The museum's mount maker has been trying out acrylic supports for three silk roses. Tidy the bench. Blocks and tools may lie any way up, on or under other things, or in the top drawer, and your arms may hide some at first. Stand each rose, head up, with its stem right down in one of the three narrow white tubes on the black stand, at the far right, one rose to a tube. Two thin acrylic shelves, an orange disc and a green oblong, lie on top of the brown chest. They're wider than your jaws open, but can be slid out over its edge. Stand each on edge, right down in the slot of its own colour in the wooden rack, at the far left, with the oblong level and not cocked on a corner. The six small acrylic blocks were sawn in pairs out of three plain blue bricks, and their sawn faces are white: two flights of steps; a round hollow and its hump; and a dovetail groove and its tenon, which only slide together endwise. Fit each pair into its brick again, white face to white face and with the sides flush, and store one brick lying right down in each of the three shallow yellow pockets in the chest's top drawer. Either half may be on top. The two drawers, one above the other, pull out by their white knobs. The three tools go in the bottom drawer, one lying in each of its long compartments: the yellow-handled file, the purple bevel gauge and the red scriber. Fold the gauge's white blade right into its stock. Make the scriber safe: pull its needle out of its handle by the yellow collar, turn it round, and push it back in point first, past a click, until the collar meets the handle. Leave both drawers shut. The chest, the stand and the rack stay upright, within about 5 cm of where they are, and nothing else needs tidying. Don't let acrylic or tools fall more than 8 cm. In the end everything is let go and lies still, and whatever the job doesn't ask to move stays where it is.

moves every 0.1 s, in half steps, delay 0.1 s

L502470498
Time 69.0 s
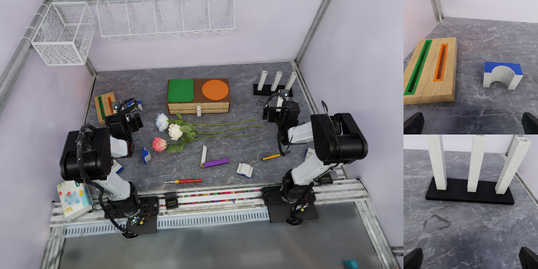C560 R588693404510541591599490494095 L413693389468542585594504534096

L506440496498502500500
R498466496498500500500 L516418475488506497500
R495432492496498502500 L527408460478510493500
R488414471486496503500 L534440442465512490500
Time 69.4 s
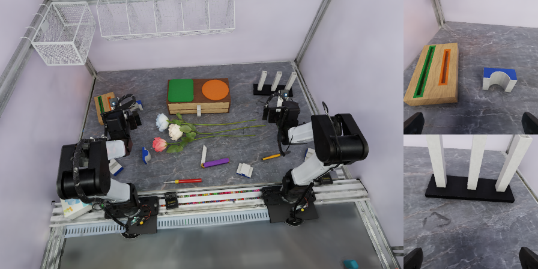C560 R589692402510543590599489494095 L414679387468541585594504533096

R481414455478494505500 L539480430451514489500
R478456440466494506500 L539516432447512488500
R477492422450494505500 L539518426447514488500
R476504412441494506500 L539502424451514487500
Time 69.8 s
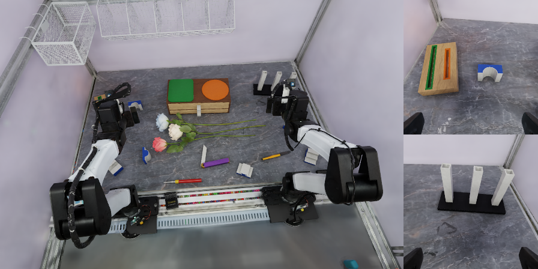C560 R586675398506547588600491498095 L418674379474558577596506528096

R480500416447494506500 L535486434459512489500
R480486414451494509500 L539476434463512489500
R480484408449496509500 L539478428459512487500
R478484414453496507500 L535482430463512487500
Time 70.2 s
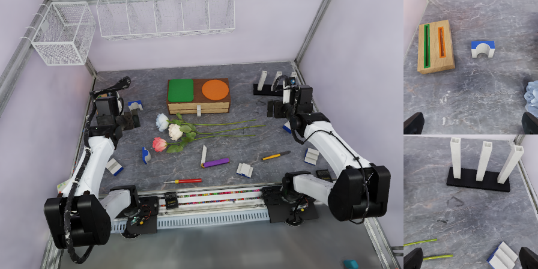C560 R583672387502566575600493503095 L423670370481572567597506522096

R478478410455496507500 L535476428463512487500
R482482409455496507500 L535480428463512489500
R484480413457496507500 L535478432465512490500
R489486431468498506500 L526488446472508492500
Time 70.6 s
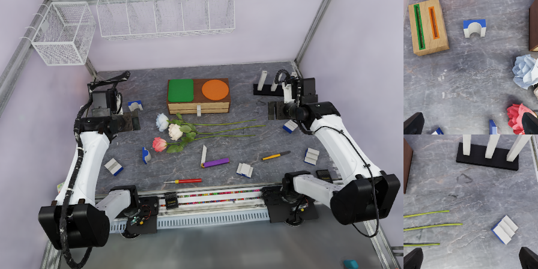C560 R580667377498578562600497508095 L427665363487581556599505516096

R488490439472498504500 L523494451474506492500
R490494445474500504500 L521498455476506492500
R489488451476500504500 L519490463480506493500
R493488459480500505500 L516488469484504493500
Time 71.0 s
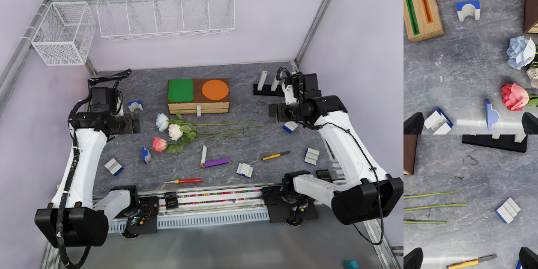C560 R578664370495585553600500509095 L429664357490587548599504513096

R492492463482500503500 L516490473486504493500
R492494465484500503500 L516492475486504495500
R492492469486500503500 L516490477486504495500
R494490472486500503500 L514488477488504495500
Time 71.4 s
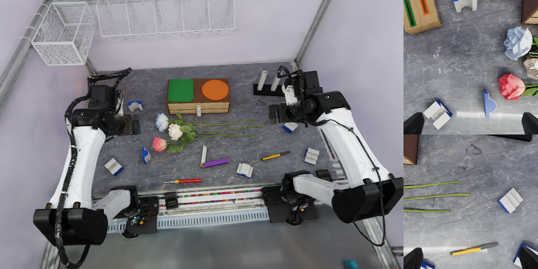C560 R577663367494588548599501510095 L430663354491590544599504511096

R494488474488500503500 L511488479490504495500
R495492480490500503500 L511492481492502495500
R497496484492500501500 L509494487494502496500
R497498488494502502500 L509496491494502496500
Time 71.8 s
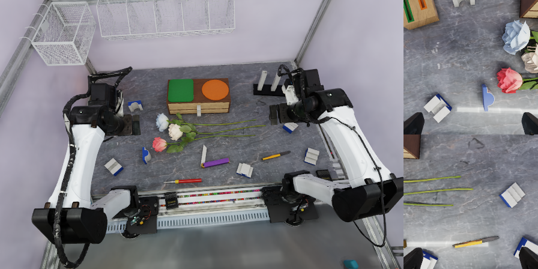C560 R577662365493589544599502511095 L431662353492591541599504511096

R499496490 L507494492
R499494492 L506494494
R499494492 L504496494
R498496494 L504498496
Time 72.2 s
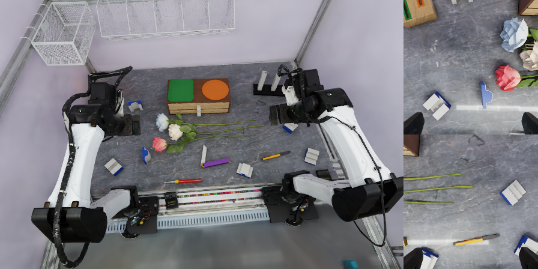C560 R577662364493590544599503510095 L432661352494592540599502510096

R498500494
hold
hold
hold
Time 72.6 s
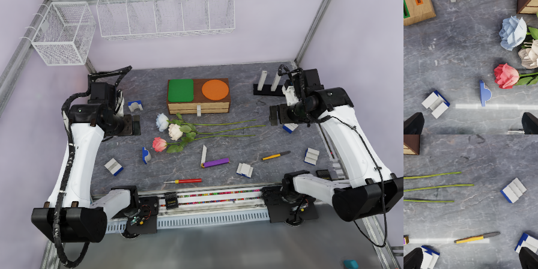C560 R576662363493590542600503509095 L432661352494592539599502510096

hold
hold
R490506505498488496460
R479512509496476494460
R469522516495464490460
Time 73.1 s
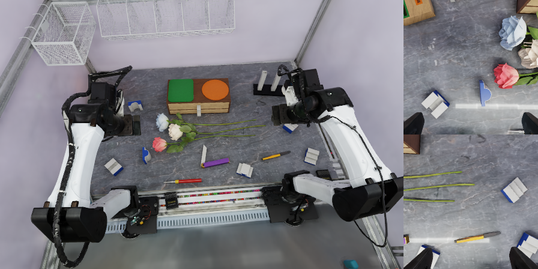C560 R575663363492591541599502513056 L432661352494592539599502510096

R463526520495456490466
R458528523497450488476
R456528525497448488492
R456530525497446488500
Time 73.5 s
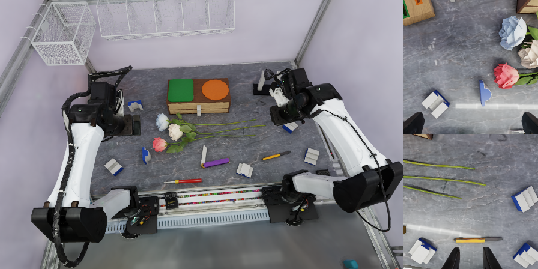C560 R569667365489593534594498534022 L432661352494592539599502510096

R456530525495446488500
R458528525497444488500
R456526525497444488500
R456526523499444488500
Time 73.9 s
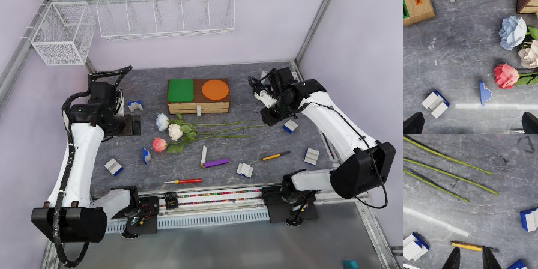C560 R562673368488596526582495556022 L432661352494592539599502510096

R454526523497444488500
R456528521497444488500
R456528523497444490500
R458530521495444490500
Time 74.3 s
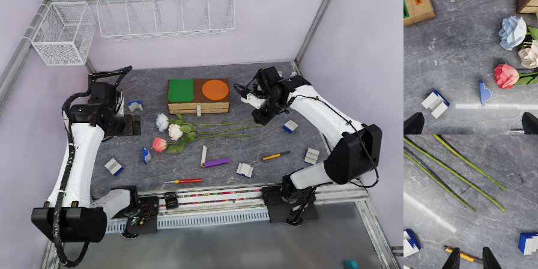C560 R555677371487597520565493576022 L432661352494592539599502510096

R459530519495444490500
R457530517495444488500
R457530515493442487500
R459530515493442487500
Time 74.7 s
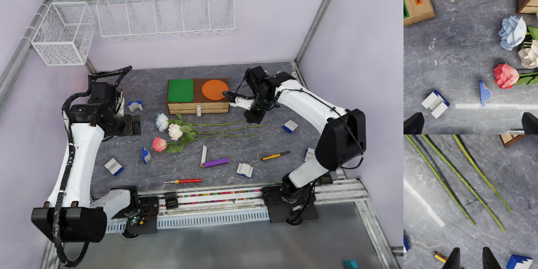C560 R547682374488598513542493590022 L432661352494592539599502510096

R463532516491444487500
R465534510491444485500
R466536506489444485500
R480528499491458487500
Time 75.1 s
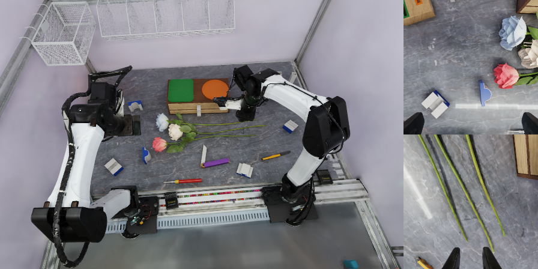C560 R540686378491599508517494598022 L432661352494592539599502510096

R486526497491462487500
R490522497491464487500
R488522499491464487500
R496522494491472487500
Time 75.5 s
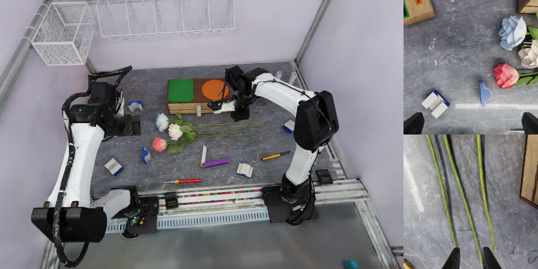C560 R535688380492600506501494600022 L432661352494592539599502510096

R503522490491476487500
R505518490491478487500
R503518492491478487500
R501520492491476487500
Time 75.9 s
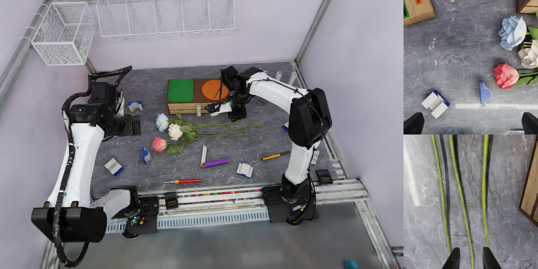C560 R532690381494600504491496600022 L432661352494592539599502510096

R503522490489476487500
R505520490491480487500
R511516489491486489500
R515514485491490489500
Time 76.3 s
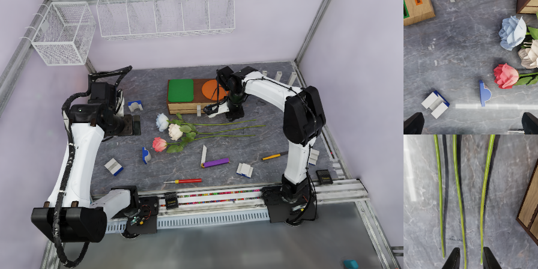C560 R530692382495600502484497599022 L432661352494592539599502510096

R515510485493492491500
R515512487493494491500
R515512487493494491500
R515512487493496491500
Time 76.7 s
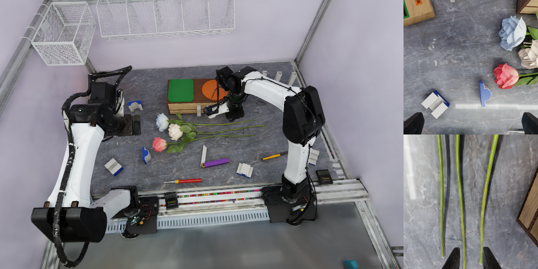C560 R531692381497600501482498598022 L432661352494592539599502510096

R511508491494498494500
R509504493
R504502496
hold
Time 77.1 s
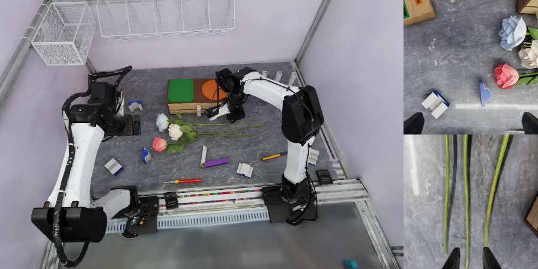C560 R532693380499600499480501598022 L432661352494592539599502510096

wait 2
R500526498
R498550496
R496568496
R492568501
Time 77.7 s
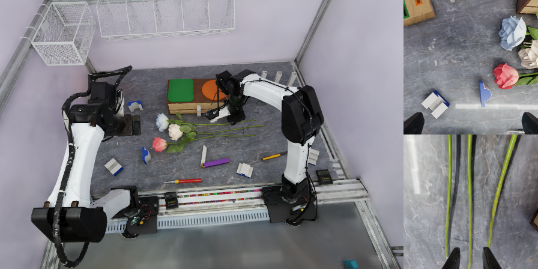C560 R534698378501600497480503598022 L432661352494592539599502510096

R487556507
R487542511504502504500
R487534511504502504500
R489530507
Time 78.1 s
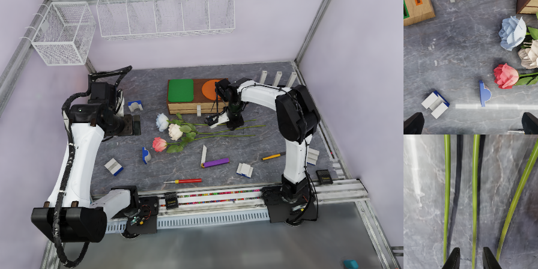C560 R533706379501600497480503598022 L432661352494592539599502510096

R494528504
R494526502
R494526504
R494526502
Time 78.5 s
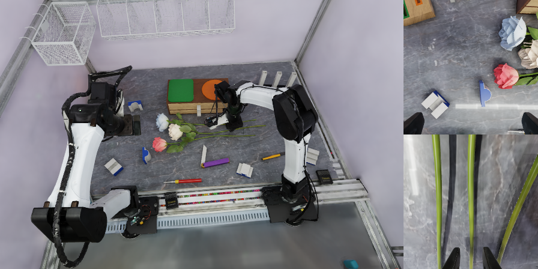C560 R533709379501600498480503598022 L432661352494592539599502510096

R494526502
R494518502
R494512502
R494508500
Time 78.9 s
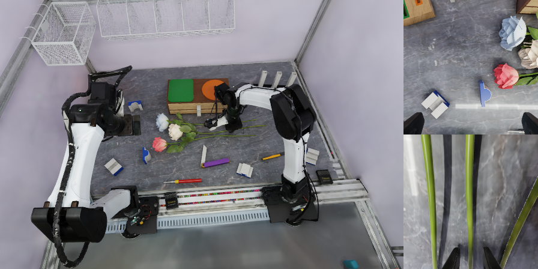C560 R533711379501600498480502598022 L432661352494592539599502510096

R496508498
R496508498
R496506498
R496502500
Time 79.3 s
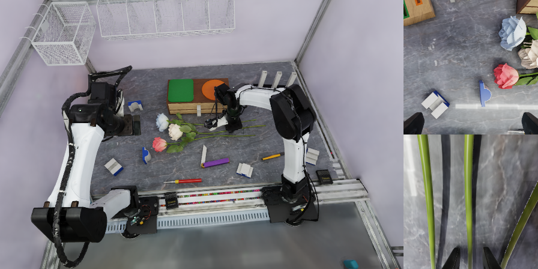C560 R533712379501600498480502598022 L432661352494592539599502510096

R496502498
hold
hold
hold
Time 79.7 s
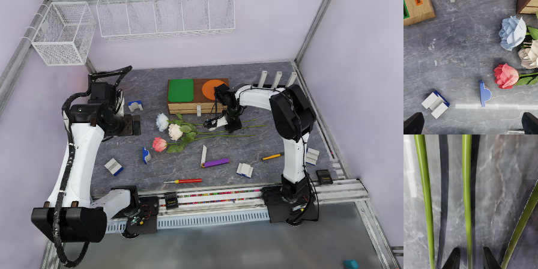C560 R532712379500600498481502598022 L432661352494592539599502510096

hold
hold
R500500500500500500478
R500500500500500500478
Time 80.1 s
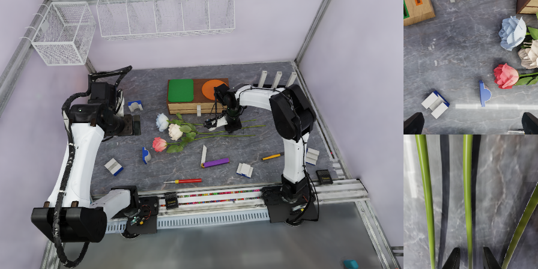C560 R532712379500600498481502598006 L432661352494592539599502510096

R502500500500500500494
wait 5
R504470500
R506440502500502502497
R508438503
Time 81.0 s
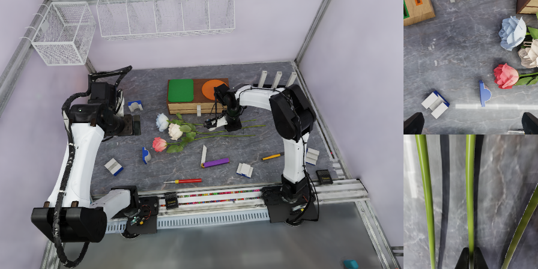C560 R532712378500600497481503598004 L432661352494592539599502510096

R517418517509508509497
R526404530519514517497
R526408534521514519497
R535412538524518524497
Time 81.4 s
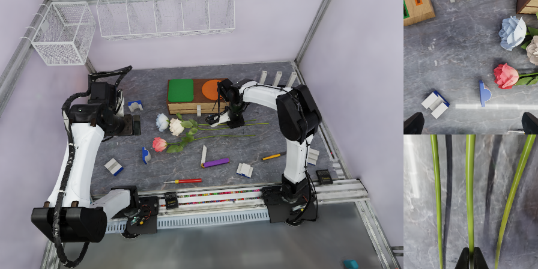C560 R536702382496600502486498599004 L432661352494592539599502510096

R542426537524522528497
R547430543528524532497
R548424555534528536497
R542418563538528537497
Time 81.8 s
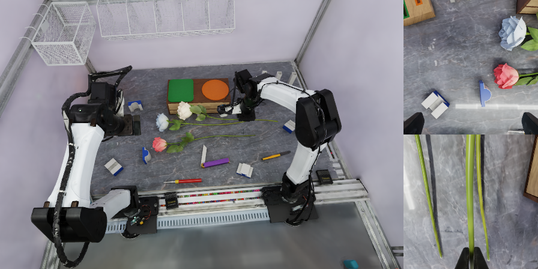C560 R545694386486598511500489599004 L432661352494592539599502510096

R538416565539526539497
R538416565539526539497
R540414565541526539497
R540410567541526539497
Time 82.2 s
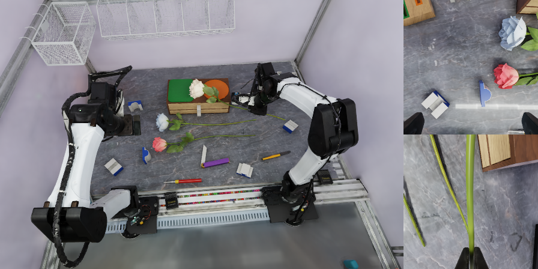C560 R554686393474593527519477596004 L432661352494592539599502510096

R539408569543526539497
R541404569543528539497
R542404567545528539497
R541398569545528539497
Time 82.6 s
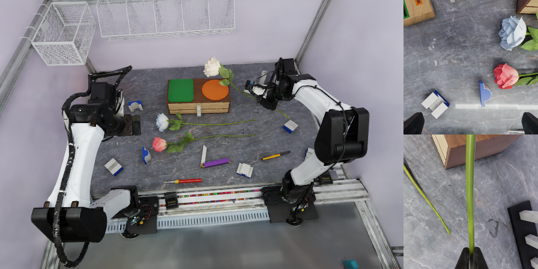C560 R563679401467583544538469587004 L432661352494592539599502510096

R543394569547526539497
R545390571550526537497 L516496507510508497500
R548390567550528537497 L533492514518514493500
R548386567550528535497 L555488522531522488500
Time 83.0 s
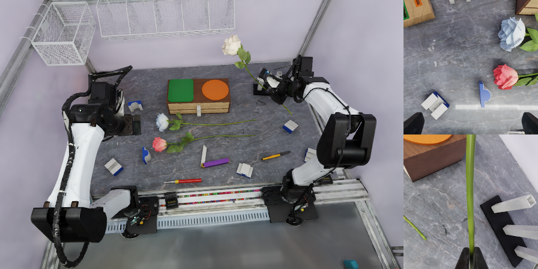C560 R572671408463570560557466575004 L434660353496590543600501508096

R548380567552528536497 L568486525535528484500
R552376568554528536497 L574484529539530483500
R554374566554528536497 L576480535541530481500
R556370564554528534497 L578480537543532481500
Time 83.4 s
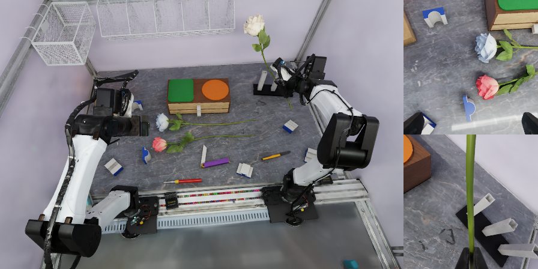C560 R581663416464555575574467559004 L444658356509581557600495492096

R558368564554530534497 L577476541545532481500
R560374562554530534497 L579470541547532481500
R562380562552530534497 L581466544549532481500
R564384560550530533497 L581462544552534479500
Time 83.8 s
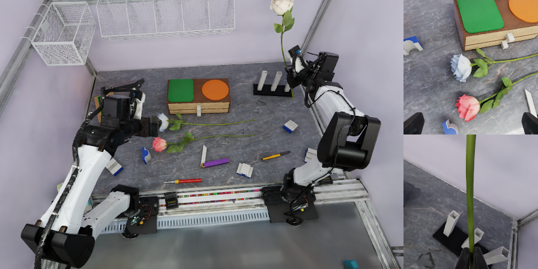C560 R590652424470536588587471541004 L456657360525568569596490476096

R566384559550532531497 L581458542553534480500
R570376557552534530497 L581454542555534480500
R572366555554536528497 L584448540557536480500
R557372540549526517497 L560450530545526485500
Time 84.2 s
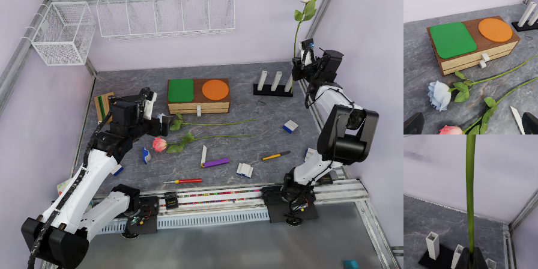C560 R598648432479523595595483526004 L467656365541551576590488459096

R554368536549526515497 L560450530545526485500
R554370532547526513497 L566452529547528483500
R544382527543522509497 L553466520539524487500
R539400519538518507497 L553464518539524487500
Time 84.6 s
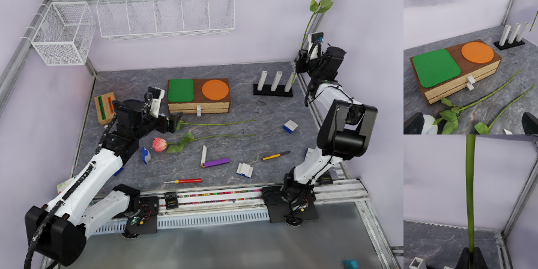C560 R604642437487513598598490515004 L476653369552537577585489448096

R531414510534514502497 L549454515541522487500
R528418508534512500497 L551456513541524487500
R526422508532510498497 L540466509533520490500
R524426506530510498497 L532466504531518492500
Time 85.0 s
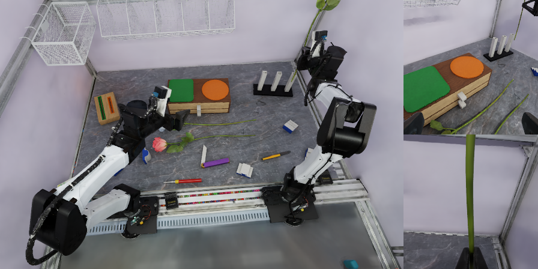C560 R605641438489509599599493511004 L482651373560524576580492440096

R522430503528510498497 L530466502529516492500
R522432503526510498497 L528472500527516492500
R522436503526510498497 L526480500522514494500
R522438503526510498497 L524480498522514494500
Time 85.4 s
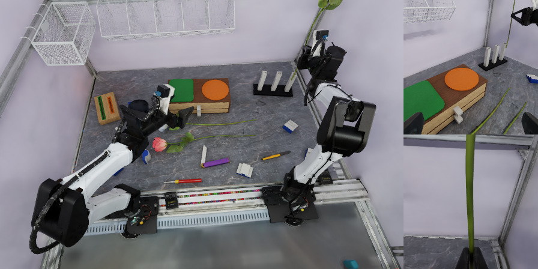C560 R606640439491507599599494510004 L485648374564516575576495436096

R520440501526510496497 L524478498522514494500
R520440501524508496497 L522480495522512495500
R518440499524508496497 L517484493518510497500
R518442499522508495497 L511486491514508497500
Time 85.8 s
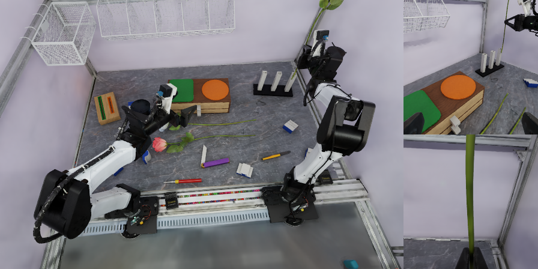C560 R607640439491506599599494509004 L488647375567510573574497433096

R518442499522508497497 L507488490512506499500
R516442499522508497497 L505494492510506499500
R516442499522508495497 L505498492508506501500
R514446499520506495497 L505500492506506500500
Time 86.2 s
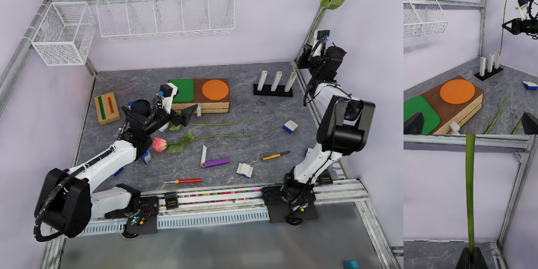C560 R608639439493503600600494507004 L489646375568508573573498432096

R510454499518504497497 L502500494506504500500
R508458499516502495497 L502498496
R504460498514502495497
R502466500512502495497
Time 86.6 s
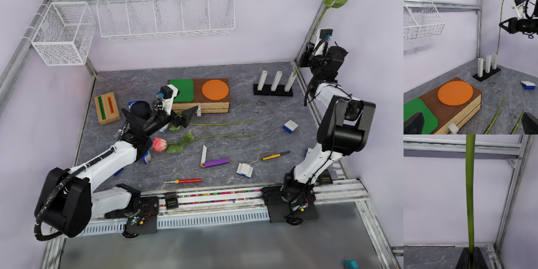C560 R609636439495500600600494505004 L489645374570506571572500430096

R498474500508500497497
R498480500506500496497
R496484500
R496496500
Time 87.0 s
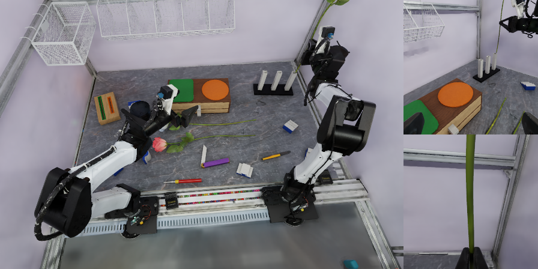C560 R610632439495493600600491504004 L489645374570505571572500430096

R496510500494498502497
R498516500492498501497
R498516500492498501497
R496514500494498502497
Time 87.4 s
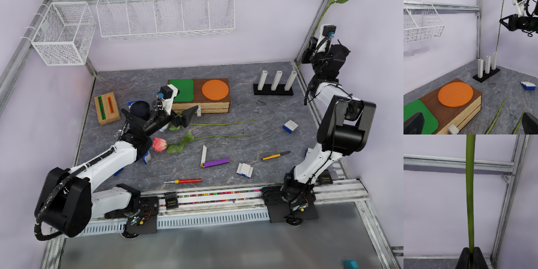C560 R610632439495494600600491504004 L489645374570505571572500430096

R496510500
R496506500
R498504498
hold
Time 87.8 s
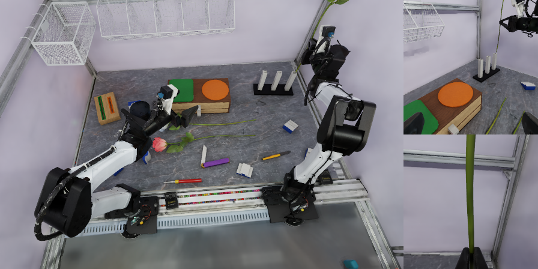C560 R610633439495496600600492504004 L489645374570505571572500430096

hold
hold
hold
hold
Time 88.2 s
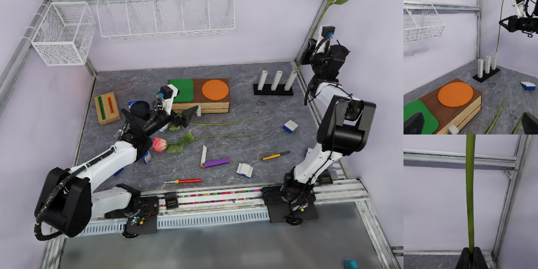C560 R609633439495496600600492505004 L489645374570505571572500430096

R498502504
R497502510500500498497
R497504516500500496497
R501504520
R501506520
R501512518
R499518516
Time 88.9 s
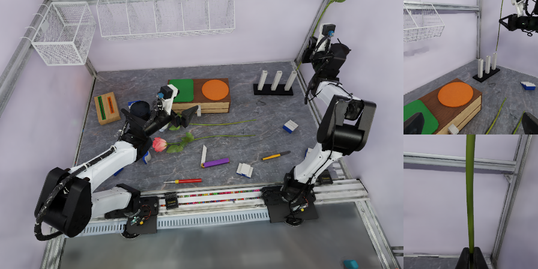C560 R609631440494494600599490505004 L489645374570505571572500430096

R499516514
R499514512
R502506506
R504498502
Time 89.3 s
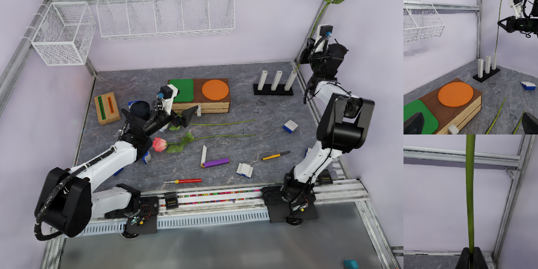C560 R609634442494496600599491506004 L489645374570506572572500430096

R504494500
R502496500
hold
hold
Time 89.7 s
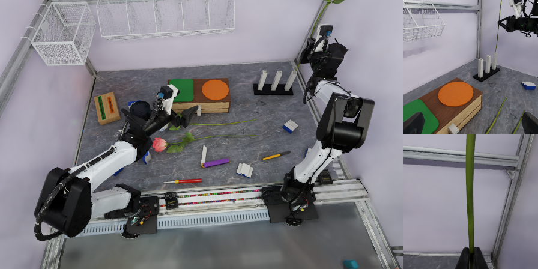C560 R609634442495496600599490505004 L489645374570506572572500430096

hold
R502506502498498500497
R502514504496498502497
R502522506
R501530508494498504497
R503534508492498503497
R501536508492498503497
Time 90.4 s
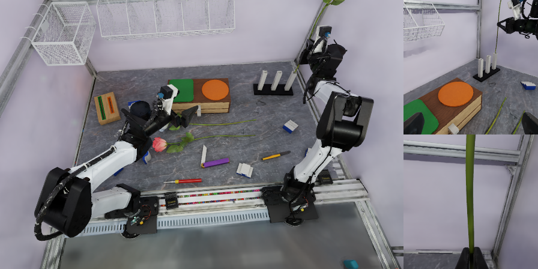C560 R610637443495498600599491505004 L489645374570506572572500430096

R502542506494498502497
R500548504
R500558500
R498568496500500502497
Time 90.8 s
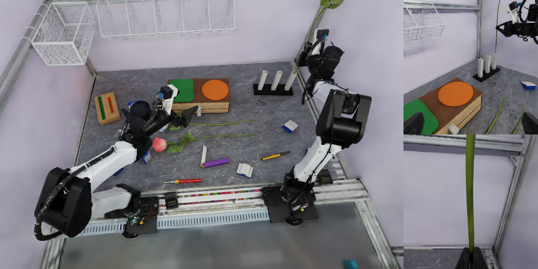C560 R610642445495500600600492505004 L489645374570506572572500430096

R498572494
R498570494
R498560494
R499550492
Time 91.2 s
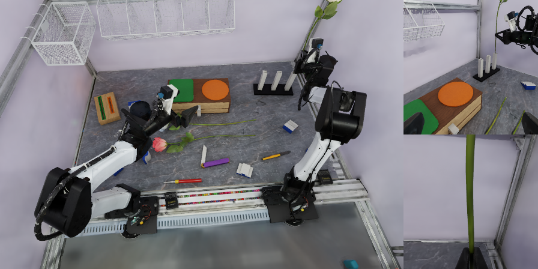C560 R610653445495501600600492505004 L489645374570506572572500430096

R499538492
R499532492
R499532492
R499528492
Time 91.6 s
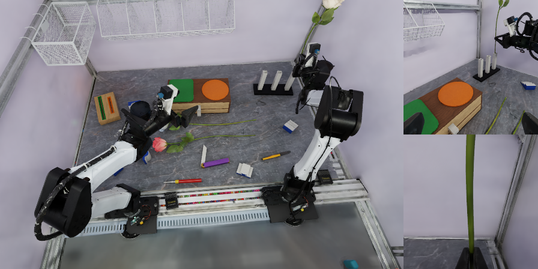C560 R610656445495500600599491505004 L489645374570506572572500430096

R498530494
R499530492
R499530492
R499532492
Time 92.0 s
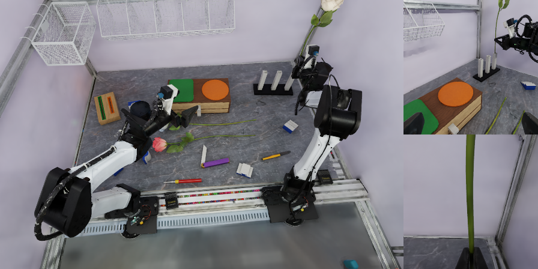C560 R610658445495500600599491505004 L489645374570506572572500430096

R499534492
R499530492
R499526492
R499520492
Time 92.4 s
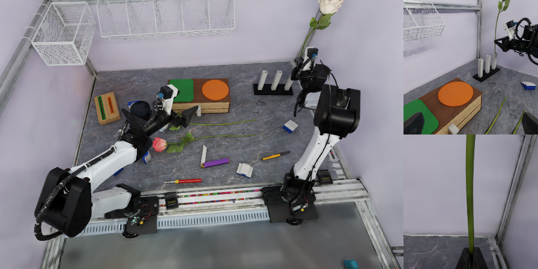C560 R610660445495500600599491505004 L489645374570506572572500430096

R499518492
R499518492
R499518492
R498518494
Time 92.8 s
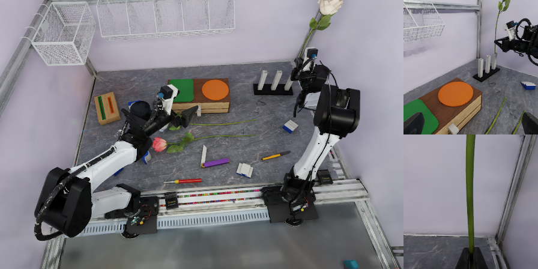C560 R610661444495499600599491505004 L489645374570506572572500430096

R500516496
R500510498
R500504498
hold
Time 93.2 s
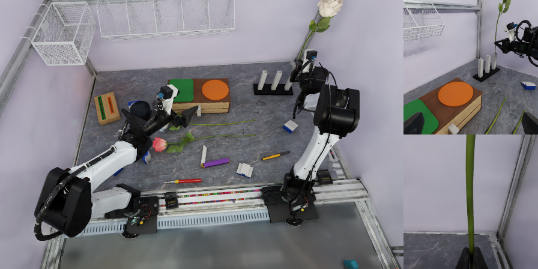C560 R610663444495500600600492505004 L489645374570506572572500430096

hold
hold
hold
R500500500498500498537
R500500500500500498537
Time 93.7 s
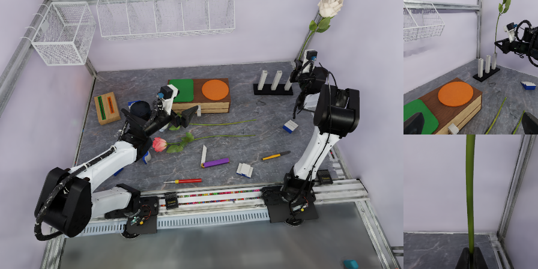C560 R610663444495500600600492505016 L489645374570506572572500430096

R504500470498500498523
R506502440
R504494440
R502464434508498495500
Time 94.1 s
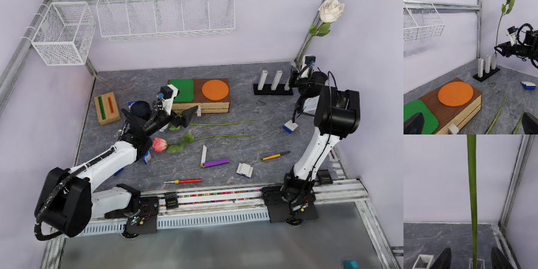C560 R609670437495507600600495505039 L489645374570506572572500430096

R499448430515496493500
R493456427513494493500
R470466436503486484500
R446476446494476476500
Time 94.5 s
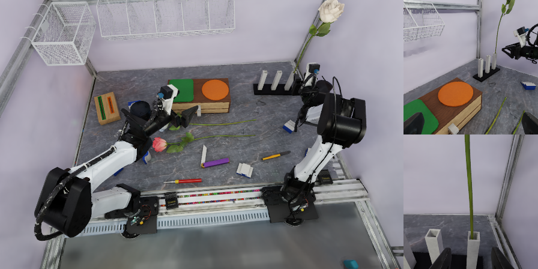C560 R610667426496506600600494505039 L489645374570506572572500430096

R448482462492478477500
R442500468484474473500
R432520473476470470500
R418536468468466468500
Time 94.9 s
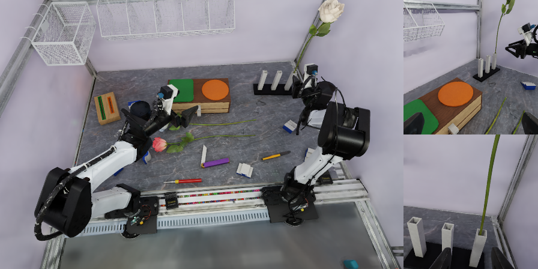C560 R603665421487511599597483515039 L489645374570506572572500430096

R414536466466464466500
R414536464464464466500
R418536462464464466500
R420530465466464466500
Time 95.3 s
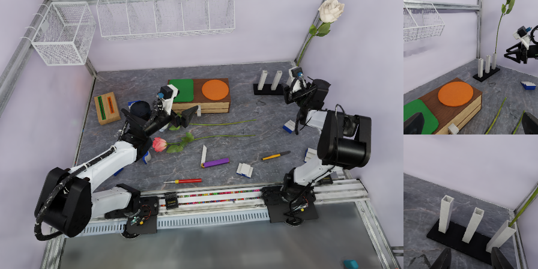C560 R590671416475530592590472534039 L489645374570506572572500430096

R422522467468464464500
R422520465468464464500
R424522463466464464500
R429522459466466464500
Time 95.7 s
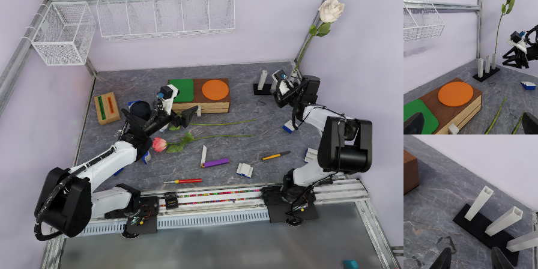C560 R577675412466548581577465553039 L489645374570506572572500430096

R431524457466468464500
R433524455466468464500
R435526456466468464500
R437528456464468464500
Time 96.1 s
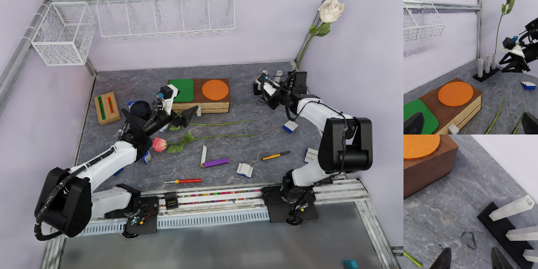C560 R565677408463564567561462570039 L489645374570506572572500430096

R439536454462468463500
R439540452460468463500
R441540450460470463500
R443536448460470463500
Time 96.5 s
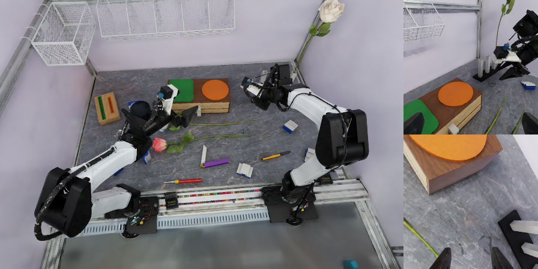C560 R553681403465579551542465584039 L489645374570506572572500430096

R446536446460470463500
R447534446461468461500
R448532444461468461500
R448532442461468461500
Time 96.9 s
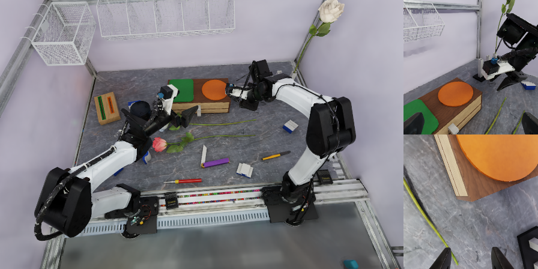C560 R541686399473590533523472593039 L489645374570506572572500430096

R452530441461470461500
R475524448468478470500
R483520449468480472500
R489518449470480474500
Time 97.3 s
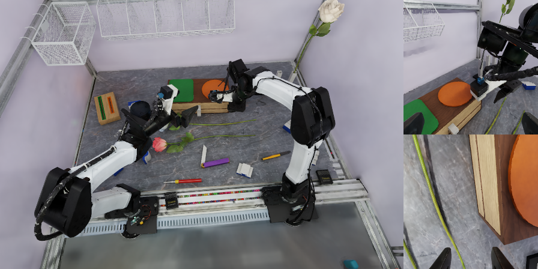C560 R531690395482597519508482598039 L489645374570506572572500430096

R481514455470480474500
R487514455473482478500
R493512453475484480500
R501510458475486480500
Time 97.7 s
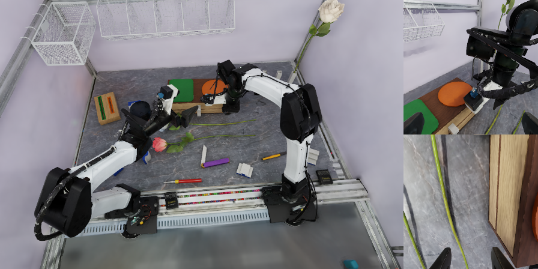C560 R527692392489599511500489599039 L489645374570506572572500430096

R499506462477486482500
R497508462477486482500
R499508460477488482500
R501508460477488482500
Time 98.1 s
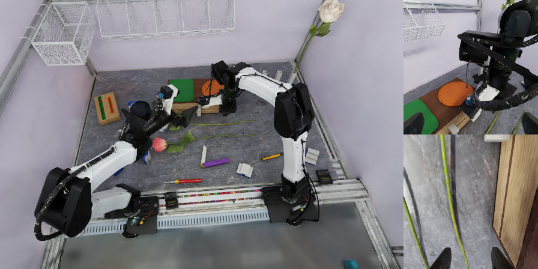C560 R524692392493600507495492600039 L489645374570506572572500430096

R501506462479488485500
R509506462481490487500
R512502465483492489500
R514502467485492489500
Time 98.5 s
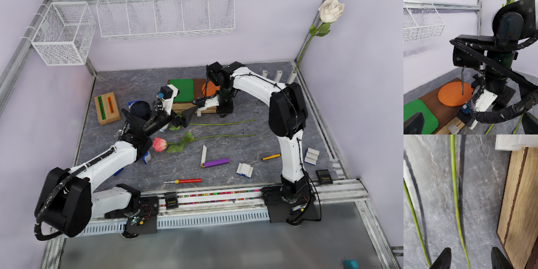C560 R522693390496600504493496600039 L489645374570506572572500430096

R514500471485494491500
R512500473487494491500
R512500473487494491500
R512502475486494493500
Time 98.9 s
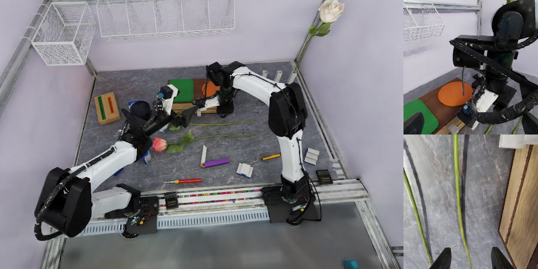C560 R523693390497600503492497600039 L489645374570506572572500430096

R512504477488496493500
R509502483492498495500
R505500490
R502500494
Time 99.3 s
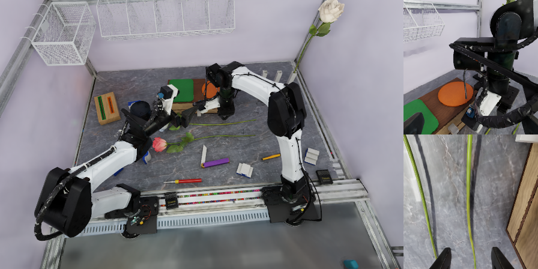C560 R524693387500600498490502599039 L489645374570506572572500430096

hold
hold
hold
R498524500500500502482
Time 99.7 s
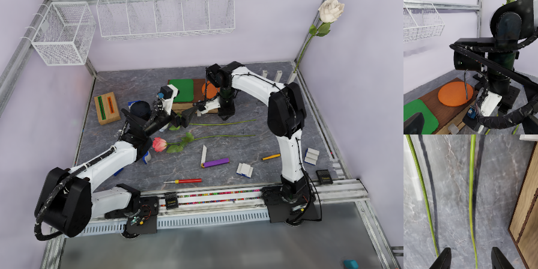C560 R524693387501600498490502599039 L489645374570506572572500430096

R496548502500498502482
R496566500500498502491
R494568502
R492560505
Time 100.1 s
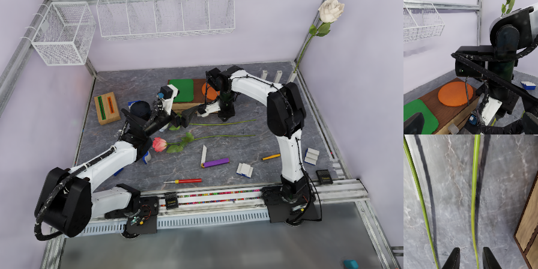C560 R525700386502600497489503599022 L489645374570506572572500430096

R489546507
R489540507
R492534505
R494534502
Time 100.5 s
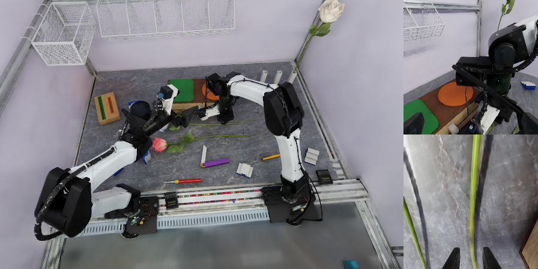C560 R524706387501600498489502599022 L489645374570506572572500430096

R496532500
R496532500
R496532500
R496530498
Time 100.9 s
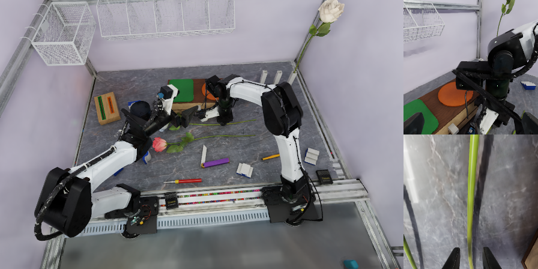C560 R524709387500600499489501599022 L489645374570506572572500430096

R498524496
R498518496
R498514498
R498514496
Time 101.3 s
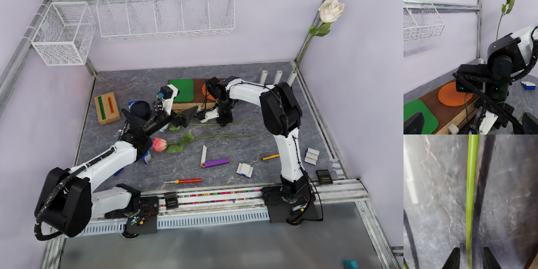C560 R524710387500600499489501599022 L489645374570506572572500430096

R498514496
R500512496
R500508498
hold
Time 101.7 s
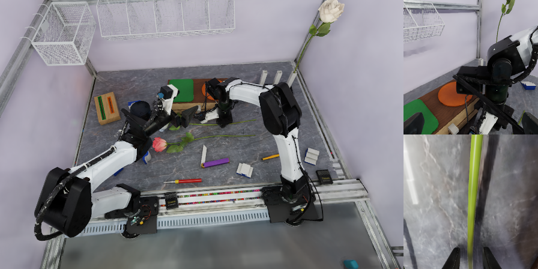C560 R524712387500600498489502599022 L489645374570506572572500430096

hold
hold
hold
R500498500500500500478
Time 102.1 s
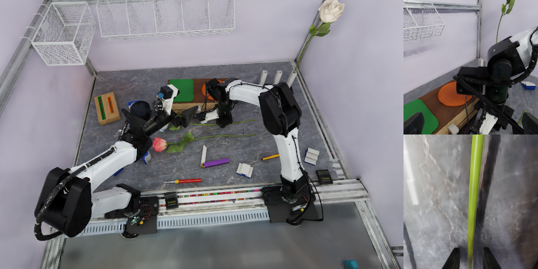C560 R524712387499600498489502599022 L489645374570506572572500430096

R500498500500500500478
R500498500500500500493
hold
hold
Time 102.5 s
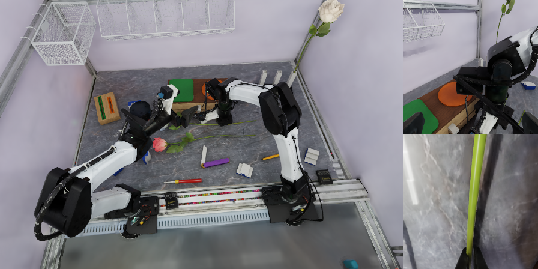C560 R524712387499600498488502599004 L489645374570506572572500430096

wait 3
R504468500
R508440503500502500497
R506438502
R515420517509510509497
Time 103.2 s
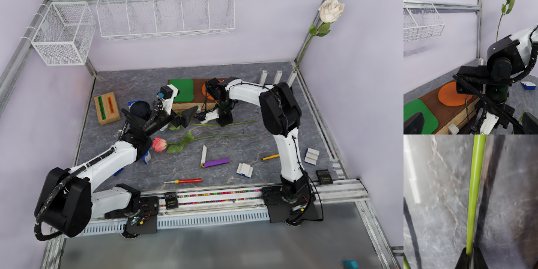C560 R524710386501600496488504599004 L489645374570506572572500430096

R524406526515514517497
R526404528517516519497
R538402535522522526497
R542412535522524530497
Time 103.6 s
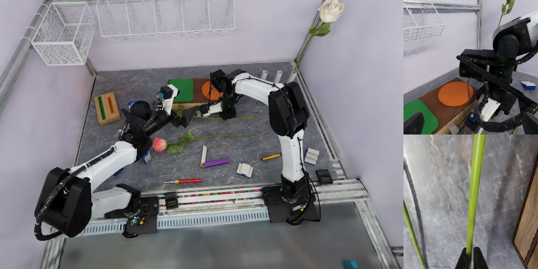C560 R528699390494600502494497600004 L489645374570506572572500430096

R530438526518520525497
R528434538522522530497
R527428546528524534497
R535418550531528538497
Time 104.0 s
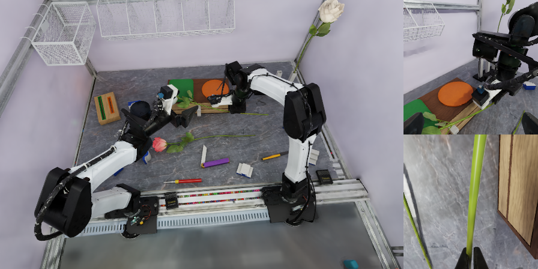C560 R535693392485598508505492600004 L489645374570506572572500430096

R540408559535530542497
R540404563537532545497
R536406563537530545497
R534408560537528543497
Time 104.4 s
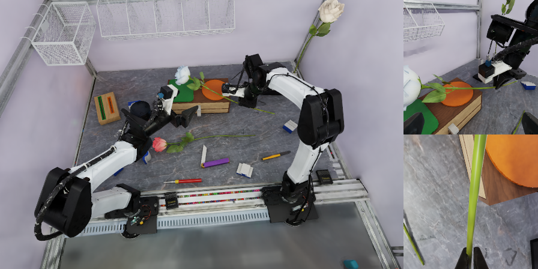C560 R544683399472593524524483596004 L489645374570506572572500430096

R534406562539528543497
R536404563541528543497
R538400565541530545497
R538398565543530545497
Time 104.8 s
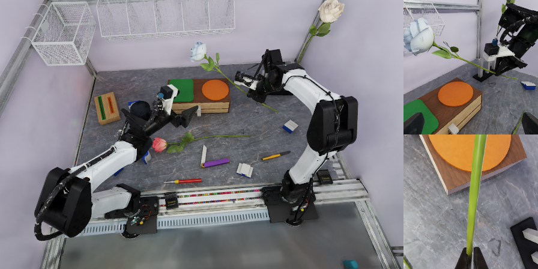C560 R552675406462584539542477588004 L489645374570506572572500430096

R538394567543530545497
R540392565545528543497
R542388565545528543497
R544386565547528543497
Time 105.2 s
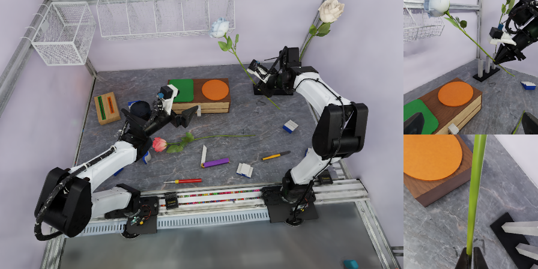C560 R560668413457571555559476577004 L489645374570506572572500430096

R544382563547528543497
R546380563549530541497
R548376561549530541497
R550372560551530542497
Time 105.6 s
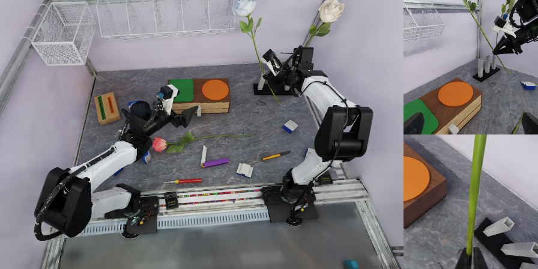C560 R568661421456556570575480563004 L489645374570506572572500430096

R552368558551530540497
R554366556553530540497
R556366554554530538497
R561370552554530538497
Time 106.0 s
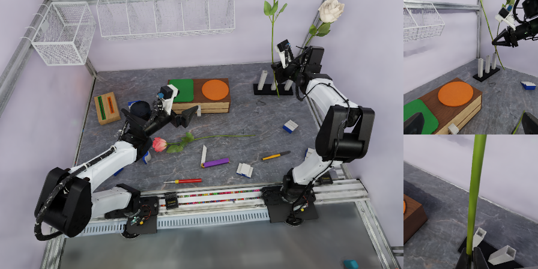C560 R577652428460538583587486548004 L489645374570506572572500430096

R563376552552532538497
R563386552548532537497
R561400548544532533497
R552410536538526527497
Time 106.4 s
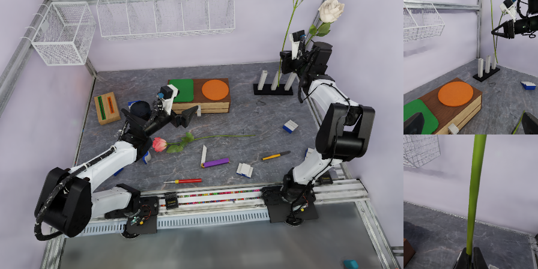C560 R584643435467521592594497534004 L489645374570506572572500430096

R548410529539524523497
R544408525539522519497
R543412523537522517497
R537420517533518512497
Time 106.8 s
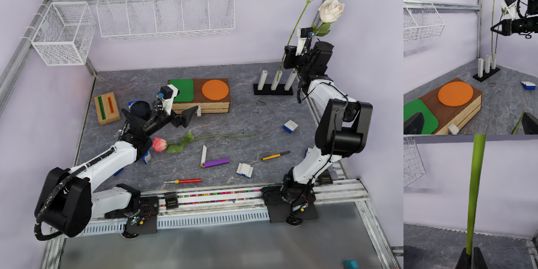C560 R588640439474512596596504526004 L489645374570506572572500430096

R533428512532516508497
R531434510532514506497
R530440508530512504497
R528450508528512504497 L500498500
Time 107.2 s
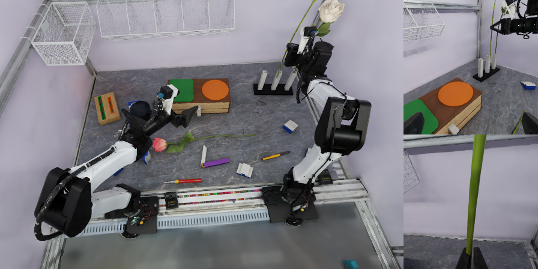C560 R590639441477508597597507523004 L489645374570506572572500430096

R528456506526512504497 L500498500498498498500
R526458506526512504497
R524454504526510504497
R522448501524510502497
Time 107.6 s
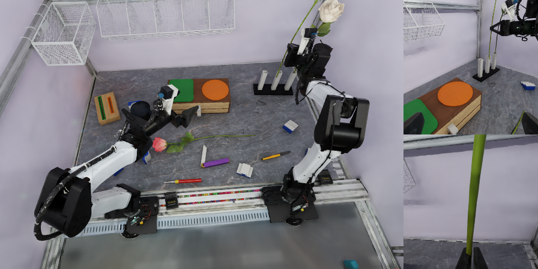C560 R591641442479506598597508521004 L489645374569506572572500430096

R520444499524508502497
R520442497524508500497
R520444497524508500497
R518446497522508499497
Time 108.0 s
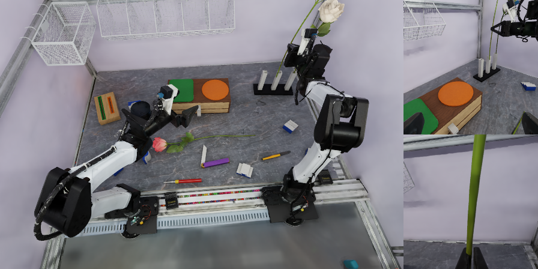C560 R592640442479504598598509520004 L489645374569506572572499431096

R516450497520506499497
R510458499516504499497
R504464498514502499497
R502464498514502497497
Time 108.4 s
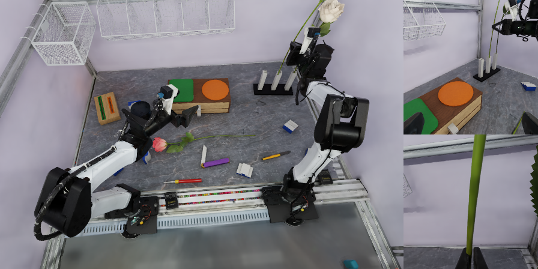C560 R593638442481501598598509518004 L489646374569506572572499431096

R502466498514502497497
R502468498512502497497
R502474498510502497497
R502480498506502496497
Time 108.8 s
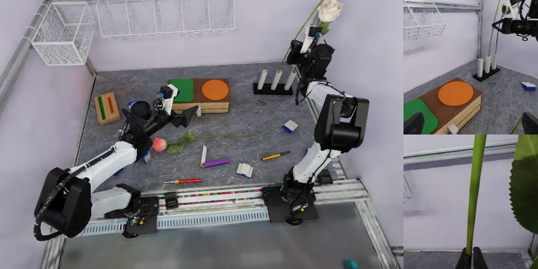C560 R594634442483495598598508518004 L489645374569506572572499431096

hold
R496512500492498499497
R496512500492498499497
R496512500492498501497
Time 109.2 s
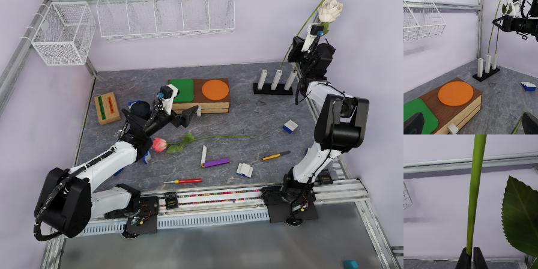C560 R594633442483493598598506517004 L489645374569506572572499431096

R496510500494498502497
R496504498
R496500498
R496496498
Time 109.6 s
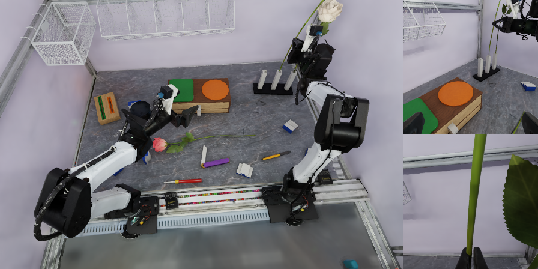C560 R594634442483496599598507517004 L489645374569506572572499431096

R496496500
R496498500
hold
hold
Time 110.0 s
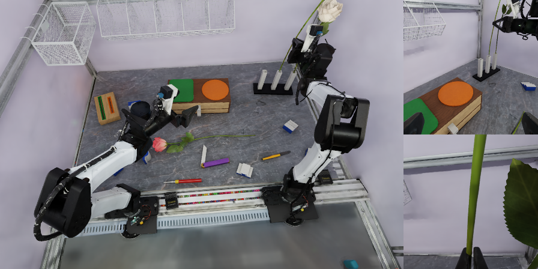C560 R594634442483496598598507517004 L489645374569506572572499431096

R500502506500500496497
R501504512500500494497
R503506514501500492497
R503508514498500494497
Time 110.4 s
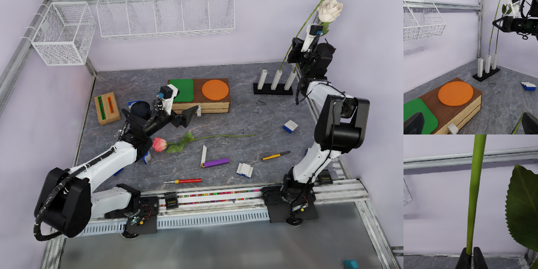C560 R594632442483494598598505518004 L489645374569506572572499431096

R501518512
R501524512
R501526512
R503526510
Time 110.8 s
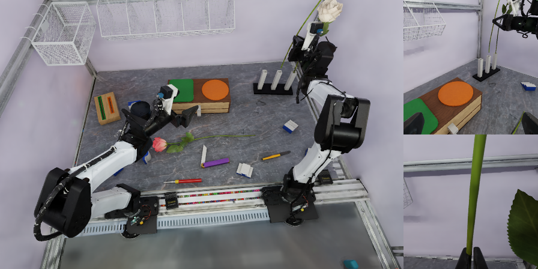C560 R594631442482494598598504518004 L489645374569506572572499431096

R503526510
R501524510
R501522510
R502512506
hold
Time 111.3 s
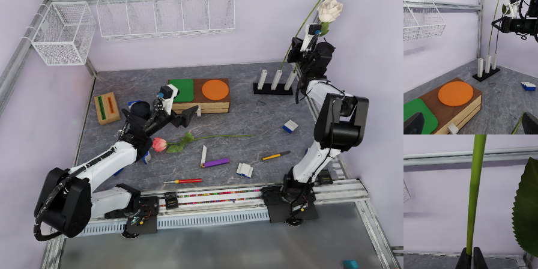C560 R594635443482497598598504518004 L489645374569506572572499431096

hold
R500496500
hold
hold
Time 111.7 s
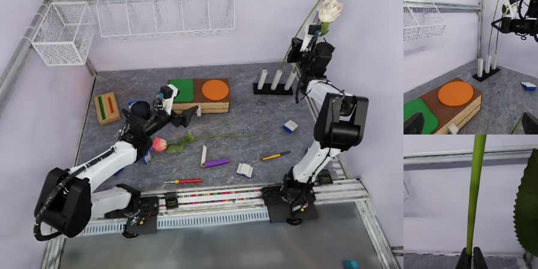C560 R594635444482497598598504518004 L489645374569506572572499431096

R502506502
R502514504498500502497
R503524508496500502497
R503530510494500502497
R503534510494500502497
R503532508494500502497
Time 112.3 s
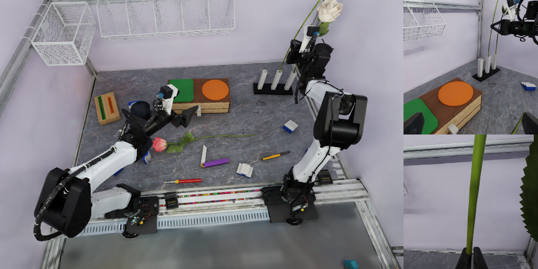C560 R594639445482500598598505518004 L489645374569506572572499431096

R502538504
R502544500
R500556496502500500497
R499568490504500500497
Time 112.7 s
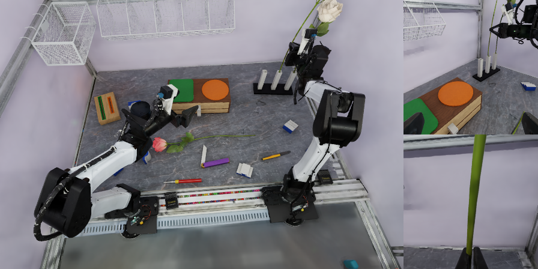C560 R594644446482501598598505518004 L489645374569506572572499431096

R499574490
R501566490
R501550492508500501497
R501540492508500501497
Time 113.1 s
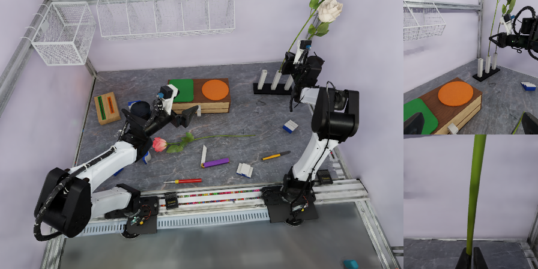C560 R594655445482502598598505518004 L489645374569506572572499431096

R501528492508500501497
R501524490
R501522490
R501522490
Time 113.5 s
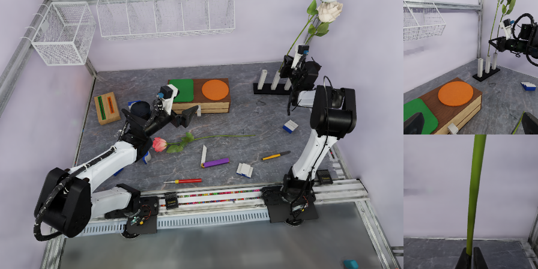C560 R594658445482499598598504518004 L489645374569506572572499431096

R501526492
R501528492
R503528492
R503534492
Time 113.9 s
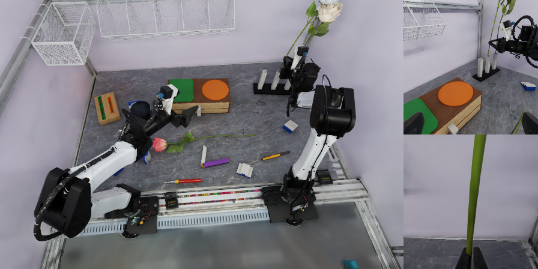C560 R594659445482498598598504518004 L489645374569506572572499431096

R503538492
R503540492
R503540492494502504497
R505540492494502504497
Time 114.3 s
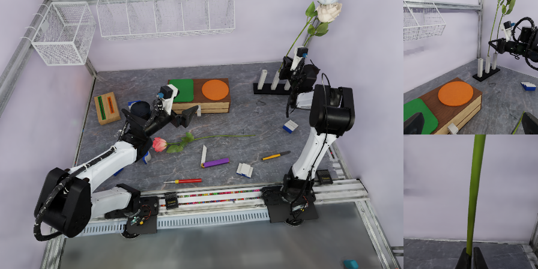C560 R594659445481495598598503519004 L489645374569506572572499431096

R505540492492502503497
R505540492492502503497
R505540492492502503497
R505540492492502503497
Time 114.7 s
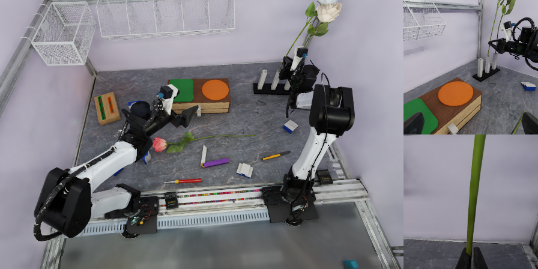C560 R594659445481495598598503519004 L489645374569506572572499431096

R504538494492502503497
R502538496490502503497
R504538498488502503497
R502536498488502503497
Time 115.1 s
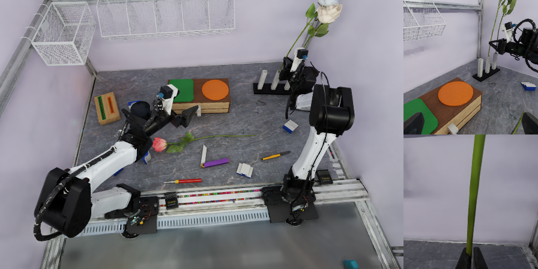C560 R594659444481493598598502519004 L489645374569506572572499431096

R502536500486502503497
R502534500486502503497
R502534500486502503497
R500532500488500503497
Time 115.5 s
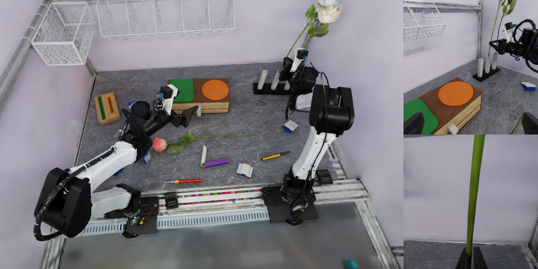C560 R594659444482493598598502518004 L489645374569506572572499431096

R500532500488500503497
R500530500488500503497
R500530500488500503497
R500530500488500503497
R500530500488500503497
R500530500488500503497
R500530500488500503497
R500530500488500503497
R500530500488500503497
R500530500488500503497
R500530500488500503537
R500530500488500503537
R504516470494500502524
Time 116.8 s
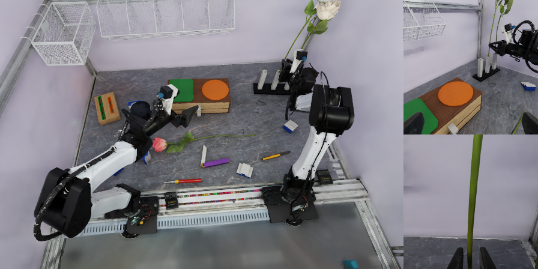C560 R594671444482505598598507517039 L489645374569506572572499431096

R508450444516500497500
R507408452530498494500
R504376446539496493500
R496358474545494491500
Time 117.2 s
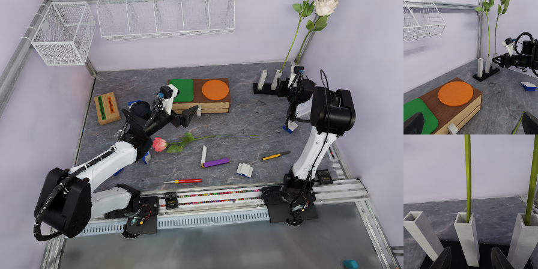C560 R597682435485517597598511513039 L489645374569506572572499431096

R495366454543492489500
R495372458543492489500
R474386444533482480500
R452390445528472472500
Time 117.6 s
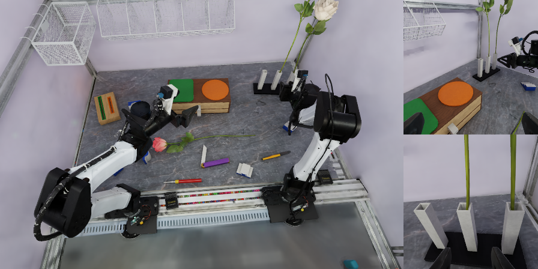C560 R598680426485518597598512513039 L489645374569506572572499431096

R448392462528472470500
R440410470522468465500
R434432471513466463500
R422446465505460458500
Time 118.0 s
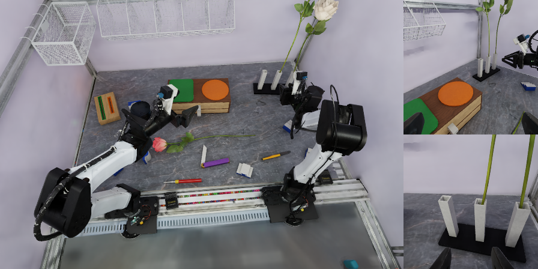C560 R592677419476523595597503524039 L489645374569506572572499431096

R414444462503458458500
R414450462503456456500
R418456464501458458500
R420454467501456458500
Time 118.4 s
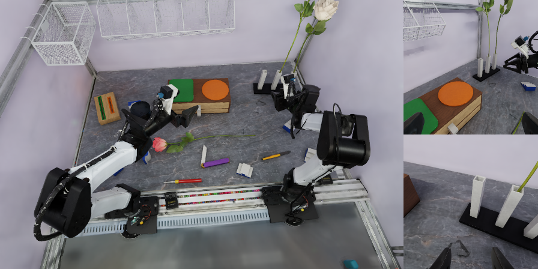C560 R580681410465540585591492541039 L489645374569506572572499431096

R422446471503458458500
R426442475505458460500
R428446475505460460500
R432450475503460462500
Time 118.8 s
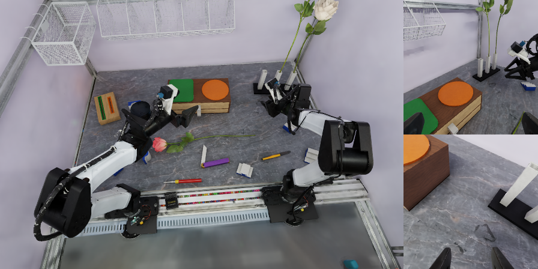C560 R568684403457557570578485560039 L489645374569506572572499431096

R434452475503462462500
R433450477502462464500
R433450477504462464500
R433452479502462466500
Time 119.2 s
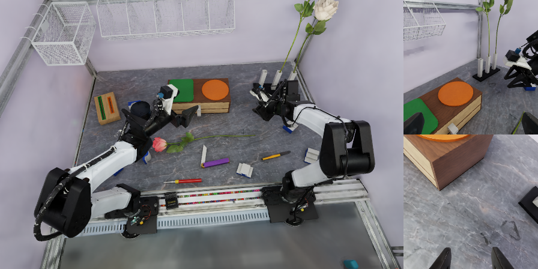C560 R558687395457573553562482576039 L489645374569506572572499431096

R433460479500464466500
R435466480498464468500
R435474480496466470500
R435474480496466470500
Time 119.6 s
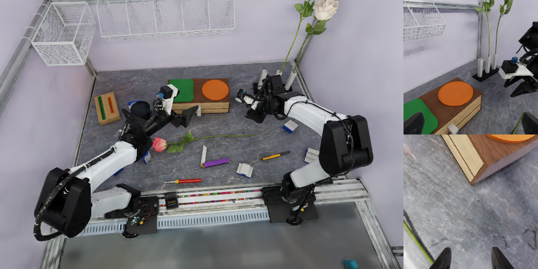C560 R548689387463586536544482588039 L489645374569506572572499431096

R431474481496466472500
R431474481494464474500
R431474479494466474500
R431476477492466475500
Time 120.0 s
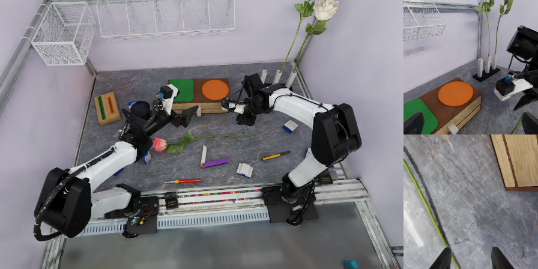C560 R538692381475595519525487596039 L489645374569506572572499431096

R430478475492466475500
R449474489497474486500
R453474491497478488500
R455472491499478490500
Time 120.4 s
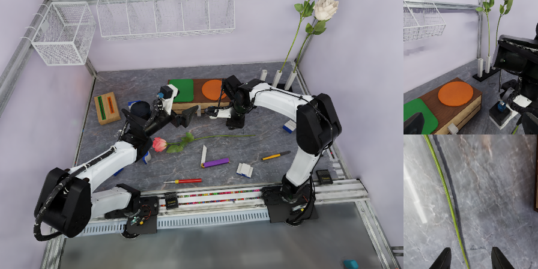C560 R531694375488599506511495599039 L489645374569506572572499431096

R448472495499478492500
R452472495502480498500
R460472495500482500500
R464472500502484502500
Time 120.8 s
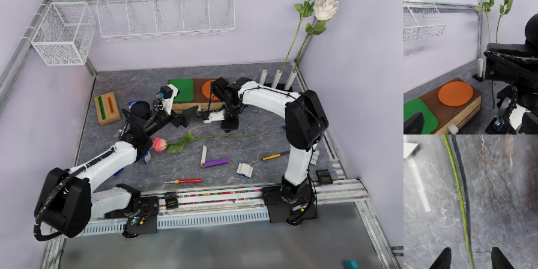C560 R527695372496600500504500600039 L489645374569506572572499431096

R460472503502484502500
R458474501504484504500
R460474499504484504500
R460472499504486504500
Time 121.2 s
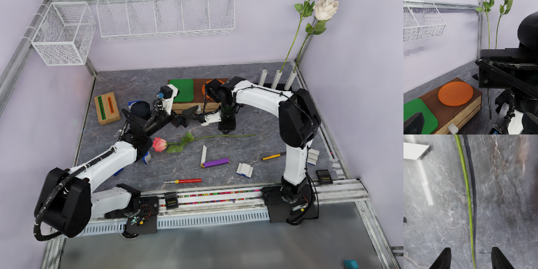C560 R525696370501600497500503600039 L489645374569506572572499431096

R460472501502486504500
R464472506504488506500
R469472508505490510500
R475472508507492511500
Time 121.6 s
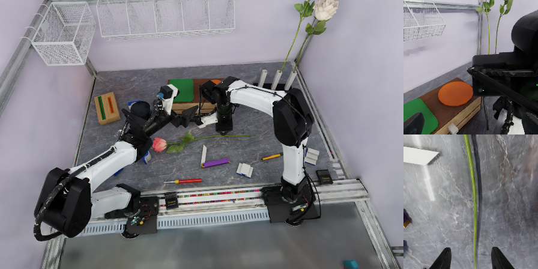C560 R523696369505600494497506600039 L489645374569506572572499431096

R473470510509492513500
R473472510509492513500
R473472510509492513500
R473472510507492513500
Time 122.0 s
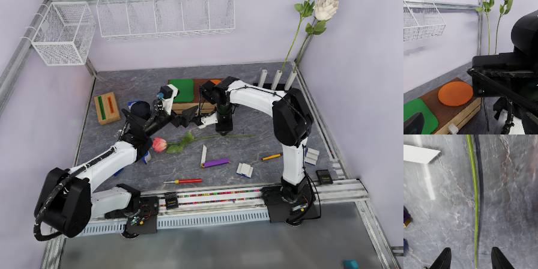C560 R522696369505600494496506600039 L489645374569506572572499431096

R479474511507494511500
R487480509505498508500
R494488504504500506500
R496490502
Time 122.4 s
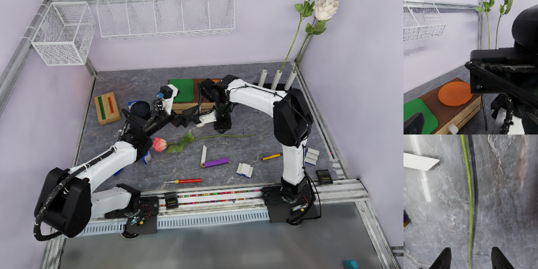C560 R520694370502600497493503600039 L489645374569506572572499431096

R496492500
R498496498
hold
R500504498
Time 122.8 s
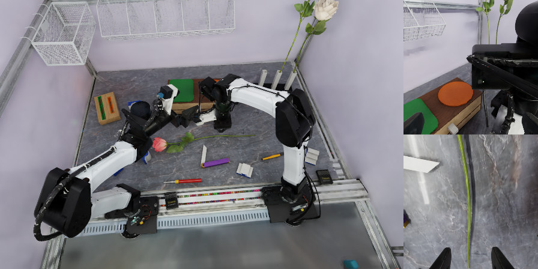C560 R520692371500600498493502600039 L489645374569506572572499431096

R500504498
hold
R502504498
R502504498
R502504498
R502504498
R502504498
R500526498500500500482
R498550498500500500482
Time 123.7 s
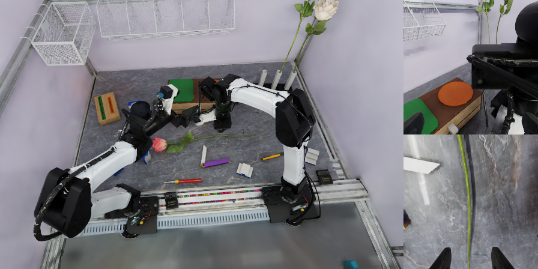C560 R520693371500600498493502600032 L489645374569506572572499431096

R498566500500502500490
R492562505
R489556509
R489550507
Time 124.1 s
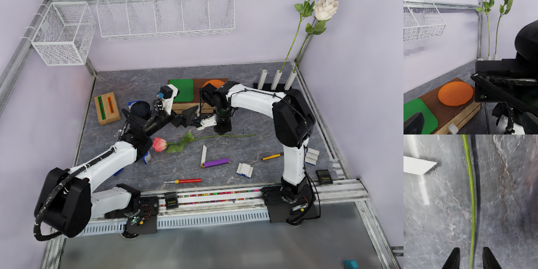C560 R520701370499600499493501600022 L489645374569506572572499431096

R492550505
R496548502
R498544502
R498542500
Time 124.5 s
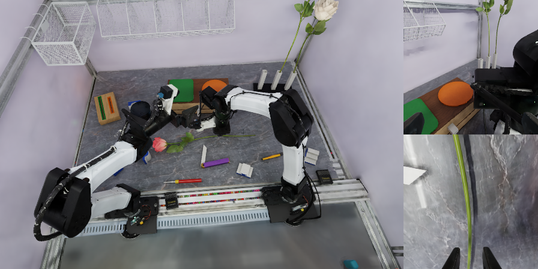C560 R519705371498600500493500600022 L489645374569506572572499431096

R498540500
R500540500
R500540498496502496500
R500534498496502496500
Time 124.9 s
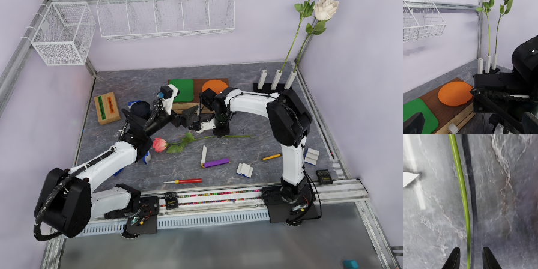C560 R519708371498600500493500600022 L489645374569506572572499431096

R502530496496502496500
R502526496494502496500
R504524496494502496500
R502522496494502496500
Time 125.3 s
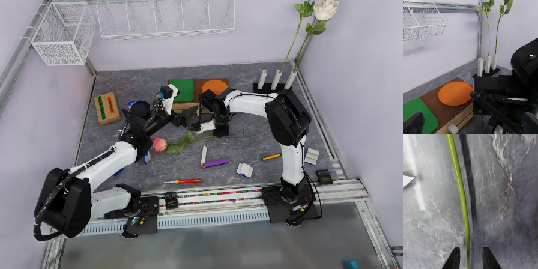C560 R519709371498600500493500600022 L489645374569506572572499431096

R504522496496502496500
R504518498
R502510500
R502504500
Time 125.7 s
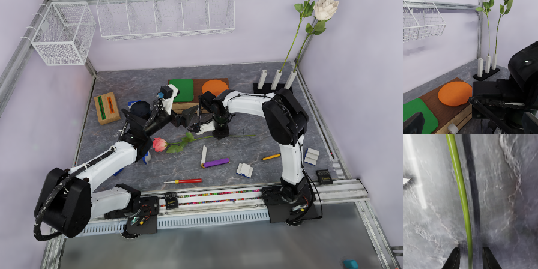C560 R519711371499600499494501600022 L489645374569506572572499431096

hold
hold
hold
R502500500500500500478
R502500500500500500478
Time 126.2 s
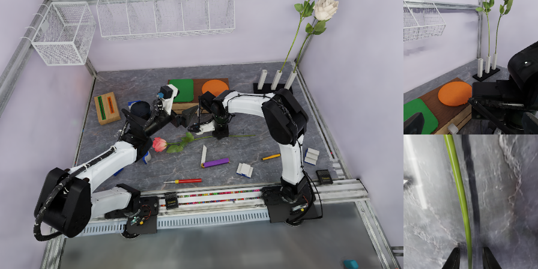C560 R519711371499600498494501600006 L489645374569506572572499431096

R502500500500500500493
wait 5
R502470500
R506440502
R506440502
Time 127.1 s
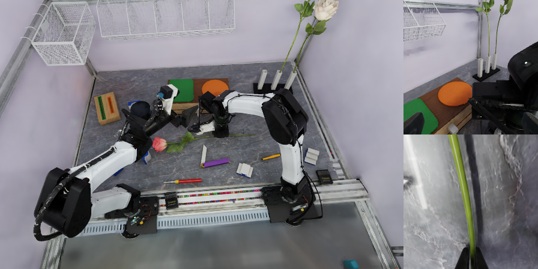C560 R520711370500600497494503600004 L489645374569506572572499431096

R511420517507506509497
R518406533515510517497
R518406537517512521497
R523408548520516527497
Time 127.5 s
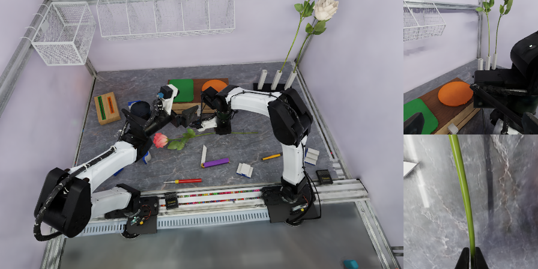C560 R523702373496600501499499600004 L489645374569506572572499431096

R527418548522516532497
R518440535518512525497
R519438543522514528497
R514432555526516534497
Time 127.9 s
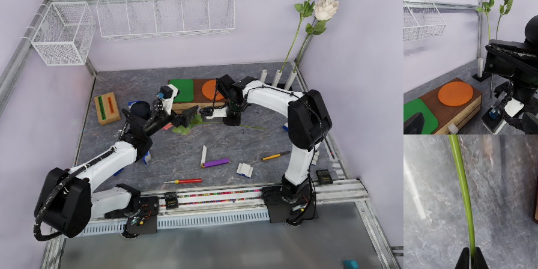C560 R529694379488599508510493599004 L489645374569506572572499431096

R507442545522510530497
R514430555526514532497
R514424561530516536497
R507436547526510530497
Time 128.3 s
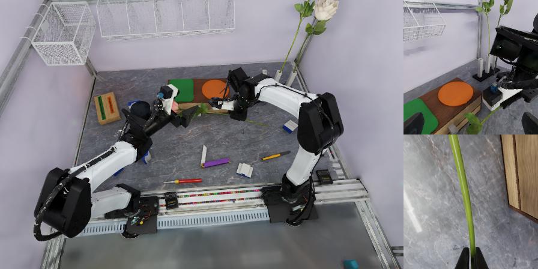C560 R534689385478596517520487597004 L489645374569506572572499431096

R512426555530514534497
R514420563532516536497
R507430551528512532497
R512422559530514534497
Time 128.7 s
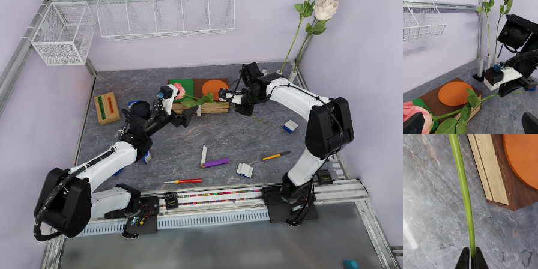C560 R539683392469591528531482593004 L489645374569506572572499431096

R514416563534516536497
R507424551530512532497
R512416559532516534497
R514406563536518536497
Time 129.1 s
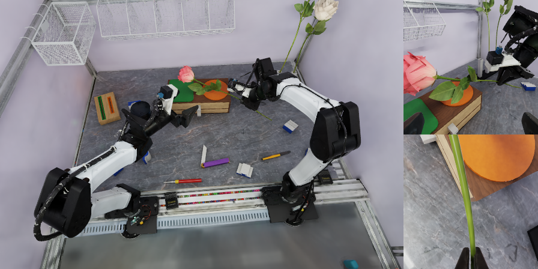C560 R544678398463585538541478589004 L489645374569506572572499431096

R508416555532514532497
R516410559534516534497
R518402563538518537497
R510412553534512532497
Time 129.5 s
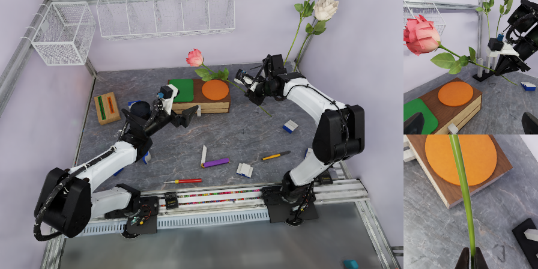C560 R548673405457576548552477582004 L489645374569506572572499431096

R516402559538516533497
R520394563540516537497
R512402553536514530497
R522394558540516533497
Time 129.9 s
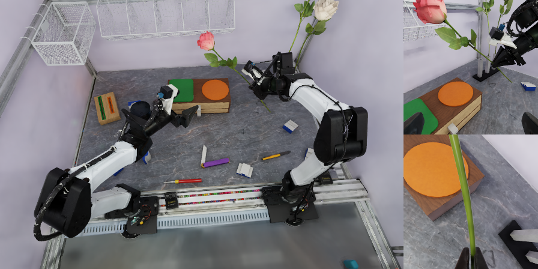C560 R553668412454567559563478574004 L489645374569506572572499431096

R524386562542518535497
R515396551538512529497
R522388558542516531497
R526384562544518533497
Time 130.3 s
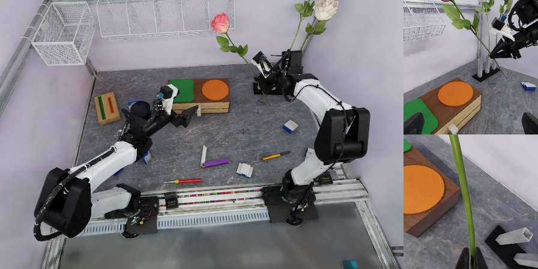C560 R557661418453556569572479566004 L489645374569506572572499431096

R519396551538514529497
R528394556540516531497
R530392560542518533497
R525406552536514527497
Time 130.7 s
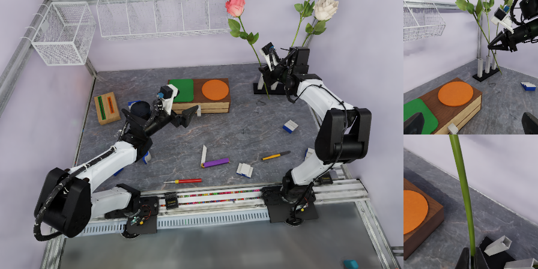C560 R562653425454542579581482556004 L489645374569506572572499431096

R530404556538518529497
R534398560540520531497
R529404550536516527497
R535396552538518527497
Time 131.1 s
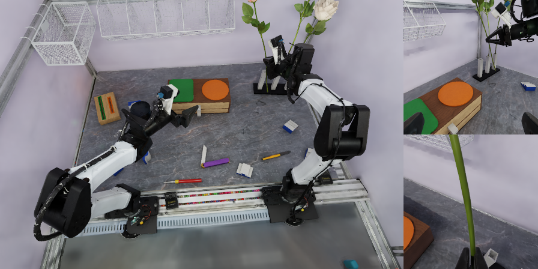C560 R567649432458531585587489548004 L489645374569506572572499431096

R533388550540518525497
R531386548541518523497
R531384546541518521497
R531382542541518519497
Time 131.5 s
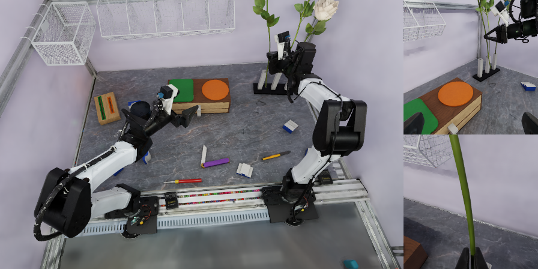C560 R570646437461523589591496541004 L489645374569506572572499431096

R530386538541516517497
R528392532539514513497
R524406526535512510497
R520414523534510508497
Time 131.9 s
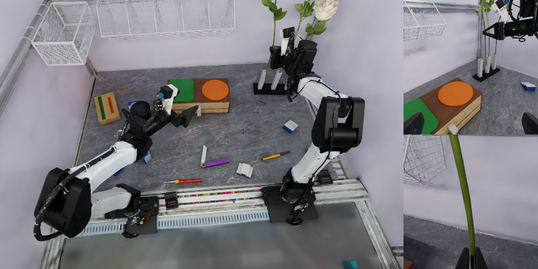C560 R573643441465515592593500536004 L489645374569506572572499431096

R517418519534510506497
R517424519532510506497 L500500500502502500500
R519430517532510506497 L500498498
R517434515530508506497
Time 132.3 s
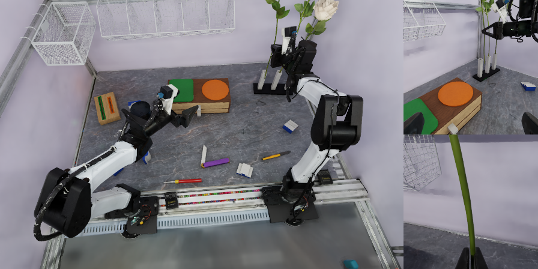C560 R574642443467511594594501533004 L489645374569506572572499431096

R515436511528506504497
R514438507526506504497
R512438505524506502497
R510440505522506501497
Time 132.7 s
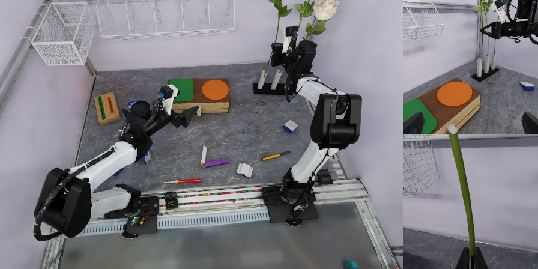C560 R575641444468508594595501532004 L489645374570506571572499430096

R510444505522506501497
R508448503520504501497
R506454502518502501497
R504460502514502499497
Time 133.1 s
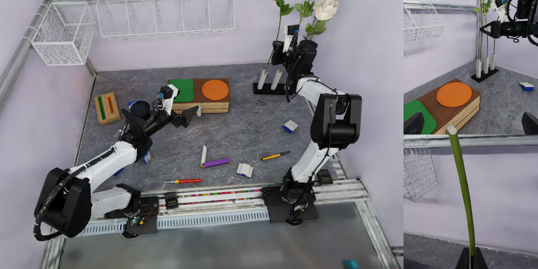C560 R576639444469505595595502531004 L490645374570505571571499430096

R504462502514502499497
R502466502512502497497
R502470500510502499497
R502476500508502499497
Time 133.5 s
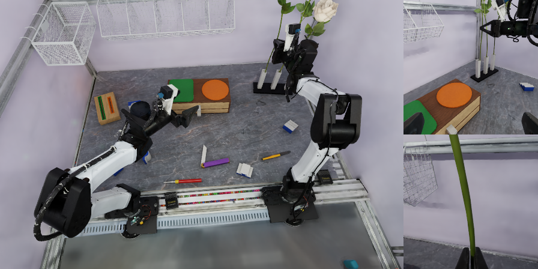C560 R576636444470502595595501530004 L490645374570505571571499430096

R502482500
hold
R496518498492498499497
R496522498490498499497
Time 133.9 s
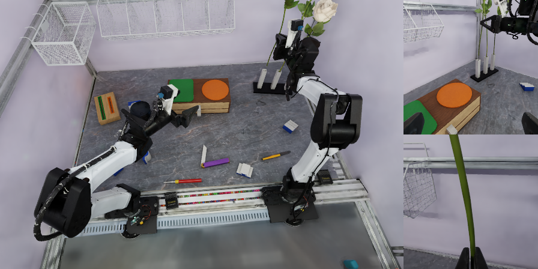C560 R577631445471495596596498529004 L490645374570505571571500430096

R496522498490498499497
R496520498492498499497
R496514498494498500497
R496508498
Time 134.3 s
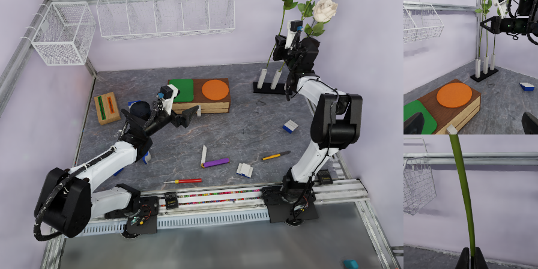C560 R577633445471498596596499529004 L490645374570505571571500430096

R496506498
R496502498
R496500498
hold
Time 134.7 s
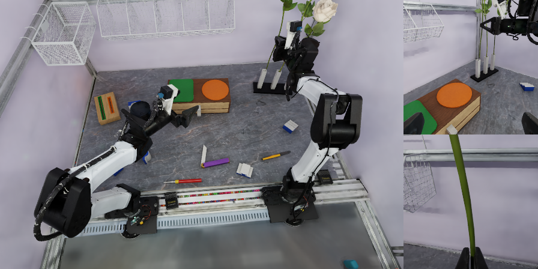C560 R576634445471499596596499529004 L490645374570505571571500430096

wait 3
R496502502
R493504508500498498497
R491506511
R491508513500498496497
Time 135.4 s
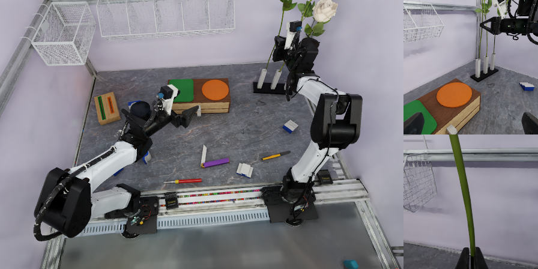C560 R576634445470499595595499530004 L490645374570505571571500430096

R493508514
R493506514
R493506514
R493508514
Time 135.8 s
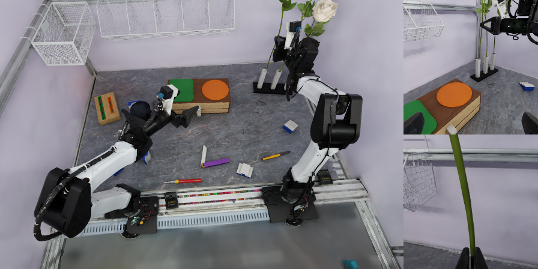C560 R576634445470499595595497530004 L490645374570505571571500430096

R493508514
R493506514
R495506512
R497504508
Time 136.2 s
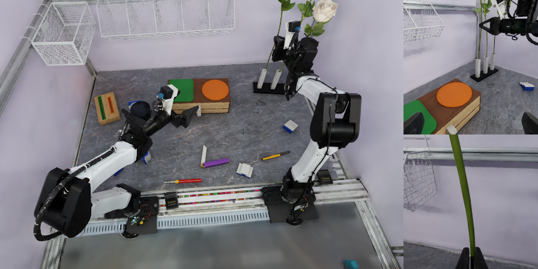C560 R575635446469500595595497531004 L490645374570505571571500430096

hold
hold
hold
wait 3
R498500502500500502497 L500500500500500502460
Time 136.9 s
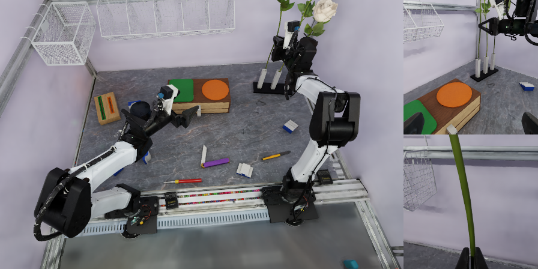C560 R575635446469500595595497531004 L490645374570505571571500430096

R498502502 L502500500500500502460
R500508504498500504497 L502500502500500502468
R502512504 L500500502500500500489
R502518506496500504497 L500500502500500500494
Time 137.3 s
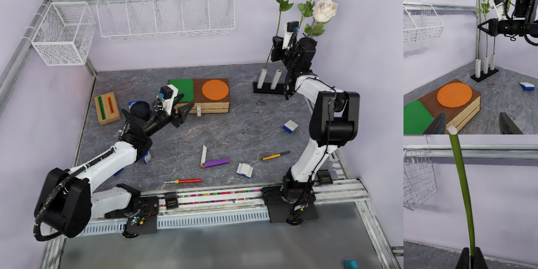C560 R575636447469501595595498531004 L490645373570505571571500430047

R501524508494500504497
R503526508494500504497 L505516508492492503500
R503528508494500504497 L509532515486484505500
R504536506 L512552525475472508500
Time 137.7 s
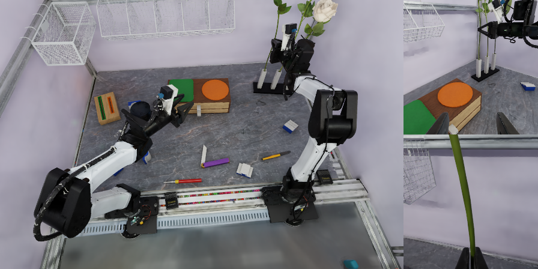C560 R575641448469504595595499531004 L490646373569507572573500431046

R504542502 L512566537469464510500
R504550498500502502497 L507572545465456510500
R505562492502504502497 L501570550465450510500
R507568492 L499568548467448510500
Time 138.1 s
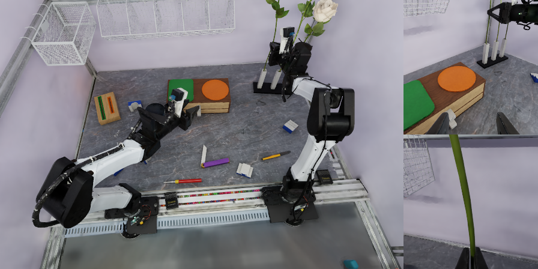C560 R575646449468504595595499532004 L494657377557523579582496443046

R507568492 L497568548467448510500
R506558494 L495568546467448510500
R506550494 L493570544465448510500
R506540494 L493572540465448512500
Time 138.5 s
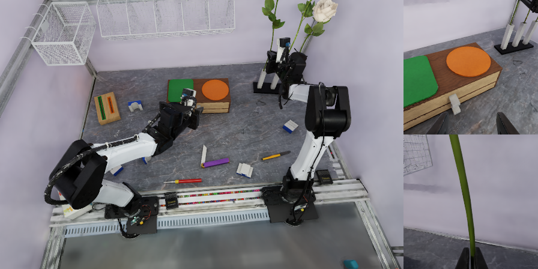C560 R575656449468504595595499532004 L497668383538539584592494461046

R507534492 L494576536465448512500
R507526492 L488558523475460508500
R507524492 L487556519477464508500
R507524492 L485552517477466508500
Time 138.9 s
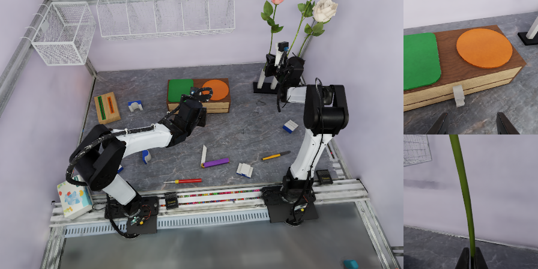C560 R574659449468503595595498532004 L498676387520552583598495479046

R509526493 L495548520479468509500
R508524495 L493542512483474509500
R508522495 L490540505483476509500
R509520493 L488536505485478509500
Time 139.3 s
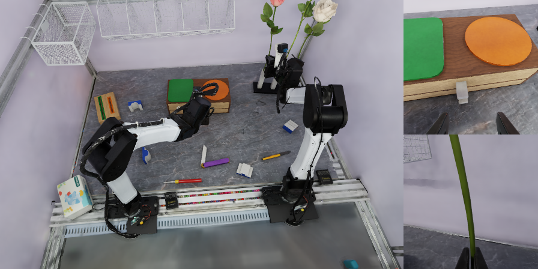C560 R574661449468503595595499532004 L499681390510558580599496490046

R509520493 L491534507487480509500
R509520493 L490534503487482509500
R508522495 L490536503487482509500
R508522495 L490534503487482509500
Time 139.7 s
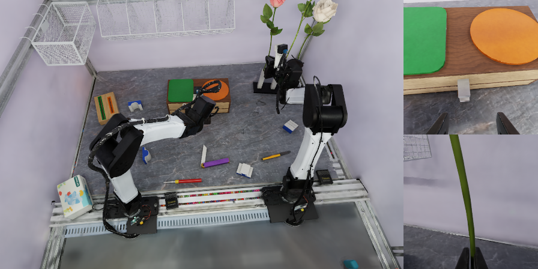C560 R574661449468503595595499532004 L499684391505562578600497497046

R509522493 L492530503489482509500
R509518493 L490526499491486509500
R509516493 L488522497493490508500
R509514493 L486518497495492508500
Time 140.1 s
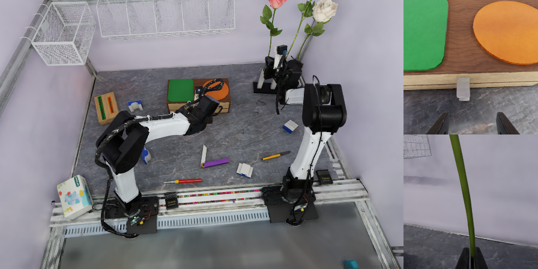C560 R574662449468503595595499532004 L500686392501565576600497501046

R509514493 L488516499495492508500
R509514493 L488516499497492508500
R508514495 L488514499497492508500
R506512496 L490512499498494506500
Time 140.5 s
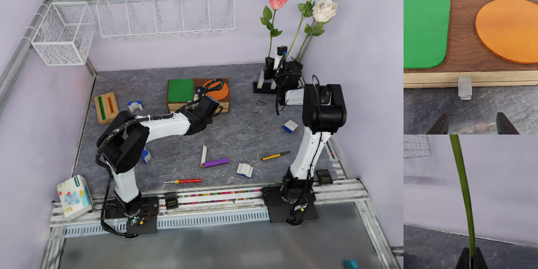C560 R575663448469503595595498531004 L499687392499565576600499503046

R504508498 L494508500
R504504500
hold
hold
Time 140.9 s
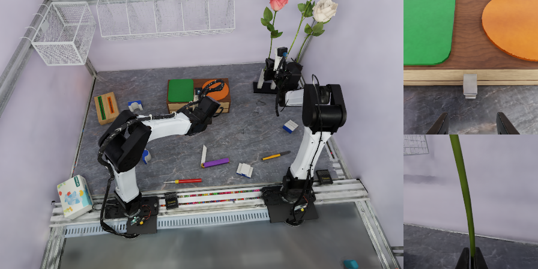C560 R575664448470503595595499530004 L498688392496566575600501505046

hold
hold
R498502500500498500537 L502500500500502500490
R498502500500498500537 L502500500500500500490
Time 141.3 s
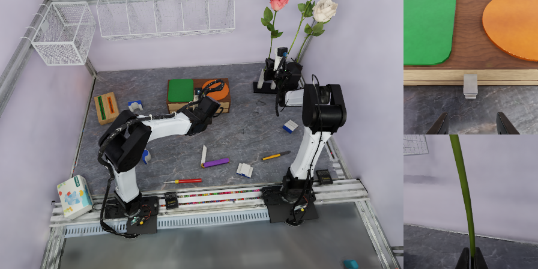C560 R575664448470503595595500530016 L498688392496566575600501505042

R498502500500498500524 L502500500500500500494
hold
hold
hold
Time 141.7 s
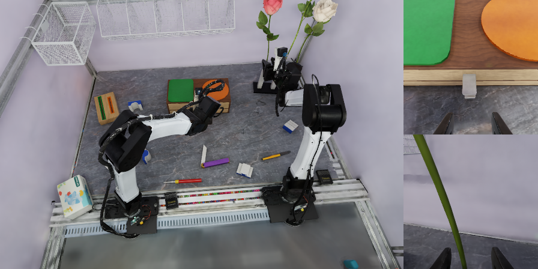C560 R575664448470503595595500530039 L498688392496566575600501505037

R507498478
R517500457
R520496439 L495514520
R522472437 L492524536
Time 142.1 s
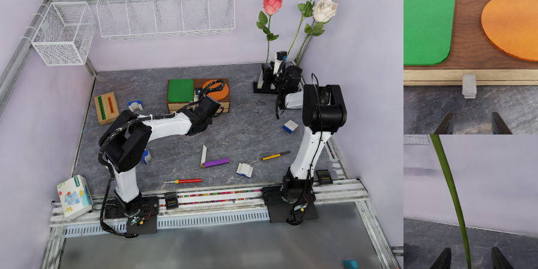C560 R576672443469509595595502531039 L498688392496566575600501505037

R516442445514500499500 L491530543
R509436460516500499500 L491520542502500498500
R506448466512500499500 L500510536
R508462468510500499500 L508502533504504494500
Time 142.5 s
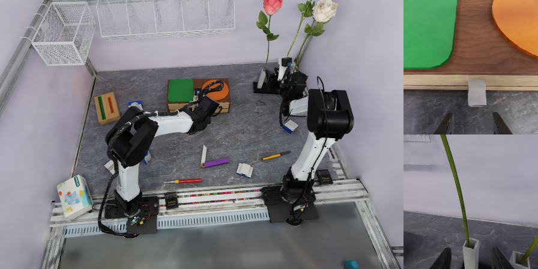C560 R578668436469506595595501530039 L496694396492567574600504507037

R510468469508500499500 L510502531504504494500
R510468471508500499500 L506504526502504494500
R508464474508500499500 L504504524502504496500
R506462476510500499500 L505504522502504496500
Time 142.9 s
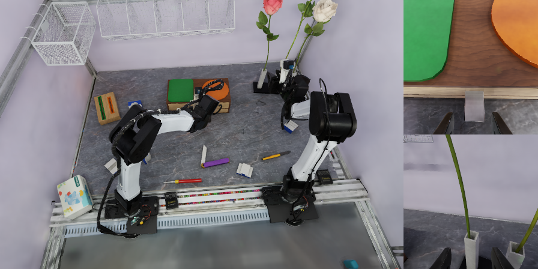C560 R580668432470507595595502530039 L496696399493567574600504506037

R506464476510500499500 L505504522502504494500
R508466476508500499500 L503504522502504494500
R505468482508500499500 L503500518502504494500
R505466488508500499500 L505498516502504494500
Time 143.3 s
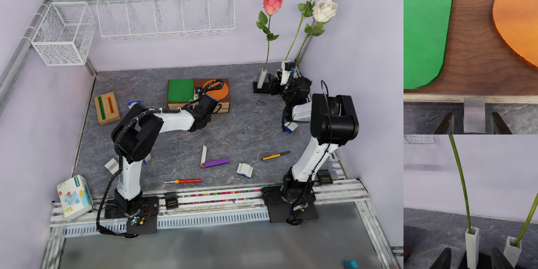C560 R580668430470506595595501530039 L496697401493567574600504506037

R503468492508500499500 L505494512502504494500
R503470492508500499500 L505494512502504496500
R503472492508500499500 L505496510
R503472492508500499500 L503496510
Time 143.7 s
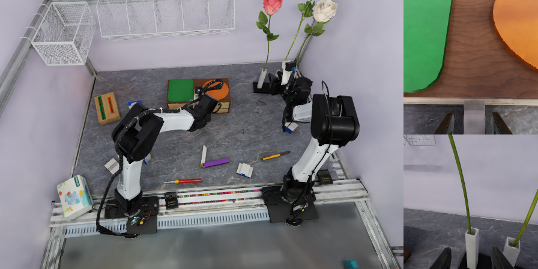C560 R580667429469506595595501531039 L497697401494566575600503506037

R502474494506500498500 L503498508
R500482496 L502498506
R500492498
hold
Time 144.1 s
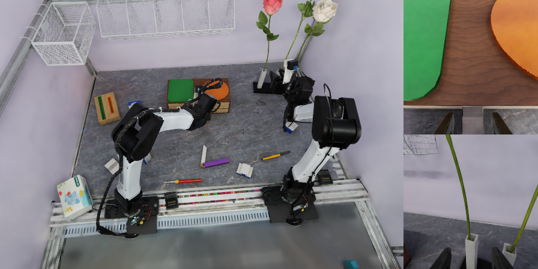C560 R581663429469502595595500531039 L497697402495566575600502505037

R500506500
R500506500
R500506500
R500506500
R500506500
R500504500
R500504502
R500504502
R500504502
R500504502 L500502500500498500464
R500504502 L500502500500498500464
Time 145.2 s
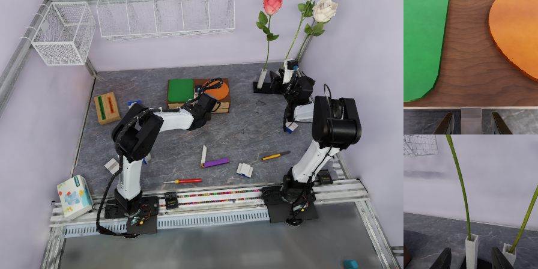C560 R581663429469503595595500531039 L497696403495566575600502505017

L504500474500500498484
L509502449498502498483
L507504426498500498483
L504504406
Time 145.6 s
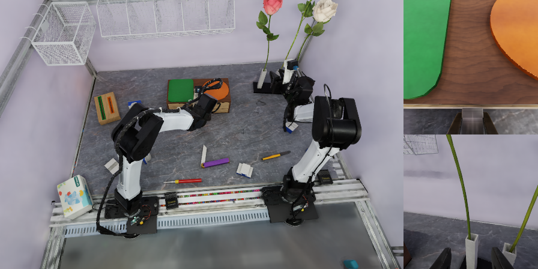C560 R581663428469503595595500531039 L497696400495565576600501505018

L503504400
L503504400
L502504406
L502504414
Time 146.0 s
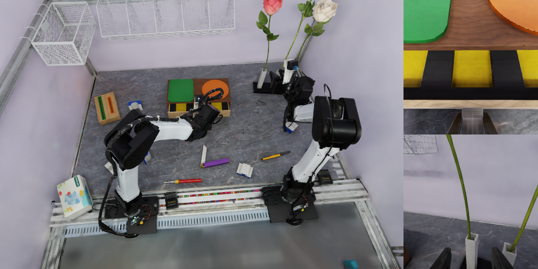C560 R581664428469503595595500531039 L498696387495565576600501505018

L501504426
L500504446
L499504452
L499504454
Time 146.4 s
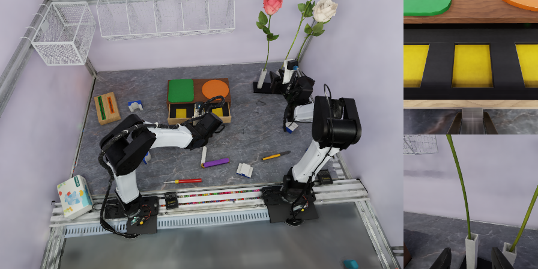C560 R581664428469503595595500531039 L498696381495565576600501506018

L499504452
L499504452
L499504456
L499504456
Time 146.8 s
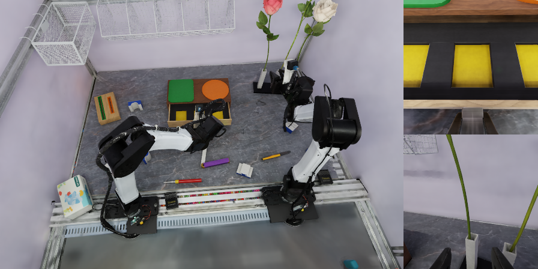C560 R581664428469503595595500531039 L498696378495565576600501506018

L497504456
L497502460
L496504468
L496502474
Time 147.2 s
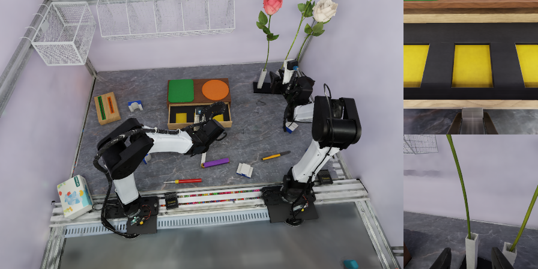C560 R581664429469503595595500531039 L498696375495565576600501506018

L496502476
L498504476
L496502476
L497502480
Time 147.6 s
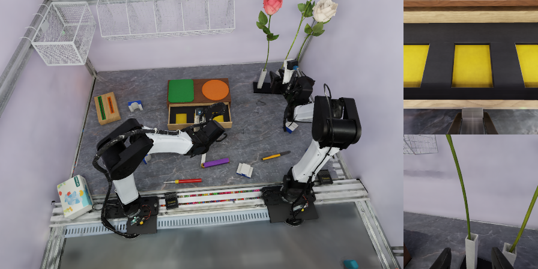C560 R581664429469503595595500531039 L499696373495565576600501506018

L497502488
L496502494
L498502496
L498502498
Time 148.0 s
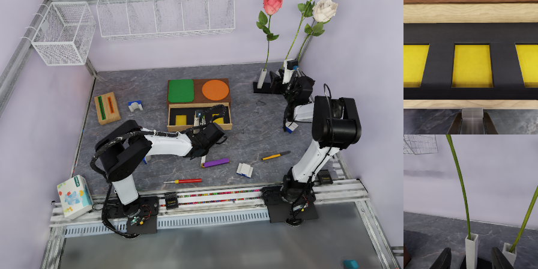C560 R581664429469503595595500531039 L498696372495565576600501506018

hold
hold
R500500500500500500534 L498502498496502500519
R500500500500500500534 L498502500496502500519
R507506492490506503518 L498502500498502500517
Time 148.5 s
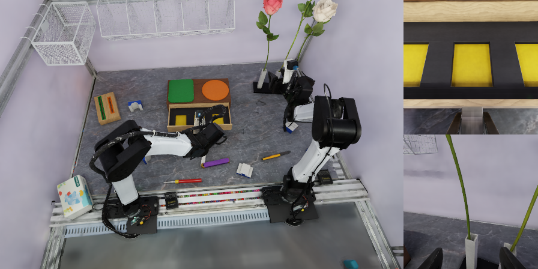C560 R581664429469503595595500531073 L499697371497567574600500504035

R513512483480510507500 L498498504
R520518473467516510500 L498496506
R525514464461520513500 L497494508506496502500
R527518458457522515500 L495470492504500502500
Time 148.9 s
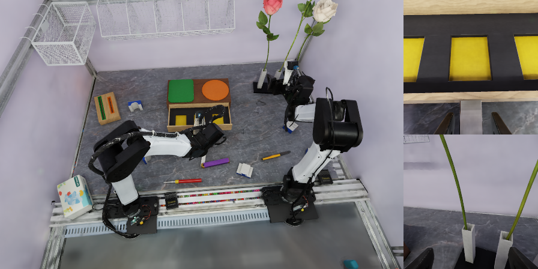C560 R583666427475514596597505524074 L499698370497568573600500503036

R527530456451524517500 L492446473504502502500
R520530467459518515500 L492446475
R520530465459518515500 L470452474500514506500
R523530461457520515500 L443472478493526514500
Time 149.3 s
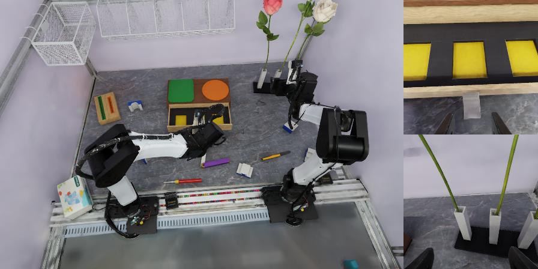C560 R587670422483532593598514513074 L498690367501567575600499500036

R523528455453522517500 L428486473489538519500
R527524452453524517500 L429488477487546519500
R530526448451526519500 L441496476485552519500
R528534444447526518500 L446504472483558519500
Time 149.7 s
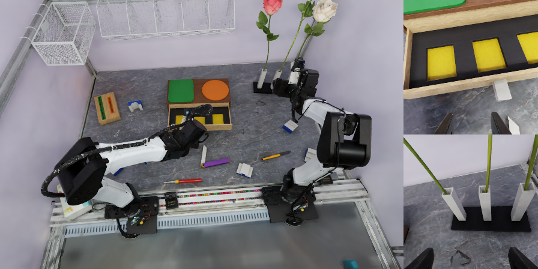C560 R590674418490551585598521499074 L485685364508570571599505484036

R526536442447526518500 L448508468481560519500
R524536439447526518500 L450510467481562519500
R524540437445526518500 L452510465481564519500
R524546435443526518500 L452514463481566519500
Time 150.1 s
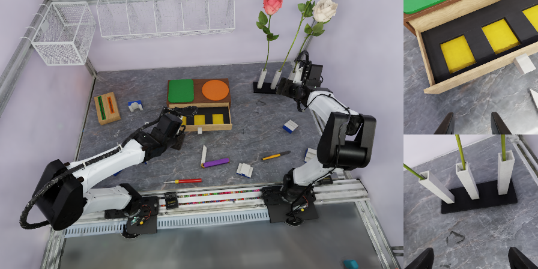C560 R595676413495568573595525482074 L474684361518576563592510462036

R525552434441526518500 L453516459479566517500
R521554429439526520500 L455516457479566515500
R519550429439526520500 L457516455479568515500
R519546429441526518500 L459508457481568513500
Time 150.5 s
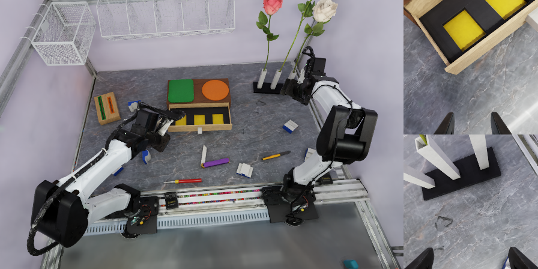C560 R600681407498584554590525465074 L461688356523584549579513440036

R517546425441526518500 L460498463485570509500
R515544423439526518500 L460494467485570507500
R515542421439526520500 L458500465483568507500
R513538421439526520500 L458504463484568505500
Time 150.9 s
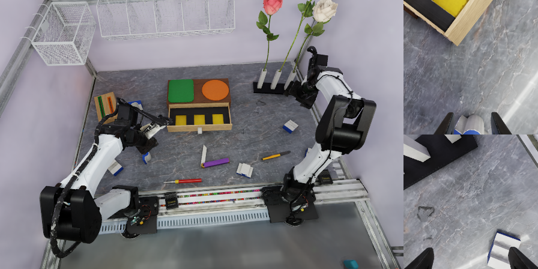C560 R604686402497594533584520449074 L450688352526590535560513421036

R505530430453520515500 L480502469488554501500
R501526432455518515500 L484502471488550499500
R498520434457516513500 L486500473490546497500
R502518440459516513500 L477500478488540497500
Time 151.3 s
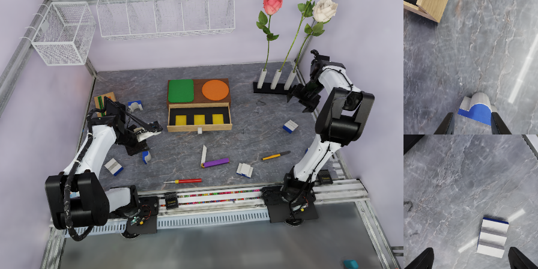C560 R607690396494599516578515439074 L444689348528593522540510409036

R500518444465514512500 L487500483490530495500
R496514444467512512500 L493498483492526493500
R494512447469510510500 L495498486492522493500
R495510454471510510500 L493498489492520493500
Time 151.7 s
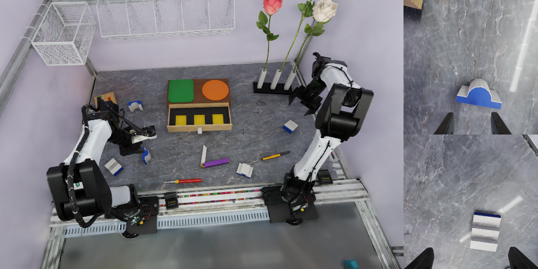C560 R608692394492599507574511434074 L440690346529595516528507404036

R495510454471510508500 L495500492492518493500
R495510454471510508500 L495500490492516493500
R495508454471510508500 L493500489492514495500
R495508454473510510500 L493500489490514495500
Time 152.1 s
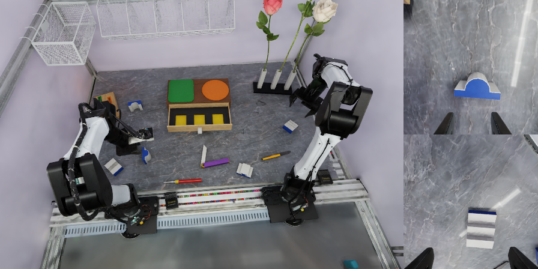C560 R609693392491600501572507431074 L438691345529595513521507402036

R493506455475508508500 L497500492492510495500
R491504457479506509500 L499500492492506495500
R487502461482506507500 L503498492492502495500
R486502463483504507500 L502498494492500493500
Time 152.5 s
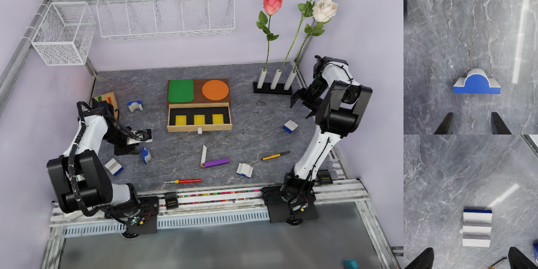C560 R610693391490599498571506430074 L437691345529595511516506402036

R488502465483504507500 L504498494492500493500
R488502465483504507500 L504498494492500493500
R488502467485504507500 L504498496494500494500
R492502475488504505500 L504498496496500496500
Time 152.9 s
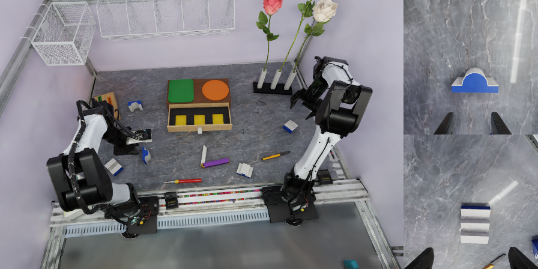C560 R609693389488599494570504429074 L436691344530595508516504401036

R493504483492502503500 L506498498
R495504490494500504500 L506498500
R496502496 L506498502
R496502498 L506498502
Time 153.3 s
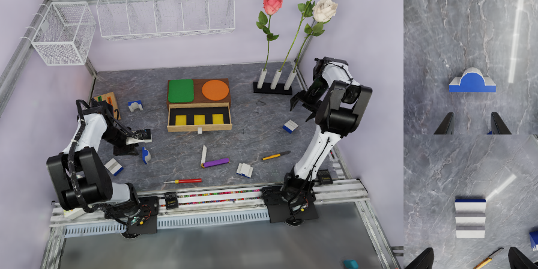C560 R609694386487599490570502428074 L437691344530595508516503401036

L504498502
hold
hold
hold
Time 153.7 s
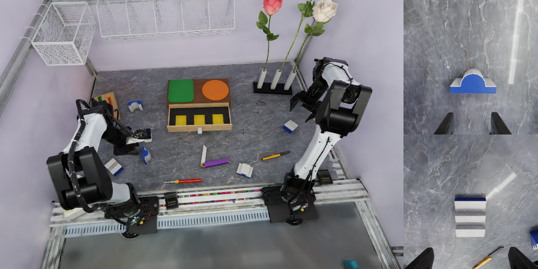C560 R608694386486599490569502428074 L437691344531595508516503401036

L508524503500500500540
L514548505498500500540
L516558503498500500534
L514556503498498500513
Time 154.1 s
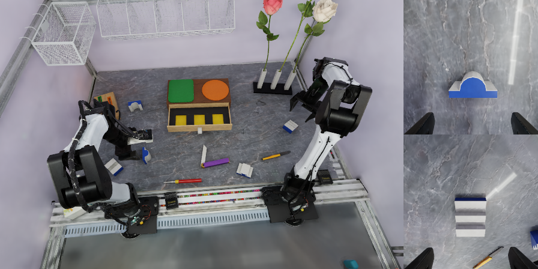C560 R608694386486599490569502428074 L439695344532595506515501401081

L508542507502498500507
L505534508
L506530504
L506528502
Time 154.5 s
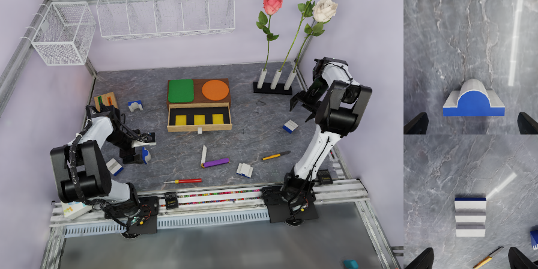C560 R608694386486599490569502428074 L440700345532595506516501401087

R496526500 L506526500
R492550497 L506526498
R492548497 L504522498
R496546504 L504522498
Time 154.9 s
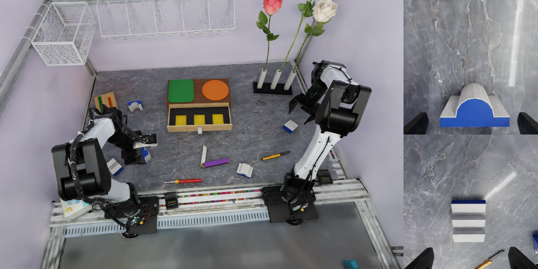C560 R608699384486598488569501428074 L440702345532595506516501401087

R497540512506500500500 L504522498
R497538508 L506522494
R496536506 L506520494
R498532506 L504520494
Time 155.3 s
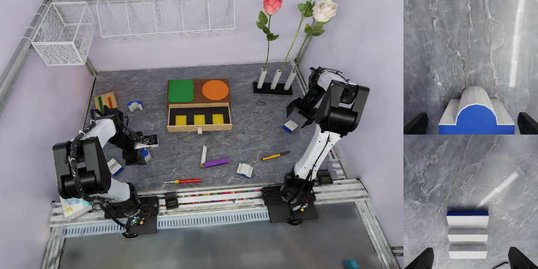C560 R607704384486598490569503428074 L441704345532595507516502401087

R498530506 L504520496
R498522506 L504518494
R496520504 L504518494
R496520504 L504518494
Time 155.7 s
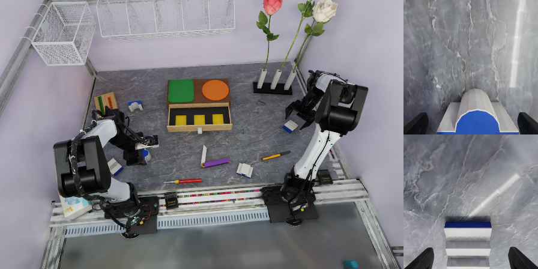C560 R608707385486599490569503428074 L441705346532595507516502401087

R494522502 L504518494
R494524502 L504518494
R494522502 L504516494
R496516502 L505514492
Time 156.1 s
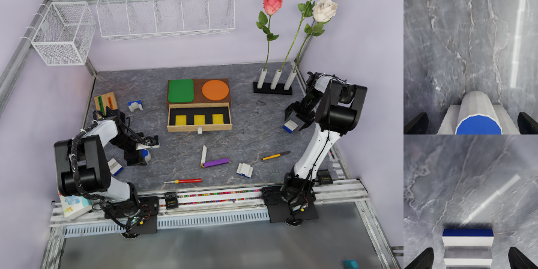C560 R607710384486599490570503428074 L441706346532595507516502401087

R496510502 L503512492
R496506502 L503512492
R496506500 L503512492
R494506500 L503512492
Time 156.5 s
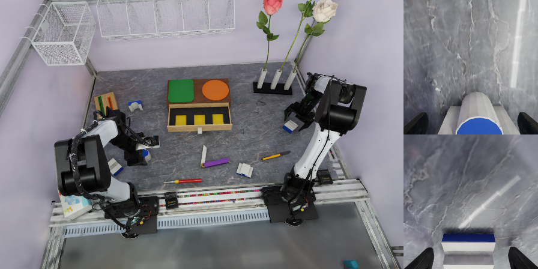C560 R607711385486599491570503428074 L441707346532595507516502401087

R496504500 L502508494
R496504500 L500504498
hold
hold
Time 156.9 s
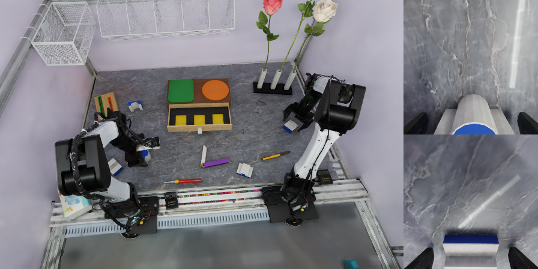C560 R607711385486599491570503428074 L441708345532595507516501401087

hold
hold
R500500500500500500460 L500500498500500500460
R500500500500500500460 L500502498500500500460
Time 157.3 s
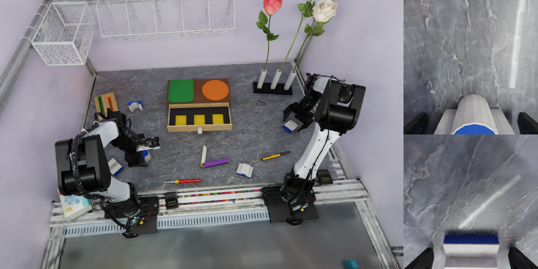C560 R607711385486599491569503428055 L442708345532595507516501401070

R500500500500500500460 L500500498500500500460
R500500500500500500460 L500500500500500502460
R500500500500500500460 L500500500500500502460
R500500500500500500460 L500500500500500500460
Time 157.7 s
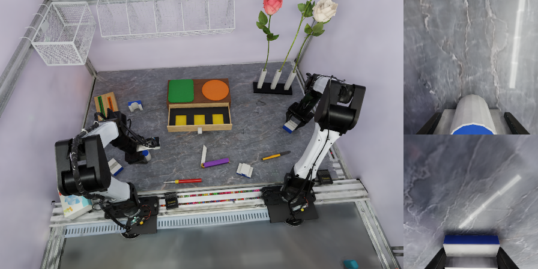C560 R607711385486599491569503428046 L442708345532595506517501401060

R498478500502500496490
R496456500504498494490
R492438501513498489490
R490422501521496483490
R488416503532496474490
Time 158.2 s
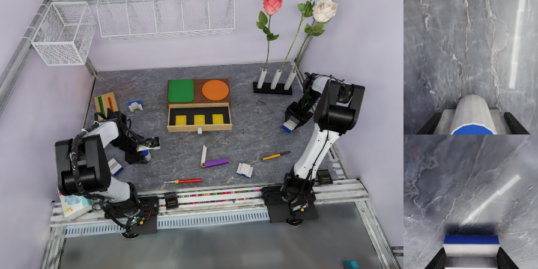C560 R604708385488599493571503429046 L442708345532595506517501401060

R485424507538496469490
R485440513544496465490
R489450519547498463490
R492454526551500461490
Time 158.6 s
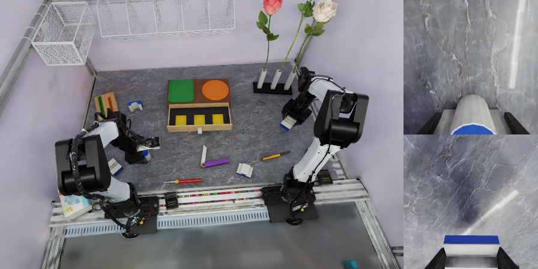C560 R598700382500600507575505434046 L442708345532595506517501401060

R496452532555500462490
R495452538557500460490
R497450540559502460490
R497448544561502460490
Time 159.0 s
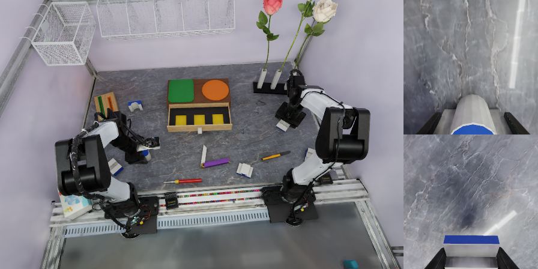C560 R594698381515595526579504439046 L442708345532595506517501401060

R497448544563502460490
R497446544565504462490
R495444546565504462490
R495440548567504462490
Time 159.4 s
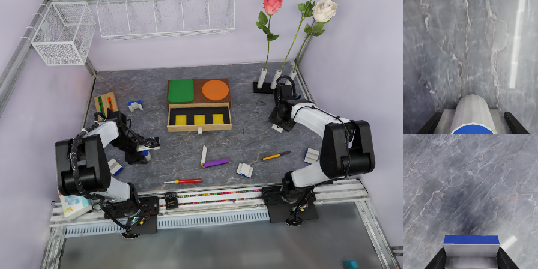C560 R589698382528585545583502445046 L442708345532595506517501401060

R495438548569504463490
R493438546571506465490 L498472504500492500490
R493434546572506467490 L493442508500486500490
R491432545570508471490 L492440528502470500490
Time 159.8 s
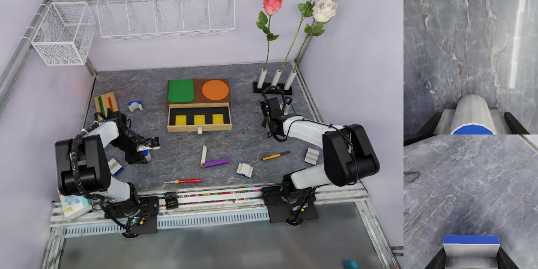C560 R585699383538568562587498450046 L442707345532595506518500402060

R491432543570508473490 L491448543504458500490
R493436540564508474490 L491472547500448500490
R494442534558508476490 L489482549498444500490
R494442532555508480490 L484482557502442500490
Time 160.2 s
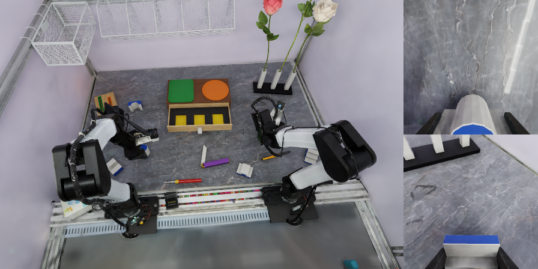C560 R582698385543550575588496453046 L441702349530595511538499407060

R494442532553508484490 L479484567504440502490
R494446526549508487490 L477486569506438502490
R494446524549508489490 L477486571506438504490
R495448522545508493490 L477484575508436505490
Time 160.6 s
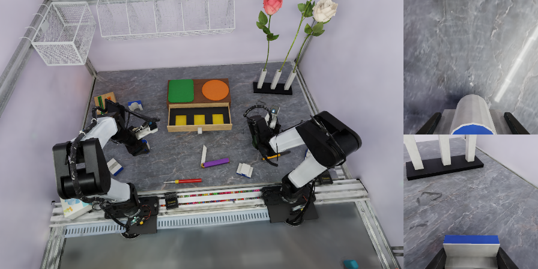C560 R580699386545535582589492455046 L440702355527595517561497421060

R495452520542508495490 L475482576508436505490
R499454518538510499490 L473480578510436505490
R501462516534510502490 L473480578510436505490
R503466514532510504490 L473478578510436505490
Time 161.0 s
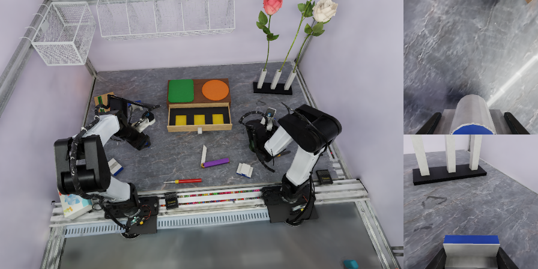C560 R579700387546527585589491455046 L438702362520595522581497441060

R503472512528510504490 L473478580510436505490
R503474508526508504490 L471478580512434507490
R502478506522508503490 L471478580512434507490
R502480506518506503490 L469478578512434507490
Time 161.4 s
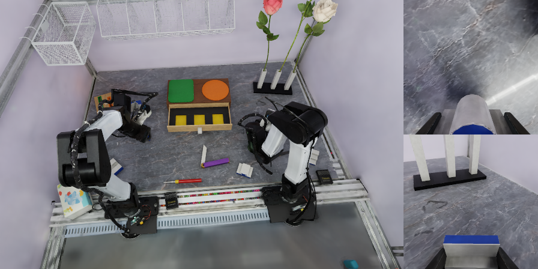C560 R579701388547521586588495453046 L437702370512596525594498466060

R502482506514506503490 L467476580512434507490
R502482506512504501490 L469490568514448507490
R502484506510504501490 L474500556514462507490
R502484504510504501490 L479508545514472507490
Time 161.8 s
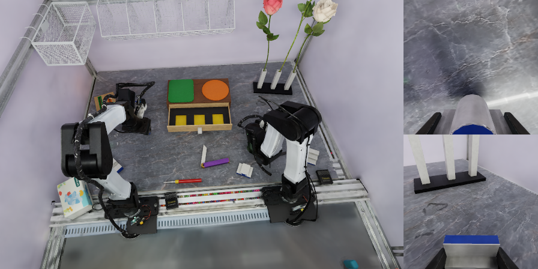C560 R579701388547519586588497453046 L434703376504596527599499490060

R502484504508504501490 L481508539514480507490
R502486504508504501490 L484504533514486507490
R502488504508504501490 L484504529512490507490
R502490504508504501490 L484506527512492507490
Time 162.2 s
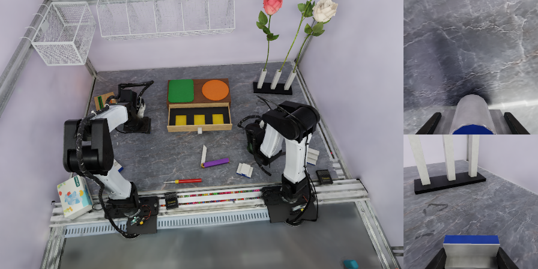C560 R579701388547518586588497453046 L434705378502596528600499496060

R502490504506504502490 L486506525510494507490
R502494504506504502490 L486508523510494507490
R502498504506504502490 L486506523510494507490
R502498504506504500490 L486502523510496507490
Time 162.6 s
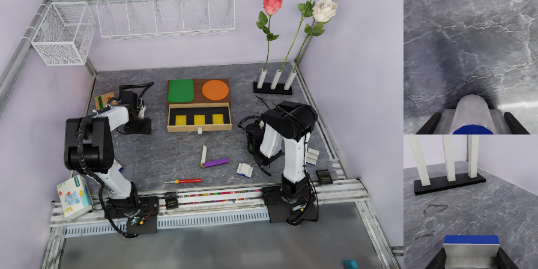C560 R579701388548517586588498452046 L434708378501596528600499497060

R502498504 L486496523510496507490
R502498504 L487496521510496507490
R500498504 L487496519508496507490
R500498504 L487496519508496507490
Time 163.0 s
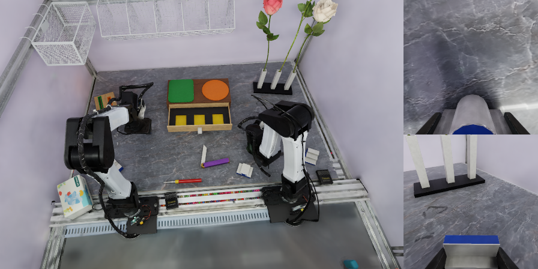C560 R579701388548516586587499451046 L434708379501596529600499497060

L487496517508496507490
L489496515508496505490
L491496511506496502490
L493496508
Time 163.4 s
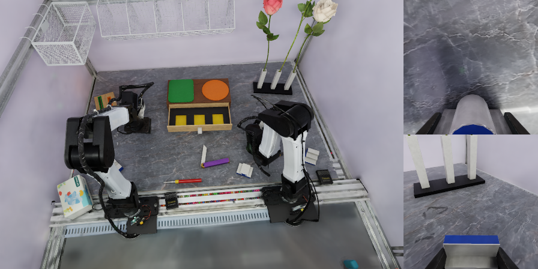C560 R579701389548516586587499451046 L433708380499595531600502498060

L498498506
hold
hold
hold
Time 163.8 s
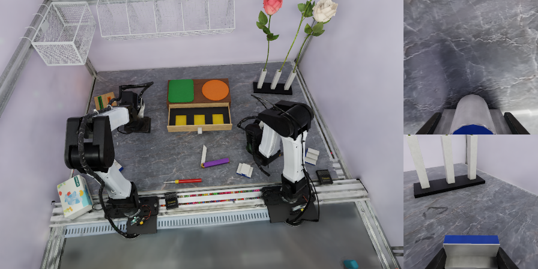C560 R579701389549516586587498451046 L432708381499595532600502499060

hold
R502498500500500502517 L500498500500502500517
R502498500500500502517 L500500500500502500517
R498494496500500502515 L502500500500502500516
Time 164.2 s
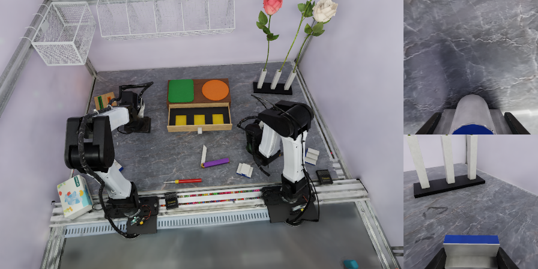C560 R579701389549516586587497451061 L432708381499595532600502499075

R495484492 L502500500
R493476489
R491472485506500504500
R493476482
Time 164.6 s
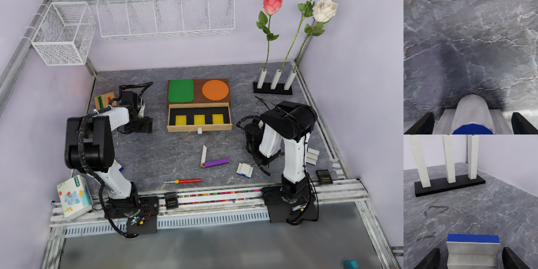C560 R577699388548516586588498452061 L432708381499595533600502499075

R497480480
R499480480
R499480480
R499478480496502506500
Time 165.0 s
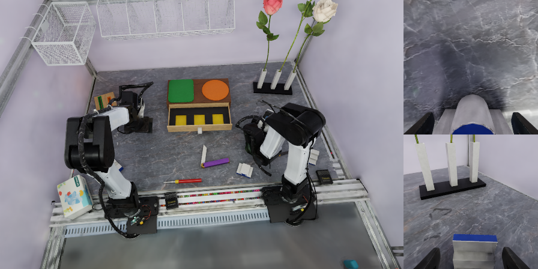C560 R576696386548516586588498452061 L432708381499595533600502499075

R499476480491502507500
R501472484483504513500
R503476486475504514500
R505490492461502517500
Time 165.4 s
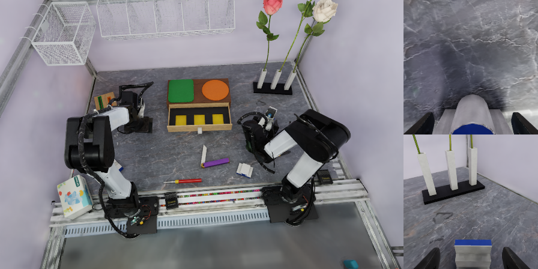C560 R575688385548521585587503450061 L432708381499595533600502498075

R511508493448498521500
R515524493442496522500 L498470494
R515532491440496524500 L497440488
R507532486450496521500 L497434488
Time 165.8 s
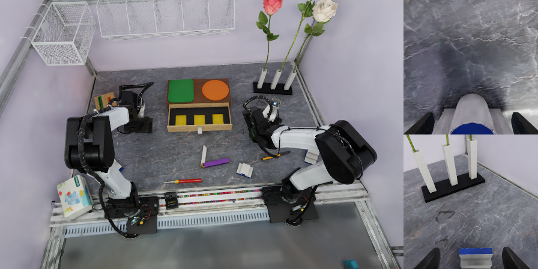C560 R577686387545542579586502449061 L432707380499595531600502498075

R501524488452494523500 L488418475496490498500
R499518492452494527500 L477420456488482493500
R498508494464496524500 L479442456486482493500
R494506496464496528500 L470464442481472491500
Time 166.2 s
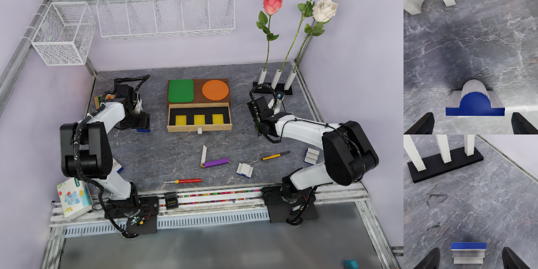C560 R579687388541561568586499449061 L430696378499595530600501502075

R495514492458496529500 L467484430473466488500
R494510498452496533500 L455490419467458486500
R496510500450498535500 L454486417467454484500
R492516493446494534500 L456486415467454484500
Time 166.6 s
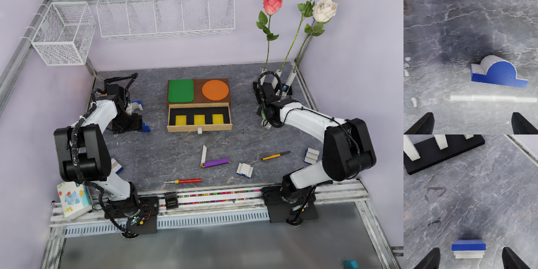C560 R580687390532577554585501448061 L423695369500599516598497520075

R491518489443492536500 L460488413465454482500
R491518485443492536500 L462488411463456481500
R489516485445492536500 L464490411461456481500
R487516481445492536500 L466494410459456481500
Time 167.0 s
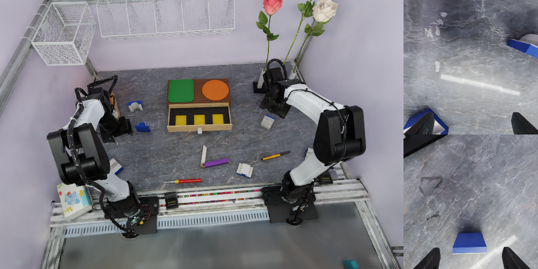C560 R581688392520592534585501447061 L415694359505600503591494542075

R485514481443492536500 L468496406457456481500
R486510477458492529500 L485496427467468484500
R486508475460494527500 L486492435471472486500
R486508469462494526500 L490492439473474486500
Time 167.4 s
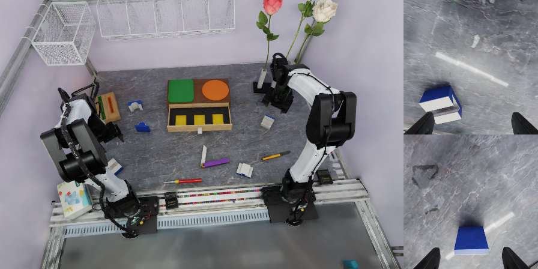C560 R582690393508599515585501447061 L409695349512599490581496558075

R487506479464496526500 L484492439473472486500
R489506479470496522500 L492492447475478488500
R488504477473496520500 L497492452477482490500
R485502479477496518500 L501490456479484491500
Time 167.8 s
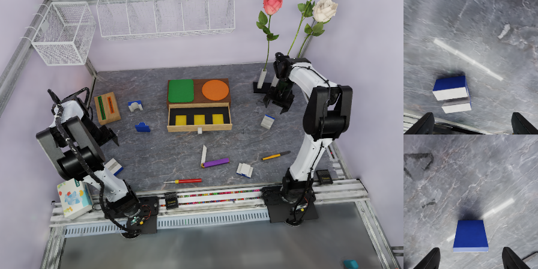C560 R582692393500600502585501448061 L405695344518597484575497566075

R487502483479498517500 L499490456479484491500
R489502481479498517500 L497490458480484493500
R491502481479498515500 L499492458480484493500
R491500483481498515500 L499492458480486493500
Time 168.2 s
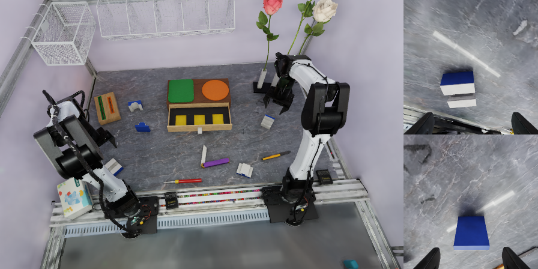C560 R581692393495600496586502448061 L404695342521596482570498571075

R491500483481500515500 L499492458478486493500
R489500481483500513500 L501490462480488493500
R491500479485500511500 L504490466482492495500
R489498479487500509500 L508490470484494495500
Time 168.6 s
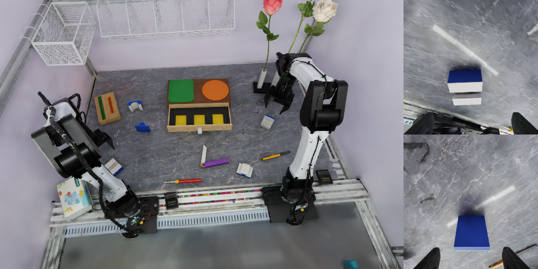C560 R581693393493599491586502448061 L402695340523595480567499574075

R491498481489500509500 L510490473486496495500
R491498483491500509500 L508490472486496495500
R491498485491500509500 L508490472486496495500
R493498487491500507500 L508492476488496497500
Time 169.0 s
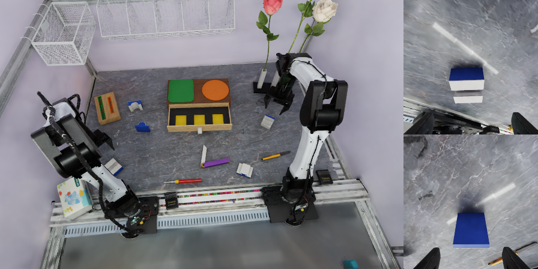C560 R581692392491599489585502448061 L403694338524595478567500574075

R495498492496500504500 L505494482490496497500
R496500494 L505496488494498498500
R498500496 L502498494
hold
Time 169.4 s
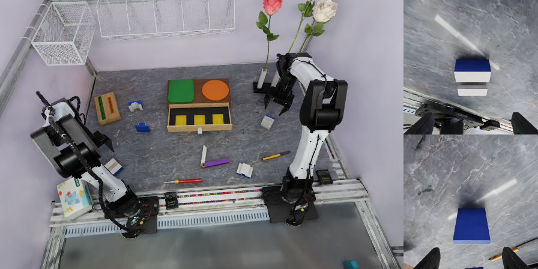C560 R580692391489599487585503448061 L403693336526593474566503575075

hold
hold
hold
hold
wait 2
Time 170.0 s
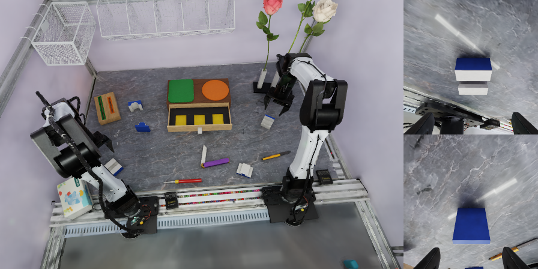C560 R580693391489598487585503448061 L403693336526593474566503575075

hold
hold
R502496502
R498526500502500500513
R494554498502498500512
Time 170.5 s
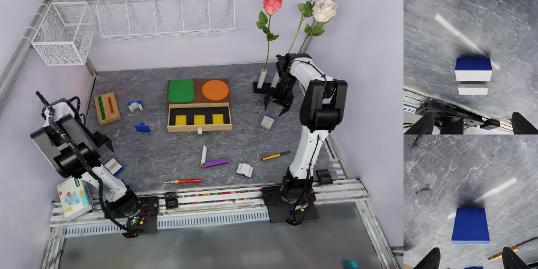C560 R580694391489598486585503448067 L403693336526593474566503575075

R492566497502498500506 L506524498
R493560508506500498500 L510546495502500498500
R493546518508500499500 L517562491
R493538516508500501500 L517562493
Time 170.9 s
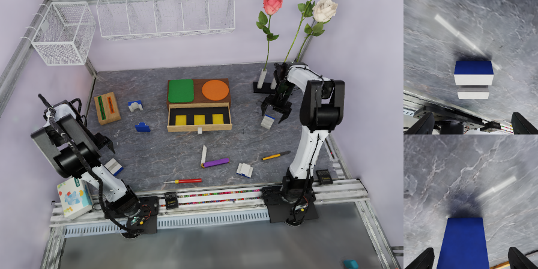C560 R580703388489598485586502448073 L405698334527593473566503575075

R493532514 L512554501
R495528510 L508540505
R495524510 L508534507
R493524508 L508530505
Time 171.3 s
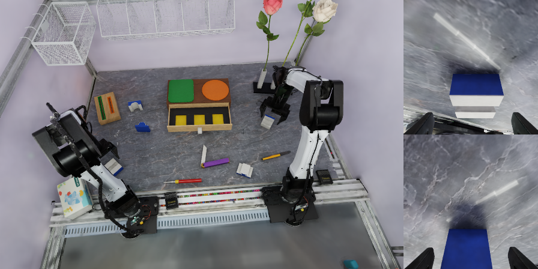C560 R580705389489599488586503449073 L405704334526593474566503575076

R494526504 L510528503
R494526502 L512526501
R494526502 L512524501
R494526502 L512526499
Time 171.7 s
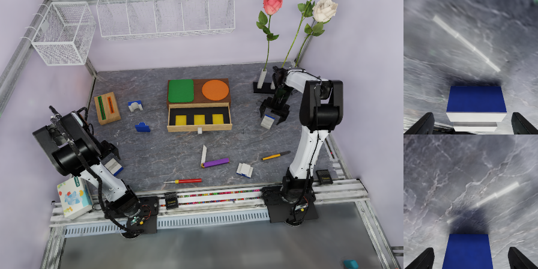C560 R580707389489599489586504449073 L406708333526593475565502576076

R494526500 L512524499
R494524500 L512518499
R494522502 L510512501
R494520502 L510508501
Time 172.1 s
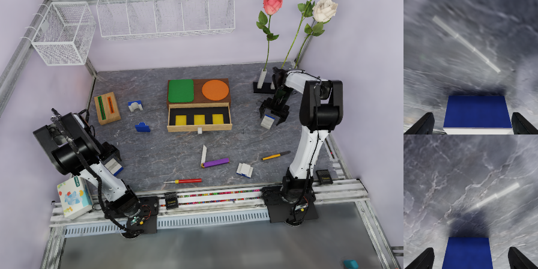C560 R580708389489599489586504449073 L406710333525593475565502576076

R494520502 L512506499
R494516500 L512506499
R494508502 L512506499
L510504499
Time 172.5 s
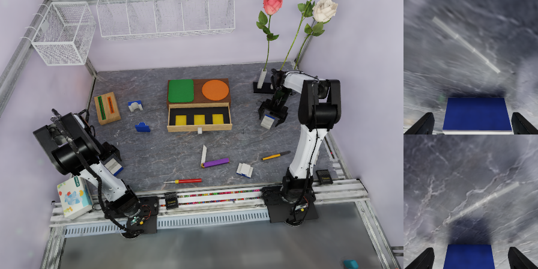C560 R579710389489599488586503449073 L406710333526593475565502576076

L508504501
L504502500
hold
hold
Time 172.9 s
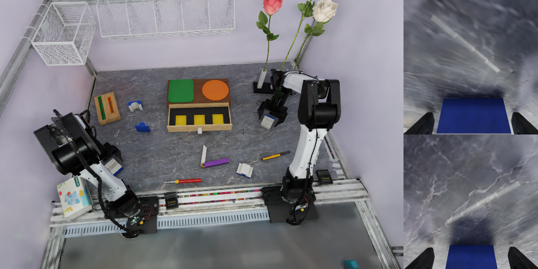C560 R579710389489599488585503448073 L407711333527593475565502576076

hold
R500498500500498500460 L500500500500502500460
R500498500500498500460 L500500500500502500460
R500498500500498500460 L500500500500502500460
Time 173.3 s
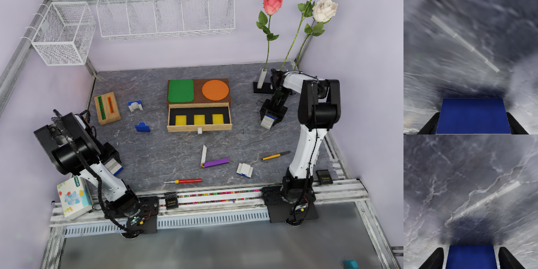C560 R579710389489599487585503448046 L407711333527593475565501576046

R500498500500498500460 L500500500500502500460
R500498500500500500460 L500500500500502500460
R500498500500500500460 L500500500500502500460
R500478502502500498490
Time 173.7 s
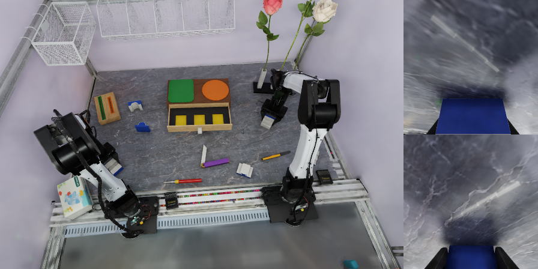C560 R579710389489599487585503448046 L407711333527593475565501576046

R500456502504500496490
R500440506513500491490 L500480502502500504490
R501430510521500487490 L498458502504500506490
R503426512531502482490 L497444508509498515490
R505428514540502477490 L493434514513496521490
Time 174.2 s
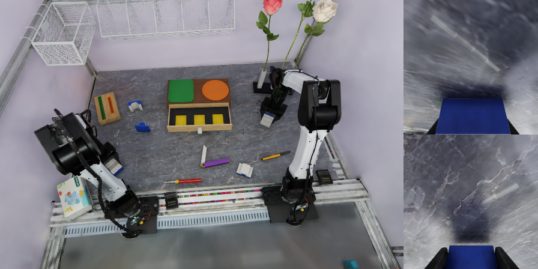C560 R577704391492599493587503450046 L408709334525594476566501575046

R505444514544504473490 L491440519520492531490
R507458520546506471490 L486450523522490538490
R510464531550508471490 L486462525525488542490
R512464537554508470490 L482472527527486546490
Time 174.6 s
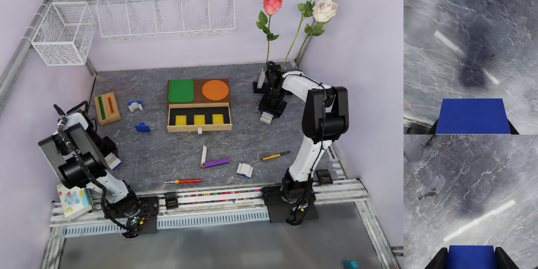C560 R576699390504600509588501452046 L408701337511598487565502576046

R513462543558508470490 L478478531529486548490
R511460545560508470490 L473478536533484550490
R513458549562510472490 L471476540535482550490
R513458551564510472490 L467474544537482553490
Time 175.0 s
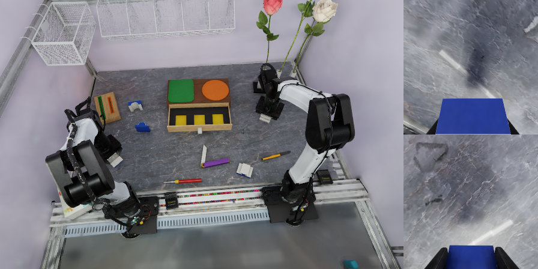C560 R575697391516594528589499454046 L409699339492600498563506577046

R513456551566510472490 L465472546539482553490
R510454553568510473490 L465472548541482553490
R510452553568510473490 L463470550543480553490
R510448555570510473490 L462466552544480555490
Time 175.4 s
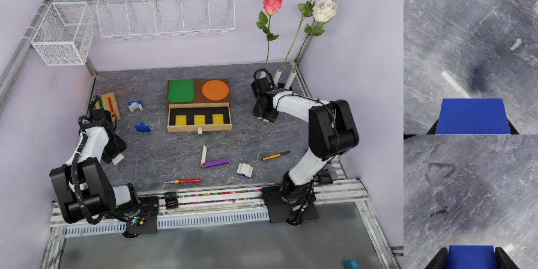C560 R575698394528584547589496455046 L409699343472596510560510580046

R510446555572512473490 L460464553546480555490
R508444555572512475490 L460460553548480555490
R508442553572510475490 L460458555550478556490
R509444551572510477490 L462454556552478556490
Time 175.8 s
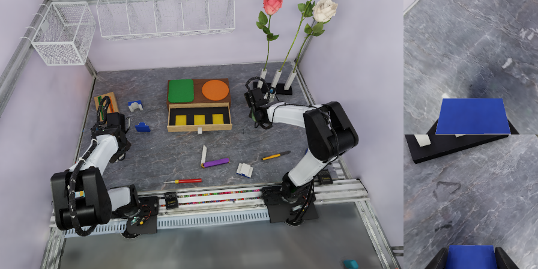C560 R574698397537567565589495455046 L407699347452585520556512582046

R509452545566510478490 L462452556554478556490
R507458541561510480490 L464454554554478554490
R505456538559510482490 L464456552553478552490
R506454534559510484490 L468454552553480550490
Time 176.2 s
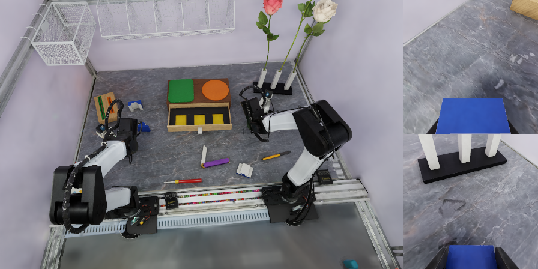C560 R574699400542549577589494455046 L406699351434569530551513585046

R506454530557510486490 L471452548553482546490
R504456528557510488490 L475452544551482542490
R504458524551510491490 L477456539548484535490
R505462518546510495490 L479460537542486531490
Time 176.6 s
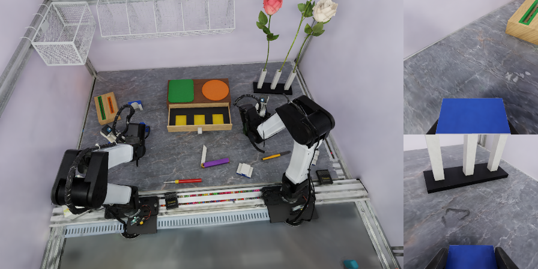C560 R573702403545533583589491455046 L404700355423553535547511587046

R507464515540510501490 L482468529538488525490
R509470511536510502490 L484474525535488520490
R510468507530510504490 L487470521531490516490
R510472503526510504490 L489472521527490512490
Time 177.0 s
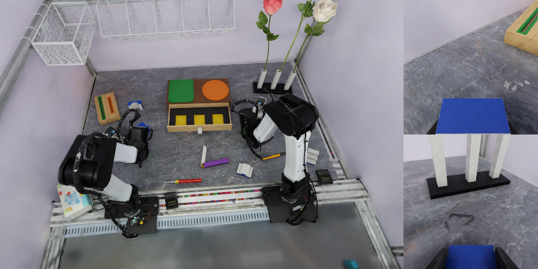C560 R573703405546523586589493454046 L403702357418544538545508589046

R510478501522508503490 L491478517523492510490
R510480499520508503490 L491480513521492509490
R510482499518508505490 L491482509518492507490
R510484497514508503490 L493484508514494507490
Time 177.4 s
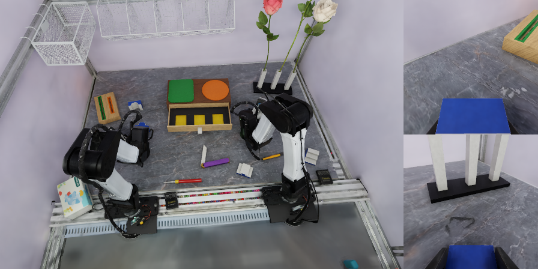C560 R573703406547520586588496453046 L402702358417540538544505590046

R510488497512508503490 L494488506512496505490
R510490497512506503490 L494490506512496505490
R508494497510506503490 L496494504510496505490
R508498497508506503490 L496498504508496503490
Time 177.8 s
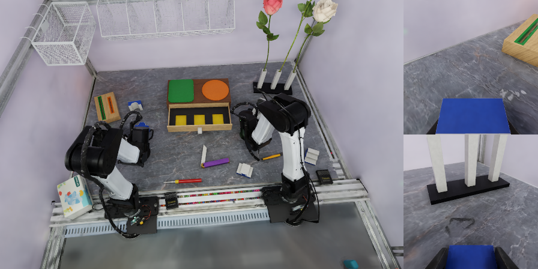C560 R573703406547518586588497453046 L402702359416538539543503590046

R508498497506506500490 L496498504506498502490
R508496497506506500490 L496498502
R508496497504504500490
R508496497504504500490
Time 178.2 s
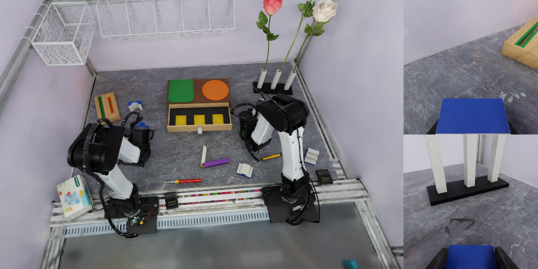C560 R573703406547517586588498452046 L402703359415537539542502591046

R508496497
R508496497
R508496497
R508496497
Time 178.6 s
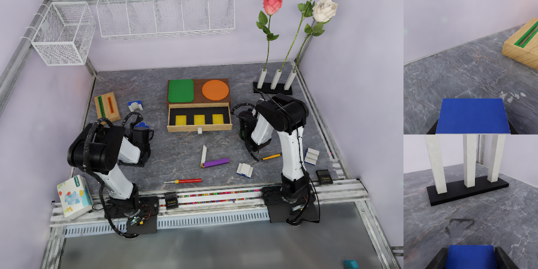C560 R573703406547517586588499452046 L402703359415536539542502591046

R508496497 L500498504
R506496496
R504496498
R504496498
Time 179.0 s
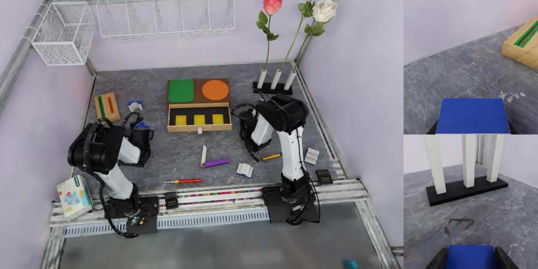C560 R573703405548517586587499452046 L402702359415536539543502590046

hold
hold
hold
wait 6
R498498502502500502529 L500498500502498500517
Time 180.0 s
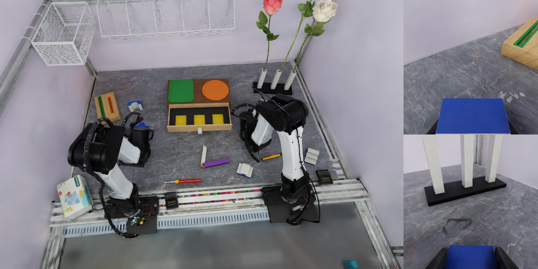C560 R574703405548517586587498451046 L402703359416536539543502590046

R498498502502500502529 L500498500502498500517
R498498502502500502525 L504494500502498500516
L504488498
L506484494
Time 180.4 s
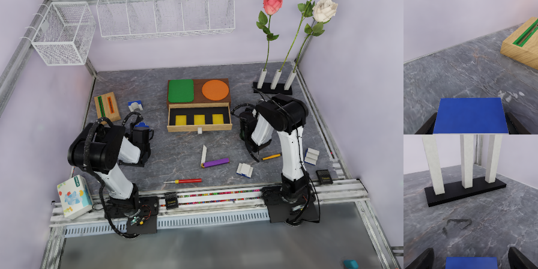C560 R574703405548516586587499451073 L402703359416537539543501590061

L507480492
L509476493
L509476493
L507476490
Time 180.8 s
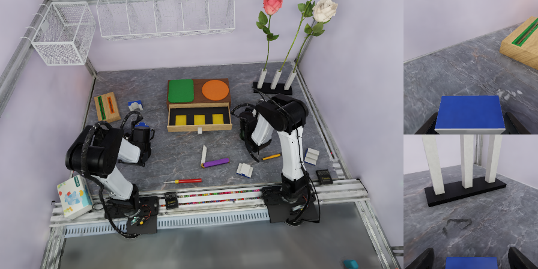C560 R574703405548516586587499451073 L404702359417538540543501590061

L505474490502496504500
L505472488502496506500
L505472488504496506500
L505472488502494506500
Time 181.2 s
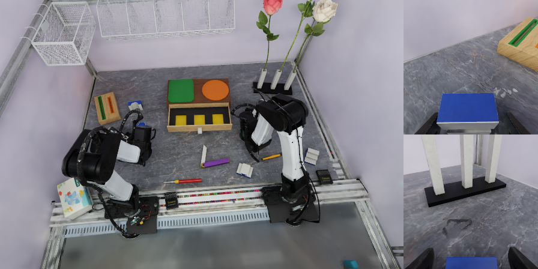C560 R574703405548516586587499451073 L405700359417539540544500590061

L503472488501494508500
L503470488502494506500
L503470486502494506500
L501468486502494506500
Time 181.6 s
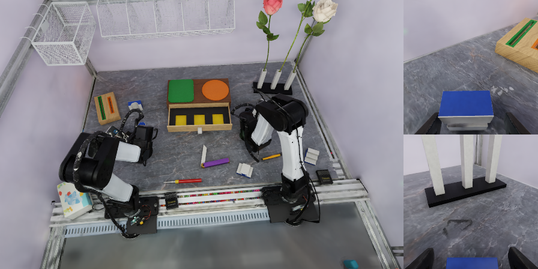C560 R574703405548516586587500451073 L406698358418540540544500590061

L501468486500494504500
R489478483 L501468484500494504500
R480456467 L501470486498496504500
R480450465 L501476486
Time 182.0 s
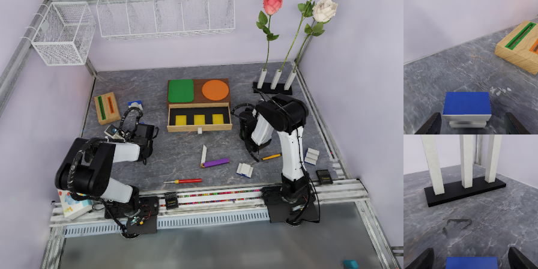C560 R573701404548517586587499451073 L407695358418542539543499590061

R479454448490490495500 L501476486498496504500
R484474433477480490500 L503474488498498502500
R485492423465470484500 L505470490498498500500
R481500429461462483500 L505470490
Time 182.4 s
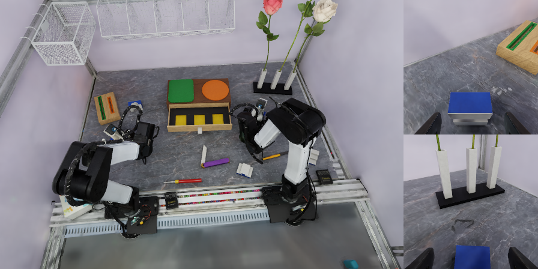C560 R569692396542519589591497458073 L408693357418543538542500591061

R478516434457458481500 L503476490494498494500
R477528432451456479500 L497480490491498489500
R475530430449452477500 L493480491487498481500
R475530428449452477500 L488482493486500475500
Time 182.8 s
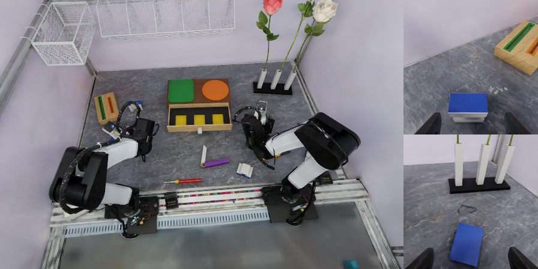C560 R565689387526531591597489477073 L408690357421549537542500591061

R479536424450450475500 L486486493480500469500
R479540422448450472500 L488490493476504462500
R479544418446450472500 L490494495473506458500
R480542416446450472500 L494496494471508456500
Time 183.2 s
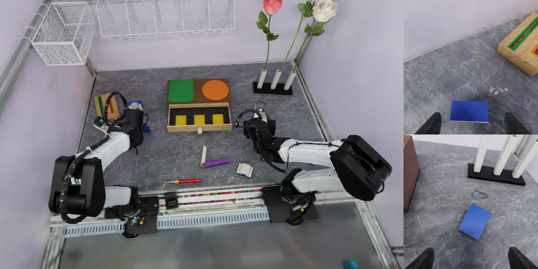C560 R561689378509546588598480500073 L404688358431565531539498592061

R479536418448450474500 L496498494471510454500
R477524420451450477500 L500502494471512454500
R475520420453448479500 L501510492469512454500
R475518418453448479500 L505512492469512452500
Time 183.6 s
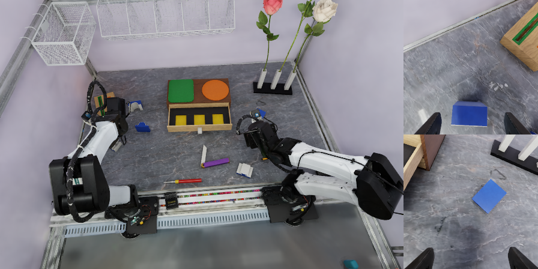C560 R558691368496563578593474526073 L401687360448582523538498592061

R477518418453448479500 L505508492469512452500
R478516416453448479500 L505506492471510452500
R478514416455450481500 L507504490473510452500
R480512414455450483500 L507506488473510450500
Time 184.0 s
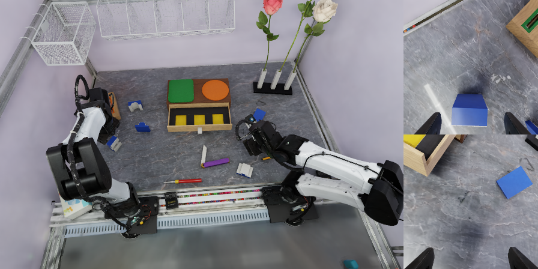C560 R554692358487577562582474550073 L399688361469594513539500592061

R480508414455450483500 L509506485473510450500
R482506415455450483500 L509504485473510448500
R480506412455448485500 L513504483471510448500
R484508411455448485500 L513504483471510448500
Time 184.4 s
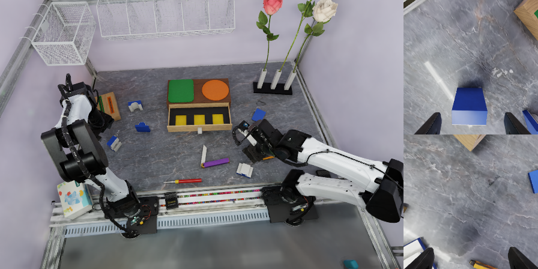C560 R551691348481588543568480571073 L397690362493600503540500592061

R491510429465460488500 L519502479479508460500
R492506435467464490500 L522500475480508465500
R492504439471466490500 L520498477482506467500
R490500441470466492500 L513496483482504467500
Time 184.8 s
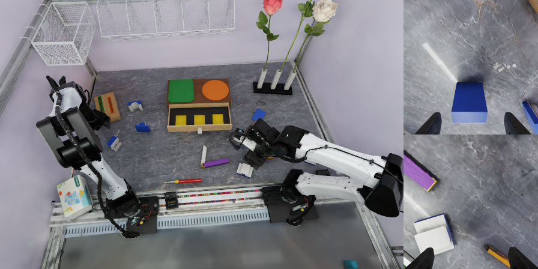C560 R549692340480594527555488583073 L396691363510599495542501591061

R493500451476472494500 L511500481484504473500
R497502456478476495500 L516498477484504477500
R497502458480478495500 L518494477485504479500
R495500460480478495500 L515494481485504479500
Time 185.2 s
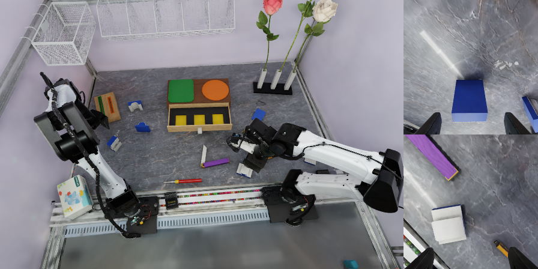C560 R548692335481597517547494588073 L396692363520598490543500590061

R497498462480480495500 L513496481485502479500
R497498462480480495500 L513498481485502479500
R497498460480480495500 L513496479485502479500
R500500464484482497500 L515494479487502483500
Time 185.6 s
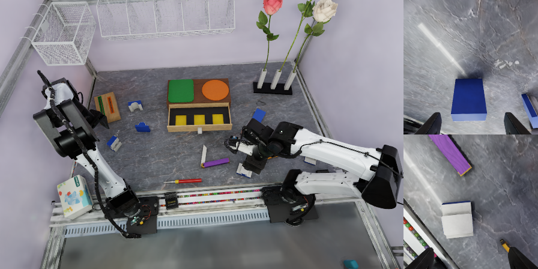C560 R547692333482598511541497591073 L395693363527596487543500590061

R502500472488486497500 L517492479489502487500
R504500476490490497500 L517490479491502489500
R503500478490490499500 L517490481491502491500
R503500480490492499500 L515490481491500491500
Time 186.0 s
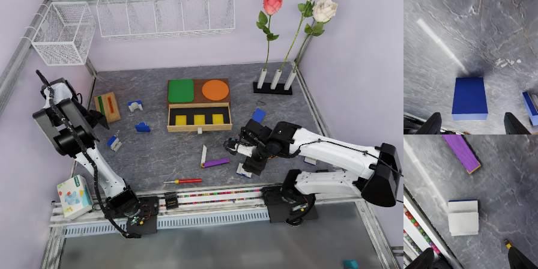C560 R546692331483598509539498592073 L395693363529595486544500590061

R503498482490492499500 L513494483492500493500
R503498484492494499500 L509496487494500496500
R503498490496496500500 L507498492
R502500494 L502500496
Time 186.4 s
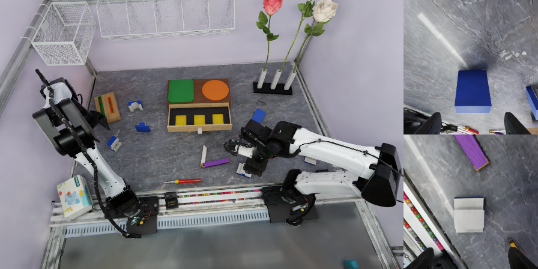C560 R547692329483598505536502593073 L397692361532593483544502590061

hold
hold
hold
hold
L510528501500502500513
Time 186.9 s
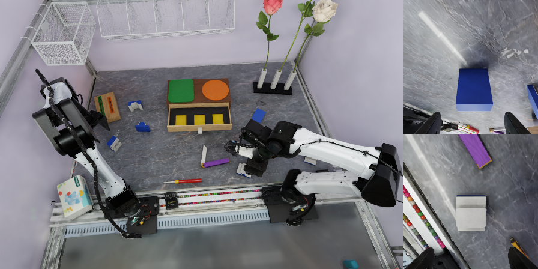C560 R547692329483598504535502593073 L397692361532593483544502590061

L520554499500502500513
R496524502 L524570498500502500507
R494548504 L518568505
R494548502 L507544517508502505500
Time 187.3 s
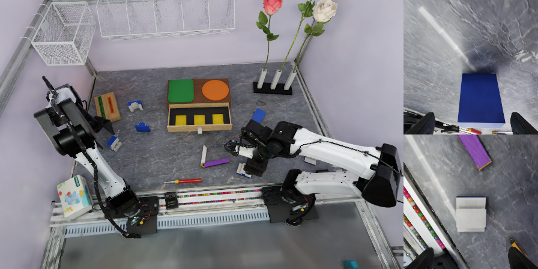C560 R546694329482598505535502594073 L400700358534592479545504589074

R494554504 L503534518508500505500
R490548505 L501528514506500504500
R490552505 L505530508
R494544504 L508526507
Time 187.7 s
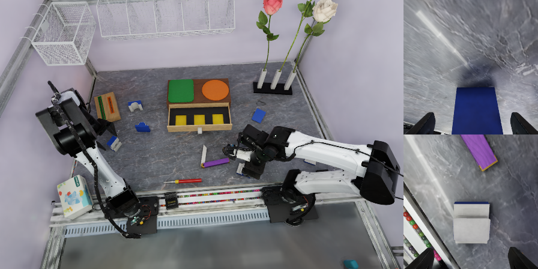C560 R546701329483598504534502594073 L400704359533593482545502589074

R492536505 L508524507
R494532506 L506520506
R496532504 L506520504
R498532502 L506520504
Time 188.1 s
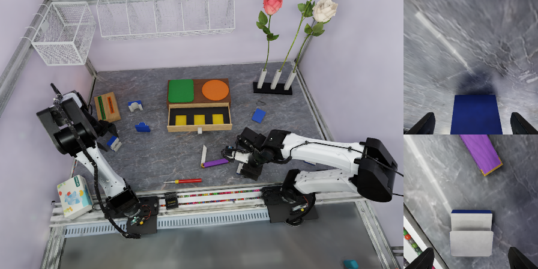C560 R545705330482598505534501594073 L400706359532593482545502589074

R500532500 L508520505
R500530500 L508518505
R500528500 L508518505
R500522500 L506514504
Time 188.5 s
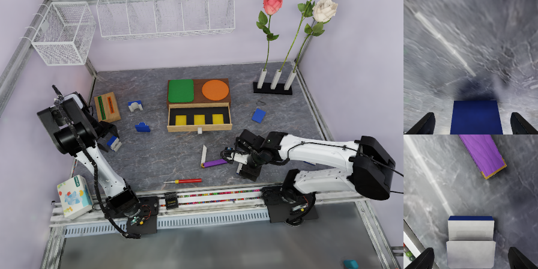C560 R544708330482598505534501594073 L401708359532593482545502589074

R502518498 L506512504
R504516498 L506510504
R506514496 L506508502
R506514496 L506508502
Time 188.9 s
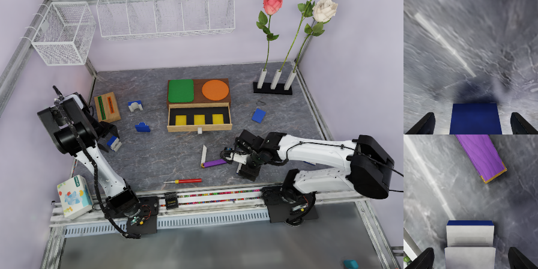C560 R544708330481598506534501594073 L401708359532593482545501589074

R506514494 L508508503
R506512496 L506506502
R502508498 L504504502
hold
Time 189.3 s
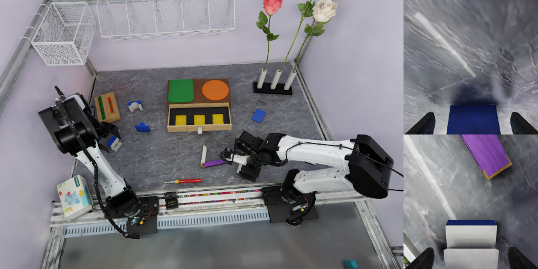C560 R545710330483598505535502594073 L402709359532593482545502589074

hold
hold
hold
hold
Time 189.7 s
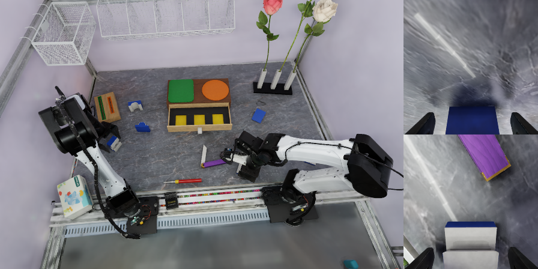C560 R544710330482598505535502593073 L402709359532593482545502589074

R502500498500498500460 L500500500500500500460
R502500498500498500460 L500500500500500500460
R502500498500498500460 L500500500500500500460
R500498500500498500460 L500500500500500500460
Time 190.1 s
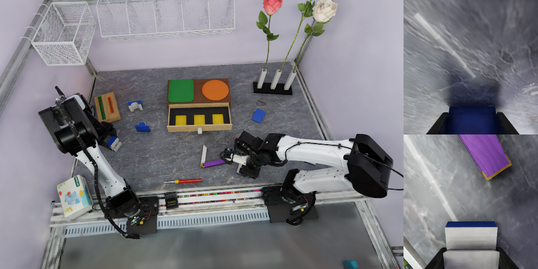C560 R545710330482598505535502593046 L402709359532593482545502589046

R500498500500498500460 L500500500500500500460
R500498500500498500460 L500500500500500500460
R500498500 L500480500502502502490
R500498500 L500458502506504504490
L500442504511506509490
L497428508517510515490
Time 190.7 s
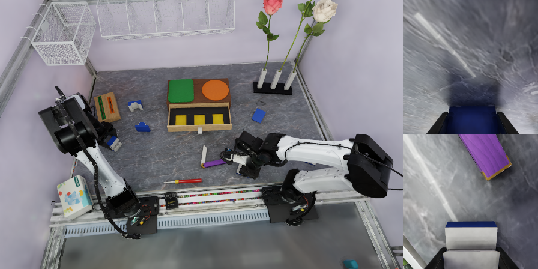C560 R545710330482598505535502594046 L402709359532593482545502589046

L493422516528514524490
L493430516532518528490
L491446515536520532490
L484458523538520537490
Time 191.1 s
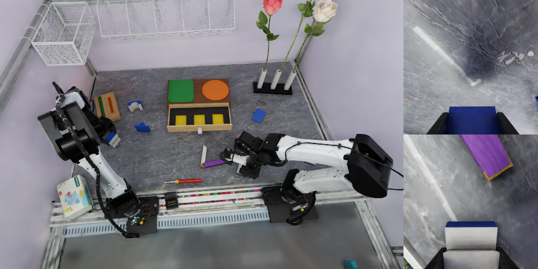C560 R545710330482598505535502594046 L403700361522597493551495586046

L480464529541520539490
L475464536545522541490
L475462538547522543490
L473462544549522545490
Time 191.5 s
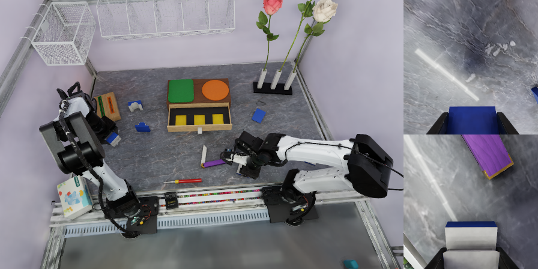C560 R545710330483598505535502594046 L404698361509599507559489580046

L471460548551522546490
L468460552551522546490
L466458554553520546490
L468456556553520548490
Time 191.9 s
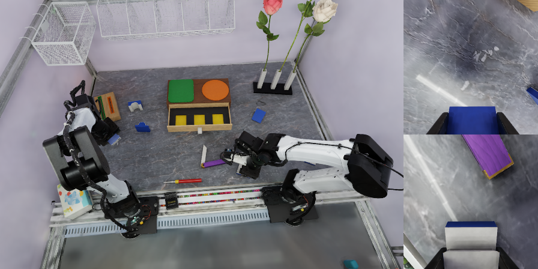C560 R545710330483598505535502594046 L404697363496597523569485571046

L468454558555520548490
L468450562557522548490
L466448564559522548490
L465444566561520550490
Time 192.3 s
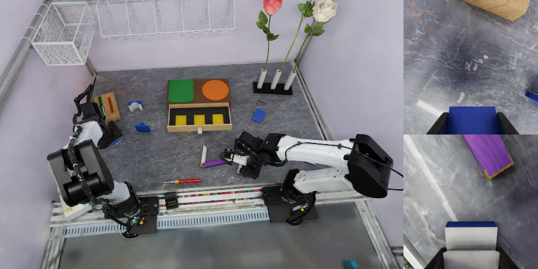C560 R545710330483598505535502594046 L405699365487591540578484561046

L467440568563520550490
L469436570565520550490
L465430570565520550490
L463426570567518551490
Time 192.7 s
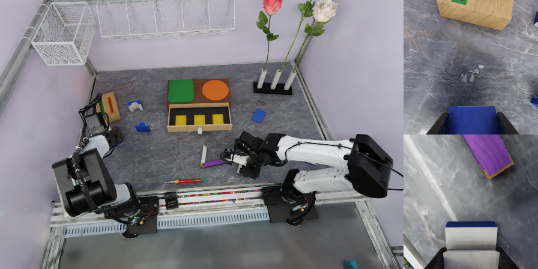C560 R545710330483598505535502594046 L404702366479581556585487551046

L465422570565518548490
L469420570563516546490
R496470506500504500490 L469422566557514542490
R491442511500508500490 L472424560555514540490
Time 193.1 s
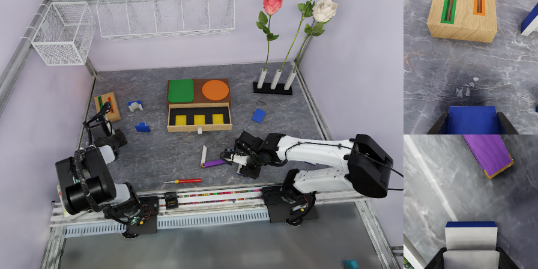C560 R545709329483599504535502594046 L404703370475568569590491541046

R489444511500508502490 L472420554548510533490
R481450521500516500490 L473418550546508531490
R478460527496524494490 L473420546544506529490
R469456538496530494490 L475430538540506527490
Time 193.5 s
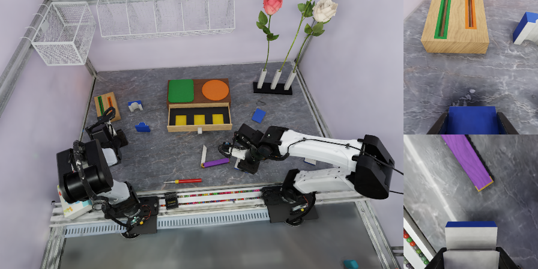C560 R540699332481598505538502592046 L404703373475559577593493536046

R459456549498534496490 L476434534538504527490
R458460551500538496490 L475430536538504527490
R460466551500538494490 L475428538540504527490
R458468555500540494490 L475430536538504527490
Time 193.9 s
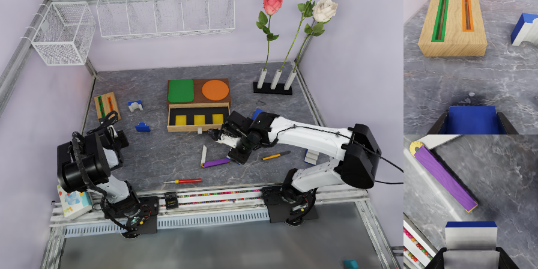C560 R531691340482598507552504586046 L404704374475555580594495534046

R458470559500542496490 L478434533536504525490
R460474557500540496490 L478436531535502522490
R460478559500542496490 L478438529531502520490
R458480561500544494490 L480442527529502520490
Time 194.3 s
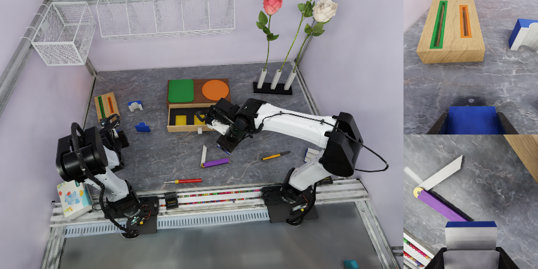C560 R523685349483598509566504575046 L403704375474550583595496532046

R462484558502540494490 L480446523527500518490
R462488562502542496490 L480450523527500518490
R462492564502544496490 L481452521525500518490
R466494560502540496490 L483454519523500516490
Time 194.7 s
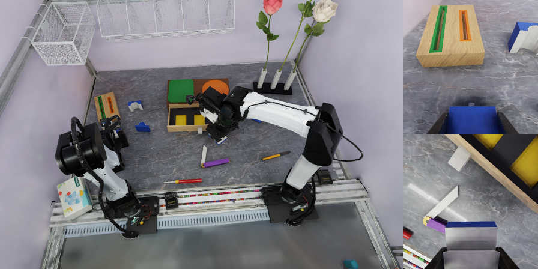C560 R514681358485598512578505562046 L403704376474546585595497531046

R464500564502542496490 L483460517521500515490
R464502564502544494490 L483464517521500513490
R470504558502540494490 L483464517519500513490
R470512562504542496490 L485468513517500513490
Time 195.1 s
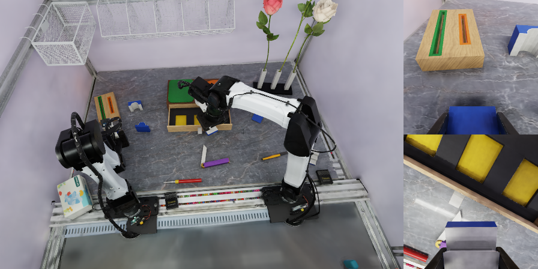C560 R505679367486598515588505547046 L403705377474543586595498530046

R472516564504546496490 L485474511515500513490
R478514555504538496490 L485474511515500511490
R474520560504542496490 L485474509513498511490
R474526564504548496490 L487476507511498509490
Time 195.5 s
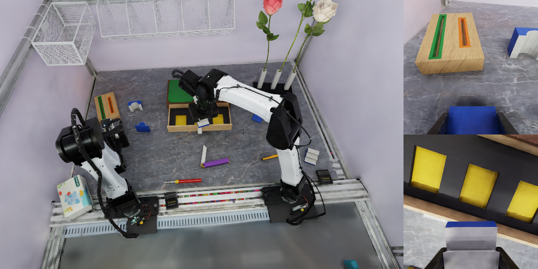C560 R500680375488598517595506531046 L402705377474541587595498530046

R473540568506548496490 L487478507511498509490
R484554559504544494490 L487478507509498509490
R502550536503532492490 L487478507509498509490
R504544528504524494490 L487480507509498509490
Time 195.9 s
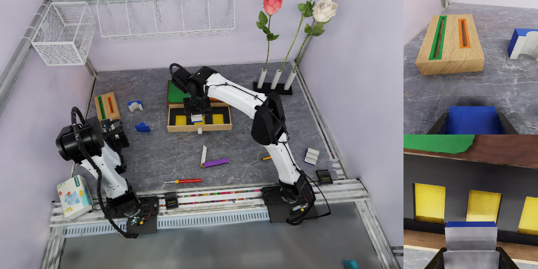C560 R495686383492598519599506513046 L402705377473540588595498530046

R506540522506518496490 L487482507509498509490
R505538522506516496490 L487482507507498509490
R509544519506512496490 L488482505508498507490
R509542519506508496490 L488484505508498507490
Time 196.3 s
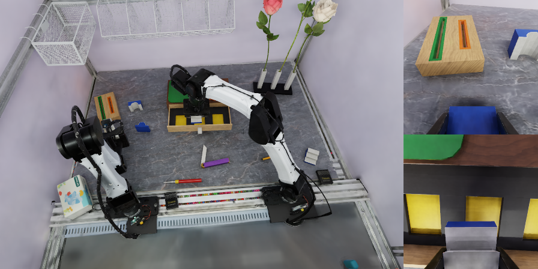C560 R494689383493598520600506507046 L402705378473539588596499530046

R513544515506506494490 L490484505508498507490
R509528517506506496490 L490484505506498506490
R509518521508506499490 L490486503506498504490
R510516523508506499490 L490490503506498504490
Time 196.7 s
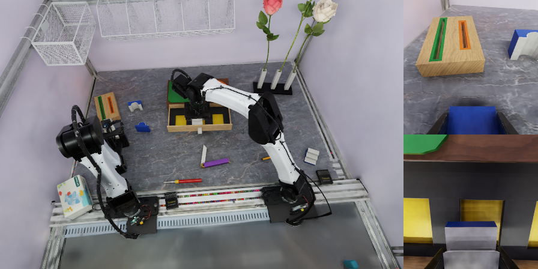C560 R495693383494598519600505507046 L402705378473539588595500530046

R514520523508506499490 L492494505506498504490
R516518523506504496490 L496496506506500504490
R513512521508504499490 L498496506
R507504518508502499490 L498496504
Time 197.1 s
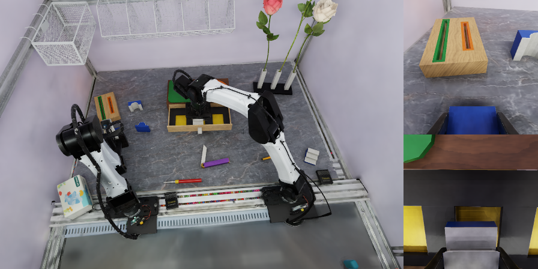C560 R497695385494598520600505505046 L401705378472537589595500530046

R507506515506502498490 L498496504
R507502513506502496490 L498496504
R507502513506502496490 L498496504
R507502513506502496490 L500496504
R505502510506502498490 L500496504
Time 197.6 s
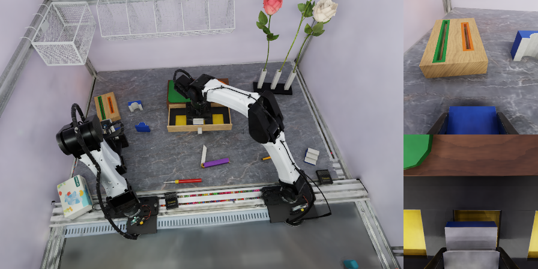C560 R497696386494598520600505505046 L401705378472537589595500530046

R505504508 L498496504
R504504504 L498496504
R502498502 L500496504
R500494502 L500496502
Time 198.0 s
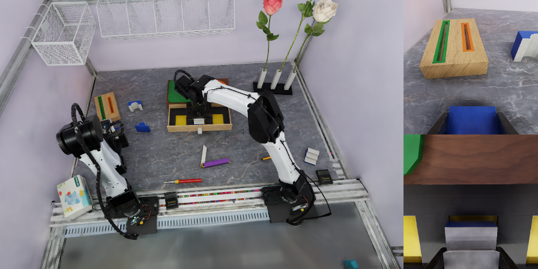C560 R497697387496597522600504504046 L401705378472536589595501530046

R500496500
R500496500
R500496500 L500496502
R500496498
R500496498
R500496498
R500496498
R500494500
R500496500 L500496502500500500518
R498496500 L500498502500500500518
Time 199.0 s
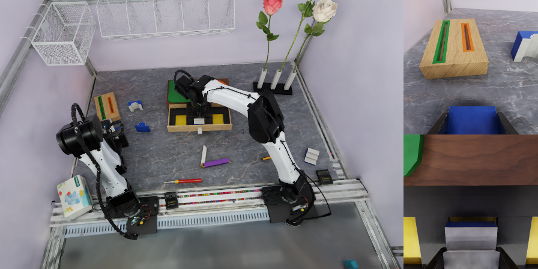C560 R498697387496597522600504504046 L401705378472536589595501530046

R502496500 L500498500500500500516
R504496502500498498490
R504498500
hold
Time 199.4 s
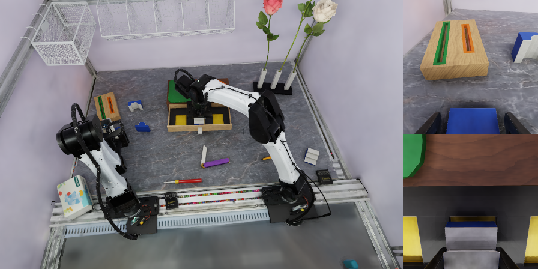C560 R498696387495597523600504504046 L401705378471536589595501530062

L505480484
L510464475
L510456469
R502502500 L508470470488500495500
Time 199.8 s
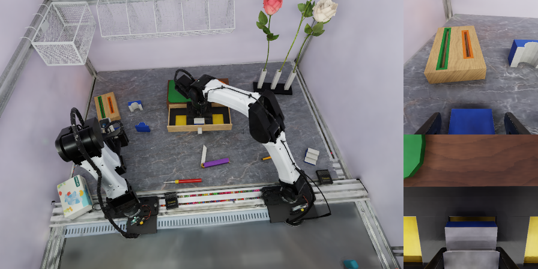C560 R498696387495597523600504504046 L402696377471531590595501530062

R502504500 L506496470475500490500
R500506502 L508512470467500488500
R500506502 L506528474467500486500
R500508502 L507538478459500483500
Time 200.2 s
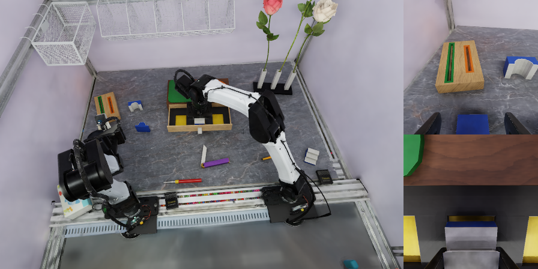C560 R498696387496597523600503505046 L402689374471535589595502530062

R500510502498500498490 L507538478455500483500
R500512502 L507524482457500485500
R498516502 L509520483457500485500
R498518502 L510526477451500483500
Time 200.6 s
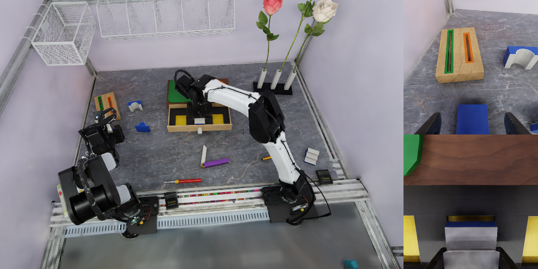C560 R498696387496597522600503505046 L402689373473550582595502531062

R498520502 L510528477457500485500
R498520502 L509526479469500490500
R498520502 L511528481478500493500
R498520502 L509522485486500495500
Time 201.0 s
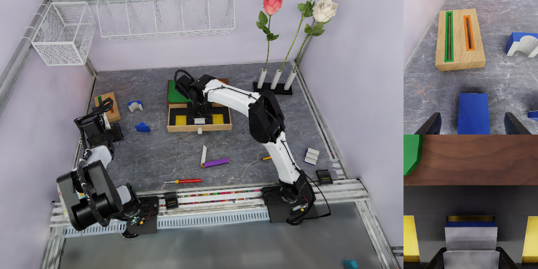C560 R498696387496597522600503505046 L403691371475564573595501531062

R498520502 L504510494492500497500
R498520502
R500518500
R500518498 L500496504
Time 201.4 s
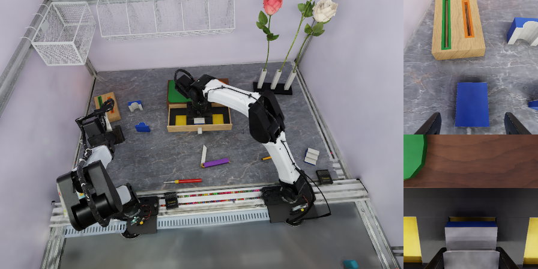C560 R498696387495597523600504505046 L403693370476567571595501531062

R502518498496500496490 L500496502
R502516498
R502510498
hold
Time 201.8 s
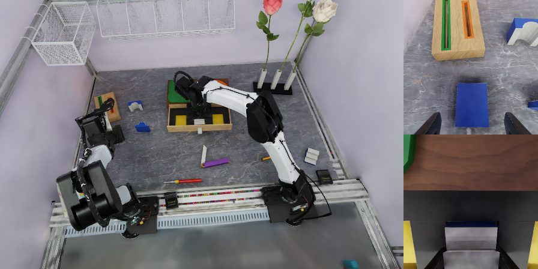C560 R498699387497598522600502505046 L403693370476567571595502531062

hold
hold
R500498498498500500514 L500498502502500500513
R500498498498500500512 L500500502502500500513
R500498500498500500510 L500498502502500500507
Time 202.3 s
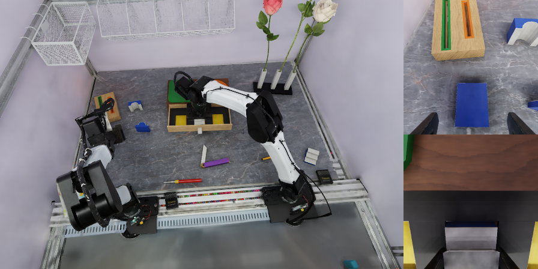C560 R498699387497598521600502505057 L403693370476567571595502531074

hold
R496496502
R496496500
R498468496
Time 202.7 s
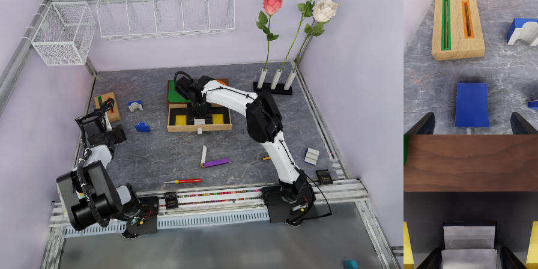C560 R498699387497598521600502505057 L403693370476567571595502531074

R499440490
R499440490
R528452500498502500500
R559466510496504496500
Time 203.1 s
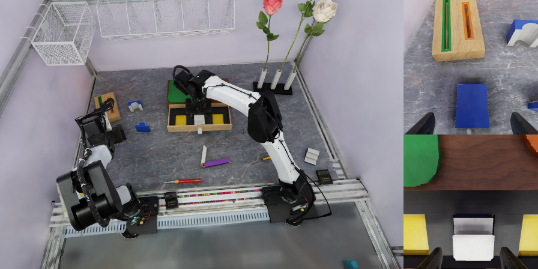C560 R498692388496597522600503505057 L403692370476566571595502531074

R581462519496506496500
R567460517
R565452514500502502500
R565454514500500502500
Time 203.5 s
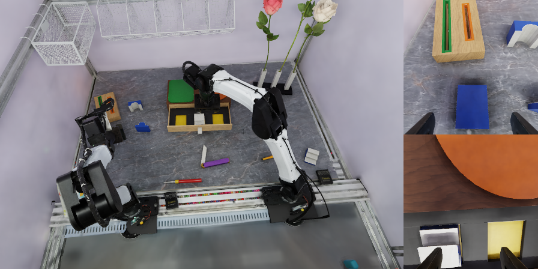C560 R510690393501598519600499499057 L403692370476566571595502531074

R575458515498500502500
R558464508
R566466508498502502500
R568466503498500502500
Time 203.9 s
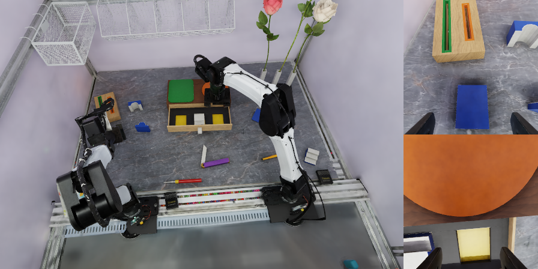C560 R521688398503598518600498496057 L403692370476566571595502531074

R578466503498500502500
R556466498
R564466500502502504500
R568470497500502504500
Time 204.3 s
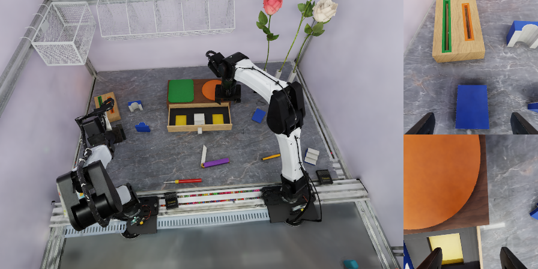C560 R532686400505599516600496494057 L403692370476566571595502531074

R578472495498502504500
R556472498
R560472496502500504500
R565474488500500504500
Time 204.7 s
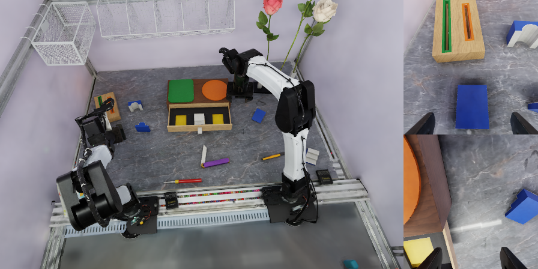C560 R544685401506599514599495490057 L403692370476566571595502531074

R575476485500500504500
R555474488
R561476488502500504500
R563478484502500504500
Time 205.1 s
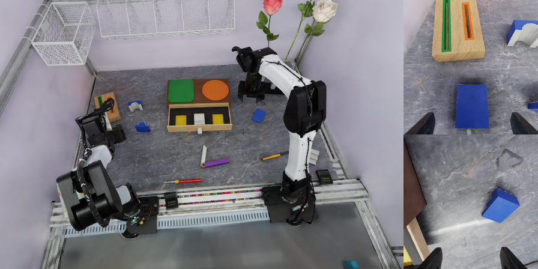C560 R556683401507599511599495487057 L403692370476566571595502531074

R574480479500502504500
R555480482
R557480480502500504500
R558484472502500504500
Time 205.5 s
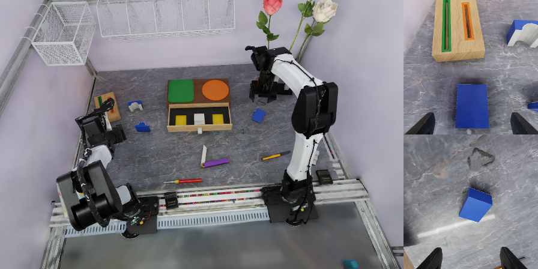C560 R568683399508599509599494484057 L403692370476566571595502531074

R569486465500500506500
R554484474502500506500
R554484474504502506500
R554490466502500504500
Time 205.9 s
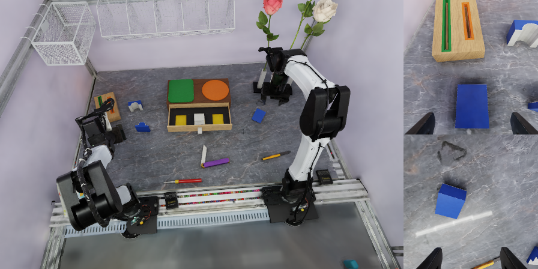C560 R580682395507599507598494481057 L403692370476566571595502531074

R563492456500500504500
R548490465
R549490463504502504500
R547494455504500506500
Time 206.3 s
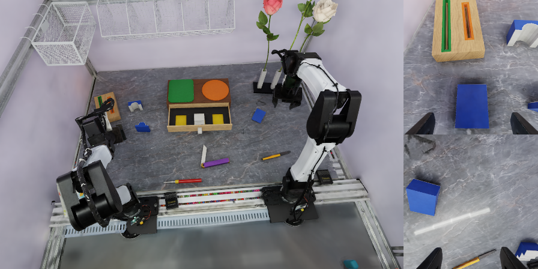C560 R590683390507600505597494478057 L403692370476566571595502530074

R556498446502502506500
R543494459504502506500
R539498457504500504500 L498510506
R540502449502500506500 L495520514
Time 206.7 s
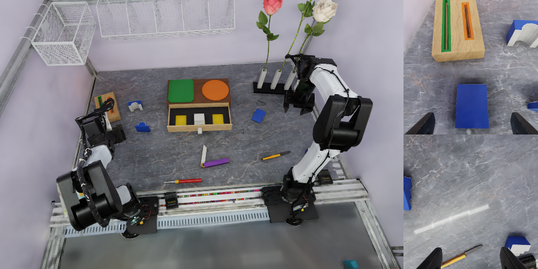C560 R600683383506600504596495474057 L403692370476566571595502530074

R546506437500502506500 L493530520
R537500452 L493524516
R530502448504500504500 L491518519
R528508442504500506500 L490516523
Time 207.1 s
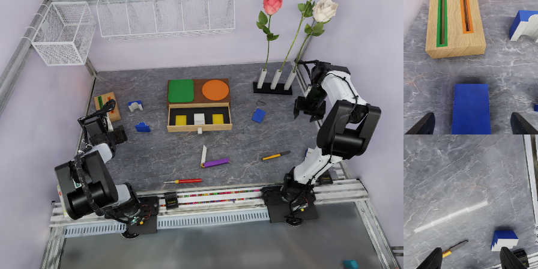C560 R608684375505600502596496471057 L403697372477567570595501530074

R533514428502502506500 L490524527
R528508446504502504500 L491518521
R520512447504500504500 L491512519
R516516441504500506500 L489510519
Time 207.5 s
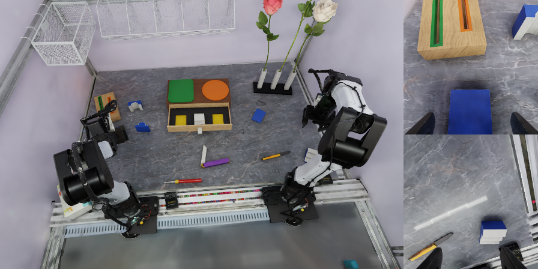C560 R614687365504600500594497467057 L402701375478567571596501530074

R517522431504502506500 L489516519
R514516443504502506500 L489516517
R505514456506498504500 L491510515
R500514464506496504500 L491504515
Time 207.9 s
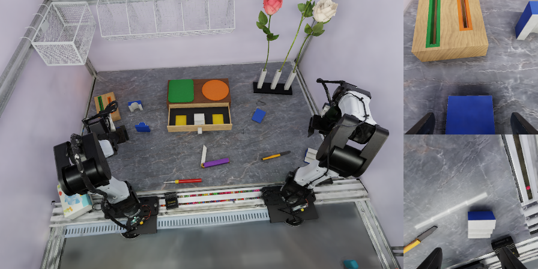C560 R619690355502600500593498463057 L402705376478567571596501529074

R498516464504498504500 L489504513
R498512468504500504500 L489504511
R496510476506498504500 L489504511
R494510478506498502500 L489502511
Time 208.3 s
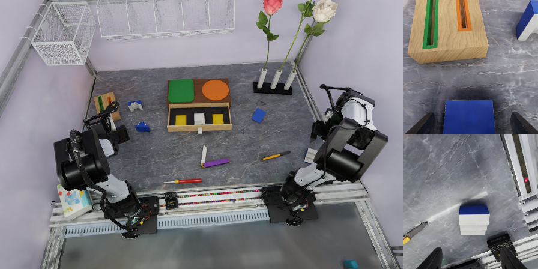C560 R620692350501600499593499463057 L402706377478567571596501529074

R493510480 L489502511
R493508482504498502500 L489502511
R493508483 L489500511
R493508483504500504500 L489500511
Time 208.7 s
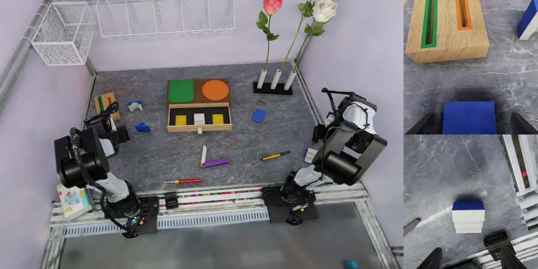C560 R621693347501600500593499462057 L402707378478567571596501529074

R491508487 L489498511
R489504491 L491496509
R488504497 L491496509
R486502497 L489496509
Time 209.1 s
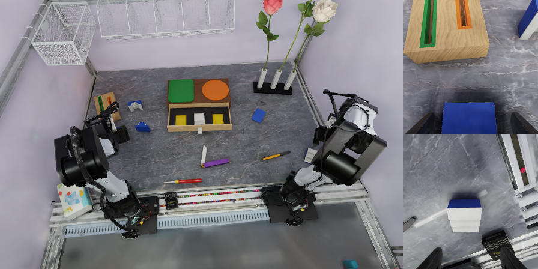C560 R622693346500600499592500462057 L402707378478567571596501529074

R486504497 L489496507
R486504497 L491496507
R490502497 L494494504
R494500500 L496498502
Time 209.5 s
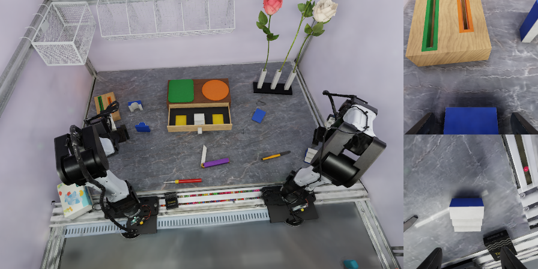C560 R620694345499600501593501462057 L401706379476566571595501530074

hold
hold
hold
hold
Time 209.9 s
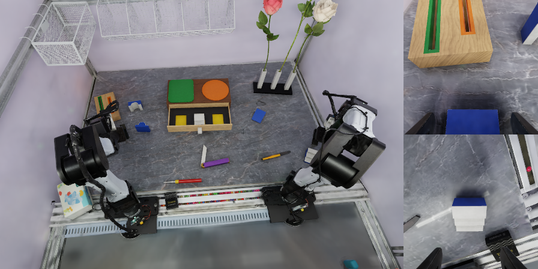C560 R620694345499600501593502462057 L401706379476566571595502530074

hold
R498528500500500500517 L500500500500502498460
R498550500500500500517 L500500500500502498460
R498552500500500502509 L502500500500502498460
R504548506 L504500502500502498460
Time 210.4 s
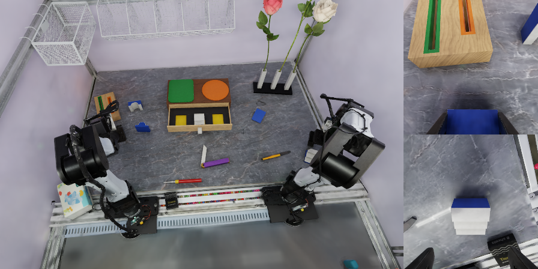C560 R619699344498600500593502462073 L401706379476566571595502530046

R509544513 L504500502500502498460
R507544509 L504500500500502498460
R505534508
R507526509
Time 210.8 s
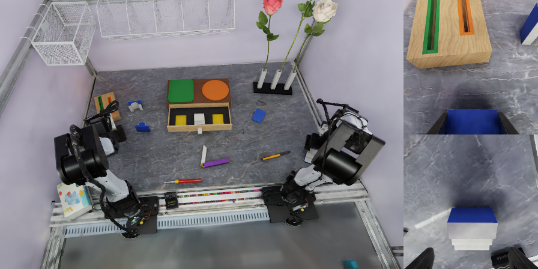C560 R619705345498600501593503463073 L401706379477566572595501530046

R506524506
R504526504
R502526502
R502526502
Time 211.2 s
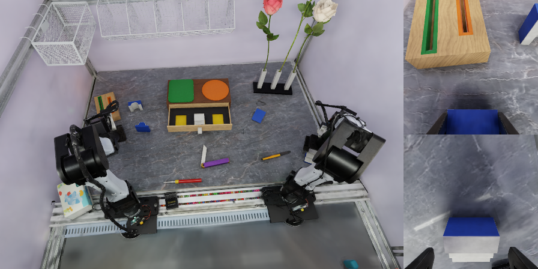C560 R619708345498600502593502463073 L401706379477566572596501529046

R502524502
R502520500
R502514502
R502510500
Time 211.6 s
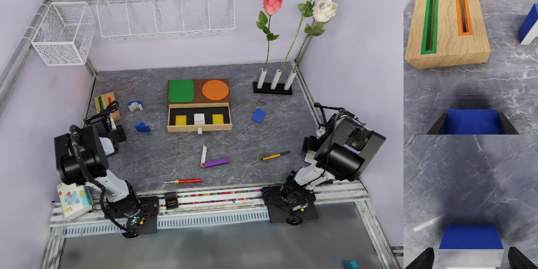C560 R620710345499600503593502463073 L401706379477566572596501529046

R500508500
R498508498
R498508498
R498506498
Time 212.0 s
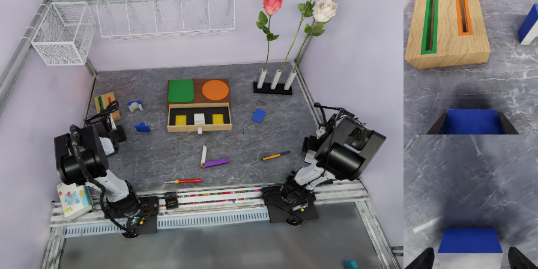C560 R620711346499600502593502463073 L401706379477566572596501529046

hold
hold
hold
hold
R500500500500500500460 L508472501
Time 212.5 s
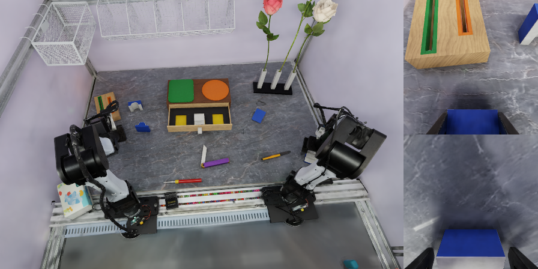C560 R620711345498600502593502463073 L401706379477566572596501529046

R500500500500500500460 L518444501
R500500500500500500460 L516440503
R500500500500500500460 L531438510502502502490
R500500500500500500460 L549454509
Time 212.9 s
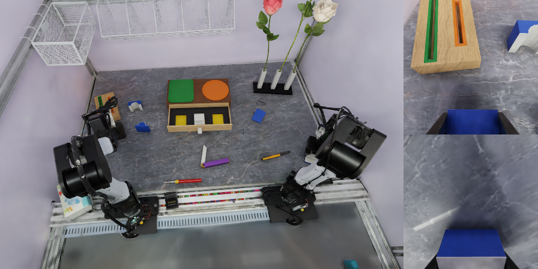C560 R620711345498600502593503463046 L404697380479565573596500528046

R500500500500500500460 L566460506496500500490
L546464505
L540464507500494502490
L547466509500494502490
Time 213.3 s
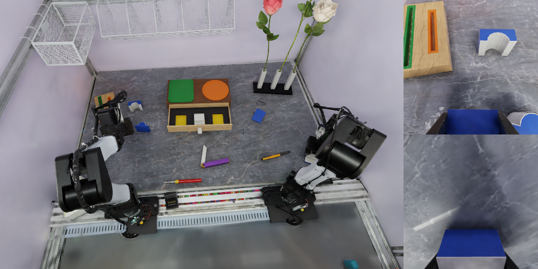C560 R619711345498600502593503463046 L415693381483567572597499523046

L561460512
L547462513504496502490
L543462513504492504490
L547466511504492504490
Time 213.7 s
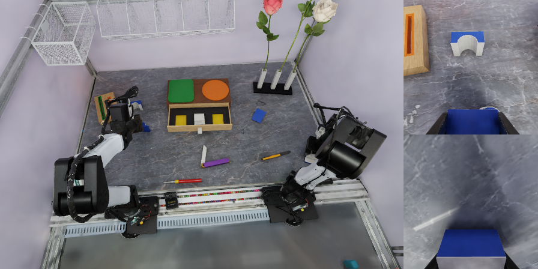C560 R619711345498600502593503463046 L426689382486568572598499520046

L563462514504494504490
L547464513506494502490
L541466515506490502490
L549470513506490502490
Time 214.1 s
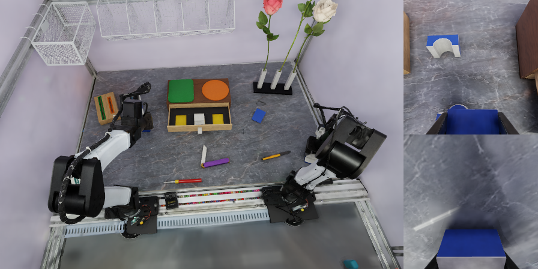C560 R619711345498600502593503463046 L438685383488568572599499517046

L565470516506492502490
L551478515504492502490
L545484515504490504490
L549486515502490504490
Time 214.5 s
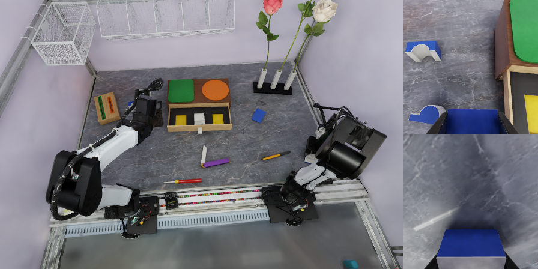C560 R619711345498600502593503463046 L450682384490568573599499515046

L563482518504492504490
L551484517504494504490
L547486515504492504490
L553490516504492504490
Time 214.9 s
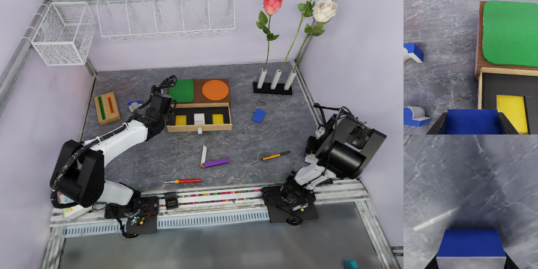C560 R619711345498600502593503463046 L461680386492568573599499512046

L567488519504492504490
L553490514504494504490
L549492515504492504490
L553494516506492504490
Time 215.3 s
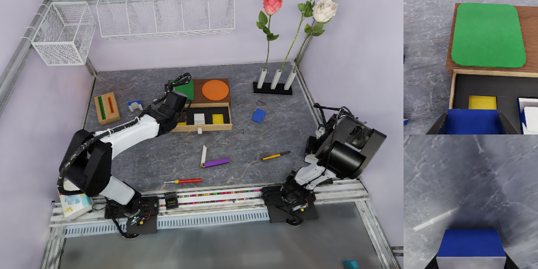C560 R619711345498600502593503463046 L473679387494568573599498510046

L567496519506494506490
L555498514504494506490
L551498513504494506490
L555498516506494506490
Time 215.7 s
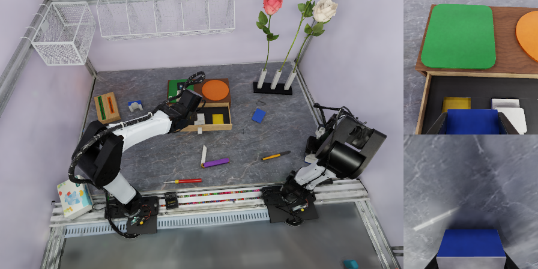C560 R619711345498600502593503463046 L485678389495568573600498508046

L569500519506494506490
L553504514506494506490
L553508512504494506490
L553512514504494506490
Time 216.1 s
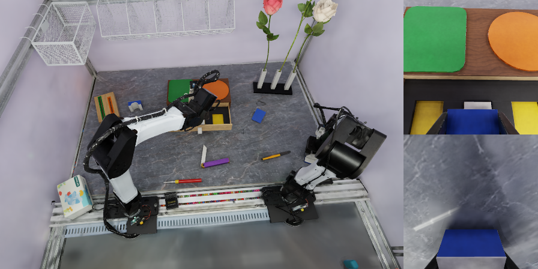C560 R619711345498600502593503463046 L496679390497568573600498506046

L569512519506496506490
L551514513506496506490
L551522509506496506490
L551526513506494506490
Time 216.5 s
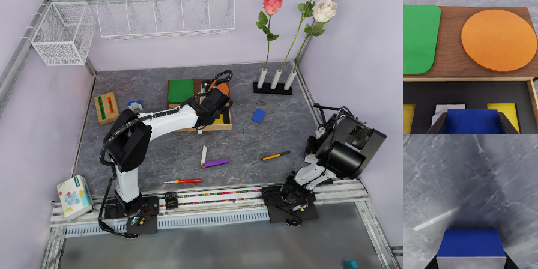C560 R619711345498600502593503463046 L507681392499568573600498504046

L563528518506496506490
L545526511506496506490
L522536505505494508490
L500540506505492508490
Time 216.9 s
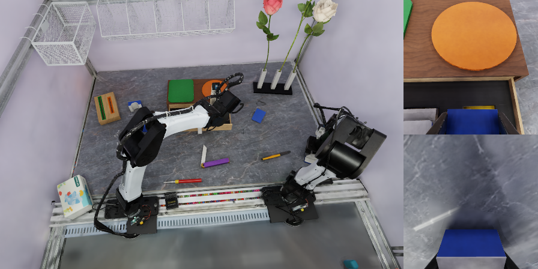C560 R619711345498600502593503463046 L516685393500569573600498502046

L495544510508492507490
L495538512508494507490
L485530509508494507490
L477522508508494507490
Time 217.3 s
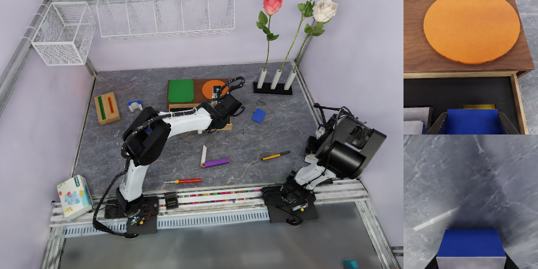C560 R619711345498600502593503463046 L517689393499569573600498503046

L473518508508494507490
L471512508508494507490
L469502512508494505490
L469496514510494505490
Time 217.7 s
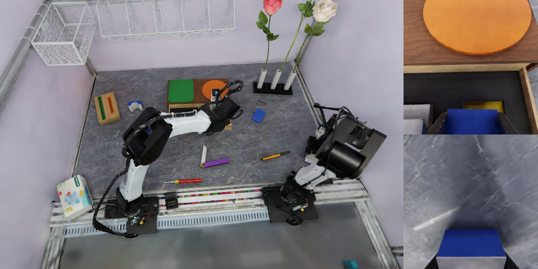C560 R619711345498600502593503463046 L514693392498569572600500503046

L471490514510494503490
L477486510510494503490
L479486509508494503490
L481486509508496503490
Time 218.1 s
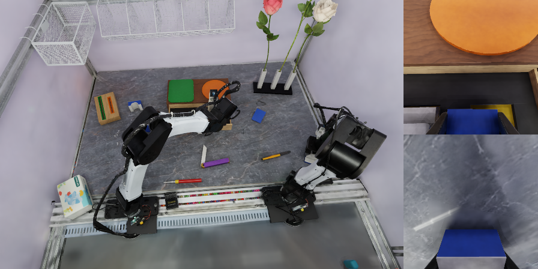C560 R619711345498600502593503463046 L513694393497569573600500504046

L483486507508496503490
L483486507508496503490
L483486507508496503490
L485486507506496502490
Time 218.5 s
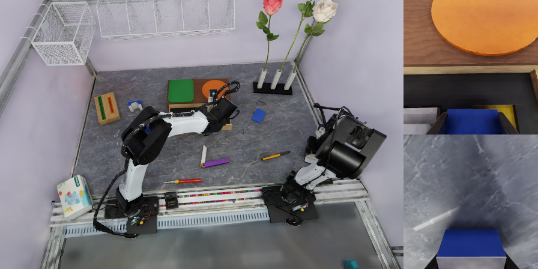C560 R619711345498600502593503463046 L512694393497568573600500504046

L489486507506496502490
L496488506506496502490
L500490502
L502494502
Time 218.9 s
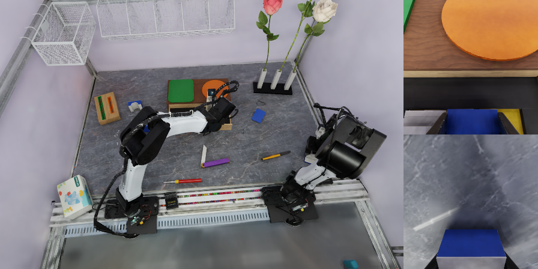C560 R619711345498600502593503463046 L510692394495567574600502506046

L504496500
L506496498
L506496498
L506498500
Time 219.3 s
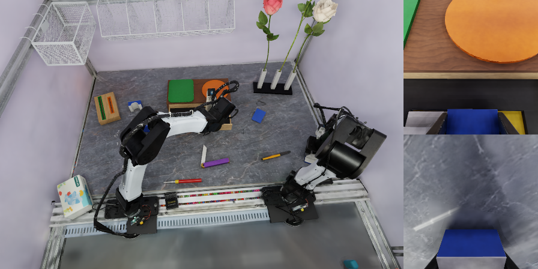C560 R619711345498600502593503463046 L510692394494566575600502506046

L504498500
L504498500
L504498500
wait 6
R496470504500504500490
R489442509500510500490
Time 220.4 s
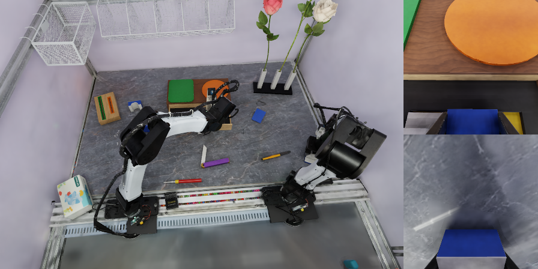C560 R619711345498600501593503463046 L510692395494566575600501506046

R491442509500510500490
R484450525502524496490
R472472532500538498490
R463480542500550500490
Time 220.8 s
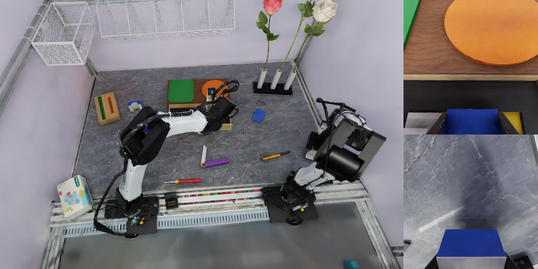C560 R617706348497600501590503456046 L510692395494566575600501506046

R467482550502558498490
R470484552502564498490
R470486554502566498490
R470486554502566498490
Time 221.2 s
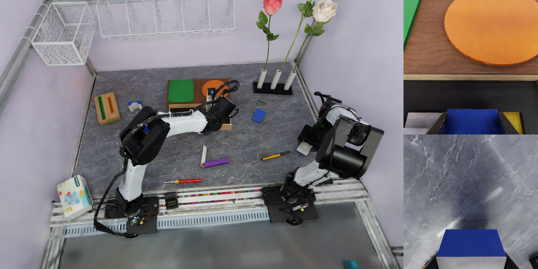C560 R610705355497600502576503435046 L510692395494566575600501506046

R468486554502566496490
R468486554502566496490
R468486554504566496490
R470486554502568496490 L498502500498498500490
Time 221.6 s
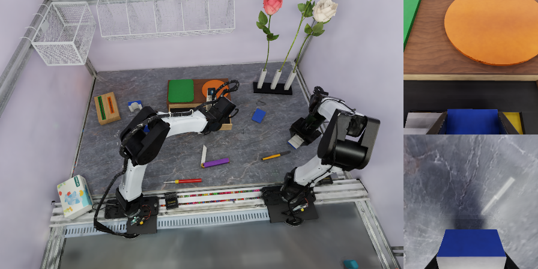C560 R604704362498600502556502417046 L510692395494566575600501506046

R470484554502568496490 L496504502498496498490
R468484556502566496490 L494504502
R468486552502566496490 L492506499
R469488550502566496490 L492508497
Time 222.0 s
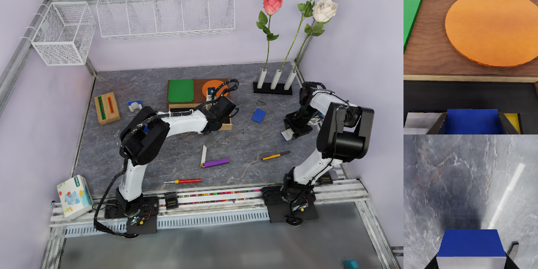C560 R598704370499600502530502405046 L510691395494566575600500508046

R469488548502564496490 L492508495
R480488535502548496490 L492508495
R490502523502534496490 L490508495
R499514514502524496490 L488508495
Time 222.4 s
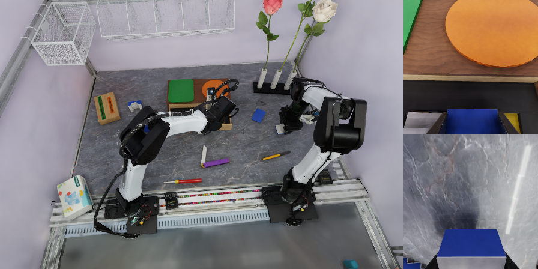C560 R593704375499600502507502400046 L510691395494566575600500508046

R499520516502518496490 L488508495
R499522514502512496490 L488508495
R497518510502508496490 L488508495
R500518506502506496490 L484508495
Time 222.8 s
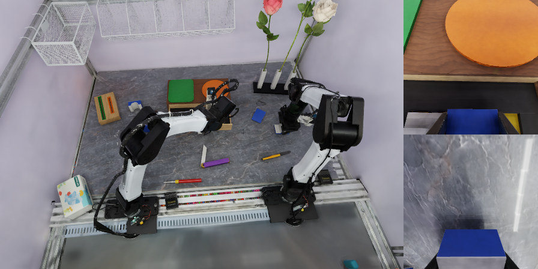C560 R593707377500600502500502400046 L510691395494566575600500508046

R500516506 L486506497
R502514506 L490500501
R502514504 L494498502
R502514504 L492500501
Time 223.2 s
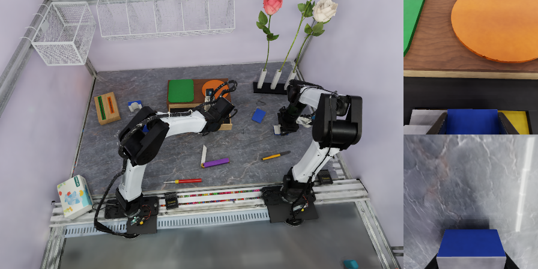C560 R593710377500600503499503400046 L508692394493567574600501508046

R500512502 L494500502
R500506502 L496500502
hold
hold
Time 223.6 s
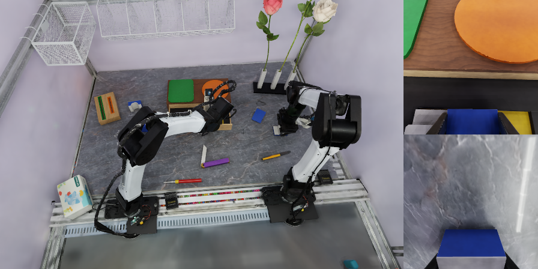C560 R593711377500600503499503400046 L508692394493566574600501509046

hold
hold
hold
hold
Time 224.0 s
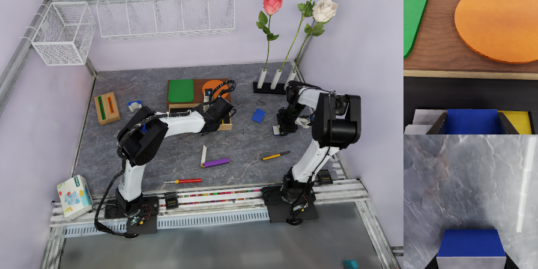C560 R592711377500600504499504400046 L508692394494566574600500508046

R504500500
R504500500
hold
hold
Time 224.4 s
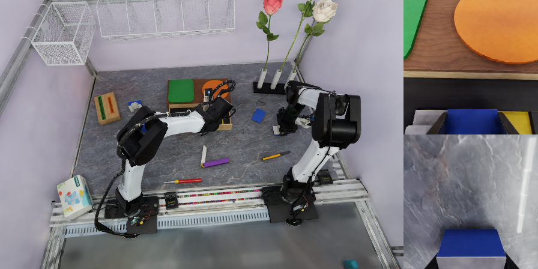C560 R593711377501600503498503400046 L508692394494567574600500508046

hold
hold
hold
R500500500500500500517
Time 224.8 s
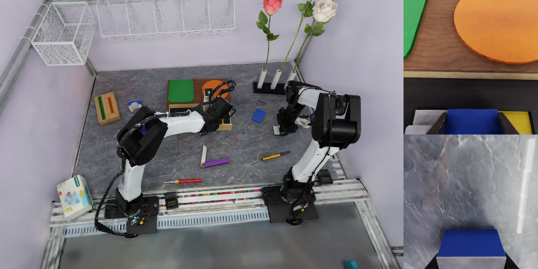C560 R593711377501600503498503400046 L508692394494567574600500508046

R500500500500500500517
R500500500500500500515
hold
hold
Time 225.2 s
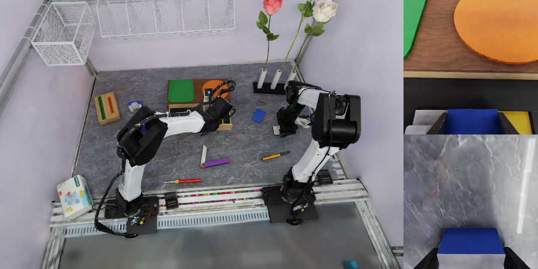C560 R593711377501600503498503400061 L508692394494567574600500508046

hold
R500496500
R500490498498500502500
R500486498
R500480498
R500476502
R500472504
R500470504
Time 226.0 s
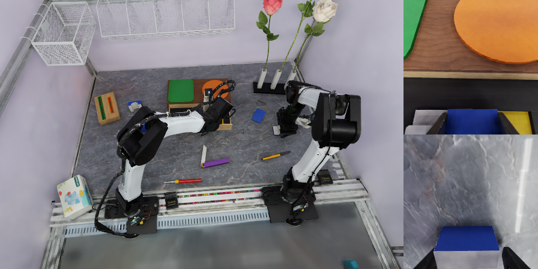C560 R593710376501600501498501400061 L508692394494567574600500508046

R500468504
R502466504
R502464506
R500464504
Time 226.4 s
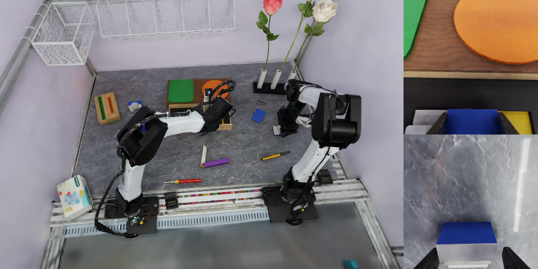C560 R593708376501600500498500400061 L508692394494567574600500508046

R502462506
R502460504506496500500
R504456506506492500500
R504454504506486500500
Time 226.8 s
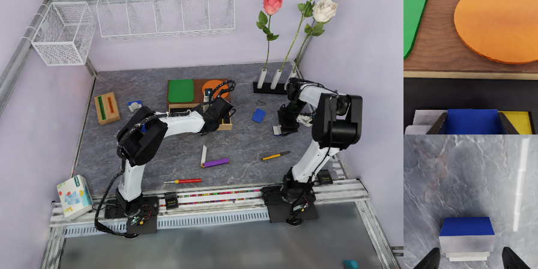C560 R593706376501600500499500400061 L508692394494567574600500508046

R504456504506480502500
R504460502504478502500
R502462502504470502500
R502464502504460502500
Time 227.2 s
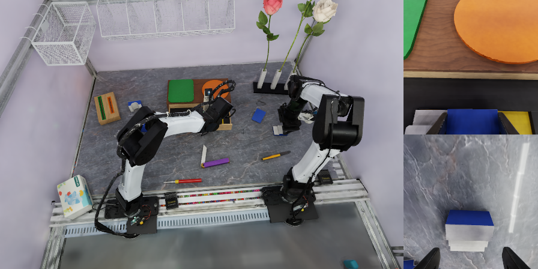C560 R593703376501600500508500400061 L508692394494567574600500508046

R502468504506452504500
R502468504506446504500
R502470506506442506500
R502470506508442507500
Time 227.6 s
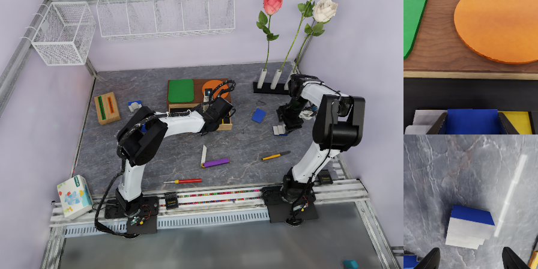C560 R593702376500600499530500405061 L508692394494567574600500508046

R500470506507440509500
R498472506507440509500
R498470506507440509500
R497470508509440509500
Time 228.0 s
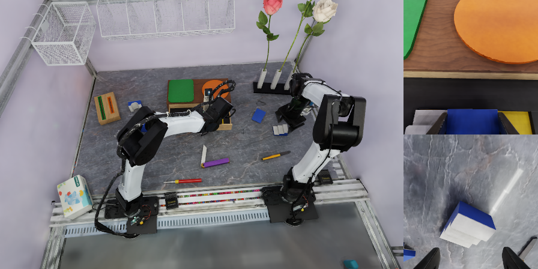C560 R593701376498600499555500417061 L508692394494567574600500508046

R497472508509456509500
R497472508508472507500
R497472508508484507500
R497474510508490507500
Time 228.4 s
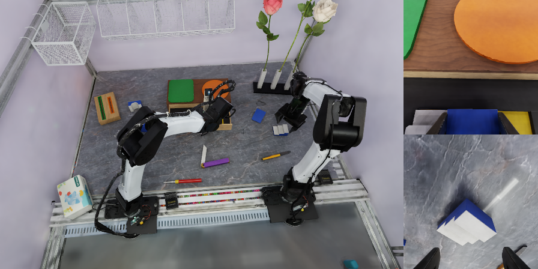C560 R593701376497600499568501427061 L508692394494567574600500508046

R497476508508494507500
R497476508508496507500
R497478508508498505500
R498484506506500502500
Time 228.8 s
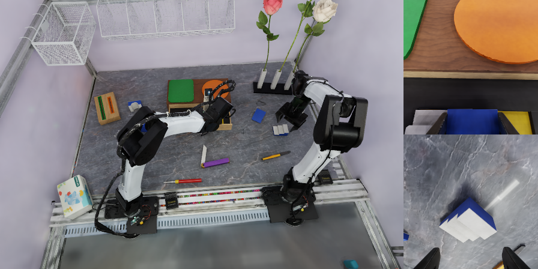C560 R593699377495600501570504429061 L508692394494567574600500508046

R498494502
hold
hold
hold
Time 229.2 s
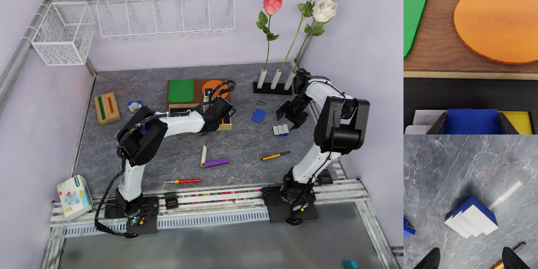C560 R593698377494600502570506429061 L508692394494567574600500508046

R502500500500484500500
R502500500502468502500
R502498500502456502500
R500496500502448502500
R500496500502444502500
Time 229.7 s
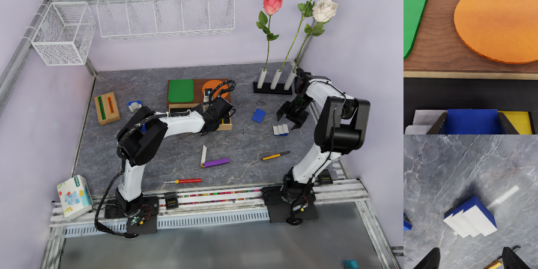C560 R593697377493600502581507441061 L508692394494567574600500508046

R500494500504442502500
R500496500504442502500
R500494500504442504500
R500494502504442504500
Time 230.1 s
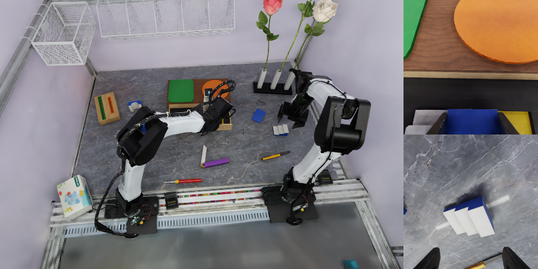C560 R594697377492600501594508466061 L508692394494567574600500508046

R500492502504442502500
R500494502504442502500
R498496500504442502500
R500496498504442504500
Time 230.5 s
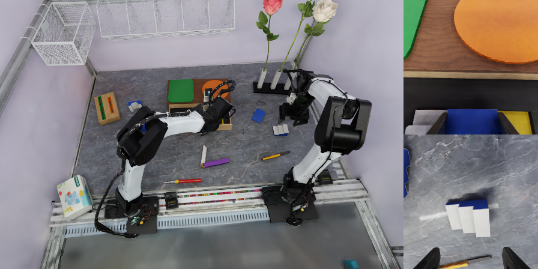C560 R594696378491600501599509492061 L508692394494567574600500508046

R500496498504442504500
R498496500506440504500
R498494500506440504500
R496494500506440504500
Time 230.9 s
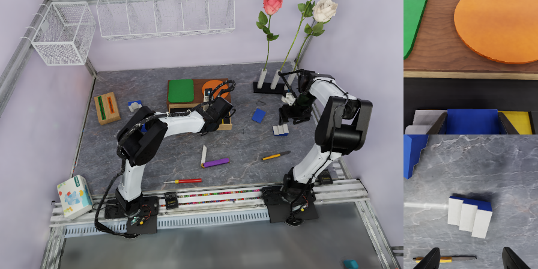C560 R594695378489599500597511520061 L508692394494567574600500508046

R498494500506442504500
R498494500506442504500
R498494500506442504500
R496494498506442504500
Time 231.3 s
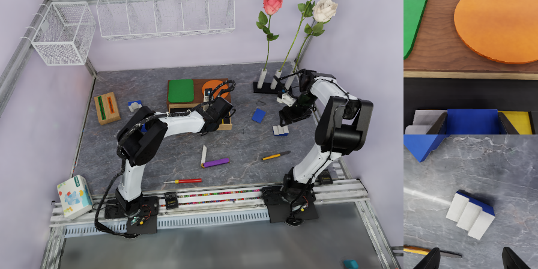C560 R594695378488599500588511546061 L508692394494567574600500508046

R496494498506442504500
R496494498506442506500
R496494498506442506500
R496494498506442506500
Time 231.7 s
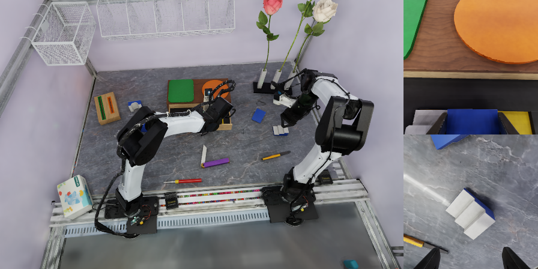C560 R594694378487599500572510569061 L508692394494567574600500508046

R494496496506440504500
R494496496506440504500
R496496496506442506500
R496494496508442507500
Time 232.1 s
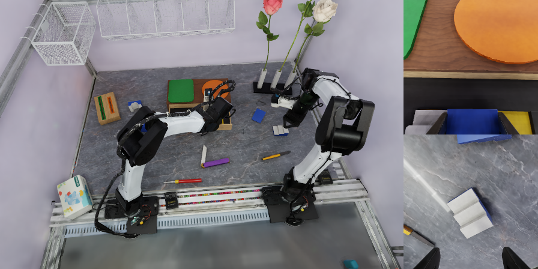C560 R594693378486599499550508586061 L508692394494567574600500508046

R496494496508442507500
R494496494506442506500 L498500500
R492494493506442506500 L496500500
R494494494506444504500 L494500500
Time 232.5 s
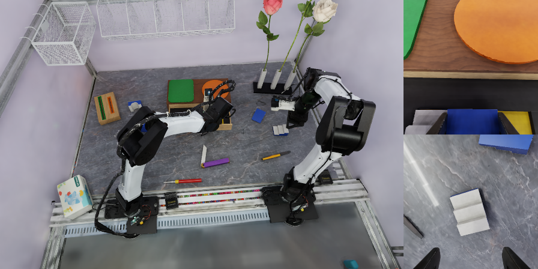C560 R594692378484599499525505597061 L508692394494566574600500508046

R494496494506444504500 L492500499
R494498494504460504500 L492500499
R494498494502476504500 L494500500
R494498494500488504500 L496500500
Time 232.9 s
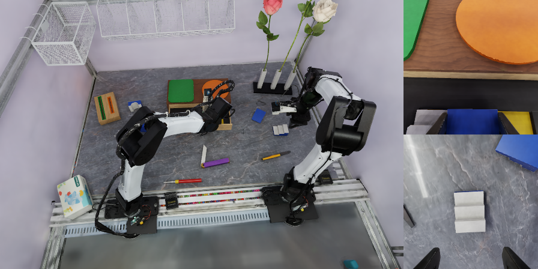C560 R594692378484599499503501600061 L507692394494566575600500508046

R494500494498494504500
R494500494498496504500
R494500494
R496500494
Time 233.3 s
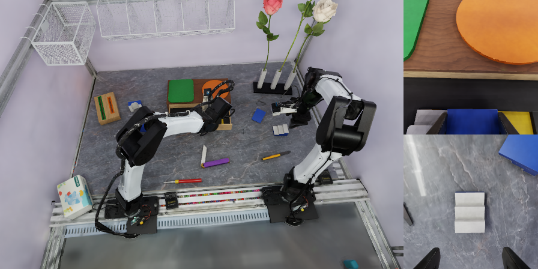C560 R594692378483599499501501600061 L507692394494566575600499508046

R496500494
R498500496
hold
hold
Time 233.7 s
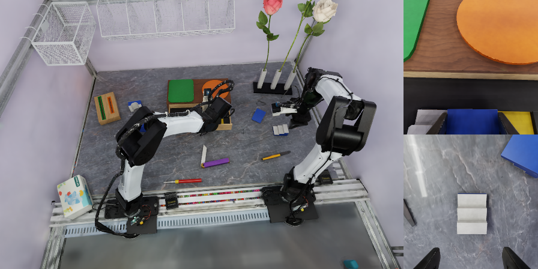C560 R593692378482598498500502600061 L507692394494566575600500508046

hold
hold
R496530504500500500512 L490500499
R494552506500500500512 L482502499
R492558505500500500507 L484502499
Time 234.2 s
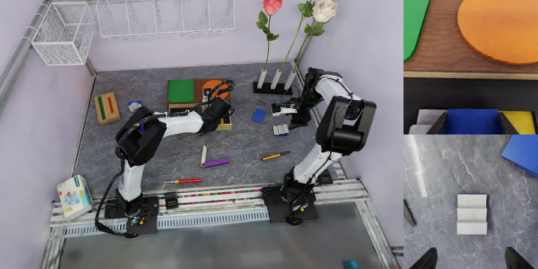C560 R593693378482598499500501600072 L505692394493567574600501508046

R494560506 L486502499
R493560508 L488502499
R494558506 L484502499
R492552503 L484502499500502500490
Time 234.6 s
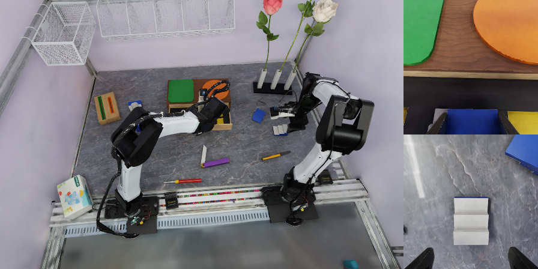C560 R593699378482598499500501600073 L501692394492567574600502509046

R492546503 L490502499
R490544503 L494502500
R490544499 L496502500
R490544499 L498502500
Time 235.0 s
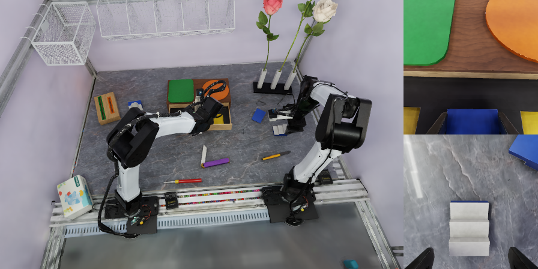C560 R593703379483598500500500600073 L498692394492567574600502509046

R492540497 L500502500
R492540497 L500502500
R490540495 L500502500
R490538495494502502500 L500502500
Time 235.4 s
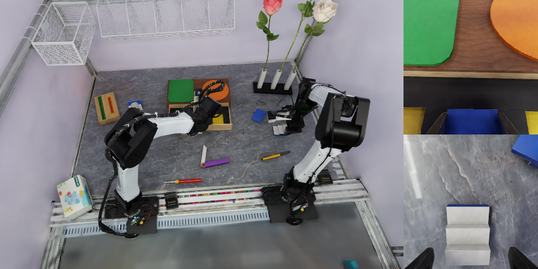C560 R593705379483598501500499600073 L497692394492567574600502509046

R490532495494502502500 L504502500
R492528495 L506502500
R492526493 L508502501
R492524493494502502500 L508502501
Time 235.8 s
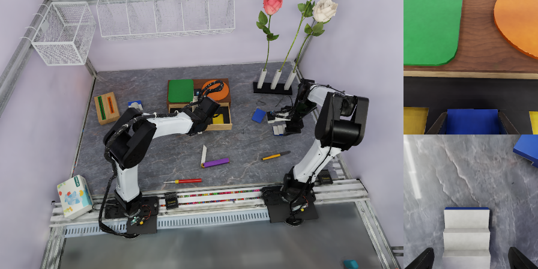C560 R593706379483598501500499600073 L496692394492567574600503509046

R493524491494502502500 L508502501
R493520491 L508502501
R496512496 L508502501
R498504500 L508502501
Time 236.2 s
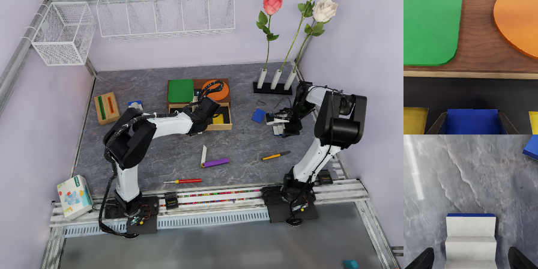C560 R592709378482598498500502600073 L496692394492567574600502508046

L506502500
L504500500
hold
hold
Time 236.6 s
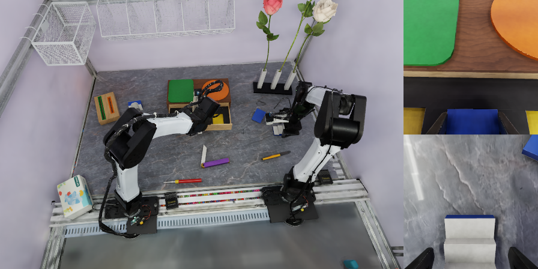C560 R592709378482598499501501600073 L497692394493567574600501508046

hold
R500500498500500500460 L502500500502500500527
R500500498500500500460 L502500500502500500527
R500500500500500500460 L502502500500500500524
R500500500500500500460 L496504498
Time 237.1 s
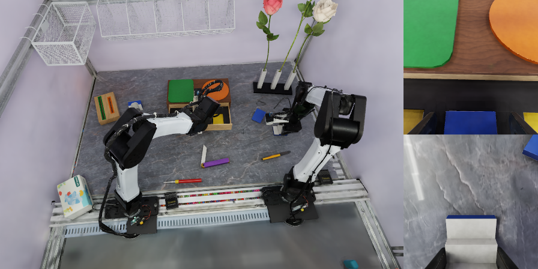C560 R592709378482598499501501600046 L497692394494566575600500508071

R500500500500500500460 L496506498
R500500500500500500460 L496506496
L499510492488500501500
L497516488478500501500
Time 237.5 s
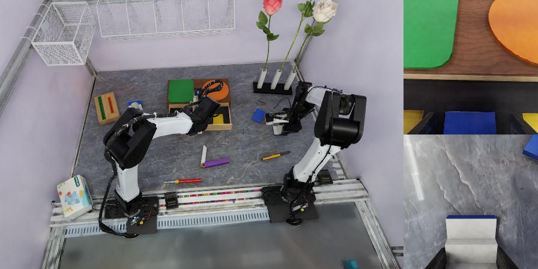C560 R592709378482598499501501600046 L497692394494566575600500508071

L501518484468500498500
L503518484462500497500
L499526484460500497500
L492538477456500501500
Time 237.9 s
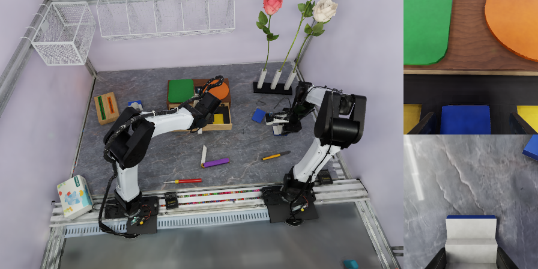C560 R592709378482598499501501600046 L499691393496575566600499507071

L490546473452500501500
L492540473456500501500
L494532478468498500500
L491526479478498501500
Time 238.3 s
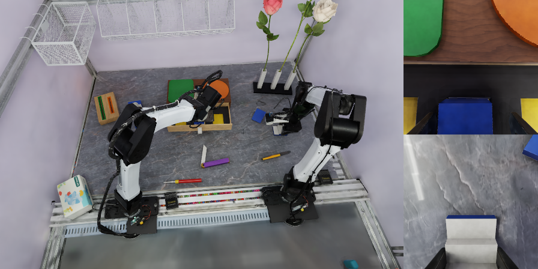C560 R592709378482598499501501600046 L498694391497585553600500506071

L493522485486498501500
L495518492490498501500
L494516496490498501500
L494516496492498501500
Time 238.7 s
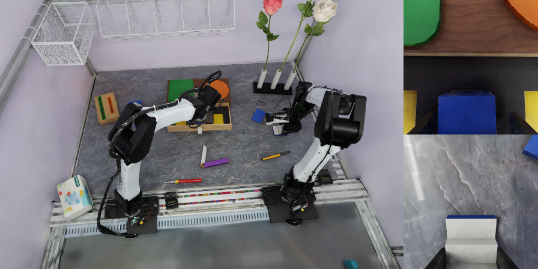C560 R591709378482598499501501600046 L498695390497586550600500506071

L496512498494498502500
L496506500
hold
hold
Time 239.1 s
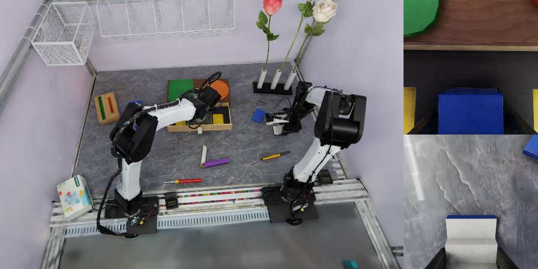C560 R591709378482598499501501600046 L497697389495588548600501507071

hold
hold
hold
L502500500500500500460
L502500500500500500460
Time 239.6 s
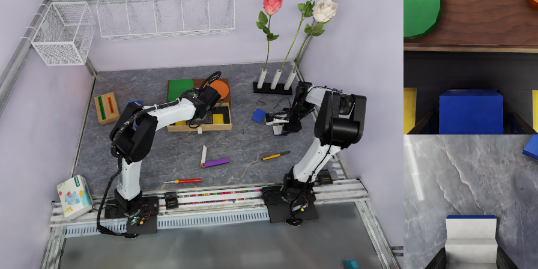C560 R591709378482598499501501600046 L497697389496588548600501507053

L500500500500500500460
L500500500500500500460
L500500500500500500460
L500500500500500500460
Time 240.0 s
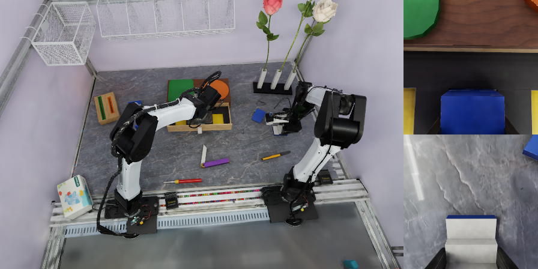C560 R591709378482598499501501600046 L497697389496588548600501507046

R494470500500504500490 L500500500500500500527
R486442501500508500490 L500502500500500500527
R486438501500508500490 L500502500500500500524
R471422512504522500490
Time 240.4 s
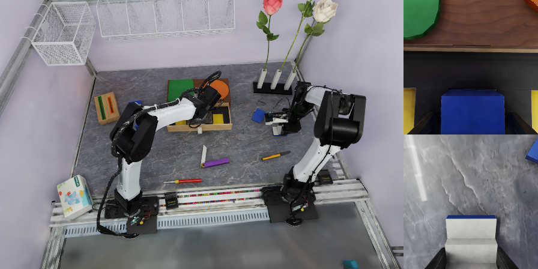C560 R590707378481598496502504600046 L497697389496588548600501507071

R455420515506534500490
R455432513504534500490
R447434516504542500490
R445438520504550502490
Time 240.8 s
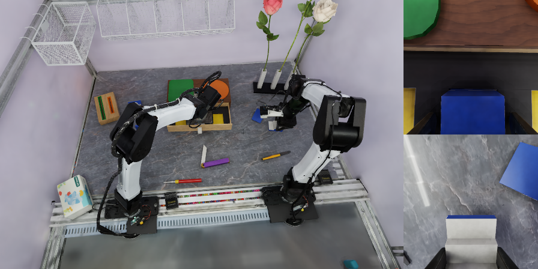C560 R582699379481598499515504599046 L497697389496588547600501507071

R434436524506558502490
R430434527508562501490
R430436527510564501490
R434438532510566501490
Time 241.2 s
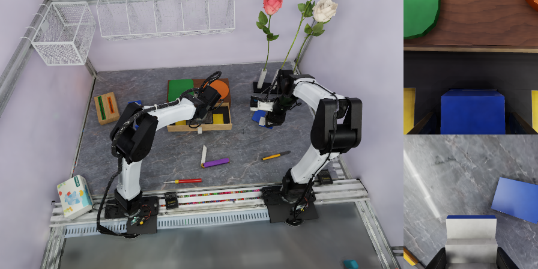C560 R569694381481598502537505593046 L497697389496588547600501507071

R436442532510568501490
R437442536512570501490
R437448536512568501490 L503472490
R439452536512566501490 L505444480
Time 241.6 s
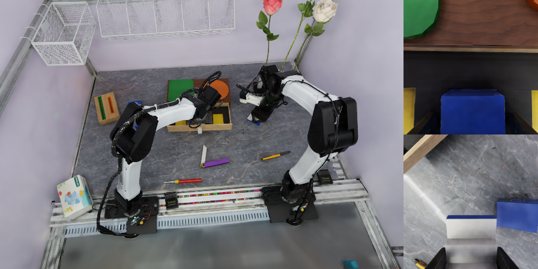C560 R557689383482598508561505579046 L497697389496588547600501507071

R460462535510552499490 L505440478
R464468536510550499490 L503414478
R464472536508550499490 L500396472
R462472533510546501490 L498390472
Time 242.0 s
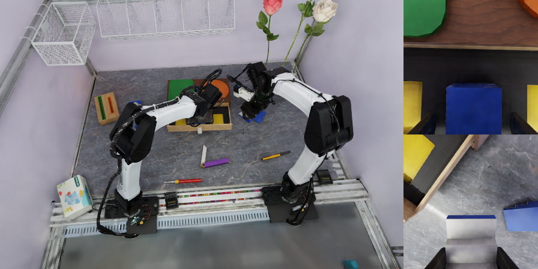C560 R549687384485598511577504564046 L498691387494589545600502508071

R458470533512544501490 L467402484510500499500
R462472533512542501490 L436426494514498503500
R459472537512542501490 L414444500516498505500
R470474536512534501490 L422458505516498507500
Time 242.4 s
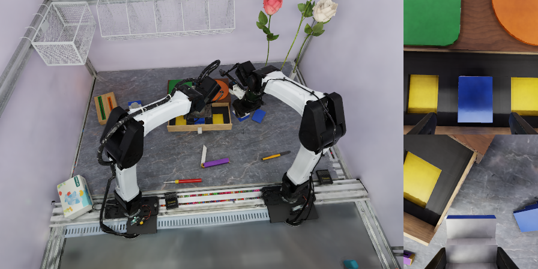C560 R541686385487598513587505549046 L492681386495587548600500509071

R470474534512536501490 L423464515520498505500
R466474534512538501490 L427468519524500504500
R458474535514540501490 L414472522526500504500
R466476532514532501490 L434466522526500502500
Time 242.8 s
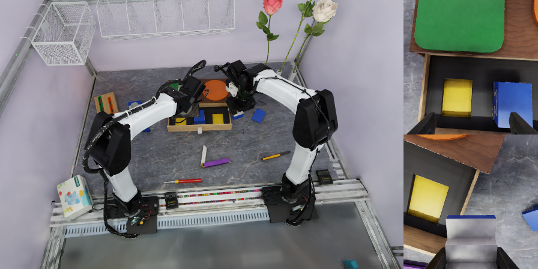C560 R535686387489598515593505536046 L479681387491585552599503512071

R470478532512534501490 L440464526528502502500
R468480534512536501490 L438468528530502502500
R457482537514538501490 L422474527530502504500
R466482532514532501490 L438472524526502502500
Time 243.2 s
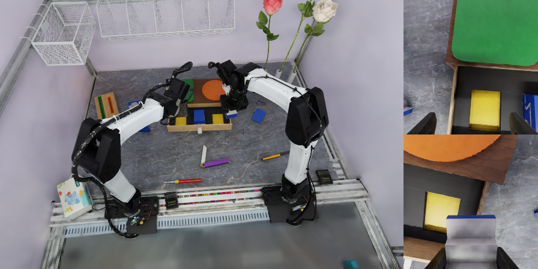C560 R529686388492598516597504522046 L466682389489580558599503515071

R472492524514528501490 L446468526528504502500
R476502522514528501490 L446472530530506500500
R473510520514526501490 L430480529530504500500
R474508522514522501490 L448476527526504500500
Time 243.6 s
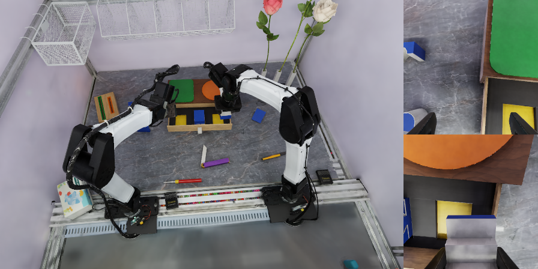C560 R525689387495598517599503511046 L454683392486576564598504518071

R481510521516516503490 L454472529530506500500
R489512519516510503490 L452472531532508500500
R493518516516508501490 L432480529532506500500
R493508518516506501490 L450474529530506500500
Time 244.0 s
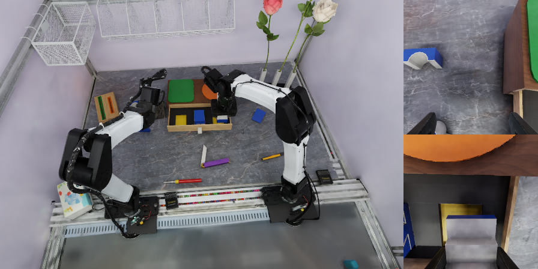C560 R523694385496599516600503507046 L442687394484572568598504520071

R488496523516504503490 L458472533532508500500
R488488525518504503490 L456476535534510502500
R490488525516504503490 L444484534534508502500
R493488522514504501490 L452484531530506502500
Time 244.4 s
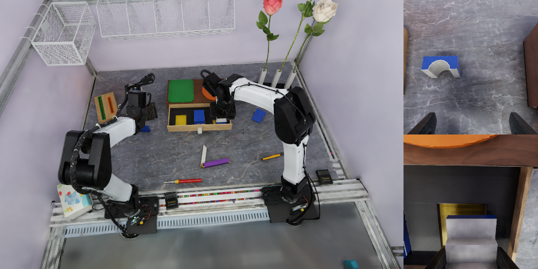C560 R522696385495598517600504506046 L432689396482565574598502522071

R495488522514504501490 L468486532526508504500
R495488522514502501490 L480486531526510504500
R495490522514502501490 L478488527524508504500
R495488522514502501490 L480490523520508503500
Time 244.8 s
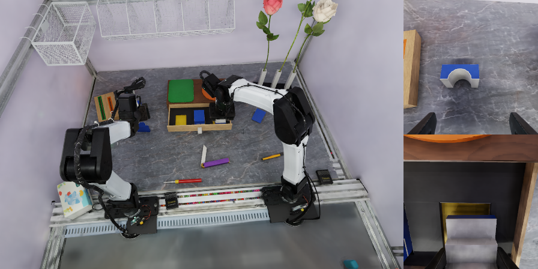C560 R521697384495598517600504506046 L425692398481561577597501522071

R496488524514502501490 L487484521520508503500
R495488522514502501490 L491480519520508503500
R495488522514502501490 L493482518518508503500
R495488522514502501490 L493484516516506503500
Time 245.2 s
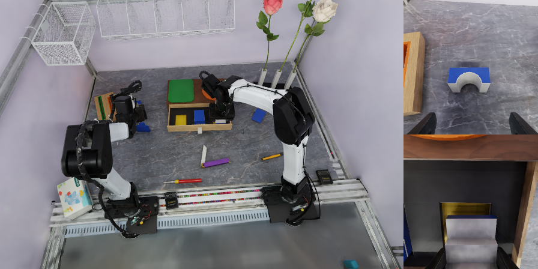C560 R521697384496598518600503506046 L422693399482558579598501522071

R495488522512502503490 L491484515516506503500
R495488522512504503490 L493484514516506503500
R495488522512504503490 L497482512514506503500
R495490520512502503490 L501480510512506503500
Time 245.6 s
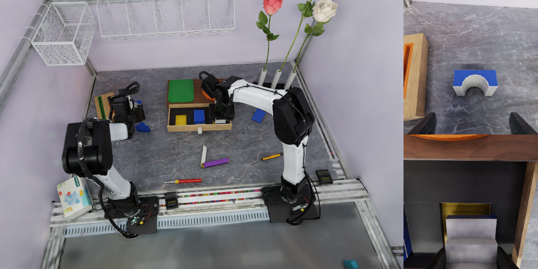C560 R521697385496598519600503506046 L420694400481556580597501522071

R495490518510502503490 L505478510512506503500
R499490510506502500490 L505478510512506503500
R499492508 L505480508510506503500
R502494502 L503480508510506503500
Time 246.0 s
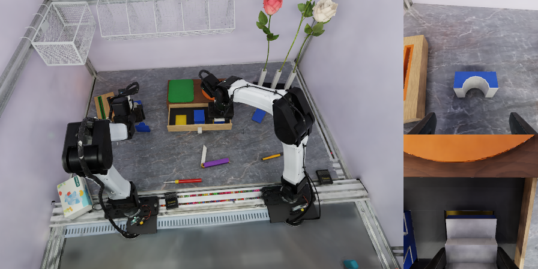C560 R520696387495597523600504505046 L420693400482555581598501521071

R502494500 L504484506508504503500
R500494498 L502486504506502500500
R500494498 L502490502
R500494498 L502492502
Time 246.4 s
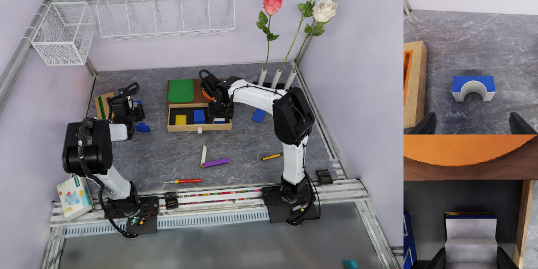C560 R520696387496597523600503505046 L420692401483553583598501520071

R500494498 L500494500
R500494498 L500494500
R500494500 L500496500
R498494500 L500496500
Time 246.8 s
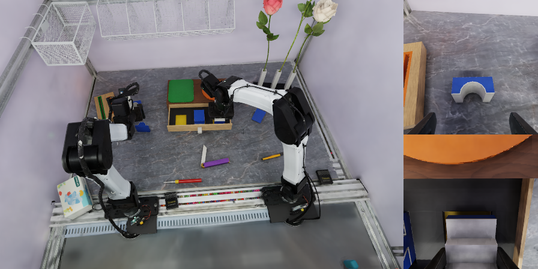C560 R520696387496597523600503505046 L420692401483553583598500520071

R498494502 L500496500
R498494502 L500496500
R498494502 L500496500
R498496502
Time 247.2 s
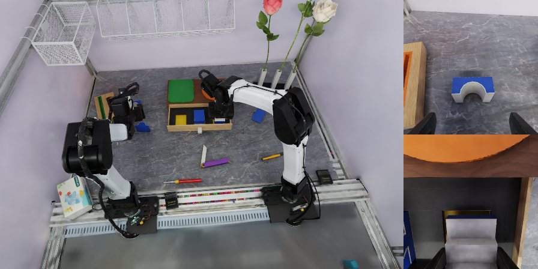C560 R520696387496597523600503505046 L420692401483553583598500520071

R498496502
R498496502
hold
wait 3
R496500500 L500500500500500500517
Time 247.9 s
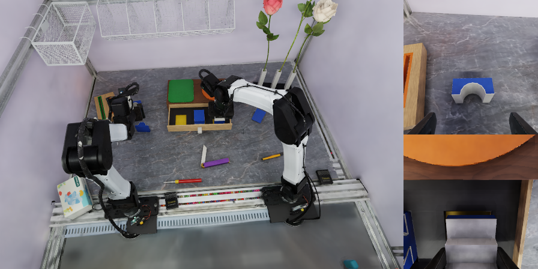C560 R520696387496597523600503505046 L420691401483552584598500520071

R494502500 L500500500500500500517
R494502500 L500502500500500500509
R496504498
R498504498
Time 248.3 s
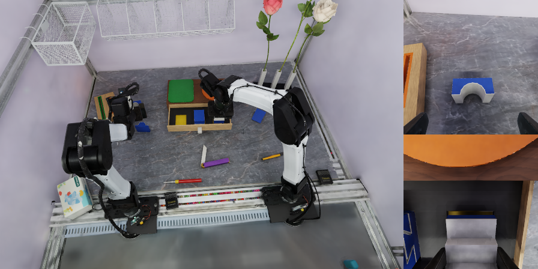C560 R520695387495597524600504505046 L420691401483552584598500520087

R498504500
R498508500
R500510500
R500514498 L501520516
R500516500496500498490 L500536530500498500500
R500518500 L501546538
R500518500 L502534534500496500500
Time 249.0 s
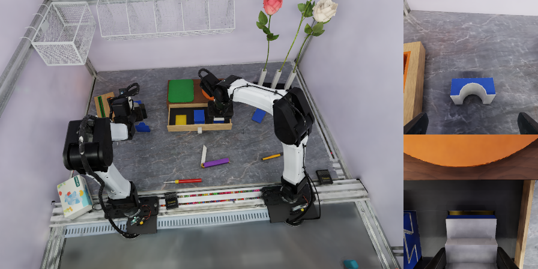C560 R519695387495597524600504505046 L420697403483554582598500520087

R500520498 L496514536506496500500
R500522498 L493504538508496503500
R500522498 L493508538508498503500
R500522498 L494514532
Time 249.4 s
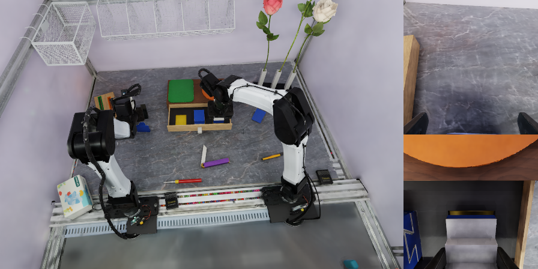C560 R519695387495597524600504505046 L419700406482553583598500521087

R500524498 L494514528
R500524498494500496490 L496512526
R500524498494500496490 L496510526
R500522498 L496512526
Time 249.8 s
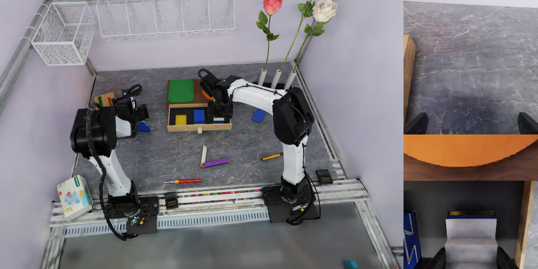C560 R519697387496597523600503505046 L419702408482553583598500521087

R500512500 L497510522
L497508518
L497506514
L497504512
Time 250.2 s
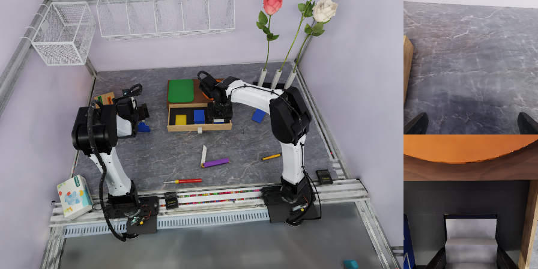C560 R520698387497598522600502504046 L419703410482552583598500521087

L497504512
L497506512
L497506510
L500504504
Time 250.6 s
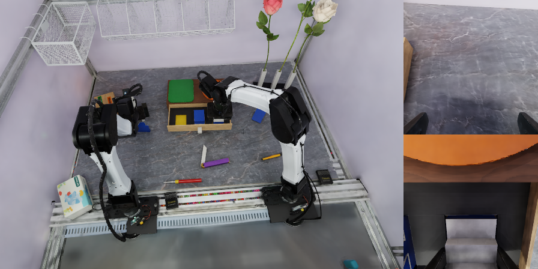C560 R519698387497598522600502505046 L419703411482552584598500521087

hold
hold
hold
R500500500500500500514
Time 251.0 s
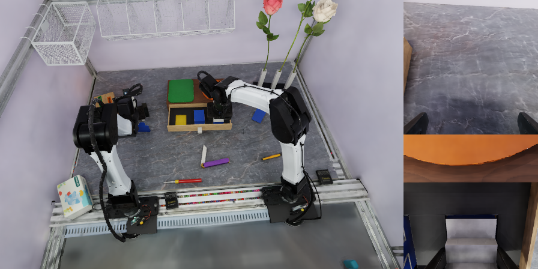C560 R519698387497598522600502505046 L419703411482552584598500521087

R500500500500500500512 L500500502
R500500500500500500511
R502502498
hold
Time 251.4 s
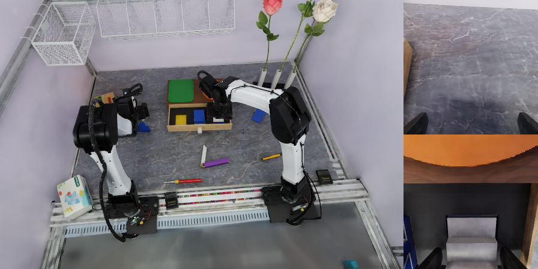C560 R519698387497598522600502505057 L419703411482552584598500521087

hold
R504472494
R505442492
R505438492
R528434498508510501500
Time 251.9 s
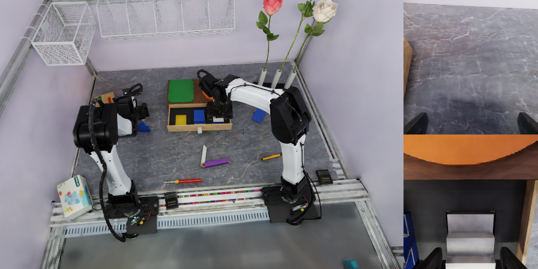C560 R519694387497598521600502505057 L419703411482552584598500521087

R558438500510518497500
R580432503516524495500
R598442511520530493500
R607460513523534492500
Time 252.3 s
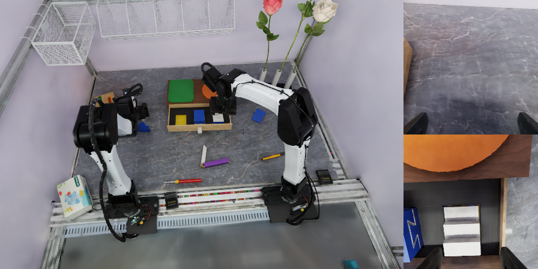C560 R526686388498597526600503496057 L419703411482552584598500521087

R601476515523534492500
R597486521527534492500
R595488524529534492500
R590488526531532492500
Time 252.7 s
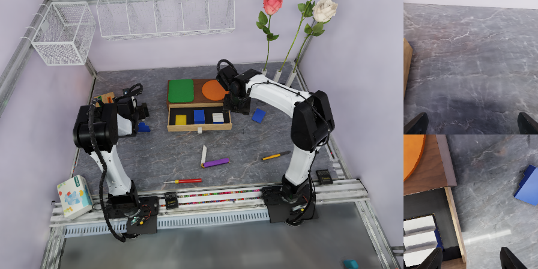C560 R541686388508595532598498480057 L419703411482552584598500521087

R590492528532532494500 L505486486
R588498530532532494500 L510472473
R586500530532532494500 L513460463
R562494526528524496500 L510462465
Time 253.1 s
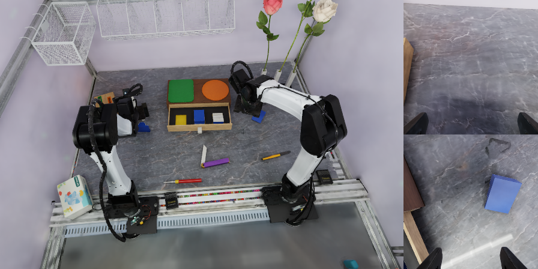C560 R555689391516591538594498465057 L419701410481551584598501521087

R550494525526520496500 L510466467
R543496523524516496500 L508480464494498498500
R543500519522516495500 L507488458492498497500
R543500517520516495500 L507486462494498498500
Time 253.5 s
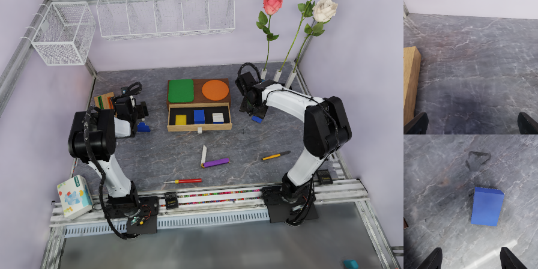C560 R561692393521588542591499458057 L420695407481550585598501521087

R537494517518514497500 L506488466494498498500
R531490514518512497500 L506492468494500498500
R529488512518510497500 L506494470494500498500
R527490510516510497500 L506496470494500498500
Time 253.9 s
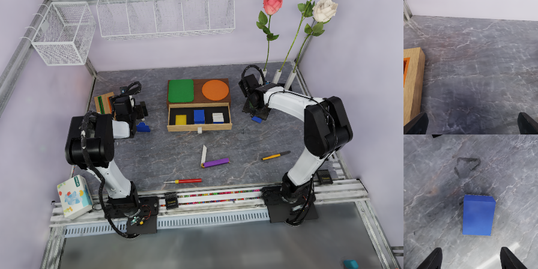C560 R564694394523587544589500454057 L420693405481550584598501521087

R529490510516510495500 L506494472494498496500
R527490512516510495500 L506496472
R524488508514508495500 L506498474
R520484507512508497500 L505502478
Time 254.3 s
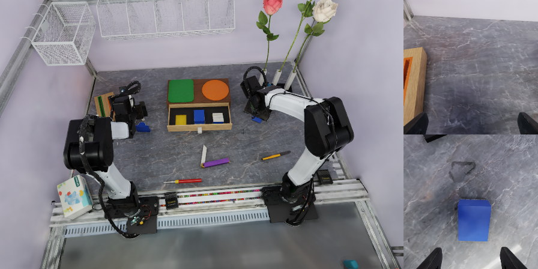C560 R566695394525585546588500452057 L420691404481550584598501521087

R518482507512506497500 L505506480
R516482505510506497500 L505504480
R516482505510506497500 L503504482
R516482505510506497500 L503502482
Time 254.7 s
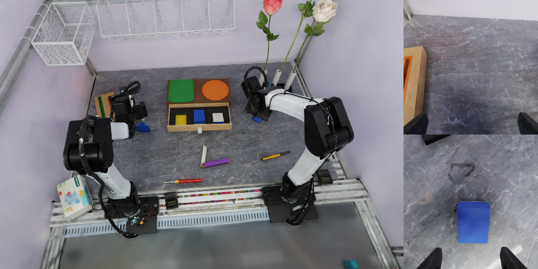C560 R567695395525585546588501452057 L421691403481551584598501521087

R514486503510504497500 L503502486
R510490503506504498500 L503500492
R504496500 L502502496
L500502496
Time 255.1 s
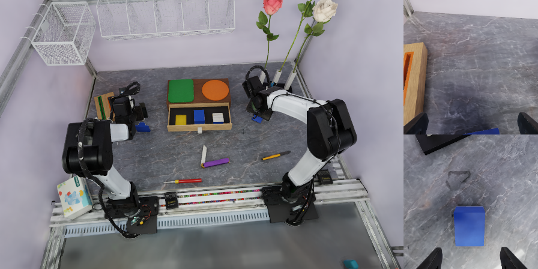C560 R569693395527583549587501450057 L421691401481552583598500522087

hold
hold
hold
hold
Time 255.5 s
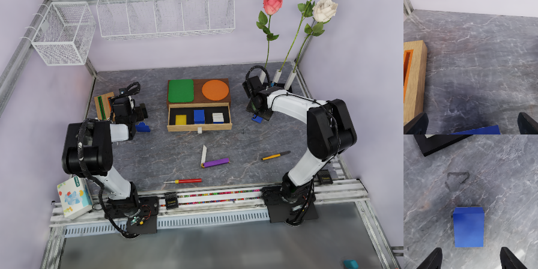C560 R569693395527583549586502450057 L421692401481553583598500522087

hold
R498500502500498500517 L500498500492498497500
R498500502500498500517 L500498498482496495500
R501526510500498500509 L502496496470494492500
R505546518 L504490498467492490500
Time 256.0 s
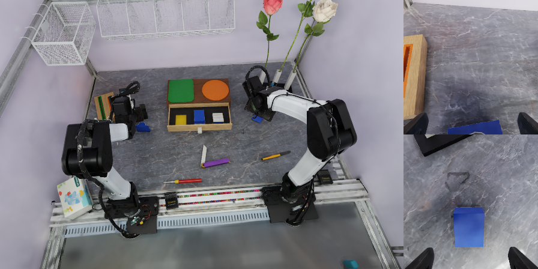C560 R569693395527582550586502449073 L421692400481559579597500523087

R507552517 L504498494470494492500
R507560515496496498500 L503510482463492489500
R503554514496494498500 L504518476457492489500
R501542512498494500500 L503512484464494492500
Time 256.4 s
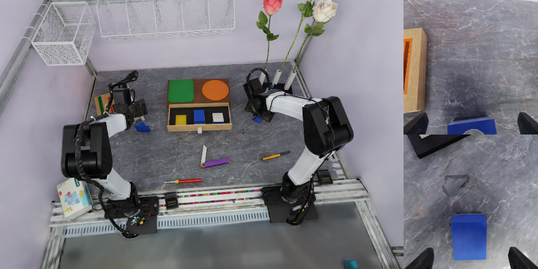C560 R570699398528582551586503448073 L422690400482570569596499527087

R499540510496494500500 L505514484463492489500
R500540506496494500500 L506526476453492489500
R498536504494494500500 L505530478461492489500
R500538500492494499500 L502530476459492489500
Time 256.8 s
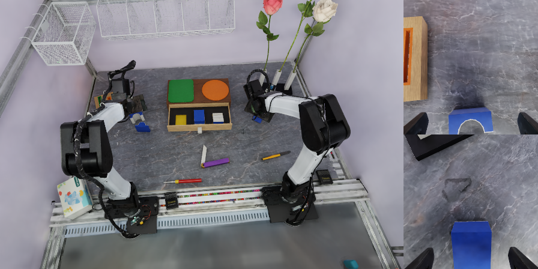C560 R571702400528581552586503449073 L422687400483579559595498530087

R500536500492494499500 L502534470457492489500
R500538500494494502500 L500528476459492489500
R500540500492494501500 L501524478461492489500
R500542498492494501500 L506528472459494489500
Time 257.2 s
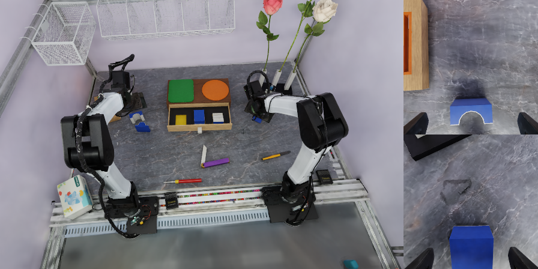C560 R572704401528581552586503449073 L422687399484587547594500534087

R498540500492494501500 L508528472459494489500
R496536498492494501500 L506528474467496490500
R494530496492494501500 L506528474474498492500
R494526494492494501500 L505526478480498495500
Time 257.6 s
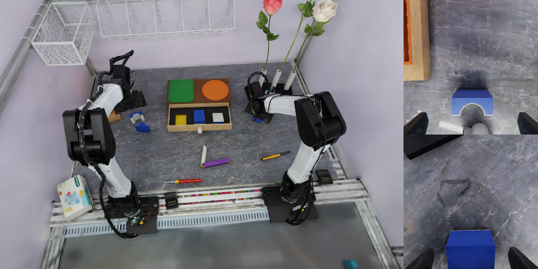C560 R572706402528581552586503449073 L422688397485592536593501536087

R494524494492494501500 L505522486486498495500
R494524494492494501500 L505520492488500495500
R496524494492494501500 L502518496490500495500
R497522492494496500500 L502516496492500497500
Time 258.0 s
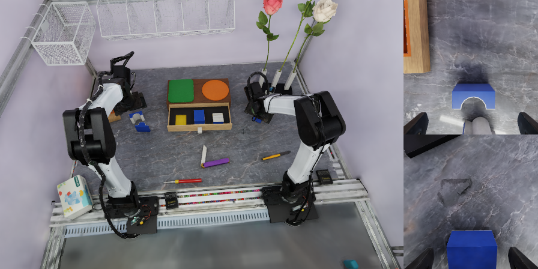C560 R572707402527581551586503450073 L422690396486594532593501537087

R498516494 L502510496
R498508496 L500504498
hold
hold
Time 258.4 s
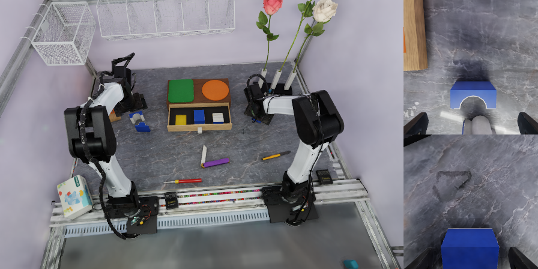C560 R572709401527582550587502450073 L423691395487595530593502537087

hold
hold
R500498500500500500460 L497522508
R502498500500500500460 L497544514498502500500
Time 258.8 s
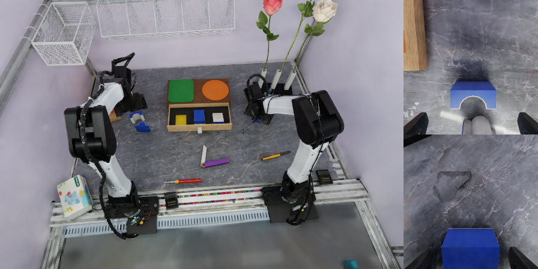C560 R572709401527582550587502450055 L423691395487595530593502537087

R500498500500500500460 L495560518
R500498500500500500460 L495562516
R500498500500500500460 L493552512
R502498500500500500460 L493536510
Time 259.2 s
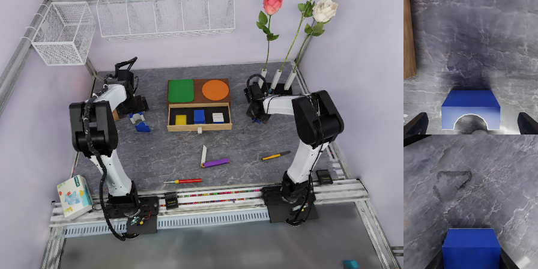C560 R572709401527582550587502450046 L423700397487595527593502537087

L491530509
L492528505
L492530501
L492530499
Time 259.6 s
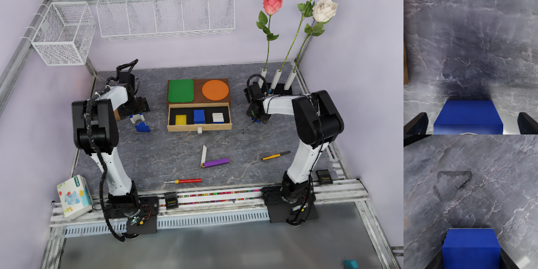C560 R572709401527582550587502451046 L422703399487595529593501537087

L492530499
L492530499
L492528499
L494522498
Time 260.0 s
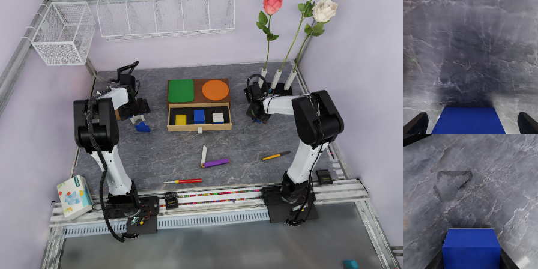C560 R572709401527582550587502451046 L422706400487595529593501537087

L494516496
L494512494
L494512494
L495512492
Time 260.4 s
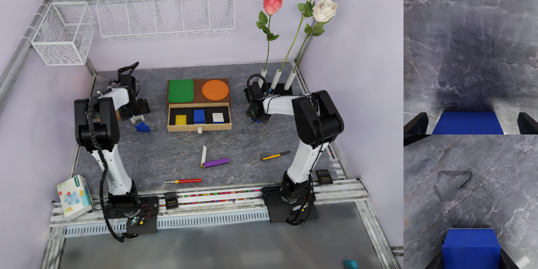C560 R572709401527582550587502451046 L422707400487595529593501537087

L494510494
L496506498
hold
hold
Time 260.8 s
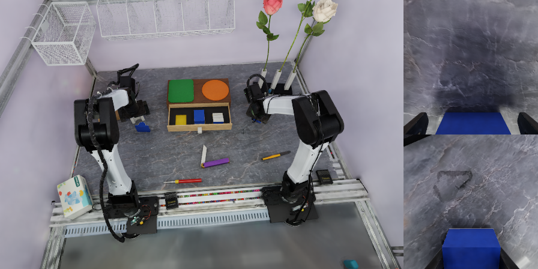C560 R572709401527582550587502451046 L421708400487595529593502536087

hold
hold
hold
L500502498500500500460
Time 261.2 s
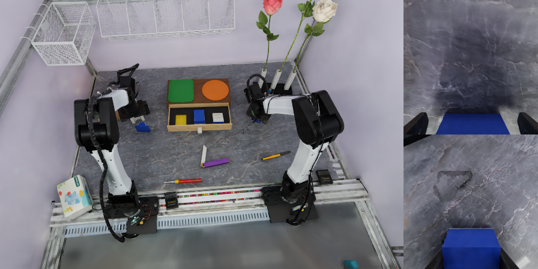C560 R572709401527582550587502451046 L421708400487595529593502536087

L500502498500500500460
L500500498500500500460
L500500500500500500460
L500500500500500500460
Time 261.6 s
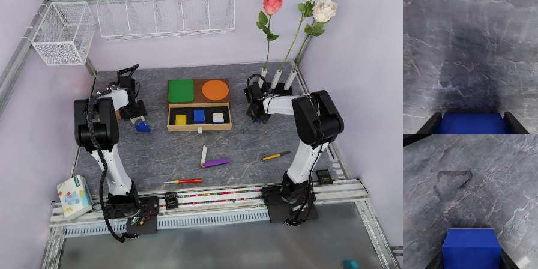C560 R572709401527582550587502451046 L421708399487595529593502536060

L500500500500500500460
L498470498
L498442496
L480414475
L461386459502498500490
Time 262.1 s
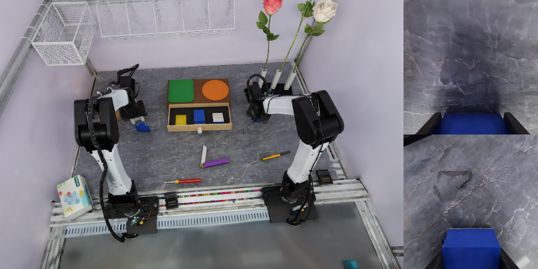C560 R572709401527582550587502451046 L421707398488596526593502536060

L443394448508496501490
L438420442508496503490
L446456440
L462504443
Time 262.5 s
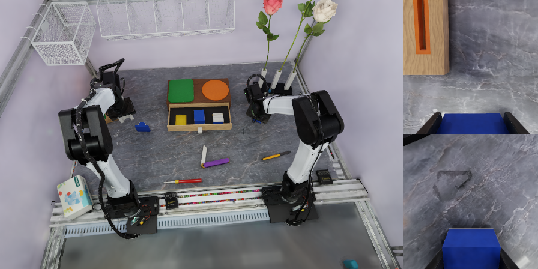C560 R572709401527583550587502451046 L410695389486595529592502540060

L473522458
L480524473504504500490
L482506493510504503490
L487496511514502503490
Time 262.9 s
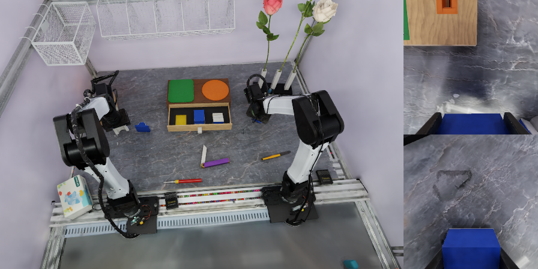C560 R572709401527583550587502451046 L406704380488597522592503540060

L493492520516502503490
L497494522514502503490
L497498516512502503490
L497498516510502503490
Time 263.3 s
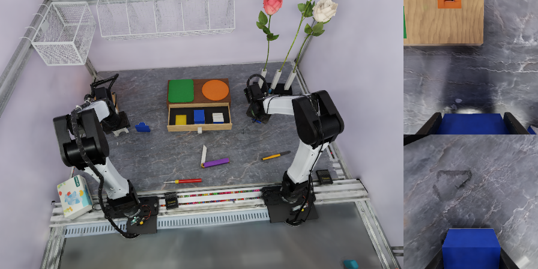C560 R572709401527583550587502451046 L406706381487596526592502539060

L497500514508500503490
L497502514506500500490
L497504512
L497508510
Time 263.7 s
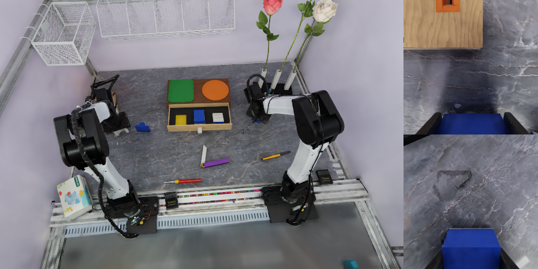C560 R572709401527582550587502451046 L406707382486595527592502539060

L497506508
L497500508
L497496508
L499496508
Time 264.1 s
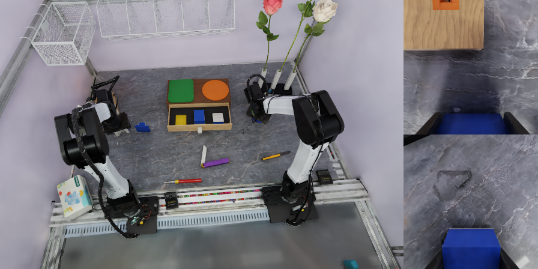C560 R572709401527582550587502451046 L405708382487595528592502539060

L500496506
L500496506
L500496506
L500496504
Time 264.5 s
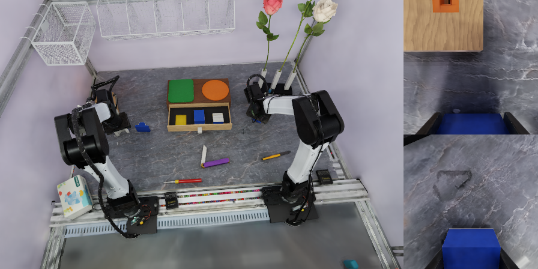C560 R572709401527582550587502451046 L405708382487595528592501539060

L500496504
L500498504
L498498504
L498498502
L500498502
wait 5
L500498502502500502517
L500498502502500500517
L504470496500500500516
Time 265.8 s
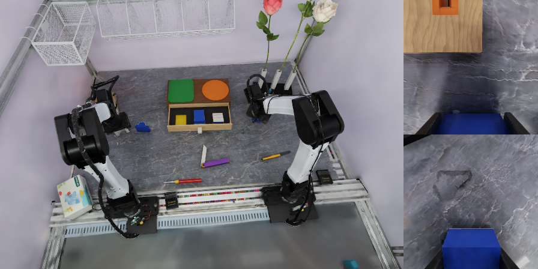C560 R572709401527582550587502451046 L405708383487595529592501539075

L509442491
L511416481506500502500
L514398475514500507500
L518424465525500512500
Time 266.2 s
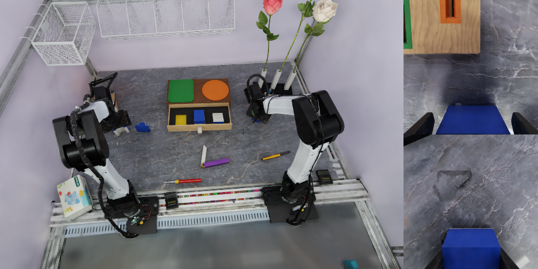C560 R572709401527582550587502451046 L405698382485593533592501539075

L519466457529500514500
L521502453531500516500
L514504469539498519500
L507486486551498523500
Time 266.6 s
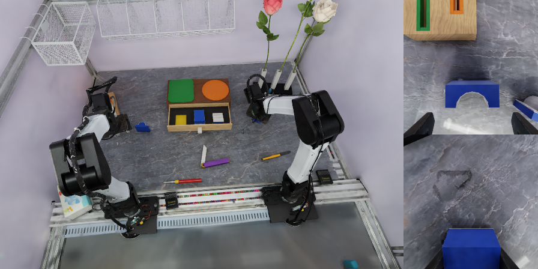C560 R572709401527582550587502451046 L410698373481588544592501538075

L502474496557496524500
L497468512547496519500
L497466514543496519500
L497468512541498517500
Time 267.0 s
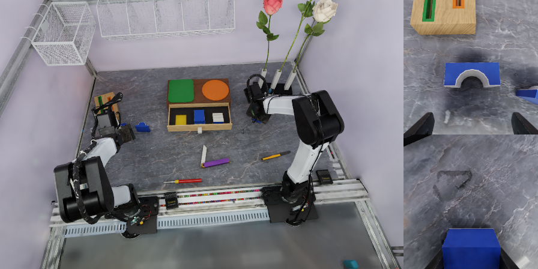C560 R572709401527582550587502451046 L411697370474576560592501539076

L500476500539498517500
L498474504531498514500
L497470508531498514500
L500470506533498514500
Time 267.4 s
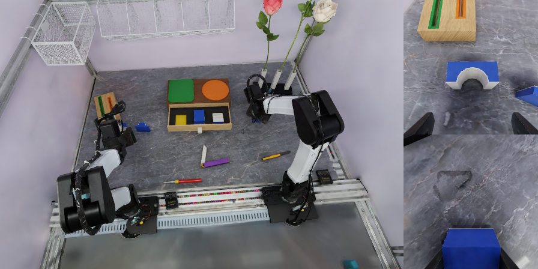C560 R572709401527582550587502451046 L411697368471567568592500539076

L502476498533498514500
L502474498531498514500
L498468506525498512500
L495466512521498509500
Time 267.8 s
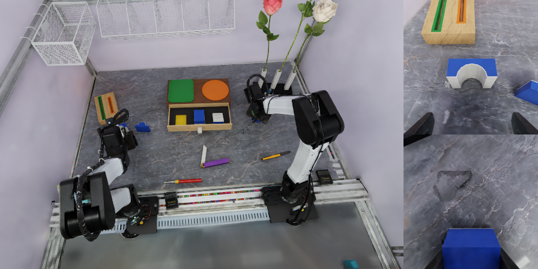C560 R572709401527582550587502451046 L412698366468559574592500539076

L495470512516498507500
L497478508512500507500
L500484504510500505500
L500484504508500505500
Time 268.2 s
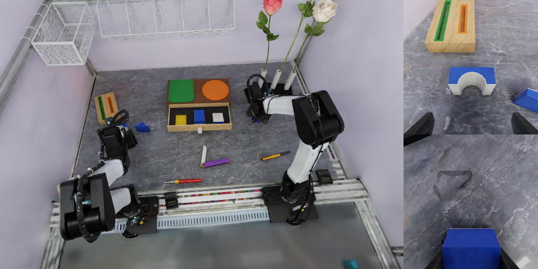C560 R572709401527582550587502451046 L412696367467555577592500540076

L500488504506500504500
L500490504504500504500
L500496502
hold
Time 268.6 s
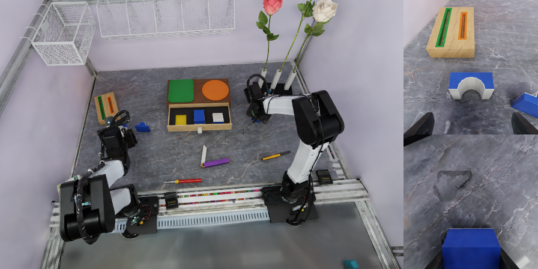C560 R572709401527582550587502451046 L412694368466552578592501540076

hold
hold
L493516510500500500513
L487530521500500498513
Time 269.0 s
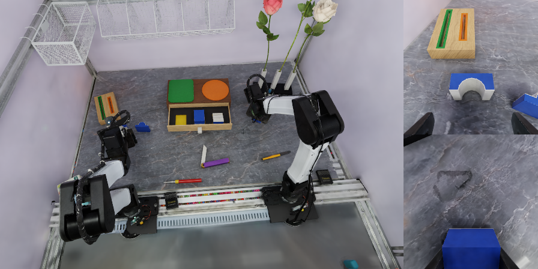C560 R572709401527582550587502451046 L412694368465552578592501540081

L482538529500500498507
L484534533
L485512537510502501500
L487500539514502501500
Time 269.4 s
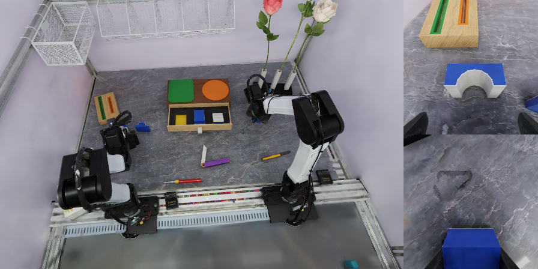C560 R572709401527582550587502451046 L410704370465557575591503540088

L488492535512502501500
L488490533512502501500
L488490533512502501500
L490496529508500501500
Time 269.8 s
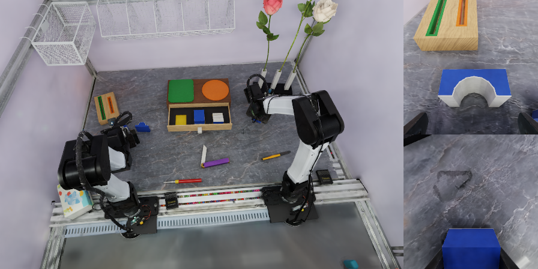C560 R572709401527582550587502451046 L409705373465554576591502540088

L490500527506502498500
L490498527506502498500
L490502525
L493502522
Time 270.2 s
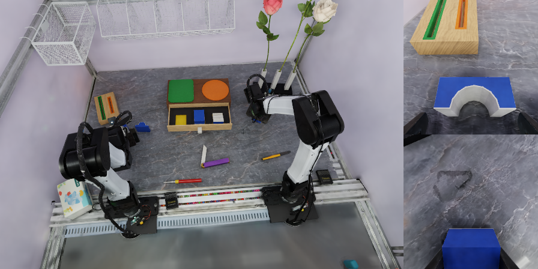C560 R572709401527582550587502451046 L408707375465554577592502540088

L495498518
L495494516
L495494514
L495496512
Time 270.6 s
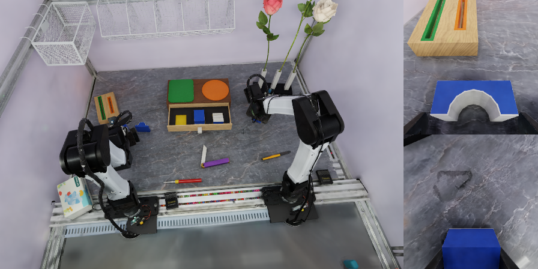C560 R572709401527582550587502451046 L408707376465553577592502540088

L495498512
L497500508
L500502504
hold
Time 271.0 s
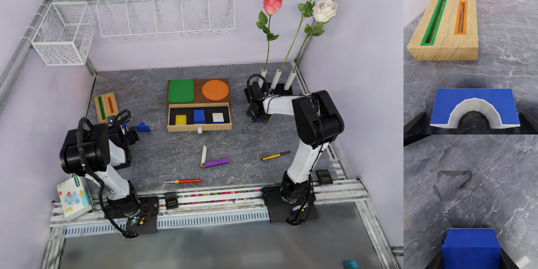C560 R572709401527582550587502451046 L407706377466552578592501540088

hold
hold
L500502500500498500460
L500502500500498500460
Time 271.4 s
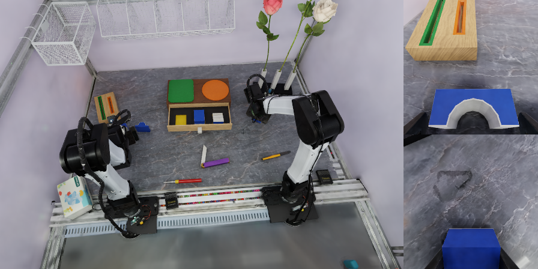C560 R572709401527582550587502451046 L407706377466552578592500539070

L500500500500498500460
L500500498500498500460
L500500500500498500460
L500500500500500500460
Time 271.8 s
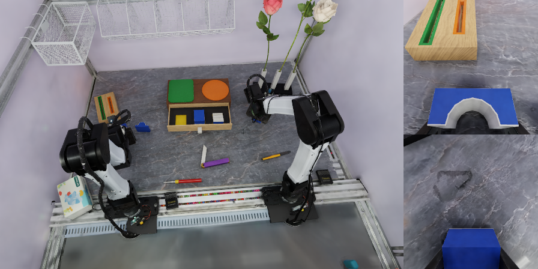C560 R572709401527582550587502451046 L407706377466552578592500539060

L508468501498498496490
L516434503495496492490
L532414506489488481490
L546418505480482471490
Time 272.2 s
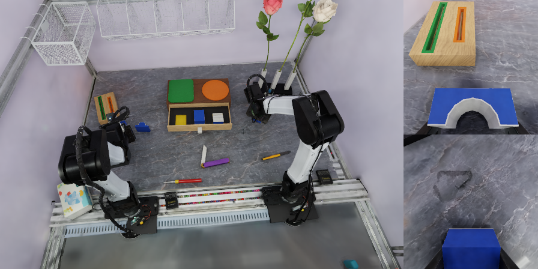C560 R572709401527582550587502451046 L409695381466549580591497540060

L555464492463476459490
L554502474451472455490
L553518463447468454490
L551512463451466455490
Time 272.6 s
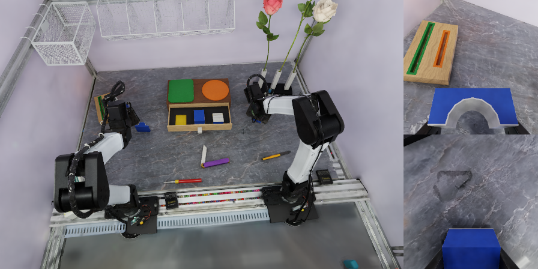C560 R572709401527582550587502451046 L419683386472563572586484548060

L550508467453466457490
L548508469455466457490
L550510467455466457490
L552508467457468457490
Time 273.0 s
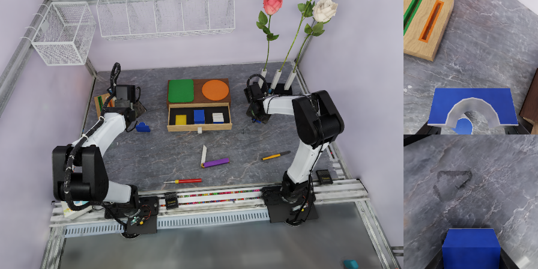C560 R572709401527582550587502451046 L428680387478579558574475562060

L556506470457470457490
L560506470457472457490
L562506470457472457490
L564508466457472455490
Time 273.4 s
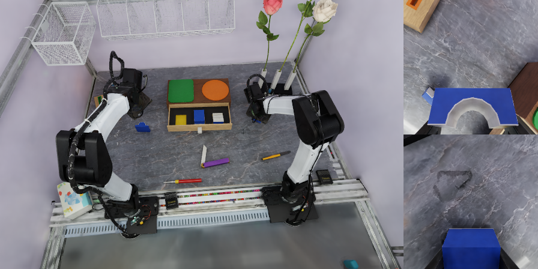C560 R572709401527582550587502451046 L436677390489589544559470575060

L564508466457472455490
L564508466457472455490
L566508466457472455490
L568508467457474455490
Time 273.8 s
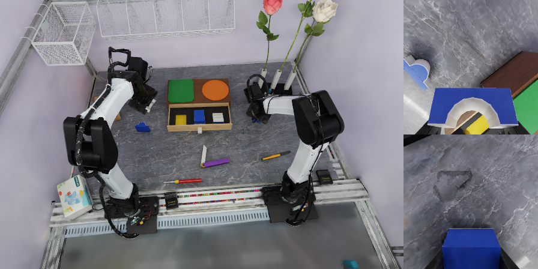C560 R572709401527582550587502451046 L445676392504595532542469585060

L568510467457474455490
L568510469457474455490
L570512469455474455490
L572514469455474455490
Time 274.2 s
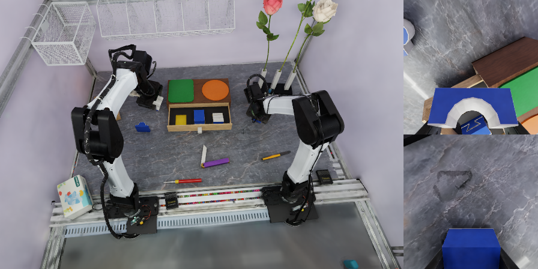C560 R572709401527582550587502451046 L455676394520595522525473593060

L570516469457476455490
L568518467457478457490
L562520468461480459490
L560520472463480461490
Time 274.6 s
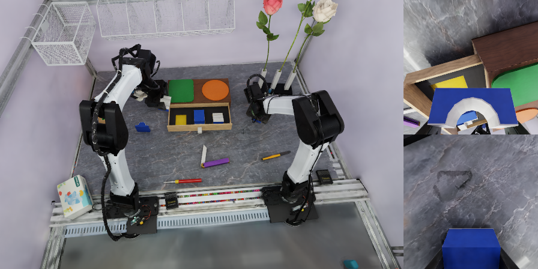C560 R572709401527582550587502451046 L463679394536592513510482598060

L550520469468484470490
L542520471474488476490
L536522468477492480490
L530528466475494482490
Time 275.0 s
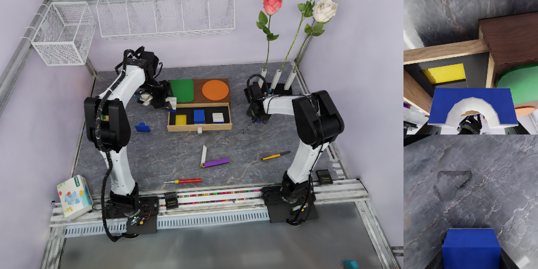C560 R572709401527582550587502451046 L469681395545589511501487599060

L529534464475494482490
L529534464475494482490
L527540460477496486490
L527542458479498489490
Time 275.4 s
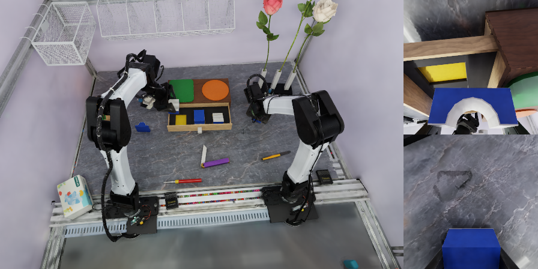C560 R572709401527582550587502451046 L471685394549586509498491600060

L523534459481500491490
L519530459482500493490
L517526463484500493490
L515528461484500493490
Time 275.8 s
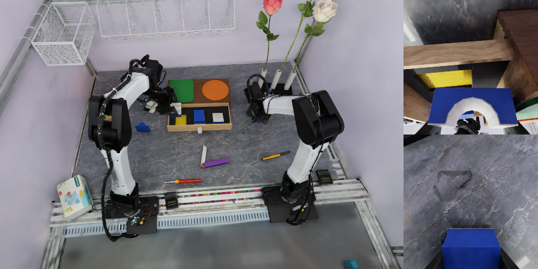C560 R572709401527582550587502451046 L473689393550586508497492600060

L515520461484502495490
L517514463484502495490
L519512463486502495490
L519516459484500495490
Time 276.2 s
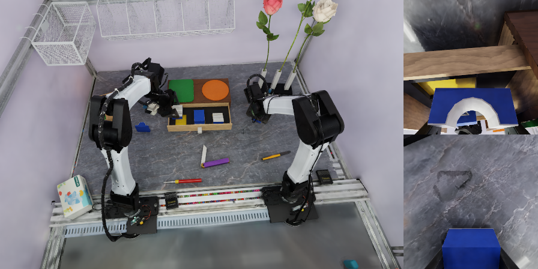C560 R572709401527582550587502451046 L474691392551586508497492600060

L517518457482500495490
L513512461484500495490
L510506465486500495490
L508504464484500495490
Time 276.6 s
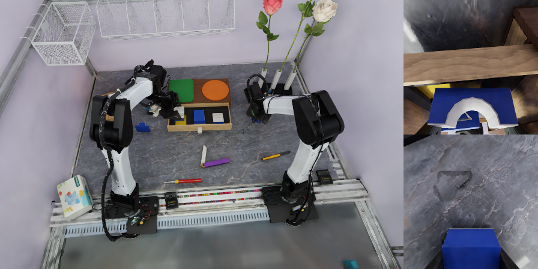C560 R572709401527582550587502451046 L476693392551586508497492600060

L507502462484500495490
L507502462484500495490
L507502462484502495490
L506500466486502497490
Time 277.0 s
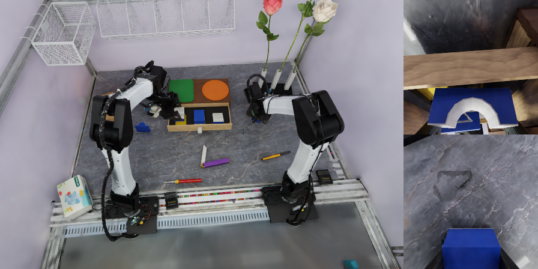C560 R572709401527582550587502451046 L476694390551586506497494600060

L506494474490502497490
L501494482494500498490
L499494490
L498494496
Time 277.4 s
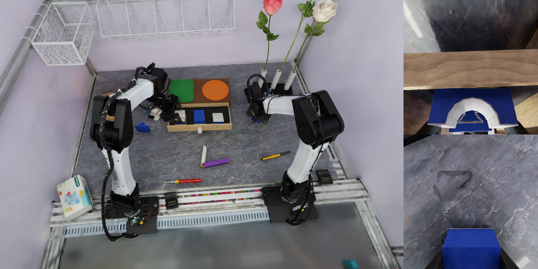C560 R572709401527582550587502451046 L477695387552585502498500600060

L498492502
L498494504
L498498504
hold
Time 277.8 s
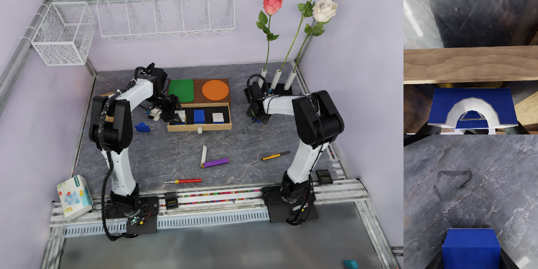C560 R572709401527582550587502451046 L477694386553585502497499600060

hold
L502502500498498500490
L502502498
hold
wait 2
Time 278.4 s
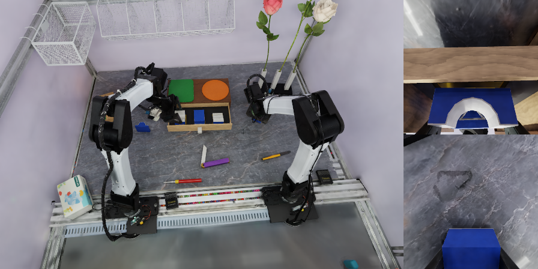C560 R572709401527582550587502451046 L477694386553585502496500600060

hold
L500506498498500502490
L500508500
L500512500496500502490
L500514500
L500518500
L500522500494500502490
L502522500494500502490
L502522500494500502490
L500522500494500502490
L500522500494500502490
L502522500494500502490
L502520500
L500514502
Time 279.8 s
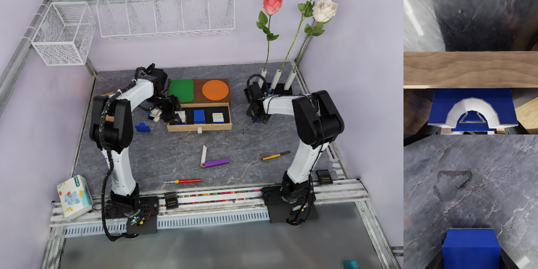C560 R572709401527582550587502451046 L477695386553585500496502600060

L498508502
L498500504
L498500504
hold
hold
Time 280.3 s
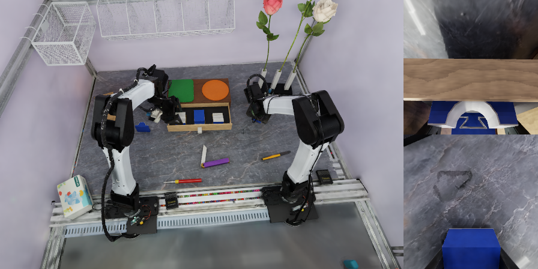C560 R572709401527582550587502451046 L477696386553585499496503600060

hold
hold
L498500502500500502514
L498500502500500502512
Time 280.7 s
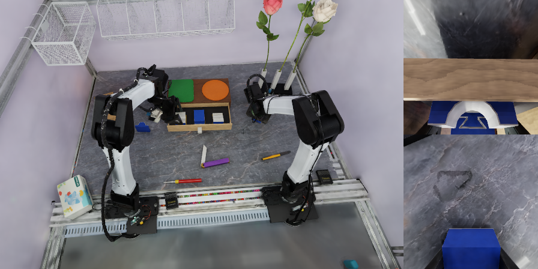C560 R572709401527582550587502451046 L477696386553585499496503600060

L498500500500500502511
hold
hold
hold
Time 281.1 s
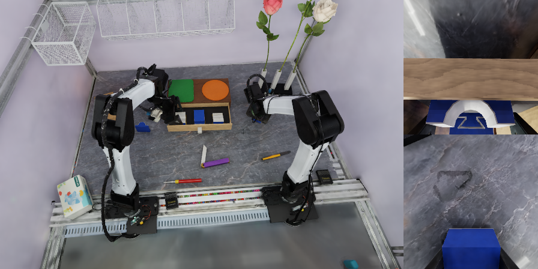C560 R572709401527582550587502451046 L477696387552585500496503600071

L488472497
L478444497502502502500
L478438499
L468438494513512509500
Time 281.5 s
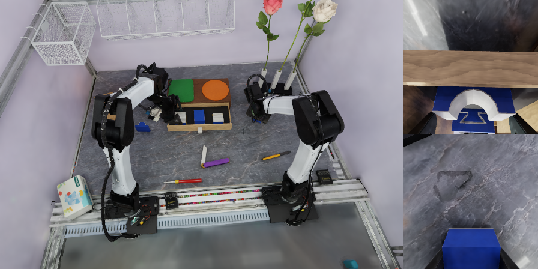C560 R572709401527582550587502451046 L476693387551586498497504600071

L457440483521522517500
L455444479530532526500
L455446481536538529500
L455458483538540531500
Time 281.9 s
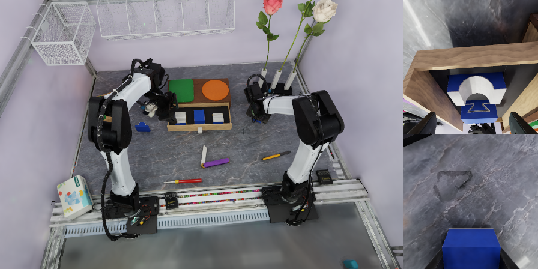C560 R572709401527582550587502451046 L471687385543590501508495600071

L453472481536542532500
L451486477534542534500
L451488481534542534500
L453488485538542535500
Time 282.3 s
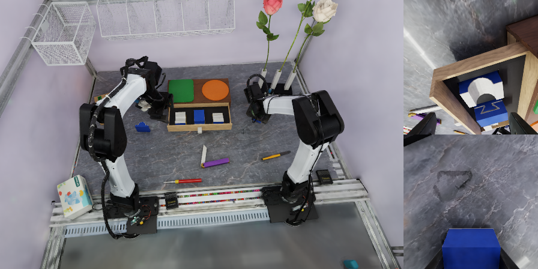C560 R572709401527582550587502451046 L464685381530595506528485595071

L454486493542542533500
L456486495542542533500
L458484501542542533500
L456486503544542533500
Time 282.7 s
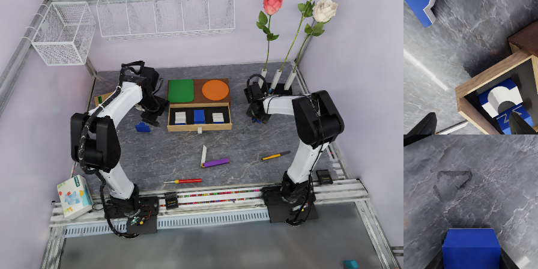C560 R572709401527582550587502451046 L457685377518597515548478585071

L454488505544542533500
R492472499498498500490 L455488507544540533500
R484442497498496500490 L459486511542540533500
R484434497 L467484518536532527500
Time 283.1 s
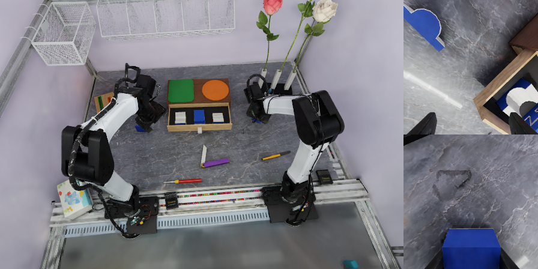C560 R572707401527583549587501451046 L452686374509596526567475570071

R464428496494490504490 L471484518534528524500
R449438485486484503490 L469484518535526522500
R437444476480478503490 L467486514535526522500
R452460473482482501490 L473482518531520518500
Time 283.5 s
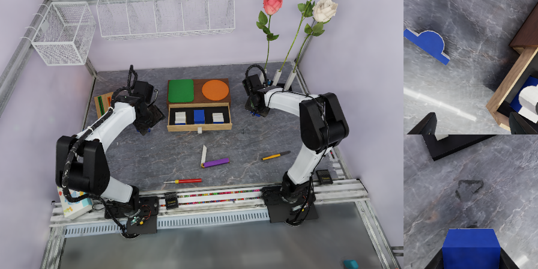C560 R564695402522584550590503456046 L448687373504594534578476557071

R448464468478480501490 L475482520531520518500
R442466468476478500490 L473484520533520518500
R426460469474474502490 L469488514533522520500
R440476474478478503490 L475482518531518518500
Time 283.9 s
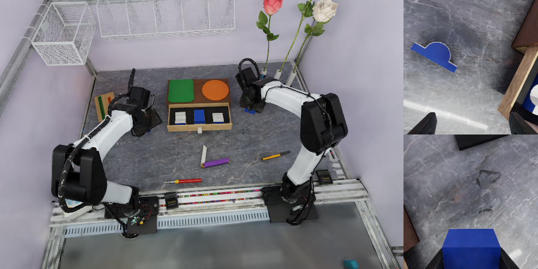C560 R555686400515587548594503465046 L445688372501591540585478548071

R440492468472476500490 L476480522533520518500
R438504464468474498490 L474480522535522520500
R422498463466470498490 L469486516537524523500
R440500468472476498490 L475480518531520518500
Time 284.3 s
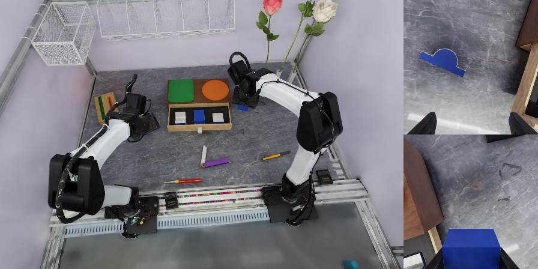C560 R544682398508590542597502477046 L442690370500588547591481537071

R440504468472476498490 L476478522533520518500
R438508464470476498490 L476478524537524521500
R424506465468472498490 L473486516537526523500
R414516460468468500490 L473486516539528523500
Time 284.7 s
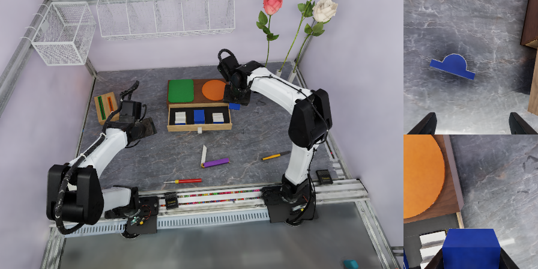C560 R533679396502594535599502488046 L438692369497584554595486527071

R423526459468470500490 L476482522541528523500
R437534460468474498490 L480480525539528521500
R450534465472478496490 L486476527537524517500
R468538470478484497490 L488472529535522516500
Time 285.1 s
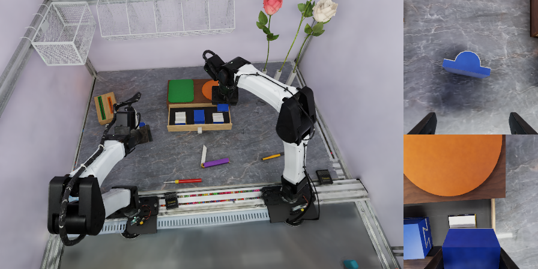C560 R521680393496597526600504501046 L435695367497579561599492515071

R484540471482490497490 L490470527533520514500
R492542473486494497490 L492472526531518512500
R496548474486494495490 L492470524531516510500
R496546476488496495490 L494472524529516510500
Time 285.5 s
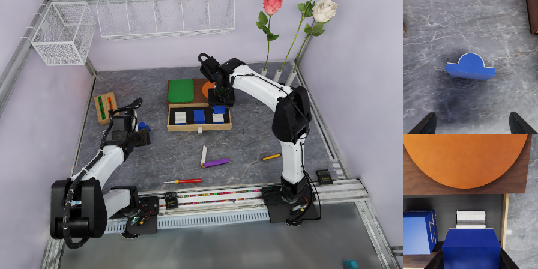C560 R520683390496598522600503504046 L433696367498576565600496508071

R493540480490496497490 L494470524529514510500
R493538482492496497490 L494470524527512510500
R493538482492496499490 L493470522527512510500
R493530483492496499490 L494468524526510508500
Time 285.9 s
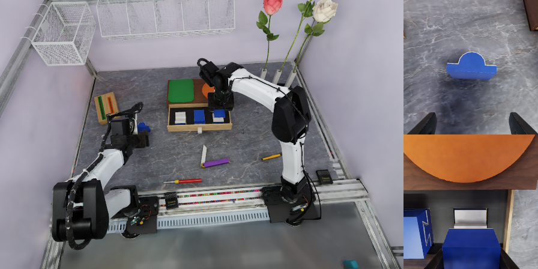C560 R519687389497598521600503504046 L432697367499574567600499503071

R493522485492498499490 L496466524524508506500
R495516488494498500490 L498466524524506504500
R495516486494498498490 L499466522522504503500
R497516486492498497490 L499468522522504503500
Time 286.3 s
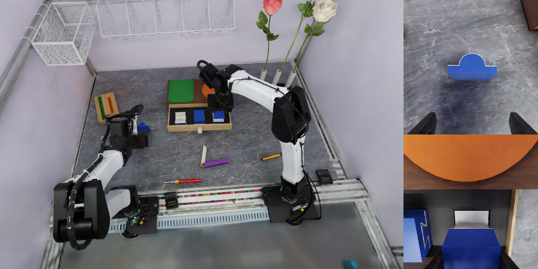C560 R519688389496598521600503505046 L432697367499573569600500501071

R497516484492498497490 L499468522520504503500
R499516486492498497490 L499470520518502503500
R503516488492498497490 L499476516514502501500
R505514490494500496490 L499484510510502501500
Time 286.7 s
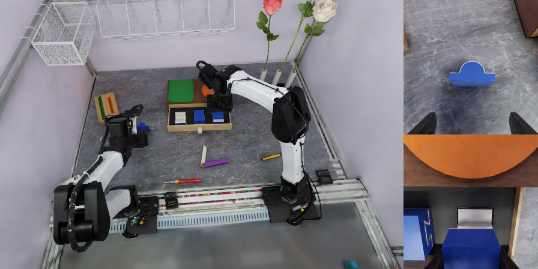C560 R518688388495598520600504506046 L432694369499568573600501500071

R504512494 L500492506
R502508496
R502504498
hold
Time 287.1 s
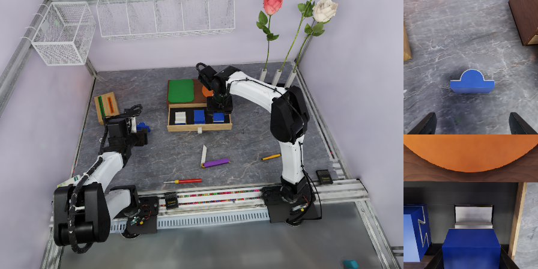C560 R518690387497598517600502506046 L432692370500566575600501499071

hold
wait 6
R505500520 L500504498498498500517
R507502541 L500504500498498500517
R507508547502502500490 L500504500498498500510
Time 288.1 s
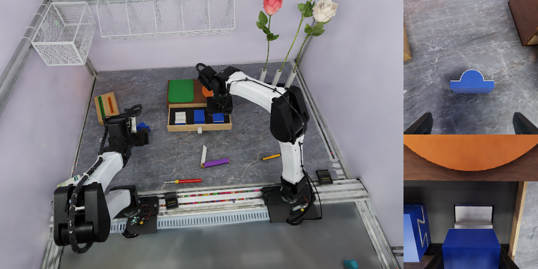C560 R518690387497599517600502506046 L432692370500566575600501499087

R505508548 L500502500
R504508532 L501518510
R498506524 L503534522500500500500
R493506516504498504490 L500540530
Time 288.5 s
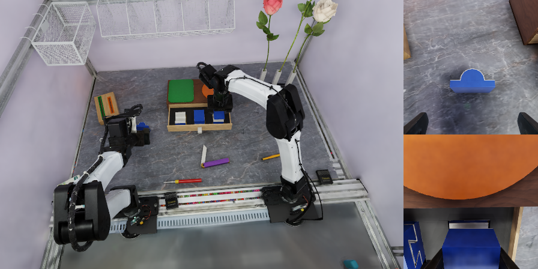C560 R520693391498599516600501504046 L432696371500568573600501500087

R491508513504498504490 L500532534
R493512508 L501514538512500501500
R496516506 L501506540514500501500
R498514506 L502500530512500501500
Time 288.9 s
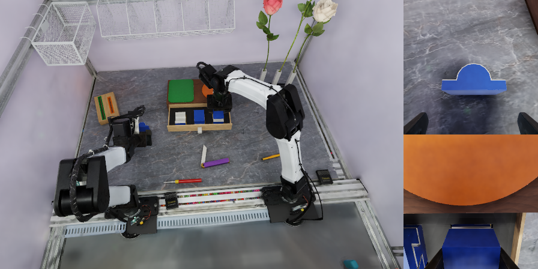C560 R519694392498599517600502504046 L432703374500570572600500499087

R498510506 L500500526510500501500
R498508504 L501498522510500501500
R500508500 L501504522508500501500
R498504500 L503506520506500500500
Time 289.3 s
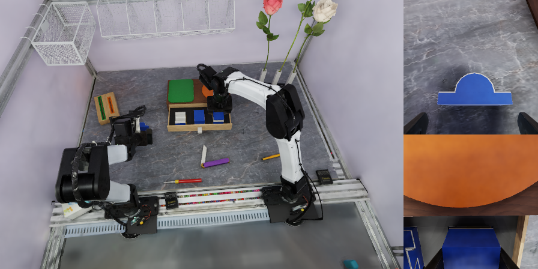C560 R520696391498599516600501504046 L432705376500568573600500499087

R496498502 L503502516506500500500
R496498500 L503500518506500500500
R496498498 L501500518506498500500
R496498498 L501502518
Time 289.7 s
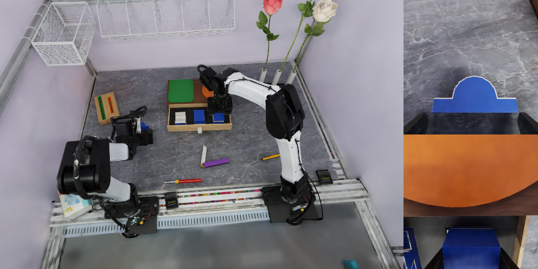C560 R520696391498599517600501504046 L432707377500568573600500499087

R496498498 L501496516506500502500
R496498498 L501490514508500503500
R496498498 L501486514508500503500
R496498498 L501490512
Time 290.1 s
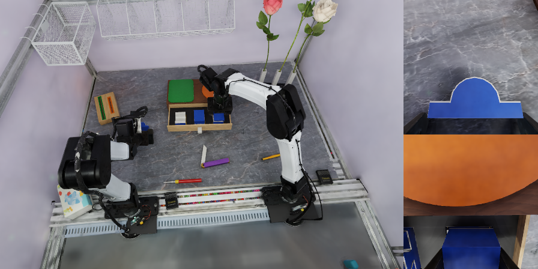C560 R520696391498598517600502504046 L432708378500568574600500499087

R496498498 L501492510
R496498498 L499494508
R496498498 L500494506
R496498498 L500496504
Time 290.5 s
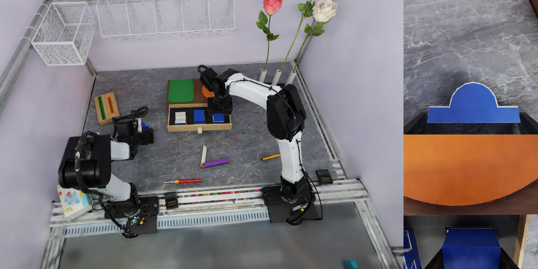C560 R520696391497598518600502504046 L432707379500566575600501500087

R498498498 L500496504
hold
hold
hold
R500498498500500500523 L500498502500500498460
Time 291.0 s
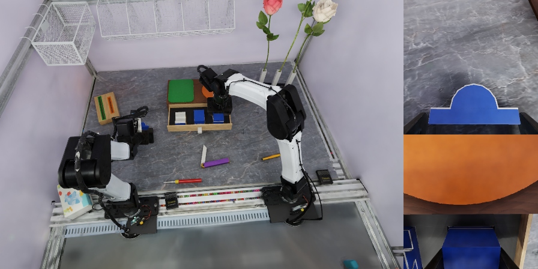C560 R519696391497598518600502504046 L432707379499566575600501500087

R500498498500500500523 L500500500500500498460
R500498500500500500520 L500500500500500500460
R502494504 L500502500498500500460
R504494506 L500502500500500500460
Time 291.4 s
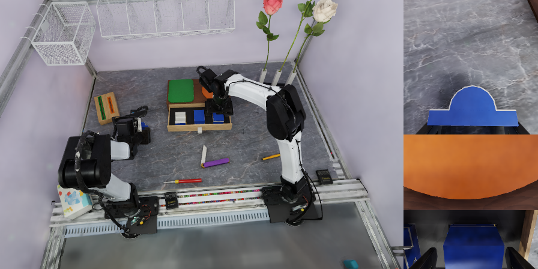C560 R519697390497599517600503505067 L432707379500566575600501500060

R504494506 L500502500500500500460
R502464502502498500500
R502434498
R502430498502496500500
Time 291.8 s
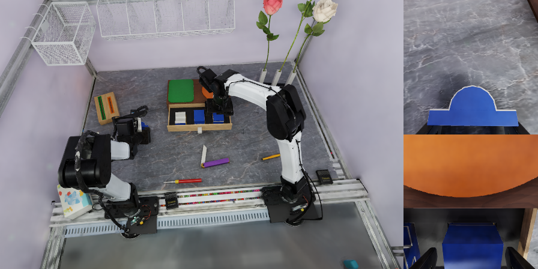C560 R519695390497599516600502505067 L432707380499566575600501500060

R497436486502480498500
R498454470499464492500
R495472458497450488500
R489480457497444486500
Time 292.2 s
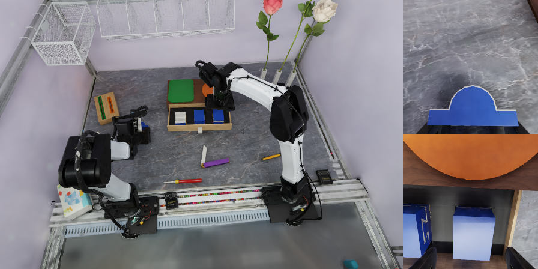C560 R518687387497599516599501516067 L432707380499566575600501500060

R489484459497442488500
R493488461497440488500
R495492462497440486500
R497496460497440486500
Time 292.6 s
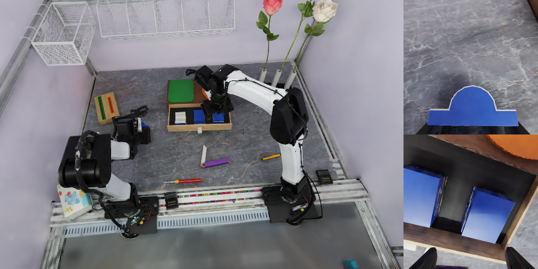C560 R516685381497599514591497542067 L432707380499566575600501500060

R497502458495440484500
R499504458495438484500
R499504460497440484500
R501504460497440484500
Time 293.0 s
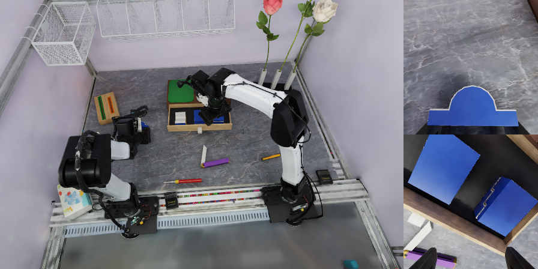C560 R513685375499599511575494566067 L432707380499566575600501500060

R499502460497440486500
R499504462497438486500
R501506460497438484500
R501506460497438484500
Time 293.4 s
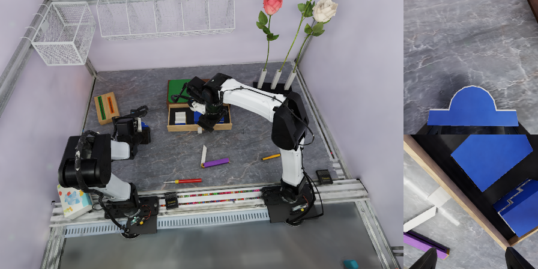C560 R511686368501600509554492584067 L432707380499566575600501500060

R501506460497440484500
R501506462497440484500
R503508462497440484500
R503508462497440484500
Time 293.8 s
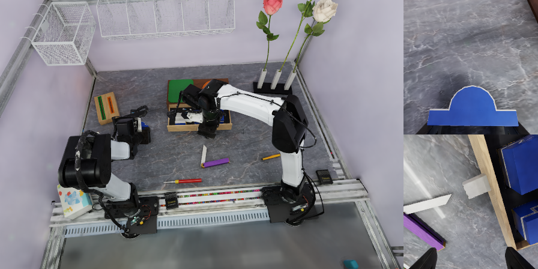C560 R509687362503600508527491596067 L432707380499566575600501500060

R503508460495440482500
R501508462497440482500
R503510460495438482500
R505514460495438482500
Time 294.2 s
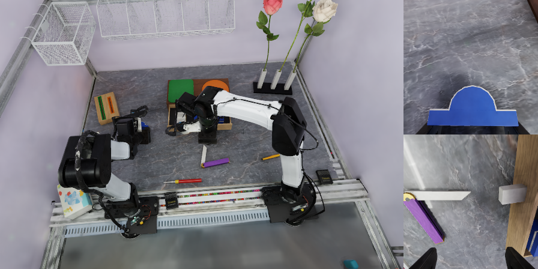C560 R507688355506599509499491600067 L432707380499566575600501500060

R505514462495440482500
R505514462497440482500
R503514462497440484500
R503516462497440482500
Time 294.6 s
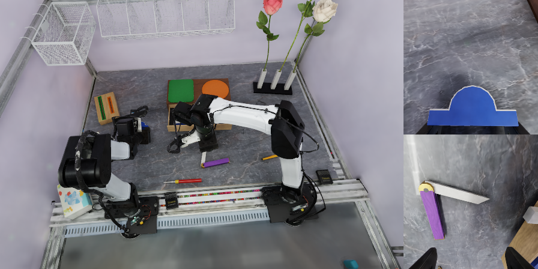C560 R506690349510599509471494595067 L432707380499566575600501500060

R504510476497456488500
R503510482499460488500
R505514484499462488500
R505514480499462488500
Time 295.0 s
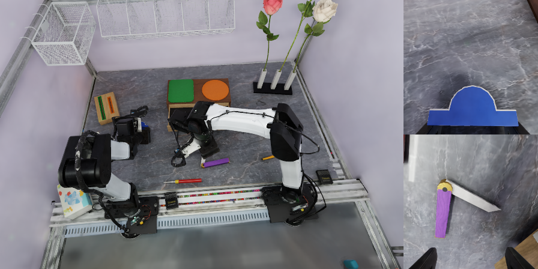C560 R505691345512599510452497588067 L432707380499566575600501500060

R503512482499468490500
R505512486499472490500
R505512488499474490500
R507514486499474490500
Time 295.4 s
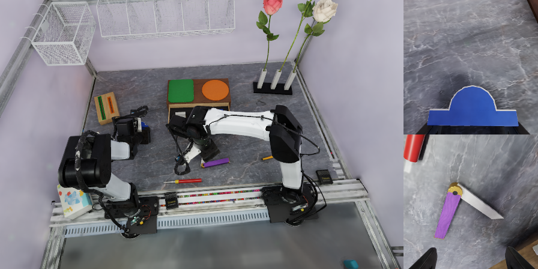C560 R504692342512599511441499581067 L432707380499566575600501500060

R505514484499472488500
R507514486499476488500
R507512492501482490500
R510512499501488490500
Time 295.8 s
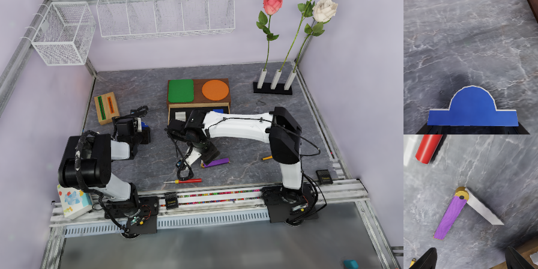C560 R503692339513599512433500574067 L432707380499566575600501500060

R510512501501492492500
R512512501499494492500
R512512501499494492500
R510510501501494492500
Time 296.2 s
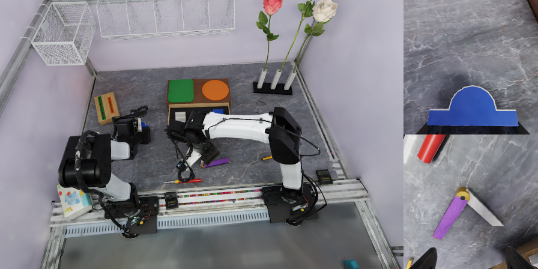C560 R504693339513598512432500573067 L432707380499566575600501500060

R508508501500496494500
R506508498
R504506498
R504506498
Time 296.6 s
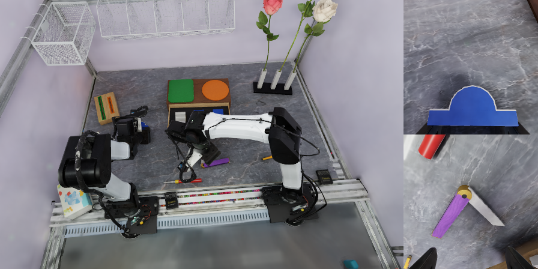C560 R504693340514598513430501572067 L432707380499566575600501500060

R502506498
R502504498
R502504498
hold
hold
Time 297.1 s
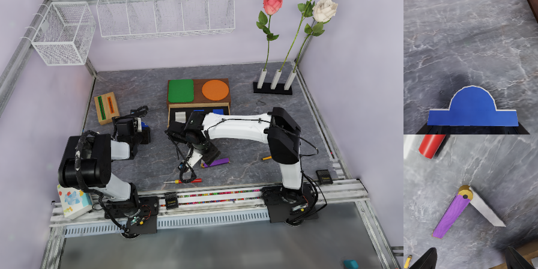C560 R505694340515598512430502572067 L432707380499566575600501500060

hold
hold
R500500500500502500527 L504470500496496496490
R500500500500502500528 L508440501492494493490
R500500500500502500514 L508438501494494494490
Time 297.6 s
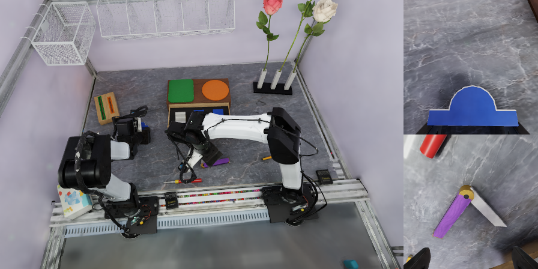C560 R505694339516598512430502572094 L433706378500568573600500500060

L515422511491486487490
L521426511481478481490
L529426510474470474490
L530426508472466470490
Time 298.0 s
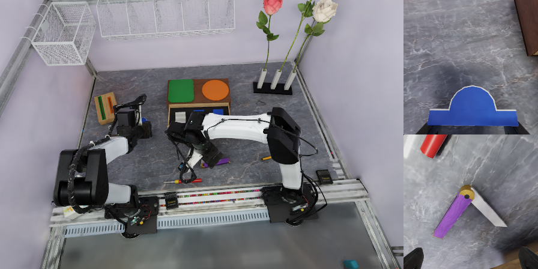C560 R505694339516598512430502572094 L437695381501573568600492506060

L526442498470462470490
L527454492466462468490
L527462492464462470490
L528468494464462470490
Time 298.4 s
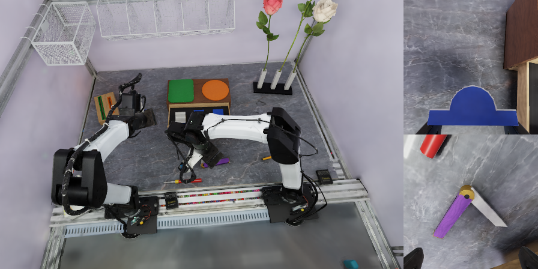C560 R505694339516598512431502572094 L443686383504582558595479523060

L530468494466462470490
L532466494466462468490
L534466494466462468490
L536466494466464468490
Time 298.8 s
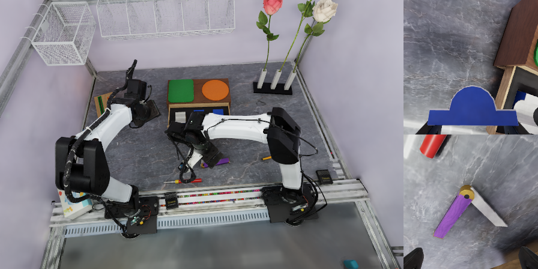C560 R505694339516598512431502572094 L447683384506589545585472544060

L539470493466464466490
L541472491464466466490
L541474489464466466490
L545474489464466466490
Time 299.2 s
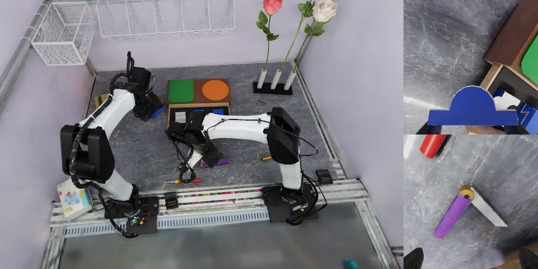C560 R505694339516598512431502572094 L453679385514594532572468562060

L545474487464466466490
L545474489464466466490
L545478489464466464490
L547478489464466464490
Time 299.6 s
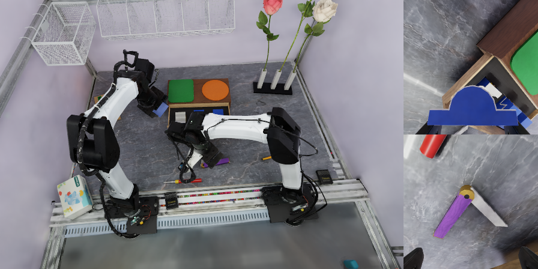C560 R505694339516598512431502572094 L459677386524595521555468577060

L545480489464466464490
L545480491464466464490
R510500501498510504500 L545482491462466463490
R522498503495522508500 L547482491462466463490
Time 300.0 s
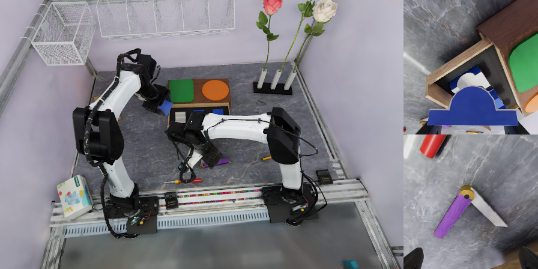C560 R505694339516598512431502572094 L465677387536593512537474589060

R538498503493536512500 L547484491463466461490
R546494501493544518500 L549486491463468461490
R544484501494550524500 L549490491463468461490
R538480499494552528500 L552494496463468461490
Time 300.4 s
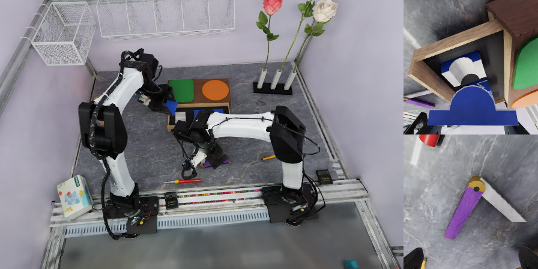C560 R513695340517598507445504584094 L471678387548587505519484597060

R536484496494552528500 L554504496465468462490
R534490498494548526500 L556506500469470462490
R520492497495538522500 L546506497474478468490
R510492499497528520500 L538510495480486477490
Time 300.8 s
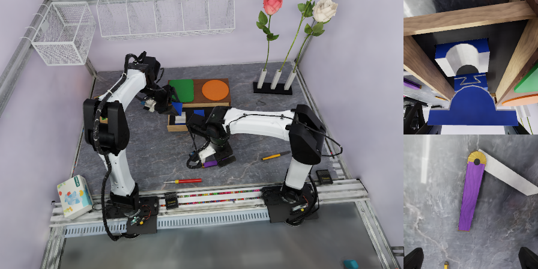C560 R520694340510600501466502594094 L476681387559580502502496600060

R504492498497522518500 L530512494485492483490
R506494498497518516500 L527514492489496487490
R504492498499516514500 L523514492491498489490
R504492498499514514500 L521510491493498489490
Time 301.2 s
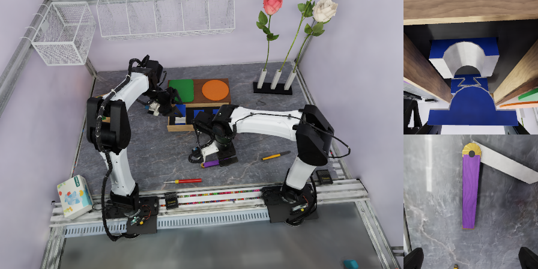C560 R522694340506600499475502597094 L479684388562578502499499600060

R504492498499514512500 L518510493493498491490
R506492500499514512500 L518508493493498491490
R504492500499514512500 L518508493493500491490
R502494500499510512500 L515506491493500491490
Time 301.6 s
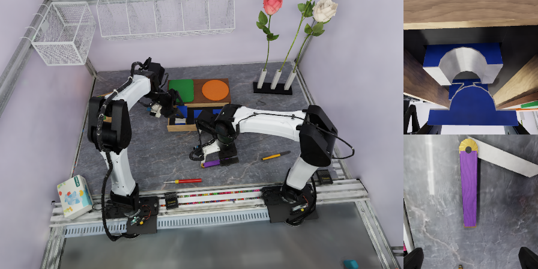C560 R523694340505600498480503598094 L480686388563578502498499600060

R498494500499506512500 L513502489491500491490
R496494500499504510500 L511496489491500491490
R496492500499502510500 L511494489493500491490
R496492500501502510500 L511494489493500491490
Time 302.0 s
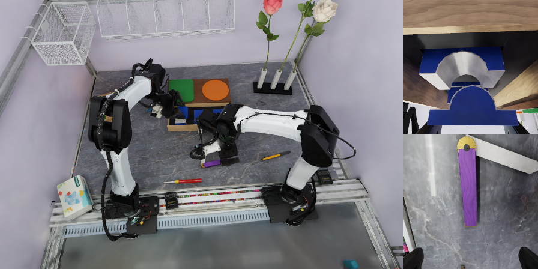C560 R523694340504600498482503598094 L481687388563578502498499600060

R498494500501502508500 L511494489493500491490
R498496500500502506500 L509494491492502493490
L507496490494502496490
L505498492
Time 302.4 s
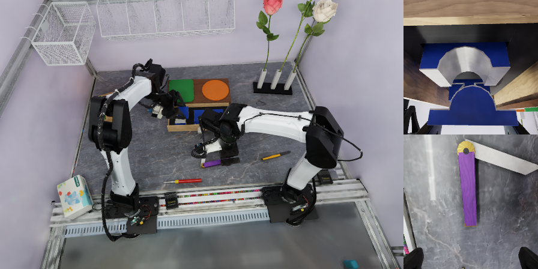C560 R523693340500600498483502599094 L482687387565576500498502600060

L502494496
L500494500
L500496502
L500496504
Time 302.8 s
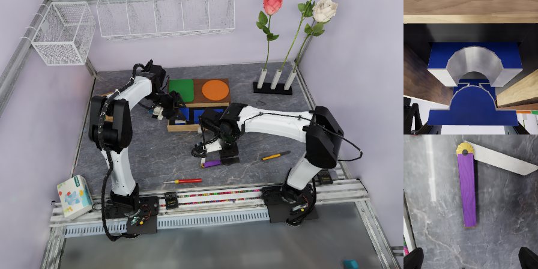C560 R523693340499600498483502599094 L482687386566575499498503600060

L500496504
L500498504
hold
hold
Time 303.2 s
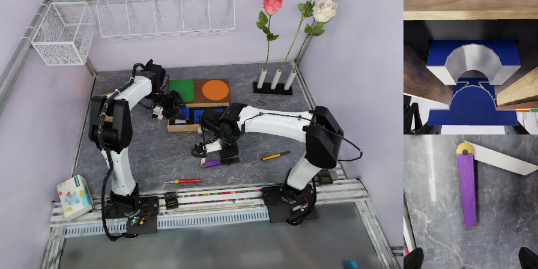C560 R523693340499600498483502599094 L482687386566575499498503600060

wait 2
L480504501500498502490
L462508501500496502490
L464514500
L468520500
R490500497500486498500 L480524495
R482500497500474498500 L488524493
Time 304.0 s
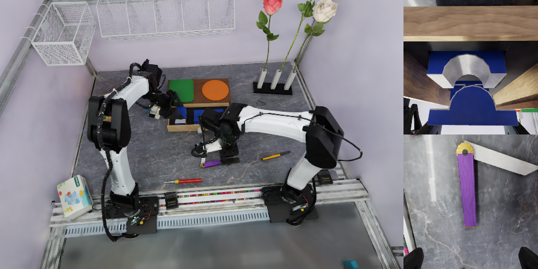C560 R523693340499600498483502599094 L479687387565576500497502600060

R470498500500458498500 L490524495
R458496501502448500500 L490522497
R452494505502440500500 L490522497
R452494503502438500500 L490522497
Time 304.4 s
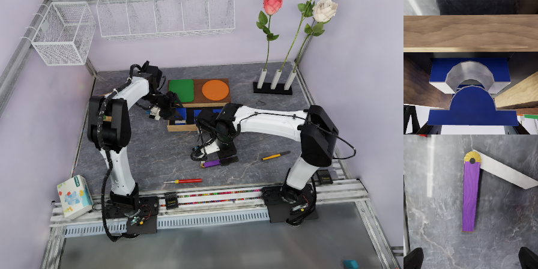C560 R519693340500600498465502594094 L479689387565576500498502600060

R466494504502454500500 L490520497
R472496502500456500500 L490520497
R474496502500458498500 L490520497
R470496504500458498500 L490520497
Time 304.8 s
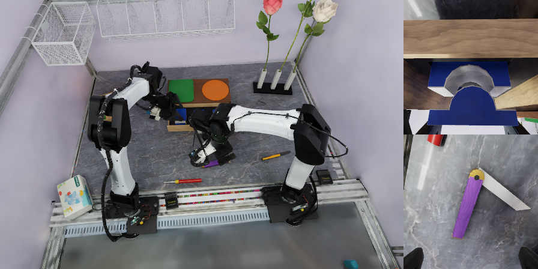C560 R514693340500600498447502585094 L479690387565576500498502600060

R474496500500466498500 L490520497
R480496499500470498500 L490520497
R480496499500470498500 L490520495
R478496501500468500500 L490520495
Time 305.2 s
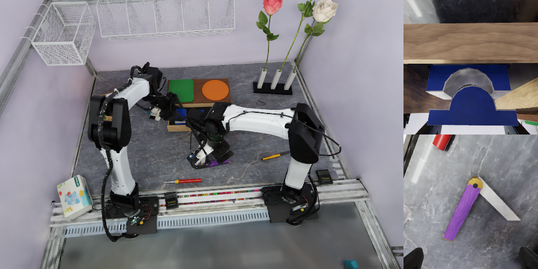C560 R511692340501600498436502577094 L479690387565576500498502600060

R476498500500466500500 L490518495
R482498499500474498500 L490516497
R486498499500482498500 L490516497
R490498497500488498500 L490516497
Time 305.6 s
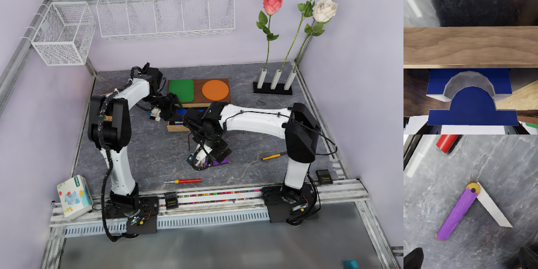C560 R509692340501600498428502570094 L479691387565576500498502600060

R492498497500490498500 L490512497
R492498499500492498500 L494508500
R492498499500492498500 L496502500
R494498500500494498500
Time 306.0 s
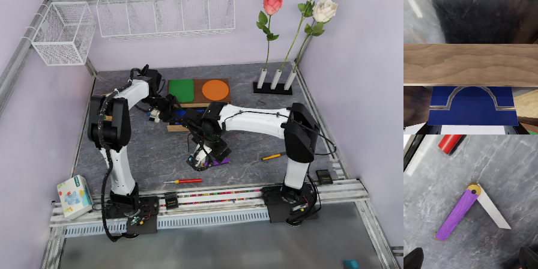C560 R508692340501600498427502568094 L478693386565576500497503600060

hold
hold
hold
hold
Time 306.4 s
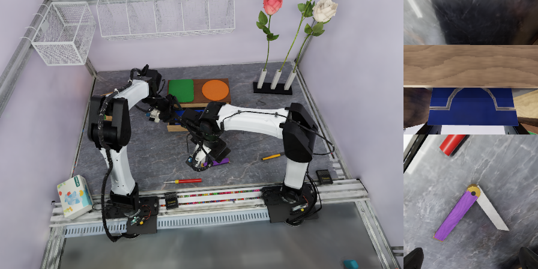C560 R508692340502600498425503567094 L478693386565576500497503600060

hold
R494528500 L500500500500500500514
R486554497502502502500 L500500500500500500513
R486564497 L500500500500500500511
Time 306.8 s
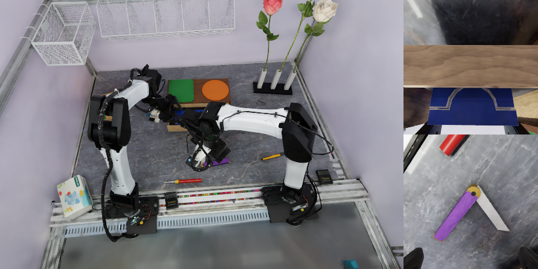C560 R507694340501600498425502566094 L478693386565576500497503600071

R490564497
R492546503502504504500
R492534505504506504500
R496530504502506504500
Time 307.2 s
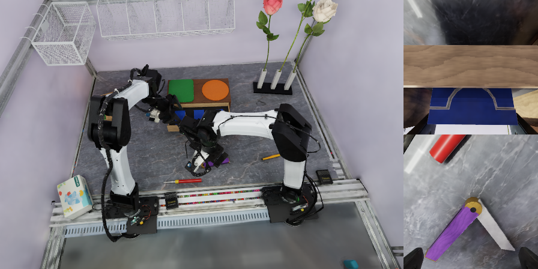C560 R506702339502600498424503565094 L478693386565576500497503600071

R498532502
R502534500
R502536500
R502534500 L494484500
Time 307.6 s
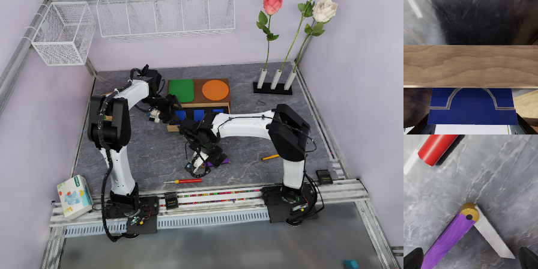C560 R506705340501600499424502565094 L478693386565576500497503600071

R502532500 L490472499
R502526500 L488468499
R502522500 L490460501
R504520498 L494458500
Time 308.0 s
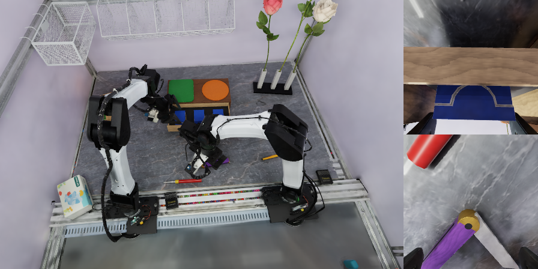C560 R505708340501600499424501565094 L476692386565576499497504600071

R506520498 L494458500
R506520498 L494456500
R506518498 L494454500
R506518498 L496454500
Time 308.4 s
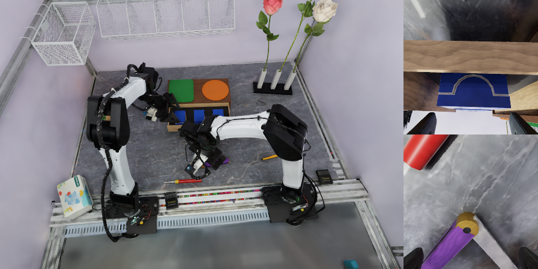C560 R505709340501600499424501565094 L475689386565576498497505600071

R506518496 L496452500
R506516496 L498456500
R506514496 L500460500506500498500
R506514496 L502464500506500498500
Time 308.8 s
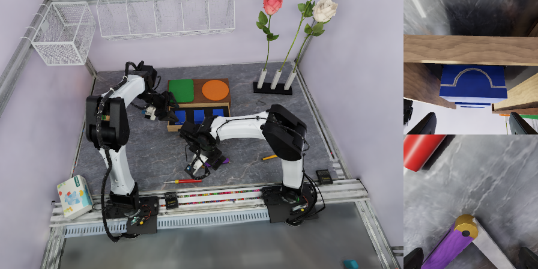C560 R505710340500600499424501565094 L474688386565576498497505600071

R508512497 L502464500506500498500
R508512497 L502464502506500496500
R506510498 L502464502506500496500
R500504500 L502468502506500498500
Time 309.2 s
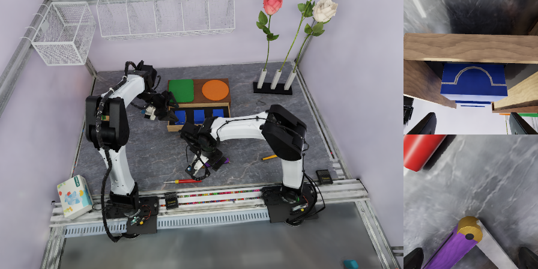C560 R506711340501600499425502566094 L474686386565576498497505600071

L502480500
L500494500
hold
L500504500
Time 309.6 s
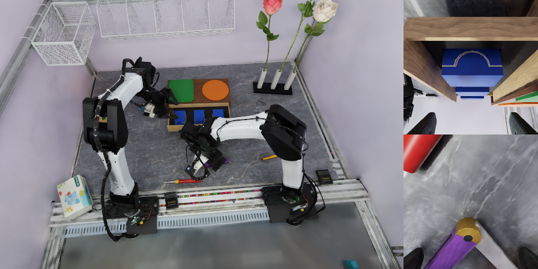C560 R506711340501600499426501567094 L474683386565576500497503600071

L502504500
L502504500
L500504502
L500504502
L502504502
L500504502
L500504500
L500504500
R502500500500498498460 L500504500
R502500500500498498460 L500504500
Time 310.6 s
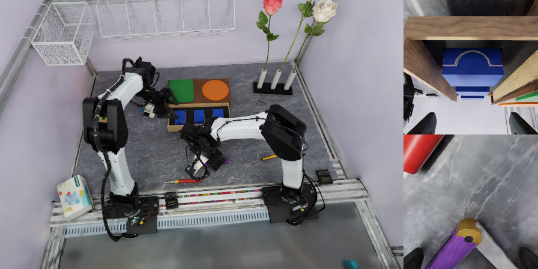C560 R506711339501600498426502567075 L474683386565576500497503600071

R502500500500498498460 L500504500
R500500502502500500460 L500504500
R498498504502500500460 L500504500
R498498502502500500473 L500504500
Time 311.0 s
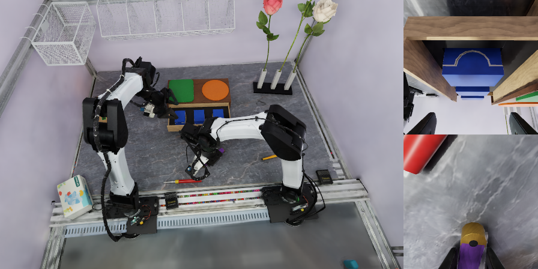C560 R506711339501600498426502567021 L474683386565576500497503600071

R500498502502500500479 L500504500
R498498504502500500479 L500504500
R500498502502500500479 L500504500
hold
hold
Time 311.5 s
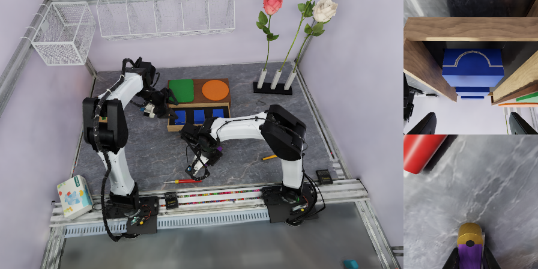C560 R506711339501600498426502567021 L474683386565576500497503600071

hold
hold
R508470505502506502490 L500502500500500500474
R516442507502514504490 L500502500500500500474
R516442507502514504490 L500502500500500500486
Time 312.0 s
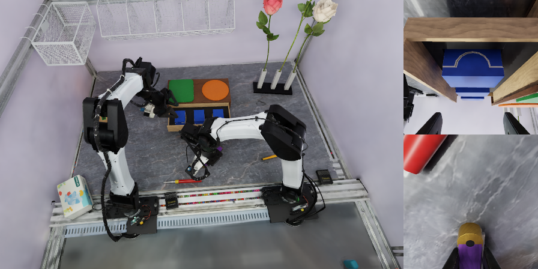C560 R507711339502600498426503568021 L474683386565576500497503600046

R529436510503526508490
R541440515505540510490
R557448516505550512490
R567456511503554510490
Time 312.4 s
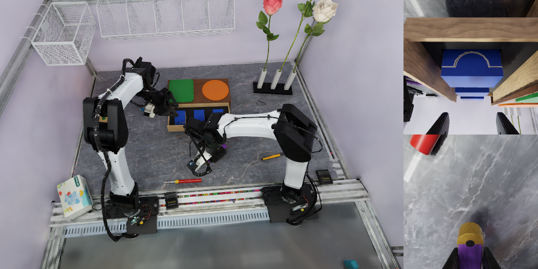C560 R512703341498600500437499578022 L474683386565576500497503600046

R565462510503556510490
R561466512503556512490
R561466512503558512490 L509488493506508506500
R561466512505558512490 L515474489513514513500
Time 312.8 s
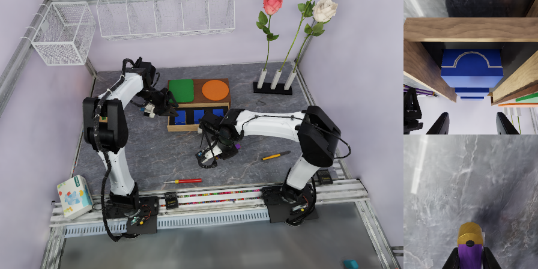C560 R523699343495600502460496592022 L474683386565576500497503600046

R559466512505558512490 L519460483522522524500
R559468512505556512490 L521442481530528532500
R561470514505558512490 L517432481538532537500
R561470514505558512490 L509428483542532537500
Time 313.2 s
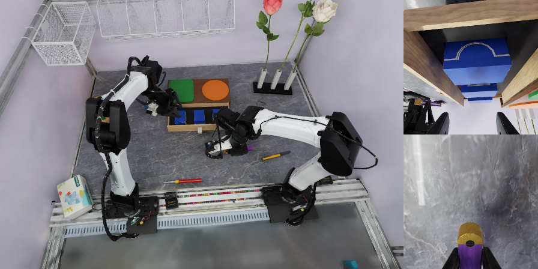C560 R533695346491599507488492599022 L479680384557582498510495599046

R561470512505556512490 L503440482541530539500
R561472512505556510490 L499452482539530541500
R561472512505556510490 L501462484539530541500
R563474512505556510490 L501462488541530541500
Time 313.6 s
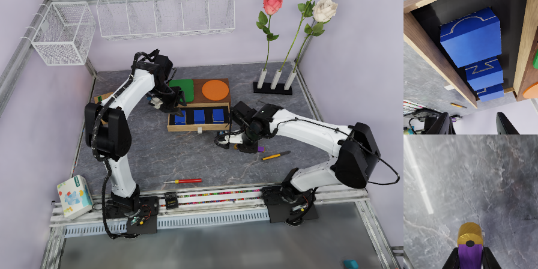C560 R543691348489599511516490598022 L482676381544590502529483594046

R563474510505556510490 L501462490543530541500
R563474510505556510490 L499464492545530541500
R561474510505556512490 L499470492545530539500
R561474510505554512490 L498476494545530539500
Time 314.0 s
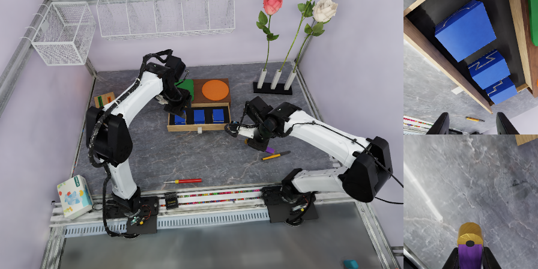C560 R553687350489598517543490589022 L486674377530595510548476584046

R561474510505554512490 L498482498545530539500
R559474510505554512490 L502482502548530537500
R557476510505552512490 L502482504550530537500
R555474510507552513490 L504480506552528536500
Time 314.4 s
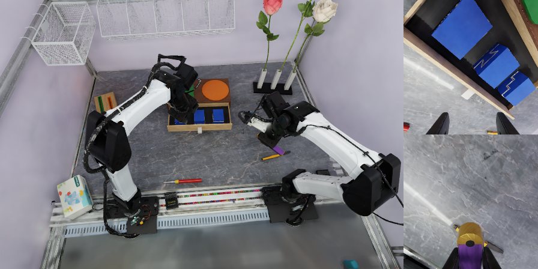C560 R565683352491597522567490573022 L488676373517597519566475571046

R555472512507552513490 L505480508552528536500
R553470514509552513490 L505482512552528534500
R553468516509552513490 L507484515552528534500
R553462520511550515490 L507486515554528534500
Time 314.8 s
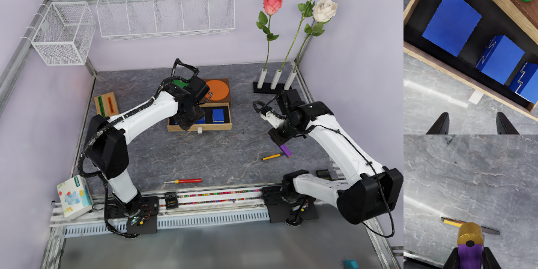C560 R576682353495597524585492551022 L491680370506595532581477554046

R553456524515550515490 L511486515554530534500
R550454525517550515490 L513486515554530532500
R548456525517550513490 L513490519556528530500
R550456525515550513490 L515494519556528530500
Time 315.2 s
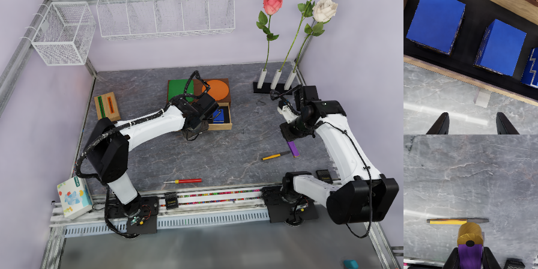C560 R586678355499596527597494525022 L494686367498589545593485534046

R548456525515548513490 L515498521554526528500
R542460525515542511490 L518494523553524524500
R533466522513534511490 L516490527549518517500
R525470522513528509490 L514486527543514515500
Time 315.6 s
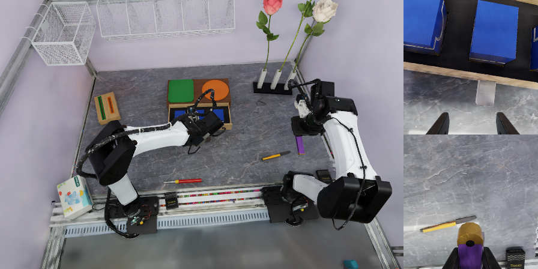C560 R595674356502596529600497502022 L496693365496581558598494516046

R519472521514522507490 L512484527537510511500
R515474521514518507490 L510484525533506510500
R513474521514516505490 L509488521529504510500
R513474521514514505490 L507488518527504510500
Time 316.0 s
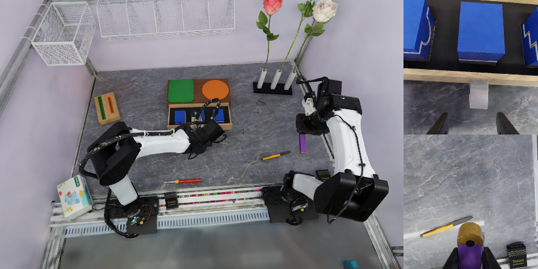C560 R598674357503596529600499491022 L498695366496576565600497509046

R513472521514514505490 L505488516525504510500
R513472521514514503490 L503488516526502508500
R511474521514512503490 L503486516524502508500
R507476520514508503490 L503482516522500505500
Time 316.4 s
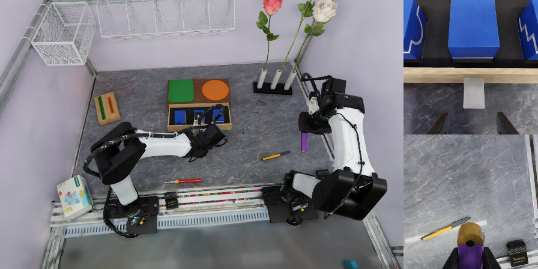C560 R600673357504595530599500486022 L498698366497573568600500505046

R505478518512506503490 L501476516520498503500
R503478518512504501490 L501474516520496503500
R501478518512502501490 L499474514518496503500
R501478518514502501490 L497476514516496503500
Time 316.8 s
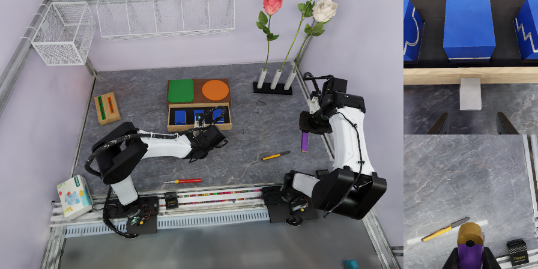C560 R600672357504595530599500484022 L499698366497571570600500504046

R501480518512502501490 L495480512514496503500
R501486514510502501490 L493484510510496503500
R501490510508500501490 L496488506508496501500
R502494506 L498492502
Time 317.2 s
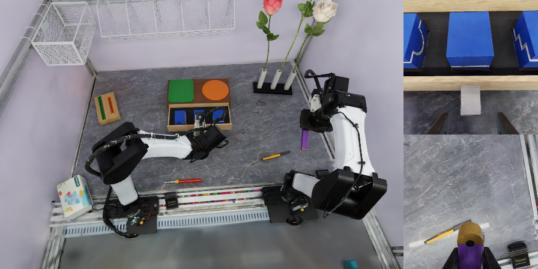C560 R600670359504594533599502483022 L499696368495567574600501505046

R502496504 L500496500
hold
hold
hold
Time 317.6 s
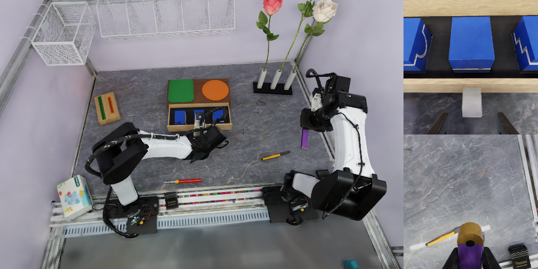C560 R600670359504594535599503483022 L499695368495566575600502506046

hold
hold
L503468508496500500528
L509438515492498499528
L520396525488500497516
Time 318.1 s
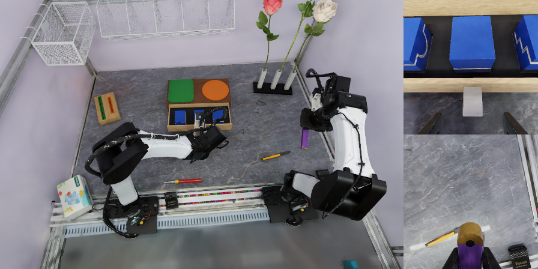C560 R600670359504594535599502483022 L499693368494567574600503506073

L530370530484500495500
L532374536474502498500
L531392538464502504500
L535452540455504509500
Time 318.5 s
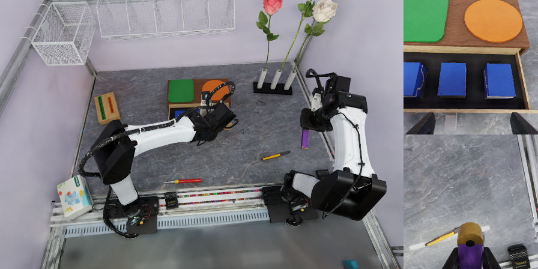C560 R600670359504594535599502484022 L509666377500568573600494506073

L536514534449506515500
L528552524447508516500
L514552507455506513500
L506548498467506508500
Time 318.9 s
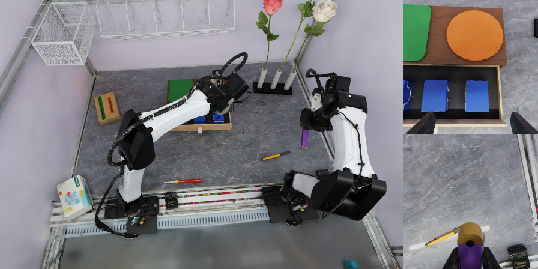C560 R600670359504594535599502484022 L517667386497580560600498506073

L500544494476504506500
L506544500480504503500
L508544507482502503500
L506540506484502501500
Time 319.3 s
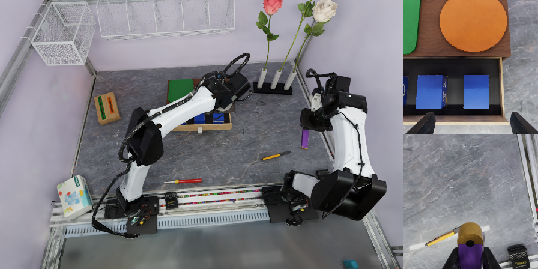C560 R600670359504594535599502484022 L517672385496584554600501505073

L506532506488502501500
L506528506488502499500
L507526509490502499500
L507528511490502499500
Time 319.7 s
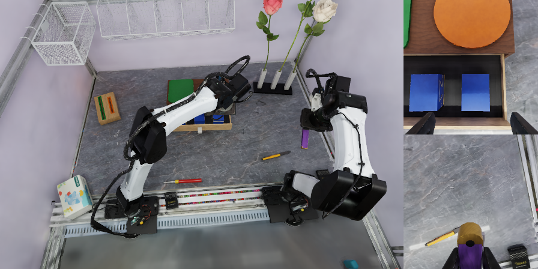C560 R600670359504594535599502484022 L518675386496586551600502505073

L505526510490502499500
L505520508492502497500
L505512508492502497500
L506510506494502498500
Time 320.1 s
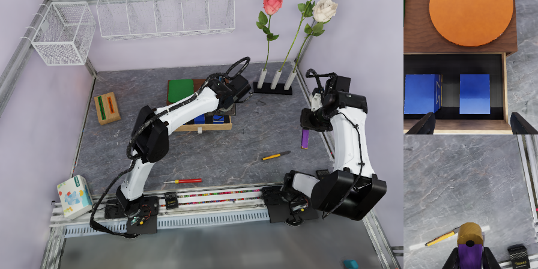C560 R600670359504594535599502484022 L518677386496586550600502505073

L504510506494502498500
L502512506494502500500
L502510504
L502506502
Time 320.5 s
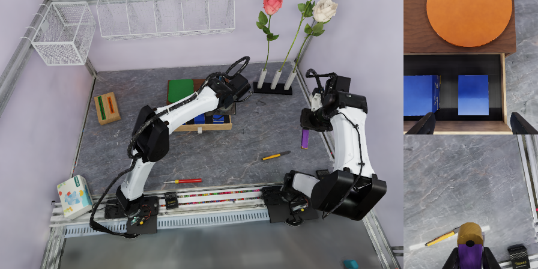C560 R600670359504594535599502484022 L519678387497587549600501505073

hold
hold
hold
hold
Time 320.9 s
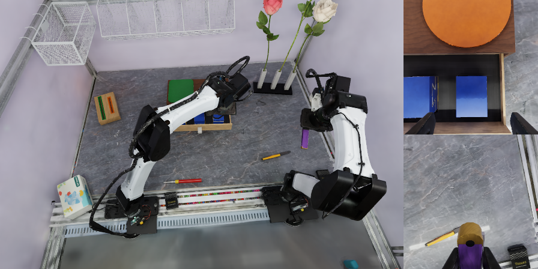C560 R600670359504594535599502484022 L519678387497588548600501504073

hold
hold
hold
hold
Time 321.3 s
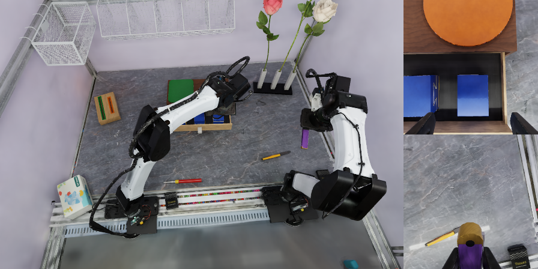C560 R600670359504594535599502484022 L519678387497588548600502504073

L501526510500498500495
L501546518500498500495
L501554522
L499560522
L503554520
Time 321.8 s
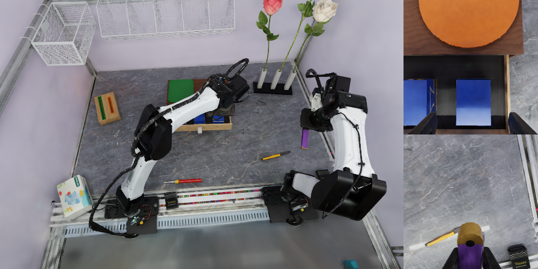C560 R600670359504594535599502484022 L518684389495588547600503505070

L505540516
L505534514
L503532512
L503532510
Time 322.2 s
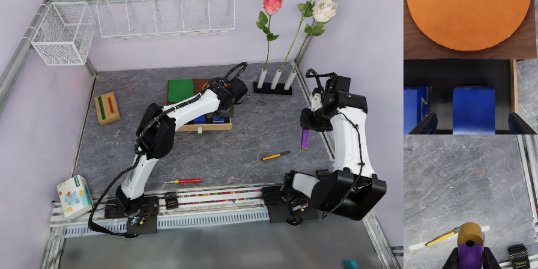C560 R600670359504594535599502484022 L519688391496588548600502505069

L502528506
L502528506
L500528506
L499530508
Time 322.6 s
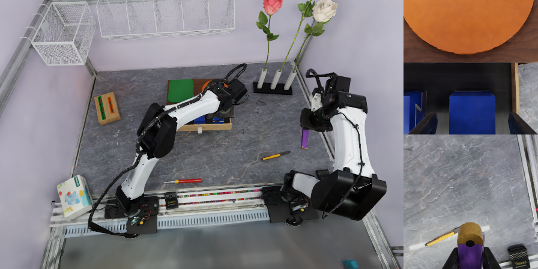C560 R600670359504594535599502484022 L519690392496588548600502505069

L497534508
L500528504
L500522502
L500516500
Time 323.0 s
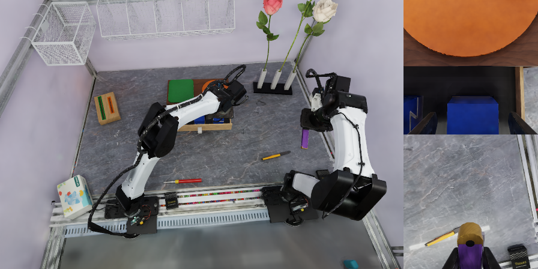C560 R600670359504594535599502484022 L519693393496588548600502505069

L500514500
L498514500
L498512500
L500506500
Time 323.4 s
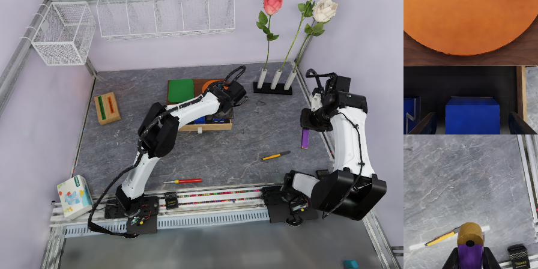C560 R600670359504594535599502484022 L519694393496588547600502505069

hold
hold
hold
hold
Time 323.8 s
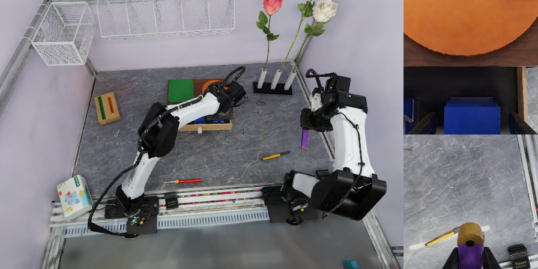C560 R600670359504594535599502484022 L519694393497588548600501505069

hold
L500502500500500500460
L500502500500500500460
L500500500500500500460
L500500500500500500460
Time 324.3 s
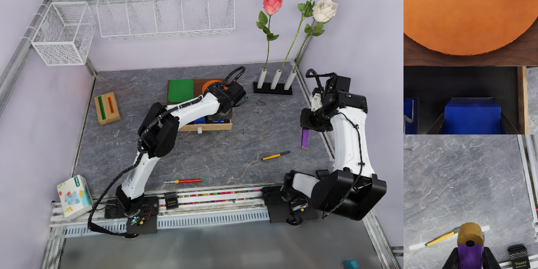C560 R600670359504594535599502484022 L519694393497588548600501505046

L500500500500500500460
L500500500500500500460
L502500494
L505500488
L505502488
L505502488
L503502490
L501502490
L501502490
L501502492
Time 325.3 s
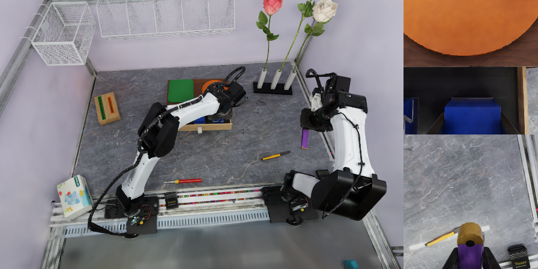C560 R600670359504594535599502484022 L519694393497588548600501505046

L501502492
L501502492
L501502492
L501502492
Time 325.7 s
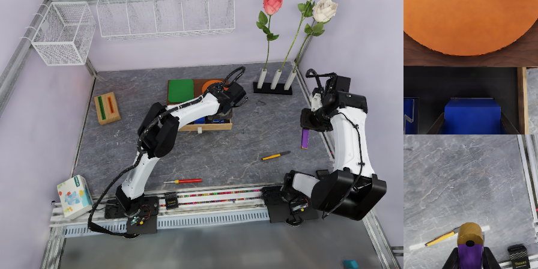C560 R600670359504594535599502484022 L519694393496587549600501506046

L501502492
L501502492
L501502492
L501502492
L500502494
L500502496
L500502496
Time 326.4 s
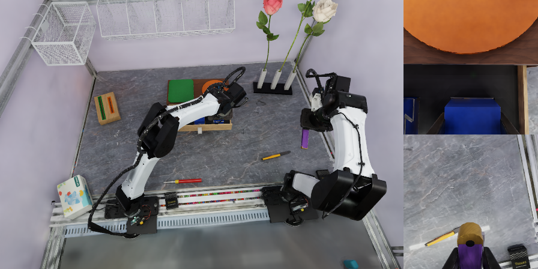C560 R600670359504594535599502484022 L519694393496587549600501506046

hold
L500502498498502502521
L498502498498502502521
L498480494498502502519
L500452502
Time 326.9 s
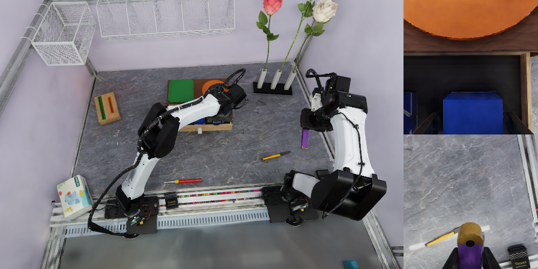C560 R600670359504594535599502484022 L519696389495590544600503504065

L496424502512498497500
L496400500518498493500
L479384485527498492500
L464370473537496492500
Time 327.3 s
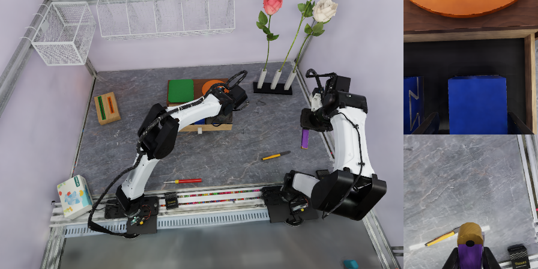C560 R600670359504594535599502484022 L517692385494590542600505502065

L446394468545494493500
L448422474551492491500
L453450485551492489500
L466474496551490487500
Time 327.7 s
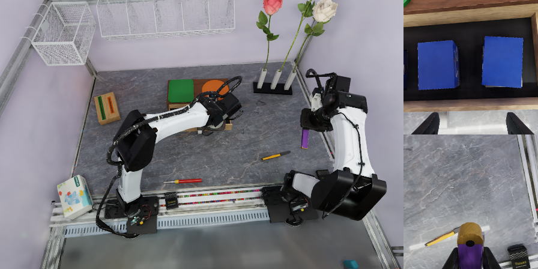C560 R600670359504594535599502484022 L506686372493585551600508500065

L476484506551490485500
L483486511549490483500
L495470522543490483500
L504464530541490481500
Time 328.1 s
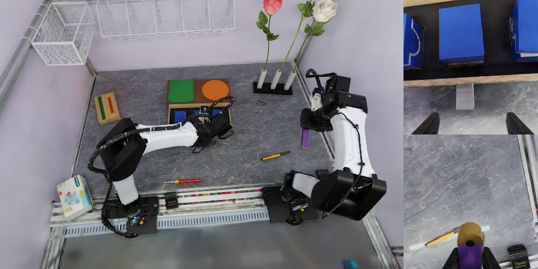C560 R600670359504594535599502484022 L499694365491579560599511501065

L510462535537490480500
L506470530533490482500
L506470528531492484500
L508466529529492484500
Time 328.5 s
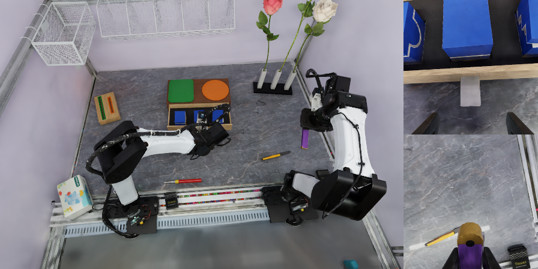C560 R600670359504594535599502484022 L498697364493576565600508502065

L508462529529492484500
L508460529527492484500
L508462529527492486500
L508462529527492486500
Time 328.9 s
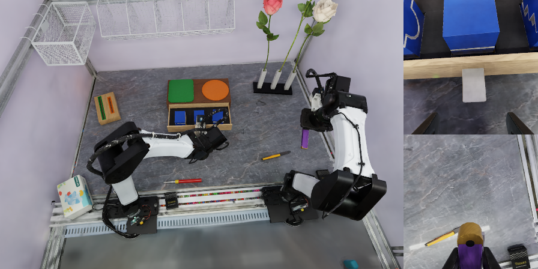C560 R600670359504594535599502484022 L498700363493574567600507502065

L508460529525492488500
L508456531523492488500
L510452531523492488500
L510452531523492488500
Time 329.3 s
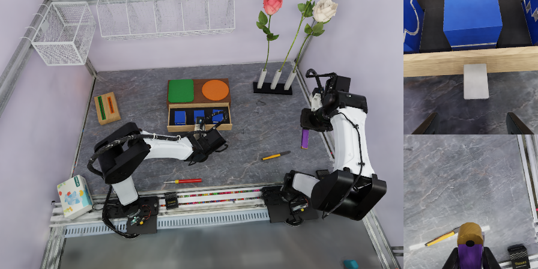C560 R600670359504594535599502484022 L498701363494573568600506502065

L508454531521492489500
L508454529521492489500
L508458527519492489500
L507466520515494491500
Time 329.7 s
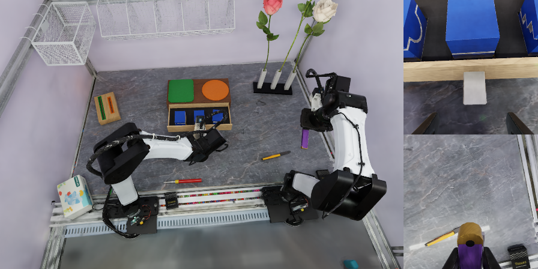C560 R600670359504594535599502484022 L498698365494569572600504504065

L505478514508496495500
L503490508
L504494504
L504498502
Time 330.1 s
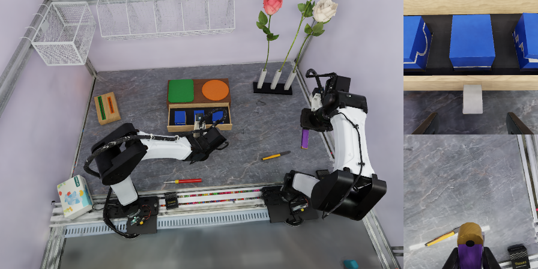C560 R600670359504594535599502484022 L499695367495566575600501506065

hold
hold
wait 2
L507470509494502502509
L513440519490504501509
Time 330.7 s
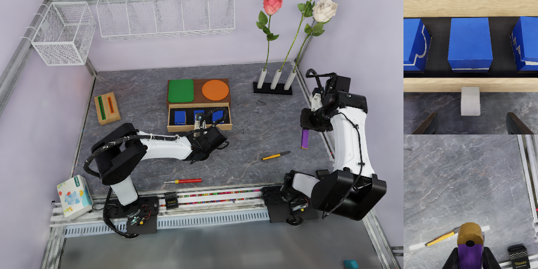C560 R600670359504594535599502484022 L499694367495566575600501506069

L528408536480506501505
L529398540472510504500
L541418549457516509500
L549458549447522516500
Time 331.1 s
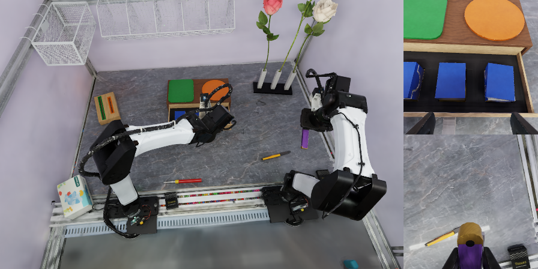C560 R600670359504594535599502484022 L508669378502567574599491505073

L536532530444524524500
L516582503448522527500
L501594482454520525500
L505574486465516518500
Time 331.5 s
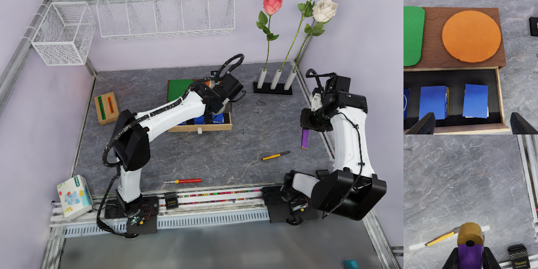C560 R600670359504594535599502484022 L515670385502580560600498499073

L508552497473512510500
L508544501480508507500
L506544500482508507500
L506546500482508507500
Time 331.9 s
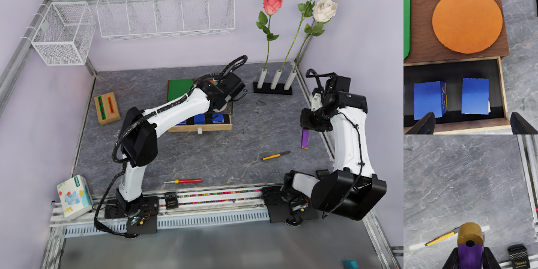C560 R600670359504594535599502484022 L517672386503583555600499496073

L508546503482508507500
L504542502483506507500
L502538498485506507500
L496536494485504507500
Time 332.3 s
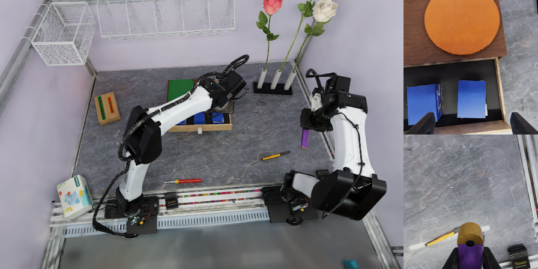C560 R600670359504594535599502484022 L518674388503585553600499495073

L496534494488504505500
L496534494488504505500
L496536494488504505500
L496532494490504505500
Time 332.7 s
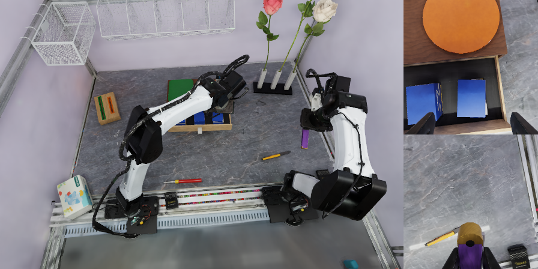C560 R600670359504594535599502484022 L518675387503586551600500494073

L498524496494502504500
L498510496
L498504498
L498504498
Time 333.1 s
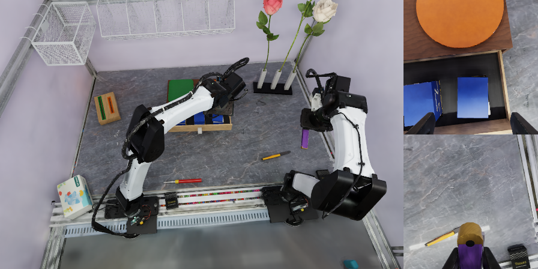C560 R600670359504594535599502484022 L518677387503588548600501493073

L498504498
hold
hold
hold
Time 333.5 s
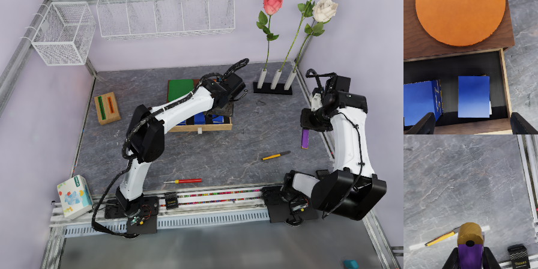C560 R600670359504594535599502484022 L518678387502588547600502493073

L500496502
L500496502
L502496502
L502496502
L503520510
L507542517
L505544516
L506546522
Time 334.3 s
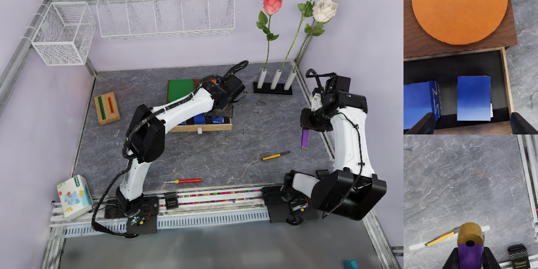C560 R600670359504594535599502484022 L518682387502588547600502493073

L508544523502502500500
L507538520
L507538517
L505532516
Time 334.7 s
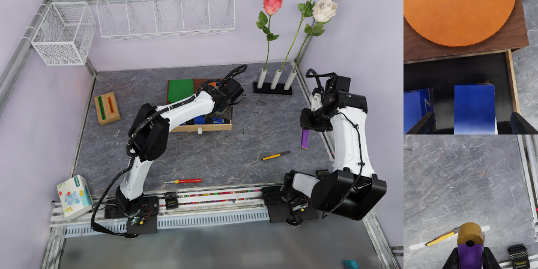C560 R600670359504594535599502484022 L518688389502588548600502493073

L507530515
L505524512
L503524510
L503526510
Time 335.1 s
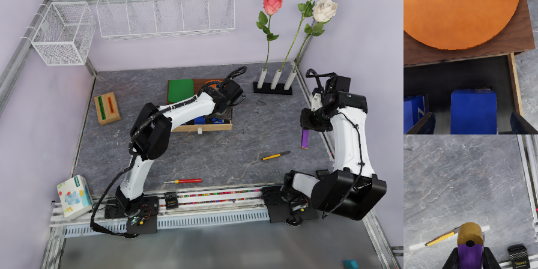C560 R600670359504594535599502484022 L518690391502587549600502493073

L503528510
L503532510
L501528508
L502520504
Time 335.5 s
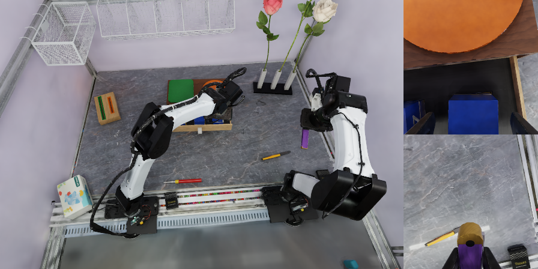C560 R600670359504594535599502484022 L518693392502587549600502493073

L502514502
L504512502
L502512502
L502512502
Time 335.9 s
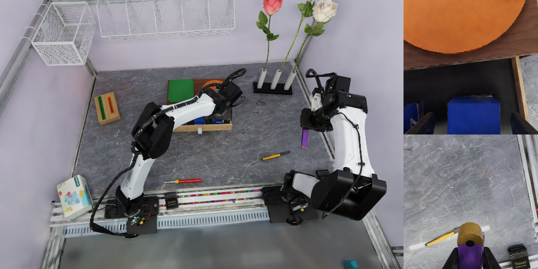C560 R600670359504594535599502484022 L518693392502587549600502493073

L502512502
L500508500
L500504500
hold
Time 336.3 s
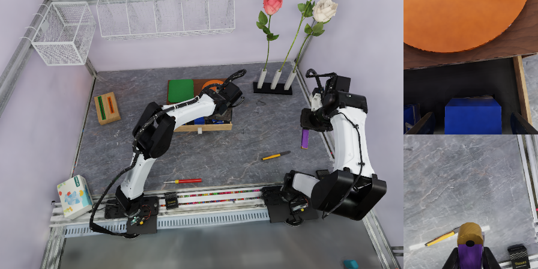C560 R600670359504594535599502484022 L519695392502588548600502493073

hold
L500498500500500500460
L500498500500500500460
L500500500500500500460
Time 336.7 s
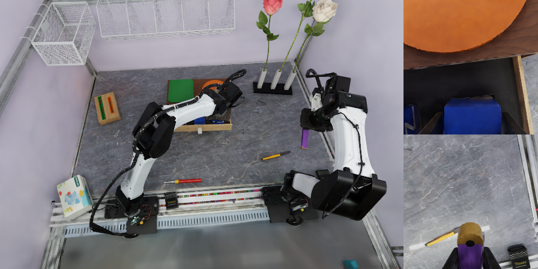C560 R600670359504594535599502484022 L519695392502588548600502492046

L500500500500500500460
L500498500500500500460
L500500500500500500460
L504500496
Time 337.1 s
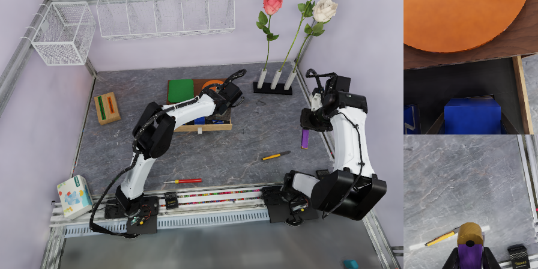C560 R600670359504594535599502484022 L519695392502588548600502493046

L507500490
L507500488
L507500486
L503500488
L501500490
L501500490
L501500490
L503500490
L501500490
L501500490
L503500490
L503500492
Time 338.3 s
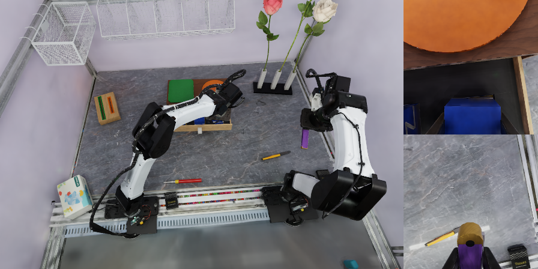C560 R600670359504594535599502484022 L519694392502587549600502494046

L503500492
L501500492
L500500494
L500500494
L500500494
L500500494
L500500496
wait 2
L498500498498502500521
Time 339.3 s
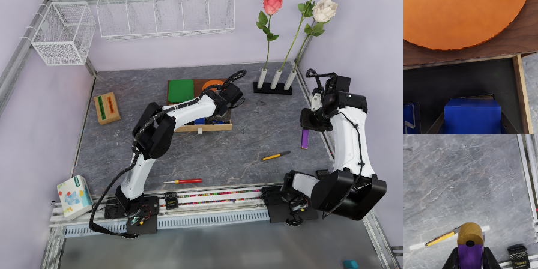C560 R600670359504594535599502484022 L519694392501587549600502494046

L498500498498502500521
L499470490498502500519
L498430496
L485390487516494495500
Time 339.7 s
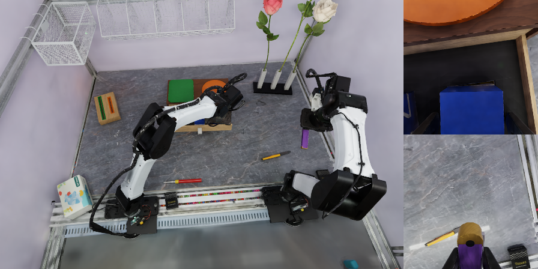C560 R600670359504594535599502484022 L518697387500590543600504491065

L474356476529490492500
L454376467539486491500
L438418464545482493500
L434462471544478495500
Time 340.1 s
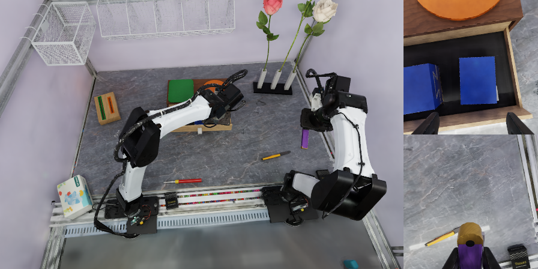C560 R600670359504594535599502484022 L512681376501587550600504491065

L449496487545478493500
L462508499547478489500
L472508506547478485500
L485490519543480483500
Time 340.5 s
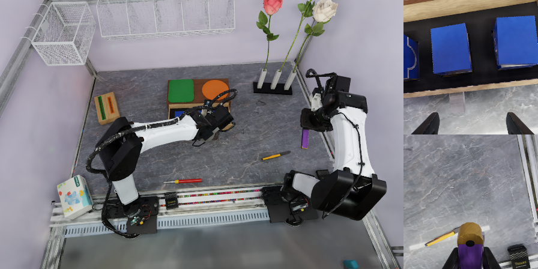C560 R600670359504594535599502484022 L502690366495581558599510495065

L498484528539482481500
L504480532537484480500
L500486530533484482500
L500488528529486486500
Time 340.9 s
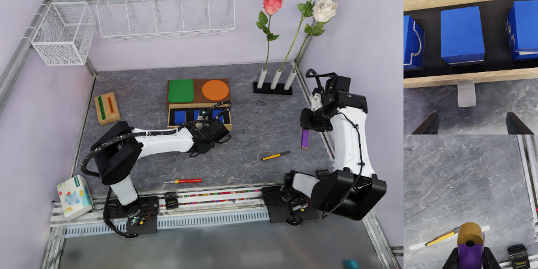C560 R600670359504594535599502484022 L499694364495576565600508499065

L502482528527486486500
L504478528527488486500
L502480528525488488500
L500482526523488488500
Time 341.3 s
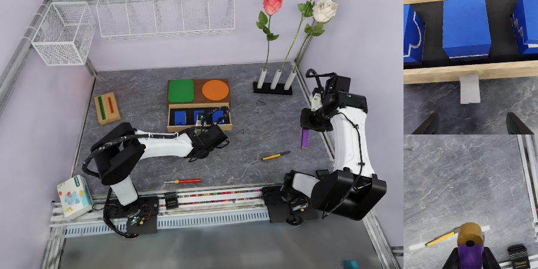C560 R600670359504594535599502484022 L499697364495574568600507500065

L502480526523488488500
L502482526521488489500
L502478526521490489500
L504474528519490491500
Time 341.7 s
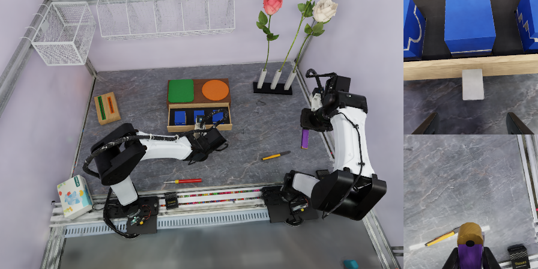C560 R600670359504594535599502484022 L498698363496572569600505501065

L502474528519490491500
L504472528519490491500
L504472528519490491500
L504474528517490493500
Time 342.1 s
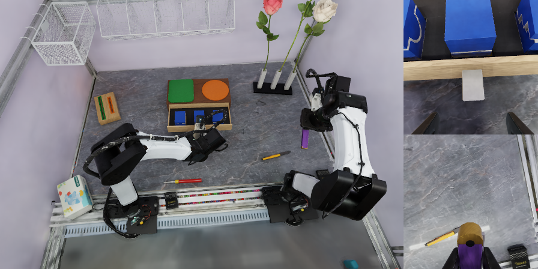C560 R600670359504594535599502484022 L498698364496571570600504502065

L502478524515492493500
L501484518510494495500
L503488512506496496500
L502494506
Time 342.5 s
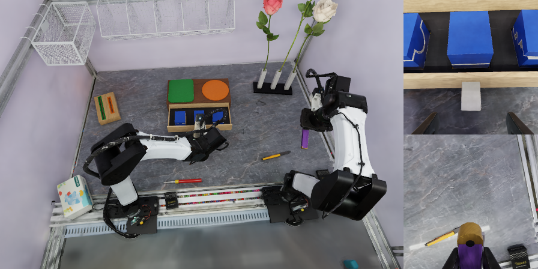C560 R600670359504594535599502484022 L499695366496567574600501505065

L502498502
hold
hold
hold
hold
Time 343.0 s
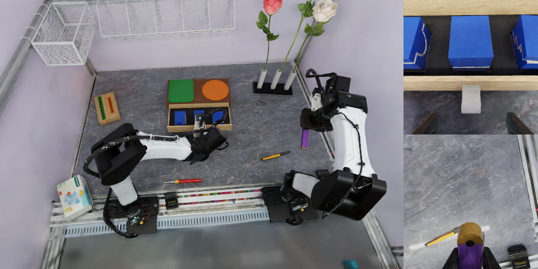C560 R600670359504594535599502484022 L499695366495566575600501505065

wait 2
L498504498
L498504500
L505472510494502502509
L511440521490502501509
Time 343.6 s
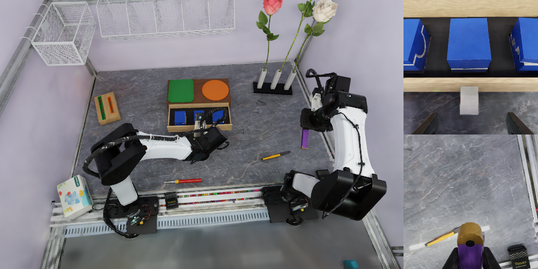C560 R600670359504594535599502484022 L499694367495566575600501505069

L528406536482506501505
L535396538472510504500
L547414545459516507500
L553450548447522514500
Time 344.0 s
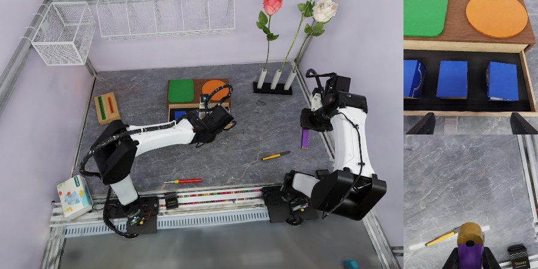C560 R600670359504594535599502484022 L509671378501569573600493506073

L538516529447522518500
L520556503452520521500
L505570482461518517500
L507554484471516512500
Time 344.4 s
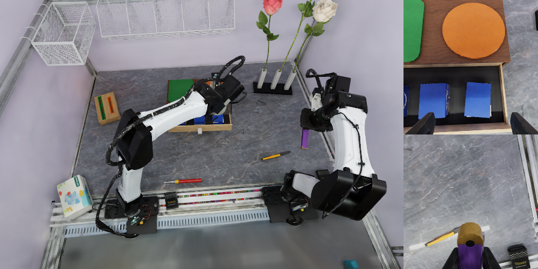C560 R600670359504594535599502484022 L515672385500581558600500500073

L510532497480512505500
L512522503484508503500
L512520505486508501500
L510524503486508501500
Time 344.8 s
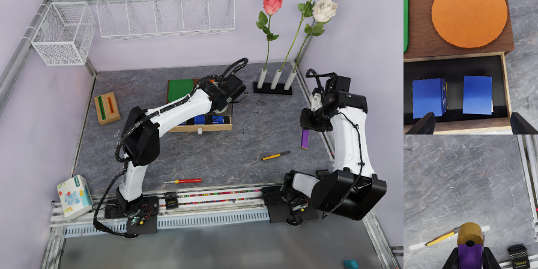C560 R600670359504594535599502484022 L517674386501585553600501497073

L508528501486508503500
L508524501488506503500
L506520498490506501500
L502516494492506501500
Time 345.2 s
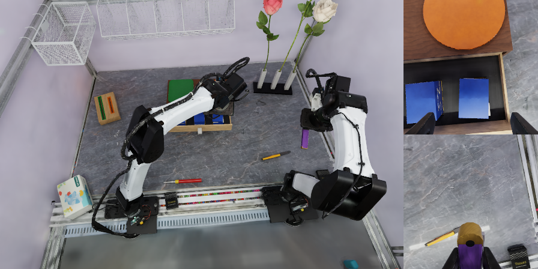C560 R600670359504594535599502484022 L518676387501587550600501496073

L500512494492504501500
L500512496494504502500
L500512496494504502500
L500512496494504502500
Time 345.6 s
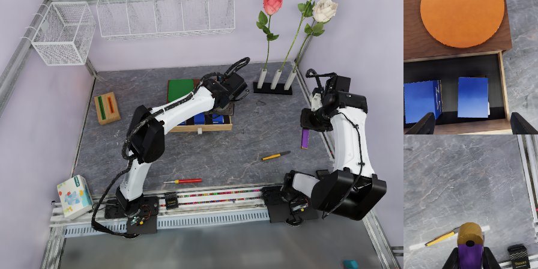C560 R600670359504594535599502484022 L518677386501587549600501495073

L500510496
L500506498
hold
hold
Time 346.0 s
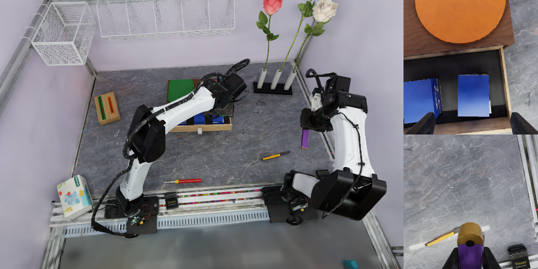C560 R600670359504594535599502484022 L518678386501588547600502494073

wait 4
L501526510
L503546518
L505550518
L505558516
L507550515
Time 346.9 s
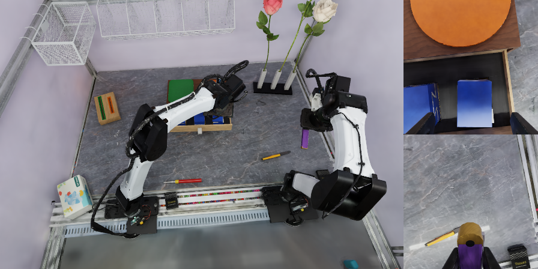C560 R600670359504594535599502484022 L518684388500589546600503494073

L507538513
L505534512
L505534510
L503534508
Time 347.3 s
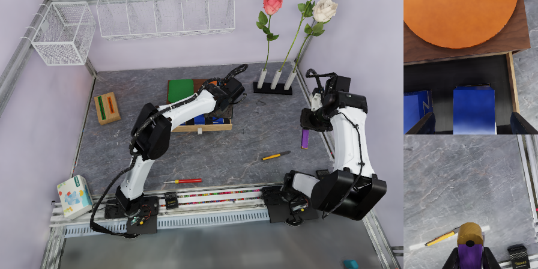C560 R600670359504594535599502484022 L518688390501588547600502494073

L504530504
L502528504
L504526506
L502528506
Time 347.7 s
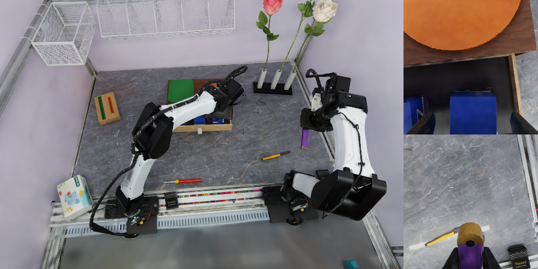C560 R600670359504594535599502484022 L519690391501588547600502494073

L502532506
L500528502
L502522500
L500516498
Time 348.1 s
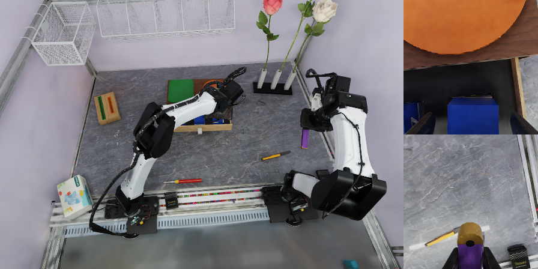C560 R600670359504594535599502484022 L519693392501588547600502494073

L502514498
L500514498
L500514498
L500512498
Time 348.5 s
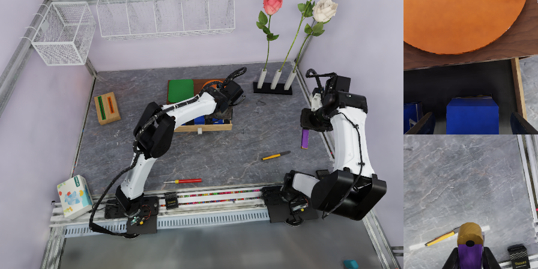C560 R600670359504594535599502484022 L519693392501588547600502494073

L500508498
hold
hold
hold
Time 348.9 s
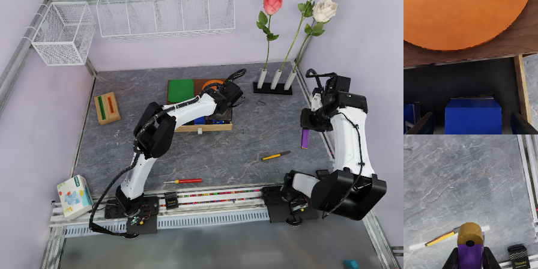C560 R600670359504594535599502484022 L519695392501588547600502494073

hold
L500498500502500500460
L500498500502500500460
L500498500502500500460
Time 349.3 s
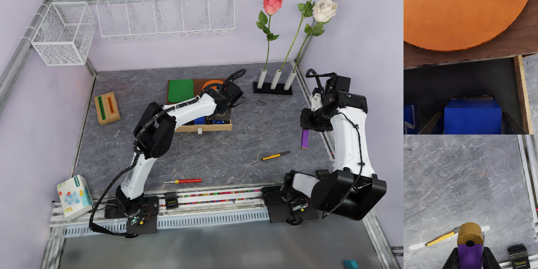C560 R600670359504594535599502484022 L519695392501588547600502494046

L500498500500500500460
L500498500500500500460
L500498500500500500460
L502498494
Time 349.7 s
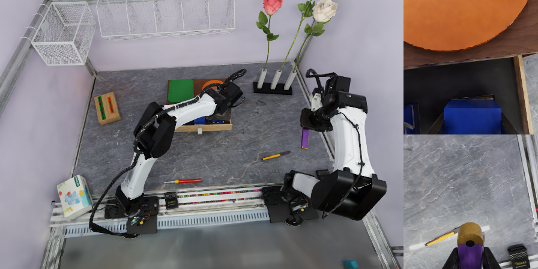C560 R600670359504594535599502484022 L519695392501588547600502494046

L505498488
L505498488
L503498490
L501498492
L500498494
L500498494
L500498494
L500498494
L500500494
L500500494
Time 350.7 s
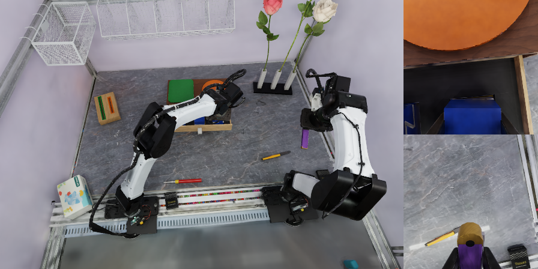C560 R600670359504594535599502484022 L519695392501588548600502495046

L500500494
L500500494
L500500496
L500500496
L500500496
L500500496
L500500496
L500500496
L500500496
L500500496498496500490
L502498496498490500490
L502500496500484500490
L504502496500480500490
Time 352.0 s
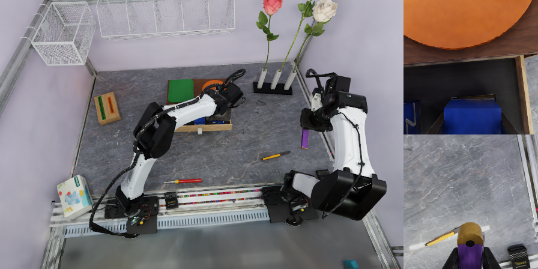C560 R600670359504594535599502484022 L518694392500588548600501498046

L504504498500486500490
L506510500498490502490
L506514502
L506514502
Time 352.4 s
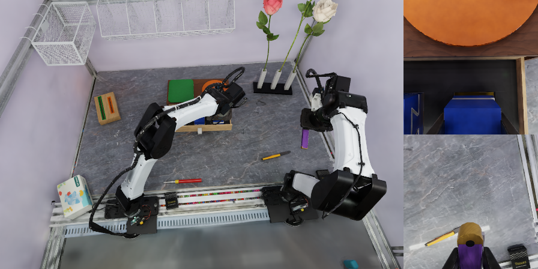C560 R600670359504594535599502484022 L518693391497588548600501504046

L506514502
L506514504
L506514502
L504508502
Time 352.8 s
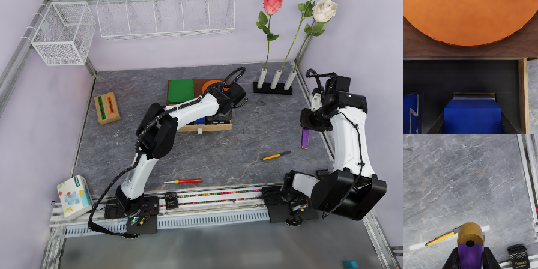C560 R600670359504594535599502484022 L518694391495588547600502505046

L504502500
hold
hold
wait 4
L504500500500502498527
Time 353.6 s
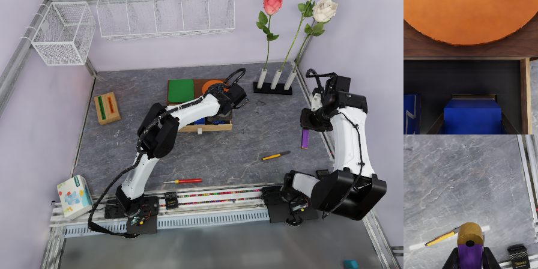C560 R600670359504594535599502484022 L518695391495588547600503505046

L504500500502502498527
L502500502502500500524
L493498512
L485468511504496500500
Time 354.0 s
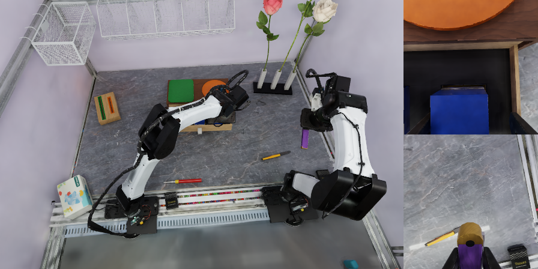C560 R600670359504594535599502484022 L522695388498589546600501502071

L486440501504496500500
L485404491506496500500
L487376485508496499500
L460370463520496499500
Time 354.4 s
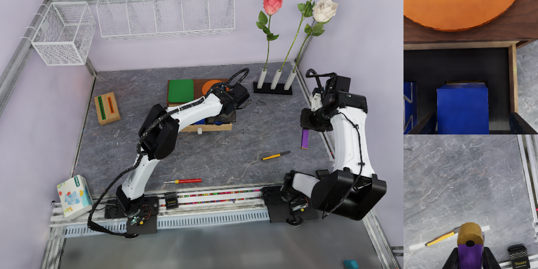C560 R600670359504594535599502484022 L521690388496590544600503503071

L438368444532496498500
L422410435538496499500
L431448449544496497500
L444484468544494495500
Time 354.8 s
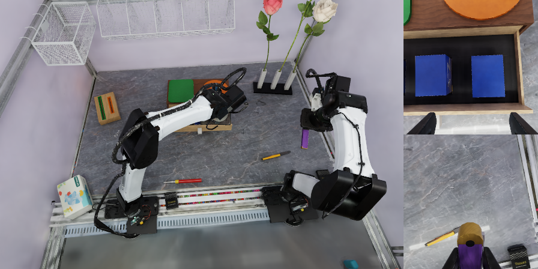C560 R600670359504594535599502484022 L510679374495585553600505502071

L455514481542494495500
L467518490541494491500
L476510496541494487500
L487490509537494484500
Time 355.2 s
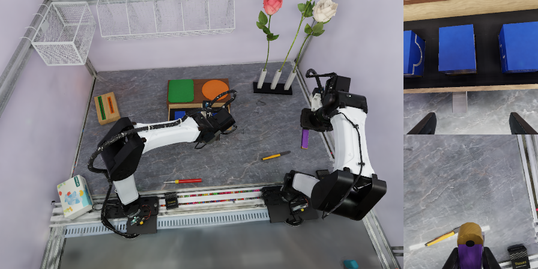C560 R600670359504594535599502484022 L501690367492579561600509501071

L495484514533494484500
L499482516529494484500
L495488512527494488500
L495488510523494490500
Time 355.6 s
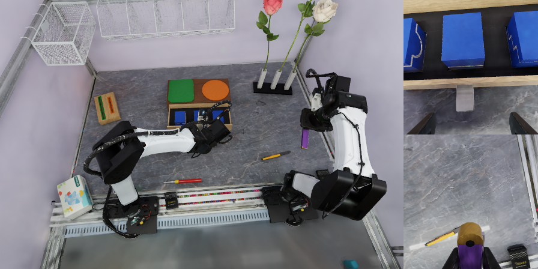C560 R600670359504594535599502484022 L500694366494574567600506502071

L495484512521494489500
L495480512521494491500
L493482510519494491500
L493484510518496493500
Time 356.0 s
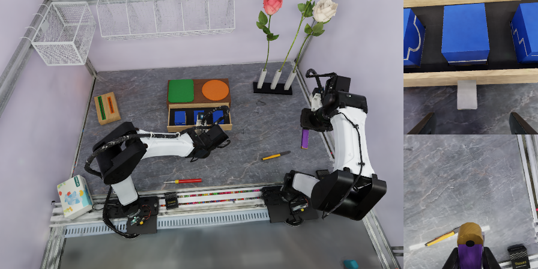C560 R600670359504594535599502484022 L499696365495572569600505503071

L493486510517496493500
L493482510517496493500
L497478510516496495500
L497474512514496495500
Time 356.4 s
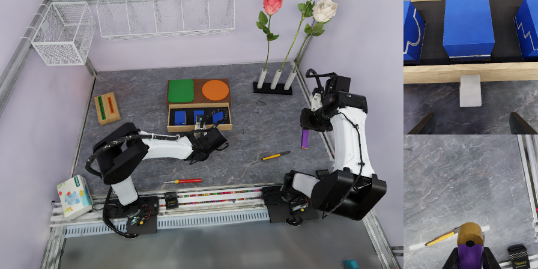C560 R600670359504594535599502484022 L499698364495571571600504503071

L497472512514496495500
L495474512512494497500
L493474512512494497500
L495476510510496497500
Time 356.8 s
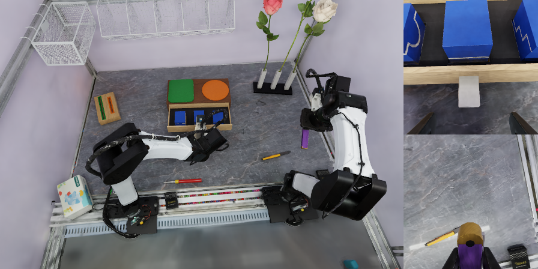C560 R600670359504594535599502484022 L499697365495569572600503504071

L498480506508498497500
L498488504
hold
hold
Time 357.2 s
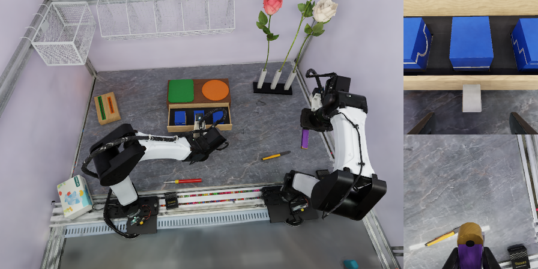C560 R600670359504594535599502484022 L499694366495566575600501505071

hold
hold
L499510518498500502474
L495516538498498502474
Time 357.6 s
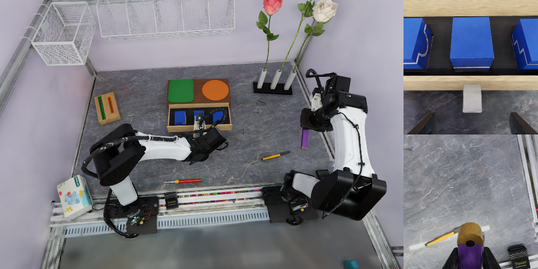C560 R600670359504594535599502484022 L499694366496566575600501505060

L499516548498500502485
L500518554
L512512563
L517506571498506496500
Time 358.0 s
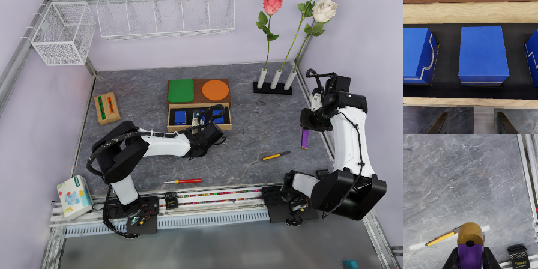C560 R600670359504594535599502484022 L496696373492565575600504508046

L516504585498506496500
L516504595498504496500
L515504597498506496500
L516504589498506496500
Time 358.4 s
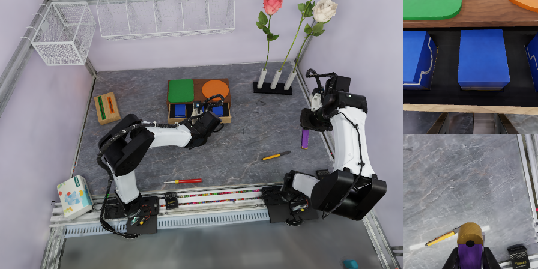C560 R600670359504594535599502484022 L495696386491566575600504509046

L517504571498506496500
L516504561498506496500
L516504553498506494500
L517504549498506494500
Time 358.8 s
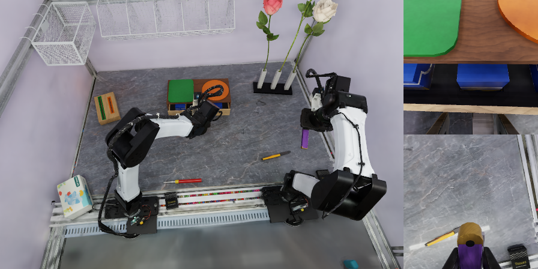C560 R600670359504594535599502484022 L495696395491566575600504508046

L515504543500506494500
L515504539500506494500
L516506535500504494500
L516506537501504492500
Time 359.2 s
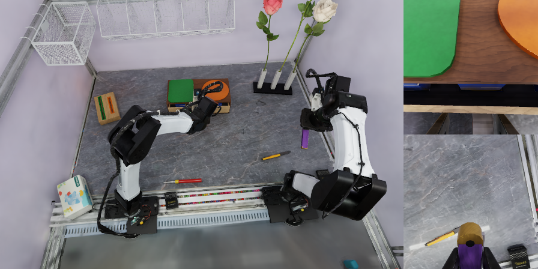C560 R600670359504594535599502484022 L495696398491566575600505507046

L516504537501504492500
L516504537501504492500
L516504533500504494500
L514504527500504494500
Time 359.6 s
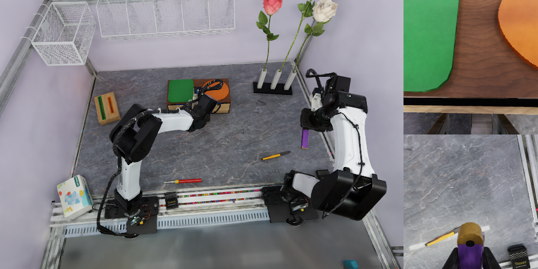C560 R600670359504594535599502484022 L495696401492566575600505507046

L515504521499504492500
L515504519499502492500
L515504519501502492500
L515504517501502492500
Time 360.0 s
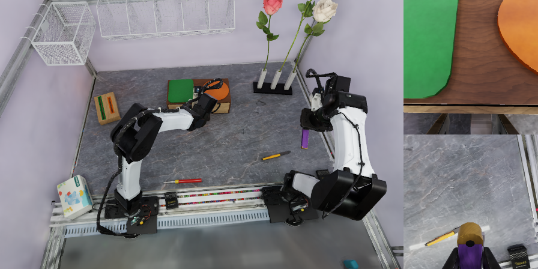C560 R600670359504594535599502484022 L496696402492566575600504506046

L511504515500502494500
L507502511
L506500506
L504498504
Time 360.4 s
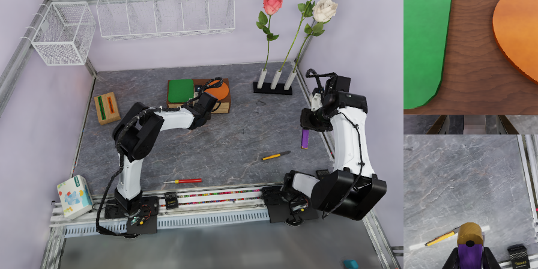C560 R600670359504594535599502484022 L497697403494567574600502505046

L502498504
L502498504
L502498504
L502498504
L502498504
L502498504
L502498504
L502498502
L500496502
hold
L503488478
L507482458
L508480444
L502478446
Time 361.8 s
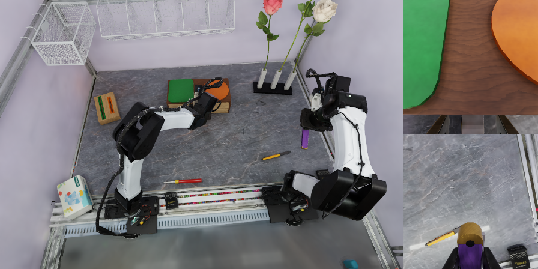C560 R600670359504594535599502484022 L498697402495566575600500506046

L496486444
L487496449500498504500
L481510449500498506500
L483510451500498506500
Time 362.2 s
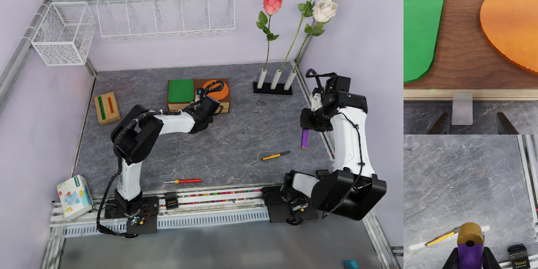C560 R600670359504594535599502484022 L499697398497565576600499505046

L487504455502498506500
L489496459502498506500
L489496461502498506500
L487496461502498506500
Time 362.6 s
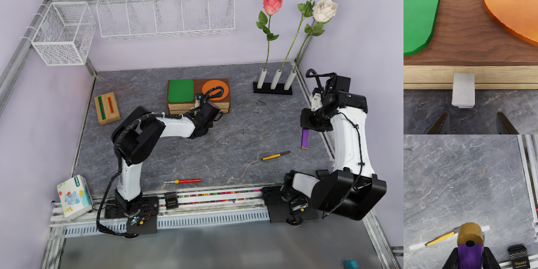C560 R600670359504594535599502484022 L500699395497564576600499505046

L484496463502498506500
L484494465500498506500
L484490471500498506500
L484488473500498506500
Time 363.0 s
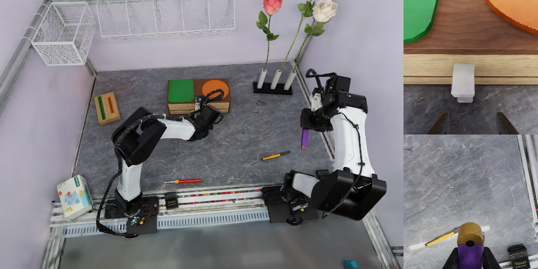C560 R600670359504594535599502484022 L500700394497563577600498505046

L484490471499500508500
L484492471497500508500
L488494477497500508500
L489500485496498506500
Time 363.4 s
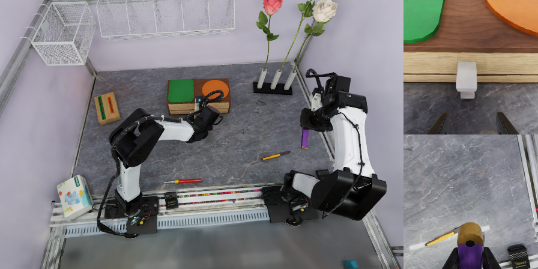C560 R600670359504594535599502484022 L499698392497562578600498505046

L489510487496498506500
L491514491496500506500
L494510494
hold
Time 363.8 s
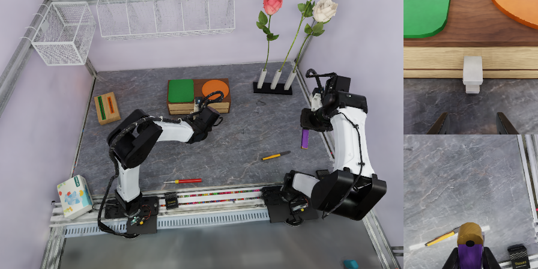C560 R600670359504594535599502484022 L497699390494564577600501506046

hold
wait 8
L501510522500500500491
L499520538500500500491
L501526548500500498494
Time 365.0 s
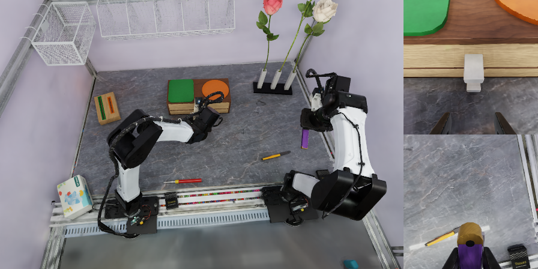C560 R600670359504594535599502484022 L497699391494563577600502505038

L503532550
L503534544
L509528539
L512524535
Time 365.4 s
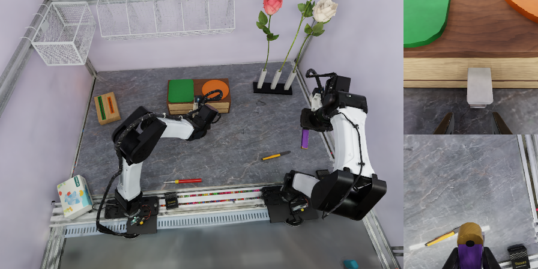C560 R600670359504594535599502484022 L496702396493563577600503506037

L510522533
L508522531
L506524528
L506526528
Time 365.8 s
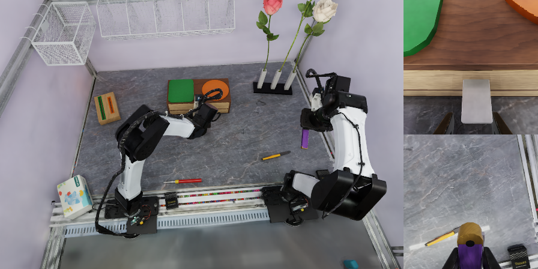C560 R600670359504594535599502484022 L497704399494563577600502506037

L506524524
L507520520
L507514518
L507514517
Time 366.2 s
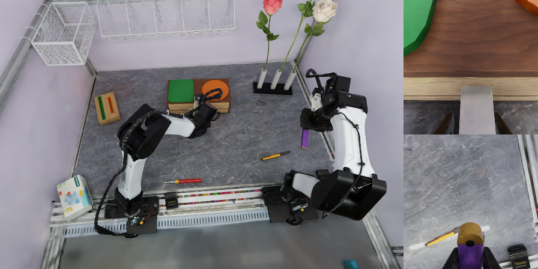C560 R600670359504594535599502484022 L497705400494563577600502506037

L507514517
L503514512
L502510506
L502502502
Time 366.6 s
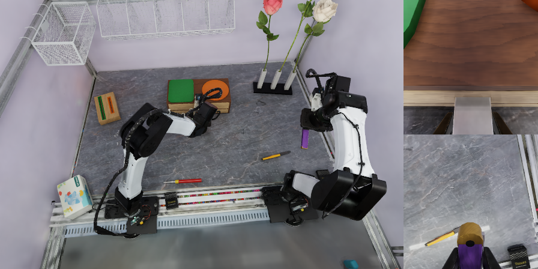C560 R600670359504594535599502484022 L497707402495564577600501506037

hold
hold
L500500500500500500464
L500500500500500502464
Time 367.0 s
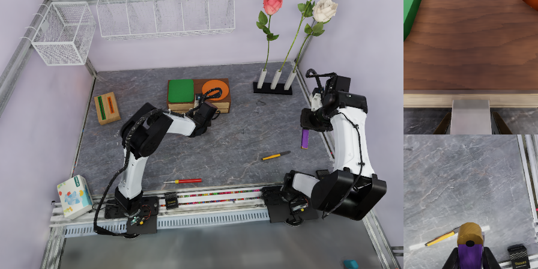C560 R600670359504594535599502484022 L497707402495564577600501506017

L504500476500500500484
L509502451500502500483
L507502426500502500483
L504502408
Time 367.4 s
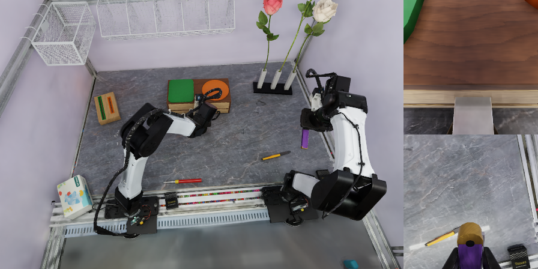C560 R600670359504594535599502484022 L497707399495563577600501506018

L505502402
L504504404
L503502428
L503502432
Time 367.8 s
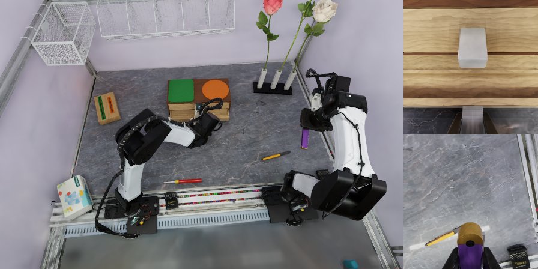C560 R600670359504594535599502484022 L498707387495563578600501506018

L502502434
L503504430
L502502442
L501502450
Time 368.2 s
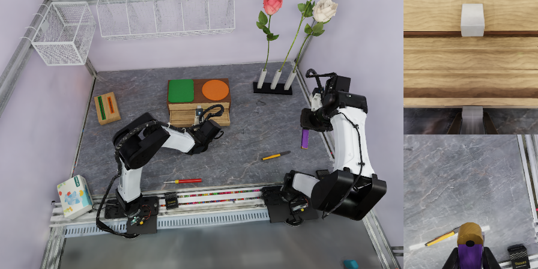C560 R600670359504594535599502484022 L498707381495562578600501506018

L501502452
L501502452
L501502452
L501502456
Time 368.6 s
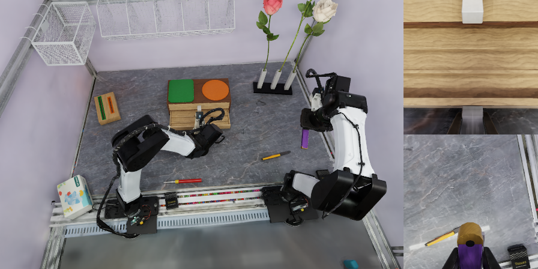C560 R600670359504594535599502484022 L498707378494562578600501506018

L499502456
L499502456
L499502460
L498502466
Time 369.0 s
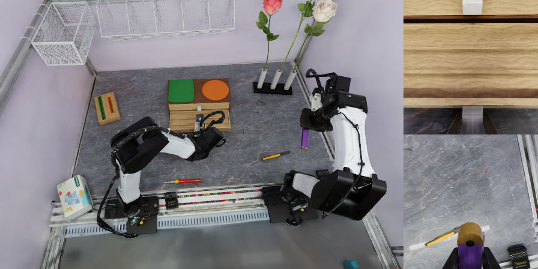C560 R600670359504594535599502484022 L499707375494562578600501506018

L500502472
L498502474
L498502474
L498502474
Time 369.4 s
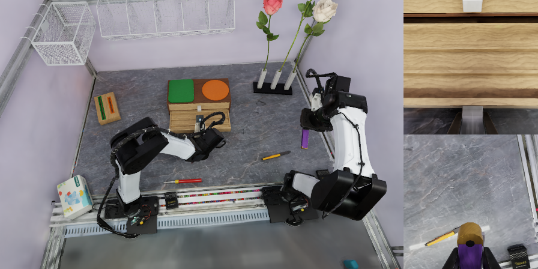C560 R600670359504594535599502484022 L499707374494562578600501506018

L497502480
L499502488
L498502494
L498502496
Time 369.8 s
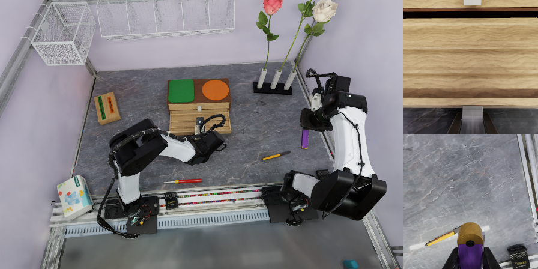C560 R600670359504594535599502484022 L499707372495562578600501506018

hold
hold
hold
hold
R474504506498488498490 L498502500498500502519
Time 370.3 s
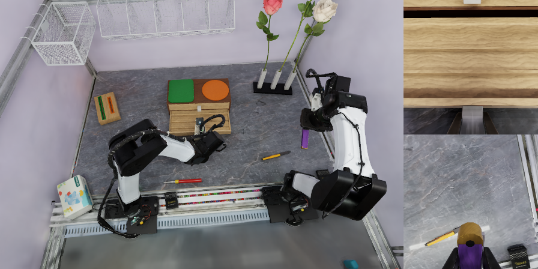C560 R600670359504594535599502484022 L499707371495563578600501506018

R449508513498476496490 L498502502498500502519
R425514517498466494490 L500502502498500502517
R419518519498466494490 L497496508
R441520516498476494490 L497492510506496498500
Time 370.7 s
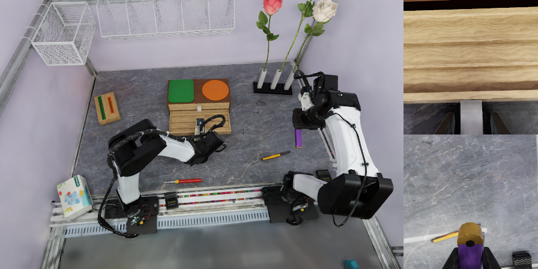C560 R589671361498594534600501503022 L499708370496566575600502503036

R443520520499476492490 L499490512506494498500
R438520522499474492490 L499490510506496498500
R445518520499476492490 L499492510506496498500
R438516522499474492490 L501492508506496498500
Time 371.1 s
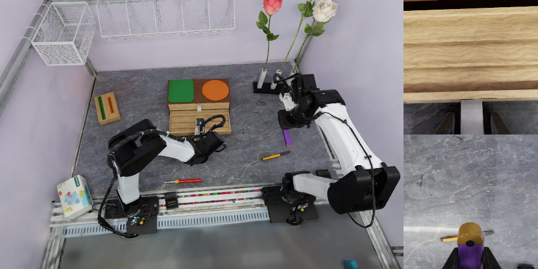C560 R577673364495595531598498522022 L499708370496565575600502504036

R436514524501472492490 L501492508506496498500
R442510524503476492490 L502494506
R436506528504474494490 L499478490
R432500531506470494490 L494460472498498498500
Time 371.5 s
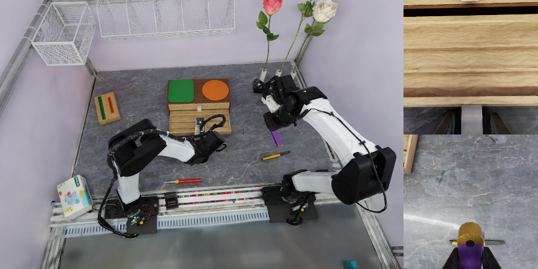C560 R567677365493596527593496537022 L499707371495563577600502505036

R436498532506472494490 L492456465
R438498532506472494490 L464456466492496499500
R440498530506472494490 L434468467488492501500
R436500530506468494490 L412480466482490505500
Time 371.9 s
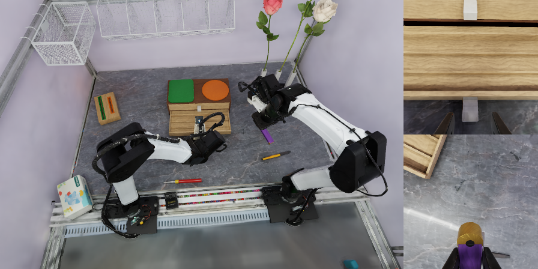C560 R556679368491596525586494551022 L498697367497563578600497506036

R430502529506466494490 L398490463478488506500
R430502527504466494490 L396500461472490506500
R428502527504464494490 L399506455470492506500
R428502527504464496490 L399508453468494504500
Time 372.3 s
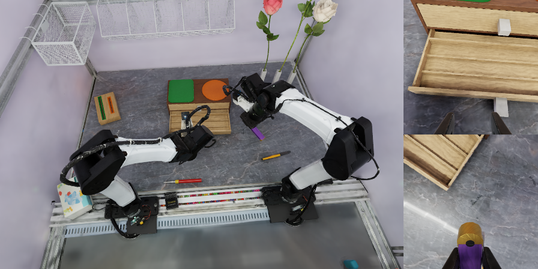C560 R545681371489597523575493565022 L483690365492566575599496514036

R428502525504464496490 L401508451468494504500
R428504523502464496490 L403510451468496504500
R424504523502462496490 L405510449468496504500
R424504521502462496490 L407512448466498504500
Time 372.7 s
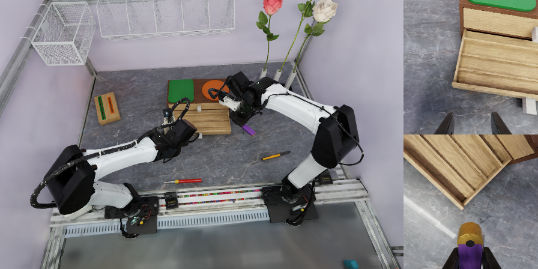C560 R534682374488597521562491578022 L469685362489571569597494522036

R425506519500462496490 L409512446466500504500
R425506517500462496490 L411512446464500506500
R425506517500462496490 L414514444464502506500
R427508513498462494490 L418512444464502504500
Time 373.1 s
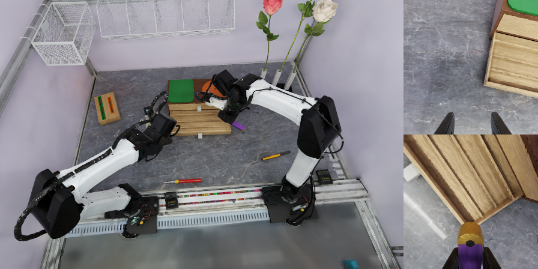C560 R522684378487597520547489587022 L453681359485577562596495529036

R429508511498460494490 L421504447466504500500
R431510509496460494490 L427496451468504498500
R433512506495460492490 L433490453468506496500
R456510499494472494490 L464500464474510496500
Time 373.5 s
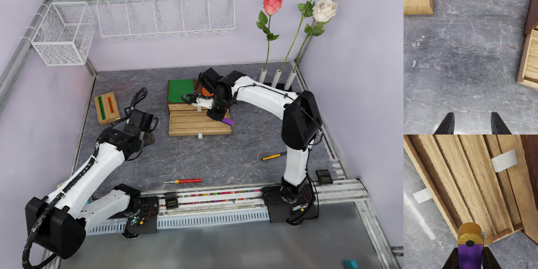C560 R510685382485597518530487595022 L438678354481583553593498536036

R456510497494470494490 L465500462474510494500
R454510497495468492490 L459498461474510492500
R438510504495464492490 L440486462475504490500
R436522504495464492490 L440480464477504490500
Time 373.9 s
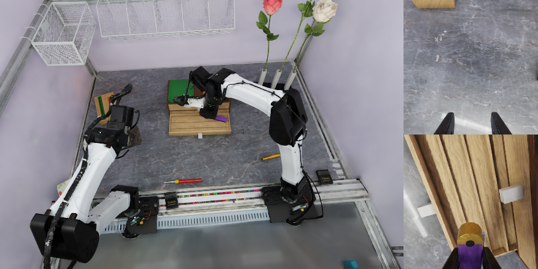C560 R502686384484598516516487598022 L426675350479587545591501541036

R444532496493466489490 L448484464477508488500
R456534495493468489490 L456490465475510488500
R470528492495476492490 L476500472479514487500
R485528489494484494490 L488502477481514487500
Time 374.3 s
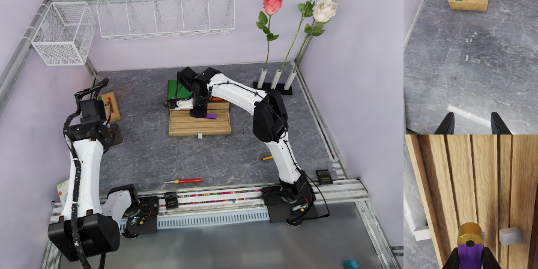C560 R493691386485598513502488599022 L414670346477590537589504546036

R495526488494490496490 L491502481485514487500
R497528490496492496490 L491496483489510487500
R497532492496494496490 L493496487491508487500
R497536492496496496490 L499500490491508487500
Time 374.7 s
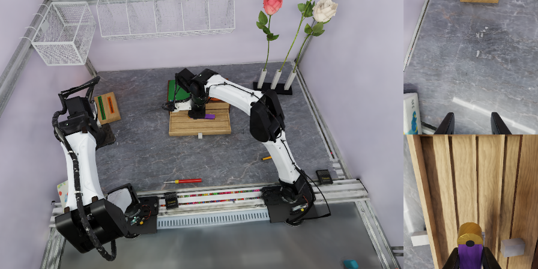C560 R492692386485598512499487599022 L409669344478592532589505545036

R497538490494496496490 L503502490491508487500
R499536490494496496490 L505502492493508487500
R499534490494496496490 L505502492495506488500
R499534490494496496490 L502502494495504488500
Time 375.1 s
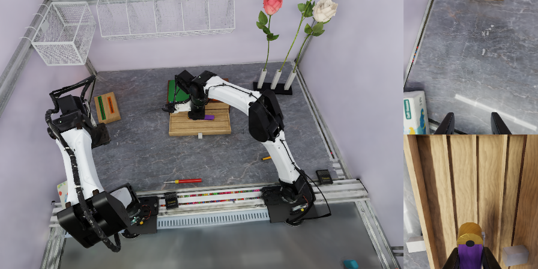C560 R491695387485598512498488599022 L406668343479593530589506544036

R499532488494496496490 L504502494495504488500
R501530488494496496490 L510504497497506488500
R501526486494496496490 L514506497497506488500
R501522488494496496490 L518508497499506486500
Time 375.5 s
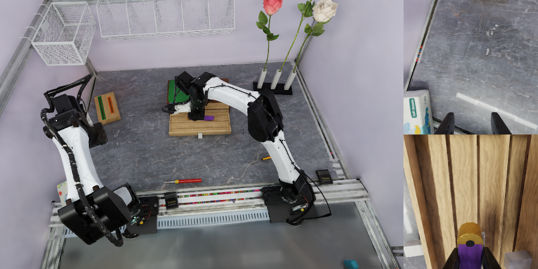C560 R491696387485598512498488599022 L405668342479594528589507544036

R501522488494498496490 L518506499499504486500
R501520486494498496490 L518506499499504488500
R501518488496498498490 L518506501499504488500
R501512490 L514506501499504490500
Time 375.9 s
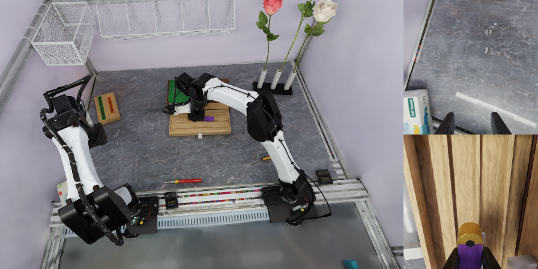C560 R491698386486599510497489599022 L406668342481594528590505544036

R500504494 L510504501499502492500
R498496500 L506502500
R500496502
R500496502
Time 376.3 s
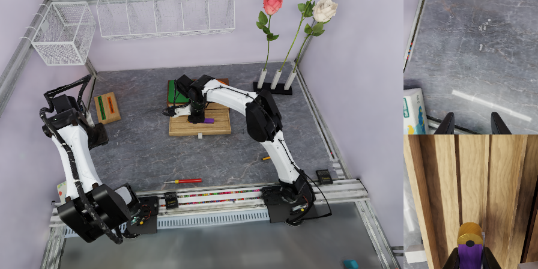C560 R491699385487599509497490599022 L407669342485595528590502543036

R500496500
R502496500
R502496500
R502496500
R500494502
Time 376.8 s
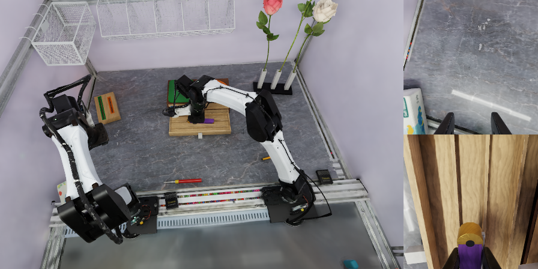C560 R491700385487599509497490599022 L407669342485595528590502543036

R500492502
R500492502
R498504502
R498514504
R496520504
R498516504
R498516506
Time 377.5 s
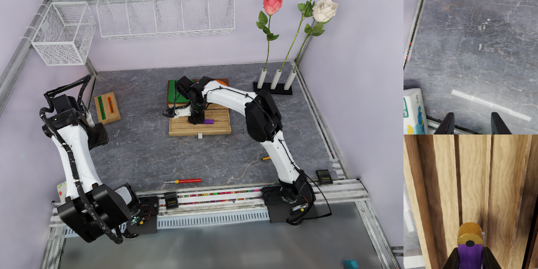C560 R491701385486599510497490599022 L407669342485595528590501543036

R501520508
R504520506
R504522504
R502522504
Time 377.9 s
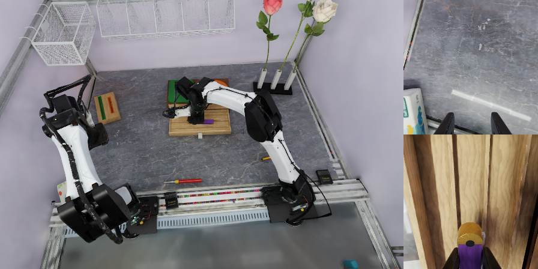C560 R491702385486598510496489599022 L407669342485595528590502543036

R500526504
R500526504
R502526502
R504526502
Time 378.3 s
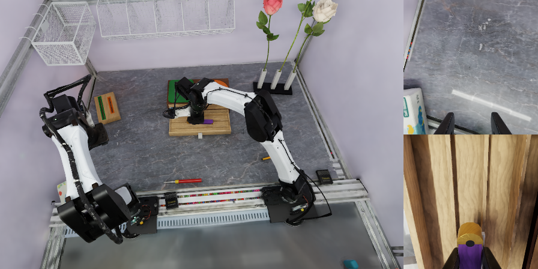C560 R490703386485598511496488599022 L407669342485595528590502543036

R504524502
R504522502
R504522500
R504520500
R502514500
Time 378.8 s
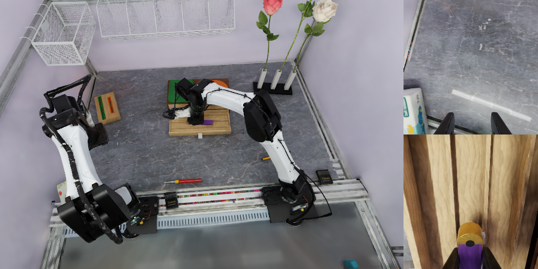C560 R490705386486598510496489599022 L407669342485595528590502543036

R502508500
hold
hold
hold
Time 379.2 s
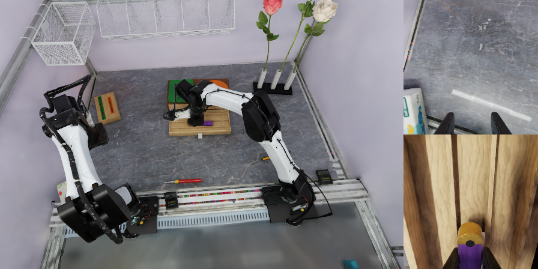C560 R490706386486599510496490599022 L407669342485595528590502543036

R500498500500502500514
R500498500500502500508
R504468498500502500507
R506440494
R535420482498498502500
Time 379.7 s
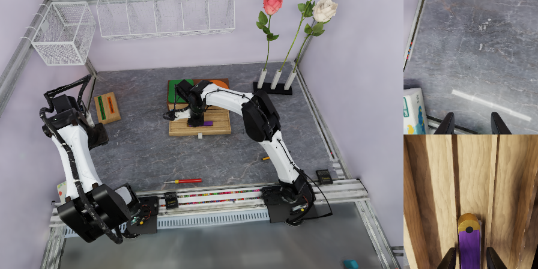C560 R491705385487599509496491599030 L407669342485595528590502543036

R560408472
R585422460498494504500
R589438460500494506500
R583460461499492508500
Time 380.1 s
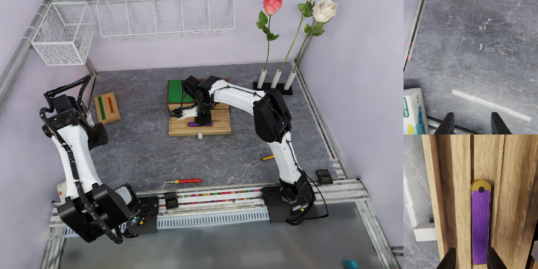C560 R503697380487599506495493600030 L407669342485595528590502543036

R575478465499490508500
R570480469499488510500
R568478471501488510500
R568474471503488512500
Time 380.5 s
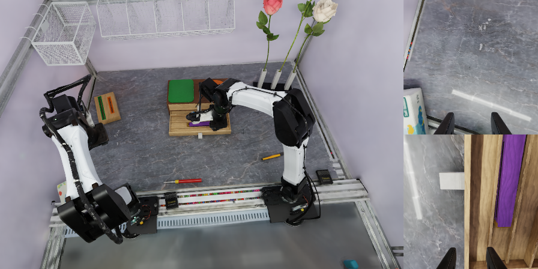C560 R517697374486599502492497600030 L407669342485595528590502543036

R570474467503488510500
R570478467501488510500
R570480467501488508500
R573484465499488508500
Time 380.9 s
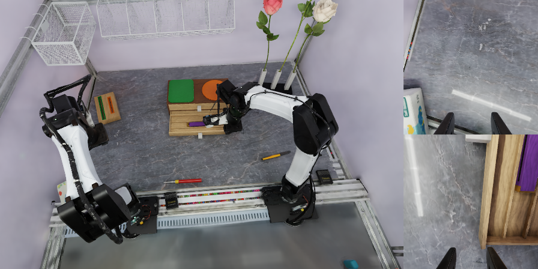C560 R530696368483599501489497599030 L407669342485595528590502543036

R573486461499488508500
R575486459499486508500
R575488459497486508500
R575488457498486506500
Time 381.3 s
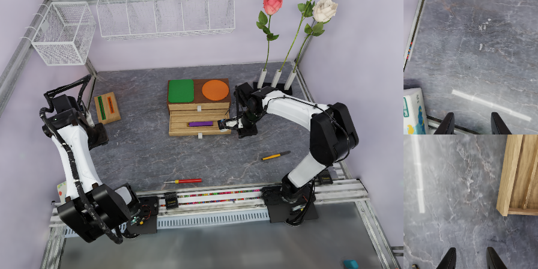C560 R543695364480598500486497599030 L407669342485595528590502543036

R575490455496486506500
R578492447494484504500
R578494445492484503500
R578494443492482503500
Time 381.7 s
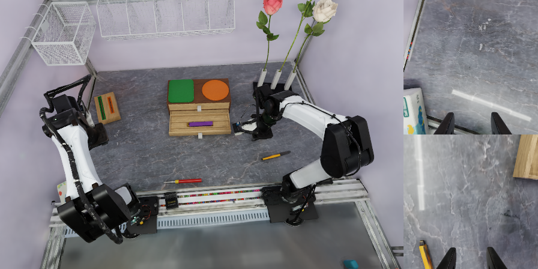C560 R556695359478598500484497599030 L407669342485595528590502543036

R576496441492482505500
R570496443492482505500
R550496449492482503500
R537494452490482503500
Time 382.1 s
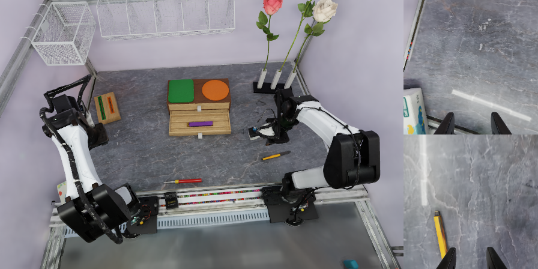C560 R569695354477597498482498598030 L407669342485595528590502543036

R531496456490486503500
R529496456490488503500
R525496458492490503500
R519496461492490503500
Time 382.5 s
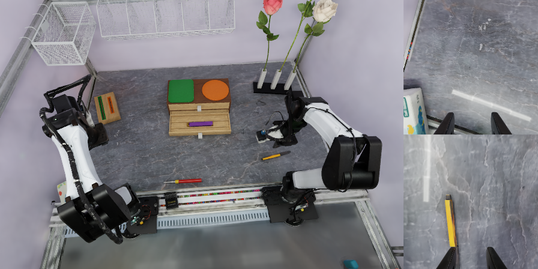C560 R574695352477597496477498597030 L407669342485595528590502543036

R515496463492492503500
R512496465490492503500
R510496467492494503500
R510496467492494503500
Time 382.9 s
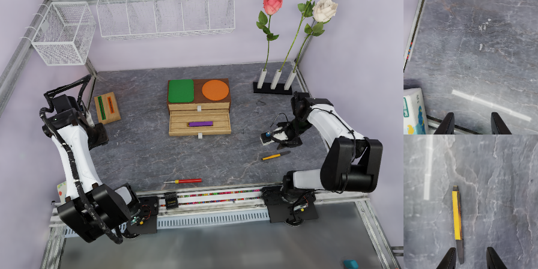C560 R577695350477597495475499597030 L407669342485595528590502543036

R508496466492494503500
R502494468490496503500
R498494470490496503500
R496496472490498503500
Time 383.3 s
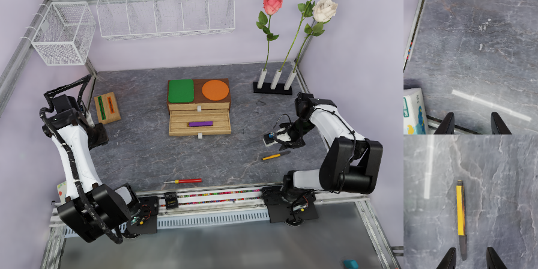C560 R579695349476597495474499596030 L407669342485595528590502543036

R496496474492498503500
R494496476492498503500
R494496476492500503500
R495496478492500501500
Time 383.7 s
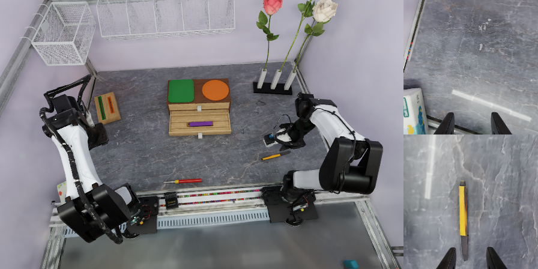C560 R579694348476597493473500596030 L407669342485595528590502543036

R497496484
R499498490
R498500496
hold
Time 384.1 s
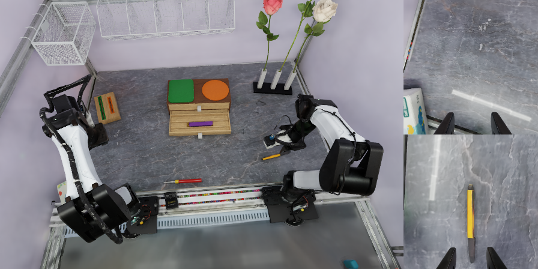C560 R578694346475596491473502596030 L407669342485595528590502543036

hold
hold
R494526502502500500506
R490548501502500500506
R490546503
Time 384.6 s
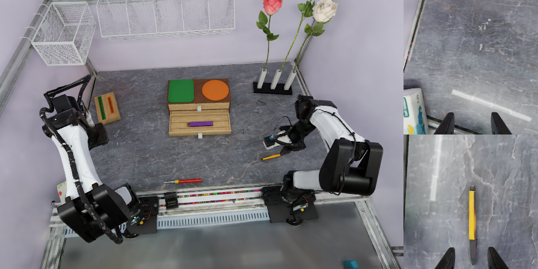C560 R578697344475596489473504596035 L407669342485595528590502543036

R493536516506502500500
R495528522508502501500
R495528518506502500500
R495526516
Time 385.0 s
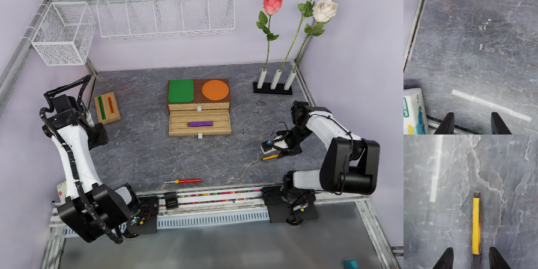C560 R577702344475596490472503596035 L407669342485595528590502543036

R495522516
R495522516
R495522514
R495524512
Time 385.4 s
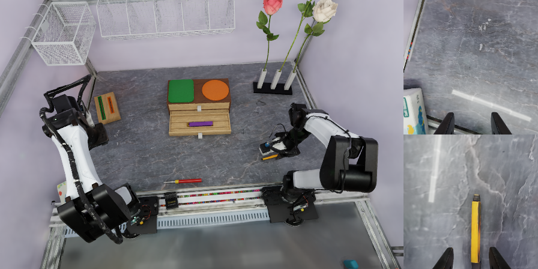C560 R576705344475596490472503596035 L407669342485595528590502543036

R495524512
R495524512
R495522514
R495522514
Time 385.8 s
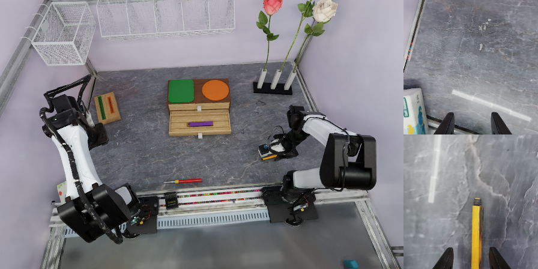C560 R576708344475596490472503596035 L407669342485595528590502543036

R495516514
R495516512
R495518512
R495516510
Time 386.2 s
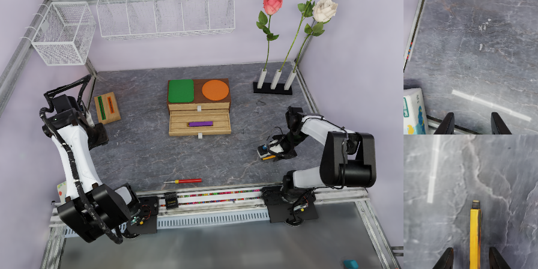C560 R576710344475596491472502596035 L407669342485595528590502543036

R497512510
R497506512
R497506510
R497506508
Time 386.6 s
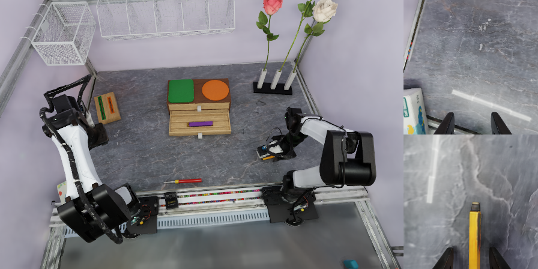C560 R575711344475596491472502596035 L407669342485595528590502543036

R497506508
R498504506
R500502504
R500502504
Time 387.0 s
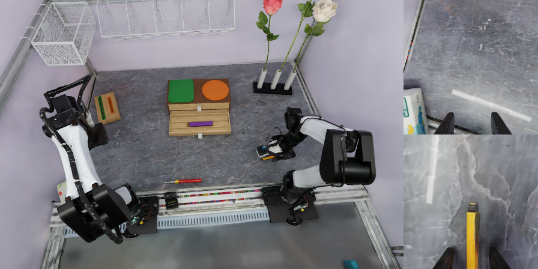C560 R575711345475596491473502596035 L407669342485595528590502543036

hold
hold
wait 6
R500502504500500500465
R500502504500500500465
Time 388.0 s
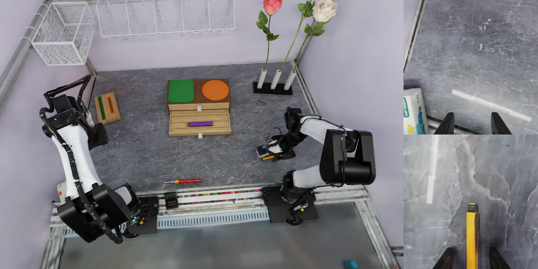C560 R575711345475596491473502596014 L407669342485595528590502543036

R500502506502500500486
R502502502502500498491
R502502502502500498491
R502502502502500498491
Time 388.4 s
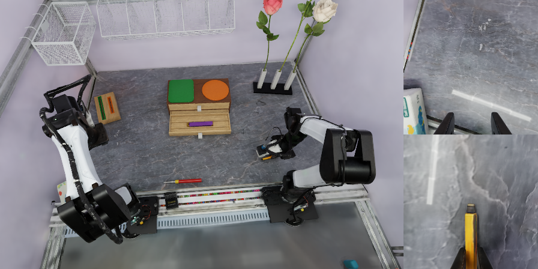C560 R575711345474596491474502596010 L407669342485595528590502543036

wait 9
R497482508
R495462512
R480448523506502498491
R468438534508504499491
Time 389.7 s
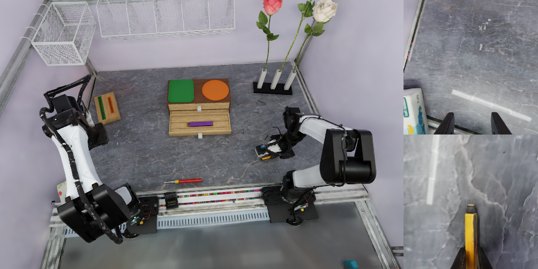C560 R573709346475596492473501596010 L407669342485595528590502543036

R449446539510506499491
R439456542508510499491
R441464542508514497491
R440468552510518497491
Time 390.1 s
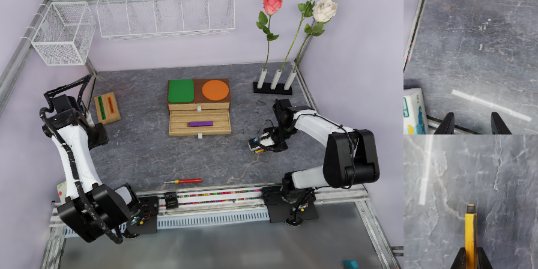C560 R563703351474597495471497596010 L407669342485595528590502543036

R440470560512518497491
R435470566516518497491
R433468570518518497491
R433468572518518497491
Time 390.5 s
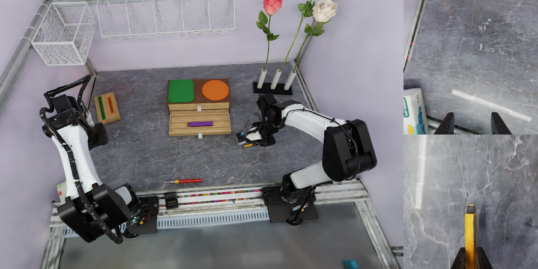C560 R552701357475597499474494597010 L407669342485595528590502543036

R433466574518518497491
R433466576520518497491
R431464576522518497491
R431464574522516497491
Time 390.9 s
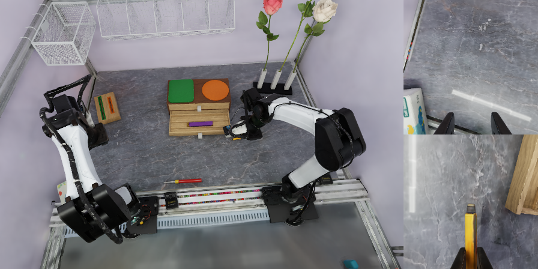C560 R540699365477597504479491597010 L407669342485595528590502543036

R429462575522516497491
R429462575522516499491
R429460575522516499491
R431460574522516499491
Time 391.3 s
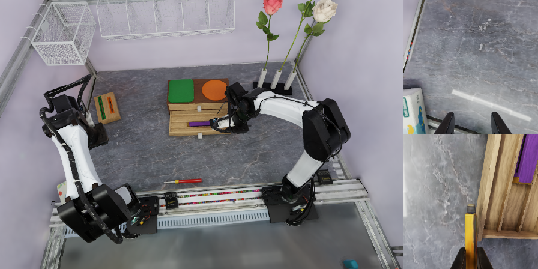C560 R528696373479597511482485597010 L407669342485595528590502543036

R429460573522514499491
R431460572522514499491
R431466572520514499491
R437470568518514497491
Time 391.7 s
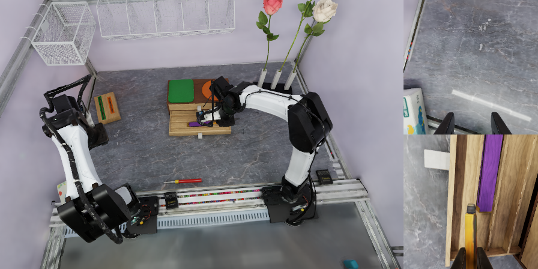C560 R515694381480596519486478597010 L407669342485595528590502543036

R448474561516512497491
R462484552516510499491
R473492544514510499491
R479494541514508499491
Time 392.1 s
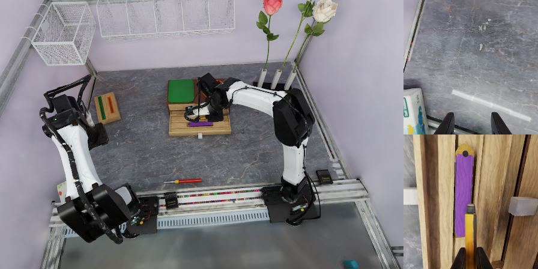C560 R508695386482596521488476596010 L407669342485595528590502543036

R479488539514506501491
R483484537514506503491
R487482537514506505491
R489484539514506505491
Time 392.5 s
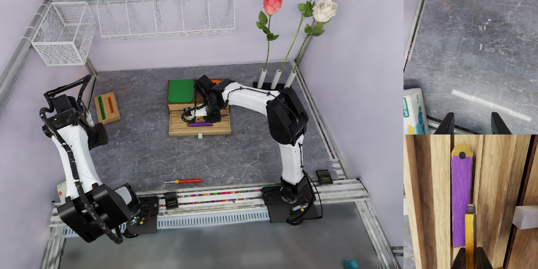C560 R506698388484596522489477597010 L407669342485595528590502543036

R489488537514504505491
R491490538514504505491
R493492540514504505491
R496490536514504505491
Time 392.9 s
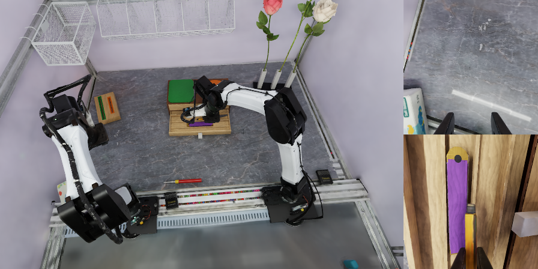C560 R505700389483596523490475596010 L407669342485595528590502543036

R498488532512504503491
R498486528512504503491
R500486526510504501491
R500488524510504501491
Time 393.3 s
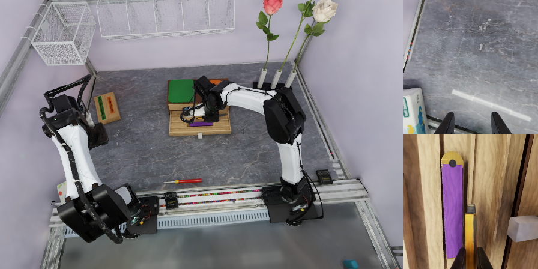C560 R504700390482595524490474596010 L407669342485595528590502543036

R502488524510504501491
R501486522508504503491
R499488518506502502491
R499488514
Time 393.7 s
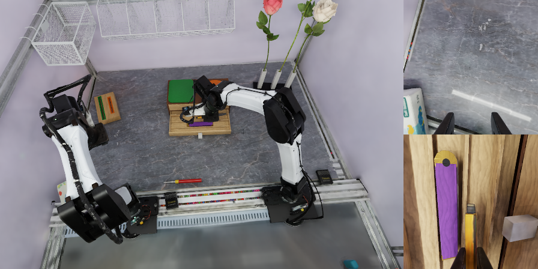C560 R505699391483595526491472596010 L407669342485595528590502543036

R497490510
R496490506
R496494502
hold
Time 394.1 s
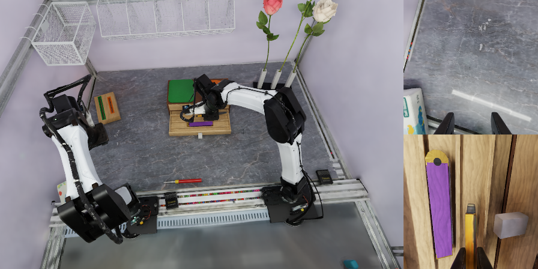C560 R505698393482594528492471595010 L407669342485595528590502543036

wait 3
R498504500500500506491
R498508500499498514491
R498512502499498518491
R502516498499498520491
R498504498501498522491
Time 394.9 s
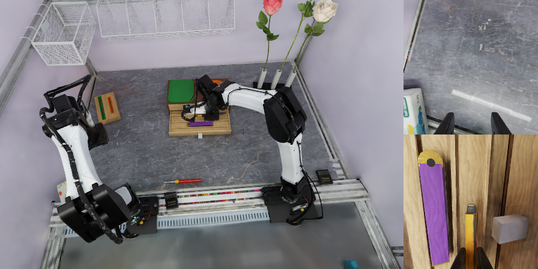C560 R505702394479594527494471596010 L407669342485595528590502543036

R492494497502496524491
R488482499502496526491
R488478501504496526491
R488478501505496522491
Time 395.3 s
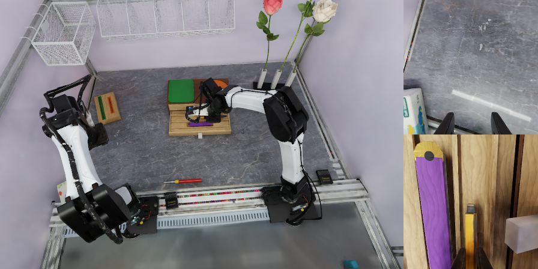C560 R505705394471592526496472596010 L407669342485595528590502543036

R490480497503496518491
R490482495503496516491
R492482493503496514491
R496484494503498512491
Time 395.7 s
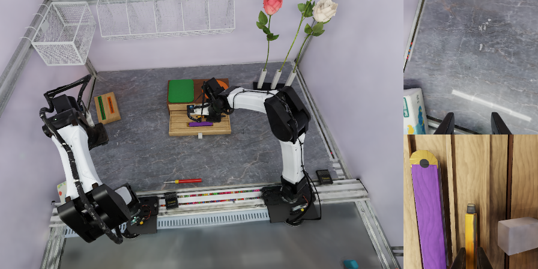C560 R504705395466590526497471596010 L407669342485595528590502543036

R496482496503498510491
R496482498503498510491
R496486496501498508491
R496490496501498508491
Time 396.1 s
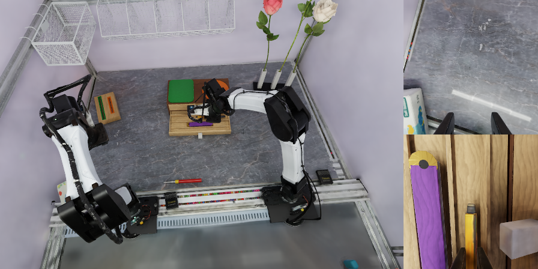C560 R504705395465590527498470595010 L407669342485595528590502543036

R498494494502498506491
R498494494500498506491
R501496492
R501494492
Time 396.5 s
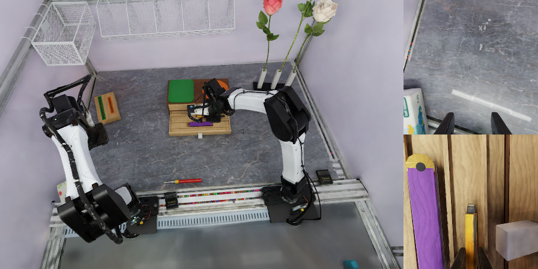C560 R504705396464589528498470595010 L407669342485595528590502543036

R501494492
R501496492
R501496492
R501494492
R498490494
R496486498
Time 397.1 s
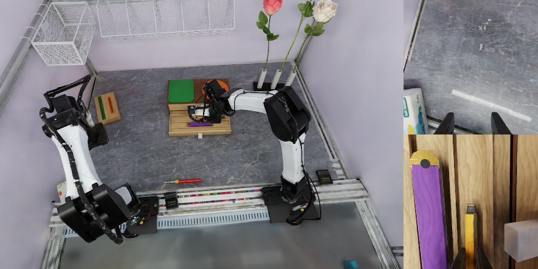C560 R504707394463589526498472596010 L407669342485595528590502543036

R496486502
R498492502
hold
hold
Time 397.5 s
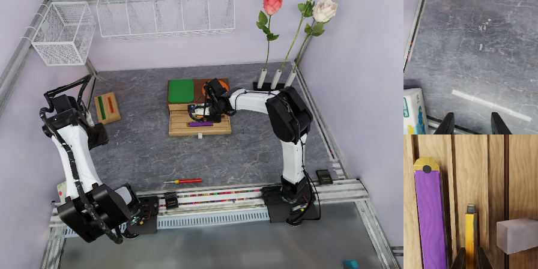C560 R503704395462588527498470595010 L407669342485595528590502543036

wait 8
R500502498500500500514
R500502498500500500512
R503474490500498500509
R503442484
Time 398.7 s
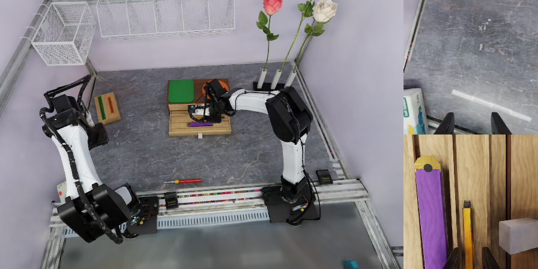C560 R504705394462589527498470595021 L407669342485595528590502543036

R503426452498498502500
R503420426494498504500
R498448406490496505500
R499488392482498503500
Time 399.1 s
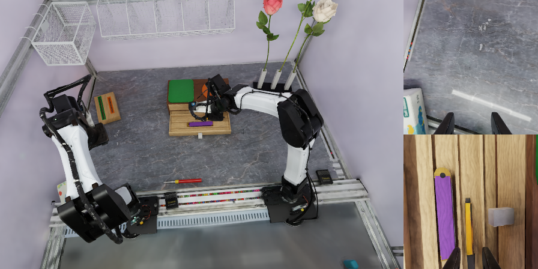C560 R504691387458586528497468595021 L407669342485595528590502543036

R499516394478498501500
R499522398476500502500
R495512401480502505500
R493504403482502507500
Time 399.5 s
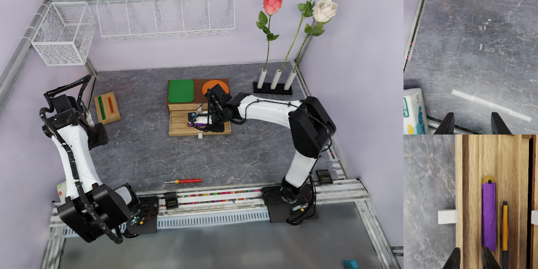C560 R504694371457589519495477597021 L407669342485595528590502543036

R488500405483502509500
R488500407481502509500
R488502409483502509500
R486502411483502511500
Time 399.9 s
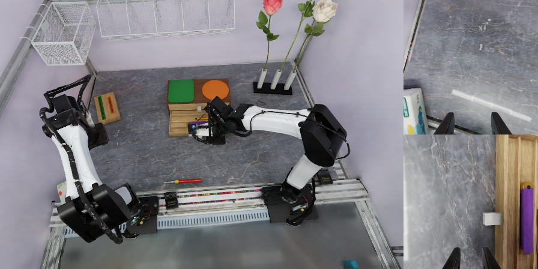C560 R503694355455588512493484598021 L407669342485595528590502543036

R486502409483502511500
R486502411481502511500
R484500411483504509500
R486500413483504509500
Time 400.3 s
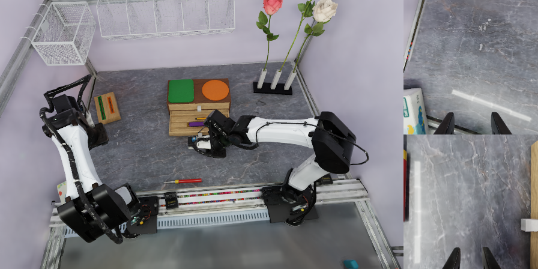C560 R502694340451587505491490599021 L407669342485595528590502543036

R485502419483504509500
R490502443487506507500
R489500453487506507500
R489500459490506505500
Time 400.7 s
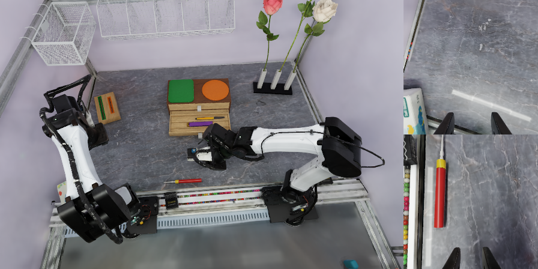C560 R501695329448586499491495599021 L407669342485595528590502543036

R491500459490504505500
R490500465492504503500
R494500472494504504500
R494500478494504504500
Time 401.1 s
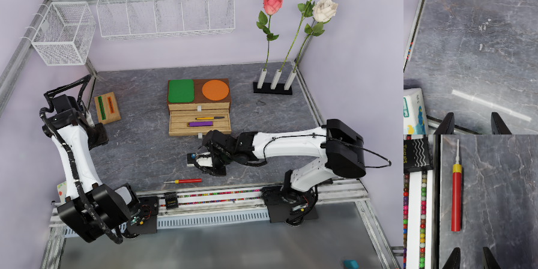C560 R500695323447585496491499600021 L407669342485595528590502543036

R493500480496504504500
R493500482
R493500480496502502500
R493502485
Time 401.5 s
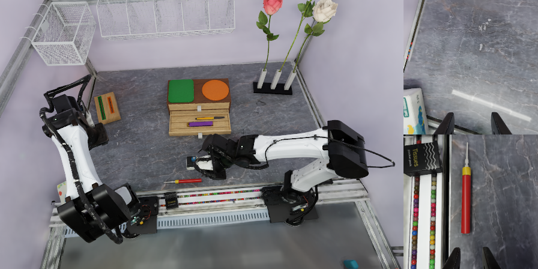C560 R500695320446584495491500600021 L407669342485595528590502543036

R495502492
R496502496
R496502498
hold
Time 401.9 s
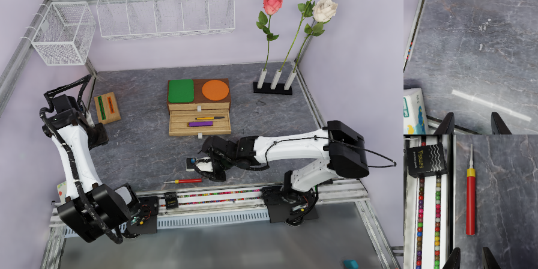C560 R500695319446584494491501600021 L407669342485595528590502543036

hold
hold
hold
hold
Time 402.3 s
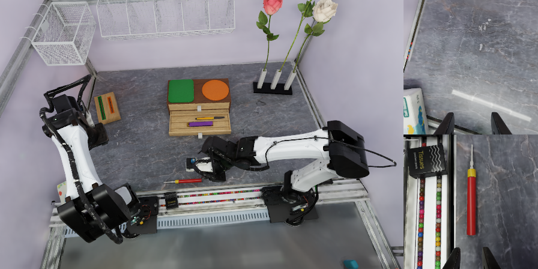C560 R500695319446584494492501600021 L407669342485595528590502543036

hold
hold
hold
hold
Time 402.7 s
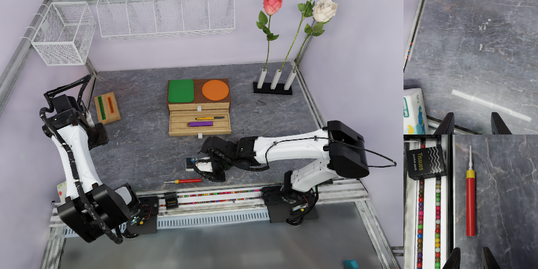C560 R499695319445584495493501600021 L407669342485595528590502543036

R490528499500500500507
R482548499500500500507
R482554499
R482550499
R478534501
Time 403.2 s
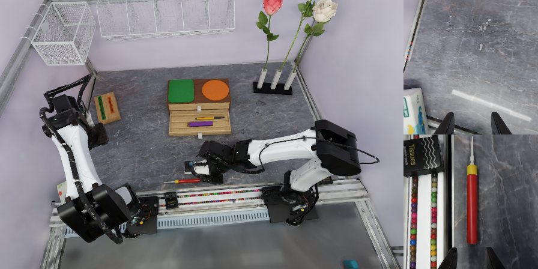C560 R498702318447585495492502600027 L407669342485595528590502543036

R478530503
R482528501
R486524501
R488522501
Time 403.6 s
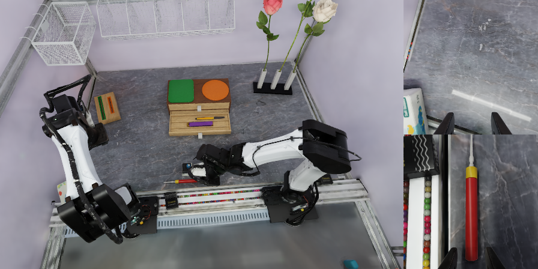C560 R495706318446584495492501600027 L407669342485595528590502543036

R492522501
R494524502
R494524500
R494522500
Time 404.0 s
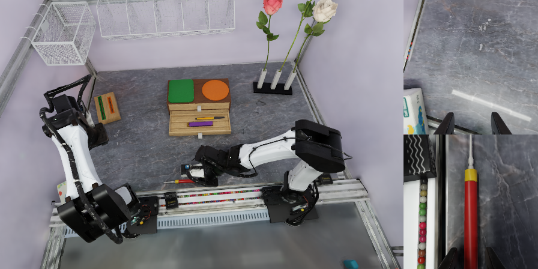C560 R493709318445583495493501600027 L407669342485595528590502543036

R496518500
R500512500
R502510500
R504510498
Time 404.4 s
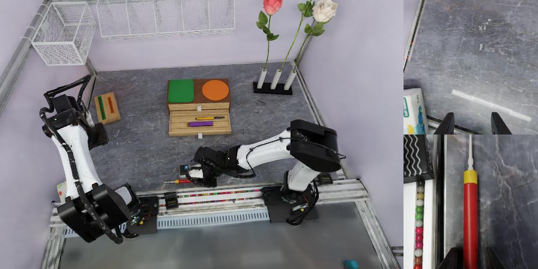C560 R492710318444583495493501600027 L407669342485595528590502543036

R504510498
R504510498
R504508500
R504506500
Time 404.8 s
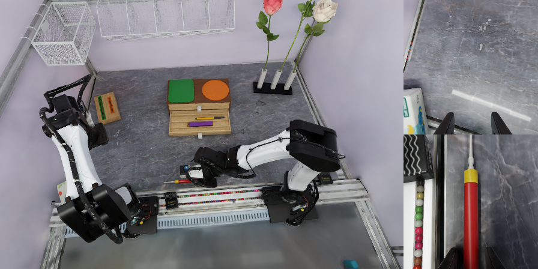C560 R493711318445583495493501600027 L407669342485595528590502543036

hold
hold
hold
hold
R500500500500500498472
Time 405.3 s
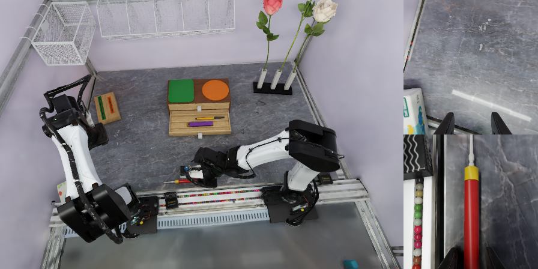C560 R493711318445584495493501600027 L407669342485595528590502543036

R500500500500500498472
R500500500500500498487
R500500500500500498487
R500500500500500498487
hold
L530506504505500490500
L560510508509500479500
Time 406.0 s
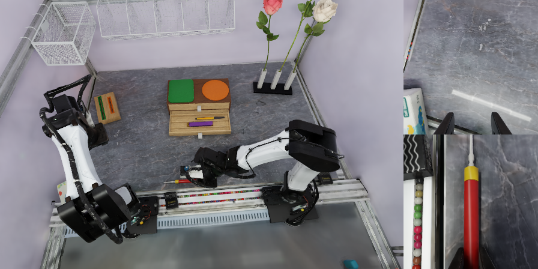C560 R493711318445584495493501600013 L407669342485595528590501543036

L560512506509500479500
L572514507514498473500
L580516509514496469500
L589518512514496465500
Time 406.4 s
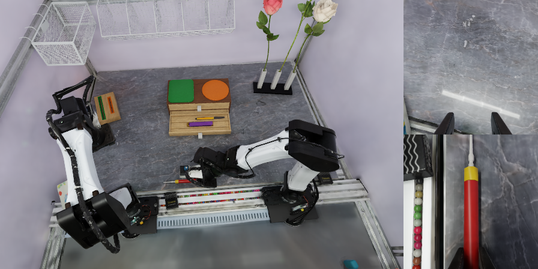C560 R493711318446584495493501600014 L417671343495594533590490542036

R512482503500502500490 L593516514517494463500
R520464507 L593516516517492461500
R527452510500504500490 L591514516517492461500
R536446527500514504490 L591512518519490459500
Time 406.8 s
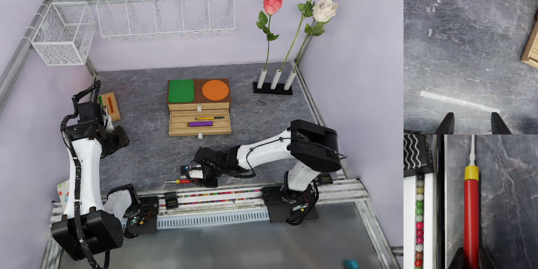C560 R496709318448586495493502600014 L431674344510592539587473541036

R539446541501524508490 L593512520519490459500
R541456549501530508490 L589510522519490459500
R549468547502532506490 L589508524517490459500
R551476548502534504490 L590506526519488459500
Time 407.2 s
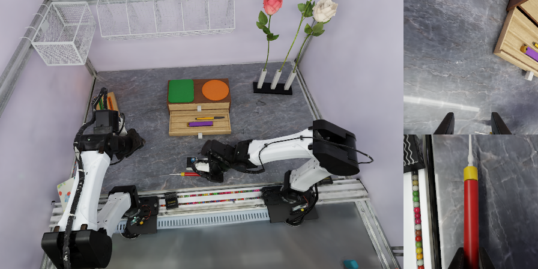C560 R501703324447585501504501600014 L445677345524585546580456540036

R549476547502534506490 L586504526519490459500
R549474549502534506490 L586502528519488459500
R549474551501536508490 L584498532521486459500
R547476549502534506490 L582496534521486461500
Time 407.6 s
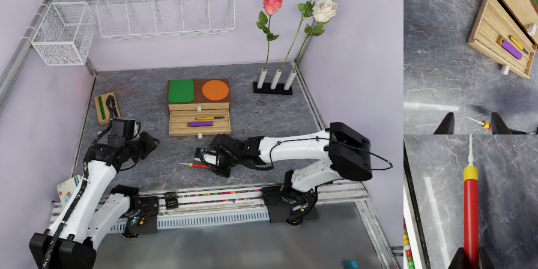C560 R509700331447585510521502598014 L460680346539577551571440537036

R547476549502534506490 L582494534523484459500
R549476549502534506490 L582490540525482458500
R549478547504534506490 L582486538525484460500
R551478548504534506490 L583482542525484458500
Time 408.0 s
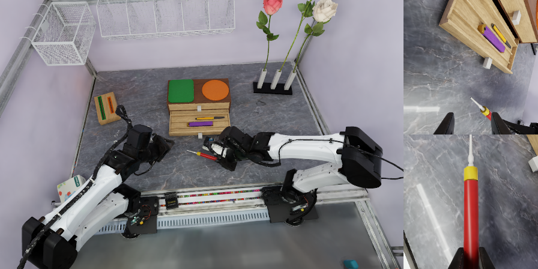C560 R517697338449584519537502593014 L473684347550567555559427535036

R551478548504534506490 L587480542527484456500
R549478547504534506490 L584480540527482456500
R547478547504534506490 L586474540529484454500
R547478545504532506490 L587464542532482448500
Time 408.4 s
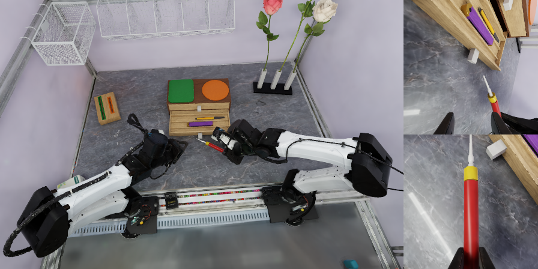C560 R524694345453584527552502585014 L487690349557558559548419533036

R545480543504530506490 L585458542532484448500
R530482530504522506490 L586452540532484448500
R513484519506512506490 L579440541534486448500
R501486510506506506490 L571436541531486450500
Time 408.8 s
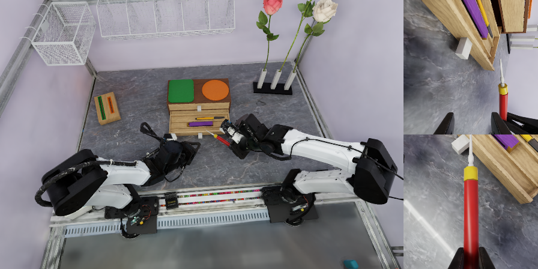C560 R530693350457585532562502579014 L499695352561547564536412530036

R499486510506504506490 L558434536529488454500
R497484512507504509490 L547428539525490460500
R497484512507504509490 L537432539522494467500
R495486512507504509490 L530444536518494475500
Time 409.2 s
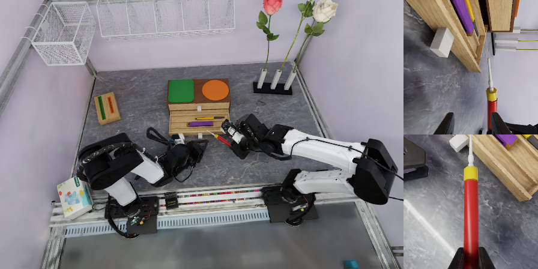C560 R530693350457584532562502578014 L506693356563534569524406524036

R495490510506502506490 L522460530513496483500
R497496508 L518472525509498489500
R500500504 L514474523509498489500
L514478523507498490500
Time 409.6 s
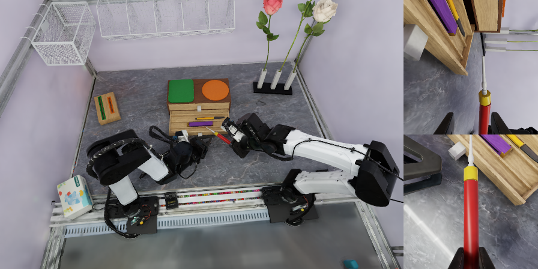C560 R530691351455582535563502578014 L510691359564530571520405522036

L514482523507498490500
L511480519507498490500
L507478515507498492500
L505478508507500492500
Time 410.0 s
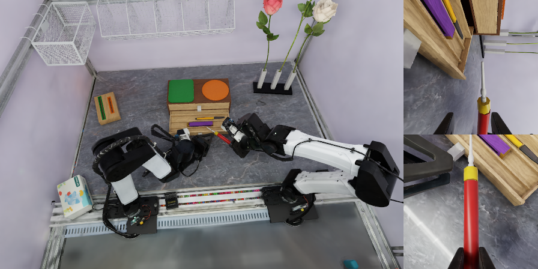C560 R530691351455582535563502577014 L511692360564530571520405522036

L505476508507500492500
L505476508507500492500
L505478508507500492500
L503478508507500492500
L504484504504500494500
L502492502
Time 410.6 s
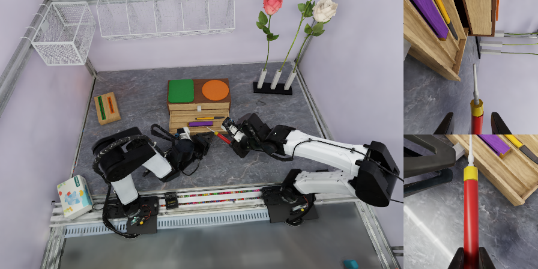C560 R530691351455582535563502577014 L511689362564526572517403520036

hold
hold
hold
hold
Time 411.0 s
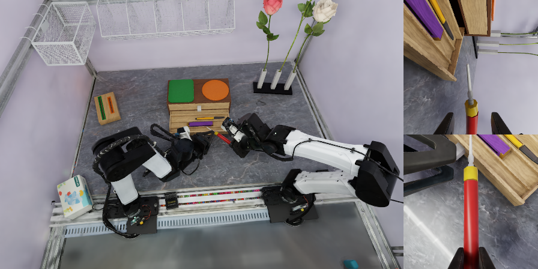C560 R530691351455582535563502578014 L511688362564525572516403519036

hold
L508504507
L513506513
L515508517
L509506513
L507506509
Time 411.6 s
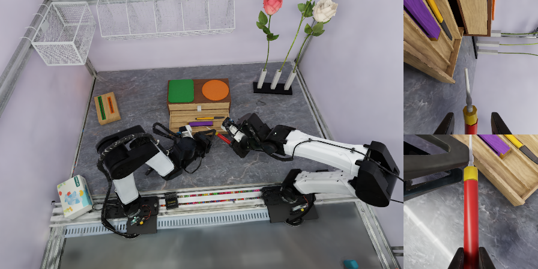C560 R530691351455582535563502578014 L513689364564525572516403519036

L509506509
L511508511
L511508513500498502500
L509506511
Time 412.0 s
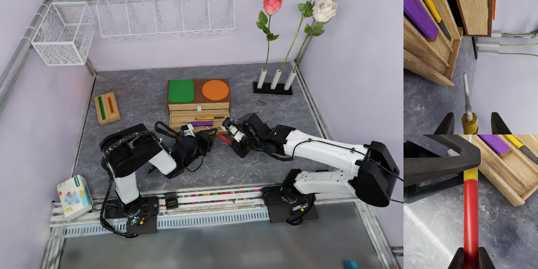C560 R530691351455582535563502578014 L515689366564525572515403519036

L504506506
L500506502
L498506502
L498504502
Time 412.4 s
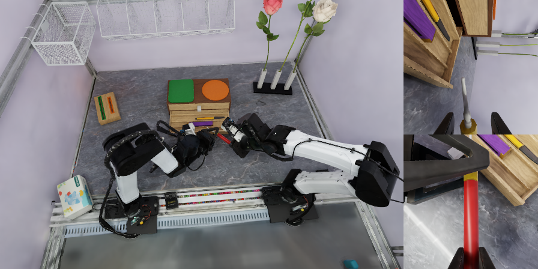C560 R530691351455582535563502578014 L516690366564525572516403519036

L498504502
L498504502
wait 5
L498502502
L496502504
L496502502
L496502502
hold
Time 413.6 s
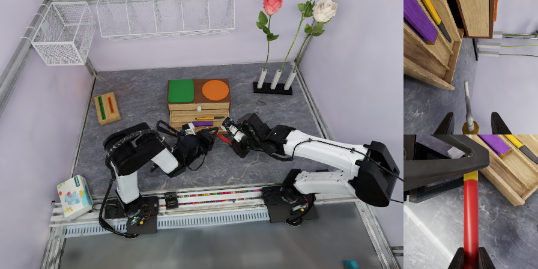C560 R530691351455582535563502578014 L516690367564525573516403519036

hold
L498502500500500500464
L498502500500500500464
L496502502500500500485
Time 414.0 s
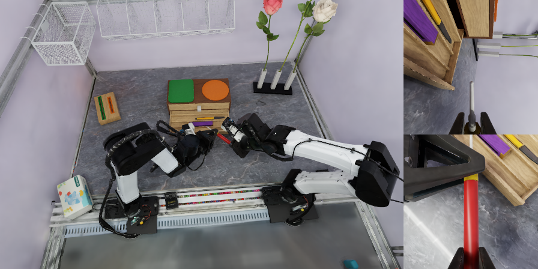C560 R530691351455582535563502578014 L516690367564525573516403519014

L492500505500500500487
L489500509500500500487
L485500509500498500487
L481500513
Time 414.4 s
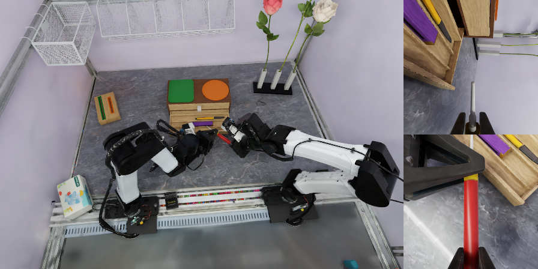C560 R530691351455582535563502578014 L516690367565525572516403519014

L479500515
L475502516
L473502518500494502490
R500502496 L473504516500492502490
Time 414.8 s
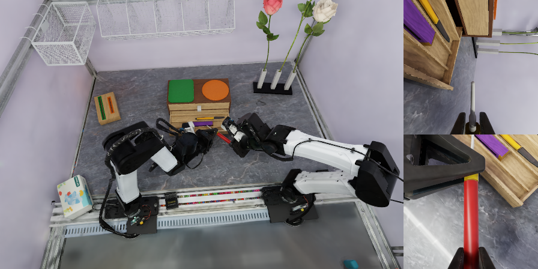C560 R530691352455581536563501577014 L516689368567524570515403519014

R502504496 L473506514500490502490
R502504496 L475506512500490504490
L484504505500494502490
L492502497
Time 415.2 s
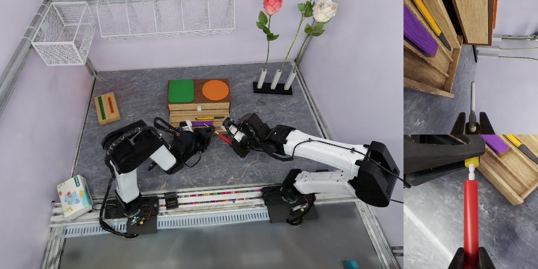C560 R531692351456583535563501577014 L513690370564525572515403519014

R496498504 L494502496
R496498504 L496500498
R496498504 L498498498
R496496504
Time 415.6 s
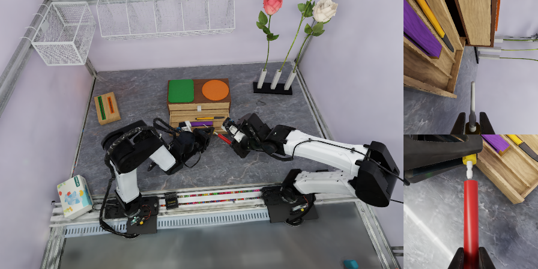C560 R531692351456583535563501577014 L512691370564526573516403520014

R496496504 L500496498
R496496504 L500494500
R496496504 L500494500
R498498504 L502494500
L500494500
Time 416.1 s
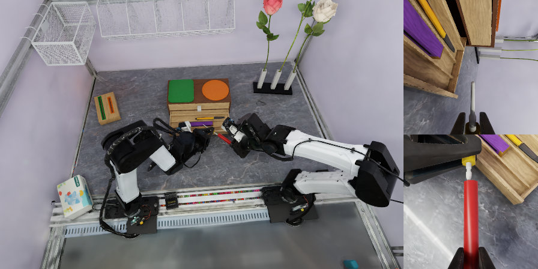C560 R530692351456582535563501577014 L512691370564526573516403520014

L502494500
L502494500
L500494500
L485496515
L468496528
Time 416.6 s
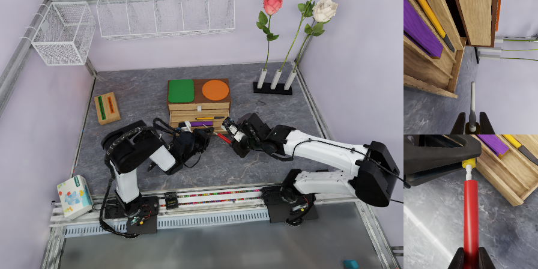C560 R530691352455582535563501577014 L512690370564525573516403520014

L451500543
L451498541
L462498531502508500490
L479496517502510500490
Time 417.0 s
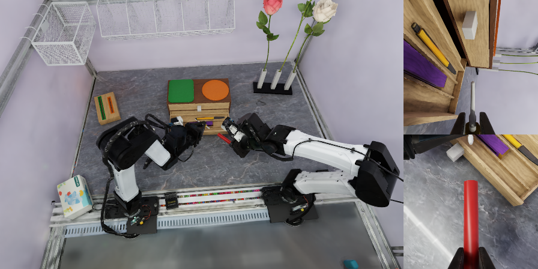C560 R530691352455582535563501577014 L501691379560526576515403521014

L498498502517516519490
L508498495530522536490
L511498493554528566490
L506498494572530589490
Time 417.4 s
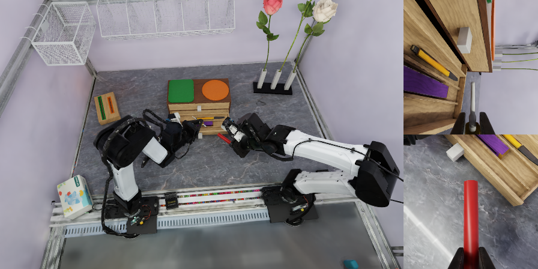C560 R530691352455582535563501577014 L500690380562526574530405508014

L506498496587532606490
L504498496594534615490
L504500496600536621490
L504500496602536623490
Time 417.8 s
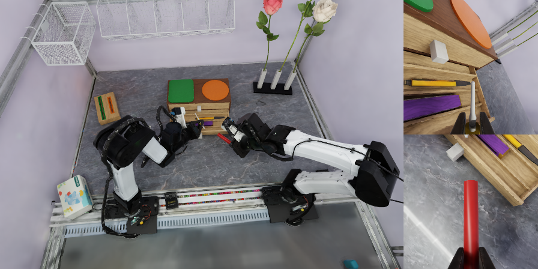C560 R530691352455582535563501577014 L501690380560526575570438465014

L504500496604538625490
L504500496604538625490
L504500496604538625490
L504500498604536625490
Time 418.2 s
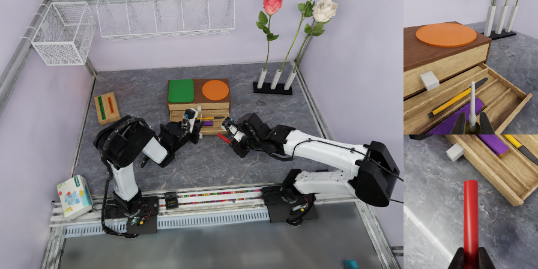C560 R530691352455582535563501577014 L501690379559525577577510437014

L504498498604536625490
L504500498604536625490
L504498498600536621490
L504500498598534619490
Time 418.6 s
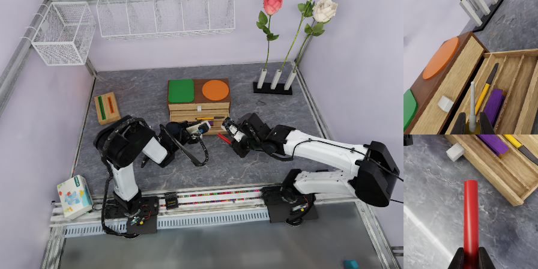C560 R530691352455582535563501577014 L502690379559523578537577449014

L504498498581530600490
L504500498567524581490
L513500489543516551490
L521502483524512528490
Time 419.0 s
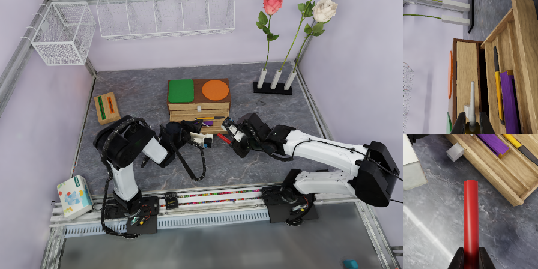C560 R530691352455582535563501577014 L502691379560521577493597479014

L525502480511506513490
L523502482504504504490
L519502485
L515502487
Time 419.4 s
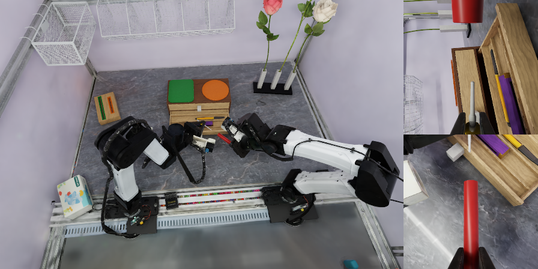C560 R530691352455582535563501577014 L505691376561521577486598484014

L517502487
L519502485
L517502487
L513502491
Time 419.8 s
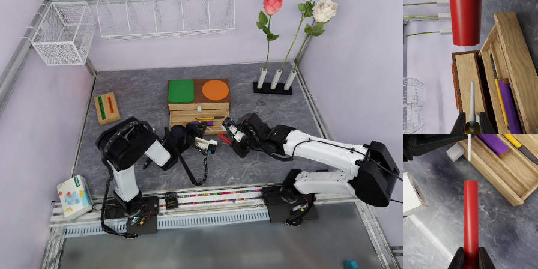C560 R530691352455582535563501577014 L507691374561521577485598485014

L508502495
L506502496
L506500496
L506500496
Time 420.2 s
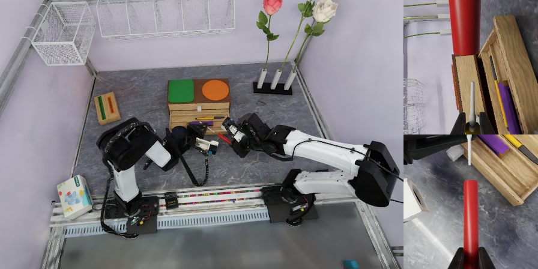C560 R530691352455582535563501577014 L507691374560521577485598485014

hold
hold
hold
hold
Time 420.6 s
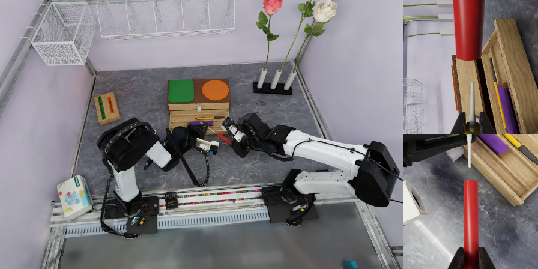C560 R530691352455582535563501577014 L508691374560521577487598484014

L504500498
L506498498
L508498497
L508496497
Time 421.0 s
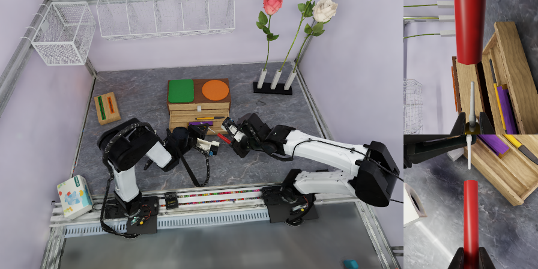C560 R530691352455582535563501577014 L508691373561521577487598483014

L506496498
L504496502
L502496504
L502496504
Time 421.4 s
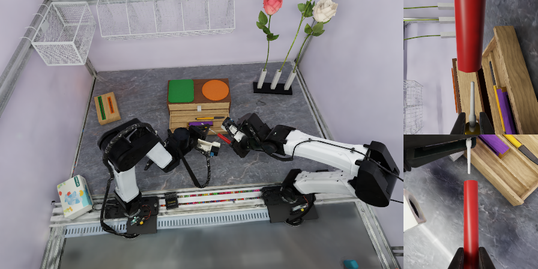C560 R530691352455582535563501577014 L509691372561521577487598483014

L502496504
L502496504
L502496504
hold
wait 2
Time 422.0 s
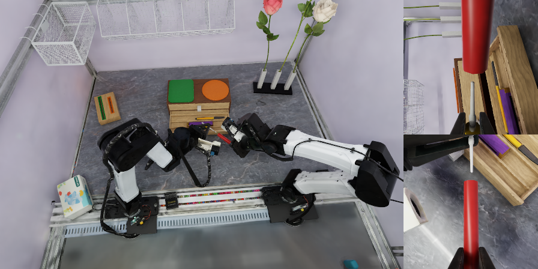C560 R530691352455582535563501577014 L509690373561521577487598484014

hold
hold
hold
hold
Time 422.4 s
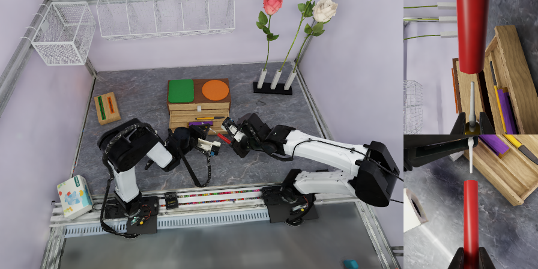C560 R530691352455582535563501577014 L509690373561521577487598483014

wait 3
L502500498
L504500494
L506500494
L509500493
L511500491
L509500493
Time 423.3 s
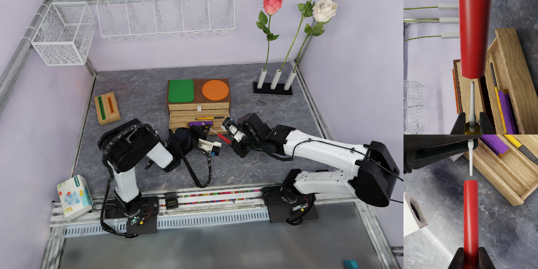C560 R530691352455582535563501577014 L510690372561521577487598484014

L513500489
L515500487
L521502481
L521502481
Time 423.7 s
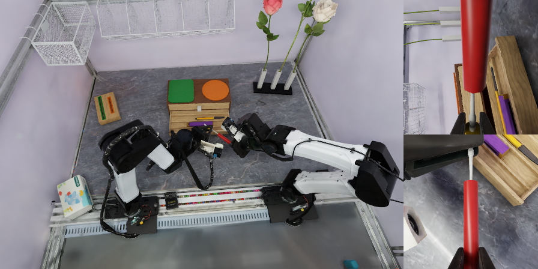C560 R530691352455582535563501577014 L513690370561521576486598485014

L517504485
L511504493
L508504495
L511504493
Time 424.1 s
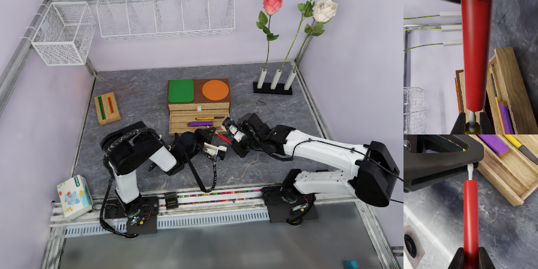C560 R530691352455582535563501577014 L515690368561521577485598485014

L513504489
L515504487
L513504491
L508504495
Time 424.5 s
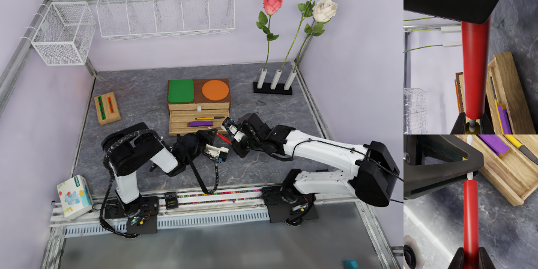C560 R530691351455582535563501578014 L517690366561521577485598485014

L504504498
L504504498
L504504500
L504504498
L504504498
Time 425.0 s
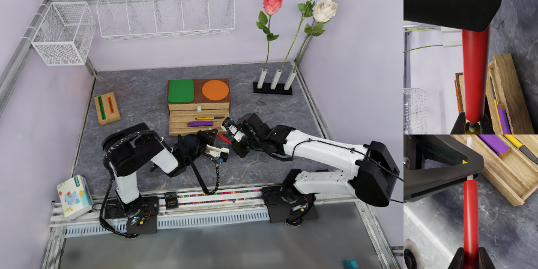C560 R530691351455582535563502578014 L517690366560521577485598484014

L504502500
L504502500
hold
hold
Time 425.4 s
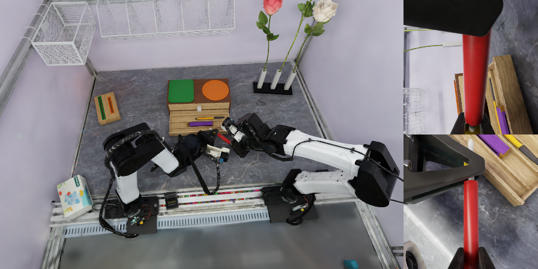C560 R530691351455582535563501577014 L518690366560521577486598484014

hold
hold
L500502498498500500533
L500500500498500500533
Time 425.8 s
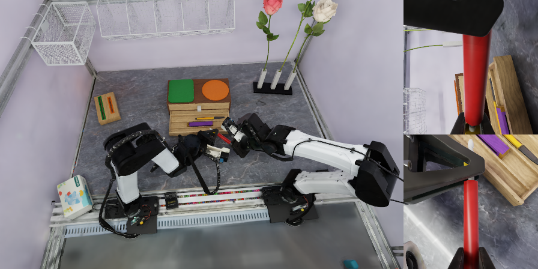C560 R530691351455582535563501577014 L518690366560521577487598484020

L500502500498500500525
hold
L494504504
L489504507
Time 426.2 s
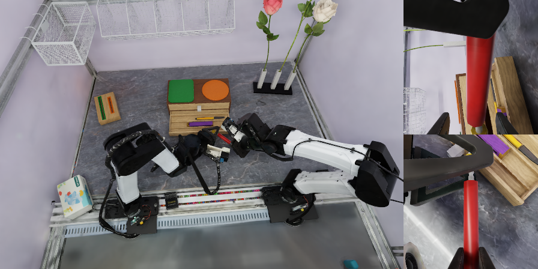C560 R530691351455582535563501577014 L518690366560521577487598484045

L485504509
L483504511
L479504515
L481504511
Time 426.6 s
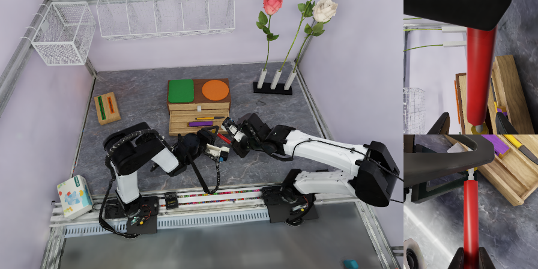C560 R530691351455582535563501577014 L517690367561521577488598483045

L486504505
L490504499
L492504499
L490504499
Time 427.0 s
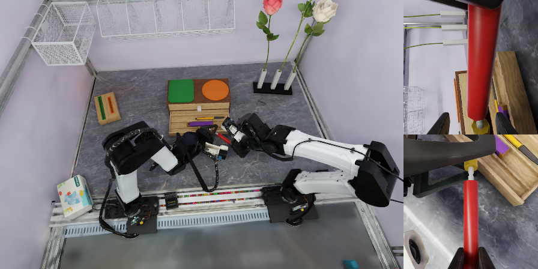C560 R530691351455582535563501577014 L516690368561521576488598483045

L490504499
L492502499
hold
L500496500
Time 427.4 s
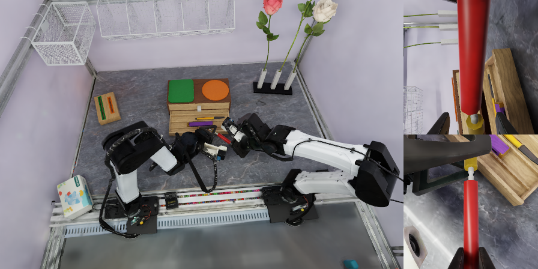C560 R530692351455582535563501577014 L515691368561522576487598483045

L500496500
L500496500
L500496500
hold
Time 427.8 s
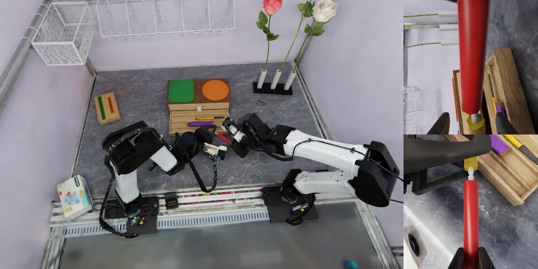C560 R530692351455582535563501577014 L515690368561521576487598483045

hold
hold
hold
L500502500500500500460
L500502500500500500460
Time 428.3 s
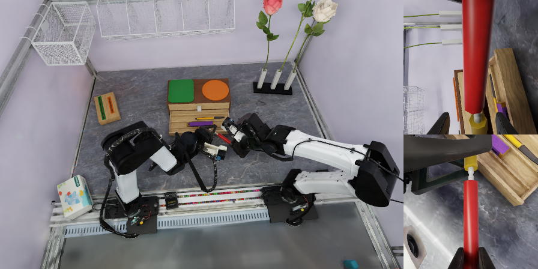C560 R530692351455582535563501577014 L515690368561521576487598483025

L507502492500500500476
L515500487500500500487
L515500487500500500487
L515500487500498500487
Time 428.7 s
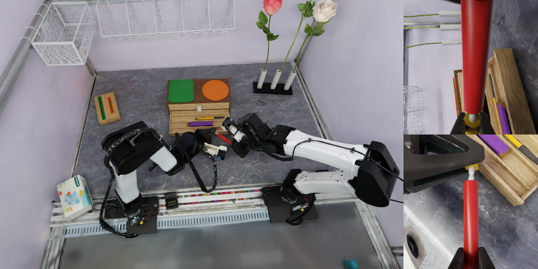C560 R530692351455582535563501578014 L516690367561521576487598483014

L515500489
L515500491
L519500487
L523498486
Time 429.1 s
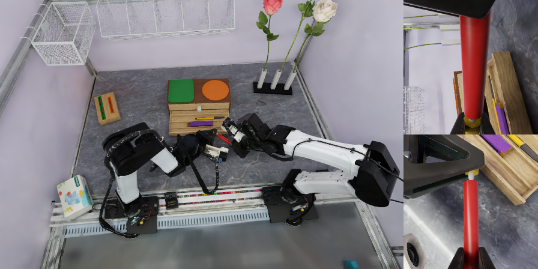C560 R530692351455583534563502578014 L516691366559522578486598484014

R498498502 L527498484
R498496504 L527498486
R498496504 L525496488498506496490
R498496506 L527496490498506496490
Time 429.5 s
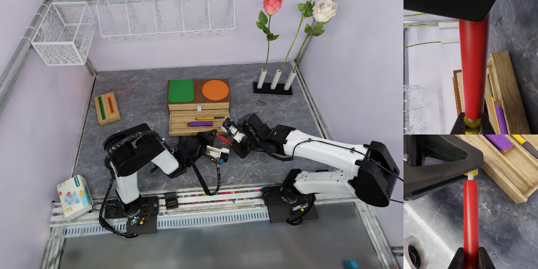C560 R530692350455583533563502578014 L516691365557522579485598484014

R498496506 L527496490498508496490
R498496506 L527496490498508496490
R498496506 L527496490498508496490
R496496504 L525496490498508496490
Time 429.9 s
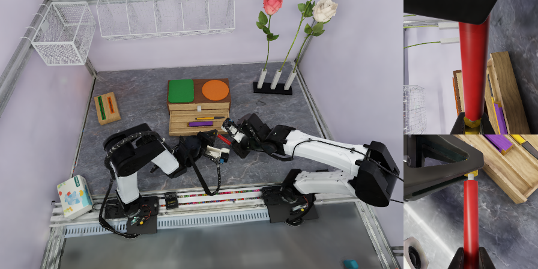C560 R530692351455583534563502578014 L517691365558522578485598484014

R498496504 L517498493498506496490
L512498495498504496490
L512498495
R496498500 L510498495
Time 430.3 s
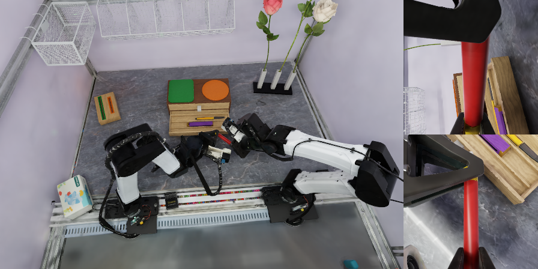C560 R531692351456583535563501577014 L518691365558522578486597483014

R494498500 L508496495
R494496500 L508496495
R494496500 L508496495
R494496500 L506496494
R494496502 L506496494
R496496502 L506496494
R496496504 L506496496
R496496504 L506496496
R496496504 L506496496
R496496502 L506496496
R496496502 L506496496
R496496502 L506496496
R496496504 L504496496
R496496504 L504496496
R496496502 L504496496502504498533
R496496502 L504496496502504498533
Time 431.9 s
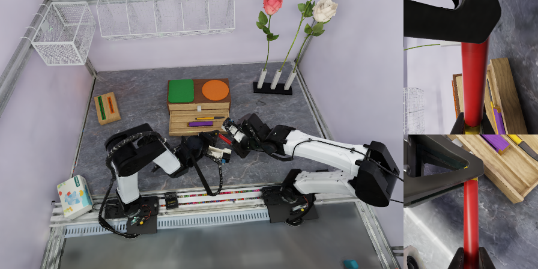C560 R531692351456583535563501577014 L519691365559522578486598483021

R496496502 L504498498500502500525
R510508495496502496490 L468516526499484508500
R517514489493502491490 L443526546497474512500
R517514487493502489490 L443526546497474512500
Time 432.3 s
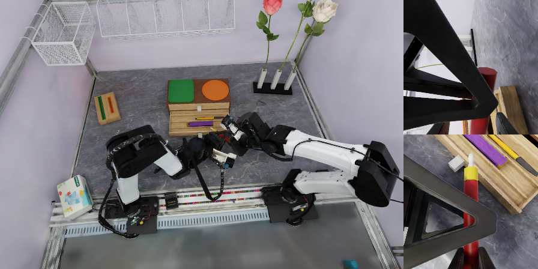C560 R528690353452579538563501578014 L525687360569517571490598485045

R517514487493502489490 L447526537497478512500
R515512489495502492490 L454526527497484512500
R509506493496500496490 L454526523497486512500
R504502498 L454524523497486512500
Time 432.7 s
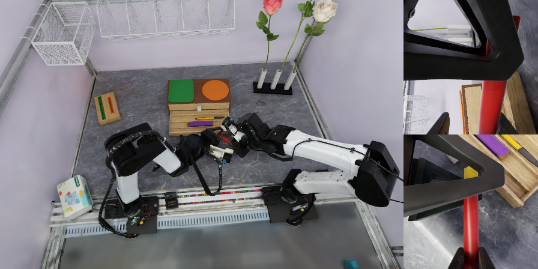C560 R530692351455582535563502577014 L522687364566518573490598485045

L461522517497488510500
L467520514499488510500
L471518510499488510500
L471518510499488510500
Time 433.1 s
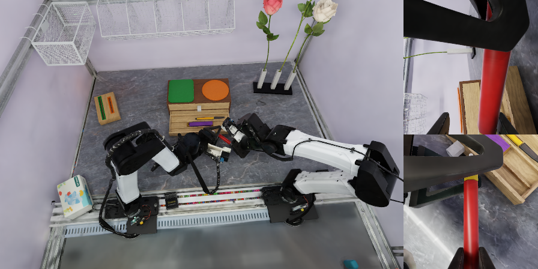C560 R530692351455583535563502577014 L520688365566519573490598484045

L471518510499488510500
L471518510499488510500
L473514510499488508500
L479508511500488506500
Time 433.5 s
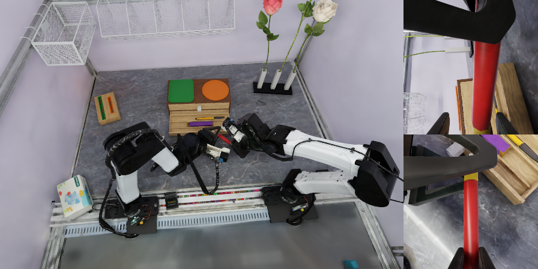C560 R530692351455583535563502577014 L518690366564520574488598484045

L487504507500492504500
L494502504
hold
hold
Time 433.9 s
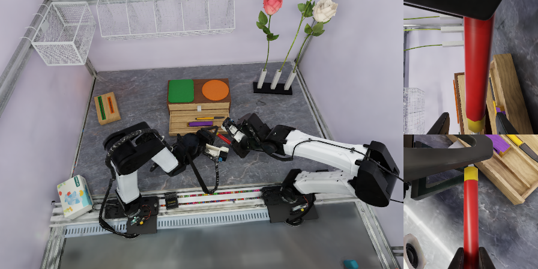C560 R530692351455583535563502577014 L517691367561521576487598483045

hold
L502496500
L502496500
hold
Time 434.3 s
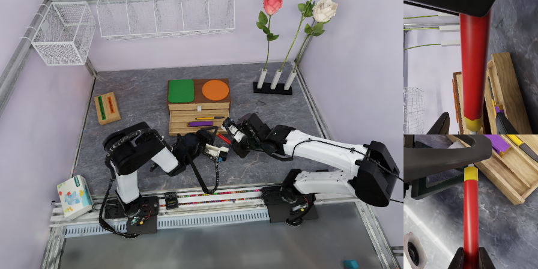C560 R530692351455582535563501577014 L517691367561522577486598483045

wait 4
L502498500500500500460
L502498500500500500460
L508498495500502500475
L513498489500502500488
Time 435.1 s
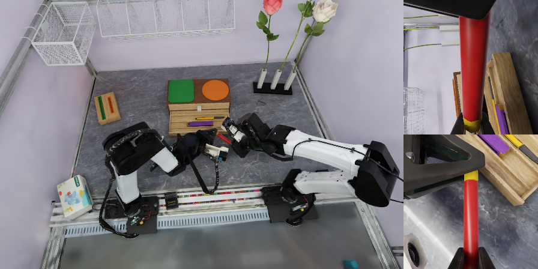C560 R530692351455582535563501578014 L517691367560522577486598483014

L517498485500502500488
L515498489500500500488
L519498485
L525498482
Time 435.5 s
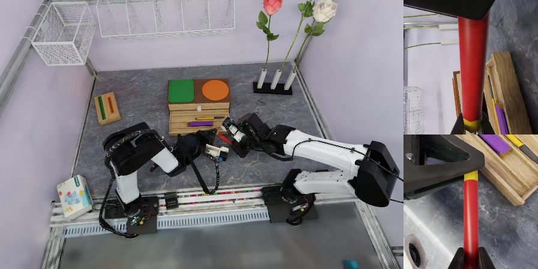C560 R530692351455582535563502578014 L516691367559522578486598483014

L529496480
L529496482
R498498502 L529494484500506496490
R498496504 L527494484500508494490
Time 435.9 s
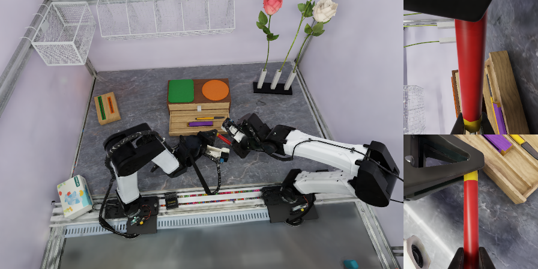C560 R530692351455583534563502578014 L517691366557523579485597483014

R498496504 L527492484498508494490
R498496504 L527494484498510494490
R498498504 L529494484498510494490
R498496504 L527494486500510494490
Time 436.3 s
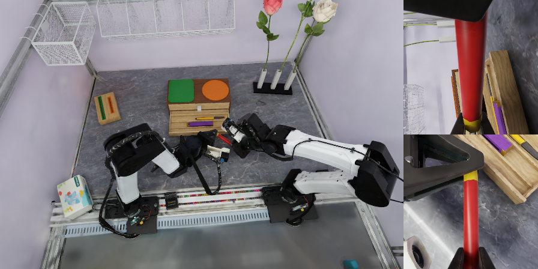C560 R531692351456583534563502578014 L517691366556523580485597483014

R498496504 L527492486500510494490
R496496504 L525492486500510494490
R496496506 L523492488500510494490
R494496506 L521492487500510494490
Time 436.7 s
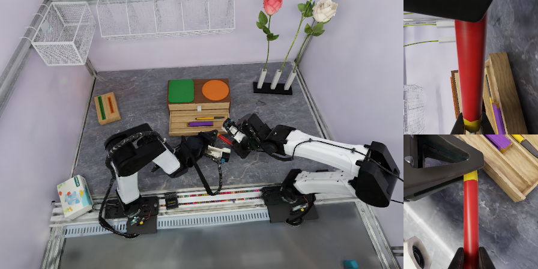C560 R531692350457584534563501578014 L517692366556523579485597482014

R491496507 L519490489500510494490
R492496505 L519490489502510496490
R491494507 L519490489502510496490
R491494507 L517490489502510496490
R491494507 L517490489502510496490
R492494505 L517490489502510496490
R492494505 L519490489502510496490
R492494505 L517490489502508496490
R492494505 L517490489502508496490
R489494507 L517490491502508496490
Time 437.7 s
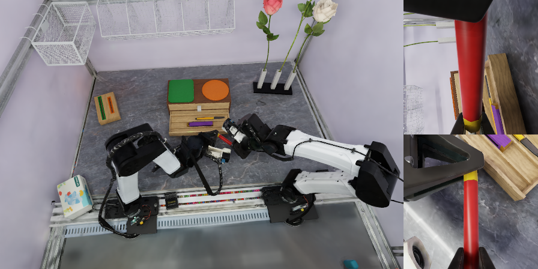C560 R532692350457584534563501578014 L518692365556523579485597482014

R489494507 L517490491502508496517
R489494507 L517490491502508496517
R489496507 L515490491502508496514
R504508496 L475508518500490502500
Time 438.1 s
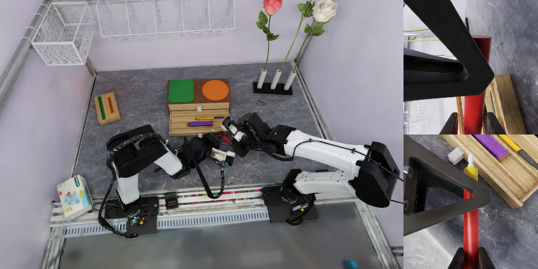C560 R529690353452580537563501578014 L527688359568519571488598485029

R513516489493500491490 L454520535497480508500
R515518487491500491490 L456522531497480508500
R513516487493500491490 L467522518497484508500
R513512489492500493490 L477518508497488508500
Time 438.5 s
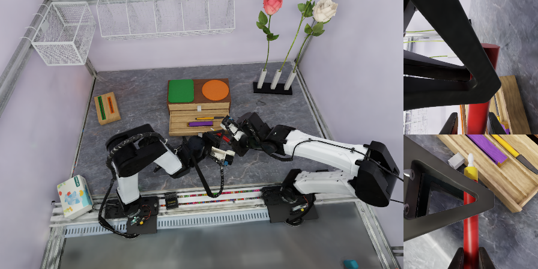C560 R529690352453581537563501578014 L523689362564519574488598484029

R509508491494500496490 L486512505498492506500
R506506494 L492510503498496504500
R500502496 L496510502
L498506500
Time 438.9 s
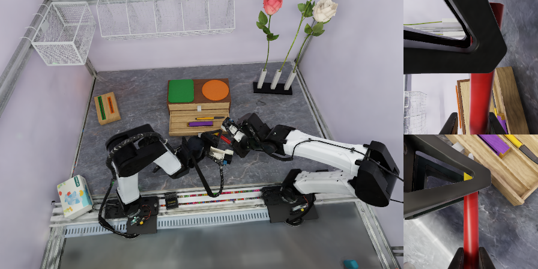C560 R530692351455582535563501578014 L521689363561520576488598484029

R487498513494492502490 L498506500
R478496527488482501490
R467492544482470501490 L485496483
R459490547480460501490 L472490468
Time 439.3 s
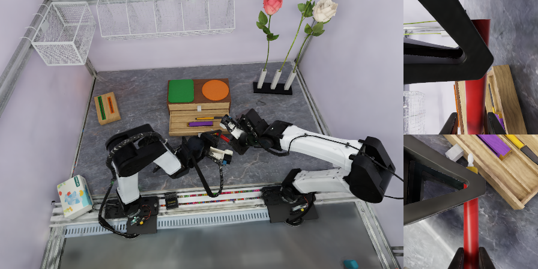C560 R528691356455585529561505579014 L520691363561522576486597483029

R453492545478452503490 L457480451
R453494537474448502490 L456460445504500494500
R458498531472446502490 L474460462505500492500
R460498527470444502490 L493472480504502494500
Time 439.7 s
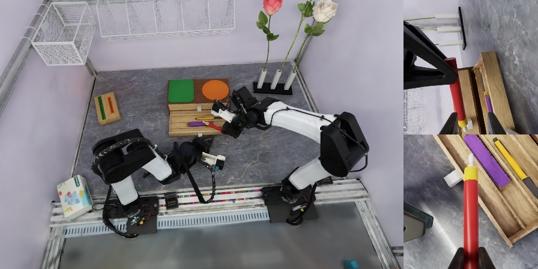C560 R520689369451587511546514588014 L511689356560523577485597482029

R462498522468444502490 L504484494
R467498518466446502490 L504490494
R471498512462446501490 L504490494
R476498506460448499490 L504490494
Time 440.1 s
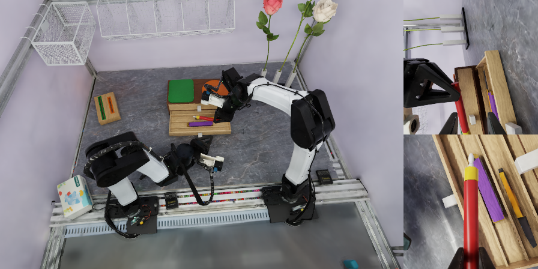C560 R512688380451587491525524594014 L511689356560523577486597482029

R491502485466460500490 L504490496
R492514469466466498490 L504490496
R493520457466468498490 L502492498
R486520469468472498490 L502494498
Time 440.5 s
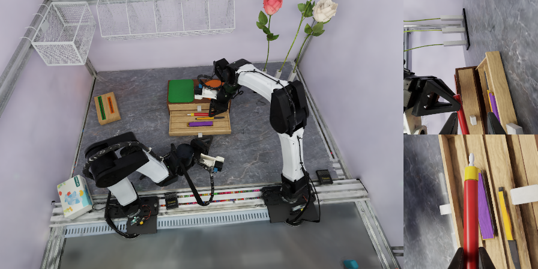C560 R507688385454585475510532594014 L512688355560522577486598483029

R492528465474480498490
R501528454476488498490
R501522452480492499490
R499524454482494501490
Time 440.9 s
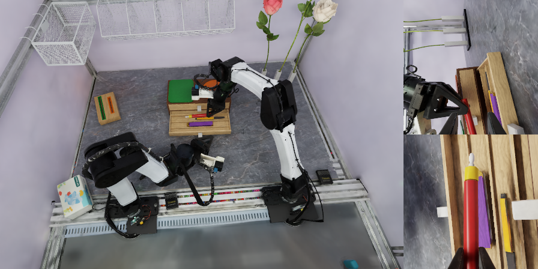C560 R506692385456584469505536593014 L512688355561522577486598483029

R497526458484494501490
R495526462486494501490
R494524466486496501490
R494522466486496501490
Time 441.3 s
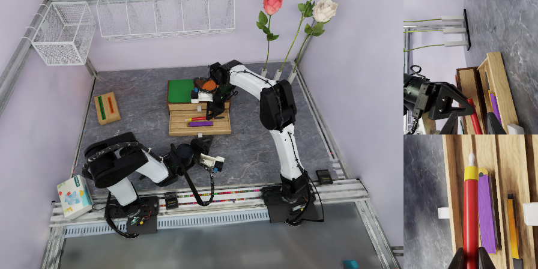C560 R505695384456584469503537593014 L512688355561522577486598483029

R498520464486496501490
R500516466484498499490
R502514466484498499490
R502510468484498499490
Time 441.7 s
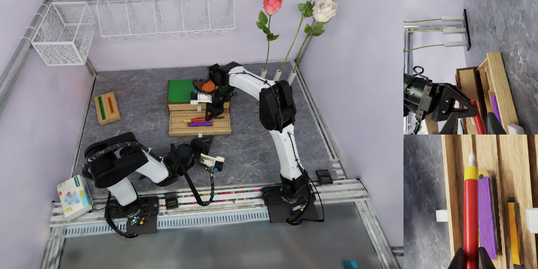C560 R504696384456584468503536593014 L512688355561522577486598483029

R502510468484498499490
R504510470486498499490
R506508474488498499490
R505506484492498499490
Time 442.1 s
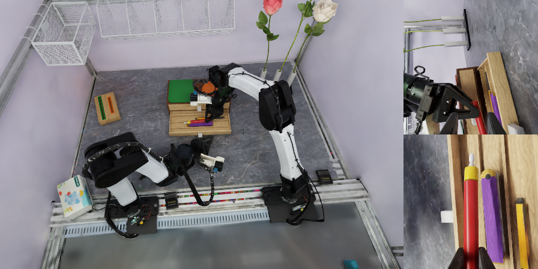C560 R504697380456582464502541591014 L512688355561522577486598483029

R503500492
hold
hold
hold
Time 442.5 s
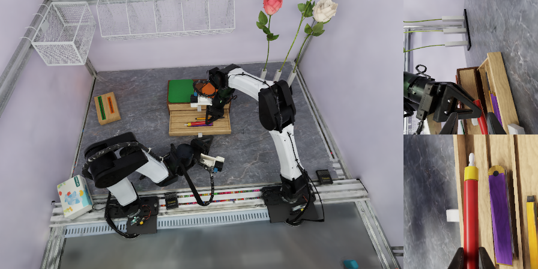C560 R505697379456582462502543590014 L512687355561522577486598483029

hold
hold
R498512500
R494520498
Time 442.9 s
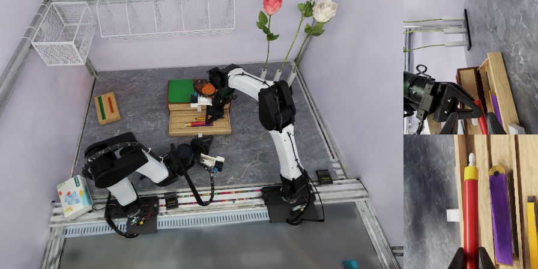C560 R505697379456582462502543590014 L512687355561521577487598483029

R492526495
R490522499
R490518503
R490514505
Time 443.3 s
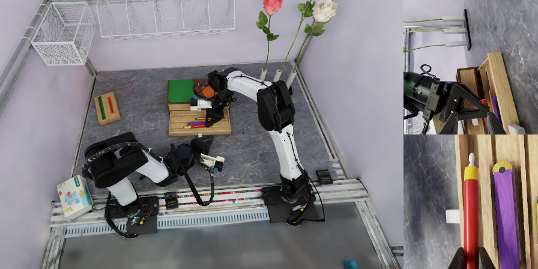C560 R504700378457582461501543590014 L512687355561521577487598483029

R492516505
R490516503
R490516503
R490516503
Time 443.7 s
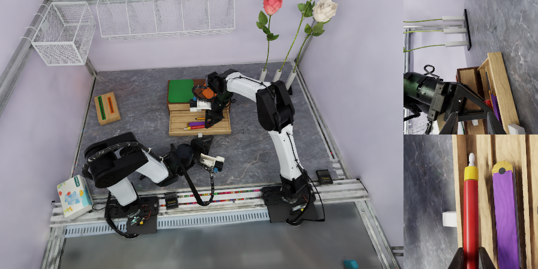C560 R504702377457582461500543590014 L512687355561521577487598483029

R492512503
R494508506
R494504506
R494502506
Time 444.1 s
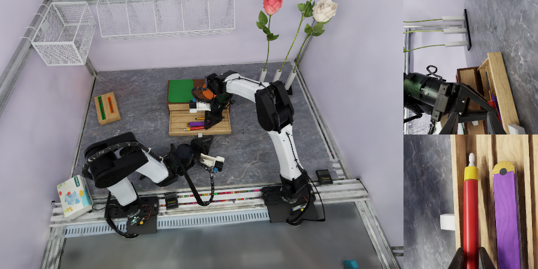C560 R503703377457582461500543590014 L512687355561521577487598483029

R496504504
R496502504
R496502504
R496500504
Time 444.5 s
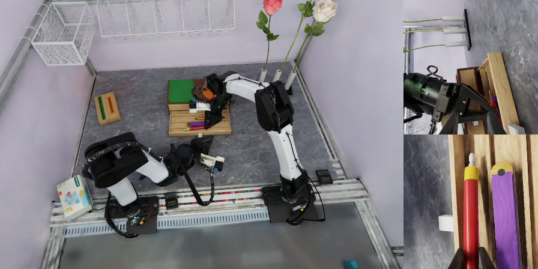C560 R503703377457582462501543591014 L512687355561521577487598483029

hold
hold
hold
hold
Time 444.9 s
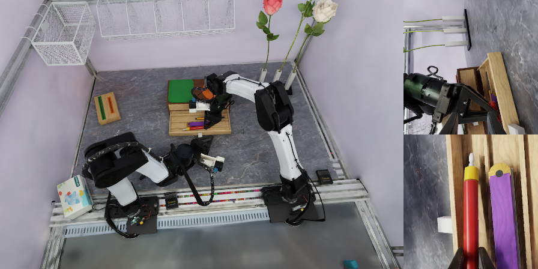C560 R503703378456582462502543590014 L512687355561521577487598483029

R500498502500500498514
R500498502500500498510
R500498502500500498508
hold
hold
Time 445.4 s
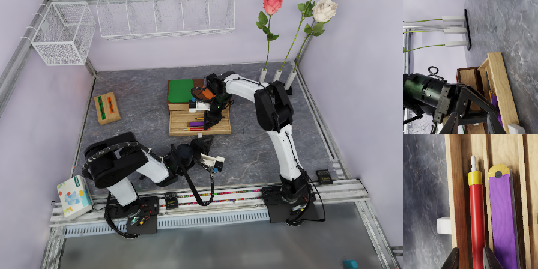C560 R502703378456582462502542591023 L512687355561521577487598483029

hold
R514474507 L486498499494492496500
R525448516 L470494498491484489500
R525444518500502500500 L468494498489482489500
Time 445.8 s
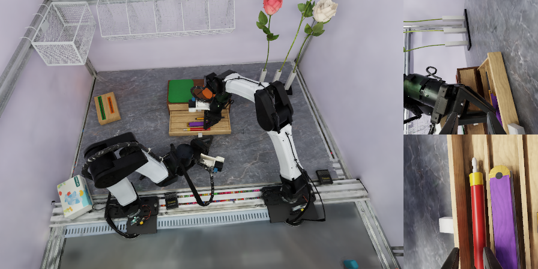C560 R502700378457582462502543590023 L511687355560521577489598483029

R524444508506514500500 L452496499483472485500
R522444497512526499500 L438502498477464480500
R511444489520538501500 L422506497471458478500
R498440502532546504500 L416506498470454476500
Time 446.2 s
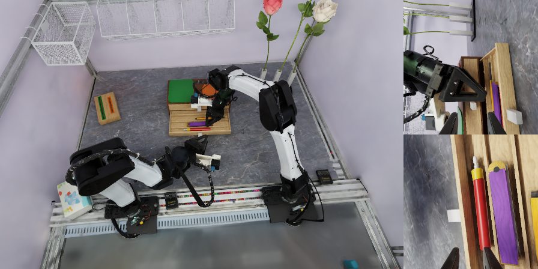C560 R506696377455582465512544589023 L504683353552519583502597476029

R485456507538550507500 L414510500468452476500
R479474515538554505500 L412518498465452478500
R481488519536556504500 L410526496463452481500
R480488527538558507500 L406530494463452483500
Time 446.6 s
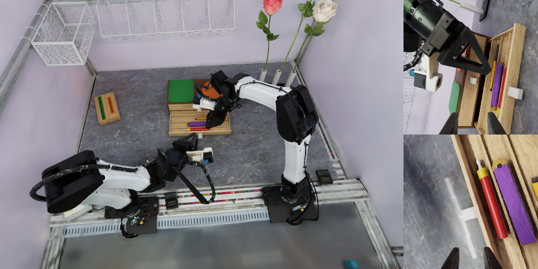C560 R505693372451586484531534589023 L493678353538521590526591468029

R480482531542560509500 L404532492463450485500
R480476533543562509500 L404530494463450485500
R478474535545562511500 L404524494463450485500
R479474537545564513500 L406516494465450484500
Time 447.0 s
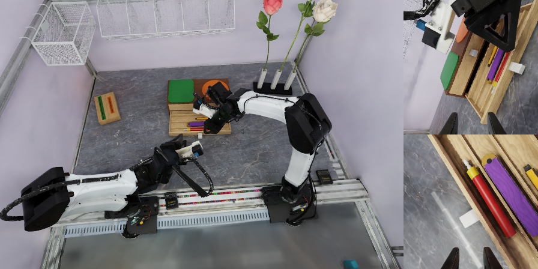C560 R504696369453588506552523582023 L481678352523531592545581462029

R481476537545566513500 L404514492465448482500
R483476537545566515500 L400516491465448484500
R483474537545566515500 L399514489465448484500
R488472535545566517500 L397510485465450484500
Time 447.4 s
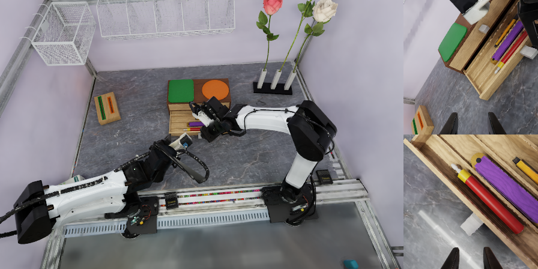C560 R502700366459587528571512569023 L470676352509541591565567463029

R488472535547568517500 L399508483467450484500
R490476533547568517500 L403508479465454484500
R492482532545568517500 L407510478465456482500
R498496530543570515500 L409510476463456481500
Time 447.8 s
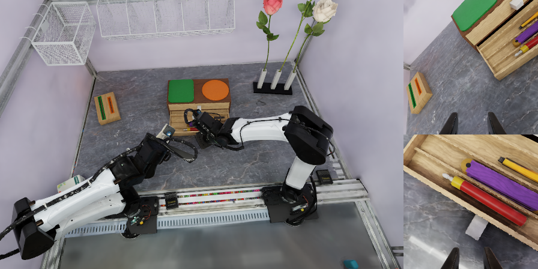C560 R499700365467580550586504551023 L456674351494551585581553474029

R504508526541570513500 L414508474463458479500
R504508524543570513500 L418506472463460479500
R498502530545566517500 L420504471465462478500
R496496536545562519500 L424506469463464477500
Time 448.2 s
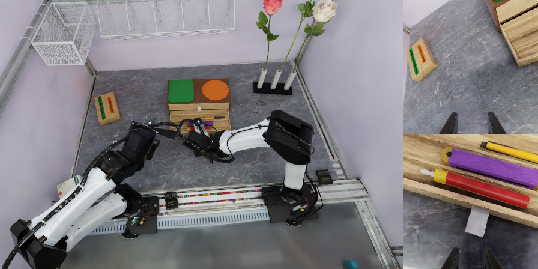C560 R499709363484574565596497527023 L442672350482564575592538490029

R502490556537548517500 L428504467464466475500
R509484575531536512500 L434502467464468473500
R513484579524522508500 L438504468464470473500
R512484583520516505500 L442506470464472471500
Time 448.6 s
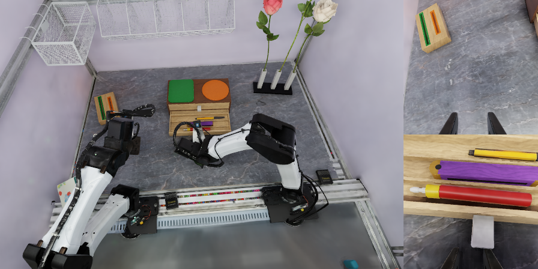C560 R497710368491567574599500512023 L428670348475574562597524509029

R510482595518512503500 L446504470464474471500
R507482607516508501500 L448500470466474470500
R504482588514506501500 L472502474474486476500
R500482588512504501500 L474502472476486476500
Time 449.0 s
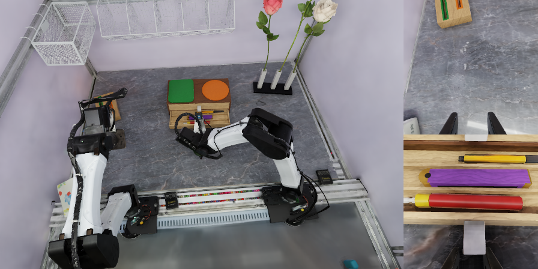C560 R499710381495565576600500506023 L416669347474584548595513527029

R494482582512500503500 L472502470474484476500
R495482574512500501500 L470498474477484478500
R499482576512502503500 L472500476475484478500
R499482572512502503500 L480504475477486478500
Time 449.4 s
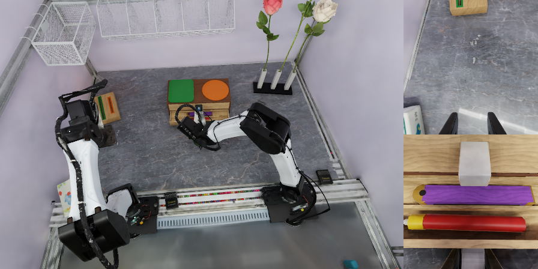C560 R498710389495565576600500507023 L410669346479590539593507536029

R499482568512502503500 L480498475479486481500
R500482560512502503500 L486498475481488483500
R500482554512502503500 L498502476483494487500
R499482548512502503500 L506506476487498489500
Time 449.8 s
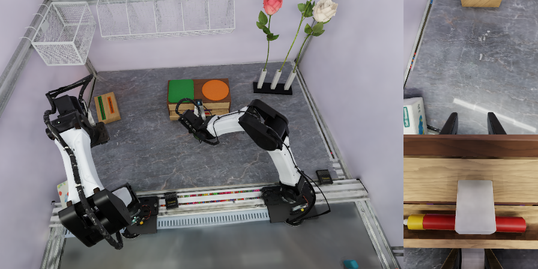C560 R498710395494565576600500508023 L406668345481593533590503543029

R501482546512502503500 L509506479489500491500
R501482538512504503500 L509504479488500493500
R501482538512504503500 L509504481488500493500
R501482540512504503500 L507504480488500493500
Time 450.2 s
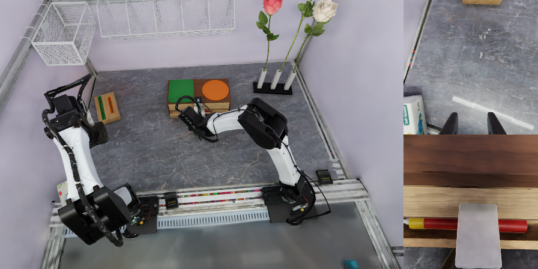C560 R497710398494565575600500508023 L406668344482593532590502543029

R503482544512504503500 L507504484490500493500
R503482540512504503500 L505504486492500495500
R504482534512504503500 L505502492
R504482528512504503500 L502500496
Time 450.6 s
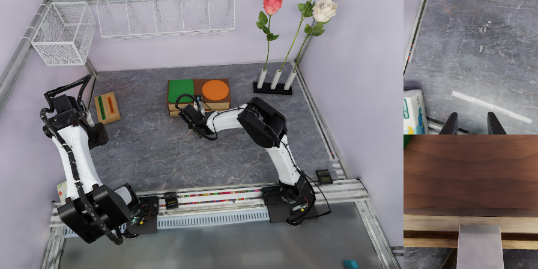C560 R497710400494565575600500508023 L407669342485595528590502543029

R502482526512504503500
R504482526512504503500
R502482524512504505500
R503482520512506505500
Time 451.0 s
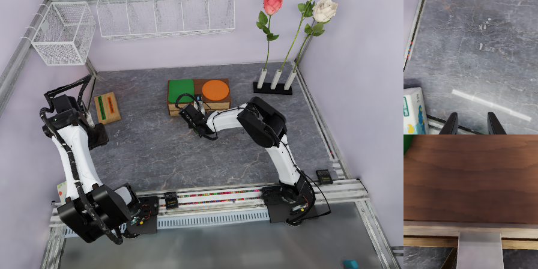C560 R497710402494564576600500509023 L407669342485595527590502543029

R501484514510504503500
R501484508508504503500
R502488506506504500500
R502488504506504500500
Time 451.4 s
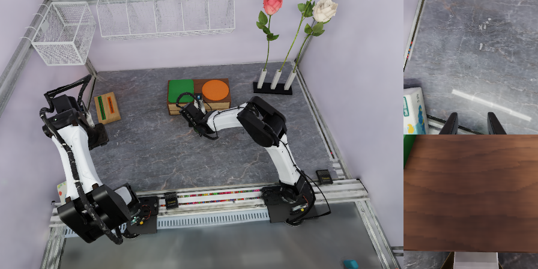C560 R497709403493563577600501508023 L407669342485595527590502543029

R502488504506504500500
R502490504
R502490504
R502492504
R500492504
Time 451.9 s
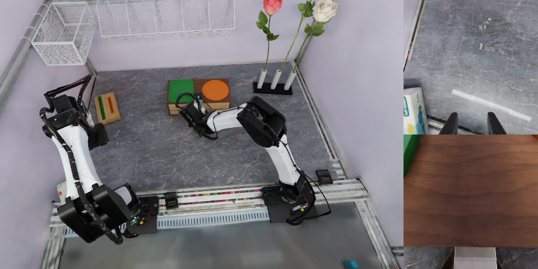C560 R498709403494562578600500507023 L407669342485595527590502543029

R500494504
R500494504
R500494504
R500494504
R500494504
R500494504
R500494504
R500494504
R500494504
R500496504
R498486474500500502540
R498478446500500502540
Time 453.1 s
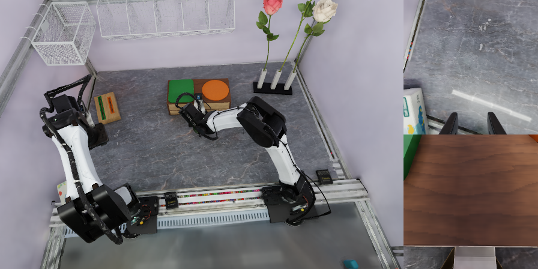C560 R497708403494561579600501507042 L407669342485595528590502543029

R502480438498498500537
R516452439490496497517
R518428441484492497509
R531406462476490492500
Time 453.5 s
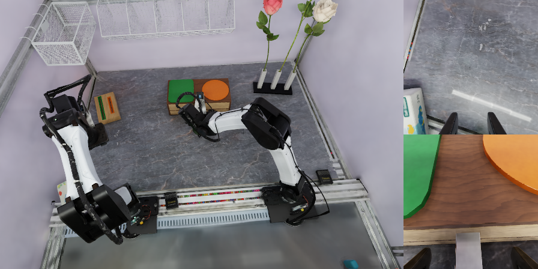C560 R499697401495555583600505503079 L407669342485595528590502543029

R540396479473488490500
R538402499467484486500
R541414511461480483500
R541434521455474481500
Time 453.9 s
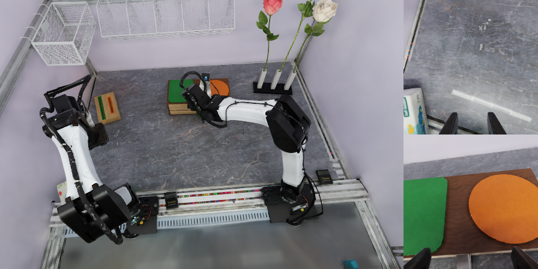C560 R504672408496554584600508499079 L407669342485595528590502543029

R537448523451470481500
R527480522449468481500
R515520521447466480500
R503564518443464478500
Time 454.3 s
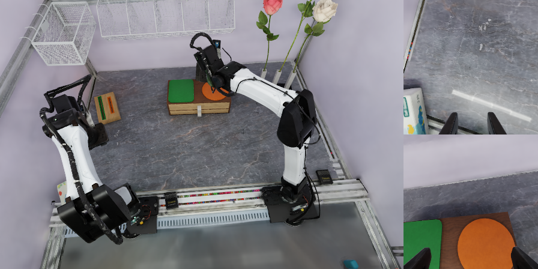C560 R513651422495557582600509500079 L407669342485595528590502543029

R491592491443466478500
R486600493447466482500
R486600499451468487500
R483594513455470491500
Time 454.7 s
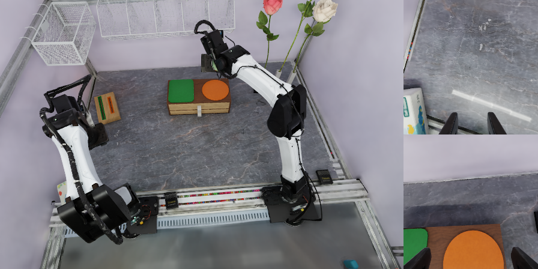C560 R516656431495566575600503504079 L407669342485595528590502543029

R480592501456472493500
R481596487458474493500
R476594472460474495500
R472588472464476498500
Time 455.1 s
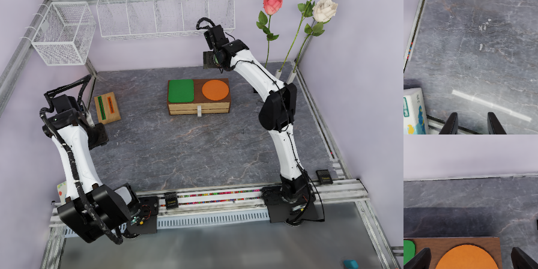C560 R519662440496571570600501505079 L407669342485595528590502543029

R468584472466476498500
R466578470468478498500
R468574468468478500500
R472572468468480500500
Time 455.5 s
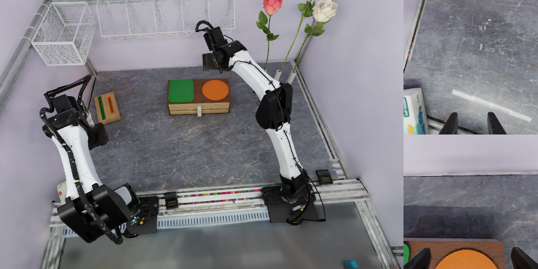C560 R517666442495572569600500508079 L407669342485595528590502543029

R472570468468480500500
R472570468468480500500
R470572464468480500500
R473570458468480500500
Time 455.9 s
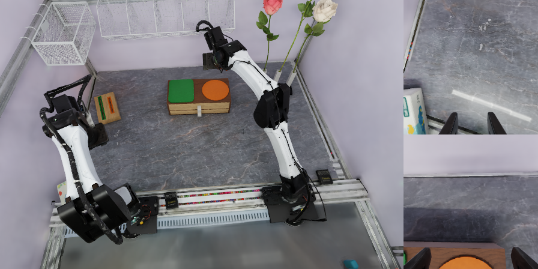C560 R518668444494573568600500508079 L407669342485595528590502543029

R471564454470480500500
R471560454470480500500
R471560454470480500500
R471560454470480500500
R471560454470482500500
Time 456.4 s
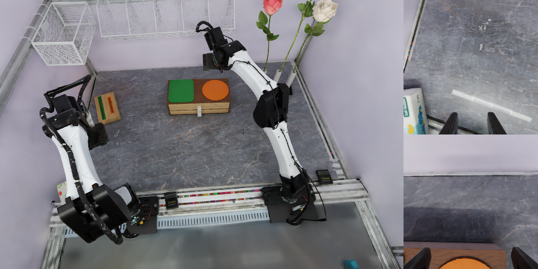C560 R517669444493574567600500509079 L407669342485595528590502543029

R473558456472484500500
R480550465476486500500
R484532473482490501500
R487516479490494501500
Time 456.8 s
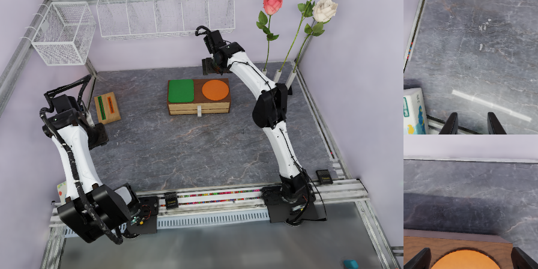C560 R516675440491580559599501514079 L407669342485595528590502543029

R491506487496496502500
R492496495
R496492500
R500482504
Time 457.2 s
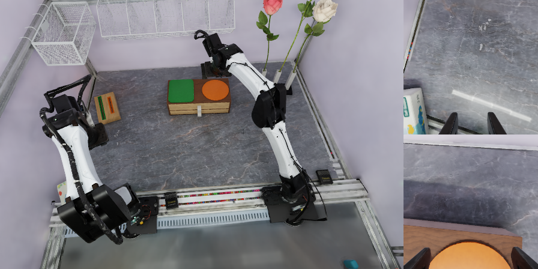C560 R515678438490583555599501516079 L407669342485595528590502543029

R502482506
R502482506
R502482504
R502484504
R502486502
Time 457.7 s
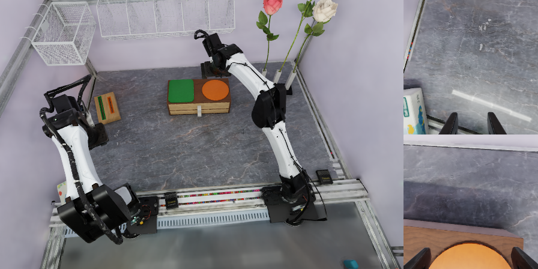C560 R515678439489582556599502516079 L407669342485595528590502543029

R502484502
R504484500
R504486500
R504488500
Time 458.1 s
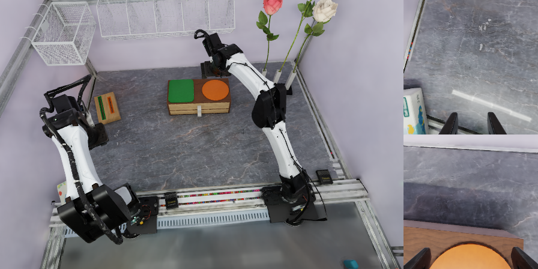C560 R515677439489582557599502516079 L407669342485595528590502543029

R502494500
hold
R502504502
R502504500
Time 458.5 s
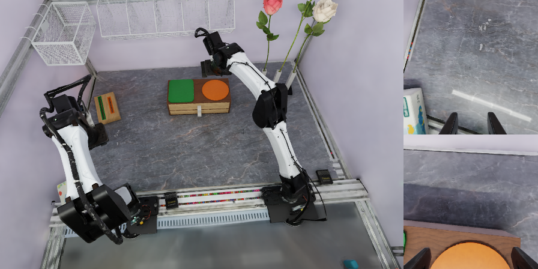C560 R515676439489581557599502516079 L407669342485595528590502543029

R496528500 L500500500500500500507
R488550497500498498500 L500502500500500500507
R488558497
R486546501
R485520507506498504500
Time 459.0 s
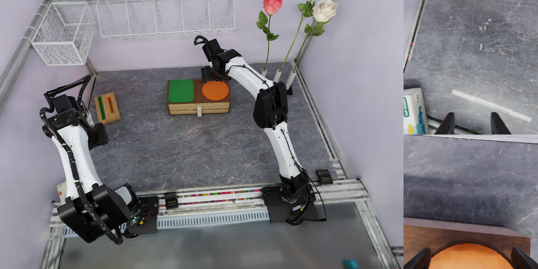C560 R515687437491584554599500516079 L407669342485595528590502543035

R489502507508500507500
R494496500506500506500
R497500492
R495502486
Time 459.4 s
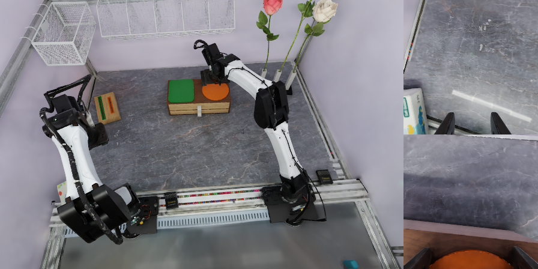C560 R515688437490582557599501517079 L407669342485595528590502543035

R493506482
R494508472
R494510464
R495512460
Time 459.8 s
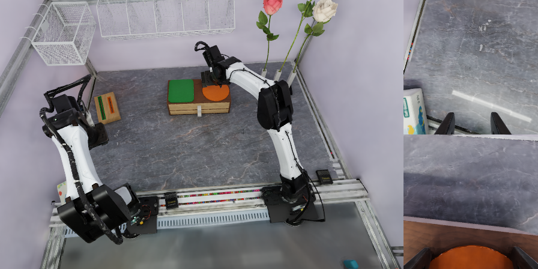C560 R515687434489580558598501517079 L407669342485595528590502543035

R495514460
R496514466 L524506508503508508500
R498516472 L545508519507516518500
R497516478 L566510529512522527500
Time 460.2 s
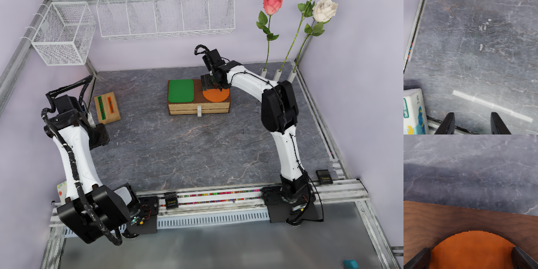C560 R514687430488580559598502518079 L411671343484594529592505538035

R499514480 L566504535518518533500
R499514482 L540500529516506527500
R499516484494502500500 L536500530518504529500
R499514488 L538502535520504531500
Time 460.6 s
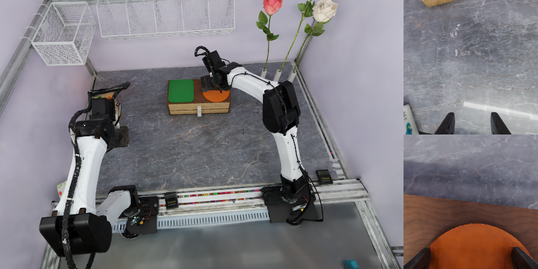C560 R514687428488580559598502518079 L423673347477590537596515523035

R499516488 L536500530516504529500
R499516488 L536498532520504529500
R499516488 L538498537522504532500
R499514490 L534500530518504529500
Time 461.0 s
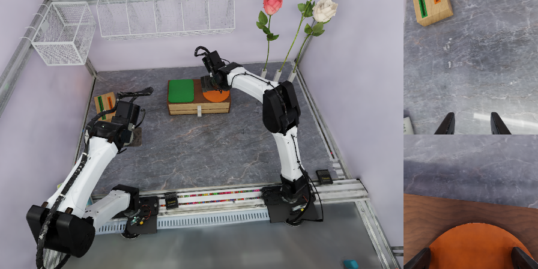C560 R514687428488580559598502517079 L433675352469583546595528513035

R499514490 L540500535520506529500
R499514490 L541500539522506532500
R501514490 L536498532520506527500
R502506496 L542498535520508529500
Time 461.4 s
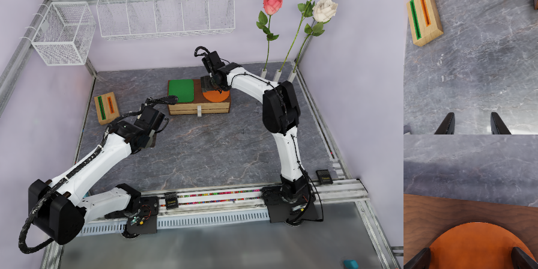C560 R514687428489580559599502516079 L444677356464576554591541504035

R504496502 L546496537524510534500
R504494502 L540496533520508529500
R506468506 L546496533522510530500
R505440514500496500500 L550494537524512532500
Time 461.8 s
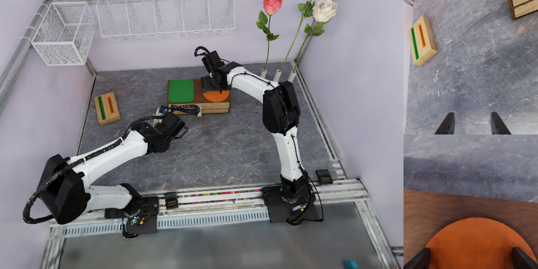C560 R515687426489582556599501517079 L452679360460567562585552499035

R505438520504496502500 L540492533522510528500
R520450507508482505500 L550492535522514530500
R537470488508468503500 L555486540524516534500
R539470491510470503500 L548486535520514529500
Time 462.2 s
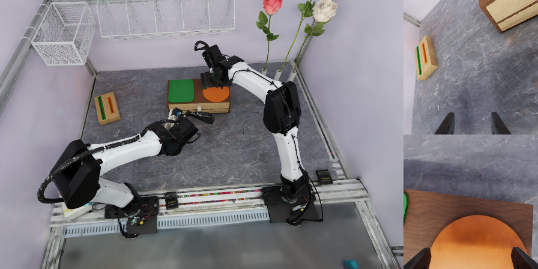C560 R517683423487584552598502522079 L461682364458557571577564495035

R534444502521464511500 L560486538522518532500
R526434508527456516500 L565480544524520532500
R518446505525460512500 L557478540522516528500
R522446505525458512500 L563482540522518530500
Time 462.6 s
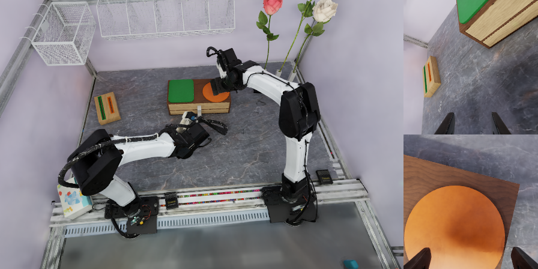C560 R525681418476583550593505536079 L471685368459547578566575490035

R522448503527454514500 L569478543524520532500
R518456501523460512500 L562478538522516528500
R524450502525458512500 L568482539522518530500
R524448500527454512500 L573480541524518532500
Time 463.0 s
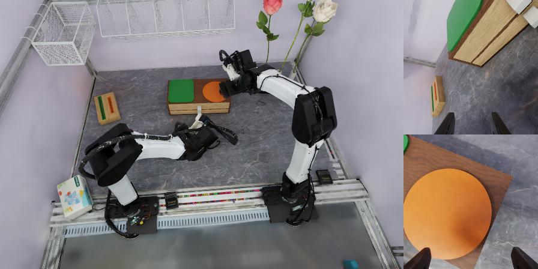C560 R531678415465580549586507550079 L480686373463536586553584488035

R520454497525458510500 L564480534522516528500
R526454494525456510500 L568484535522518530500
R527452492525452510500 L572482537522520530500
R519460491523458510500 L560486530520514525500
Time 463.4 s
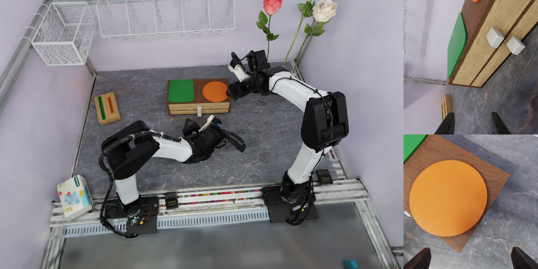C560 R536676410453576545576508565079 L491687378470524592539591489035

R527460488523456510500 L564490530520516527500
R530464478521450509500 L572486533522520528500
R523468480520456507500 L562482528519516521500
R526468478520456507500 L570478529519518519500
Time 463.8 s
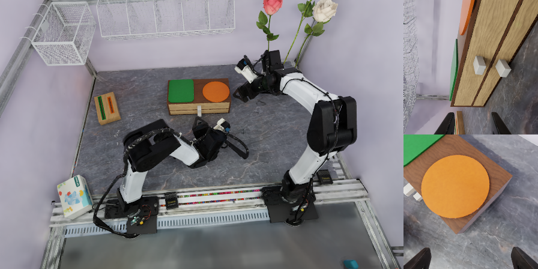C560 R543673408444572541564507577079 L499692382475514596520597491035

R522470473518456507500 L574468529519520515500
R520472471515458509500 L576474529519522513500
R515474479513466509500 L557482522513518513500
R513472483514470507500 L549484517513518511500
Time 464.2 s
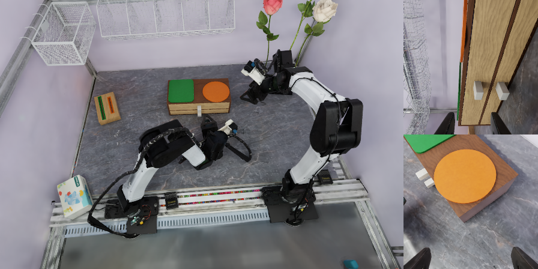C560 R547672403436570533551506586079 L508691386482506598509599495035

R509470485516472507500 L545482517512516507500
R511470489516474507500 L545486519512514505500
R510466495516478507500 L539490517510512505500
R508466499516480507500 L535490514508512505500
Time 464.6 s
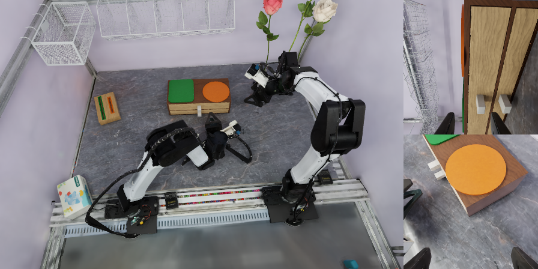C560 R549672400433569528543506590079 L512690388487502599503600498035

R506464500516480507500 L531490514508512505500
R508466503513482509500 L531490514508512503500
R510468503513482509500 L533492514508510503500
R506472504512486507500 L527494510506510500500
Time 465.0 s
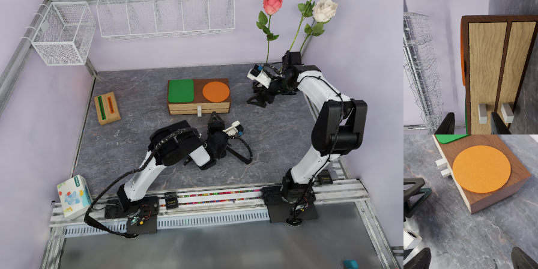C560 R551670398430567525537504593079 L515691389491500600499600499035

R502478506510488507500 L522492507506508498500
R497480508508492507500 L518490505506506496500
R499480512508494507500 L516492505504506494500
R499482514510494507500 L516494505504504494500
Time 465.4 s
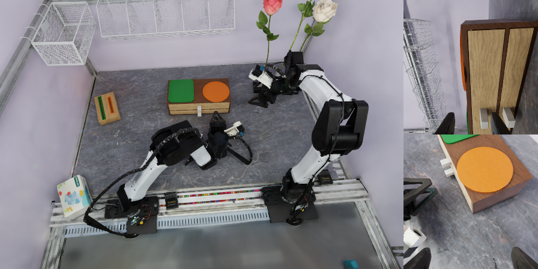C560 R551669397430567524535503594079 L516691389492500600497600500035

R499480514510494507500 L514492505504504494500
R499486512508496505500 L512494505504504494500
R499494510 L506496502
R500502506 L504498500
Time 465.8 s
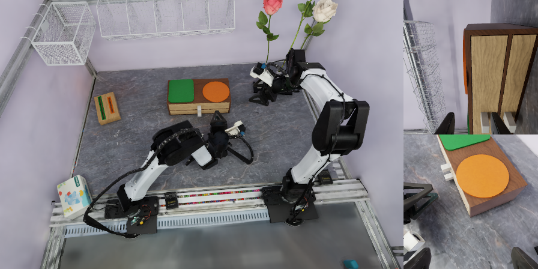C560 R551666399428564525533500594079 L518690390494498600499600502035

R500504504
R502504502
hold
hold
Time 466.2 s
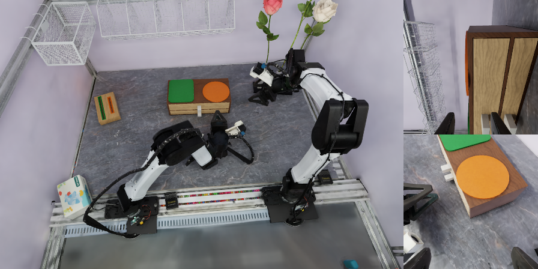C560 R551667399427564525533501595079 L518690390494498600500600502035

hold
R487502513498510500500
R472506524496522498500
R459510541492536495500
R451518549488548493500
R454518557489556491500
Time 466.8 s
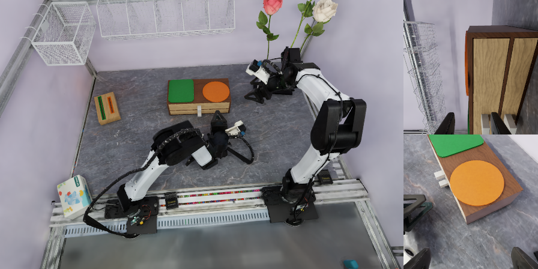C560 R544667403430565530541502591079 L518690390494498600500600502035

R462520564489564491500
R465524570489568491500
R467524574489570491500
R469514580491570491500
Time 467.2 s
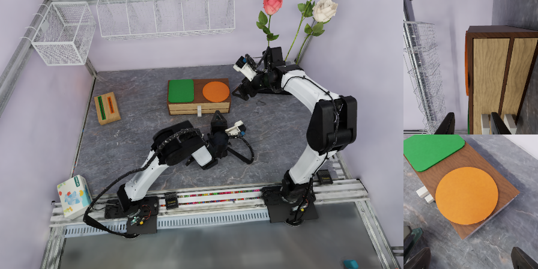C560 R536672410442571540562507578079 L518690390494498600500600502035

R468500582497570492500
R470494582499572492500
R471498576499572492500
R471502572497572492500
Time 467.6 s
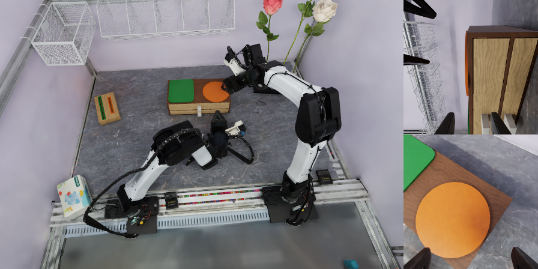C560 R527673420457575550581507559079 L518690390494498600500600502035

R474506564495570490500
R491504543497554492500
R498504536497550492500
R502504530497548492500
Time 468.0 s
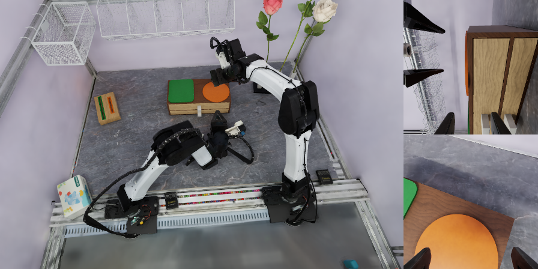C560 R521675427471578555592507539079 L518690390494498600500600502035

R495500538499546492500
R496504524499536492500
R499506514499532492500
R503504512499530490500
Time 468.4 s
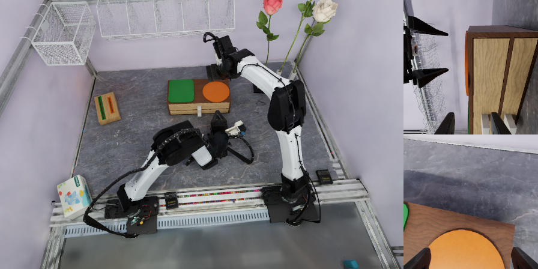C560 R518676432480580556597507524079 L518690390494498600500600502035

R503500516501528492500
R501500514503526492500
R503504510501524490500
R501502512501524490500
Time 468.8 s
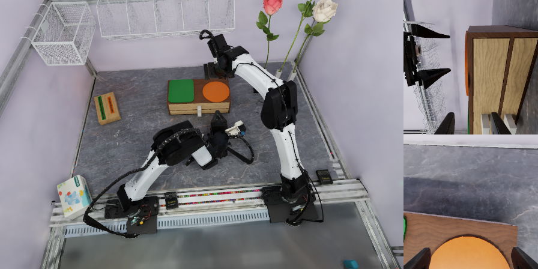C560 R517676435486582556599506516079 L518690390494498600500600502035

R499500512503522490500
R506502506503518492500
R512504499503516490500
R514500501503512492500
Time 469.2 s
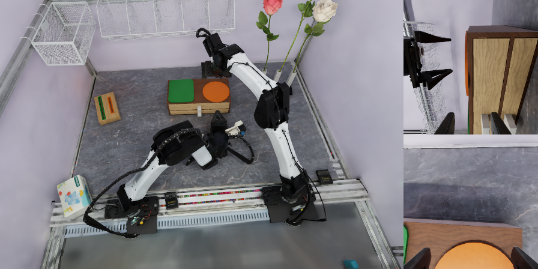C560 R515676436490582556599505510079 L518690390494498600500600502035

R512496505505512492500
R508496507507510492500
R508496507507510492500
R508498505506508494500
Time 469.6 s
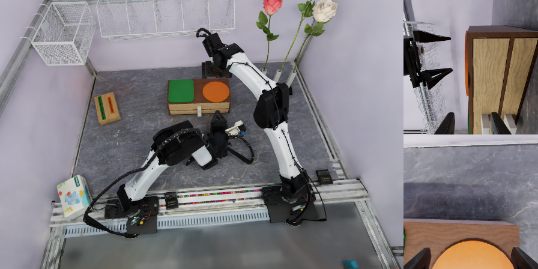C560 R516676436492582556600504508079 L518690390494498600500600502035

R504500502504504496500
R504500502
hold
hold
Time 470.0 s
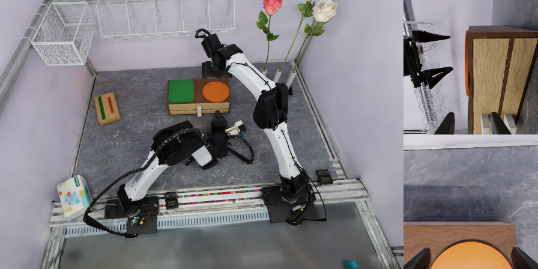C560 R517677436495582557600501506079 L518690390494498600500600502035

R500496502
R498492502
R498492502
R500492500
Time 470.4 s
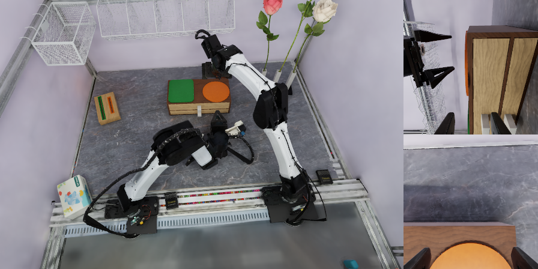C560 R517677436496582557600501506079 L518690390494498600500600502035

R500492500
R500494498
R500492498
R500492498
R500492498
R500492498
R500516500
R498538502
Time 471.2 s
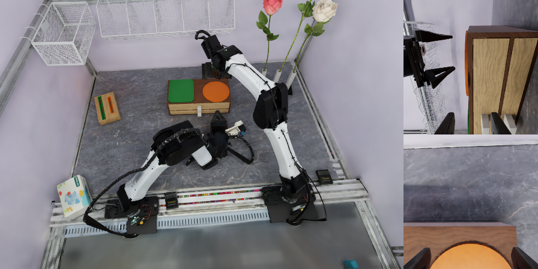C560 R517678436496582557600501506079 L518690390494498600500600502035

R498546502
R494538506
R491516507508500505500
R491500507508500507500
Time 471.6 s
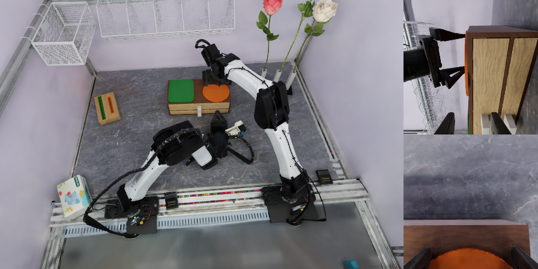C560 R518688435497583556600500506079 L518690390494498600500600502035

R494500498
R495502492
R495508484
R495514478
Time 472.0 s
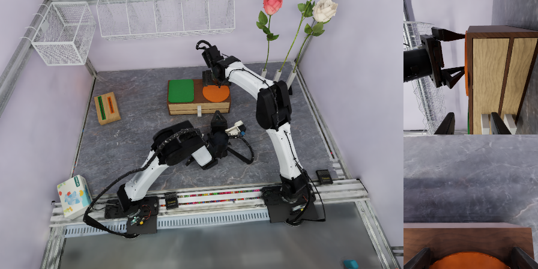C560 R517688435495581558600502506079 L518690390494498600500600502035

R496514468
R497514460
R499514460
R498516464494500498500
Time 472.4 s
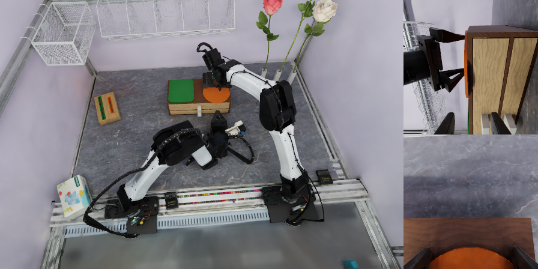C560 R517687432494580560600503506079 L518690390494498600500600502035

R498518470494500498500
R500518472492500495500
R500520474492500495500
R499520478492500495500
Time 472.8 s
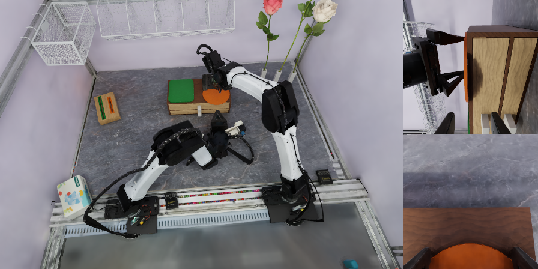C560 R517687430494579561600503506079 L518690390494498600500600502035

R501520478492500497500
R501520480490500497500
R501520482490500497500
R499520482490500495500
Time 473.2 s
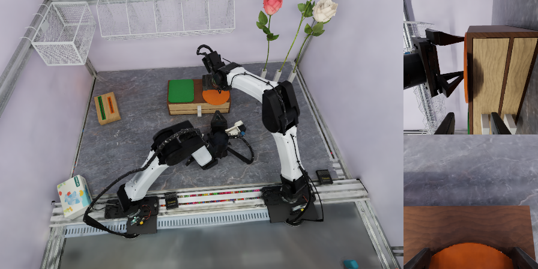C560 R517687430494579561600503506079 L518690390494498600500600502035

R503510486490500495500
R507502492490500495500
R506478498492500497500
R503454508
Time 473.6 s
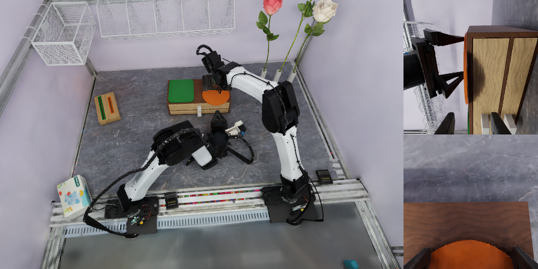C560 R518686427496581558600501505079 L518690390494498600500600502035

R516442505502486502500
R530446496506472504500
R546468477508458503500
R549456481516450507500
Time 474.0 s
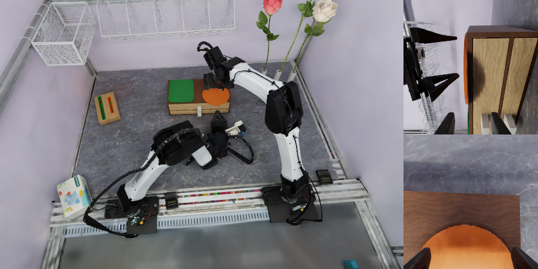C560 R522683422491584553599501515079 L518690390494498600500600502035

R541442493523446514500
R528440498527442516500
R524446496529440516500
R525452492527438514500
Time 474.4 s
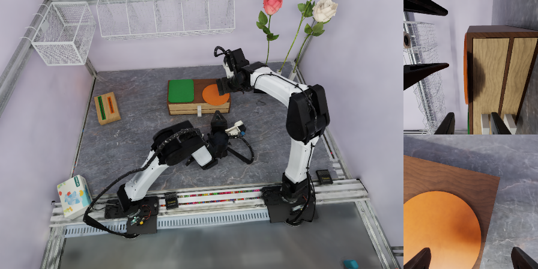C560 R531679416474581552593506537079 L518690390494498600500600502035

R525454490527438514500
R525450488529438514500
R527452484529436512500
R527454480527436512500
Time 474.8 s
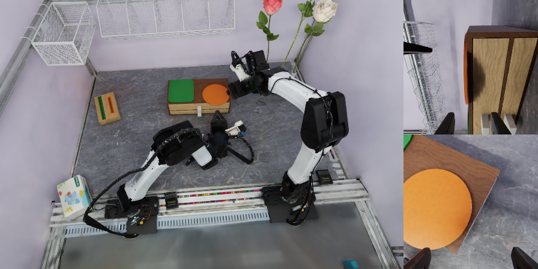C560 R539676411458577548581508558079 L518690390494498600500600502035

R528456476527436512500
R530462470525436512500
R516472473519450509500
R514474473518452507500
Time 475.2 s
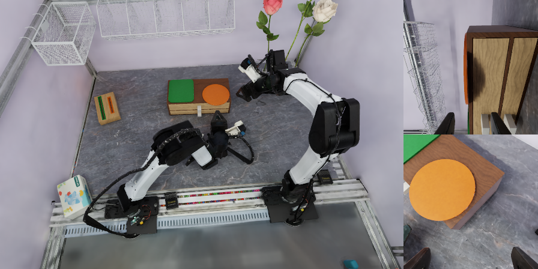C560 R546672407444571542564506576079 L518690390494498600500600502035

R512478473516454507500
R516478471514456507500
R515476483514468507500
R511474487513472509500 L502500500
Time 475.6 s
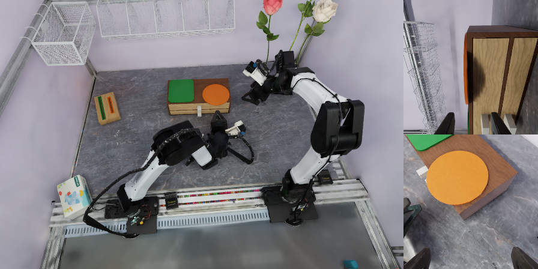C560 R549672402436570533551505586079 L518690390494498600500600502035

R507470492513474509500 L504500498
R506468494513474509500 L504500498
R510468497513476509500 L504500498
R510474497511478509500 L504498500
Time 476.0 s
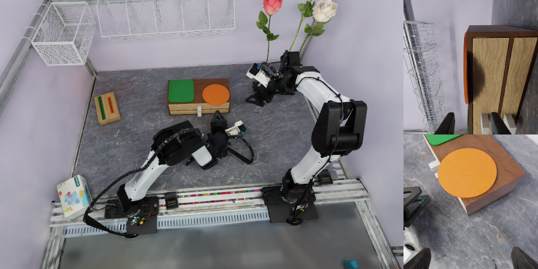C560 R550670400432568529542503591079 L518690390494498600500600502035

R510482495509478509500 L506498500
R506484498508482507500 L506498500
R502488504508486507500 L506498500
R497492508506490506500 L506498498
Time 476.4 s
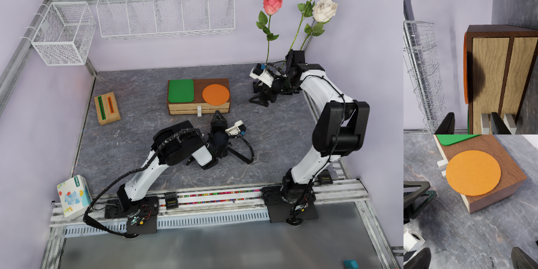C560 R552668398430567526536501593079 L518690390493498600500600502035

R499494510504492506500 L506498498
R499494512504494506500 L506498498
R499494512503496508500 L504498498
R499496510504496506500
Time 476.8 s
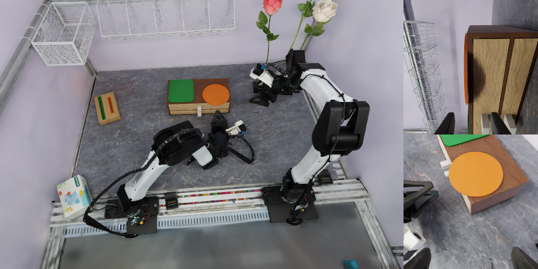C560 R552667398429566525534501594079 L519690390493498600500600502035

R499496508
R500496506
R500496504
hold
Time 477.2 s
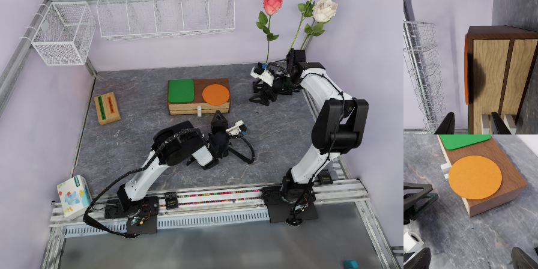C560 R551667399427564524532501595079 L519690390493498600500600502035

hold
hold
L496504524
L493506544
L493506542
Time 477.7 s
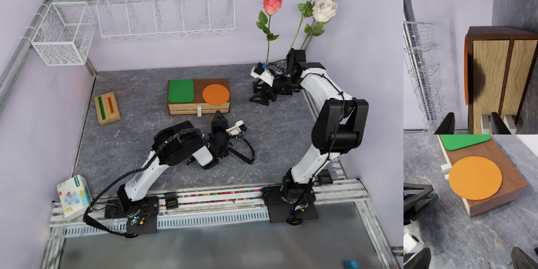C560 R551667399427564524532501595079 L520690391494498600500600502035

L491506545
L493504544
L501500544
L501498540
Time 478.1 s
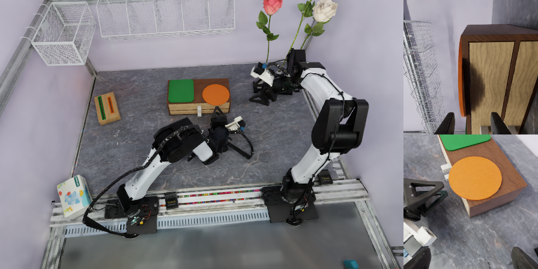C560 R551667399427564524532501595079 L518691397492498600499600502035

L500498534
L500488530
L498476528
L499478522
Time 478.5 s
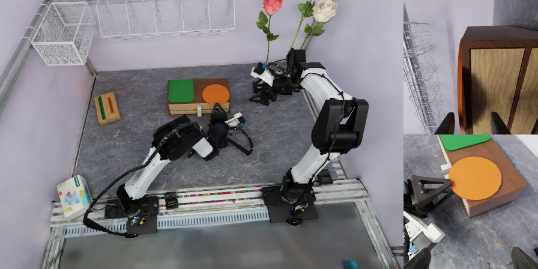C560 R551667399427564524532500595079 L518690401493498600498600501035

L499476518
L499474512502502494500
L499470510505502492500
L499470510505502490500
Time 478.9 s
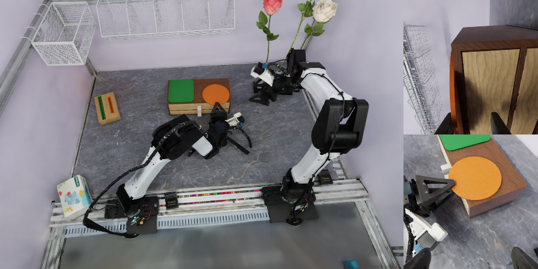C560 R551667399427564524532500595079 L518691402493500600495600500035

L499470510505502490500
L497470510505502490500
L497472508505502492500
L500474504504500494500
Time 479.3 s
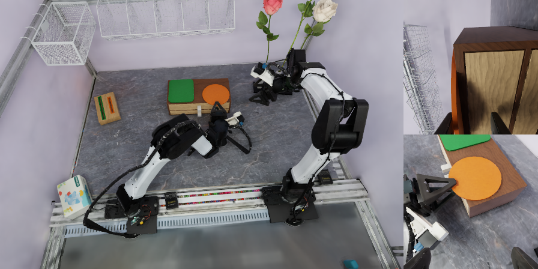C560 R551667399427564524532500595079 L518690403494499600498600501035

L502482500
L502492498
hold
hold
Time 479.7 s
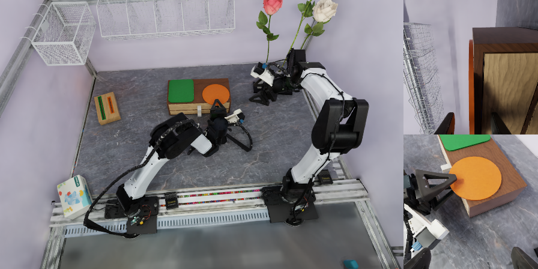C560 R551667399427564524532500595079 L518688404494498600499600502035

hold
R500500500500500500465 L500500498500500500465
R500500500498500500465 L500500498500500500465
R500500500498500500482 L500500498500500500485
L500508498
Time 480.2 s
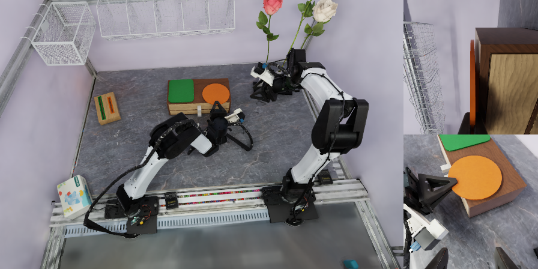C560 R551666400427563525532500595045 L518687404494497600500600503004

R500506498 L498508500
R500508496 L498508500
R500506496 L498506500
R500504496 L500506498
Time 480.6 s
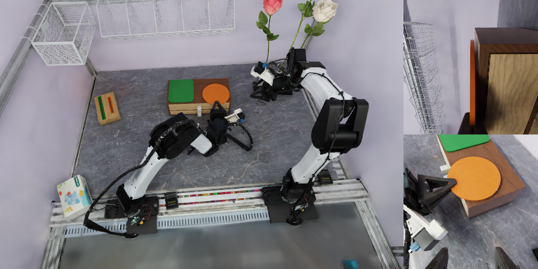C560 R551666400427564525532500595045 L518687404494498600500600502004

R500504498 L501490490
L503474482
L497458460500500498497
L492442437500498494497
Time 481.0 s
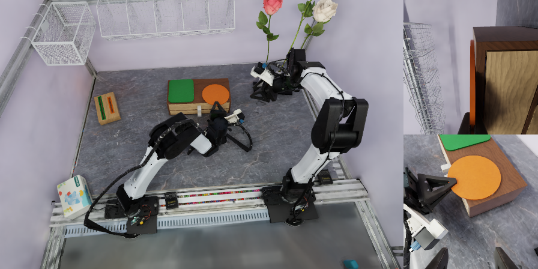C560 R551667399427564524532501595045 L518686402494499600498600501004

L492446439500498494497
L464456464501492484497
L435468490500486476497
L410478502498482472497
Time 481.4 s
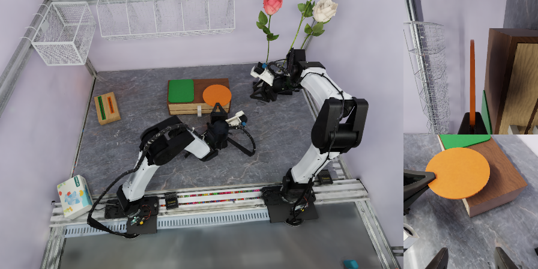C560 R551667399427564524532501595045 L516678393495498600504600502004

L399476509498482468497
L399474511501482462497
L413478508500486464497
L415486508500488464497
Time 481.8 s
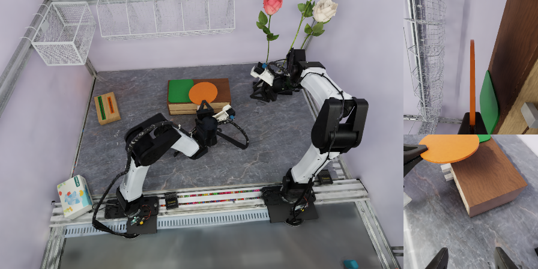C560 R551667399427564524532501595045 L500673395485500599520598503004

L413492506498488464497
L419494507498490466497
L419494509498490464497
L419494509500490464497
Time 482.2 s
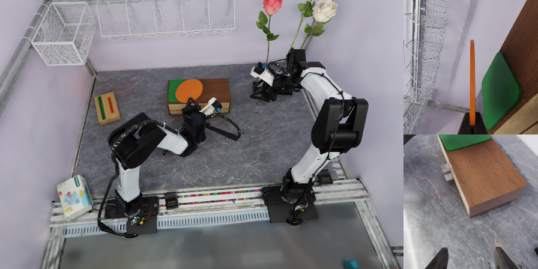C560 R551667399427564524532501595045 L486670396478503597537593505004

L423500507498490466497
L419502507498490466497
L419504507498492466497
L423506507498492468497
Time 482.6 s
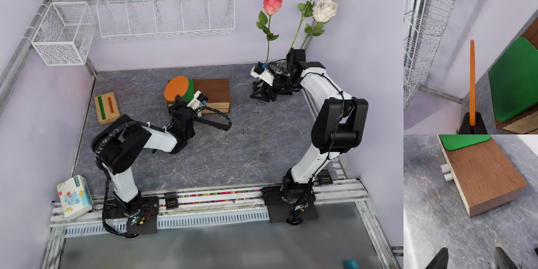C560 R551667399427564524532501595045 L473668397471507596552585509004

L421506507496492466497
L421508507496492466497
L425510505496494468497
L423512505496492468497
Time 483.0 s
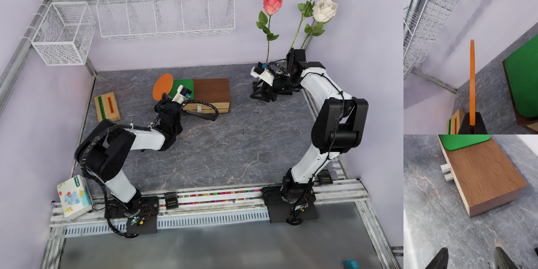C560 R551667399427564524532501595045 L458666398466512593565575514004

L423516505496494466497
L427516505496494468497
L423516505496492466497
L425516505496494466497
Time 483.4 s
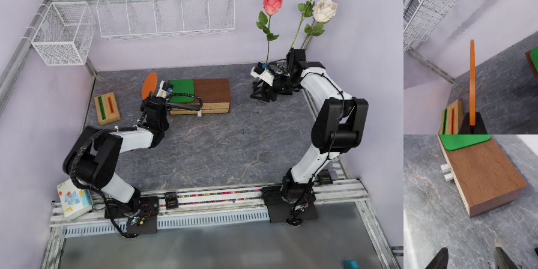C560 R551667399427564524532501595045 L445666399463517591575563519004

L429516505496494468497
L427516505496494466497
L427516505496494464497
L431512507496494466497
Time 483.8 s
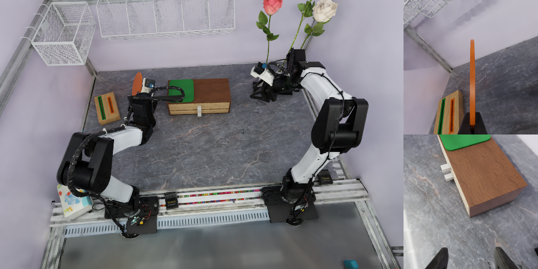C560 R551667399427564524532501595045 L431667400460525588583550524004

R474500496 L429506509498494466497
R450500495 L429500513502494464497
R438500494 L433494516504494466497
R423498489 L435494516504494466497
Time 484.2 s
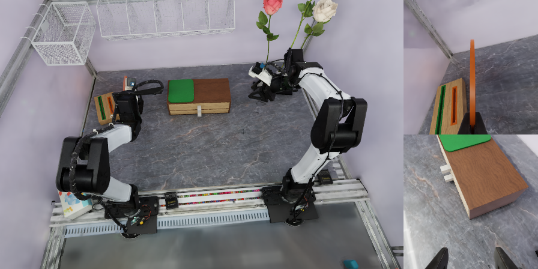C560 R546668399427565522531502595045 L417670400458534584589536529004

R418492492 L437494518504496466497
R414486494504506502500 L433498518504496466497
R440482500506508502500 L455502515502498476497
R442482500506508502500 L457514517500498476497
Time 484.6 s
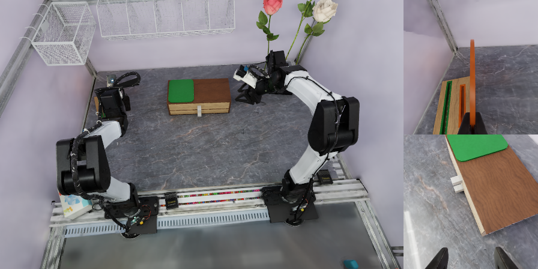C560 R533669397427565520529503596045 L405668400459538583591520536004

R436482502506508502500 L453524519498498474497
R428482499506508504500 L437526520498496472497
R436484498506506504500 L445520516500496476497
R448486502504508504500 L467522516501500482497
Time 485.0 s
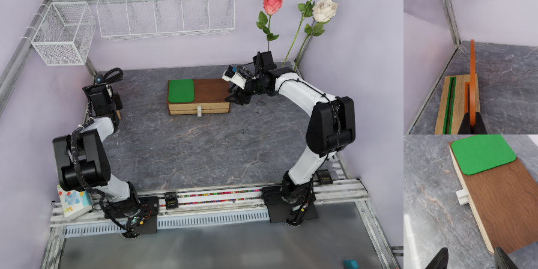C560 R522668395427565521529502596045 L396672401461544581591509540004

R458490505504508502500 L485524515501502488497
R460490505504506502500 L487526515503502492497
R460490505504504502500 L483520515502500494497
R465492510504504504500 L481514515
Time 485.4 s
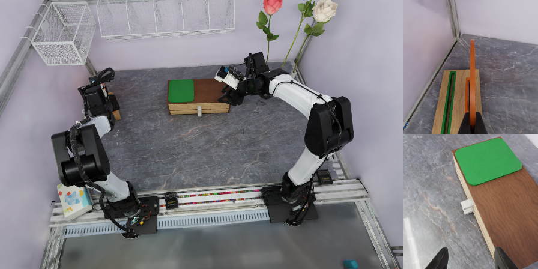C560 R517668394428566522531502595045 L395676401464548580592504539004

R471490512506504504500 L483510515506500498497
R471486514506504504500 L483506515506500498497
R469482512508504505500 L483506515506500498497
R469482512506502504500 L483506513506500498497
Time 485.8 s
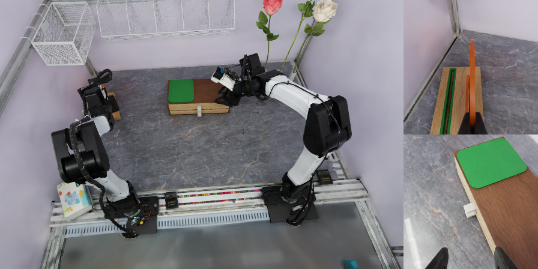C560 R514669394428566522532503595045 L394678402464549580592502540004

R471482512508502505500 L485506513506500500497
R477482512508502505500 L487502513506500500497
R483484511508502505500 L489500513506500502497
R485484511506502504500 L489500511
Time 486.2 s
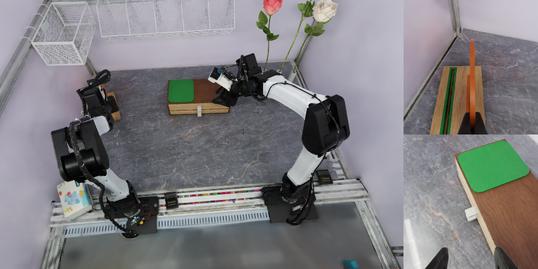C560 R512669394428566522532503595045 L393679402465549580592500540004

R487484511506502504500 L489500511
R487484511506502504500 L489500511
R487484511506502504500 L491500509
R487486509506500504500 L493496508
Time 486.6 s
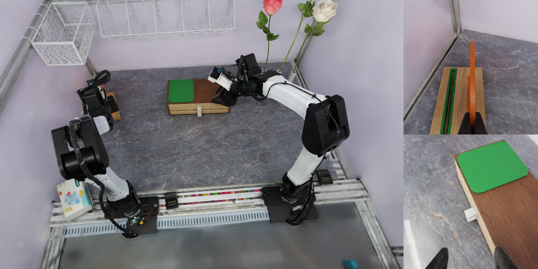C560 R512669395428565523533502594045 L392680403464548580591500541004

R491490507 L498492506
R496494504 L498492504
L500496502
hold
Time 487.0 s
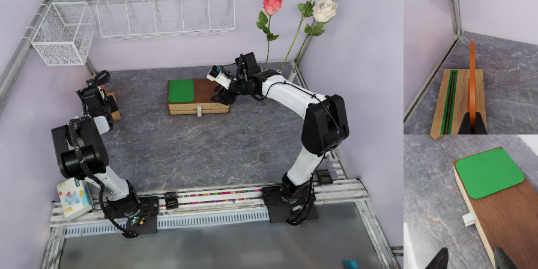C560 R511667396427564525533501594045 L392679403464547581591500541004

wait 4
L500500500502500500497
hold
L498502500502500502497
L498504498
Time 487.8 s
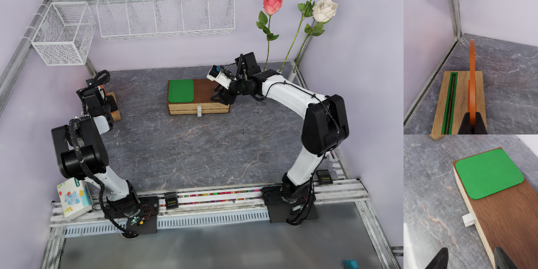C560 R511667396427564525533501594045 L392679404464545581592500540004

L500508498
L500508496502500502497
L500510496
L500510494
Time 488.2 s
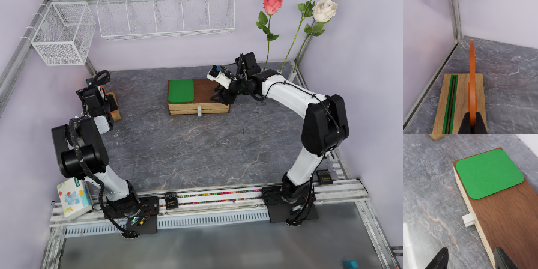C560 R511667396427564525533501594045 L391678404464544582592501540004

L500510494
L500506496502500500497
L500504498
hold
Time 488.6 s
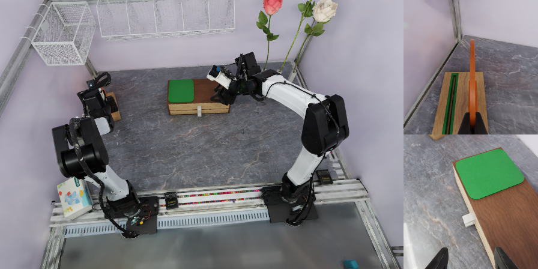C560 R511667396427564525533501594045 L391680403463543582592501540004

L502500500504500502497
hold
hold
L500500500504500502497
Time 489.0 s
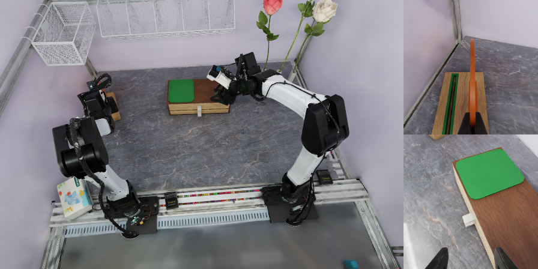C560 R511667396427564525533501594045 L391680403463542583592501540004

L504500502
L506502502
L506502502504502502497
L506500502
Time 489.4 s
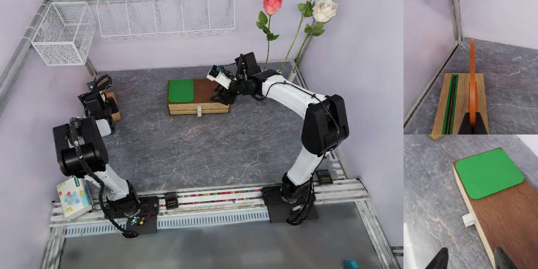C560 R511667396427564525533501594045 L391680403463540584592501540004

L504502500
L506500502504500502497
L506500502
L504502500
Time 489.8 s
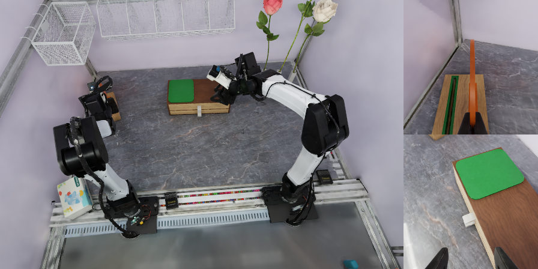C560 R511667396427564525533501594045 L391680403462538584592501540004

hold
hold
hold
hold
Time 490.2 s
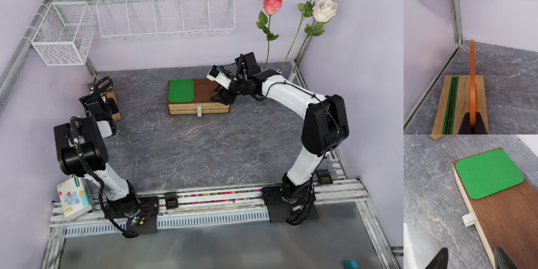C560 R511667396427564525533501594045 L391680403462538585591501540004

L500508500
L500512502
L500514502498500498497
L500514502
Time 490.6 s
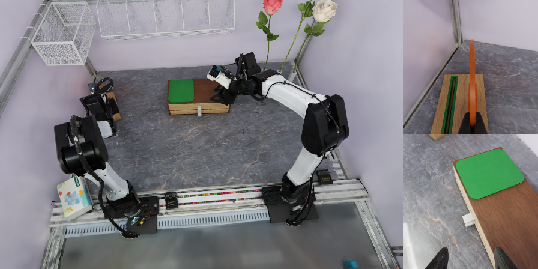C560 R511667396427564525533501594045 L392682403462538584592501540004

L498514502496500498497
L498518504
L498514502
L498512504496500498497
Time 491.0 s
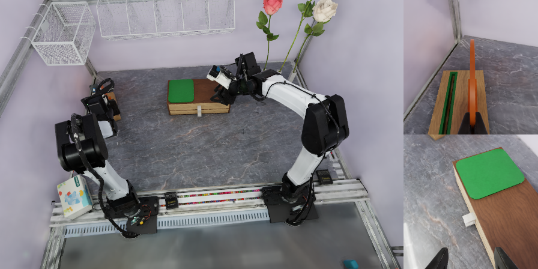C560 R511667396427564525533501595045 L392684403463540584592501540004

L498510504
L498510504
L498512504496500498497
L496510504
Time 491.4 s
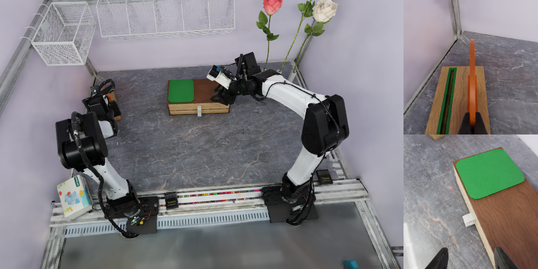C560 R511667396427564525533501595045 L392687403463542583592501540004

L496504504
L496500504
L496496506
L496494506
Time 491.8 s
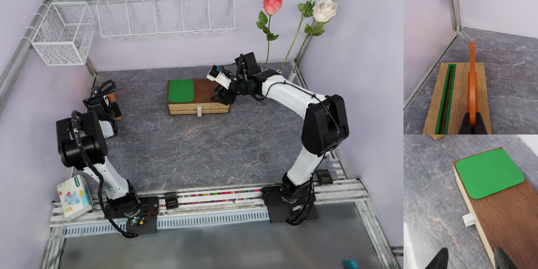C560 R511667396427564525533501595045 L392688403463543582592501540004

L496494504
L496492504
L496492506
L498492506
L498492506
L500494504
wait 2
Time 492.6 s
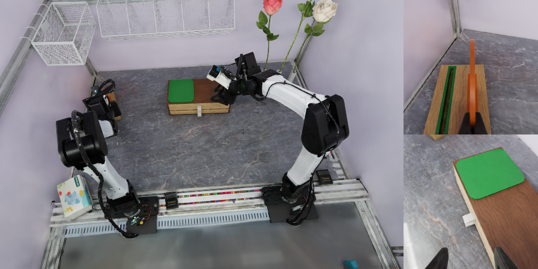C560 R511667396427564525533501595045 L391688404463543583592501540004

hold
R488508527500510500462 L500500500498500500514
R476516553500520500462 L500500500498500500513
R465526578500528500482 L500502500498500500510
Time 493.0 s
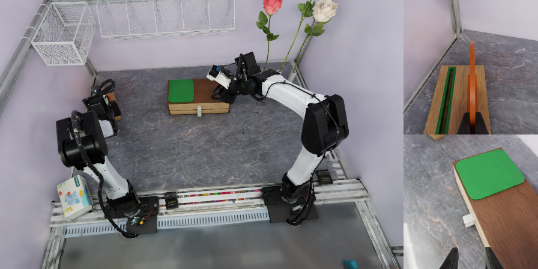C560 R509667398427564525534501594005 L391687405463542583592501540015

R464532592502534500500 L500506496
R470528592502538500500 L502508494
R471522596504540502500 L500508494
R469516598506540502500 L502508496
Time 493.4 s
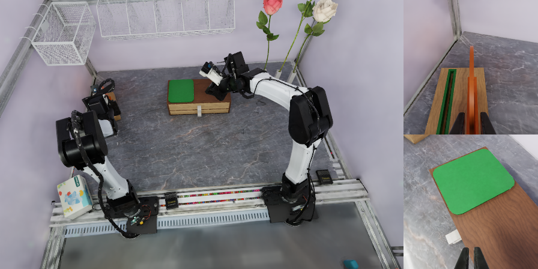C560 R503674409432565533546503589005 L391686405463542583592501540016

R474514590506538502500 L502508496
R486510565506530502500 L502508496
R499502540504520500500 L500506496
R496510532504514500500 L500504496
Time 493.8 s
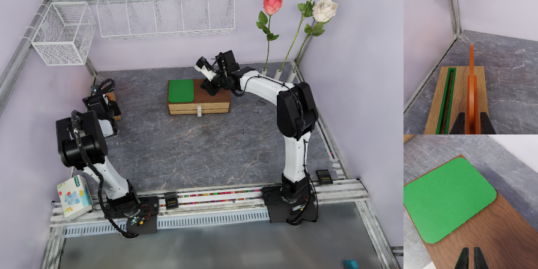C560 R499677418436565541556502583005 L391687404463543583592501540016

R486522535506510502500 L500504498
R478542535504510500500 L510486475
R474554532502508500500 L519468453
R482534529504508500500 L519466455
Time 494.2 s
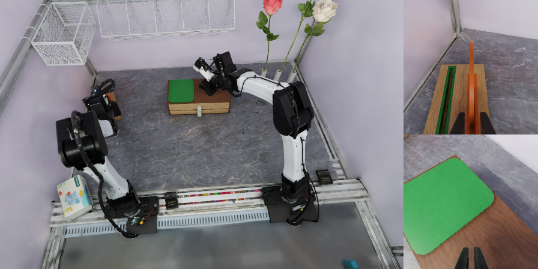C560 R496682420437566541557503582005 L392688401464545582592502540016

R486518529508508503500 L531454456505502490500
R488508529510508505500 L545464457505504480500
R486510527510508505500 L561490462502506464500
R486518523508508503500 L569502481505510454500
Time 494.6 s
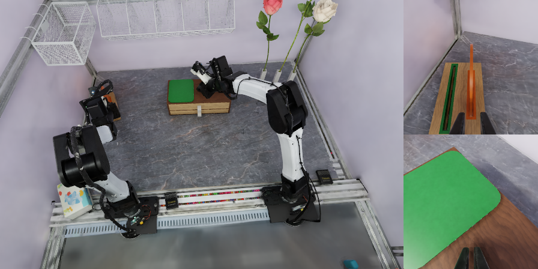C560 R494686421437565542557502582005 L397679395465543584592496540016

R479518519506508500500 L570514497506512446500
R471512518506508500500 L572524497506512442500
R459508515504508502500 L574518497508512442500
R453510513504508500500 L574510499510512443500
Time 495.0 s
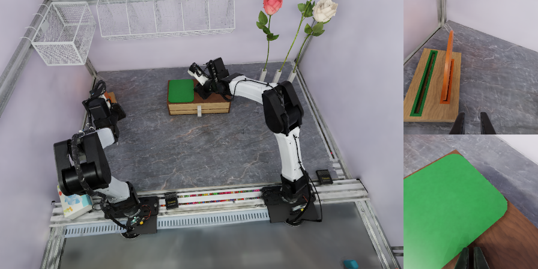C560 R490687422436564543557501582005 L406682395480547586589473536016

R453512511502508500500 L574502501512512441500
R455514509500508500500 L572498503514512441500
R467516508498508498500 L574494503514512441500
R479520509498510498500 L574488507516512443500
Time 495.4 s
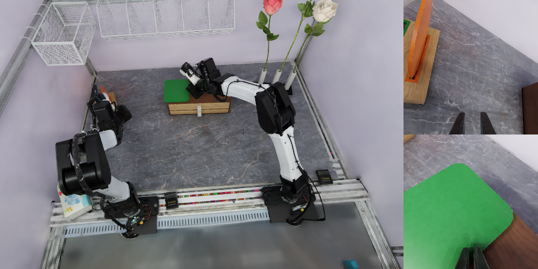C560 R480686422435562543556501583005 L416685394495549587580449533016

R501514512498510496500 L574488509518512443500
R513506515498510496500 L572490509518512443500
R525492516498510496500 L570496507516512441500
R533478516500510498500 L570496507516512441500
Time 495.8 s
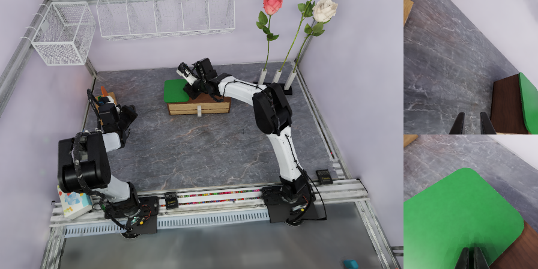C560 R479686422436563543556502583005 L425685395510543590565429527016

R542452509502506502500 L566490506516512445500
R550424503506502506500 L564486508517512449500
R554414500508502507500 L552480507517510457500
R559404486515494517500 L552482505517510459500
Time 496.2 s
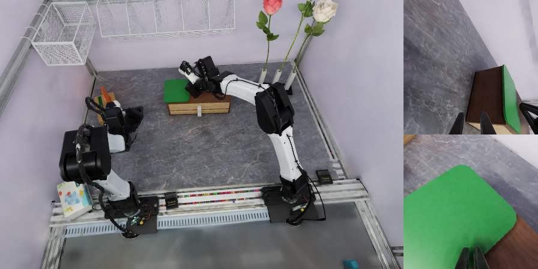C560 R484682422435563543557503582005 L434687395523536591546414522016

R562410472520486523500 L552482504517510457500
R554432472518484523500 L546482503515510463500
R550426479524482528500 L546482501515510461500
R539420485528482530500 L544478503515508463500
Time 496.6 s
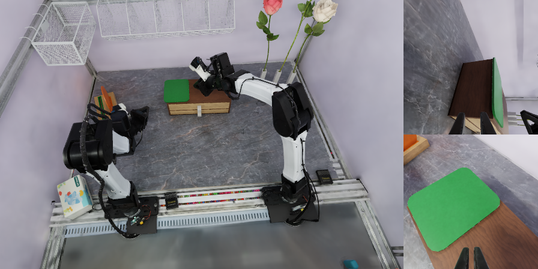C560 R493674417428556540552505585005 L440688396530528591531407518016

R540422479526482530500 L544482501514508465500
R527428486524486524500 L534482498512508473500
R523432488525488522500 L526480500514506477500
R521442487521488519500 L524478500513506479500
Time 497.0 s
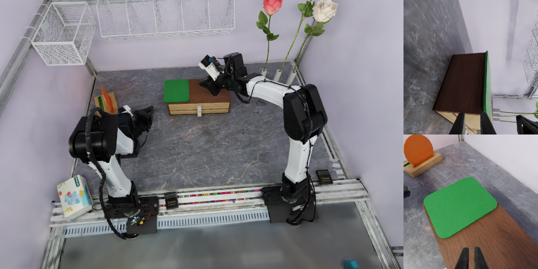C560 R498667414419545538545505589005 L445688397535520592518403515016

R523452486519490517500 L524486498511506481500
R525454492517492515500 L522488495509506483500
R522456494517494513500 L518486495509506485500
R520456493517496511500 L516488495507506486500
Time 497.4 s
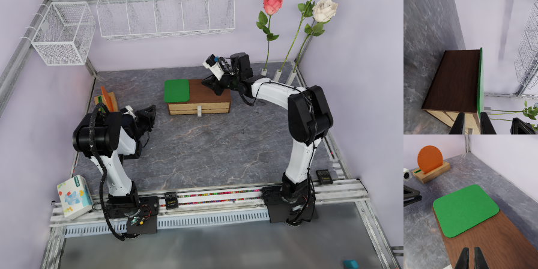C560 R500664412415538535540505592005 L447687397537515592510401512016

R521460491515496511500 L516490495507504486500
R521462489515496511500 L518492495507506488500
R520464493513498509500 L516494495505504490500
R516470495512500507500 L510494495505504492500
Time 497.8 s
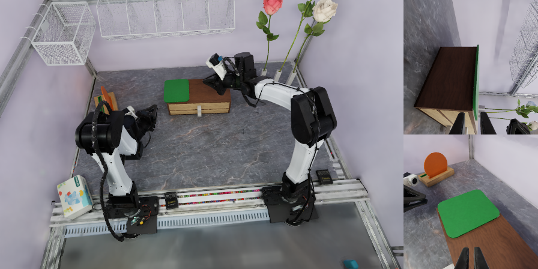C560 R502661411412534534537504593005 L449687397539513591506401511016

R512474499512500505500 L508492497504502494500
R512478499510502505500 L506494496504502496500
R512480499510502503500 L504498496
R512482501508504503500 L504498496
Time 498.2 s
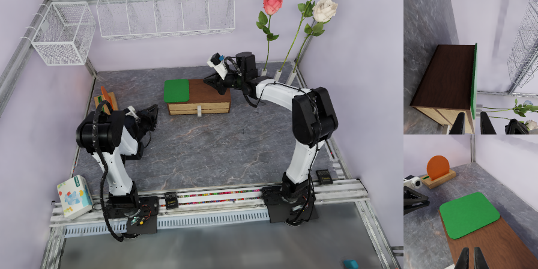C560 R502660410412533533536503593005 L449686397539511591504401510016

R510482503508504503500 L504498496
R508486503506502502500 L502498496
R504496502 L502498498
R502502502
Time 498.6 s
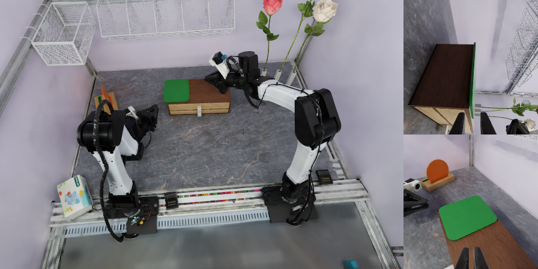C560 R503657410411530535537500593005 L450686397539509592503400509016

R500504500
R500504500
R500504500
R500504500
R500504500
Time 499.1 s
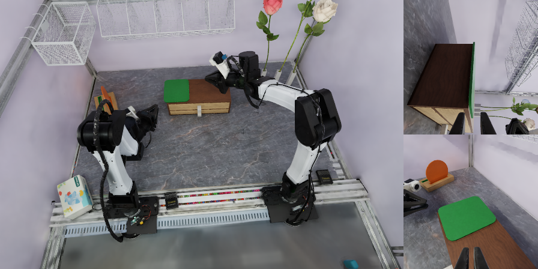C560 R503657410411530535537500593005 L450686397539509591503400509016

R500504500
R500504500
R500504500
R500504500
R500504500 L509504519500498500540
R500504500 L516508537500498500540
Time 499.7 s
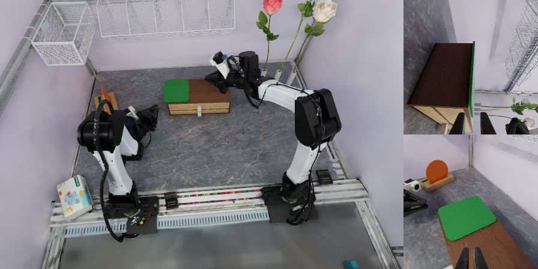C560 R503657410411530535537500593005 L450686397540510591503400509034

R500504500 L520506553500496500532
L516500559502494500511
L508502553500492500506
R500504500 L505508546496492500500
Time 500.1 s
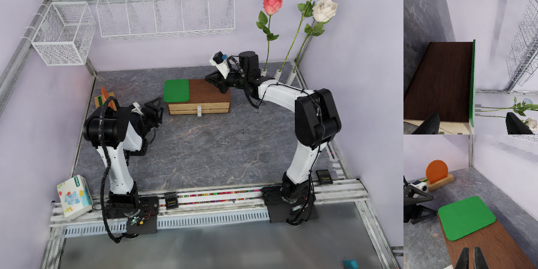C560 R503657410411530535537500593005 L455687404541508591504400507065

L503506542494492500500
L503502538496494500500
L502500532496494500500
L502494530496494500500
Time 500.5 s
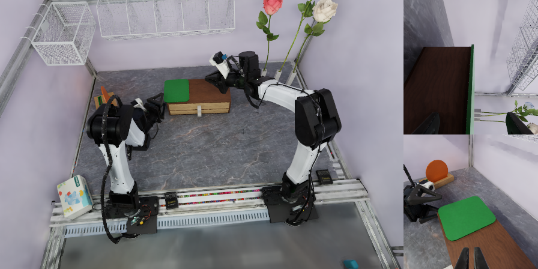C560 R503657411411530535537500593005 L456686409540508591504400507065

L504486532494494500500
L502486528496496500500
L501486520
L497486512
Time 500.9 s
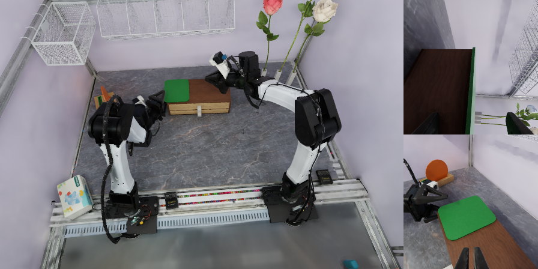C560 R503657410411530535537500593005 L457687412540510591504401509065

L495484510
L495482510
L495480510
L497478510
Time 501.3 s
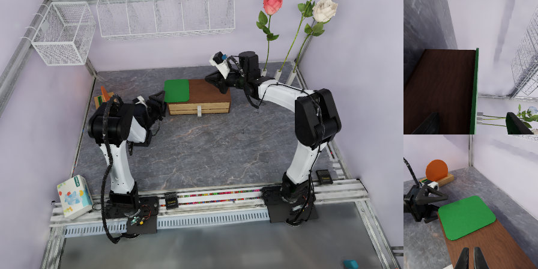C560 R503658410411530535537500593005 L457688412540512591504401511065

L498478506
L500482504
L500490502
hold
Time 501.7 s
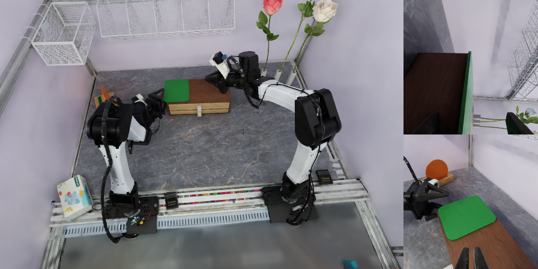C560 R503658410411530535537500593005 L457685413538510592504400509065

hold
hold
hold
hold
L500500500500500500460
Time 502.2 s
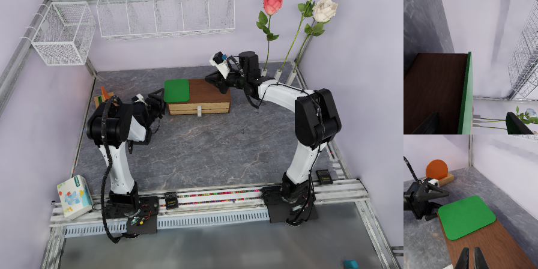C560 R503658410411530535537500593005 L457685413538510592504401509065

L500500500500500500460
L492484499500500500460
L484470499500498500474
L456448495502500500485
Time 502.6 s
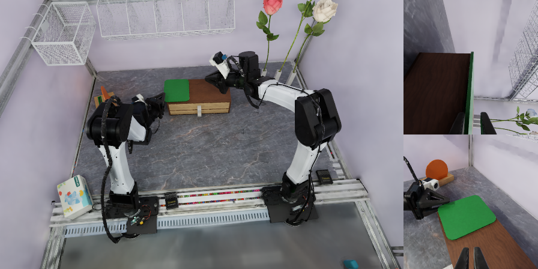C560 R503658410411530535537500593005 L457684413538511592504401510004

L431440489502500502500
L422434461499498510500
L439432430497500518500
L467434402492504524497
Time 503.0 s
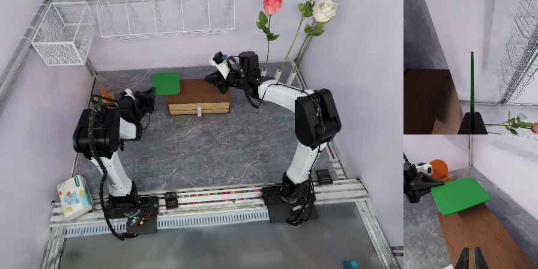C560 R503658410411530535537500593005 L444670410534509594505400508004

L475440394490504527497
L471454394484502531497
L467472394478498535497
L465488393473496540497
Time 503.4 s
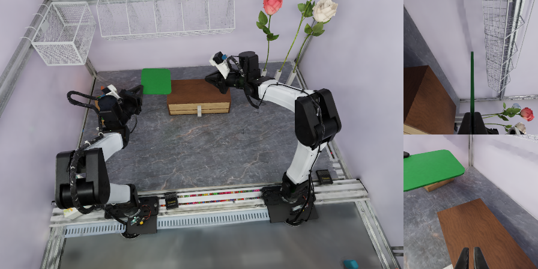C560 R503658410411530535537500593005 L439650393531509595519402503004

L465496395469496544497
L462498403469496548497
L462492409471496550497
L463498417471496550497
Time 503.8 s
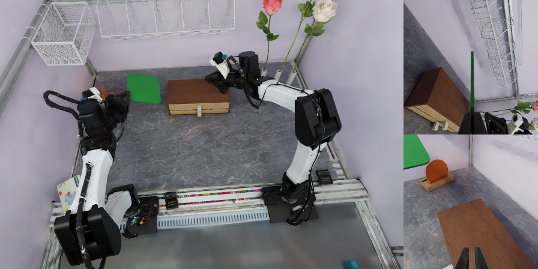C560 R503658410411530535537500593005 L432640376521521596541409511004

L467506422471496550497
L469512432473496550497
L468512438475496550497
L463514449477496551497
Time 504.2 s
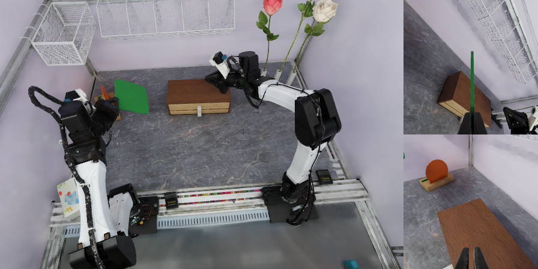C560 R503658410411530535537500593005 L427636364510533594561423520004

L459512457480494553497
L454518469480494555497
L454522475482492555497
L447524486484492555497
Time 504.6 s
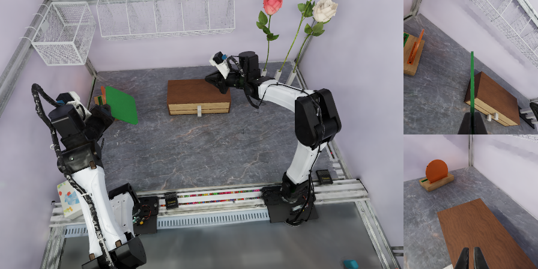C560 R503658410411530535537500593005 L421637358497541591577442528004

L442522492488492555497
L433534506488490557497
L429548515486490557497
L424560529488492553497
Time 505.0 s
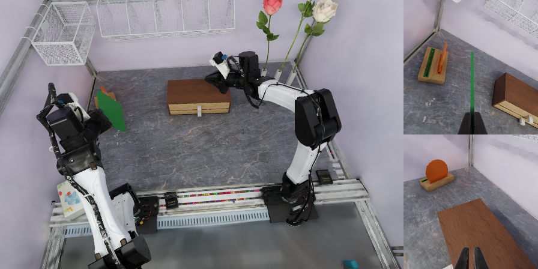C560 R503658410411530535537500593005 L414642356483544588587465534004

L417556541493492552497
L425542541497494544497
L429534549501494540497
L430528555506496536497
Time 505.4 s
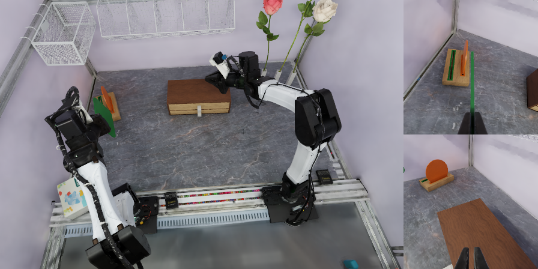C560 R503658410411530535537500593005 L405652361473546584591484538004

L430530559506496534497
L431530568506496530497
L437522574508496527497
L445510570508498525497
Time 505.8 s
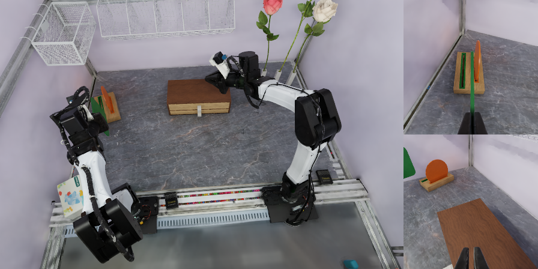C560 R503658410411530535537500593005 L396662370467547582592495540004

L451498575513498521497
L452494581513498517497
L459490577513500515497
L456480583513500513497
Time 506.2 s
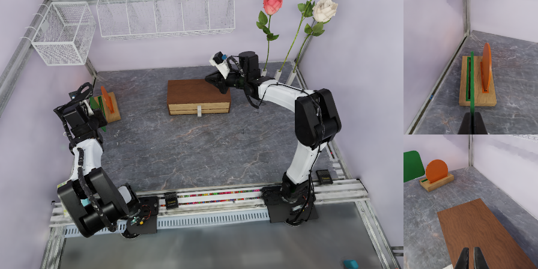C560 R503658410411530535537500593005 L391668380465547581592499540004

L456474587515500513497
L463474576515500511497
L467484568513498511497
L470490558511498509497
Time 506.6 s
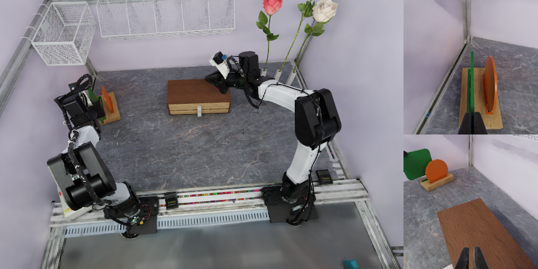C560 R503658410411530535537500593005 L386668390464544582592500540004

L470492558509498509497
L477490543510498507497
L482494533510500507497
L484498529510500507497
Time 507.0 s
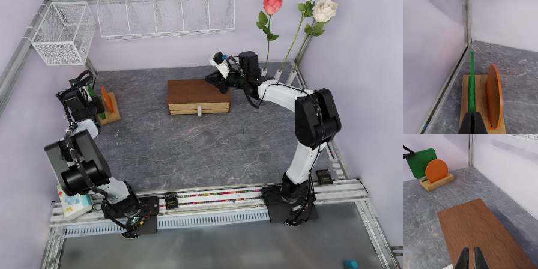C560 R503658410411530535537500593005 L383669395463543582592501540004

L484504529508500505497
L486502525508500505497
L488498523508500505497
L488496523508500505497
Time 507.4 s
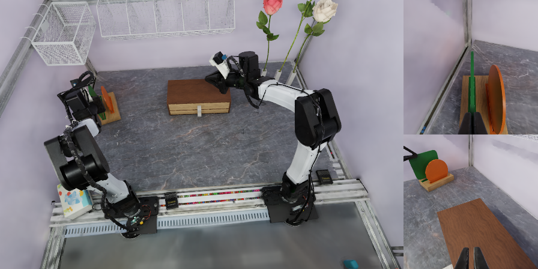C560 R503658410411530535537500593005 L382672397463543582591501540004

L488500525508500505497
L486504525508500505497
L488502523508500505497
L489496521508500505497
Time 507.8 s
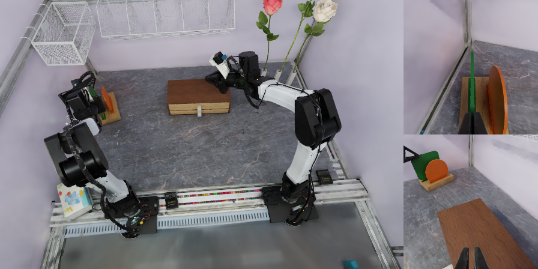C560 R503658410411530535537500593005 L382674399464543583592500540004

L491490517508500505497
L491488517508500505497
L491490515508500505497
L493492516506500504497
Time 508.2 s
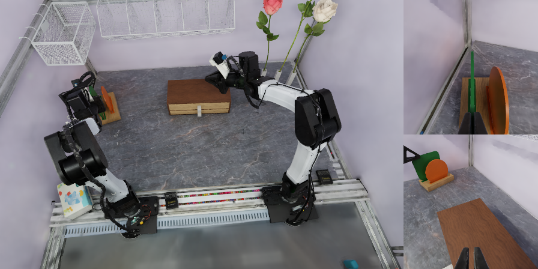C560 R503658410411530535537500593005 L381673399463542583592501540004

L493494512506500504497
L495494508
L498496504
hold
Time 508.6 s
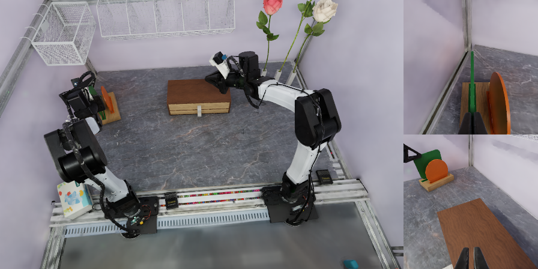C560 R503658410411530535537500593005 L381672401463539584592501540004

hold
hold
L500504498
L500504498
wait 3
L502506498
L502508496496500500497
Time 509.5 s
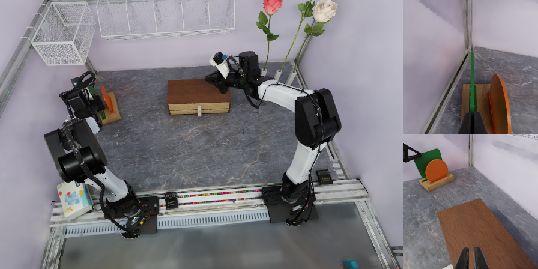C560 R503658410411530535537500593005 L381672401462539584592502540004

L502508496
L502508496
L504508496
L504508496
L502514498
L500518498
L500522500494500498497
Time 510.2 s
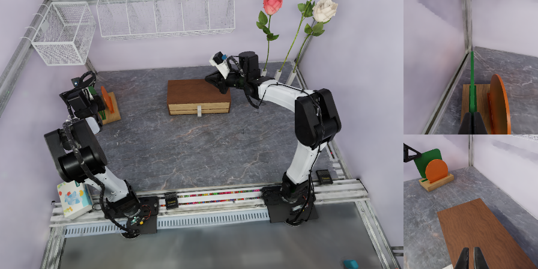C560 R503658410411530535537500593005 L381672401462539584592502540004

L500524500494500496497
L498526500494500496497
L498526502494500496497
L500520502494500498497
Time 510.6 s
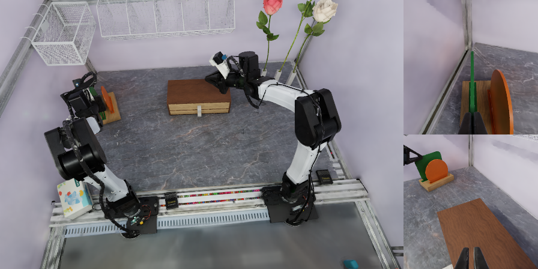C560 R503658410411530535537500593005 L381675401463541583592502540004

L498524502494500498497
L496524502494500498497
L496520502
L496516502496500498497
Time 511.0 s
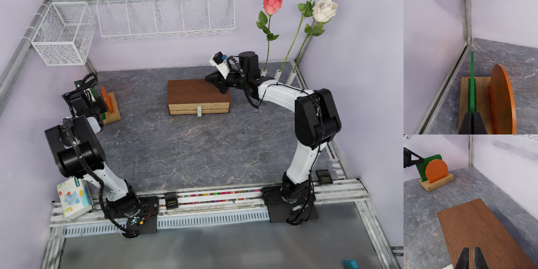C560 R503658410411530535537500593005 L381679402464544582592502540004

L496514502496500498497
L498510502
L498508502
L498506500
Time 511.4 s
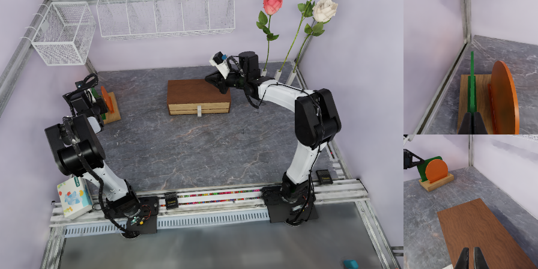C560 R503658410411530535537500593005 L381680402464545582592502540004

L498506500
L498504500
L498504500
L498504500
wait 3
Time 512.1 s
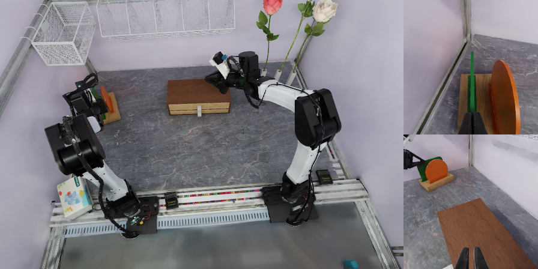C560 R503658410411530535537500593005 L381680402464545582592502540004

L500502500500500498514
L500502500500500498513
L505490482500500498510
L513478463
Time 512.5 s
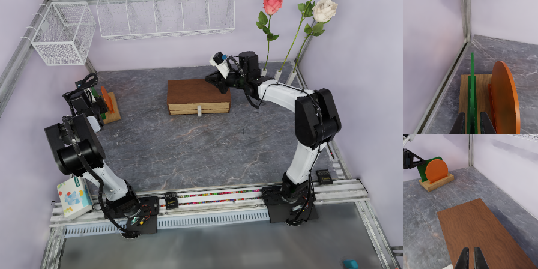C560 R503658410411530535537500593005 L380680402464545582592502540015

L522462443
L529446426
L531440422
L531448420
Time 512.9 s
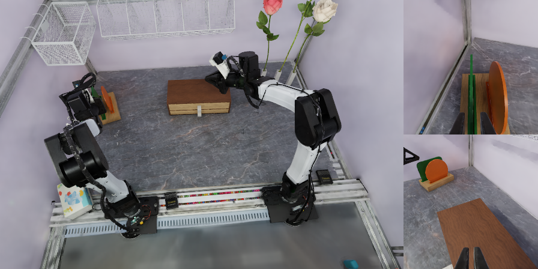C560 R503658410411530535537500593005 L383670395463542583592502540015

L524480441492500495500
L517510461490500493500
L512534477488500493500
L509536481488500493500
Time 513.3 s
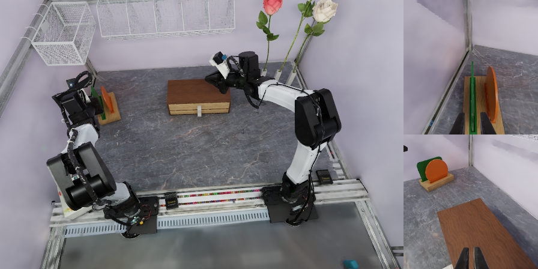C560 R503658410411530535537500593005 L386664390463542583592502540015

L507528482492500495500
L507524484494500496500
L505516488
L503504492
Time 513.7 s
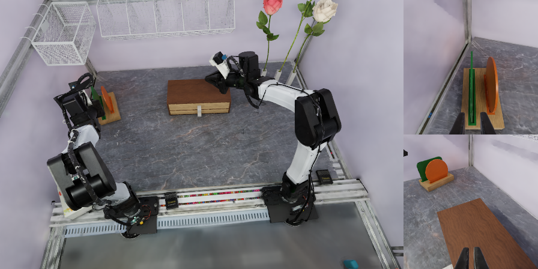C560 R503658410411530535537500593005 L386668388464546581592501540015

L500494496
L500492498
L500492500
L500496500
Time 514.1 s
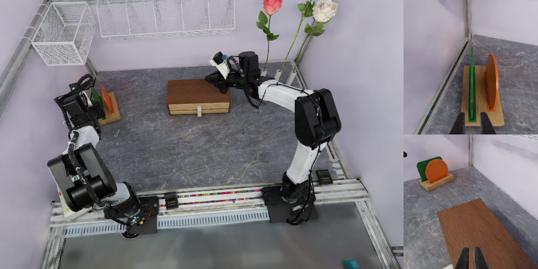C560 R503658410411530535537500593005 L387668387464546581592501540015

hold
hold
R500500500500500500540 L500498502500500500540
R500500500500500500540 L500498502500500500540
R500500500500500500536 L500498502500500500526
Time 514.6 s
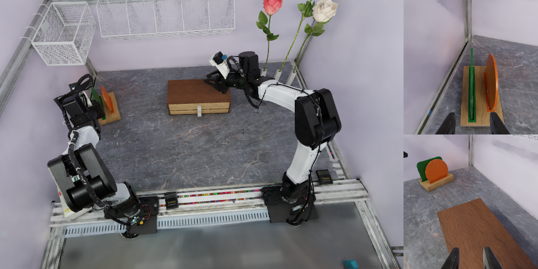C560 R503658410411530535537500593044 L387668387464546581592501540054

R500500500500500500516 L500498502500500500506
R500500500500500500508
hold
hold
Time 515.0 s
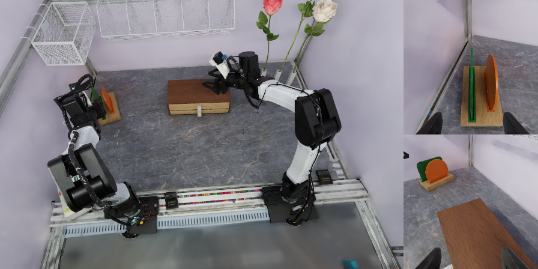C560 R503658410411530535537500593059 L387668387464546581592501540059

hold
hold
hold
hold
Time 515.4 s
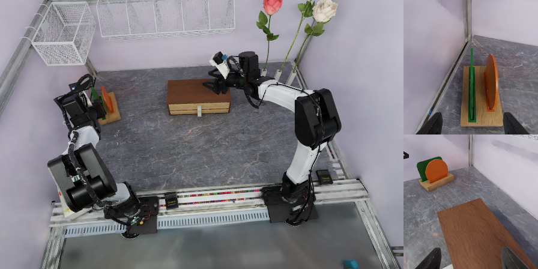C560 R503658410411530535537500593059 L387668387464546581592501540059

hold
hold
hold
hold
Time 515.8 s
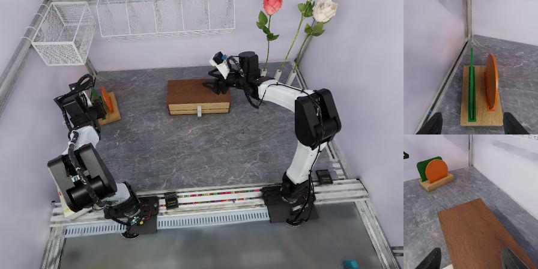C560 R503658410411530535537500593059 L387668387464546581592501540059

hold
hold
hold
hold
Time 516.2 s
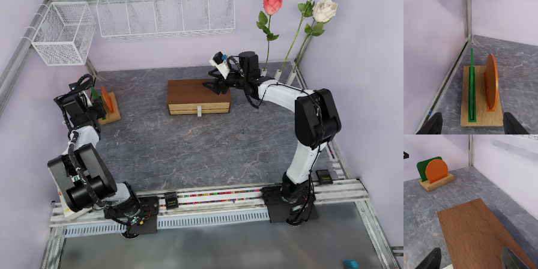C560 R503658410411530535537500593059 L387668387464546581592501540059

done
